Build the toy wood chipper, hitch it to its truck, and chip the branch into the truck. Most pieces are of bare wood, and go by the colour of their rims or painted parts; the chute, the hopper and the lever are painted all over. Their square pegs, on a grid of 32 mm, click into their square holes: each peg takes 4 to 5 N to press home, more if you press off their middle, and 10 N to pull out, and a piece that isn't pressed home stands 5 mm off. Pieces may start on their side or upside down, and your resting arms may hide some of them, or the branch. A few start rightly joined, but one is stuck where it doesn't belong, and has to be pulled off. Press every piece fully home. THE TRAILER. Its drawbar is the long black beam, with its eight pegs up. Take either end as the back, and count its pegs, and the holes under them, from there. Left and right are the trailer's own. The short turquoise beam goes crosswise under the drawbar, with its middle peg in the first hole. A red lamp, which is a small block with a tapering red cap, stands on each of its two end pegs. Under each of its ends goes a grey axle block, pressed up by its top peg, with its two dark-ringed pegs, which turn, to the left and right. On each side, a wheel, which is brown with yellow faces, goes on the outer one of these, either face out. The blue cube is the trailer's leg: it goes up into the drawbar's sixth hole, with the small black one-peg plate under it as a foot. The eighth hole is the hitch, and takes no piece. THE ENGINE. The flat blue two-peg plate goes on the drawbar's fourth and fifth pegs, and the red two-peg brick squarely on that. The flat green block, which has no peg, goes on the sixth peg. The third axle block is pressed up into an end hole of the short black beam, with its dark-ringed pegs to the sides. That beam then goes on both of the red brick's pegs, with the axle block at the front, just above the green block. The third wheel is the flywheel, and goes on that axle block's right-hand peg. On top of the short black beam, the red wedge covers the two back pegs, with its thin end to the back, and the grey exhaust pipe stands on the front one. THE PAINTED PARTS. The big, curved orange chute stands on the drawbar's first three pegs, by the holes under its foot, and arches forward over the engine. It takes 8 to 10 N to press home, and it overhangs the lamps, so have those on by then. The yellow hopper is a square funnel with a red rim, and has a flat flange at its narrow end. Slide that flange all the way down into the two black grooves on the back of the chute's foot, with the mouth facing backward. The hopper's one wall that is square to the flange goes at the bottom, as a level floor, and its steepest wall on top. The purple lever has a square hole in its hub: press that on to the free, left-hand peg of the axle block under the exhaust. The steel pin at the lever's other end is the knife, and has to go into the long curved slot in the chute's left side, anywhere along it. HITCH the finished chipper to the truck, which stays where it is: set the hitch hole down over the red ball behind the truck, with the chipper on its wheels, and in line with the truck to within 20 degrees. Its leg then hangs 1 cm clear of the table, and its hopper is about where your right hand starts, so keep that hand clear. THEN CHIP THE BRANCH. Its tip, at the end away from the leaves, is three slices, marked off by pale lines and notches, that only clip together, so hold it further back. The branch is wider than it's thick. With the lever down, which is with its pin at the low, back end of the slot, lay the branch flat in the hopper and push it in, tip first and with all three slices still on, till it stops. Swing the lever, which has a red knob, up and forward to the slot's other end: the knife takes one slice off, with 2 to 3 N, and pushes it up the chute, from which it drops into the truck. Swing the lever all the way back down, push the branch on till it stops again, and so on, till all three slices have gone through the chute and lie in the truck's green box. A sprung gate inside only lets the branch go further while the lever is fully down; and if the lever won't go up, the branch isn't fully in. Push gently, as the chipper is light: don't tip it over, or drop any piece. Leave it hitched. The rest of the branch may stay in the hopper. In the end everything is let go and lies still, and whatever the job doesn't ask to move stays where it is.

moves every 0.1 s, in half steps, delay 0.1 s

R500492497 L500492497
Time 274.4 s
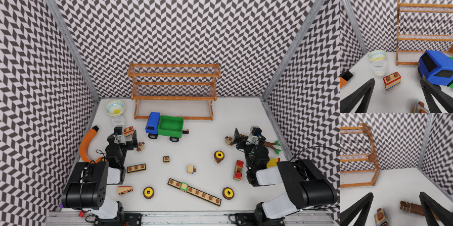C551 R595688376510506599599502490094 L441690375501513599600499499093

R499486493 L499484493
R500468490 L500464490
R502454486 L500446487
R499448493494500499500 L501426492
R498448504489500499500 L500414500
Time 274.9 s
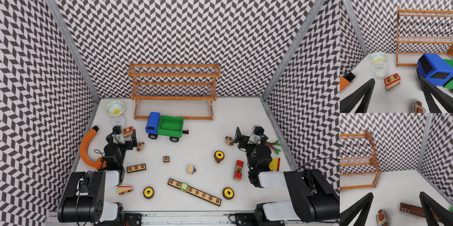C551 R595681374510504599599503490094 L441685374501512599600499499093

R494468525473498498500 L500418513487500500500
R491492537459496497500 L499432518477500500500
R491518537446494497500 L500472523459500499500
R490532529441494496500 L500502523446498499500
R490532513439492497500 L500518516439498500500
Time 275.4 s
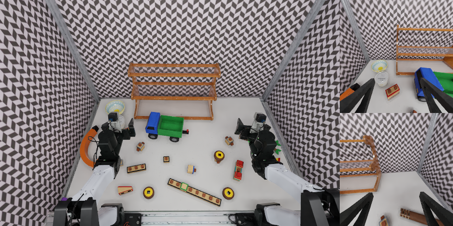C551 R594671380509516598600501491094 L441667377501516599600499499093

R491528502438492498500 L501522507437498501500
R493522485436492500500 L503524490436498500500
R495520474436494500500 L503520478436498500500
R496518450436494500500 L502514455437498501500
R498518433434494501500 L502510435437498501500
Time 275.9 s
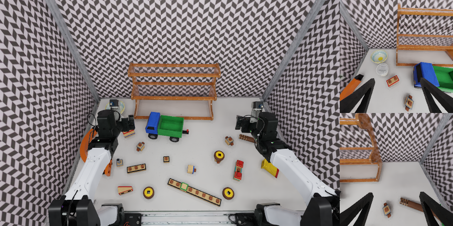C551 R592669382505545589600498495094 L441664380501547588600499500093

R500514413436496502500 L502510412437498501500
R503504401438496503500 L501510395438498503500
R501508415451498503500 L500516410450498501500
R501500408457498504500 L500512406453498502500
R500494403460498504500 L500502400456498502500
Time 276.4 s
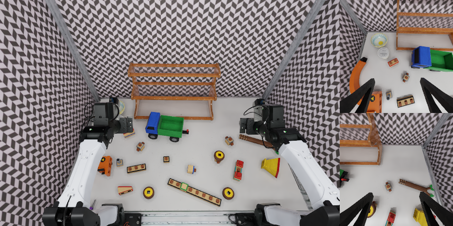C551 R592668370503570571600497499094 L442663367501572570600499500093

R501480405462498504500 L500486403461500503500
R501472405468498505500 L500482403466500502500
R501478408468500505500 L497488406468498502500
R500486410470500504500 L496490411471498502500
R500488423472500504500 L498488423477498503500
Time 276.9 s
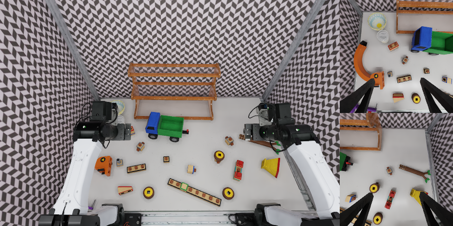C551 R592664356501583556600498500094 L442662353500585552600500500093

R501488433478500505500 L498486436481500502500
R500490452485500504500 L498488453488500502500
R501492459488500502500 L499492463491498502500
R499492463491500502500 L498496468
R498490466492500503500 L498496471497498502500
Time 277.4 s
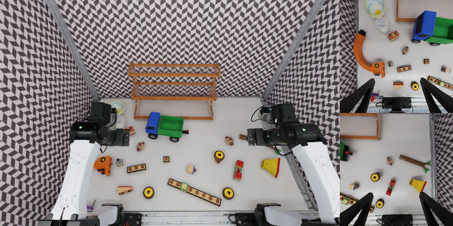C551 R593664348500589546600499501094 L442662345500590543600500499093

R500488467494500502500 L498498471497498502500
R498488468494500502500 L498504471
R500488467494500502500 L498508471493500501500
R499488473 L497510474493500501500
R498488478 L498504478
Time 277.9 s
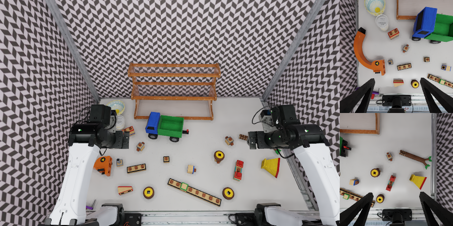C551 R593664343500591542600499501094 L442662342500591542600501499093

R498488484 L501504482
R498488488 L500502484
R498488488 L499500486
R498488488 L499500486
R500488490 L499500486
R500488490 L499500486
R500488490 L499500486
R500488490 L500500484
R498488491 L500500484
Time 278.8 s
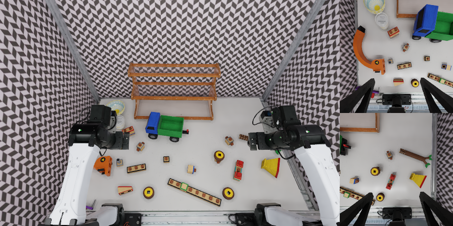C551 R593664342500591541600500501094 L442662341500591541600501499093

R498488491 L500500487
R500488490 L500502490
R500488490 L500502490
R498488491 L500502490
R498488491 L500502490
R500488490 L500502490
R500488490 L500502490
R500488490 L499500493
R498488491 L499500496
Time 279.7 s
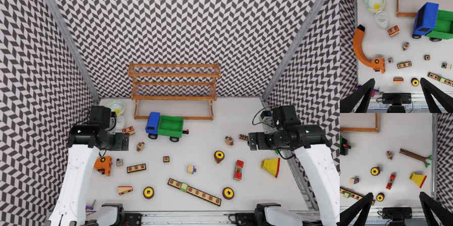C551 R593664342500591541600500501094 L442662340500591541600501499093

R498488491
R498490491
R499492493
R499492493
R499492493
R499492493
R499492493
R499492496
R499492496
R499492496
R499492496
R499492496
R499494496
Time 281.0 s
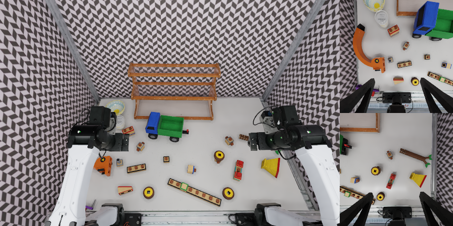C551 R593663342500591542600500501094 L442662340500591540600501499093

R499496496
R500498497
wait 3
L512502508497508502500
L521502517494516505500
L538506529490528510500
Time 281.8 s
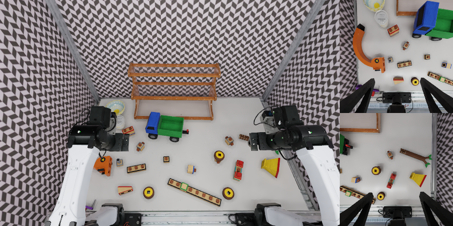C551 R593662341499591542600500501094 L443662340500592540600501498093

L549506540487538513500
L559506542487544516495
L562508540487546516495
L566512535488546517489
L565514530488546517491
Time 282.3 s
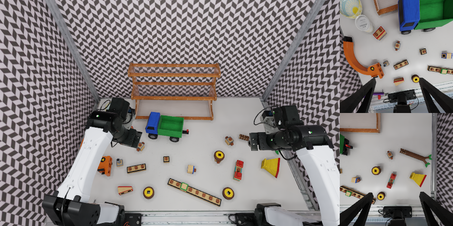C551 R593662341499591542600500501094 L454665347503595530596506471087

L568518528488548517488
L570520527488548517492
L573524521486548518488
L575526517486548518492
L577528510488548517488
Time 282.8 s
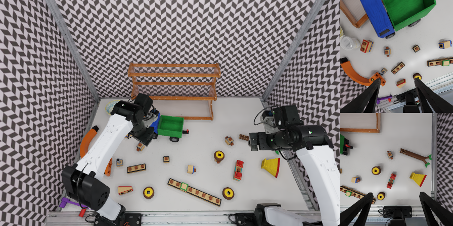C551 R593662341499591542600500501094 L470670352502598521581511442068

L576530506489548519492
L551520503493534513495
L551524503491532515500
L556526499491534515500
L547522501493528513500
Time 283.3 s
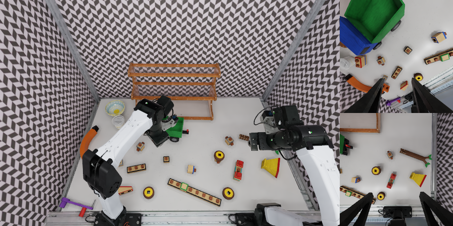C551 R593662341499591542600500501094 L484675353499599514561512422058

L556530494491534515500
L558532490491536515500
L549526494493530513500
L556534487491532515500
L556536484490534516500
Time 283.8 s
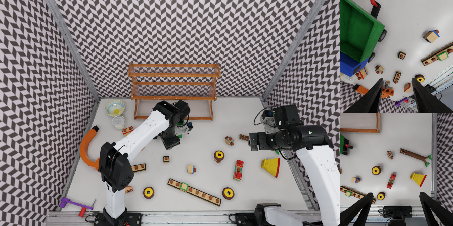C551 R593662341499591542600500501094 L496681352495599511542512410058

L546530487491530515500
L552536479491534515500
L551540475491536517500
L544534478491530515500
L550540473490532516500
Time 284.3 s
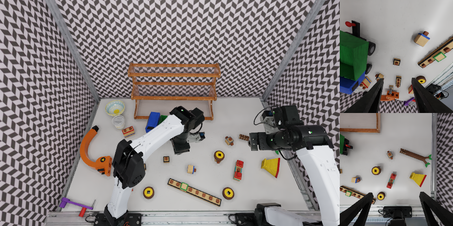C551 R593662341499591542600500501094 L508687348490599508521510403058

L549544469491534517500
L542538472492530516500
L545544464491534517500
L541542462491532517500
L538540467491530517500
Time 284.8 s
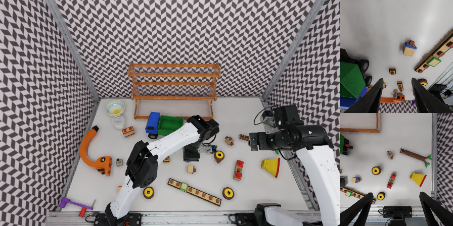C551 R593662341499591542600500501094 L519694343484599507499507400058

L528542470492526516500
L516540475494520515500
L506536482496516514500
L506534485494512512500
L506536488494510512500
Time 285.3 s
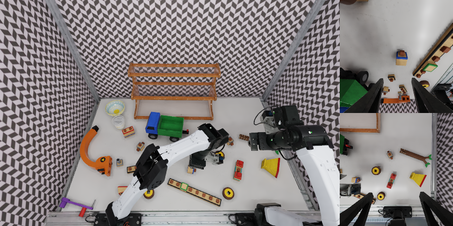C551 R593662341499591542600500501094 L525700338480598507484504401058

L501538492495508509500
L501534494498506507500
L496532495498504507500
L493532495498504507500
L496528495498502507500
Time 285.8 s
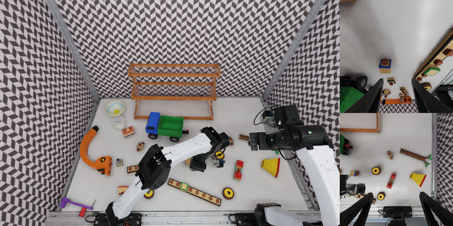C551 R593662341499591542600500501094 L525704337478597507481502402058

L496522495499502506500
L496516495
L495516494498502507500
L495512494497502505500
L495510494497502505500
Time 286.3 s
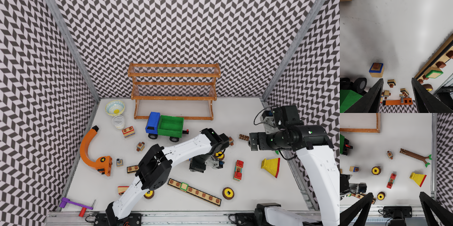C551 R593662341499591542600500501094 L525706337478597507481503402058

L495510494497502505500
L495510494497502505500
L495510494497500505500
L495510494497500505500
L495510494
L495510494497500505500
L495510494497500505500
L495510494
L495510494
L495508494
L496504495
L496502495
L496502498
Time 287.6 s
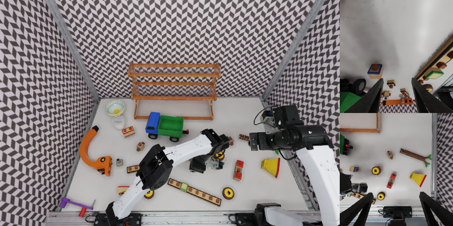C551 R593662341499591542600500501094 L525707337477597506480502402058

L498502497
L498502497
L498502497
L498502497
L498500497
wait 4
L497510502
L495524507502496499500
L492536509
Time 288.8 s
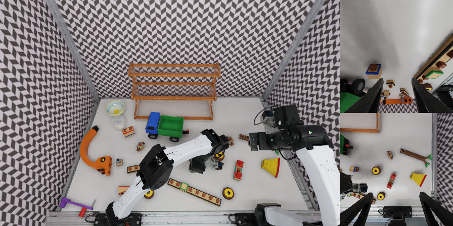C551 R593662341499591542600500501094 L525708336476597506480501402058

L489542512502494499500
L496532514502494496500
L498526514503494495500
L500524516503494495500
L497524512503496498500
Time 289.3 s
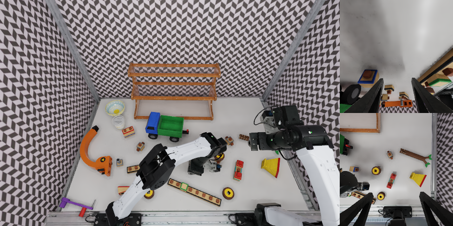C551 R593662341499591542600500501094 L523713336475597505480500402058

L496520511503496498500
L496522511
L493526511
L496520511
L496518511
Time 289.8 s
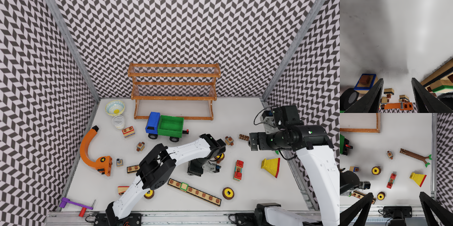C551 R593662341499591542600500501094 L523716336475597505481500402058

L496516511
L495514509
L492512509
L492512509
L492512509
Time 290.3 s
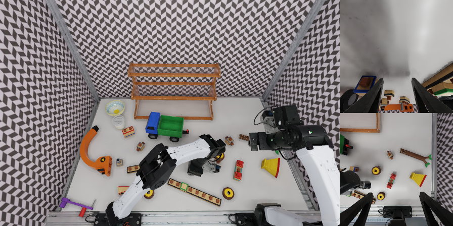C551 R593662341499591542600500501094 L524717336476597505481501402058

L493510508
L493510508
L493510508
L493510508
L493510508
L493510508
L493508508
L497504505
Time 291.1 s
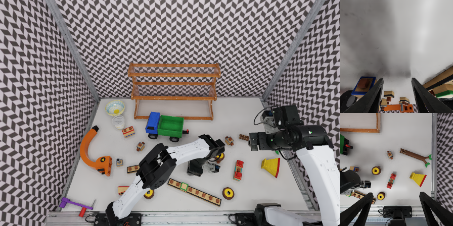C551 R593662341499591542600500501094 L523718337476597505481501402058

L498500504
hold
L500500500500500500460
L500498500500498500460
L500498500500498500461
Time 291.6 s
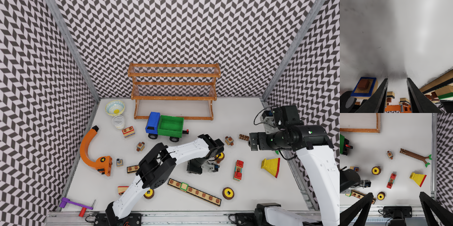C551 R593662341499591542600500501094 L523719337476597505482501402029

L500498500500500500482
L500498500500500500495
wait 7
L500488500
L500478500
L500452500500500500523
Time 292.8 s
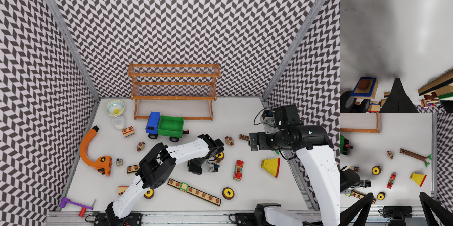C551 R593662341499591542600500501094 L523719337476597505482501402000

L502428503502500499523
L509410518502502496540
L511404530502506496524
L511418550505512496522
L506448559504516499510
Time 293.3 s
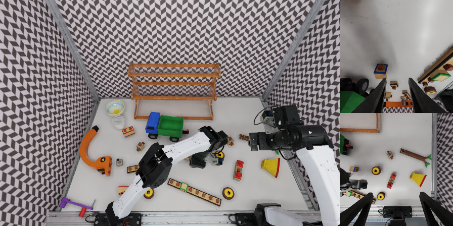C551 R593662341499591542600500501094 L527705342481598509482505402048

L496478547501516504505
L491498543498518507500
L490504539498520507500
L494504531499518506500
L487508516498514507500
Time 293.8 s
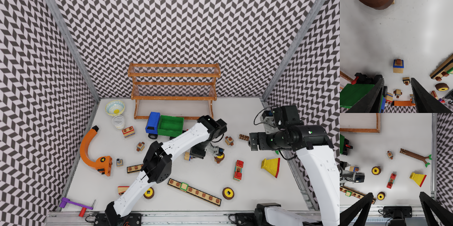C551 R593662341499591542600500501094 L527702353482598511476507403055

L486512501496510508500
L486514496495508507500
L485518494495506507500
L490510497498506504500
L493506501498504501500
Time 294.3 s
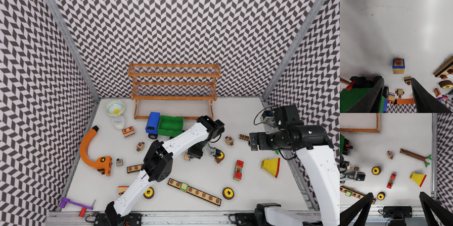C551 R593662341499591542600500501094 L524705353478597509472502404055

L496502501
L493504498500504500500
L493500498
L501488502
L505478503505504493500
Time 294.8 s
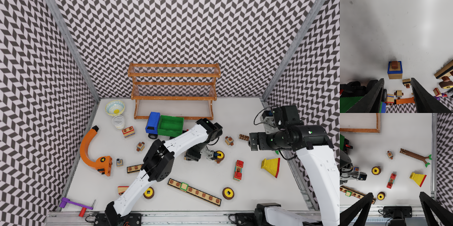C551 R593662341499591542600500501094 L522710352474596506471498404055

L507474505505502493500
L505474506505502493500
L504472505505502493500
L505472503505502493500
L505472503505504493500
L505472503505502493500
L505474503505502493500
L505472503505502493500
L504472505505502493500
L505474503505502493500
L505472503505502493500
L505472503505502493500
L504472505505502493500
L505472503505502493500
L505474503505502493500
L504472505505502493500
L504472505505502493500
L505474503505502493500
L505472503505502493500
L505472503505502493500
L505472503505502493500
L505474503505502493500
L504472505505502493500
L505474503505502493500
L505474503505502493500
L504474505503502495500
L504474505503502495500
L505474503503502495500
L505474503503502495500
L505474503503502495500
L502474503503502495500
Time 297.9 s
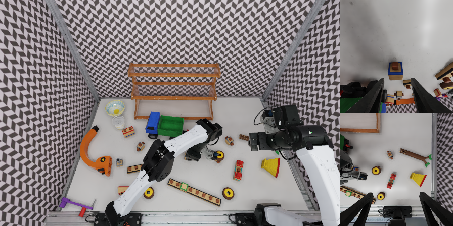C551 R593662341499591542600500501094 L522710352474596507471499404055

L502474503503502495500
L502476503505502496500
L502476503505502496500
L502476503505502496500
L501476502503502495500
L503476500503502495500
L503480500
L503486500
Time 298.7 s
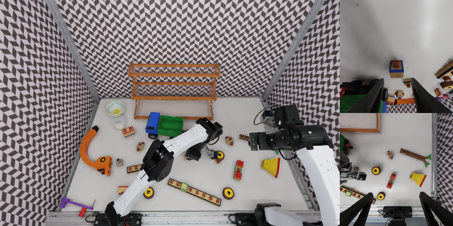C551 R593662341499591542600500501094 L523709353476597508471500404055

L502492499
L502492499
L502492499
L498504501
L498514504500498497500
L497526505
L496528508502496496500
L498522507502496496500
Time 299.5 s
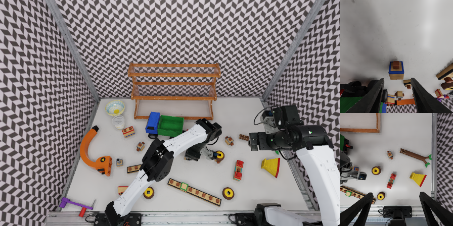C551 R593662341499591542600500501094 L522711353475597507471500404055

L502516506503496495500
L505510506503498495500
L504512505503498495500
L502508503
L501510502
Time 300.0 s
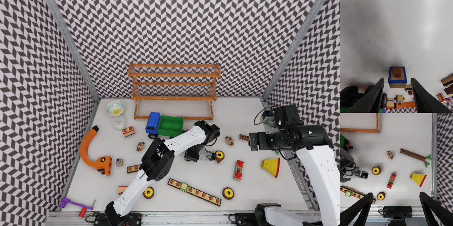C551 R593662341499591542600500501094 L521715353475597507472500404055

L502508503
L502506503
L502502503
L500500503
hold
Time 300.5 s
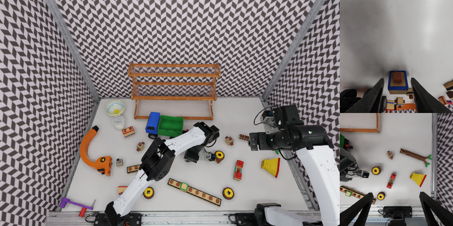C551 R593662341499591542600500501094 L521717354476597508472501404055

hold
L500496500
L500496500
L500496500
hold
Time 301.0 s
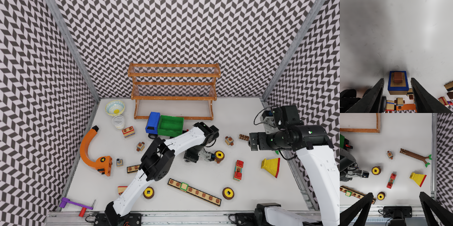C551 R593662341499591542600500501094 L521718354476597508472501404055

L500498500500498500460
L500498500500498500460
L500498500500498500463
L500498500499498498470
L500498500499498498470
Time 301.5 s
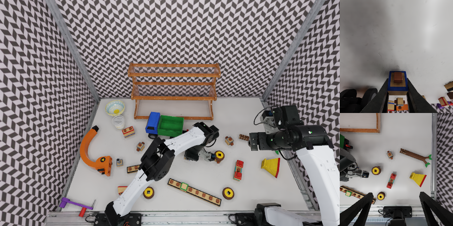C551 R593662341499591542600500501094 L521718354476597508472501404031

L500496500500498500470
hold
hold
hold
hold
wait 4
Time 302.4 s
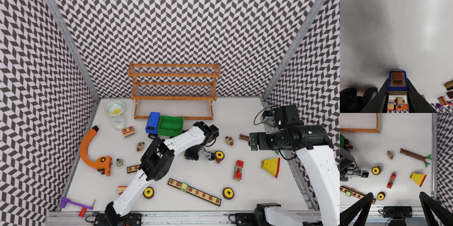C551 R593662341499591542600500501094 L521717354476597508473501404031

hold
L502490499
L502478499
L505452503502500496490
L508434507502500496490
L510420510503498490490
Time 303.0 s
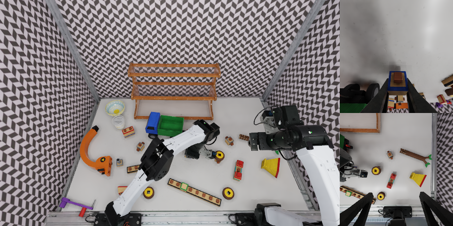C551 R593662341499591542600500501094 L522712355478597509474503404031

L509414511500496484490
L500448503497498490490
L487466500488492484490
L483472501483486475490
L484462505480482462490
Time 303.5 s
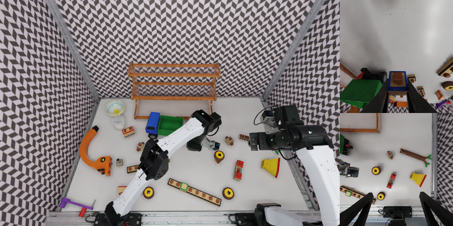C551 R593662341499591542600500501094 L524699358487599511477507403031

L485452507480482455490
L495450507483482450490
L502456506483484447490
L507458502484486444490
L509454505485486443490
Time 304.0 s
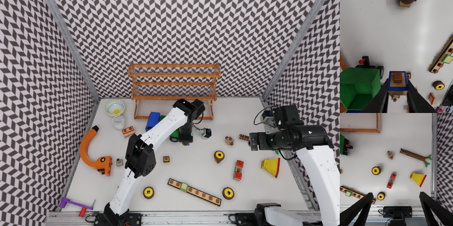C551 R593662341499591542600500501094 L517690360509600500493500400031

L508446507488488440490
L508438507490490439490
R487500506500494500500 L506442508493490437490
R473500514500488500500 L507446512495492435490
R450510524500476500492 L510470513497494438490
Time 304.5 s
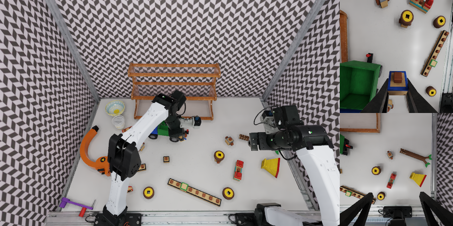C551 R592662341499591542600500501094 L512681361539592495505493400031

R430518535501468502492 L514486517502498442490
R432520536503468500500 L516496518505500448490
R428526534504466502489 L516498518509502450490
R423536528503464500489 L512496518513502449490
R419540526503464500494 L507494515516502449490
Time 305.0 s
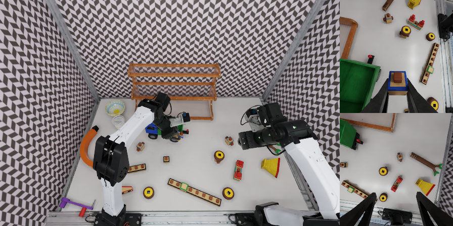C551 R580666346492591540598501520079 L508682362561579495509487401031

R415542521503462500488 L500492513517502448490
R414542517504464502488 L496490508520502448490
R413542513504462502494 L495490504520504448490
R413544505504462502500 L492488496521506450490
R412546501504464502500 L490486490524506450490
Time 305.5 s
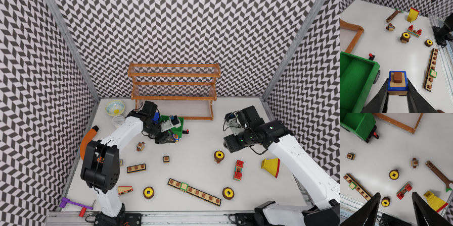C551 R565674348483592536591500542064 L504686361577564500512487402031

R412548496504464502500 L485486484526506452490
R436536500504474502500 L494480489525508460490
R439536494505474503500 L493480485526510462490
R436540487505472503500 L490486477526510462490
R423552477502466503500 L480498462525510460490
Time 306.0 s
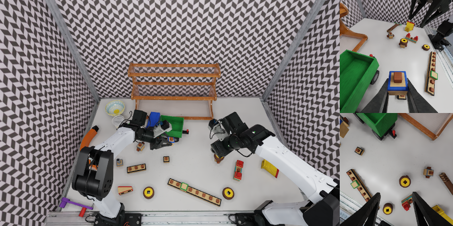C551 R552682347476591533581500558064 L499688357588548505511490401031

R437542481501472502500 L485492471524508466490
R440542479502472503500 L492500481525510470490
R438542473502470503500 L498512484526510475490
R429550462502466503500 L495530481524510476490
R442542469502472503500 L498528484519508479490
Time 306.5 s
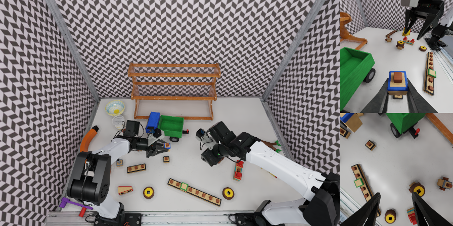C551 R540690341470591528569500572064 L495692352593535508510494401031

R448546470502474503500 L499532493518508484490
R452546472502476503500 L504534499516508488490
R452548469502476503500 L503540498511508488490
R458546469501478502500 L503540495510508490490
R468532479502484503500 L502528493510506490490
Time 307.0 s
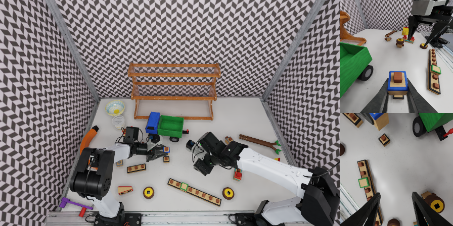C551 R532699334466591524557500582064 L495699351595531508509497400031

R474528487502488503500 L502520493511506491490
R483530491502490503500 L501516492511506491490
R485532491500492503500 L501516492508506491490
R488532489498492501500 L501518489505506491490
R487528490498492501500 L501518489505506491490
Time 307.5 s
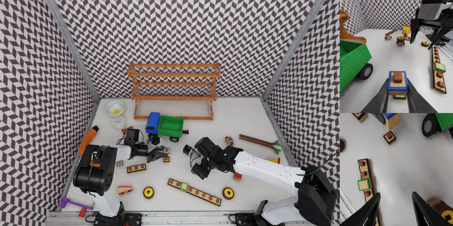C551 R529703333464591523553500585064 L495702352595530509509499400031

R488526489500492500500 L501516489505506491490
R488528489500492500500 L501516489504506492490
R490524487500494500500 L501512489504506492490
R493520491 L500510487504506492490
R494514492 L500508487504506492490
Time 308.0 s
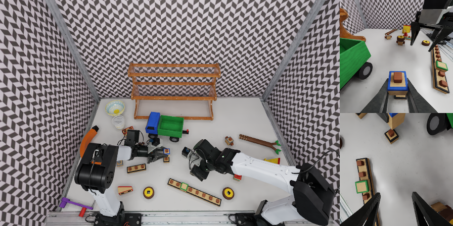C551 R528706332464591522552500586064 L495704352595530509509500400031

R495512494 L500508487504506492490
R497512492 L500508487504506492490
R497512492 L502508486504506492490
R498512491 L502508486502506493490
R498510494 L502510486502506493490
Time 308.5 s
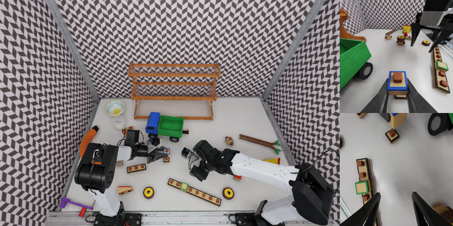C551 R527707332463590522551500586064 L495704352595530509509501400031

R498508494 L502510486502506493490
R498508494 L502508486502506493490
R498508494 L502510486502506493490
R498508494 L502510486502506493490
R498508494 L502510486502506493490
R498508494 L502508486502506493490
R501506494 L502510486502506493490
R500504497 L500506487502506493490
L500504490503506495490
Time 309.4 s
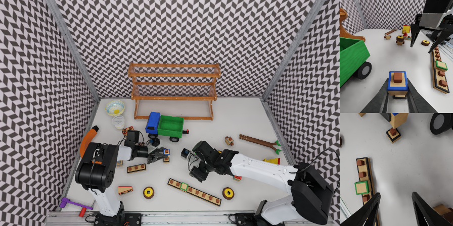C551 R527708331464591522551500586064 L495705351595529508509500400031

L501502492503504495490
L501504492503504495490
L501504492502504496490
L501504492502504496490
L501504492502504496490
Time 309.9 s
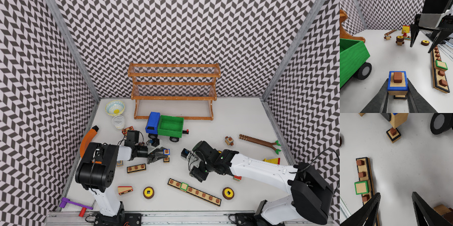C551 R527708331464591522550500586064 L495705351595529508508501400031

L501504492502504496490
L501504492502504496490
L501504492502504496490
L501504492
L501502494
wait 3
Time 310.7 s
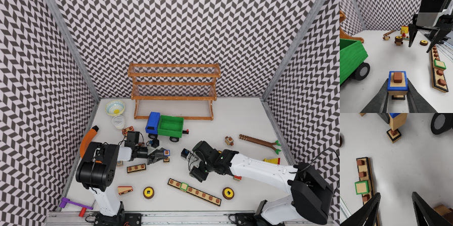C551 R527708331463591522550500586064 L495705350596528507507501400031

hold
L498506497500500497490
L498514494501500494490
L498512494
L499510496
L499506498501500494490
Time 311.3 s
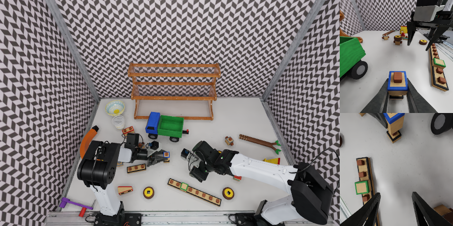C551 R527708331463591521550500586064 L495707349596526506506502400031

L499506498
L499512498
L500510503
L500506503
L500504503
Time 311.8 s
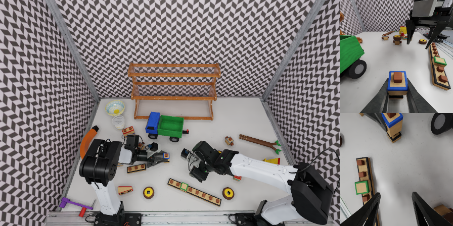C551 R527708331463591521550500586064 L495709348597524506506503400031

hold
hold
hold
hold
L500484500
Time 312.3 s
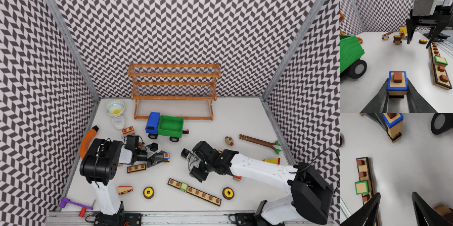C551 R527708331463591521550500586064 L495710349597523506506503400031

L499466498
L498472501
L499478506
L499494508503500500490
L500500510
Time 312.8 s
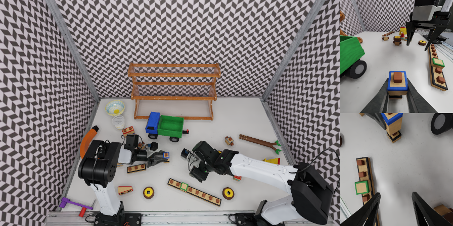C551 R527708331463591521550500586064 L494708348597523506506501400031

L500506510
L500510510
L502504512507500499490
L502498512507500499490
L502494512507500499490
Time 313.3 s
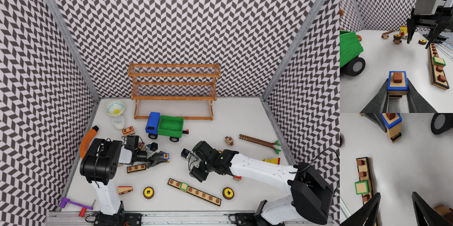C551 R527708331463591521550500586064 L494710348597524506506499400031

L502494509507500499490
L501494507
L501496507
L501496504
L501496504
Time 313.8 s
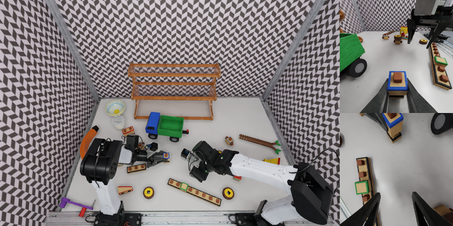C551 R527708331463591521550500586064 L494710349597523507506502400031

L501496504
L501498504
L501498504
L501498504
L501496504
L501496504
L500496503
L501496504
L501496504
L500496503
L501496504
L500498503
L501496504
L500496503
L501496504
L501496504
L501496504
L501500504
L501504507
L501506507
L501506507
L501506507
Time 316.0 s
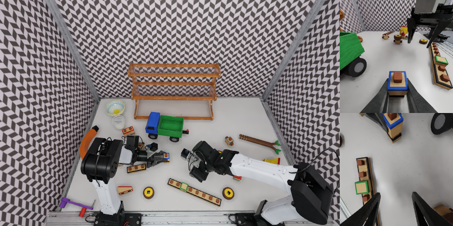C551 R527708331463591521550500586064 L494711349597523506506501400031

L499508508
L499508508
L499508506
L501504507
L501502507
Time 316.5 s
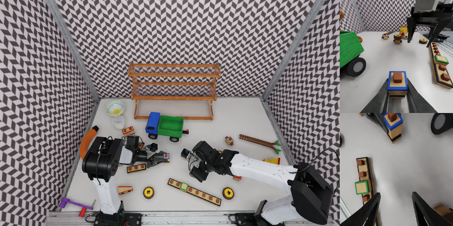C551 R527708331463591521550500586064 L494712349597522506506501400031

L501502507
L501502507
L501502507
L501502507
L501502507
L501502507
L501502507
L499500506
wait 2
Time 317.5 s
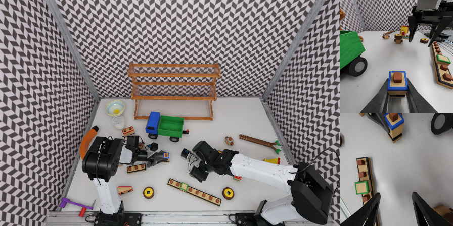C551 R527708331463591521550500586064 L494712350597523507507502400031

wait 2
L499510498495498504490
L496520495492496506490
L495532494487494510490
L493544491484492512490
L490556487481490515490
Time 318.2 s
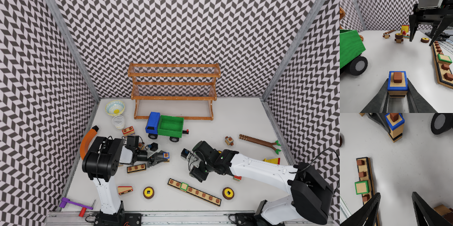C551 R527708331463591521550500586064 L494712350597524507507502400031

L487564487479488519490
L488558484479488519490
L488556484479488519490
L493538488484492512490
L497522492492496506490
L499506496497500500490
L503490498502504496490
L502492499
L503494498
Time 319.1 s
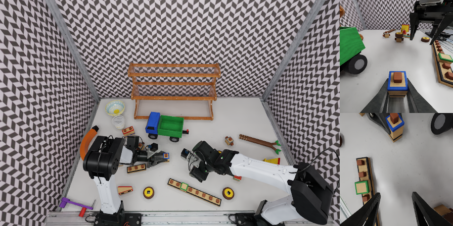C551 R527708331463591521550500586064 L494713350597524508507502400031

L502496496
L502496493
L501496494
L501496494
L501496494
L502496493
L502496493
L502496493
L501496494
L501496494
L501496494
L502496493
L502496493
L501496494
L501496494
L501496494
L502496493
L501496494
L501496494
L501496494
L502496493
L502496493
L501496494
L499508496496498501490
L496522498492494506490
L493534495487492513490
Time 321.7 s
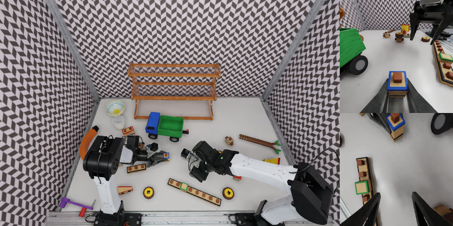C551 R527708331463591521550500586064 L494713351597524508507503400031

L490544490484490515490
L486558488481488521490
L482568484476484524490
L484568482480486523490
L485566481487486523490
L486564486482486516490
L487562490477484510490
L485564491467484513490
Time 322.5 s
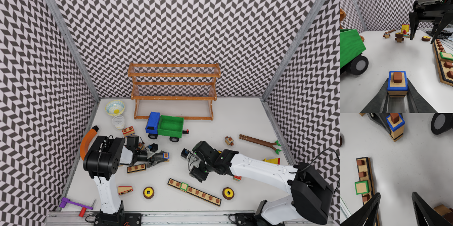C551 R527708331463591521550500586064 L494713351597523508507505400031

L486566488462486520490
L484568487466486532490
L485570484469488542490
L482570481478486543490
L481570479487486541490
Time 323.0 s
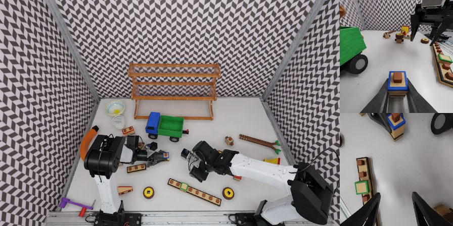C551 R527708331463591521550500586064 L494713351597523506507500400031

L482568481491484530490
L482566484491484520490
L487546490489488512490
L492528496487492506490
L499508498490498500490
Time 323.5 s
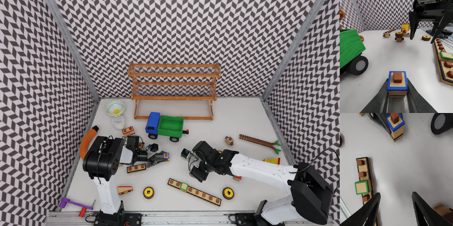C551 R527708331463591521550500586064 L494713351597525508507505400031

L504490499498504494490
L503492500
L503494500
L502496496
L502496493495502497490
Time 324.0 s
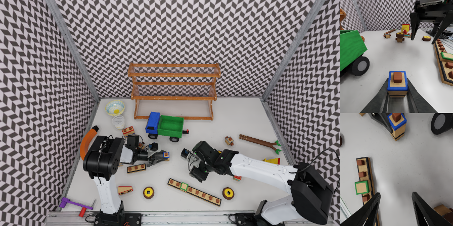C551 R527708331463591521550500586064 L494713351597524508507506400031

L502496493496502495490
L502496493
L501496494
L502496493495502497490
L502498493495504497490
L502496493495504497490
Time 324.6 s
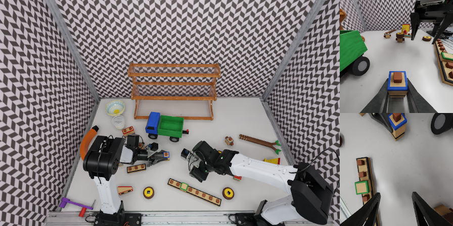C551 R527708331463591521550500586064 L494713352597524508507506400031

L502496493
L501498492
L501498492
L501496492
L503496490
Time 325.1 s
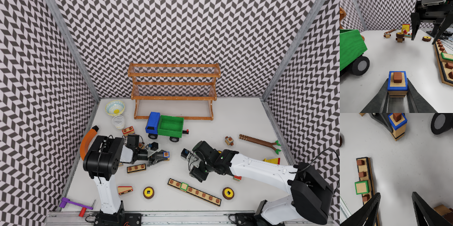C551 R527708331463591521550500586064 L494713352597524508507504400031

L501496492
L502496493
L502496493
L502496493
L502496493
L502496493
L502496493
L502496493
L502496493
L502496493
L502496493499502496518
L502496493499502496518
L502496493499502496517
L501498492
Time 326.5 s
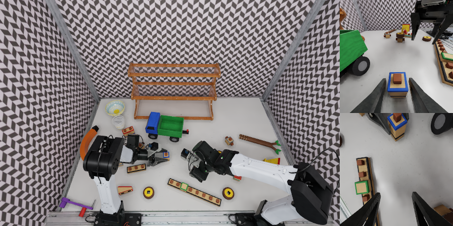C551 R527708331463591521550500586064 L494713352597524508507505400047

L500498490
L500498490495502497500
L501498489495502497500
L501498489495502497500
L498496488495502497500
L494494489495502497500
L488490489496504498500
L483484491
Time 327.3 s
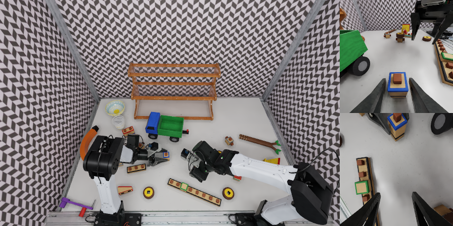C551 R527708331463591521550500586064 L494713352597524508507505400048

R503480500 L479476493
R505458503498504501500 L480468491
R520440512494514499500 L479462486501504494500
R533422525492526499500 L480460485501504494500
R552424530489538499495 L480456485501504494500
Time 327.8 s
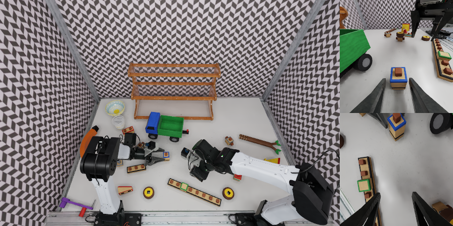C551 R528705332465591521552501585064 L490711352596526508507504400048

R570438527483546495495 L482452484498504494500
R579450516481548492500 L484430487498500497506
R582454514480550491500 L485414491494498499506
R583450511481550492500 L483410501490488510500
R583446508482552494500 L476418514485480520500
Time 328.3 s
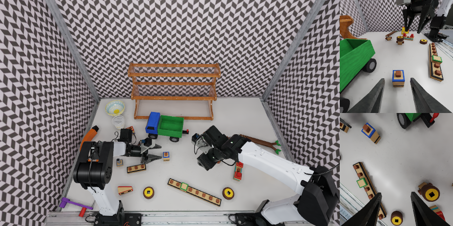C551 R539695338473594521573506568060 L487701352596526509507505400053

R585446501482552494500 L466436515476470527500
R586446496482554494500 L458448518469462532500
R585460491481554492500 L452454513466456532500
R585472489481554492500 L449454510469452532500
R583494485481552492500 L444464506470450529500
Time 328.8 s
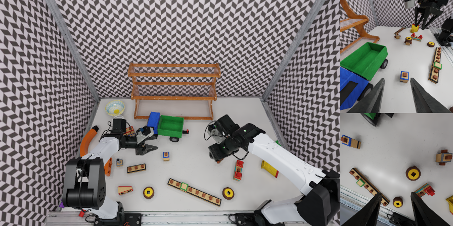C551 R553687341482597518591510540060 L481687357588542522524502403053

R581508487484552492500 L440474504471448528500
R577518485485552494500 L435502508474444525500
R576526480484552492500 L433522509476444524500
R575530479484554492500 L430536512482442522500
R574528477484554492500 L430546512483440521500
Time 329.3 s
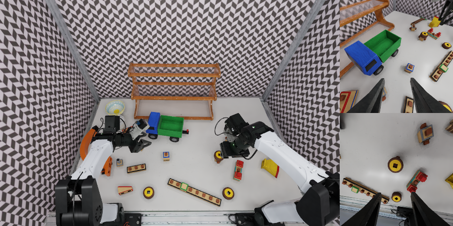C551 R567691340490599512599509507060 L471684359570559540551497414053

R571528474485554491500 L427546514489440519500
R570526473485552491500 L424534520494438518500
R563532470487548493500 L423534522500440516500
R559538471487546493500 L428534522503444513500
R541528478492532493500 L448524518505458509500
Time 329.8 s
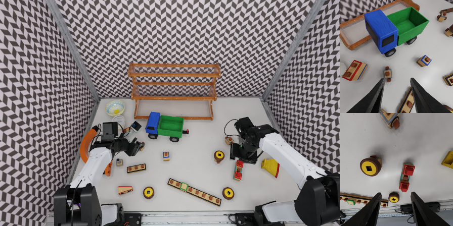C551 R579699337496600504597505475060 L459693360548570553576498435053

R524528489498520494500 L464524519507470505500
R515530496502512496500 L478522520508480504500
R515534496500508497500 L484528518507486502500
R513532497500508497500 L487530516506488501500
R511526501502506496500 L490528513506490501500
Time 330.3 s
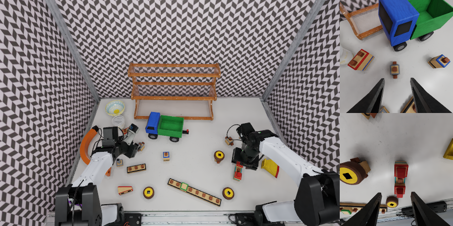C551 R582706334497600501594503465060 L455699361538572558584500445053

R510518500500506497500 L490518510506492501500
R510516497 L494512512506492501500
R510516497 L497512512506494501500
R511520494 L497518510503494500500
R511522494 L497522510503494500500
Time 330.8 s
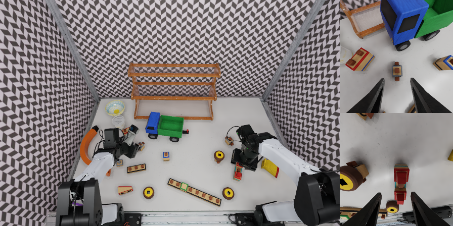C551 R582709335497600503593504464060 L454703363537571560585501447053

R511520494 L499518508503494500500
R511514494 L499512506503494500500
R509508495 L498506504
R511504494 L497502502
R509504493 L498504501
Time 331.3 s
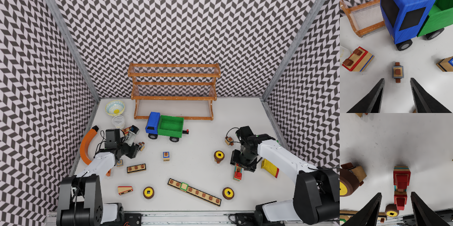C551 R582712335497600503593504464060 L454705364536571560585501448053

R511504491496502495500 L498506501
R511502491496502495500 L498504501
R510502490496502495500 L497504500
R510504490496502495500 L497504500
R510504490496502495500 L497506500
R510502490496502495500 L497504500
R511502491496502495500 L497506500
R511502491496504495500 L497506500
R511502491496504495500 L497506500
R510502490496502495500 L497506500
R510502490496502495500 L497506500
R510502490496502495500 L500504500
R511502491496502495500
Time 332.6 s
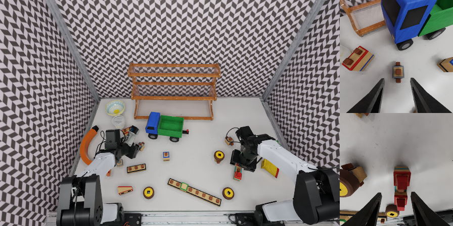C551 R582712335497600503593504463060 L454706363535571561586501449053

R511502491496502495500
R511502491496502495500
R511502491496502495500
R510502490496502495500
R508502491
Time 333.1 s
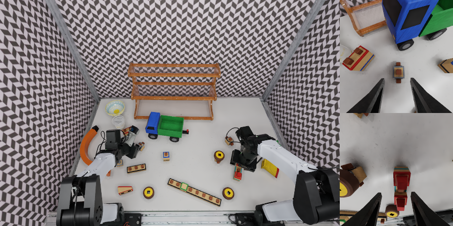C551 R582712335497600503593504463060 L454706364535571561586502450053

R508502491
R508502491
R508502491
R510512490 L504512505
R511522488 L509526511
R511530488 L512540516
R511530494 L511544517
R507522499 L506530518
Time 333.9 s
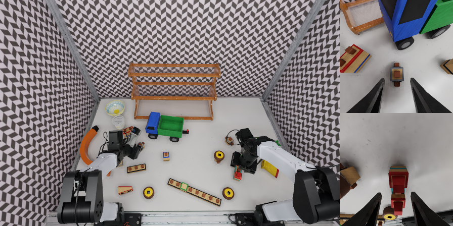C551 R583715333498600501593502463060 L456710364535572560586501449053

R505518503 L503518520
R504516505 L503514520507500499500
R505516503 L504516518
R506514501 L504518512
R506512501 L504516512
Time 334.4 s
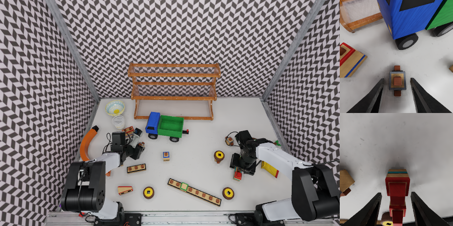C551 R584718334498600502593502462060 L457715367535571561586502449053

R506512501 L504514512
R504510499 L503514510
R504510499 L501512507
R504508499 L502510506
R504506499 L501508504
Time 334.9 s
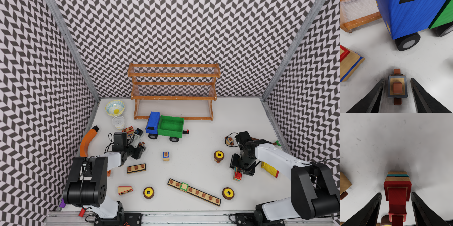C551 R584720334498600502593502462060 L457717368535570562586502449053

R504504499 L500508503
R506502498 L498506501
R505502496 L498506501
R505502496 L499506498
R505502496 L499506498
R505502496 L499506498
R505502496 L498506501
R505502496 L498506501
R503502498 L498506501
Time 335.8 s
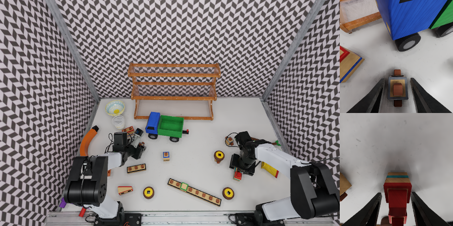C551 R584720334499600502593502462060 L458717369535570562586502449053

R503502498 L498506501
L498504501
hold
hold
R500500500498500501460 L498502501498500501460
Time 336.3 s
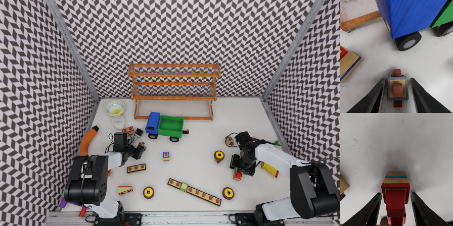C551 R584721334499600502592502462060 L458718369535570562586502449053

R500500500498500501460 L498502501498500501460
R500500500500500500460 L498500501498500501465
R499500498500500500470 L498500501500500500470
R499500498500500500470 L500500500500500500470
R499500498500500500470 L500502500498500501470
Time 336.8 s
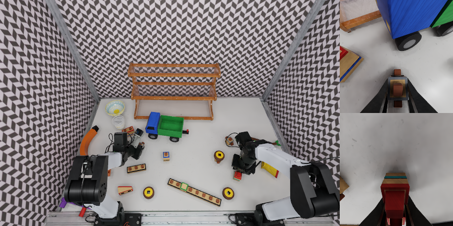C551 R585721334499600502592502462031 L458718369535570562586502449030

R499500498
R499500498
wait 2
L498490501
L498478501
L501452502
L501428502
L524404504499498498490
L543398506494494499490
L566420499487492500490
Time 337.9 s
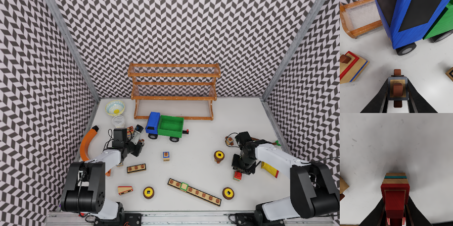C551 R585721334499600502592502462031 L460709370534571561586503449030

L571444490482486499490
L567462485478482502490
L562464482481478502490
L560458486487478503490
L559458484488476504490
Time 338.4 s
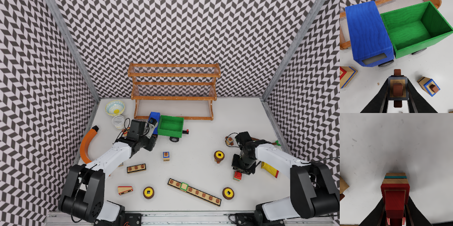C551 R585721334499600502592502462031 L477698368532576556587500451030

L561466480491476505490
L561470477492476503490
L555478477494476505490
L553492476497476505490
L554504478500476503490
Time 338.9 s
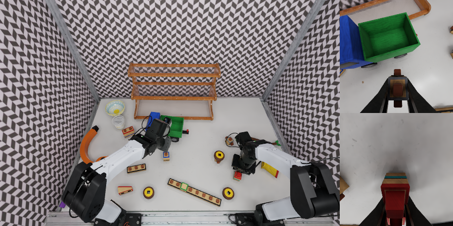C551 R585721334499600502592502462031 L494693363527579555590500456030

L554512478502476503490
L554516478506476501490
L557512478510476497490
L559508478513478494490
L561508477517478492490
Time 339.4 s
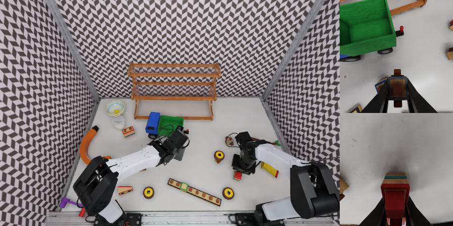C551 R585721334499600502592502462031 L507699354520581556593503463030

L557512472517478492490
L558512470518480491490
L551522467518480491490
L542530472518482491490
L527534479517482492490
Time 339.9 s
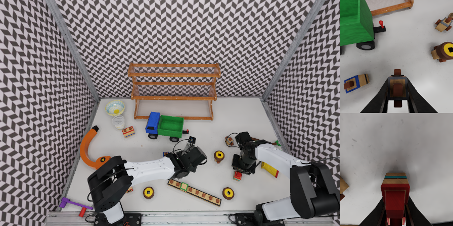C551 R585721334499600502592502462031 L522704344520575563594502467030

L512536493513484494490
L504532505511486494490
L496528511509488495490
L495526509508492497490
L496522508506494498490
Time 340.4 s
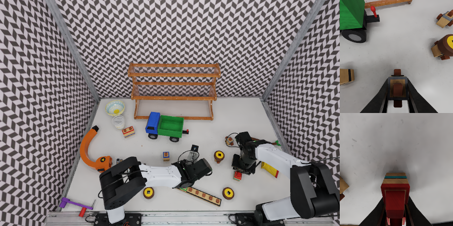C551 R585721334499600502592502462031 L525712341518572567596501472031

L498514507506494498490
L498512507504496499490
L494512505506496501490
L491518505504496502490
L491520505504496502490
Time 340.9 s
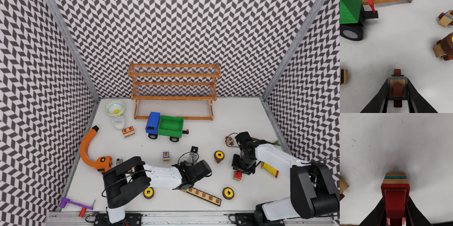C551 R585721334499600502592502462031 L526715341519571568596500473031

L491516505
L492508506
L492504506
L491502505
L491504505504496505490
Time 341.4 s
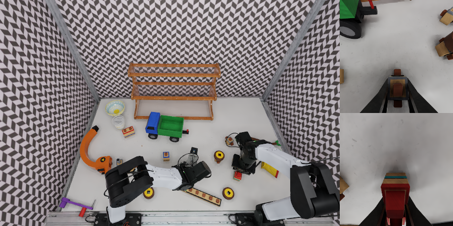C551 R585721334499600502592502462031 L526717341520571568596499473031

L490504503504496505490
L488504504504496505490
L490502503
L490502503
L491502505
L488502504
L489502506
L488502504
L488502504
L488504504
L490502503
L488502504
L489502506
L489502506
L488502504
L490502503
L490502503
L488502504
L488502504
L488502504
L488502504
L488502504502496503518
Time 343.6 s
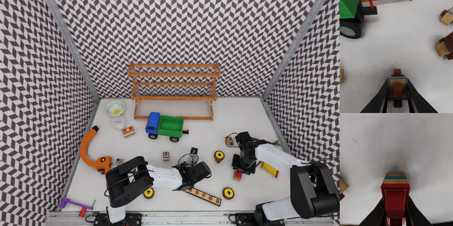C551 R585721334499600502592502462031 L526717341519570568596500473031

L491504505502498503518
L492502503501498502517
L494502502
L494502502
L494502502
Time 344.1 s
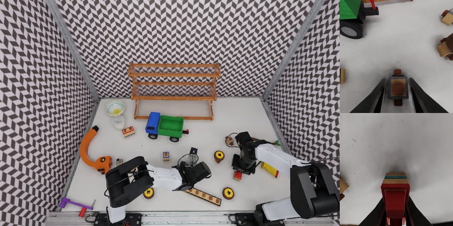C551 R585721334499600502592502462031 L525717341518570569597500474048

L494502502
L494502502
L495490497
L497480492
R498488501 L492460483
R498474501 L491440476
R495448504 L491408479
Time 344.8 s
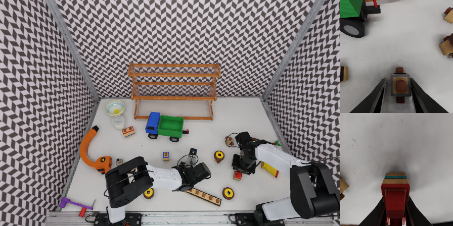C551 R585721333499600501592501462031 L524717340517571569597502474048

R491422515 L488388489500498500500
R461398538507498502490 L477374516497496502500
R436390551510496503490 L463368537495494504500
R406394549507494502490 L439372548491494507500
R393408539 L421380552487496513500
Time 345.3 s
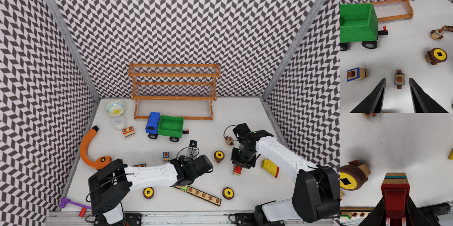C551 R579706337499600501594501465031 L522696343516569570598500478048

R401430523500500500490 L423400535484502512500
R412442514 L430414517486506511500
R421450509500504500490 L435426505485508510500
R443462512 L456446496488510507500
R436476510 L453448499488508504500
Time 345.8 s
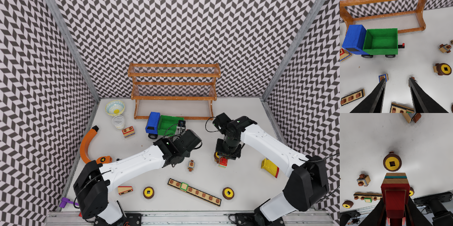C551 R560693340499600500595501469031 L508679352508573567599504484048

R427486504504504502490 L443452499490508503500
R407488505505500503490 L430446505490504503500
R425488511508502504490 L450448501494506499500
R426492510508504504490 L450460499495506497500
R423496502508504504490 L442478498493508498500
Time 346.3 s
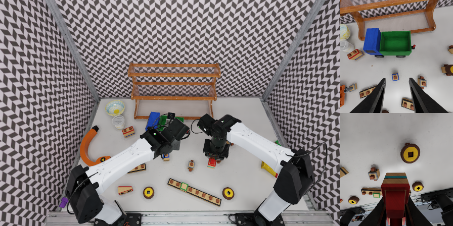C551 R547692337501600498596499471031 L496673355504577564599506486048

R403500497507500505490 L424488501490506497500
R420500502508500507490 L436494497492506499500
R423508500508502507490 L444508491492508499500
R423512497508504507490 L449516490492510499500
R415514496509502508490 L447520488493508498500
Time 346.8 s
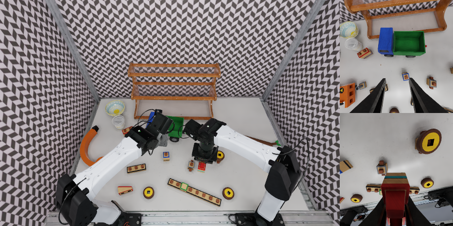C551 R535694333502600497596497473031 L483673357502579561599506489048

R426510503510502510490 L463506496498508494500
R446518512512504511490 L488506497501510492500
R458520521512504511490 L502508499502510493500
R462528520510504510490 L503512498502510493500
R466532515509502508490 L503508498504508492500
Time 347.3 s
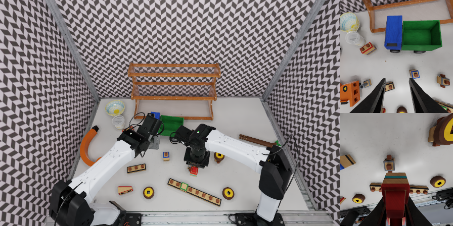C551 R528698331502600498596498473031 L475680356500582557599507489048

R467530513508500507490 L503502500504508492500
R471526515508500507490 L507490502505506491500
R472522517509500508490 L510484503505506491500
R477522516508500507490 L511482501505506491500
R477522516508500507490 L509484498505506493500
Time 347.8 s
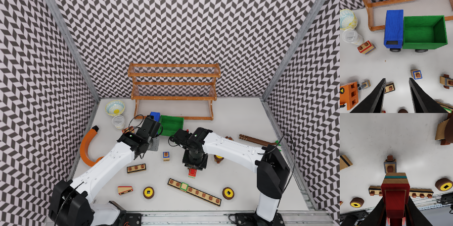C551 R527703330502600498596498472031 L474683356501582557599507488048

R475518517508500507490 L508484497503506495500
R475514517508500507490 L508484497503506495500
R477510516508500507490 L508484497503506495500
R478506515508500507490 L508484497503506495500
R478506515508500507490 L508484497503506495500
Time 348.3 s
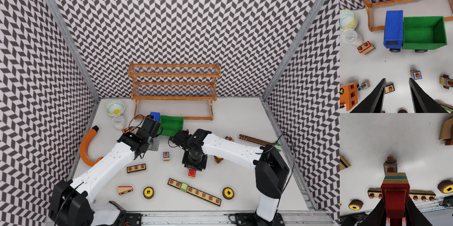C551 R526705330501600498596498472031 L474683356501582557599507488048

R478504515508500507490 L508484497503506495500
R478502515508500507490 L506484498503506495500
R480502513508500507490 L506484498502506493500
R480502513507500505490 L506490498502504496500
R480502513507500505490 L504494499
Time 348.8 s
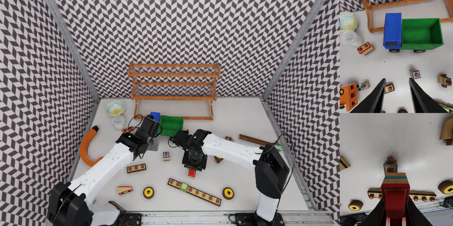C551 R526705330501600498596499472031 L474681356503581558599506487048

R478502515508500507490 L503494500
R478502515508500507490 L503494500
R478502515508500507490 L503494500
R480502513507500505490 L503494500
R480502513507500505490 L503494500
R482502512507500505490 L503494500
R483502511507500505490 L503494500
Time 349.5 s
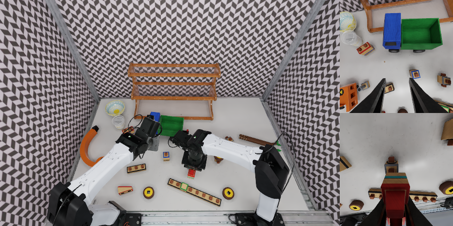C551 R526705331500600499596499472031 L475681356504581558599505486048

R483500511505500503490 L503496500
R486500511505500503490
R487500510
R486500511
R487500510
R487502510
R487500510
R487500510
R487500510
R487500510
R487500510
R487500510
R489500509
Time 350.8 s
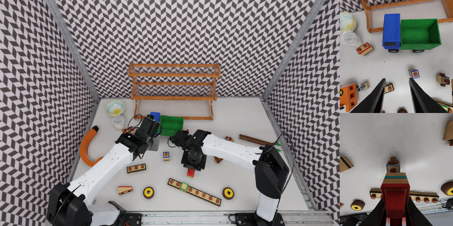C551 R525705331499600500596501472031 L475681356505581558599505486048

R492500506
R493498508
R495496507
R495496507
R494496505
R495502507
R492506506502496503490
R491512507
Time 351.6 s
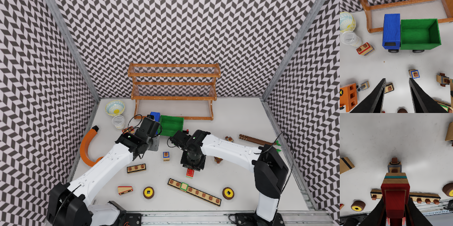C551 R524706332499600501596501472031 L475681356505581558599505486048

R492516506503494500490
R497520505
R500522503
R501516502
R500510503
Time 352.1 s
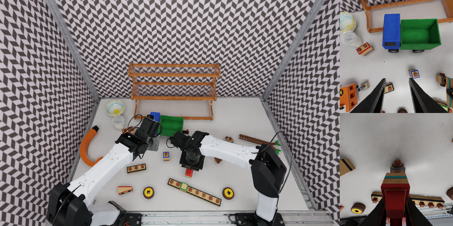C551 R523708332498600502596502473031 L475681356505581558599505486048

R498504501
R498504501
hold
hold
hold
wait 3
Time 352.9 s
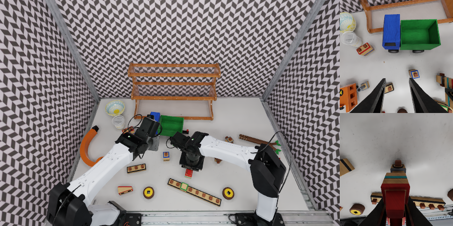C551 R523709333498600502596502474031 L475681356505581559599505486048

hold
hold
R503484500
R502466499
R503474498
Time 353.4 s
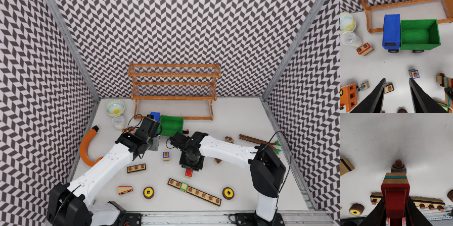C551 R523709333499600502597502475031 L475681356505581559599505486048

R503482498
R503488498
R505494496
R506500495
R506500495
R502500499
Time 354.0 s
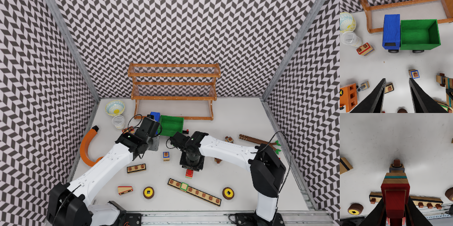C551 R524709332500600501597500475031 L475681356505581559599505486048

R498500501
R497498502502502506490
R498496501
R498490501
R498488501
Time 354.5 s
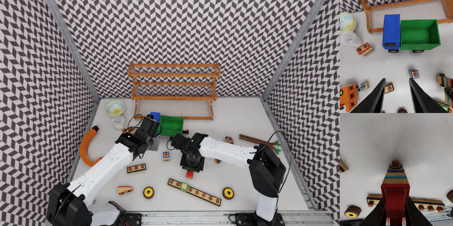C551 R524711332500600501597501475031 L475681356505581559599505486048

R498488501
R498488501
R498488501
R498488501
R498488501
R498488501
R498488501
R498488501
R498488501
R500492500
R500496500
hold
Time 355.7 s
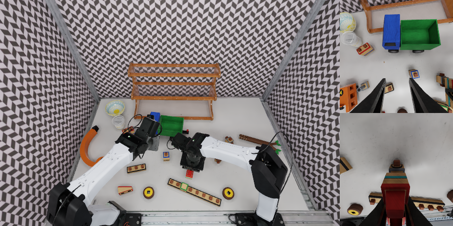C551 R524710332498600502597503475031 L475681356505581559599505486048

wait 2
R500504497
R500508497
R500510497
R500512497
R500510500
R500508500
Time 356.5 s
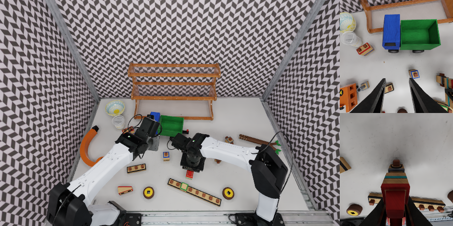C551 R524710332498600502597502475031 L475681356505581559599505486048

R498506501
R497504500
R497504500
R500504500
R500504500
R500504500
R498504501
R498504501
R498504501
R498504501
R500504500
R500504500
R499504498
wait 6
R505508496498500497490
R507514492495500497490
R511522488493500495490
R513530484491500492490
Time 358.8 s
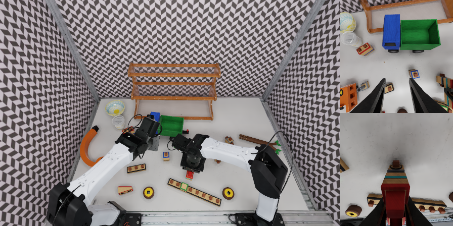C551 R524711331498600502597503474031 L475681356505581559599505486048

R515534480488500492490
R520540477487500490490
R520538477486500488490
R520534477486500488490
R514522486491500492490
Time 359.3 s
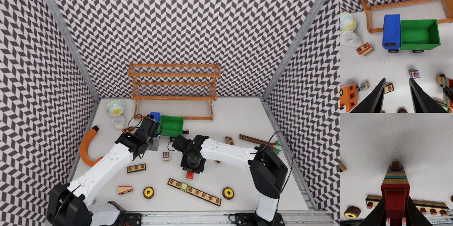C551 R524713331497600502597503474031 L475681356505581559599505486048

R508514494495500494490
R502504499499498496490
R495494507502498499490
R497496505
R497496505
R497496505
R497496505
R497496505
R497496505
R497496505
R497496505
hold
R502504499
R505506496
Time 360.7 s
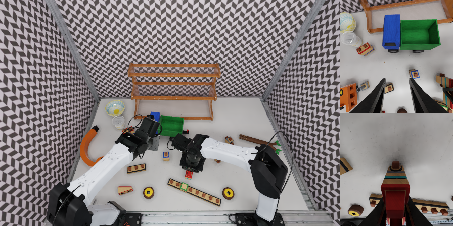C551 R523711332496600503597505474031 L475681356505581559599505486048

R504506499
R504506499
R504508499
R503506498
R503506498
R504506499
R504506499
R504506499
R504506499
R504506499
R503506498
R502506499
R503506500
R503506500
R503494500
R503482500
R507468515500494497490 L513488500503502498500
R515458529500490497490 L526478500505504496500
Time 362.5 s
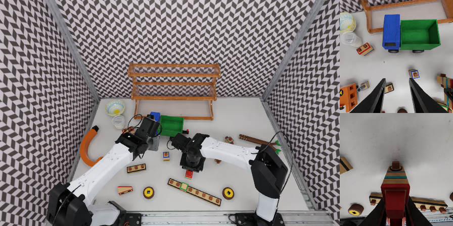C551 R523710332496600502597504475031 L475681356505581559599505486048

R530464550500482497490 L550478496509508493500
R544476565499478496490 L572488491511512491500
R550490570498472494490 L578500489513512490500
R553498567497468492490 L580508488514510489505
R552498566497464492490 L577518485514508489505
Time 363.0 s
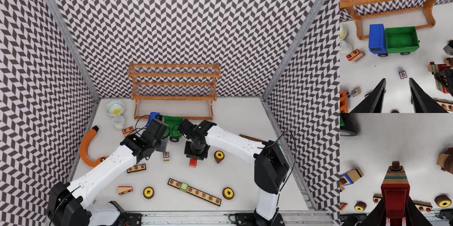C551 R528703345496600504598505482031 L488676354516576563597500476049

R554498565498462494490 L578528479513508490500
R539498546499468496490 L554526488509502493500
R543500545499470496490 L553522489509502493500
R548500548496468495490 L557522485510502490500
R556498558498466497490 L569526478510504490500
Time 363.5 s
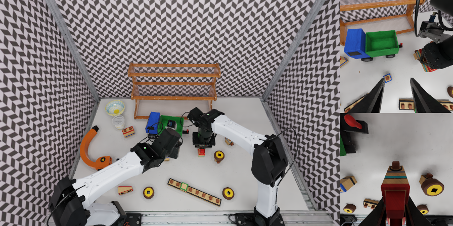C551 R538701357497600503600503498031 L502677350528569567594494467052

R547500547498474497490 L556526481507504492500
R552502540498472497490 L556524494507502492507
R554500539498470497490 L559520504507500492507
R561500548498468497490 L573522506505502491500
R549502540498474497490 L562518502505502493500
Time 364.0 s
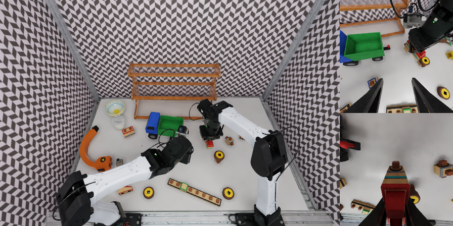C551 R549700367498600503599502512031 L516680346536565567591490460059

R555502538498474497490 L567504508507500489500
R559504532496470498490 L576496512509500485500
R567502539496468498490 L591498512509502485500
R555502531497474500490 L570504508507500489500
R558504528497474500490 L571508505507500489500
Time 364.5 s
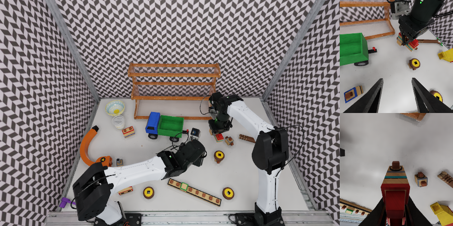C551 R562699377498600503597501525031 L530682346543562566589487455059

R560506524496472498490 L574510503506500488500
R565506530496470498490 L587514500507502487500
R550508524497474500490 L568514499505502491500
R540516515496480501490 L566516496504502489500
R528524506496482501490 L570514495506502488500
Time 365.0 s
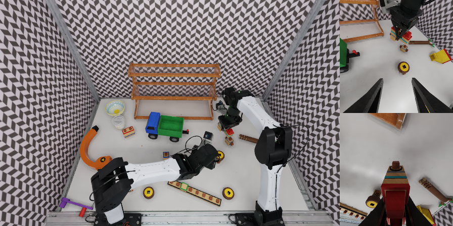C551 R575699383499600503593500536031 L544685344549558565586483451059

R523532507496482501490 L585520491506502485500
R516530508496486501490 L568522492504502489500
R509534505498492501490 L564526488504502489500
R504538502 L567524488504502489500
R498540501 L582528481504502486500
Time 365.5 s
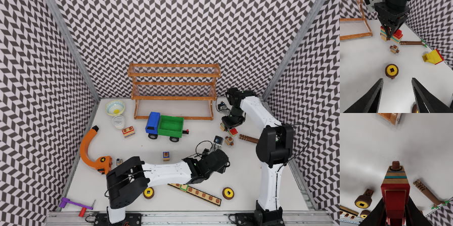C551 R579701384500600501590500543031 L557689342555554564582479447059

R498532501 L565526482503502490500
R497520505 L556534481503500490500
R498514504 L552532485503500490500
R498512504 L554534485503500488500
R498512501 L549536482503500490500
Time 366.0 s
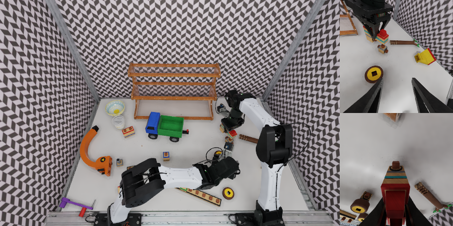C551 R579704384500600501590500544031 L570694337560550562579475444059

R498512501 L537530486502500493500
R497512500 L528526493502498493500
R497512500 L520524497501498494500
R497512500 L514528499
R499512498 L513532497
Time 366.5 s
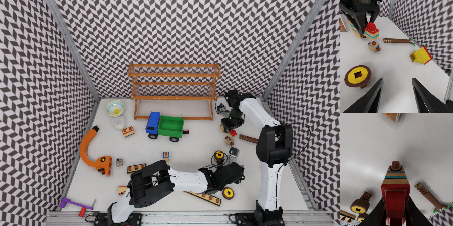C551 R579704384500600502590500544031 L576698334564547561576472442059

R499512498 L512532496
R499510498 L513532494502498499500
R498508501 L512532496
R497508500 L510528497
R499508498 L506522498
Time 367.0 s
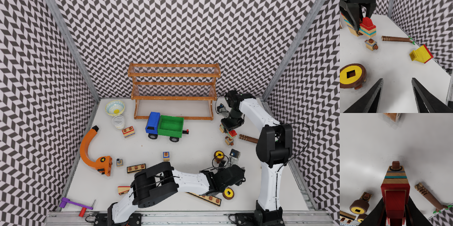C551 R579705384500600502590500544031 L578701334564547561576472441059

R499508498 L503516500
R499508498 L503516500
R499508498 L501516502
R499508498 L501516502
R499506498 L501518502
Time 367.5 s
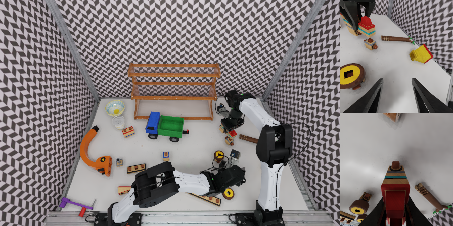C551 R579705384500600502590500544031 L578702333564546561576472441059

R499506498 L501518502
R499506498 L501518502
R499506498 L501518502
R499506498 L501518502
R499506498 L500516500
R499506498 L502512499
hold
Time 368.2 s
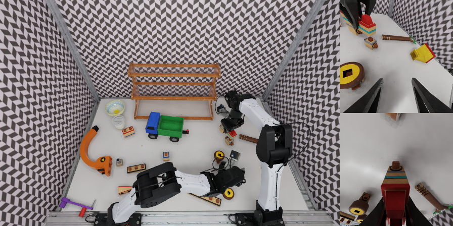C551 R579706384499600501590500544031 L578704334564547562577472442059

hold
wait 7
R499506498
R499512496
R499512496
R499512498
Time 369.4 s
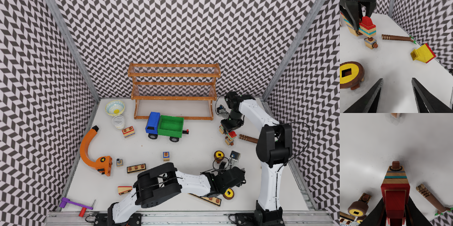C551 R579707383499600500590501544031 L579704333563546562577472442059

R498508504
R498506504
R498500504
R498496504
R498494504
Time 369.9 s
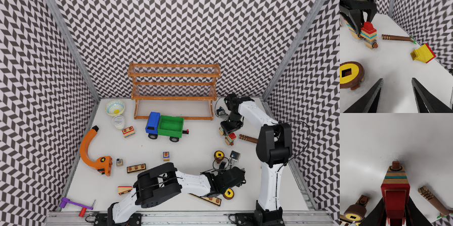C551 R579710383499600500590501544031 L579704333563546562577472442059

R498494504
R498494501
R498494501
R498494501
R498494501
R498494501
R498494501
R498494501
R498494501
R498494501
R498494501
R498494501
R498496501
R500496500
R501496502
R501496502
R501496502
R498496501
R498496501
R498496501
R501496502
R501496502
R500498503
R500502503
R500506503
R500510503
R498510501
R499508498
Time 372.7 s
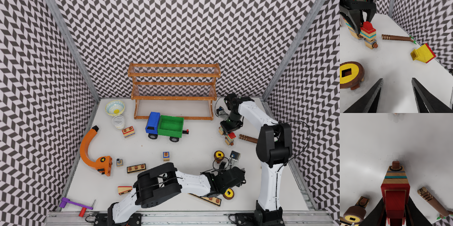C551 R579710384499600501590500544031 L579704333563546562577472442059

R500508497
R500508497
R500508497
R500508497
R500508497
R500508497
R500508497
R502508496
R502508496
R499508496
R499508496
R499508496
R502508496
R502508496
R502508496
R502508496
R499508496
R499488496
R501468494
R502454499
R500440500499498498490
R500436500
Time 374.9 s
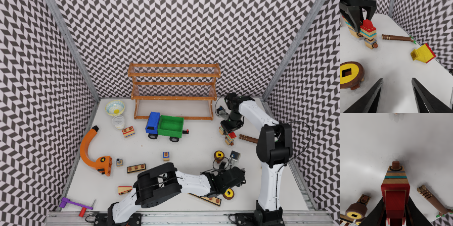C551 R579707383499600501590501544031 L579704333563546562577472442059

R501440494
R504468489
R505490491
R504506492
R503506495
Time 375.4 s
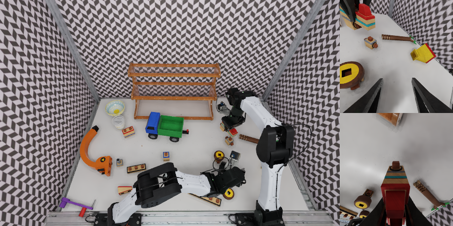C551 R578701384499600502590500544031 L579704333563546562577472442059

R503508498
R502508503
R501514502
R501514502
R501508504
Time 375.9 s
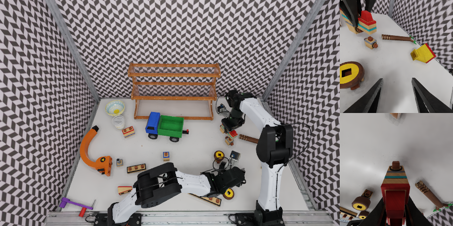C551 R579704382499600500590501544031 L579704333563546562577472442059

R501500507
R501494507
R502494506
R502494503
R502494503
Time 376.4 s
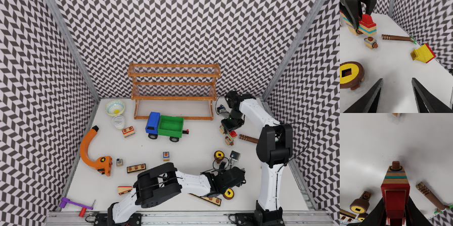C551 R579706383499600500590501544031 L579704333563546562577472442059

R502494503
R502494503
R502494503
R500494503
R500494503
R502494503
R502494503
R502494503
R501494504
R502494503
R502494503
R501494502
R500494503
R500494503
R502494503
R502494503
R502494503
R502494503
R502494503
R500496503
R500500503
R500504503
R500510503
R500514503
R500520500
R502522499
R502518499
R500512500
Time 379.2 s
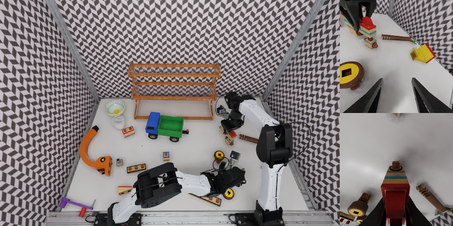C551 R579707383499600501590501545031 L579704333563546562577472442059

R502510499
R500510497
R502510496
R502510496
R502510496
R502510496
R500508497
R502508496
R500508497
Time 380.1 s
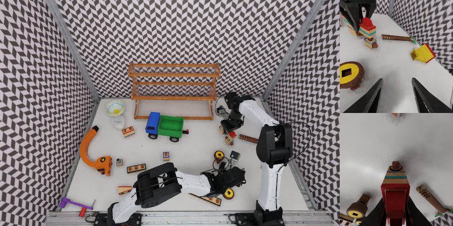C551 R579708383499600501590501545031 L579704333563546562577472442059

R500508497
R500506497
R500506497
R500506497
R500506497
R500506497
R500506497
R500504497
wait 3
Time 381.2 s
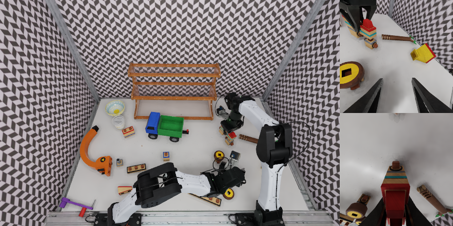C551 R579708383499600501590501545031 L579704333563546562577472442059

R500504500
R499508498
R499510498
R499510498
R498510501
R498508501
R498508501
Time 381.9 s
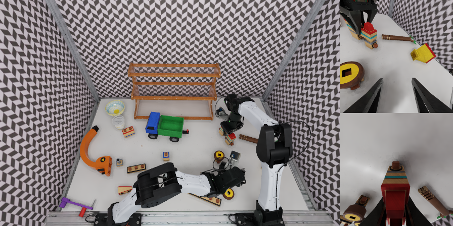C551 R579710382499600500590501545031 L579704333563546562577472442059

R498512501
R500512500
R500512500
R500512500
R499512498
R499512498
R499512498
R500512500
R500512500
R499492498
R499472498
R500456500
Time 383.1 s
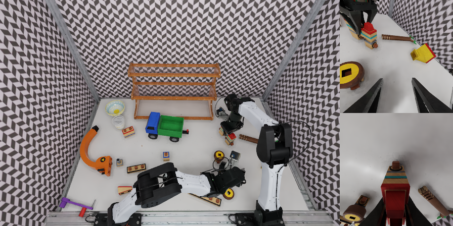C551 R579710382499600500590501545031 L579704333563546562577472442059

R498442501
R498438501
R501440494
R500466490
R501490489
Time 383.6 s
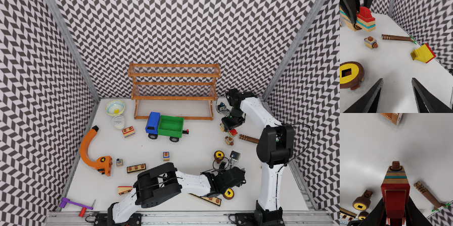C551 R578702384499600502590500545031 L579704333563546562577472442059

R501508489
R501506492
R499508496
R500508500
R500514500
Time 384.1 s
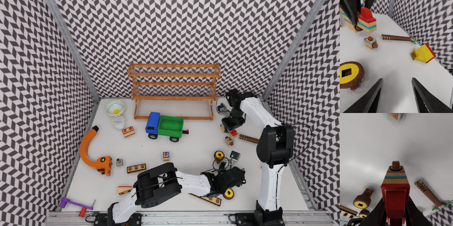C551 R579703383499600500590501545031 L579704333563546562577472442059

R498514501
R498506504
R499500506
R498498504
hold
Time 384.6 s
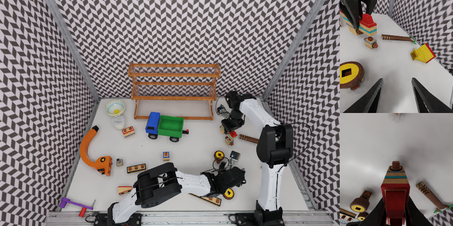C551 R579705382499600500590501545031 L579704333563546562577472442059

hold
R498496501
R498496501
R498496501
R498496501
R498496501
R498496501
R498496501
R498496501
R498496501
R500496500
R498496501
R498496501
R498496501
R498496501
R500496500
R500496500
R498496501
R500496500
R500496500
R498496501
R498496501
R498500501
R498506501
R498512501
R498516501
R498518501
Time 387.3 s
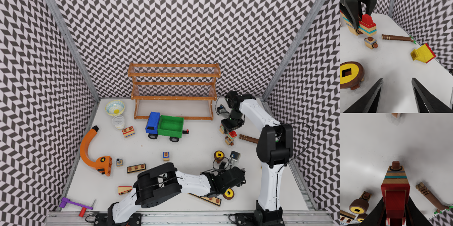C551 R579706383499600501590501545031 L579704333563546562577472442059

R498520501
R498518501
R499516498
R499512498
R500510497
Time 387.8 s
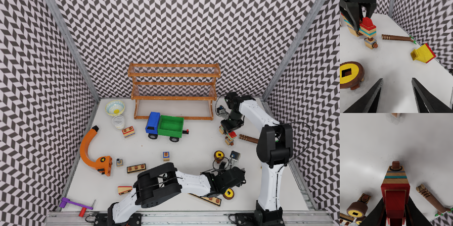C551 R579707383499600502590500545031 L579704333563546562577472442059

R499510496
R499510496
R499510496
R499510496
R499510496
R499510496
R499510496
R499510496
R499508496
R499506498
R500506500
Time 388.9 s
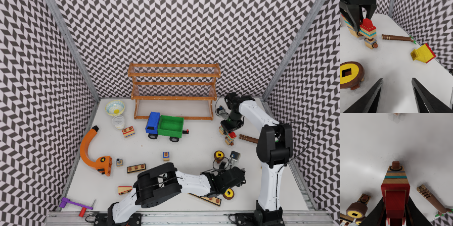C551 R578708383499600501589500545031 L579704333563546562577472442059

R500504500
R500504500
R500504500
R500504500
R502504499
R500504500
R502504499
R502504499
R500504500
R500504500
R500508497
R502510496
R502514496
R500512497
R500510500
R501508502
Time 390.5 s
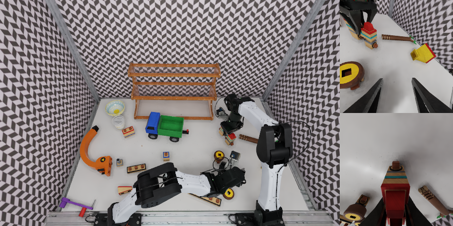C551 R579710382499600500589501545031 L579704333563546562577472442059

R501510502
R502512499
R502512499
R502512499
R502512499
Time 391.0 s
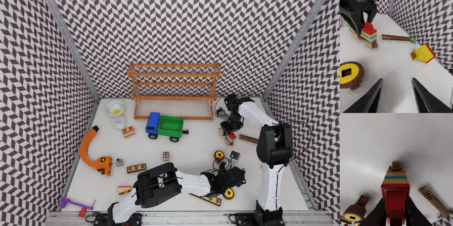C551 R579710382499600501589501545031 L579704333563546562577472442059

R502512499
R502512499
R502512499
R502512499
R502512499
R502492499
R502472499
R500458500
R500442503
R501438502
R502440496497500502490
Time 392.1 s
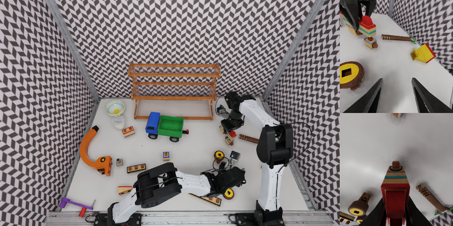C551 R578705383499600502589500545031 L579704333563546562577472442059

R502468493
R503494490
R504514489493500501490
R504514489
R504518492
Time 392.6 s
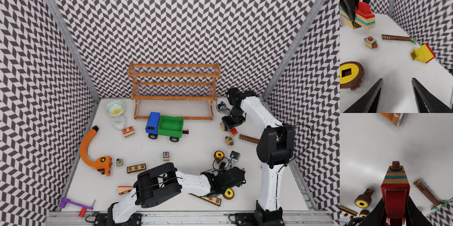C551 R578701384499600502589500545031 L579704333563546562577472442059

R502520496
R503522500
R501522502
R502518503
R502512503
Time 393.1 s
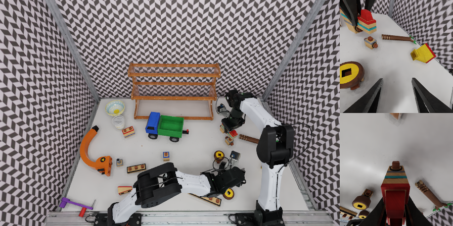C551 R579703382499600500589501545031 L579704333563546562577472442059

R502508503
R501506502
R501506502
R503506500
R503506500
R503506500
R502506499
R503506500
R503506500
R503506500
R503506500
R502506499
R502506499
R500506500
R500506500
R500506500
R500506500
R500506500
R499506498
R499504498
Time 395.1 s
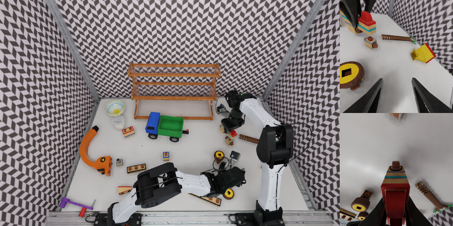C551 R578704383499600501589501545031 L579704333563546562577472442059

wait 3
R500508500
R500512500
R502518499
R502520499
R500520500
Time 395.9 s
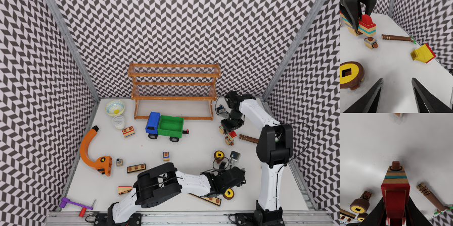C551 R578706382498600500589501545031 L579704333563546562577472442059

R500520503
R500514503
R500508503
hold
hold
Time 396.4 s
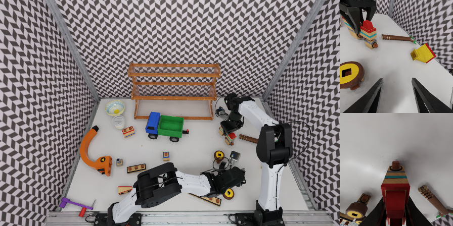C551 R578709382498600500589501545031 L579704333563546562577472442059

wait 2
R501504504
R501506507
R501510507
R501508507
R501506507
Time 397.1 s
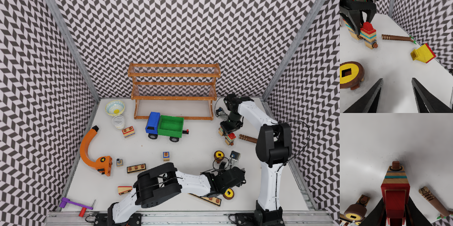C551 R578710382498600499589502545031 L579704333563546562577472442059

R501510507
R499510506
R501508504
R501508504
R501508504
R501510504
R501508504
R501508504
R501508504
R501508504
R501508504
R501508504
R501508504
R500498503
R500488503
R501478504
R501470504
R501454504
R503440498
R504430492
R504428486
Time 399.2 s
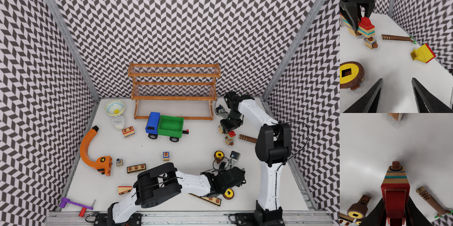C551 R578707385498600501589501545031 L579704333563546562577472442059

R505452483
R505474481
R505490481
R504490482
R503490488
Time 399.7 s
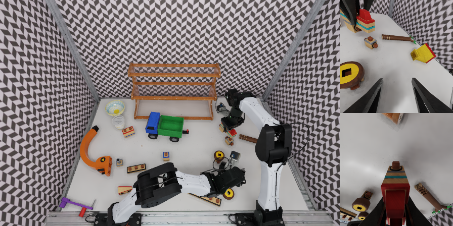C551 R578704384498600500589502545031 L579704333563546562577472442059

R502490493
R502494493
R501496494
R502488496
R500482497
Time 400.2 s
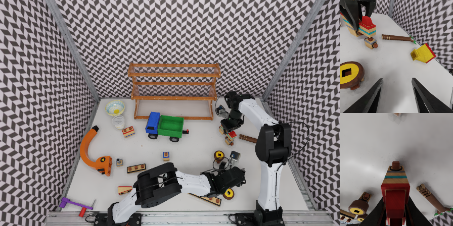C551 R578707383498600499589502545031 L579704333563546562577472442059

R500478497
R501478494
R501478494
R502478493
R502478493
R502478493
R502478493
R501478492
R501478492
R502478493
R501478492
R502478493
R502478493
R501478492
R501478492
R501478492
R501478492
R502478493
R501478492
R501480492
R502478493
R502480493
R502480493
R501480492
R502478493
R502480493
R502480493
R502480493
R501480492
R502480493
R501480494
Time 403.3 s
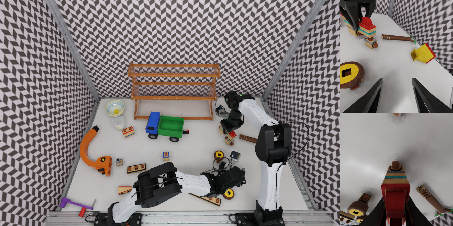C551 R578707384498600499589502545031 L579704333563546562577472442059

R501480494
R501480494
R502480496
R502480496
R502480496
R501486494
R501492494
R501496494
R500498500
R499492506
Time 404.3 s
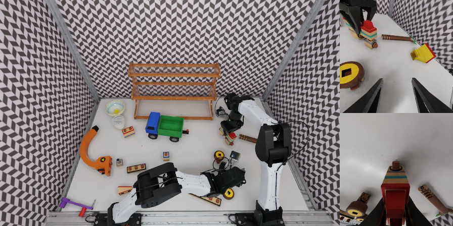C551 R579709382499600497589503545031 L579704333563546562577472442059

R501486507506500501490
R499482508506500501490
R499482506
R499482506
R499482506
R499482506
R499482506
R499482506
R499482506
R499482506
R499486506
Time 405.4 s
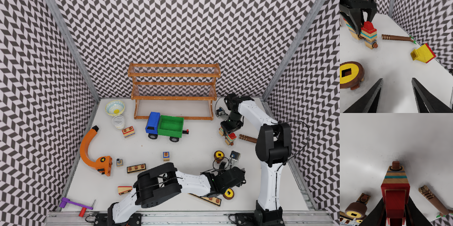C551 R579709382499600498589502545031 L579704333563546562577472442059

R500490503
R500494500
R500494500
R500494500
R500494500
R500494500
R500494500
R500494500
R500496500
hold
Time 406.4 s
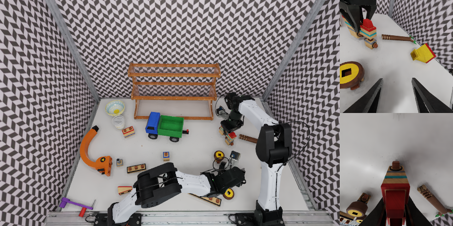C551 R578708383498600499589502545031 L579704333563546562577472442059

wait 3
R500504500
R501506502
R501510502
R501514504
R500516503
R500520503
R500522503
R501526502
R502526499
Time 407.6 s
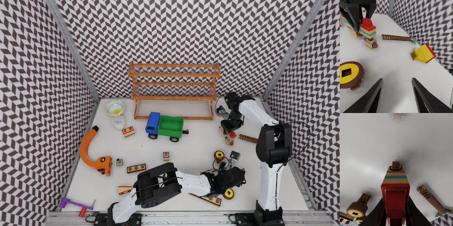C551 R578708383498600500589502545031 L579704333563546562577472442059

R500526497
R500524497
R500522497
R502522496
R502522496
R502522496
R502522496
R502522496
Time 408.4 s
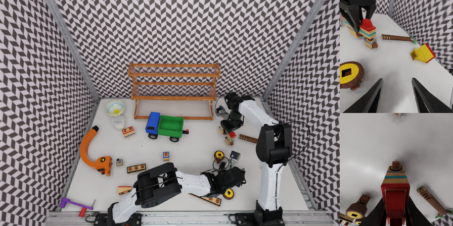C551 R578709384498600501589501545031 L579704333563546562577472442059

R502520496
R502516499
R500512500
R500512500
R502512499
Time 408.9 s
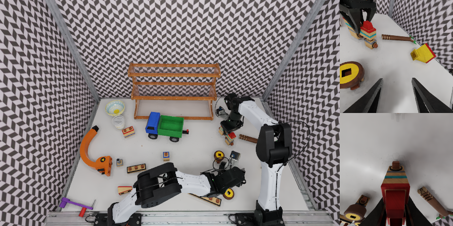C551 R579710383498600500589501545031 L579704333563546562577472442059

R502512499
R502512499
R502512499
R500512497
R500512500
R499512498
R500512500
R500512500
R500512500
R500512497
R502512499
R502516499
R500518497
R500522497
R500524497
R500520500
R500518500
R500516500
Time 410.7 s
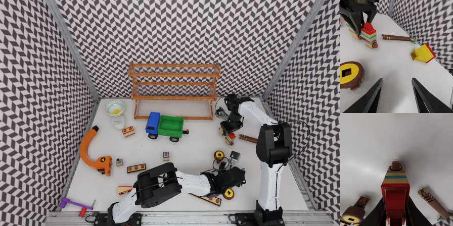C551 R579711383498600500589501545031 L579704333563546562577472442059

R500516497
R500516497
R500516497
R500514497
R500514497
R500514497
R500514497
R500514497
R499514498
R499512498
R500512497
R502512499
R500512497
R499510498
R500510500
R500510500
R499510498
R499510498
R500510500
R502510499
R500510497
R500510497
R500512497
R501514494
R501522492
R500530490494500499490
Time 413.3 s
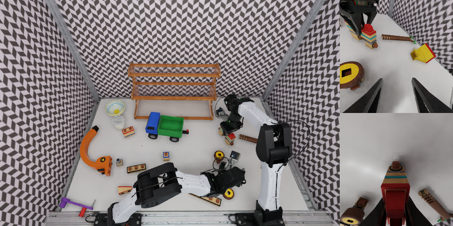C551 R579712383498600501589501545031 L579704333563546562577472442059

R500534487493500501490
R500534487490500500490
R499534486490500500490
R500534484490500500490
R501524489493500501490
R501514492494500499490
R501504494497500500490
R502494499500500500490
R502494499
R502494499
R502494499
R502494499
R502494499
R502494499
R502494499
R500494500
R502496499
R502496499
R500494500
R500494500
R502496499
R502496499
R500494500
R500494500
R502496499
R500494500
R500494500
R500494500
R502496499
R502496499
R500494500
R502496499
R502494499
R500496500 L496486501501502502500
R500496500 L493474501502504506500
R502496499 L484468502505510519500
R502496499 L478462502508516529500
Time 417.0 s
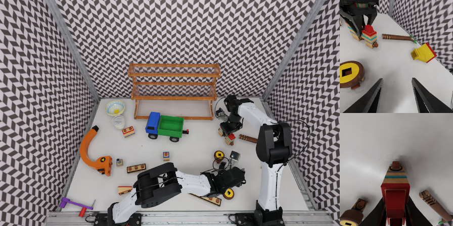C551 R579713383498600501589501545031 L578705333563548562577474442059

R500496500 L473454501510522535500
R500496500 L470452504511526540500
R500494500500500500518 L460460504512528544500
R502496499500500500518 L454470500512530547500
R502496499500500500517 L448476495508532549500
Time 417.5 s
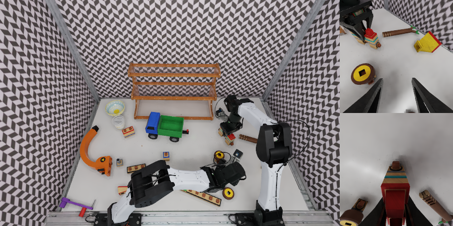C551 R579713383498600501589501545039 L573701333557559557573494432059

R500496500 L447474494507534548500
R497484500 L443468492506536546500
R497474500 L439466490505536545500
R498456501 L436464487503538546500
R498438504 L434464484502538544500
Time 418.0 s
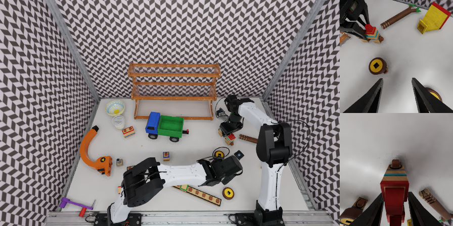C551 R579712383498600500589502545048 L563700332548573549558515420059

R498422501 L428468480499540544500
R499412498 L423472480498540542500
R499416493 L420480476496542544500
R502428486 L420486474495542542500
R501470482493500498500 L419492472491544540500
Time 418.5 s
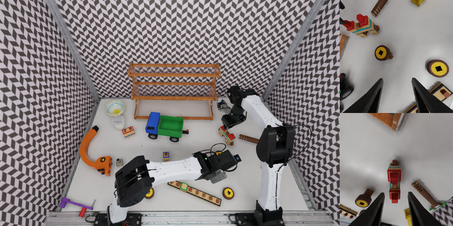C551 R579697386497600504589501545048 L551698330536585539533527410059

R502506480493500498500 L417494469490544539500
R500516484493500498500 L414494469489544537500
R500514490 L410496464486544537500
L405498458483546536500
L402502453480546539500
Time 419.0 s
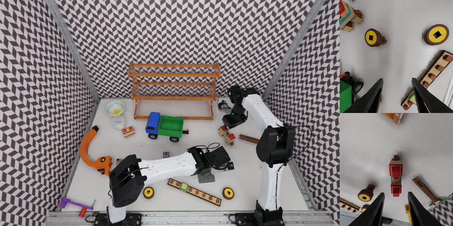C551 R579697383498600500589502545048 L539698326524593527505527404059

L397502451477546539500
L398500448476546537500
L398502445473546534500
L404502446474542531500
L423500454477534523500
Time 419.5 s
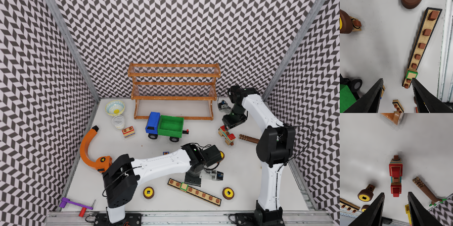C551 R579697383498600500589502545048 L524699320510599513476515404059

L443510463482524516500
L456518471484516512500
L463524476486512508500
L471520480488508507500
L478514485490506503500
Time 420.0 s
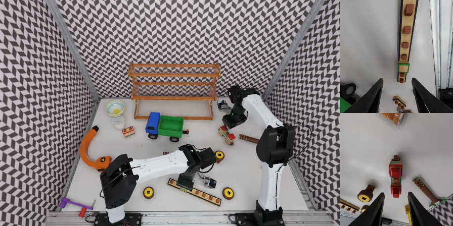C551 R579697383498600500589502545048 L517703317502600505463505407059

L484510487493504501500
L486512488493504501500
L486514488493502501500
L488512489493502501500
L488512489493502501500
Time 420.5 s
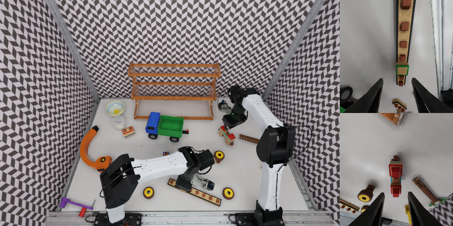C551 R579697383498600500589502545048 L516706316502600504462505408059

L488508489494502502500
L486504488492502503500
L486502488492502503500
L486502488492502503500
L486502488492502503500
L484502487492502503500
L484502487492502503500
L483502488491500505500
L483502488491500505500
L483502488491502505500
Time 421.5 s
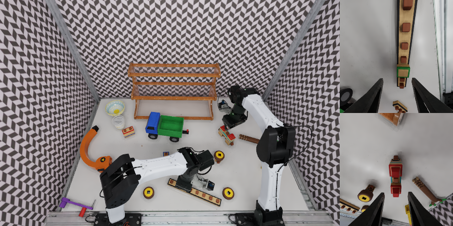C551 R579697383498600500589502545048 L517707316503600505461506408059

L484502487491502505500
L484502487491502505500
L484502487491500505500
L484502487491500505500
L484502487491500505500
L484502487491500505500
L484502487492500503500
L483502488494500505500
L484502490494502505500
L487500490495502504500
L488498492
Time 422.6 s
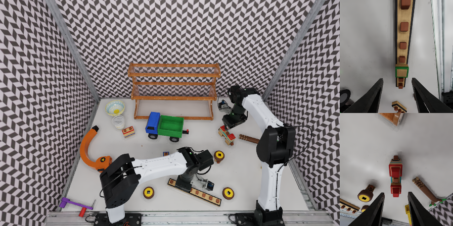C551 R579697383498600500589502545048 L516707316503600503462504408059

L488500492
L488500492
L488500492
L489498493
L490512490
L491526489
L494538489
L501540492
L508532497
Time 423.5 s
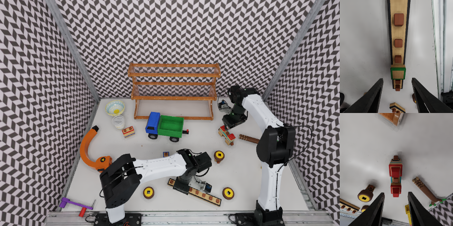C551 R579697383498600500589502545048 L514711314500600501461501408059

L509530498
L507530499
L506530498
L505528496
L505526496
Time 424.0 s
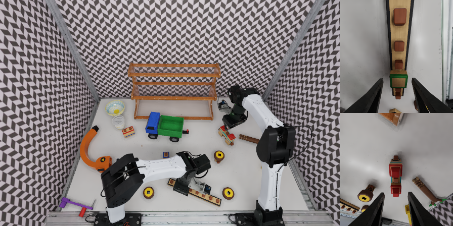C551 R579697383498600500589502545048 L514715314502600502461502408059

L503528498
L502524496
L502522496
L502518496
L502514496
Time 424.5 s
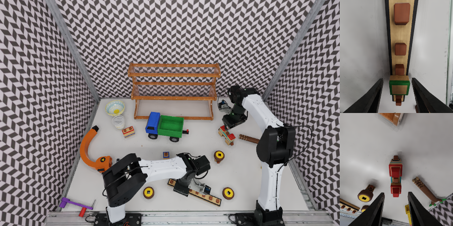C551 R579697383498600500589502545048 L514718315502600502461503408059

L499514496
L499512496
L499512496
L499512496
L499512496
L499512496
L499512496
L499512496
L499510496
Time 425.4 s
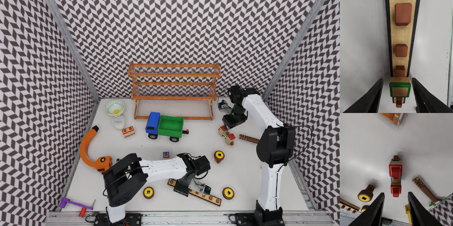C551 R579697383498600500589502545048 L515718315502600502461503408059

L499506496
hold
hold
hold
L500500497500502500460
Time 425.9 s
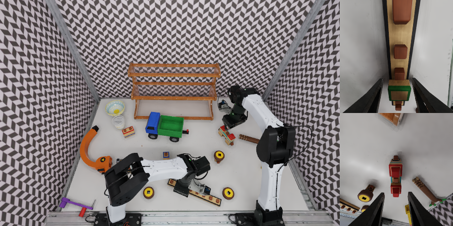C551 R579697383498600500589502545048 L514720314501600501461502408059

L500500497500500500460
L502498499500500500460
L500498500500500500470
L500498500500500500470
L500498500500500500470
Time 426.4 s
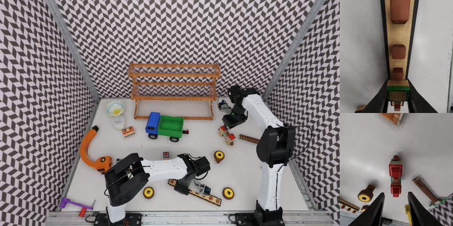C551 R579697383498600500589502545048 L515720314502600501461502408031

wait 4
L500486500
L500474500
L499450508
L498424517500496500490
R497484500 L495410539502490499490
R496470501 L488408558502484496490
R493456501 L477412567503480498490
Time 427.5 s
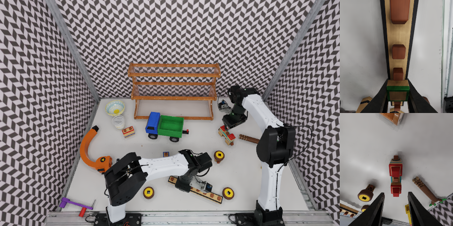C551 R579696383498600500589502545048 L515713317500600500464500407031

R477454493504500499500 L468418569503478498490
R460464478502500496500 L465420566503480498490
R446468467502500493500 L461424567503480498490
R453468473503500495500 L469438550502486499490
R452470469508502494500 L464446551502486499490
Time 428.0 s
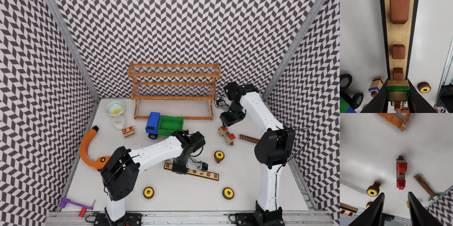C551 R573689381500600503589499546048 L510702331501600500479501402031

R447478463509504493500 L458452554502484499490
R437484456511506491500 L451454564502480499490
R442486472512504496500 L461464554502484499490
R445486475516506498505 L462472548502484499490
R449488471519508498505 L458482546500486500490
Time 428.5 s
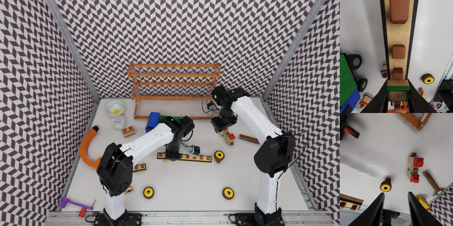C551 R561685372504600506588494547049 L501695342502600502493502400031

R441488460520508497500 L451484554500482500490
R448484473519504498500 L462484548500486500490
R448484473521506501500 L475496535503490500490
R452490469521508501500 L486510521
R448492454523508500500 L488520517502498499490
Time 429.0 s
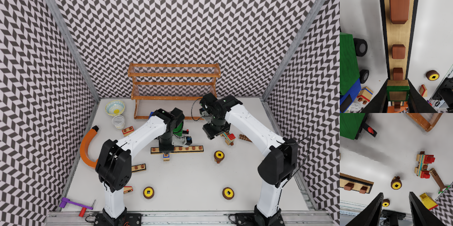C551 R551683363506599514588488546053 L494694350501600501504501400031

R454488468520506502500 L490520516
R454488468522506505505 L493522513
R457490462523510507505 L497522512
R456494448526510507500 L500524510
R457492462522506508500 L500518510
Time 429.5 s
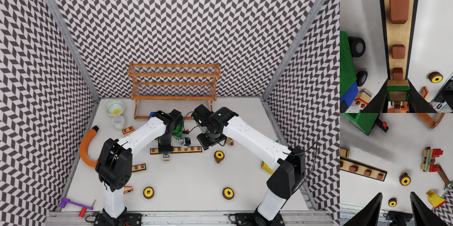C551 R544683351506597522589484544057 L493698350500600500504500400031

R457492465524508511500 L502510512
R456494464526510513500 L500504510
R455500449527510515500 L499502508
R435496447528508519500 L498502507
R425494460527510522500 L498500507
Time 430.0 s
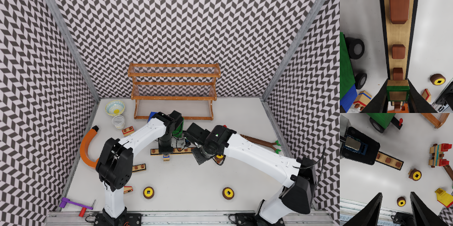C551 R536683337502595532589484543057 L493700351501600501504501400031

R419496472527512524500 L498500507
R415498473524512524500 L498500507
R415500470523510525500 L497500505
R412500470521510527500 L497500505
R434504484518510519500 L497500505
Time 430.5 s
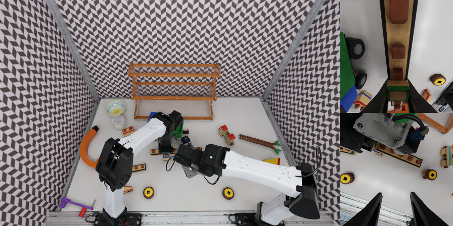C551 R522682326490590543591491541057 L493700351501600501504501400031

R435508480515510519500 L498500504
R434510471513510520500 L498500504
R422512457514508524500
R437512468512506518500
R440512469512508521500
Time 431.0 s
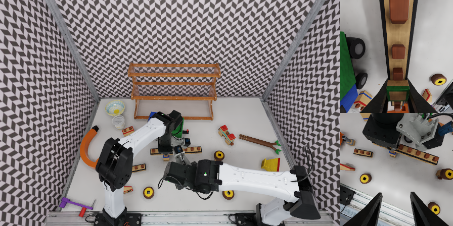C551 R510682317480585548592500539057 L493700351501600501504501400031

R439508462511508524500
R431508445513506526500
R442508459509506521500
R445510459507508522500
R447506455507508525500
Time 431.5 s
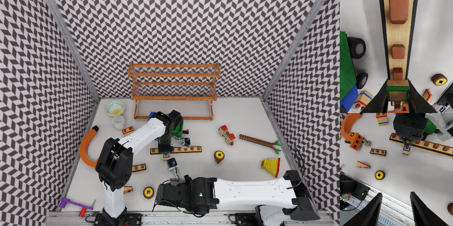C551 R501682306469581551591510540057 L493700352501600502504501400031

R440506440507508528500
R450508450507504522500
R455518459506506521500
R461522467505508519500
R461524464505508519500
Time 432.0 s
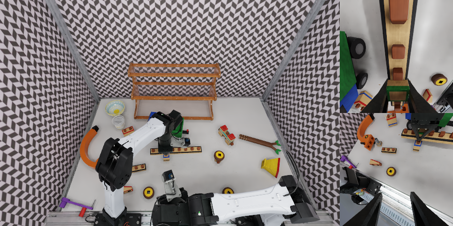C551 R494683296460576551590521539057 L493700352501600502504501400031

R462524461504504518500
R470520478504504515500
R475522491506506511500
R480524498506506508500
R483528498508504507500
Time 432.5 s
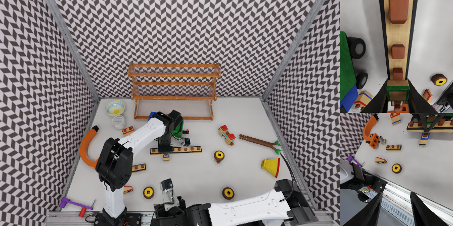C551 R491686290455573551588527538057 L493700352501600501504501400031

R485530497507502505500
R483528498507502505500
R482526496505502506500
R482526496505502506500
R485522497505502503500
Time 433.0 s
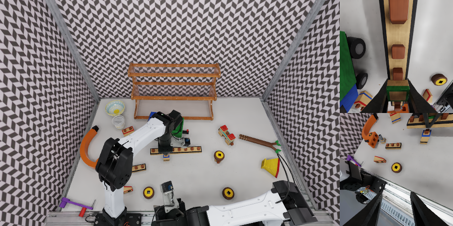C551 R490690289454572552588528538057 L493700352501600501504501400031

R484516500505502503500
R484512500505502503500
R484510500505502503500
R487510500507502502500
R487512500507502502500
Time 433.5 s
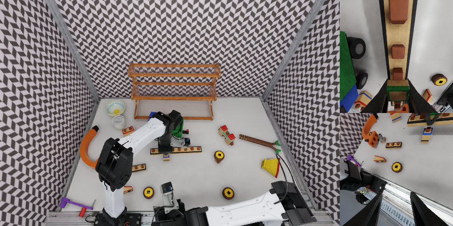C551 R490691289454572552588529538057 L493700352501600501504501400031

R487512500507502502500
R487512500506502501500
R488512502506502501500
R488512502506502501500
R488510502506502501500
R488510502506502501500
R488510502506502501500
R488510502506502501500
R488510502506502501500
R490508500
R492498499
R492492499
R494492499
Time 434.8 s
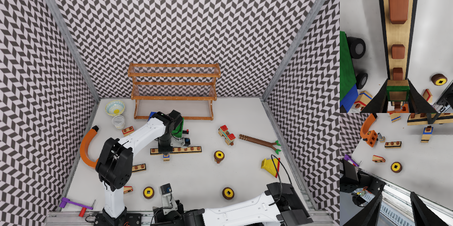C551 R489693289455572553588527538057 L493700352501600501504501400031

R494494499
R494494499
R494494499
R494494499
R494494499
R494494499
R494494499
R494494499 L499506498
R494494499 L498510497
R496494498 L498512497
R496496498 L498512501
R496496498 L501510504
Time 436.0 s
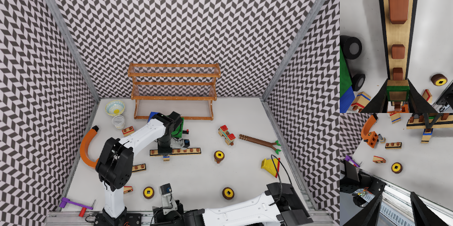C551 R489693289455571554588528538057 L492702351500600500504500400031

R497496500 L502508506
R497496500 L504502505
R497496500 L504498505
R497496500 L502498503
R497496500
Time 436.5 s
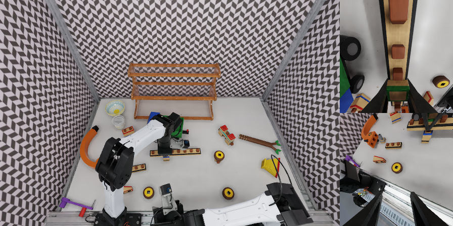C551 R489693289454571554588528538057 L492704351501600501504501400031

R497496500
R497496500 L501496502
L501498502
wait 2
L501496502
L501496502
L501496502
L501496502
L501496502
L501496502
L501496502
L501496502
L501496502
L501496502
L501496502
L501496502
L501496502
L501496502
L501496502
L501496502
L501498502
L502502503
L502504503
L501506502
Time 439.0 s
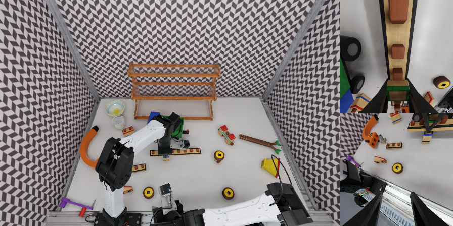C551 R488692289454571554588529538057 L492704351501600501504501400031

L501510502
L500512500
L499512498
L498512497
L496510495
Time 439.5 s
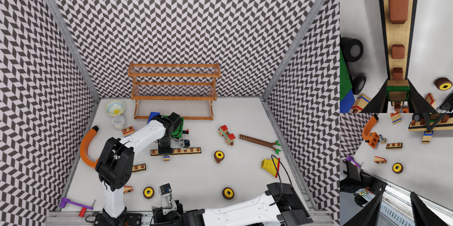C551 R488692289454571554588529538057 L493704352502600502504502400031

L496510495
L496508495
L498506497
L499506498
L499506498
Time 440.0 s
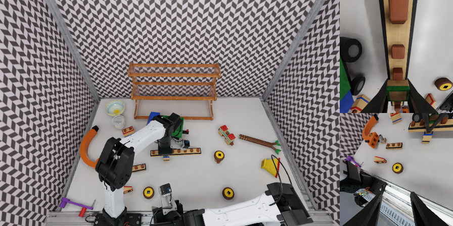C551 R488692289454571554588529538057 L492705352502600502504502400031

L499504498
L499504498
L499504498
L499504498
L499504498
L499504498
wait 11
L500506500
L500510500
L500510500
L499510498
L501504502
hold
hold
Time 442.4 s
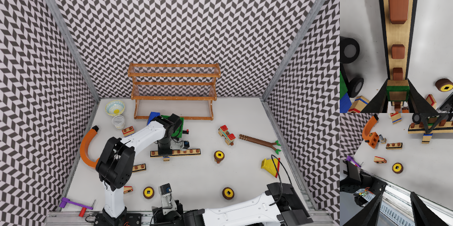C551 R488692289454571554588529538057 L492706351501600502504501400031

L498506497498498501490
L495512494497498502490
L493520491495498504490
L489526486492498506490
L486530483491498507490
L484532477487498510490
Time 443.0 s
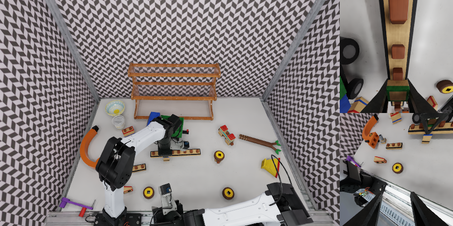C551 R488692289454571554588529538057 L492707351502600502504502400031

L484528480489498509490
L484528480489498509490
L489518486492498506490
L494510492495498504490
L498500497498498501490
L502492503502498499490
L501492502
L501492502
L501492502
L501492502
L501492502
L501492502
L501492502
L501492502
R515492519500498497500 L501480502
R529484540501496492500 L501470502
R549476558500494487500 L503456500500496500490
R562466568497492487500 L504444499
R568462566496488485500 L508436501502494499490
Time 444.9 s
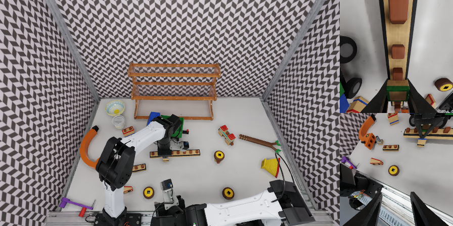C551 R492691295457572555589525538057 L492706351501600500504500400031

R551474539496486488500 L507448499502494499490
R554482533496484485500 L510452490498488504490
R562488533495482484500 L515456483497482505490
R575484540495482484500 L519454479495478509490
R559482532496486488500 L515466483496482508490
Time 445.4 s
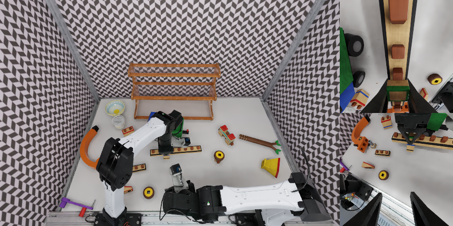C551 R503686305460575552589518541057 L493699350500600499510499400031

R561482526495484491500 L511474479494478512490
R565490525496482488500 L509478473494474515490
R581490528494480487500 L516474472495470517490
R563488522495484491500 L512476480498476514490
R563488512495480491500 L508482478500474516490
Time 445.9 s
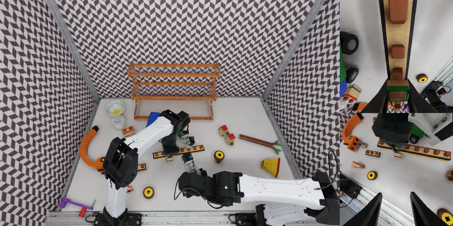C551 R516682314463578550588513545057 L497696346494600494522495402031

R569496509494478489500 L505490478499472518490
R586498511494476487500 L510494474498470520490
R567496508495482491500 L509492480500478516490
R564496498497478492500 L508496481501476517490
R569504494497476492500 L505500481502476519490
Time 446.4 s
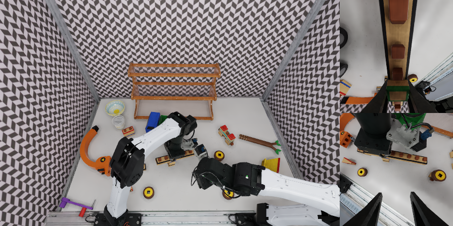C551 R529679319464580548586508551057 L500697341487599489535494406031

R586506493497474492500 L511504479503474520490
R565500492496478495500 L506502482504480518490
R560502483498474497500 L503506490506482513490
R557510478496474495500 L499508496506486511490
R563516476498474494500 L499514498506488511490
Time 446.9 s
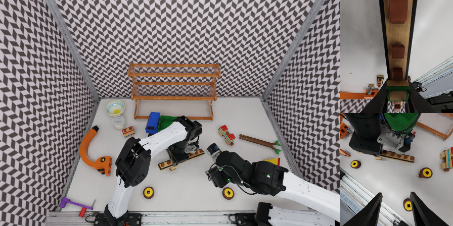C551 R543679320464581545581504558057 L502700337481597486546496411031

R555510477499476498500 L498520497506492511490
R537508479499478498500 L499518498505494509490
R525512477497480500500 L498514501506496508490
R518512478497480500500 L498510504507498505490
R518512478498482501500 L497510502505500506490
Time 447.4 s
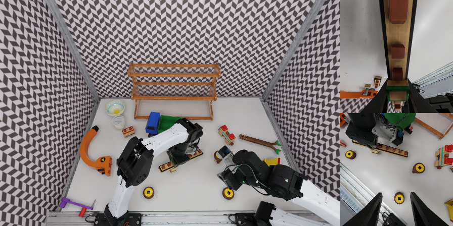C551 R554679318462582543577501564057 L502703336479597485550497413031

R517508479500484503500 L497508502505500506490
R512506480500486503500 L498506504505500506490
R512508483498488504500 L497506502505500506490
R510508484498488504500 L496508501505500506490
R509510485498488504500 L496508501505500506490
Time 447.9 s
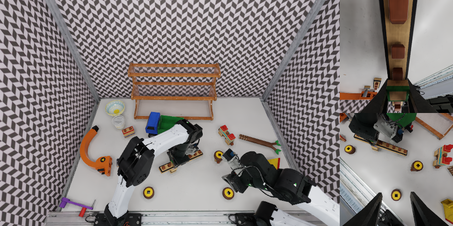C551 R558680317461581543574499567057 L502705336479597485550498414031

R502506486498488504500 L497504502505500506490
R497504487498490504500 L498500501505500506490
R494502489497492505500 L497498502505500506490
R494502489497494505500 L497498502505502506490
R493502491498494507500 L497498502505502506490
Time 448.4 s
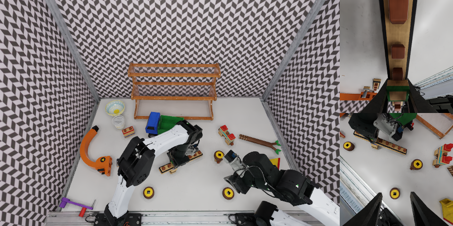C551 R560681316461582542572499569057 L502706336479597485550498414031

R493500491498494507500 L497498502505500506490
R493500491498494507500 L497498502504500505490
R493500491498494507500 L497498502504500505490
R493500491498496507500 L497498502504502505490
R494500492498496507500 L496498501504502505490
R495502494499496506500 L496498501504502505490
R495502494 L496498501504502505490
R495502494 L496496501504500505490
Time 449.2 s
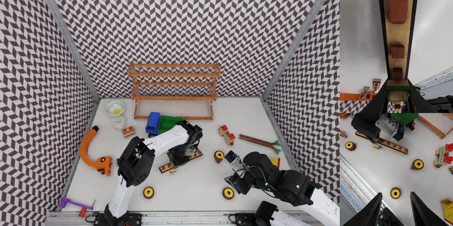C551 R559681315460582541571499570057 L502706336479597486550498414031

R493500495 L496496501504500505490
R495500497 L496496501504500505490
R495500497 L496496501504500505490
R495500497 L497496500504500505490
R495500497 L497496500504500505490
R495500497 L497496500
R495500497 L496496501
R495500497 L496496501
R495500497 L497496500
R493500495 L497496500
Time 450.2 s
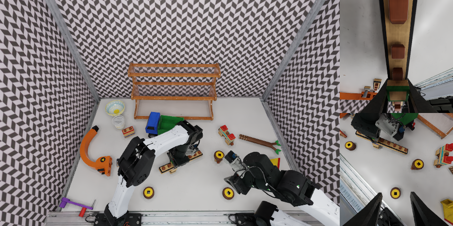C551 R560681315460582542571499570057 L502706336478597487550499413031

R493500495 L497496500
R495500497 L497496500
R495500497 L497496500502500503518
R495500497 L497496500502500503518
R495500497 L497496500501500502517
R495500497 L497496500
R495500497 L497496500
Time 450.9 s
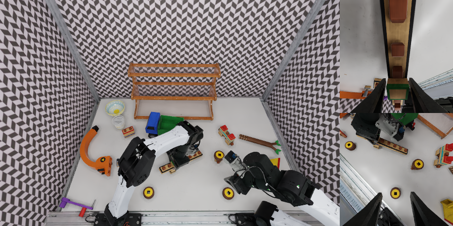C551 R560681315460582542571499570057 L502706336477597488550501413048

R495500497 L497496500
R495500497 L497496500
R495500497 L497496500
R488498502499490498500 L501484502
R484494505499484496500 L505474503
R472490517500472487500 L513454510
R464480526500462484500 L520442515503500498500
R459476532502454483500 L526434523507500492500
R458480534502450483500 L527434527510500490500
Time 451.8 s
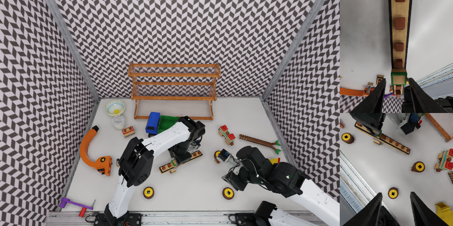C551 R557681319464587535563494578057 L505699339480597490550502414048

R468484518503460490500 L518456519507500492500
R471488515501462492500 L495460527507492492500
R471488518499460493500 L472460532508484491500
R471488521499464493500 L470456536510482490500
R469494522498464494500 L454446542513476484500
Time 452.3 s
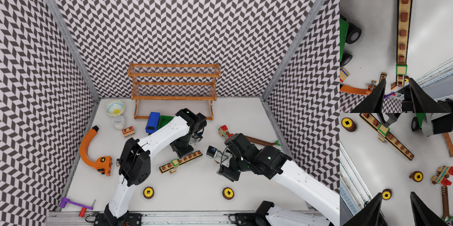C551 R551681325469591526542489590057 L506691343484599494553503415048

R472496520499464496500 L444436539516474482500
R470496524496464495500 L435432537516470482500
R467502529496460495500 L425446534519468482500
R464506531495456494500 L424466532519466482500
R469504525495460497500 L440480527516472485500
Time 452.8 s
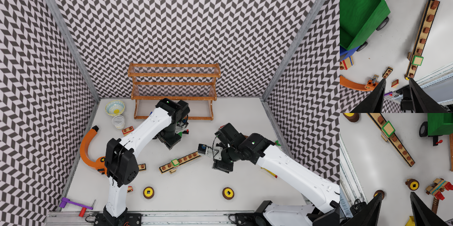C551 R546683331472594518523488597057 L492682350491600499569505427048

R467510529495456497500 L456488532519476482500
R465514533493452498500 L469494532519480482500
R463526540490448497500 L483498524516488485500
R461534544489444499500 L497492522516492488500
R464540541487442500500 L511488520514498489500
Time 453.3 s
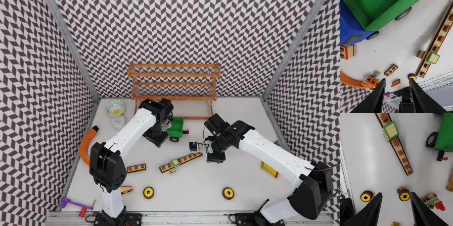C551 R540688341475597508496491600057 L481682352494600503579506438048

R464542541487440503500 L511488517513498490500
R469548538487442506500 L510486513510498490500
R472548530488446507500 L509486511508500491500
R481536518488456507500 L507486509508500491500
R483530508489466509500 L509486508508500491500
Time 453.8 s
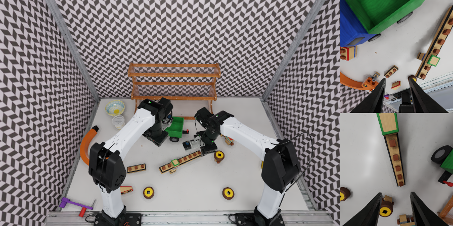C551 R535699352478597495465497594057 L481682353495600505579507439048

R484524502489474509500 L510486510508500491500
R488524497489480509500 L510486510508500491500
R488524497491484507500 L510486510508500491500
R489518499491488507500 L509486511508500491500
R489514499493492508500 L507486509508500491500
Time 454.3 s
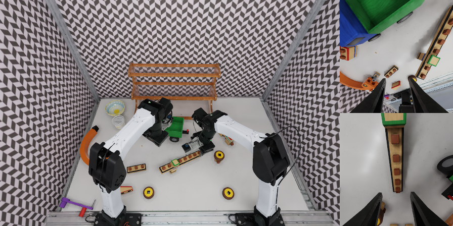C551 R533705353479597489452500588057 L481682353495600505579507439048

R488514497493494508500 L509486508508500491500
R488516494493496508500 L508486507507500492500
R489520493493498508500 L508488507507500492500
R491520489491498507500 L508490507507500492500
R493518485489498506500 L508490507507500492500
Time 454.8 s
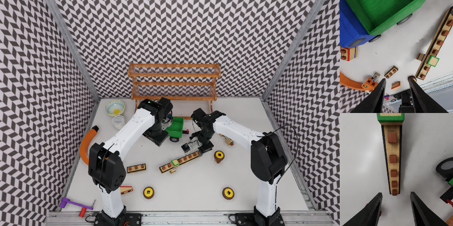C551 R532707355478597490450498587057 L481682354496600506579507439048

R495514484488498504500 L507490505505500493500
R498512484488500504500 L507490505505500493500
R498510484488500504500 L507490505505500493500
R498510484488500504500 L507490505505500493500
R498510484488500504500 L507490505505500493500
R498510484490500503500 L507490505505500493500
R498508484490500503500 L505492506506500495500
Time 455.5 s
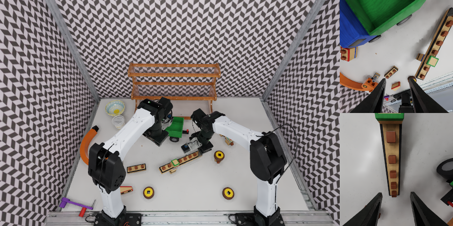C551 R532708355477597489450498586057 L481682354497600506579506439048

R498508484490500503500 L504494505
R498508484490500503500 L502498503
R498508484490500503500
R498508484490500503500
R499508486490500503500
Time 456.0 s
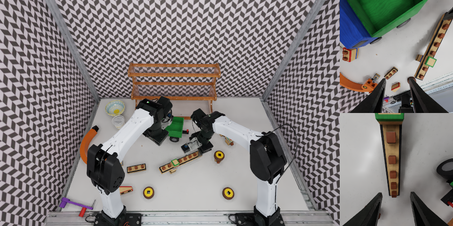C551 R531708355477597489450498586057 L482681354498600508579506439048

R500508487491500502500
R501506489494500502500
R504502492
R504502492
R503498498
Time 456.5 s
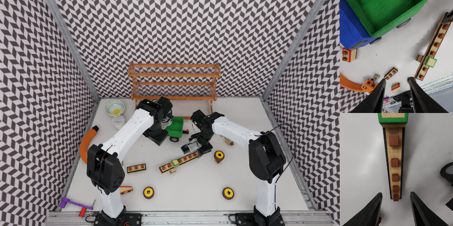C551 R531709354476596486450500586057 L482681354498600508579506439048

R503498498
hold
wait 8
R500506497
R498516497497500500500
R496524498
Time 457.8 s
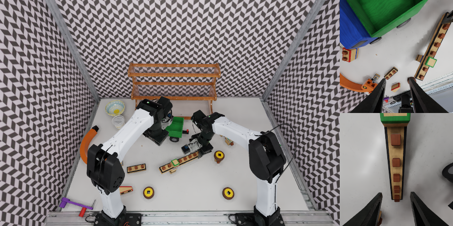C551 R532710353476596484450501586057 L482681354498600508579506439048

R492526503
R492526503
R492528503
R491528505
R491528502500498503500
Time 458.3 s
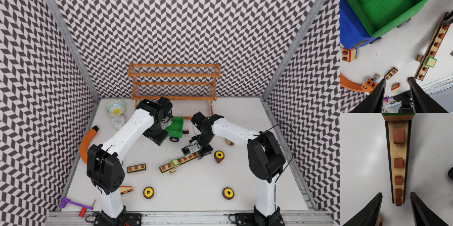C551 R532713352476596484450502586057 L482681354498600508579506439048

R492528503
R491526502
R491522505
R491518505
R492516503
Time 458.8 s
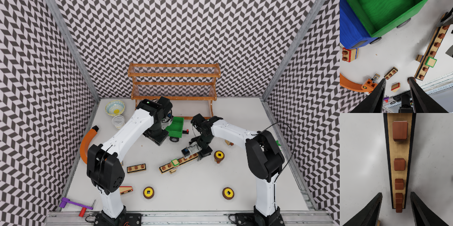C551 R531716352475595483449502586057 L482681354498600508579506439048

R494514502
R494514502
R494512502
R494512502
R495512504
R495512504
R497510502
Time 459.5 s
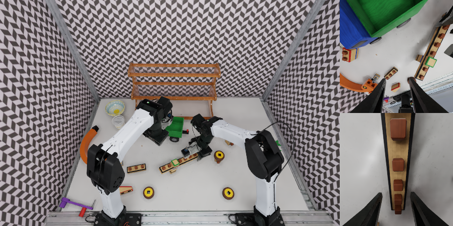C551 R531717352475595483449501586057 L482681354498600508579506439048

R497506502
R497504502
R496504501
R496504501
R497504502
R497504502
R497504502
R497504502
R497504502
R496504501
R497504502
R497504502
R497504502
R497502502
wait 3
R498502501500502500460
R500502503500502500460
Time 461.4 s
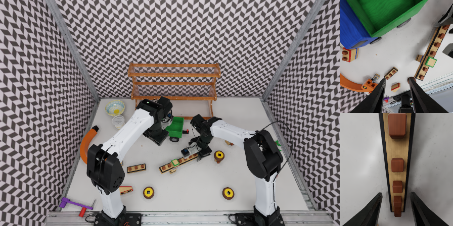C551 R531717352475595483449502586048 L482681354498600508579506440048

R500500503502502499462
R498500501500500500470
R498500501500500500470
R500500503500502500470
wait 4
R498488501
R498476501
R501450504
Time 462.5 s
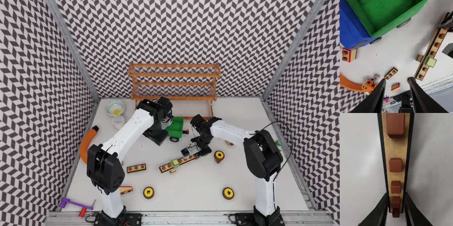C551 R531717352475595483449502586031 L482681354498600508579506440048

R505424509502500499490
R521402529506502495490
R542390543508502491490
R572388558510504484490
R595396562509504480490
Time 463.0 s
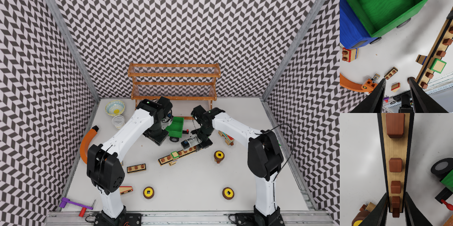C551 R531703360474596488451497587031 L482681354498600508579506440048

R602424545504502476490
R599450529500500474490
R593464518499498476490
R592476519501498476490
R593482524503498478490
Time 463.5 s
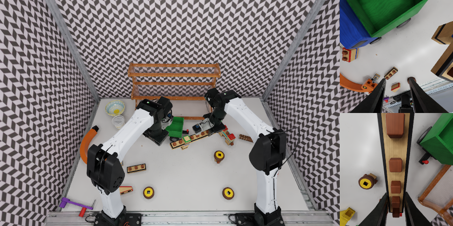C551 R548690372483598496455496589031 L482681354498600508579506440048

R598488527504498476490
R572492520502498480490
R571500518504498482490
R569506517504498482490
R572508517504498482490
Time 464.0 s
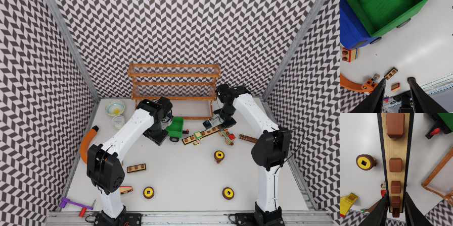C551 R562690378492600498456498590031 L482681354498600508579506440048

R556508512502498486490
R539522507501496489490
R522532503501496492490
R517536502499496493490
R515524506503496495490
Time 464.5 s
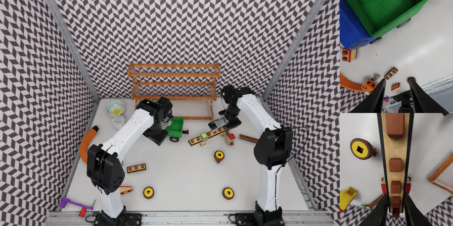C551 R570694380498600497457502590031 L482681354498600508579506440048

R512514508506496495490
R511514504505498496490
R510510503505498496490
R510508503505498496490
R510506503505498496490
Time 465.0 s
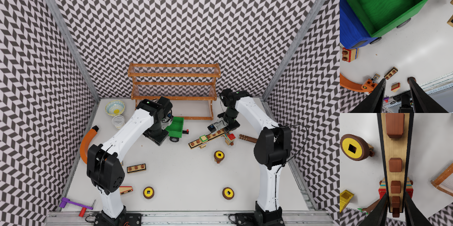C551 R571699380498600497456502590031 L482681354498600508579506440048

R510502503505498496490
R510496503505498496490
R510492500505498496490
R510490500
R510490497
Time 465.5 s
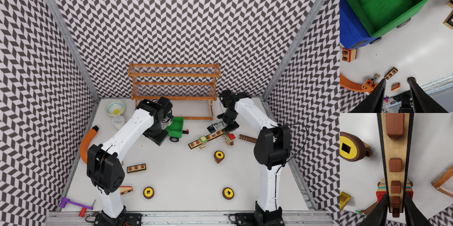C551 R570701380498600498455501590031 L482681354498600508579506440048

R512488498
R510488497
R510488497
R510488497
R510486497
R510486497
R510486497
R510486497
R510486497
R509486498
R504484499
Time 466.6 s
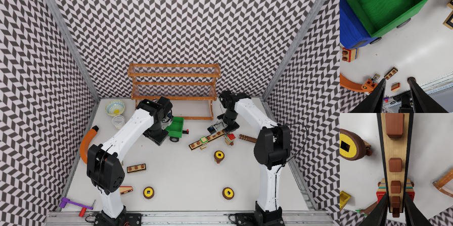C551 R571702380500600498455502589031 L482681354498600508579506440048

R503484500
R502484499
R502484499
R502484499
R502484499
R502484499
R502486499
R502490499
R500496497
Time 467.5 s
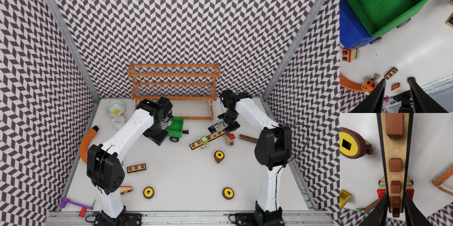C551 R572700380500600500455500589031 L482681354498600508579506440048

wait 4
R502506499
R503512498
R503510500
R501510504
R499510508
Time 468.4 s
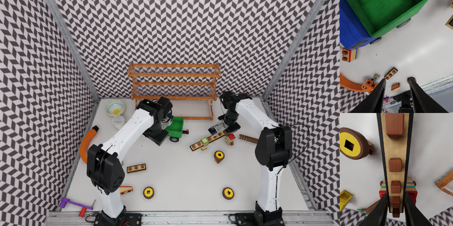C551 R572702379500600498455502589031 L482681354498600508579506440048

R499510506
R499506506
R499500508
R499498508
R499498508
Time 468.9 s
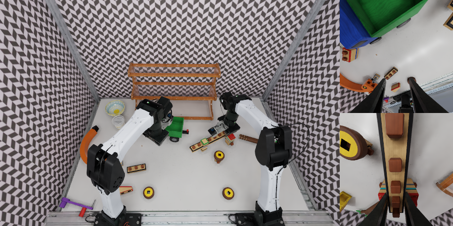C551 R572703379500600498455502589031 L482681354498600508579506440048

R499498508
R499498506
R499498506
R499498506
R499498506
R499498506
R499498506
R499498506
R499498506
R499498506
R499498506
R499498506
R499498506
R499498506
R498498504
R500498503
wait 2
R498502504
R498506504
R498508504
R498512504
R498514501
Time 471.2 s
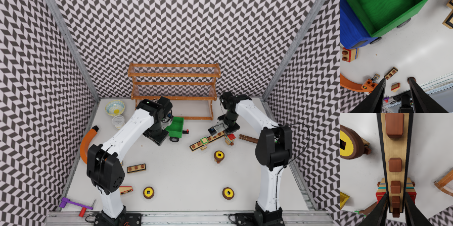C551 R572703380500600500455500589031 L482681354498600508579506440048

R499518498
R499522496
R501524494
R501524494
R501524494
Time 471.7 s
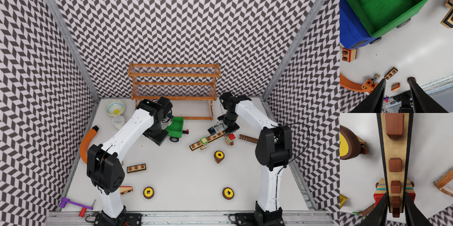C551 R572704381500600501455499589031 L482681354498600508579506440048

R501522494
R499520493
R499518493
R499518493
R499518493
R499518493
R499518493
R499518493
R501518494
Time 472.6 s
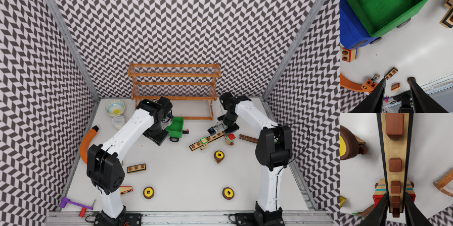C551 R572705381500600502455498589031 L482681354498600508579506440048

R501518494
R501518494
R499498493
R501478494
R501468492
R501462492494498499490
R502472493
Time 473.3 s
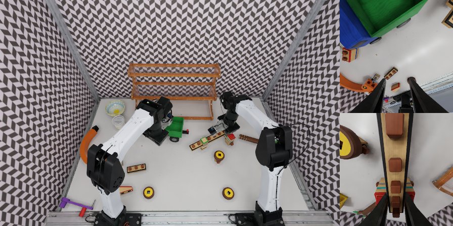C551 R572703381500600501455499589031 L482681354498600508579506440048

R503484490
R502490493
R502492496
R500492497
R500492497
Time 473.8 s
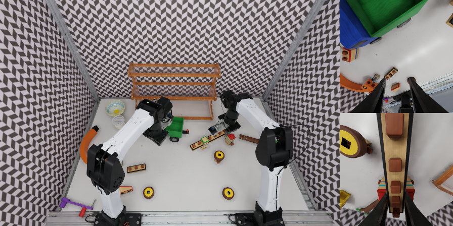C551 R572701380500600500454500589031 L482681354498600508579506440048

R500492497
R502492499
R500492497
R500492497
R500492497
R499492498
R502492499
R500492500
R500492500
R498492501
R500492503
R500494503
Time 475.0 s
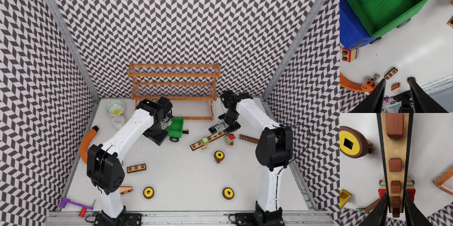C551 R572701380500600499454501589031 L482681354498600508579506440048

R498494501
R500496500
R500496500
hold
hold
R500496500
R498496501
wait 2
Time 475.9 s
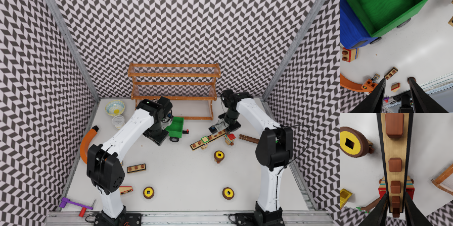C551 R572700380500600500454500589031 L482681354498600508579506440048

R500504500
R500504500
R500504500
R500506500
R499510498
R497516500
R496520498
R495524497
R496528498
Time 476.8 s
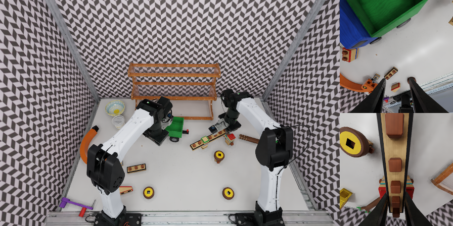C551 R572700380500600500454500589031 L482681354498600508579506440048

R496528501
R497522502
R497520502
R496516501
R496514501
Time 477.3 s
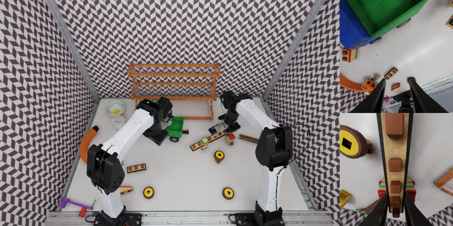C551 R572702380500600499454501589031 L482681354498600508579506440048

R496514501
R497514500
R497514500
R497514500
R497514500
R497514500
R497510500
R498508501
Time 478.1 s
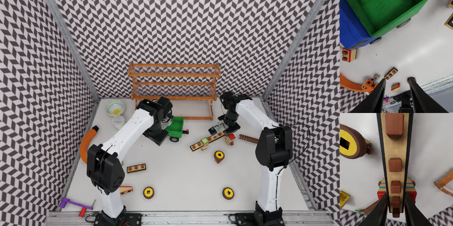C551 R572703380500600499454501589031 L482681354498600508579506440048

R498506501
R500504500
R499504498
R499504498
R499504498
R499504498
R499504498
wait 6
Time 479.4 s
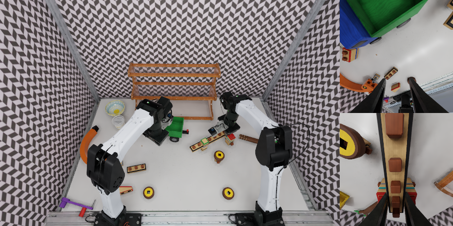C551 R572703380500600499454501589031 L482681354498600508579506440048

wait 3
R500482500
R500466500
R497472500
R497484500
R498494494
R498502494
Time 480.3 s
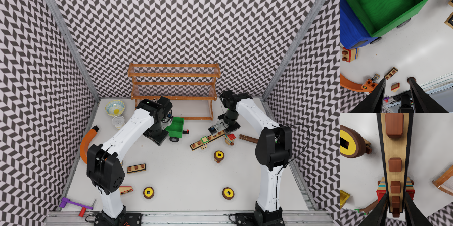C551 R572702381500600500454500589031 L482681354498600508579506440048

R497508492
R497508492
R496510498
R494508502
R494506502
R494502502
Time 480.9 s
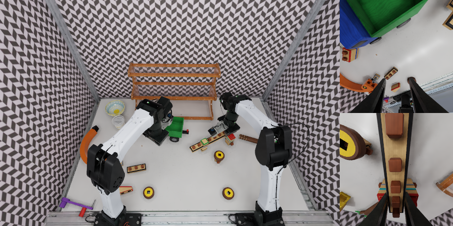C551 R572704379500600498455502589031 L482681354498600508579506440048

R494498502
R494496502
R494496502
R494496502
R494496502
R494496502
R494496502
R495496504
R495496504
R497496502
R497496502
R497496502
R497496502
R497496502
R497496502
R500496503
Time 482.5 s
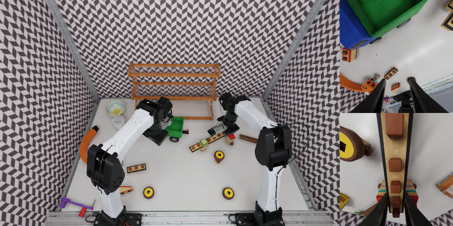C551 R572705380500600499454501589031 L482681354498600508579506440048

R502496499
R503496498
R505496496
R505498496
R503498495
R503496495
R503496495
R503496495
R503496495
R503496495
R503496495
R503496495
R503496495
R505500493
R507504492
R507506492
R507510492
R507514492
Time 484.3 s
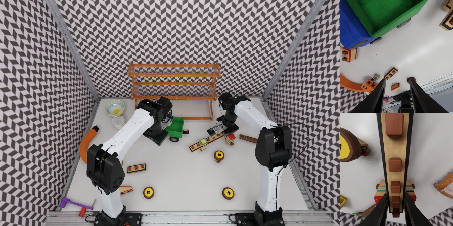C551 R571705380500600501454499589031 L482681354499600508579506440048

R507516492
R507516492
R507516492
R507516492
R507516492
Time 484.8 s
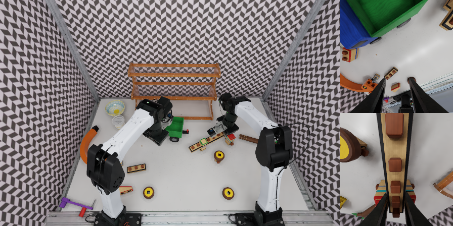C551 R571705380500600502454498589031 L482681354499600508579506440048

R507516492
R507516492
R507516492
R507516492
R508502494
R508490494
R508476497494502499490
R509464498493502501490
R509470498493502501490
R509484493492502499490
R512500486489500499490
R512502486490500497490
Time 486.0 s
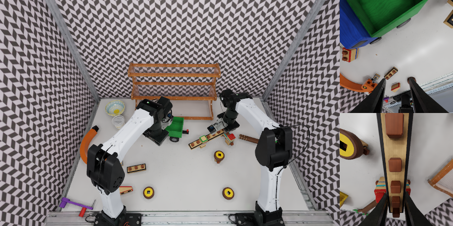C551 R570700381499600502454498589031 L482681354499600508579506440048

R511500491493502498490
R509498493494502499490
R511498494494502499490
R511498494
R511498494
R509498493
R511498494
R509498493
R511498494
R509498493
R509498493
R509498493
R511498494
R511498494
R508498494
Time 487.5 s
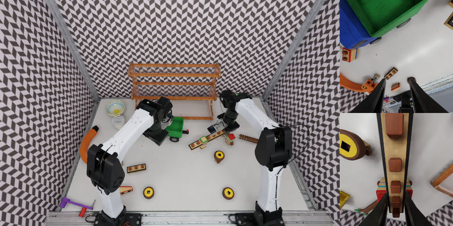C551 R571701380499600500454499589031 L482681354499600508579506440048

R508498497
R506498498
R506498498
R506498498
R506498498
R506498498
R506498498
R506500498
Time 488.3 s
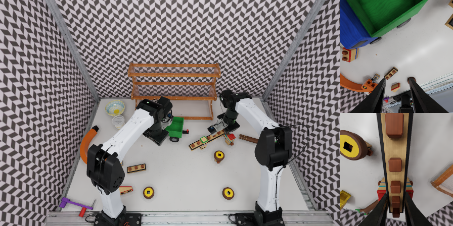C551 R571700380499600499454500589031 L482681354499600508579506440048

R504500499
R504500499
R504500499
R504500499
R506500501
R506500501
R503500500
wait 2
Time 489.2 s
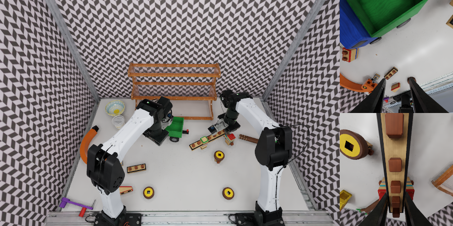C551 R571700380499600499455501589031 L482681354499600508579506440048

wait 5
R503506500
R503512500
R503514500
R504520502
R506524501
R506524501
R503520500
R501514502
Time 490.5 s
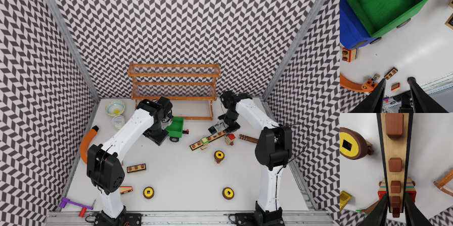C551 R572702380499600498455501589031 L482681354499600508579506440048

R500512503
R501512502
R501512502
R501512502
R500512500
R500510500
R500510500
R502510499
R500510500
R500510500
R500510500
R500510500
R502510499
R502508499
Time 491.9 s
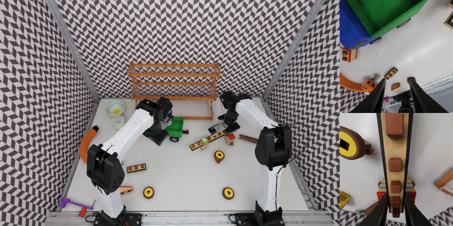C551 R572703380499600498455501589031 L482681354499600508579506440048

R501506502
hold
hold
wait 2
R500506500
R502510499
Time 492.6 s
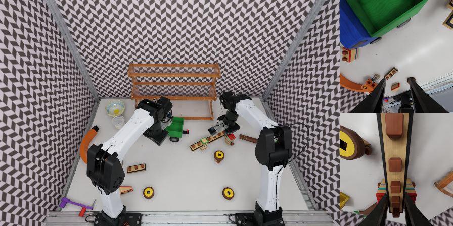C551 R572704380499600499454501589031 L482681354499600508579506440048

R502514499
R500514500
R501514502
R500516500
R500516500
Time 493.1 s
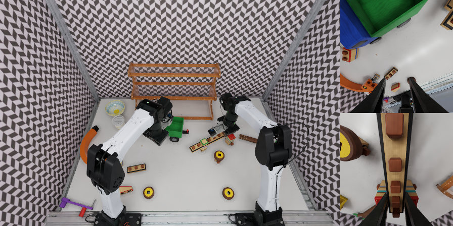C551 R572706380499600499454501589031 L482681354499600508579506440048

R500516500
R500512500
R500508500
R502506499
R502506499
R502506499
R502506499
R502506499
R500504500
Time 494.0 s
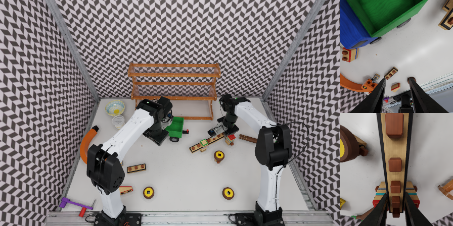C551 R572708380499600499454501589031 L482681354499600508579506440048

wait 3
R501508494497500500490
R501516492494500499490
R502524486492500499490
R501532482489500499490
R501538476486500498490
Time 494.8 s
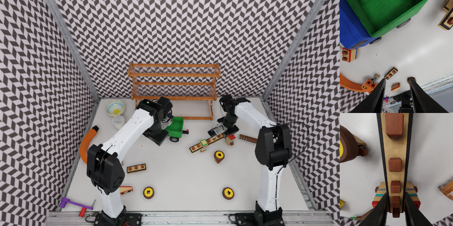C551 R572708380498600499454500589031 L482681354499600508579506440048

R502544470483500498490
R502544470483500498490
R500544472483500498490
R501532479488502497490
R500520487492502496490
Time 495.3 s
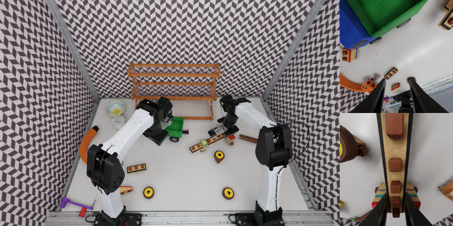C551 R572709380498600499454500589031 L482681354499600508579506440048

R502510496498502497490
R502500503502500496490
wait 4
L501494482497506500500
L501488463497514500500
L500492436497522500512
L499496412496532501512
L498500404496534501506
L495510410496536498512
L493522414494536499512
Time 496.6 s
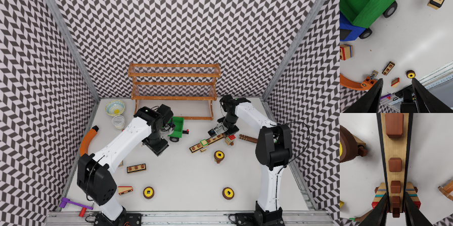C551 R572709380498600499454500589031 L481680342499600507570506429062

L491532415494536499507
L498522446499526498500
L496530450499526496505
R504500502 L494538451499526496505
R504500502 L489552435498530497500
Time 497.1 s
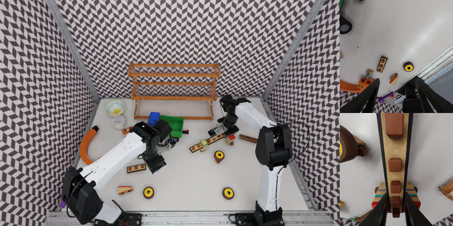C551 R572709380498600499454500589031 L478685327499600504556504418074

R504500502 L494538451498524497500
R504500502 L494540457499524496500
R504500502 L492548458499524496500
R504500502 L488558446498526497500
R504500502 L491544456498522497500
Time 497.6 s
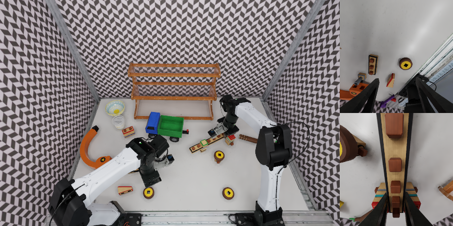C551 R572709380498600499454500589031 L475695316499600502544503410075

R504500502 L499540473499516496500
R504500502 L502540483501512494500
R504500502 L502544483500512497500
R504500502 L500536484500510497500
R504500502 L503528488500510497500
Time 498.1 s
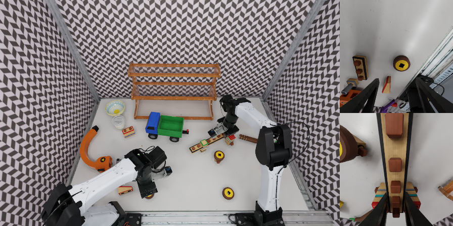C551 R572709380498600499454500589031 L472703310499600501536502407075

R504500502 L502520493499508496500
R504500502 L503520495499506496500
R504500502 L503520495
R504500502 L503522495
R504500502 L503522495
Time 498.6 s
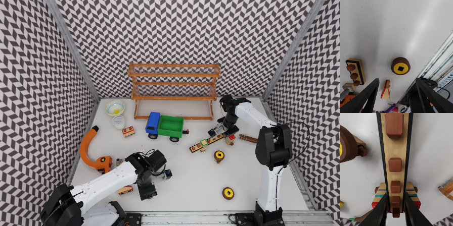C551 R572709380498600499454500589031 L472707309499600502533502406075

R504500502 L503520495
R504500502 L503514495
R504500502 L502508496
R504500502 L502506496
R504500502 L501506494
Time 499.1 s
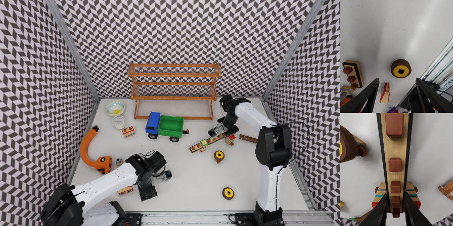C551 R572709380498600499454500589031 L472709310500600503533503406075

R504500502 L502506493
R504500502 L502506493
R504500502 L499506493
R504500502 L499506493
R504500502 L499506493
R504500502 L499506493
R504500502 L499506493
R504500502 L499506493
R504500502 L501506492
R504500502 L501506492
R504500502 L499506493
R504500502 L498506494
R504500502 L498504494
R504500502 L501504494
R504500502 L501504494
R504500502 L501504494
R504500502 L499504496
R504500502 L499504496
R504500502 L499504496
R504500502 L499504496
R504500502 L501504494
R504500502 L501514492
R504500502 L503524490
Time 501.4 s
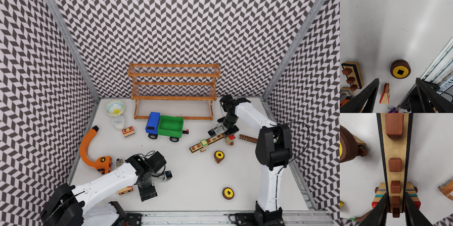C551 R572709380498600499454500589031 L473710309501600502532502405075

R504500502 L503534490
R504500502 L504534492
R504500502 L505526496
R504500502 L506522498
R504500502 L507520499
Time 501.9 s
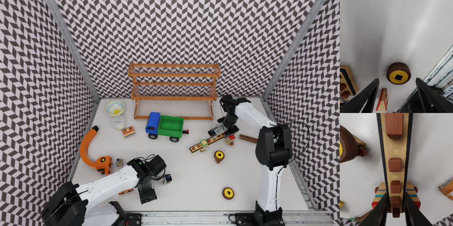C551 R572709380498600499454500589031 L472715308500600502531502405075

R504500502 L505524496
R504500502 L503518498
R504500502 L503516498
R504500502 L504516499
R504500502 L502516496
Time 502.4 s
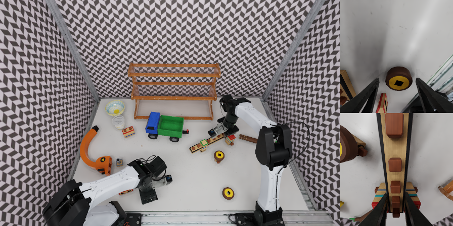C551 R572709380498600499454500589031 L473718308501600502531502405075

R504500502 L500514497
R504500502 L500510497
R504500502 L500508497
R504500502 L499506496
R504500502 L498506494
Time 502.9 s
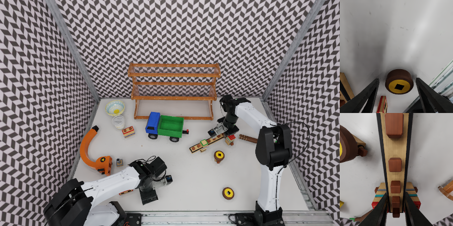C551 R572709380498600499454500589031 L473719308501600503531502405075

L498506494
L498506494
R504500502 L499506496
R504500502 L499506496
R504500502 L499504496
L499504496
L499504496
R504500502 L499504496
L499504496
L499504496
L499502496
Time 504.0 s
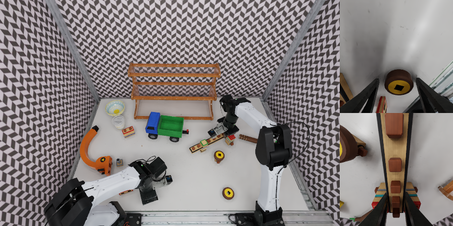C551 R572709380498600499454500589031 L473719308501600502531502405075

hold
hold
hold
L500500500500500500460
L500500500500500500460
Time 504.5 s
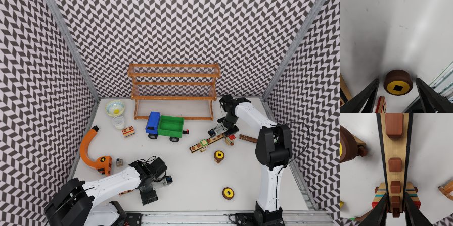C551 R572709380498600499454500589031 L473719308501600502532501405066

L500500500501500502460
L500500500501500502460
L498500501501500502460
L497500502501498502460
hold
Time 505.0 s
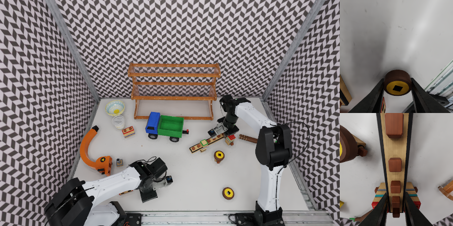C551 R572709380498600499454500589031 L473719307501600502532501405051

hold
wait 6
R502488503
R502476503
R502448503
R501420504
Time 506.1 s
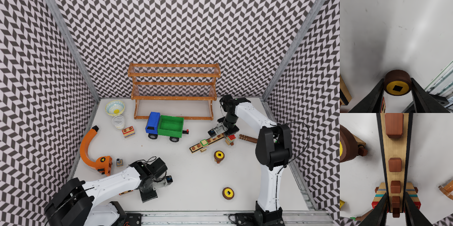C551 R573708380499600499455500589031 L473719307501600502532501405051

R494396499501504504490
R487384487500508510490
R486406476496508511490
R473418466495518517490
R460422463496528524490
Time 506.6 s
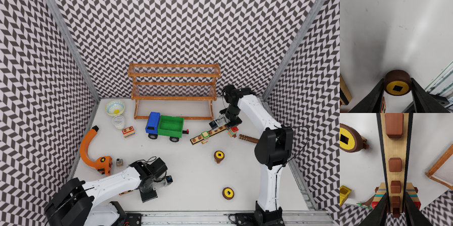C551 R573694384501600504458497591031 L473719308501600502532502405051

R445416462500536533490
R433404467505540539490
R429390465508544542490
R426378464510546545490
R427372463510546548490
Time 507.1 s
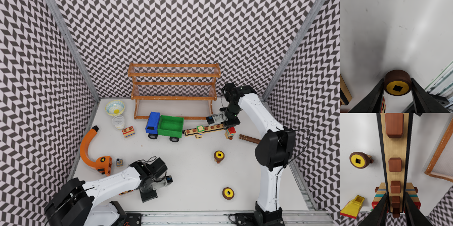C551 R567688380492600503481496598031 L473719308501600502532502405051

R426372462508544549490
R426374459505544552490
R426374459503542552490
R427372453501542553490 L500488500
R429370452499540554490 L500476500
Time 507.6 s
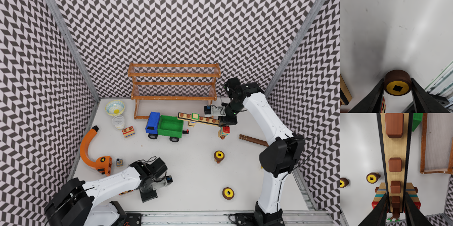C551 R559675376476597509511493599031 L473719307501600502532501405051

R429372446499540557490 L507450505503500498490
R429372446498538558490 L518424514508500494490
R433392451498532555490 L537408527518500488490
R435416457495528552490 L545410531523500487490
R440436463496522549490 L544418529524498489490
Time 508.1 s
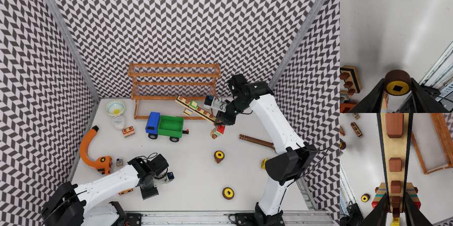C551 R551663369460590514538503592031 L476710309503600506532504405051

R441446470496520547490 L545420531527494486490
R440446473500518548490 L549416533529494482490
R440440473503516549490 L554410533531492478490
R448434480509510544490 L542426528525492480490
R448432480509508544490 L544424526524492479490
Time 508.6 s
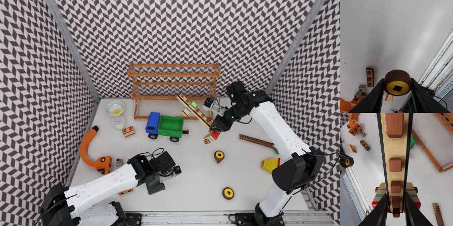C551 R546666364450586512552519583031 L485697314510597520533516407051

R447436478508510545490 L544420524525492477490
R445442469503510546490 L555404525529492472490
R452436474505506542490 L546418522524494476490
R453434476506506543490 L543418519524492473490
R453436473506506546490 L545414518525490470490
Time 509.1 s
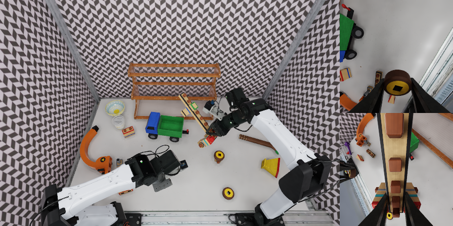C551 R542668360442580513559531575031 L492686316519593532536523410051

R450444463502506547490 L555400515527492466490
R449444459499506550490 L561386516528490458490
R449442459498506552490 L560382514526488456490
R452442459500506551490 L556386512525488455490
R452448449495506555490 L553400512522488454490
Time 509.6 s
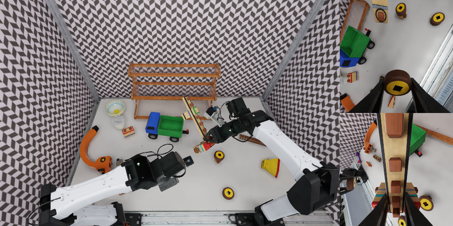C551 R538673352433573512562547562031 L500673316531585542542528414051

R448452441492506557490 L551414510521488453490
R453464448494502553490 L545448515517490461490
R457464462497500548490 L540472522515492468490
R461460477506496543490 L533494525511492476490
R464452487513494538490 L527496522508494481490
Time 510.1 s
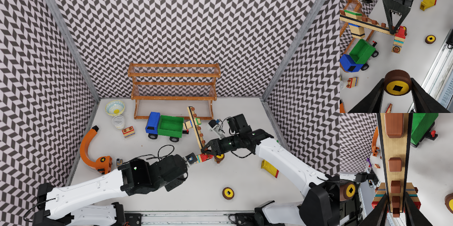C551 R535681342424564509560566546031 L507668316541576550549528417051

R467446490517490535490 L526484520508496481490
R469442496520488532490 L525480521509496483490
R470444498522488528490 L522484521508496484490
R473448495521486527490 L521486519507498487490
R473448495521486524490 L519486518506498488490
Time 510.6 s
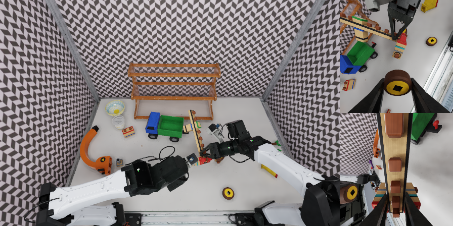C551 R534686341420560509558570542031 L508670318543575551551527418051

R473448495521486524490 L521484517506500488490
R475450497521486524490 L521486514507500489490
R476450496520486525490 L521488514507500489490
R476446496519486524490 L520486512507500489490
R476440499520486522490 L517484512505502491490
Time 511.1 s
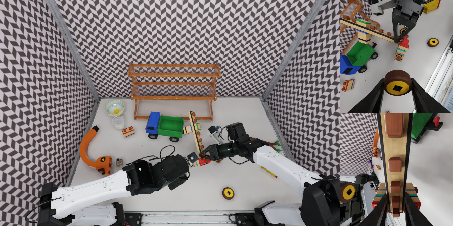C551 R534689340420559510557570543031 L509671319543574552552527419051

R476438499520488522490 L516482510507502489490
R476438499520488522490 L516480510507502489490
R476438499520488522490 L516482508505502491490
R478438497519486521490 L516480508504500489490
R478438497519486521490 L516480508504500489490
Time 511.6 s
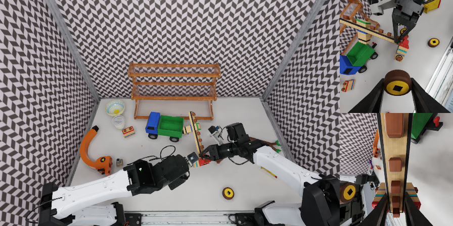C551 R534689340420559510557570543031 L509671319543574552552527419051

R478438497519486521490 L516480508504502489490
R478438497519486521490 L516480508505502491490
R478438497519486521490 L516480508505502491490
R478438497519486521490 L516480508504502489490
R478440497519488521490 L516480508504500489490
R482448499516490518490 L516480508504502489490
R487462500513492513490 L516480508504502489490
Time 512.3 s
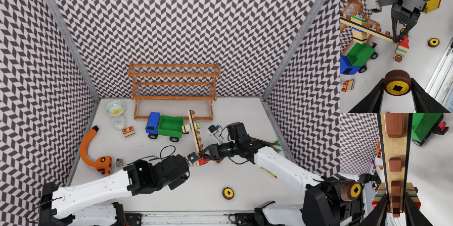C551 R533685340417554510552571547031 L509671319543574552552527419051

R491476502506494508490 L516480508505502491490
R493480501505496506490 L516480508504502489490
R494482502505496506490 L516480508504502489490
R494482502505496506490 L516480508504502489490
R494482502504496505490 L516480508505502491490
R494484502505496503490 L516480508505502491490
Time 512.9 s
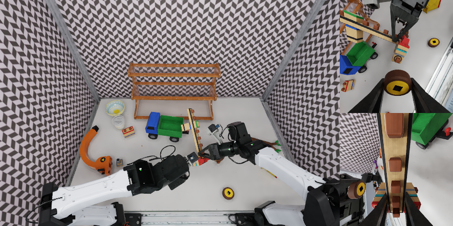C551 R532683340415552510549572549031 L509671319543574552552527419051

R494484502505498503490 L515480506505500491490
R494484502504498505490 L512482506505500491490
R495484504504498505490 L512482506505500491490
R495484504504498505490 L512484506504500492490
R495484504504498505490 L512484506504500492490
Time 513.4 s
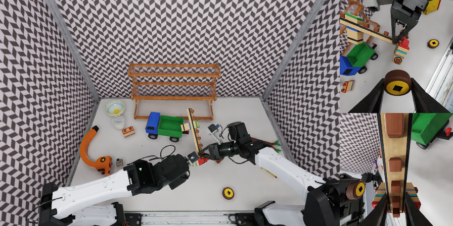C551 R532683340415552510549572550031 L510671320544573552552527419051

R495484504504498505490 L511484504504500492490
R495484504504498505490 L511484504504502492490
R495484504504498505490 L511484504504502492490
R497486502 L511484504504502492490
R498490501 L511484504504500492490
R500496500 L509484505504500492490
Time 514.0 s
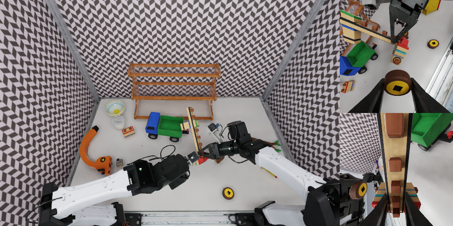C551 R531681340414550509547572551031 L510671320544573552552527419051

L509486505503500495490
L508488504503500495490
L508488504503500495490
L511492507503502495490
L513498510502502493490
L516502513502502493490
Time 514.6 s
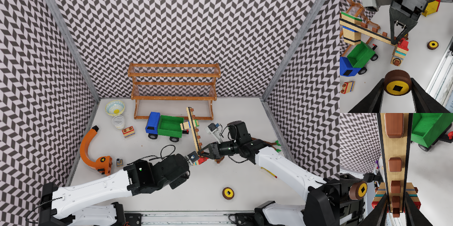C551 R531681340414550509547572551031 L511670320545572553552526419051

L517508515502502493490
L520508515503504495490
L521508514502504493490
L521506514502504493490
L523506513502504493490
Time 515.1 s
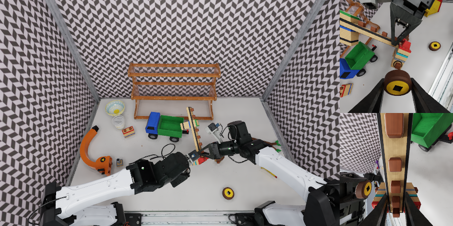C551 R531681340414550509547572551031 L512673323546572553553526419051

L523506513502504493490
L521506514502504493490
L516502510502504493490
L517502509503502495490
L519502511503502495490
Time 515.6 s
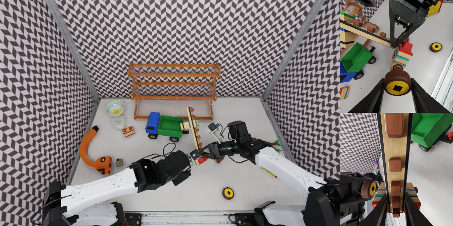C551 R531681340414550509547572551031 L514676324547571552552525418051

L517502509503502495490
L513500507
L511496504
L509492505
L508494504
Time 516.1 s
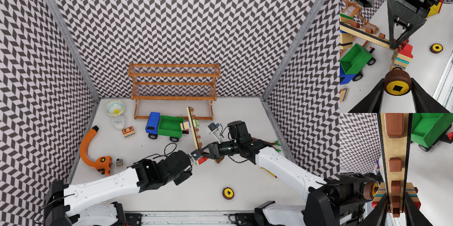C551 R531681340414550509547572551031 L515677325548571552552525418051

L508496504
L508496504
L507496502
L507496502
L507496502
L507496502
L507496502
L507496502
L507496502
L507496502
L504498502
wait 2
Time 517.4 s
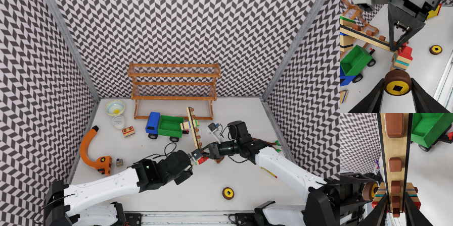C551 R531681340414550509547572552031 L516676326549569553552525418051

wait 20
L501502502
L504506505
L505508506
L505508506
R496492495500496503490 L504508505
R490484490499494506490 L500510503500500503490
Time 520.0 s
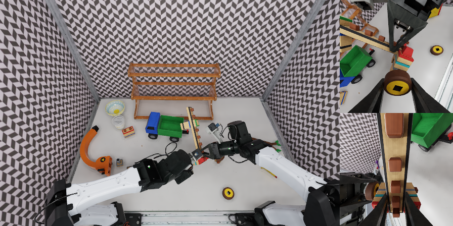C551 R531681340414550509547572552031 L517677327549569553552525418051

R486476486500490510490 L497512502
R482468481498488514490 L496516501498500504490
R482470481498488514490 L496516501
R482470481498488514490 L494514499
R486476486499490511490 L497510500
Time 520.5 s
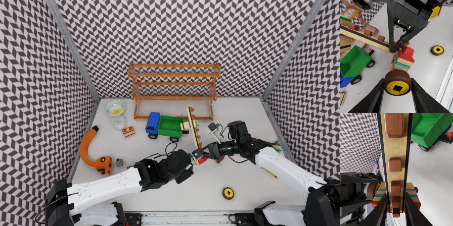C551 R531681340414550509547572552031 L517678327550569553552525418051

R488480489499492508490 L497506500
R491486492499494506490 L497504500
R493490495500496503490 L499502498498500501490
R495492497 L499500498
R499496498501498502490 L499498498
R500500500500500500490 L499496498
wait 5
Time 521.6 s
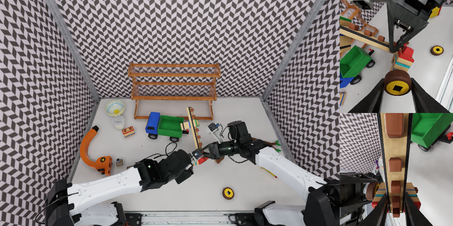C551 R531681340414550510547571552031 L517678327550569552552525418051

L499496498
hold
hold
hold
R493488495499496506490 L498506501
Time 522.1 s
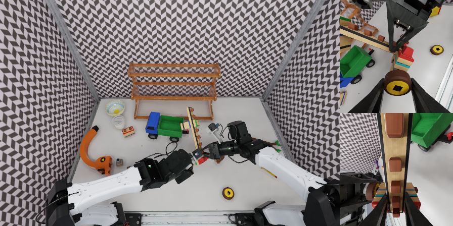C551 R531681340414550510547571552031 L517678327549570552552525418051

R487478487500492510490 L500514503501500502490
R481466479498486514490 L498522504500500503490
R476456473498482520490 L498528507499498506490
R470444465497478525490 L498536507498498507490
R465434456498472530490 L496542508498498507490
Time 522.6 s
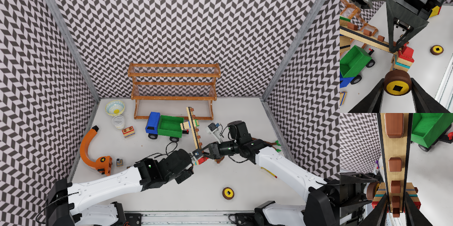C551 R531681340414550509547572551031 L517678327549570552552525418051

R466434458498472530490 L495538507498498507490
R467436462498474527490 L494536505498498507490
R474450470499480521490 L495530504499500506490
R480462478499484518490 L498524504500500503490
R484470482500488513490 L498520504
R486474486500490513490 L498518504
R488480489500492510490 L500516503
R491484492501494507490 L500514503500500500490
R493488495501496504490 L500512503
R496492498500498503490 L500510503
R498498501501500502490 L502508503502500499490
R501502504502502499490 L502504503
R501502504 L502504503
R502502503 L502504503
R501502504 L502504503
R501502504 L502504503
R502502503 L502504503
R502502503 L502504503
L501504502
L501504502
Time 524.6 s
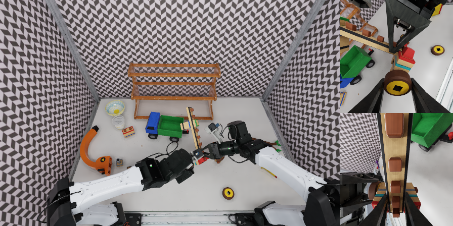C551 R531681340414550509547572551031 L518678327549570552552525418051

hold
hold
hold
L500502500502500499518
L500502500500500500518
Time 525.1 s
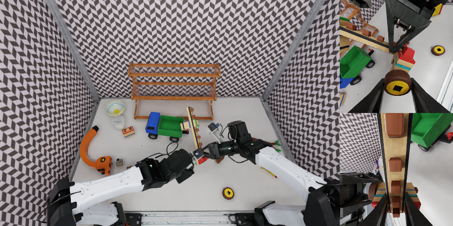C551 R531681340414550510548571551031 L518679328549569553552525418051

L500500500500500500517
hold
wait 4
L484478482
L468458466
L453438453
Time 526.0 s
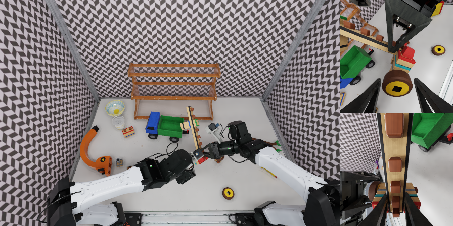C551 R531681340414550510547571552031 L517679327549570552551525418068

L446420448
L458436467
L469468484
L479494493498494504500
L486500496498496504500
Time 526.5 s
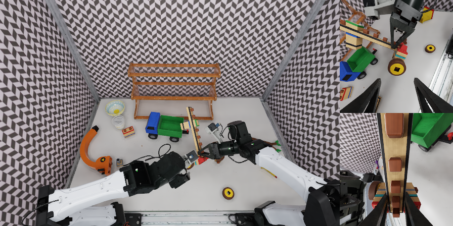C551 R531681340414550510547571552031 L511669321551568552551526418068

L490494497
L492494496
L493492498
L493492498
L493492498
L493492498
L493492498
L493492498
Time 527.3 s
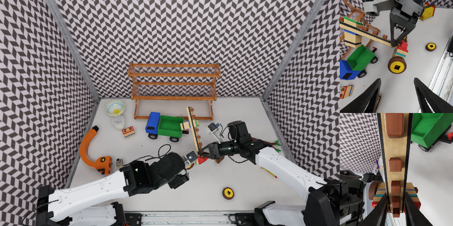C551 R531681340414550510547571552031 L511670320550569552551526418068

L495490497
L496490498
L499488498
L500488500
L500488500
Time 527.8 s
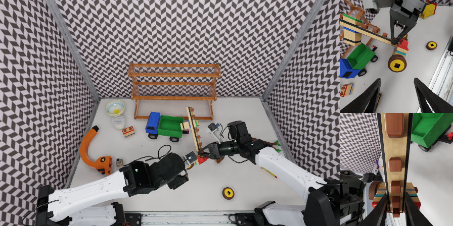C551 R531681340414550510547571552031 L510670320548570552551526418068

L500488500
L500488500
L500488500
L500488500
L503492500
L503496500
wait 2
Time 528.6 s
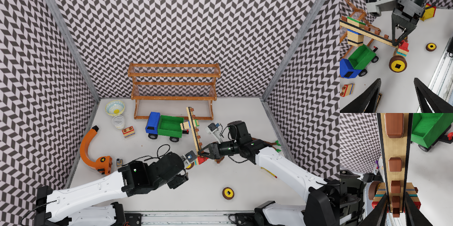C551 R531681340414550510547571552031 L510668320549569553552526418068

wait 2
R508484514502504496490
R517468525502510493490
R534450540506518488490 L517504499495502504500
R548436557510526484490 L534506498491502505500
R556436558511528481490 L546508497488504507500
R563444550508530478490 L562518492485506510500
R569452542504530476490 L574526487479508512500
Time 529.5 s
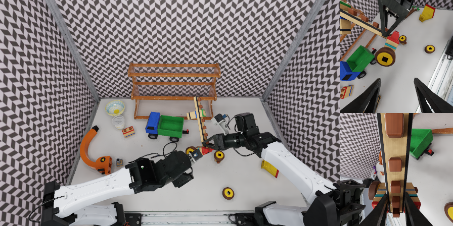C551 R537671348418553521556567550031 L515668321548571551551525418068

R574456538502530473490 L584530484477510513500
R557470527501524479490 L557528485480508511500
R557472521501522479490 L554534481480508511506
R564478516500524477490 L557538478479508512506
R577468520500530474490 L575544476477508513500
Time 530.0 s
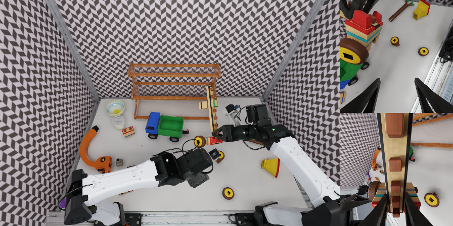C551 R547663354428560534569559542031 L529671320545579542546520414072

R561470518504524479490 L554542481482508512500
R563474512504524479490 L545550477480506513500
R569478507503524478490 L547552476480506513500
R584476510501530476490 L566558473478506515500
R566476509502524480490 L547554476480506513500
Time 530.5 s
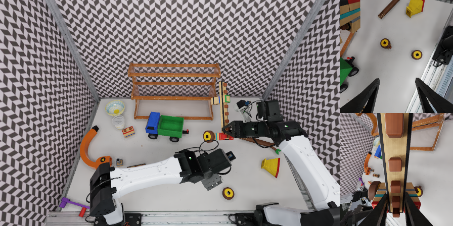C551 R559659357440566544580551532031 L542677318541585534543515411073

R565478502503522478490 L539560475481504515500
R569480497500522477490 L537562473480504516500
R582476497500528474490 L555570469478504515500
R566480499501522479490 L537564473481504515500
R552488495501518482490 L528572470480504516500
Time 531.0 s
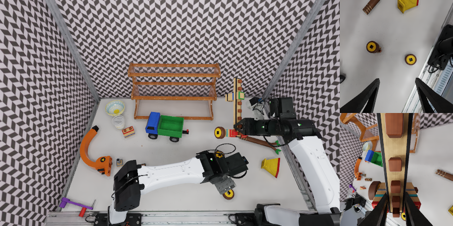C551 R571655357453571553588542521031 L554686315536590526540510409073

R543496494499516483490 L529572469481504518500
R545498495499516483490 L539574469481504515500
R539496497502514486490 L528568470484504515500
R530494499501510489490 L513568472484504515500
R521494501501508492490 L508558478487502513500
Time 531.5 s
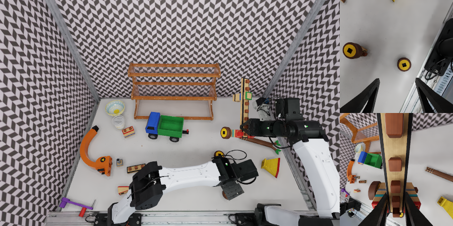C551 R577654356461574555592536516031 L561697311530594518538506408073

R517498502499508493490 L509554483487502510500
R515496503499506493490 L506556482487502510500
R515496503499506493490 L505552483489502512500
R514496502499506493490 L505544483491502507500
R515496503499506493490 L504538486492502506500
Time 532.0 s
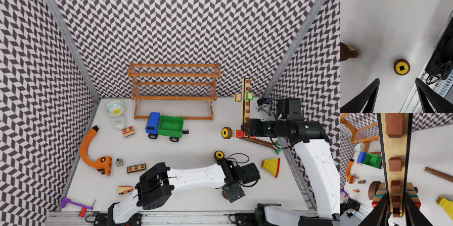C551 R577654356462574556592536516031 L564703310527595515538504408073

R515496503501506494490 L497540487492502506500
R514496504501506494490 L500544490492502506500
R514494504501506494490 L500548490492502506500
R514496504501506494490 L497550490493502508500
R514496504501506494490 L495544491493502508500
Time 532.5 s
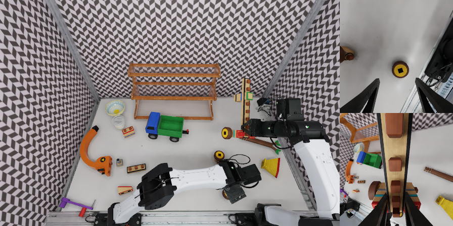C551 R577655356462574555592536516031 L565705309527595514538503408073

R514496504501506494490 L493540491493502508500
R514496504501506494490 L490538490493502508500
R512496503501506494490 L490538490493502508500
R512494503501506494490 L490538490493502508500
R510494503500504497490 L490538490492502509500
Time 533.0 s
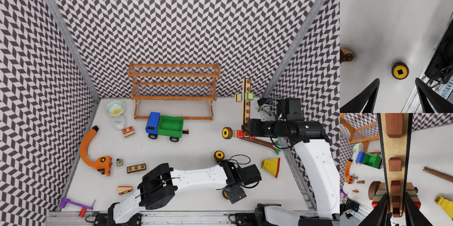C551 R578655356463574556593535515031 L566705309528595515538503408073

R507494502 L487538490492502509500
R505494503 L487538490492502509500
R504492502 L487538490493502511500
R504494502 L488538492495502509500
R504494502 L488538492495502509500
R504494502 L487536490492502509500
R502494503 L487538490492502509500
R502494503 L487536490492502509500
R502494503 L488536492495502509500
R504494502 L488536492495502509500
R504496502 L488536492495502509500
R504496502 L487538490492502509500
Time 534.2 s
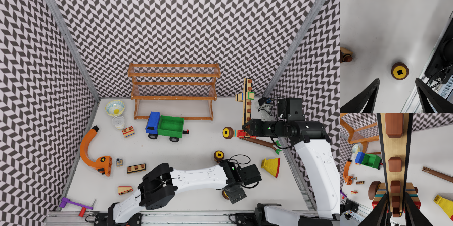C551 R579654356464574556593534514031 L566705309528595514538503407073

L488536489492502509500
L488534492493502508500
R501496502 L488530492496500508500
R501496502 L488528494496500508500
L488528494495500507500
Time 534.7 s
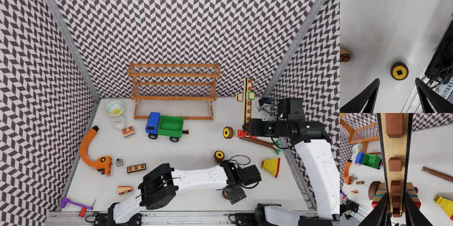C551 R579654356464574556593534514031 L566706309527595513538502407073

L488528492495502507500
L488528492495502507500
L489526493495502507500
L491524495495502507500
L491524495495502507500
L491524495495502507500
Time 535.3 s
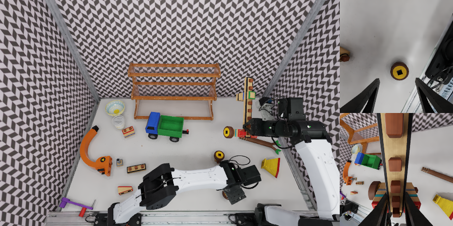C551 R579654356465574557593533514031 L566707309527595513538502407073

L491524495495502507500
L491524495495502507500
L489522496497500505500
L490516497
L492510499
hold
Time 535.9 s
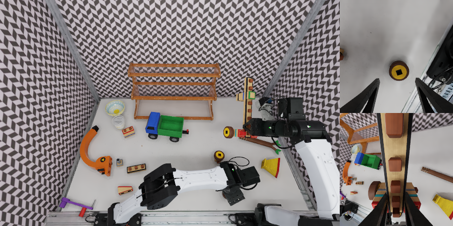C551 R579654356465575557593533513031 L565709308525596511537501407073

hold
hold
hold
hold
hold
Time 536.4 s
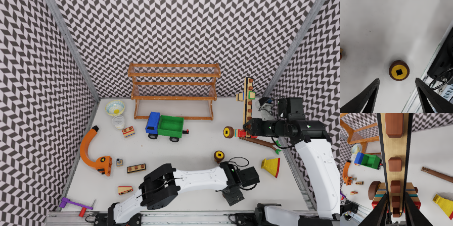C551 R579654356465575557593533513031 L564710308524596511537501407073

L501496502
L501496502
L504506499500502500500
L506518498
L509530495500504500500
L508538497501506502500
L505536496
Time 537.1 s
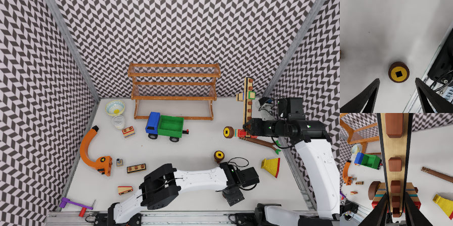C551 R579654356465575557593533513031 L565712308525596511537501407073

L505530496
L508522497
L508522497
L508522497
L505524496
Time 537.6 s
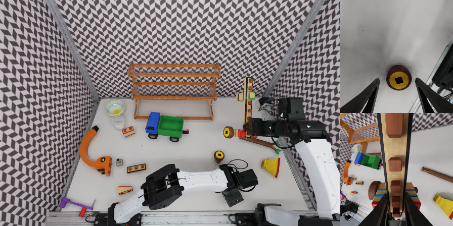C551 R579654356465575557593533513031 L565716308525596511537501407073

L505522496
L502520496
L502516496
L502512496
L502510496
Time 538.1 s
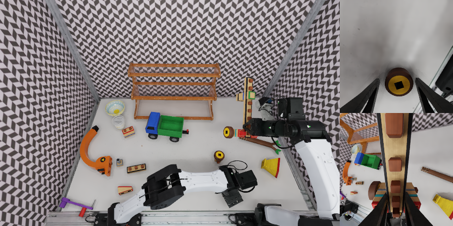C551 R579654356465575557593533513031 L566719308525596511537501407073

L502508496
L502508496
L502508496
L502508496
L502508496
L502508496
L502506496
L502508496
L502508496
L502508496
L502506496
L502506496
L502506496
L502502496
L502502496
L502502496
L502502496
L502502496
L502502496
L502502496
L502502496
L502502496
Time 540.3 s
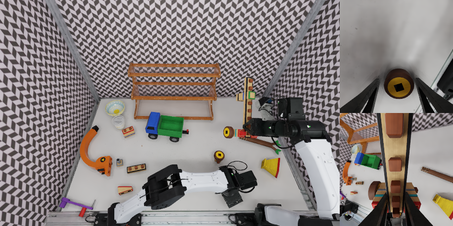C551 R579654356465575557593533513031 L566720308525596511536502407073

hold
hold
L501500502500500500460
L501498502500500500460
L500498503500500500460
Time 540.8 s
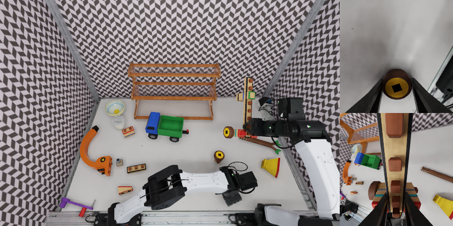C551 R579654356465575557593533513031 L566720307525596510535501406053

L500498503500500500460
L500498503500500500460
L500500503500500500460
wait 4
L500488503
L500476503
L498448504
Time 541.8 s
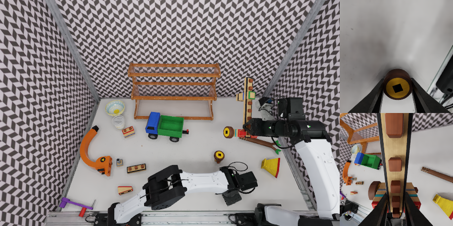C551 R579654356465575557593533513031 L566720307525596510534501406051

L498420504
L489402512500496497490
L475394520500494497490
L465400523502492499490
R496504501502498496490 L453392534501490494490
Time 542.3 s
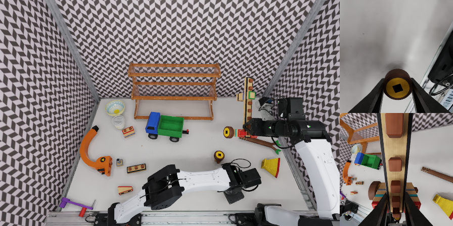C551 R579654356465575557593533513031 L566712307523597510534502406051

R493506501504494492490 L446386548503486490490
R491510502506490488490 L437388555503484490490
R494508502506492488490 L447416539502488493490
R492514503508488484490 L442432533502488496490
R488518504511484479490 L435442531500488497490
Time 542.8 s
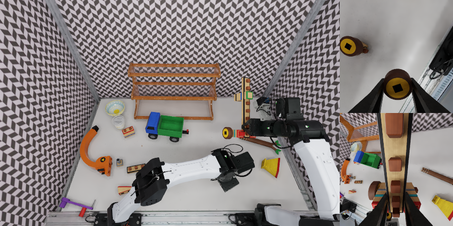C551 R578654356466575556594530517031 L558698316525596513542501409051

R484522502513478474490 L422434536500486497490
R488518502511482479490 L440434530502488493490
R491514502513484477490 L438428534504488492490
R491512502514482476490 L431432529504488492490
R486516501517478474490 L418434529502486493490
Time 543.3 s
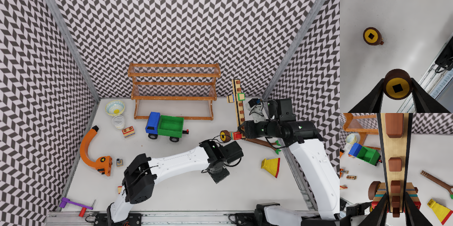C551 R575657357467577556594519528031 L548692322525596515549501413051

R492512499514484479490 L433442522503490495490
R493512501515484478490 L432440523502488493490
R491510502517482476490 L426444520503488495490
R486512501517478474490 L411444520502486496490
R493510501514484479490 L428448516503488495490
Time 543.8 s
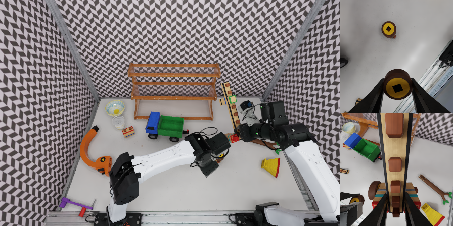C551 R571659356470577556591506541031 L536685327525595517555501417051

R493510501517484479490 L426446513504488492490
R491510502517484476490 L421452509503488495490
R486512498519480475490 L406454510503484495490
R491508502515484480490 L428456509503488495490
R494508502517486479490 L425460506505486493490
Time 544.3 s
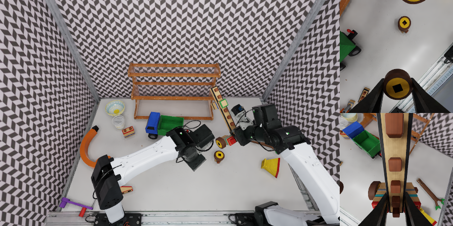C551 R567661356471577557585493552031 L522679331525595521563501422051

R491508502518484478490 L420464502503486495490
R484510500520480474490 L403466503503484495490
R483510498522478473490 L400460518505478493490
R486510498522478473490 L403460526507476492490
R487508500522480473490 L413466528507476492490
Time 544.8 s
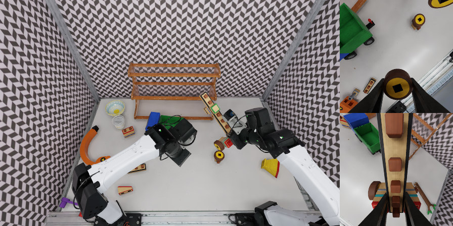C551 R563664355473576559576479562031 L507674334524594526571501430051

R487506500522480473490 L416472533506474495490
R487506500522480473490 L419474536506474495490
R487506500523480474490 L420472541508472494490
R496504501519488479490 L440476524506482495490
R496502501519488479490 L441474522508482494490
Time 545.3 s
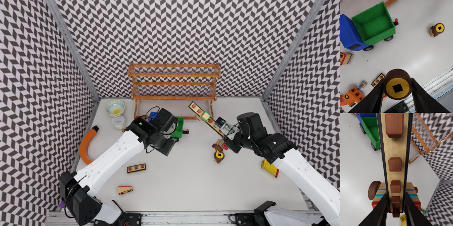C551 R559666353474575561561464570031 L492671344520592533583501445051

R493502501521486478490 L435472524508480494490
R488504497523482477490 L421470529509474493490
R494504499518488481490 L438472521508480494490
R492502499521486478490 L440484517509480495490
R488502497524482476490 L435494518511480494490
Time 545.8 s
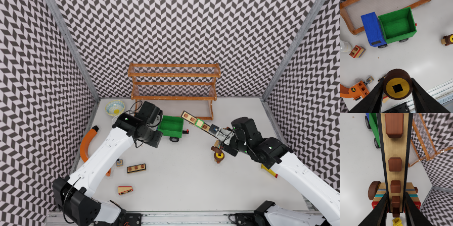C551 R556667352475573564548452573031 L480669351517591537591501458051

R489504496523484477490 L443494515511482494490
R487504493524482473490 L456508512512486496490
R487502493528480470490 L481520508513494494490
R481504489532476467490 L501504504511504494490
R481504489533474464490 L513474507511510491490
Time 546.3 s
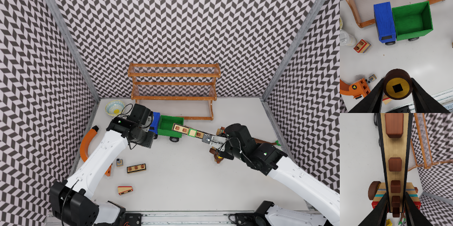C551 R550669349475570567528439574031 L471675352513592538594501466051

R483502488535474464490 L537438511513524487490
R483498488537476463490 L554426511510534484490
R484498487538476465490 L567428503506544482490
R486496486538478465490 L572438491502550483490
R488496484538478465490 L573442483499554483490
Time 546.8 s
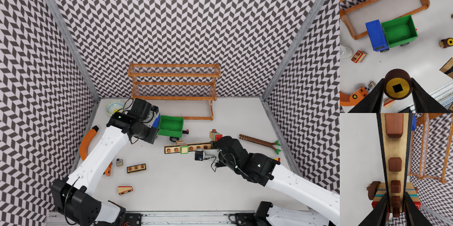C551 R544672344474564572497425566031 L479667355525589539588496452051

R489496483541478465490 L572440478501554482490
R491494482541480465490 L571438474502554480490
R492494481541480465490 L570438470501556479490
R493492478541482465490 L571442467503556478490
R494492477542482466490 L570446465504556476490
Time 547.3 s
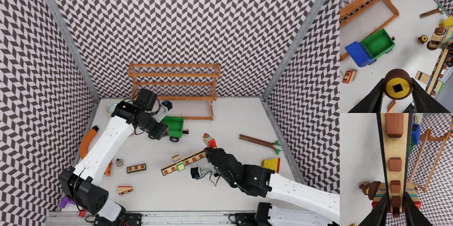C551 R538673338470556578467418547031 L492659355544586528568489427051

R499492476542484466490 L567452462504554476490
R501492476545486467490 L567452462506554475490
R505490481540490471490 L565452463508554471490
R508490484537494476490 L564452462508554471490
R515488496528502483490 L563450460509554470490
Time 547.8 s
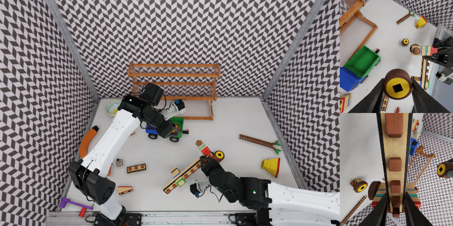C551 R534674330466546582444420522031 L504653352560579513540484410051

R518488504521506491490 L565446459511552469490
R520490509515510496490 L559452458510550467490
R520494509512510498490 L555456459510546467490
R519496508510510500490 L538464467507534474490
R519498508509508498490 L530476474507524479490
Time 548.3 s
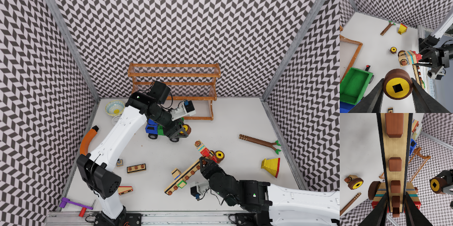C551 R533673329466542584440421515031 L515650348572569497512484402051

R519498508509508498490 L527484479506516482490
R518498506507508499490 L525492483506512485490
R518500506507508499490 L523496484503510488490
R518500506507510499490 L514486486504508486490
R518500506507510499490 L513482487504506486490
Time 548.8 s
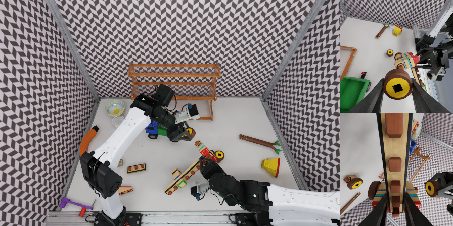C551 R533673329466542584440421514031 L519652346574567492504484401051

R518500506507510499490 L512486486503504488490
R518500506507510499490 L513486484504504489490
R518500506507508499490 L515484483504504489490
R517500505506508501490 L512478483504502489490
R511498504504506502490 L506472485504502489490
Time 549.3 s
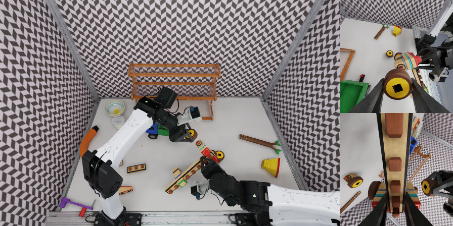C551 R534673330468541585440422514031 L521655346575566491502485401051

R508496504504504502490 L502468486503500490490
R507496502 L499466486503500490490
R507498502 L499466486503500490490
R507498502 L499466486503500490490
R507498502 L499466486503500490490
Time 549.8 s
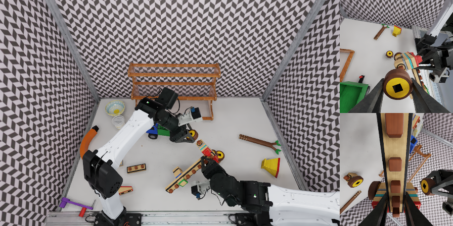C551 R535673330468540586440421514031 L522656346575566491501485401051

R507498502 L499466486503500490490
R507500502 L499466486503500490490
R507500502 L499468486503500490490
R507500502 L499470486503502490490
R507498502 L500478487502502493490
R507498502 L501488492
R504498502 L501492492
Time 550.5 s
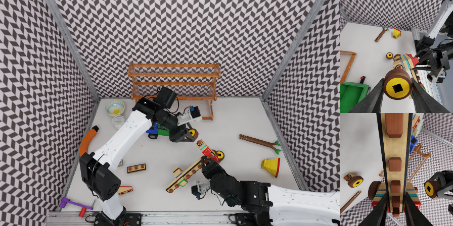C551 R535673330468540586440421514031 L522653345577564492501487401051

R504500502 L501492492
L501492492
L499490493
L501490492
L499492493
L499492493
L499492493
L501492494
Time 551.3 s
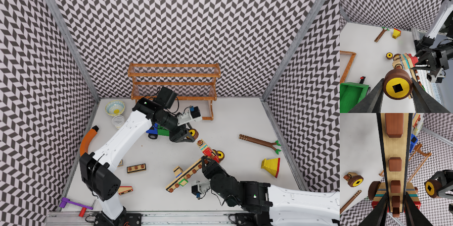C551 R535673330469539587440421514031 L522653345577564492501486401051

L501492494
L501492494
L499494496
L500494497
L505498496
L509504495
L511508494
L512508496499500496490
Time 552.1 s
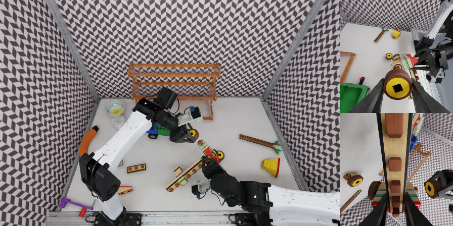C551 R536673330469539587441421514031 L523653344577563492501486401051

L512508498
L513506500
L514504499503500495490
L516504498503502495490
L514504499503502495490
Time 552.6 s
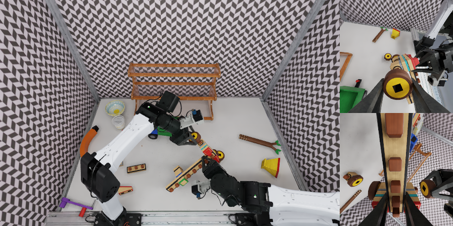C551 R536673330469539587441421514031 L525657343578562491500485401051

L514504502
L514506502
L514506499
L510504500
L507500502
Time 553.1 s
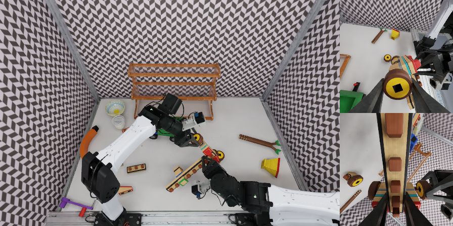C551 R536673330469539587441421514031 L527659343578561490499486401051

L502496503
L501498504
L500498503
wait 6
L501502502
L503504500
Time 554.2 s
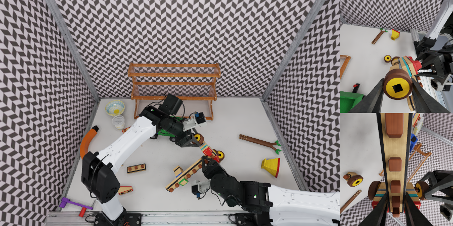C551 R536673330469539587441421514031 L528659343579561491499486401051

L504506499
L504506499
L507506499
L507506499
R494488499501500504490 L506512498498500501490
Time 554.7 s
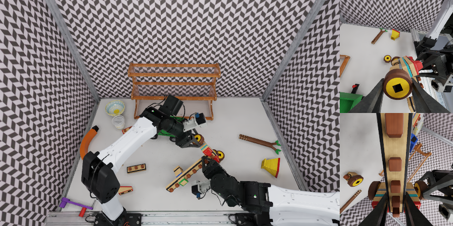C551 R536673330469539587440421514031 L528660343579561491499486401051

R488476502503498510490 L505518496498500504490
R483464501504498515490 L502520496497500505490
R480454503505498519490 L501524494496500508490
R481454502505498519490 L501524494496500508490
R481454502505498519490 L501524494496500508490
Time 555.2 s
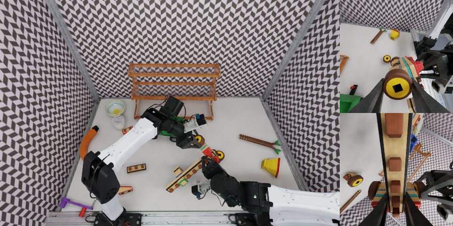C551 R535673330469539587440421514031 L529661343579560490499486401051

R481454502505498519490 L501522494496500508490
R484464502504498515490 L500518497497500505490
R488472502504500512490 L502512499
R491478502502500509490 L500510500498500504490
R494484502501500507490 L500508500
R496488501501500504490 L501504502500500503490
R496488501 L501504502
R498494501500500503490 L500500503
R501500502500502500490 L501496504501498502490
L501498504
L501498504
L501498504
L500498503
L500498503
L500498503
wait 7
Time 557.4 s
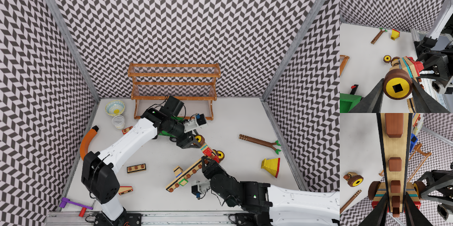C551 R536673330469539587441421514031 L529661343579561491499486401051

R493484501502498506490 L502510499498500501490
R487470500504498512490 L503522495495500504490
R480454501505496519490 L505534491492502506490
R474440500507496525490 L504546486490502510490
R467422500509494531490 L505556483489502512490
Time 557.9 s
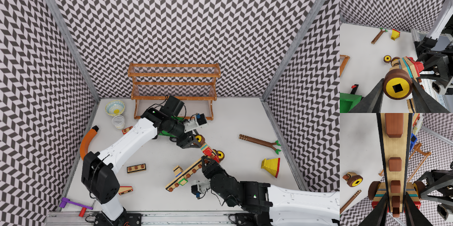C551 R535672330469538587441420514031 L529660343579561491500486401051

R462408500511494537490 L504568479487502516490
R464414500510494535490 L502566480486502514490
R464414500510494535490 L502566480484504515490
R473434501508496527490 L503554485487504513490
R480450501506496521490 L503546488490502510490
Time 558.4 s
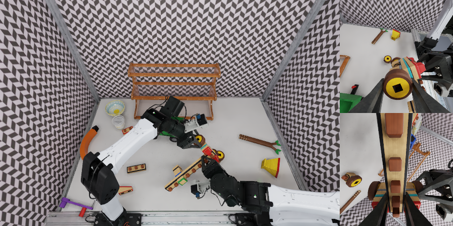C551 R535671330469538587442420514031 L530661343579561492500487401051

R483462501505496516490 L504538492491502507490
R486468501503496513490 L504536492492502506490
R490476500503498510490 L503530495494502505490
R493484501502498506490 L503526495495502504490
R494488499 L503522498
R497494500500498503490 L503520498497502502490
R500498500500498500490 L504516499
R503504500499498498490 L503512500498502501490
R504510499499500496490 L504510502
R504508499 L504510502
R504508499 L504510502
R504508499 L504510502
R504508499 L504510502
R504508499 L504510502
R504508499 L504510502
R504508499 L501508502
R503506500 L501508502
R502506499 L501506502
R502504499 L501506502
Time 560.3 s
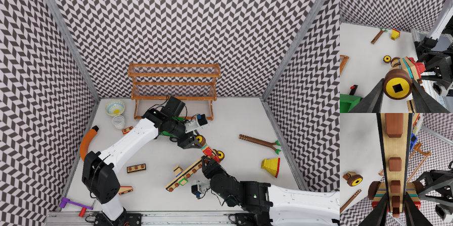C551 R536672330469538587441421514031 L530661343579561491500486401051

R502504499 L500506500
R500504500 L498504501
R500504500 L498504501
R500504500 L498504501
R500504500 L498504501
R500504500 L498504501
R500504500 L500504500
R500504500 L498504501
L500504500
L500504500
L500504500
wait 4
L498502501502500499518
L498502501502500499518
L500502500502500499517
hold
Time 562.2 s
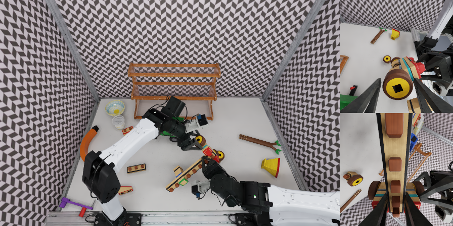C551 R536673330470538587440421514031 L530661343579561491499486401068

hold
hold
hold
hold
L476480501
L451460506
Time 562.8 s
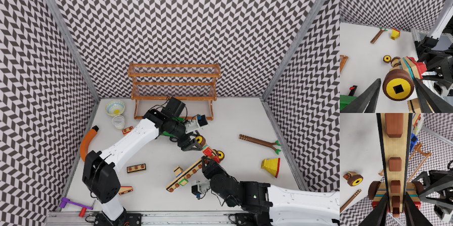C551 R536673330469539587440421514031 L530662343579561491499486401068

L431444503
L420424502
L444432491
L467448480502504496500
L488468472498506497500
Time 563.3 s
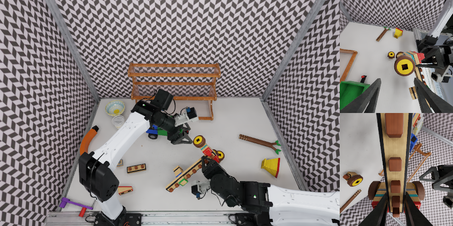C551 R535673330469538587440421514031 L519656348578562494502487401068

L495476474498506497500
L497476477499506496500
L498474481499504496500
L498474481
L499474483
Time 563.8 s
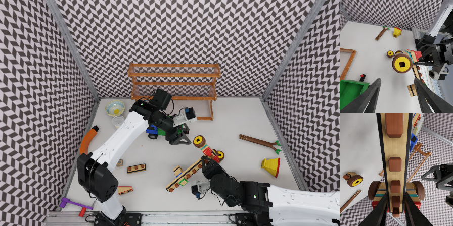C551 R535673330469538587440421514031 L518656346578562492501486401068

L499474483
L499474483
L499474483
L499474483
L499474483
L499474486
L498476488
L499484493
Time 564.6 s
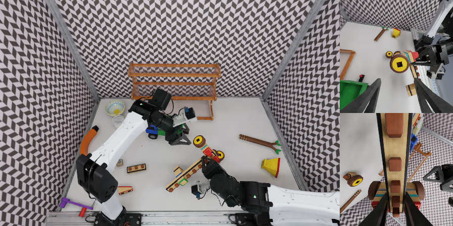C551 R535673330469538587441421514031 L518654345578561491500485401068

L500494497
hold
hold
hold
R497494500495500504490 L489490506501494502500
R496490501491502507490 L479484512501488504500
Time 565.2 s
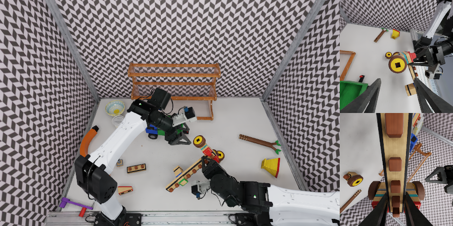C551 R535673330469539587440421514031 L518653344579561491500486401068

R488492502481506518490 L453482527497474510500
R481490502473512527490 L429484539497462515500
R484490502477510526490 L436494535497466515500
R487498500476512527490 L430502535495462517500
R489506499471514528490 L425506534494458518500
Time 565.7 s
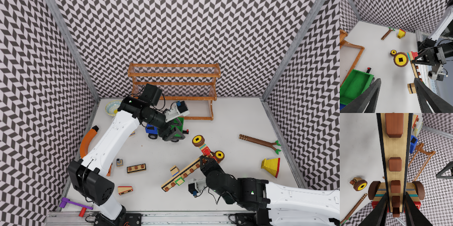C551 R533673330469546583448418526031 L510649348578563501513486402068

R490502500475514523490 L435510531495462517500
R487502500473516527490 L422512534494456518500
R486502498470518529490 L418516532492454519500
R489500499476516524490 L431522526490460516500
R489502499473518524490 L421530526488456517500
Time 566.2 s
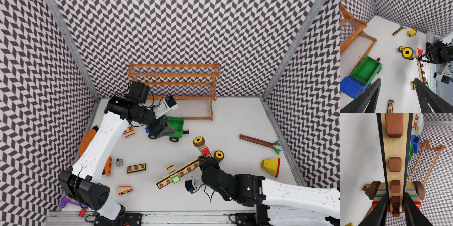C551 R532676330470555578462418543031 L498646353572567517534487407068

R490504497470522526490 L416536526488454517500
R492502499475518523490 L428534522490460516500
R490502497473520524490 L421536522490456516500
R492506496471522525490 L417540520490454516500
R492502496476520521490 L430540517491460515500
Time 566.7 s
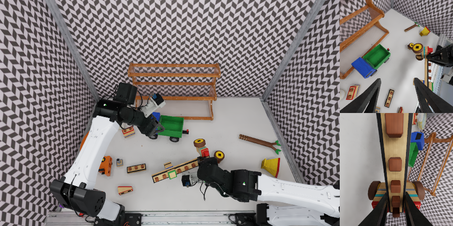C551 R531678330472564572478423560031 L486648355563572529554486417068

R492502496473522521490 L419540521494456515500
R493504495472526522490 L415538519496452514500
R493500498476522519490 L428534519497460512500
R495502497474524518490 L419534521497454512500
R498506494471528521490 L417538520497452512500
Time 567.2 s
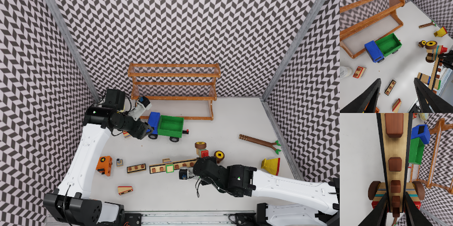C551 R529680329474571565496432573031 L473652355551577539572487432068

R496502495477522516490 L428538519496460511500
R497504492475526517490 L436538515499464511500
R498506491471530518490 L447540517500468510500
R497508492466536519490 L456536515499474508500
R498512491465540520490 L465524517501480507500
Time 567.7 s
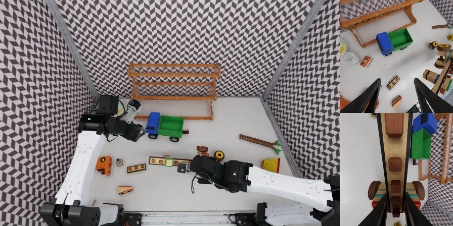C551 R529682328477578558515444582031 L464657355540579546584488447068

R500516487465540517490 L476514519502486506500
R502520486465542517490 L480514516502488506500
R503520485464544516490 L480516513499488506500
R503520488464544516490 L480516513499490506500
R503518485466546515490 L482516512499490506500
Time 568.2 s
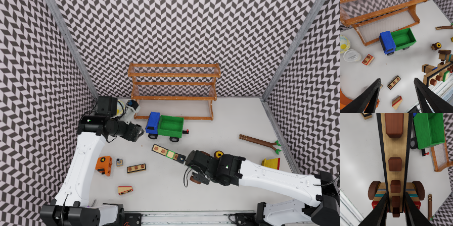C551 R529687327482587547541464584031 L462658355538579547585489449068

R503518485467546513490 L482516512499490506500
R504518482467546510490 L482516512499490506500
R505518483466546509490 L482516512499490506500
R506518482468548508490 L482516512499490506500
R508516481468548508490 L483514511499492506500
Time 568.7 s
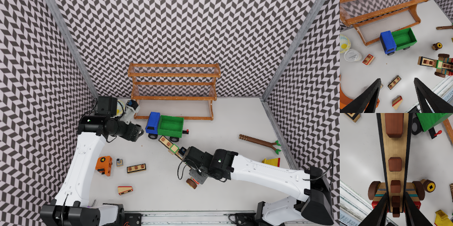C551 R528691325486593534566483573031 L462658356537580548586490450068

R509516480468548505490 L489510509500494503500
R509514480467548503490 L495504507
R509514480468550502490 L498504504
R510514477467550500490 L497504502
R511512476468550498490 L498504501
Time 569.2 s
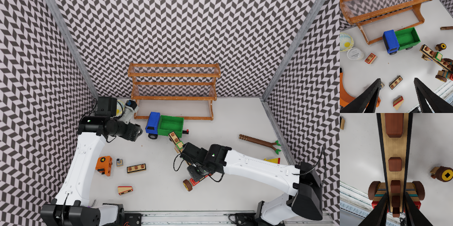C551 R528694323490597522586497552031 L460659356535580549588491453068

R514512476468550498490 L498504501
R514512476468550495490 L500504503
R517510474469550494490 L500504503
R515512473468548492490 L500504503
R516514472470548491490 L500504503
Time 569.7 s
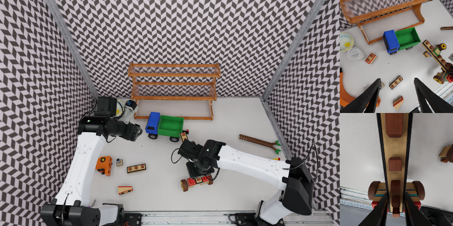C551 R528697322493599509597504523031 L460659357534580549588491453068

R516522475475538491490 L498504501
R517528476480526491490 L498504501
R517528479484516492490 L498504501
R518532481485510491490 L498506501
R519532482487506490490 L500504500
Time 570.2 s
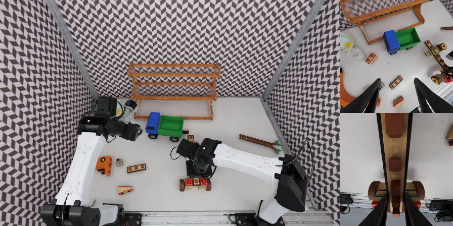C551 R528700320494600502600506503031 L460659357534580549588491453068

R518532484488504492490 L500504500
R519530485491502492490
R519530485491500492490
R520526484491500492490
R519520485491498492490
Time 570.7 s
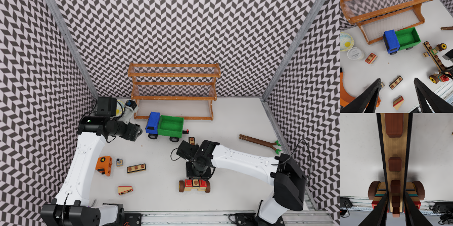C551 R527704320494600501600506500031 L460659357534580549588491453068

R519514485491498492490
R519512485491498492490
R522512485490498490490
R522512485490498490490
R523512484490498490490
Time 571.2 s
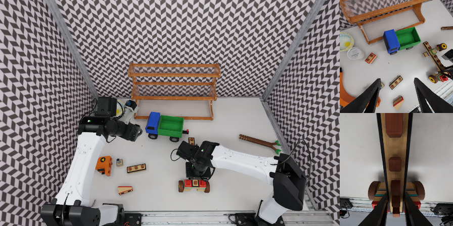C551 R527705320494600501600506499031 L460659357534580549588491453068

R522510483490498490490
R522510483490498490490
R520510484490498490490
R522510483491498489490
R522510483491498489490
R520510484491498489490
R522510483491498489490
R520510484491498489490
R522510485490498490490
R522510485491498489490
R520508484493496491490
R520508484491498492490
R520508484493498491490
R520508484493498491490
R522508483493496491490
R523508484491496489490
R522508485493498491490
R522508483491498489490
R522508483491498489490
R522508483493496491490 L498488507498496501500
R522508485493498491490 L494476512496492501500
R522508485493496491490 L485472527490482500500
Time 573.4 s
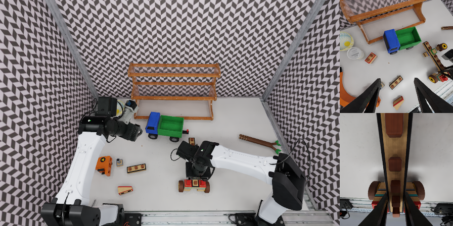C551 R527705320494600501600506499031 L460660357534581548588491454068

R523508484491496489490 L479470537484472500500
R522508483491496489490 L469488542478462502509
R522508483491498489490 L464504544473454501509
R522508483493498491490 L459516542471450502511
R523508484493498491490 L457516542474448503506
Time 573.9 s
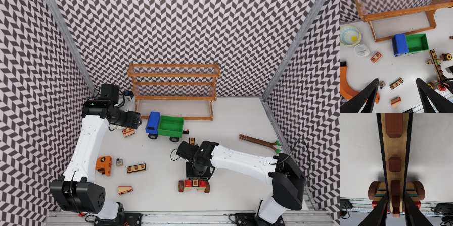C551 R527705320494600501600506499031 L456658368524586545595488471078

R522508485491496489518 L454526542475446504508
R523508484491496489518 L452536543477446506506
R522508483491496489517 L453552540479448506500
R522508483491498489500 L456562538481452508500
R522508483491498489500 L461554531485458507500
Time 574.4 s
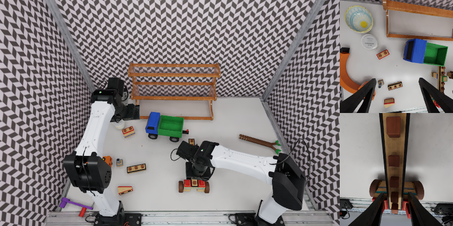C551 R527705320494600501600506499048 L450667378510593536599489503087

R523502484491498489500 L462556533491460507500
R522494485491496489500 L462560535493460508500
R522490485491496489500 L462560533493462508500
R523480484491496489500 L464572529492462509500
R526474482491498489500 L461580525490464510500
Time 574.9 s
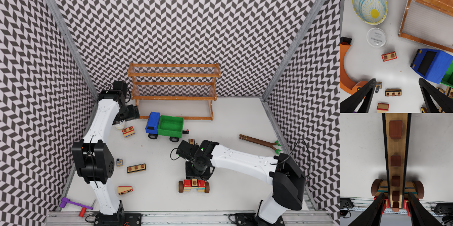C551 R527704320493600501600507499048 L444680384499595530596493526087

R528470480490498487500 L463576521490466510500
R529466479491496489500 L470568516495472509500
R529464479491496489500 L474556513498478507500
R531466478491496489500 L479548506498484507500
R532468480491496489500 L483538508499488506500
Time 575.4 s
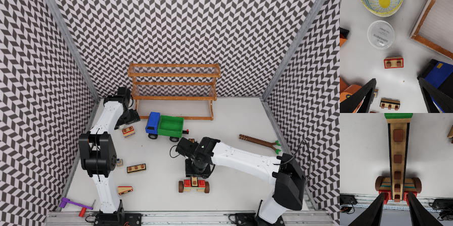C551 R526699321494600501600506499048 L440694387491596525591498541087

R531470478491498489500 L485534507498492504500
R531472478491498489500 L487530503498494504500
R529472479491498489500 L486526501497496505500
R529472479493496491500 L488524497497496505500
R529472479493496491500 L488522497495496504500
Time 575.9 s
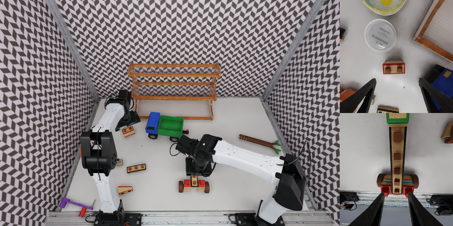C551 R527695320494600500600506499048 L440699389489596526590499544087

R529474479493496491500 L489524496495496504500
R529476479493496491500 L489520496495496504500
R528482480493498491500 L489516493495498504500
R528488480493498491500 L489512493495498504500
R528490480493496491500 L489510493495498504500
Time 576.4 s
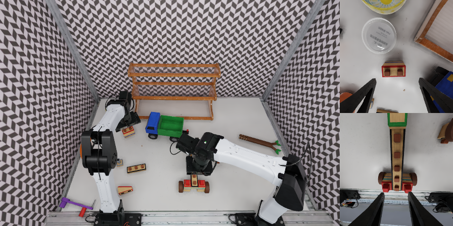C551 R527692320494600500600506499048 L439701389489596526590498544087

R526490482491496492500 L491508492495498504500
R526490482491496492500 L491510492495498504500
R526490482492498493500 L490510490492498503500
R525492483492498493500 L490508490492498503500
R525492483492496493500 L490508490494498505500
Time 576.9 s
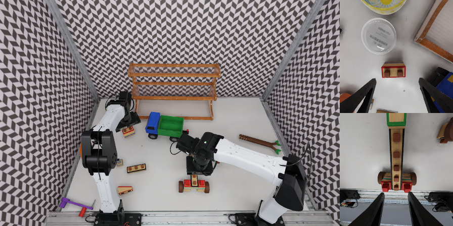C551 R527692320495600500600505499048 L439701390489596526590498544087

R525492483491496492500 L491506492495498504500
R525492483493496491500 L491506492495498504500
R524492481491496492500 L491506492495498504500
R524494481491496492500 L490506490494498502500
R525494480493496491500 L491506489494498502500
R525494480493496491500 L493506491494498502500
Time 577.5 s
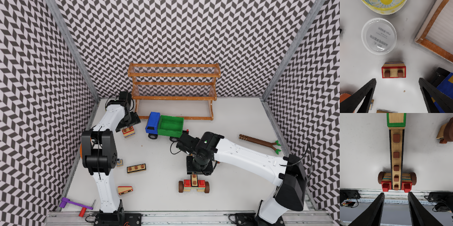C551 R527691320494600500600506498048 L439701390489596526589498545087

R525494480491496492500 L494506489494498502500
R526494482491498492500 L495506491494498502500
R526494482493496491500 L495506491494498502500
R525494480493496491500 L495506491494500502500
R525494480491496492500 L495506491494500502500
R526494482491496492500 L494506489494500502500
R526494482493496491500 L495506491494500502500
R525494480493496491500 L495506491494500502500
R525494480491496492500 L495506491494500502500
R526494482491496492500 L495506491494500502500
R526494482493496491500 L494506489494500502500
R525494480493496491500 L494518492495500504500
R525494480491496492500 L492528493
R526494482491496492500 L492540496
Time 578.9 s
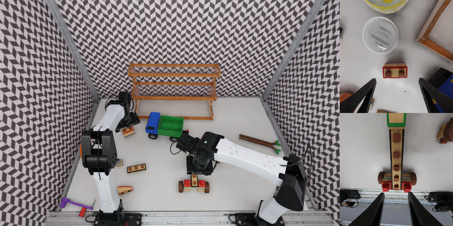C551 R527691320494600500600506498048 L438702389488596525589499545087

R526494482493496491500 L491542502
R525494480493496491500 L493532508
R525494480491496492500 L493524511
R526494482491496492500 L494518512
R526494482493496491500 L495518509
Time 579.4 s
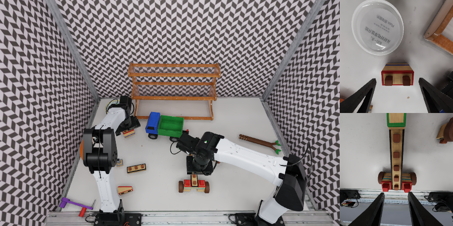C551 R527691320494600500600506498048 L438709388488597523589501546087

R525494480493496491500 L495518507
R525494480493496491500 L497520505
R526494482493496491500 L497520505
R526494482491498492500 L497516505
R526494482491498492500 L497512502
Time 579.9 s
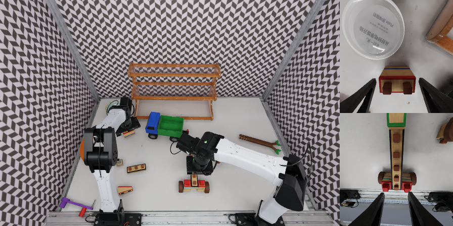C551 R527691320494600500600506498048 L437712389488596524589500546088

R525494480493496491500 L495508504
R525494480491496492500 L497506502
R525494480491496492500 L497504502
R526494482493496491500 L497506500
R525494480493496491500 L497504500
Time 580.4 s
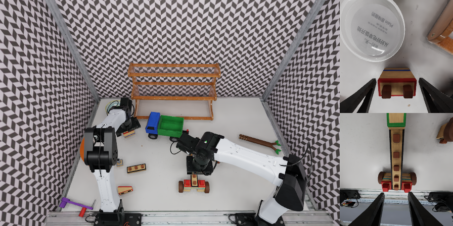C551 R527691320494600500600506498048 L437713390488596524589500546088

R525494480491496492500 L497504500
R526494482491496492500 L497504500
R526494482493496491500 L497504500
R525494480493496491500 L497504500
R525494480493496491500 L497504500
R526494482491496492500 L497504500
R526494482491498492500 L497504500
R526494482493496491500
R525494480493496491500
R525494480491496492500
R525494480491496492500
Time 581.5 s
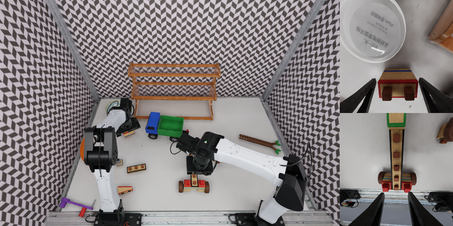C551 R527691320494600500600506498048 L437714390487596524589501545088

R526494482493496491500
R525494480493496491500
R525494480491496492500
R526494482491496492500
R526494482493496491500
R525494480493496491500
R525494480491496492500
R526494482491496492500
R526494482493496491500
R525494480493496491500
R525494480491496492500 L500500500500500500460
R525494480491496492500 L500500500500500500460
R526494482493496491500 L500500500500500500460
R525494480493496491500 L500500500500500500460
R525494480491496492500 L500500500500500500460
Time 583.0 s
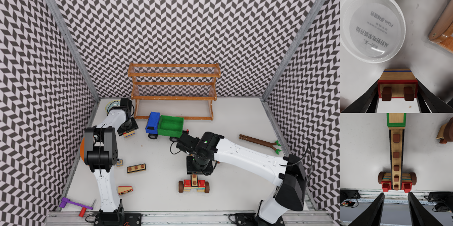C551 R527691320494600500600506498048 L437714390487596524589501545063

R525494480491496492500 L500500500500500500460
R526494482493496491500
R525494480493496491500
R525494480491496492500
R526494482491496492500
R526494482493496491500
R525494480493496491500
R525494480491496492500
R526494482493496491500
R526494482493496491500
R525494480493496491500
R525494480491496492500
R526494482491496492500
R526494482493496491500
R525494480493496491500
R525494480491496492500
R526494482491496492500
R526494482491496492500
R525494480493496491500
R525494480493496491500
R525494480493496491500
R526494482491496492500
R526494482491498492500
R522494483492496493500
R519494485493496495500
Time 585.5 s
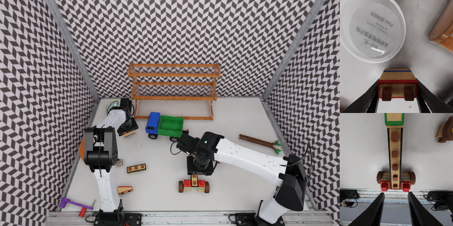C551 R528691320496600500600504498048 L437714390487596524589501545063

R519494485493496495500
R519494485493496495500
R519494485493496495500
R519494485493498495500
R519494485493498495500
R516496488493498495500
R514498489496498495500
R513498490496498495500
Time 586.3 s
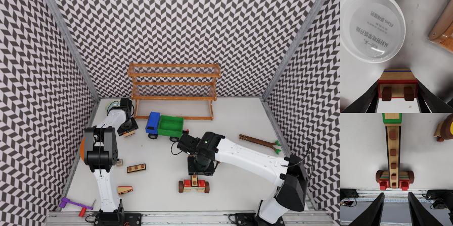C551 R529691319496600499600504499048 L437714390487596524589501545063

R511498491495498497500
R511498491495498497500 L500488500
R511498491496498495500 L500476500
R511498491496498495500 L501446502
R511498491496498495500 L500418503
R511498491496498495500 L501392507
R511498491 L502380506
R509498493 L502380496
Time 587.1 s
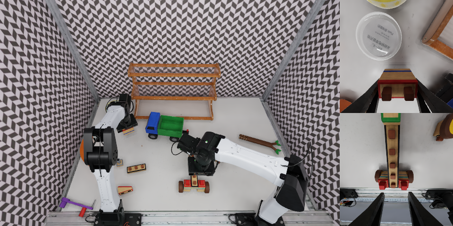C551 R529691319497600498600503499048 L437706391487596523589501545063

R506498495 L510380484500504500490
R502498496 L519384475497510500490
R502498496 L522400470497512500490
L543412464497522500490
L565422456497534500490
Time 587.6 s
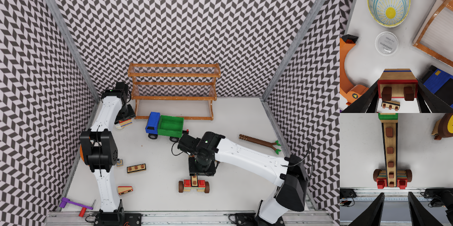C551 R530691318498600497600502499048 L437689391487596523590502543063

L564430462500534497490
L570418463505538496490
L571410464509542495490
L560416470511536494490
L567416462509540493490
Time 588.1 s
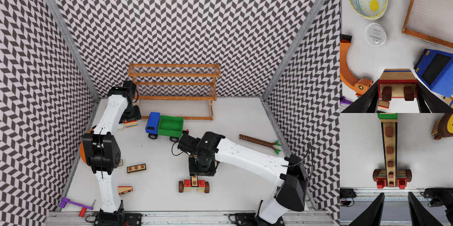C551 R530691318499600497600501499048 L448683385491598520597504523063

L573416457508544494490
L561424462508536494490
L565422456509540493490
L566420448509542493490
L555426457509536493490
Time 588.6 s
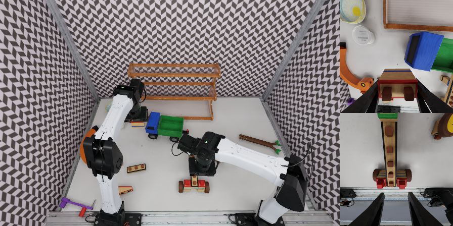C551 R530691318499600497600501499048 L458676380496598521600504501063

L561424449508540491490
L562422443508544491490
L551430449507538492490
L555426441508542491490
L557422437508544491490
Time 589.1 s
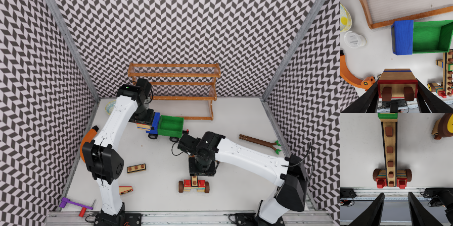C551 R530691318499600497600501499048 L468670372502598521597503478063

L547432443508536491490
L553428438510542490490
L553430435508546491490
L570436447510552490490
L586442460510556487490
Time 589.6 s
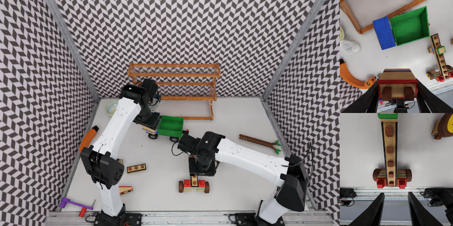C551 R530691318499600497600501499048 L476663364507598520589502455063

R513486513502502503500 L595456475510556487490
R524470524504502505500 L598472489508556488490
R523472523504502505500 L576488493504542492490
R538468529506502508500 L568494492502538493490
R552470533508502507500 L564490490504534492490
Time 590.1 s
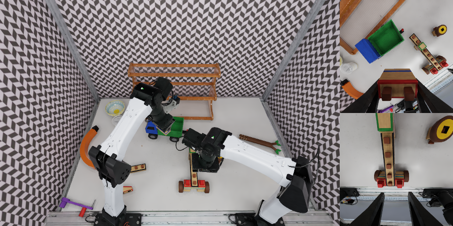C551 R533686321495600499600505497048 L492660363516597520571503430063

R565468540509504508500 L571482493506538488490
R554480529505502503500 L561482490504530489490
R556488522506500501500 L561486487504530489490
R561494523507500499500 L563488483504532489490
R574488528511502501500 L575488482504536489490
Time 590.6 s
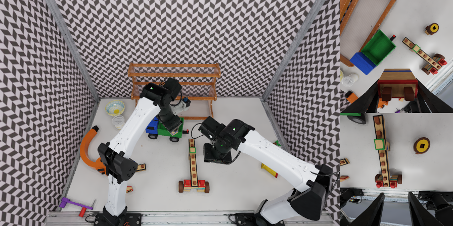C551 R543678329488599507599512494048 L501661363520596519558503419063

R561490523508502501500 L566484486504530489490
R562496520511500501500 L564486485504532489490
R568506518512500498500 L562488479504532489490
R581510522514502499500 L571490474503536488490
R560506521514500499500 L563488476503530488490
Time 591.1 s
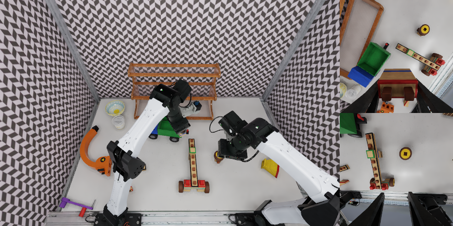C551 R558675332486598514598515490048 L511663362525595517543505410063

R557508521517500499500 L567488478503532488490
R562516520520500497500 L568490477504534486490
R579522522523504497500 L579488474506538485490
R557516521519502498500 L563488470503530488490
R546520522519500495500 L573490470504534486490
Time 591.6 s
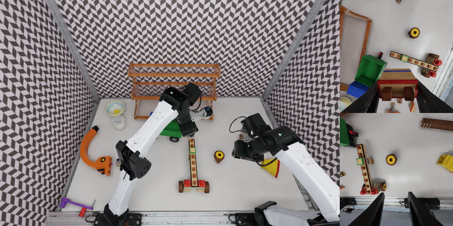C551 R573675333487596525597517486048 L521665360529595513526506404063

R539528523516498495500 L581494464504540486490
R533532520513500494500 L572492466504536486490
R521520519510500497500 L568504457501536489490
R505510522509496498500 L557510452498534491490
R501510520506498498500 L531524452492526496490
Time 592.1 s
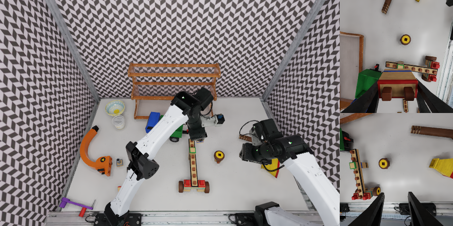C551 R580677334489594532598516486048 L532668356532594509508507401063

R501512517 L510530449489520499490
R500514516 L488534446487512500490
R500514516 L482510451492508493490
R501514514 L491484459499506486490
R501512514 L503476472504506482490
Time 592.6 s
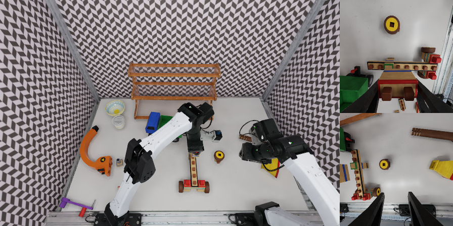C551 R580677334489594533598517487048 L528685347520598495500495400063

R501512514 L510482477504504482490
R501514514 L512488480500504484490
R501512514 L512486480500504484490
R501512514 L515478483502504483490
R501512514 L515472483502504483490
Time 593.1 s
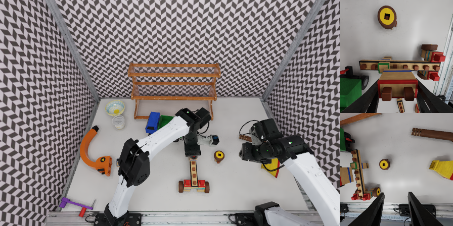C551 R580677334489594533598517487048 L526690345519598495500495400063

R501512514 L516468485502504483490
R501512514 L518470484502504483490
R502512512 L516474482502504483490
R500510510 L515472483502504483490
R501506507 L518466484500504484490
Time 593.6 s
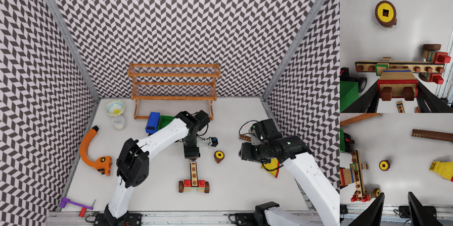C551 R580678335489593534598516487048 L526693345520598495500495400063

R501504504 L518464484499504486490
R500504503 L516464485500504487490
R501504502 L516464485500504487490
R501504502 L518464484500504487490
R500504503 L518464484499504486490
R501504502 L518464484499504486490
R501504502 L518464484500504487490
R501504502 L516464485500504487490
R500504503 L518464484500504487490
R500504503 L516464485499504486490
R501504502 L518464484500504487490
L518464484500504487490
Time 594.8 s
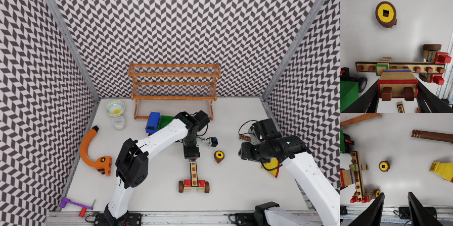C551 R580678336489593534598516487048 L525693345521598496500496400063

L518464484500504487490
L518464484499504486490
L518464484499504486490
L514466486500504487490
L514466489501504489490
L513466490501504489490
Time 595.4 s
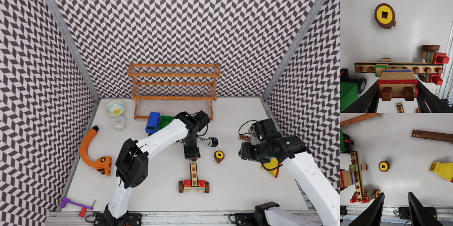C551 R580679336489593534598516487048 L526693344521598495499495400063

L513466490501504489490
L513466490501502489490
L513466490501502489490
L513466490501502489490
L513466490501502489490
L513466490501502489490
L511470491501502489490
L508476494501502492490
L506488498
L503496500
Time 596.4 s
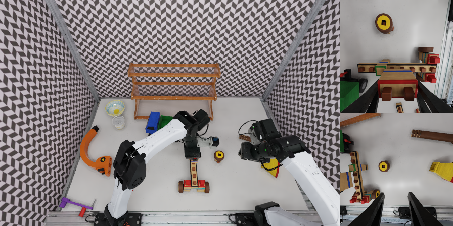C551 R580679336489593534598516487048 L527689343526597495498496400063

L504500502
hold
L501504502
L498510501500502497490
L497514502
L496520501
L496522501
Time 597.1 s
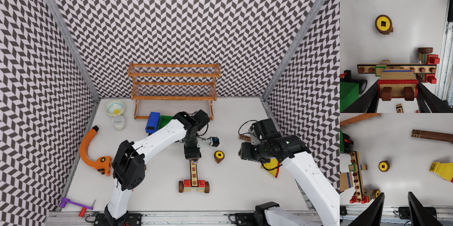C551 R580679336489593534598516487048 L527689342527596495497496400063

L497520502
L497514502
L498508504
L497506502
L496508501
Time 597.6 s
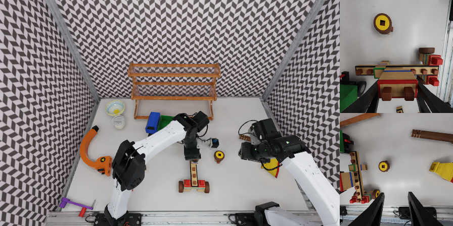C551 R580679336489593534598516487048 L528691342527596495497496400063

L496508501
L494508499
L493508501
L493508501
L493508501
L494506499
L494508499
L494506499
L494506502
L494508502
L494506502
L494506499
L494506499
L494506499
L494506499
L494508502
L496506501
L497506500
L497504500
L497504500
L498504501
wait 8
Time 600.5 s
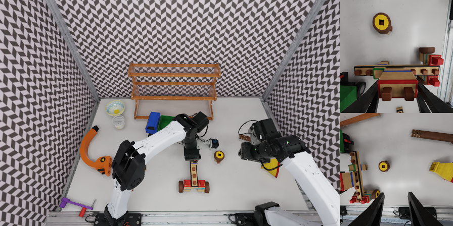C551 R580679336489593534598516487048 L527692342527596495496496400063

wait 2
L498484501
L498466501
L498472501
L500484503
L496506501
L494514499
L494518499
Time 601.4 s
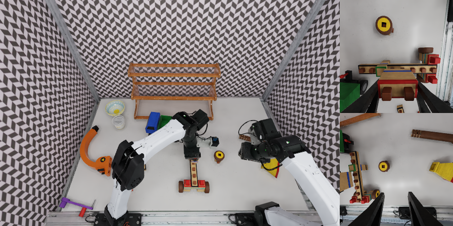C551 R580679336489593534598516487048 L527689343528596495496496400063

L499518498
L501510502
L504504502
L504500502
hold
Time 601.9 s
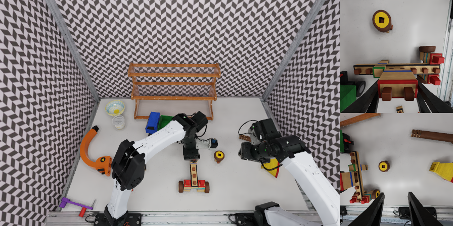C551 R580679336489593534598516487048 L527692342527596495496495400063

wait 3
L501502502
L503506500
L503510500
L503512500
L503514500
L503514500
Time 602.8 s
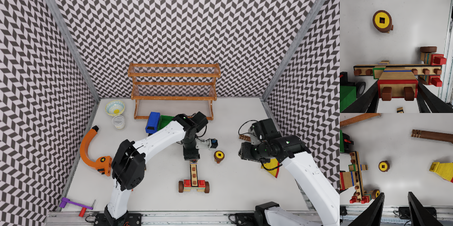C551 R580679336489593534598516487048 L527693343527596495496496400063

L503514500
L503516500
L504510502
L501508502
L502504503
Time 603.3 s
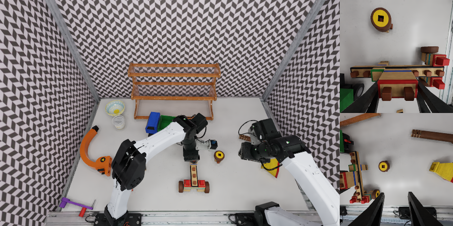C551 R580679336489593534598516487048 L527695342527596494496495400063

L502504503
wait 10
L493516498498500504490
L484530492495500509490
L475546484490500516490
L467560478487500523490
L455574472484500528490
L446588464480500533490
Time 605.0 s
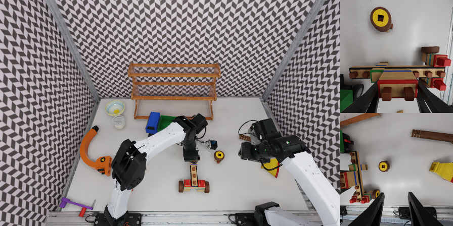C551 R580679336489593534598516487048 L527696342528596495496495400063

L448582467482500532490
L450576466482500532490
L465554479486500521490
L480534491492498512490
L494510499497500502490
L509488505502500496490
L508490504
L507490505
L507490505
L507490505
L507490505
L507490505
L505492503
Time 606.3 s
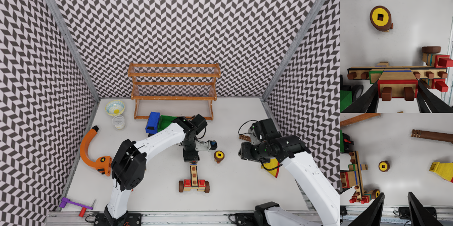C551 R580679336489593534598516487048 L527696343528596495496496400063

L503496500
hold
hold
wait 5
L499500496498500501518
L499500496498500501518
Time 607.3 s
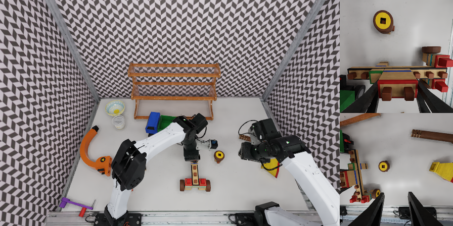C551 R580679336489593534598516487048 L528696343529596496496497400063

L498500497498500501517
L493506495
L492508493
L494508492
L494508492
L494508492
L491498495
L486486496
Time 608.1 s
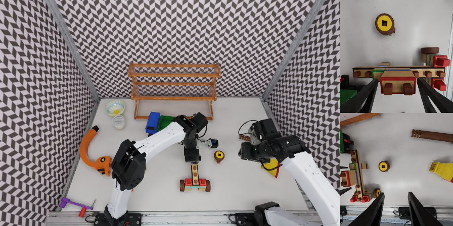C551 R580679336489593534598516487048 L528695344530595497496498400080

L482466496
L478450497
L460440498498500504495
L445436498498498504494
L420452499501498507490
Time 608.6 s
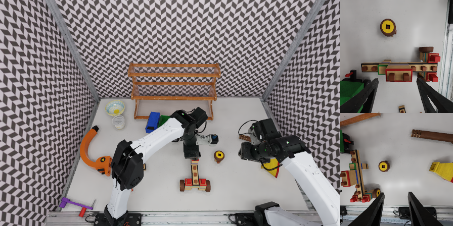C551 R580679336489593534598516487048 L527687345530595497497498400077

L403460500501496507494
L400466500503496508500
L395484494503496510494
L394498489503498513494
L392506489503498513500
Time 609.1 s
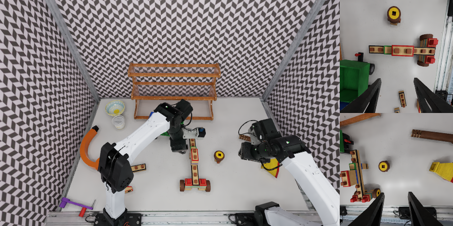C551 R580679336489593534598516487048 L511680348529596499502499400066

L417504492504498512500
L416504487506498511493
L412508483506498511493
L400512480506498513500
L420506489506498511500
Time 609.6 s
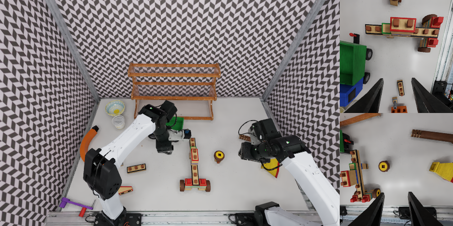C551 R580679336489593534598516487048 L495680346525597500505499400058

L424508484506498511500
L419516475504498512500
L404520466503498513500
L423512477504498512500
L426516477504498512500
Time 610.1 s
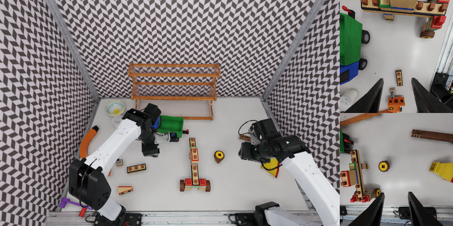C551 R580679336489593534598516487048 L480681343521598503509501400058

L421524471503498513500
L407532464501496514500
L401530484502494516500
L405530499502496519500
L409536511499496518500
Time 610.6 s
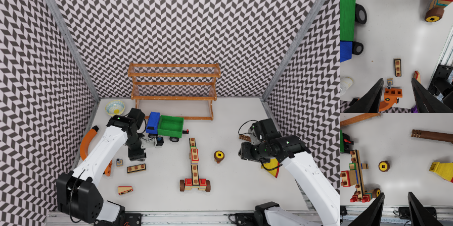C551 R580679336489593534598516487048 L465684340517598505515503401058

L407542512498498520500
L406544513495498519500
L406546513492498519500
L429540507492500516500
L432542501491500515500
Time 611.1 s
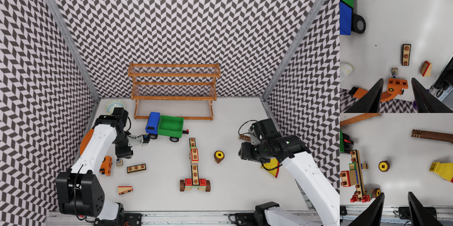C551 R580679336489593534598516487048 L449688345509599507521505402058

L428544496491500515500
L418548493488496514500
L434542491490498513500
L456546489490502510500
L470550485492504509500
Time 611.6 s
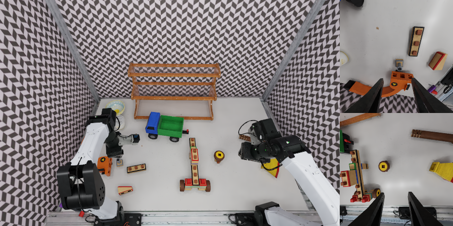C551 R580679336489593534598516487048 L436693347504600505525504403058

L473554485491502507500
L473552485491500507500
L477544487493500508500
L483534485495500507500
L486532483494500505500
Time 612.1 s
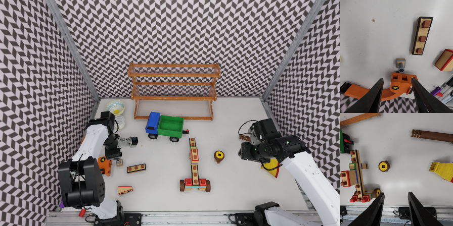C551 R580679336489593534598516487048 L433699347502600504524504403058

L489532483494500505500
L489536483492500503500
L491538482491502505500
L491536482491500505500
L492530481491500505500
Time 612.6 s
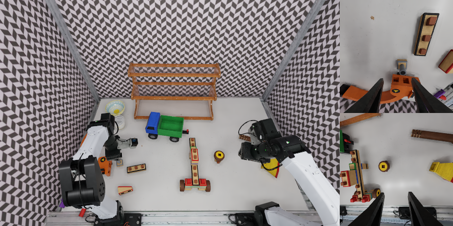C551 R580679336489593534598516487048 L432702348502600505524504403058

L491524479492500503500
L493520478492500503500
L493520478491500505500
L494518477491500505500
L494518477491500505500
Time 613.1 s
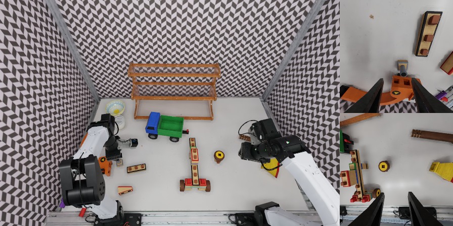C551 R580679336489593534598516487048 L432703348502600505524505403058

L493518478491500505500
L494518477491500505500
L493518478491500505500
L494518477491500505500
L494518477491500505500
L494518477491500505500
L494518477491500505500
L494518477491500505500
L495514481492500503500
L497508490
L498502494
L499502496
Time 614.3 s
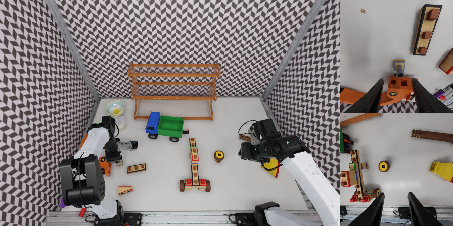C551 R580679336489593534598516487048 L432705346500600502524502403058

L499502496
L499502496
L499502496
L499502496
L499502496
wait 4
L500516497
L501532494
L502544496500502500500
L500544503
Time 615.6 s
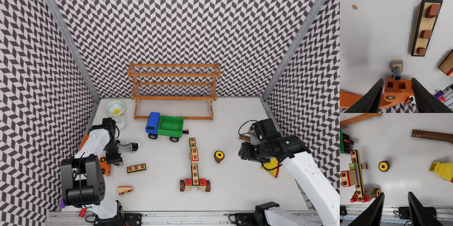C551 R580679336489593534598516487048 L432709344500600500524500403058

L500532510
L498528514506502501500
L498524514506502501500
L499524511
L499522508
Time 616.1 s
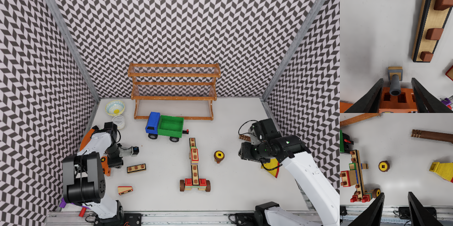C551 R580679336489593534598516487048 L432715343500600500523500403058

L499520508
L499518508
L499516508
L499512508
L499510508
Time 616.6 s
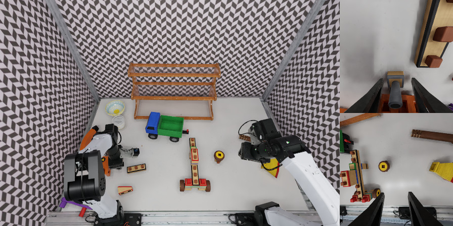C551 R580679336489593534598516487048 L432718343500600500522500402058

L499508506
L501506504
L500504503
L500502503
L500502503
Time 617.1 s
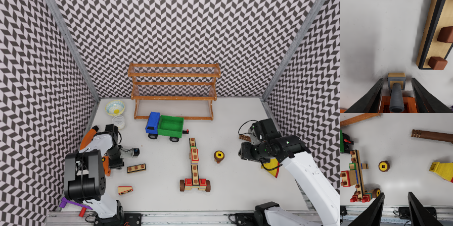C551 R580679336489593534598516487048 L432719344500600501522501402058

L500502503
L500504503
L500504503
hold
L500502503500500500460
L501502502500500500460
L500502500500498500461
L501500502500498500471
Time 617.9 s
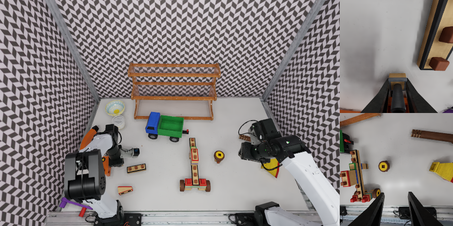C551 R580679336489593534598516487048 L432719344500600501522501402030

L501500502500500500471
L501500502500500500471
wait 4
L501488502
L500476503
L501448502
L505420503
L529402505
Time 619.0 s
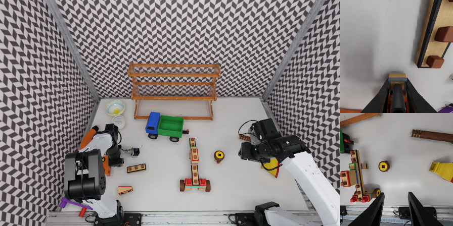C551 R580679336489593534598516487048 L432717344500600500522500402030

L556392499
L580414488502502499490
L588436479
L585452476496496498490
L558462482499492498490
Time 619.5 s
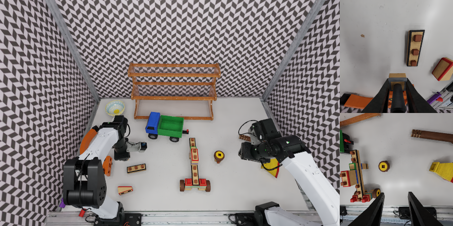C551 R580679336489593534598516487048 L444704345500600501517501401030

L558468487502490499490
L560478483504492499490
L566480481504494499490
L554480485506494498490
L531494488504490499490
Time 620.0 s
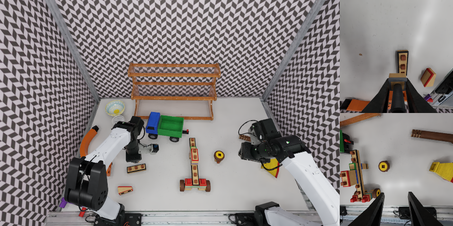C551 R580679336489593534598516487048 L458702342499600499515499401030

L521504491504490499490
L517512492504492499490
L516512495506496498490
L514506502508496497490
L509506505508496497490
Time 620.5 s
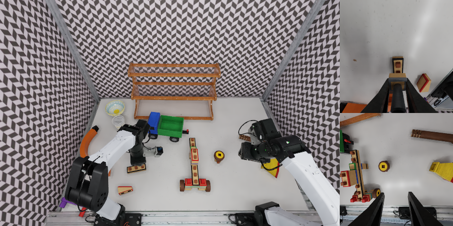C551 R580679336489593534598516487048 L461705339499600498517498402030

L508506507508496497490
L507508505506498498490
L507510505506498498490
L507508505
L505504503
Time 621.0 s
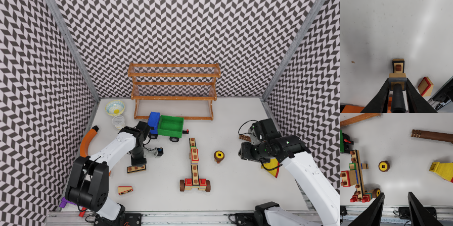C551 R580679336489593534598516487048 L461708339499600500518500402030

L505500503
L505496503
L505496503
L504496502
L504496502
L504496502
L504496502
L504496502
L504496502
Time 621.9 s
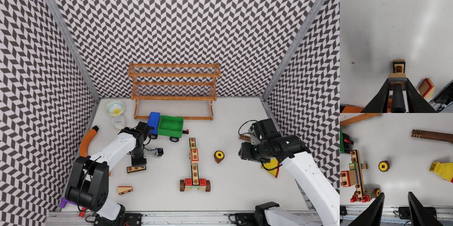C551 R580679336489593534598516487048 L462708340500600501518501402030

L503496500
hold
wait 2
L503502498
L505508496
L506510495
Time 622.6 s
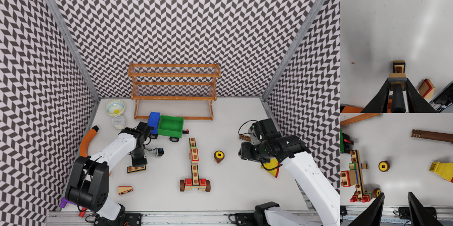C551 R580679336489593534598516487048 L462709339500600501519501402030

L508510497
L506510501
L502512503
L501508504
L501504504
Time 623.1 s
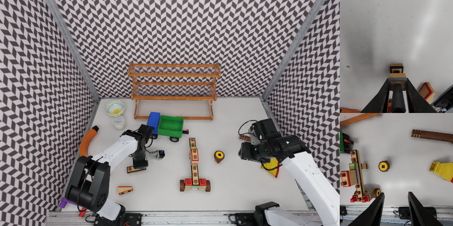C551 R580679336489593534598516487048 L463711338500600501518501402030

hold
hold
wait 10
L497504500
L496508498
L496510498
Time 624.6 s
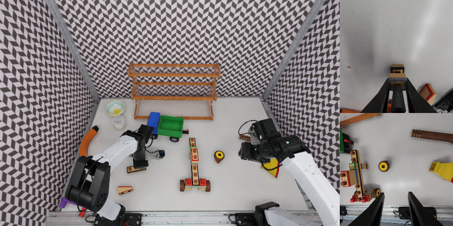C551 R580679336489593534598516487048 L463712339500600502519502402031

L497512500
L498512501
L498512501
L500510500
L499510498
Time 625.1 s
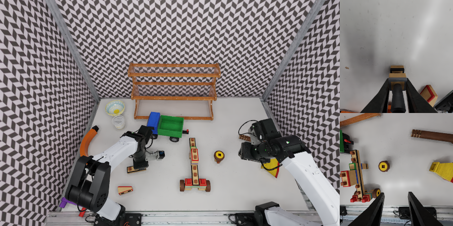C551 R580679336489593534598516487048 L463713338500600502519502402031

L498510497
L498512497
L498510497
L498510497
L498510497
L498512497
L498512497
L498490497
L498470497
L497464500
L497460505499500498490
L499466508
L498474504
L500480503
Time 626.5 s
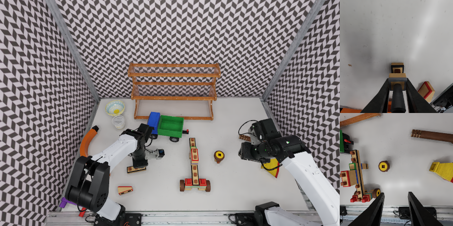C551 R580679336489593534598516487048 L463710339500600501519501402031

L500480503
L501480504
L502480506
L502480506
L502480506
L502480506
L502480506
L503480508
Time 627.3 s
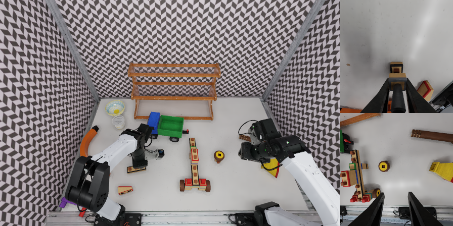C551 R580679336489593534598516487048 L463710338499600500519500402031

L502482506
L502488503
L501492502
L501494502
L501494502
L501494502
L503494500
L503494500
L503494500
L503494500
L503494500
L503494500
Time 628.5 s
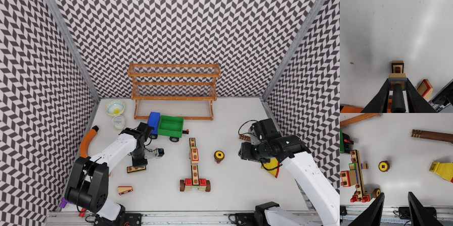C551 R580679336489593534598516487048 L462708339500600501519501402031

L503496500
L502496503
hold
hold
hold
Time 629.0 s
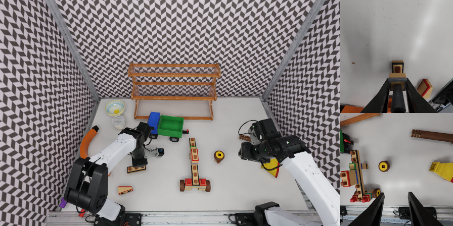C551 R580679336489593534598516487048 L463707339500600501519501402031

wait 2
L502506499
L502512499
L502516499
L503522498
L502526496
L501530494
L499528493
L501524494
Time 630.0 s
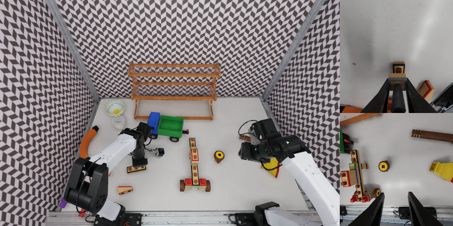C551 R580679336489593534598516487048 L463708340501600502519502402031

L499522493
L501522492
L500522490
L500520490
L500520490
L500520490
L500520490
L500520490
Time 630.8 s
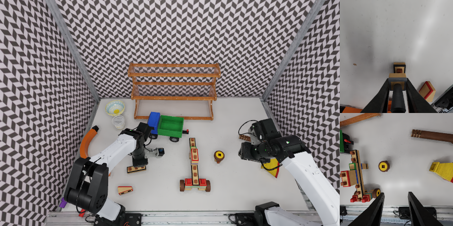C551 R580679336489593534598516487048 L463709340501600503519503402031

L501518492
L501514494
L499508498
hold
hold
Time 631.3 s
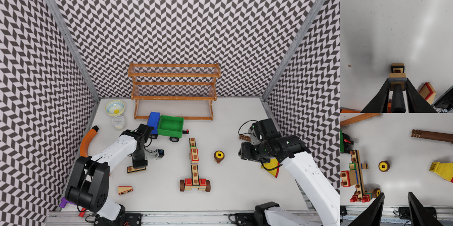C551 R580679336489593534598516487048 L463711339501600501519501402031

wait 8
L503504500
L503508500
L503510500
L503510500
L503510500
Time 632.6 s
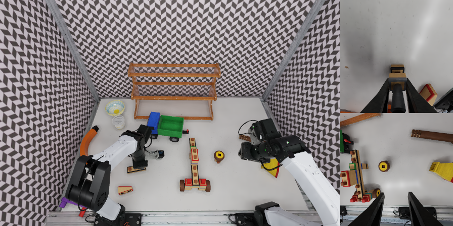C551 R580679336489593534598516487048 L463712339500600501519501402031

L503510500
L501506502
L502504503
hold
hold
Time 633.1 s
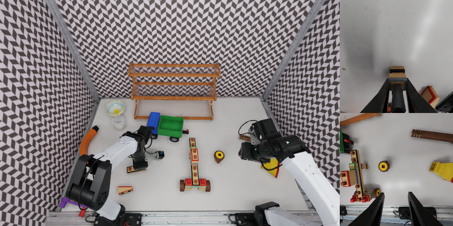C551 R580679336489593534598516487048 L463714338500600501519501402031

L500504497
L498510494497500500490
L496516488496500501490
L493520485494500502490
L495524481491500502490
L491526476490500503490
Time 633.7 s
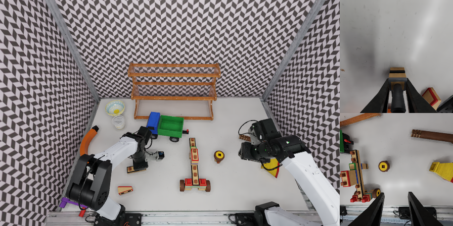C551 R580679336489593534598516487048 L463715338501600501519501402031

L493522478490500503490
L493522478490500503490
L495516484491500502490
L498510491496500501490
L499504496
L501500502500500500490
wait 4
L499504496497500500490
L497508492496500501490
L494514487494500502490
L492520481492500503490
L490524475488500504490
L489528470487500506490
L488530466491500505490
L487530462497500505490
L485530466493500501490
L485530468485500497490
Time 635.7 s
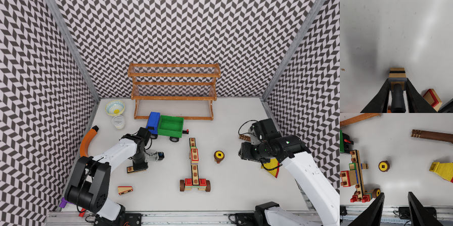C551 R580679336489593534598516487048 L463715338502600505519504402031

L486530473474500500490
L490530477470500501490
L493528478472500510490
L493528475478500515490
L494528469488500517490
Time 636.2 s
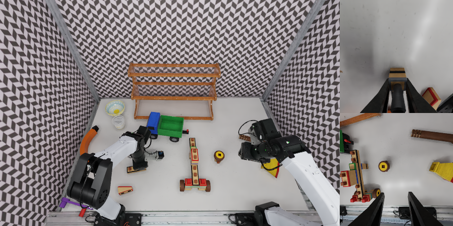C551 R580679336489593534598516487048 L463715338502600499519498402031

L490530467497500515490
L488530466499500508490
L486532463500500500490
L489522476493500498490
L494514489487500500490
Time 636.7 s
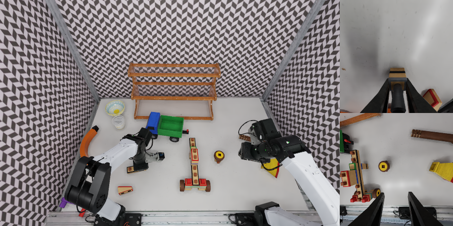C551 R580679336489593534598516487048 L463715338500600505519505402031

L499510496486500498490
L503504500490500497490
hold
hold
hold
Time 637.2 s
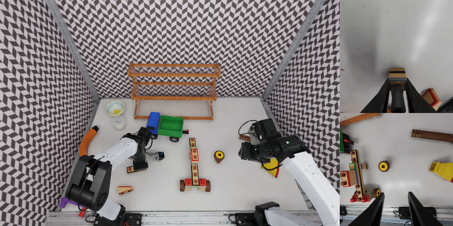C551 R580679336489593534598516487049 L463715338500600502519502402031

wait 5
L502502499497502500518
L502502499497502500518
L502504499497502500517
hold
hold
hold
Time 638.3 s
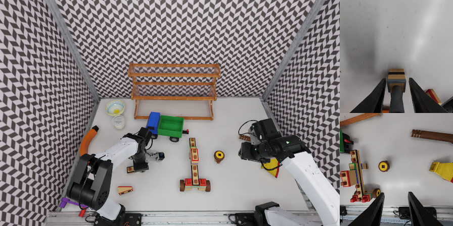C551 R580679336489593534598516487049 L463716338500600501519501402048

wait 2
L501486502
L501474502
L501452502
L501430504
L501410504502500499505
L499396498502500499505
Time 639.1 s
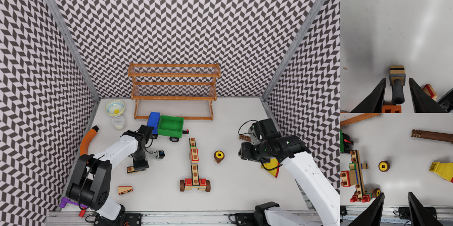C551 R580679336489593534598516487049 L463711339500600500519500402049

L498410491
L506412485500500497506
L515412483500498497506
L520412487503498495500
L543416489507496489506
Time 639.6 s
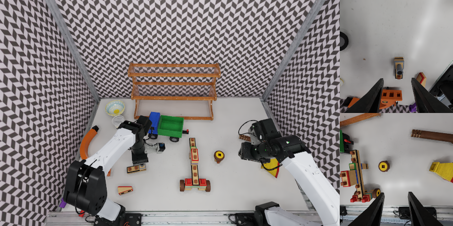C551 R580679336489593534598516487049 L465696340502600502518502402057

L557428488509494485506
L571432490511494481500
L551448493509492485500
L552448495510490484506
L559444494511490481506
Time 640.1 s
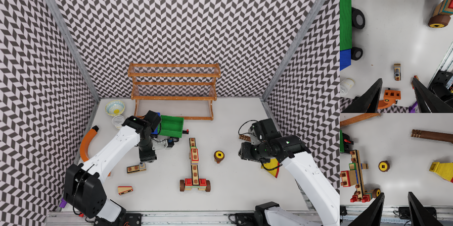C551 R580679336489593534598516487049 L476686340509599507517505402064

L575434494513492477500
L562442497511492479500
L561450506509490480507
L567458513508490481507
L579456522508492481500
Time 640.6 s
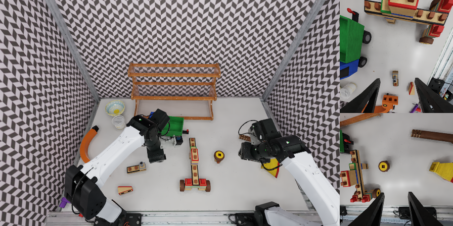C551 R580679336489593534598516487049 L488679339518598511519507402073

L592466529507494479500
L592476539505494481500
L593480544505492481500
L571480535506494485500
L574480533508494484500
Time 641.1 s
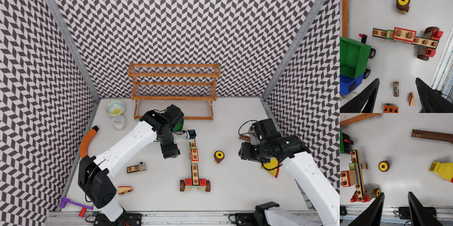C551 R580679336489593534598516487049 L503676343526596512519507402074

L580482531506494482500
L595482537505496481500
L578486530505496483500
L578488528505494483500
L581488522505494483500
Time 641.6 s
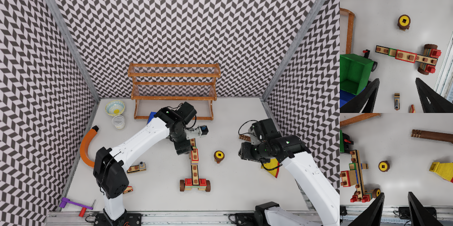C551 R580679336489593534598516487049 L517677348531594512520506402074

L600486526505496481500
L581488522505496483500
R503488500 L580492521504496482500
R508474501502502499500 L583492518504496482500
R513462500 L599492519504496479500
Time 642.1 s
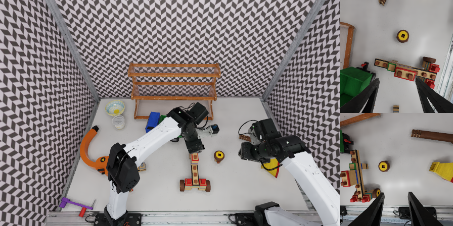C551 R580678336489593534598516487049 L530679350536593512520505402074

R511466501 L584492515504496482500
R530478496503506498500 L583498511502496483500
R549488492505512496500 L584500510502496483500
R564486490506516495500 L600502510502496480500
R558500487508514494500 L592526506502498480500
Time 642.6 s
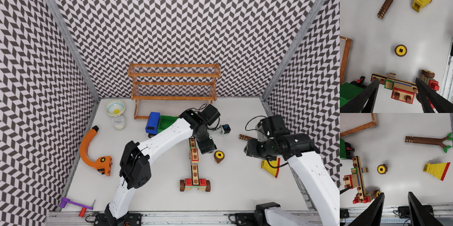C551 R586673337493592538597516480049 L545682351542590511520503402074

R549518484506510495500 L576544506502496483500
R538530487503506495500 L559548510502496486500
R523520497505502496500 L544550514503494488500
R508506507506498498500 L534548514504496489500
R499500508506496498500 L526542510504496492500
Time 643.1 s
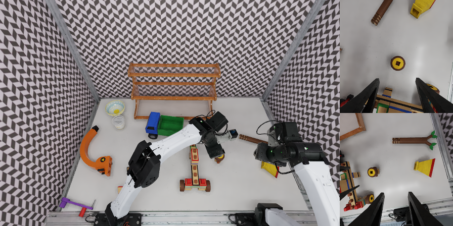C551 R595675334499591541595514473049 L555692350546588510519501402074

R499500506 L526530510505496491500
L526522510505496491500
L522520508504498492500
L522516508504498492500
L520516509502498493500
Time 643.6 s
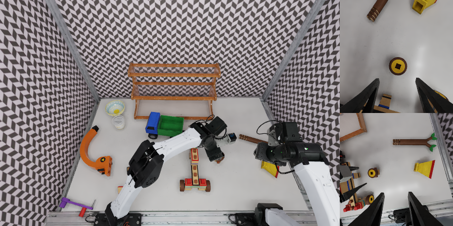C551 R595675335499591542595514473049 L556699350547588511520501402074

L519520508502498493500
L519522508502498496500
L518520506
L518512506502496496500
L515506506503496495500
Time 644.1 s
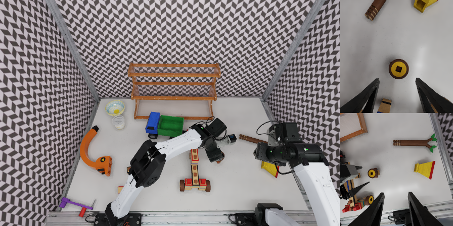C551 R595675335499590543596513474049 L557702351547588510520501402074

L515500506503496495500
L512500506503498495500
L512498506503498495500
L512498506503498495500
L511498504
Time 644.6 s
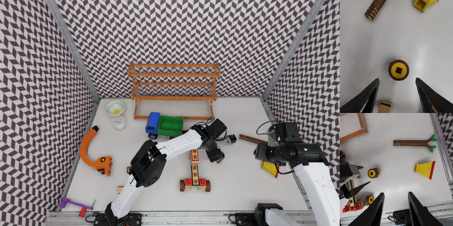C551 R595675335499590543596513474049 L557703351547587511520501402074

L511498504
L511498504
L511496504
L511496504
L511496504
L511496504
L511496504
L511496504
L507498502
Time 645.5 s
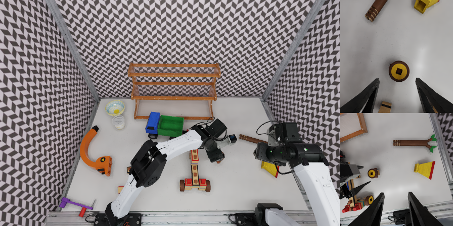C551 R595675335499590543596513474049 L558703351548587511520502402074

L504500502
hold
hold
hold
L506508501
L513518500
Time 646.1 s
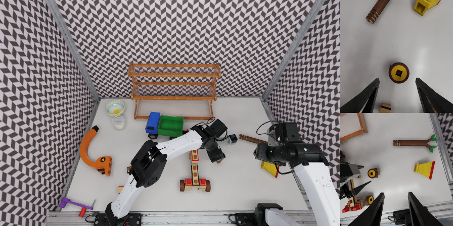C551 R595675335499590543596513474049 L559702351549586512520502402074

L517526499500496500500
L519534498
L514530502
L509526505
L506522508
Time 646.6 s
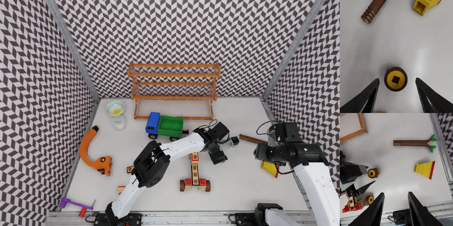C551 R595675335499590543596513474049 L562706350550586511521501402074

L506522508
L503520508
L502522506
L502522506
L502520506
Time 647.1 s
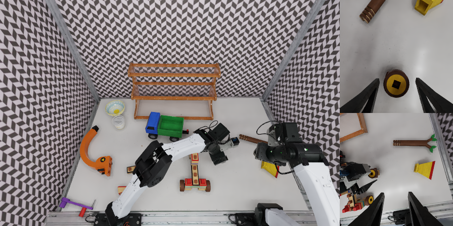C551 R595675335499590543596513474049 L563708351550586512521501402074

L501518504
L501516504
L500512503
L500512503
L498510504
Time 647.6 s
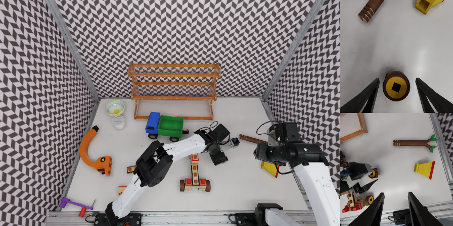C551 R595675335499590543596513474049 L563710351550585512521501402074

L498512504
L497512505
L497512505
L498512504
L497512505
L497512505
L497510505
L498512504
L498510504
L497512505
L497510505
L498510504
L497510505
L497510505
L498510504
L498510504
L498510504
L497510505
L497510505
L498510504
L498508504
L498508504
L498506504
L498506504
L498506504
L498506504
L498506504
L500504503501500502460
L500502503501500502460
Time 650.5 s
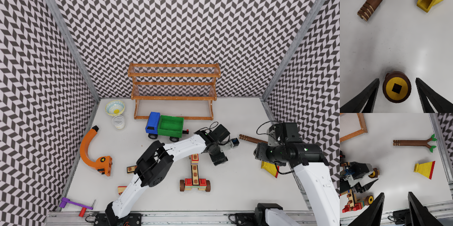C551 R595675335499590543596513474049 L563711351550586512522502402065

L500500503501500502460
L500498500501500502460
L500498500500500500460
L500498500500500500460
hold
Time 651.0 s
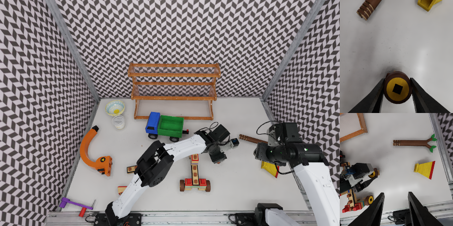C551 R595675335499590543596513474049 L563711351549586513522502402051

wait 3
L501486502
L501474502
L501446502
L502420503500498497490
L507400505498494484490
L508394504494488477490
L503412500493490478490
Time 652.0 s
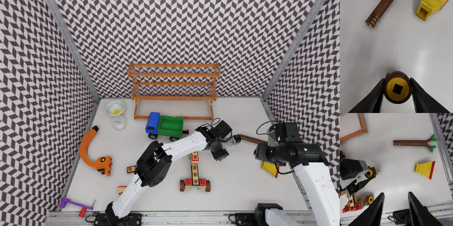C551 R595675335499590543596513474049 L564704352550586513524501403051

L510384503493488465490
L515362506491486453490
L512374508495488458490
L513366513494488454490
L513364510492488451490
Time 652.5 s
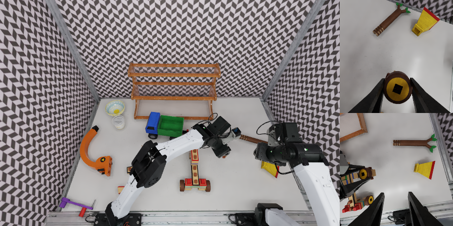C551 R595675335499590543596513474049 L566694352560579513531492405051

L509382505494492457490
R496498508507496502500 L507370505493492452490
R491498517511492504500 L507356502492494448490
R491496520514490504500 L504364502493494452490
R485490535522484505500 L500352500493496449490
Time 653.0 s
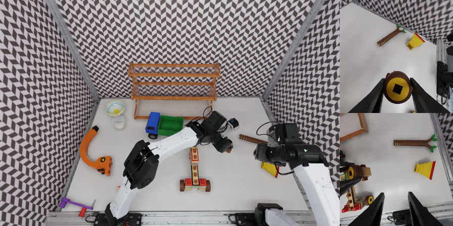C551 R595676335498590544596514475049 L567682353573567513536478409051

R479486545531480506500 L496346495493496447490
R478484546533478507500 L494358492494498451490
R475476553541474506500 L487352490493500447490
R472470558545472505500 L483346488493502439490
R469462560551468503500 L471348480490506436490
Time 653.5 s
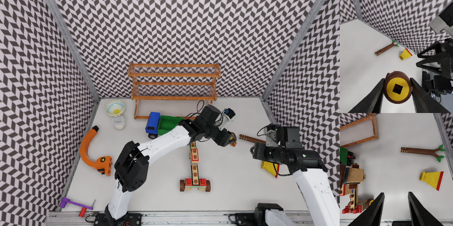C551 R592676340491583555597519487049 L567668353585551512535463414051

R469456560554466503500 L465346475492508432490
R469450558557466501500 L456344461494514431490
R469446555557466498500 L449344451495518430490
R475452543544472498500 L461366460501516443490
R483458534533480500500 L474384470506512457490
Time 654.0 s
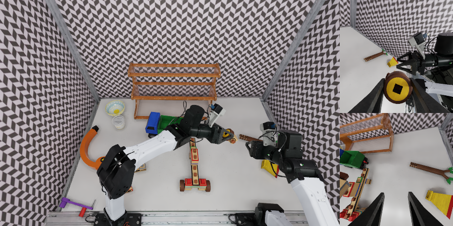C551 R588673347479567572597521509049 L560655349597525507520443420051

R484456531534480498500 L465392462508514458490
R478456530540476496500 L442402446505518455490
R479460525538478496500 L439410449506518459490
R477450523543476494500 L447416455510516461490
R476444524549474492500 L456428461513514464490
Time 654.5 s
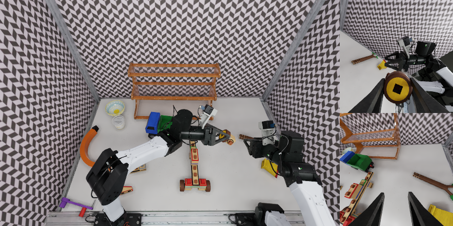C551 R585669351472555579596517522049 L554649344600508501506436423051

R475440520554470488500 L464442465513512472490
R472436517556468487500 L473444476514508479490
R472432512559468484500 L479436483516506482490
R471432508560468483500 L480438485515504483490
R470432501560470483505 L482444486514504486490
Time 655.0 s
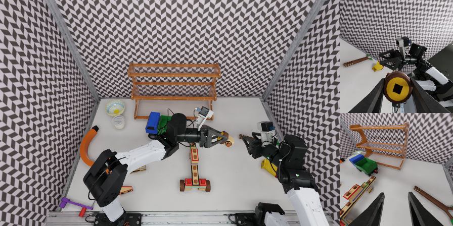C551 R582663353463536586592504538049 L552648341600500496497435424051

R470432498561470480505 L480446488514502486490
R471432492562472479500 L481448489513502487490
R472434487561472477500 L481448489513502487490
R471436480561474477500 L481450489513502487490
R473440476560474476500 L481450489514502489490
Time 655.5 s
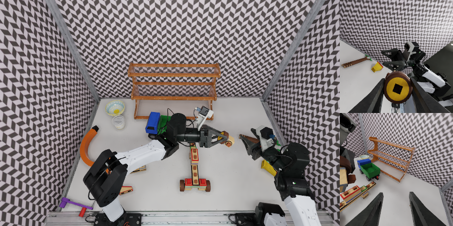C551 R578656351452513587585481549053 L552647341600499496496436424051

R472446471561476474500 L481450489514502489490
R474448467560476473500 L481452489514502489490
R470452462560478473500 L481452489514502489490
R472452458560480470500 L481452489514500489490
R471458454560480470500 L481450489514500489490
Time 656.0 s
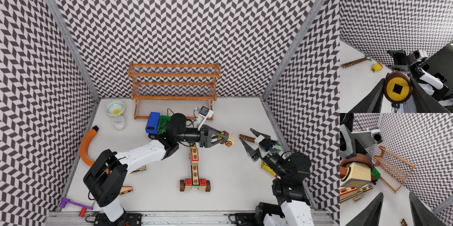C551 R574650346442495581574455550053 L552647340600499495496436424051

R473462453559482468500 L481452489514500489490
R474468451558482470500 L481452489514500489490
R475472449558484470500 L481452489514500489490
R475478446558484470500 L481452489514500489490
R472482443556486468500 L481452489514500489490
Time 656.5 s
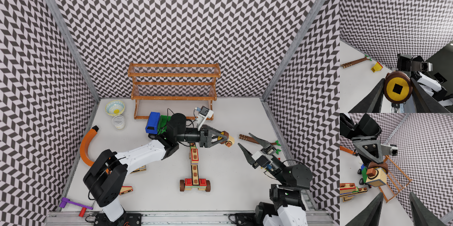C551 R569647339432482571560430539053 L552646340600499495496436424051

R472484446555488469500 L484456492513500490490
R474486451550490470500 L489470496509502493490
R481490464538492477500 L496490498505502496490
R482490481529494485500
R480488491520496489500
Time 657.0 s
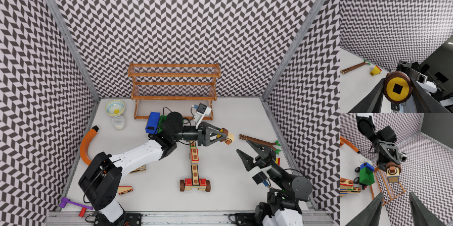C551 R565646331425476561546414521053 L549640339600494495492440420051

R479490499515498493500 L501504502
R487492506509500495500 L501506502
R493492513504506499500 L501506502
R495490519503506500500 L501506502
R492486519501506502500 L501506502
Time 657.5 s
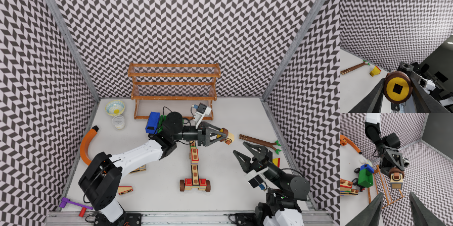C551 R561646329421475556541410517053 L549640339600493495492441420051

R498484517503506500500 L501506502
R503484513503508500500 L501506502
R505484509503506500500 L501506502
R503484508 L501506502
R501482504 L502506503
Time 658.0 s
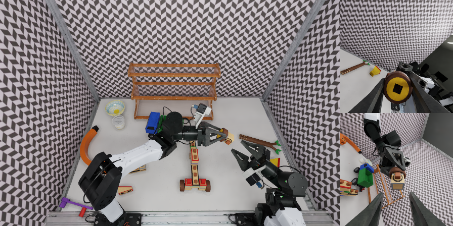C551 R560646331422475558541410517053 L549640339600493495492441420051

R501484504 L502506503
R501484504 L501506502
R502484503 L501506502
R502484503 L501506502
R502484503 L502506503
R502484503 L501506502
R502484503 L501506502
R502484503 L503506500
R502484503 L502504503
R502484503 L503504500
R502484503 L503504500
R501486504 L502504503
R501490504 L502504503
R502490506 L501504502
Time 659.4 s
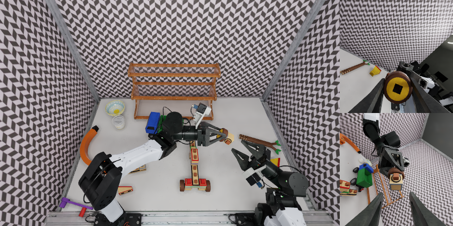C551 R561645331422475558541410516053 L549640339600493495492441420051

R501490504 L503504500
R501490504 L503504500
R501488502 L503504500
R501490502 L502504503
R501490502 L503504500
R501490502 L503504500
R501490502 L503504500
R501490502 L504504502
R501490502 L503504500
R501492502 L501504502
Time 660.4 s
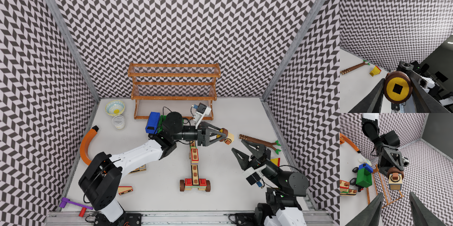C551 R561645331423475558541410516053 L549640339600493495492441420051

R500496503 L501504502
L501504502
L503504500
L501504502
L501504502
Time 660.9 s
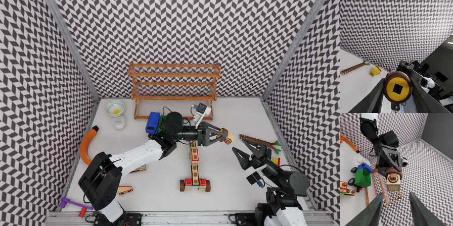C551 R561644332423474558542410515053 L549640339600493495492441420051

R488502507 L501504502
R478500515 L503504500
R472500520497500500500 L503504500
R477498526 L503504500
R486498521500506500500 L501504502
R489496519502506499500 L501504502
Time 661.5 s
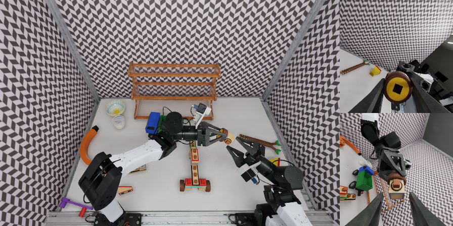C551 R555644334421475556541411518053 L549640339600493495492441420051

R491496515502506499500 L501504502
R490492513 L501504502
R493492511 L501504502
R493494511 L501504502
R492492509 L503504500
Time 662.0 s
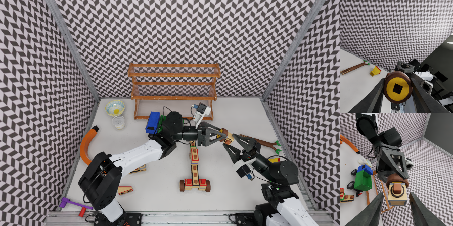C551 R553644337422476558541411518053 L549640339600493495492441420051

R492490506 L501504502
R495490504
R499490498506500501500
R499490496506500501500
R499490496507500502500
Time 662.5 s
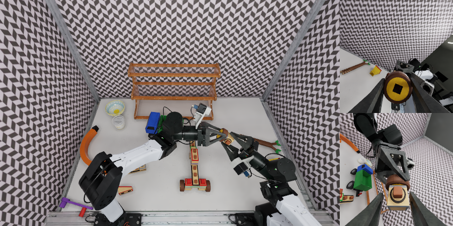C551 R552644339423477559541411519053 L549640339600494495492440420051

R501490494507500502500
R501490494506500501500
R501490494506498501500
R501490494506498501500
R501490494506498501500
R501490494506498501500
R499490493506498501500
R501490494506498501500
R501490494506498501500
R501490494506498501500
R499490493506498501500
R499490493506498501500
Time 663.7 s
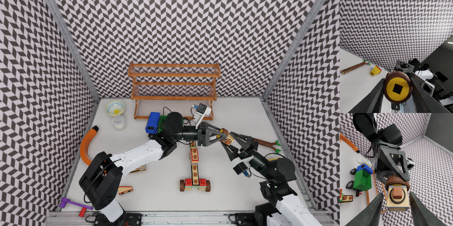C551 R552644339423477559541411519053 L549640339600494495492440420051

R499490493506498501500
R499492493
R499492493
R501492494
R501492494
R501492494
R499494493
R501494494
R499494493
R499494493
R499494493
R501494494
R501494494
R501494494
R501494494
R499494493
R498494494
R498494494
R501494494
R501494494
R501494494
R501494494
R501494494
R498494494
R498494494
R499496496
R502496496503498500460
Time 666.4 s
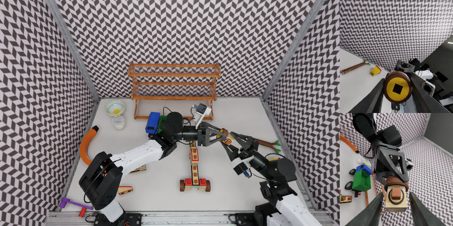C551 R552643338423476559541410518053 L549640339600494495492440420051

R500496497503498500460
R499496496503498500465
R499496496503498500470
R499496496503498500470
R499496496503498500470
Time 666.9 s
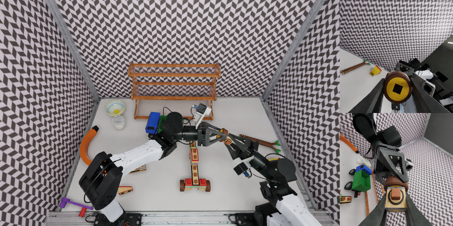C551 R552643338423476558541410517031 L549640339600493495492441420051

R499496496
R499498496
R499496496
R499498496
R499498496
R499498496
R499496496
R499498496
R499498496
R499498496
R499498496
R499498496
R499498496
R499498496
R499498496
R500498497
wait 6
R505506503498502501490 L493486513503494498490
R511514507496506501490 L484472525507488492490
R511514507493506501490 L483470526507488492490
R512520511490508500490 L477460536510484490490
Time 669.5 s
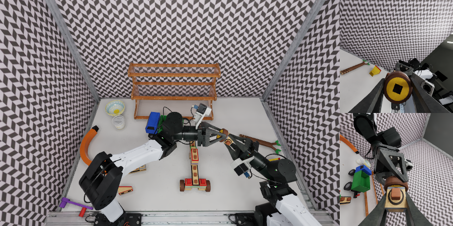C551 R552643338422475558541410516031 L549640339600493494491441420051

R514528514487510500490 L472450542511482488490
R514530517487510500490 L471448544513480487490
R516534520486510498490 L466440547513478484490
R519534521486512498490 L464434551515476483490
R520536522486514498490 L461430554516474482490
R520536522486514498490 L459428558516474482490
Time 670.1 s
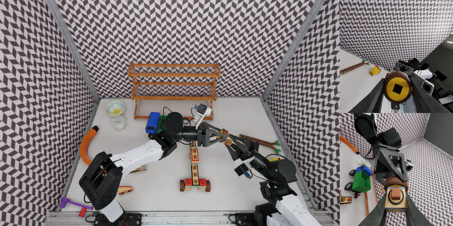C551 R552643338422475557541410517031 L549640339600494493491441420051

R521540524484516500490 L456424560518472481490
R523540525483516498490 L453420563519470479490
R523540525483516498490 L451416564521470478490
R524542527483516498490 L451414564520470477490
R525544529483518498490 L451414564520470477490
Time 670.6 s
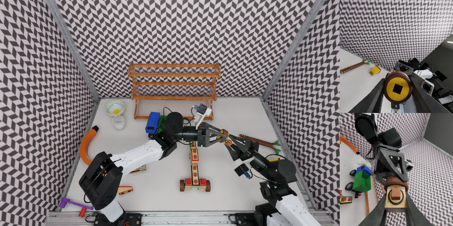C551 R552643338422475557541411518031 L549641339600494493491440420051

R525544529483518498490 L451414564520470477490
R524542527483518498490 L451414564521470478490
R525542529483518498490 L451414564521470478490
R525542529483518498490 L451412564521470478490
R524542527483518498490 L451412564520470477490
R524542527483518498490 L451412564520470477490
R525542529483518498490 L450412565520470477490
R525542529483518498490 L451412564520470477490
R524542527483518498490 L450412565520470477490
R524542527483518498490 L451412564520470477490
R525542529482518499490 L451412564520470477490
R525544531482520499490 L451412564520470477490
R528548532482520499490 L451412564520470477490
R529550533479522499490 L451412564520470477490
R530550535479522499490 L450412565520470477490
R530550535479522499490 L450410565521470475490
R530550535479522499490 L450410565521470475490
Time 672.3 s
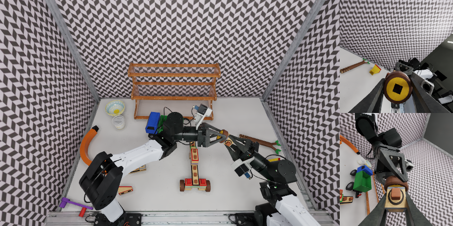C551 R552644338422475557541411518031 L550641339600495493491440420051

R530550535479522499490 L450410565521470475490
R530550535479522499490 L450408565521470475490
R525548531480520498490 L453410557521472478490
R510536523483510498490 L479424512518486484490
R505532516485508497490 L493432485516498485490
R503528513486506498490 L493438485514498486490
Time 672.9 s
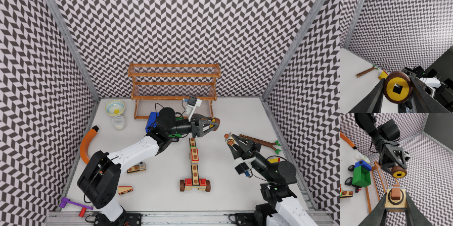C551 R556646340427476564543411517031 L543637350599490507500443418051

R503526513488504497490 L494442487513498487490
R502524512488504497490 L493444488513498490490
R502524512489504499490 L494446487513500490490
R500524510489502499490 L494446487513500490490
R503522510490504497490 L494446487513500490490
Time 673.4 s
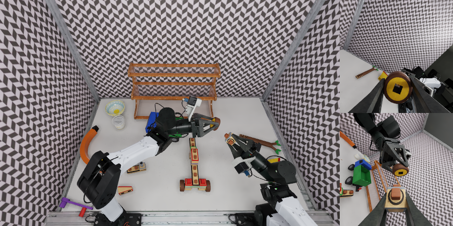C551 R556647340428477565543412517031 L544637350599489507500444417051

R502522509490502497490 L494446487513500490490
R499522508490502497490 L494444487513500490490
R499522508490502497490 L493450488511500491490
R499522508490502497490 L494464489509498493490
R500522510490502497490 L498482494505498496490
R502522509490502497490 L499490496
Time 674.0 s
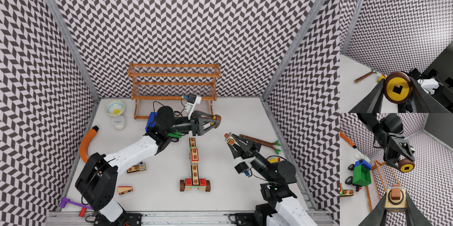C551 R556647340428477565543412517031 L543631349599486507498447415051

R502522509490502497490 L498490497
R501520507490502497490 L499490498
R501520507490502497490 L499492498
R501518507490502497490 L498490497
R501516507492502499490 L498490497
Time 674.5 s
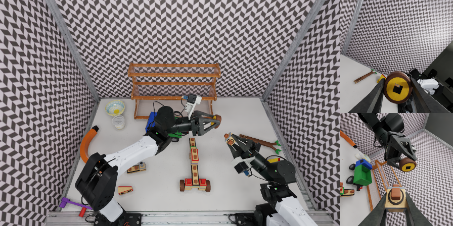C551 R556648341428478565543412518031 L543631349599486507498447415051

R499514506493502498490 L498490497
R499514506494502499490 L498490497
R502514506494502499490 L498490497
R502514506493502498490 L499492498
R502512506494502499490 L499496498
R499512506494502499490
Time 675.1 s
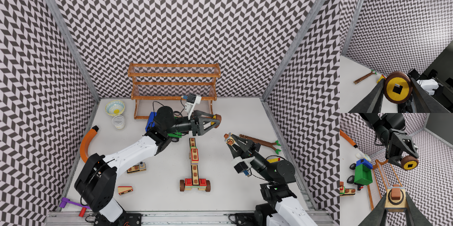C551 R556648341428479566543412519031 L543630348599485507498448415051

R499512506494502499490
R499512506494502499490
R502512506494502499490
R501512504494502499490
R507510502493500498490
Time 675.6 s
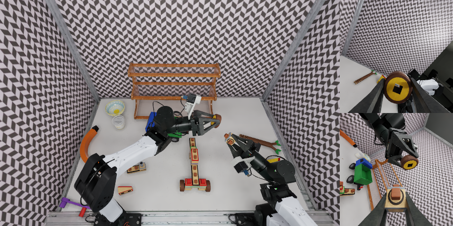C551 R556648341428479566543412519031 L543630348599485507498448415051

R513510500492500499490
R511508501482496504490
R505504503475492507490
R495506509462486513490
R488500514455484518490
R486502518449484520490
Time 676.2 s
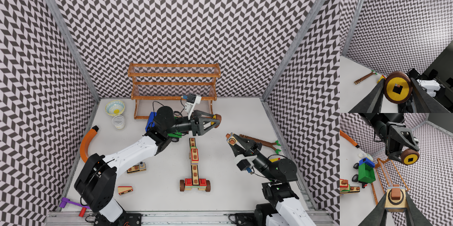C551 R558650342428484568546416528031 L543630348599485507498448414051

R485508520445486521490
R486510518443486522490
R485510517443488522490
R484510515442488523490
R486510514443488525490
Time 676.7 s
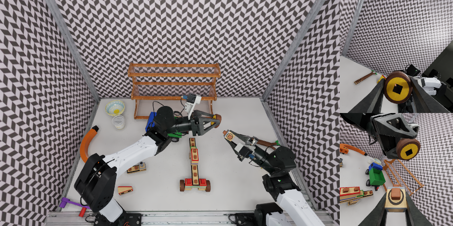C551 R556651347425495566552434554031 L543630348599485507498448414051

R486508514443490525490
R485508510443490525490
R483504508443490522490
R485506507443492522490
R485504507445492523490
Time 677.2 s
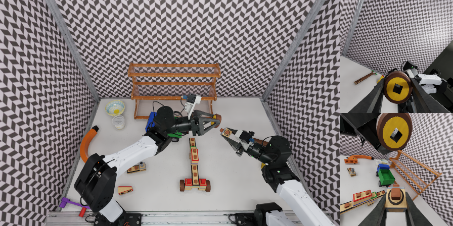C551 R555655351423507564557463573031 L543630348599485507498448414051

R484506505445492523490
R482508504442492523490
R484504502443494522490
R483502501443494522490
R482504499443494522490
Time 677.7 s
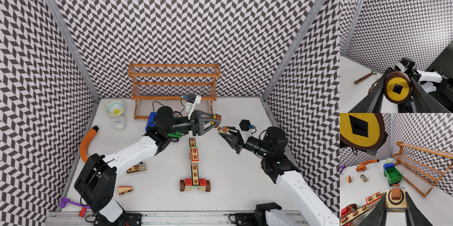C551 R553657354421517560560496580031 L543630348599485507498448414051

R482506499442494523490
R480506498442494523490
R481504495443496522490
R481502495443496522490
R479500493443496522490
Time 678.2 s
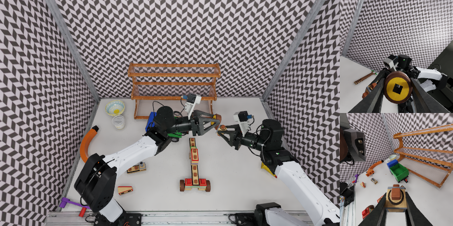C551 R552659356420526554560529575031 L543630348599485507498448414051

R479500493442496520490
R481502492442498520490
R480502491442498520490
R480504488442498520490
R479504489442498520490
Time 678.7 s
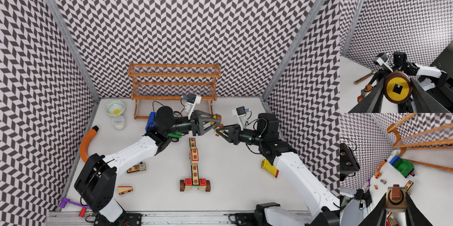C551 R550661358418534547557557559031 L543630348599485507498448414051

R480506491442500520490
R480506491442500520490
R480506488442502520490
R480504488444502519490
R480502488444502519490
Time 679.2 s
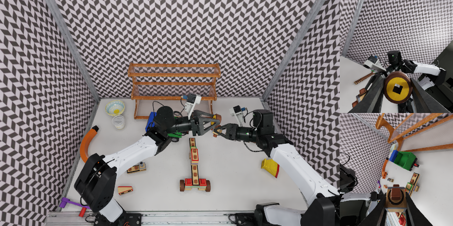C551 R548665359417540539553578533031 L543630348599485507498448414051

R481500489442502518490
R481502489442502518490 L495492504
R480502488441502519490 L489484506
R480504485441504519490 L485466507
R480502485440504517490 L482450506
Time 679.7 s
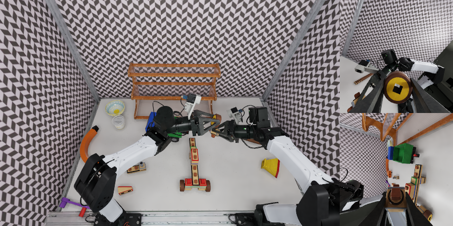C551 R547668359416545531547588502031 L543629348599485507498448414051

R480500485441504516490 L484456505
R480498485441504516490 L488470504
R480500485441506516490 L492490503501498504490
R482500484440506514490 L495496509501494507490
R480500485440506514490 L488506517507484515490
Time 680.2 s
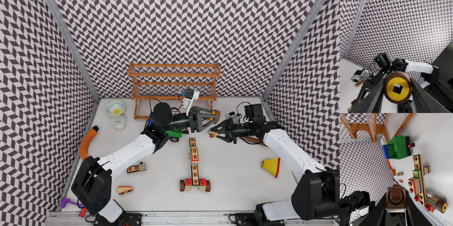C551 R545671360415548522541586470031 L541624349598484508499450414051

R480498485440506514490 L482512522515474522490
R482498484440508514490 L476526524520466528490
R482498484440508514490 L473542527522464534490
R482498484439508513490 L470570526521464539490
R480496485439508513490 L468600528518466545490
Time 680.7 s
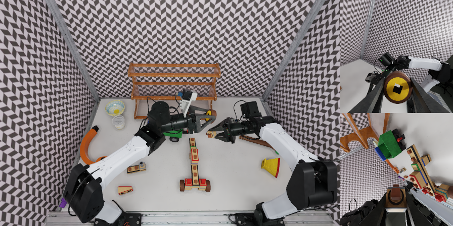C551 R544673360414550514533573441031 L537625350597493522518461410051

R482496484439508513490 L469622525516470549490
R482496484440508512490 L468626520516474549490
R484492482452506510490 L476598514513482538490
R484492482452506510490 L475588507513486536490
R484492482455506510490 L478576505512488531490
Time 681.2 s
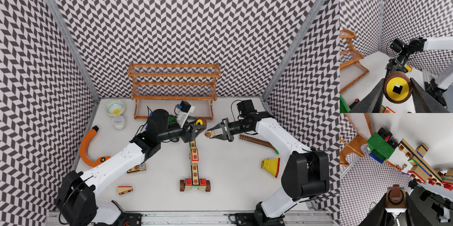C551 R543675360414550506526554420031 L530643353591514538540477411051

R485492484455504510490 L478574502511490530490
R486494486457504511490 L488568504509494524490
R486492486459504509490 L498558507505496516490
R485492484463504509490 L505550506503498513490
R486490486466502509490 L509540508502498509490
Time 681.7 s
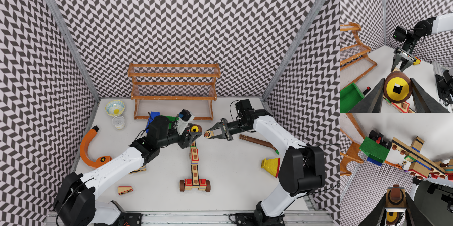C551 R542676360413550501520537409031 L527654353587524544547489413051

R486490486472502510490 L510534510502500506490
R487492487473500508490 L513534513
R488494484476500509490 L514536512
R487498487476500509490 L519536511
R487500487476500509490 L520534509
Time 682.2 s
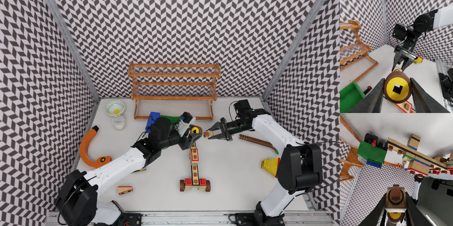C551 R542677360413550499517528406031 L528657354586525545548491413051

R486500486479498509490 L517530509
R488496484482498509490 L512526508
R488492484485496510490 L506522508
R489492486486496508490 L507520505
R489492486486496508490 L507522505
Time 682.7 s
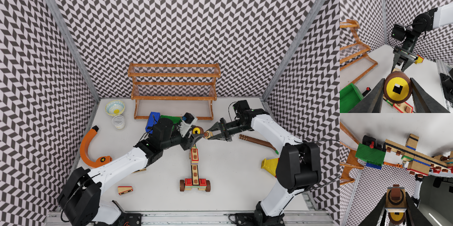C551 R541678360413549498516524404031 L530658354586525545548492413051

R489492486488496507490 L507524505
R490490485489496509490 L507524505
R490490485489496509490 L507524505
R490490485489496509490 L507524505
R489488486489496509490 L507524505
R490488485489496509490 L505522503
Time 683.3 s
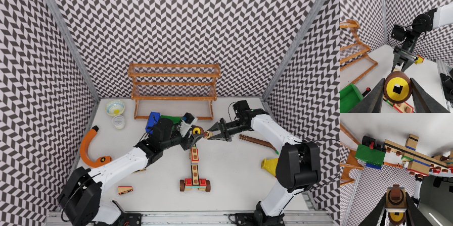C551 R541678360413549498516523404031 L530659355586525545548492413051

R490490487489496506490 L501514502
R491492489491498505490
R493492491492498506490
R493492491492498506490
R494492492494498505490
R494492492494498505490
R494494492494498505490
R494494492494498505490
R494492492494498505490
R494494492494498505490
R494494492494498505490
R494494492494498505490
R494494492494498505490
R494494492494498505490
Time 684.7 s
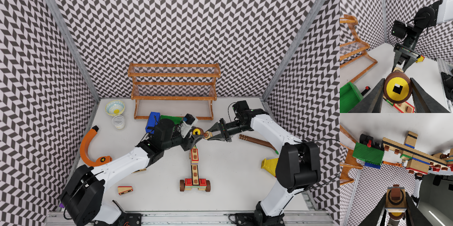C551 R541678359412548496516522404031 L530662355586527544548491413051

R494494492492498503490
R495496494494498502490
R498496497
R499496498
R498496501
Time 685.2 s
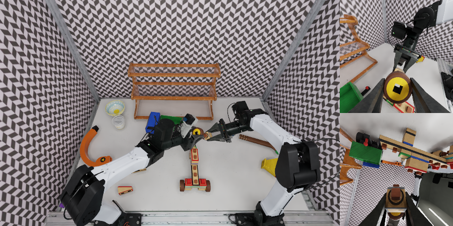C551 R540678358412547494516520403031 L530662355586527544548491413051

R498496501
R498496501
R498496501 L506502501
R498496501 L512506503
L517512505
L519516505501500502490
L521514507
L519510508
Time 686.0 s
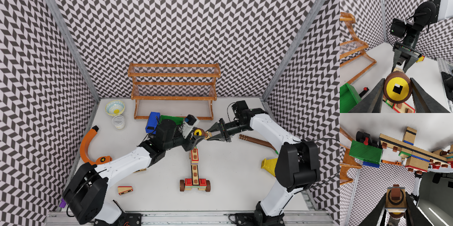C551 R540677358412546494517520403031 L532664355586527543547491412051

L512504508
L512502508
L513500510504496499490
L515502509
L515506509
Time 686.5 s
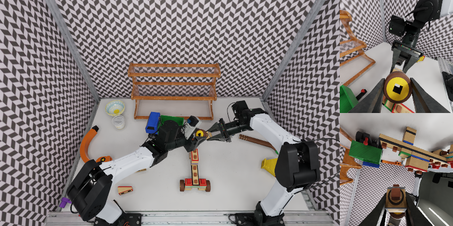C551 R540677358412546494517519403031 L534666355586527543547492412051

L514506512
L512502511
L510500510
L506494508
L505492506
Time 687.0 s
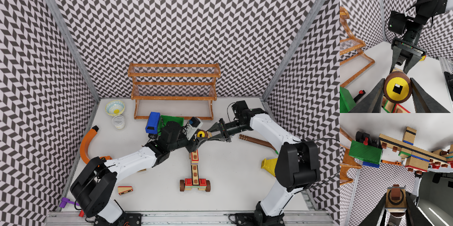C551 R540677358412546494517519403031 L536668356586527543547492412051

L505492506
L505492506
L505494506
L505494506
L505494506
L505494506
L505494506
L504494505
L504492505
L502490503
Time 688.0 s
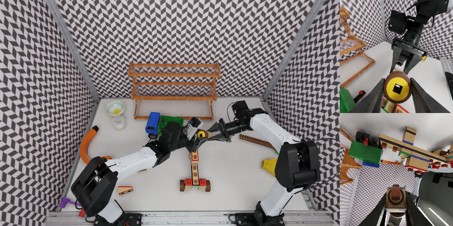C551 R540677358412546494517519403031 L536668356585528544548492412051

L502490503
L501490502
L501492502
L501492502
L501492502
L501492502
L501492502
L501492502
L501492502
L501494502
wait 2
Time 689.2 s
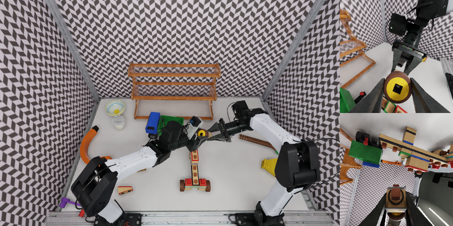C551 R540677358412546494517519403031 L537667357585527545548493412051

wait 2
L503502500
L506504501
L507506502
L508508504
L507508505
L507506505
R496492498501498504490 L504516499498500501490
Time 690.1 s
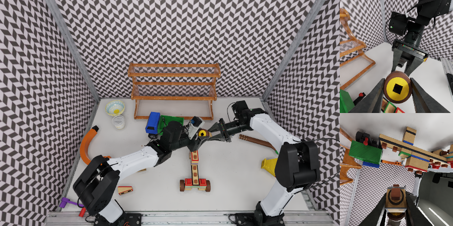C551 R540677358412546494517519403031 L538668357585527545548493413051

R492484496501498507490 L502524496495502504490
R488476494500496510490 L499534493492502506490
R485470491501496514490 L498546491489502509490
R485472491500496513490 L498546491490502510490
R485474491500496513490 L498546491489502512490
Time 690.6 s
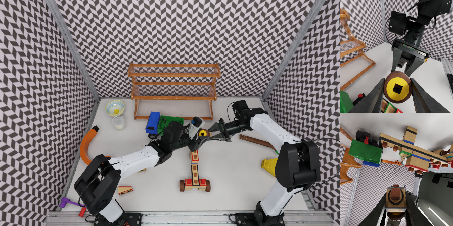C551 R540677359411546494517520403031 L538668358585526545548493413051

R488480492500496510490 L497536492491502507490
R492484493499498508490 L498530494492500506490
R493488495499498506490 L499524496494500505490
R495492497 L498518497495500504490
R498496497500500503490 L499512498497500502490
R500500497 L499506498498500501490
R502502499497502500490 L500502500500500500490
R502504499
R500502497
R502504496
R502504496
R502502496
R502504496
R502504496
R502504496
R502504496
R502504496
R502502496
R502502496
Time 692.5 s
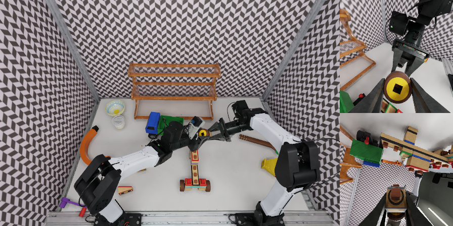C551 R540677359411546494517520403031 L538668358585526546549494413051

R500502497
hold
R500502497
hold
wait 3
R495490494501498504490 L500516497495502504490
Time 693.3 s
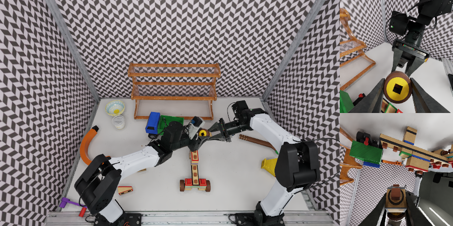C551 R540677359411546494516519403031 L538669358585526546549494413051

R488480492502496509490 L500530497492502509490
R483468488503494513490 L501548494489502512490
R479456486503492520490 L500564490484502515490
R472444484504490525490 L499580486479502519490
R467432480505488529490 L496594482477502523490
R469434481504488528490 L494592482477502523490
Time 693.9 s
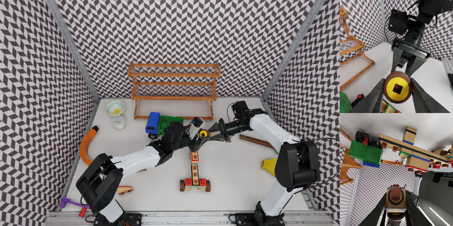C551 R540677359411546494516519403031 L539670358585527545548493413051

R469434481504488528490 L494590482477502523490
R476448486502492522490 L496572488482502519490
R481458489501494517490 L497556492486502514490
R485468491500496513490 L498544494489500512490
R487470493499496511490 L499538496490500510490
R489476493499498508490 L499530498492500509490
R493480495498498507490 L499524498493500508490
R495484497499498506490 L500518500495500507490
R498488497498500504490 L500512500495500504490
R499492498498500501490 L501506502497500502490
R502496499 L501500504498500501490
R502498499499502498490 L501496504500500500490
L501496504
L501498504
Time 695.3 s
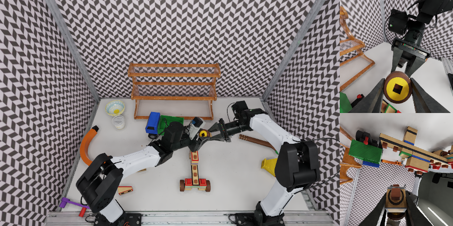C551 R540677359411546494517520404031 L539670358585527545548493412051

L501496504
R502496499 L501494504
R502496499 L501494504
R502496499 L501494504
R502496499 L501494504
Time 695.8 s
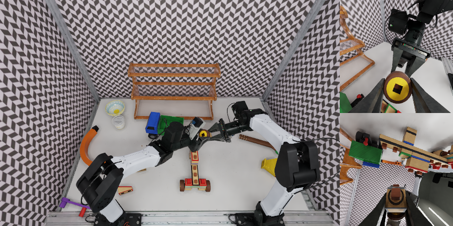C551 R540678359411546494516520403031 L539670358585527545548493412051

R502496499 L501494504
R502496499 L501494504
R502496499 L500494503
R502496499 L501494502
R499496498 L501494502
R499496498 L500494503
R499496498 L500494503
R499496498 L500494503
R499496498 L500494503
R499496498 L500494503
L500496503
L500496500
hold
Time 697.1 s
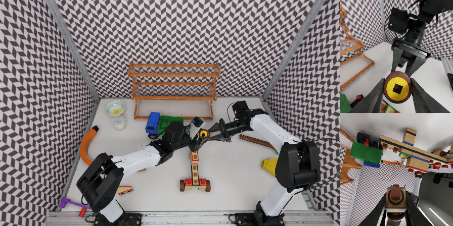C551 R540677359412546495516520403031 L539670358586527544547493412051

hold
L498496501500498500518
L498496501500498500518
L498496501500498500517
hold
L496504501
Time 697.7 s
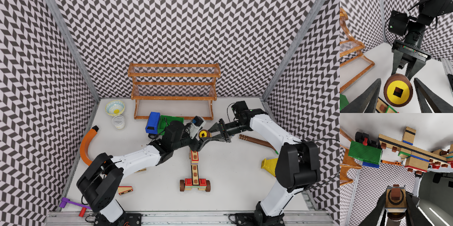C551 R540677358412546494516519403031 L539669359586526544547493412068

L497504500
L497506500
L496504501
L477500490
L459494481
L448492473
L455494475
L460500478
L466512476497502505500
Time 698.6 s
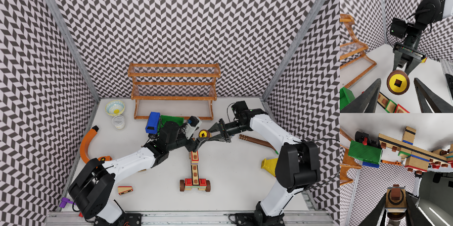C551 R540677358412546494516519403031 L535665357586524546548494413068

L465518475495502507500
L466514476495502507500
L468510479497502505500
L471512480497502505500
L471516480497502505500
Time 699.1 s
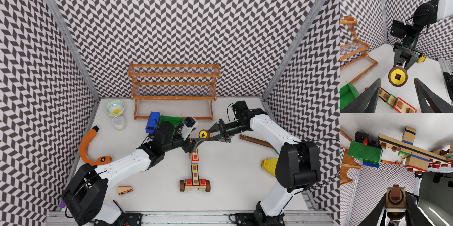C551 R540677358412546494516519403031 L531664355586524545548494413068

L473516478495502504500
L475516481495502504500
L481518482495502504500
L486518486495502504500
L487520487497500505500
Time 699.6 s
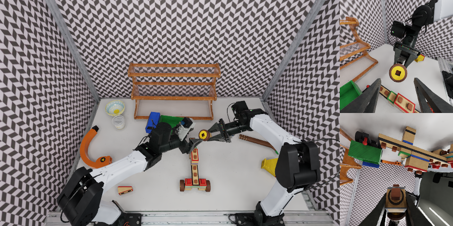C551 R540677358412546494516519403031 L528663353586524545548494412068

L487518487497500505500
L487518487497500505500
L487518487495500504500
L487516487
L487516487
L487516487
L487516487
L487516487
L490514490
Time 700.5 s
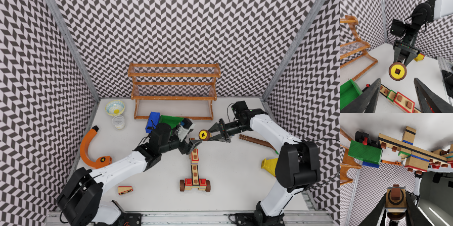C551 R540677358412546494516519403031 L528664352586525545548494412068

L495508497
L497506500
L497504500
L497504500
L497504500
hold
L497504500
hold
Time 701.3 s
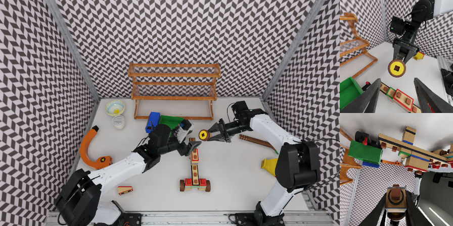C551 R540677358412546494516519403031 L527665352586526545548493412068

hold
hold
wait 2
L490492503501500504500
L479484506502498509500
L452492510505494519500
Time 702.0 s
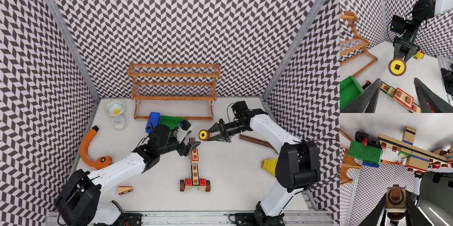C551 R540677358412546494516519403031 L525666352585528545548493413068

L435498511508492527500
L435504511508494527500
L431516506506494531500
L429530500505496535500
L423538497503496536500
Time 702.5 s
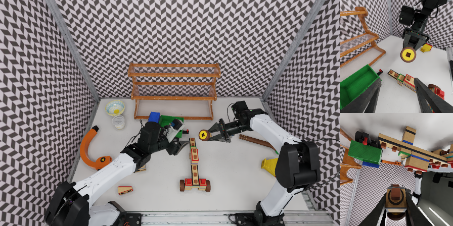C551 R540677358412546494516519403031 L512667353578538550553502415068

L443530496504498528500
L443538489501500530493
L437550481498500532493
L421556478496500537500
L439546482497500528500
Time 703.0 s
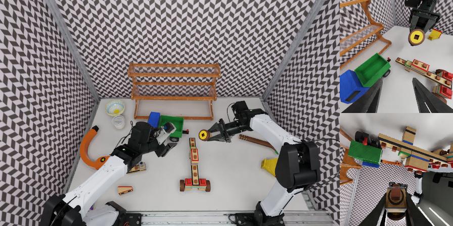C551 R540677358412546494516519403031 L499672352569549553554513417062

L442546475495502529500
L438552467494504531500
L425554463492502535500
L442544469493502526500
L446546464491504527494
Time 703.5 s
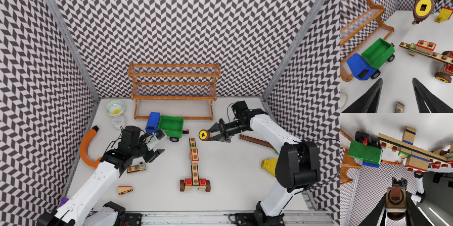C551 R540677358412546494516519403031 L486678348559561553553520418062

L444552458488506530494
L432556452485506532500
L424560456481508538500
L422566462477512541500
L444556471479512535500
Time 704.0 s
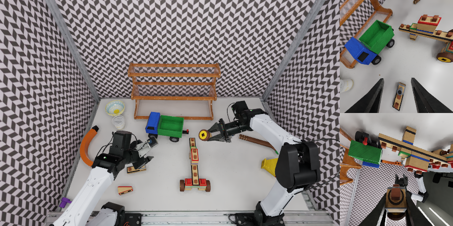C551 R540677358412546494516519403031 L473685342549572549549524416056

L445554479475516535500
L442548488474518538500
L427546492470522539500
L422544488467526539500
L425544480463530534500
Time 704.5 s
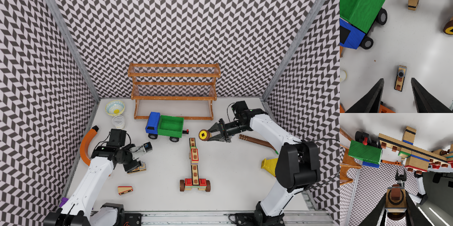C551 R540677358412546494516519403031 L461695339536588532538518409056

L435542472463532527500
L455532472469528519500
L472532474477522513500
L484532480485516510500
L488534484487512506500
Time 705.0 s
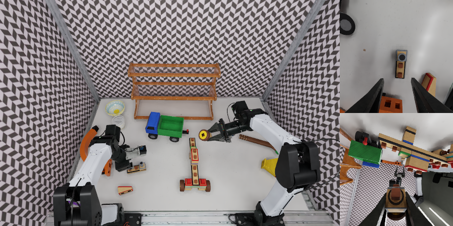C551 R540677358412546494516519403031 L451702338527595514524508403056

L489538486487508506500
L492536486485506504500
L496532488488506504500
L497530490490504503500
L498532488490502503500
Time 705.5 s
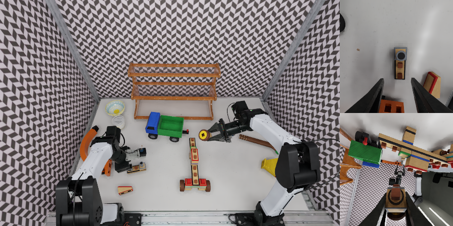C551 R540677358412546494516519403031 L450706337526596511520506402056

L500532487490502503500
L500528487491502502500
L500522490491502502500
L500516490491502502500
L500514490491502502500
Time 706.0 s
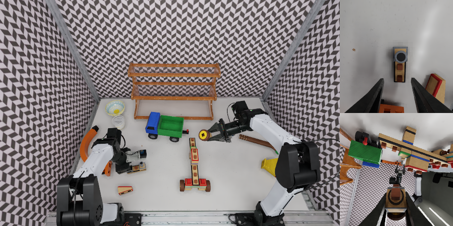C551 R540677358411546494516519403031 L450709337526596511520506402056

L500514487490502503500
L500512484488502502500
L500514484488502502500
L500514484488502502500
L500514484488502502500
L500514484488502502500
L500514484488502502500
L500514484488502502500
L500514484488502502500
L500510484488502502500
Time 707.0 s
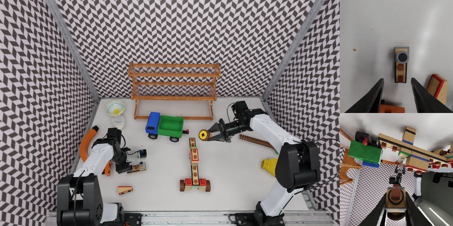C551 R540677358411546494516519403031 L450710337526596511520505402056

L500506487491502502500
L500502490
L499500493
L499500493
L501500494
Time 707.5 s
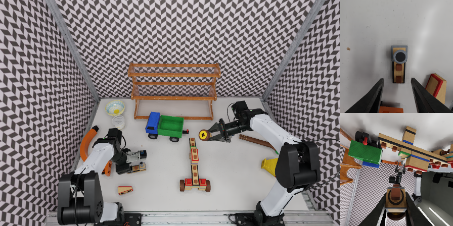C551 R540677358411546494516519403031 L450711336525596508520503402056

L501500494
hold
hold
hold
hold
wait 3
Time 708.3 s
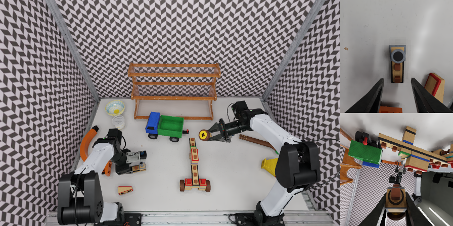C551 R540677358411546494516519403031 L450711335525597506520501402056

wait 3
L502508503
L505518503
L508526504502500499500
L507530505
L505524506
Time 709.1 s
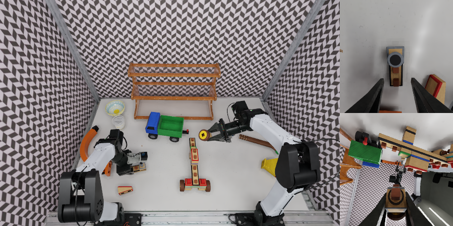C551 R540677358411546494516519403031 L450713335525597505518500402056

L504520512
L504518512
L505520509
L505520506
L503518508
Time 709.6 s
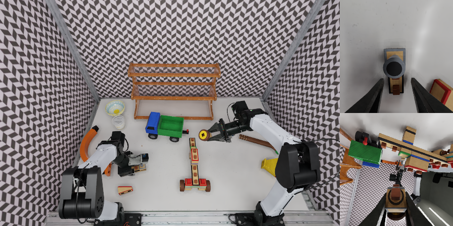C551 R540677358411546494516519403031 L451717335525597505517500402056

L503514508
L501510507
L502508506
L501506504
L501506504
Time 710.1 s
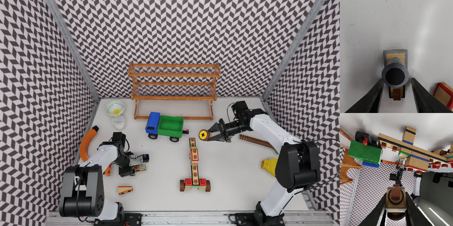C551 R540677358411546494516519403031 L452719336525597506517501402056

L500504503
L501504502
L501504502
L501504502
L501504502
L501504502
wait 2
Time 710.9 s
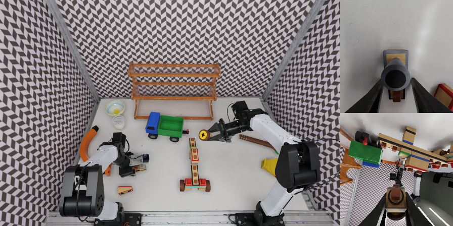C551 R540677358411546494516519403031 L452719336525597506518501402056

hold
L500500503502502499460
L500500500502502499460
L500500500500502500463
L500500500500502500470
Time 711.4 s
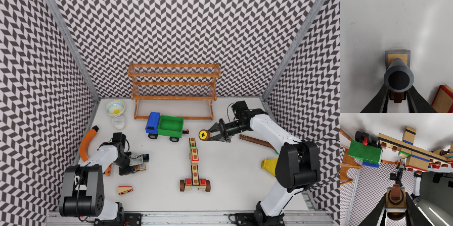C551 R540677358411546494516519403031 L452720336525597507519502402031

L500498500500502500470
L500500500500502500470
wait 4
R499492498506496501490
R498482497511492501490
R493476495524486504490
R493476491532480505490
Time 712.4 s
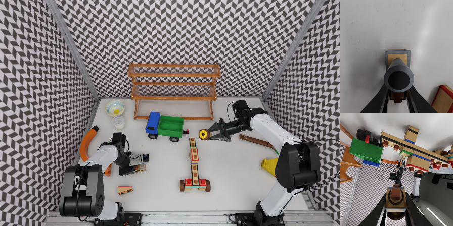C551 R540676359411546495518523404031 L452720336525597507519502402031

R489478483538476506490
R485476481543472506490
R484474480546472507490 L500488500
R484474480549470507490 L500476500
R484474480550470509490 L502450503502502499490
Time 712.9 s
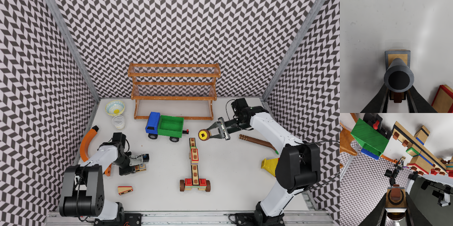C551 R538673358411545494529545416031 L452720336525597506519501402030

R482474481550470509490 L503426508505500496490
R484474480551470510490 L515416532518500491490
R484474480551470510490 L528420544526502485490
R485472481551472510490 L540434557533504477490
R485472481551472510490 L550440570539506472490
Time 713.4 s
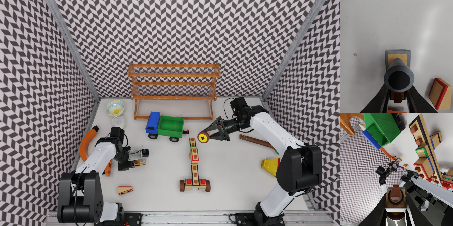C551 R536670355411544492539569439031 L453710340528595512518507402030

R488478484539478507490 L543450560534506475490
R488478484539478507490 L546438571541506475490
R486478483540476509490 L549430578546508471490
R489482486532480508490 L541434567541506475490
R488478484535478508490 L544424572546508474490
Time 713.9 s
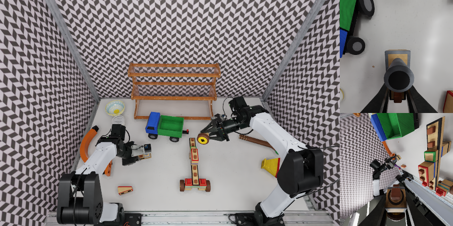C551 R534667354410543490543582462031 L460706348540588524515520403030

R488476482540478509490 L550414573549510472490
R489480483532482508490 L543422560543510476490
R488480482536480510490 L546414561544512472490
R486480483540478509490 L548404561549514472490
R485480481547474511490 L555388563555518467490
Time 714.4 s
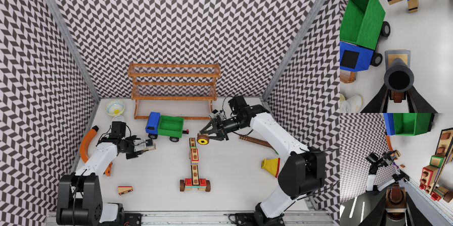C551 R533664352410542489543589484031 L466699356551578537513536407030

R484476480550472511490 L560378562560520466490
R485476481554472513490 L561370554560522466490
R485476481554472513490 L559366545560524466490
R485478481554472513490 L559366535561526467490
R485482481554470513490 L555366528561528467490
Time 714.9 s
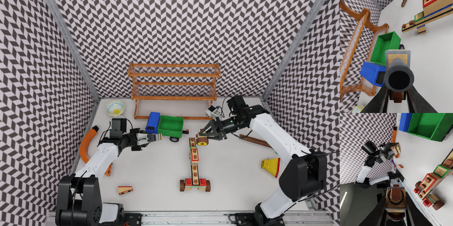C551 R531662349410541487539591515031 L475686365567557548510557418031

R485484481555470515490 L555374518560530470490
R485486481555472515490 L552384507559532471490
R485486481555472515490 L549396494557532472490
R485486478555472515490 L547406486556534474490
R485492478555472515490 L543412476555534477490
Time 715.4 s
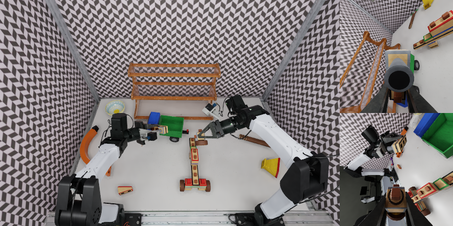C551 R528659347409539485528583548031 L484672368582532548508577436031

R487496480552472515490 L542412472557536478490
R487498480552472515490 L537418463556536481490
R487498480552472515490 L535426457555536482490
R487498477552472515490 L531434450553536483490
R489498476551472516490 L529440444553538486490
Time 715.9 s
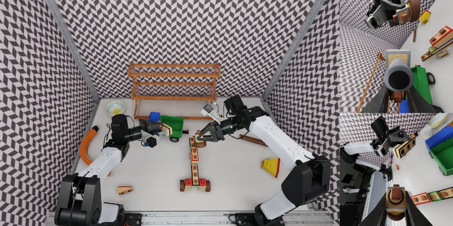C551 R526658345409538483513565575031 L491662363592510537506591460031

R489498476551472516490 L524446437553538489490
R487498477551472516490 L522452434554536491490
R487498477551474516490 L517460428553536493490
R489498476551474516490 L516468426553536493490
R489498476551474516490 L514484430550532496490
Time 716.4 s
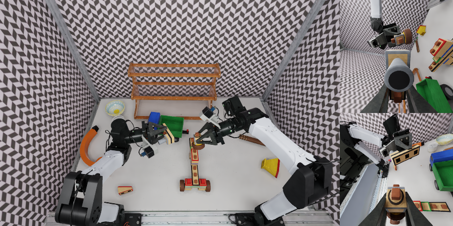C551 R525657342409537481496539592031 L496656353599497516505599485031

R488498479549474517490 L513498439544528498490
R491500482537480514490 L508498455532518498490
R492504483530482512490 L513496474524510499490
R494504482527484512490 L517496489518504496490
R492504481526484510490 L520500497513502497490
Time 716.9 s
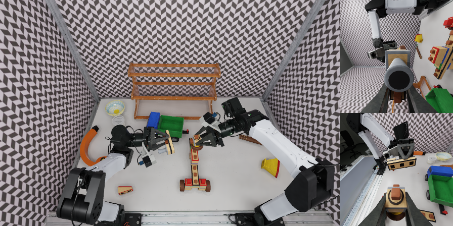C551 R523656340409536480483513598031 L498656344600495500505600503031

R494504482522486508490 L517502502508500497490
R493508485519488508490 L515496506506496498490
R494512487513490507490 L515490509506494498490
R494516487512490506490 L517488512506494498490
R494514487509490505490 L517486515505492496490
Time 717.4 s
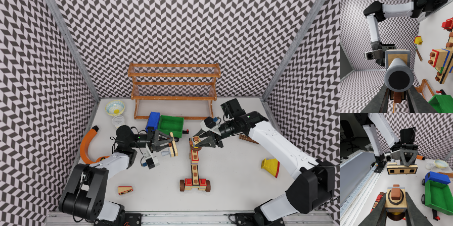C551 R523657339409536479477500597031 L502659342600495496505600506031

R496510488507492505490 L511484517505492496490
R496510488502494503490 L505482516503492498490
R497510490 L501480517505492496490
R497508490 L501478514505492496490
R498508488 L501478514505494496490
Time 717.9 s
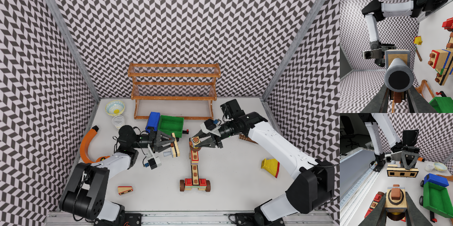C551 R522657339409536478475495597031 L504660343600495497505600505031

R498508488 L500478513505494496490
R498508488 L500478513506494498490
R497508490 L500478513506494498490
R497508490 L500478513505494496490
R497506490 L500476510505494496490
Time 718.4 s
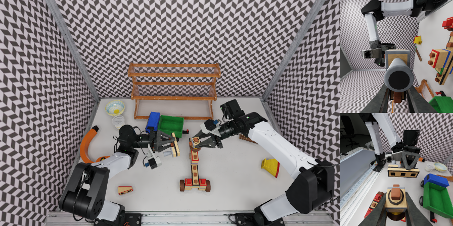C551 R522657339409536478474495597031 L504660343600495497505600505031

R498506491 L500476510505494496490
R498506491 L500476510505494496490
R499504493 L500476510505494496490
R498504494 L500476510505494496490
R498502494 L500476510505494496490
R498502494 L500476510505494496490
R498502494 L499478508505496496490
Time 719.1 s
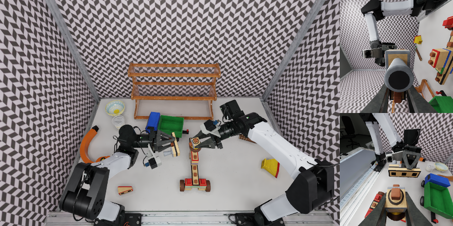C551 R522658338409536478474495596031 L504659343600495498505600505031

R499502493 L499482506505496496490
R498504494 L500488503
R498504494 L498492501
R498504494 L500494500
R498504494 L500494500
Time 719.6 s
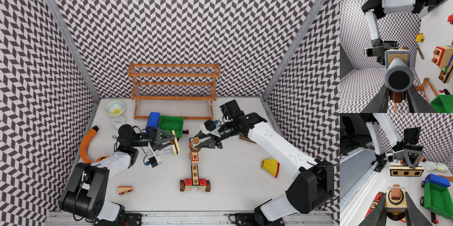C551 R522658338409535477474495596031 L504657345600494499506600507031

R498504494 L500496500
R499504496 L499496498
R499502496 L499496498
R499502496 L506494501
R499504496 L511494504
R499504496 L517494505
R501502494 L517496509
R499502496 L517500512499498498490
R499504496 L518504514
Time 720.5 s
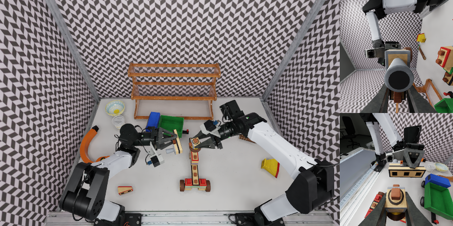C551 R522658338409535477474495596031 L506656344600493499507599509031

R499502496 L517506515
R499502496 L517502512502498499490
R499504496 L517498512
R499504496 L517500512
R499504496 L512502511
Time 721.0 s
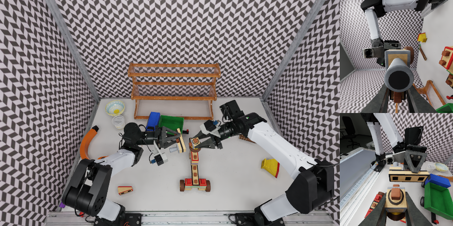C551 R522658338409535477474495596031 L510656346600492499508599508031

R499504496 L512504511
R499504496 L514506512
R499502496 L513504510
L509506508
L503508508
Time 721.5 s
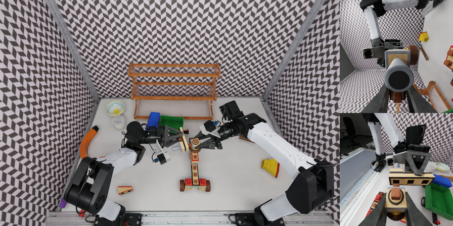C551 R522658338409535477473496596031 L512655347600492499508599509031

L502508506
L501508504
L501508504
L501508504
L501508504
L501508504
L501508504
L501506504
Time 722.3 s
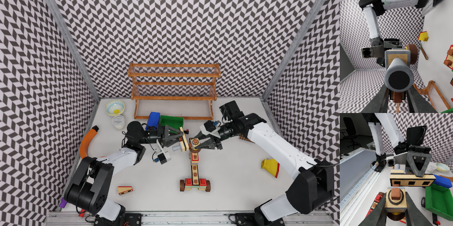C551 R522658337409535476473495596031 L512655347600492499508599509031

L501502502
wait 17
L486500496
L477502493
L470504491
L472504487
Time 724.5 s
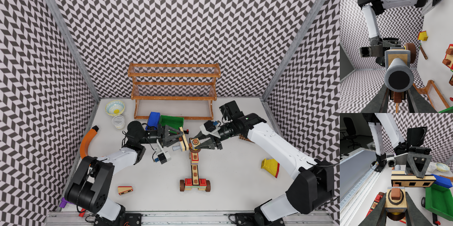C551 R522658337409535476473495596031 L512656348600492500507599509031

L486502483
L499500480
L506500482
L509500485
L511500488
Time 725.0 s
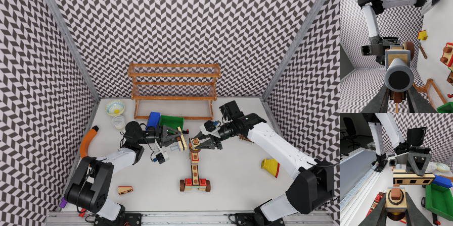C551 R522658337409535476473495596031 L511656348600493500507599509031

L512498493
L508498497
hold
hold
hold
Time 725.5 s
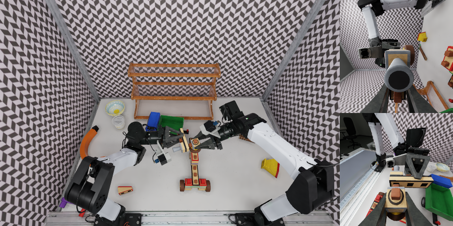C551 R522658337409535476473495596031 L513657347600493499507599508031

L497496500
L499496498
L499496498
L499496498
L499496498
L499496498
L499496498
L499496498
L499496498
L499496498
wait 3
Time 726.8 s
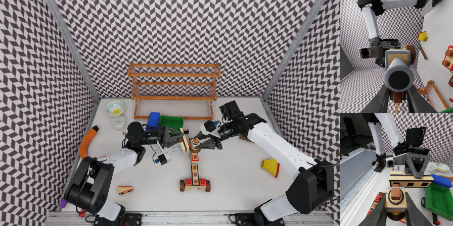C551 R522658337409535476473495596031 L513656347600492500508599509031

hold
L503500500
L506498501
L507498502
L510500503
L512502503
L512504503
R498500497 L511504507
R496498495500498503490 L512504508497496500490
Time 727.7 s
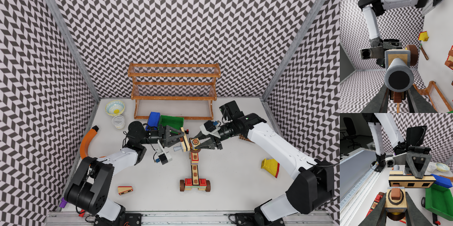C551 R522658337409535476473496596031 L513655347600492499508599510031

R494498492 L512502511
R493498491500496503490 L514500514497494500490
R493498491500494503490 L512500516497494500490
R491498492500494503490 L512500516497492500490
R493498495500496503490 L510502510497494500490
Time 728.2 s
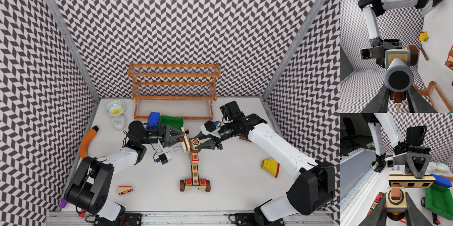C551 R522658337409535477474495596031 L514655347600493498508599510031

R499500498500498500490 L508504507497498500490
R500500500 L508506507
L507506505
L508506504
L508506504
L507506505
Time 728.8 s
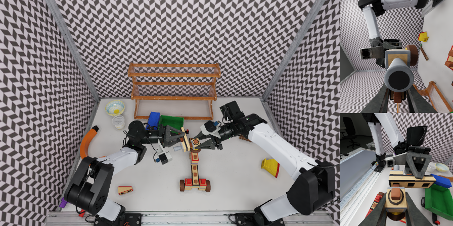C551 R522658337409535477474495596031 L514655347600493498508599510031

L507506505
L507506505
R498500504 L505506506
L505506506
L505506506
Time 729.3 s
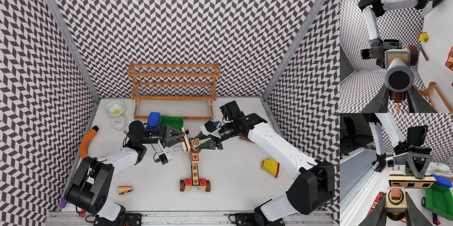C551 R522658337409535476473495596031 L514655346600493498508599510031

L505506506
L505506506
L505506506
L505506506
L505506506
L504506505
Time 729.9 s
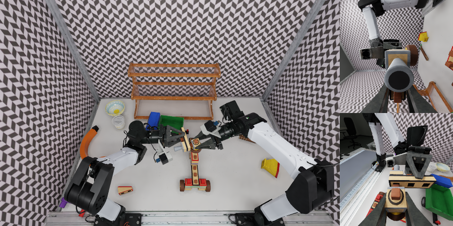C551 R522658337409535476473496596031 L514655347600493499508599509031

L505504503
R496498498 L504504502
R496498498 L504504502
R496498498 L494504499
R496498498 L488504497
R496498498 L481506495
R496498498 L477508493
L473508491
L473508488
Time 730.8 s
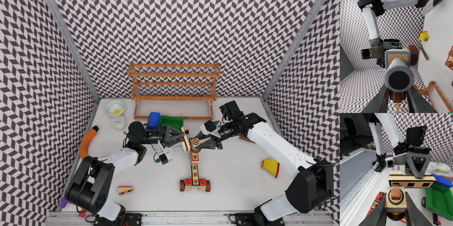C551 R522658337409534476473496596031 L513656347600492500508599509031

L473506485
R502500503 L475506481498502501490
R504500502 L479504481
R504500502 L482502481
L485502484
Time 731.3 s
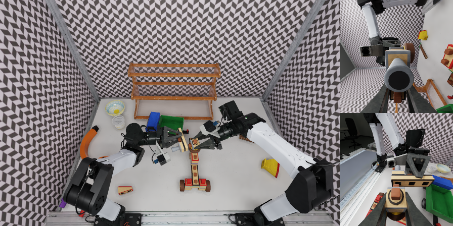C551 R522658337409534475472495596031 L511656347600492502508599509031

L485504484
L486504486
L486504486
L486504486
L486504486
L486504486
L486504486
L486504486
L489504486
L494502487
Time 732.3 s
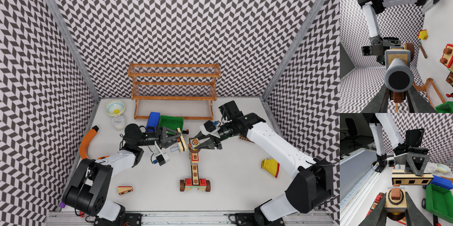C551 R522658337409534475472495596031 L510656347600492503508599509031

L498502491
L498502494
L499502496
L499502496
L499502496
L503500498
L506498498501502502490
L512498498
L514498502
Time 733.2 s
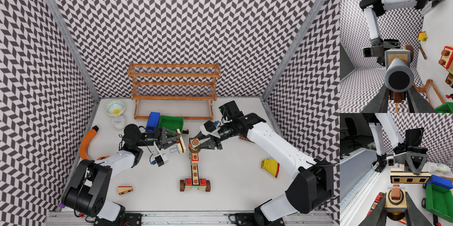C551 R522658337409534475472495596031 L509657346600492501508599508031

L512498503
L511496504
L508494507
L508494507
L508494507
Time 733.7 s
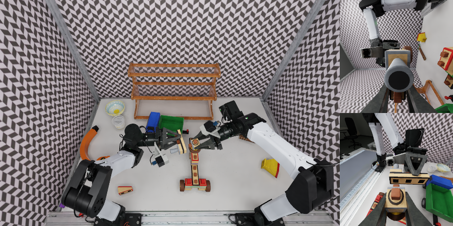C551 R522658337409534475472495596031 L510657345600493500507599507031

L508494507
L508494507
L508494507
L506494508
L503496508
L502500506
L502502503
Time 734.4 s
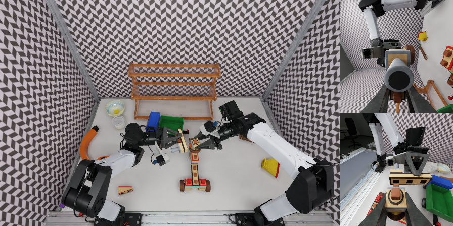C551 R522658337409534475472495596031 L511656346600493500507599509031

L502502503
hold
hold
hold
hold
hold
hold
hold
L500504503
L500504500
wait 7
L501502502
L504502502
L507502502
L507500502
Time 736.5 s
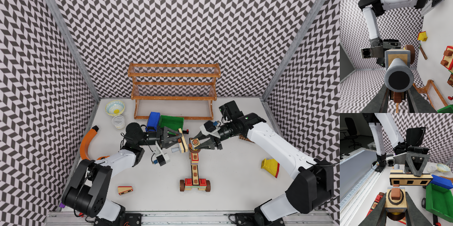C551 R522658337409534475472495596031 L511656346600493500507599509031

L505498503
L502496503
L502496503
L501496502
L501496502
L500494503
L500496503
L500494503
L500494503
L500496503
L500496503
L501496502
L500496503
L500496503
L500494503
L501494502
L501494502
L500494503
L500494503
L500494503
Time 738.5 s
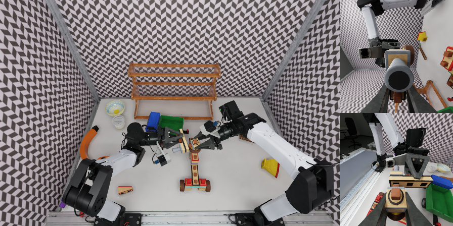C551 R522658337409534475472495596031 L512656346600493500507599508031

L500496500
L500496500
L500496500
hold
L498496501
L500496500
L500496500
hold
L502494503
L505494503
L508494504
L510498503
L511500504
L511498504
R498500497 L511496507
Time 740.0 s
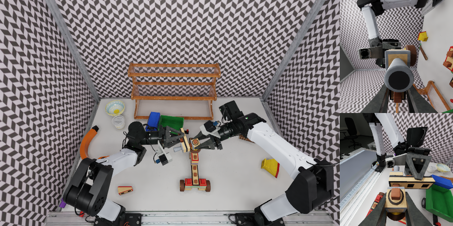C551 R522658337409534475472495596031 L514656346600493500507599509031

R496500495 L506494508502496499490
R495498494500498503490 L505492509
R494496492 L503490510502494499490
R494496492 L503490510500494497490
R494496492 L503490510502494496490
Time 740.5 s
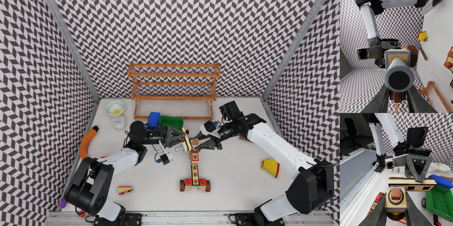C551 R522658337409534476473496596031 L515656347600493500507599508031

R498496497 L501492507503496498490
R500498500500500500490 L500494503502498499490
R501498502 L498494501
R501498502 L497494500
L498494501
L497494500
L498494501
L498494501
L497494500
L497494500
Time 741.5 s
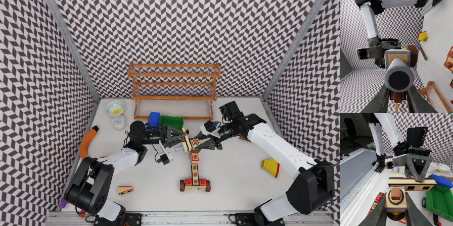C551 R522658337409534476473496596031 L515656347600493500507599508031

L498494501
L498494501
R496498498 L502496503
R495496497501498502490 L505496506
R492496493500496503490 L507494512500494497490
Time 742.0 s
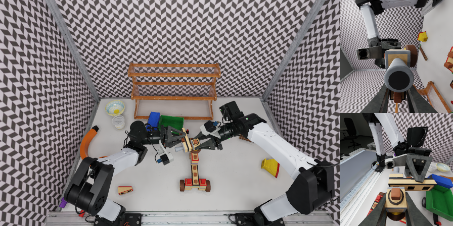C551 R522658337409535476473496596031 L515656347600493500507599508031

R490494490501494504490 L510492515500492497490
R487494487499494506490 L512490518500490497490
R485492484501492507490 L513488523502486496490
R485492484499492506490 L510488523500488497490
R485492484499492506490 L506490521500488497490
R488494489499494506490 L504492515500492497490
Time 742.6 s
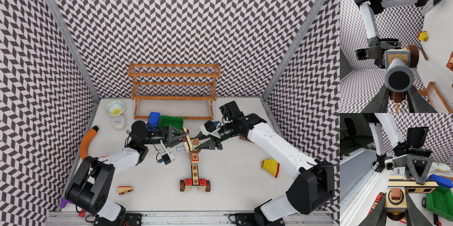C551 R522658337409534476473496596031 L516656347600493500507599509031

R492498493500496503490 L503496510499494498490
R493498495 L502496509
R497500500501500502490 L499500506500498500490
R500500503500502500490 L497502500500500500490
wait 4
R500500503500500500518
R500500503501500502518
R500502503501500502517
R498500501
R500502500
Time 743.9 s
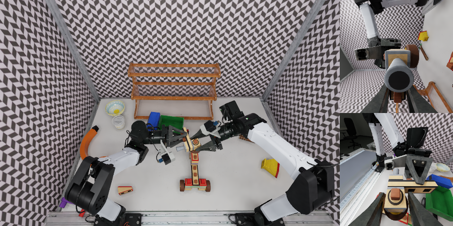C551 R522658337409534476473495596048 L516656347600493500507599509031

hold
hold
hold
R524494504
R540488509
R549482510
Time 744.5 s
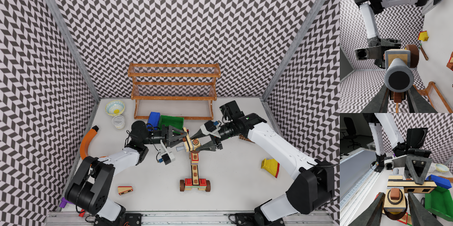C551 R523657338409534477473494596048 L516656347600493500507599509031

R535490503
R529496492494496499500
R527498492494496499500
R529494498
R524492499
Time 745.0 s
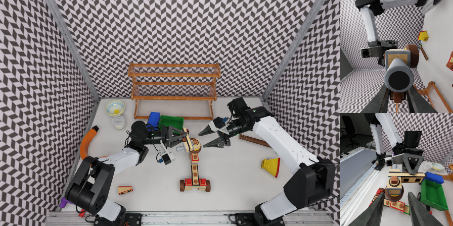C551 R530655340409535478474493596048 L516656347600493500507599509031

R522494495494496499500
R519494495494496499500
R519496495493496501500
R519496495493498501500
R513498494493498501500
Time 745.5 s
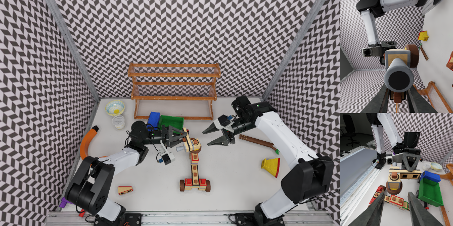C551 R534653341409535478473492596048 L516656347600493500507599509031

R508498494493498501500
R503498495493498501500
R502500496493498501500
R502500496493500501500
R503500498493500501500
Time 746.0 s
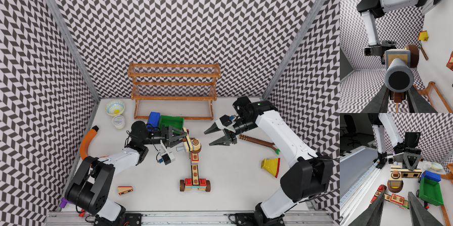C551 R535653341409535477473492596048 L516656347600493500507599509031

R503500498493500501500
R503500498493500501500
R500500497493500501500
R514504499491506495500 L506498508490500500490
R526508500488512489500 L514498517481498502490
R545516502484524480500 L522494531468496502490
R561524500479532471500 L531488542460492504490
R572528497478538466500 L537482550453490504490
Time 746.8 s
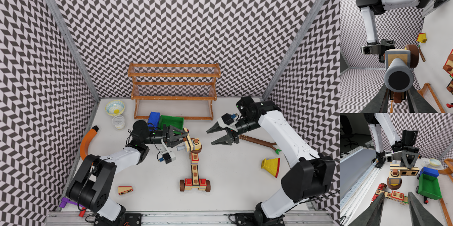C551 R539654342409538482479497598048 L517657349600494501506600499031

R573532498479540463500 L537486553447488507490
R573538498477542465500 L537492553444486506490
R573540498477544465500 L537498553442484508490
R573540498477546467500 L537500550442484508490
R573540498478546469500 L537498550442484508490
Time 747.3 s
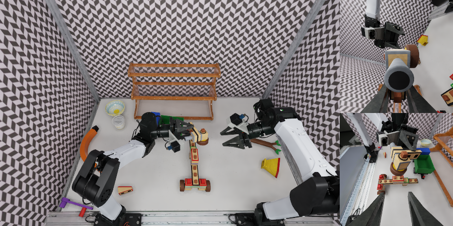C551 R553658343415553501506508599048 L524657357600499507503595469030

R572538497478548469500 L534498547442484508490
R573538498479550471500 L535498544442482508490
R573536496480550472500 L534500540443482509490
R575536494482552474500 L534502540445482508490
R575536494480552475500 L533504535445482508490
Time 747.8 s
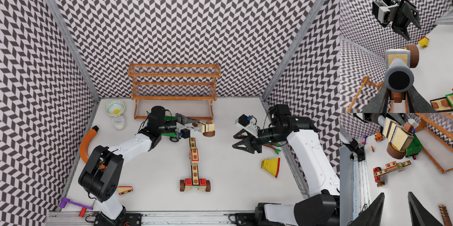C551 R566663343427566519538515591048 L531658364599508515503579439031

R573536493481552476500 L532506534445480508490
R573534493483552478500 L532506531446480509490
R574532490484554480500 L531502529448480508490
R574530490485554481500 L530502528449480510490
R573530488486556483500 L527504524449478510490
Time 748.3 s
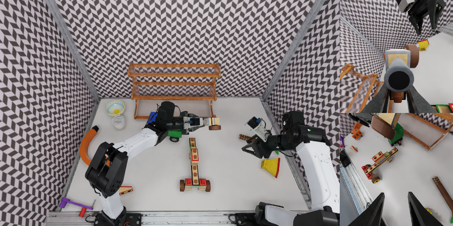C551 R579667341444576533566517573048 L537661369596520520506555416031

R565528489488550484500 L526506520449478510490
R558524490490544485500 L526506517449476510490
R531530504497520490500 L524508514450476511490
R507540515501502494500 L524506514453474512490
R480556526506482498505 L520506509455474510490
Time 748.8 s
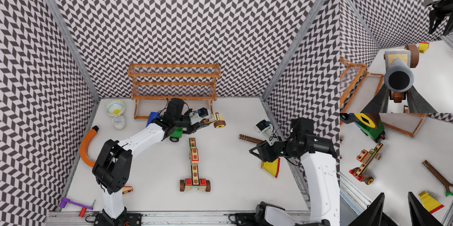C551 R587671339458580542583516554048 L542665372591534524515526405031

R466566535513470500505 L517506509456474512490
R466552532514470502500 L511502507466480509490
R461550531518466504505 L511500507469480509490
R452548530525462506505 L510502503469478509490
R456542522521466504500 L511496501476482509490
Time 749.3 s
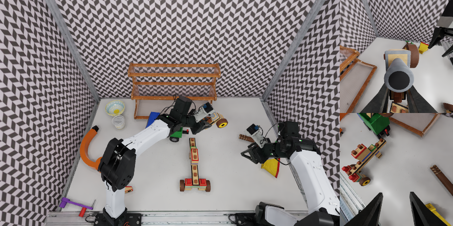C551 R582682343450578537574516565056 L545669372585547526528502404031

R451548516521464507500 L512496498473480508490
R447546514525462509500 L512498498472478510490
R452542507521466507500 L508494501478480507490
R449546500522464508500 L508496497476478509490
R445546498525462509500 L506500495473476511490
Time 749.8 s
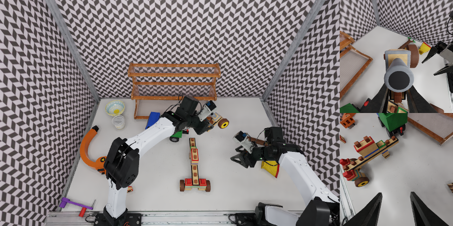C551 R572693343439573532558513580057 L547671371578557526540487409031

R452542494522468508500 L506494498479480509490
R452544487522466508500 L505496493479478512490
R449542484526464510500 L500500490476474514490
R455536482523466510500 L502496493480478511490
R459534477520468509500 L498498488479474512490
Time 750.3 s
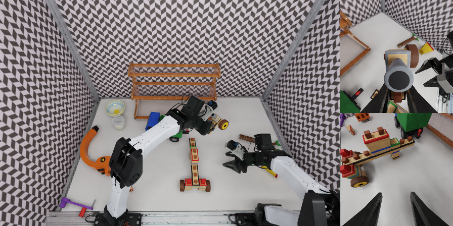C551 R563702340430566525540508591057 L548673369569567526553476419031

R463526479521470511500 L494502487475470517490
R469520484516478508500 L492502483472466520490
R481512489511486504500 L491504479472462520490
R492502499510492503500 L480508472472460522490
R494500499507494502500 L475510471471458525490
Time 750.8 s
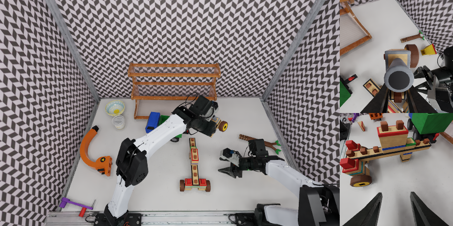C551 R558706337424561521528502596057 L548675366558578525570469435031

R495504497504494502500 L470506472476456527490
R495504494 L465506469477456529490
R497506492 L459506464478454530490
R497506492 L455504462479454532490
R497506492 L449504461483452534490
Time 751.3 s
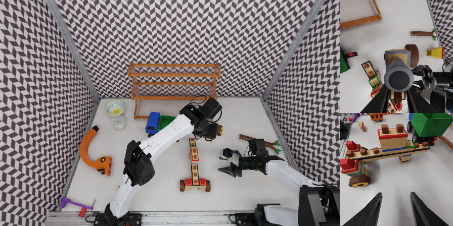C551 R558706337423560522527499596057 L545676359540589524587472460031

R497508492 L443502461486452534490
R497506492 L435502460490452536490
R497506492 L432500459491454537490
R497508492 L436506467495464535490
R497508492 L442516472496472531490
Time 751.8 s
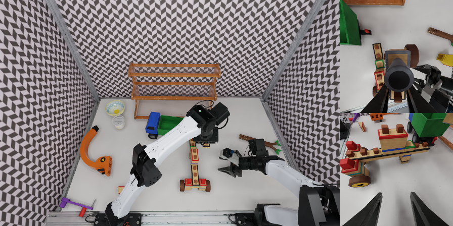C551 R558706337423560522527499596057 L539676352518595524598484488031

R497508492 L451516483497482525490
R497508492 L457518488499490521490
R497508492 L465510492500496516490
R497506492 L469514489501500514490
R497506492 L474500493503500510490
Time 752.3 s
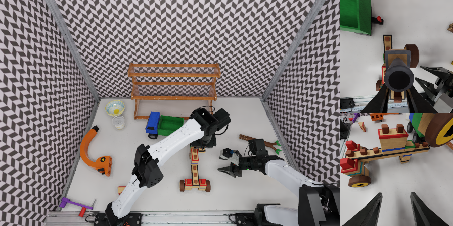C551 R558706337423560522527499596057 L534682348505598520600496498031

R497506492 L476490496505502506490
R497506492 L479476496508502504490
R497504492 L477478493508502504490
R497504492 L478474495508502504490
R498504494 L480468498508502501490
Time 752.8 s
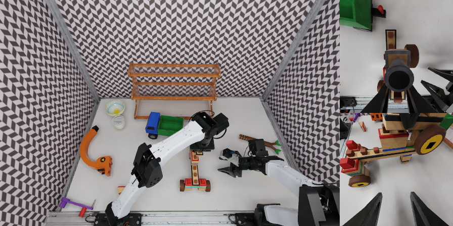C551 R558706337423560522526499596057 L532687347500599517600500498031

R499504496 L484462500510502500490
R499504496 L484462500508502501490
R499504496 L483462498508502501490
R499504496 L483462498508502501490
R499504496 L483462498508502501490
R499504496 L482462499508502501490
L483462498508502501490
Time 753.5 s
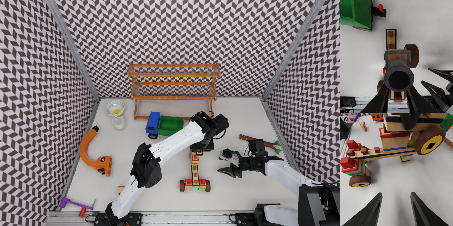C551 R558707337423560521526499597057 L532687347500599517600500498031

L484466500508502501490
L486474498507502502490
L488480497505502503490
L488480497
L488480497
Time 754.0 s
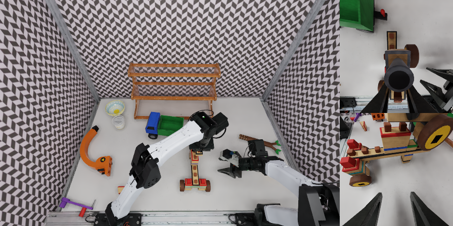C551 R557707336423560521525499597057 L531685347501598519600499498031

L488480497
L488480497
L489480499
L488480497
L488480497
L489480499
L488480497
L488480497
L489480499
L488480497
L488480497
L489480499
L488480497
L488480497
L488480497
L488480497
L488480497
L488480497
L488482497
L490486497
L492492499
L492494499
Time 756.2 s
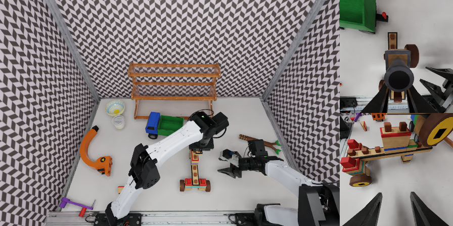C551 R557707336423560521525499597057 L531684347501598521600499498031

L493494498
L491498495
L489502493
L487506493
L489506493
L493506495
L496506495
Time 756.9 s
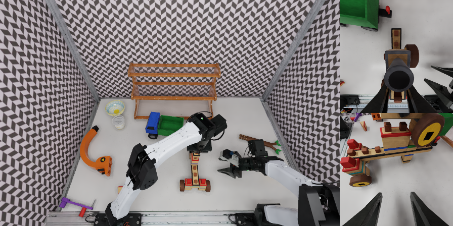C551 R557707336423560521525499597057 L528686345499598519600502498031

hold
hold
L504496505
L501496504
L498496501
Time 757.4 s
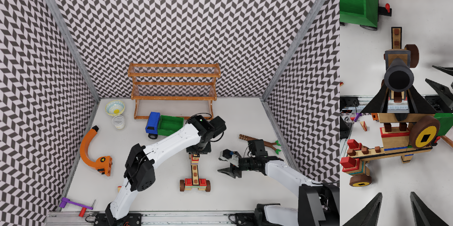C551 R557707336423560521525499597057 L528686345500598520600501498031

L498496501
hold
hold
hold
hold
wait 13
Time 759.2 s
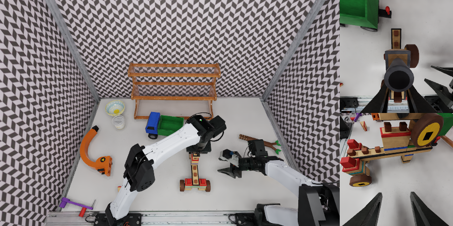C551 R557707336423560521525499597057 L528686345500598521600500498031

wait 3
L498506497
L496510495
L495510494
L495508494
L496502495
L496500495
L496500495
L496500495
L496500495
L496500495
L496500495
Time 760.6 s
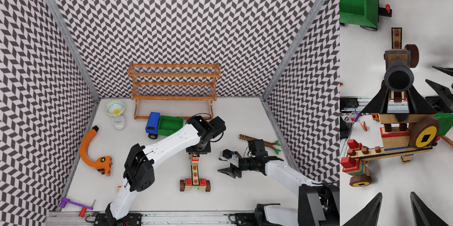C551 R557707336423560521525499597057 L528687345500598521600501498031

L496502495
L496504495
L496502495
L498502497
L498502497
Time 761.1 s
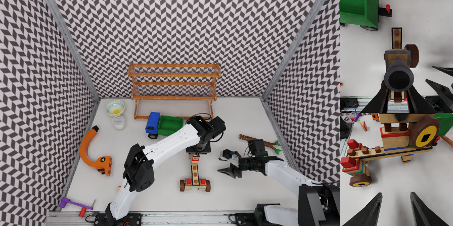C551 R557707336423560521525500597057 L528687345500598521600501498031

L498502497
L498502497
L498502497
L498502497
L496502495
L498500497
L498500497
L499500496
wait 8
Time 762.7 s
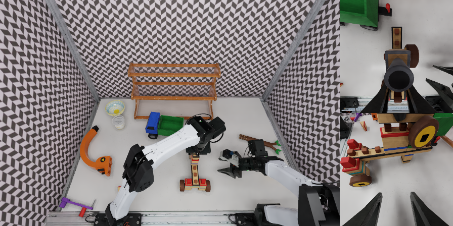C551 R557707336423560521525500597057 L527687344500598521600501497031

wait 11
L501504502
L503508500
L503510500
L503510500
L503510500
L503510500
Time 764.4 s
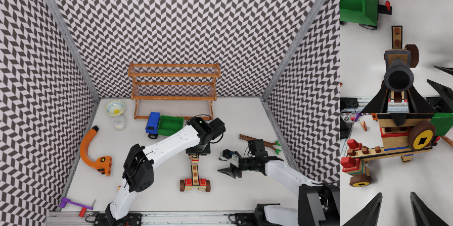C551 R557707336423560521525500597057 L527688344499598521600501497031

L501506502
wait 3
L496514495495500504490
L493528488491500507490
L488542482487502513490
L482558474482502516490
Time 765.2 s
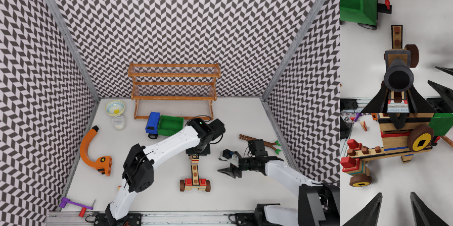C551 R557707336423560521525500597057 L527689344500598521600501497031

L478570469479502519490
L472584461473502524490
L472580461473502524490
L473574463473502524490
L482552474481502518490
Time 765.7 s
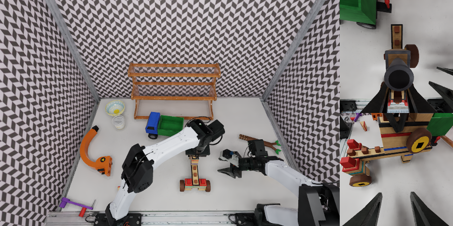C551 R557707336423560521525500597057 L527691344500598521600501497031

L492532486487500510490
L498518494494500505490
L504502502498500501490
L504502502
L503504500
L503504500
L503504500
L503504500
L503504500
L503504500
L504504502
L504504502
L503504500
hold
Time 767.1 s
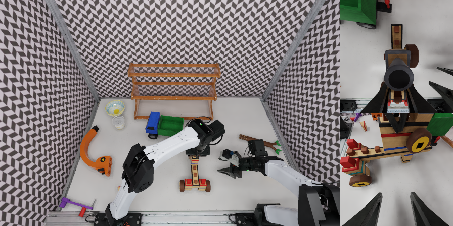C551 R557707336423560521525500597057 L527690344499598521600501497031

hold
L503504500500500500518
L503504500500500500518
L501504502500500500517
L500506500
L500506500
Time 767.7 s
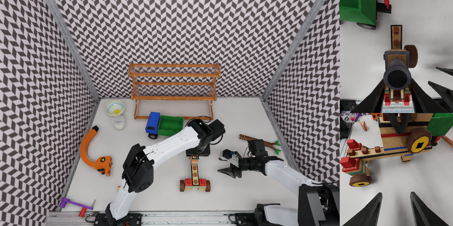C551 R557707336423560521525500597057 L528690344500598521600501497048

L500506500
L500506500
L500506500
L500496497
L501484494
L500464490
L496454485
L482452484495500507508
L468456485492498512508
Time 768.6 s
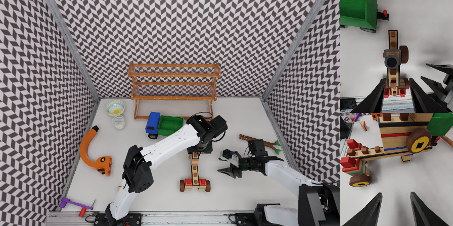C551 R557707336423560521525500597057 L530681344504597524600496497050

L436478490487496516513
L412494496484494518509
L407506495482496519505
L398498494483496514509
L400490487485498507509
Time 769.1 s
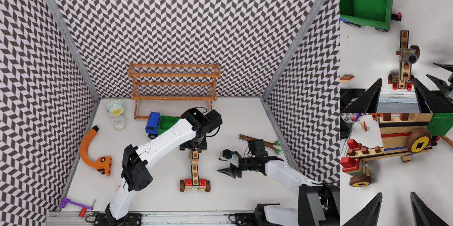C551 R557707336423560521525500597057 L520677345496598519600504501066

L397492479484498505505
L425494483487500503500
L430500479485500504509
L426508474482502504509
L410514467481500505505
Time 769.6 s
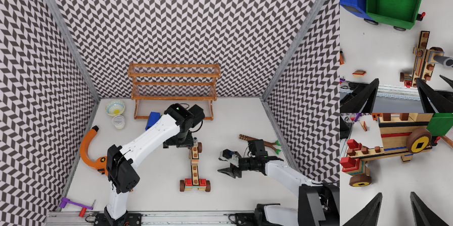C551 R557707336423560521525500597057 L504675344492599513600507506078

L428506473486500501500
L431504471487500500507
L431508465486500498507
L420518456482498499500
L438512467486498498500
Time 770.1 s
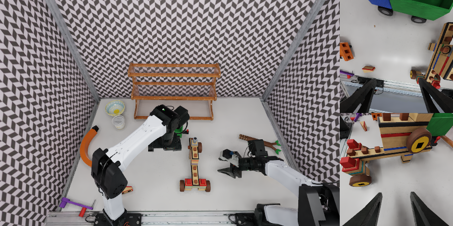C551 R557707336423560521525500597057 L489677340488599505599511508087

L443512463488500497500
L441518455485500497500
L427524443482498496500
L444516458486498496500
L448518457486500496500
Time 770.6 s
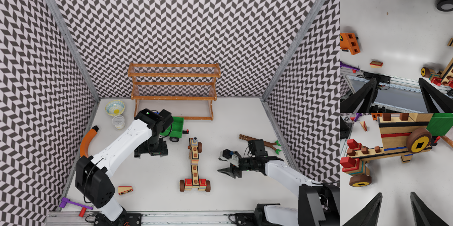C551 R557707336423560521525500597057 L475679334488599498598513512087

L447526453483500495500
L436536441479498496500
L429540446477492493500
L430544453474490490500
L443544463474492487500
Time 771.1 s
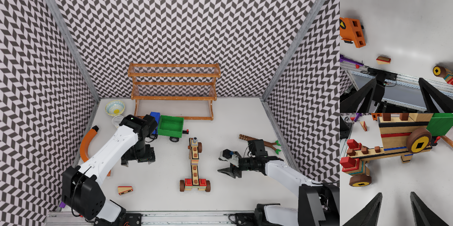C551 R557707336423560521525500597057 L462684326489599488598513517087

L446548464471490482500
L447550463470488478500
L457544465474490480500
L463548460476490476500
L471550460476492473500
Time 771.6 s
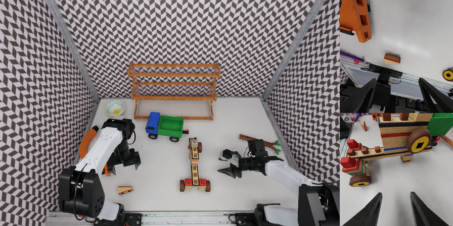C551 R557707336423560521525500597057 L448692322498596473595510529087

L478548459477492475500
L490548467483496478500
L503546475488500482500
L507544477490502485500
L507540479492500486500
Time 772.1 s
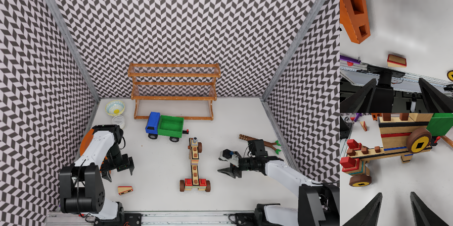C551 R557707336423560521525500597057 L443699318508593465594505533087

L507534479493498488500
L509530480493498488500
L511528479491498489500
L511528479493500491500
L511528479493500491500
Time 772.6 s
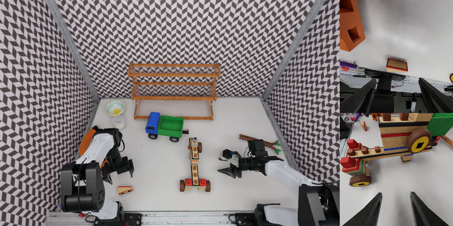C551 R557707336423560521525500597057 L443704317510593465594503534087

L511524479493500491500
L511518479491498492500
L511514479491498492500
L510510477491498492500
L510510477491498492500
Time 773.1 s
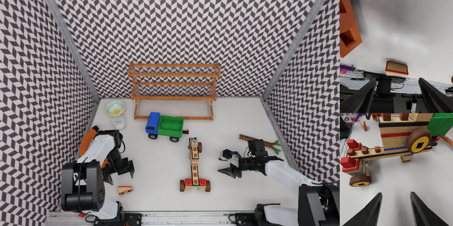C551 R557707336423560521525500597057 L443707317510593466594502533087

L511508476491498492500
L511508476490498490500
L511508476490498490500
L511508476491498492500
L510508477489498493500
L509508475489498493500
L509508475489500493500
L509508475489500493500
L509508475489500493500
L509508475489498493500
L509508475489498493500
L509508475489498493500
L509508475489500493500
L509508475489500493500
L509506480491498492500
L509504483492498493500
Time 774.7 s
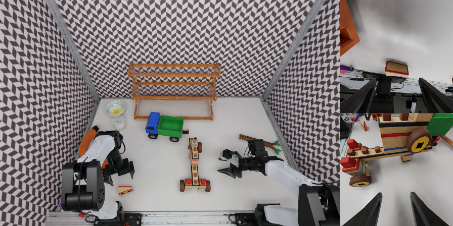C551 R557707336423560521525500597057 L443707316510593465594502533087

L509504483492500493500
L506504482492500493500
L506504482492500493500
L506504482492500493500
L506504482492498493500
L506504482492498493500
L506502485493500495500
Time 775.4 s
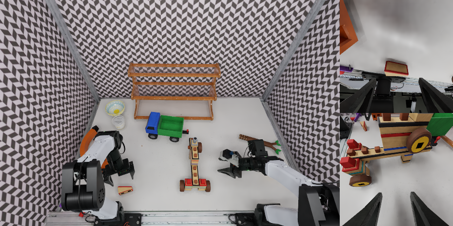C551 R557707336423560521525500597057 L443707316512593464594501534087

L507500487495500497500
L506500488495500497500
L506500488495500497500
L508512481495502497500
L510524477495504497500
L512536473495504497500
L512536480498504497500
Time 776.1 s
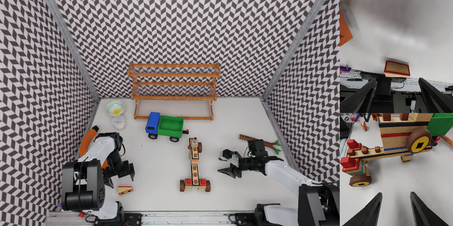C551 R557707336423560521525500597057 L444710313512592462594502534087

L511528488
L509526493
L508524494
L508524491
L508518491
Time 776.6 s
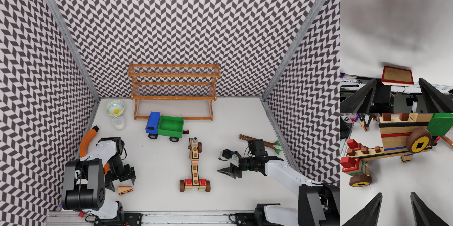C551 R557707336423560521525500597057 L444715311512592462595502533087

L508518494
L508518491
L508518491
L508514491
L508508494
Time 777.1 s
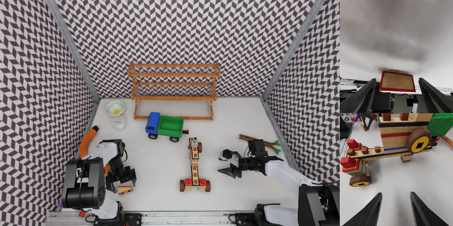C551 R557707336423560521525500597057 L445718311512592462595501532087

L508506494
L508504491
L507504489
L507502489
L507502489
L507502489
L507502489
L507502489
L505502491
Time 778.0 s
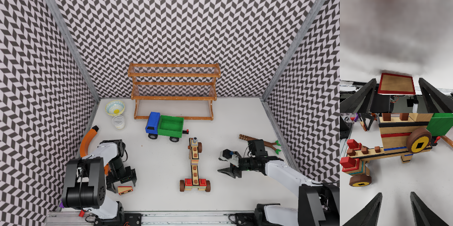C551 R557707336423560521525500597057 L445718311512592462595501532087

L503500495
hold
L502500499497502500460
L502500499497502500460
L502500499497502500460
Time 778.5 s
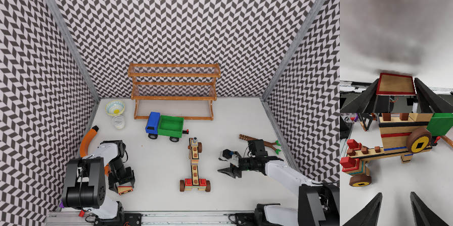C551 R557707336423560521525500597057 L445718310512591461595501532066

L502500499500500500460
L502500499500500500460
L502500499500500500460
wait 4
L500488500
L500476500
L500446500
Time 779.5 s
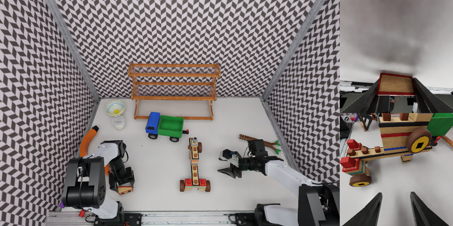C551 R557707336423560521525500597057 L446718310512591461595501531062

L498418501
L505398509506502498490
L508394507508504494490
L520420512513512487490
L529446520518518481490
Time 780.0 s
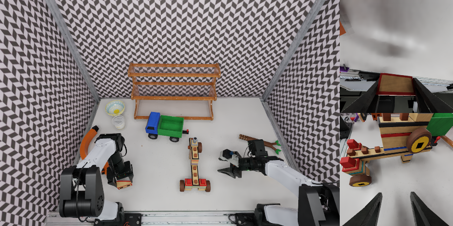C551 R557707336423560521525500597058 L446706314513593466595498530062

L537466534527524476490
L540472547534526473490
L543470560542526472490
L546468574549528472490
L548466577552528472490
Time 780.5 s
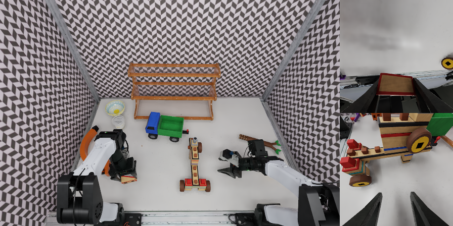C551 R557707336423560521525500597058 L453701318522595476597481516062

L550462576553530473490
L550458576554530472490
L550452576554532472490
L551446574554532472490
L553442573556532474490
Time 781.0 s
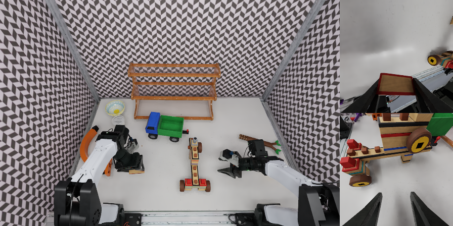C551 R557707336423560521525500597058 L461698327534594493594465493062

L554442572557532472490
L555442569559532474490
L554458572560534473490
L557476572560534473490
L556494568559534474490
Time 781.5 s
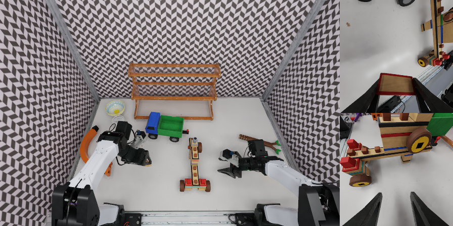C551 R557707336423560521525500597058 L470694335547588508584458466062

L557504562559534474490
L557500562561536474490
L557496562564536475490
L558492557564536475490
L557492552564536475490
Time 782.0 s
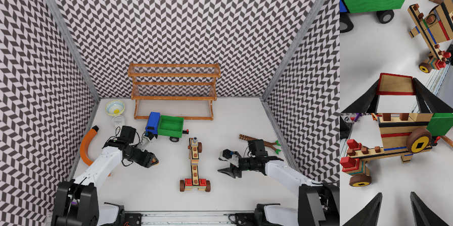C551 R557707336423560521525500597058 L479700340560578518570460441062

L555488543564536475490
L554484539564534475490
L553476532564536475490
L552474527566536473490
L549470520567536475490
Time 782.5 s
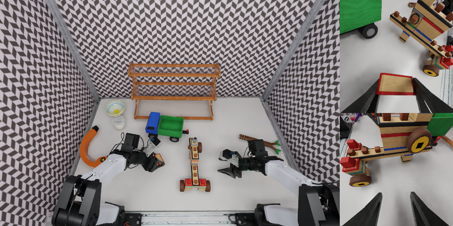C551 R557707336423560521525500597058 L487705342572565523552470420062

L547468511567534475490
L543472509565534476490
L540476509563532476490
L532498515552524479490
L523510520543516484490
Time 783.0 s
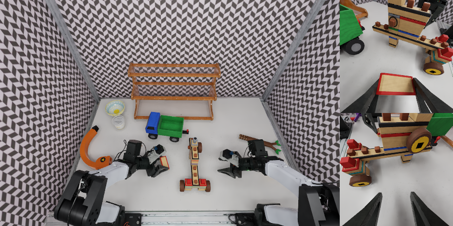C551 R557707336423560521525500597058 L493709339583552523534487407063

L519512524537512486490
L514490527534508488490
L514482527533506487490
L513482526530506489490
L511494520524506491490
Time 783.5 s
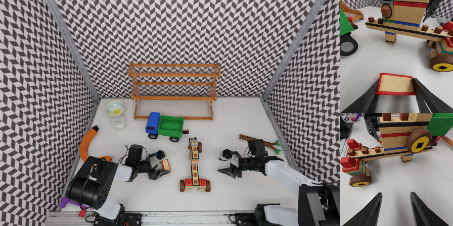C551 R557707336423560521525500597058 L495716339585547523530494405063

L509496518519504492490
L508494517519504492490
L506498513516502495490
L503504510512502496490
L500508510510500497490
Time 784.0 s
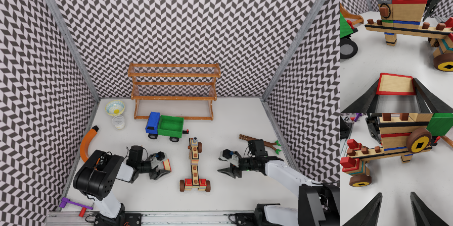C551 R557707336423560521525500597058 L496717340587543524527499404063

L499510508507500499490
L498508507
L497508505
L497508505
L497508505
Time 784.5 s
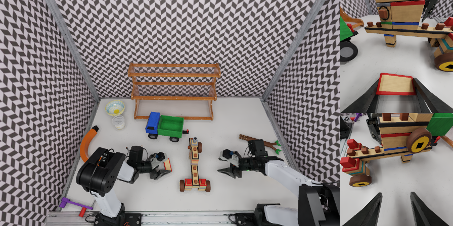C551 R557707336423560521525500597058 L496718340588541524526501403063

L497508505
L497508505
L497508505
L495508504
L495508504
L495508504
R500474503 L495508504501496502518
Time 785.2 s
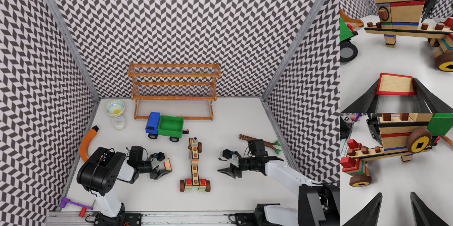C551 R557707336423560521525500597058 L496718340588540524526501403063

R499448506 L495508504501496502518
R497418510497502500500 L494508505500496503517
R494404512496502498500 L497496510
R492408503489504496500 L497496510
R488422507475508491500 L495492509
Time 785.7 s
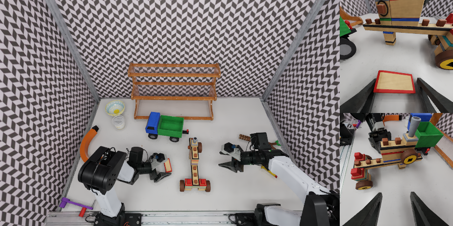C551 R556694340422559522525497597058 L496719340588542524526501404079

R483432514466512489500 L492488509
R482442519463514486500 L489486509
R480450523459520484500 L487478506
R479454522458522479500 L481472508
R478456520461522480500 L481468508
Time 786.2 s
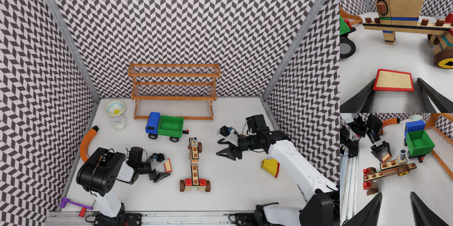C551 R551678345426566516529509595058 L495719339587543524527499404079

R475454520461524477500 L482462506509500498500
R472454517460528475500 L484456505510502497500
R479462512464526477500 L487456506509504495500
R476460509465530475500 L482456509506500495500
R474458503464532470500 L479454512506498495500
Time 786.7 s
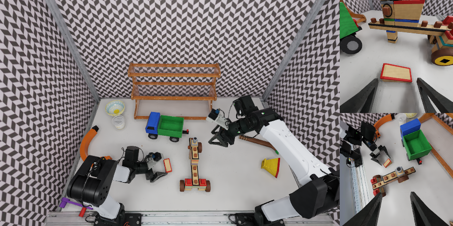C551 R542666351435575510539523589058 L491716339585546526529499404079

R478468502470528475500 L484454515508498494500
R478470495473530473500 L475450533506490498500
R480474488470536468500 L463450547501480502500
R461484490471540464500 L446446561498468504500
R456502489473544463500 L437448565496460508500
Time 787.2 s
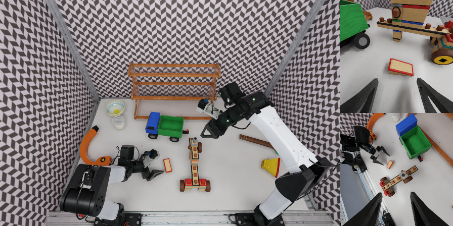C551 R533656351446584507554529579058 L485713341582548531537496407079

R461544490475546461500 L437456555493458508500
R465566497481546464500 L439462548492460506500
R467572506488544466500 L444462542494464505500
R459570509495542471500 L444460542495464504500
R453570512502542473500 L445454541498466504500
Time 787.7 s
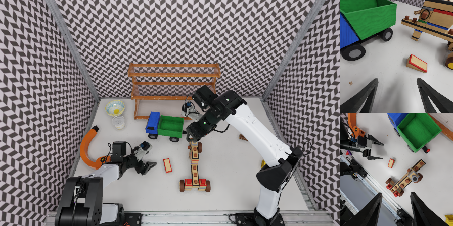C551 R522662347464593503574526562058 L474710347570556544558492419079

R446570515507540477500 L444452539498466504500
R462552517508532484500 L458456534502474503500
R462554517510532484500 L457454529502474503500
R460558514512534483500 L453454527501472502500
R447568507514536482500 L444448529501468504500
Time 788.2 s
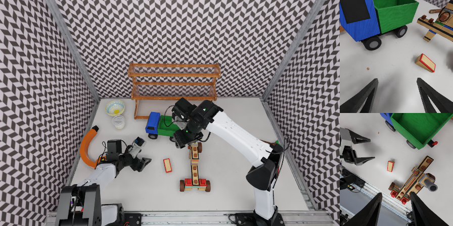C551 R512673345476597507585517549058 L466708350560562551571489430080

R455560505512530486500 L455450530505474503500
R458560505516530488500 L454450526505474503500
R461558505518532488500 L449452520502472503500
R453564502521534488500 L442446520502466503500
R461556503518528491500 L453446522505474503500
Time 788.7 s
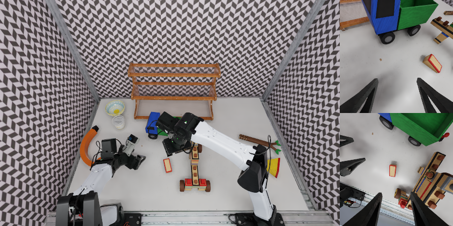C551 R502683341485598514593509537058 L458705351549567556581488443080

R472568507517524492500 L452446517505472503500
R482576516515522493500 L449448513502470503500
R482584519516518495500 L442444510504466505500
R485564520515514496500 L454448513508474504500
R486558518514510499500 L455450510505474503500
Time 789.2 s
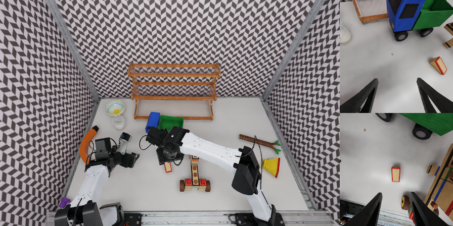C551 R497696338491598519596503527058 L450701350537571560590488458080

R492550522513508500500 L458452508505476503500
R497552522512506498500 L455448508505474503500
R499546521510504500500 L459446509509476505500
R497540522510504500500 L465448510510480503500
R499532521512504498500 L472454512510484503500
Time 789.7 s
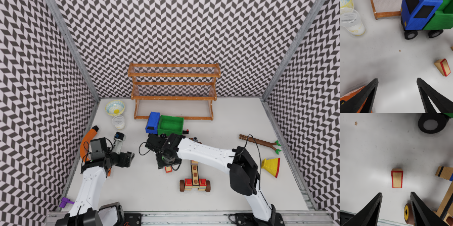C551 R496705338492598520597503526058 L444699348528574561595488470080

R500526523512504498500 L473454514512486503500
R502526522510504497500 L473452514512486503500
R505526519509504495500 L472448512514484504500
R506526521509504495500 L472448512514484504500
R508530519508504494500 L472448512514484504500
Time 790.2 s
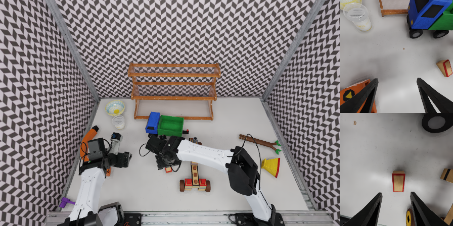C551 R495708339490597522597505526058 L441699346524576561597488477080

R509530518508504494500 L473450514512486503500
R509526518508504494500 L477452516512490503500
R509520518508504494500 L482454519515492503500
R508516519508504494500 L486456518515494503500
R509516518508504494500 L486456518515494503500
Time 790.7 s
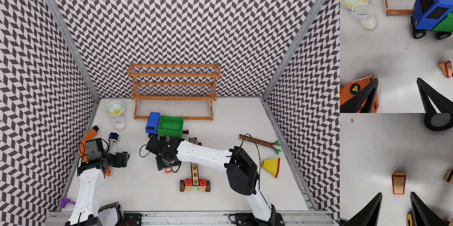C551 R495710339490597522597505526058 L439698345520577561598489481080

R509516518508504494500 L488456520515494503500
R509514518508504494500 L488456520515496503500
R509514518508504494500 L488456520518496504500
R509514518508504494500 L489454521518496504500
R509514518508504494500 L489454521518496504500
R509514518508504494500 L489456521517496502500
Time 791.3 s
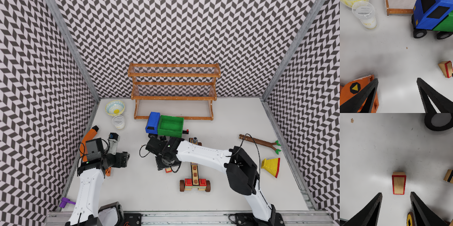C551 R495710339490597522597504526058 L439698345520577560598489482080

R510514515506504495500 L489456521517496502500
R507510509505502496500 L489456521517496502500
R505504506 L489456521517496502500
R502500503 L489456521517496502500
R502500503 L491460520515498503500
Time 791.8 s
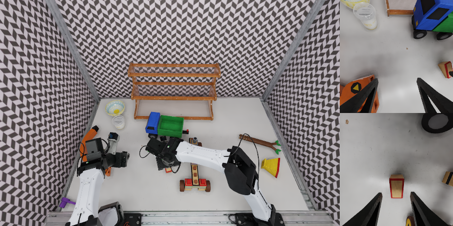C551 R495712340492597525597502525058 L438697346519577561598489483080

L492470516512498503500
L496484511508500501500
L498492507
L499492506
L499492506
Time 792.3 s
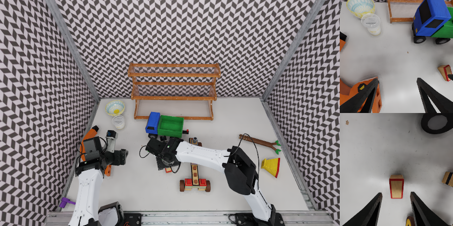C551 R495712341492596525597502525058 L437693347518574565598491483080

L499492506
L501492507
L502492506
L502492506
L502492506
L502492506
L502492506
L502494506
L501496504
L502498503
hold
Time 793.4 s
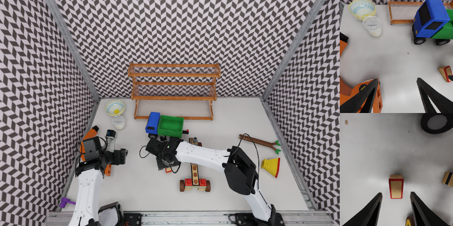C551 R496712341492596525597501525058 L437692348517573566598492483080

hold
hold
R500510503
R499520506503500500500
R498528507504500502500
R497530510507500502500
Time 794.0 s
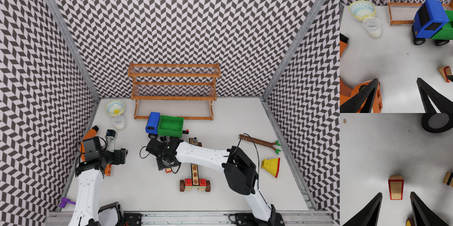C551 R496713341492596525597501525058 L437692348518573566598491483080

R495522509
R493518511
R490516510
R493520508
R496522508
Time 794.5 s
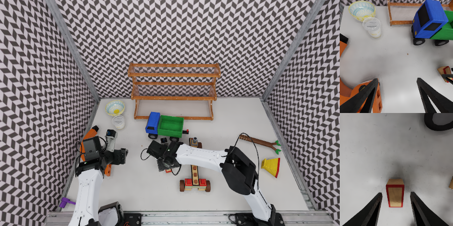C551 R496717342491596528597502525058 L437692348518572567598491483080

R499522506
R499516506
R499512506
R499508506
R499508506
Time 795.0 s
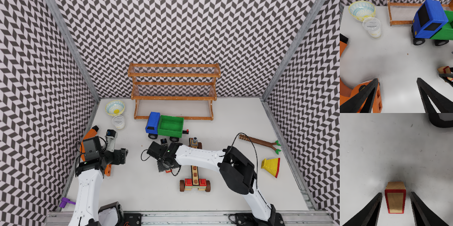C551 R495720342491596528597502524058 L437692348518572567598491483080

R500508503
R500506503
R501506502
R500506503
R500506503
R500506503
R501506502
R500504503
R500504503
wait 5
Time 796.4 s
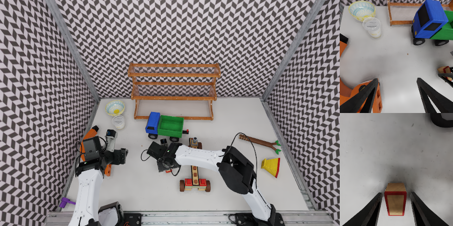C551 R495721342491596528597502525058 L437692348518572567598491483080

hold
hold
hold
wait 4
R498498501500500500460
R498498501500500500460
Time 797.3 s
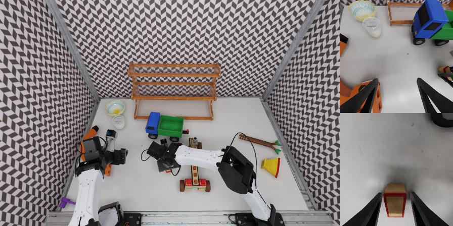C551 R495721342492596528597501525048 L437692348518573566598491483080

R498498501500500500461
R498496501500500500470
R498496501501500502470
R498496501500500500470
hold
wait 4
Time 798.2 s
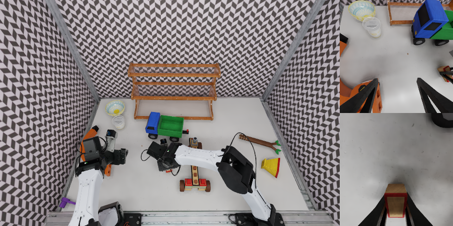C551 R495721343491596528597501525031 L437692348518573566598491483080

hold
hold
hold
hold
hold
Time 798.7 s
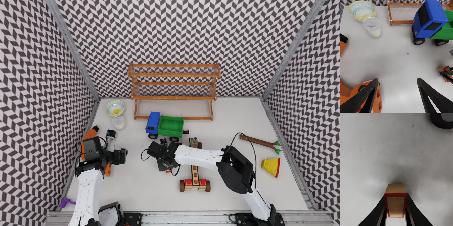C551 R495721343492596528597501525031 L437692348518573566598491483080

hold
R500488500
R499476498
R498448501
R498424501
R496394511501504504490
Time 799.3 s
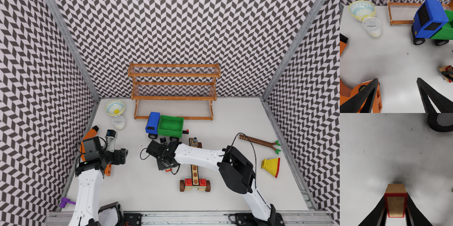C551 R495717343492596528597501525031 L437692348518573566598491483080

R496372521502506506490
R502360534501510507490
R509360541501512507490
R527378534497514505490
R540404525492514499490
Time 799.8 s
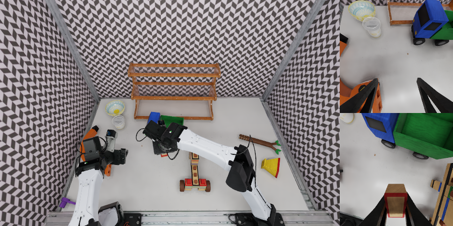C551 R490689352483593534597510521031 L437692348518573566598491483080

R562426507488514494490
R573430498486514496490
R590450482484514492490
R591456476483514495490
R590458469485514497490
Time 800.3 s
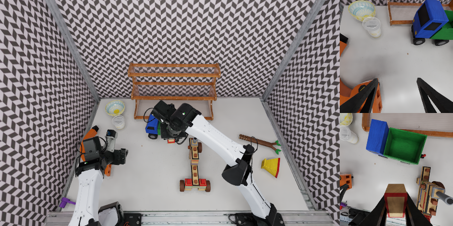C551 R501674358487593533599509511031 L437692348518573566598491483080

R590450462488514502490
R590446459490514503490
R587454459490514503490
R576484458490512500490
R564512455488508497490
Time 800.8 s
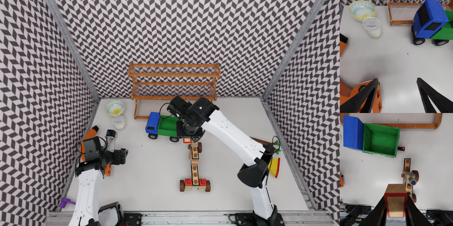C551 R519668354495596528600505502031 L437692348518573566598491483080

R548526457488506497490
R522526473492504503490
R508520484498504507490
R501516489499504508490
R498508491502502509490
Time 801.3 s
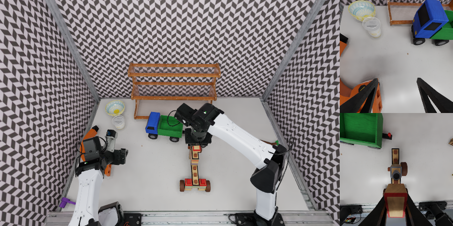C551 R528676348503598519600497499031 L437692348518573566598491483080

R498502491503502510490
R498494491503502510490
R498492491503502510490
R498494491503502510490
R498500488503502510490
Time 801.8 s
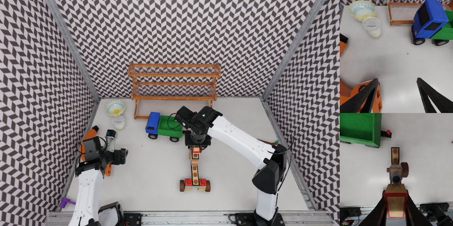C551 R528679348503598519600497499031 L437692348518573566598491483080

R498502488502502509490
R497496490503502510490
R495488491503502510490
R497486492503502510490
R497482492503502510490
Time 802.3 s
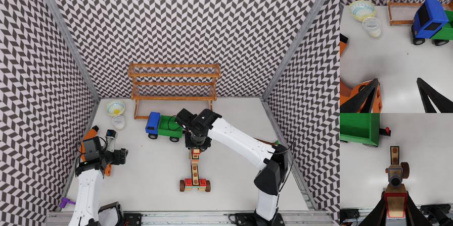C551 R529682347503598519600497499031 L437692348518573566598491483080

R497484490502502509490
R498484488502502509490
R498484488502502509490
R498484488502502509490
R500484490502502509490
R500484490502502509490
R500484490501502507490
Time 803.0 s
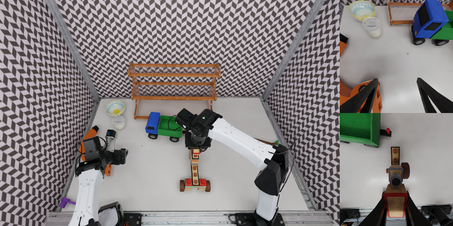C551 R528681347502598520600498499031 L437692348518573566598491483080

R498490491499502506490
R498492491
R498492491
R497492492
R498492494
R498492494
R498492494
R497492492
R498492494
R498492494
R498492494
R497492492
R497492492
R498492494
R501498494
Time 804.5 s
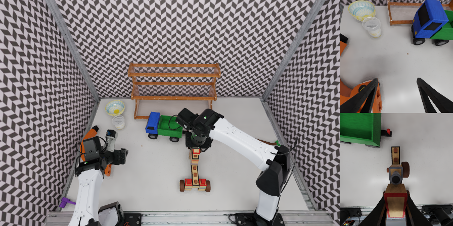C551 R528681347501598520600499498031 L437692348518573566598491483080

R501502494497500505490
R502506493495500504490
R502508493495500504490
R502512496
R502514496
R500508497
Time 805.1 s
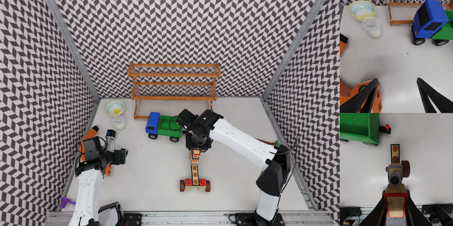C551 R529683346501598518600499498031 L437692348518573566598491483080

hold
R499494498
R500494497
R500494497
R502494496
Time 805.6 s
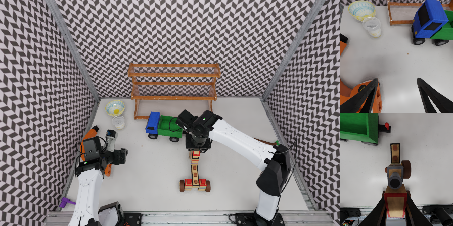C551 R528684346501598517600499498031 L437692348518573566598491483080

R502494496
R502494496
R502494496
R502494496
R500494497
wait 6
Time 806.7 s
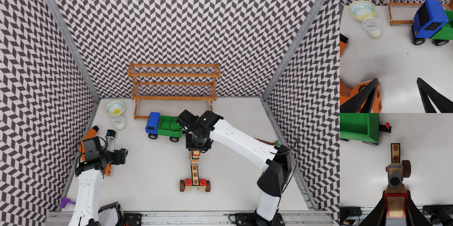C551 R528683346500598517600501498031 L437692348518573566598491483080

hold
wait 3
R501484502
R501468502
R500472503
R500488503
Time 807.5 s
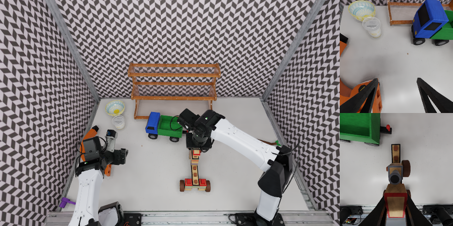C551 R528681346498598519600502498031 L437692348518573566598491483080

R503510498
R505518496
R505522496
R502522499
R498512501
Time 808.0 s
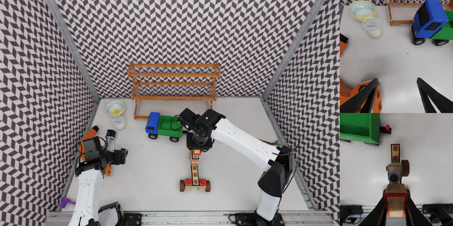C551 R529682346499598518600501498031 L437692348518573566598491483080

R497506502
R497502502
hold
hold
hold
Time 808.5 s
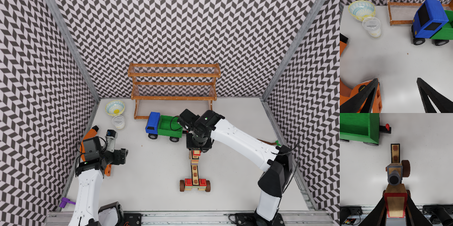C551 R529682346499598518600501498031 L437692348518573566598491483080

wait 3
R498506501
R498510501
R498512501
R498514501
R498512501
R498512501
R498512501
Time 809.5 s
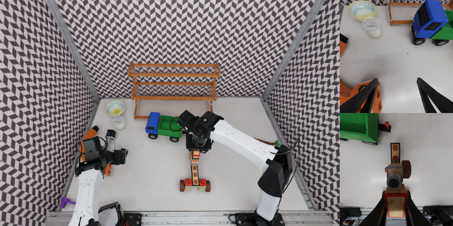C551 R529685346500599517600501498031 L437692348518573566598491483080

R498510501
R498508501
R500506500
hold
hold
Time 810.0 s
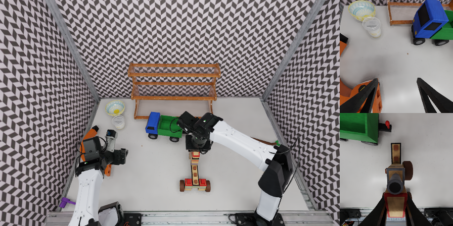C551 R528686346499598518600501498031 L437692348518573566598491483080

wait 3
R507514492495500497490
R510524487489500496490
R514536482485500491490
R517544476481500489490
R522556470478500485490
R529568462475500481490
R527566463474500480490
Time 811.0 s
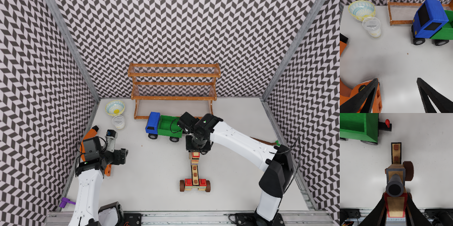C551 R528687346498598518600502498031 L437692348518573566598491483080

R527566463474500480490
R520548474479500483490
R513530484486500488490
R508518494491500492490
R503504500495500497490
R502506499
R502506499495500497490
R502506499
R502506499495500497490
R502506499495500497490
R502506499
R502506499
R502506499
R502506499
R503506498
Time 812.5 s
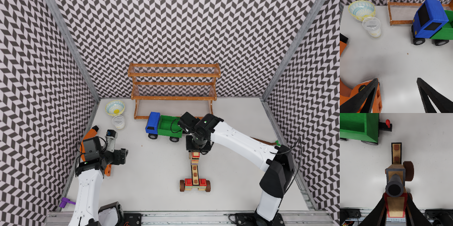C551 R528687346497598518600503498031 L437692348518573566598491483080

R502506496
R502506496
R502506496
R502506496
R502506496
R502506496
R502506496
R502506496
R503506498
R502506496
R502506496
R502506496
R503506498
R502506496
R502506496
R502506496 L487498506493494501500
R503506498 L475496510487488500500
R502506496 L451490518478478497496
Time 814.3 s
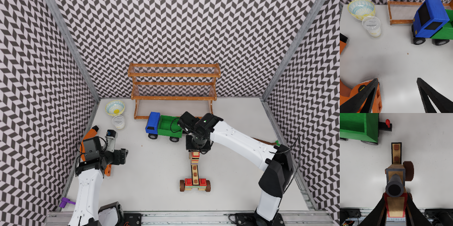C551 R528687346498598517600503498031 L437693348518574565598491483080

R502506496 L430480525475470497500
R502506496 L416482523470466498488
R503506498 L416492516466464496490
R503506498 L418502506462464494485
R503506498 L418506503461464495490
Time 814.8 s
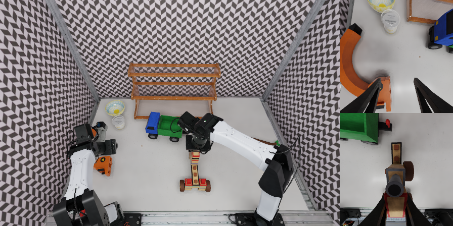C551 R528687346498598517600503498031 L423691354509584554599487503065

R502506496499500498518 L416510497459466494487
R502506496499500498518 L415512493459466494492
R503506498499500498517 L415516486459464494495
R498500504 L418518481457466494500
R495482507505500503500 L419522475457466494500
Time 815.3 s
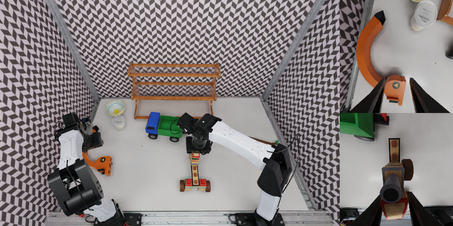C551 R529689345500599513600500499048 L406693357503594535596487526050

R493472508507500505500 L416526472455466492500
R492458506509500505500 L423530464457468491500
R489446509511502507500 L433530461460470491500
R489448509511502507500 L452522462465476492500
R492446509511502507500 L467522465471482492500
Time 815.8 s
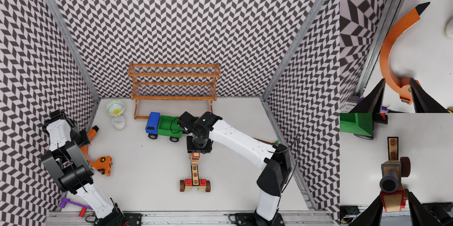C551 R530686344501599512600499498048 L390699356502599515588492546050

R493450508509502505500 L475524469475486494500
R492452506508500504500 L482526471478488495500
R492456506509500505500 L485524474482490496500
R494462505508500504500 L489518480488492497500
R494464505508500504500 L492512483490494497500
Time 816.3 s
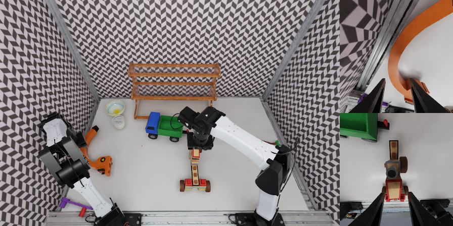C551 R530679344501599512600499498048 L385703353504600505585494553050

R491464507509500505500 L494514487490494497500
R491464507511500507500 L496518488490496497500
R492464506511500507500 L496520488492496499500
R491468507511500507500 L496516488492496499500
R489474509511500507500 L497512487494496499500
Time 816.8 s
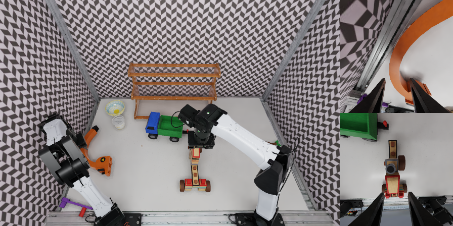C551 R531676344502599512600499498048 L385705353504600504584494554050

R487480510509500505500 L499512486493496498500
R487482510509500505500 L500512484492496496500
R486482511511500507500 L500510484492496496500
R487482510511500507500 L500510484492496496500
R487480510512500508500 L500510484492496496500
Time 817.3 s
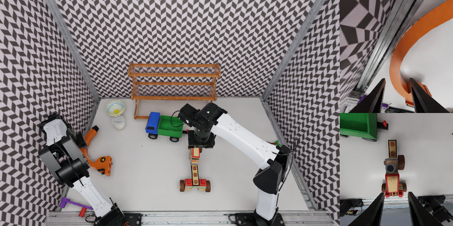C551 R531675343502599511600498498048 L384705353504600504584495554050

R487482510512500508500 L502510483492496496500
R487482510512500508500 L503510485493496498500
R487482510512500508500 L503506488493498498500
R487480510512500508500 L504506489493500498500
R487482510512500508500 L504504489494500499500
R487482510512500508500 L505504491
R487482510512500508500 L505504491
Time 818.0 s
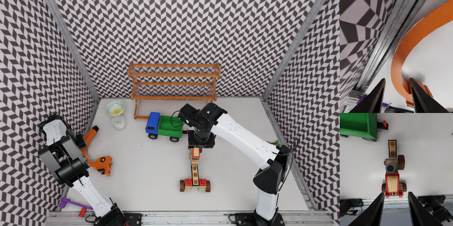C551 R531675343502599511600498498048 L384706352504600503583495555050

R487482510511500507500 L505504491
R489482509511500507500 L505504491
R489482509511500507500 L505504491
R489482509511500507500 L505504491
R489482509511500507500 L507502492
R489482509511500507500 L505500493
R490482510511500507500 L505500496
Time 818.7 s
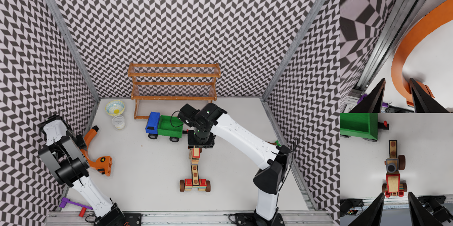C551 R530675343502599512600499498048 L384706351504600502583496555050

R493482511509502505500
R496482508509502505500
R499484506507500505500
R501488504505500503500
R502488503
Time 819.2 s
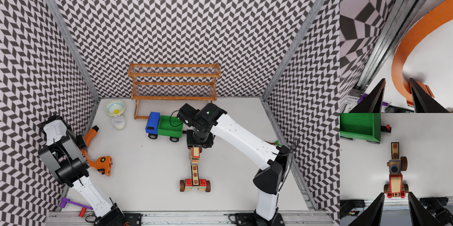C551 R529675344500599514600500498048 L384707351504600501583496555050

R502488503
R502488503
R502488503
R502488503
R502488503 L500512497500500497500
R502488503 L501524494
R504490502 L502536496
R501492502 L498538501503498498500
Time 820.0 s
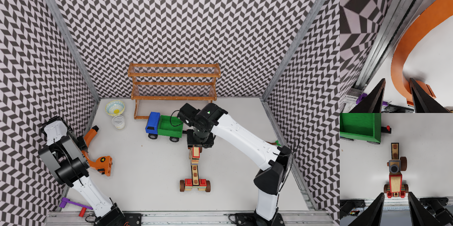C551 R529674344500599515600501498048 L386709349506600499583496555050

L492530506
L489526512506498501500
L489526512506498501500
L490528510
L493524508
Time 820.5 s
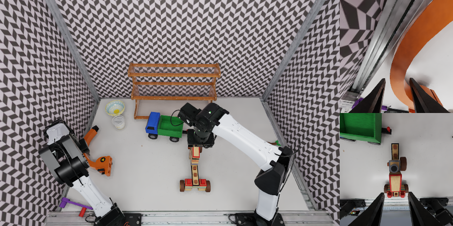C551 R529673344499599515600501498048 L386713349506600498583496555050

L493524508
L492522509
L492520509
L492518509
L492514509
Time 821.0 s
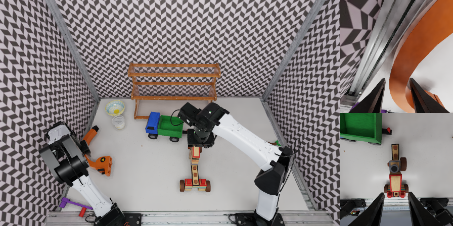C551 R529673344499599516600501498048 L386716349506600499583496555050

L493512508
L495510507
L495510507
L495508507
L495508507
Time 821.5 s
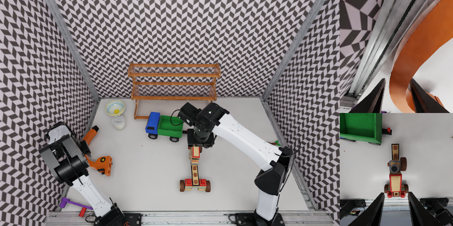C551 R529673344499599516600501498048 L386717349506600499583496555050

L495508507
L495508507
L495508507
L495508507
L495506507
L497504505
L497504505
L497504505
L497504505
L497504505
L497504505
L498502504
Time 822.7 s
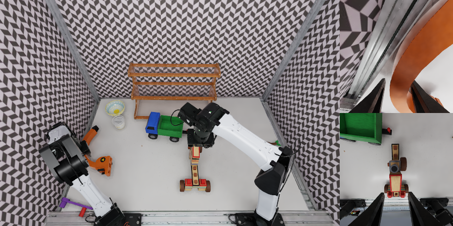C551 R529673344499599516600501498048 L385718349506600499583495556050

hold
hold
hold
L500498503501500502460
L500498503501500502460
L498498501501500502470
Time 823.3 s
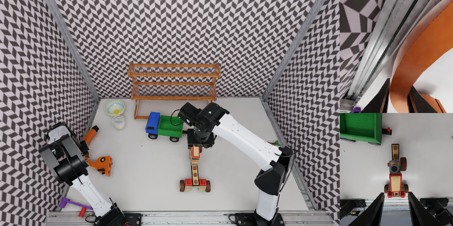C551 R529673344499599516600501498048 L385718350507600500583494556028

L498498501501500502476
L498498501501500502476
L498498501501500502476
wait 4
R511492504502496503500
R520482509506492508500
R537464511513484513500
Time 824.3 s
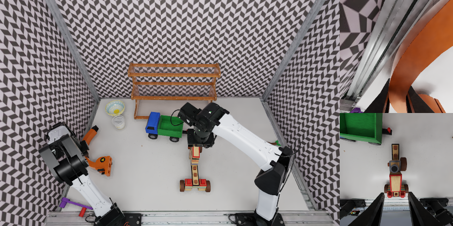C551 R529673345499599516600501499048 L385718350507600500583494556025

R552448515519480518500
R549444510522478518500
R537450509521476517500
R514456504513480510500
R498458501505484506500
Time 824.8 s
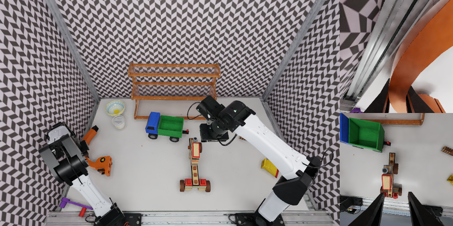C551 R539663348489596528599509507048 L385718350507600501583494556025

R490454497504482502500
R490454490505480496500
R491480482507470487500
R488502479511464479500
R486516476516458475500
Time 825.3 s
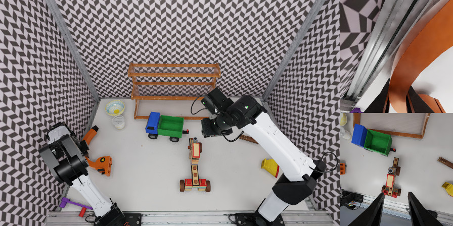C551 R538653348485593534598509519048 L385718350507600501582494556025

R488514479520456477500
R489504483525456480500
R487492487530454484500
R484490490533454484500
R483492491532454482500
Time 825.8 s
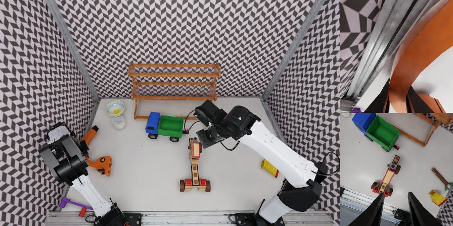C551 R536657343489591539589491545048 L385718350507600501582494556025

R483494491534456481506
R481496489534456481506
R484496487534458481500
R486494488535458483500
R486492488535458483500
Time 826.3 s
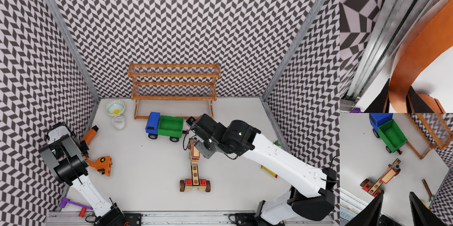C551 R533657340488585551571471565054 L385718350507600501582494556025

R486492488534460481500
R484492487535460480500 L500488497
R484494487535460480500 L502476499
R486498486535462480500 L504450499
R484494487535462480500 L510424500
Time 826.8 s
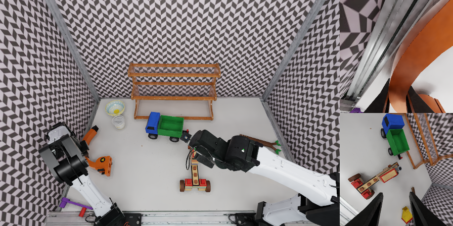C551 R531658336485577562546450573054 L385718350507600501582494556025

R473494495535466483500 L533408500502494499490
R464494503533468484500 L555396502505490496490
R462496507530474486500 L564402503506488495490
R459496507527476486500 L581416499505486491490
R457498506526478487505 L591432492503484488490
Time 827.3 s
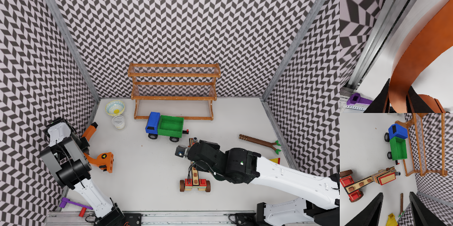C551 R527659334481568571523433570054 L391708349506600501580495560025

R452502507524478486505 L601442486503480485490
R462508507518484488500 L581454487502484486490
R461510505518484488500 L582456484503482485490
R461510503520484487500 L583456483503480485490
R454512500523480484500 L597454477502480483490
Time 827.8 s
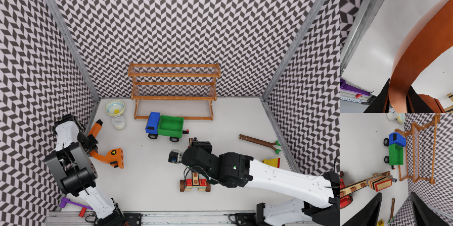C551 R521658335478561576509423563058 L404701347509600502574491567025

R463512499518484488500 L577456485503484485490
R464512500518486488500 L579456481505484483490
R463508499520484487500 L581462474502480483490
R456510496523482484500 L594462464501478482490
R465512497518486488500 L580462475502484483490
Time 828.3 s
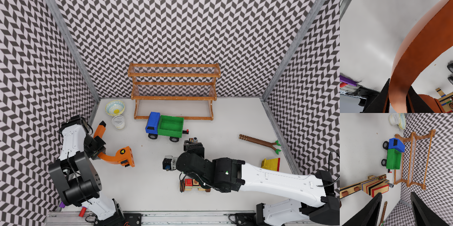C551 R515659335475554580495416555058 L417697343514599504566488574025

R465512495520488487500 L579464474501482482490
R465510495522486485500 L579468468499480480490
R460512491525484483500 L592470458497478480490
R457514488527484479500 L606464467496476475490
R456514486528484478500 L609460480493472472490
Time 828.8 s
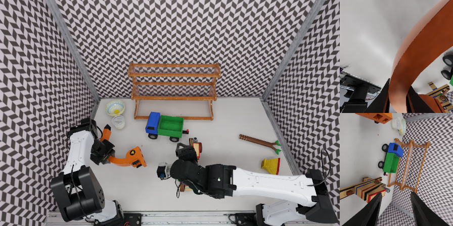C551 R509661334473547584480412543058 L431694336519598505557485581025

R460510488527486479500 L597464490492472473490
R464512487527486479500 L596468498489470473490
R469510486527488479500 L598466504486468473490
R469512484527488479500 L601462509486470473490
R471522482524490481500 L604458509483468472490
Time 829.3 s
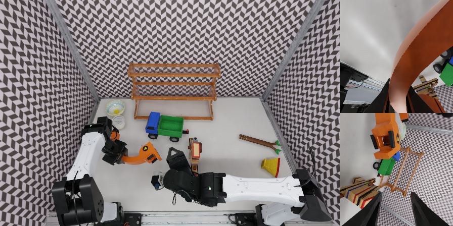C551 R502663331471539588463411527058 L448692335528596502543486589025

R475530484523490484500 L606454511482468474490
R476536486522492485500 L606454511480468472490
R483524491515494490500 L577460508485476478490
R483524498510496497500 L569464504485478478490
R488524504507498502500 L567466503485480481490
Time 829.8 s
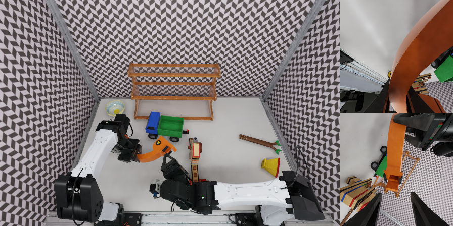C551 R498668329470532590452414515058 L465689335537593496529493595025

R492534506 L569466504486484483490
R493538508504500499500 L568466502488488482490
R494532505 L558466505492488483490
R494522505 L545466508495490484490
R496516508 L539472510499492486490
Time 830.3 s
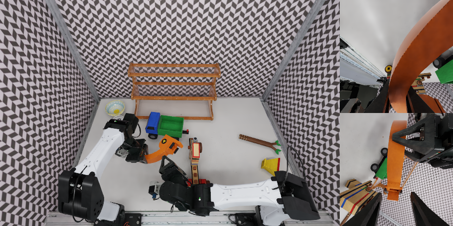C551 R497672329469530590450414512058 L473688334540591491520501598025

R497516512 L537478511499496486490
R500518516 L537482509500498487490
R498520514 L537486509499498486490
R497520512 L538488506499498486490
R495520509 L534490504499498486490
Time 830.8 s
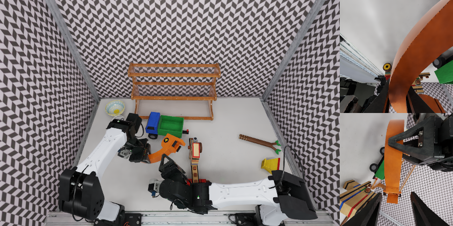C551 R496673331470529591451413512058 L476688334542590491515503599025

R495520507 L528490500498500488490
R495518504 L524488501498502488490
R496518501 L522484503498502488490
R497518500 L521484504501504489490
R497518500 L520484502501504489490
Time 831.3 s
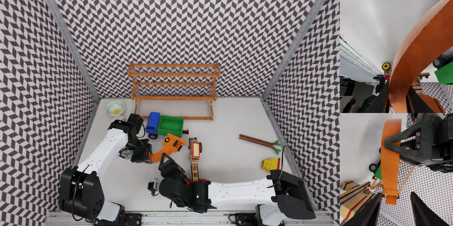C551 R496673332471528591452413511058 L477689334543590491514504599025

R497518500 L520482502501504489490
R497518500 L520482502501504489490
R497518500 L520482502500504490490
R497516500 L520482502500504490490
R497510500 L520482502501504489490
R497504500 L520482502501504489490
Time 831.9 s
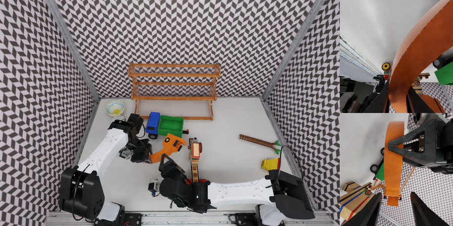C551 R496675332470529591451414511058 L477689334543590491514504599025

L520482502501504489490
L520482502501504489490
L520482502501504489490
L520482502501504489490
L517482502501504492490
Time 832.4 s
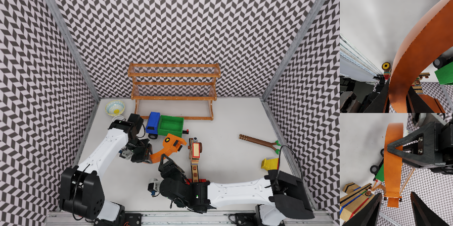C551 R495675332469529590452413511058 L478689334544589490514504599025

L515484503502502493490
L509486505
L507488505
L504488505
L502490506
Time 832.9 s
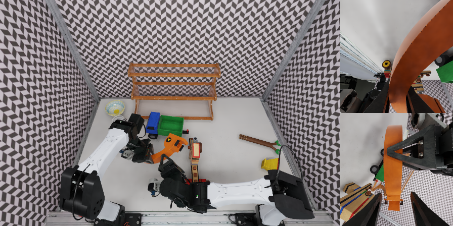C551 R496675332469529590452413511058 L480688334546588489515504599025

R496508508501498502500 L502490506
R491516515502498503500 L502490506
R488520520504496505500 L502490506
R482516519503496508500 L502490506
R483504514503494510500 L502490506
R482494512503496510500 L502490506
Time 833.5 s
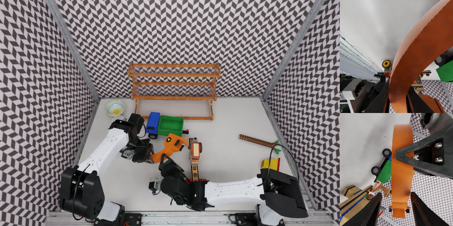C551 R495680335469528591451414510058 L480688334546588490515504599025

R483494511502496509500 L502494503
R484496512502496506500
R487498510
R487496510
R489496509
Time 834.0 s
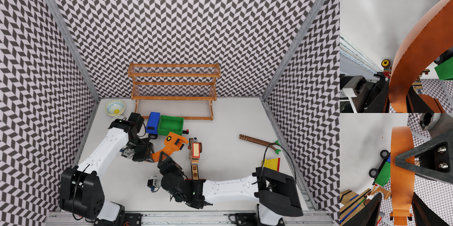C551 R494681338467527591453412509059 L480687335547588491515503599025

R489496509
R489496506
R491494505
R491494502
R491494502
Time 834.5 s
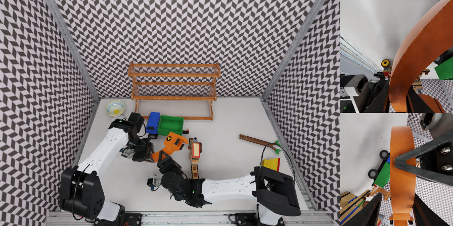C551 R493681339467526591453412508059 L480687335547588491515503599025

R493494501
R493494501
R493494501
R493494501
R493494501
R493494501
R493492501
R493492501
R496492501
R497492500
R498492501
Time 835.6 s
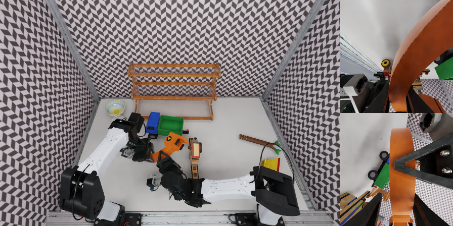C551 R492681339466526590454412508059 L480687334547588491515503599025

R498492501
R498492501
R498492501
R497492500
R497492500
R500494500
R500496500
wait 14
R502498499500502500460
R502498499500502500460
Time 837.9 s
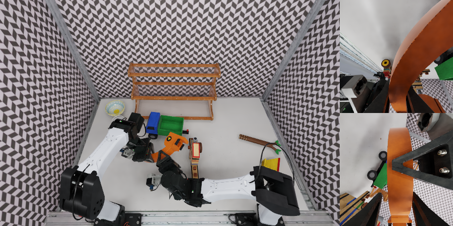C551 R492680339466526590455411508050 L480687334547588491515503599025

R504504499499502498460
R507510499498502497464
R507508499498500497464
R507508499498500497464
R506508498
R506508498
R506508498
R506508498
R506508498
R506508498
R506508498
R504508499
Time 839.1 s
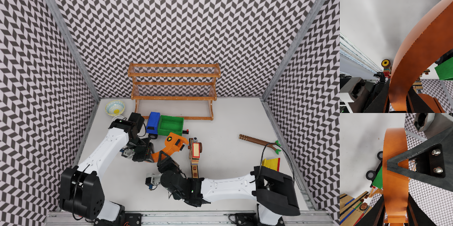C551 R491679339465525590455411508037 L480687334547588491515503599025

R504508499
R504508499
R504510499
R504510499
R504510499
R504510499
R504508499
R504508499
R504508499 L500500500500502500518
R504508499 L500500500500502500518
R503508500 L500500500500502500517
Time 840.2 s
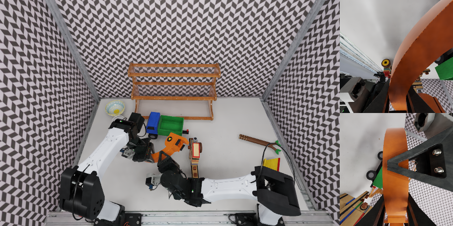C551 R492681339466527590453412509037 L481687334548587490515502599034

R497488502505502506490 L493506501
R489472506506502513490 L488508502499498508500
R489470506507502515490 L488510502497496510500
R489470506507502515490 L488510502497496510500
R489470506507502515490 L488510502497496510500
R489470506507502515490 L472484504497496510500
R488468507507502515490 L458458505497496510500
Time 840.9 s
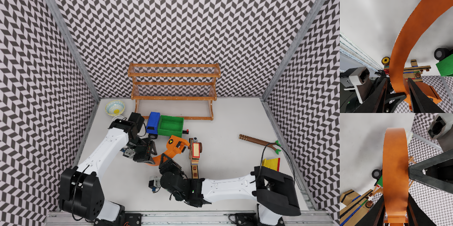C551 R494685338467531589448415510037 L482685334550586490517501599042

R488468507507502515490 L445438505497498510500
R489470506507502515490 L439436497493500511500
R489472506506502513490 L454468483486502511500
R489472506506502513490 L469498476482502512500
R491474505506502513490 L482522474480502511500
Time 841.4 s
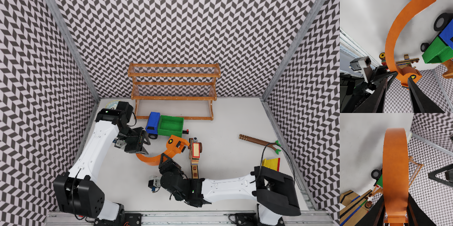C551 R493684339467531589449415510037 L475671338551586498515494599043

R491474505506502513490 L485526481483502511500
R491474505506502513490 L486524488485500510500
R491474505506502513490 L487524490487500510500
R491474505506502513490 L488524492487498510500
R492476506506502511490 L487522493487498510500
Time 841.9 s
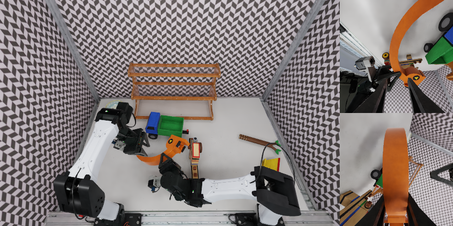C551 R493683339466530589450414510037 L475671337551586495516497599043

R494482505505502509490 L487522493487498510500
R498486504504502505490 L487522493487498510500
R498490504 L487522493487498510500
R500494503 L487522493487498510500
R500494503 L488520494489498509500
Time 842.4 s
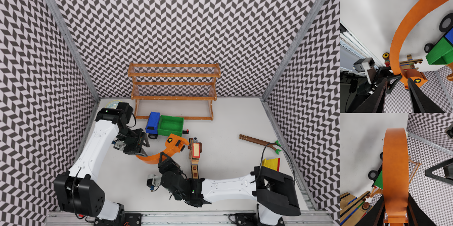C551 R492682339465527590453412508037 L474672336550586493516498599043

R500494503 L491516495492498506500
R500494503 L493510495495498504500
R500494503 L495508497
R500494503 L495506497
R498496501 L496506495
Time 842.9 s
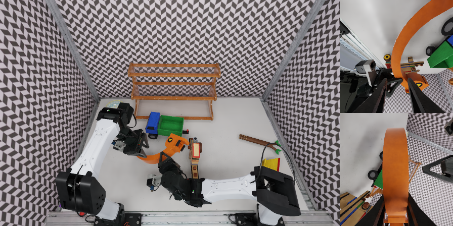C551 R492681339466527590453412508037 L474673336548587491516501599043

L496506495
L496506495
L496506495
L496506495
L498506497
R497496500 L498506497
R497496500 L499504498
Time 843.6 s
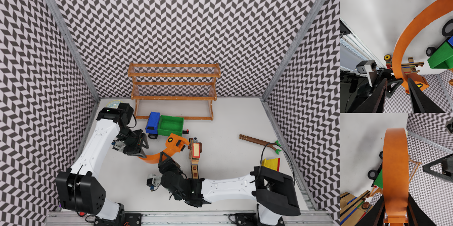C551 R492681339466526590453412508037 L473673336548588491516502599043

R498496501 L499504498
R498496501
R497496500 L490494503504502502500
R498496501 L481486508510504503500
R497496500 L461478515523510507500
R497496500 L447468524536516510500
R497496500 L436464528545522515500
R498496501 L430460527551526519500
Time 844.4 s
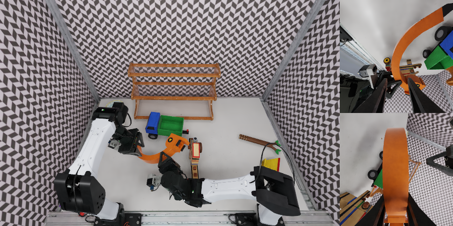C551 R492681339466526590453412508037 L467673338544589496518496598043

R497496500 L426460523553530522500
R498496501 L423462522552530527500
R496472501 L422470524552532530500
R494446502 L420478525552532533500
R496418501498502504490 L423486525549530536500
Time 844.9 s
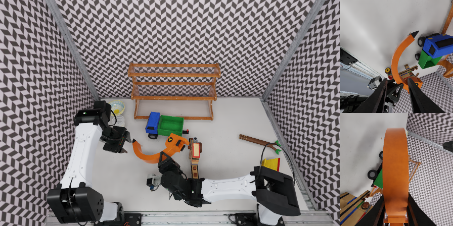C551 R492680339466526590453412508037 L452668340534593513532476592043

R500400500495502507490 L428494522543528535500
R510402497495504507490 L441496522536526533500
R512406496488508517490 L435498521536526535500
R512418496481512525490 L426498520537526540500
R512428496476516531490 L430504517533522538500
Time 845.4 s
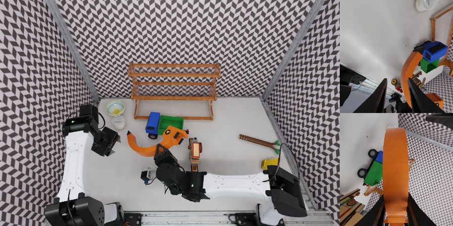C551 R489664340466526591460409511037 L440670340521594526548467581043

R513432494473518537490 L441504519530520535500
R519434492471520538490 L471504528527526527500
R525438490471520538490 L493502533523530520500
R531444488471522538490 L515502539522540515500
R534450485471524538490 L531506542524548514500
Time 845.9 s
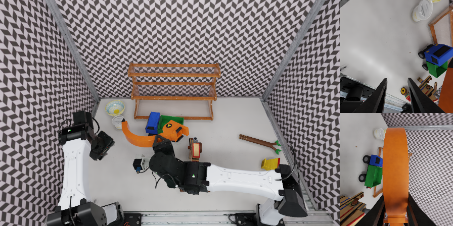C551 R488649341468530590486405527037 L433674340512594532561468572043

R540450483471524538490 L545512541524554511500
R542452482473524537490 L548512541524556511500
R548458480472526535490 L551510541527558509500
R552462479473526534490 L554508542529558508500
R558464480475528533490 L555510538528558506507
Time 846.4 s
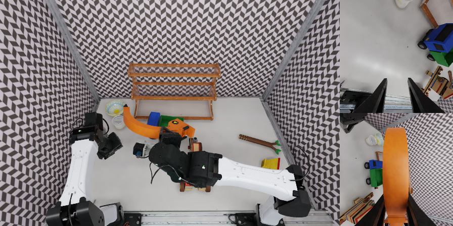C551 R493635339471535589519411541037 L440680343517593532582469548043

R564468480474528531490 L559508535528558506507
R566476481475530530490 L560508534529560505507
R568486479476530531490 L560510531528560503500
R565512479478532530490 L562512530530560502505
R559534481478532530490 L564512526530558502500
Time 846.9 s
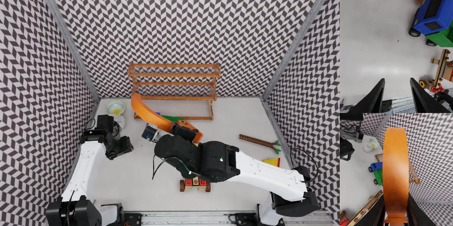C551 R501625337475540588549426547037 L450685344525592531594469516053

R555544482479532532490 L567514523528558500505
R556548484482534535490 L566512522530558499500
R560546483483534536490 L565510520532558498500
R563536483485536540490 L565512518532560498500
R566530483488536543490 L568512515530560496500
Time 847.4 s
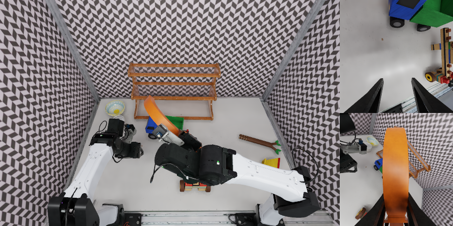C551 R506635335482546587571445544037 L460691343534590528594470482058

R566530483489538544490 L570510511530560496500
R569536484489538541490 L570510508532558495500
R566536483489538541490 L569510504532558495500
R567538485491538540490 L568510502532558492500
R570536485493538539490 L568510499532558492500
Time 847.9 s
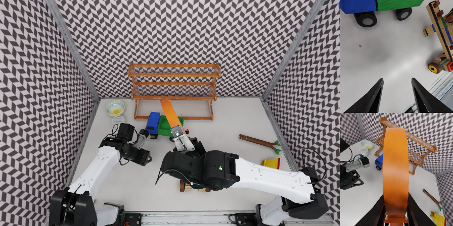C551 R513643333486550586591471531037 L470697340542588522582474449058

R570536485494538538490 L567510498533558490500
R570536485494540538490 L568510492533560490500
R567544485497538535490 L567508491533558490500
R566554486498536530490 L567506488534558488500
R555568489501526520490 L564504488533554487500
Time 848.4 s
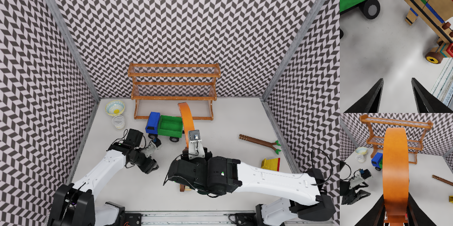C551 R521652330492552585599497511037 L480702335549586516560479423058

R542574495503518513490 L557504488530552486500
R532568498505512506490 L552498492527544486500
R526562497505508503490 L551498490526544485500
R523552497507506502490 L551500487526544485500
R523546497506504501490 L548500487523540484500
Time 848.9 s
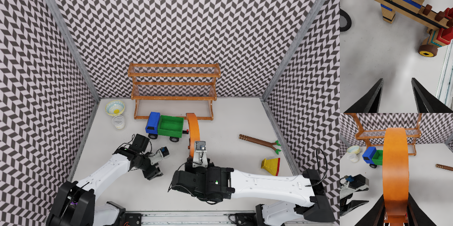C551 R524669329495553584600505502037 L486706330554584510537486408058

R523532497506504498490 L547498486523540484500
R523518497506502498490 L546496487523536484500
R525512496506502495490 L543494486522534483500
R528512496507502492490 L538494490520530484500
R529506495505502491490 L533490497518524484500
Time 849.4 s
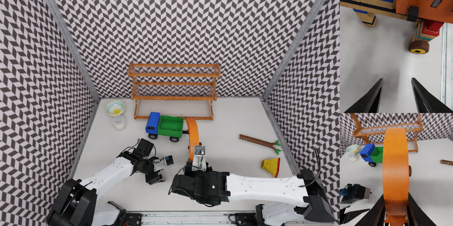C551 R524675329494553585600509502037 L491709325557582504518492402058

R530504496505502491490 L533488500516522485500
R530504496505502491490 L533488497516522485500
R530504496505502491490 L532490492514522486500
R529504498504502489490 L533492490514522486500
R528504496504502489490 L529490495512518486500
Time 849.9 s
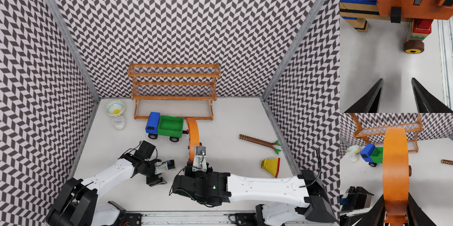C551 R524676329493552585599510502037 L493710323559581502509496400058

R528504496504502489490 L527486502512514486500
R530504496504502486490 L525484506509512485500
R530504496504502486490 L524484504509510485500
R532506495504502486490 L524484504507508487500
R532506495504502486490 L522484505507508487500
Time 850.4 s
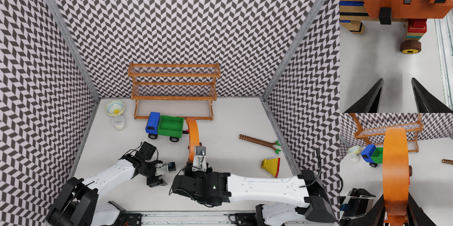C551 R523675329493552585599511502037 L493711322559580501505498400058

R532506495504502486490 L522484505507508487500
R530504496504502486490 L522484505507508487500
R530504496504502486490 L522484505508508488500
R530504496503502485490 L522484505508506488500
R532504498503502485490 L522484505508506488500
R532504498503502485490 L522484505508506488500
R530504496503500485490 L521484507508506488500
R530504496503502485490 L521484507508506488500
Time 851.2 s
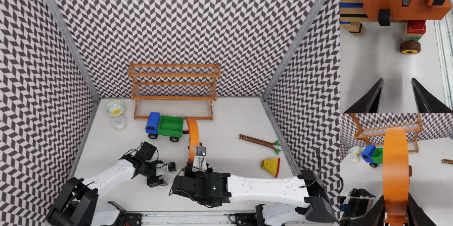C551 R524675329493552585599512501037 L494711322560580501504498400058

R530506496503500485490 L518486506506506488500
R529506498503502485490 L515486503504506489500
R529504498503500485490 L515488503505506491500
R529504498503500485490 L515488503505504491500
R529506498503502485490 L514488504505504491500
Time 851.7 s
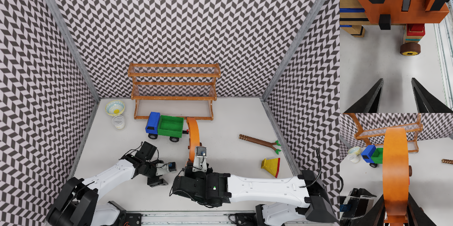C551 R524675329493551585599512501037 L494710322561579501503499400058

R529506498502502486490 L514488504504504492500
R529504498503502485490 L512488503504504492500
R529504498503500485490 L512488503504504492500
R529504498503500485490 L512490503504504492500
R529504498503500485490 L512488503504504492500
R529506498503502485490 L512488503504504492500
R529504498503502485490 L512490503504504492500
R527504499500502484490 L512488503504504492500
R527506499500500484490 L512488503504504492500
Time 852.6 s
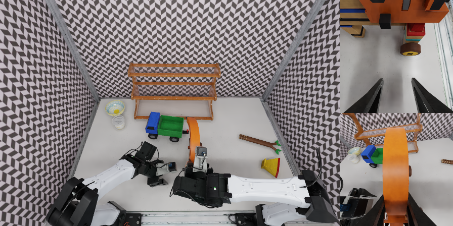C551 R524675329493551586599512501037 L495710322561579501503499400058

R524504499502500486490 L512488503504504492500
R524504499502500486490 L512490503504504492500
R524506499502500486490 L512490503504504492500
R524504499502500486490 L512490503504504492500
R524504499502500486490 L511490504505504493500
R523506500500500484490 L510492503505504493500
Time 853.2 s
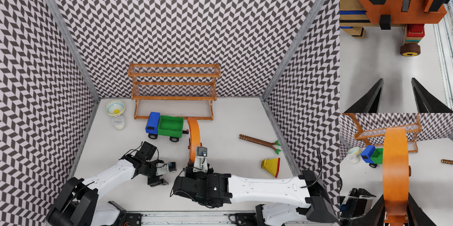C551 R524675329493551586599512501037 L495710322562579501503499400058

R523504500500500484490 L510492503505504493500
R524504499502500486490 L510492503503504495500
R524506499500500484490 L510492503503504495500
R523504500502500486490 L510492503503504495500
R523506500500500484490 L510492503503504495500
R523504500502500486490 L510492503503504495500
R523504500502500486490 L510492503503504495500
R523504500500500484490 L510492503503502495500
R523506500500500484490 L507492502
R523506500500500484490 L505494503
R523504500502500486490 L502496503
R523506500500500484490 L502496503
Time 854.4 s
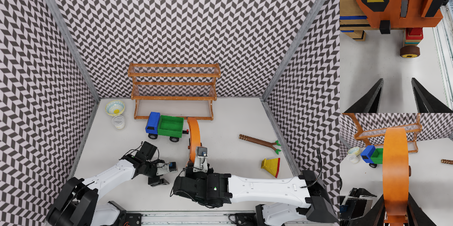C551 R524675329493551586599512501037 L496709322563577501502500400058

R523504500500500484490 L501496502
R523496500502500486490 L501496502
R524488499502500486490
R524482499502500486490 L501496502
R523472500502500486490 L501496502
R521472501499500486490
R520472502497502487490
R521478504496502485490
R524486504493502485490
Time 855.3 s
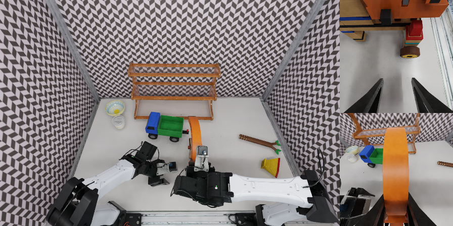C551 R526673329495552585600507501037 L496709323564577501501500400058

R520492502493502485490
R517496502494502487490
R513498500494500489490
R510502500495500491490
R510502500495500491490
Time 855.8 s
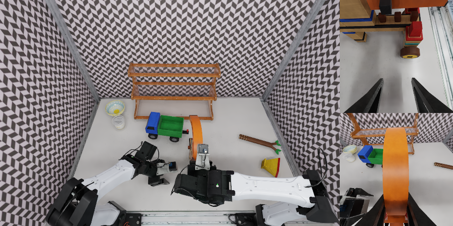C551 R527671329497553585600504501037 L496709323564577502501501400058

R510502500497500492490
R510502500497500492490
R510502500497500492490
R510502500497500492490
R510502500497500492490
R508500501497500492490
R507500502498500494490
R504498502
hold
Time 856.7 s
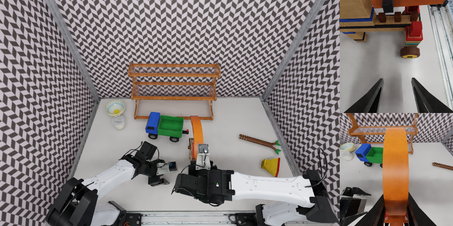C551 R528672329499554584600502501037 L496709323564577502501501400058

hold
hold
hold
hold
hold
hold
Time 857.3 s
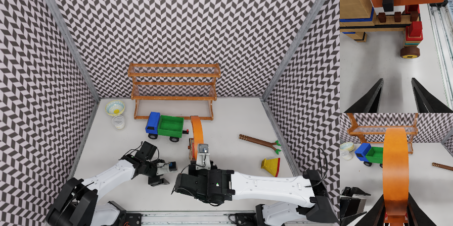C551 R529671329499554584600501501037 L496709323564577502501501400058

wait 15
R500506503
R500514503
R501518504
R501524504
R502526503
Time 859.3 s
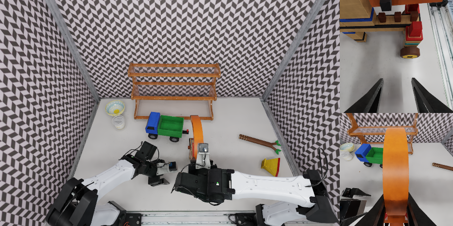C551 R528672330499554584600501501037 L496709323564577502501501400058

R502528503
R502526503500498500490
R502524503
R503520500
R500510500
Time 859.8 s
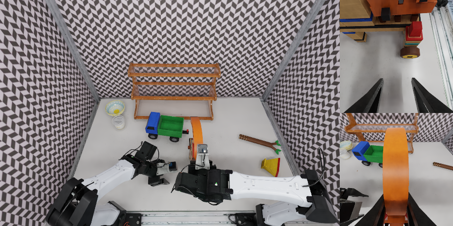C551 R529675330499554584600500501037 L496709323564577502501501400058

R502508499
R503508500
R504508499
R504508499
R504510499
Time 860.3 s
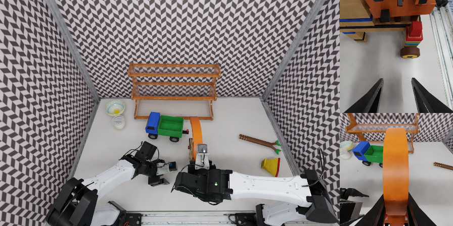C551 R528675331499554584600501501037 L496709323564577502501501400058

R504510499
R504510499
R506510498
R506510498
R504506499
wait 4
R503502498
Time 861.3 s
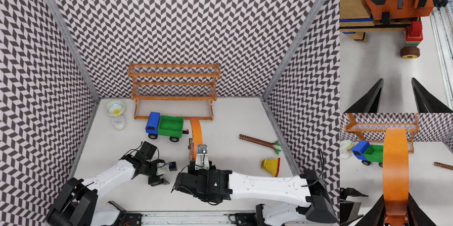C551 R529676331499554584600500501037 L496709323564577502501501400058

hold
hold
R502496499
R502496499
R502496499
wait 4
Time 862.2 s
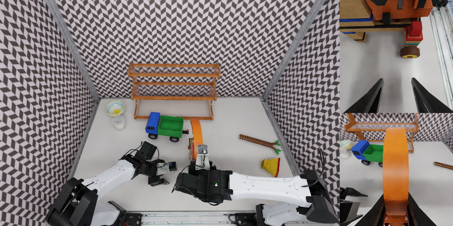C551 R529676330499554584600500501037 L496709323564577502501501400058

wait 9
R497500502
R491500505502500499490
R492500503
R492500503
R492500503
R492502503
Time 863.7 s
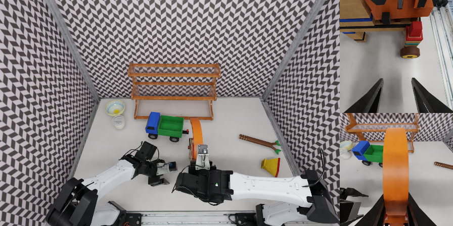C551 R529676331498554584600501501037 L496709323564577502501501400058

R494502502
R494502502
R494502502
R494502502
R494502502
R494502502
R495500504
R497496502
R497496502
R497496502
R497496502
R497496502
R497496502
R497496502
R498496501
R498496501
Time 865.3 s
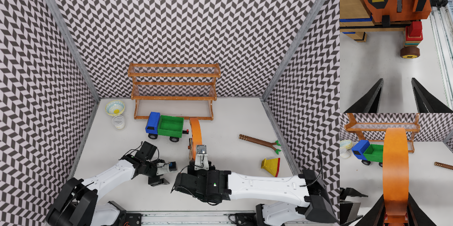C551 R528677331499554584600500502037 L496709323564577502501501400058

R500494500
R500496500
R500496500
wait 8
R502498503
R502498506
R501500504
hold
R500502503
R500504503
R500508503
R501510502
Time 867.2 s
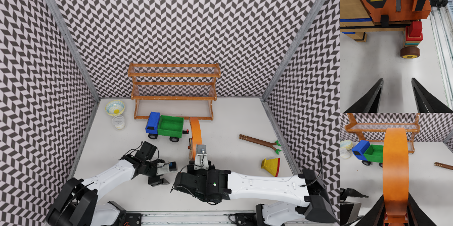C551 R528677331498554584600500502037 L496709323564577502501501400058

R501512502
R503516500
R506516501
R506516501
R506516501
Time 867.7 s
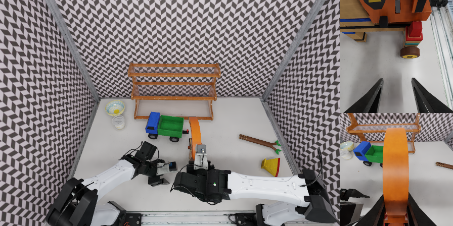C551 R527676331498553584600502502037 L496709323564577502501501400058

R507516499
R507516499
R507516499
R507516499
R507516499
R506514501
R504512499
R504512499
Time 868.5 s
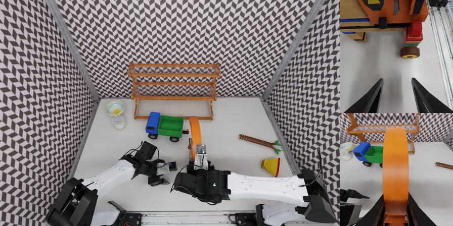C551 R527677331498552585600502501037 L496709323564577502501501400058

R504512499
R504512499
R506512498
R505512496
R506512498
R506512498
R506512498
R506512498
R506512498
R505512496
R505512496
R505512496
R503512498
R505512496
R503504498
R505496496
R506496495498502497490
R509496493496502498490
R508494494
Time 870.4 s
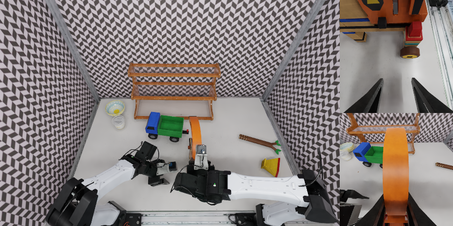C551 R528677332498552585600502501037 L496709323564577502501501400058

R506494495
R503494495
R499492496
R499492496
R499492496
R499492496
R499492496
R499492496
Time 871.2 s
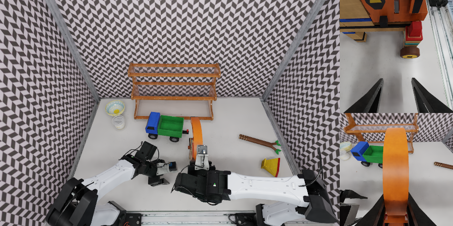C551 R529677331499553585600501500037 L496709323564577502501501400058

R498492497
R498492497
R499492498
R499492498
R499492498
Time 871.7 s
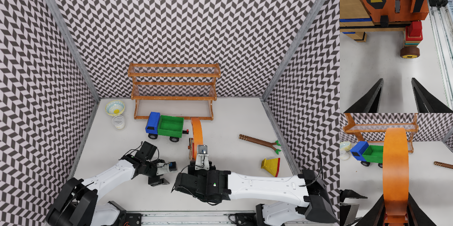C551 R529677331500553585600501500037 L496709323564577502501501400058

R499492498
R499492498
R499492498
R499492498
R499492498
R499492498
R497492500
R498494501
R498494501
R497496502
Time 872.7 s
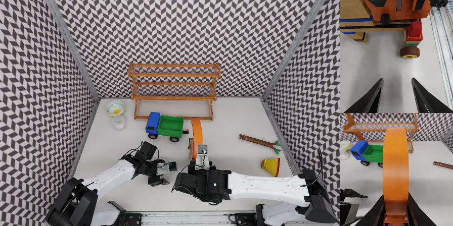C551 R529677331500554584600501500037 L496709323564577502501501400058

R497496502
R497496502
R496496501
R496496501
R496496501
R497496502
R497496502
R497496502
R496496501
R496496501
R497496500
R498496501
R497496502
R497496502
R497496500
R497496500
R497496502
R497496502
R498496501
R497496500
R496496501
R496496501
R496498501
R496500501
R497500502
R497502502
R497504502
R496506501
R497506500
R497508500
R498510501
R498512501
R498512501
R498512501
R498512501
R497512500
R498512501
R500510500
R500508500
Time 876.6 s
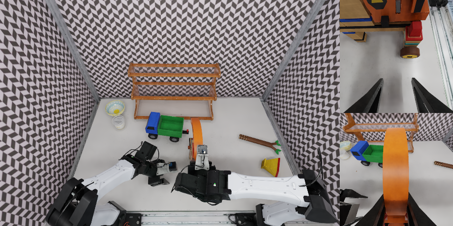C551 R529677331499554584600501500037 L496709323564577502501501400058

R500508500
R500508500
R500508500
R500508500
R500508500
R500508500
R502506499
R502506499
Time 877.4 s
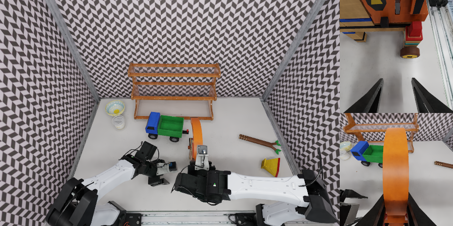C551 R529678331499553585600502500037 L496709323564577502501501400058

R502506499
R502504499
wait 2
R507520492492498493490
R510538484487496490490
R515558478480494485490
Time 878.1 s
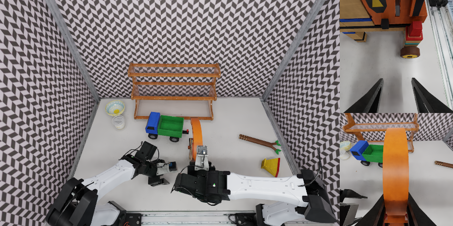C551 R529678331499553585600502500037 L496709323564577502501501400058

R519576469474492480490
R525584465467492475490
R531602458460490473490
R532600460462490471490
R532598460462490471490
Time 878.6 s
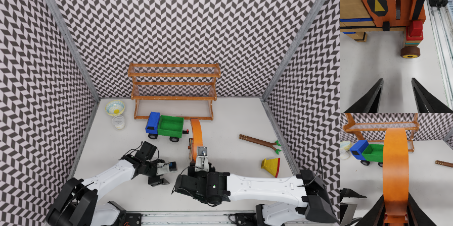C551 R529680331499553585600503500037 L496709323564577502501501400058

R520572471471494477490
R510546484482496484490
R505524491490498490490
R499504498496500495490
R499506498496500495490
R499506498496500495490
R500506497
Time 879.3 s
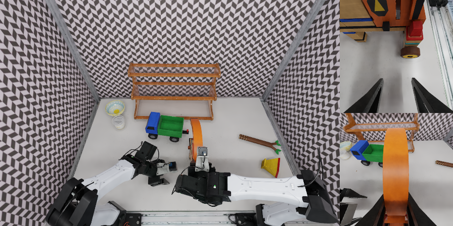C551 R529680331498553585600503500037 L496709323564577502501501400058

R500506497
R500506497
R500506497
R500506497
R500506497
R502506496
R503506498
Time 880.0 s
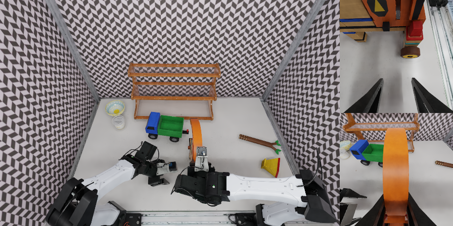C551 R528680331499553585600502500037 L496709323564577502501501400058

R503506498
R503506498
R503506498
R503506498
R503506498
R503506498
R503506498
R502506496
R502504496
R503506498
R503504498
R503506498
R502506496
R503506498
R503504498
R503506498496498498518
R502506496496498498518
R502506496497498500517
hold
R494496502
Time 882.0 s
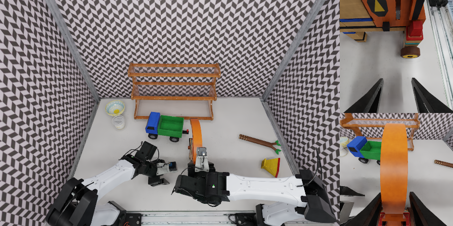C551 R529681330500555584600499501054 L496709323564577502501501400058

R492494503
R492492503502500506500
R492492503502500506500
R492488496502500506500
R490482487502500506500
R490474475503500508500
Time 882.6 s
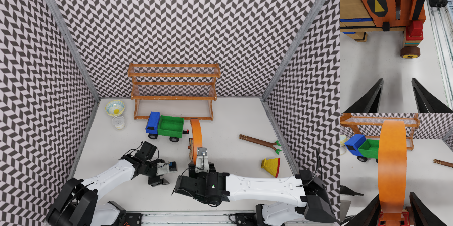C551 R530682330501556583600498501054 L496709323564577502501501400058

R486462463505500509500
R483448462506500511500
R484436467506502511500
R478406482507504515500
R471382492508504517500
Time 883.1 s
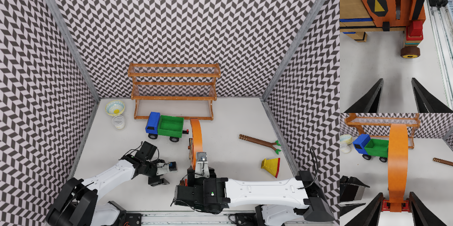C551 R528676322499557582600499502054 L496709323564577502501501400058

R468358502509504518506
R474350503508502517506
R489352506508502514508
R503358508507502512505
R528396529503510508507
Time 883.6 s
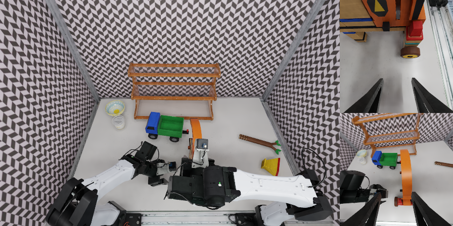C551 R520650322493556582599513500063 L496709323564577502501501400058

R545432551497520502505
R558478567489526499508
R556504571484528500506
R550516560483524498500
R549516556484522502505
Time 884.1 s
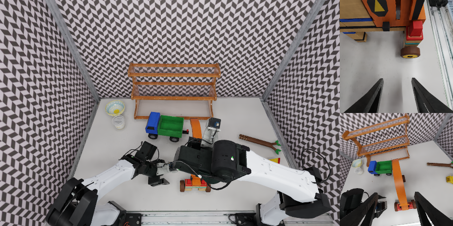C551 R530641333504560580597516483074 L496709323564577502501501400058

R548516554484522505505
R545514551483522508500
R548514551485522510505
R551514551483522511505
R547510547486520511500
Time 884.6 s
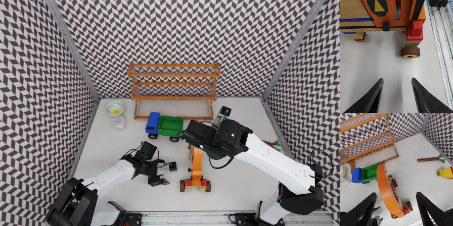C551 R542646344518570569592513462082 L496709323564577502501501400058

R549510546487522513505
R550510544487522516505
R546508542488520514500
R554506542490522516505
R555506541491522517505
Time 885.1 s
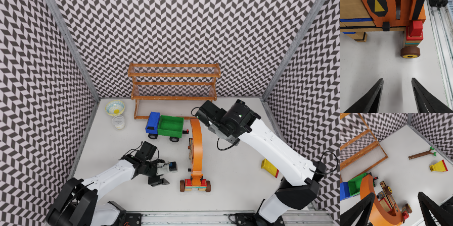C551 R555650353527578556581512443089 L496709323564577502501501400058

R551504536491520517500
R557504537492520519500
R559504535493520521500
R553504532496520518500
R556504529496520518500
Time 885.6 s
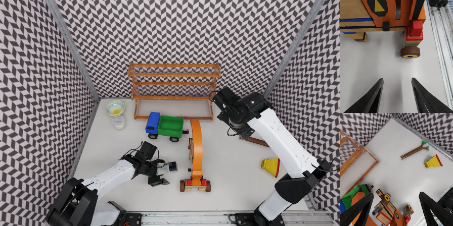C551 R570653358530586542567513427092 L496709323564577502501501400058

R558506528496520521500
R554506526498518520500
R559514522496520518500
R556520517496520518500
R554526513495518517500
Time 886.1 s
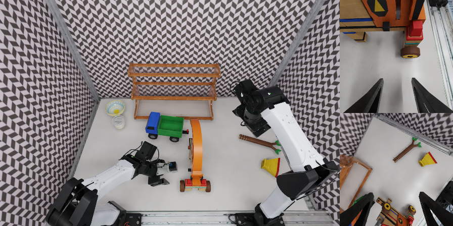C551 R585656361528591530550513414092 L496709323564577502501501400058

R559532510494520518500
R561532506495520519500
R553528506496518518500
R555528502499520518500
R557528501501520520500
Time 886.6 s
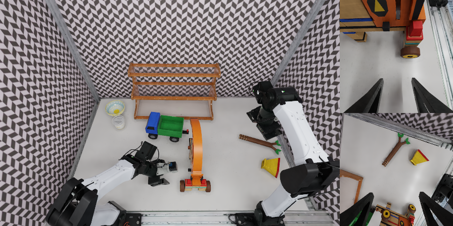C551 R599664358523596514531507405092 L496709323564577502501501400058

R550526501502518519500
R554524498505520519500
R555524495506522521500
R545520495506518518500
R549518492509520518500
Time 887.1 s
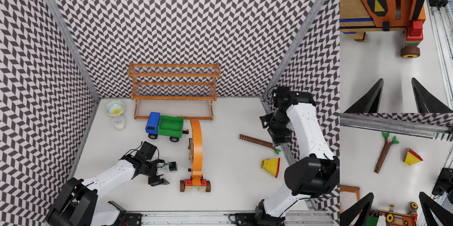C551 R612672353512599503511502401092 L496709323564577502501501400058

R550520489511522520500
R539514492512518516500
R546512487514522517500
R548514483515524519500
R534508488516516513500
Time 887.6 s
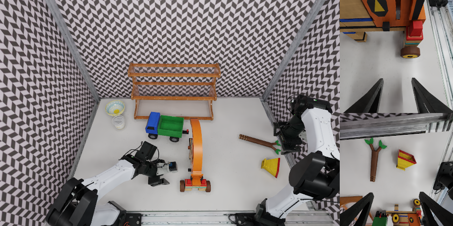C551 R621678347499600499491499400092 L496709323564577502501501400058

R541508481516522513500
R541508481517524515500
R545514470519530518500
R553518463521536519500
R540532473521528517500
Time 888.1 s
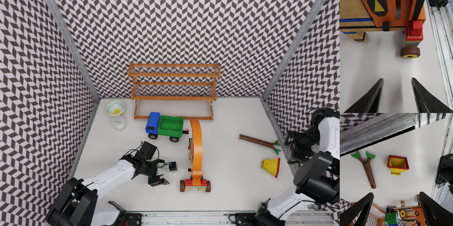C551 R630684338484599500468495405092 L496709323564577502501501400058

R532540485521522511500
R520530502520510502500
R514530514519502495500
R513526523520498489500
R513530520518496491500
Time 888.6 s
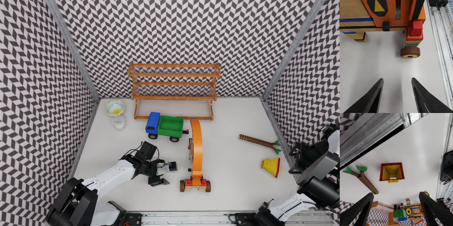C551 R634693332474596505454493411092 L496709323564577502501501400058

R513524520517496489500
R515518522517496489500
R515512519514496489500
R515508519514496489500
R512508518514496489500
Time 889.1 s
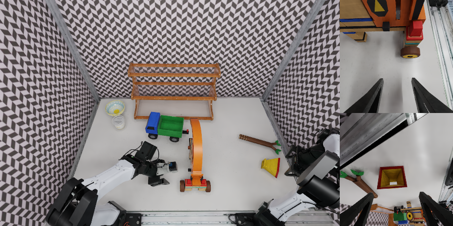C551 R633699332474596507454494411092 L496709323564577502501501400058

R511510517513496490500
R510510515511496491500
R511506517513496490500
R511502517511496491500
R511498517511496491500
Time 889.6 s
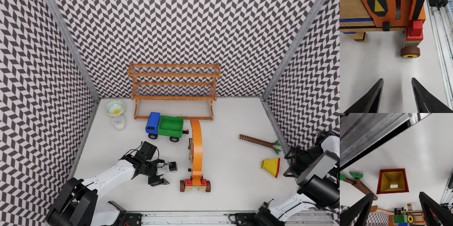C551 R633702333475596508454495411092 L496709323564577502501501400058

R512494516511498491500
R511494514511498491500
R510494515509498493500
R508494514509496493500
R508494514509496493500
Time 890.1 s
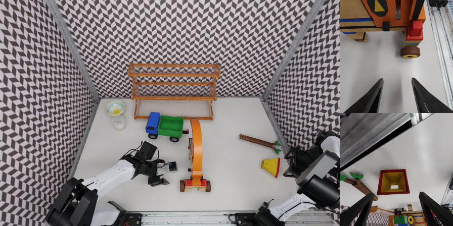C551 R634703333475597508454496411092 L496709323564577502501501400058

R508494514509496493500
R508494514509496493500
R508494514509498493500
R507494512509498493500
R506492511508498494500
R505492509508498494500
R505490509508498494500
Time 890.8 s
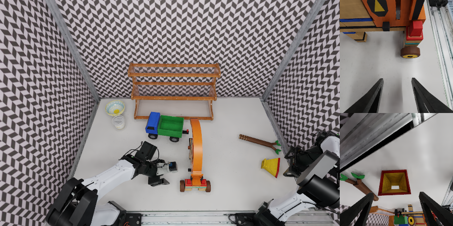C551 R634703333476597509454497411092 L496709323564577502501501400058

R505490509508496494500
R505492509508496494500
R505490509508498494500
R505492509508498494500
R505490509508498494500
R505490509508498494500
R505490509508498494500
R505490509508498494500
R505490509508498494500
R505492509506498495500
R502496506
R501500504
hold
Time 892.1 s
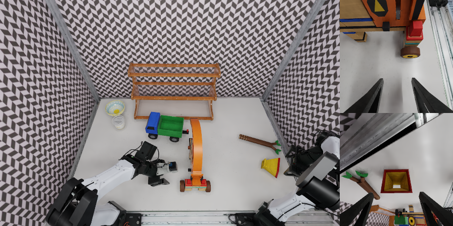C551 R635702334479597512454501411092 L496709323564577502501501400058

hold
R501518504502494499500
R501536507502492499500
R499552508500490497500
R500556510499490498500
R503548510499492498500
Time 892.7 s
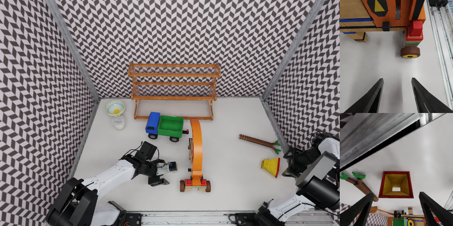C551 R634706334479597512457502410092 L496709323564577502501501400058

R506544508
R505540506
R504538505
R502536503
R501534502
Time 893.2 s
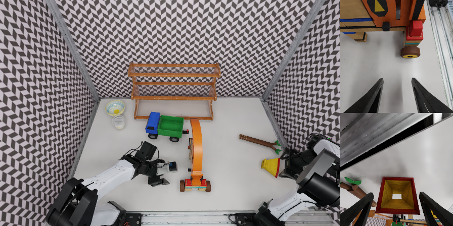C551 R634712336479597512459503409092 L496709323564577502501501400058

R500532503
R498530501
R498528501
R500524500
R502520499
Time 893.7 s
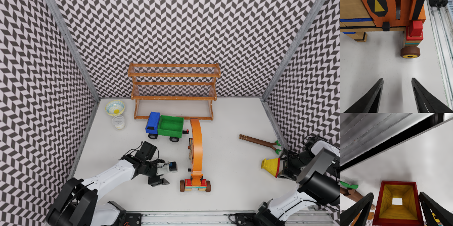C551 R634715336480597513460504409092 L496709323564577502501501400058

R502518499
R500516497
R499516496
R499516496
R499516496
R499516496
R499516496
R498516497
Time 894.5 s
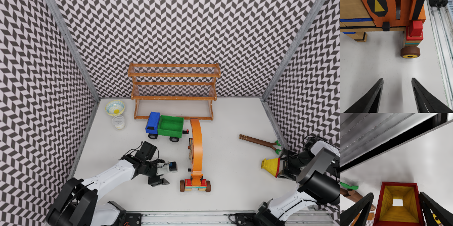C551 R634716336480597513460504409092 L496709323564577502501501400058

R498512497
R499506498
hold
hold
hold
R502502499499500498460
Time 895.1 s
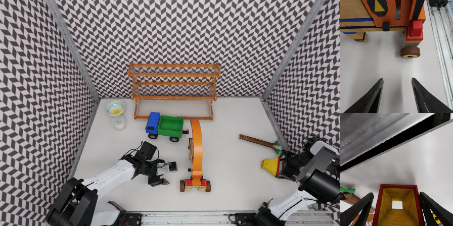C551 R634717336479597512460502409092 L496709323564577502501501400058

R502502499499500498460
R502502499499500498460
R502502499497500500460
R500502497497500500460
hold
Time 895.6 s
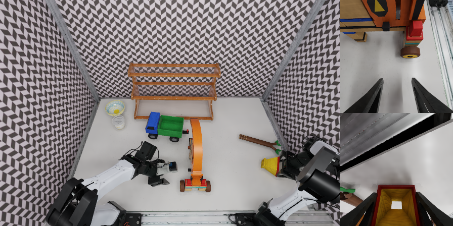C551 R634717336479597512460502408078 L496709323564577502501501400058

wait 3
R502490499
R502478499
R494458499496496498490
R489440499495496497490
R466440499490488490490
R446444497485480484490
R431454491481474476490
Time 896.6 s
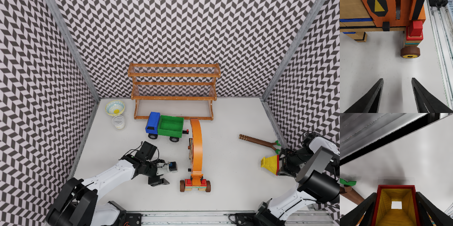C551 R631713337481598505465499406078 L496709323564577502501501400058

R432462485479474471490
R440468476478474466490
R444474468479476463490
R453474466482476461490
R460472465488476459490
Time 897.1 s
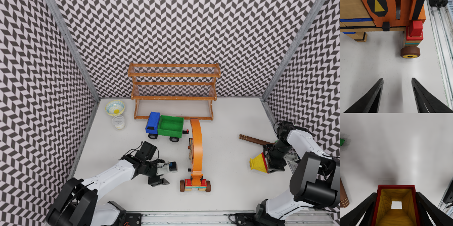C551 R615708337499600491488491401078 L496709323564577502501501400058

R468468466494476457490
R472468468496476457490
R478472469501476456490
R480478472502476455490
R485482474508474455490
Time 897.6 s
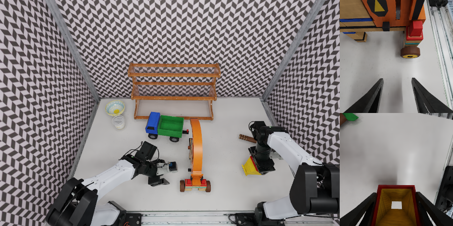C551 R604705333525596491509488401078 L496709323564577502501501400058

R487480480514474456490
R490478485519474457490
R491476492525474460490
R490474497529474462490
R491474502531472465490
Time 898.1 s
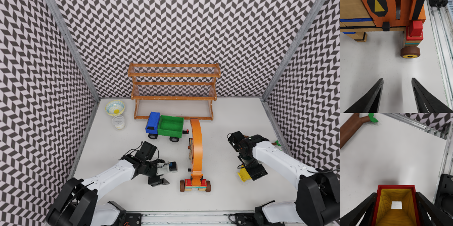C551 R597704329548587505530489405078 L496709323564577502501501400058

R488474507536472469490
R488474507536472471490
R493488511532480480490
R500500513527490486490
R504506512523496490490
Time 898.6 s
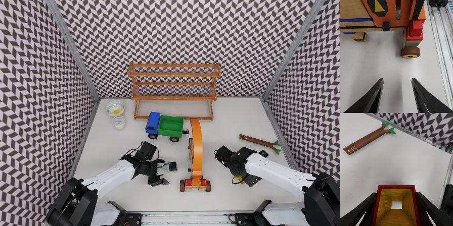C551 R592703328558576529549496413078 L496709323564577502501501400058

R503504513518498494490
R502506512515498496490
R503514510512502498490
R503520508508502501490
R502526506507504502490
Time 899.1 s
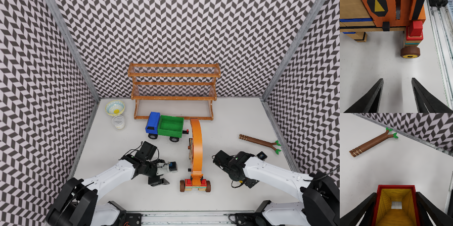C551 R593704329560571535552499414078 L496709323564577502501501400058

R502528503505504503490
R501528502504504505490
R500528500502504506490
R499528498501504507490
R498528497498504507490
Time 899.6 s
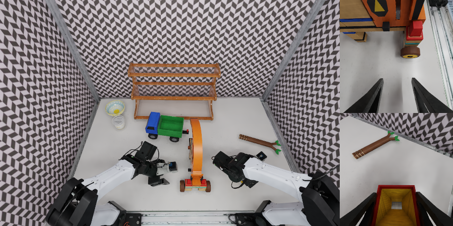C551 R593704330562569538553500415078 L496709323564577502501501400058

R498528497498504507490
R498528497499504508490
R498528497499506508490
R496528495499506508490
R499522496498504507490
R500516497498502504490
R502510496
R503506498500500503490
R502506499500500503515
R502506499500502503515
R502506499500502503513
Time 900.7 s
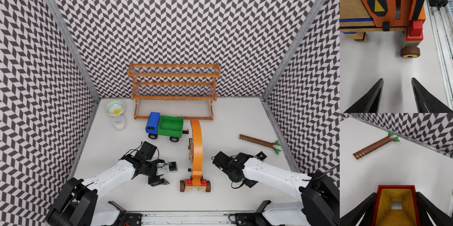C551 R593704330562568539553501415085 L496709323564577502501501400058

R503502498
R504502499
R506500498
R506500498
R505500496
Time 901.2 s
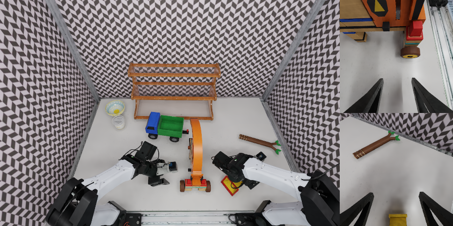C551 R593705330561569539553501415092 L496709323564577502501501400058

R498494494
R490486490
R481474482
R471458477
R474436477
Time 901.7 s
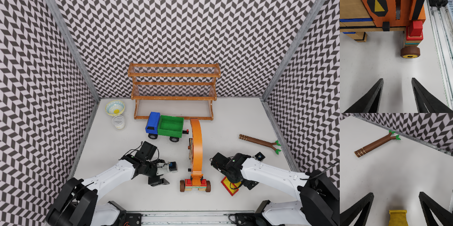C551 R590703329561569540554501416092 L496709323564577502501501400058

R484420477
R499398480493506498494
R509384483488504497494
R511398491474500500488
R512418498464494503491
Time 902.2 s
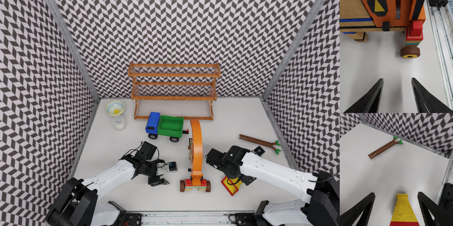C551 R583688330558571540554504416084 L496709323564577502501501400058

R510442510454486506486
R505456519448478508490
R496462531447470514486
R494462538451464518491
R495458542457458524486
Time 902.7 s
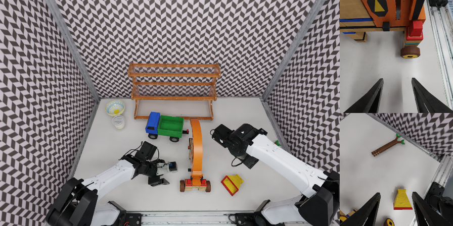C551 R583676336550582527558491419062 L496709323564577502501501400058

R496456547463454527490
R500452551470448526486
R502452554476444527491
R508448558483442526486
R512444560488440527490
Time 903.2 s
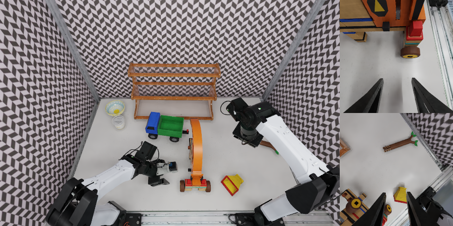C551 R584667349530593521577489437040 L496709323564577502501501400058

R518446558496438524489
R522448554500436523494
R526474533495438519500
R529498520490440516500
R529528498481440518500
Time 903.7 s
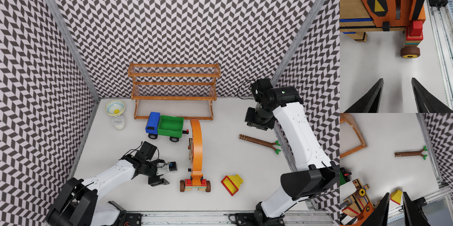C551 R590659360512596524593498463027 L496709323564577502501501400058

R530542486476442519500
R530550476477444523500
R527554473480444526500
R525552470484444531500
R523550471489446534500
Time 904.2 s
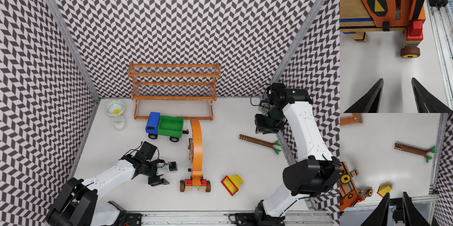C551 R600669356497600508599504490027 L496709323564577502501501400058

R519546469494446538500
R516544469498448542500
R513538472506450546500
R512534473510452548500
R508530471518456549500
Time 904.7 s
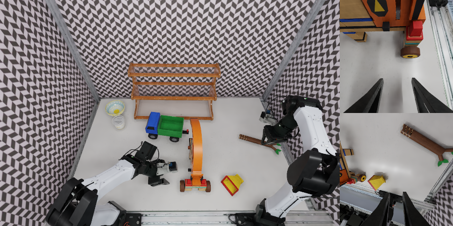C551 R607680348476597495596524515027 L496709323564577502501501400058

R503526472524458550500
R499524473530462550500
R498520478534466550500
R486536476527474547500
R477546475518480542500
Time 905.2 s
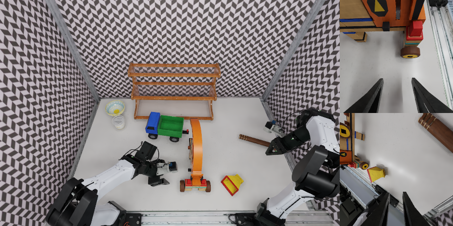C551 R611688340452588495581546535027 L496709323564577502501501400058

R474540480512486534500
R473532488510494525500
R474526493508500519500
R475524491505502516500
R478518495503504513500
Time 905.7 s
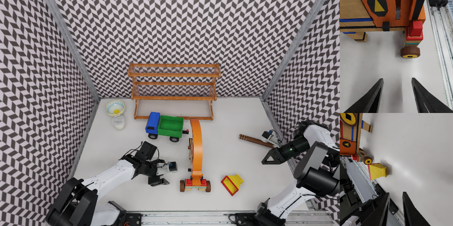C551 R607697334440579490570558540027 L496709323564577502501501400058

R480514498503504513500
R483508501503504513500
R483506501504504512500
R481504502505504509500
R478504502505504509500
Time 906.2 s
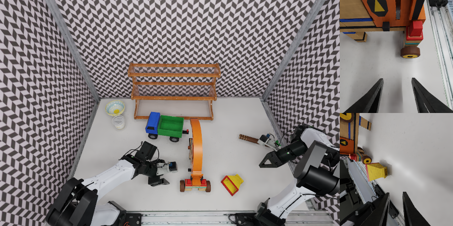C551 R605702332438578489569561539027 L496709323564577502501501400058

R478502502505504509500
R480500503505506509500
R484494505505506509500
R485490507506506508500
R485488507506506508500
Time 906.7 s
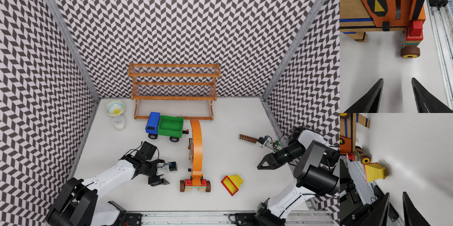C551 R604704332438577488569561539027 L496709323564577502501501400058

R487486506505506509500
R487486506505506509500
R487484506505506509500
R487484506505506509500
R487484506505506509500
R487484506505506509500
R487484506505506509500
R490486503503504508500
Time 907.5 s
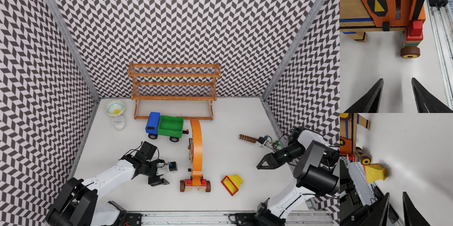C551 R603704332437577489568562539027 L496709323564577502501501400058

R493488501502502506500
R495490497
R496492495
R496492495
R496492495
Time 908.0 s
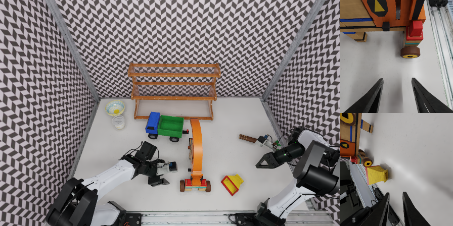C551 R602704333435575491567563539027 L496709323564577502501501400058

R498492494
R498492494
R498492494
R498492494
R498492494
R498492494
R498494497
R499496498
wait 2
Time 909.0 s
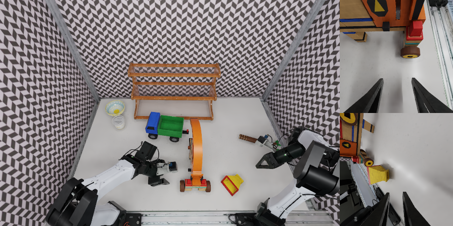C551 R602703333434575491567563539027 L496709323564577502501501400058

R493490498502494496500
R486482496501488494500
R473480491501476489500
R464482487502464483500
R462486484503456478507
R465490482501454476507
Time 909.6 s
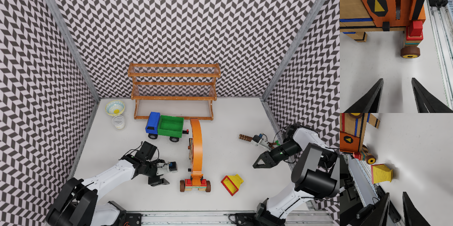C551 R596700332439577484563560549029 L496709323564577502501501400058

R471492480502452473517
R477494480503452472513
R479492481506452472519
R481492482508454471513
R484492482509454473519
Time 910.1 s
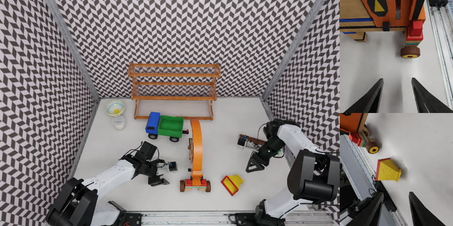C551 R587698327456585470551551569055 L496709323564577502501501400058

R484492482510454471513
R486490483512454473519
R488490484513454472513
R488492484515454473516
R489494486515454473510
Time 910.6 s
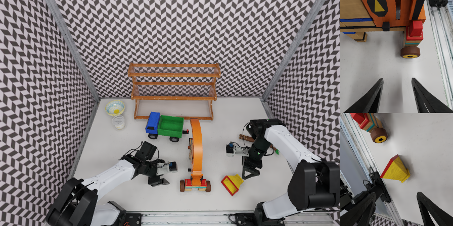C551 R581695323478591466532540586085 L496709323564577502501501400058

R490498487517456474505
R493502488519456475500
R493506491520456477500
R492508493523456477500
R490510500524456479500
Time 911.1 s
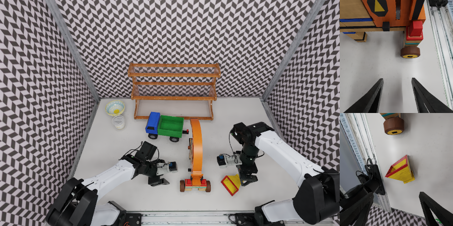C551 R576694318499596471507529595093 L496709323564577502501501400058

R488510504528456480500
R486508508529456482500
R483506511532456485500
R482504512533456487500
R479502512534456488500
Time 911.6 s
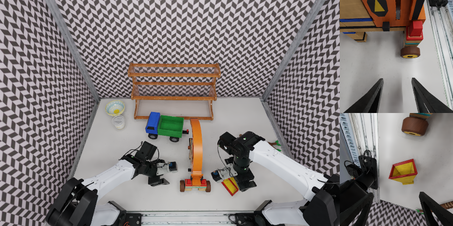C551 R572694313515598484479519596093 L496709323564577502501501400058

R477502513535458490500
R476504514537458491500
R479516519531470494500
R485524522525480496500
R487528528522488498500
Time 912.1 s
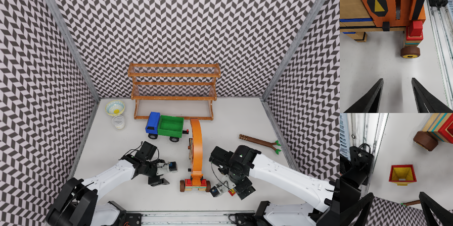C551 R568695310522598502453508588093 L496709323564577502501501400058

R487522528520492499500
R487518528518494504500
R487516528515496503500
R488518527515498503500
R490520526514498502500
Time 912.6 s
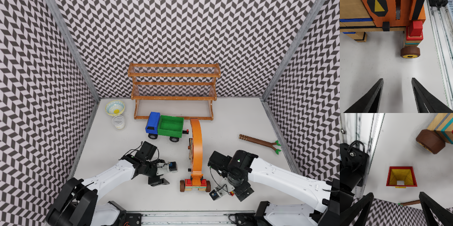C551 R568699311523597507450506586093 L496709323564577502501501400058

R490518523512498503500
R489512524512498503500
R489506524512500503500
R489502524512500503500
R490502523511500501500
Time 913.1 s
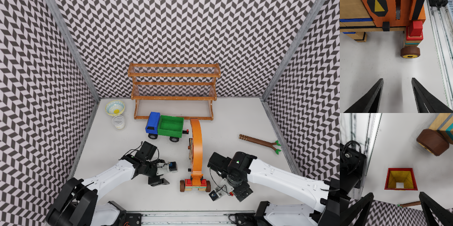C551 R568701311522597508449505586093 L496709323564577502501501400058

R492502522511500501500
R492502522511500501500
R492502522511500501500
R492502522511500501500
R492502522511500501500
R492502519508500501500
R494502512506500501500
R496502508
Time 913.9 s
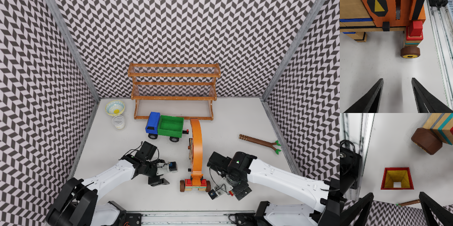C551 R567701313521597511449501586093 L496709323564577502501501400058

R498502504
R500502503
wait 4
R503514500
R507526499500498500500
R512536498
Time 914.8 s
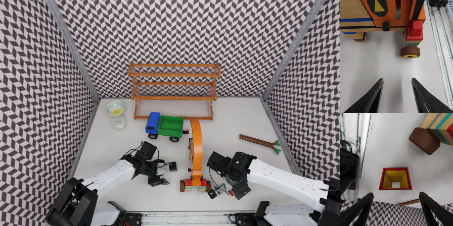C551 R567702314521597512449500586093 L496709323564577502501501400058

R508536501500496500500
R502524506
R498518507504498505500
R498516507
R499518506
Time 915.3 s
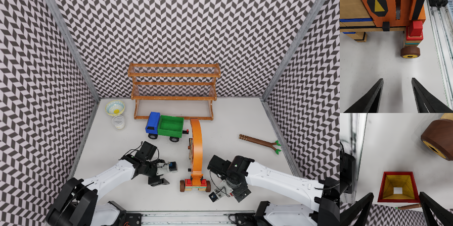C551 R569708313522597512447502585093 L496709323564577502501501400058

R499512506
R499514506
R501514504
R500512503
R500510503
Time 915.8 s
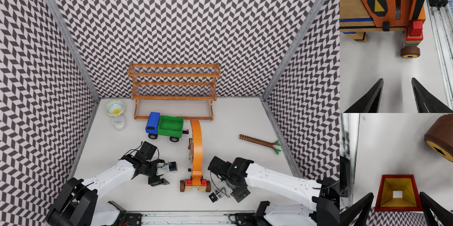C551 R569711314521597513447501585093 L496709323564577502501501400058

R500506503
R501504502
hold
hold
R503502500499500498460
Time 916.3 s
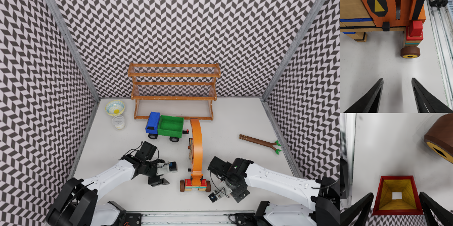C551 R569712314521597513447500585093 L496709323564577502501501400058

R500502500499500498460
R502502499499500498460
R502500499500500500460
R500500500498500501460
R500500500
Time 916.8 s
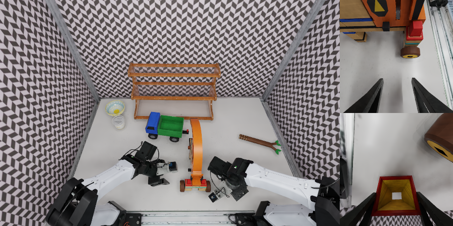C551 R569712314521597513447500585078 L496709323564577502501501400058

R499500498
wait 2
R499488498
R499478498
R499448498
R497420500
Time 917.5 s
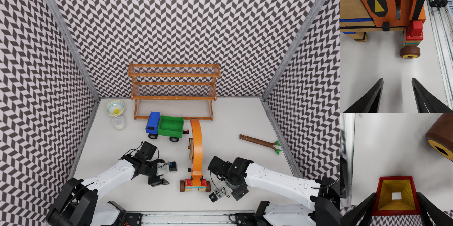C551 R569711314521597513446501584078 L496709323564577502501501400058

R497398502502506503490
R503390498503510500490
R512410496506524498490
R513430494510534500490
R514448499514544502490
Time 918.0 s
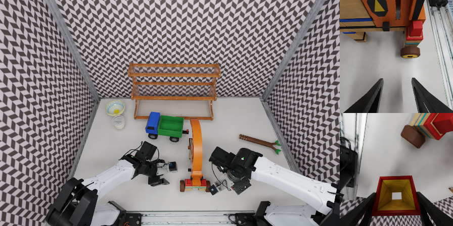C551 R567695317519597516451495587078 L496709323564577502501501400058

R511452504518550504490
R505450509523552507490
R499450511525552509490
R499452511526552510490
R500452513526552510490
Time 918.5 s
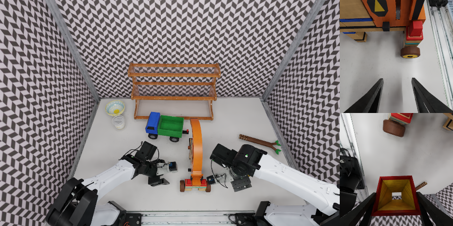C551 R568688318521596520478485596078 L496709323564577502501501400058

R500454513524554511490
R500454513526554513490
R498454514526554513490
R498454514527552515490
R498454514527552515490
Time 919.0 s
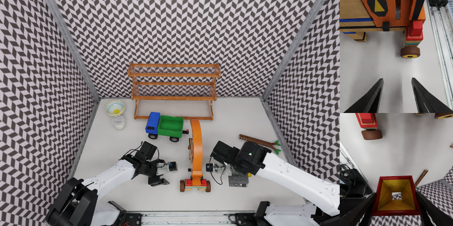C551 R567681320521594527509471595078 L496709323564577502501501400058

R500454513528552516490
R500452513528552516490
R500452513528552519490
R500452516528552519490
R501452514528552519490
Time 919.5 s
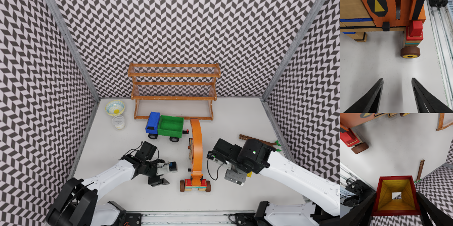C551 R567674322521592534539461583078 L496709323564577502501501400058

R501456514529552520490
R500460513529552520490
R503476513529552520490
R503488513529552520490
R503502513529552520490
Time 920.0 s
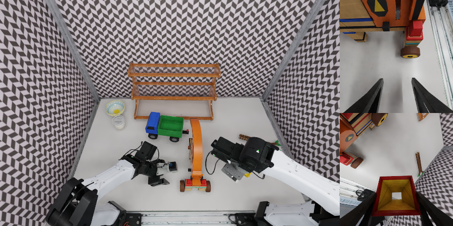C551 R567669324522589539565457562078 L496709323564577502501501400058

R503514513531552519490
R501518514532552521490
R500516516534552524490
R499512518537552527490
R499512518538552529490
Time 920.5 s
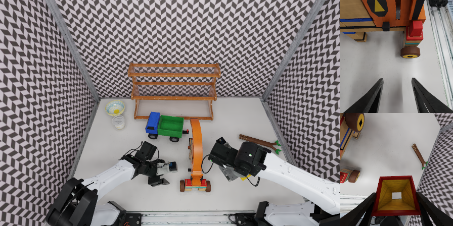C551 R568675324528586542583456535078 L496709323564577502501501400058

R501510517539550530490
R500510516539550530490
R500510516539550530490
R501510517539550530490
R501512517539548530490
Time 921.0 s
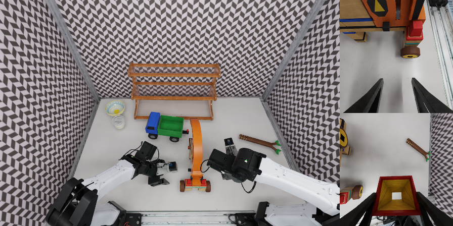C551 R569681325530583547593465503078 L496709323564577502501501400058

R502510516542548531490
R502510516542546531490
R502508516543546532490
R504510518543546532490
R502510516543544532490
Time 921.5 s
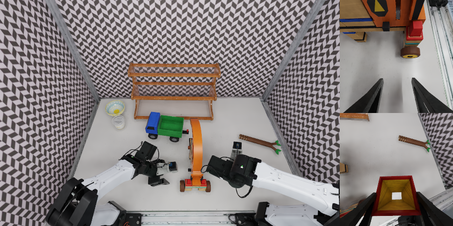C551 R571687325533579552594479472078 L496709323564577502501501400058

R501528517538538529490
R500542516535532525490
R495532517529522520490
R490526516524514517490
R486522518520508512490
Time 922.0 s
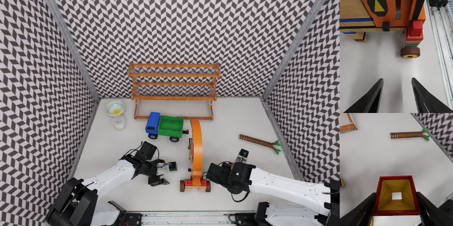C551 R573696325535576555588494452078 L496709323564577502501501400058

R490526516516504508490
R493524513514502504490
R491516515514502504490
R491508515514502504490
R493506513512502503490
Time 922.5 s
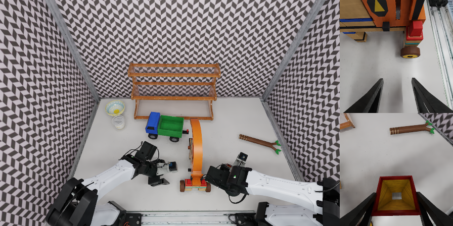C551 R572703325534575556587499450078 L496709323564577502501501400058

R494506512512500503490
R496506511511500501490
R497506510511500501490
R496504511510500500490
R497502510510500500490
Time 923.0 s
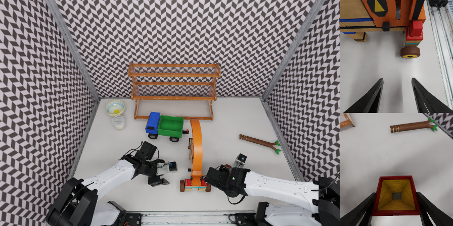C551 R572705326533575558587500450078 L496709323564577502501501400058

R496502508507500499490
R497502505506500501490
R498502504
R497502502
R497502502
R497502502
R497502502
R497502502
R497502502
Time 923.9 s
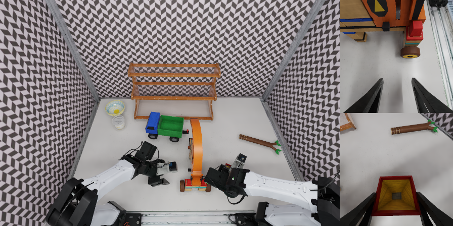C551 R572705327533573559587501450078 L496709323564577502501501400058

hold
hold
hold
hold
R497500500501500502515
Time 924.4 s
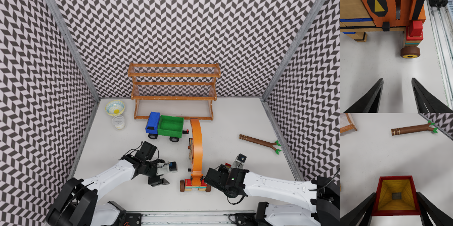C551 R572705327533572560587502450078 L496709323564577502501501400058

R497500500500500500515
R497500500500500500514
hold
R500494500
R502494499
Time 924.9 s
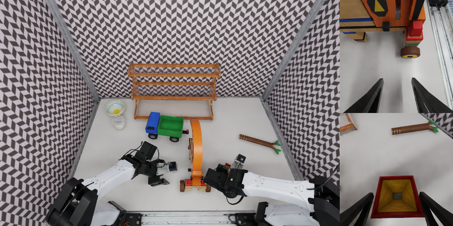C551 R571706327533572560586502450092 L496709323564577502501501400058

R502494499
R502494499
R502494499
R502494499
R497486492
R493478488
R488464479
R485452471
R488432472
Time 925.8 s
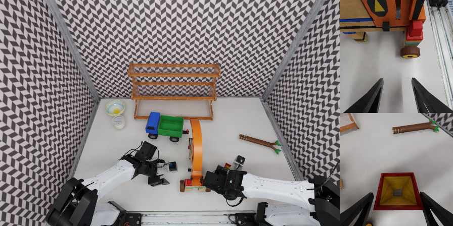C551 R569705325532572561587503451092 L496709323564577502501501400058

R496418472
R508404481492504493494
R514398489486502488494
R518416496474494483487
R517436502463488476491
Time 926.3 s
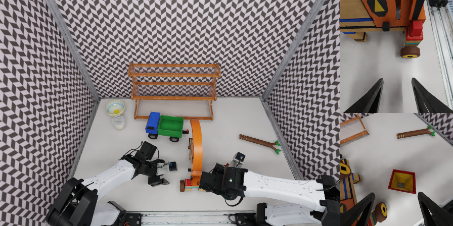C551 R564691322530574560587505451085 L496709323564577502501501400058

R516456508453480473486
R510466510449472474491
R504466512448466480486
R501464514448462485490
R498464517449458490486
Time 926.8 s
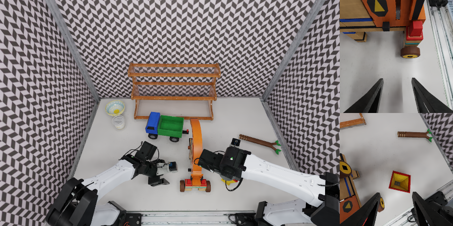C551 R563684327533584543590485460062 L496709323564577502501501400058

R498464520448456493491
R499462521450452499486
R499462524453450502490
R500460526457448506486
R498460527460444511491
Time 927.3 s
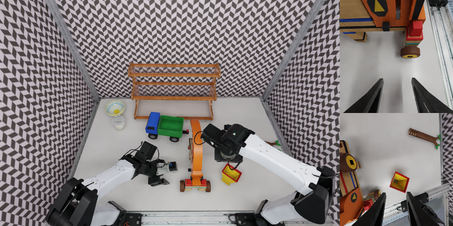C551 R562678335526593526596478485040 L496709323564577502501501400058

R502460529463444514489
R505462529465442517494
R510476523466442519500
R514492514465442517500
R518510501464444519500
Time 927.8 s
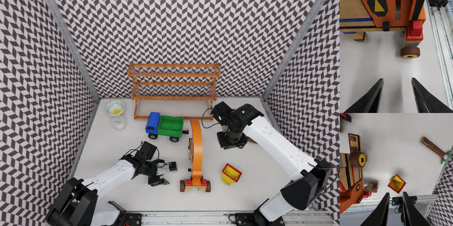C551 R564674344512599512598486515028 L496709323564577502501501400058

R519520498465446520500
R522524495466446525500
R522526493468448528500
R524530491468448530500
R521530488469450535500
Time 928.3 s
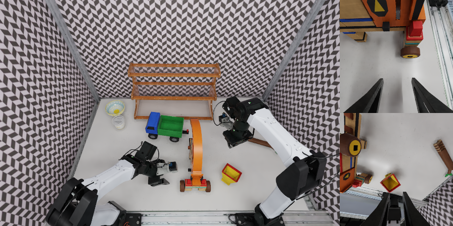C551 R570680347501600494591501542028 L496709323564577502501501400058

R520526489474450541500
R520524489478452546500
R517520489483454549500
R515518490487456551500
R514514492492458555500
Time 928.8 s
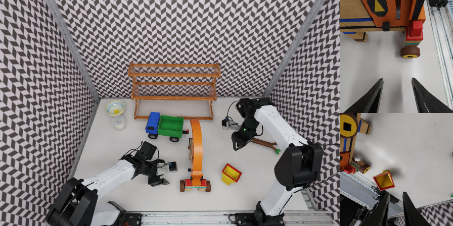C551 R578688348484596478576526560028 L496709323564577502501501400058

R513512494498460558500
R512510496502464560500
R511508494504466560500
R502516480499472554500
R494524467493478549500
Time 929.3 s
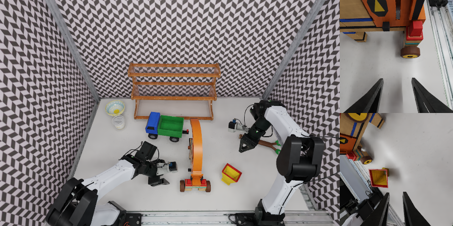C551 R584694348463588471554546571028 L496709323564577502501501400058

R486512470493484536500
R482510471491492527500
R479506473493496521500
R480508468491500517500
R482504474491502515500
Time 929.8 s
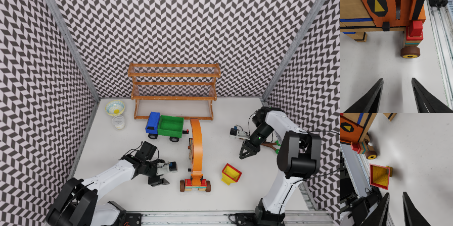C551 R584700342454580462540557571028 L496709323564577502501501400058

R482500481493502513500
R486492488494502512500
R484492490496502511500
R483492488496502511500
R480496485496502511500
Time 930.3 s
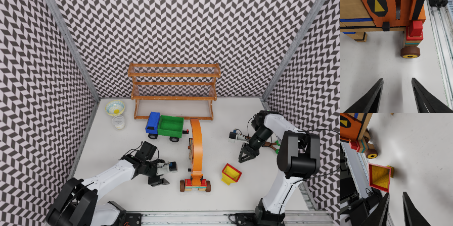C551 R583703339452578460540560570028 L496709323564577502501501400058

R480496485496502511500
R481492489497502510500
R482486494497502510500
R483482495497504510500
R483480495497504510500
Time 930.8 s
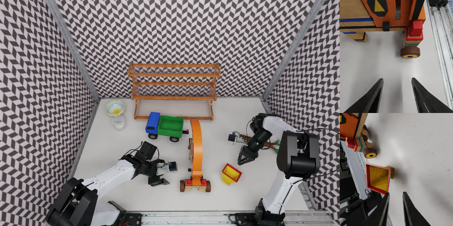C551 R582706338452578459539561569028 L496709323564577502501501400058

R485480494497504510500
R485480494497504510500
R485478494497504510500
R485478494497502510500
R487478493497502510500
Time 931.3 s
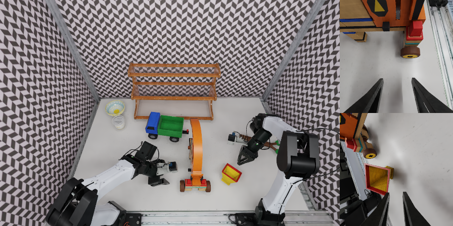C551 R582706338452578460539560569028 L496709323564577502501501400058

R487478493497502510500
R487478493497502510500
R487478493497502510500
R487478493497502510500
R487478493496502508500
R491480492497502505500
R495484494
R496486495
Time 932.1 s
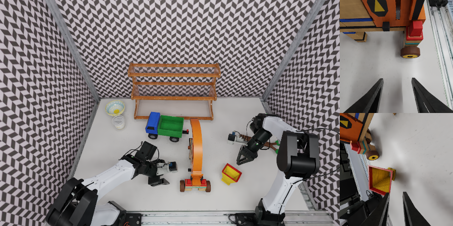C551 R581705338449576459538562568028 L496709323564577502501501400058

R498486497
R498486497
R498488497
R498488497
R498488497
R498488497
R498488497
R499488498
R499490498
R500494500
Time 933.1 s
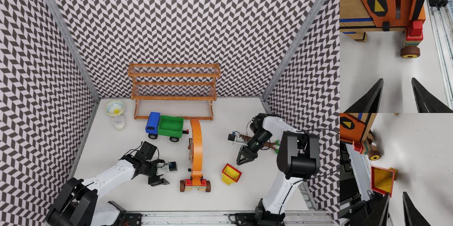C551 R580704337448575459538563568028 L496709323564577502501501400058

R500496503
R500496503
R500496503
R494504492501512502500
R487510480502524503500
R482518474502532503500
R482524484504532502500
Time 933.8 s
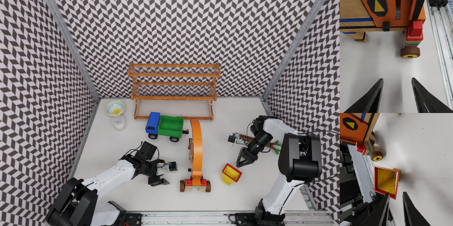C551 R579704333446574460540565565028 L496709323564577502501501400058

R488524502507528499500
R490526510507522499500
R492524512507516499500
R493524511507512499500
R495522509506510501500
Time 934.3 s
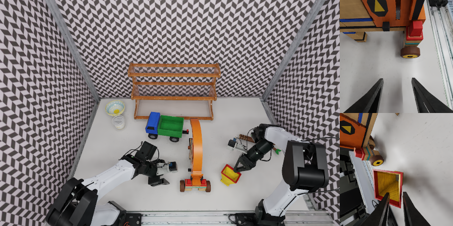C551 R575707329441573467547565559028 L496709323564577502501501400058

R495522509507508499500
R493522511506506498500
R496518511506504498500
R496514511506504498500
R499512511506504501500
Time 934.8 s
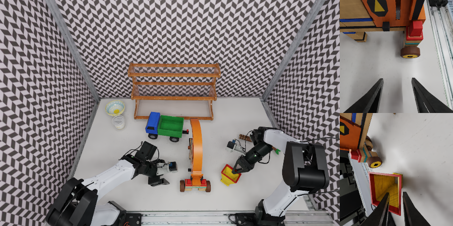C551 R574709328440574469549565558028 L496709323564577502501501400058

R497510510
R500510510
R500510510
R499510508
R499508508
R501508507
R501508507
R502508509
R502508509
R502508509
R502508509
R502508509
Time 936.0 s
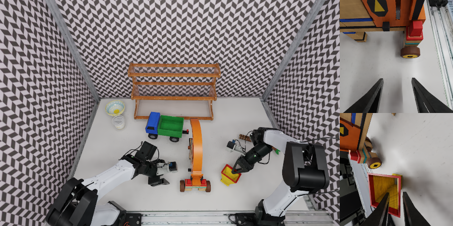C551 R574710329439574470549564558028 L496709323564577502501501400058

R501508507
R499506506
R500504503
hold
R501502502499500498472
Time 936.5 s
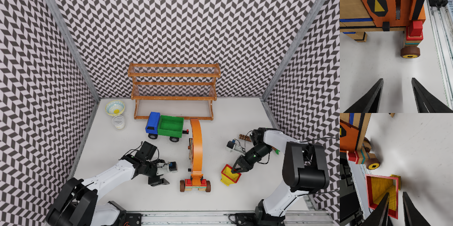C551 R574710329439574472550563559028 L496709323564577502501501400058

R501502502499500498472
R500502500499500498490
hold
hold
hold
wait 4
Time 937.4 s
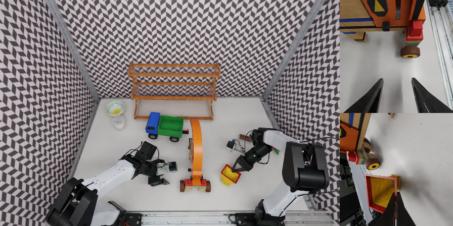C551 R574710329439574472550564559003 L496709323564577502502501400058

hold
L507488505499496496500
L512476511497492492500
L524462524492482481500
L537448537490474472500
L546436545486468463500
L551428551485466458500
L551422554481466454500
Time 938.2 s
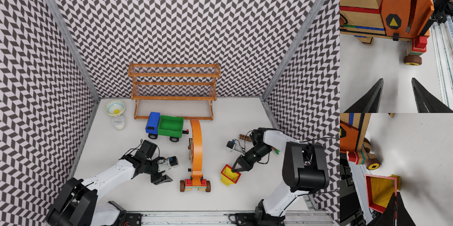C551 R574710329439574471550564559003 L500705325570571505513493401058

L549418553480468452500
L547416550479470451493
L546414548476474450493
L542412543476478450494
L538412541473480450500
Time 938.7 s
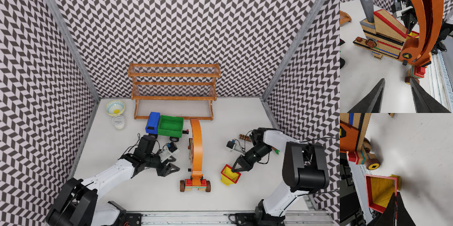C551 R574710329439574471550564559003 L507694333584553512529475408051

L534414537473484450500
L530418532470488450500
L527424524469492451500
L521432517467496452500
L515438506466502453500
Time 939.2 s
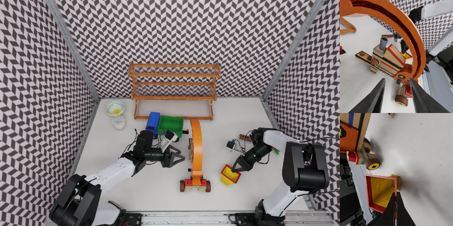C551 R574710329439574471550564559003 L513682338594531513528450418050

L510440500464506455500
L505442491464510457500
L500442484465514459500
L506456482474514467500
L512468486481512476500
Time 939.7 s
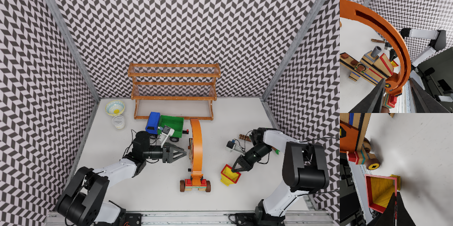C551 R574710329439574471550564559003 L515675338599510506511426434050

L514478489489508483500
L514484492496504488500
L517490492501502492500
L519494495502502493500
L520498499
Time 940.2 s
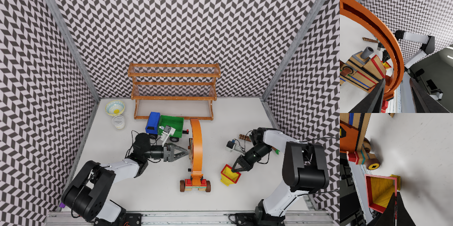C551 R574710329439574471550564559003 L517672336600502501502420440050

L514498504
L508494507503496498500
L503490510505494496500
L503490510505494496500
L502490509505494496500
L502490509506494498500
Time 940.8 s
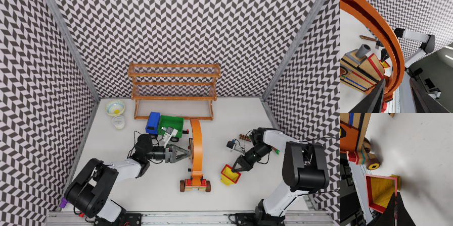C551 R574710329439574471550564559003 L519673335600502499501419441050

L502490509506494498500
L502490509506494498500
L503490508506496498500
L503490508506496498500
L503490508506496498500
L503490508506496498500
L503490508506496498500
L503490508506496498500
L502490506506496498500
L502490506506496498500
L501490504506498498500
L501490504505498496500
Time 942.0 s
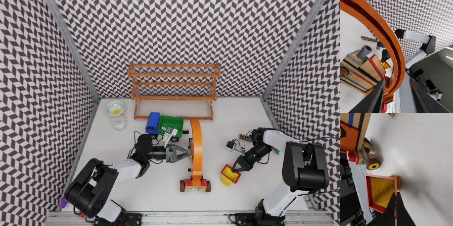C551 R574710329439574471550564559003 L519673335600502501502419441050

L500490503505500496500
L500490503505500496500
L500492503
L500492503
L500494503
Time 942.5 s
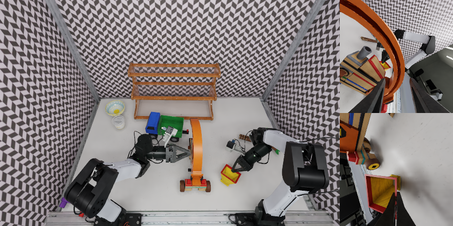C551 R574710329439574471550564559003 L519672336600501501502420440050

L500494503
L500494503
L512494503
L526492500504500499500
L536490500
L537494504
L526502507
L523508510
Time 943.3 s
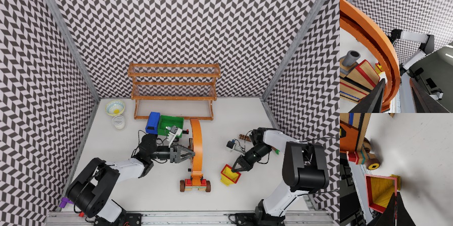C551 R574710329439574471550564559003 L524670334600500499499421438050

L520508509
L520506509501498502500
L516504508
L516504508
L518504506
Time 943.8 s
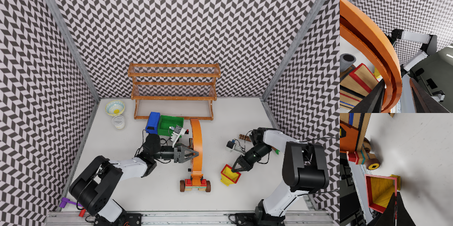C551 R574710329439574471550564559003 L528670334600501500500421438050

L516506508
L511508507
L506506508
L505506506
L504506505
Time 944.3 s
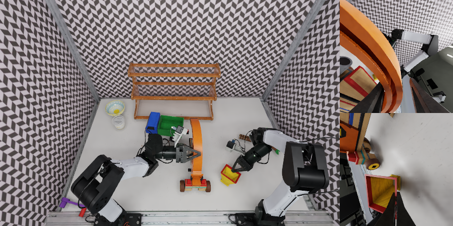C551 R574710329439574471550564559003 L530670335600501500501421438050

L504506505
L504506505
L504506505
L504506505
L504506505
L504504505
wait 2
L500500500502500499460
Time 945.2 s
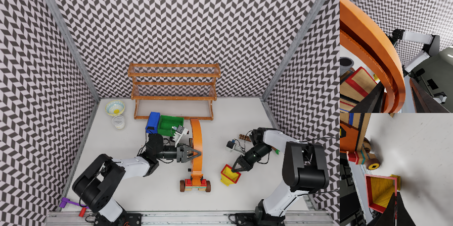C551 R574710329439574471550564559003 L530671335600501500501421438050

L500500500500500500460
L500500500502500499469
L499498498502500499476
L499498498502500499476
L499498498502500499476
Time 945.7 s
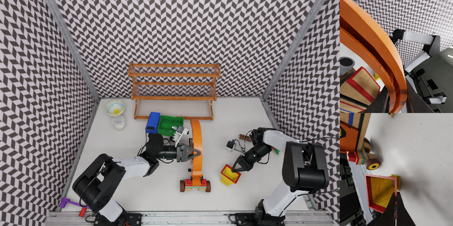C551 R574710329439574471550564559003 L530671335600501501501421439025

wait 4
R501488502
R500476503
R501448507503500500498
R500422510
R496382511505502503498
R491354505505502506498
R484352490504498502498
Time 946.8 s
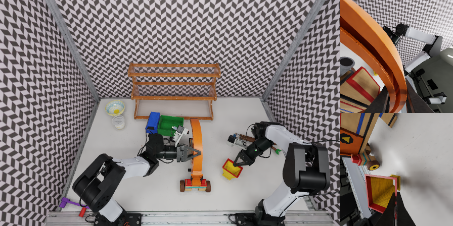C551 R576703336443579476552557564003 L530671335600501501501421439025

R477364475500494497498
R466400458497484487498
R460426453497480480498
R458444454500478474498
R463450460505478471498
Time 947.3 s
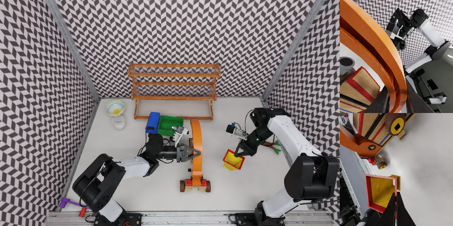C551 R571685338454586478548545575003 L530671335600501501501421439025

R465448466514480469498
R466446470518482468498
R466442470523484471498
R468440472526486472498
R468436472531488475498
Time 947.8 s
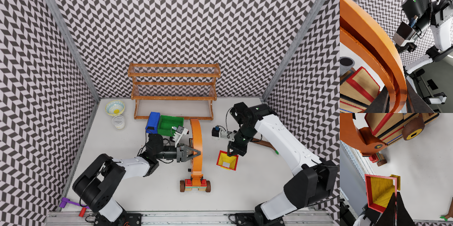C551 R562679336477596484539524589003 L530671335600501501501421439025

R466432473534488478498
R465426472538490483497
R465420472540492486497
R465420466543492489497
R469422464544492491498
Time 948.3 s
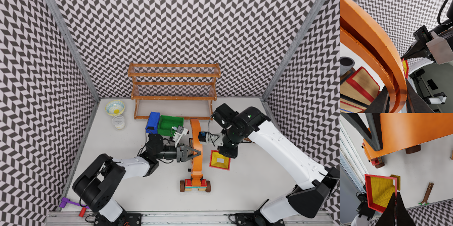C551 R551668333491599507526495596003 L530671335600501501501421439025

R471432457544492491498
R473442453544492491498
R476448450545494492498
R477448452546494494497
R480444452550494501498
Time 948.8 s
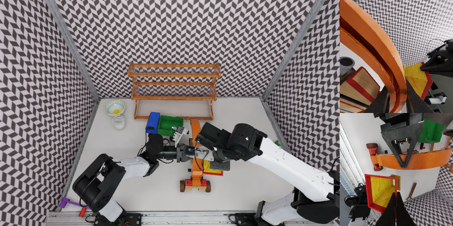C551 R540659324496594533509467594003 L530671335600501501501421439025

R478438453549492507498
R483434452550492514498
R483432452548492518498
R486432453547492524498
R488434453544492526498
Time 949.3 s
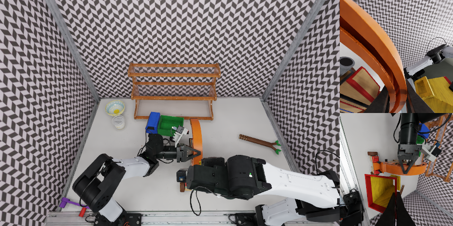C551 R530652311487581558496441581003 L530671335600501501501421439025

R495468465535496525498
R501504479527500522498
R510542497518504516498
R507556505511506517498
R505554506504506518498
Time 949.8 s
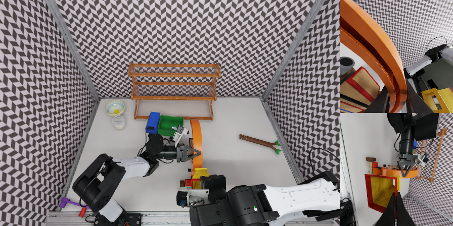C551 R528655303478568570494427568003 L530671335600501501501421439025

R501532504502504519498
R498522504501504520498
R499518506499504518498
R503518508500504516498
R505516509500504513498
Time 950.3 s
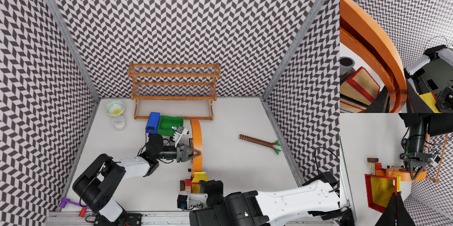C551 R528666304477566571496426567003 L530671335600501501501421439025

R505510509500502513498
R505502506500502510498
R506498508500502510498
R505498509500502510498
R509504511501502507498
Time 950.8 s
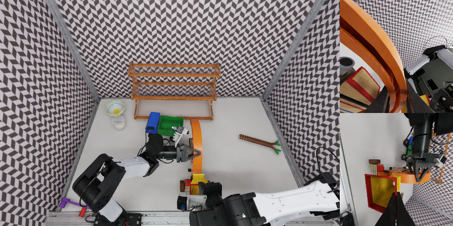C551 R527670304475566571498426567003 L530671335600501501501421439025

R509504511501502507498
R507500509501502507498
R507494509501502507497
R506490508501502507498
R508488507501502507498
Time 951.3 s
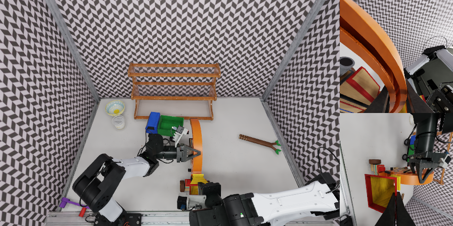C551 R527673305475566571498426567003 L530671335600501501501421439025

R509488505499502506498
R511488507
R511488507
R511488507499502506498
R511488504499502506497
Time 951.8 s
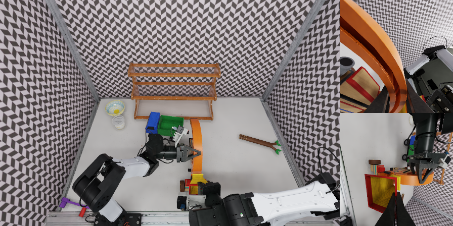C551 R527673305475565571498426567003 L530671335600501501501421439025

R511488504499502506498
R511488504499502506498
R511488504499502506498
R511488504499502506498
R511488504499502506498
R509490505
R508496504
R505500503
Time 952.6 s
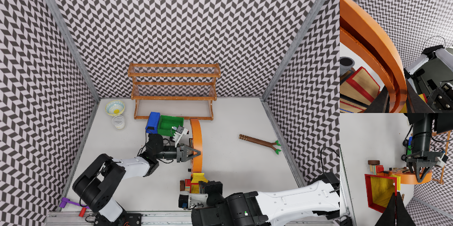C551 R528671305473565571500426567003 L530671335600501501501421439025

R504502502
R501502502
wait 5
R502508503
R502514503
R502520503
R500518503
R496512501
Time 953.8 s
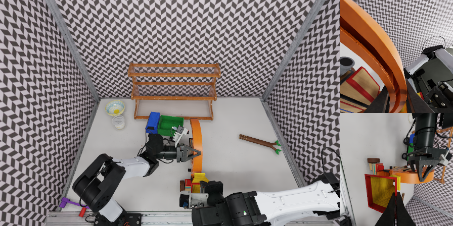C551 R529674306475565572499426567003 L530671335600501501501421439025

R494510502
R494508502
R494508502
R494502499
R493500498
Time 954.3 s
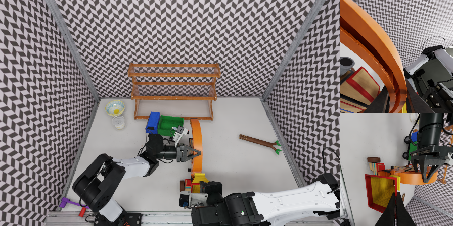C551 R530676307475565572499426567003 L530671335600501501501421439025

R493500498
R494500499
R496500498
R496500498
R496500498
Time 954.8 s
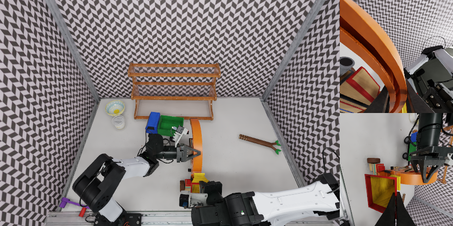C551 R529676307475565572500426567003 L530671335600501501501421439025

R496500498
R496500498
R496500498
R496500498
R496500498
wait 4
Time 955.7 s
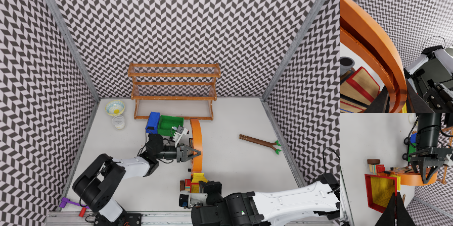C551 R529676307474564572501426567003 L530671335600501501501421439025

hold
hold
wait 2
R501498504
R500496510502498499498
R502496512503500498498
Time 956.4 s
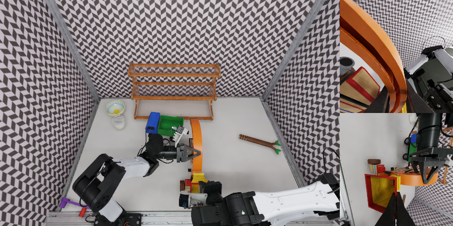C551 R529676307474565571500426567003 L530671335600501501501421439025

R502496509
R501498507
R501500507
R501504507
R501506507
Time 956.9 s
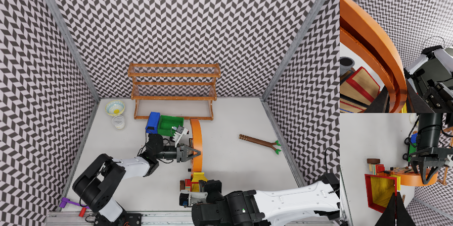C551 R529676308474565571499426568003 L530671335600501501501421439025

R501510504
R501512504
R501514502
R500516500502500499498
R502516499
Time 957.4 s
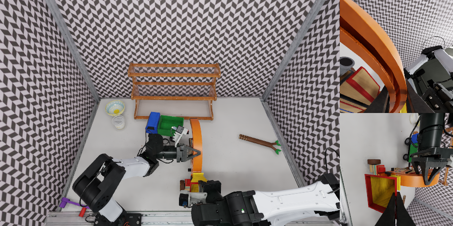C551 R529677308473565571499426567003 L530671336600501501501421438025

R500516497
R500516497
R500516497
R500516497
R500516497
R500516497
R500516497
R500516497
R500504503
R501492507500502497498
R501490507
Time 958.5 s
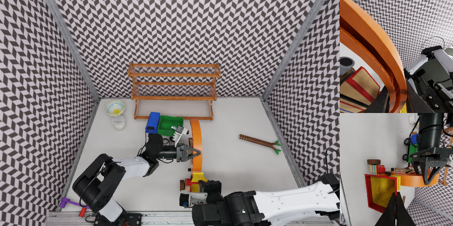C551 R529677308472564571500426567003 L530671336600501501502421438025

R499488508503504498498
R502490509
R502490509506504498498
R500490510506504498498
R500490510506504498498
R502490509506504498498
R502490509506504498498
R500490510506504498498
R500490510506504498498
R502490509506504498498
R502490509506504498498
R502490509506504498498
R502490509506504498498
R500490510506504498498
R500490510506504498498
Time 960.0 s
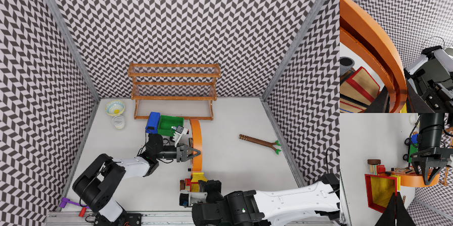C551 R529677308473565571499426567003 L530671336600501501502421438025

R502490509504504499498
R502490509506504501498
R502490509506504501498
R502490509506504501498
R502490509506504501498
R502490509506504501498
R502490509
R502492509
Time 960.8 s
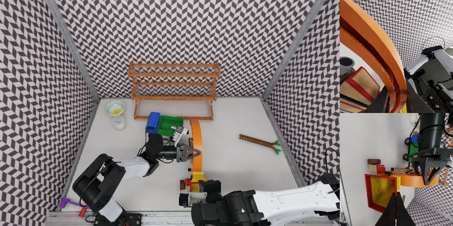C551 R529677308473565571499426567003 L530671336600501501502421438025

R502492509
R502492509
R501494507
R501492507
R502494509
R500494503501500502498
R499496498498500501498
R499496498
R499496498
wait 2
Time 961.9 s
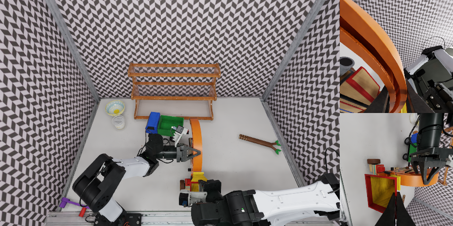C551 R529676308474565571499426568003 L530671336600501501502421438025

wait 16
R496500498
R495500497
R493500498
R493504498
R495504497
R496504498
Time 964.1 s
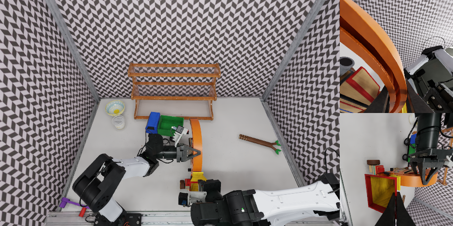C551 R528676308473565571500426568003 L530671336600501501502421438025

R498504497
R498506497
R498506497
R498506497
R498506497
R498504497
R498504497
R498504497
R499504498
R499504498
R500504497
R499504498
R499504498
R500504497
R500504497
R499504498
hold
R500504497
R500504497
R500504497
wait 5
R501504502
R504506502
R504508502
R503510500
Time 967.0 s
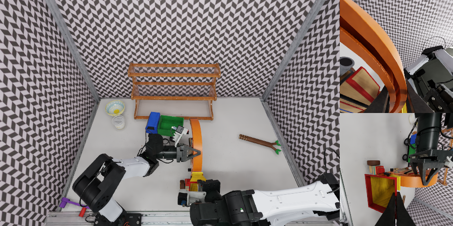C551 R528676308473565571500426568003 L530671336600501501502421438025

R506510501
R506510501
R507512499
R507512499
R507514499
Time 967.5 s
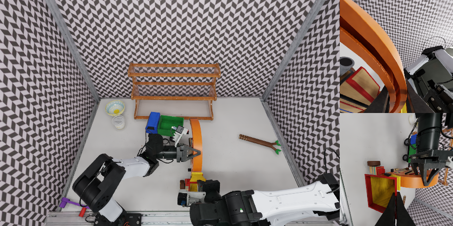C551 R527677308473565571501426568003 L530671336600501501502421438025

R507516499
R507518499
R507518499
R509520498
R509522498
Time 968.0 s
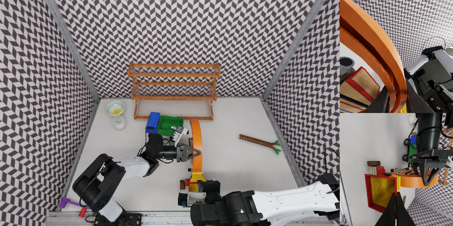C551 R528677308472564571501426567003 L530671336600501501502421438025

R507520499
R507518499
R507518499
R507518499
R507518499
R507518499
R507518499
R507518499
R509516498
R509514495
R510514497
R510514497
R512514496
R512514496
R513514497496500495498
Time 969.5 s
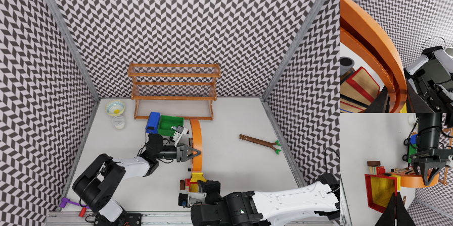C551 R528677308472564572502426567003 L530671336600501501502421438025

R514514499498500494498
R514514499498498494498
R515514496498498494498
R516514498498498494498
R516514498497498492498
R514514499497500492498
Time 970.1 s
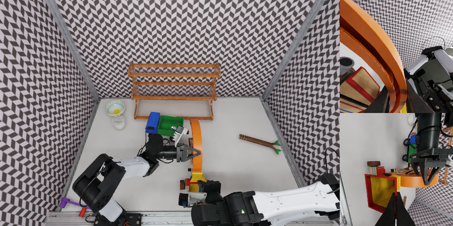C551 R528677308471564572503426567003 L530671336600501501502421438025

R514514499498498491498
R515514496498498491498
R515514496498498491498
R515514496498498491498
R514514499497500492498
R514514499498500491498
R514514499498498491498
R513514497498498491498
R514514499498498491498
R514514499498498491498
R514514499498498491498
R515514496498498491498
R515514496498498491498
R513514497498498491498
R514514499498500491498
R514514499498498491498
R514514499498498491498
R514514499498498491498
R513514497498498491498
R513514497498498491498
R513514497498498491498
R513514497497498490498
R513514497497498490498
R513514497497498490498
R513508500496498495498
R514504502496498501498
R516502500495498507498
R517500502496498511498
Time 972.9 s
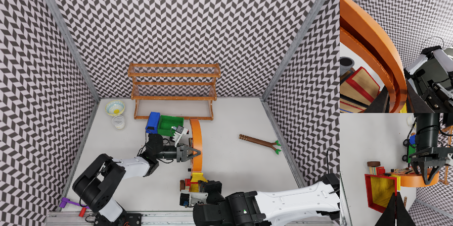C551 R529677308470563571504426567003 L530671336600501501502421438025

R514500502497500512498
R512498503499500511498 L498500504
R510498503 L498500504
R508500504 L498500504
R508500504 L498500504
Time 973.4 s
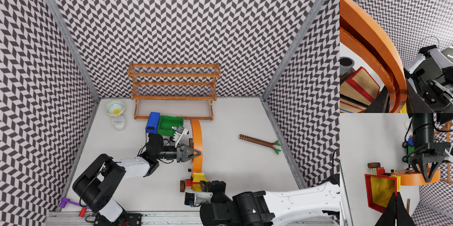C551 R530677307464562570510428568003 L530671335600501501501421438025

R511502504 L498500504
R510502503
R510502503
R510502503
R510502503
R510502503
R510502503
R507500502
R507500502
R507500502
R507500502
R507500502
R507500502
R507502502
R506502501499502493498
R503506498500502490498
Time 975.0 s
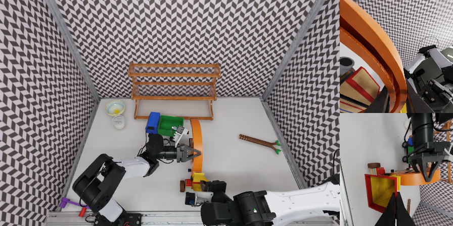C551 R530677308463561570511428569003 L530671335600501501501421438025

R503508498500502487497
R502510499500502484497
R502512499500502484497
R500514497500502484497
R500516497500502484497
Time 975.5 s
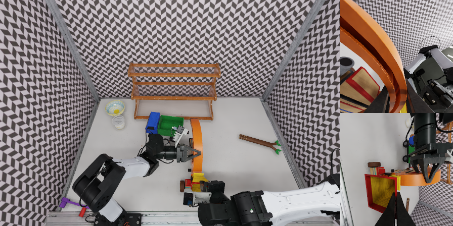C551 R530678307466563570508428569003 L530671335600501501501421438025

R500518497500502484497
R500518497500500484497
R499520498500500487497
R502516499500500490498
R502512499500500490498
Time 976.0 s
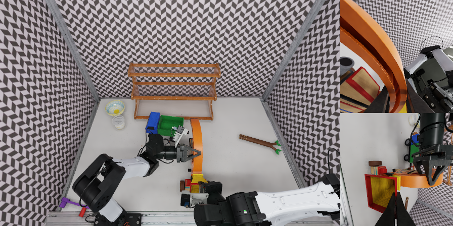C551 R529680307470564570504427568003 L530671335600501501501421438025

R502512499500500490498
R502510499501500492498
R502510499499500493497
R504508499499502493498
R504508499499502493498
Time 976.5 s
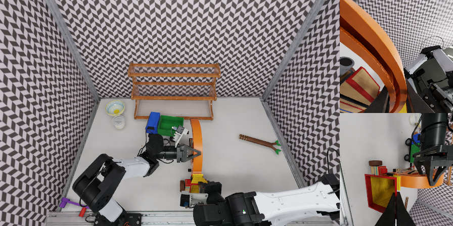C551 R529680307470565570503427568003 L530671335600501501501421438025

R503508500499502493497
R504508499499502493498
R504508499499502493498
R504508499499502493497
R504508499499500493498
R504508499499502493498
R504508499499502493498
R504508499499502493498
R504508499499502493498
R504508499499502493498
R504506499
R504506499
R504506499
R504504499
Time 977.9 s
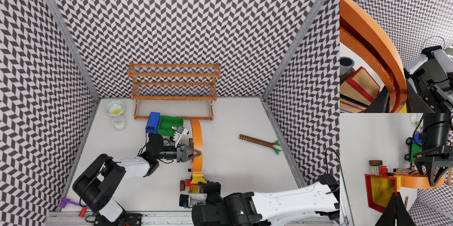C551 R528680307472565570502427568003 L530671335600501501501421438025

R504504499
R503510498
R502514496498500494498
R503520495498498491498
R503526495497498490498
R505534493494498489498
R507542489493498488498
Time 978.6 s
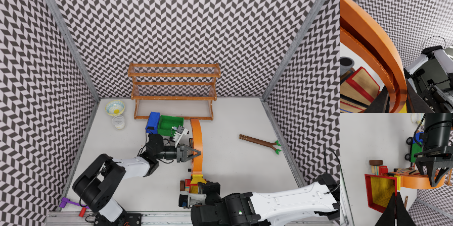C551 R528681307473565571501427568003 L530671335600501501501421438025

R510552487489498486498
R514560482486496486498
R517566479482496484498
R521572475479496481498
R521562478481496482498
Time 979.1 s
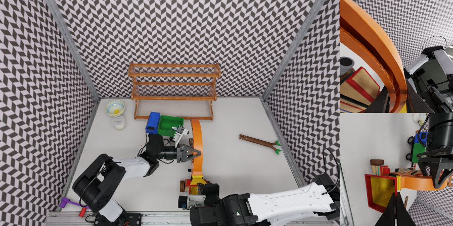C551 R528684307474566571500427568003 L531671335600501500501421438025

R519550479482496484498
R513534487488496489498
R508518497495498494498
R506512498498498497498
R503506500499500498498
R503508500
R502508499
R503508498
R502508499
R503508500
R504508499
R502508499
R502508499
R503508498
R504508499
R503508500
R503508500
R502508499
R503508498
R503508498
R502508499
R503508500
R503508498
R503508498
R502508499
R502508499
R503508498
R503508498
R502508499
R502508499
R503508498498498497518
R503508498498498497518
R499506498499498498514
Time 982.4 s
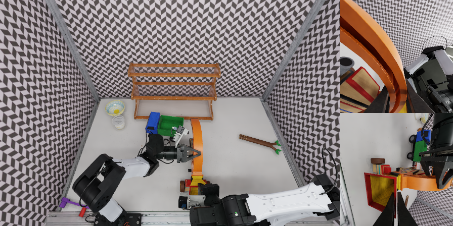C551 R530685307477567571498427568013 L531671335600501500501421438025

R483502495498498507500
R477500493497498512500
R472498494497498515500
R472498494497498515500
R471498492498498517500
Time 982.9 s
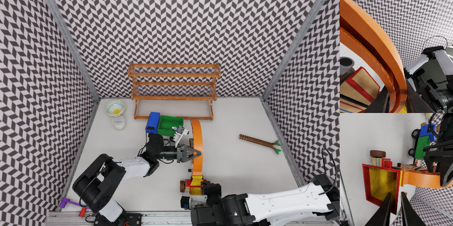C551 R533686308481568571494427568020 L531671335600501500501421438025

R473492485497498515500
R474484477495498517500
R478472466495498517500
R482460455495498517500
R480438455496498518500
R479426461498500520500
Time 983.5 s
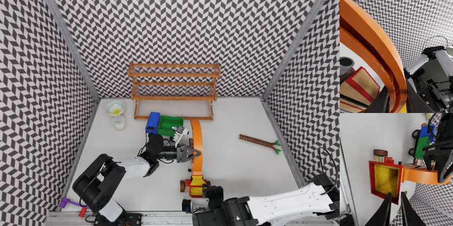C551 R534683304481568570493427568020 L530671335600501500501421438025

R479398473499502518500
R481376482498502517500
R491382495494506515500
R504400505490508510500
R518454514480514503495
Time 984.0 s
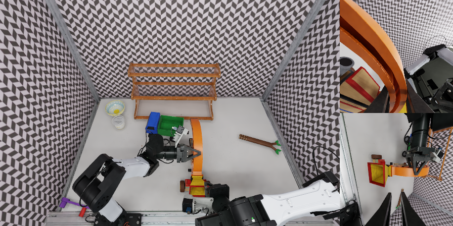C551 R532663300478569569498429570020 L530671335600501500501421438025

R524492517467520500495
R523518513457522504495
R517522505452522510500
R508518497451520518500
R504512492450520524500
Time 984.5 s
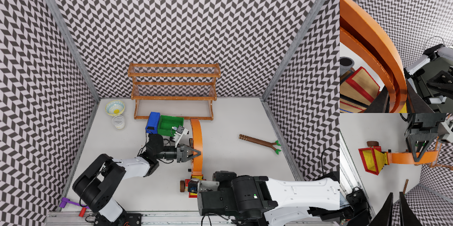C551 R542662306496581559507442581014 L530671335600501500501421438025

R498506488450520530495
R494502487451520531495
R491498482453518534500
R488496482455518536500
R487490480456516538500
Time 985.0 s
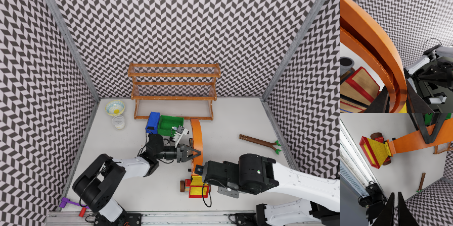C551 R549666308500594534529467590008 L530671335600501500501421438025

R484486482457516539500
R479478481458516544500
R478474479461516544500
R475470481463514547492
R474466483464514549492
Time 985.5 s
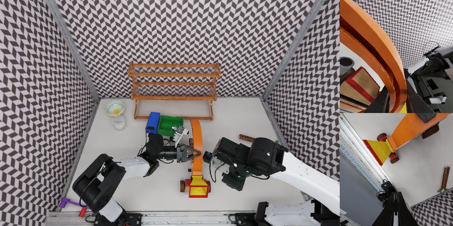C551 R552666307490599510551496586004 L530671335600501500501421438025

R463470491467514549500
R450474499469514550500
R440478512471512554500
R432482523474514554500
R426486538476514557500
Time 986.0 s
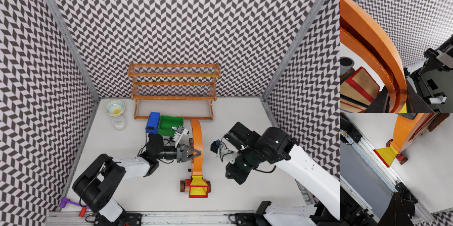C551 R552664307471595492564526572000 L530671335600501500501421438025

R422486549480514559500
R426480564486514562500
R428474570491514566500
R437468575495514568500
R444466577498514568500
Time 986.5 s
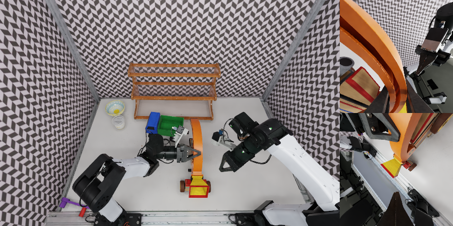C551 R547665314449584481568553551000 L530671335600501500501421438025

R453460583503516569500
R460456585505516567500
R470452588509516569500
R478450589511516568500
R491450589515514567500
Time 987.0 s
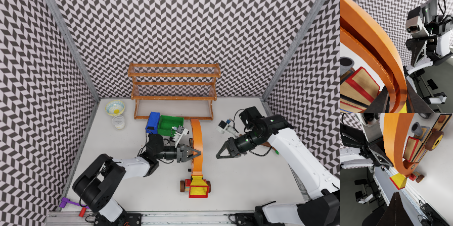C551 R545663327424564487558576530000 L530671335600501500501421438025

R498448588519514566500
R500478577523510558500
R498508565524506550500
R490536546527500537500
R487546538530496528500
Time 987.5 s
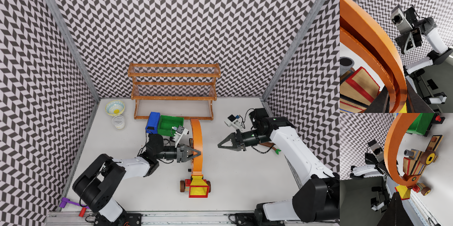C551 R548665338409542497541590517000 L530671335600501500501421438025

R484542531533494522500
R485524532535494518500
R481516528535494518500
R477508526534494517500
R476508521531494516500
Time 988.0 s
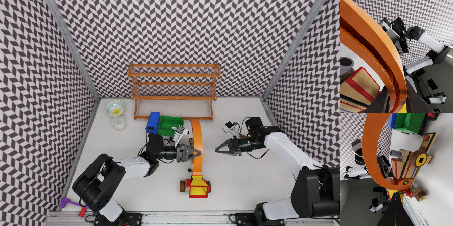C551 R548677340408538498537591518000 L530671335600501500501421438025

R476496521530494515500
R472486520527494515500
R468480520527494515500
R465478517527494515500
R470474516527494515500
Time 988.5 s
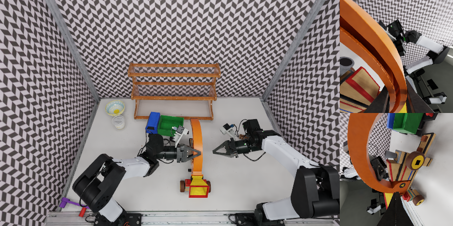C551 R546682340407538499537591519000 L530671335600501500501421438025

R470470516527494515500
R470466516528496513500
R471468515528494513500
R477468513527494512500
R482468516527494512500
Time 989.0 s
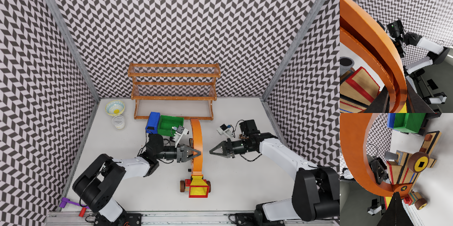C551 R543682340407537499536592518000 L530671335600501500501421438025

R486470514527494512500
R486470514529494510500
R484470512529494510500
R484470512529494510500
R484470512529494510500
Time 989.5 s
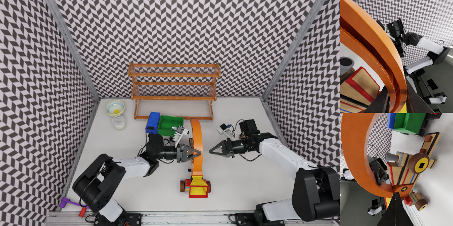C551 R543682341407536499536592518000 L530671335600501500501421438025

R486472511529494510500
R486472511529492510500
R486472511529492510500
R486472511529492510500
R486472511529492510500
R486472511529492510500
R486472511529492510500
R486472511529492510500
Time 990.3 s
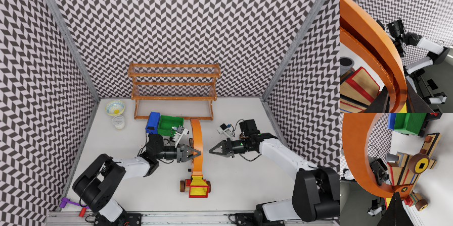C551 R542682341407536499535592518000 L530671335600501500501421438025

R486472511526494510500
R490474510523496510500
R492480509517496509500
R495486507511498507500
R495490507509498505500
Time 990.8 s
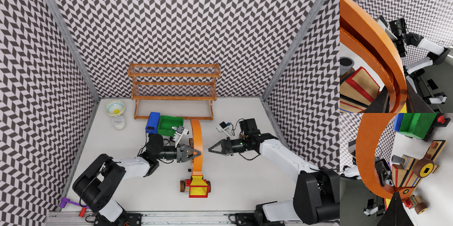C551 R541679342406534500533591526000 L530671335600501500501421438025

R497492505509498505500
R497492505509498505500
R497492505508498507500
R497492505509498505500
R497492505509498505500
R497492505508498504500
R497492505508498504500
R497492505508498504500
R497492505507498505500
R497492505507498505500
R497492505507498505500
R497492505507498505500
R497494505508498504500
R497494505505500503500
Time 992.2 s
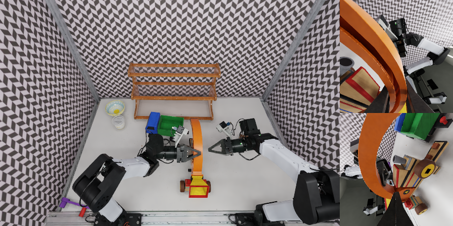C551 R541679342406533500532591528000 L530671335600501500501421438025

R497496505
R498496504
hold
hold
hold
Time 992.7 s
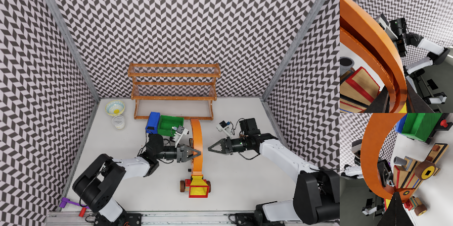C551 R541678342405533501531590530000 L530671335600501500501421438025

R483498501
R466500502
R457500501
R462498510
R471498518504506499500
R482498519504508499500
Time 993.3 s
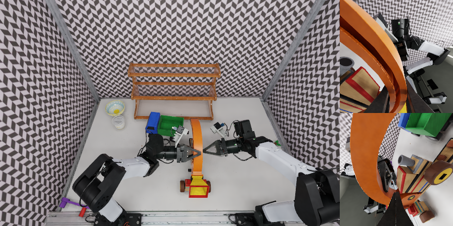C551 R534679340405530497528591529000 L530671335600501500501421438025

R485502520504506499500
R485504517503506498500
R484504515503506498500
R484508515502506496500
R486510514502506496500
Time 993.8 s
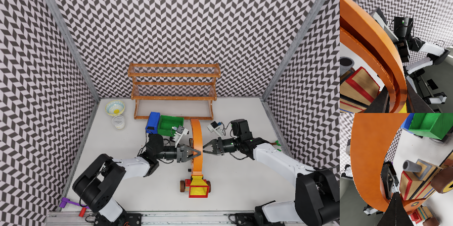C551 R531678341404529497527591530000 L530671335600501500501421438025

R487510516502506496500
R491510515502506496500
R495512517502508496500
R498514514502506496500
R498514514502506496500
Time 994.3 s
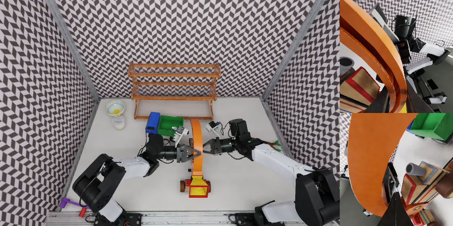C551 R529677341404529498527591531000 L530671335600501500501421438025

R498512514502506496500
R500512513502506496500
R500512513499506496500
R500512513499506496500
R500510513501506494500
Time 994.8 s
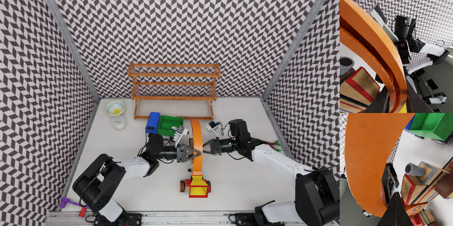C551 R529677341404529498527591530000 L530671335600501500501421438025

R500510513502504496500
R500510513502504496500
R500510513502504496500
R500510513502504496500
R500510513502504496500
R499510511
R500506510
R499500506
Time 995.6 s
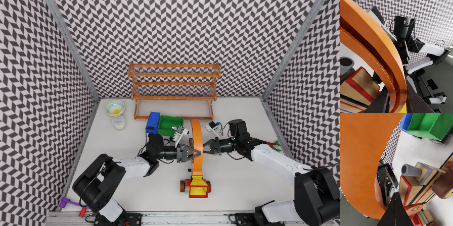C551 R529679342405530499529591529000 L530671335600501500501421438025

R499498506
R499498506
R498498504
R498498504
R498498504
R498498504
R500498503
hold
R500502503
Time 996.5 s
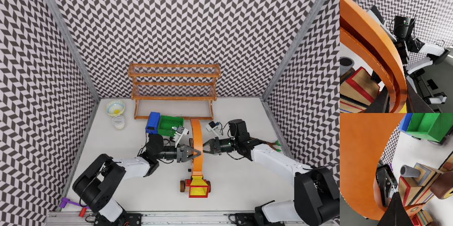C551 R529679342405531500529591530000 L530671335600501500501421438025

R500506503
R501518502498502497500
R504530499495504494500
R511550494487508487500
R514566489481510482500
R520580484475512479500
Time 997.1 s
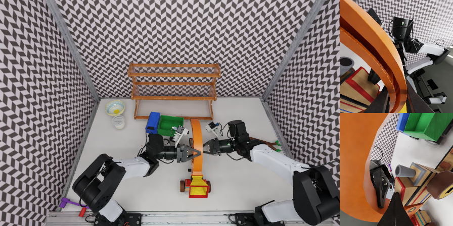C551 R529681343405532501530591529000 L530671335600501500501421438025

R525602477468514472500
R527604479466514470500
R528606478465516469500
R528604478464516467500
R528604478464516467500
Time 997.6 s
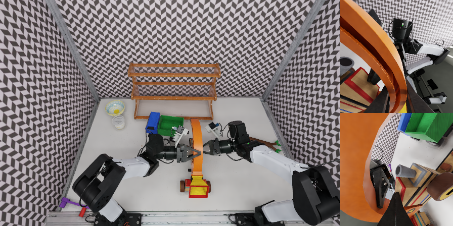C551 R529681343405530501529590532000 L530671335600501500501421438025

R520580484470512475500
R513558490478508482500
R506530495487504490500
R500502500496500498500
R500492500
R500482500496500498500
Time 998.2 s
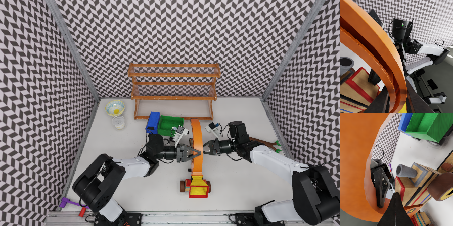C551 R529681343405530501528590532000 L530671335600501500501421438025

R500486500
R500488500
R500490500
R500492500
R500490500
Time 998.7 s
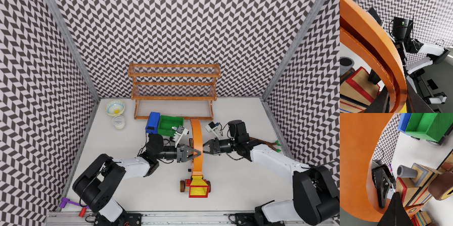C551 R529681343405531500529591530000 L530671335600501500501421438025

R500490500
R500490500
R500490500
R500490500
R500490500
R500490500
R500492500
R500494500
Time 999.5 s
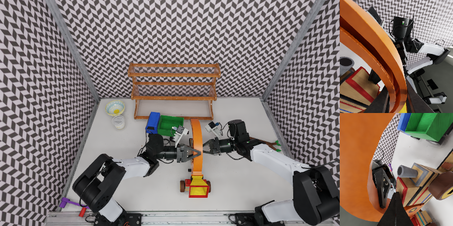C551 R529680343405531500530591529000 L530671335600501500501421438025

R500494500
R500494500
R500494500
R500494500
R500494500
R500494500
R500496500
R500496500
R500496500
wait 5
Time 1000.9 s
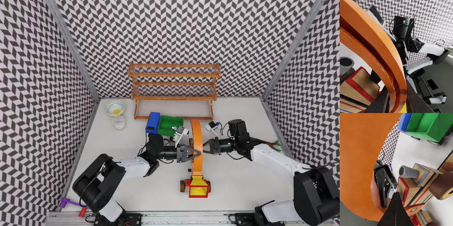C551 R529680343405531500530591530000 L530671335600501500501421438025

hold
R497502500
R494504502
R497516500498502497500
R501528502492504493500
R509546498486506488500
R511560494480508485500
R511564491479508486500
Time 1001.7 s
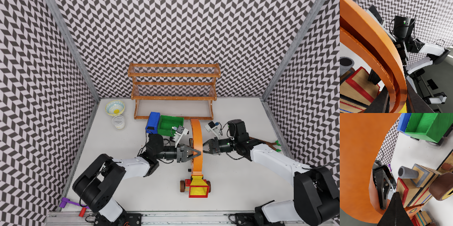C551 R528680343406533502532590530000 L530671335600501500501421438025

R513568487478508485500
R516576485476508483500
R516582482472508481500
R518586481471510480500
R519592479469510476500
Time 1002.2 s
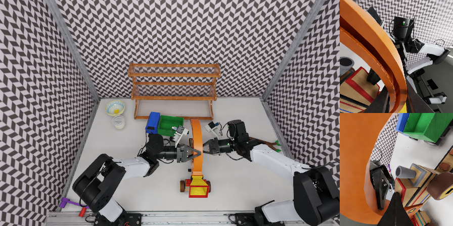C551 R528681343406533502532590530000 L530671335600501500501421438025

R521594478467510478500
R524600479466512476500
R525604477466512473500
R525606477463512473500
R525606477462512471500
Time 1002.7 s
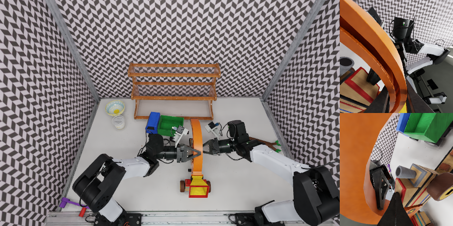C551 R528681343405532502532590531000 L530671335600501500501421438025

R525604477463512473500
R525604477463512473500
R525604477463512473500
R525604477463512473500
R525604477462512471500
R525604477463512473500
R525604477463512473500
R528606478462514469500
R531608478463516466500
R532610480464518465500
R535610480463520460500
R538612480463520460500
R539612482463522460500
R539612482463520463500
R538612483463520463500
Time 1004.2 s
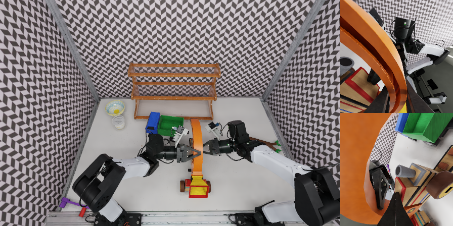C551 R529681343406534503534589530000 L530671335600501500501421438025

R536612481463518463500
R536612481464518465500
R536612481464518465500
R536612481464518465500
R536612481464518465500
R536612481464518465500
R535608483464518465514
R533604484465518466507
R535604483465518466507
R536612484463518466500
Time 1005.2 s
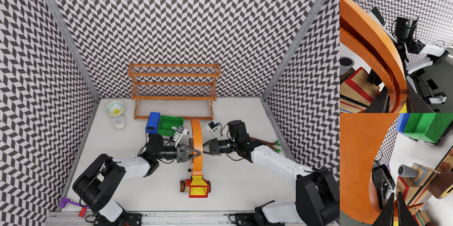C551 R528681343406535504534589531007 L530671335600501500501421438025

R533608484464516467500
R533610484464516467500
R533610484464516467500
R533610484464516467500
R533610484464516467505
R533610484464516467505
R533610484464516467500
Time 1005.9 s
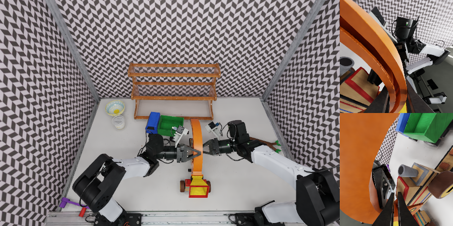C551 R528680342406535504534589531010 L530671335600501500501421438025

R534612485464518467500
R534612485464518467500
R533612484464518467500
R533612484464518467500
R534612485464518467500
R534612485464518467500
R534612485464518467500
R534612485464518467500
R534612485464518467500
R534612485464518467500
R534612485464518467500
R534612485464518467500
R534612485464518467500
R534612485464518467500
R534612485464518467500
R534612485464518467500
R532602485468516469500
R528592488472514474500
R526582487474512477496
R523572490478510479500
R519562492482508484492
R517550492484506487500
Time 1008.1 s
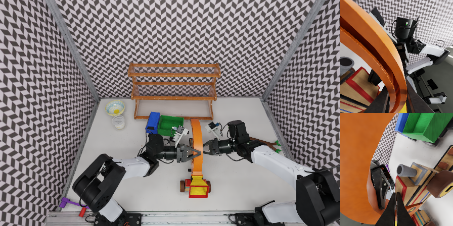C551 R529681342407536504535588531002 L530671335600501500501421438025

R514542492485506491500
R512538493487504493500
R512538493487504493500
R513540494487506493500
R513540494488506492500
R513540494488506492500
R513540494488506492500
R513540494488506492500
R513540494487506493500
R512538493485504491500
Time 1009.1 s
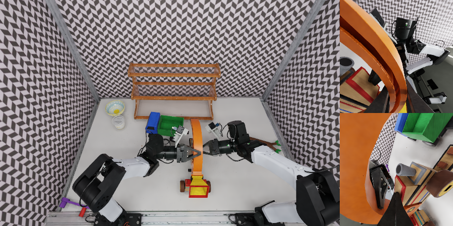C551 R529681342407536504535588532000 L530671335600501500501421438025

R511538494485504491500
R511538494485506491500
R511536494485506491500
R511536494485506491500 L500500500500500500519
R511538494484506490500 L500500500500500500519
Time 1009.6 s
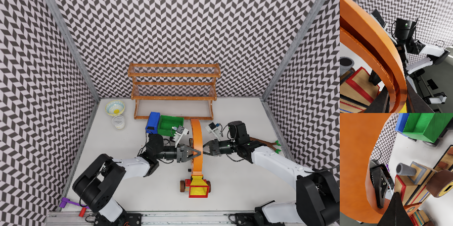C551 R529681342406535504535588532000 L530671335600501500501421438026

R511536494484506490500 L500500500500500500517
R511536494484506490500
R511536494484506490500
R511536494484506490500
R511536494484506490500 L500502500493500501500
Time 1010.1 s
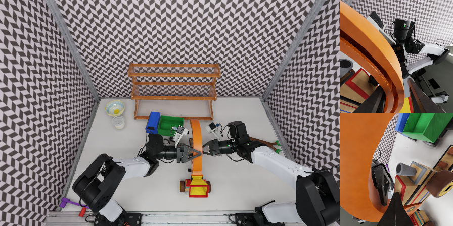C551 R529681342406535504535588532000 L530671335600500500501423436043

R509536495485506491500 L500502500494500499500
R509534495485506491500 L490502500
R509536495485506491500 L477504500493500501500
R509536495485506491500 L462506500492500503500
R509534495485504491500 L451506496492502503500
R511534494487504490500 L450504489494504502500
R511534494485504491500 L453508486492506503500
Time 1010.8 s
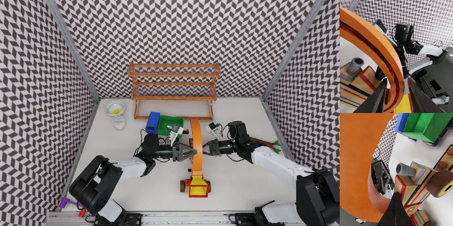C551 R529681342406535504535588532000 L525670337600500503502424435043

R509534495487504490500 L463516489487504506500
R509536495485504491500 L470518491483500508500
R509534495487504490500 L476524496474494515487
R509534495487504490500 L480530501465488523487
R510534497487506490500 L483538508458484528478
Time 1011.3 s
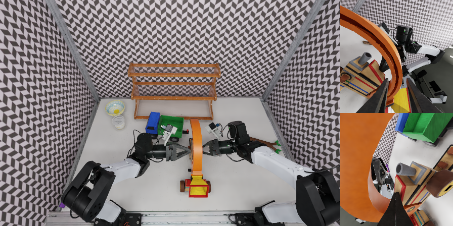C551 R529681342406535504535588532000 L519670337600502505505421438034

R509534495487504490500 L487542516455480530485
R509534495487504490500 L494536518466482525492
R509534495487506490500 L495532517467482523484
R509534495485506491500 L498530514469484522484
R510534497487506490500 L498522514472484520500
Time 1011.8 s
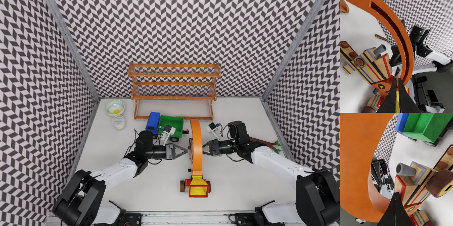C551 R529681342406535504535588532000 L517675339598518513522413455002

R509534495487504490500 L502518512474484518500
R509534495487504490500 L503518508472484520500
R509534495487504490500 L502514506474486515500
R509534495487506490500 L501510504477488513500
R509534495487504490500 L498508501483492508500
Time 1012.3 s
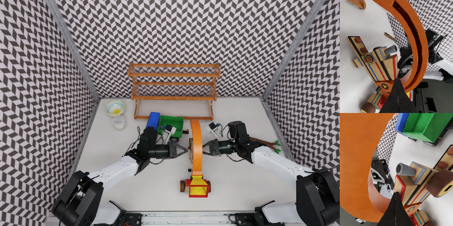C551 R529681342406535504535588532000 L518678341594529518534412467000

R510534497487504490500 L500502500487496506500
R510534497487506490500 L502498499490498503500
R509534495485504491500 L502494499493498501500
R509534495485506491500 L500496497493498501500
R509534495485506491500 L500496497493498501500
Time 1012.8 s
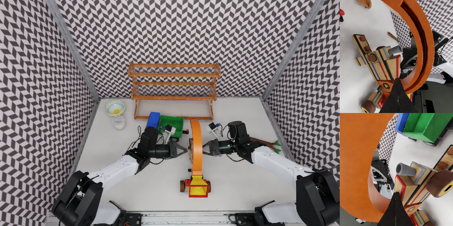C551 R529681342406535504535588532000 L517679342593533519537412471000

R510534497485506491500 L502496496493498501500
R509534495487504490500 L502496496493498501500
R509534495487504490500 L502496496493498501500
R509534495487504490500 L502496496493500501500
R509534495487504490500 L501496494492500499500
R510534497487506490500 L501496494492500499500
R509534495487506490500 L502496496492500499500
R509534495487504490500 L502494496493500501500
R509534495487504490500 L502494496493500501500
R509534495487504490500 L501494494493500501500
R510534497487506490500 L502494496494500499500
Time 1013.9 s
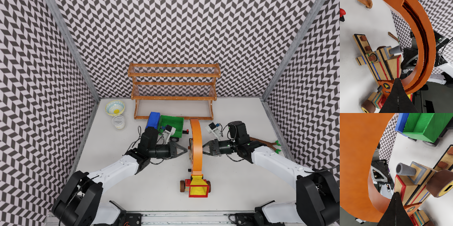C551 R529681342406535504535588532000 L517680342592533519538412472000

R509534495487504490500 L502494496
R509534495487504490500 L502492496
R509534495487506490500 L502492496
R509534495487504490500 L502492496
R510534497487504490500 L502492496
R509534495487504490500 L502492496
R509534495487506490500 L502492496
R510534497485506491500 L500494497
R509534495485506491500
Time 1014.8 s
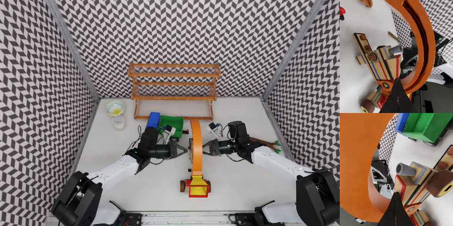C551 R529681342406535504535588532000 L517679341592533519538411473000

R509534495485506491500
R509534495485506491500
R509534495487504490500
R510534497487504490500 L511500501
R509534495487504490500 L525498503500502503500
R509534495487504490500 L522500503
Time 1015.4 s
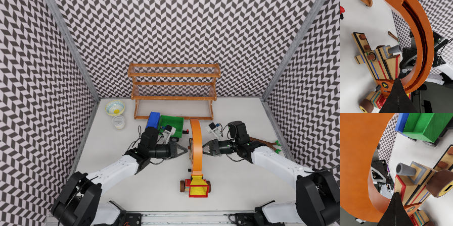C551 R529681342406535504535588532000 L518678341592533519537411473000

R509534495485506491500 L522508508
R509534495485506491500 L519520511498496507500
R509534495487506490500 L521524511496496508500
R509534495487504490500 L516518510498496507500
R509534495487504490500 L512518511498496507500
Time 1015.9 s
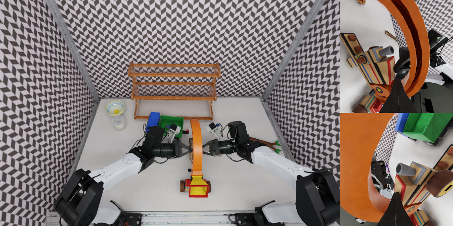C551 R529681342406535504535588532000 L523676341593533517537412471000

R509534495487504490500 L512518511498496507500
R510534497487504490500 L516520510498498507500
R509534495487504490500 L515520509498498507500
R509534495487506490500 L513522510498498507500
R509534495485506491500 L509522508498498507500
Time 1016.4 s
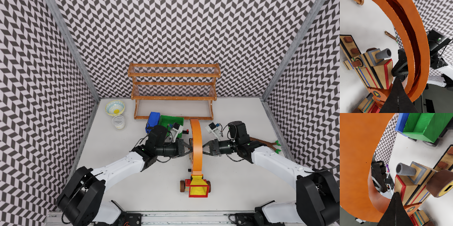C551 R529681342406535504535588532000 L525676341592535518538412471000

R509534495485506491500 L505522509498498507500
R509534495485506491500 L501520507498498504500
R509534495487504490500 L501520507
R509534495487504490500 L501520507
R509534495487504490500 L501520507
R509534495487504490500 L502520506
R510534497487504490500 L501520507
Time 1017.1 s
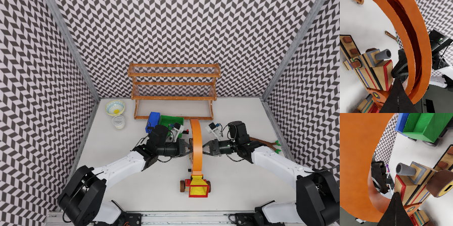C551 R529681342406535504535588532000 L526676342592535517539413471000

R509534495487504490500 L502516506
R509534495487504490500 L501512504
R509534495485506491500 L499512506
R509534495485506491500 L501512504
R509534495485506491500 L501512504
R510534497487506490500 L501512504
R509534495487504490500 L501512504
R510534497487504490500 L501512504
R509534495487504490500 L501510504
R509534495487506490500 L500506503
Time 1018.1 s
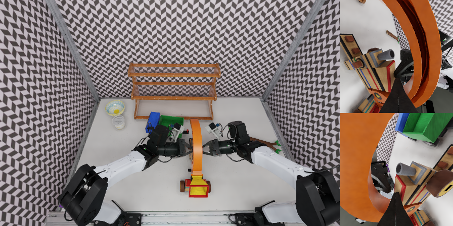C551 R529681342406535504535588532000 L526678342591537518540413472000

R509534495487506490500
R509534495487506490500
R510534497487506490500
R511532494488504492500 L499506498
R514532492490504490500 L499510498
R514532492490506490500 L495528497495498507500
R512532493490506490500 L489548493490498510500
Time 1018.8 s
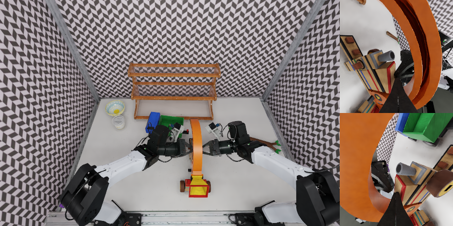C551 R529681342406535504535588532000 L526678343591536518540413472000

R513536494487506490500 L483568485484496518500
R513540494486506488500 L478580479481496521500
R513540494486506488500 L478574479479498519500
R517550492483508485500 L475586474475496523500
R518558491481508482500 L470598472471496528500
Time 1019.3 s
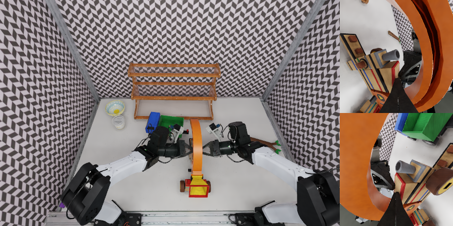C551 R529682341407536504535588532000 L526680343591537519541413472000

R520564489478510482500 L468604469470496529500
R523568490478510479500 L469602471470496529500
R523572490477512477500 L470600472471496528500
R523574490477512477500 L472594474473496527500
R526578487474512477500 L472594474471496528500
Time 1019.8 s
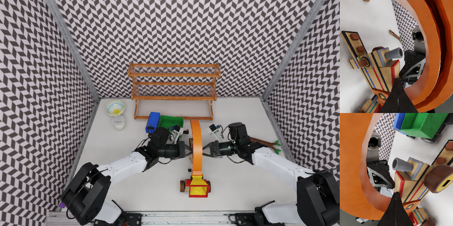C551 R530683341407536504536588530000 L526682342591538518542413473000

R526580487473512476500 L470594472471496528500
R527586486472514474500 L470596472471496528500
R529592485470514472500 L472596474471496528500
R529592485470514472500 L472596474473496527500
R529592485470514472500 L472596474471496528500
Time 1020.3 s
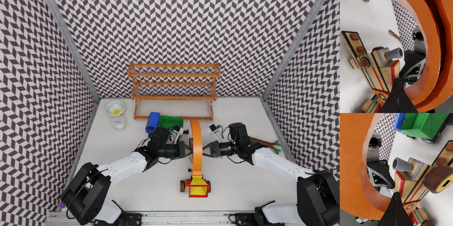C551 R530683341407536504536588531000 L526682342591538518542413473000

R529590485468514472500 L472596474471496528500
R529592485468514472500 L470596472471496528500
R528592483468514472500 L472596474471496528500
R529590485468514472500 L472596474471496528500
R529592485468514472500 L470596472471496528500
R529592485468514472500 L472596474471496528500
R529590485468514472500 L470596472471496528500
R529592485468514472500 L470596472471496528500
R529590485468514472500 L470596472471496528500
R529590485468514472500 L470596472471496528500
R529592485468514472500 L472596474471496528500
R524574486474512477500 L477578477476496521500
R521556488479510481500 L481558482481498518500
R517538492484506487500 L487540487487498513500
R511520494491504492500 L491522492492498509500
R509506498495502497500 L496506495495498504500
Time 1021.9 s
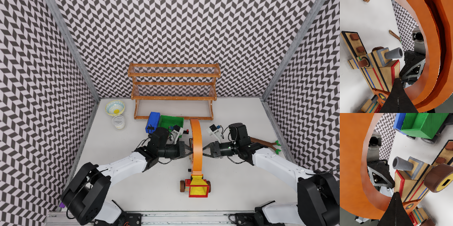C551 R530683340407536504536588531000 L526682342591538518542413473000

R503490500500500500500 L500490500500500500500
R515490503 L488490497
R525490503 L476490496
R539488505 L463490491
R541484503 L454490488
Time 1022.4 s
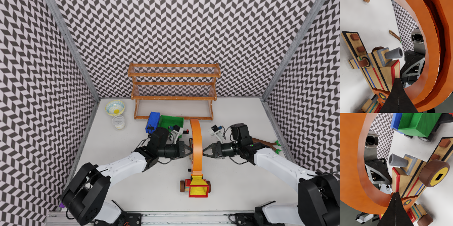C551 R533684340408539505538588528000 L525681342590538519542413473000

R531472501507494505500 L454494480
R514464499510492510500 L465502479497504502500
R509458498512490511500 L471506477495506504500
R508460497510490513500 L475506479495506504500
R508456501510492513500 L473504478496506501500
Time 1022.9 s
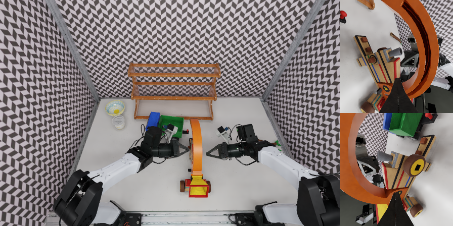C551 R540687340410543506543587525000 L519679343590538521543414472000

R508456501511492514500 L473502478496504501500
R507456502511492514500 L473502478496504501500
R507458502511492514500 L475502479496506501500
R500458503511492514500 L481502479496506501500
R494458502511492514500 L487506480496506501500
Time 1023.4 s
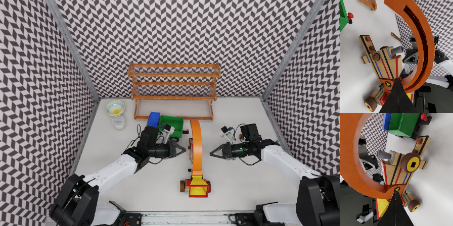C551 R544686340410543506543587525000 L515679342590538521543414472000

R491460502510492513500 L489506480496504501500
R491460505510492513500 L491504482
R491458507511492514500 L492502483
R491460507511494514500 L493502485
R491462507508494514500 L493502485
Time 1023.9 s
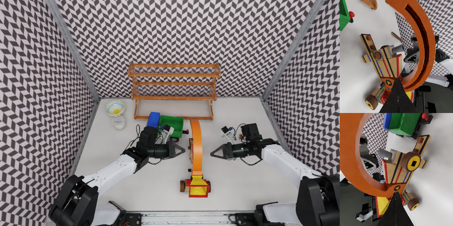C551 R544686340410543505543587526000 L515679341590539521543414473000

R491462507508494514500 L493502485
R491462507508494514500 L493502485
R491462507508494514500 L493502485
R491462507508494514500 L493502485
R489462509508494514500 L494502487
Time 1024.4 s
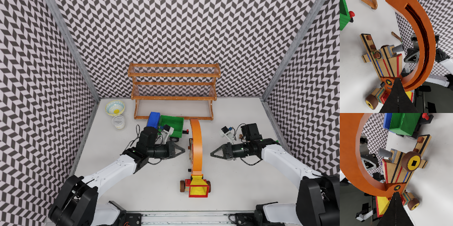C551 R544686339410543505543587526000 L515679341590539521543414473000

R490462510508496514500 L495502491
R490462510508496514500 L496502495
R490462510508496514500 L496502498
R490462510508496514500
R490462510508496514500
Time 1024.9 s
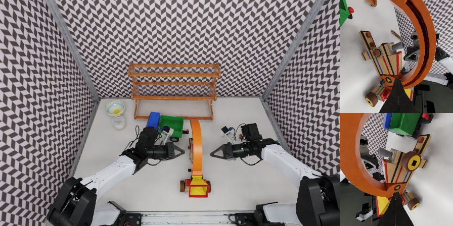C551 R544686339410543505543587526000 L514679340590539519543414473000

R490462510508496514500
R492466509510496513500
R495474507507496509500
R497486502505498506500
R498492501
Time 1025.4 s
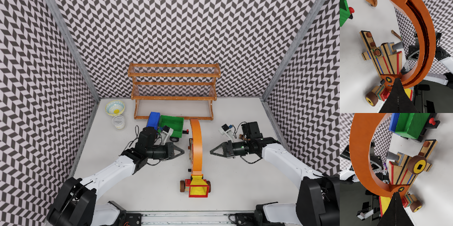C551 R543682340408539505538588529000 L514679340590539519543414473000

R497494500
R497496500
R499496498
hold
hold
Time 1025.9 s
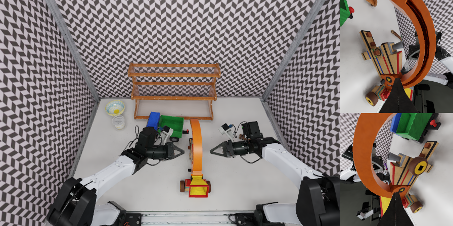C551 R543681341408538505537588530000 L514680340590539519543414473000

L487496513501494502500
L474492525501488504500
L454494542502480509500
L440498553502472512500
L436498558506470513500
L433496561507468515514
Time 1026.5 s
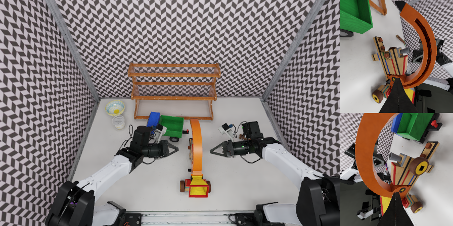C551 R543681341407537505537588531000 L506681345586542527548415479000

L429498559505468516506
L425498560505468516500
L419498556506466518500
L417498553505466519506
L416498549505468519507
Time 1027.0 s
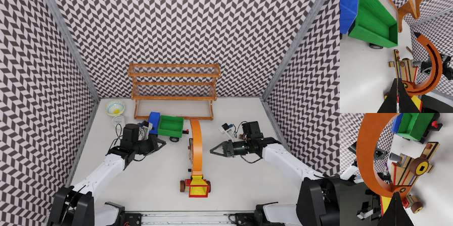C551 R543681341407537505537588531000 L491683354575550544559420490003

L412498544503468520510
L409500539502468522506
L408500535501468520500
L406498529501468520506
L405500525499468521506
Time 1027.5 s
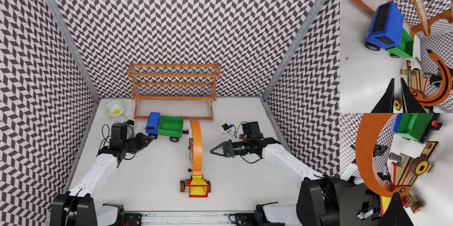C551 R543681341407537505537588531000 L473686359559557557568426504015

L404498520499468521500
L404498515497468522507
L402498509497468522507
L403498506495468522500
L431494506496478518500
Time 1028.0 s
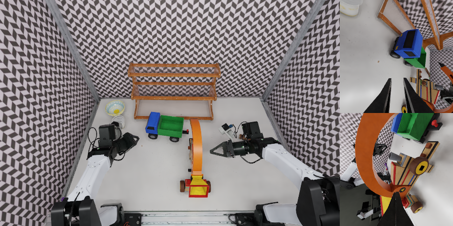C551 R543681340407537505537588531000 L455688361540565565573434521025

L430496502495478517506
L424496494494476518506
L406498490493470521500
L429494495495478517500
L431496491494480518500
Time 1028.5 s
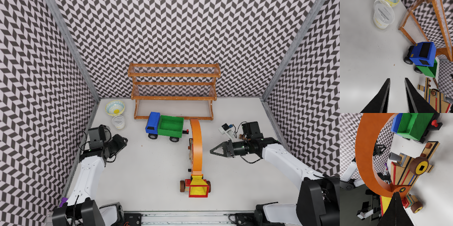C551 R543681340407537505537588531000 L441690358524571566573442535030

L426498484491478517500
L410500477489472519500
L431496483492478516500
L434498478491478517500
L431502471488478517500
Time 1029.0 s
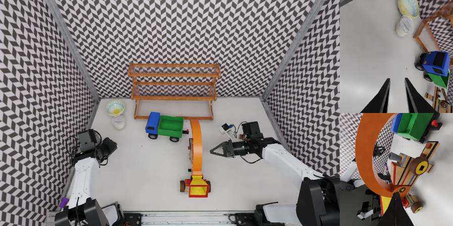C551 R543681340407537505537588531000 L428692354510576564571450549030

L416506462486472518500
L434504471490478516500
L439506464487480516500
L437510456484478515500
L424516443481472515500
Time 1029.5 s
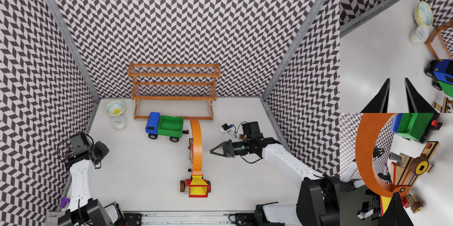C551 R543681340407537505537588531000 L417694348497580560567458560030

L444514455484480512500
L449518449480480511500
L450522440477478510500
L439524426475474510500
L456520441479480509500
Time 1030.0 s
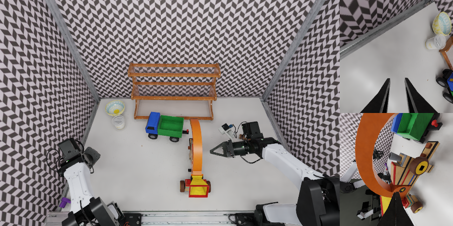C551 R543681340407537505537588531000 L405696339483584552560467573030

L462522436478480507500
L464522429475478507500
L455524414472474507500
L465520433477480506500
L473520430475480504500
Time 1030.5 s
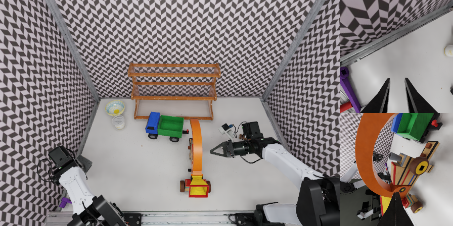C551 R543681340407537505537588531000 L397698327473588540549477584030

L475520423474480503500
L468522405471474502500
L471524396468472502500
L481524398467474500500
L488522407469478499500
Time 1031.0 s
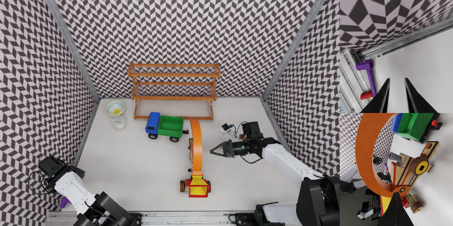C551 R543681340407537505537588531000 L391701313467591525536488592030

L494516428473484498500
L495524443478488497500
L498528453480490498500
L498532456482490496500
L494526464484490500500
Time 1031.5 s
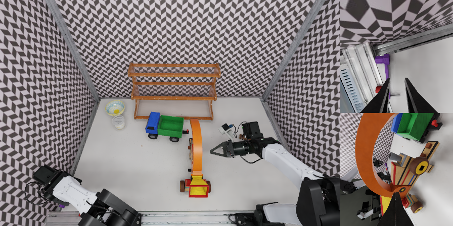C551 R543681340407537505537588531000 L390705302467594512528498596030

L489520470486492501500
L488520479488494502500
L489522483490494500500
L489524486491496502500
L488524489491496502500
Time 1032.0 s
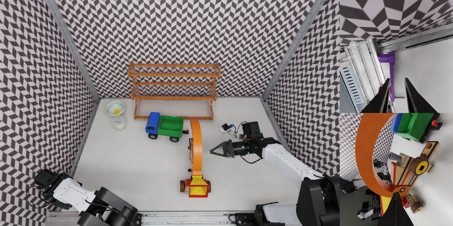C551 R543681340407537505537588531000 L390708299467594508526501597030

L488520489493496501500
L490512490493496501500
L491508489494496502500
L494506489493496501500
L495506491493496501500
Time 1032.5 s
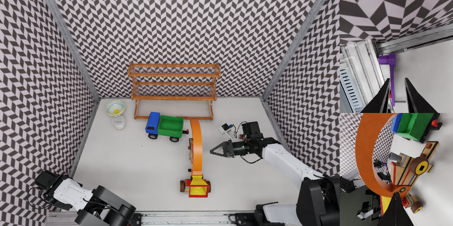C551 R543681340407537505537588531000 L389710298467594508526501597030

L495504491493496501500
L495504491493496501500
L495504491493496501500
L494504489493496501500
L495504491493496501500
L497504492494496499500
L497504492496496501500
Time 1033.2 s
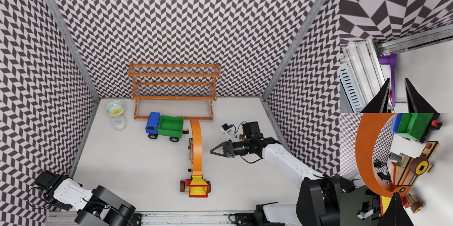C551 R543681340407537505537588531000 L389710298467594507525502597030

L497504492
L497504492
L498504494
L498504494494496499500
L498504494494496499500
L499504493
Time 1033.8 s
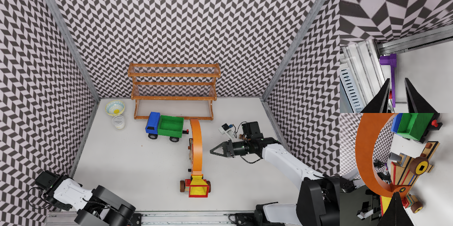C551 R543681340407537505537588531000 L389710298466594507525502597030

L498504491
L498504494
L498504494
L498504494
L498502494
L498502494
L499504496
L498502494
L495512491
L492522486
L489530486
L489532486
L487522493
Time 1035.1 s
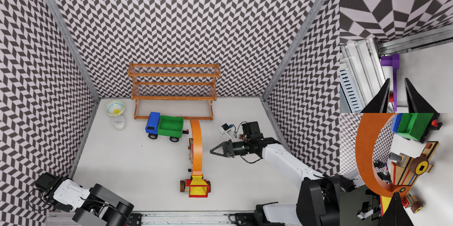C551 R543681340407537505537588531000 L388713297467594505524503597030

L486518496
L488518497
L492520496
L493520498
L493518498
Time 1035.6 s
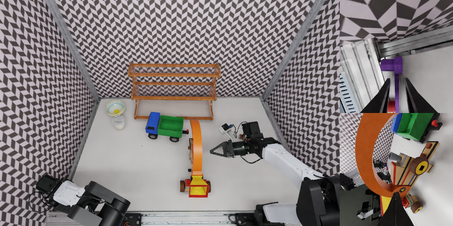C551 R543681340407537505537588531000 L387717296466594505524504597030

L493514498
L495512497
L496508498
L499508498
L500506497
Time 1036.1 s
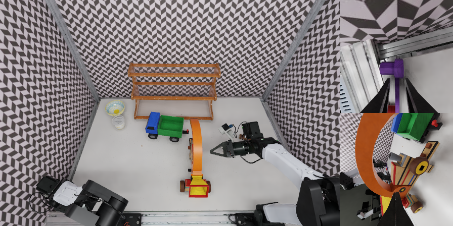C551 R543681340407537505537588531000 L386718296466594505524504597030

L500506497
L503508498
L503506498
L503506498
L502506499
L502506499
L500506497
L500506497
L502506499
L502506499
L500506497
L500506497
L500506497
L502506499499498498470
L502506499499498498470
L502506499499498498488
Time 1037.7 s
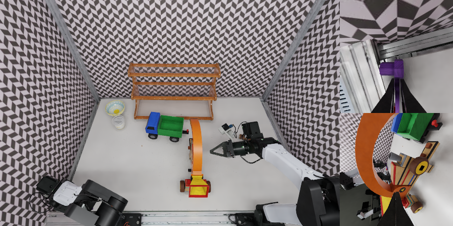C551 R543681340407537505537588531000 L386719296466594505524504597010

L503504498499498498494
L500504497499498498494
L503504498499498498494
L500504497
L502504496
L502504499
L502504499
L503504498
L500504497
L502504499
L502504499
L503504498
L502504499
L502504499
L502504499
L503504498
L503504498
L503504498
L500504497
L502504499
L500504497
L502492499
L502480499
L506466513500504497494
L511452530500508497494
L516454556502512499494
L526464574502516499493
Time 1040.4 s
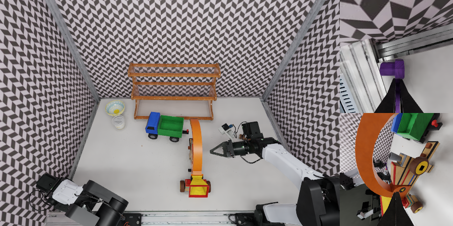C551 R543681340407537505537588531000 L387716298468594506528504596007

L534478578500516497493
L537484573499512498493
L537486570497510500493
L537486570497510500493
L525486551
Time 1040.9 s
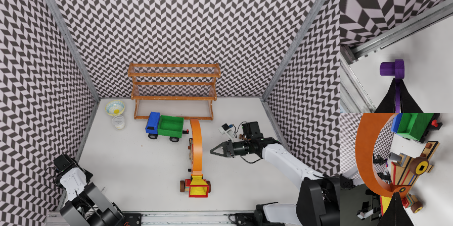C551 R543681340407537505537588531000 L396714315471595512544502590007

L528486549500504503493
L537486550500506503493
L549486558500510503493
L536486548500506503493
L538486541500504503493
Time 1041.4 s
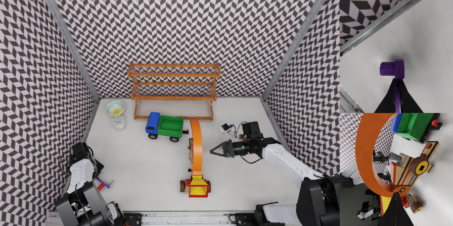C551 R543681340407537505537588531000 L405714326474595515555502583007

L545486541498506504493
L558486548498510504493
L545486541498508504493
L544486534501504504493
L551488529499506506493
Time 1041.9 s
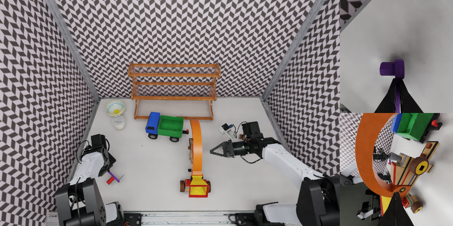C551 R543681340407537505537588531000 L417714335476595517564502577007

L566488535499510506493
L551488529499506506493
L550486524501504504493
L556486519502506506493
L570488521502510506493
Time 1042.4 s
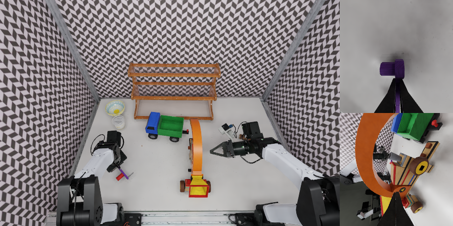C551 R543681340407537505537588531000 L430714340477595520572502570007

L555488518502506506493
L554488513502504506493
L557488511502504506493
L566488509503508508493
L555490508502506506493
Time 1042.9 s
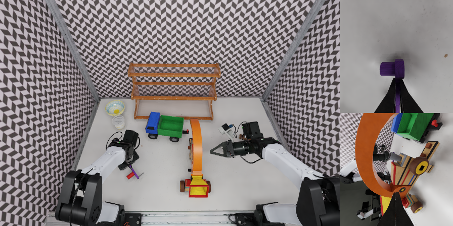C551 R543681340407537505537588531000 L445714343479595524580502561007

L538494506502502506493
L527500505502500506493
L524502504503500508493
L522502505503500508493
L518500506505498506493
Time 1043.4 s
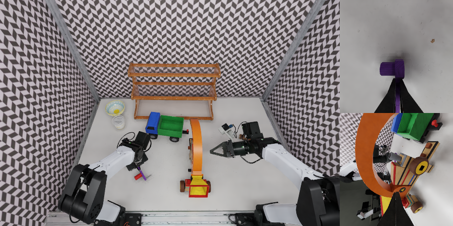C551 R543681340407537505537588531000 L454716342480595525583503555007

L506498508504496505493
L501500507504496505493
L497506505502496506493
L497512505502496506493
L496516501502498506493
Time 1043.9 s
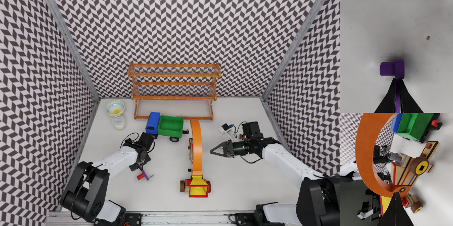C551 R543681340407537505537588531000 L457717343480595526583502555007

L494512499501498507493
L493508498501498507493
L493502501501498507493
L493502501499498506493
L492502499499498506493
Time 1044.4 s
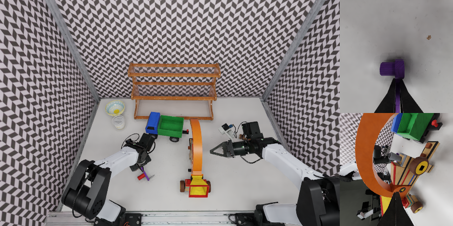C551 R543681340407537505537588531000 L457718344480594527584502555007

L493502498499498506493
L493502498499498506493
L492502496499498506493
L492502496498498507493
L491502495498498507493
L491502495498498507493
L491502495498498507493
L491502495498498507493
L491502495498498507493
L492502496499498506493
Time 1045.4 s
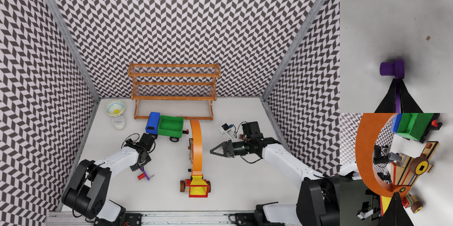C551 R543681340407537505537588531000 L457718344480594527584502555007

L493502495
L495500497
L496500495
L496502495
L496502495
L496500495
L496502495
L496502495
L496502495
L496502495
L496502495
L496502495497498502518
L496500495498498501518
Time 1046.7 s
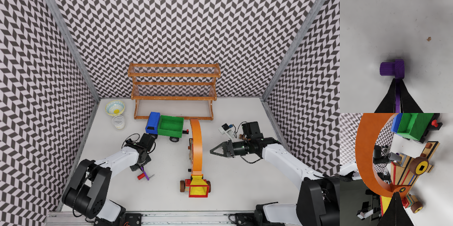C551 R543681340407537505537588531000 L456718344479594528583503556009

L498500497498500501515
hold
hold
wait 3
L503488498
L506476498
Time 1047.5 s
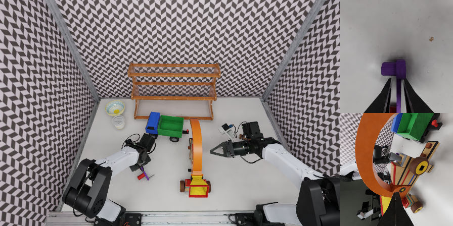C551 R543681340407537505537588531000 L456719344477594527583504556024

L508454497
L512432498
L512416503505502496500
L507416499501504494500
L495440491489514493500
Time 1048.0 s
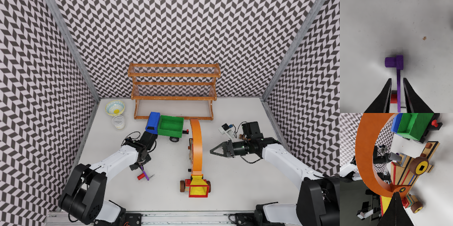C551 R543681340407537505537588531000 L457711342478594526584505555024

L490464485483526491500
L491484482478538485506
L496490485477546480506
L504490492482552474506
L509488495485554471500
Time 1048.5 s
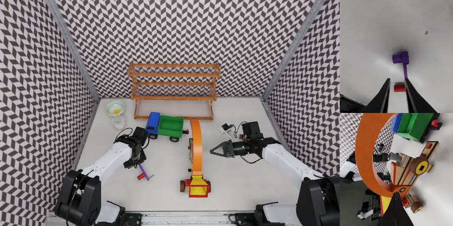C551 R543681340407537505537588531000 L453707339485597517590507542030

L512482498491556469505
L516480500497558467500
L515474503503558465505
L517472505507558464500
L516470508511558463506
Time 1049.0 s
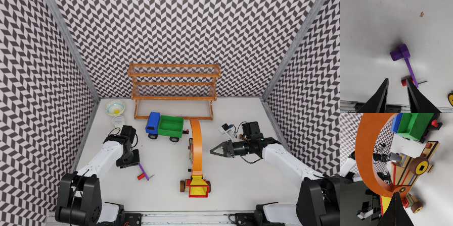C551 R543681340407537505537588531000 L451708337503600509599496515037

L519470508513558462500
L519466511519556462505
L517464512524556463500
L518468516531554462500
L516472520534552463500
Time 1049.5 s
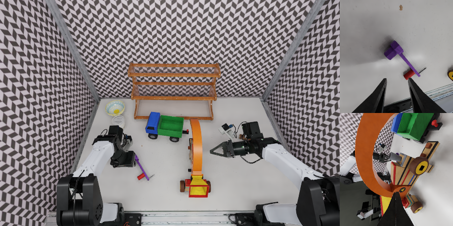C551 R543681340407537505537588531000 L449706336523597508597478487044

L516478520540552463500
L515486519541550465500
L514492517545548467500
L513490523548546467500
L511488527552544469500
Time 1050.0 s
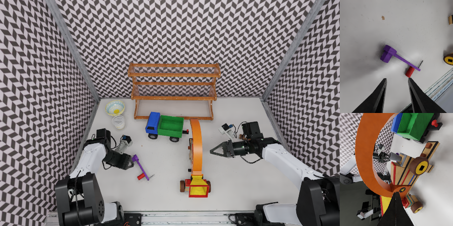C551 R543681340407537505537588531000 L448706336542590515586467460044

L510486528556542471500
L507484528559538474500
L505480526561536474500
L503476526564534478500
L501474527566532481500
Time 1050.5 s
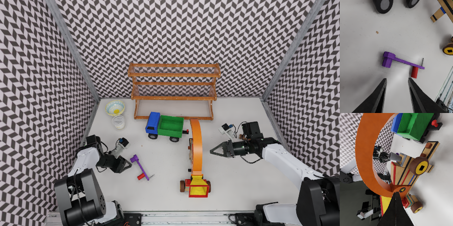C551 R543681340407537505537588531000 L446707338556579527572471437044

L500472526568528482500
L497470525570526485500
L494470525570524488500
L493470523569522491500
L496484524562518492500
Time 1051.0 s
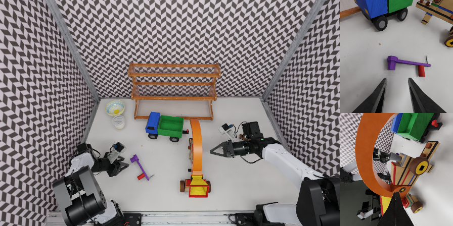C551 R543681340407537505537588531000 L443707340563565541561490422044

L500496523552514492500
L505496522542510492500
L506494523533506494500
L507490525528504493500
L509494524522502493500
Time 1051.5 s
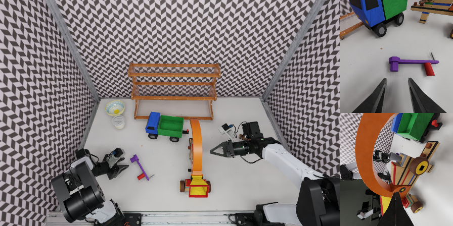C551 R543681340407537505537588531000 L443710341566557548556504418044

L510496523518502491500
L511492520515502490500
L513490520514502489500
L515490519513502487500
L515490516512500486500
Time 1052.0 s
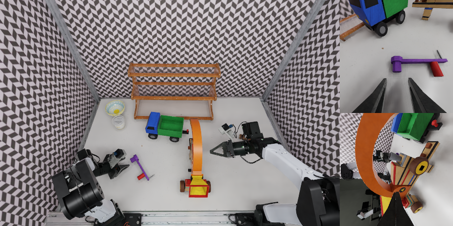C551 R543681340407537505537588531000 L443713343565556550556509417044

L514486514510500487500
L511480514511500488500
L510478513511502488500
L509478511511502488500
L510478510510502487500
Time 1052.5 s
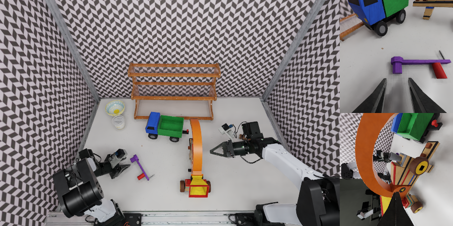C551 R543681340407537505537588531000 L443714344566556551556509418044

L510478510510502487500
L510478510511502488500
L510478510510502487500
L510478510510502487500
L510478510510502487500
L510478510510502487500
L510478510510502487500
L509480508510502490500
L506484508508500491500
L502488506506500495500
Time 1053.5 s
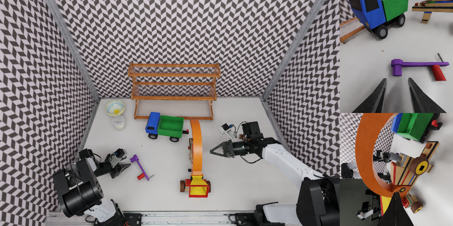C551 R543681340407537505537588531000 L444713344568553552556509418044

L501492504505500496500
L501494502
L501494502
L501494502
L501496502
L501496502
L501496502
L501496502
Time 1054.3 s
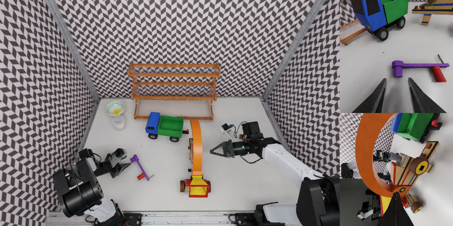C551 R543681340407537505537588531000 L444712345568551552556510418044

L501496502
L501496502
L508504504
L512510506
L517518509502500496500
L516520510
L510516510
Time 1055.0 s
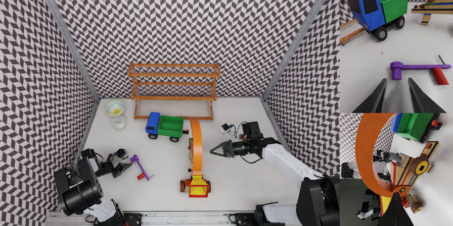C551 R543681340407537505537588531000 L446714345569551552556509417044

L506510513
L504510512
L507512512
L507512509
L506510508
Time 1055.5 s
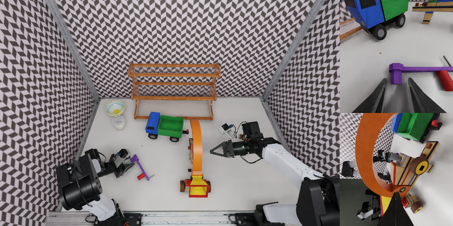C551 R543681340407537505537588531000 L448717347569550552556508417044

L503508508
L502508506
L501506504
hold
hold
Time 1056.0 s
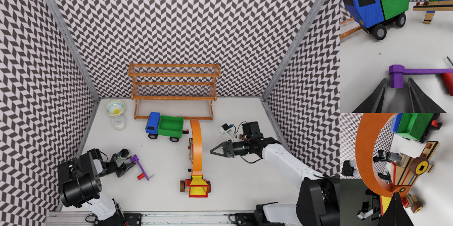C551 R543681340407537505537588531000 L449718348569549553556509418044

hold
hold
hold
L499502498500500500460
L499500498500500500460
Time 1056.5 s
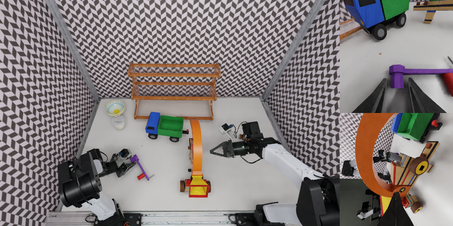C551 R543681340407537505537588531000 L449718348569549553556509418034

L499500498500500500476
L499500498500500500480
L499500498500500500480
L499500498500500500480
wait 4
R501504504507496499500
R502506509516492500500
R504512515528484500500
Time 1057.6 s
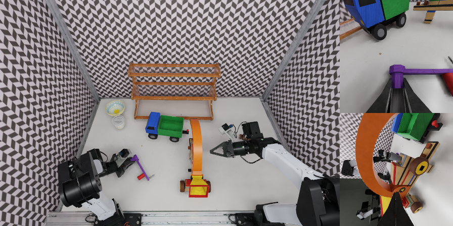C551 R543681341407537505537587532000 L449718348569549553556509418021

R505514519540480502500
R506512523547476504500
R505508522553474506500
R505506522555474508540
R505508519556474509540
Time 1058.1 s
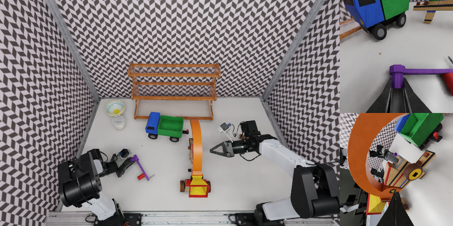C551 R545686344407537503532577555007 L449718348569549553556509418021

R505508519556474509540
R506508521556476509522
R506508521556476509529
R506508521557476511519
R506510521557476511508
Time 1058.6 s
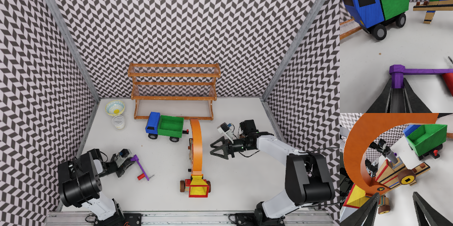C551 R546689349406534501521555581071 L449718348569549553556509418021

R506512518556478512500
R508512517556480512500
R508512517554480513500
R506512518553482512500
R505512516550482511500
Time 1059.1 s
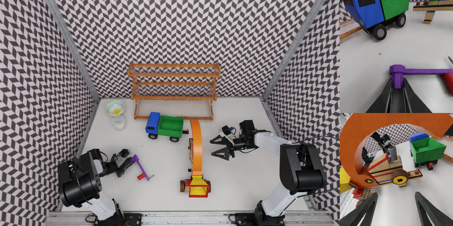C551 R548694353405530500508524597076 L449718348569549553556509418021

R496508508536486510500
R488506507526490510500
R490500503512494508500
R487502503506498508500
R481506495498498507500
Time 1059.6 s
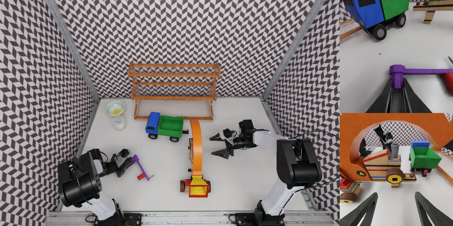C551 R548695356404528501501502600076 L449718348569549553556509418021

R478506492495498507500
R477502493492498506500
R478498495494500505500
R485498494494500505500
R489496493494500505500
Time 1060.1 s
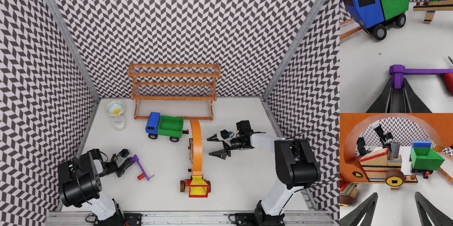C551 R545697355404527500501502600076 L449718348569549553556509418021

R495492497495500504500
R495492494495498504500
R495492491495498504500
R495492491495498504500
R495492491495498504500
R495492491495498504500
R495492491495498504500
R495492491
R495492491
R495492491495498504500
R495492491495498504500
R495492491495498504500
R495492491495498504500
R495492491495498504500
R497492492
R497494492
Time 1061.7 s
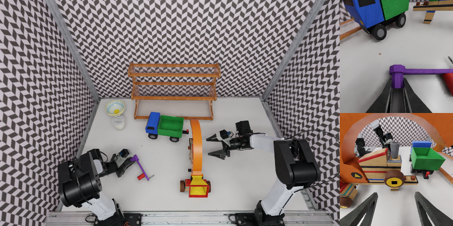C551 R544697356404526500501502600076 L449718348569549553556509418021

R498494494
R499496496
R499496496
R499498496
R499498496
R499498496
R499498496
R488498494
R477500493
R468502495496500501500
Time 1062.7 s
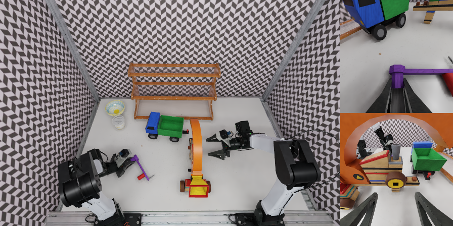C551 R543697354403525499500505600076 L449718348569549553556509418021

R468502502
R477502510
R483502514
R487504516506504498500
R486506514505504496500
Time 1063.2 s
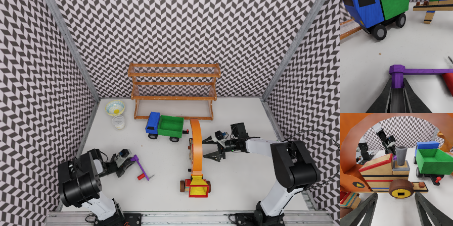C551 R537697352403523496498508600076 L449718348569549553556509418021

R488508514505504496500
R490510513505504496500
R490512513505506496500
R492514512503506495500
R492516512503506495500
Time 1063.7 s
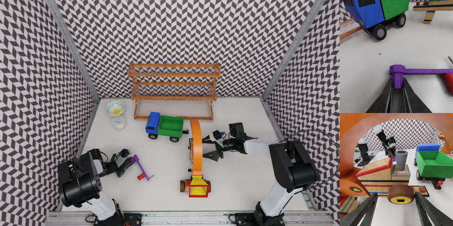C551 R535696352403522496498508600076 L449718348569549553556509418021

R497512515503506495500
R498512514503506495500
R502514512503504495500
R502514512503504495500
R502514512503504495500
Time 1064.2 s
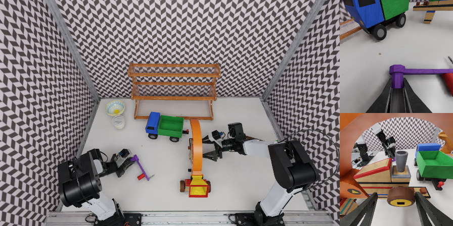C551 R534696353403523496498508600076 L449718348569549553556509418021

R502514512503504495500
R502514512503504495500
R502514512503504495500
R502514512503504495500
R502514512503504495500
R502512512503504495500
R502510509
R501508507
R499506506
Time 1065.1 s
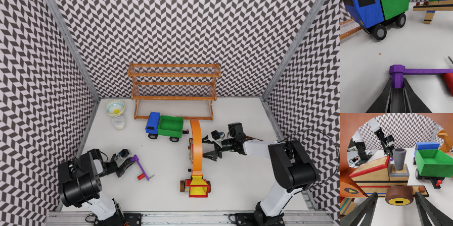C551 R534697353403525498500507600076 L449718348569549553556509418021

R499506506
R501504504
R501504504
R500504503
R501504504
R501504504
R501504504
R501504504
R500504503
R500504503
R501502504
R500502503
R500502503
R500502503
R500502503
R500502503
R500500503501500502460
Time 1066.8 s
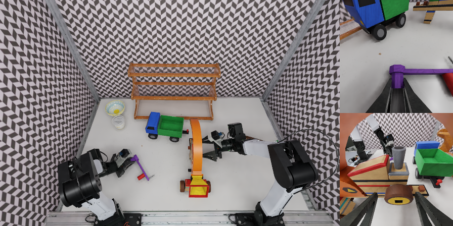C551 R534698353403525498500507600076 L449718348569549553556509418021

R500500503501500502460
R500500503501500502460
R500500500500500500460
R500500500500500500460
R500500500498500501460
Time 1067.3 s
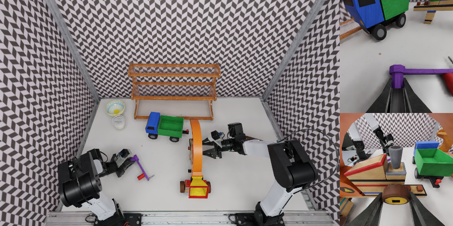C551 R534698354403525499500506600051 L449718348569549553556509418021

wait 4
R500500500496500501490 L500490500
R500500500491500502490 L500478500
R500500500483500501490 L500452503
R500500500476498501490 L499428506
R500500500470498501490 L512412516499508498490
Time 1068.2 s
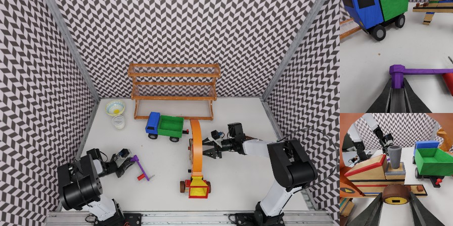C551 R534698354403525498500509600051 L449715347569550552556508418021

R499500498467500500490 L529410518492514493490
R500500497473500498490 L533438510488512492490
R503500498476502499490 L549456507483518488490
R503500498476500499490 L564466510476522486490
R503500498477500500490 L563466519479522486490
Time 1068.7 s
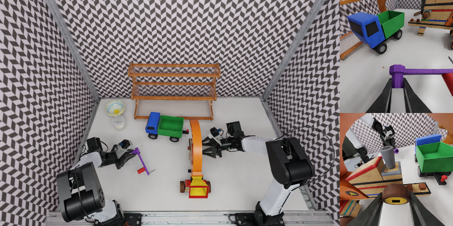C551 R534698354403524494499523597051 L454703351574550544548507412021

R502500496480500501490 L567468521477522487490
R502500496484500500490 L572472514476522489490
R500500497487500500490 L572474514474522490490
R502500496487500500490 L580472511474524490490
R503500498490500500490 L579472506473522491490
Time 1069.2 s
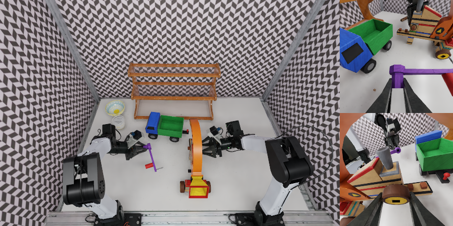C551 R534698354403524492499529596051 L469698356583550524530496405021

R503500498490500500490 L580472501473522491490
R502500496492500499490 L583472495472522494490
R500500497493500501490 L585474491472522494490
R502500496493500501490 L585474489471522495490
R503500498493500501490 L581490487472520497490
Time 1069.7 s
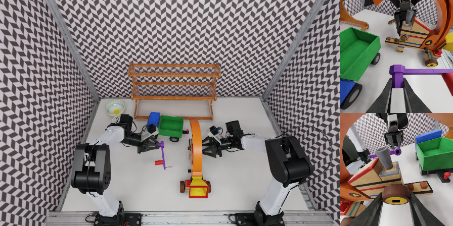C551 R534698354403524492499531595051 L486694356586551502512484402021

R503500498493500501490 L570502485475516497490
R503500498493500501490 L557510485478512497490
R500500497493500501490 L545512492482506496490
R500500497494500499490 L537510501489502496490
R502500496494500499490 L532508505493500495490
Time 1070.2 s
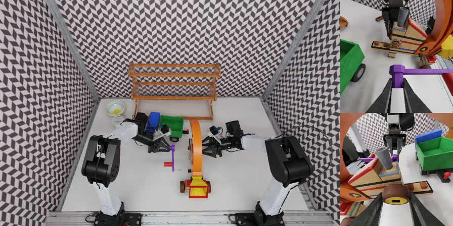C551 R534698354403523492499531595051 L498696353585551486501472404021

L527506509496498495490
L521504507496498495490
R503500498494500499490 L519502505496498495490
R503500498494500499490 L522502503495498497490
L526504500493498495490
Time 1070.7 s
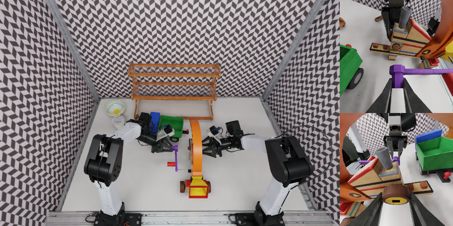C551 R534698354403524492500531595051 L502697354585551485500472404021

L526504500493498495490
L520504499495498497490
L513504500495498497490
L507504499495498497490
L504504499493498498490
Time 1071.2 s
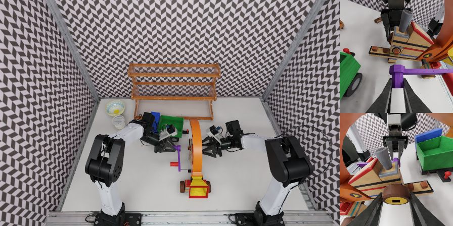C551 R534698354403524491499532595051 L505697354585550486500472404021

L504504499493498498490
L504502499495498497490
L504504499495498497490
L504504499495498497490
L506502498495500497490
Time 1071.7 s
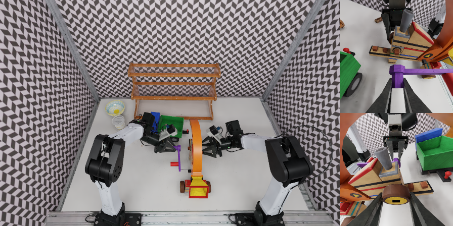C551 R534698354403524491499532595051 L505698354585550486501472404021

L504502499
L504502499
L504502499495500497490
L504500499
L504500499
L504498499
L504498499
L504498499
L504496499
L504496499
L504496499
L504496499
L504496499
L504496499
L504496499
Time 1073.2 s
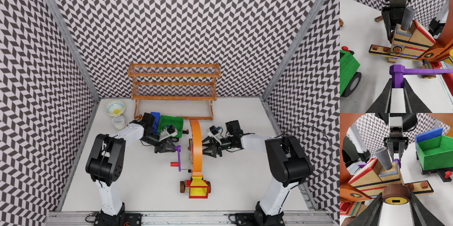C551 R534698354403524491499533595051 L505698354585550485501471404021

L504496499
L503496500
L503496500
hold
hold
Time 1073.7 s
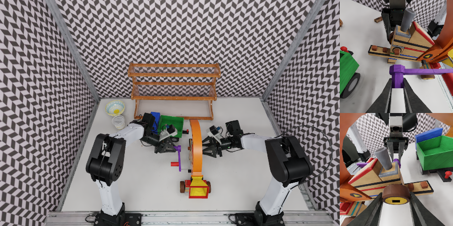C551 R534698354403524491499533595051 L505698353586549485500469405021

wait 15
L506500501
L511500501
L513500500
L514500502502500499490
L515502503503500498490
L512502503
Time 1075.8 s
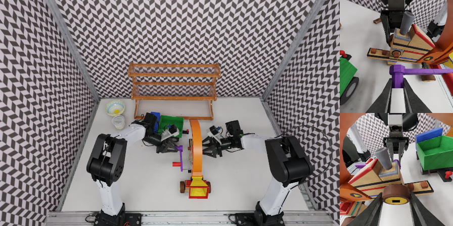C551 R534698354403524491499533594051 L508698353586548484499470405021

L508504501
L503504500
L499506498
L499506498
L498506497
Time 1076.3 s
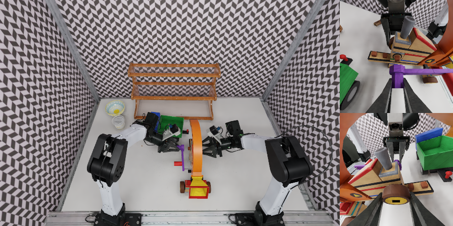C551 R534698354403524491499533594051 L509697354587548485499472404021

L498506497
L498506497
L498506497
L498506497
L498506497
L498506497
L499504498
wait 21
L506500501
L511500501
L516500500
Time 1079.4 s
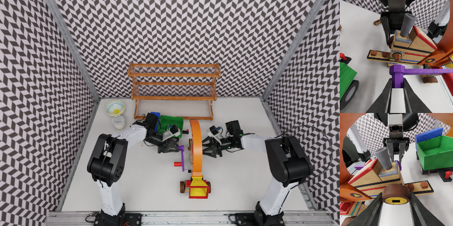C551 R534698354403524491499533594051 L509698354587548485500471404021

L520502499499500498490
L520502499
L521504501
L516504500
L510504503
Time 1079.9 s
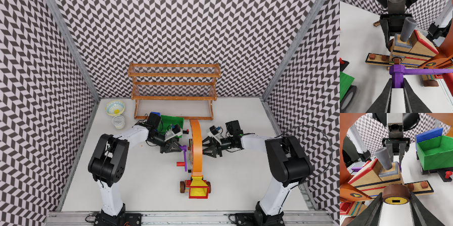C551 R534698354403524491499533594051 L512698353587547485499471404021

L504504502
L504504502
L504504502
L503504500
L503504500
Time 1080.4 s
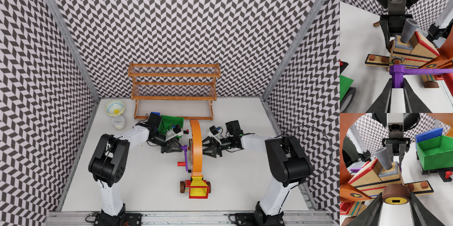C551 R534698354403524491499533594051 L513698354587547485500470405021

L503504500
L503504500
L503504500
L503504500
L503504500
L503504500
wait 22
L503500500
L506498501
L508498501
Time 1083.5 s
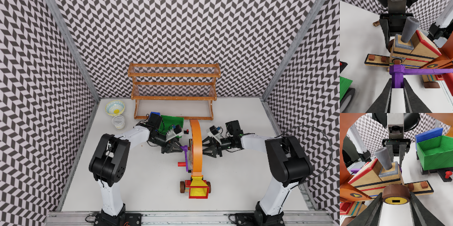C551 R534698354403524491499533594051 L513698353587547485499470405021

L511498501
L512498503
L511498504
L508498504
L508498504
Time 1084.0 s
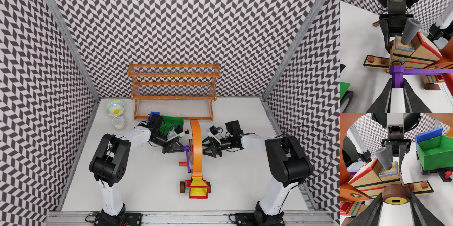C551 R534698354403524491499533594051 L515698353587547485500470405021

L507498502
L507498502
L507498502
L507498502
L507498502
L507498502
L506500501
hold
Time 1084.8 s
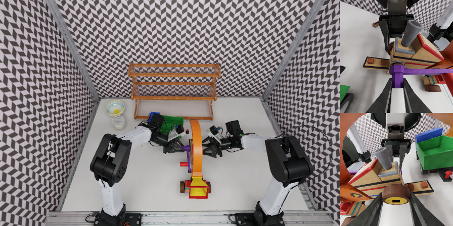C551 R534698354403523491499533594051 L516698353587547485499470405021

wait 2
R496498498 L503496500
R492496496501498502490 L509492498502502496490
R491494495502496503490 L518486496502504493490
R487492493502494503490 L526482495505508491490
R483490491504494505490 L532478492507510489490
R480488491504492505490 L534472491506510488490
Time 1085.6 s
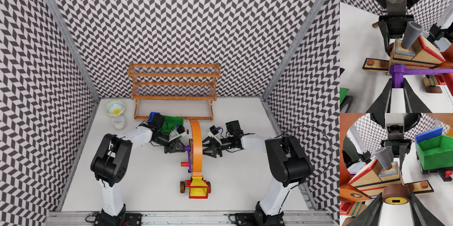C551 R534698354403523491499534594051 L517698353587547485499471404021

R480488491505492503490 L531472491506510488490
R480488491507492505490 L531472491506510488490
R484490492505494503490 L525478493504508489490
R488494494504496502490 L519482495504506492490
R492494496 L515486496502504493490
R492494496 L513488497503504495490
R493496498503498500490 L509492498502502496490
R497498500 L506496501500500497490
R500500500502500499490 L501500502500500500490
R500500500 L500500500
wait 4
R500500503503500500518
R500500503503500500518
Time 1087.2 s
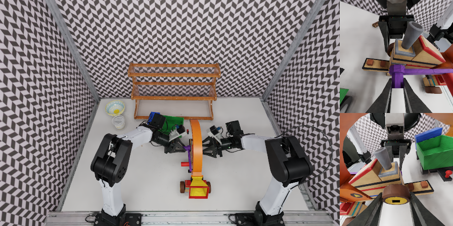C551 R534698354403523491500534594051 L517698353587547485500470405021

R500500503502500499517
hold
hold
R498498504
R499498506
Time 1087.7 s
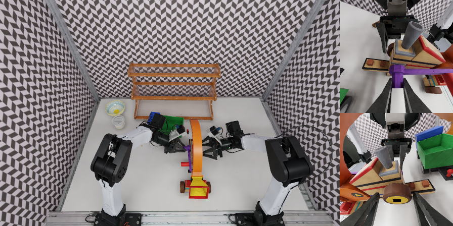C551 R534698353403523491499535594068 L517698353587547485500470405021

R499498506
R503498508
R508498507
R515498509
R520496512
R525494516
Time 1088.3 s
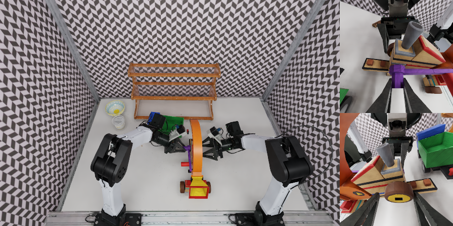C551 R535699352403524490499535594068 L517698353587547485500470405021

R527492512
R525492506
R525490503
R525486503
R524482501
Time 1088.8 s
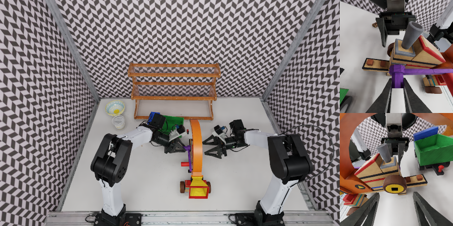C551 R540698354404525491500533594068 L517698353587547485500470405021

R521462507
R516444513
R509420518
R504410518497500505500
R500404513494500505500
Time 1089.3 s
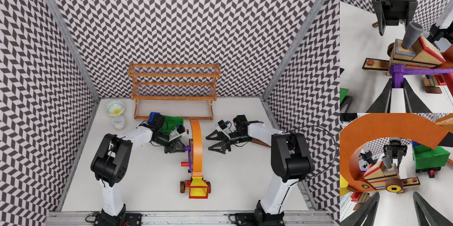C551 R543690358404526491499531595068 L517698353587547485500470405021

R501396507494502505500
R501386502497502505500
R502382499
R502406496495502504500
R503408490495502504500
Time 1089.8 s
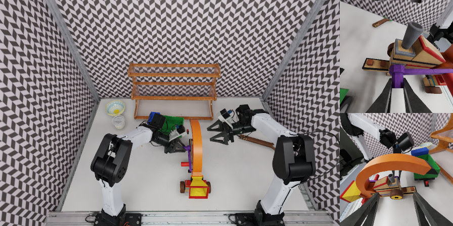C551 R543674361404525491499530595068 L517698353587547485500470405021

R504406482492502503500
R504392482495502504500
R505406483
R503406475497502502496
R504408469494500502500
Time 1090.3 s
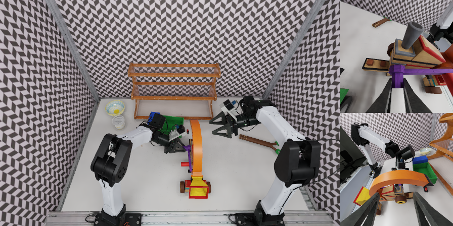C551 R543660360404525491499531595068 L517698353587547485500470405021

R501402469
R493414465491498492500
R481436459485498481500
R472468461480498468500
R463492463476498457500
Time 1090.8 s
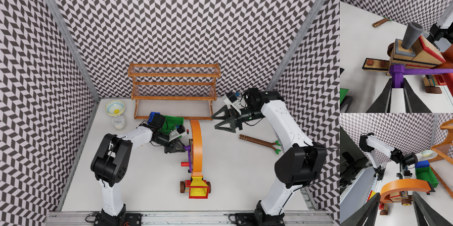C551 R542647357405528489499534594065 L517698353587547485500470405021

R475502474483500465500
R482508484484506464500
R487512490485508466500
R484508492488508466500
R486504496492506473500
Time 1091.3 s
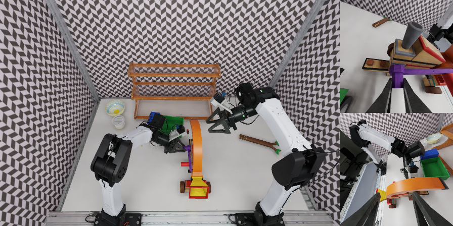C551 R536648352412545484505543590065 L517698353587547485500470405021

R489508499493508475500
R491512502491510476500
R487512503493510475500
R485510504495510474500
R487510506496510475500
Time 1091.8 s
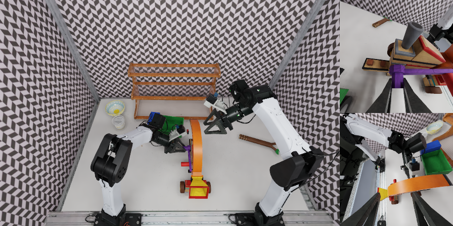C551 R533648350419556484513545589065 L517698353587547485500470405021

R492508506496508482500
R498508507496508488500
R502504509497506492500
R501502507499504496500
R501500507
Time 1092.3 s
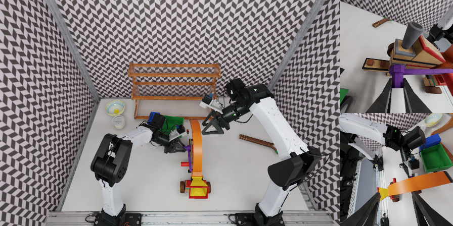C551 R532650350423562484519545587065 L517698353587547485500470405021

R499500506
R499500506
R499498506
R499500506
R499500506
R499500506
R499500506
R499500506
R499498506
R499498506
R497498505
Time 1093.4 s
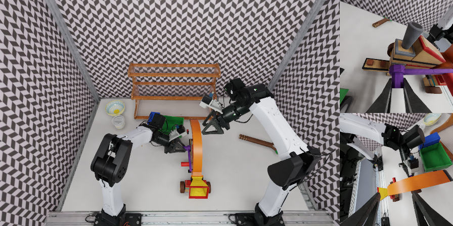C551 R532650350424563485521546587065 L517698353587547485500470405021

R498498504
R498498504
R498498504
R498498504
R497498502
hold
R486502498502506486500
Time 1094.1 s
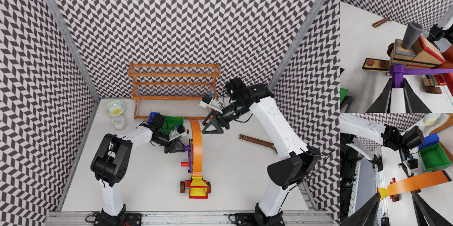C551 R532650351424563485521545587065 L517698353587547485500470405021

R475504497500512472500
R465502497500522462500
R467504500501530459500
R474506505502540458500
R479504509503546459500
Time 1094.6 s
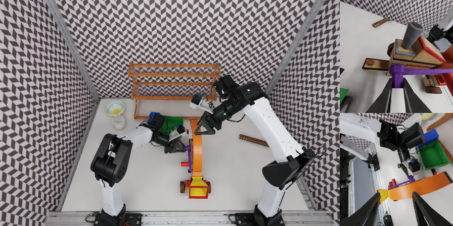C551 R525649349434575491533539586065 L517698353587547485500470405021

R479496512509550463500
R482492512512554467500
R488494507513556472500
R492498503513558474500
R505506496512560473500
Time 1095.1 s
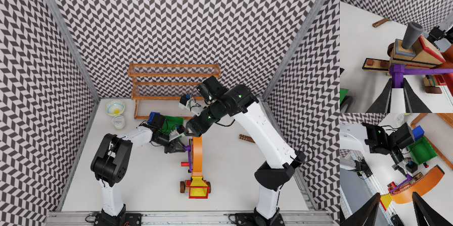C551 R518647347451587510559524577065 L517698353587547485500470405021

R514510489513560474500
R525512483514560476500
R532512480518560478500
R538498480528558483500
R539486482534558488500
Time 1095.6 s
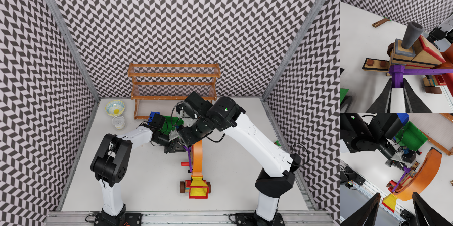C551 R517653340474593525582508557065 L517698353587547485500470405021

R540478486541556493500
R538476490544556498500
R538474493547554501500 L500500500498498501518
R536470494551552506500 L500500500498498501518
R536462497554550511500 L500500500500500500516
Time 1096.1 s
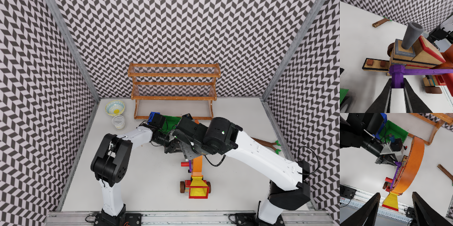C551 R522654332492589546594491534065 L517698353587547484499470405030

R536458497556546517500 L495500504
R536454500557542521500 L472492510
R536450500560538524500 L454480513
R531456501558534528500 L439470513
R526466500556530529500 L427466512
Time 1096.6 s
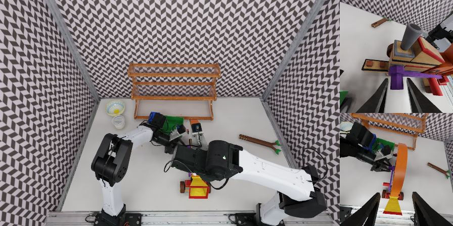C551 R526651327499573568599490512065 L516697354587548484499471404038

R521498507545524525500 L446456499
R514520514535518521500 L467452488
R509532518526514517500 L484450482
R504510518521508517500 L486456483
R502502519518506516500 L488456484
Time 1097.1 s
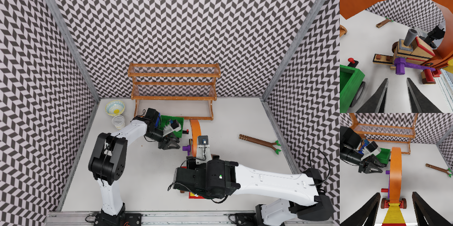C551 R528658326502561579600495501065 L509693357586549485500470405038

R505498522516504513500 L489454486
R510502523516504510500 L488450489
R510502523513504507500 L490450490
R510498523512504506500 L488452489
R511490520512504506500 L488458489
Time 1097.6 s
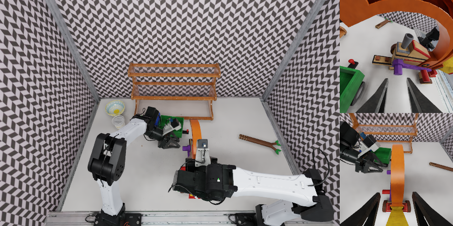C551 R527663327500559581600499501065 L509691357586549484500469405038

R512488521512502503500 L488468489
R513488523512502503500 L490478490
R515490526512502503500 L490484490
R515490526512502503500 L488488489
R513486520511502501500 L488488489
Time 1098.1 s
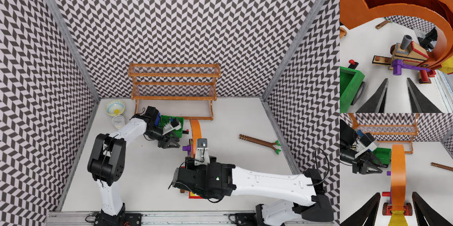C551 R527665329499559581600500501065 L509690357586549484500469405038

R511482517511502501500 L488488489
R511480514510502503500 L488488489
R513482513510504503500 L487488487
R514482512510504503500 L489488486
R514482512510504503500 L487488487
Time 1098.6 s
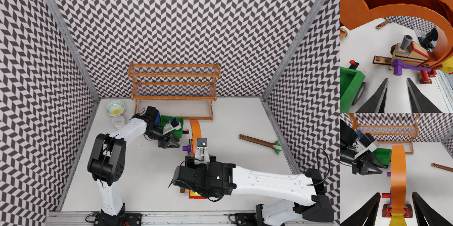C551 R527666330499558581600500501065 L509690357586549484500470405038

R514482512510504503500 L487488487
R514482512510504503500 L489486486
R514482512510504503500 L487486487
R514482512510504503500 L487486487
R513484510510504503500 L487486487
R511488507507502499500 L489486486
R505494503 L487486487
R502498503 L490486487
L491486489
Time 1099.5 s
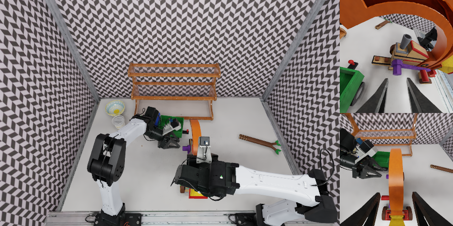C551 R528663331499556583600502500065 L509690356586548484499470405038

L491486489
L491486489
L491486489
L491486489
L490486490
L490486490
L494486492
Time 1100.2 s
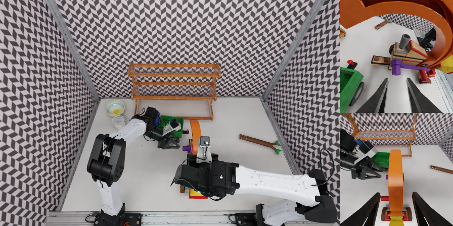C551 R529663331500555584600501500065 L509690356586548484499470405038

L492490493
L492494493
L492492493
R500508513 L492494493
R501514524 L492494493
R500518533501498502500 L492494493
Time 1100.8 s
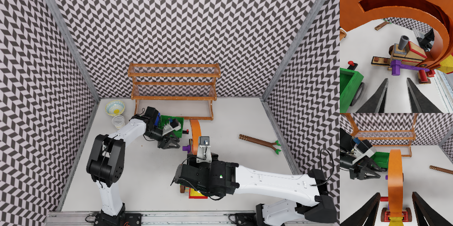C551 R529664332501555584600500499065 L509689356586548484499470405038

R495516532 L492494493
R489508521501494504500 L492494493
R484506518499494506500 L493494495
R483506514498494507500 L495494497
R487510513497496505500 L497496500
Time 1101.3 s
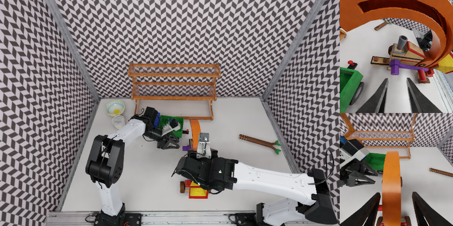C551 R530667338502553585600499498065 L509689355587547484499470405038

R487510510497496505500
R487510510497496505500
R487512510495494507500
R488510507495494507500
R487508503495494507500
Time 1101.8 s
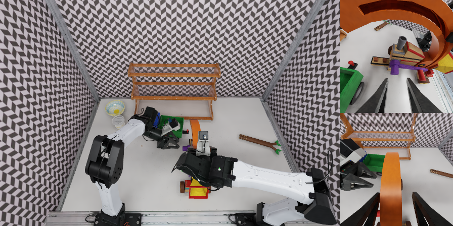C551 R531669341502552585600498498065 L509688355587547484499470405038

R486504498495496507500
R488502497495496507500
R489502499495496507500
R488502497495496507500
R489502496497496505500
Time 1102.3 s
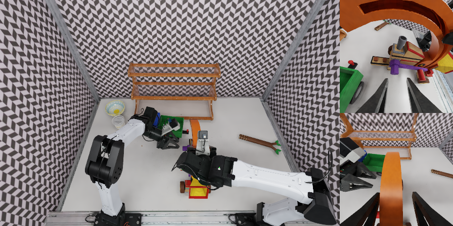C551 R530669342502552585600499499065 L508688355587547484499470405038

R489502496497496505500
R489502496497496505500
R489502496497496505500
R491502495497496505500
R491502495497496505500
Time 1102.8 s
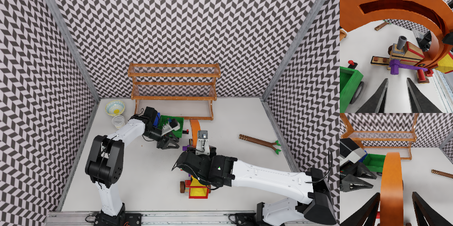C551 R530669342502552585600499499065 L508688355587547484499470405038

R491502495497496505500
R491500495495496507500
R491500495495496507500
R491500495495496507500
R491500495497496505500
R491500495497496505500
R492500496497498505500
R492500496495498504500
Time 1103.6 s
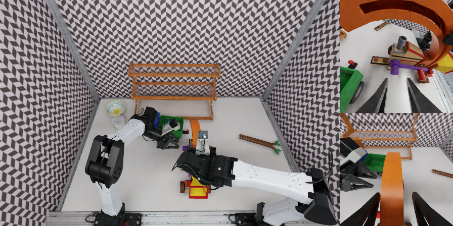C551 R530669342501553585600499499065 L508688355587547484499470405038

R492502496495498504500
R492500496
R492500496
R492500496
R493500498
R493500498
R493498498
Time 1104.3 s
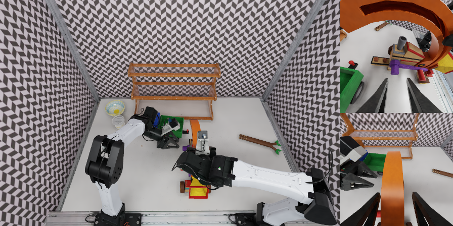C551 R530670342500553585600500500065 L508688355587547484499470405038

R493498498
R496498498
R496498498
R496498498
R496498498
R496498498
R496498498
R496496498
R496496501
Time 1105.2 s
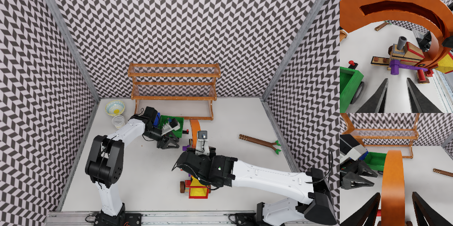C551 R529670342500554584600500500065 L508688355587547484499470405038

R497496500
hold
R497498500501500502460
R497498500501500502460
R497498500501500502460
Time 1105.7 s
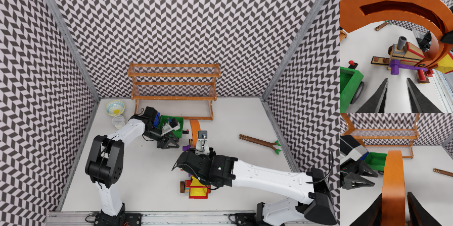C551 R529670342499554584600501500042 L508688355587547484499470405038

R500500500500500500463
R500498500500500500463
R500500500500500500463
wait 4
R500488500 L488486502499494506500
R498476501 L478470502497488510500
R497448502 L454448503498478517500
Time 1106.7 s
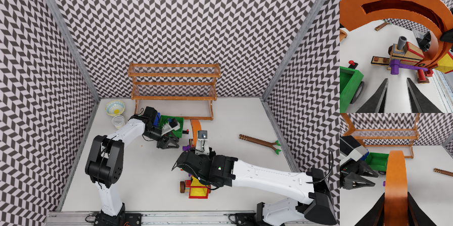C551 R529670342499555584600501500037 L508688355587547484499470405038

R495422504 L434432504499468524500
R492394509507502502490 L427442502497464528500
R490376513512504506490 L429464497492464529500
R492374516515506506490 L437490494490466529500
R501376514515506503490 L438510493487466528500
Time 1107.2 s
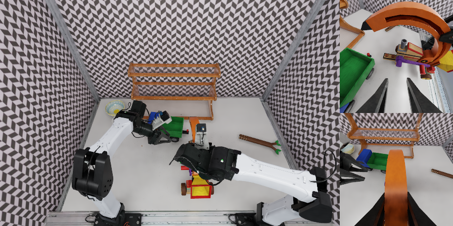C551 R527659341498560580600499503037 L497675356584555499518471406038

R510380513515506503490 L438520493488464527500
R514382512514506502490 L437528488490464526500
R521384514510504500490 L443538489490468523500
R525386516506500498490 L448542493492470522500
R525416526497490492490 L473556508494474525500
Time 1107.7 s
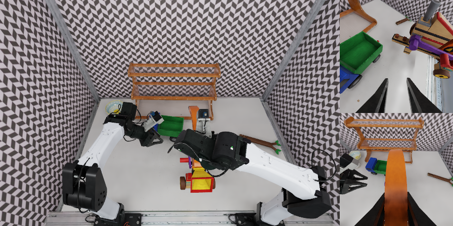C551 R526640341497560580600501503037 L487675354576564511538470412038

R527444537488482489490 L496568521497476528500
R522468541486474486490 L519578536502474532512
R510478538486468486490 L532586544506472533512
R495478532488466492490 L530588550505470532507
R489470531492462496490 L530588558511462530511
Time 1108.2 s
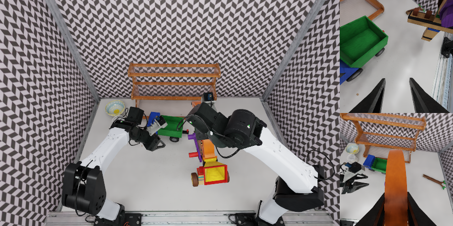C551 R532634347495570571599494513037 L489685355565574517550475417050

R487464536494458502490 L534586560514456527510
R492464532498462504490 L529570553516460523505
R493460533501456504490 L514546547514468517500
R492456535502450506490 L495526542513474510500
R490448539507442509490 L486516531509480508500
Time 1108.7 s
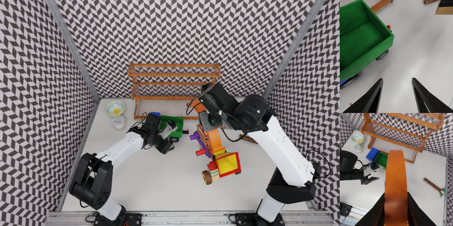C551 R534633353483578560594494533037 L497697360552581528563486424060

R491442540512438511490 L489518519505486506500
R490446536517434512490 L491518515505488506500
R486448534520432512490 L492518512504490505500
R481470541517432512490 L492518512504490505500
R476482547517430512490 L492518509502492506500
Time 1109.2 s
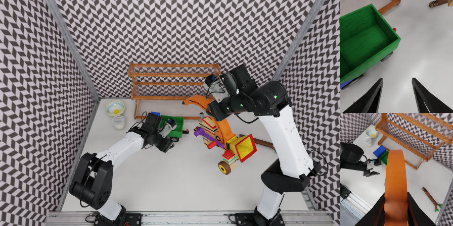C551 R538629360466580550581498559037 L497696362550580532566488426060

R476498557517430515490 L492520509502492506500
R478506559515430516490 L492520509502492506500
R483502559520430522490 L515536516509478508500
R487496561524430527490 L537552524519466511500
R481480541524444527490 L534552524516468510500
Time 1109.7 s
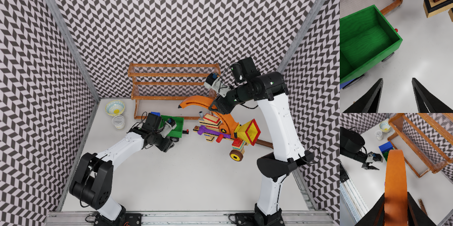C551 R542637371450580533558502581037 L498698363548580535569490428060

R487472538530446532490 L540548527522460505500
R496470537533444538490 L538534539528450500500
R507466538536442545490 L539526536532448495500
R520464551541444549490 L540522527529454492500
R523470551543450548490 L515510529524462491500
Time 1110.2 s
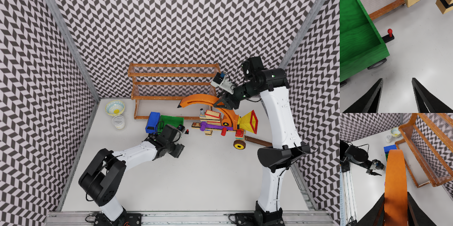C551 R548641380434572523537503593037 L509706362540578548579498438060

R519472546544454549490 L498500532519468495500
R501478520535462544490 L490498529515476496500
R484484502525468541490 L489502521512482498500
R473494485517474535490 L488506517508484501500
R466480470518480532490 L487510513507486502500
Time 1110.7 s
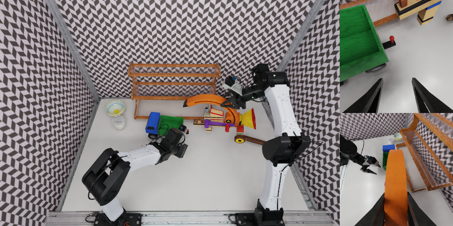C551 R558654389424563516523504597037 L512706364538573557584498446060

R470450468522484531490 L489510512507488502500
R471434470526488530490 L489510512507488502500
R470428475526490530490 L489510512507488502500
R470436475524490530490 L489510512507488502500
R471442477521490529490 L489510512507488502500
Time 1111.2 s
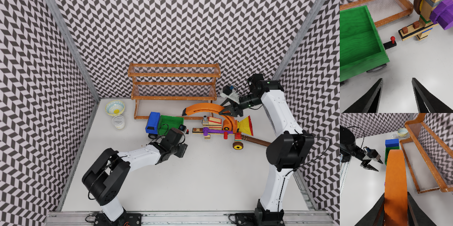C551 R557663385423562512520507598037 L512705364537573557585498447060

R471442480518490529490 L490510510507490502500
R471434482518490529490 L489512509504490502500
R470436485518490529490 L492510506504494502500
R472444487517490528490 L495504504
R473450485517490528490 L495504504
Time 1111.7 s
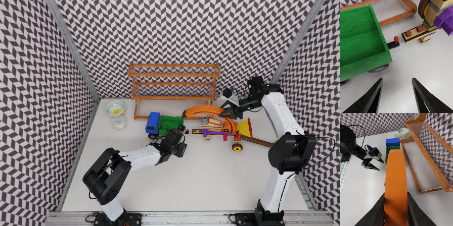C551 R557665384422561512520506598037 L511706365535572560586500449060

R472452487515490529490 L496504501
R473450488514490527490 L496506501
R471448490514490527490 L496506501
R471446490514490527490 L496506501
R471446490514490527490 L496504501
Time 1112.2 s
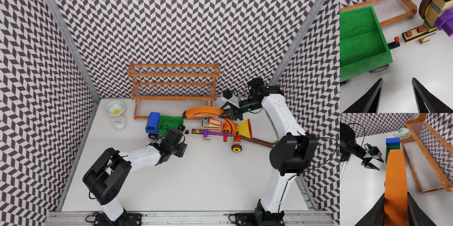C551 R557666384422561513520506598037 L511706365535572560586500450060

R471444490514490527490 L496506501
R471444490514490527490 L496506501
R471444490514490527490 L496506501
R471444490513490526490 L496506501
R471444490513490526490 L496506501
R471444490514490524490 L497504500
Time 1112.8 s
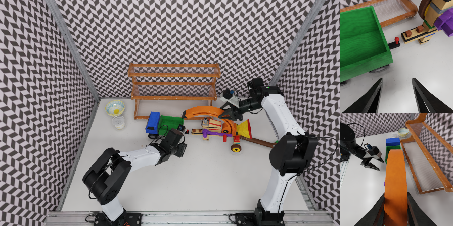C551 R557667384421561513520505598037 L510706366535572561587500450060

R473444488514490524490
R473444488513490526490
R471444490513490526490
R471444490514490524490
R471444490514490524490
R471444490514490524490
R473444488514490524490
R473444488513490526490
R473444488513490526490
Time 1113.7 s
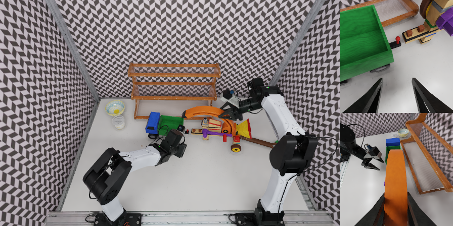C551 R557666384421560513520505598037 L510707366534571561587501451060

R473446488511492524490
R474446490513492523490
R476448489513492523490
R474448490513492523490
R474448490512492521490
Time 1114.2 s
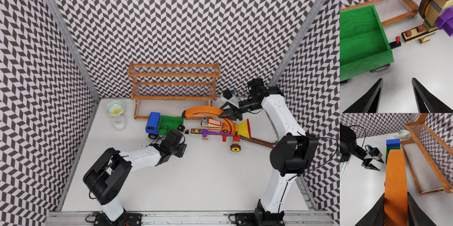C551 R557666384421559513520505598037 L510707366534571561587501451060

R475448491510492523490
R475448491510492523490
R475448491510492523490
R475448491510492523490
R475448491510492523490
R475448491510492523490
R475450491510492523490
R478454492509492518490
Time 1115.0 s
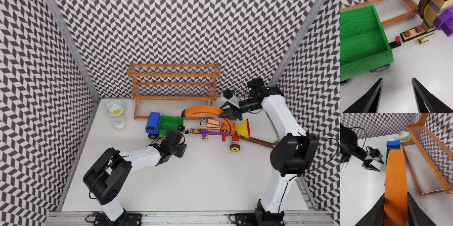C551 R556665384419558513519504598037 L510707366534571561587501451060

R483460491508494517490
R485464491506494513490
R488464492506496513490
R488466492506496513490
R488466492506496513490
R491452492506496513490
R493440491506496513490
R494428489506496513490
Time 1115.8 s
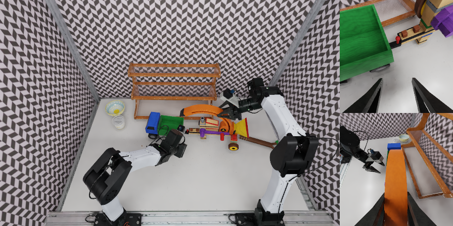C551 R555663383418556513518503598037 L510707366534571561587501451060

R497422490506496513490
R498446488502494519490
R500474487500494523490
R499496486495494527490
R504504486497494528490
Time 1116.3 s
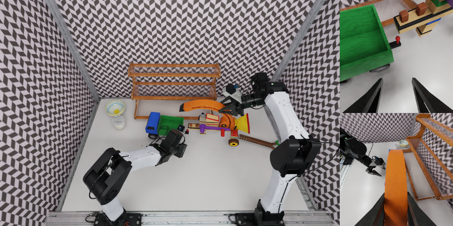C551 R555655383416553514516499599037 L510707366534571561587501451060

R507494489502496529490
R504482489509494531490
R498474491510494525490
R494470492509496521490
R495468494508496519490
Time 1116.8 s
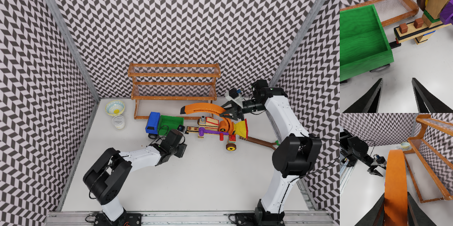C551 R556660382412546512515503599037 L510707366534571561587501451060

R495468491506496518490
R495468491504496518490
R495468491504498518490
R495468491504498518490
R495468491502498516490
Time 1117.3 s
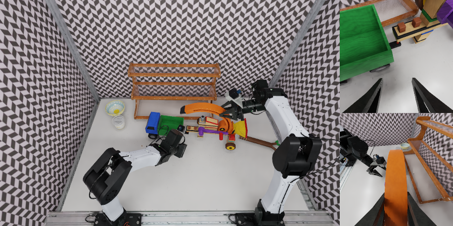C551 R556660382412546513515501599037 L510707366534571561587501451060

R495468491501498517490
R495468491501498517490
R495468491501498517490
R495468491501498517490
R495468491501498517490
R495468491501498517490
R495470491502496516490
R497474492501498514490
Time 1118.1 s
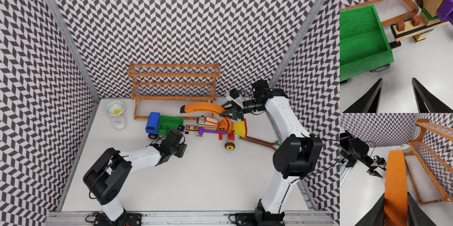C551 R556659382411544513515501599037 L510707366534571561587501451060

R496480495502498512490
R498482494500498510490
R498482494500498510490
R498482494500498510490
R498488497500498510490
R498494497497498510490
R499496498497498510490
R500502500497498510490
R498506501497498510490
R498508501496498511490
R498504501497498510490
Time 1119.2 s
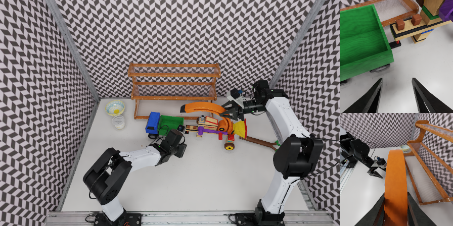C551 R556660381411543513515501599037 L510707366534571561587501451060

R498500501497498510490
R497498502497498510490
R497498502497498510490
R497498502497498510490
R497498502497498510490
R497498502497498510490
R497498500497498510490
R497498500497498510490
R497498500497498510490
R497498500497498510490
R498496501497498510490
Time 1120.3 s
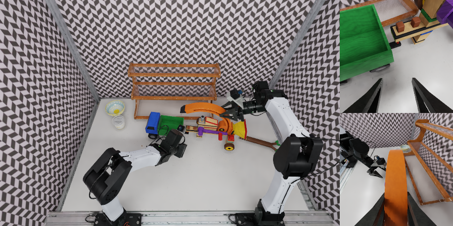C551 R556660381410543513515501599037 L510707366534571561587501451060

R496496501499498508490
R497498502499498508490
R498498501498498507490
R497498500498498507490
R497500500498498507490
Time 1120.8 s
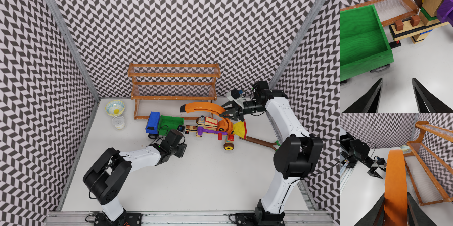C551 R556660382410542513515501599037 L510707366534571561587501451060

R497500500498498507490
R497500500498498507490
R497500500498498507490
R497500500496498508490
R497500500498498507490
R497500500498498507490
R498502501497498505490
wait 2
R498506501
R500510503497498505490
R500514503495498504490
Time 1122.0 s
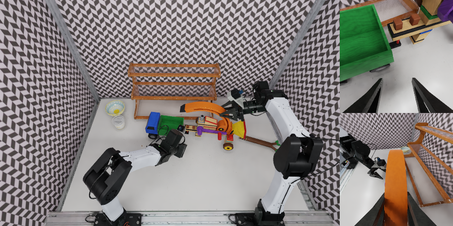C551 R556659381409540513514501599037 L510707366534571561587501451060

R500518503
R498524504495500504490
R498528504492500503490
R499528506494500502490
R499520506
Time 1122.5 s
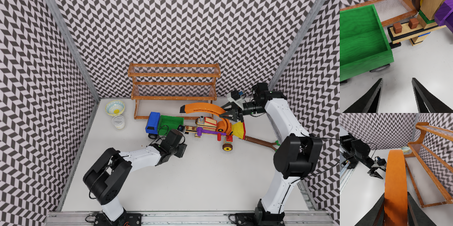C551 R556661381409540512514502599037 L510707366534571561587501451060

R501520507
R499524506
R499522506
R499518506
R499514506
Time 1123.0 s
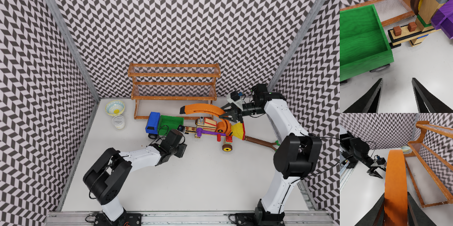C551 R556663381409539512514502599037 L510707366534571561587501451060

R499514506
R499514506
R499512506
R499512506
R498512504
R498512504
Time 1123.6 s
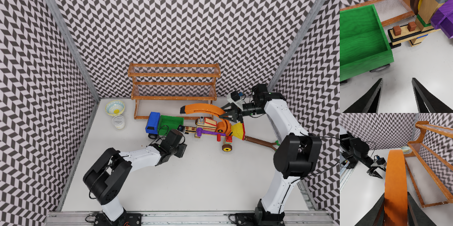C551 R556663382409539512514502599037 L510707366534571561587501451060

R498510504
R498510504
R501510502
R503510500
R504508499499500498490
R506508498499502496490
R506508498
R504508499
R503506498
R503504498
R503504498
R503504498
R503504498
R503504498
R503504498
R503504498
R502502499
hold
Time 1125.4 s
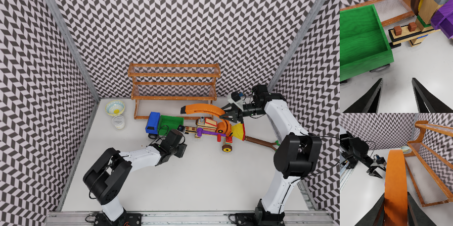C551 R557664382409539512515503599037 L510707366534571561587501451060

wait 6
R500502497
R500504497
R500508497
R500510497
R500510497
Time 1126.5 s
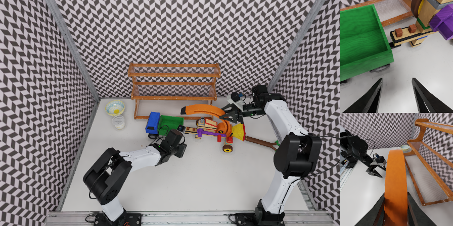C551 R557665382409540513515503599037 L510707366534571561587501451060

R500512500
R500512500
R500512500
R501512502
R501512502
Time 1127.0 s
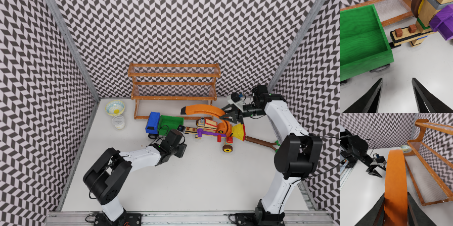C551 R557665381409540513515502599037 L510707366534571561587501451060

R501512502
R501512502
R501512502
R501512502
R501512502
R501512502
R501512502
R501512502
R501512502
R501512502
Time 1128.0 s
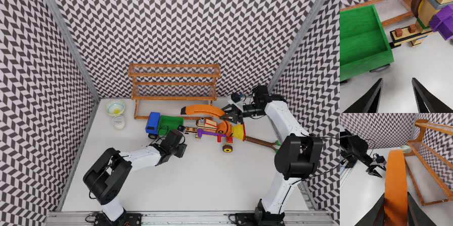C551 R557664381409540513515502599037 L510707366534571561587501451060

R501512502
R501512502
R501512502
R501512502
R501512502
R501512502
R501512502
R501512502
R501510502
R501510502
R501510502
R501510502499500498518
R501510502499500498518
R501510502499500498517
R503510500
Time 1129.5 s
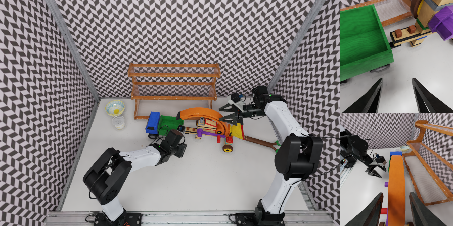C551 R557665381409539514515501599054 L510707366534571561587501451060

R502510499
R502510499
R502508499
R503506500
R510504500
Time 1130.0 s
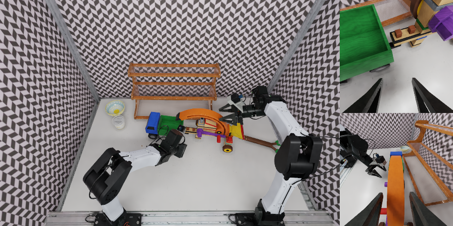C551 R557665381409539513515500599054 L510707366534571561587501451060

R517500499
R529494498
R540488496495500497500
R545484495495500497500
R544488491490500497500
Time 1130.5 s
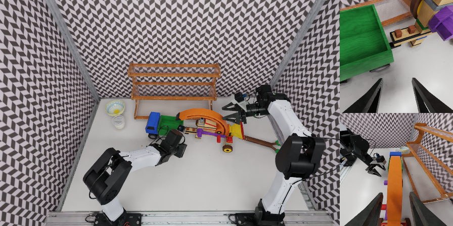C551 R561662382409539515515496599054 L510707366534571561587501451060

R549494492487502490500
R555498495486504483500
R570518501485508474500
R580544501483512465500
R577560500480512462500
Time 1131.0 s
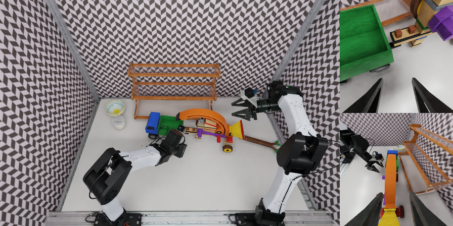C551 R571657383412544519518493598054 L510707366534571561587501451060

R581568499479512461500
R587566500479510458500
R591564499481510456500
R596566493479510458500
R597566487478510459500
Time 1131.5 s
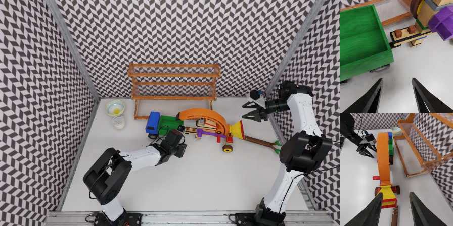C551 R587665385424561524525492597054 L510707366534571561587501451060

R597566484478510459500
R573554486480506468500
R569556481480504468500
R575558479480504468500
R588566476477506465500
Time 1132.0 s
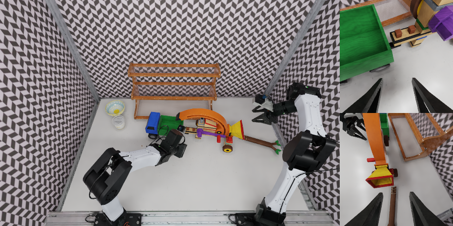C551 R601672384438575525528492596054 L510707366534571561587501451060

R577558478478508472500
R577562475476506470500
R579564471476506470500
R588570466475506466500
R578564469476506473500
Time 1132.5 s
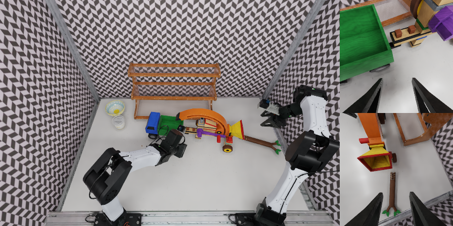C551 R614678381452584523532493595054 L510707366534571561587501451060

R579562468475504471500
R581562467476504470500
R589568460475504469500
R574558464477504475500
R562570469478502479500
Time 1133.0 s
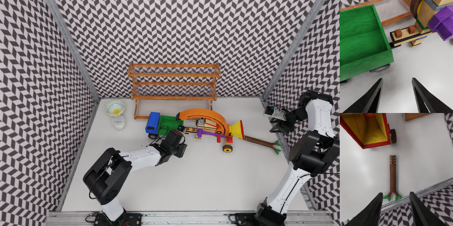C551 R627686377465592518535495594054 L510707366534571561587501451060

R551584475479502481500
R546594474479500483500
R538590480483500485500
R531578488487500487500
R523572490490500490500
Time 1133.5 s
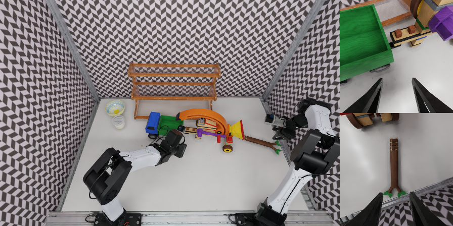C551 R633698373471595513535498594054 L510707366534571561587501451060

R519562492490500490500
R517556492491502492500
R515546490489502493500
R513544487488502494500
R511540488488502494500
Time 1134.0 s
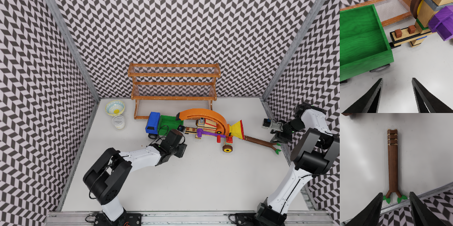C551 R634705374473595514535496594054 L510707366534571561587501451060

R509542485488502494500
R508544484486502496500
R508542484486502496500
R509532485486502496500
R509530485486502496500
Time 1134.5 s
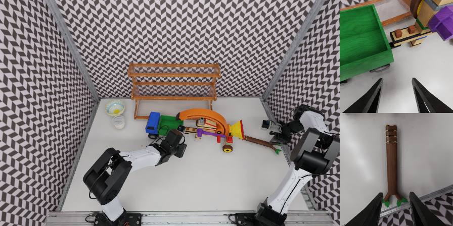C551 R634708374474595515535495594054 L510707366534571561587501451060

R508526484486502496500
R509526483485502497500
R508526481485502497500
R508526481485502497500
R506524482485502497500
R506524482485502497500
R506524482485502497500
R508524481485502497500
R508524481485502497500
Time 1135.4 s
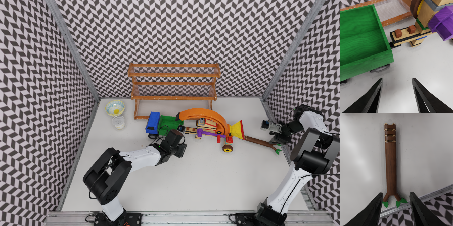C551 R635709374474595515535495594054 L510707366534571561587501451060

R506520482485502497500
R503514485488502497500
R503512485488502497500
R503512485489502499500
R503512485489502499500
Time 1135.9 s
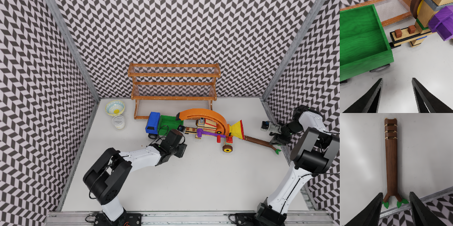C551 R635711374475596513535496594054 L510707366534571561587501451060

R503512485489502499500
R503512485489502499500
R503512485489502499500
R503510488490502497500
R501504492493502498500
R502500496
hold
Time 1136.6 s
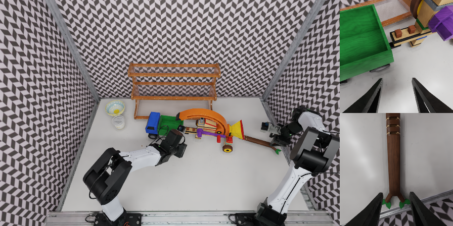C551 R636712372476597509536500593054 L510707366534572561587501451060

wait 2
R496506498
R493516498
R490526497
R489532499
R494524505
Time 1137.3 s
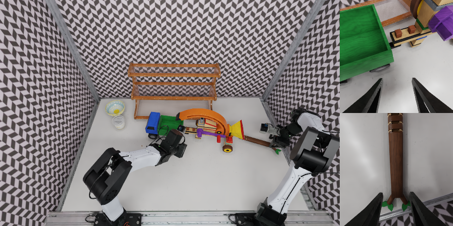C551 R635715371475597507536502593054 L510707366534572561587501451060

R495520509
R496518511
R495522509
R495522507
R496524508
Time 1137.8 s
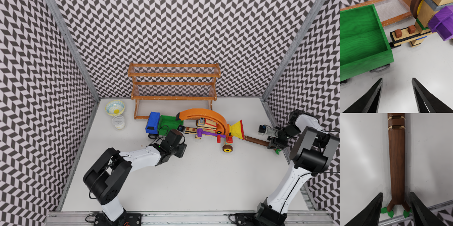C551 R634718371476597508536502593054 L510707366534572561587501451060

R495520507
R496516508
R497512505
R497510505
R497508505
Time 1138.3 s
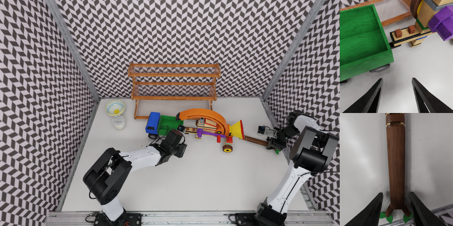C551 R634720371476597508536501593054 L510707366534572561587501451060

R497508502
R497508502
R495508504
R497508502
R497508502
R495508504
R495508504
R497508502
R497508502
R495508504
R495508504
R497508502
R497508502
R495508504
R497508502
R497508502
R495508504
R497508502
R497508502
R497508502
R495508504
R495508504
R497506502
R497506502
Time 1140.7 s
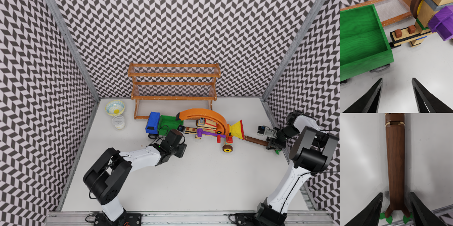C551 R634720372476597508536501593054 L510707366534572561587501451060

R497506502
R497506502
R497506502
R496506501
R496506501
R498504501
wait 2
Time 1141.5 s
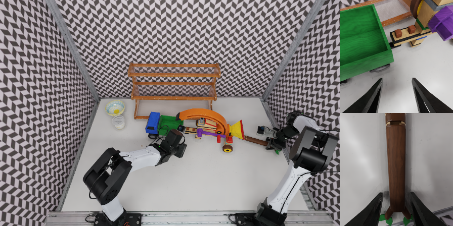C551 R634720371476597508536501593054 L510707366534572561587501451060

R500502503500498500460
R500502503500498500460
R500500503502498499464
R500500503502498499473
R500500503502498499473
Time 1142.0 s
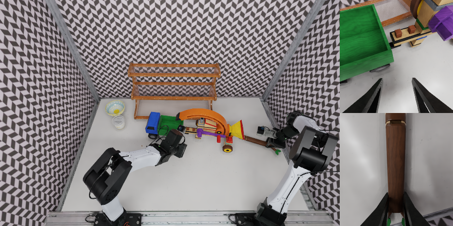C551 R634721371476597508536501593027 L510707366534572561587501451060

R500500503502498499473
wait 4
L500488500501502502500
L502474499505504503500
L503466495516510510500
L508456494525516516500
L508452491535520521500
L504458492540520525500
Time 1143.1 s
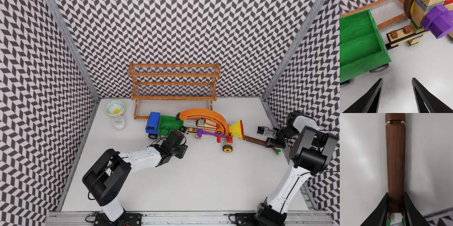C551 R634721372476597508536501593028 L511705364534570563584508446060

L500468490544520526500
L499468493545520528500
L501460494547518527494
L502450496548518526494
L501446494550516524493
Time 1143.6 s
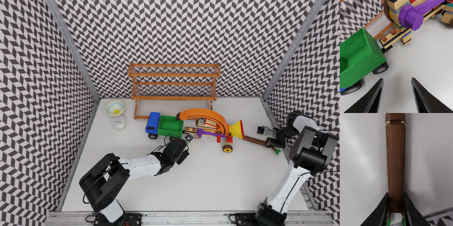C551 R634721372476597508536501593028 L512704360532562571571534438056

L497446492551516526500
L495448491550514527495
L494446489550512527500
L493444488550510527500
L489442486550508527500
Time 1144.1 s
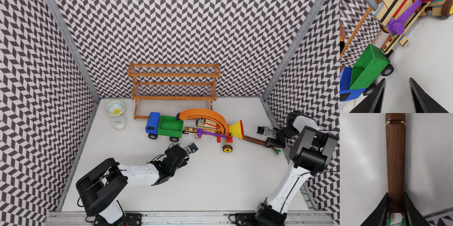C551 R634721372476597508536501593028 L512700356532549581554561442048

L499440496550506527500
L509438505550504527500
L526440520549502530500
L537450527546500532500
L545460531544498534500
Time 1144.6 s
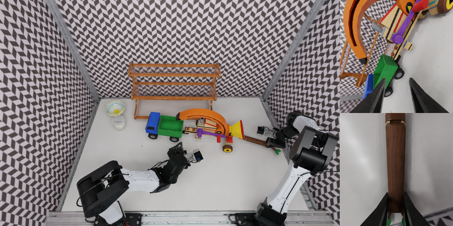C551 R634721372476597509536501593028 L514693355530533589535583457048

L553448535546498532500
L553446532546496530500
L552450527545494531500
L549458520543490532500
L546466517540488535500
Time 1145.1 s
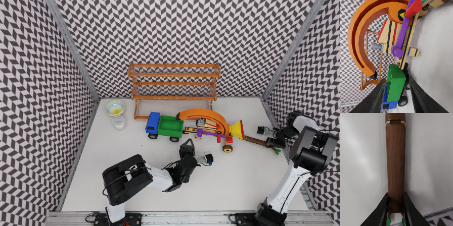C551 R634721372476597509536501593028 L525691359525518595512597478048

L540478512536486533500
L533486510535486531500
L519486508526488520500
L510490513519490511500
L505488516512492503500
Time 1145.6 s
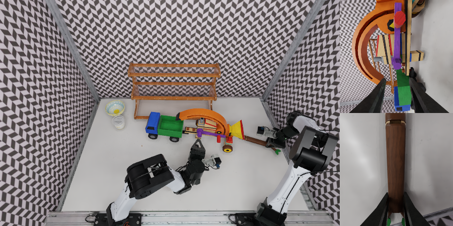C551 R634721372476597509536501593028 L533693361519506598490599496048

L506492518510494500500
L506502518507496499500
L504502512506496498500
L502496516505496496500
L502492522505496496500
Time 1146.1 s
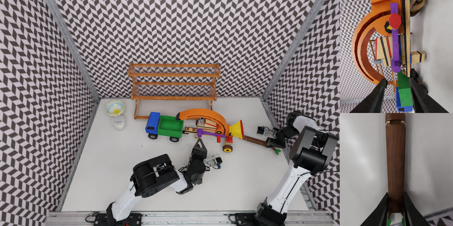C551 R634721372476597509536501593028 L534694362517502598487599500048

L500490526503498495500
L501494527
L502498519
L506498513
L508498507
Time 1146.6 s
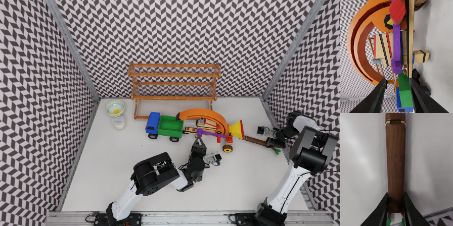C551 R634721372476597509536501593028 L533693365515501599487599501048

L508498507
L508498507
L508498507
L508498507
L508498507
L505498506
L504496505
L501496502
L501496502
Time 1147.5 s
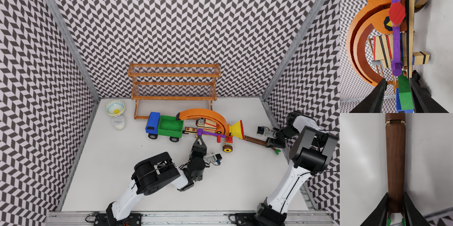C551 R634721372476597509536501593028 L534694366516501599488599501048

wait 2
L503498510
L506496521500498500500
L509498531
L509500531497498502500
L507508522495500507500
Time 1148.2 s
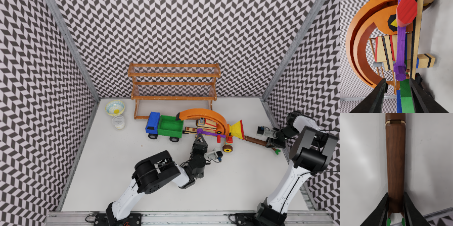C551 R634721372476597509536501593028 L535692369515499599490600502048

L506514518493502508500
L507516515495502507500
L505512516495502504500
L504512512
L503512510
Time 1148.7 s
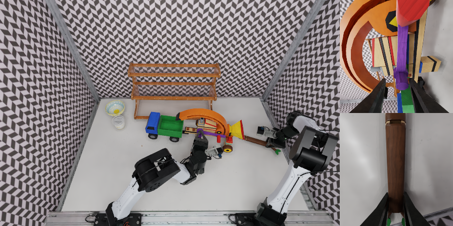C551 R634721372476597509536501593028 L536692373515501599489599501048

L504510512
L504510512
L503510510
L501510504
L501510502
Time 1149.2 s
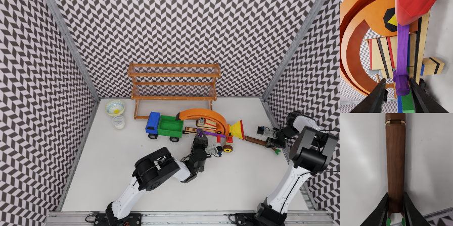C551 R634721372476597509536501593028 L537692375515501599488599501048

L501510502
L500510500
L500510500
L500510500
L500510500
L500510500
L500508500
L500506500
L500504500
hold
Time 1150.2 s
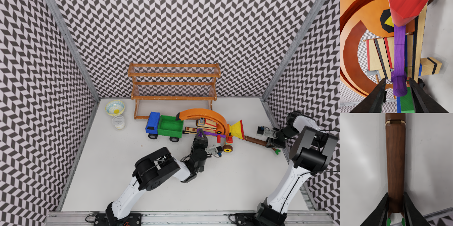C551 R634721372476597508536501593028 L537693375515502599488599500048

L500502500500500500460
L500500500500500500460
L500500500500500500472
L500498500501500502480
L500498500501500502480
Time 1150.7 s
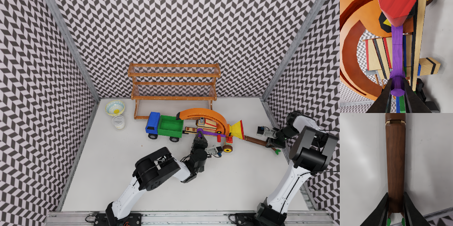C551 R634721372476597508536501593028 L537694375515502599488599499021

L500498500501500502480
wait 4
L500498500501500504490
L500498500502500509490
L500498500502498509490
L500498500501498507490
L500498500501500507490
L500498500501500507490
R509494498 L500498500501500507490
R516488495 L500498500501500507490
R528476490 L500498500501498507490
R543462486 L500498500501500507490
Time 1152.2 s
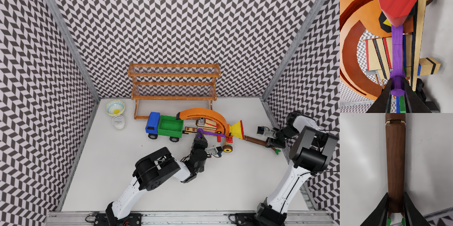C551 R634721372476597508535501594028 L537694375515502599488599500021

R544436488500494500490 L500498500501500507490
R541414488498490501490 L500498500501498507490
R523392484496482501490 L500498500501498507490
R504380476492476503490 L500498500501500507490
R484382464488476507490 L500498500501500507490
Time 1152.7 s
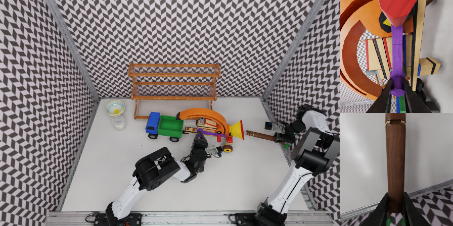C551 R641707374481598511529495596028 L537694375515502599488599500021

R472390456486476508490 L500498500501498507490
R464424452483482511490 L500498500501498507490
R460452455483488511490 L500498500501500507490
R466474463485492510490 L500498500501500507490
R479480473491496507490 L500498500501500507490
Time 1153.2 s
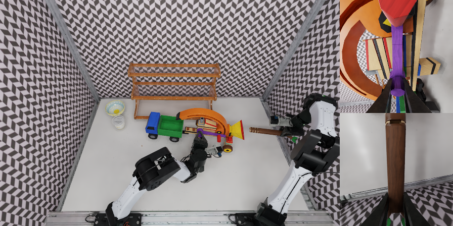C551 R639692371480598506518498598028 L537694375515502599488599500021

R491480479495500507490 L500498500501500507490
R496480482 L500498500501498507490
R498480484 L500498500501498507490
R498480484
R499480486
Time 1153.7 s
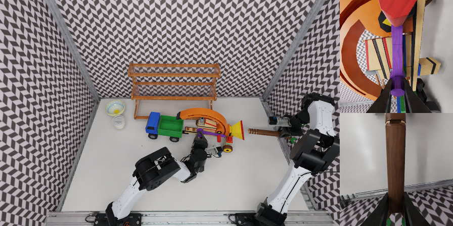C551 R637692370479598503516501599028 L537693375515502599487599500021

R499480486
R497480487
R499480486
R499480486
R499480486
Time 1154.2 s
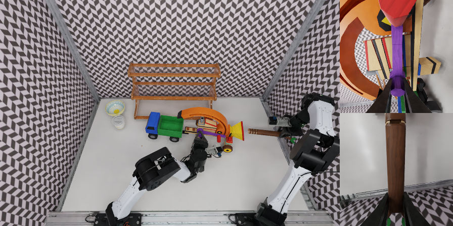C551 R637692370479598503516501599028 L537693375515502599485599500021

R497480487
R499480486
R499480486
R499480486
R499480486
R499480486
R497482490
R497486492
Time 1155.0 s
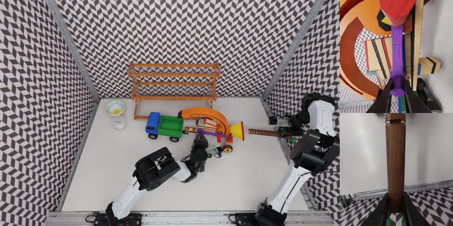C551 R637691369478598502516502599028 L537693375515502599485599500021

R498488494
R499490496
R499490496
R500490497
R500490497
R500490497
R500490497
R500490497
R499490498
R499492498
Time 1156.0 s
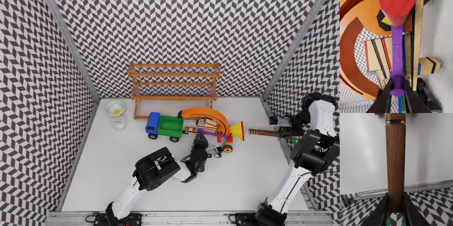C551 R637690369478597501516502599028 L537693375515502599485599500021

R497494500
R497496500
R498496501
R498496501
R487500503
R474504505
R464508506
R458508508
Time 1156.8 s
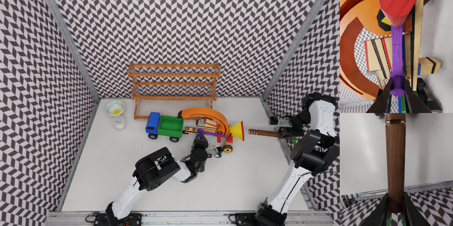C551 R636691368476597500516504599028 L537693375515502599485599500021

R457500514507500499490
R462496517509500498490
R471494515510502497490
R480494513509504498490
R480496511507504499490
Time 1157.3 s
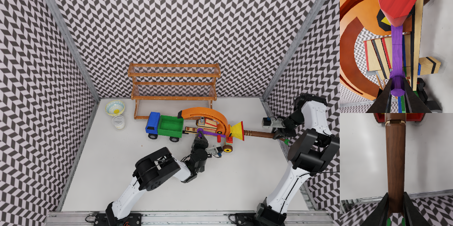C551 R629694369476597499515505599028 L537693375515502599485599500021

R482494512507502499490
R477496510507502499490
R475496510507502499490
R476494509507502499490
R483492508507502499490
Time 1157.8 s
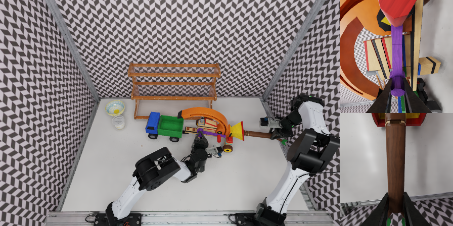C551 R626695369475597499515505599028 L537693375515502599485599500021

R489490509507502499490
R491490507507502499490
R491490507507502499490
R492492506507502499490
R492492506507502499490
R492490506506502498490
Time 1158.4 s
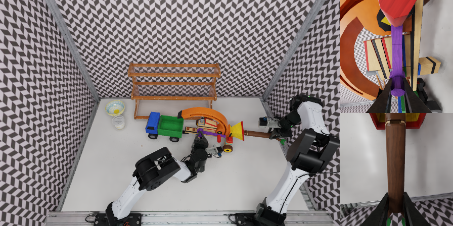C551 R626695369475597500515504599028 L537693375515502599485599500021

R492490506506502498490
R492490506506502498490
R492490506506500498490
R492490506506500498490
R492490506506500498490
R492490506506500498490
R492490506506500498490
R494490505506500498490
R495494504
hold
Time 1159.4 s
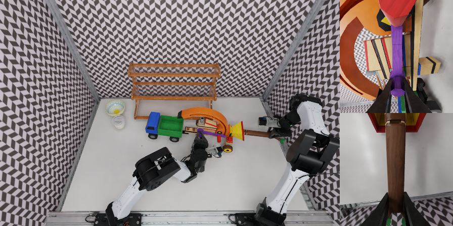C551 R625693370476597502515502599028 L537693375515502599485599500021

hold
hold
hold
hold
hold
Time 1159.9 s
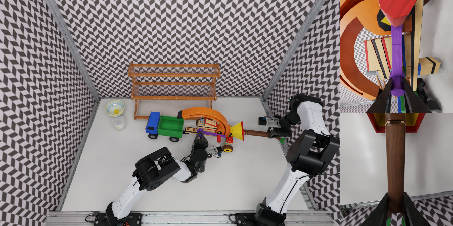C551 R625693370477597503516501599028 L537693375515502599485599500021

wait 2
R493504501500500503490
R486506501
R481510502
R481508505500500503490
R488502504
R491500505
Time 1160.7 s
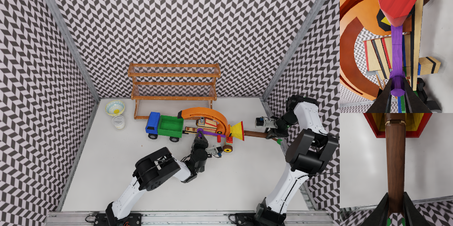C551 R622695370475597501515503599028 L537693375515502599485599500021

R490504503502502503490
R488504504
R487504506
R487502506
R488502504
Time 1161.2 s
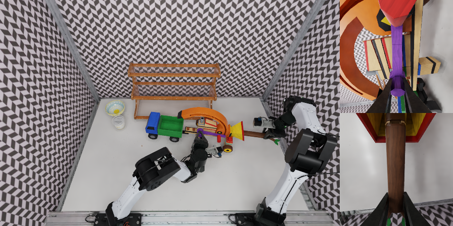C551 R619697371473596502516503599028 L537693375515502599485599500021

R492500503
R498498504
R500496503
R501496502
R501496502
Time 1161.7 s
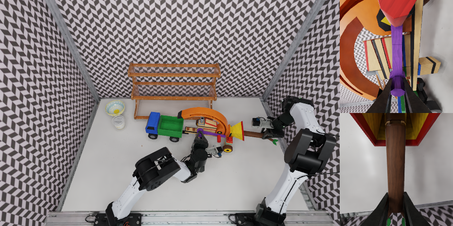C551 R618697371473596502516502599028 L537693375515502599485599500021

R501496502
R500496500
R501496502
R501496502
R500496500
R500496500
R501496502
R501496502
R500496500
R500496500
hold
R501496502
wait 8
R496498501
R490498503
R487498503
R482500504
R481504502
R483506501
R478506502
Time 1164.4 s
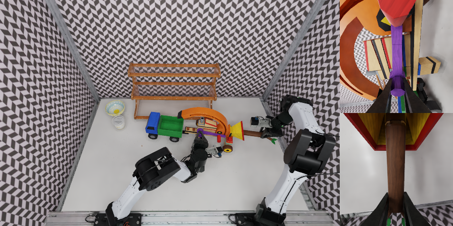C551 R616696372474596503516501599028 L537693375515502599485599500021

R476504501
R476504501
R476502501
R477504503
R480504501
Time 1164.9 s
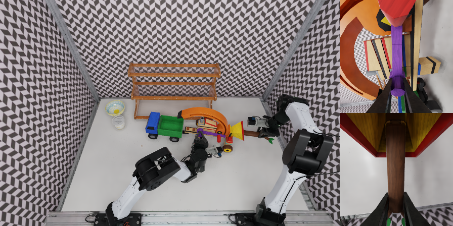C551 R613696372474597503516501599028 L537693375515502599484599500021

R478506502
R474504503
R476504501
R476504501
R478504502
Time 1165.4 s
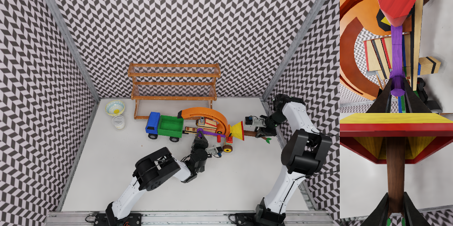C551 R610697373474597503516501599028 L537693375515502599484599500021

R481504502
R478504502
R476504501
R478504502
R486504501
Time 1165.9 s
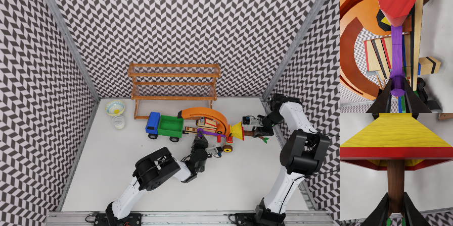C551 R606697373474597503516501599028 L537693375515502599484599500021

R491504502
R493504501
R493504501
R493504501
R493504501
R493504501
R496504501
R496504501
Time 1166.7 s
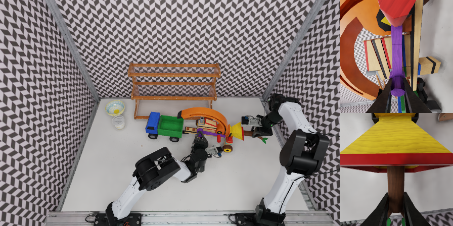C551 R606697373474597503516501599028 L537693375515502599485599500021

R496504501
R496502501
R496502501
R496502501
R496502501
R496502501
R496502501
R496502501
R496502501
R497502500
R497502500
R497502500
R497502500
R497502500
R497502500
hold
L500500500499502486490
L500500500495502471490
L500500500495502458490
L500498500492502448490
L500498500492502438490
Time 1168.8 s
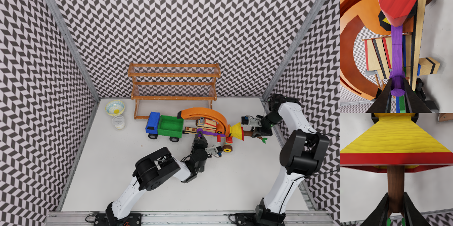C551 R605697373474596503516501599028 L537694375514503599490599499021

L500498500491502431490
L501498502490502429490
L500498500491502431490
L500498500493504447490
L503498500496504462490
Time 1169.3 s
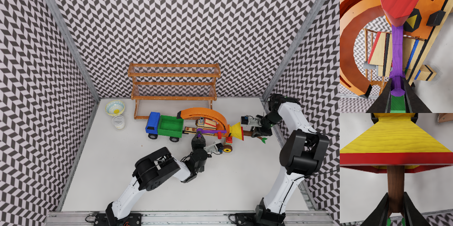C551 R605697374473596503516501599028 L536694375514503599520598494021

L503498500497504474490
L503498500499502480490
L500498500498502468490
L500498500495502455490
L500498500494504444490
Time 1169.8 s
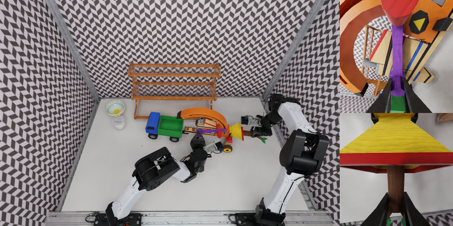C551 R605697374473596503516501599028 L536694375515503599530595493021

L500498500492504438490
L500498500492504435490
L500500500491502433490
L500498500491502433490
L500500500491502433490
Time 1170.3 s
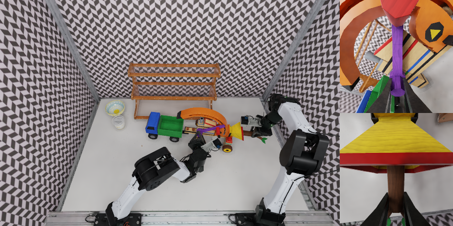C551 R605697374473596503516501599028 L536694375515503599556582489021

L500500500492502432490
L500500500492502432490
L500500500492502432490
L500500500492502432490
L500500500492502432490
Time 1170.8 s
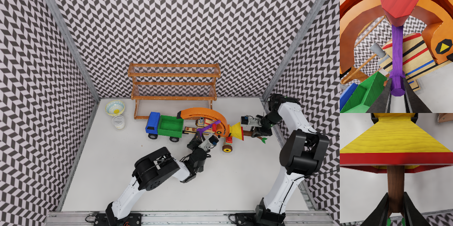C551 R605697374473596503516501599028 L536694375515503599579560486021

L500500500492502432490
L500500500492502432490
L500500500492502432490
L500500500492502432490
L500500500492502432490
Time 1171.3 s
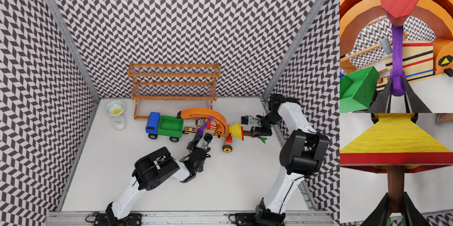C551 R605697374473596503516501599028 L536694375516502599594531484021

L500500500494502431490
L500500500494502431490
L500500500494502431490
L500502500494502431490
L500502500494502431490
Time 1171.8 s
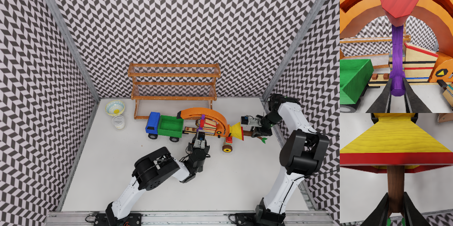C551 R605697374473596503516501599028 L536695375516502599599500484021

L500502500494500431490
L500502500494500431490
L500502500494500431490
L500502500494500431490
L500502500495500430490
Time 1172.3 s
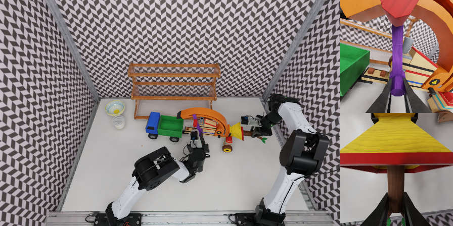C551 R605697374473596503516501599028 L537695375516502599594468485021

L500502500498500446490
L500502500499500460490
L500502500502500473490
L500502500501500479490
L500502500502500480490
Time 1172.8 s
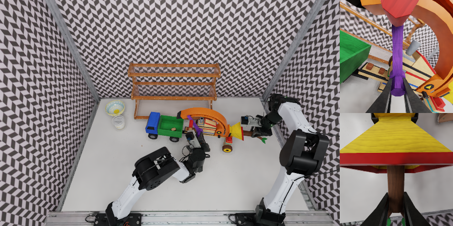C551 R605697374473596503516501599028 L537695375516502599586451487021

L500502500502500480490
L500502500505500496490
L500502500507500512490
L500502500510500525490
L500502500511500537490
L500502500512500541490
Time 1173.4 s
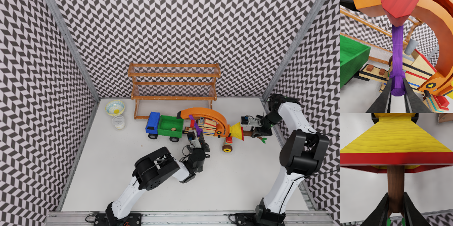C551 R605697373473596503516501599028 L537695375516502599590460486021

L500502500512500544490
L500500500512500547490
L500500500512500547490
L500500500511500550490
L500500500511500550490
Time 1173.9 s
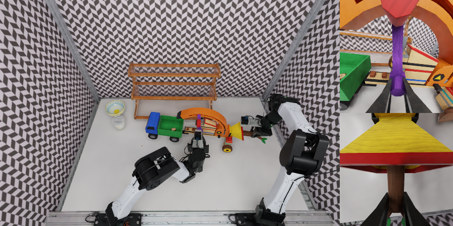C551 R605697373473596503516501599028 L536695375516502599598491484021

L500500500511500550490
L500500500511500550490
L500500500510500551490
L500500500510500551490
L500500500510500551490
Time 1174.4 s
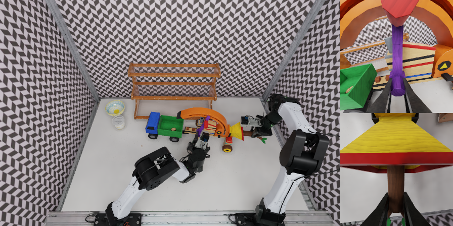C551 R605697373473596503516501599028 L536694375517502599595525484021

L500500500510500551490
L500500500510500551490
L500500500510500551490
L500500500508500552490
L500498500508498552490
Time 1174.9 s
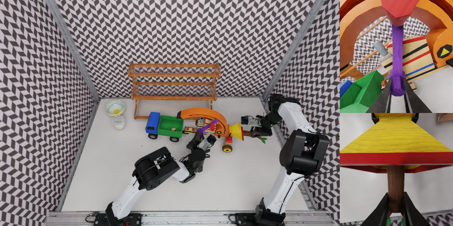C551 R605697373473596503516501599028 L536694375517502599581556485021

L501498502508498552490
L503498500508498552490
L503498500508500552490
L503498500508498552490
L503498500508498552490
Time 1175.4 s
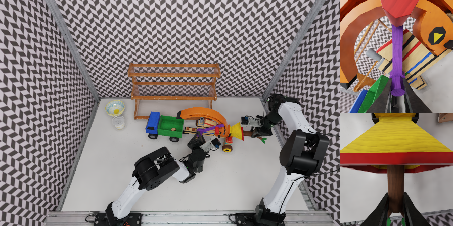C551 R605697373473596503516501599028 L536694376517502599557581489021

L503498500508498552490
L503498500507498553490
L503498500507498553490
L504498502507498553490
L502498503508496552490
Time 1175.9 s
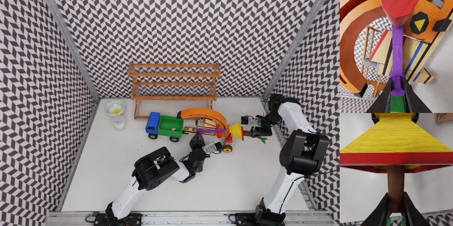C551 R605697373473596503516501599028 L536694376517502598526596493021

L502498503508496552490
L504498502508496552490
L504498502508496552490
L504498502508496549490
L502498503506498533490
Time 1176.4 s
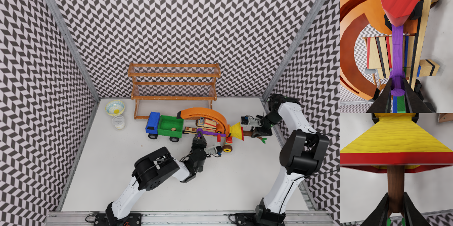C551 R605697373473596503516502599028 L536694375516503599491600499021

L502498503504498518490
L502500503503498513490
L504502502502498512490
L504502502500498510490
L504502502500498510490
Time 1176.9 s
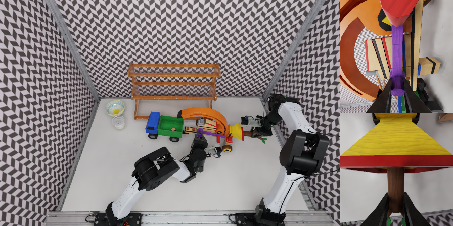C551 R605697373474596503516502599028 L536693375516502599484599501021

L503504500500498510490
L503504500499498508490
L503504500499498508490
L501506502499498508490
L502506503501498507490
L502506503501498507490
L503506500501498507490
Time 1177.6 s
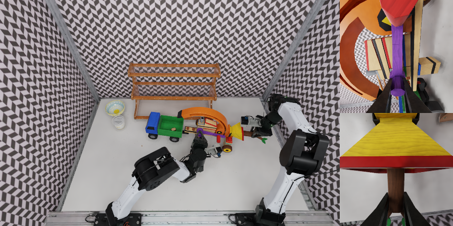C551 R605697373474596503516502599028 L537693375516502599484599501021

L503506500501498507490
L503506500501498507490
L501506502499498506490
L503506500499498506490
L503506500499498506490
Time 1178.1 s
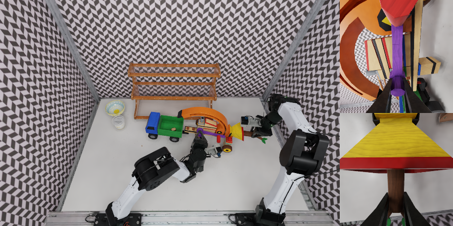C551 R605697373474596503516502599028 L537693375516502599483599501021

L503506500499498506490
L501506502499498506490
L501506502499498506490
L501506502499498506490
L501506502499498506490
L501506502499498506490
L501506502499498506490
R494500502 L501508502
R487500503 L501508502
R487502503 L498510501
R483502501 L498512501
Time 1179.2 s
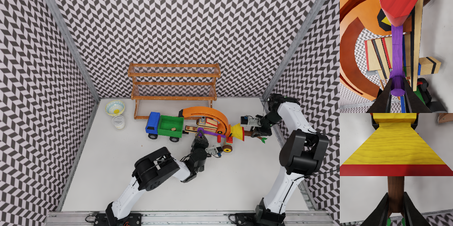C551 R604697374474596503516501599028 L537692376517501599481598502021

R484502500 L497512500
R487502500 L497512500
R490502497 L497512500
R492502499 L500512500
R493502498 L500512500
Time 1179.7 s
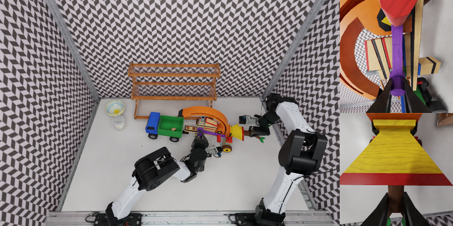C551 R603697374474596503515501599028 L537692376515501599481598502021

R493502498 L500512500
R493502498 L502512499
R493502498 L502512499
R495502497 L502512499
R495502497 L502512499
R496502498 L502512499
R496502498 L502512499
R496502498 L503512500
R496502498 L503512500
R496502498 L502512499
R496502498 L503512500
R496502498 L503512500
R496502498 L504512499
L504512499
L504512499
L503512500
L503512500
L503512500
L502510499
R500500500 L502510499
L502510499
R502498499 L502510499
L502510499
L502510499496500488490
L502510499494500477490
L500510500491502463490
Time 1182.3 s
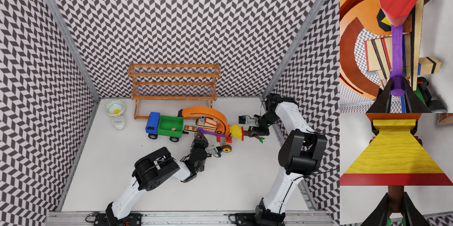C551 R602697374474596503516501599028 L537692376515501599482598501021

L500510500491502453490
L500510500491502446490
L502508499490502439490
L502508499489502437490
L500508500489502437490
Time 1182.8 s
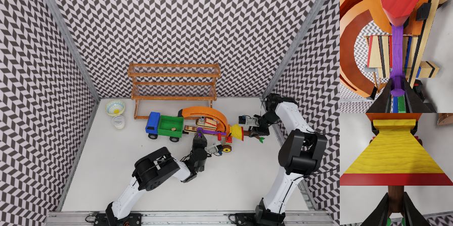C551 R602697374474596503516501599028 L537692376515501599501600498021

L499508498488502440490
L499508498490502442490
L499508498492502455490
L499508498494504469490
L499508498495504478490
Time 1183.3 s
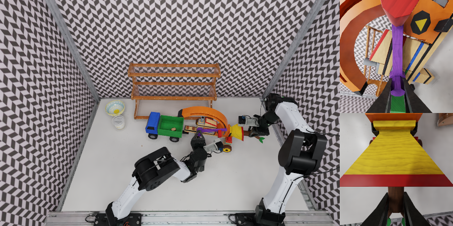C551 R602697374474596503516501599028 L536692376515501599528596495021

L499508498496504485490
L499508498497504487490
L499508498497504490490
L499508498497504490490
L499508498497504490490
L499508498495504474490
L499508498493504459490
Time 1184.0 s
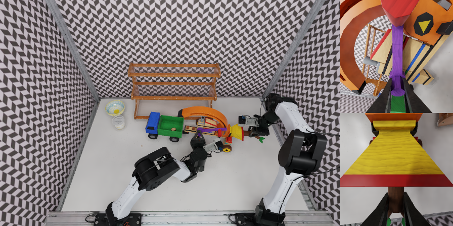C551 R602697374474596503516501599028 L536692376514501599532595494021

L499508498491504446490
L499508498490504442490
L499508498489504437490
L499508498490504436490
L499508498489504435490
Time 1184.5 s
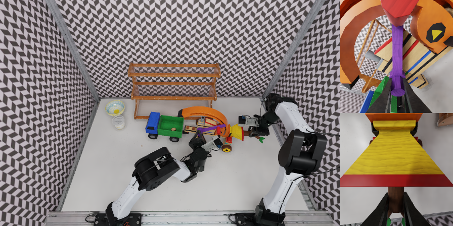C551 R602697374474596503516501599028 L536692376514501599554584491021

L499510498489504435490
L499508498491506433490
L497508500491506433490
L499508498491506433490
L497510500491506433490
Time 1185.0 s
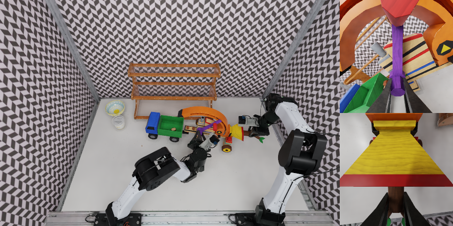C551 R602697374474596503516501599028 L536693376514501599578561488021

L497510500491506433490
L497510500491506433490
L496510498489506435490
L496510498489506435490
L496510498489506435490
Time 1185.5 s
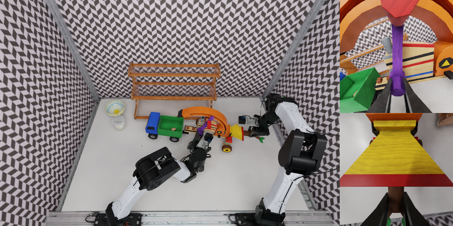C551 R602697374474596503516501599028 L537694376515501599594531486021

L497500500491504433490
L497498500492504432490
L497498500492504432490
L496498501492504432490
L496498501492504432490
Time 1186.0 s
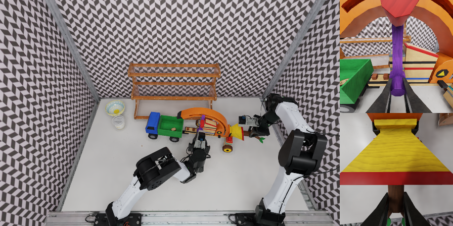C551 R602697374474596503516502599028 L537695375515501599599499485021

L496498501492504432490
L496498501492504432490
L497500500492504432490
L497500500491504433490
L496500501493504449490
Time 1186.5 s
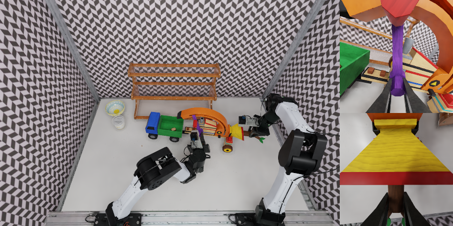C551 R602697374474596503516502599028 L537695375515500599593465486021

L496500501495504465490
L496500501497502477490
L497500500499502483490
L496500501499502486490
L496500501498502488490
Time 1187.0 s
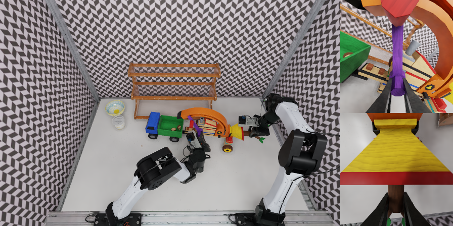C551 R602697374474596503516502599028 L537695375515500599587452487021

L496500501500502490490
L496500501500502490490
L496500501500502490490
L496500501500502490490
L496500501500502490490
L496500501500502490490
L497500500500502490490
L497500500500502490490
L497500500499502493490
L497500500499502493490
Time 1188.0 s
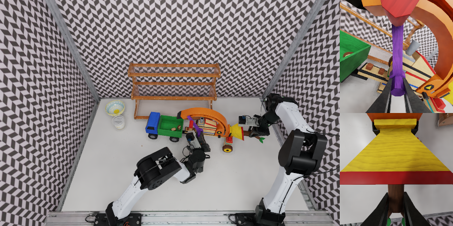C551 R602697374473596503516502599028 L537695375516500599586451486021

L497500500499500493490
L497500500499500493490
L497500500499500493490
L497500500499500493490
L497500500499500493490
L497500500499500493490
L497500500499500493490
hold
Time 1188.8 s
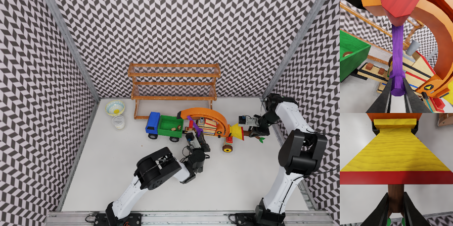C551 R602697374473596503516502599028 L537695375516500599585450486021

hold
L497500500502500512490
L497498500504500528490
L497498500507498541490
L497498500508498555490
L497498500510498564490
L497498500509498569490
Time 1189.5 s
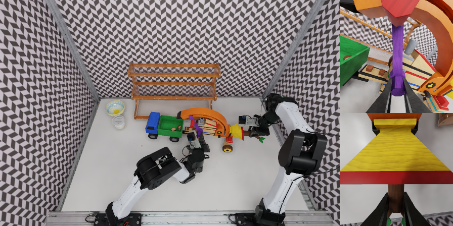C551 R602697374473596503516502599028 L537695375517499599590459484021

L497498500512498573490
L497498500510498574490
L497498500510498574490
L497498500508498575490
L497498500510496577490
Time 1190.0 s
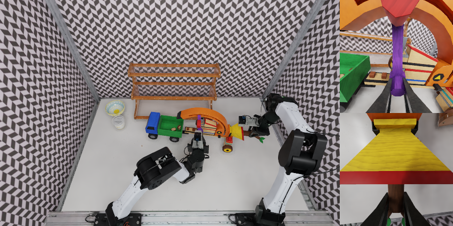C551 R602697374473596503516502599028 L537695376517499598598490483021

L497498500510496577490
L497496500510496577490
L497496500510496577490
L497496500508496578490
L497496500508496578490
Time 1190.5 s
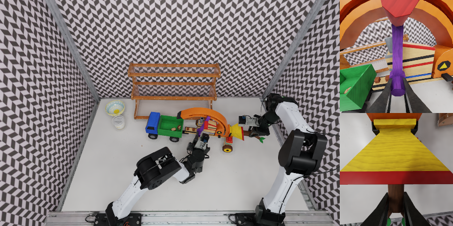C551 R602697374474596503516502599028 L537695376517499598596524483021

L497496500507496576490
L497496500507496576490
L499496498507496576490
L499496498508496578490
L500496500508496578490
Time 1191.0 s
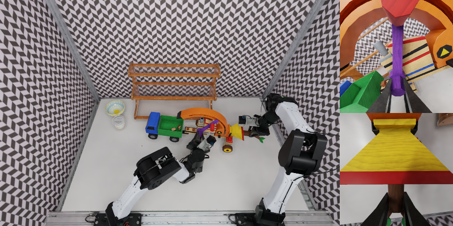C551 R602697374474596503516501599028 L536694376518499598582555486021

L500496500508496578490
L500496500507496576490
L500496500507496576490
L500496500505494577490
L500494500505494577490
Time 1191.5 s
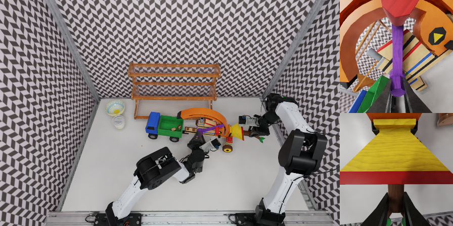C551 R602697374474596503516501599028 L536694376518499598559580490021

L500494500505494577490
L502494499507496576490
L503496500507496576490
L503496500507496576490
L503496500507496576490
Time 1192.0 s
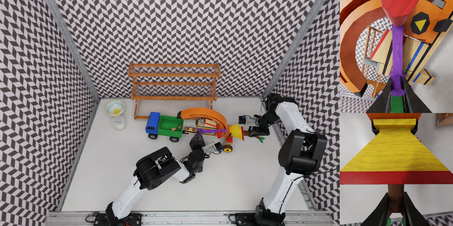C551 R602697374474596503516501599028 L536694376517500598528596495021

L503496500507496576490
L504496499507496576490
L504496499507494576490
L503496500504496560490
L503496500502496544490
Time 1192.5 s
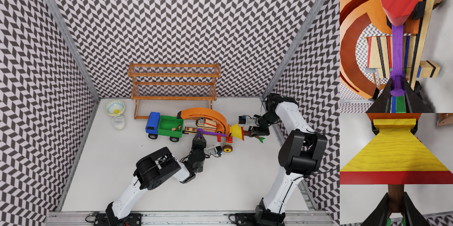C551 R602697374474596503516501599028 L537694376517500599495600501021

L503496500500496533490
L503496500500496526490
L503496500499496521490
L503496500498496520490
L504496499498496520490
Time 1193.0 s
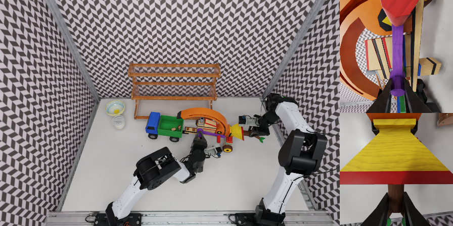C551 R602697374474596503516501599028 L537694376517500599487599502021

L504496499498496520490
L503496500498496520490
L503496500498498520490
L504496499498498520490
L503496500498496520490
L502496499498496520490
R493502501 L503496500498496520490
R488502502 L503496500498498520490
R487502503 L504496499498498520490
R484502502 L503496500498496520490
R481502502 L503496500498496520490
R486502501 L503496500498496520490
R490502500 L503496500498498520490
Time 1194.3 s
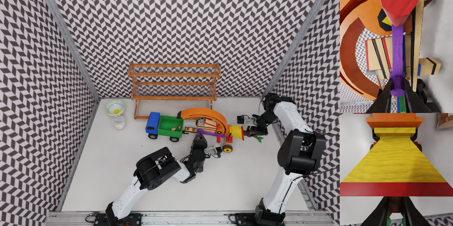C551 R600697374474596503515501599028 L537694376517500599487599502021

R494502499 L503496500498498520490
L503496500498496520490
L502496499498496520490
L502496499498496520490
L503496500498498520490
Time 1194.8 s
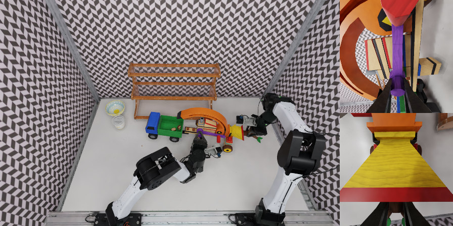C551 R600697374473596503516501599028 L537694376517500599487599502021

L503496500498498520490
L503496500498496520490
L502496499495496507490
L502496499495498494490
L502496499492498481490
L502496499492498473490
L500496500490498465490
L500496500489498460490
L500496500489498460490
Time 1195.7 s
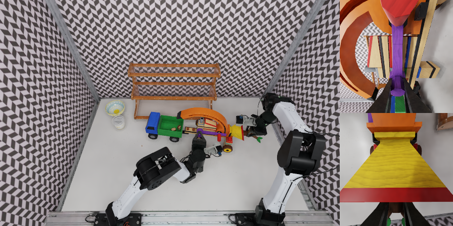C551 R599697374474596503516501599028 L536694376516500599504600499021

L502496499490498462490
L500496500489498463490
L500496500489500463490
L500496500491500476490
L500496500495500491490
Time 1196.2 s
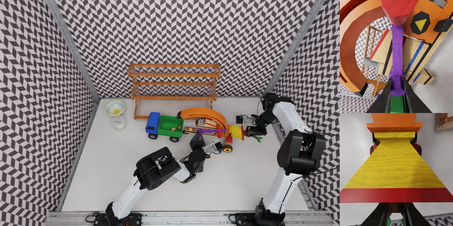C551 R599697374474596503516501599028 L536694376516500599533594494021

L500496500
L500496500496500508490
L500496500497500510490
L500496500497500510490
L500496500497500512490
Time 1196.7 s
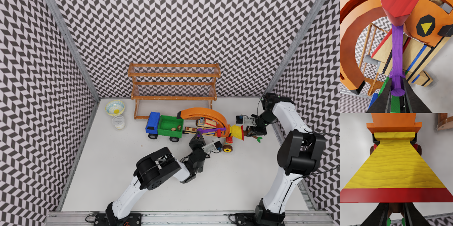C551 R599697374474596503516501599028 L536694376516500599540592493021

L500496500497500512490
L500496500497500512490
L500496500497500512490
L500496500497500512490
L500496500498500514490
L500496500496500498490
L500496500494500482490
L500496500491500469490
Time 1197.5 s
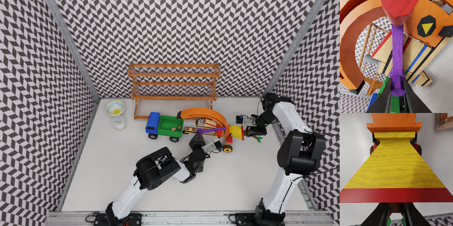C551 R599697374474596503516501599028 L536694376516500599542590493021

L500496500490500462490
L499496498489500457490
L499496498490502455490
L499496498490502455490
L499496498490502452490
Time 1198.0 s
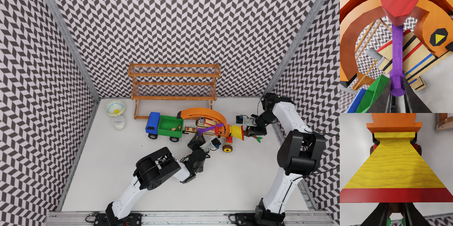C551 R599697374474596503516501599028 L536694376516500599566575489021

L499496498490500452490
L499498498490500452490
L499498498490502452490
L497498500490502452490
L497498500491502453490
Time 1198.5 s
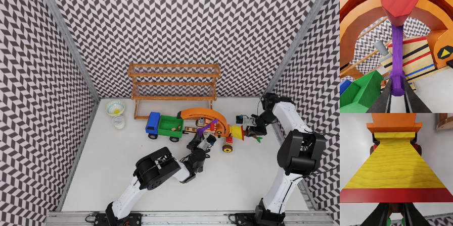C551 R599697374474596503516501599028 L536694376516500599586548485021

L499498498491500453490
L499498498491500453490
L497498500490500452490
L497498500492500451490
L497498500492500451490
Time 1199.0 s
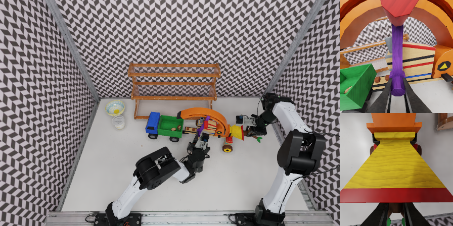C551 R599697374474596503516501599028 L536695376517500599597517483021

L497498500492500451490
L497498500492500451490
L497498500493500452490
L497498500493500452490
L497498500493500452490
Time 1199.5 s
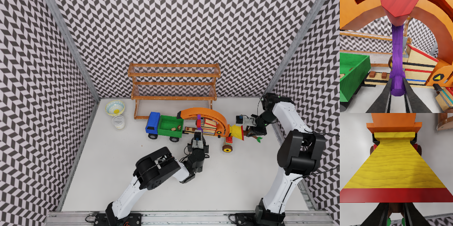C551 R599697375474596503516501599028 L537695376517500599597484483021

L499500498493500449490
L499500498493500449490
L499500498493498449490
L499500498495498465490
L499500498498498481490
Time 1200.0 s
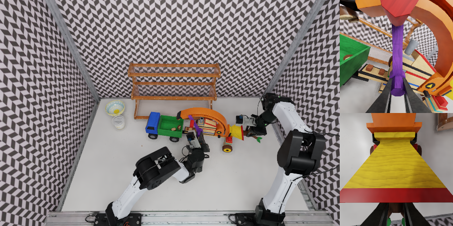C551 R599697375473596503516501599028 L537695376517500599587453485021

L499500498499498493490
L499500498501498494490
L499500498501498494490
L499500498501498494490
L499500498501498494490
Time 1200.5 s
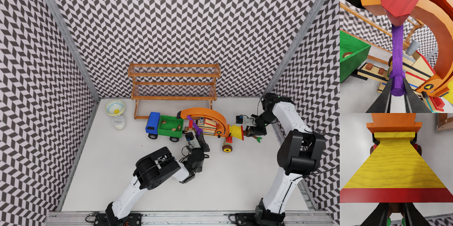C551 R599697375473596503516501599028 L537695376517500599586450485021

L499500498501498494490
L499500498501498494490
L499500498501498494490
L500500500
hold
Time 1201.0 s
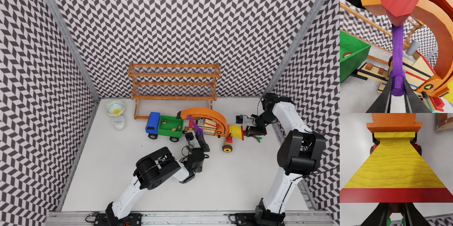C551 R599697375473596503516501599028 L537695376517500598585450485021

hold
R503498500
R504494499 L500500500500500500490
R503494500500500500519 L500500500500500500522
R503494500500500500519 L500500500500500500522
R503494500500500500517 L500500500501500502519
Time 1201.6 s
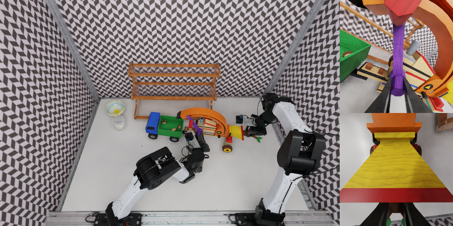C551 R599697375473596503516501599037 L537695376517500599584448485033

R507492499 L500492500502500506500
R507490499 L500484500505500509500
R507490499 L500482500505500509500
R508490501 L500482500504500512500
R508490501 L500482500504500512500
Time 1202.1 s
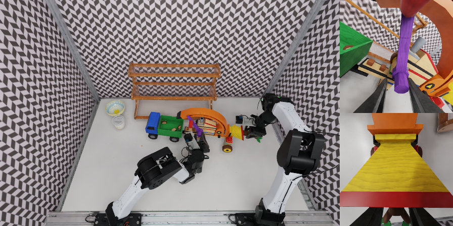C551 R598698374472596502516502599046 L537697375517501598582445486042

R510488500 L500482500504500512500
R510484500 L500482500504500512500
R513472500 L497482487504500512500
R517460499 L494484477506500513500
R523442500 L491482456504498512500
R528432493 L490474442506498511500
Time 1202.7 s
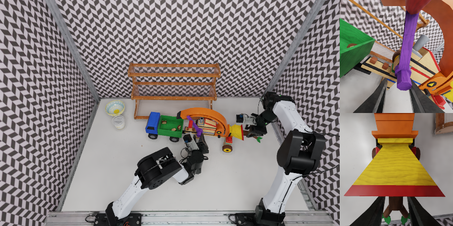C551 R599694375472596503515501599046 L536699374517502598583445486042

R531424491 L486472427506498511500
R535422483 L482456425508496507500
R520432477496508495500 L494412454511496501500
R503444472496514495500 L504380482513496497500
R489452463495522494500 L506358501512496498500
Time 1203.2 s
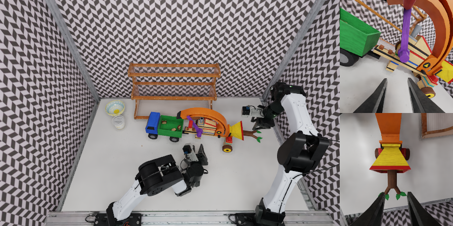C551 R602681376472596506516498599046 L534701361519504598585448486042

R482444461501530492500 L505358506509496505500
R475432456506534488500 L509360505507498509500
R486440460506530488500 L507392505506498511500
R491446463508532488500 L501398502504498515500
R493458462506536488500 L496398498504498518500
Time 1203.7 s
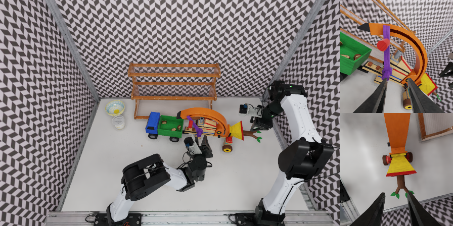C551 R596674370474596508528499596046 L536682362517500598581444486042

R488460456504540489500 L492380496504500515500
R495460471508534488500 L492386496506500511500
R495454468513538490500 L485386504505500516500
R494456464514542492500 L482392509503500523500
R493460462514542492500 L480398511503500526500
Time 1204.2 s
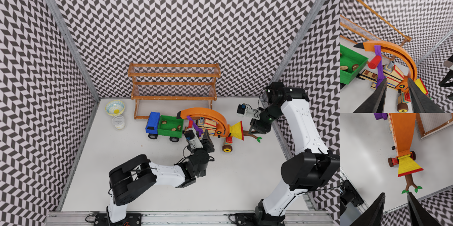C551 R591669363477597511544500590046 L535669362517502599582445487042

R492458458517546492500 L470396529500502533500
R492460455518552494500 L464404544496506544500
R498470466516544495500 L468424540496506544500
R500476467519546498500 L461430538493510549500
R501484469520550499500 L456436535489512554500
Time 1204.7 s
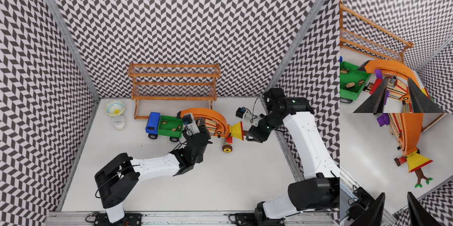C551 R585665352481596518562498578046 L529657371513507599589455492042

R503490475519544498500 L461438525490514549500
R503486478523546500500 L445428523490514546500
R505490481525548503500 L437430517487516548500
R505494483522544503500 L442434510489514544500
R506494485525544506500 L431432503486514544500
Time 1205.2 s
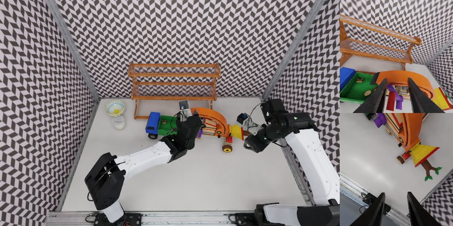C551 R582667342483595525578497563046 L520653379514522597596474492042

R507494489526546507500 L424436494484516544500
R507498489526544507500 L424438488482518542500
R508498491526544510500 L411440478483518539500
R509500495527544512500 L410446467481520538500
R510504497526542510500 L411454458480520536500
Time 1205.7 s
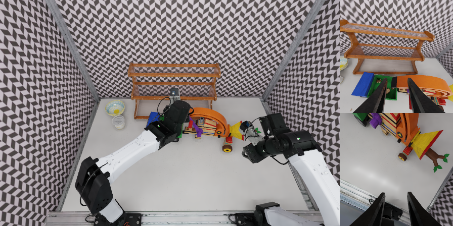C551 R580671334484593534589499546046 L506648382511537592599489492042

R510502503525536509500 L412464450480520533500
R509500511525532509500 L414476440481520531500
R511502517523530507500 L414486433481520528500
R511496520521524504500 L438482444487518523500
R513486523521518501500 L440492440487520523500
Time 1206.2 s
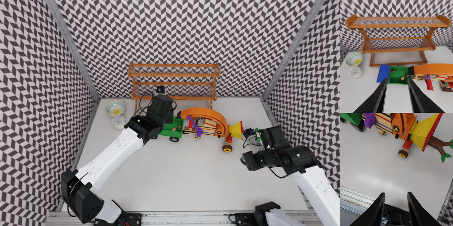C551 R579676330483590539595504532046 L490647376509552585600499490042

R514478527520514499500 L441504435485520522500
R513478526520512499500 L427510427482520522500
R513478523519510498500 L440498438488518520500
R515480522519510498500 L445498434488520517500
R515480522519510498500 L447506427485520517500
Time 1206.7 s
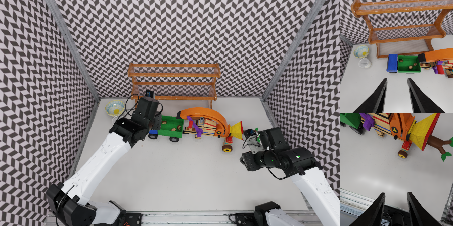C551 R579676330483590541595505530046 L478650368508563577599503488042

R515480522518510496500 L437514417481520518500
R515480522518510496500 L451504432487520516500
R515480522518510496500 L456504425487520513500
R515480522518510496500 L457510420484522512500
R515480522518510496500 L448518409482522512500
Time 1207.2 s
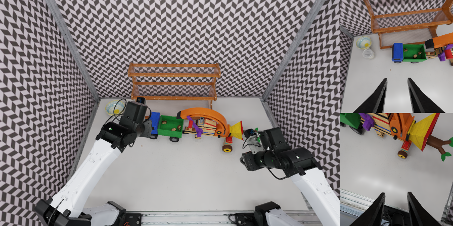C551 R579676330483590541595504530046 L469654359507572569599504485042

R513480520518510496500 L460506424487520513500
R513480520518510496500 L467508419487522510500
R513480520518508496500 L469514415485522510500
R515480522517508499500 L461522403481522508500
R515480522517508499500 L469512420488520507500
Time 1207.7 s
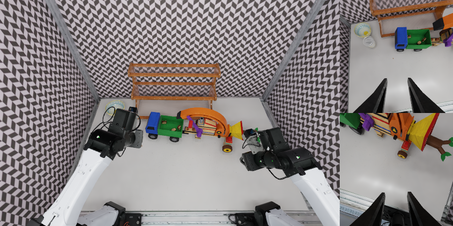C551 R579676330483590541596504529046 L461659347508580559599503484042

R513480520518508496500 L477522426489522506500
R512480521518508496500 L486530434491522505500
R512480521518508496500 L486536437491522505500
R513480520518508496500 L489526445494520505500
R513480520517508499500 L493518459499520506500
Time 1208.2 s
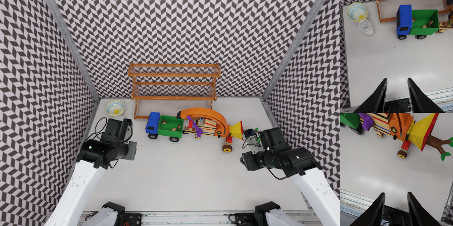C551 R579676330483590541596504529046 L456666336509586550598500483042

R513480520516508498500 L498516471504520505500
R513480520518508496500 L498514478504518505500
R512480521518508496500 L502506486508518504500
R515480522518508496500 L502500493511518504500
R513480520518508496500 L502498493512518503500
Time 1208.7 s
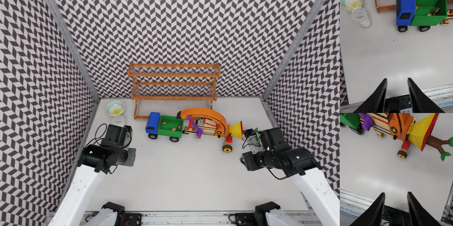C551 R579676330483590541596504529046 L455672332509589545598500482042

R513480520516508498500 L502498493512518503500
R513480520517508499500 L502496493512518503500
R513480520518508496500 L503490495512518503500
R513480520518508496500 L502486496511518504500
R513480520518508496500 L502482496511518504500
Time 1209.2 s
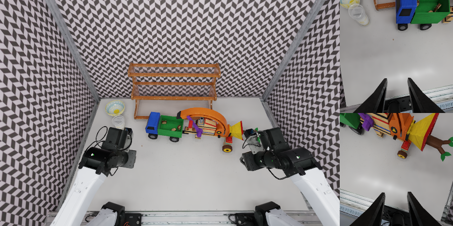C551 R579676330483590541596504529046 L455675332509589545598499481042

R513480520518508496500 L502482496511518504500
R513480520518508496500 L502482496511518504500
R513480520516508498500 L502482496511518504500
R512480521517508499500 L502482496511516504500
R512480521519508498500 L503482495511516504500
R515480522518508496500 L503482495511516504500
R515480522518508496500 L502482493511516504500
R513480520518508496500 L501482494512516506500
R513480520518508496500 L501482494512516506500
R513480520518508496500 L502482496511516504500
R513480520516508498500 L501482494511516504500
R513480520516508498500 L502482493511516504500
R513480520516508498500 L502482493511516504500
R513480520518508496500 L502482493511516504500
R513480520518508496500 L502482493511516504500
R515480522518508496500 L502482493511516504500
R513480520518508496500 L502482493511516504500
R513480520516508498500 L502484496511516504500
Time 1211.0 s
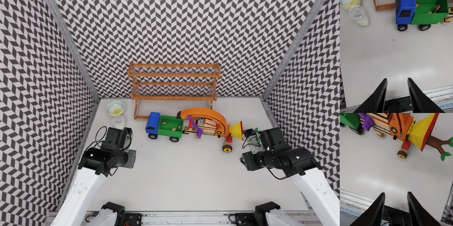C551 R579676330483590541596504529046 L455675332510588547598499480042

R513480520516508498500 L503490498507514505500
R513480520518508496500 L503498500502510503500
R513480520518508496500 L503500500502508503500
R515480522518508496500 L501500502501506502500
R513480520516508498500 L503500500501506502500
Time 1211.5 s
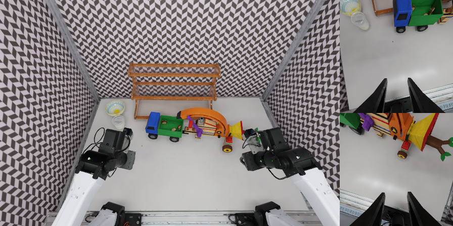C551 R579676330483590541596504529046 L455673331511586549597501477042

R513480520516508498500 L501500502501506502500
R513480520518508496500 L503500500501506502500
R513480520518508496500
R515480522518510496500
R513480520516508498500
R513480520516508498500
R513480520516508498500
R513480520518508496500
R513480520518508496500
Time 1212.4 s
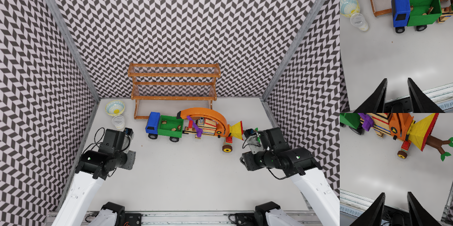C551 R579676330483590541596504529046 L455673331512586549597501474042

R515480522518508496500
R513480520518508496500
R513480520518508496500
R513480520516508498500
R513480520516508498500
R513480520516508498500
R513480520518508496500
R513480520518508496500
R515480522518508496500
R513480520518508496500
R513480520516508498500
R513480520516508498500
R513480520516508498500
R513480520518508496500
R513480520518508496500
R512482518516508498500
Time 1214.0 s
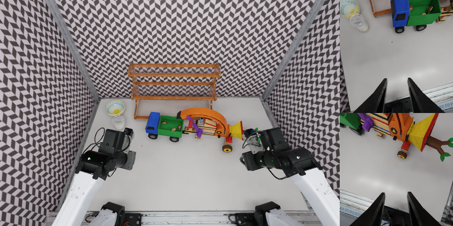C551 R579676331484589542596504529046 L455673331512586549596502474042

R511484517513508497500
R511486517513508497500
R511486514512508498500
R510486515512506498500
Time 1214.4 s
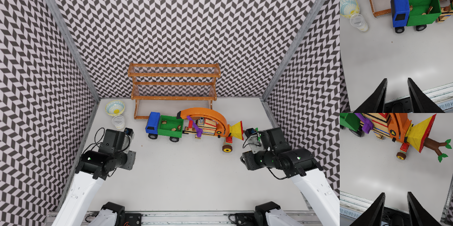C551 R579676331484589543596503528046 L455673331512586549596502474042

done
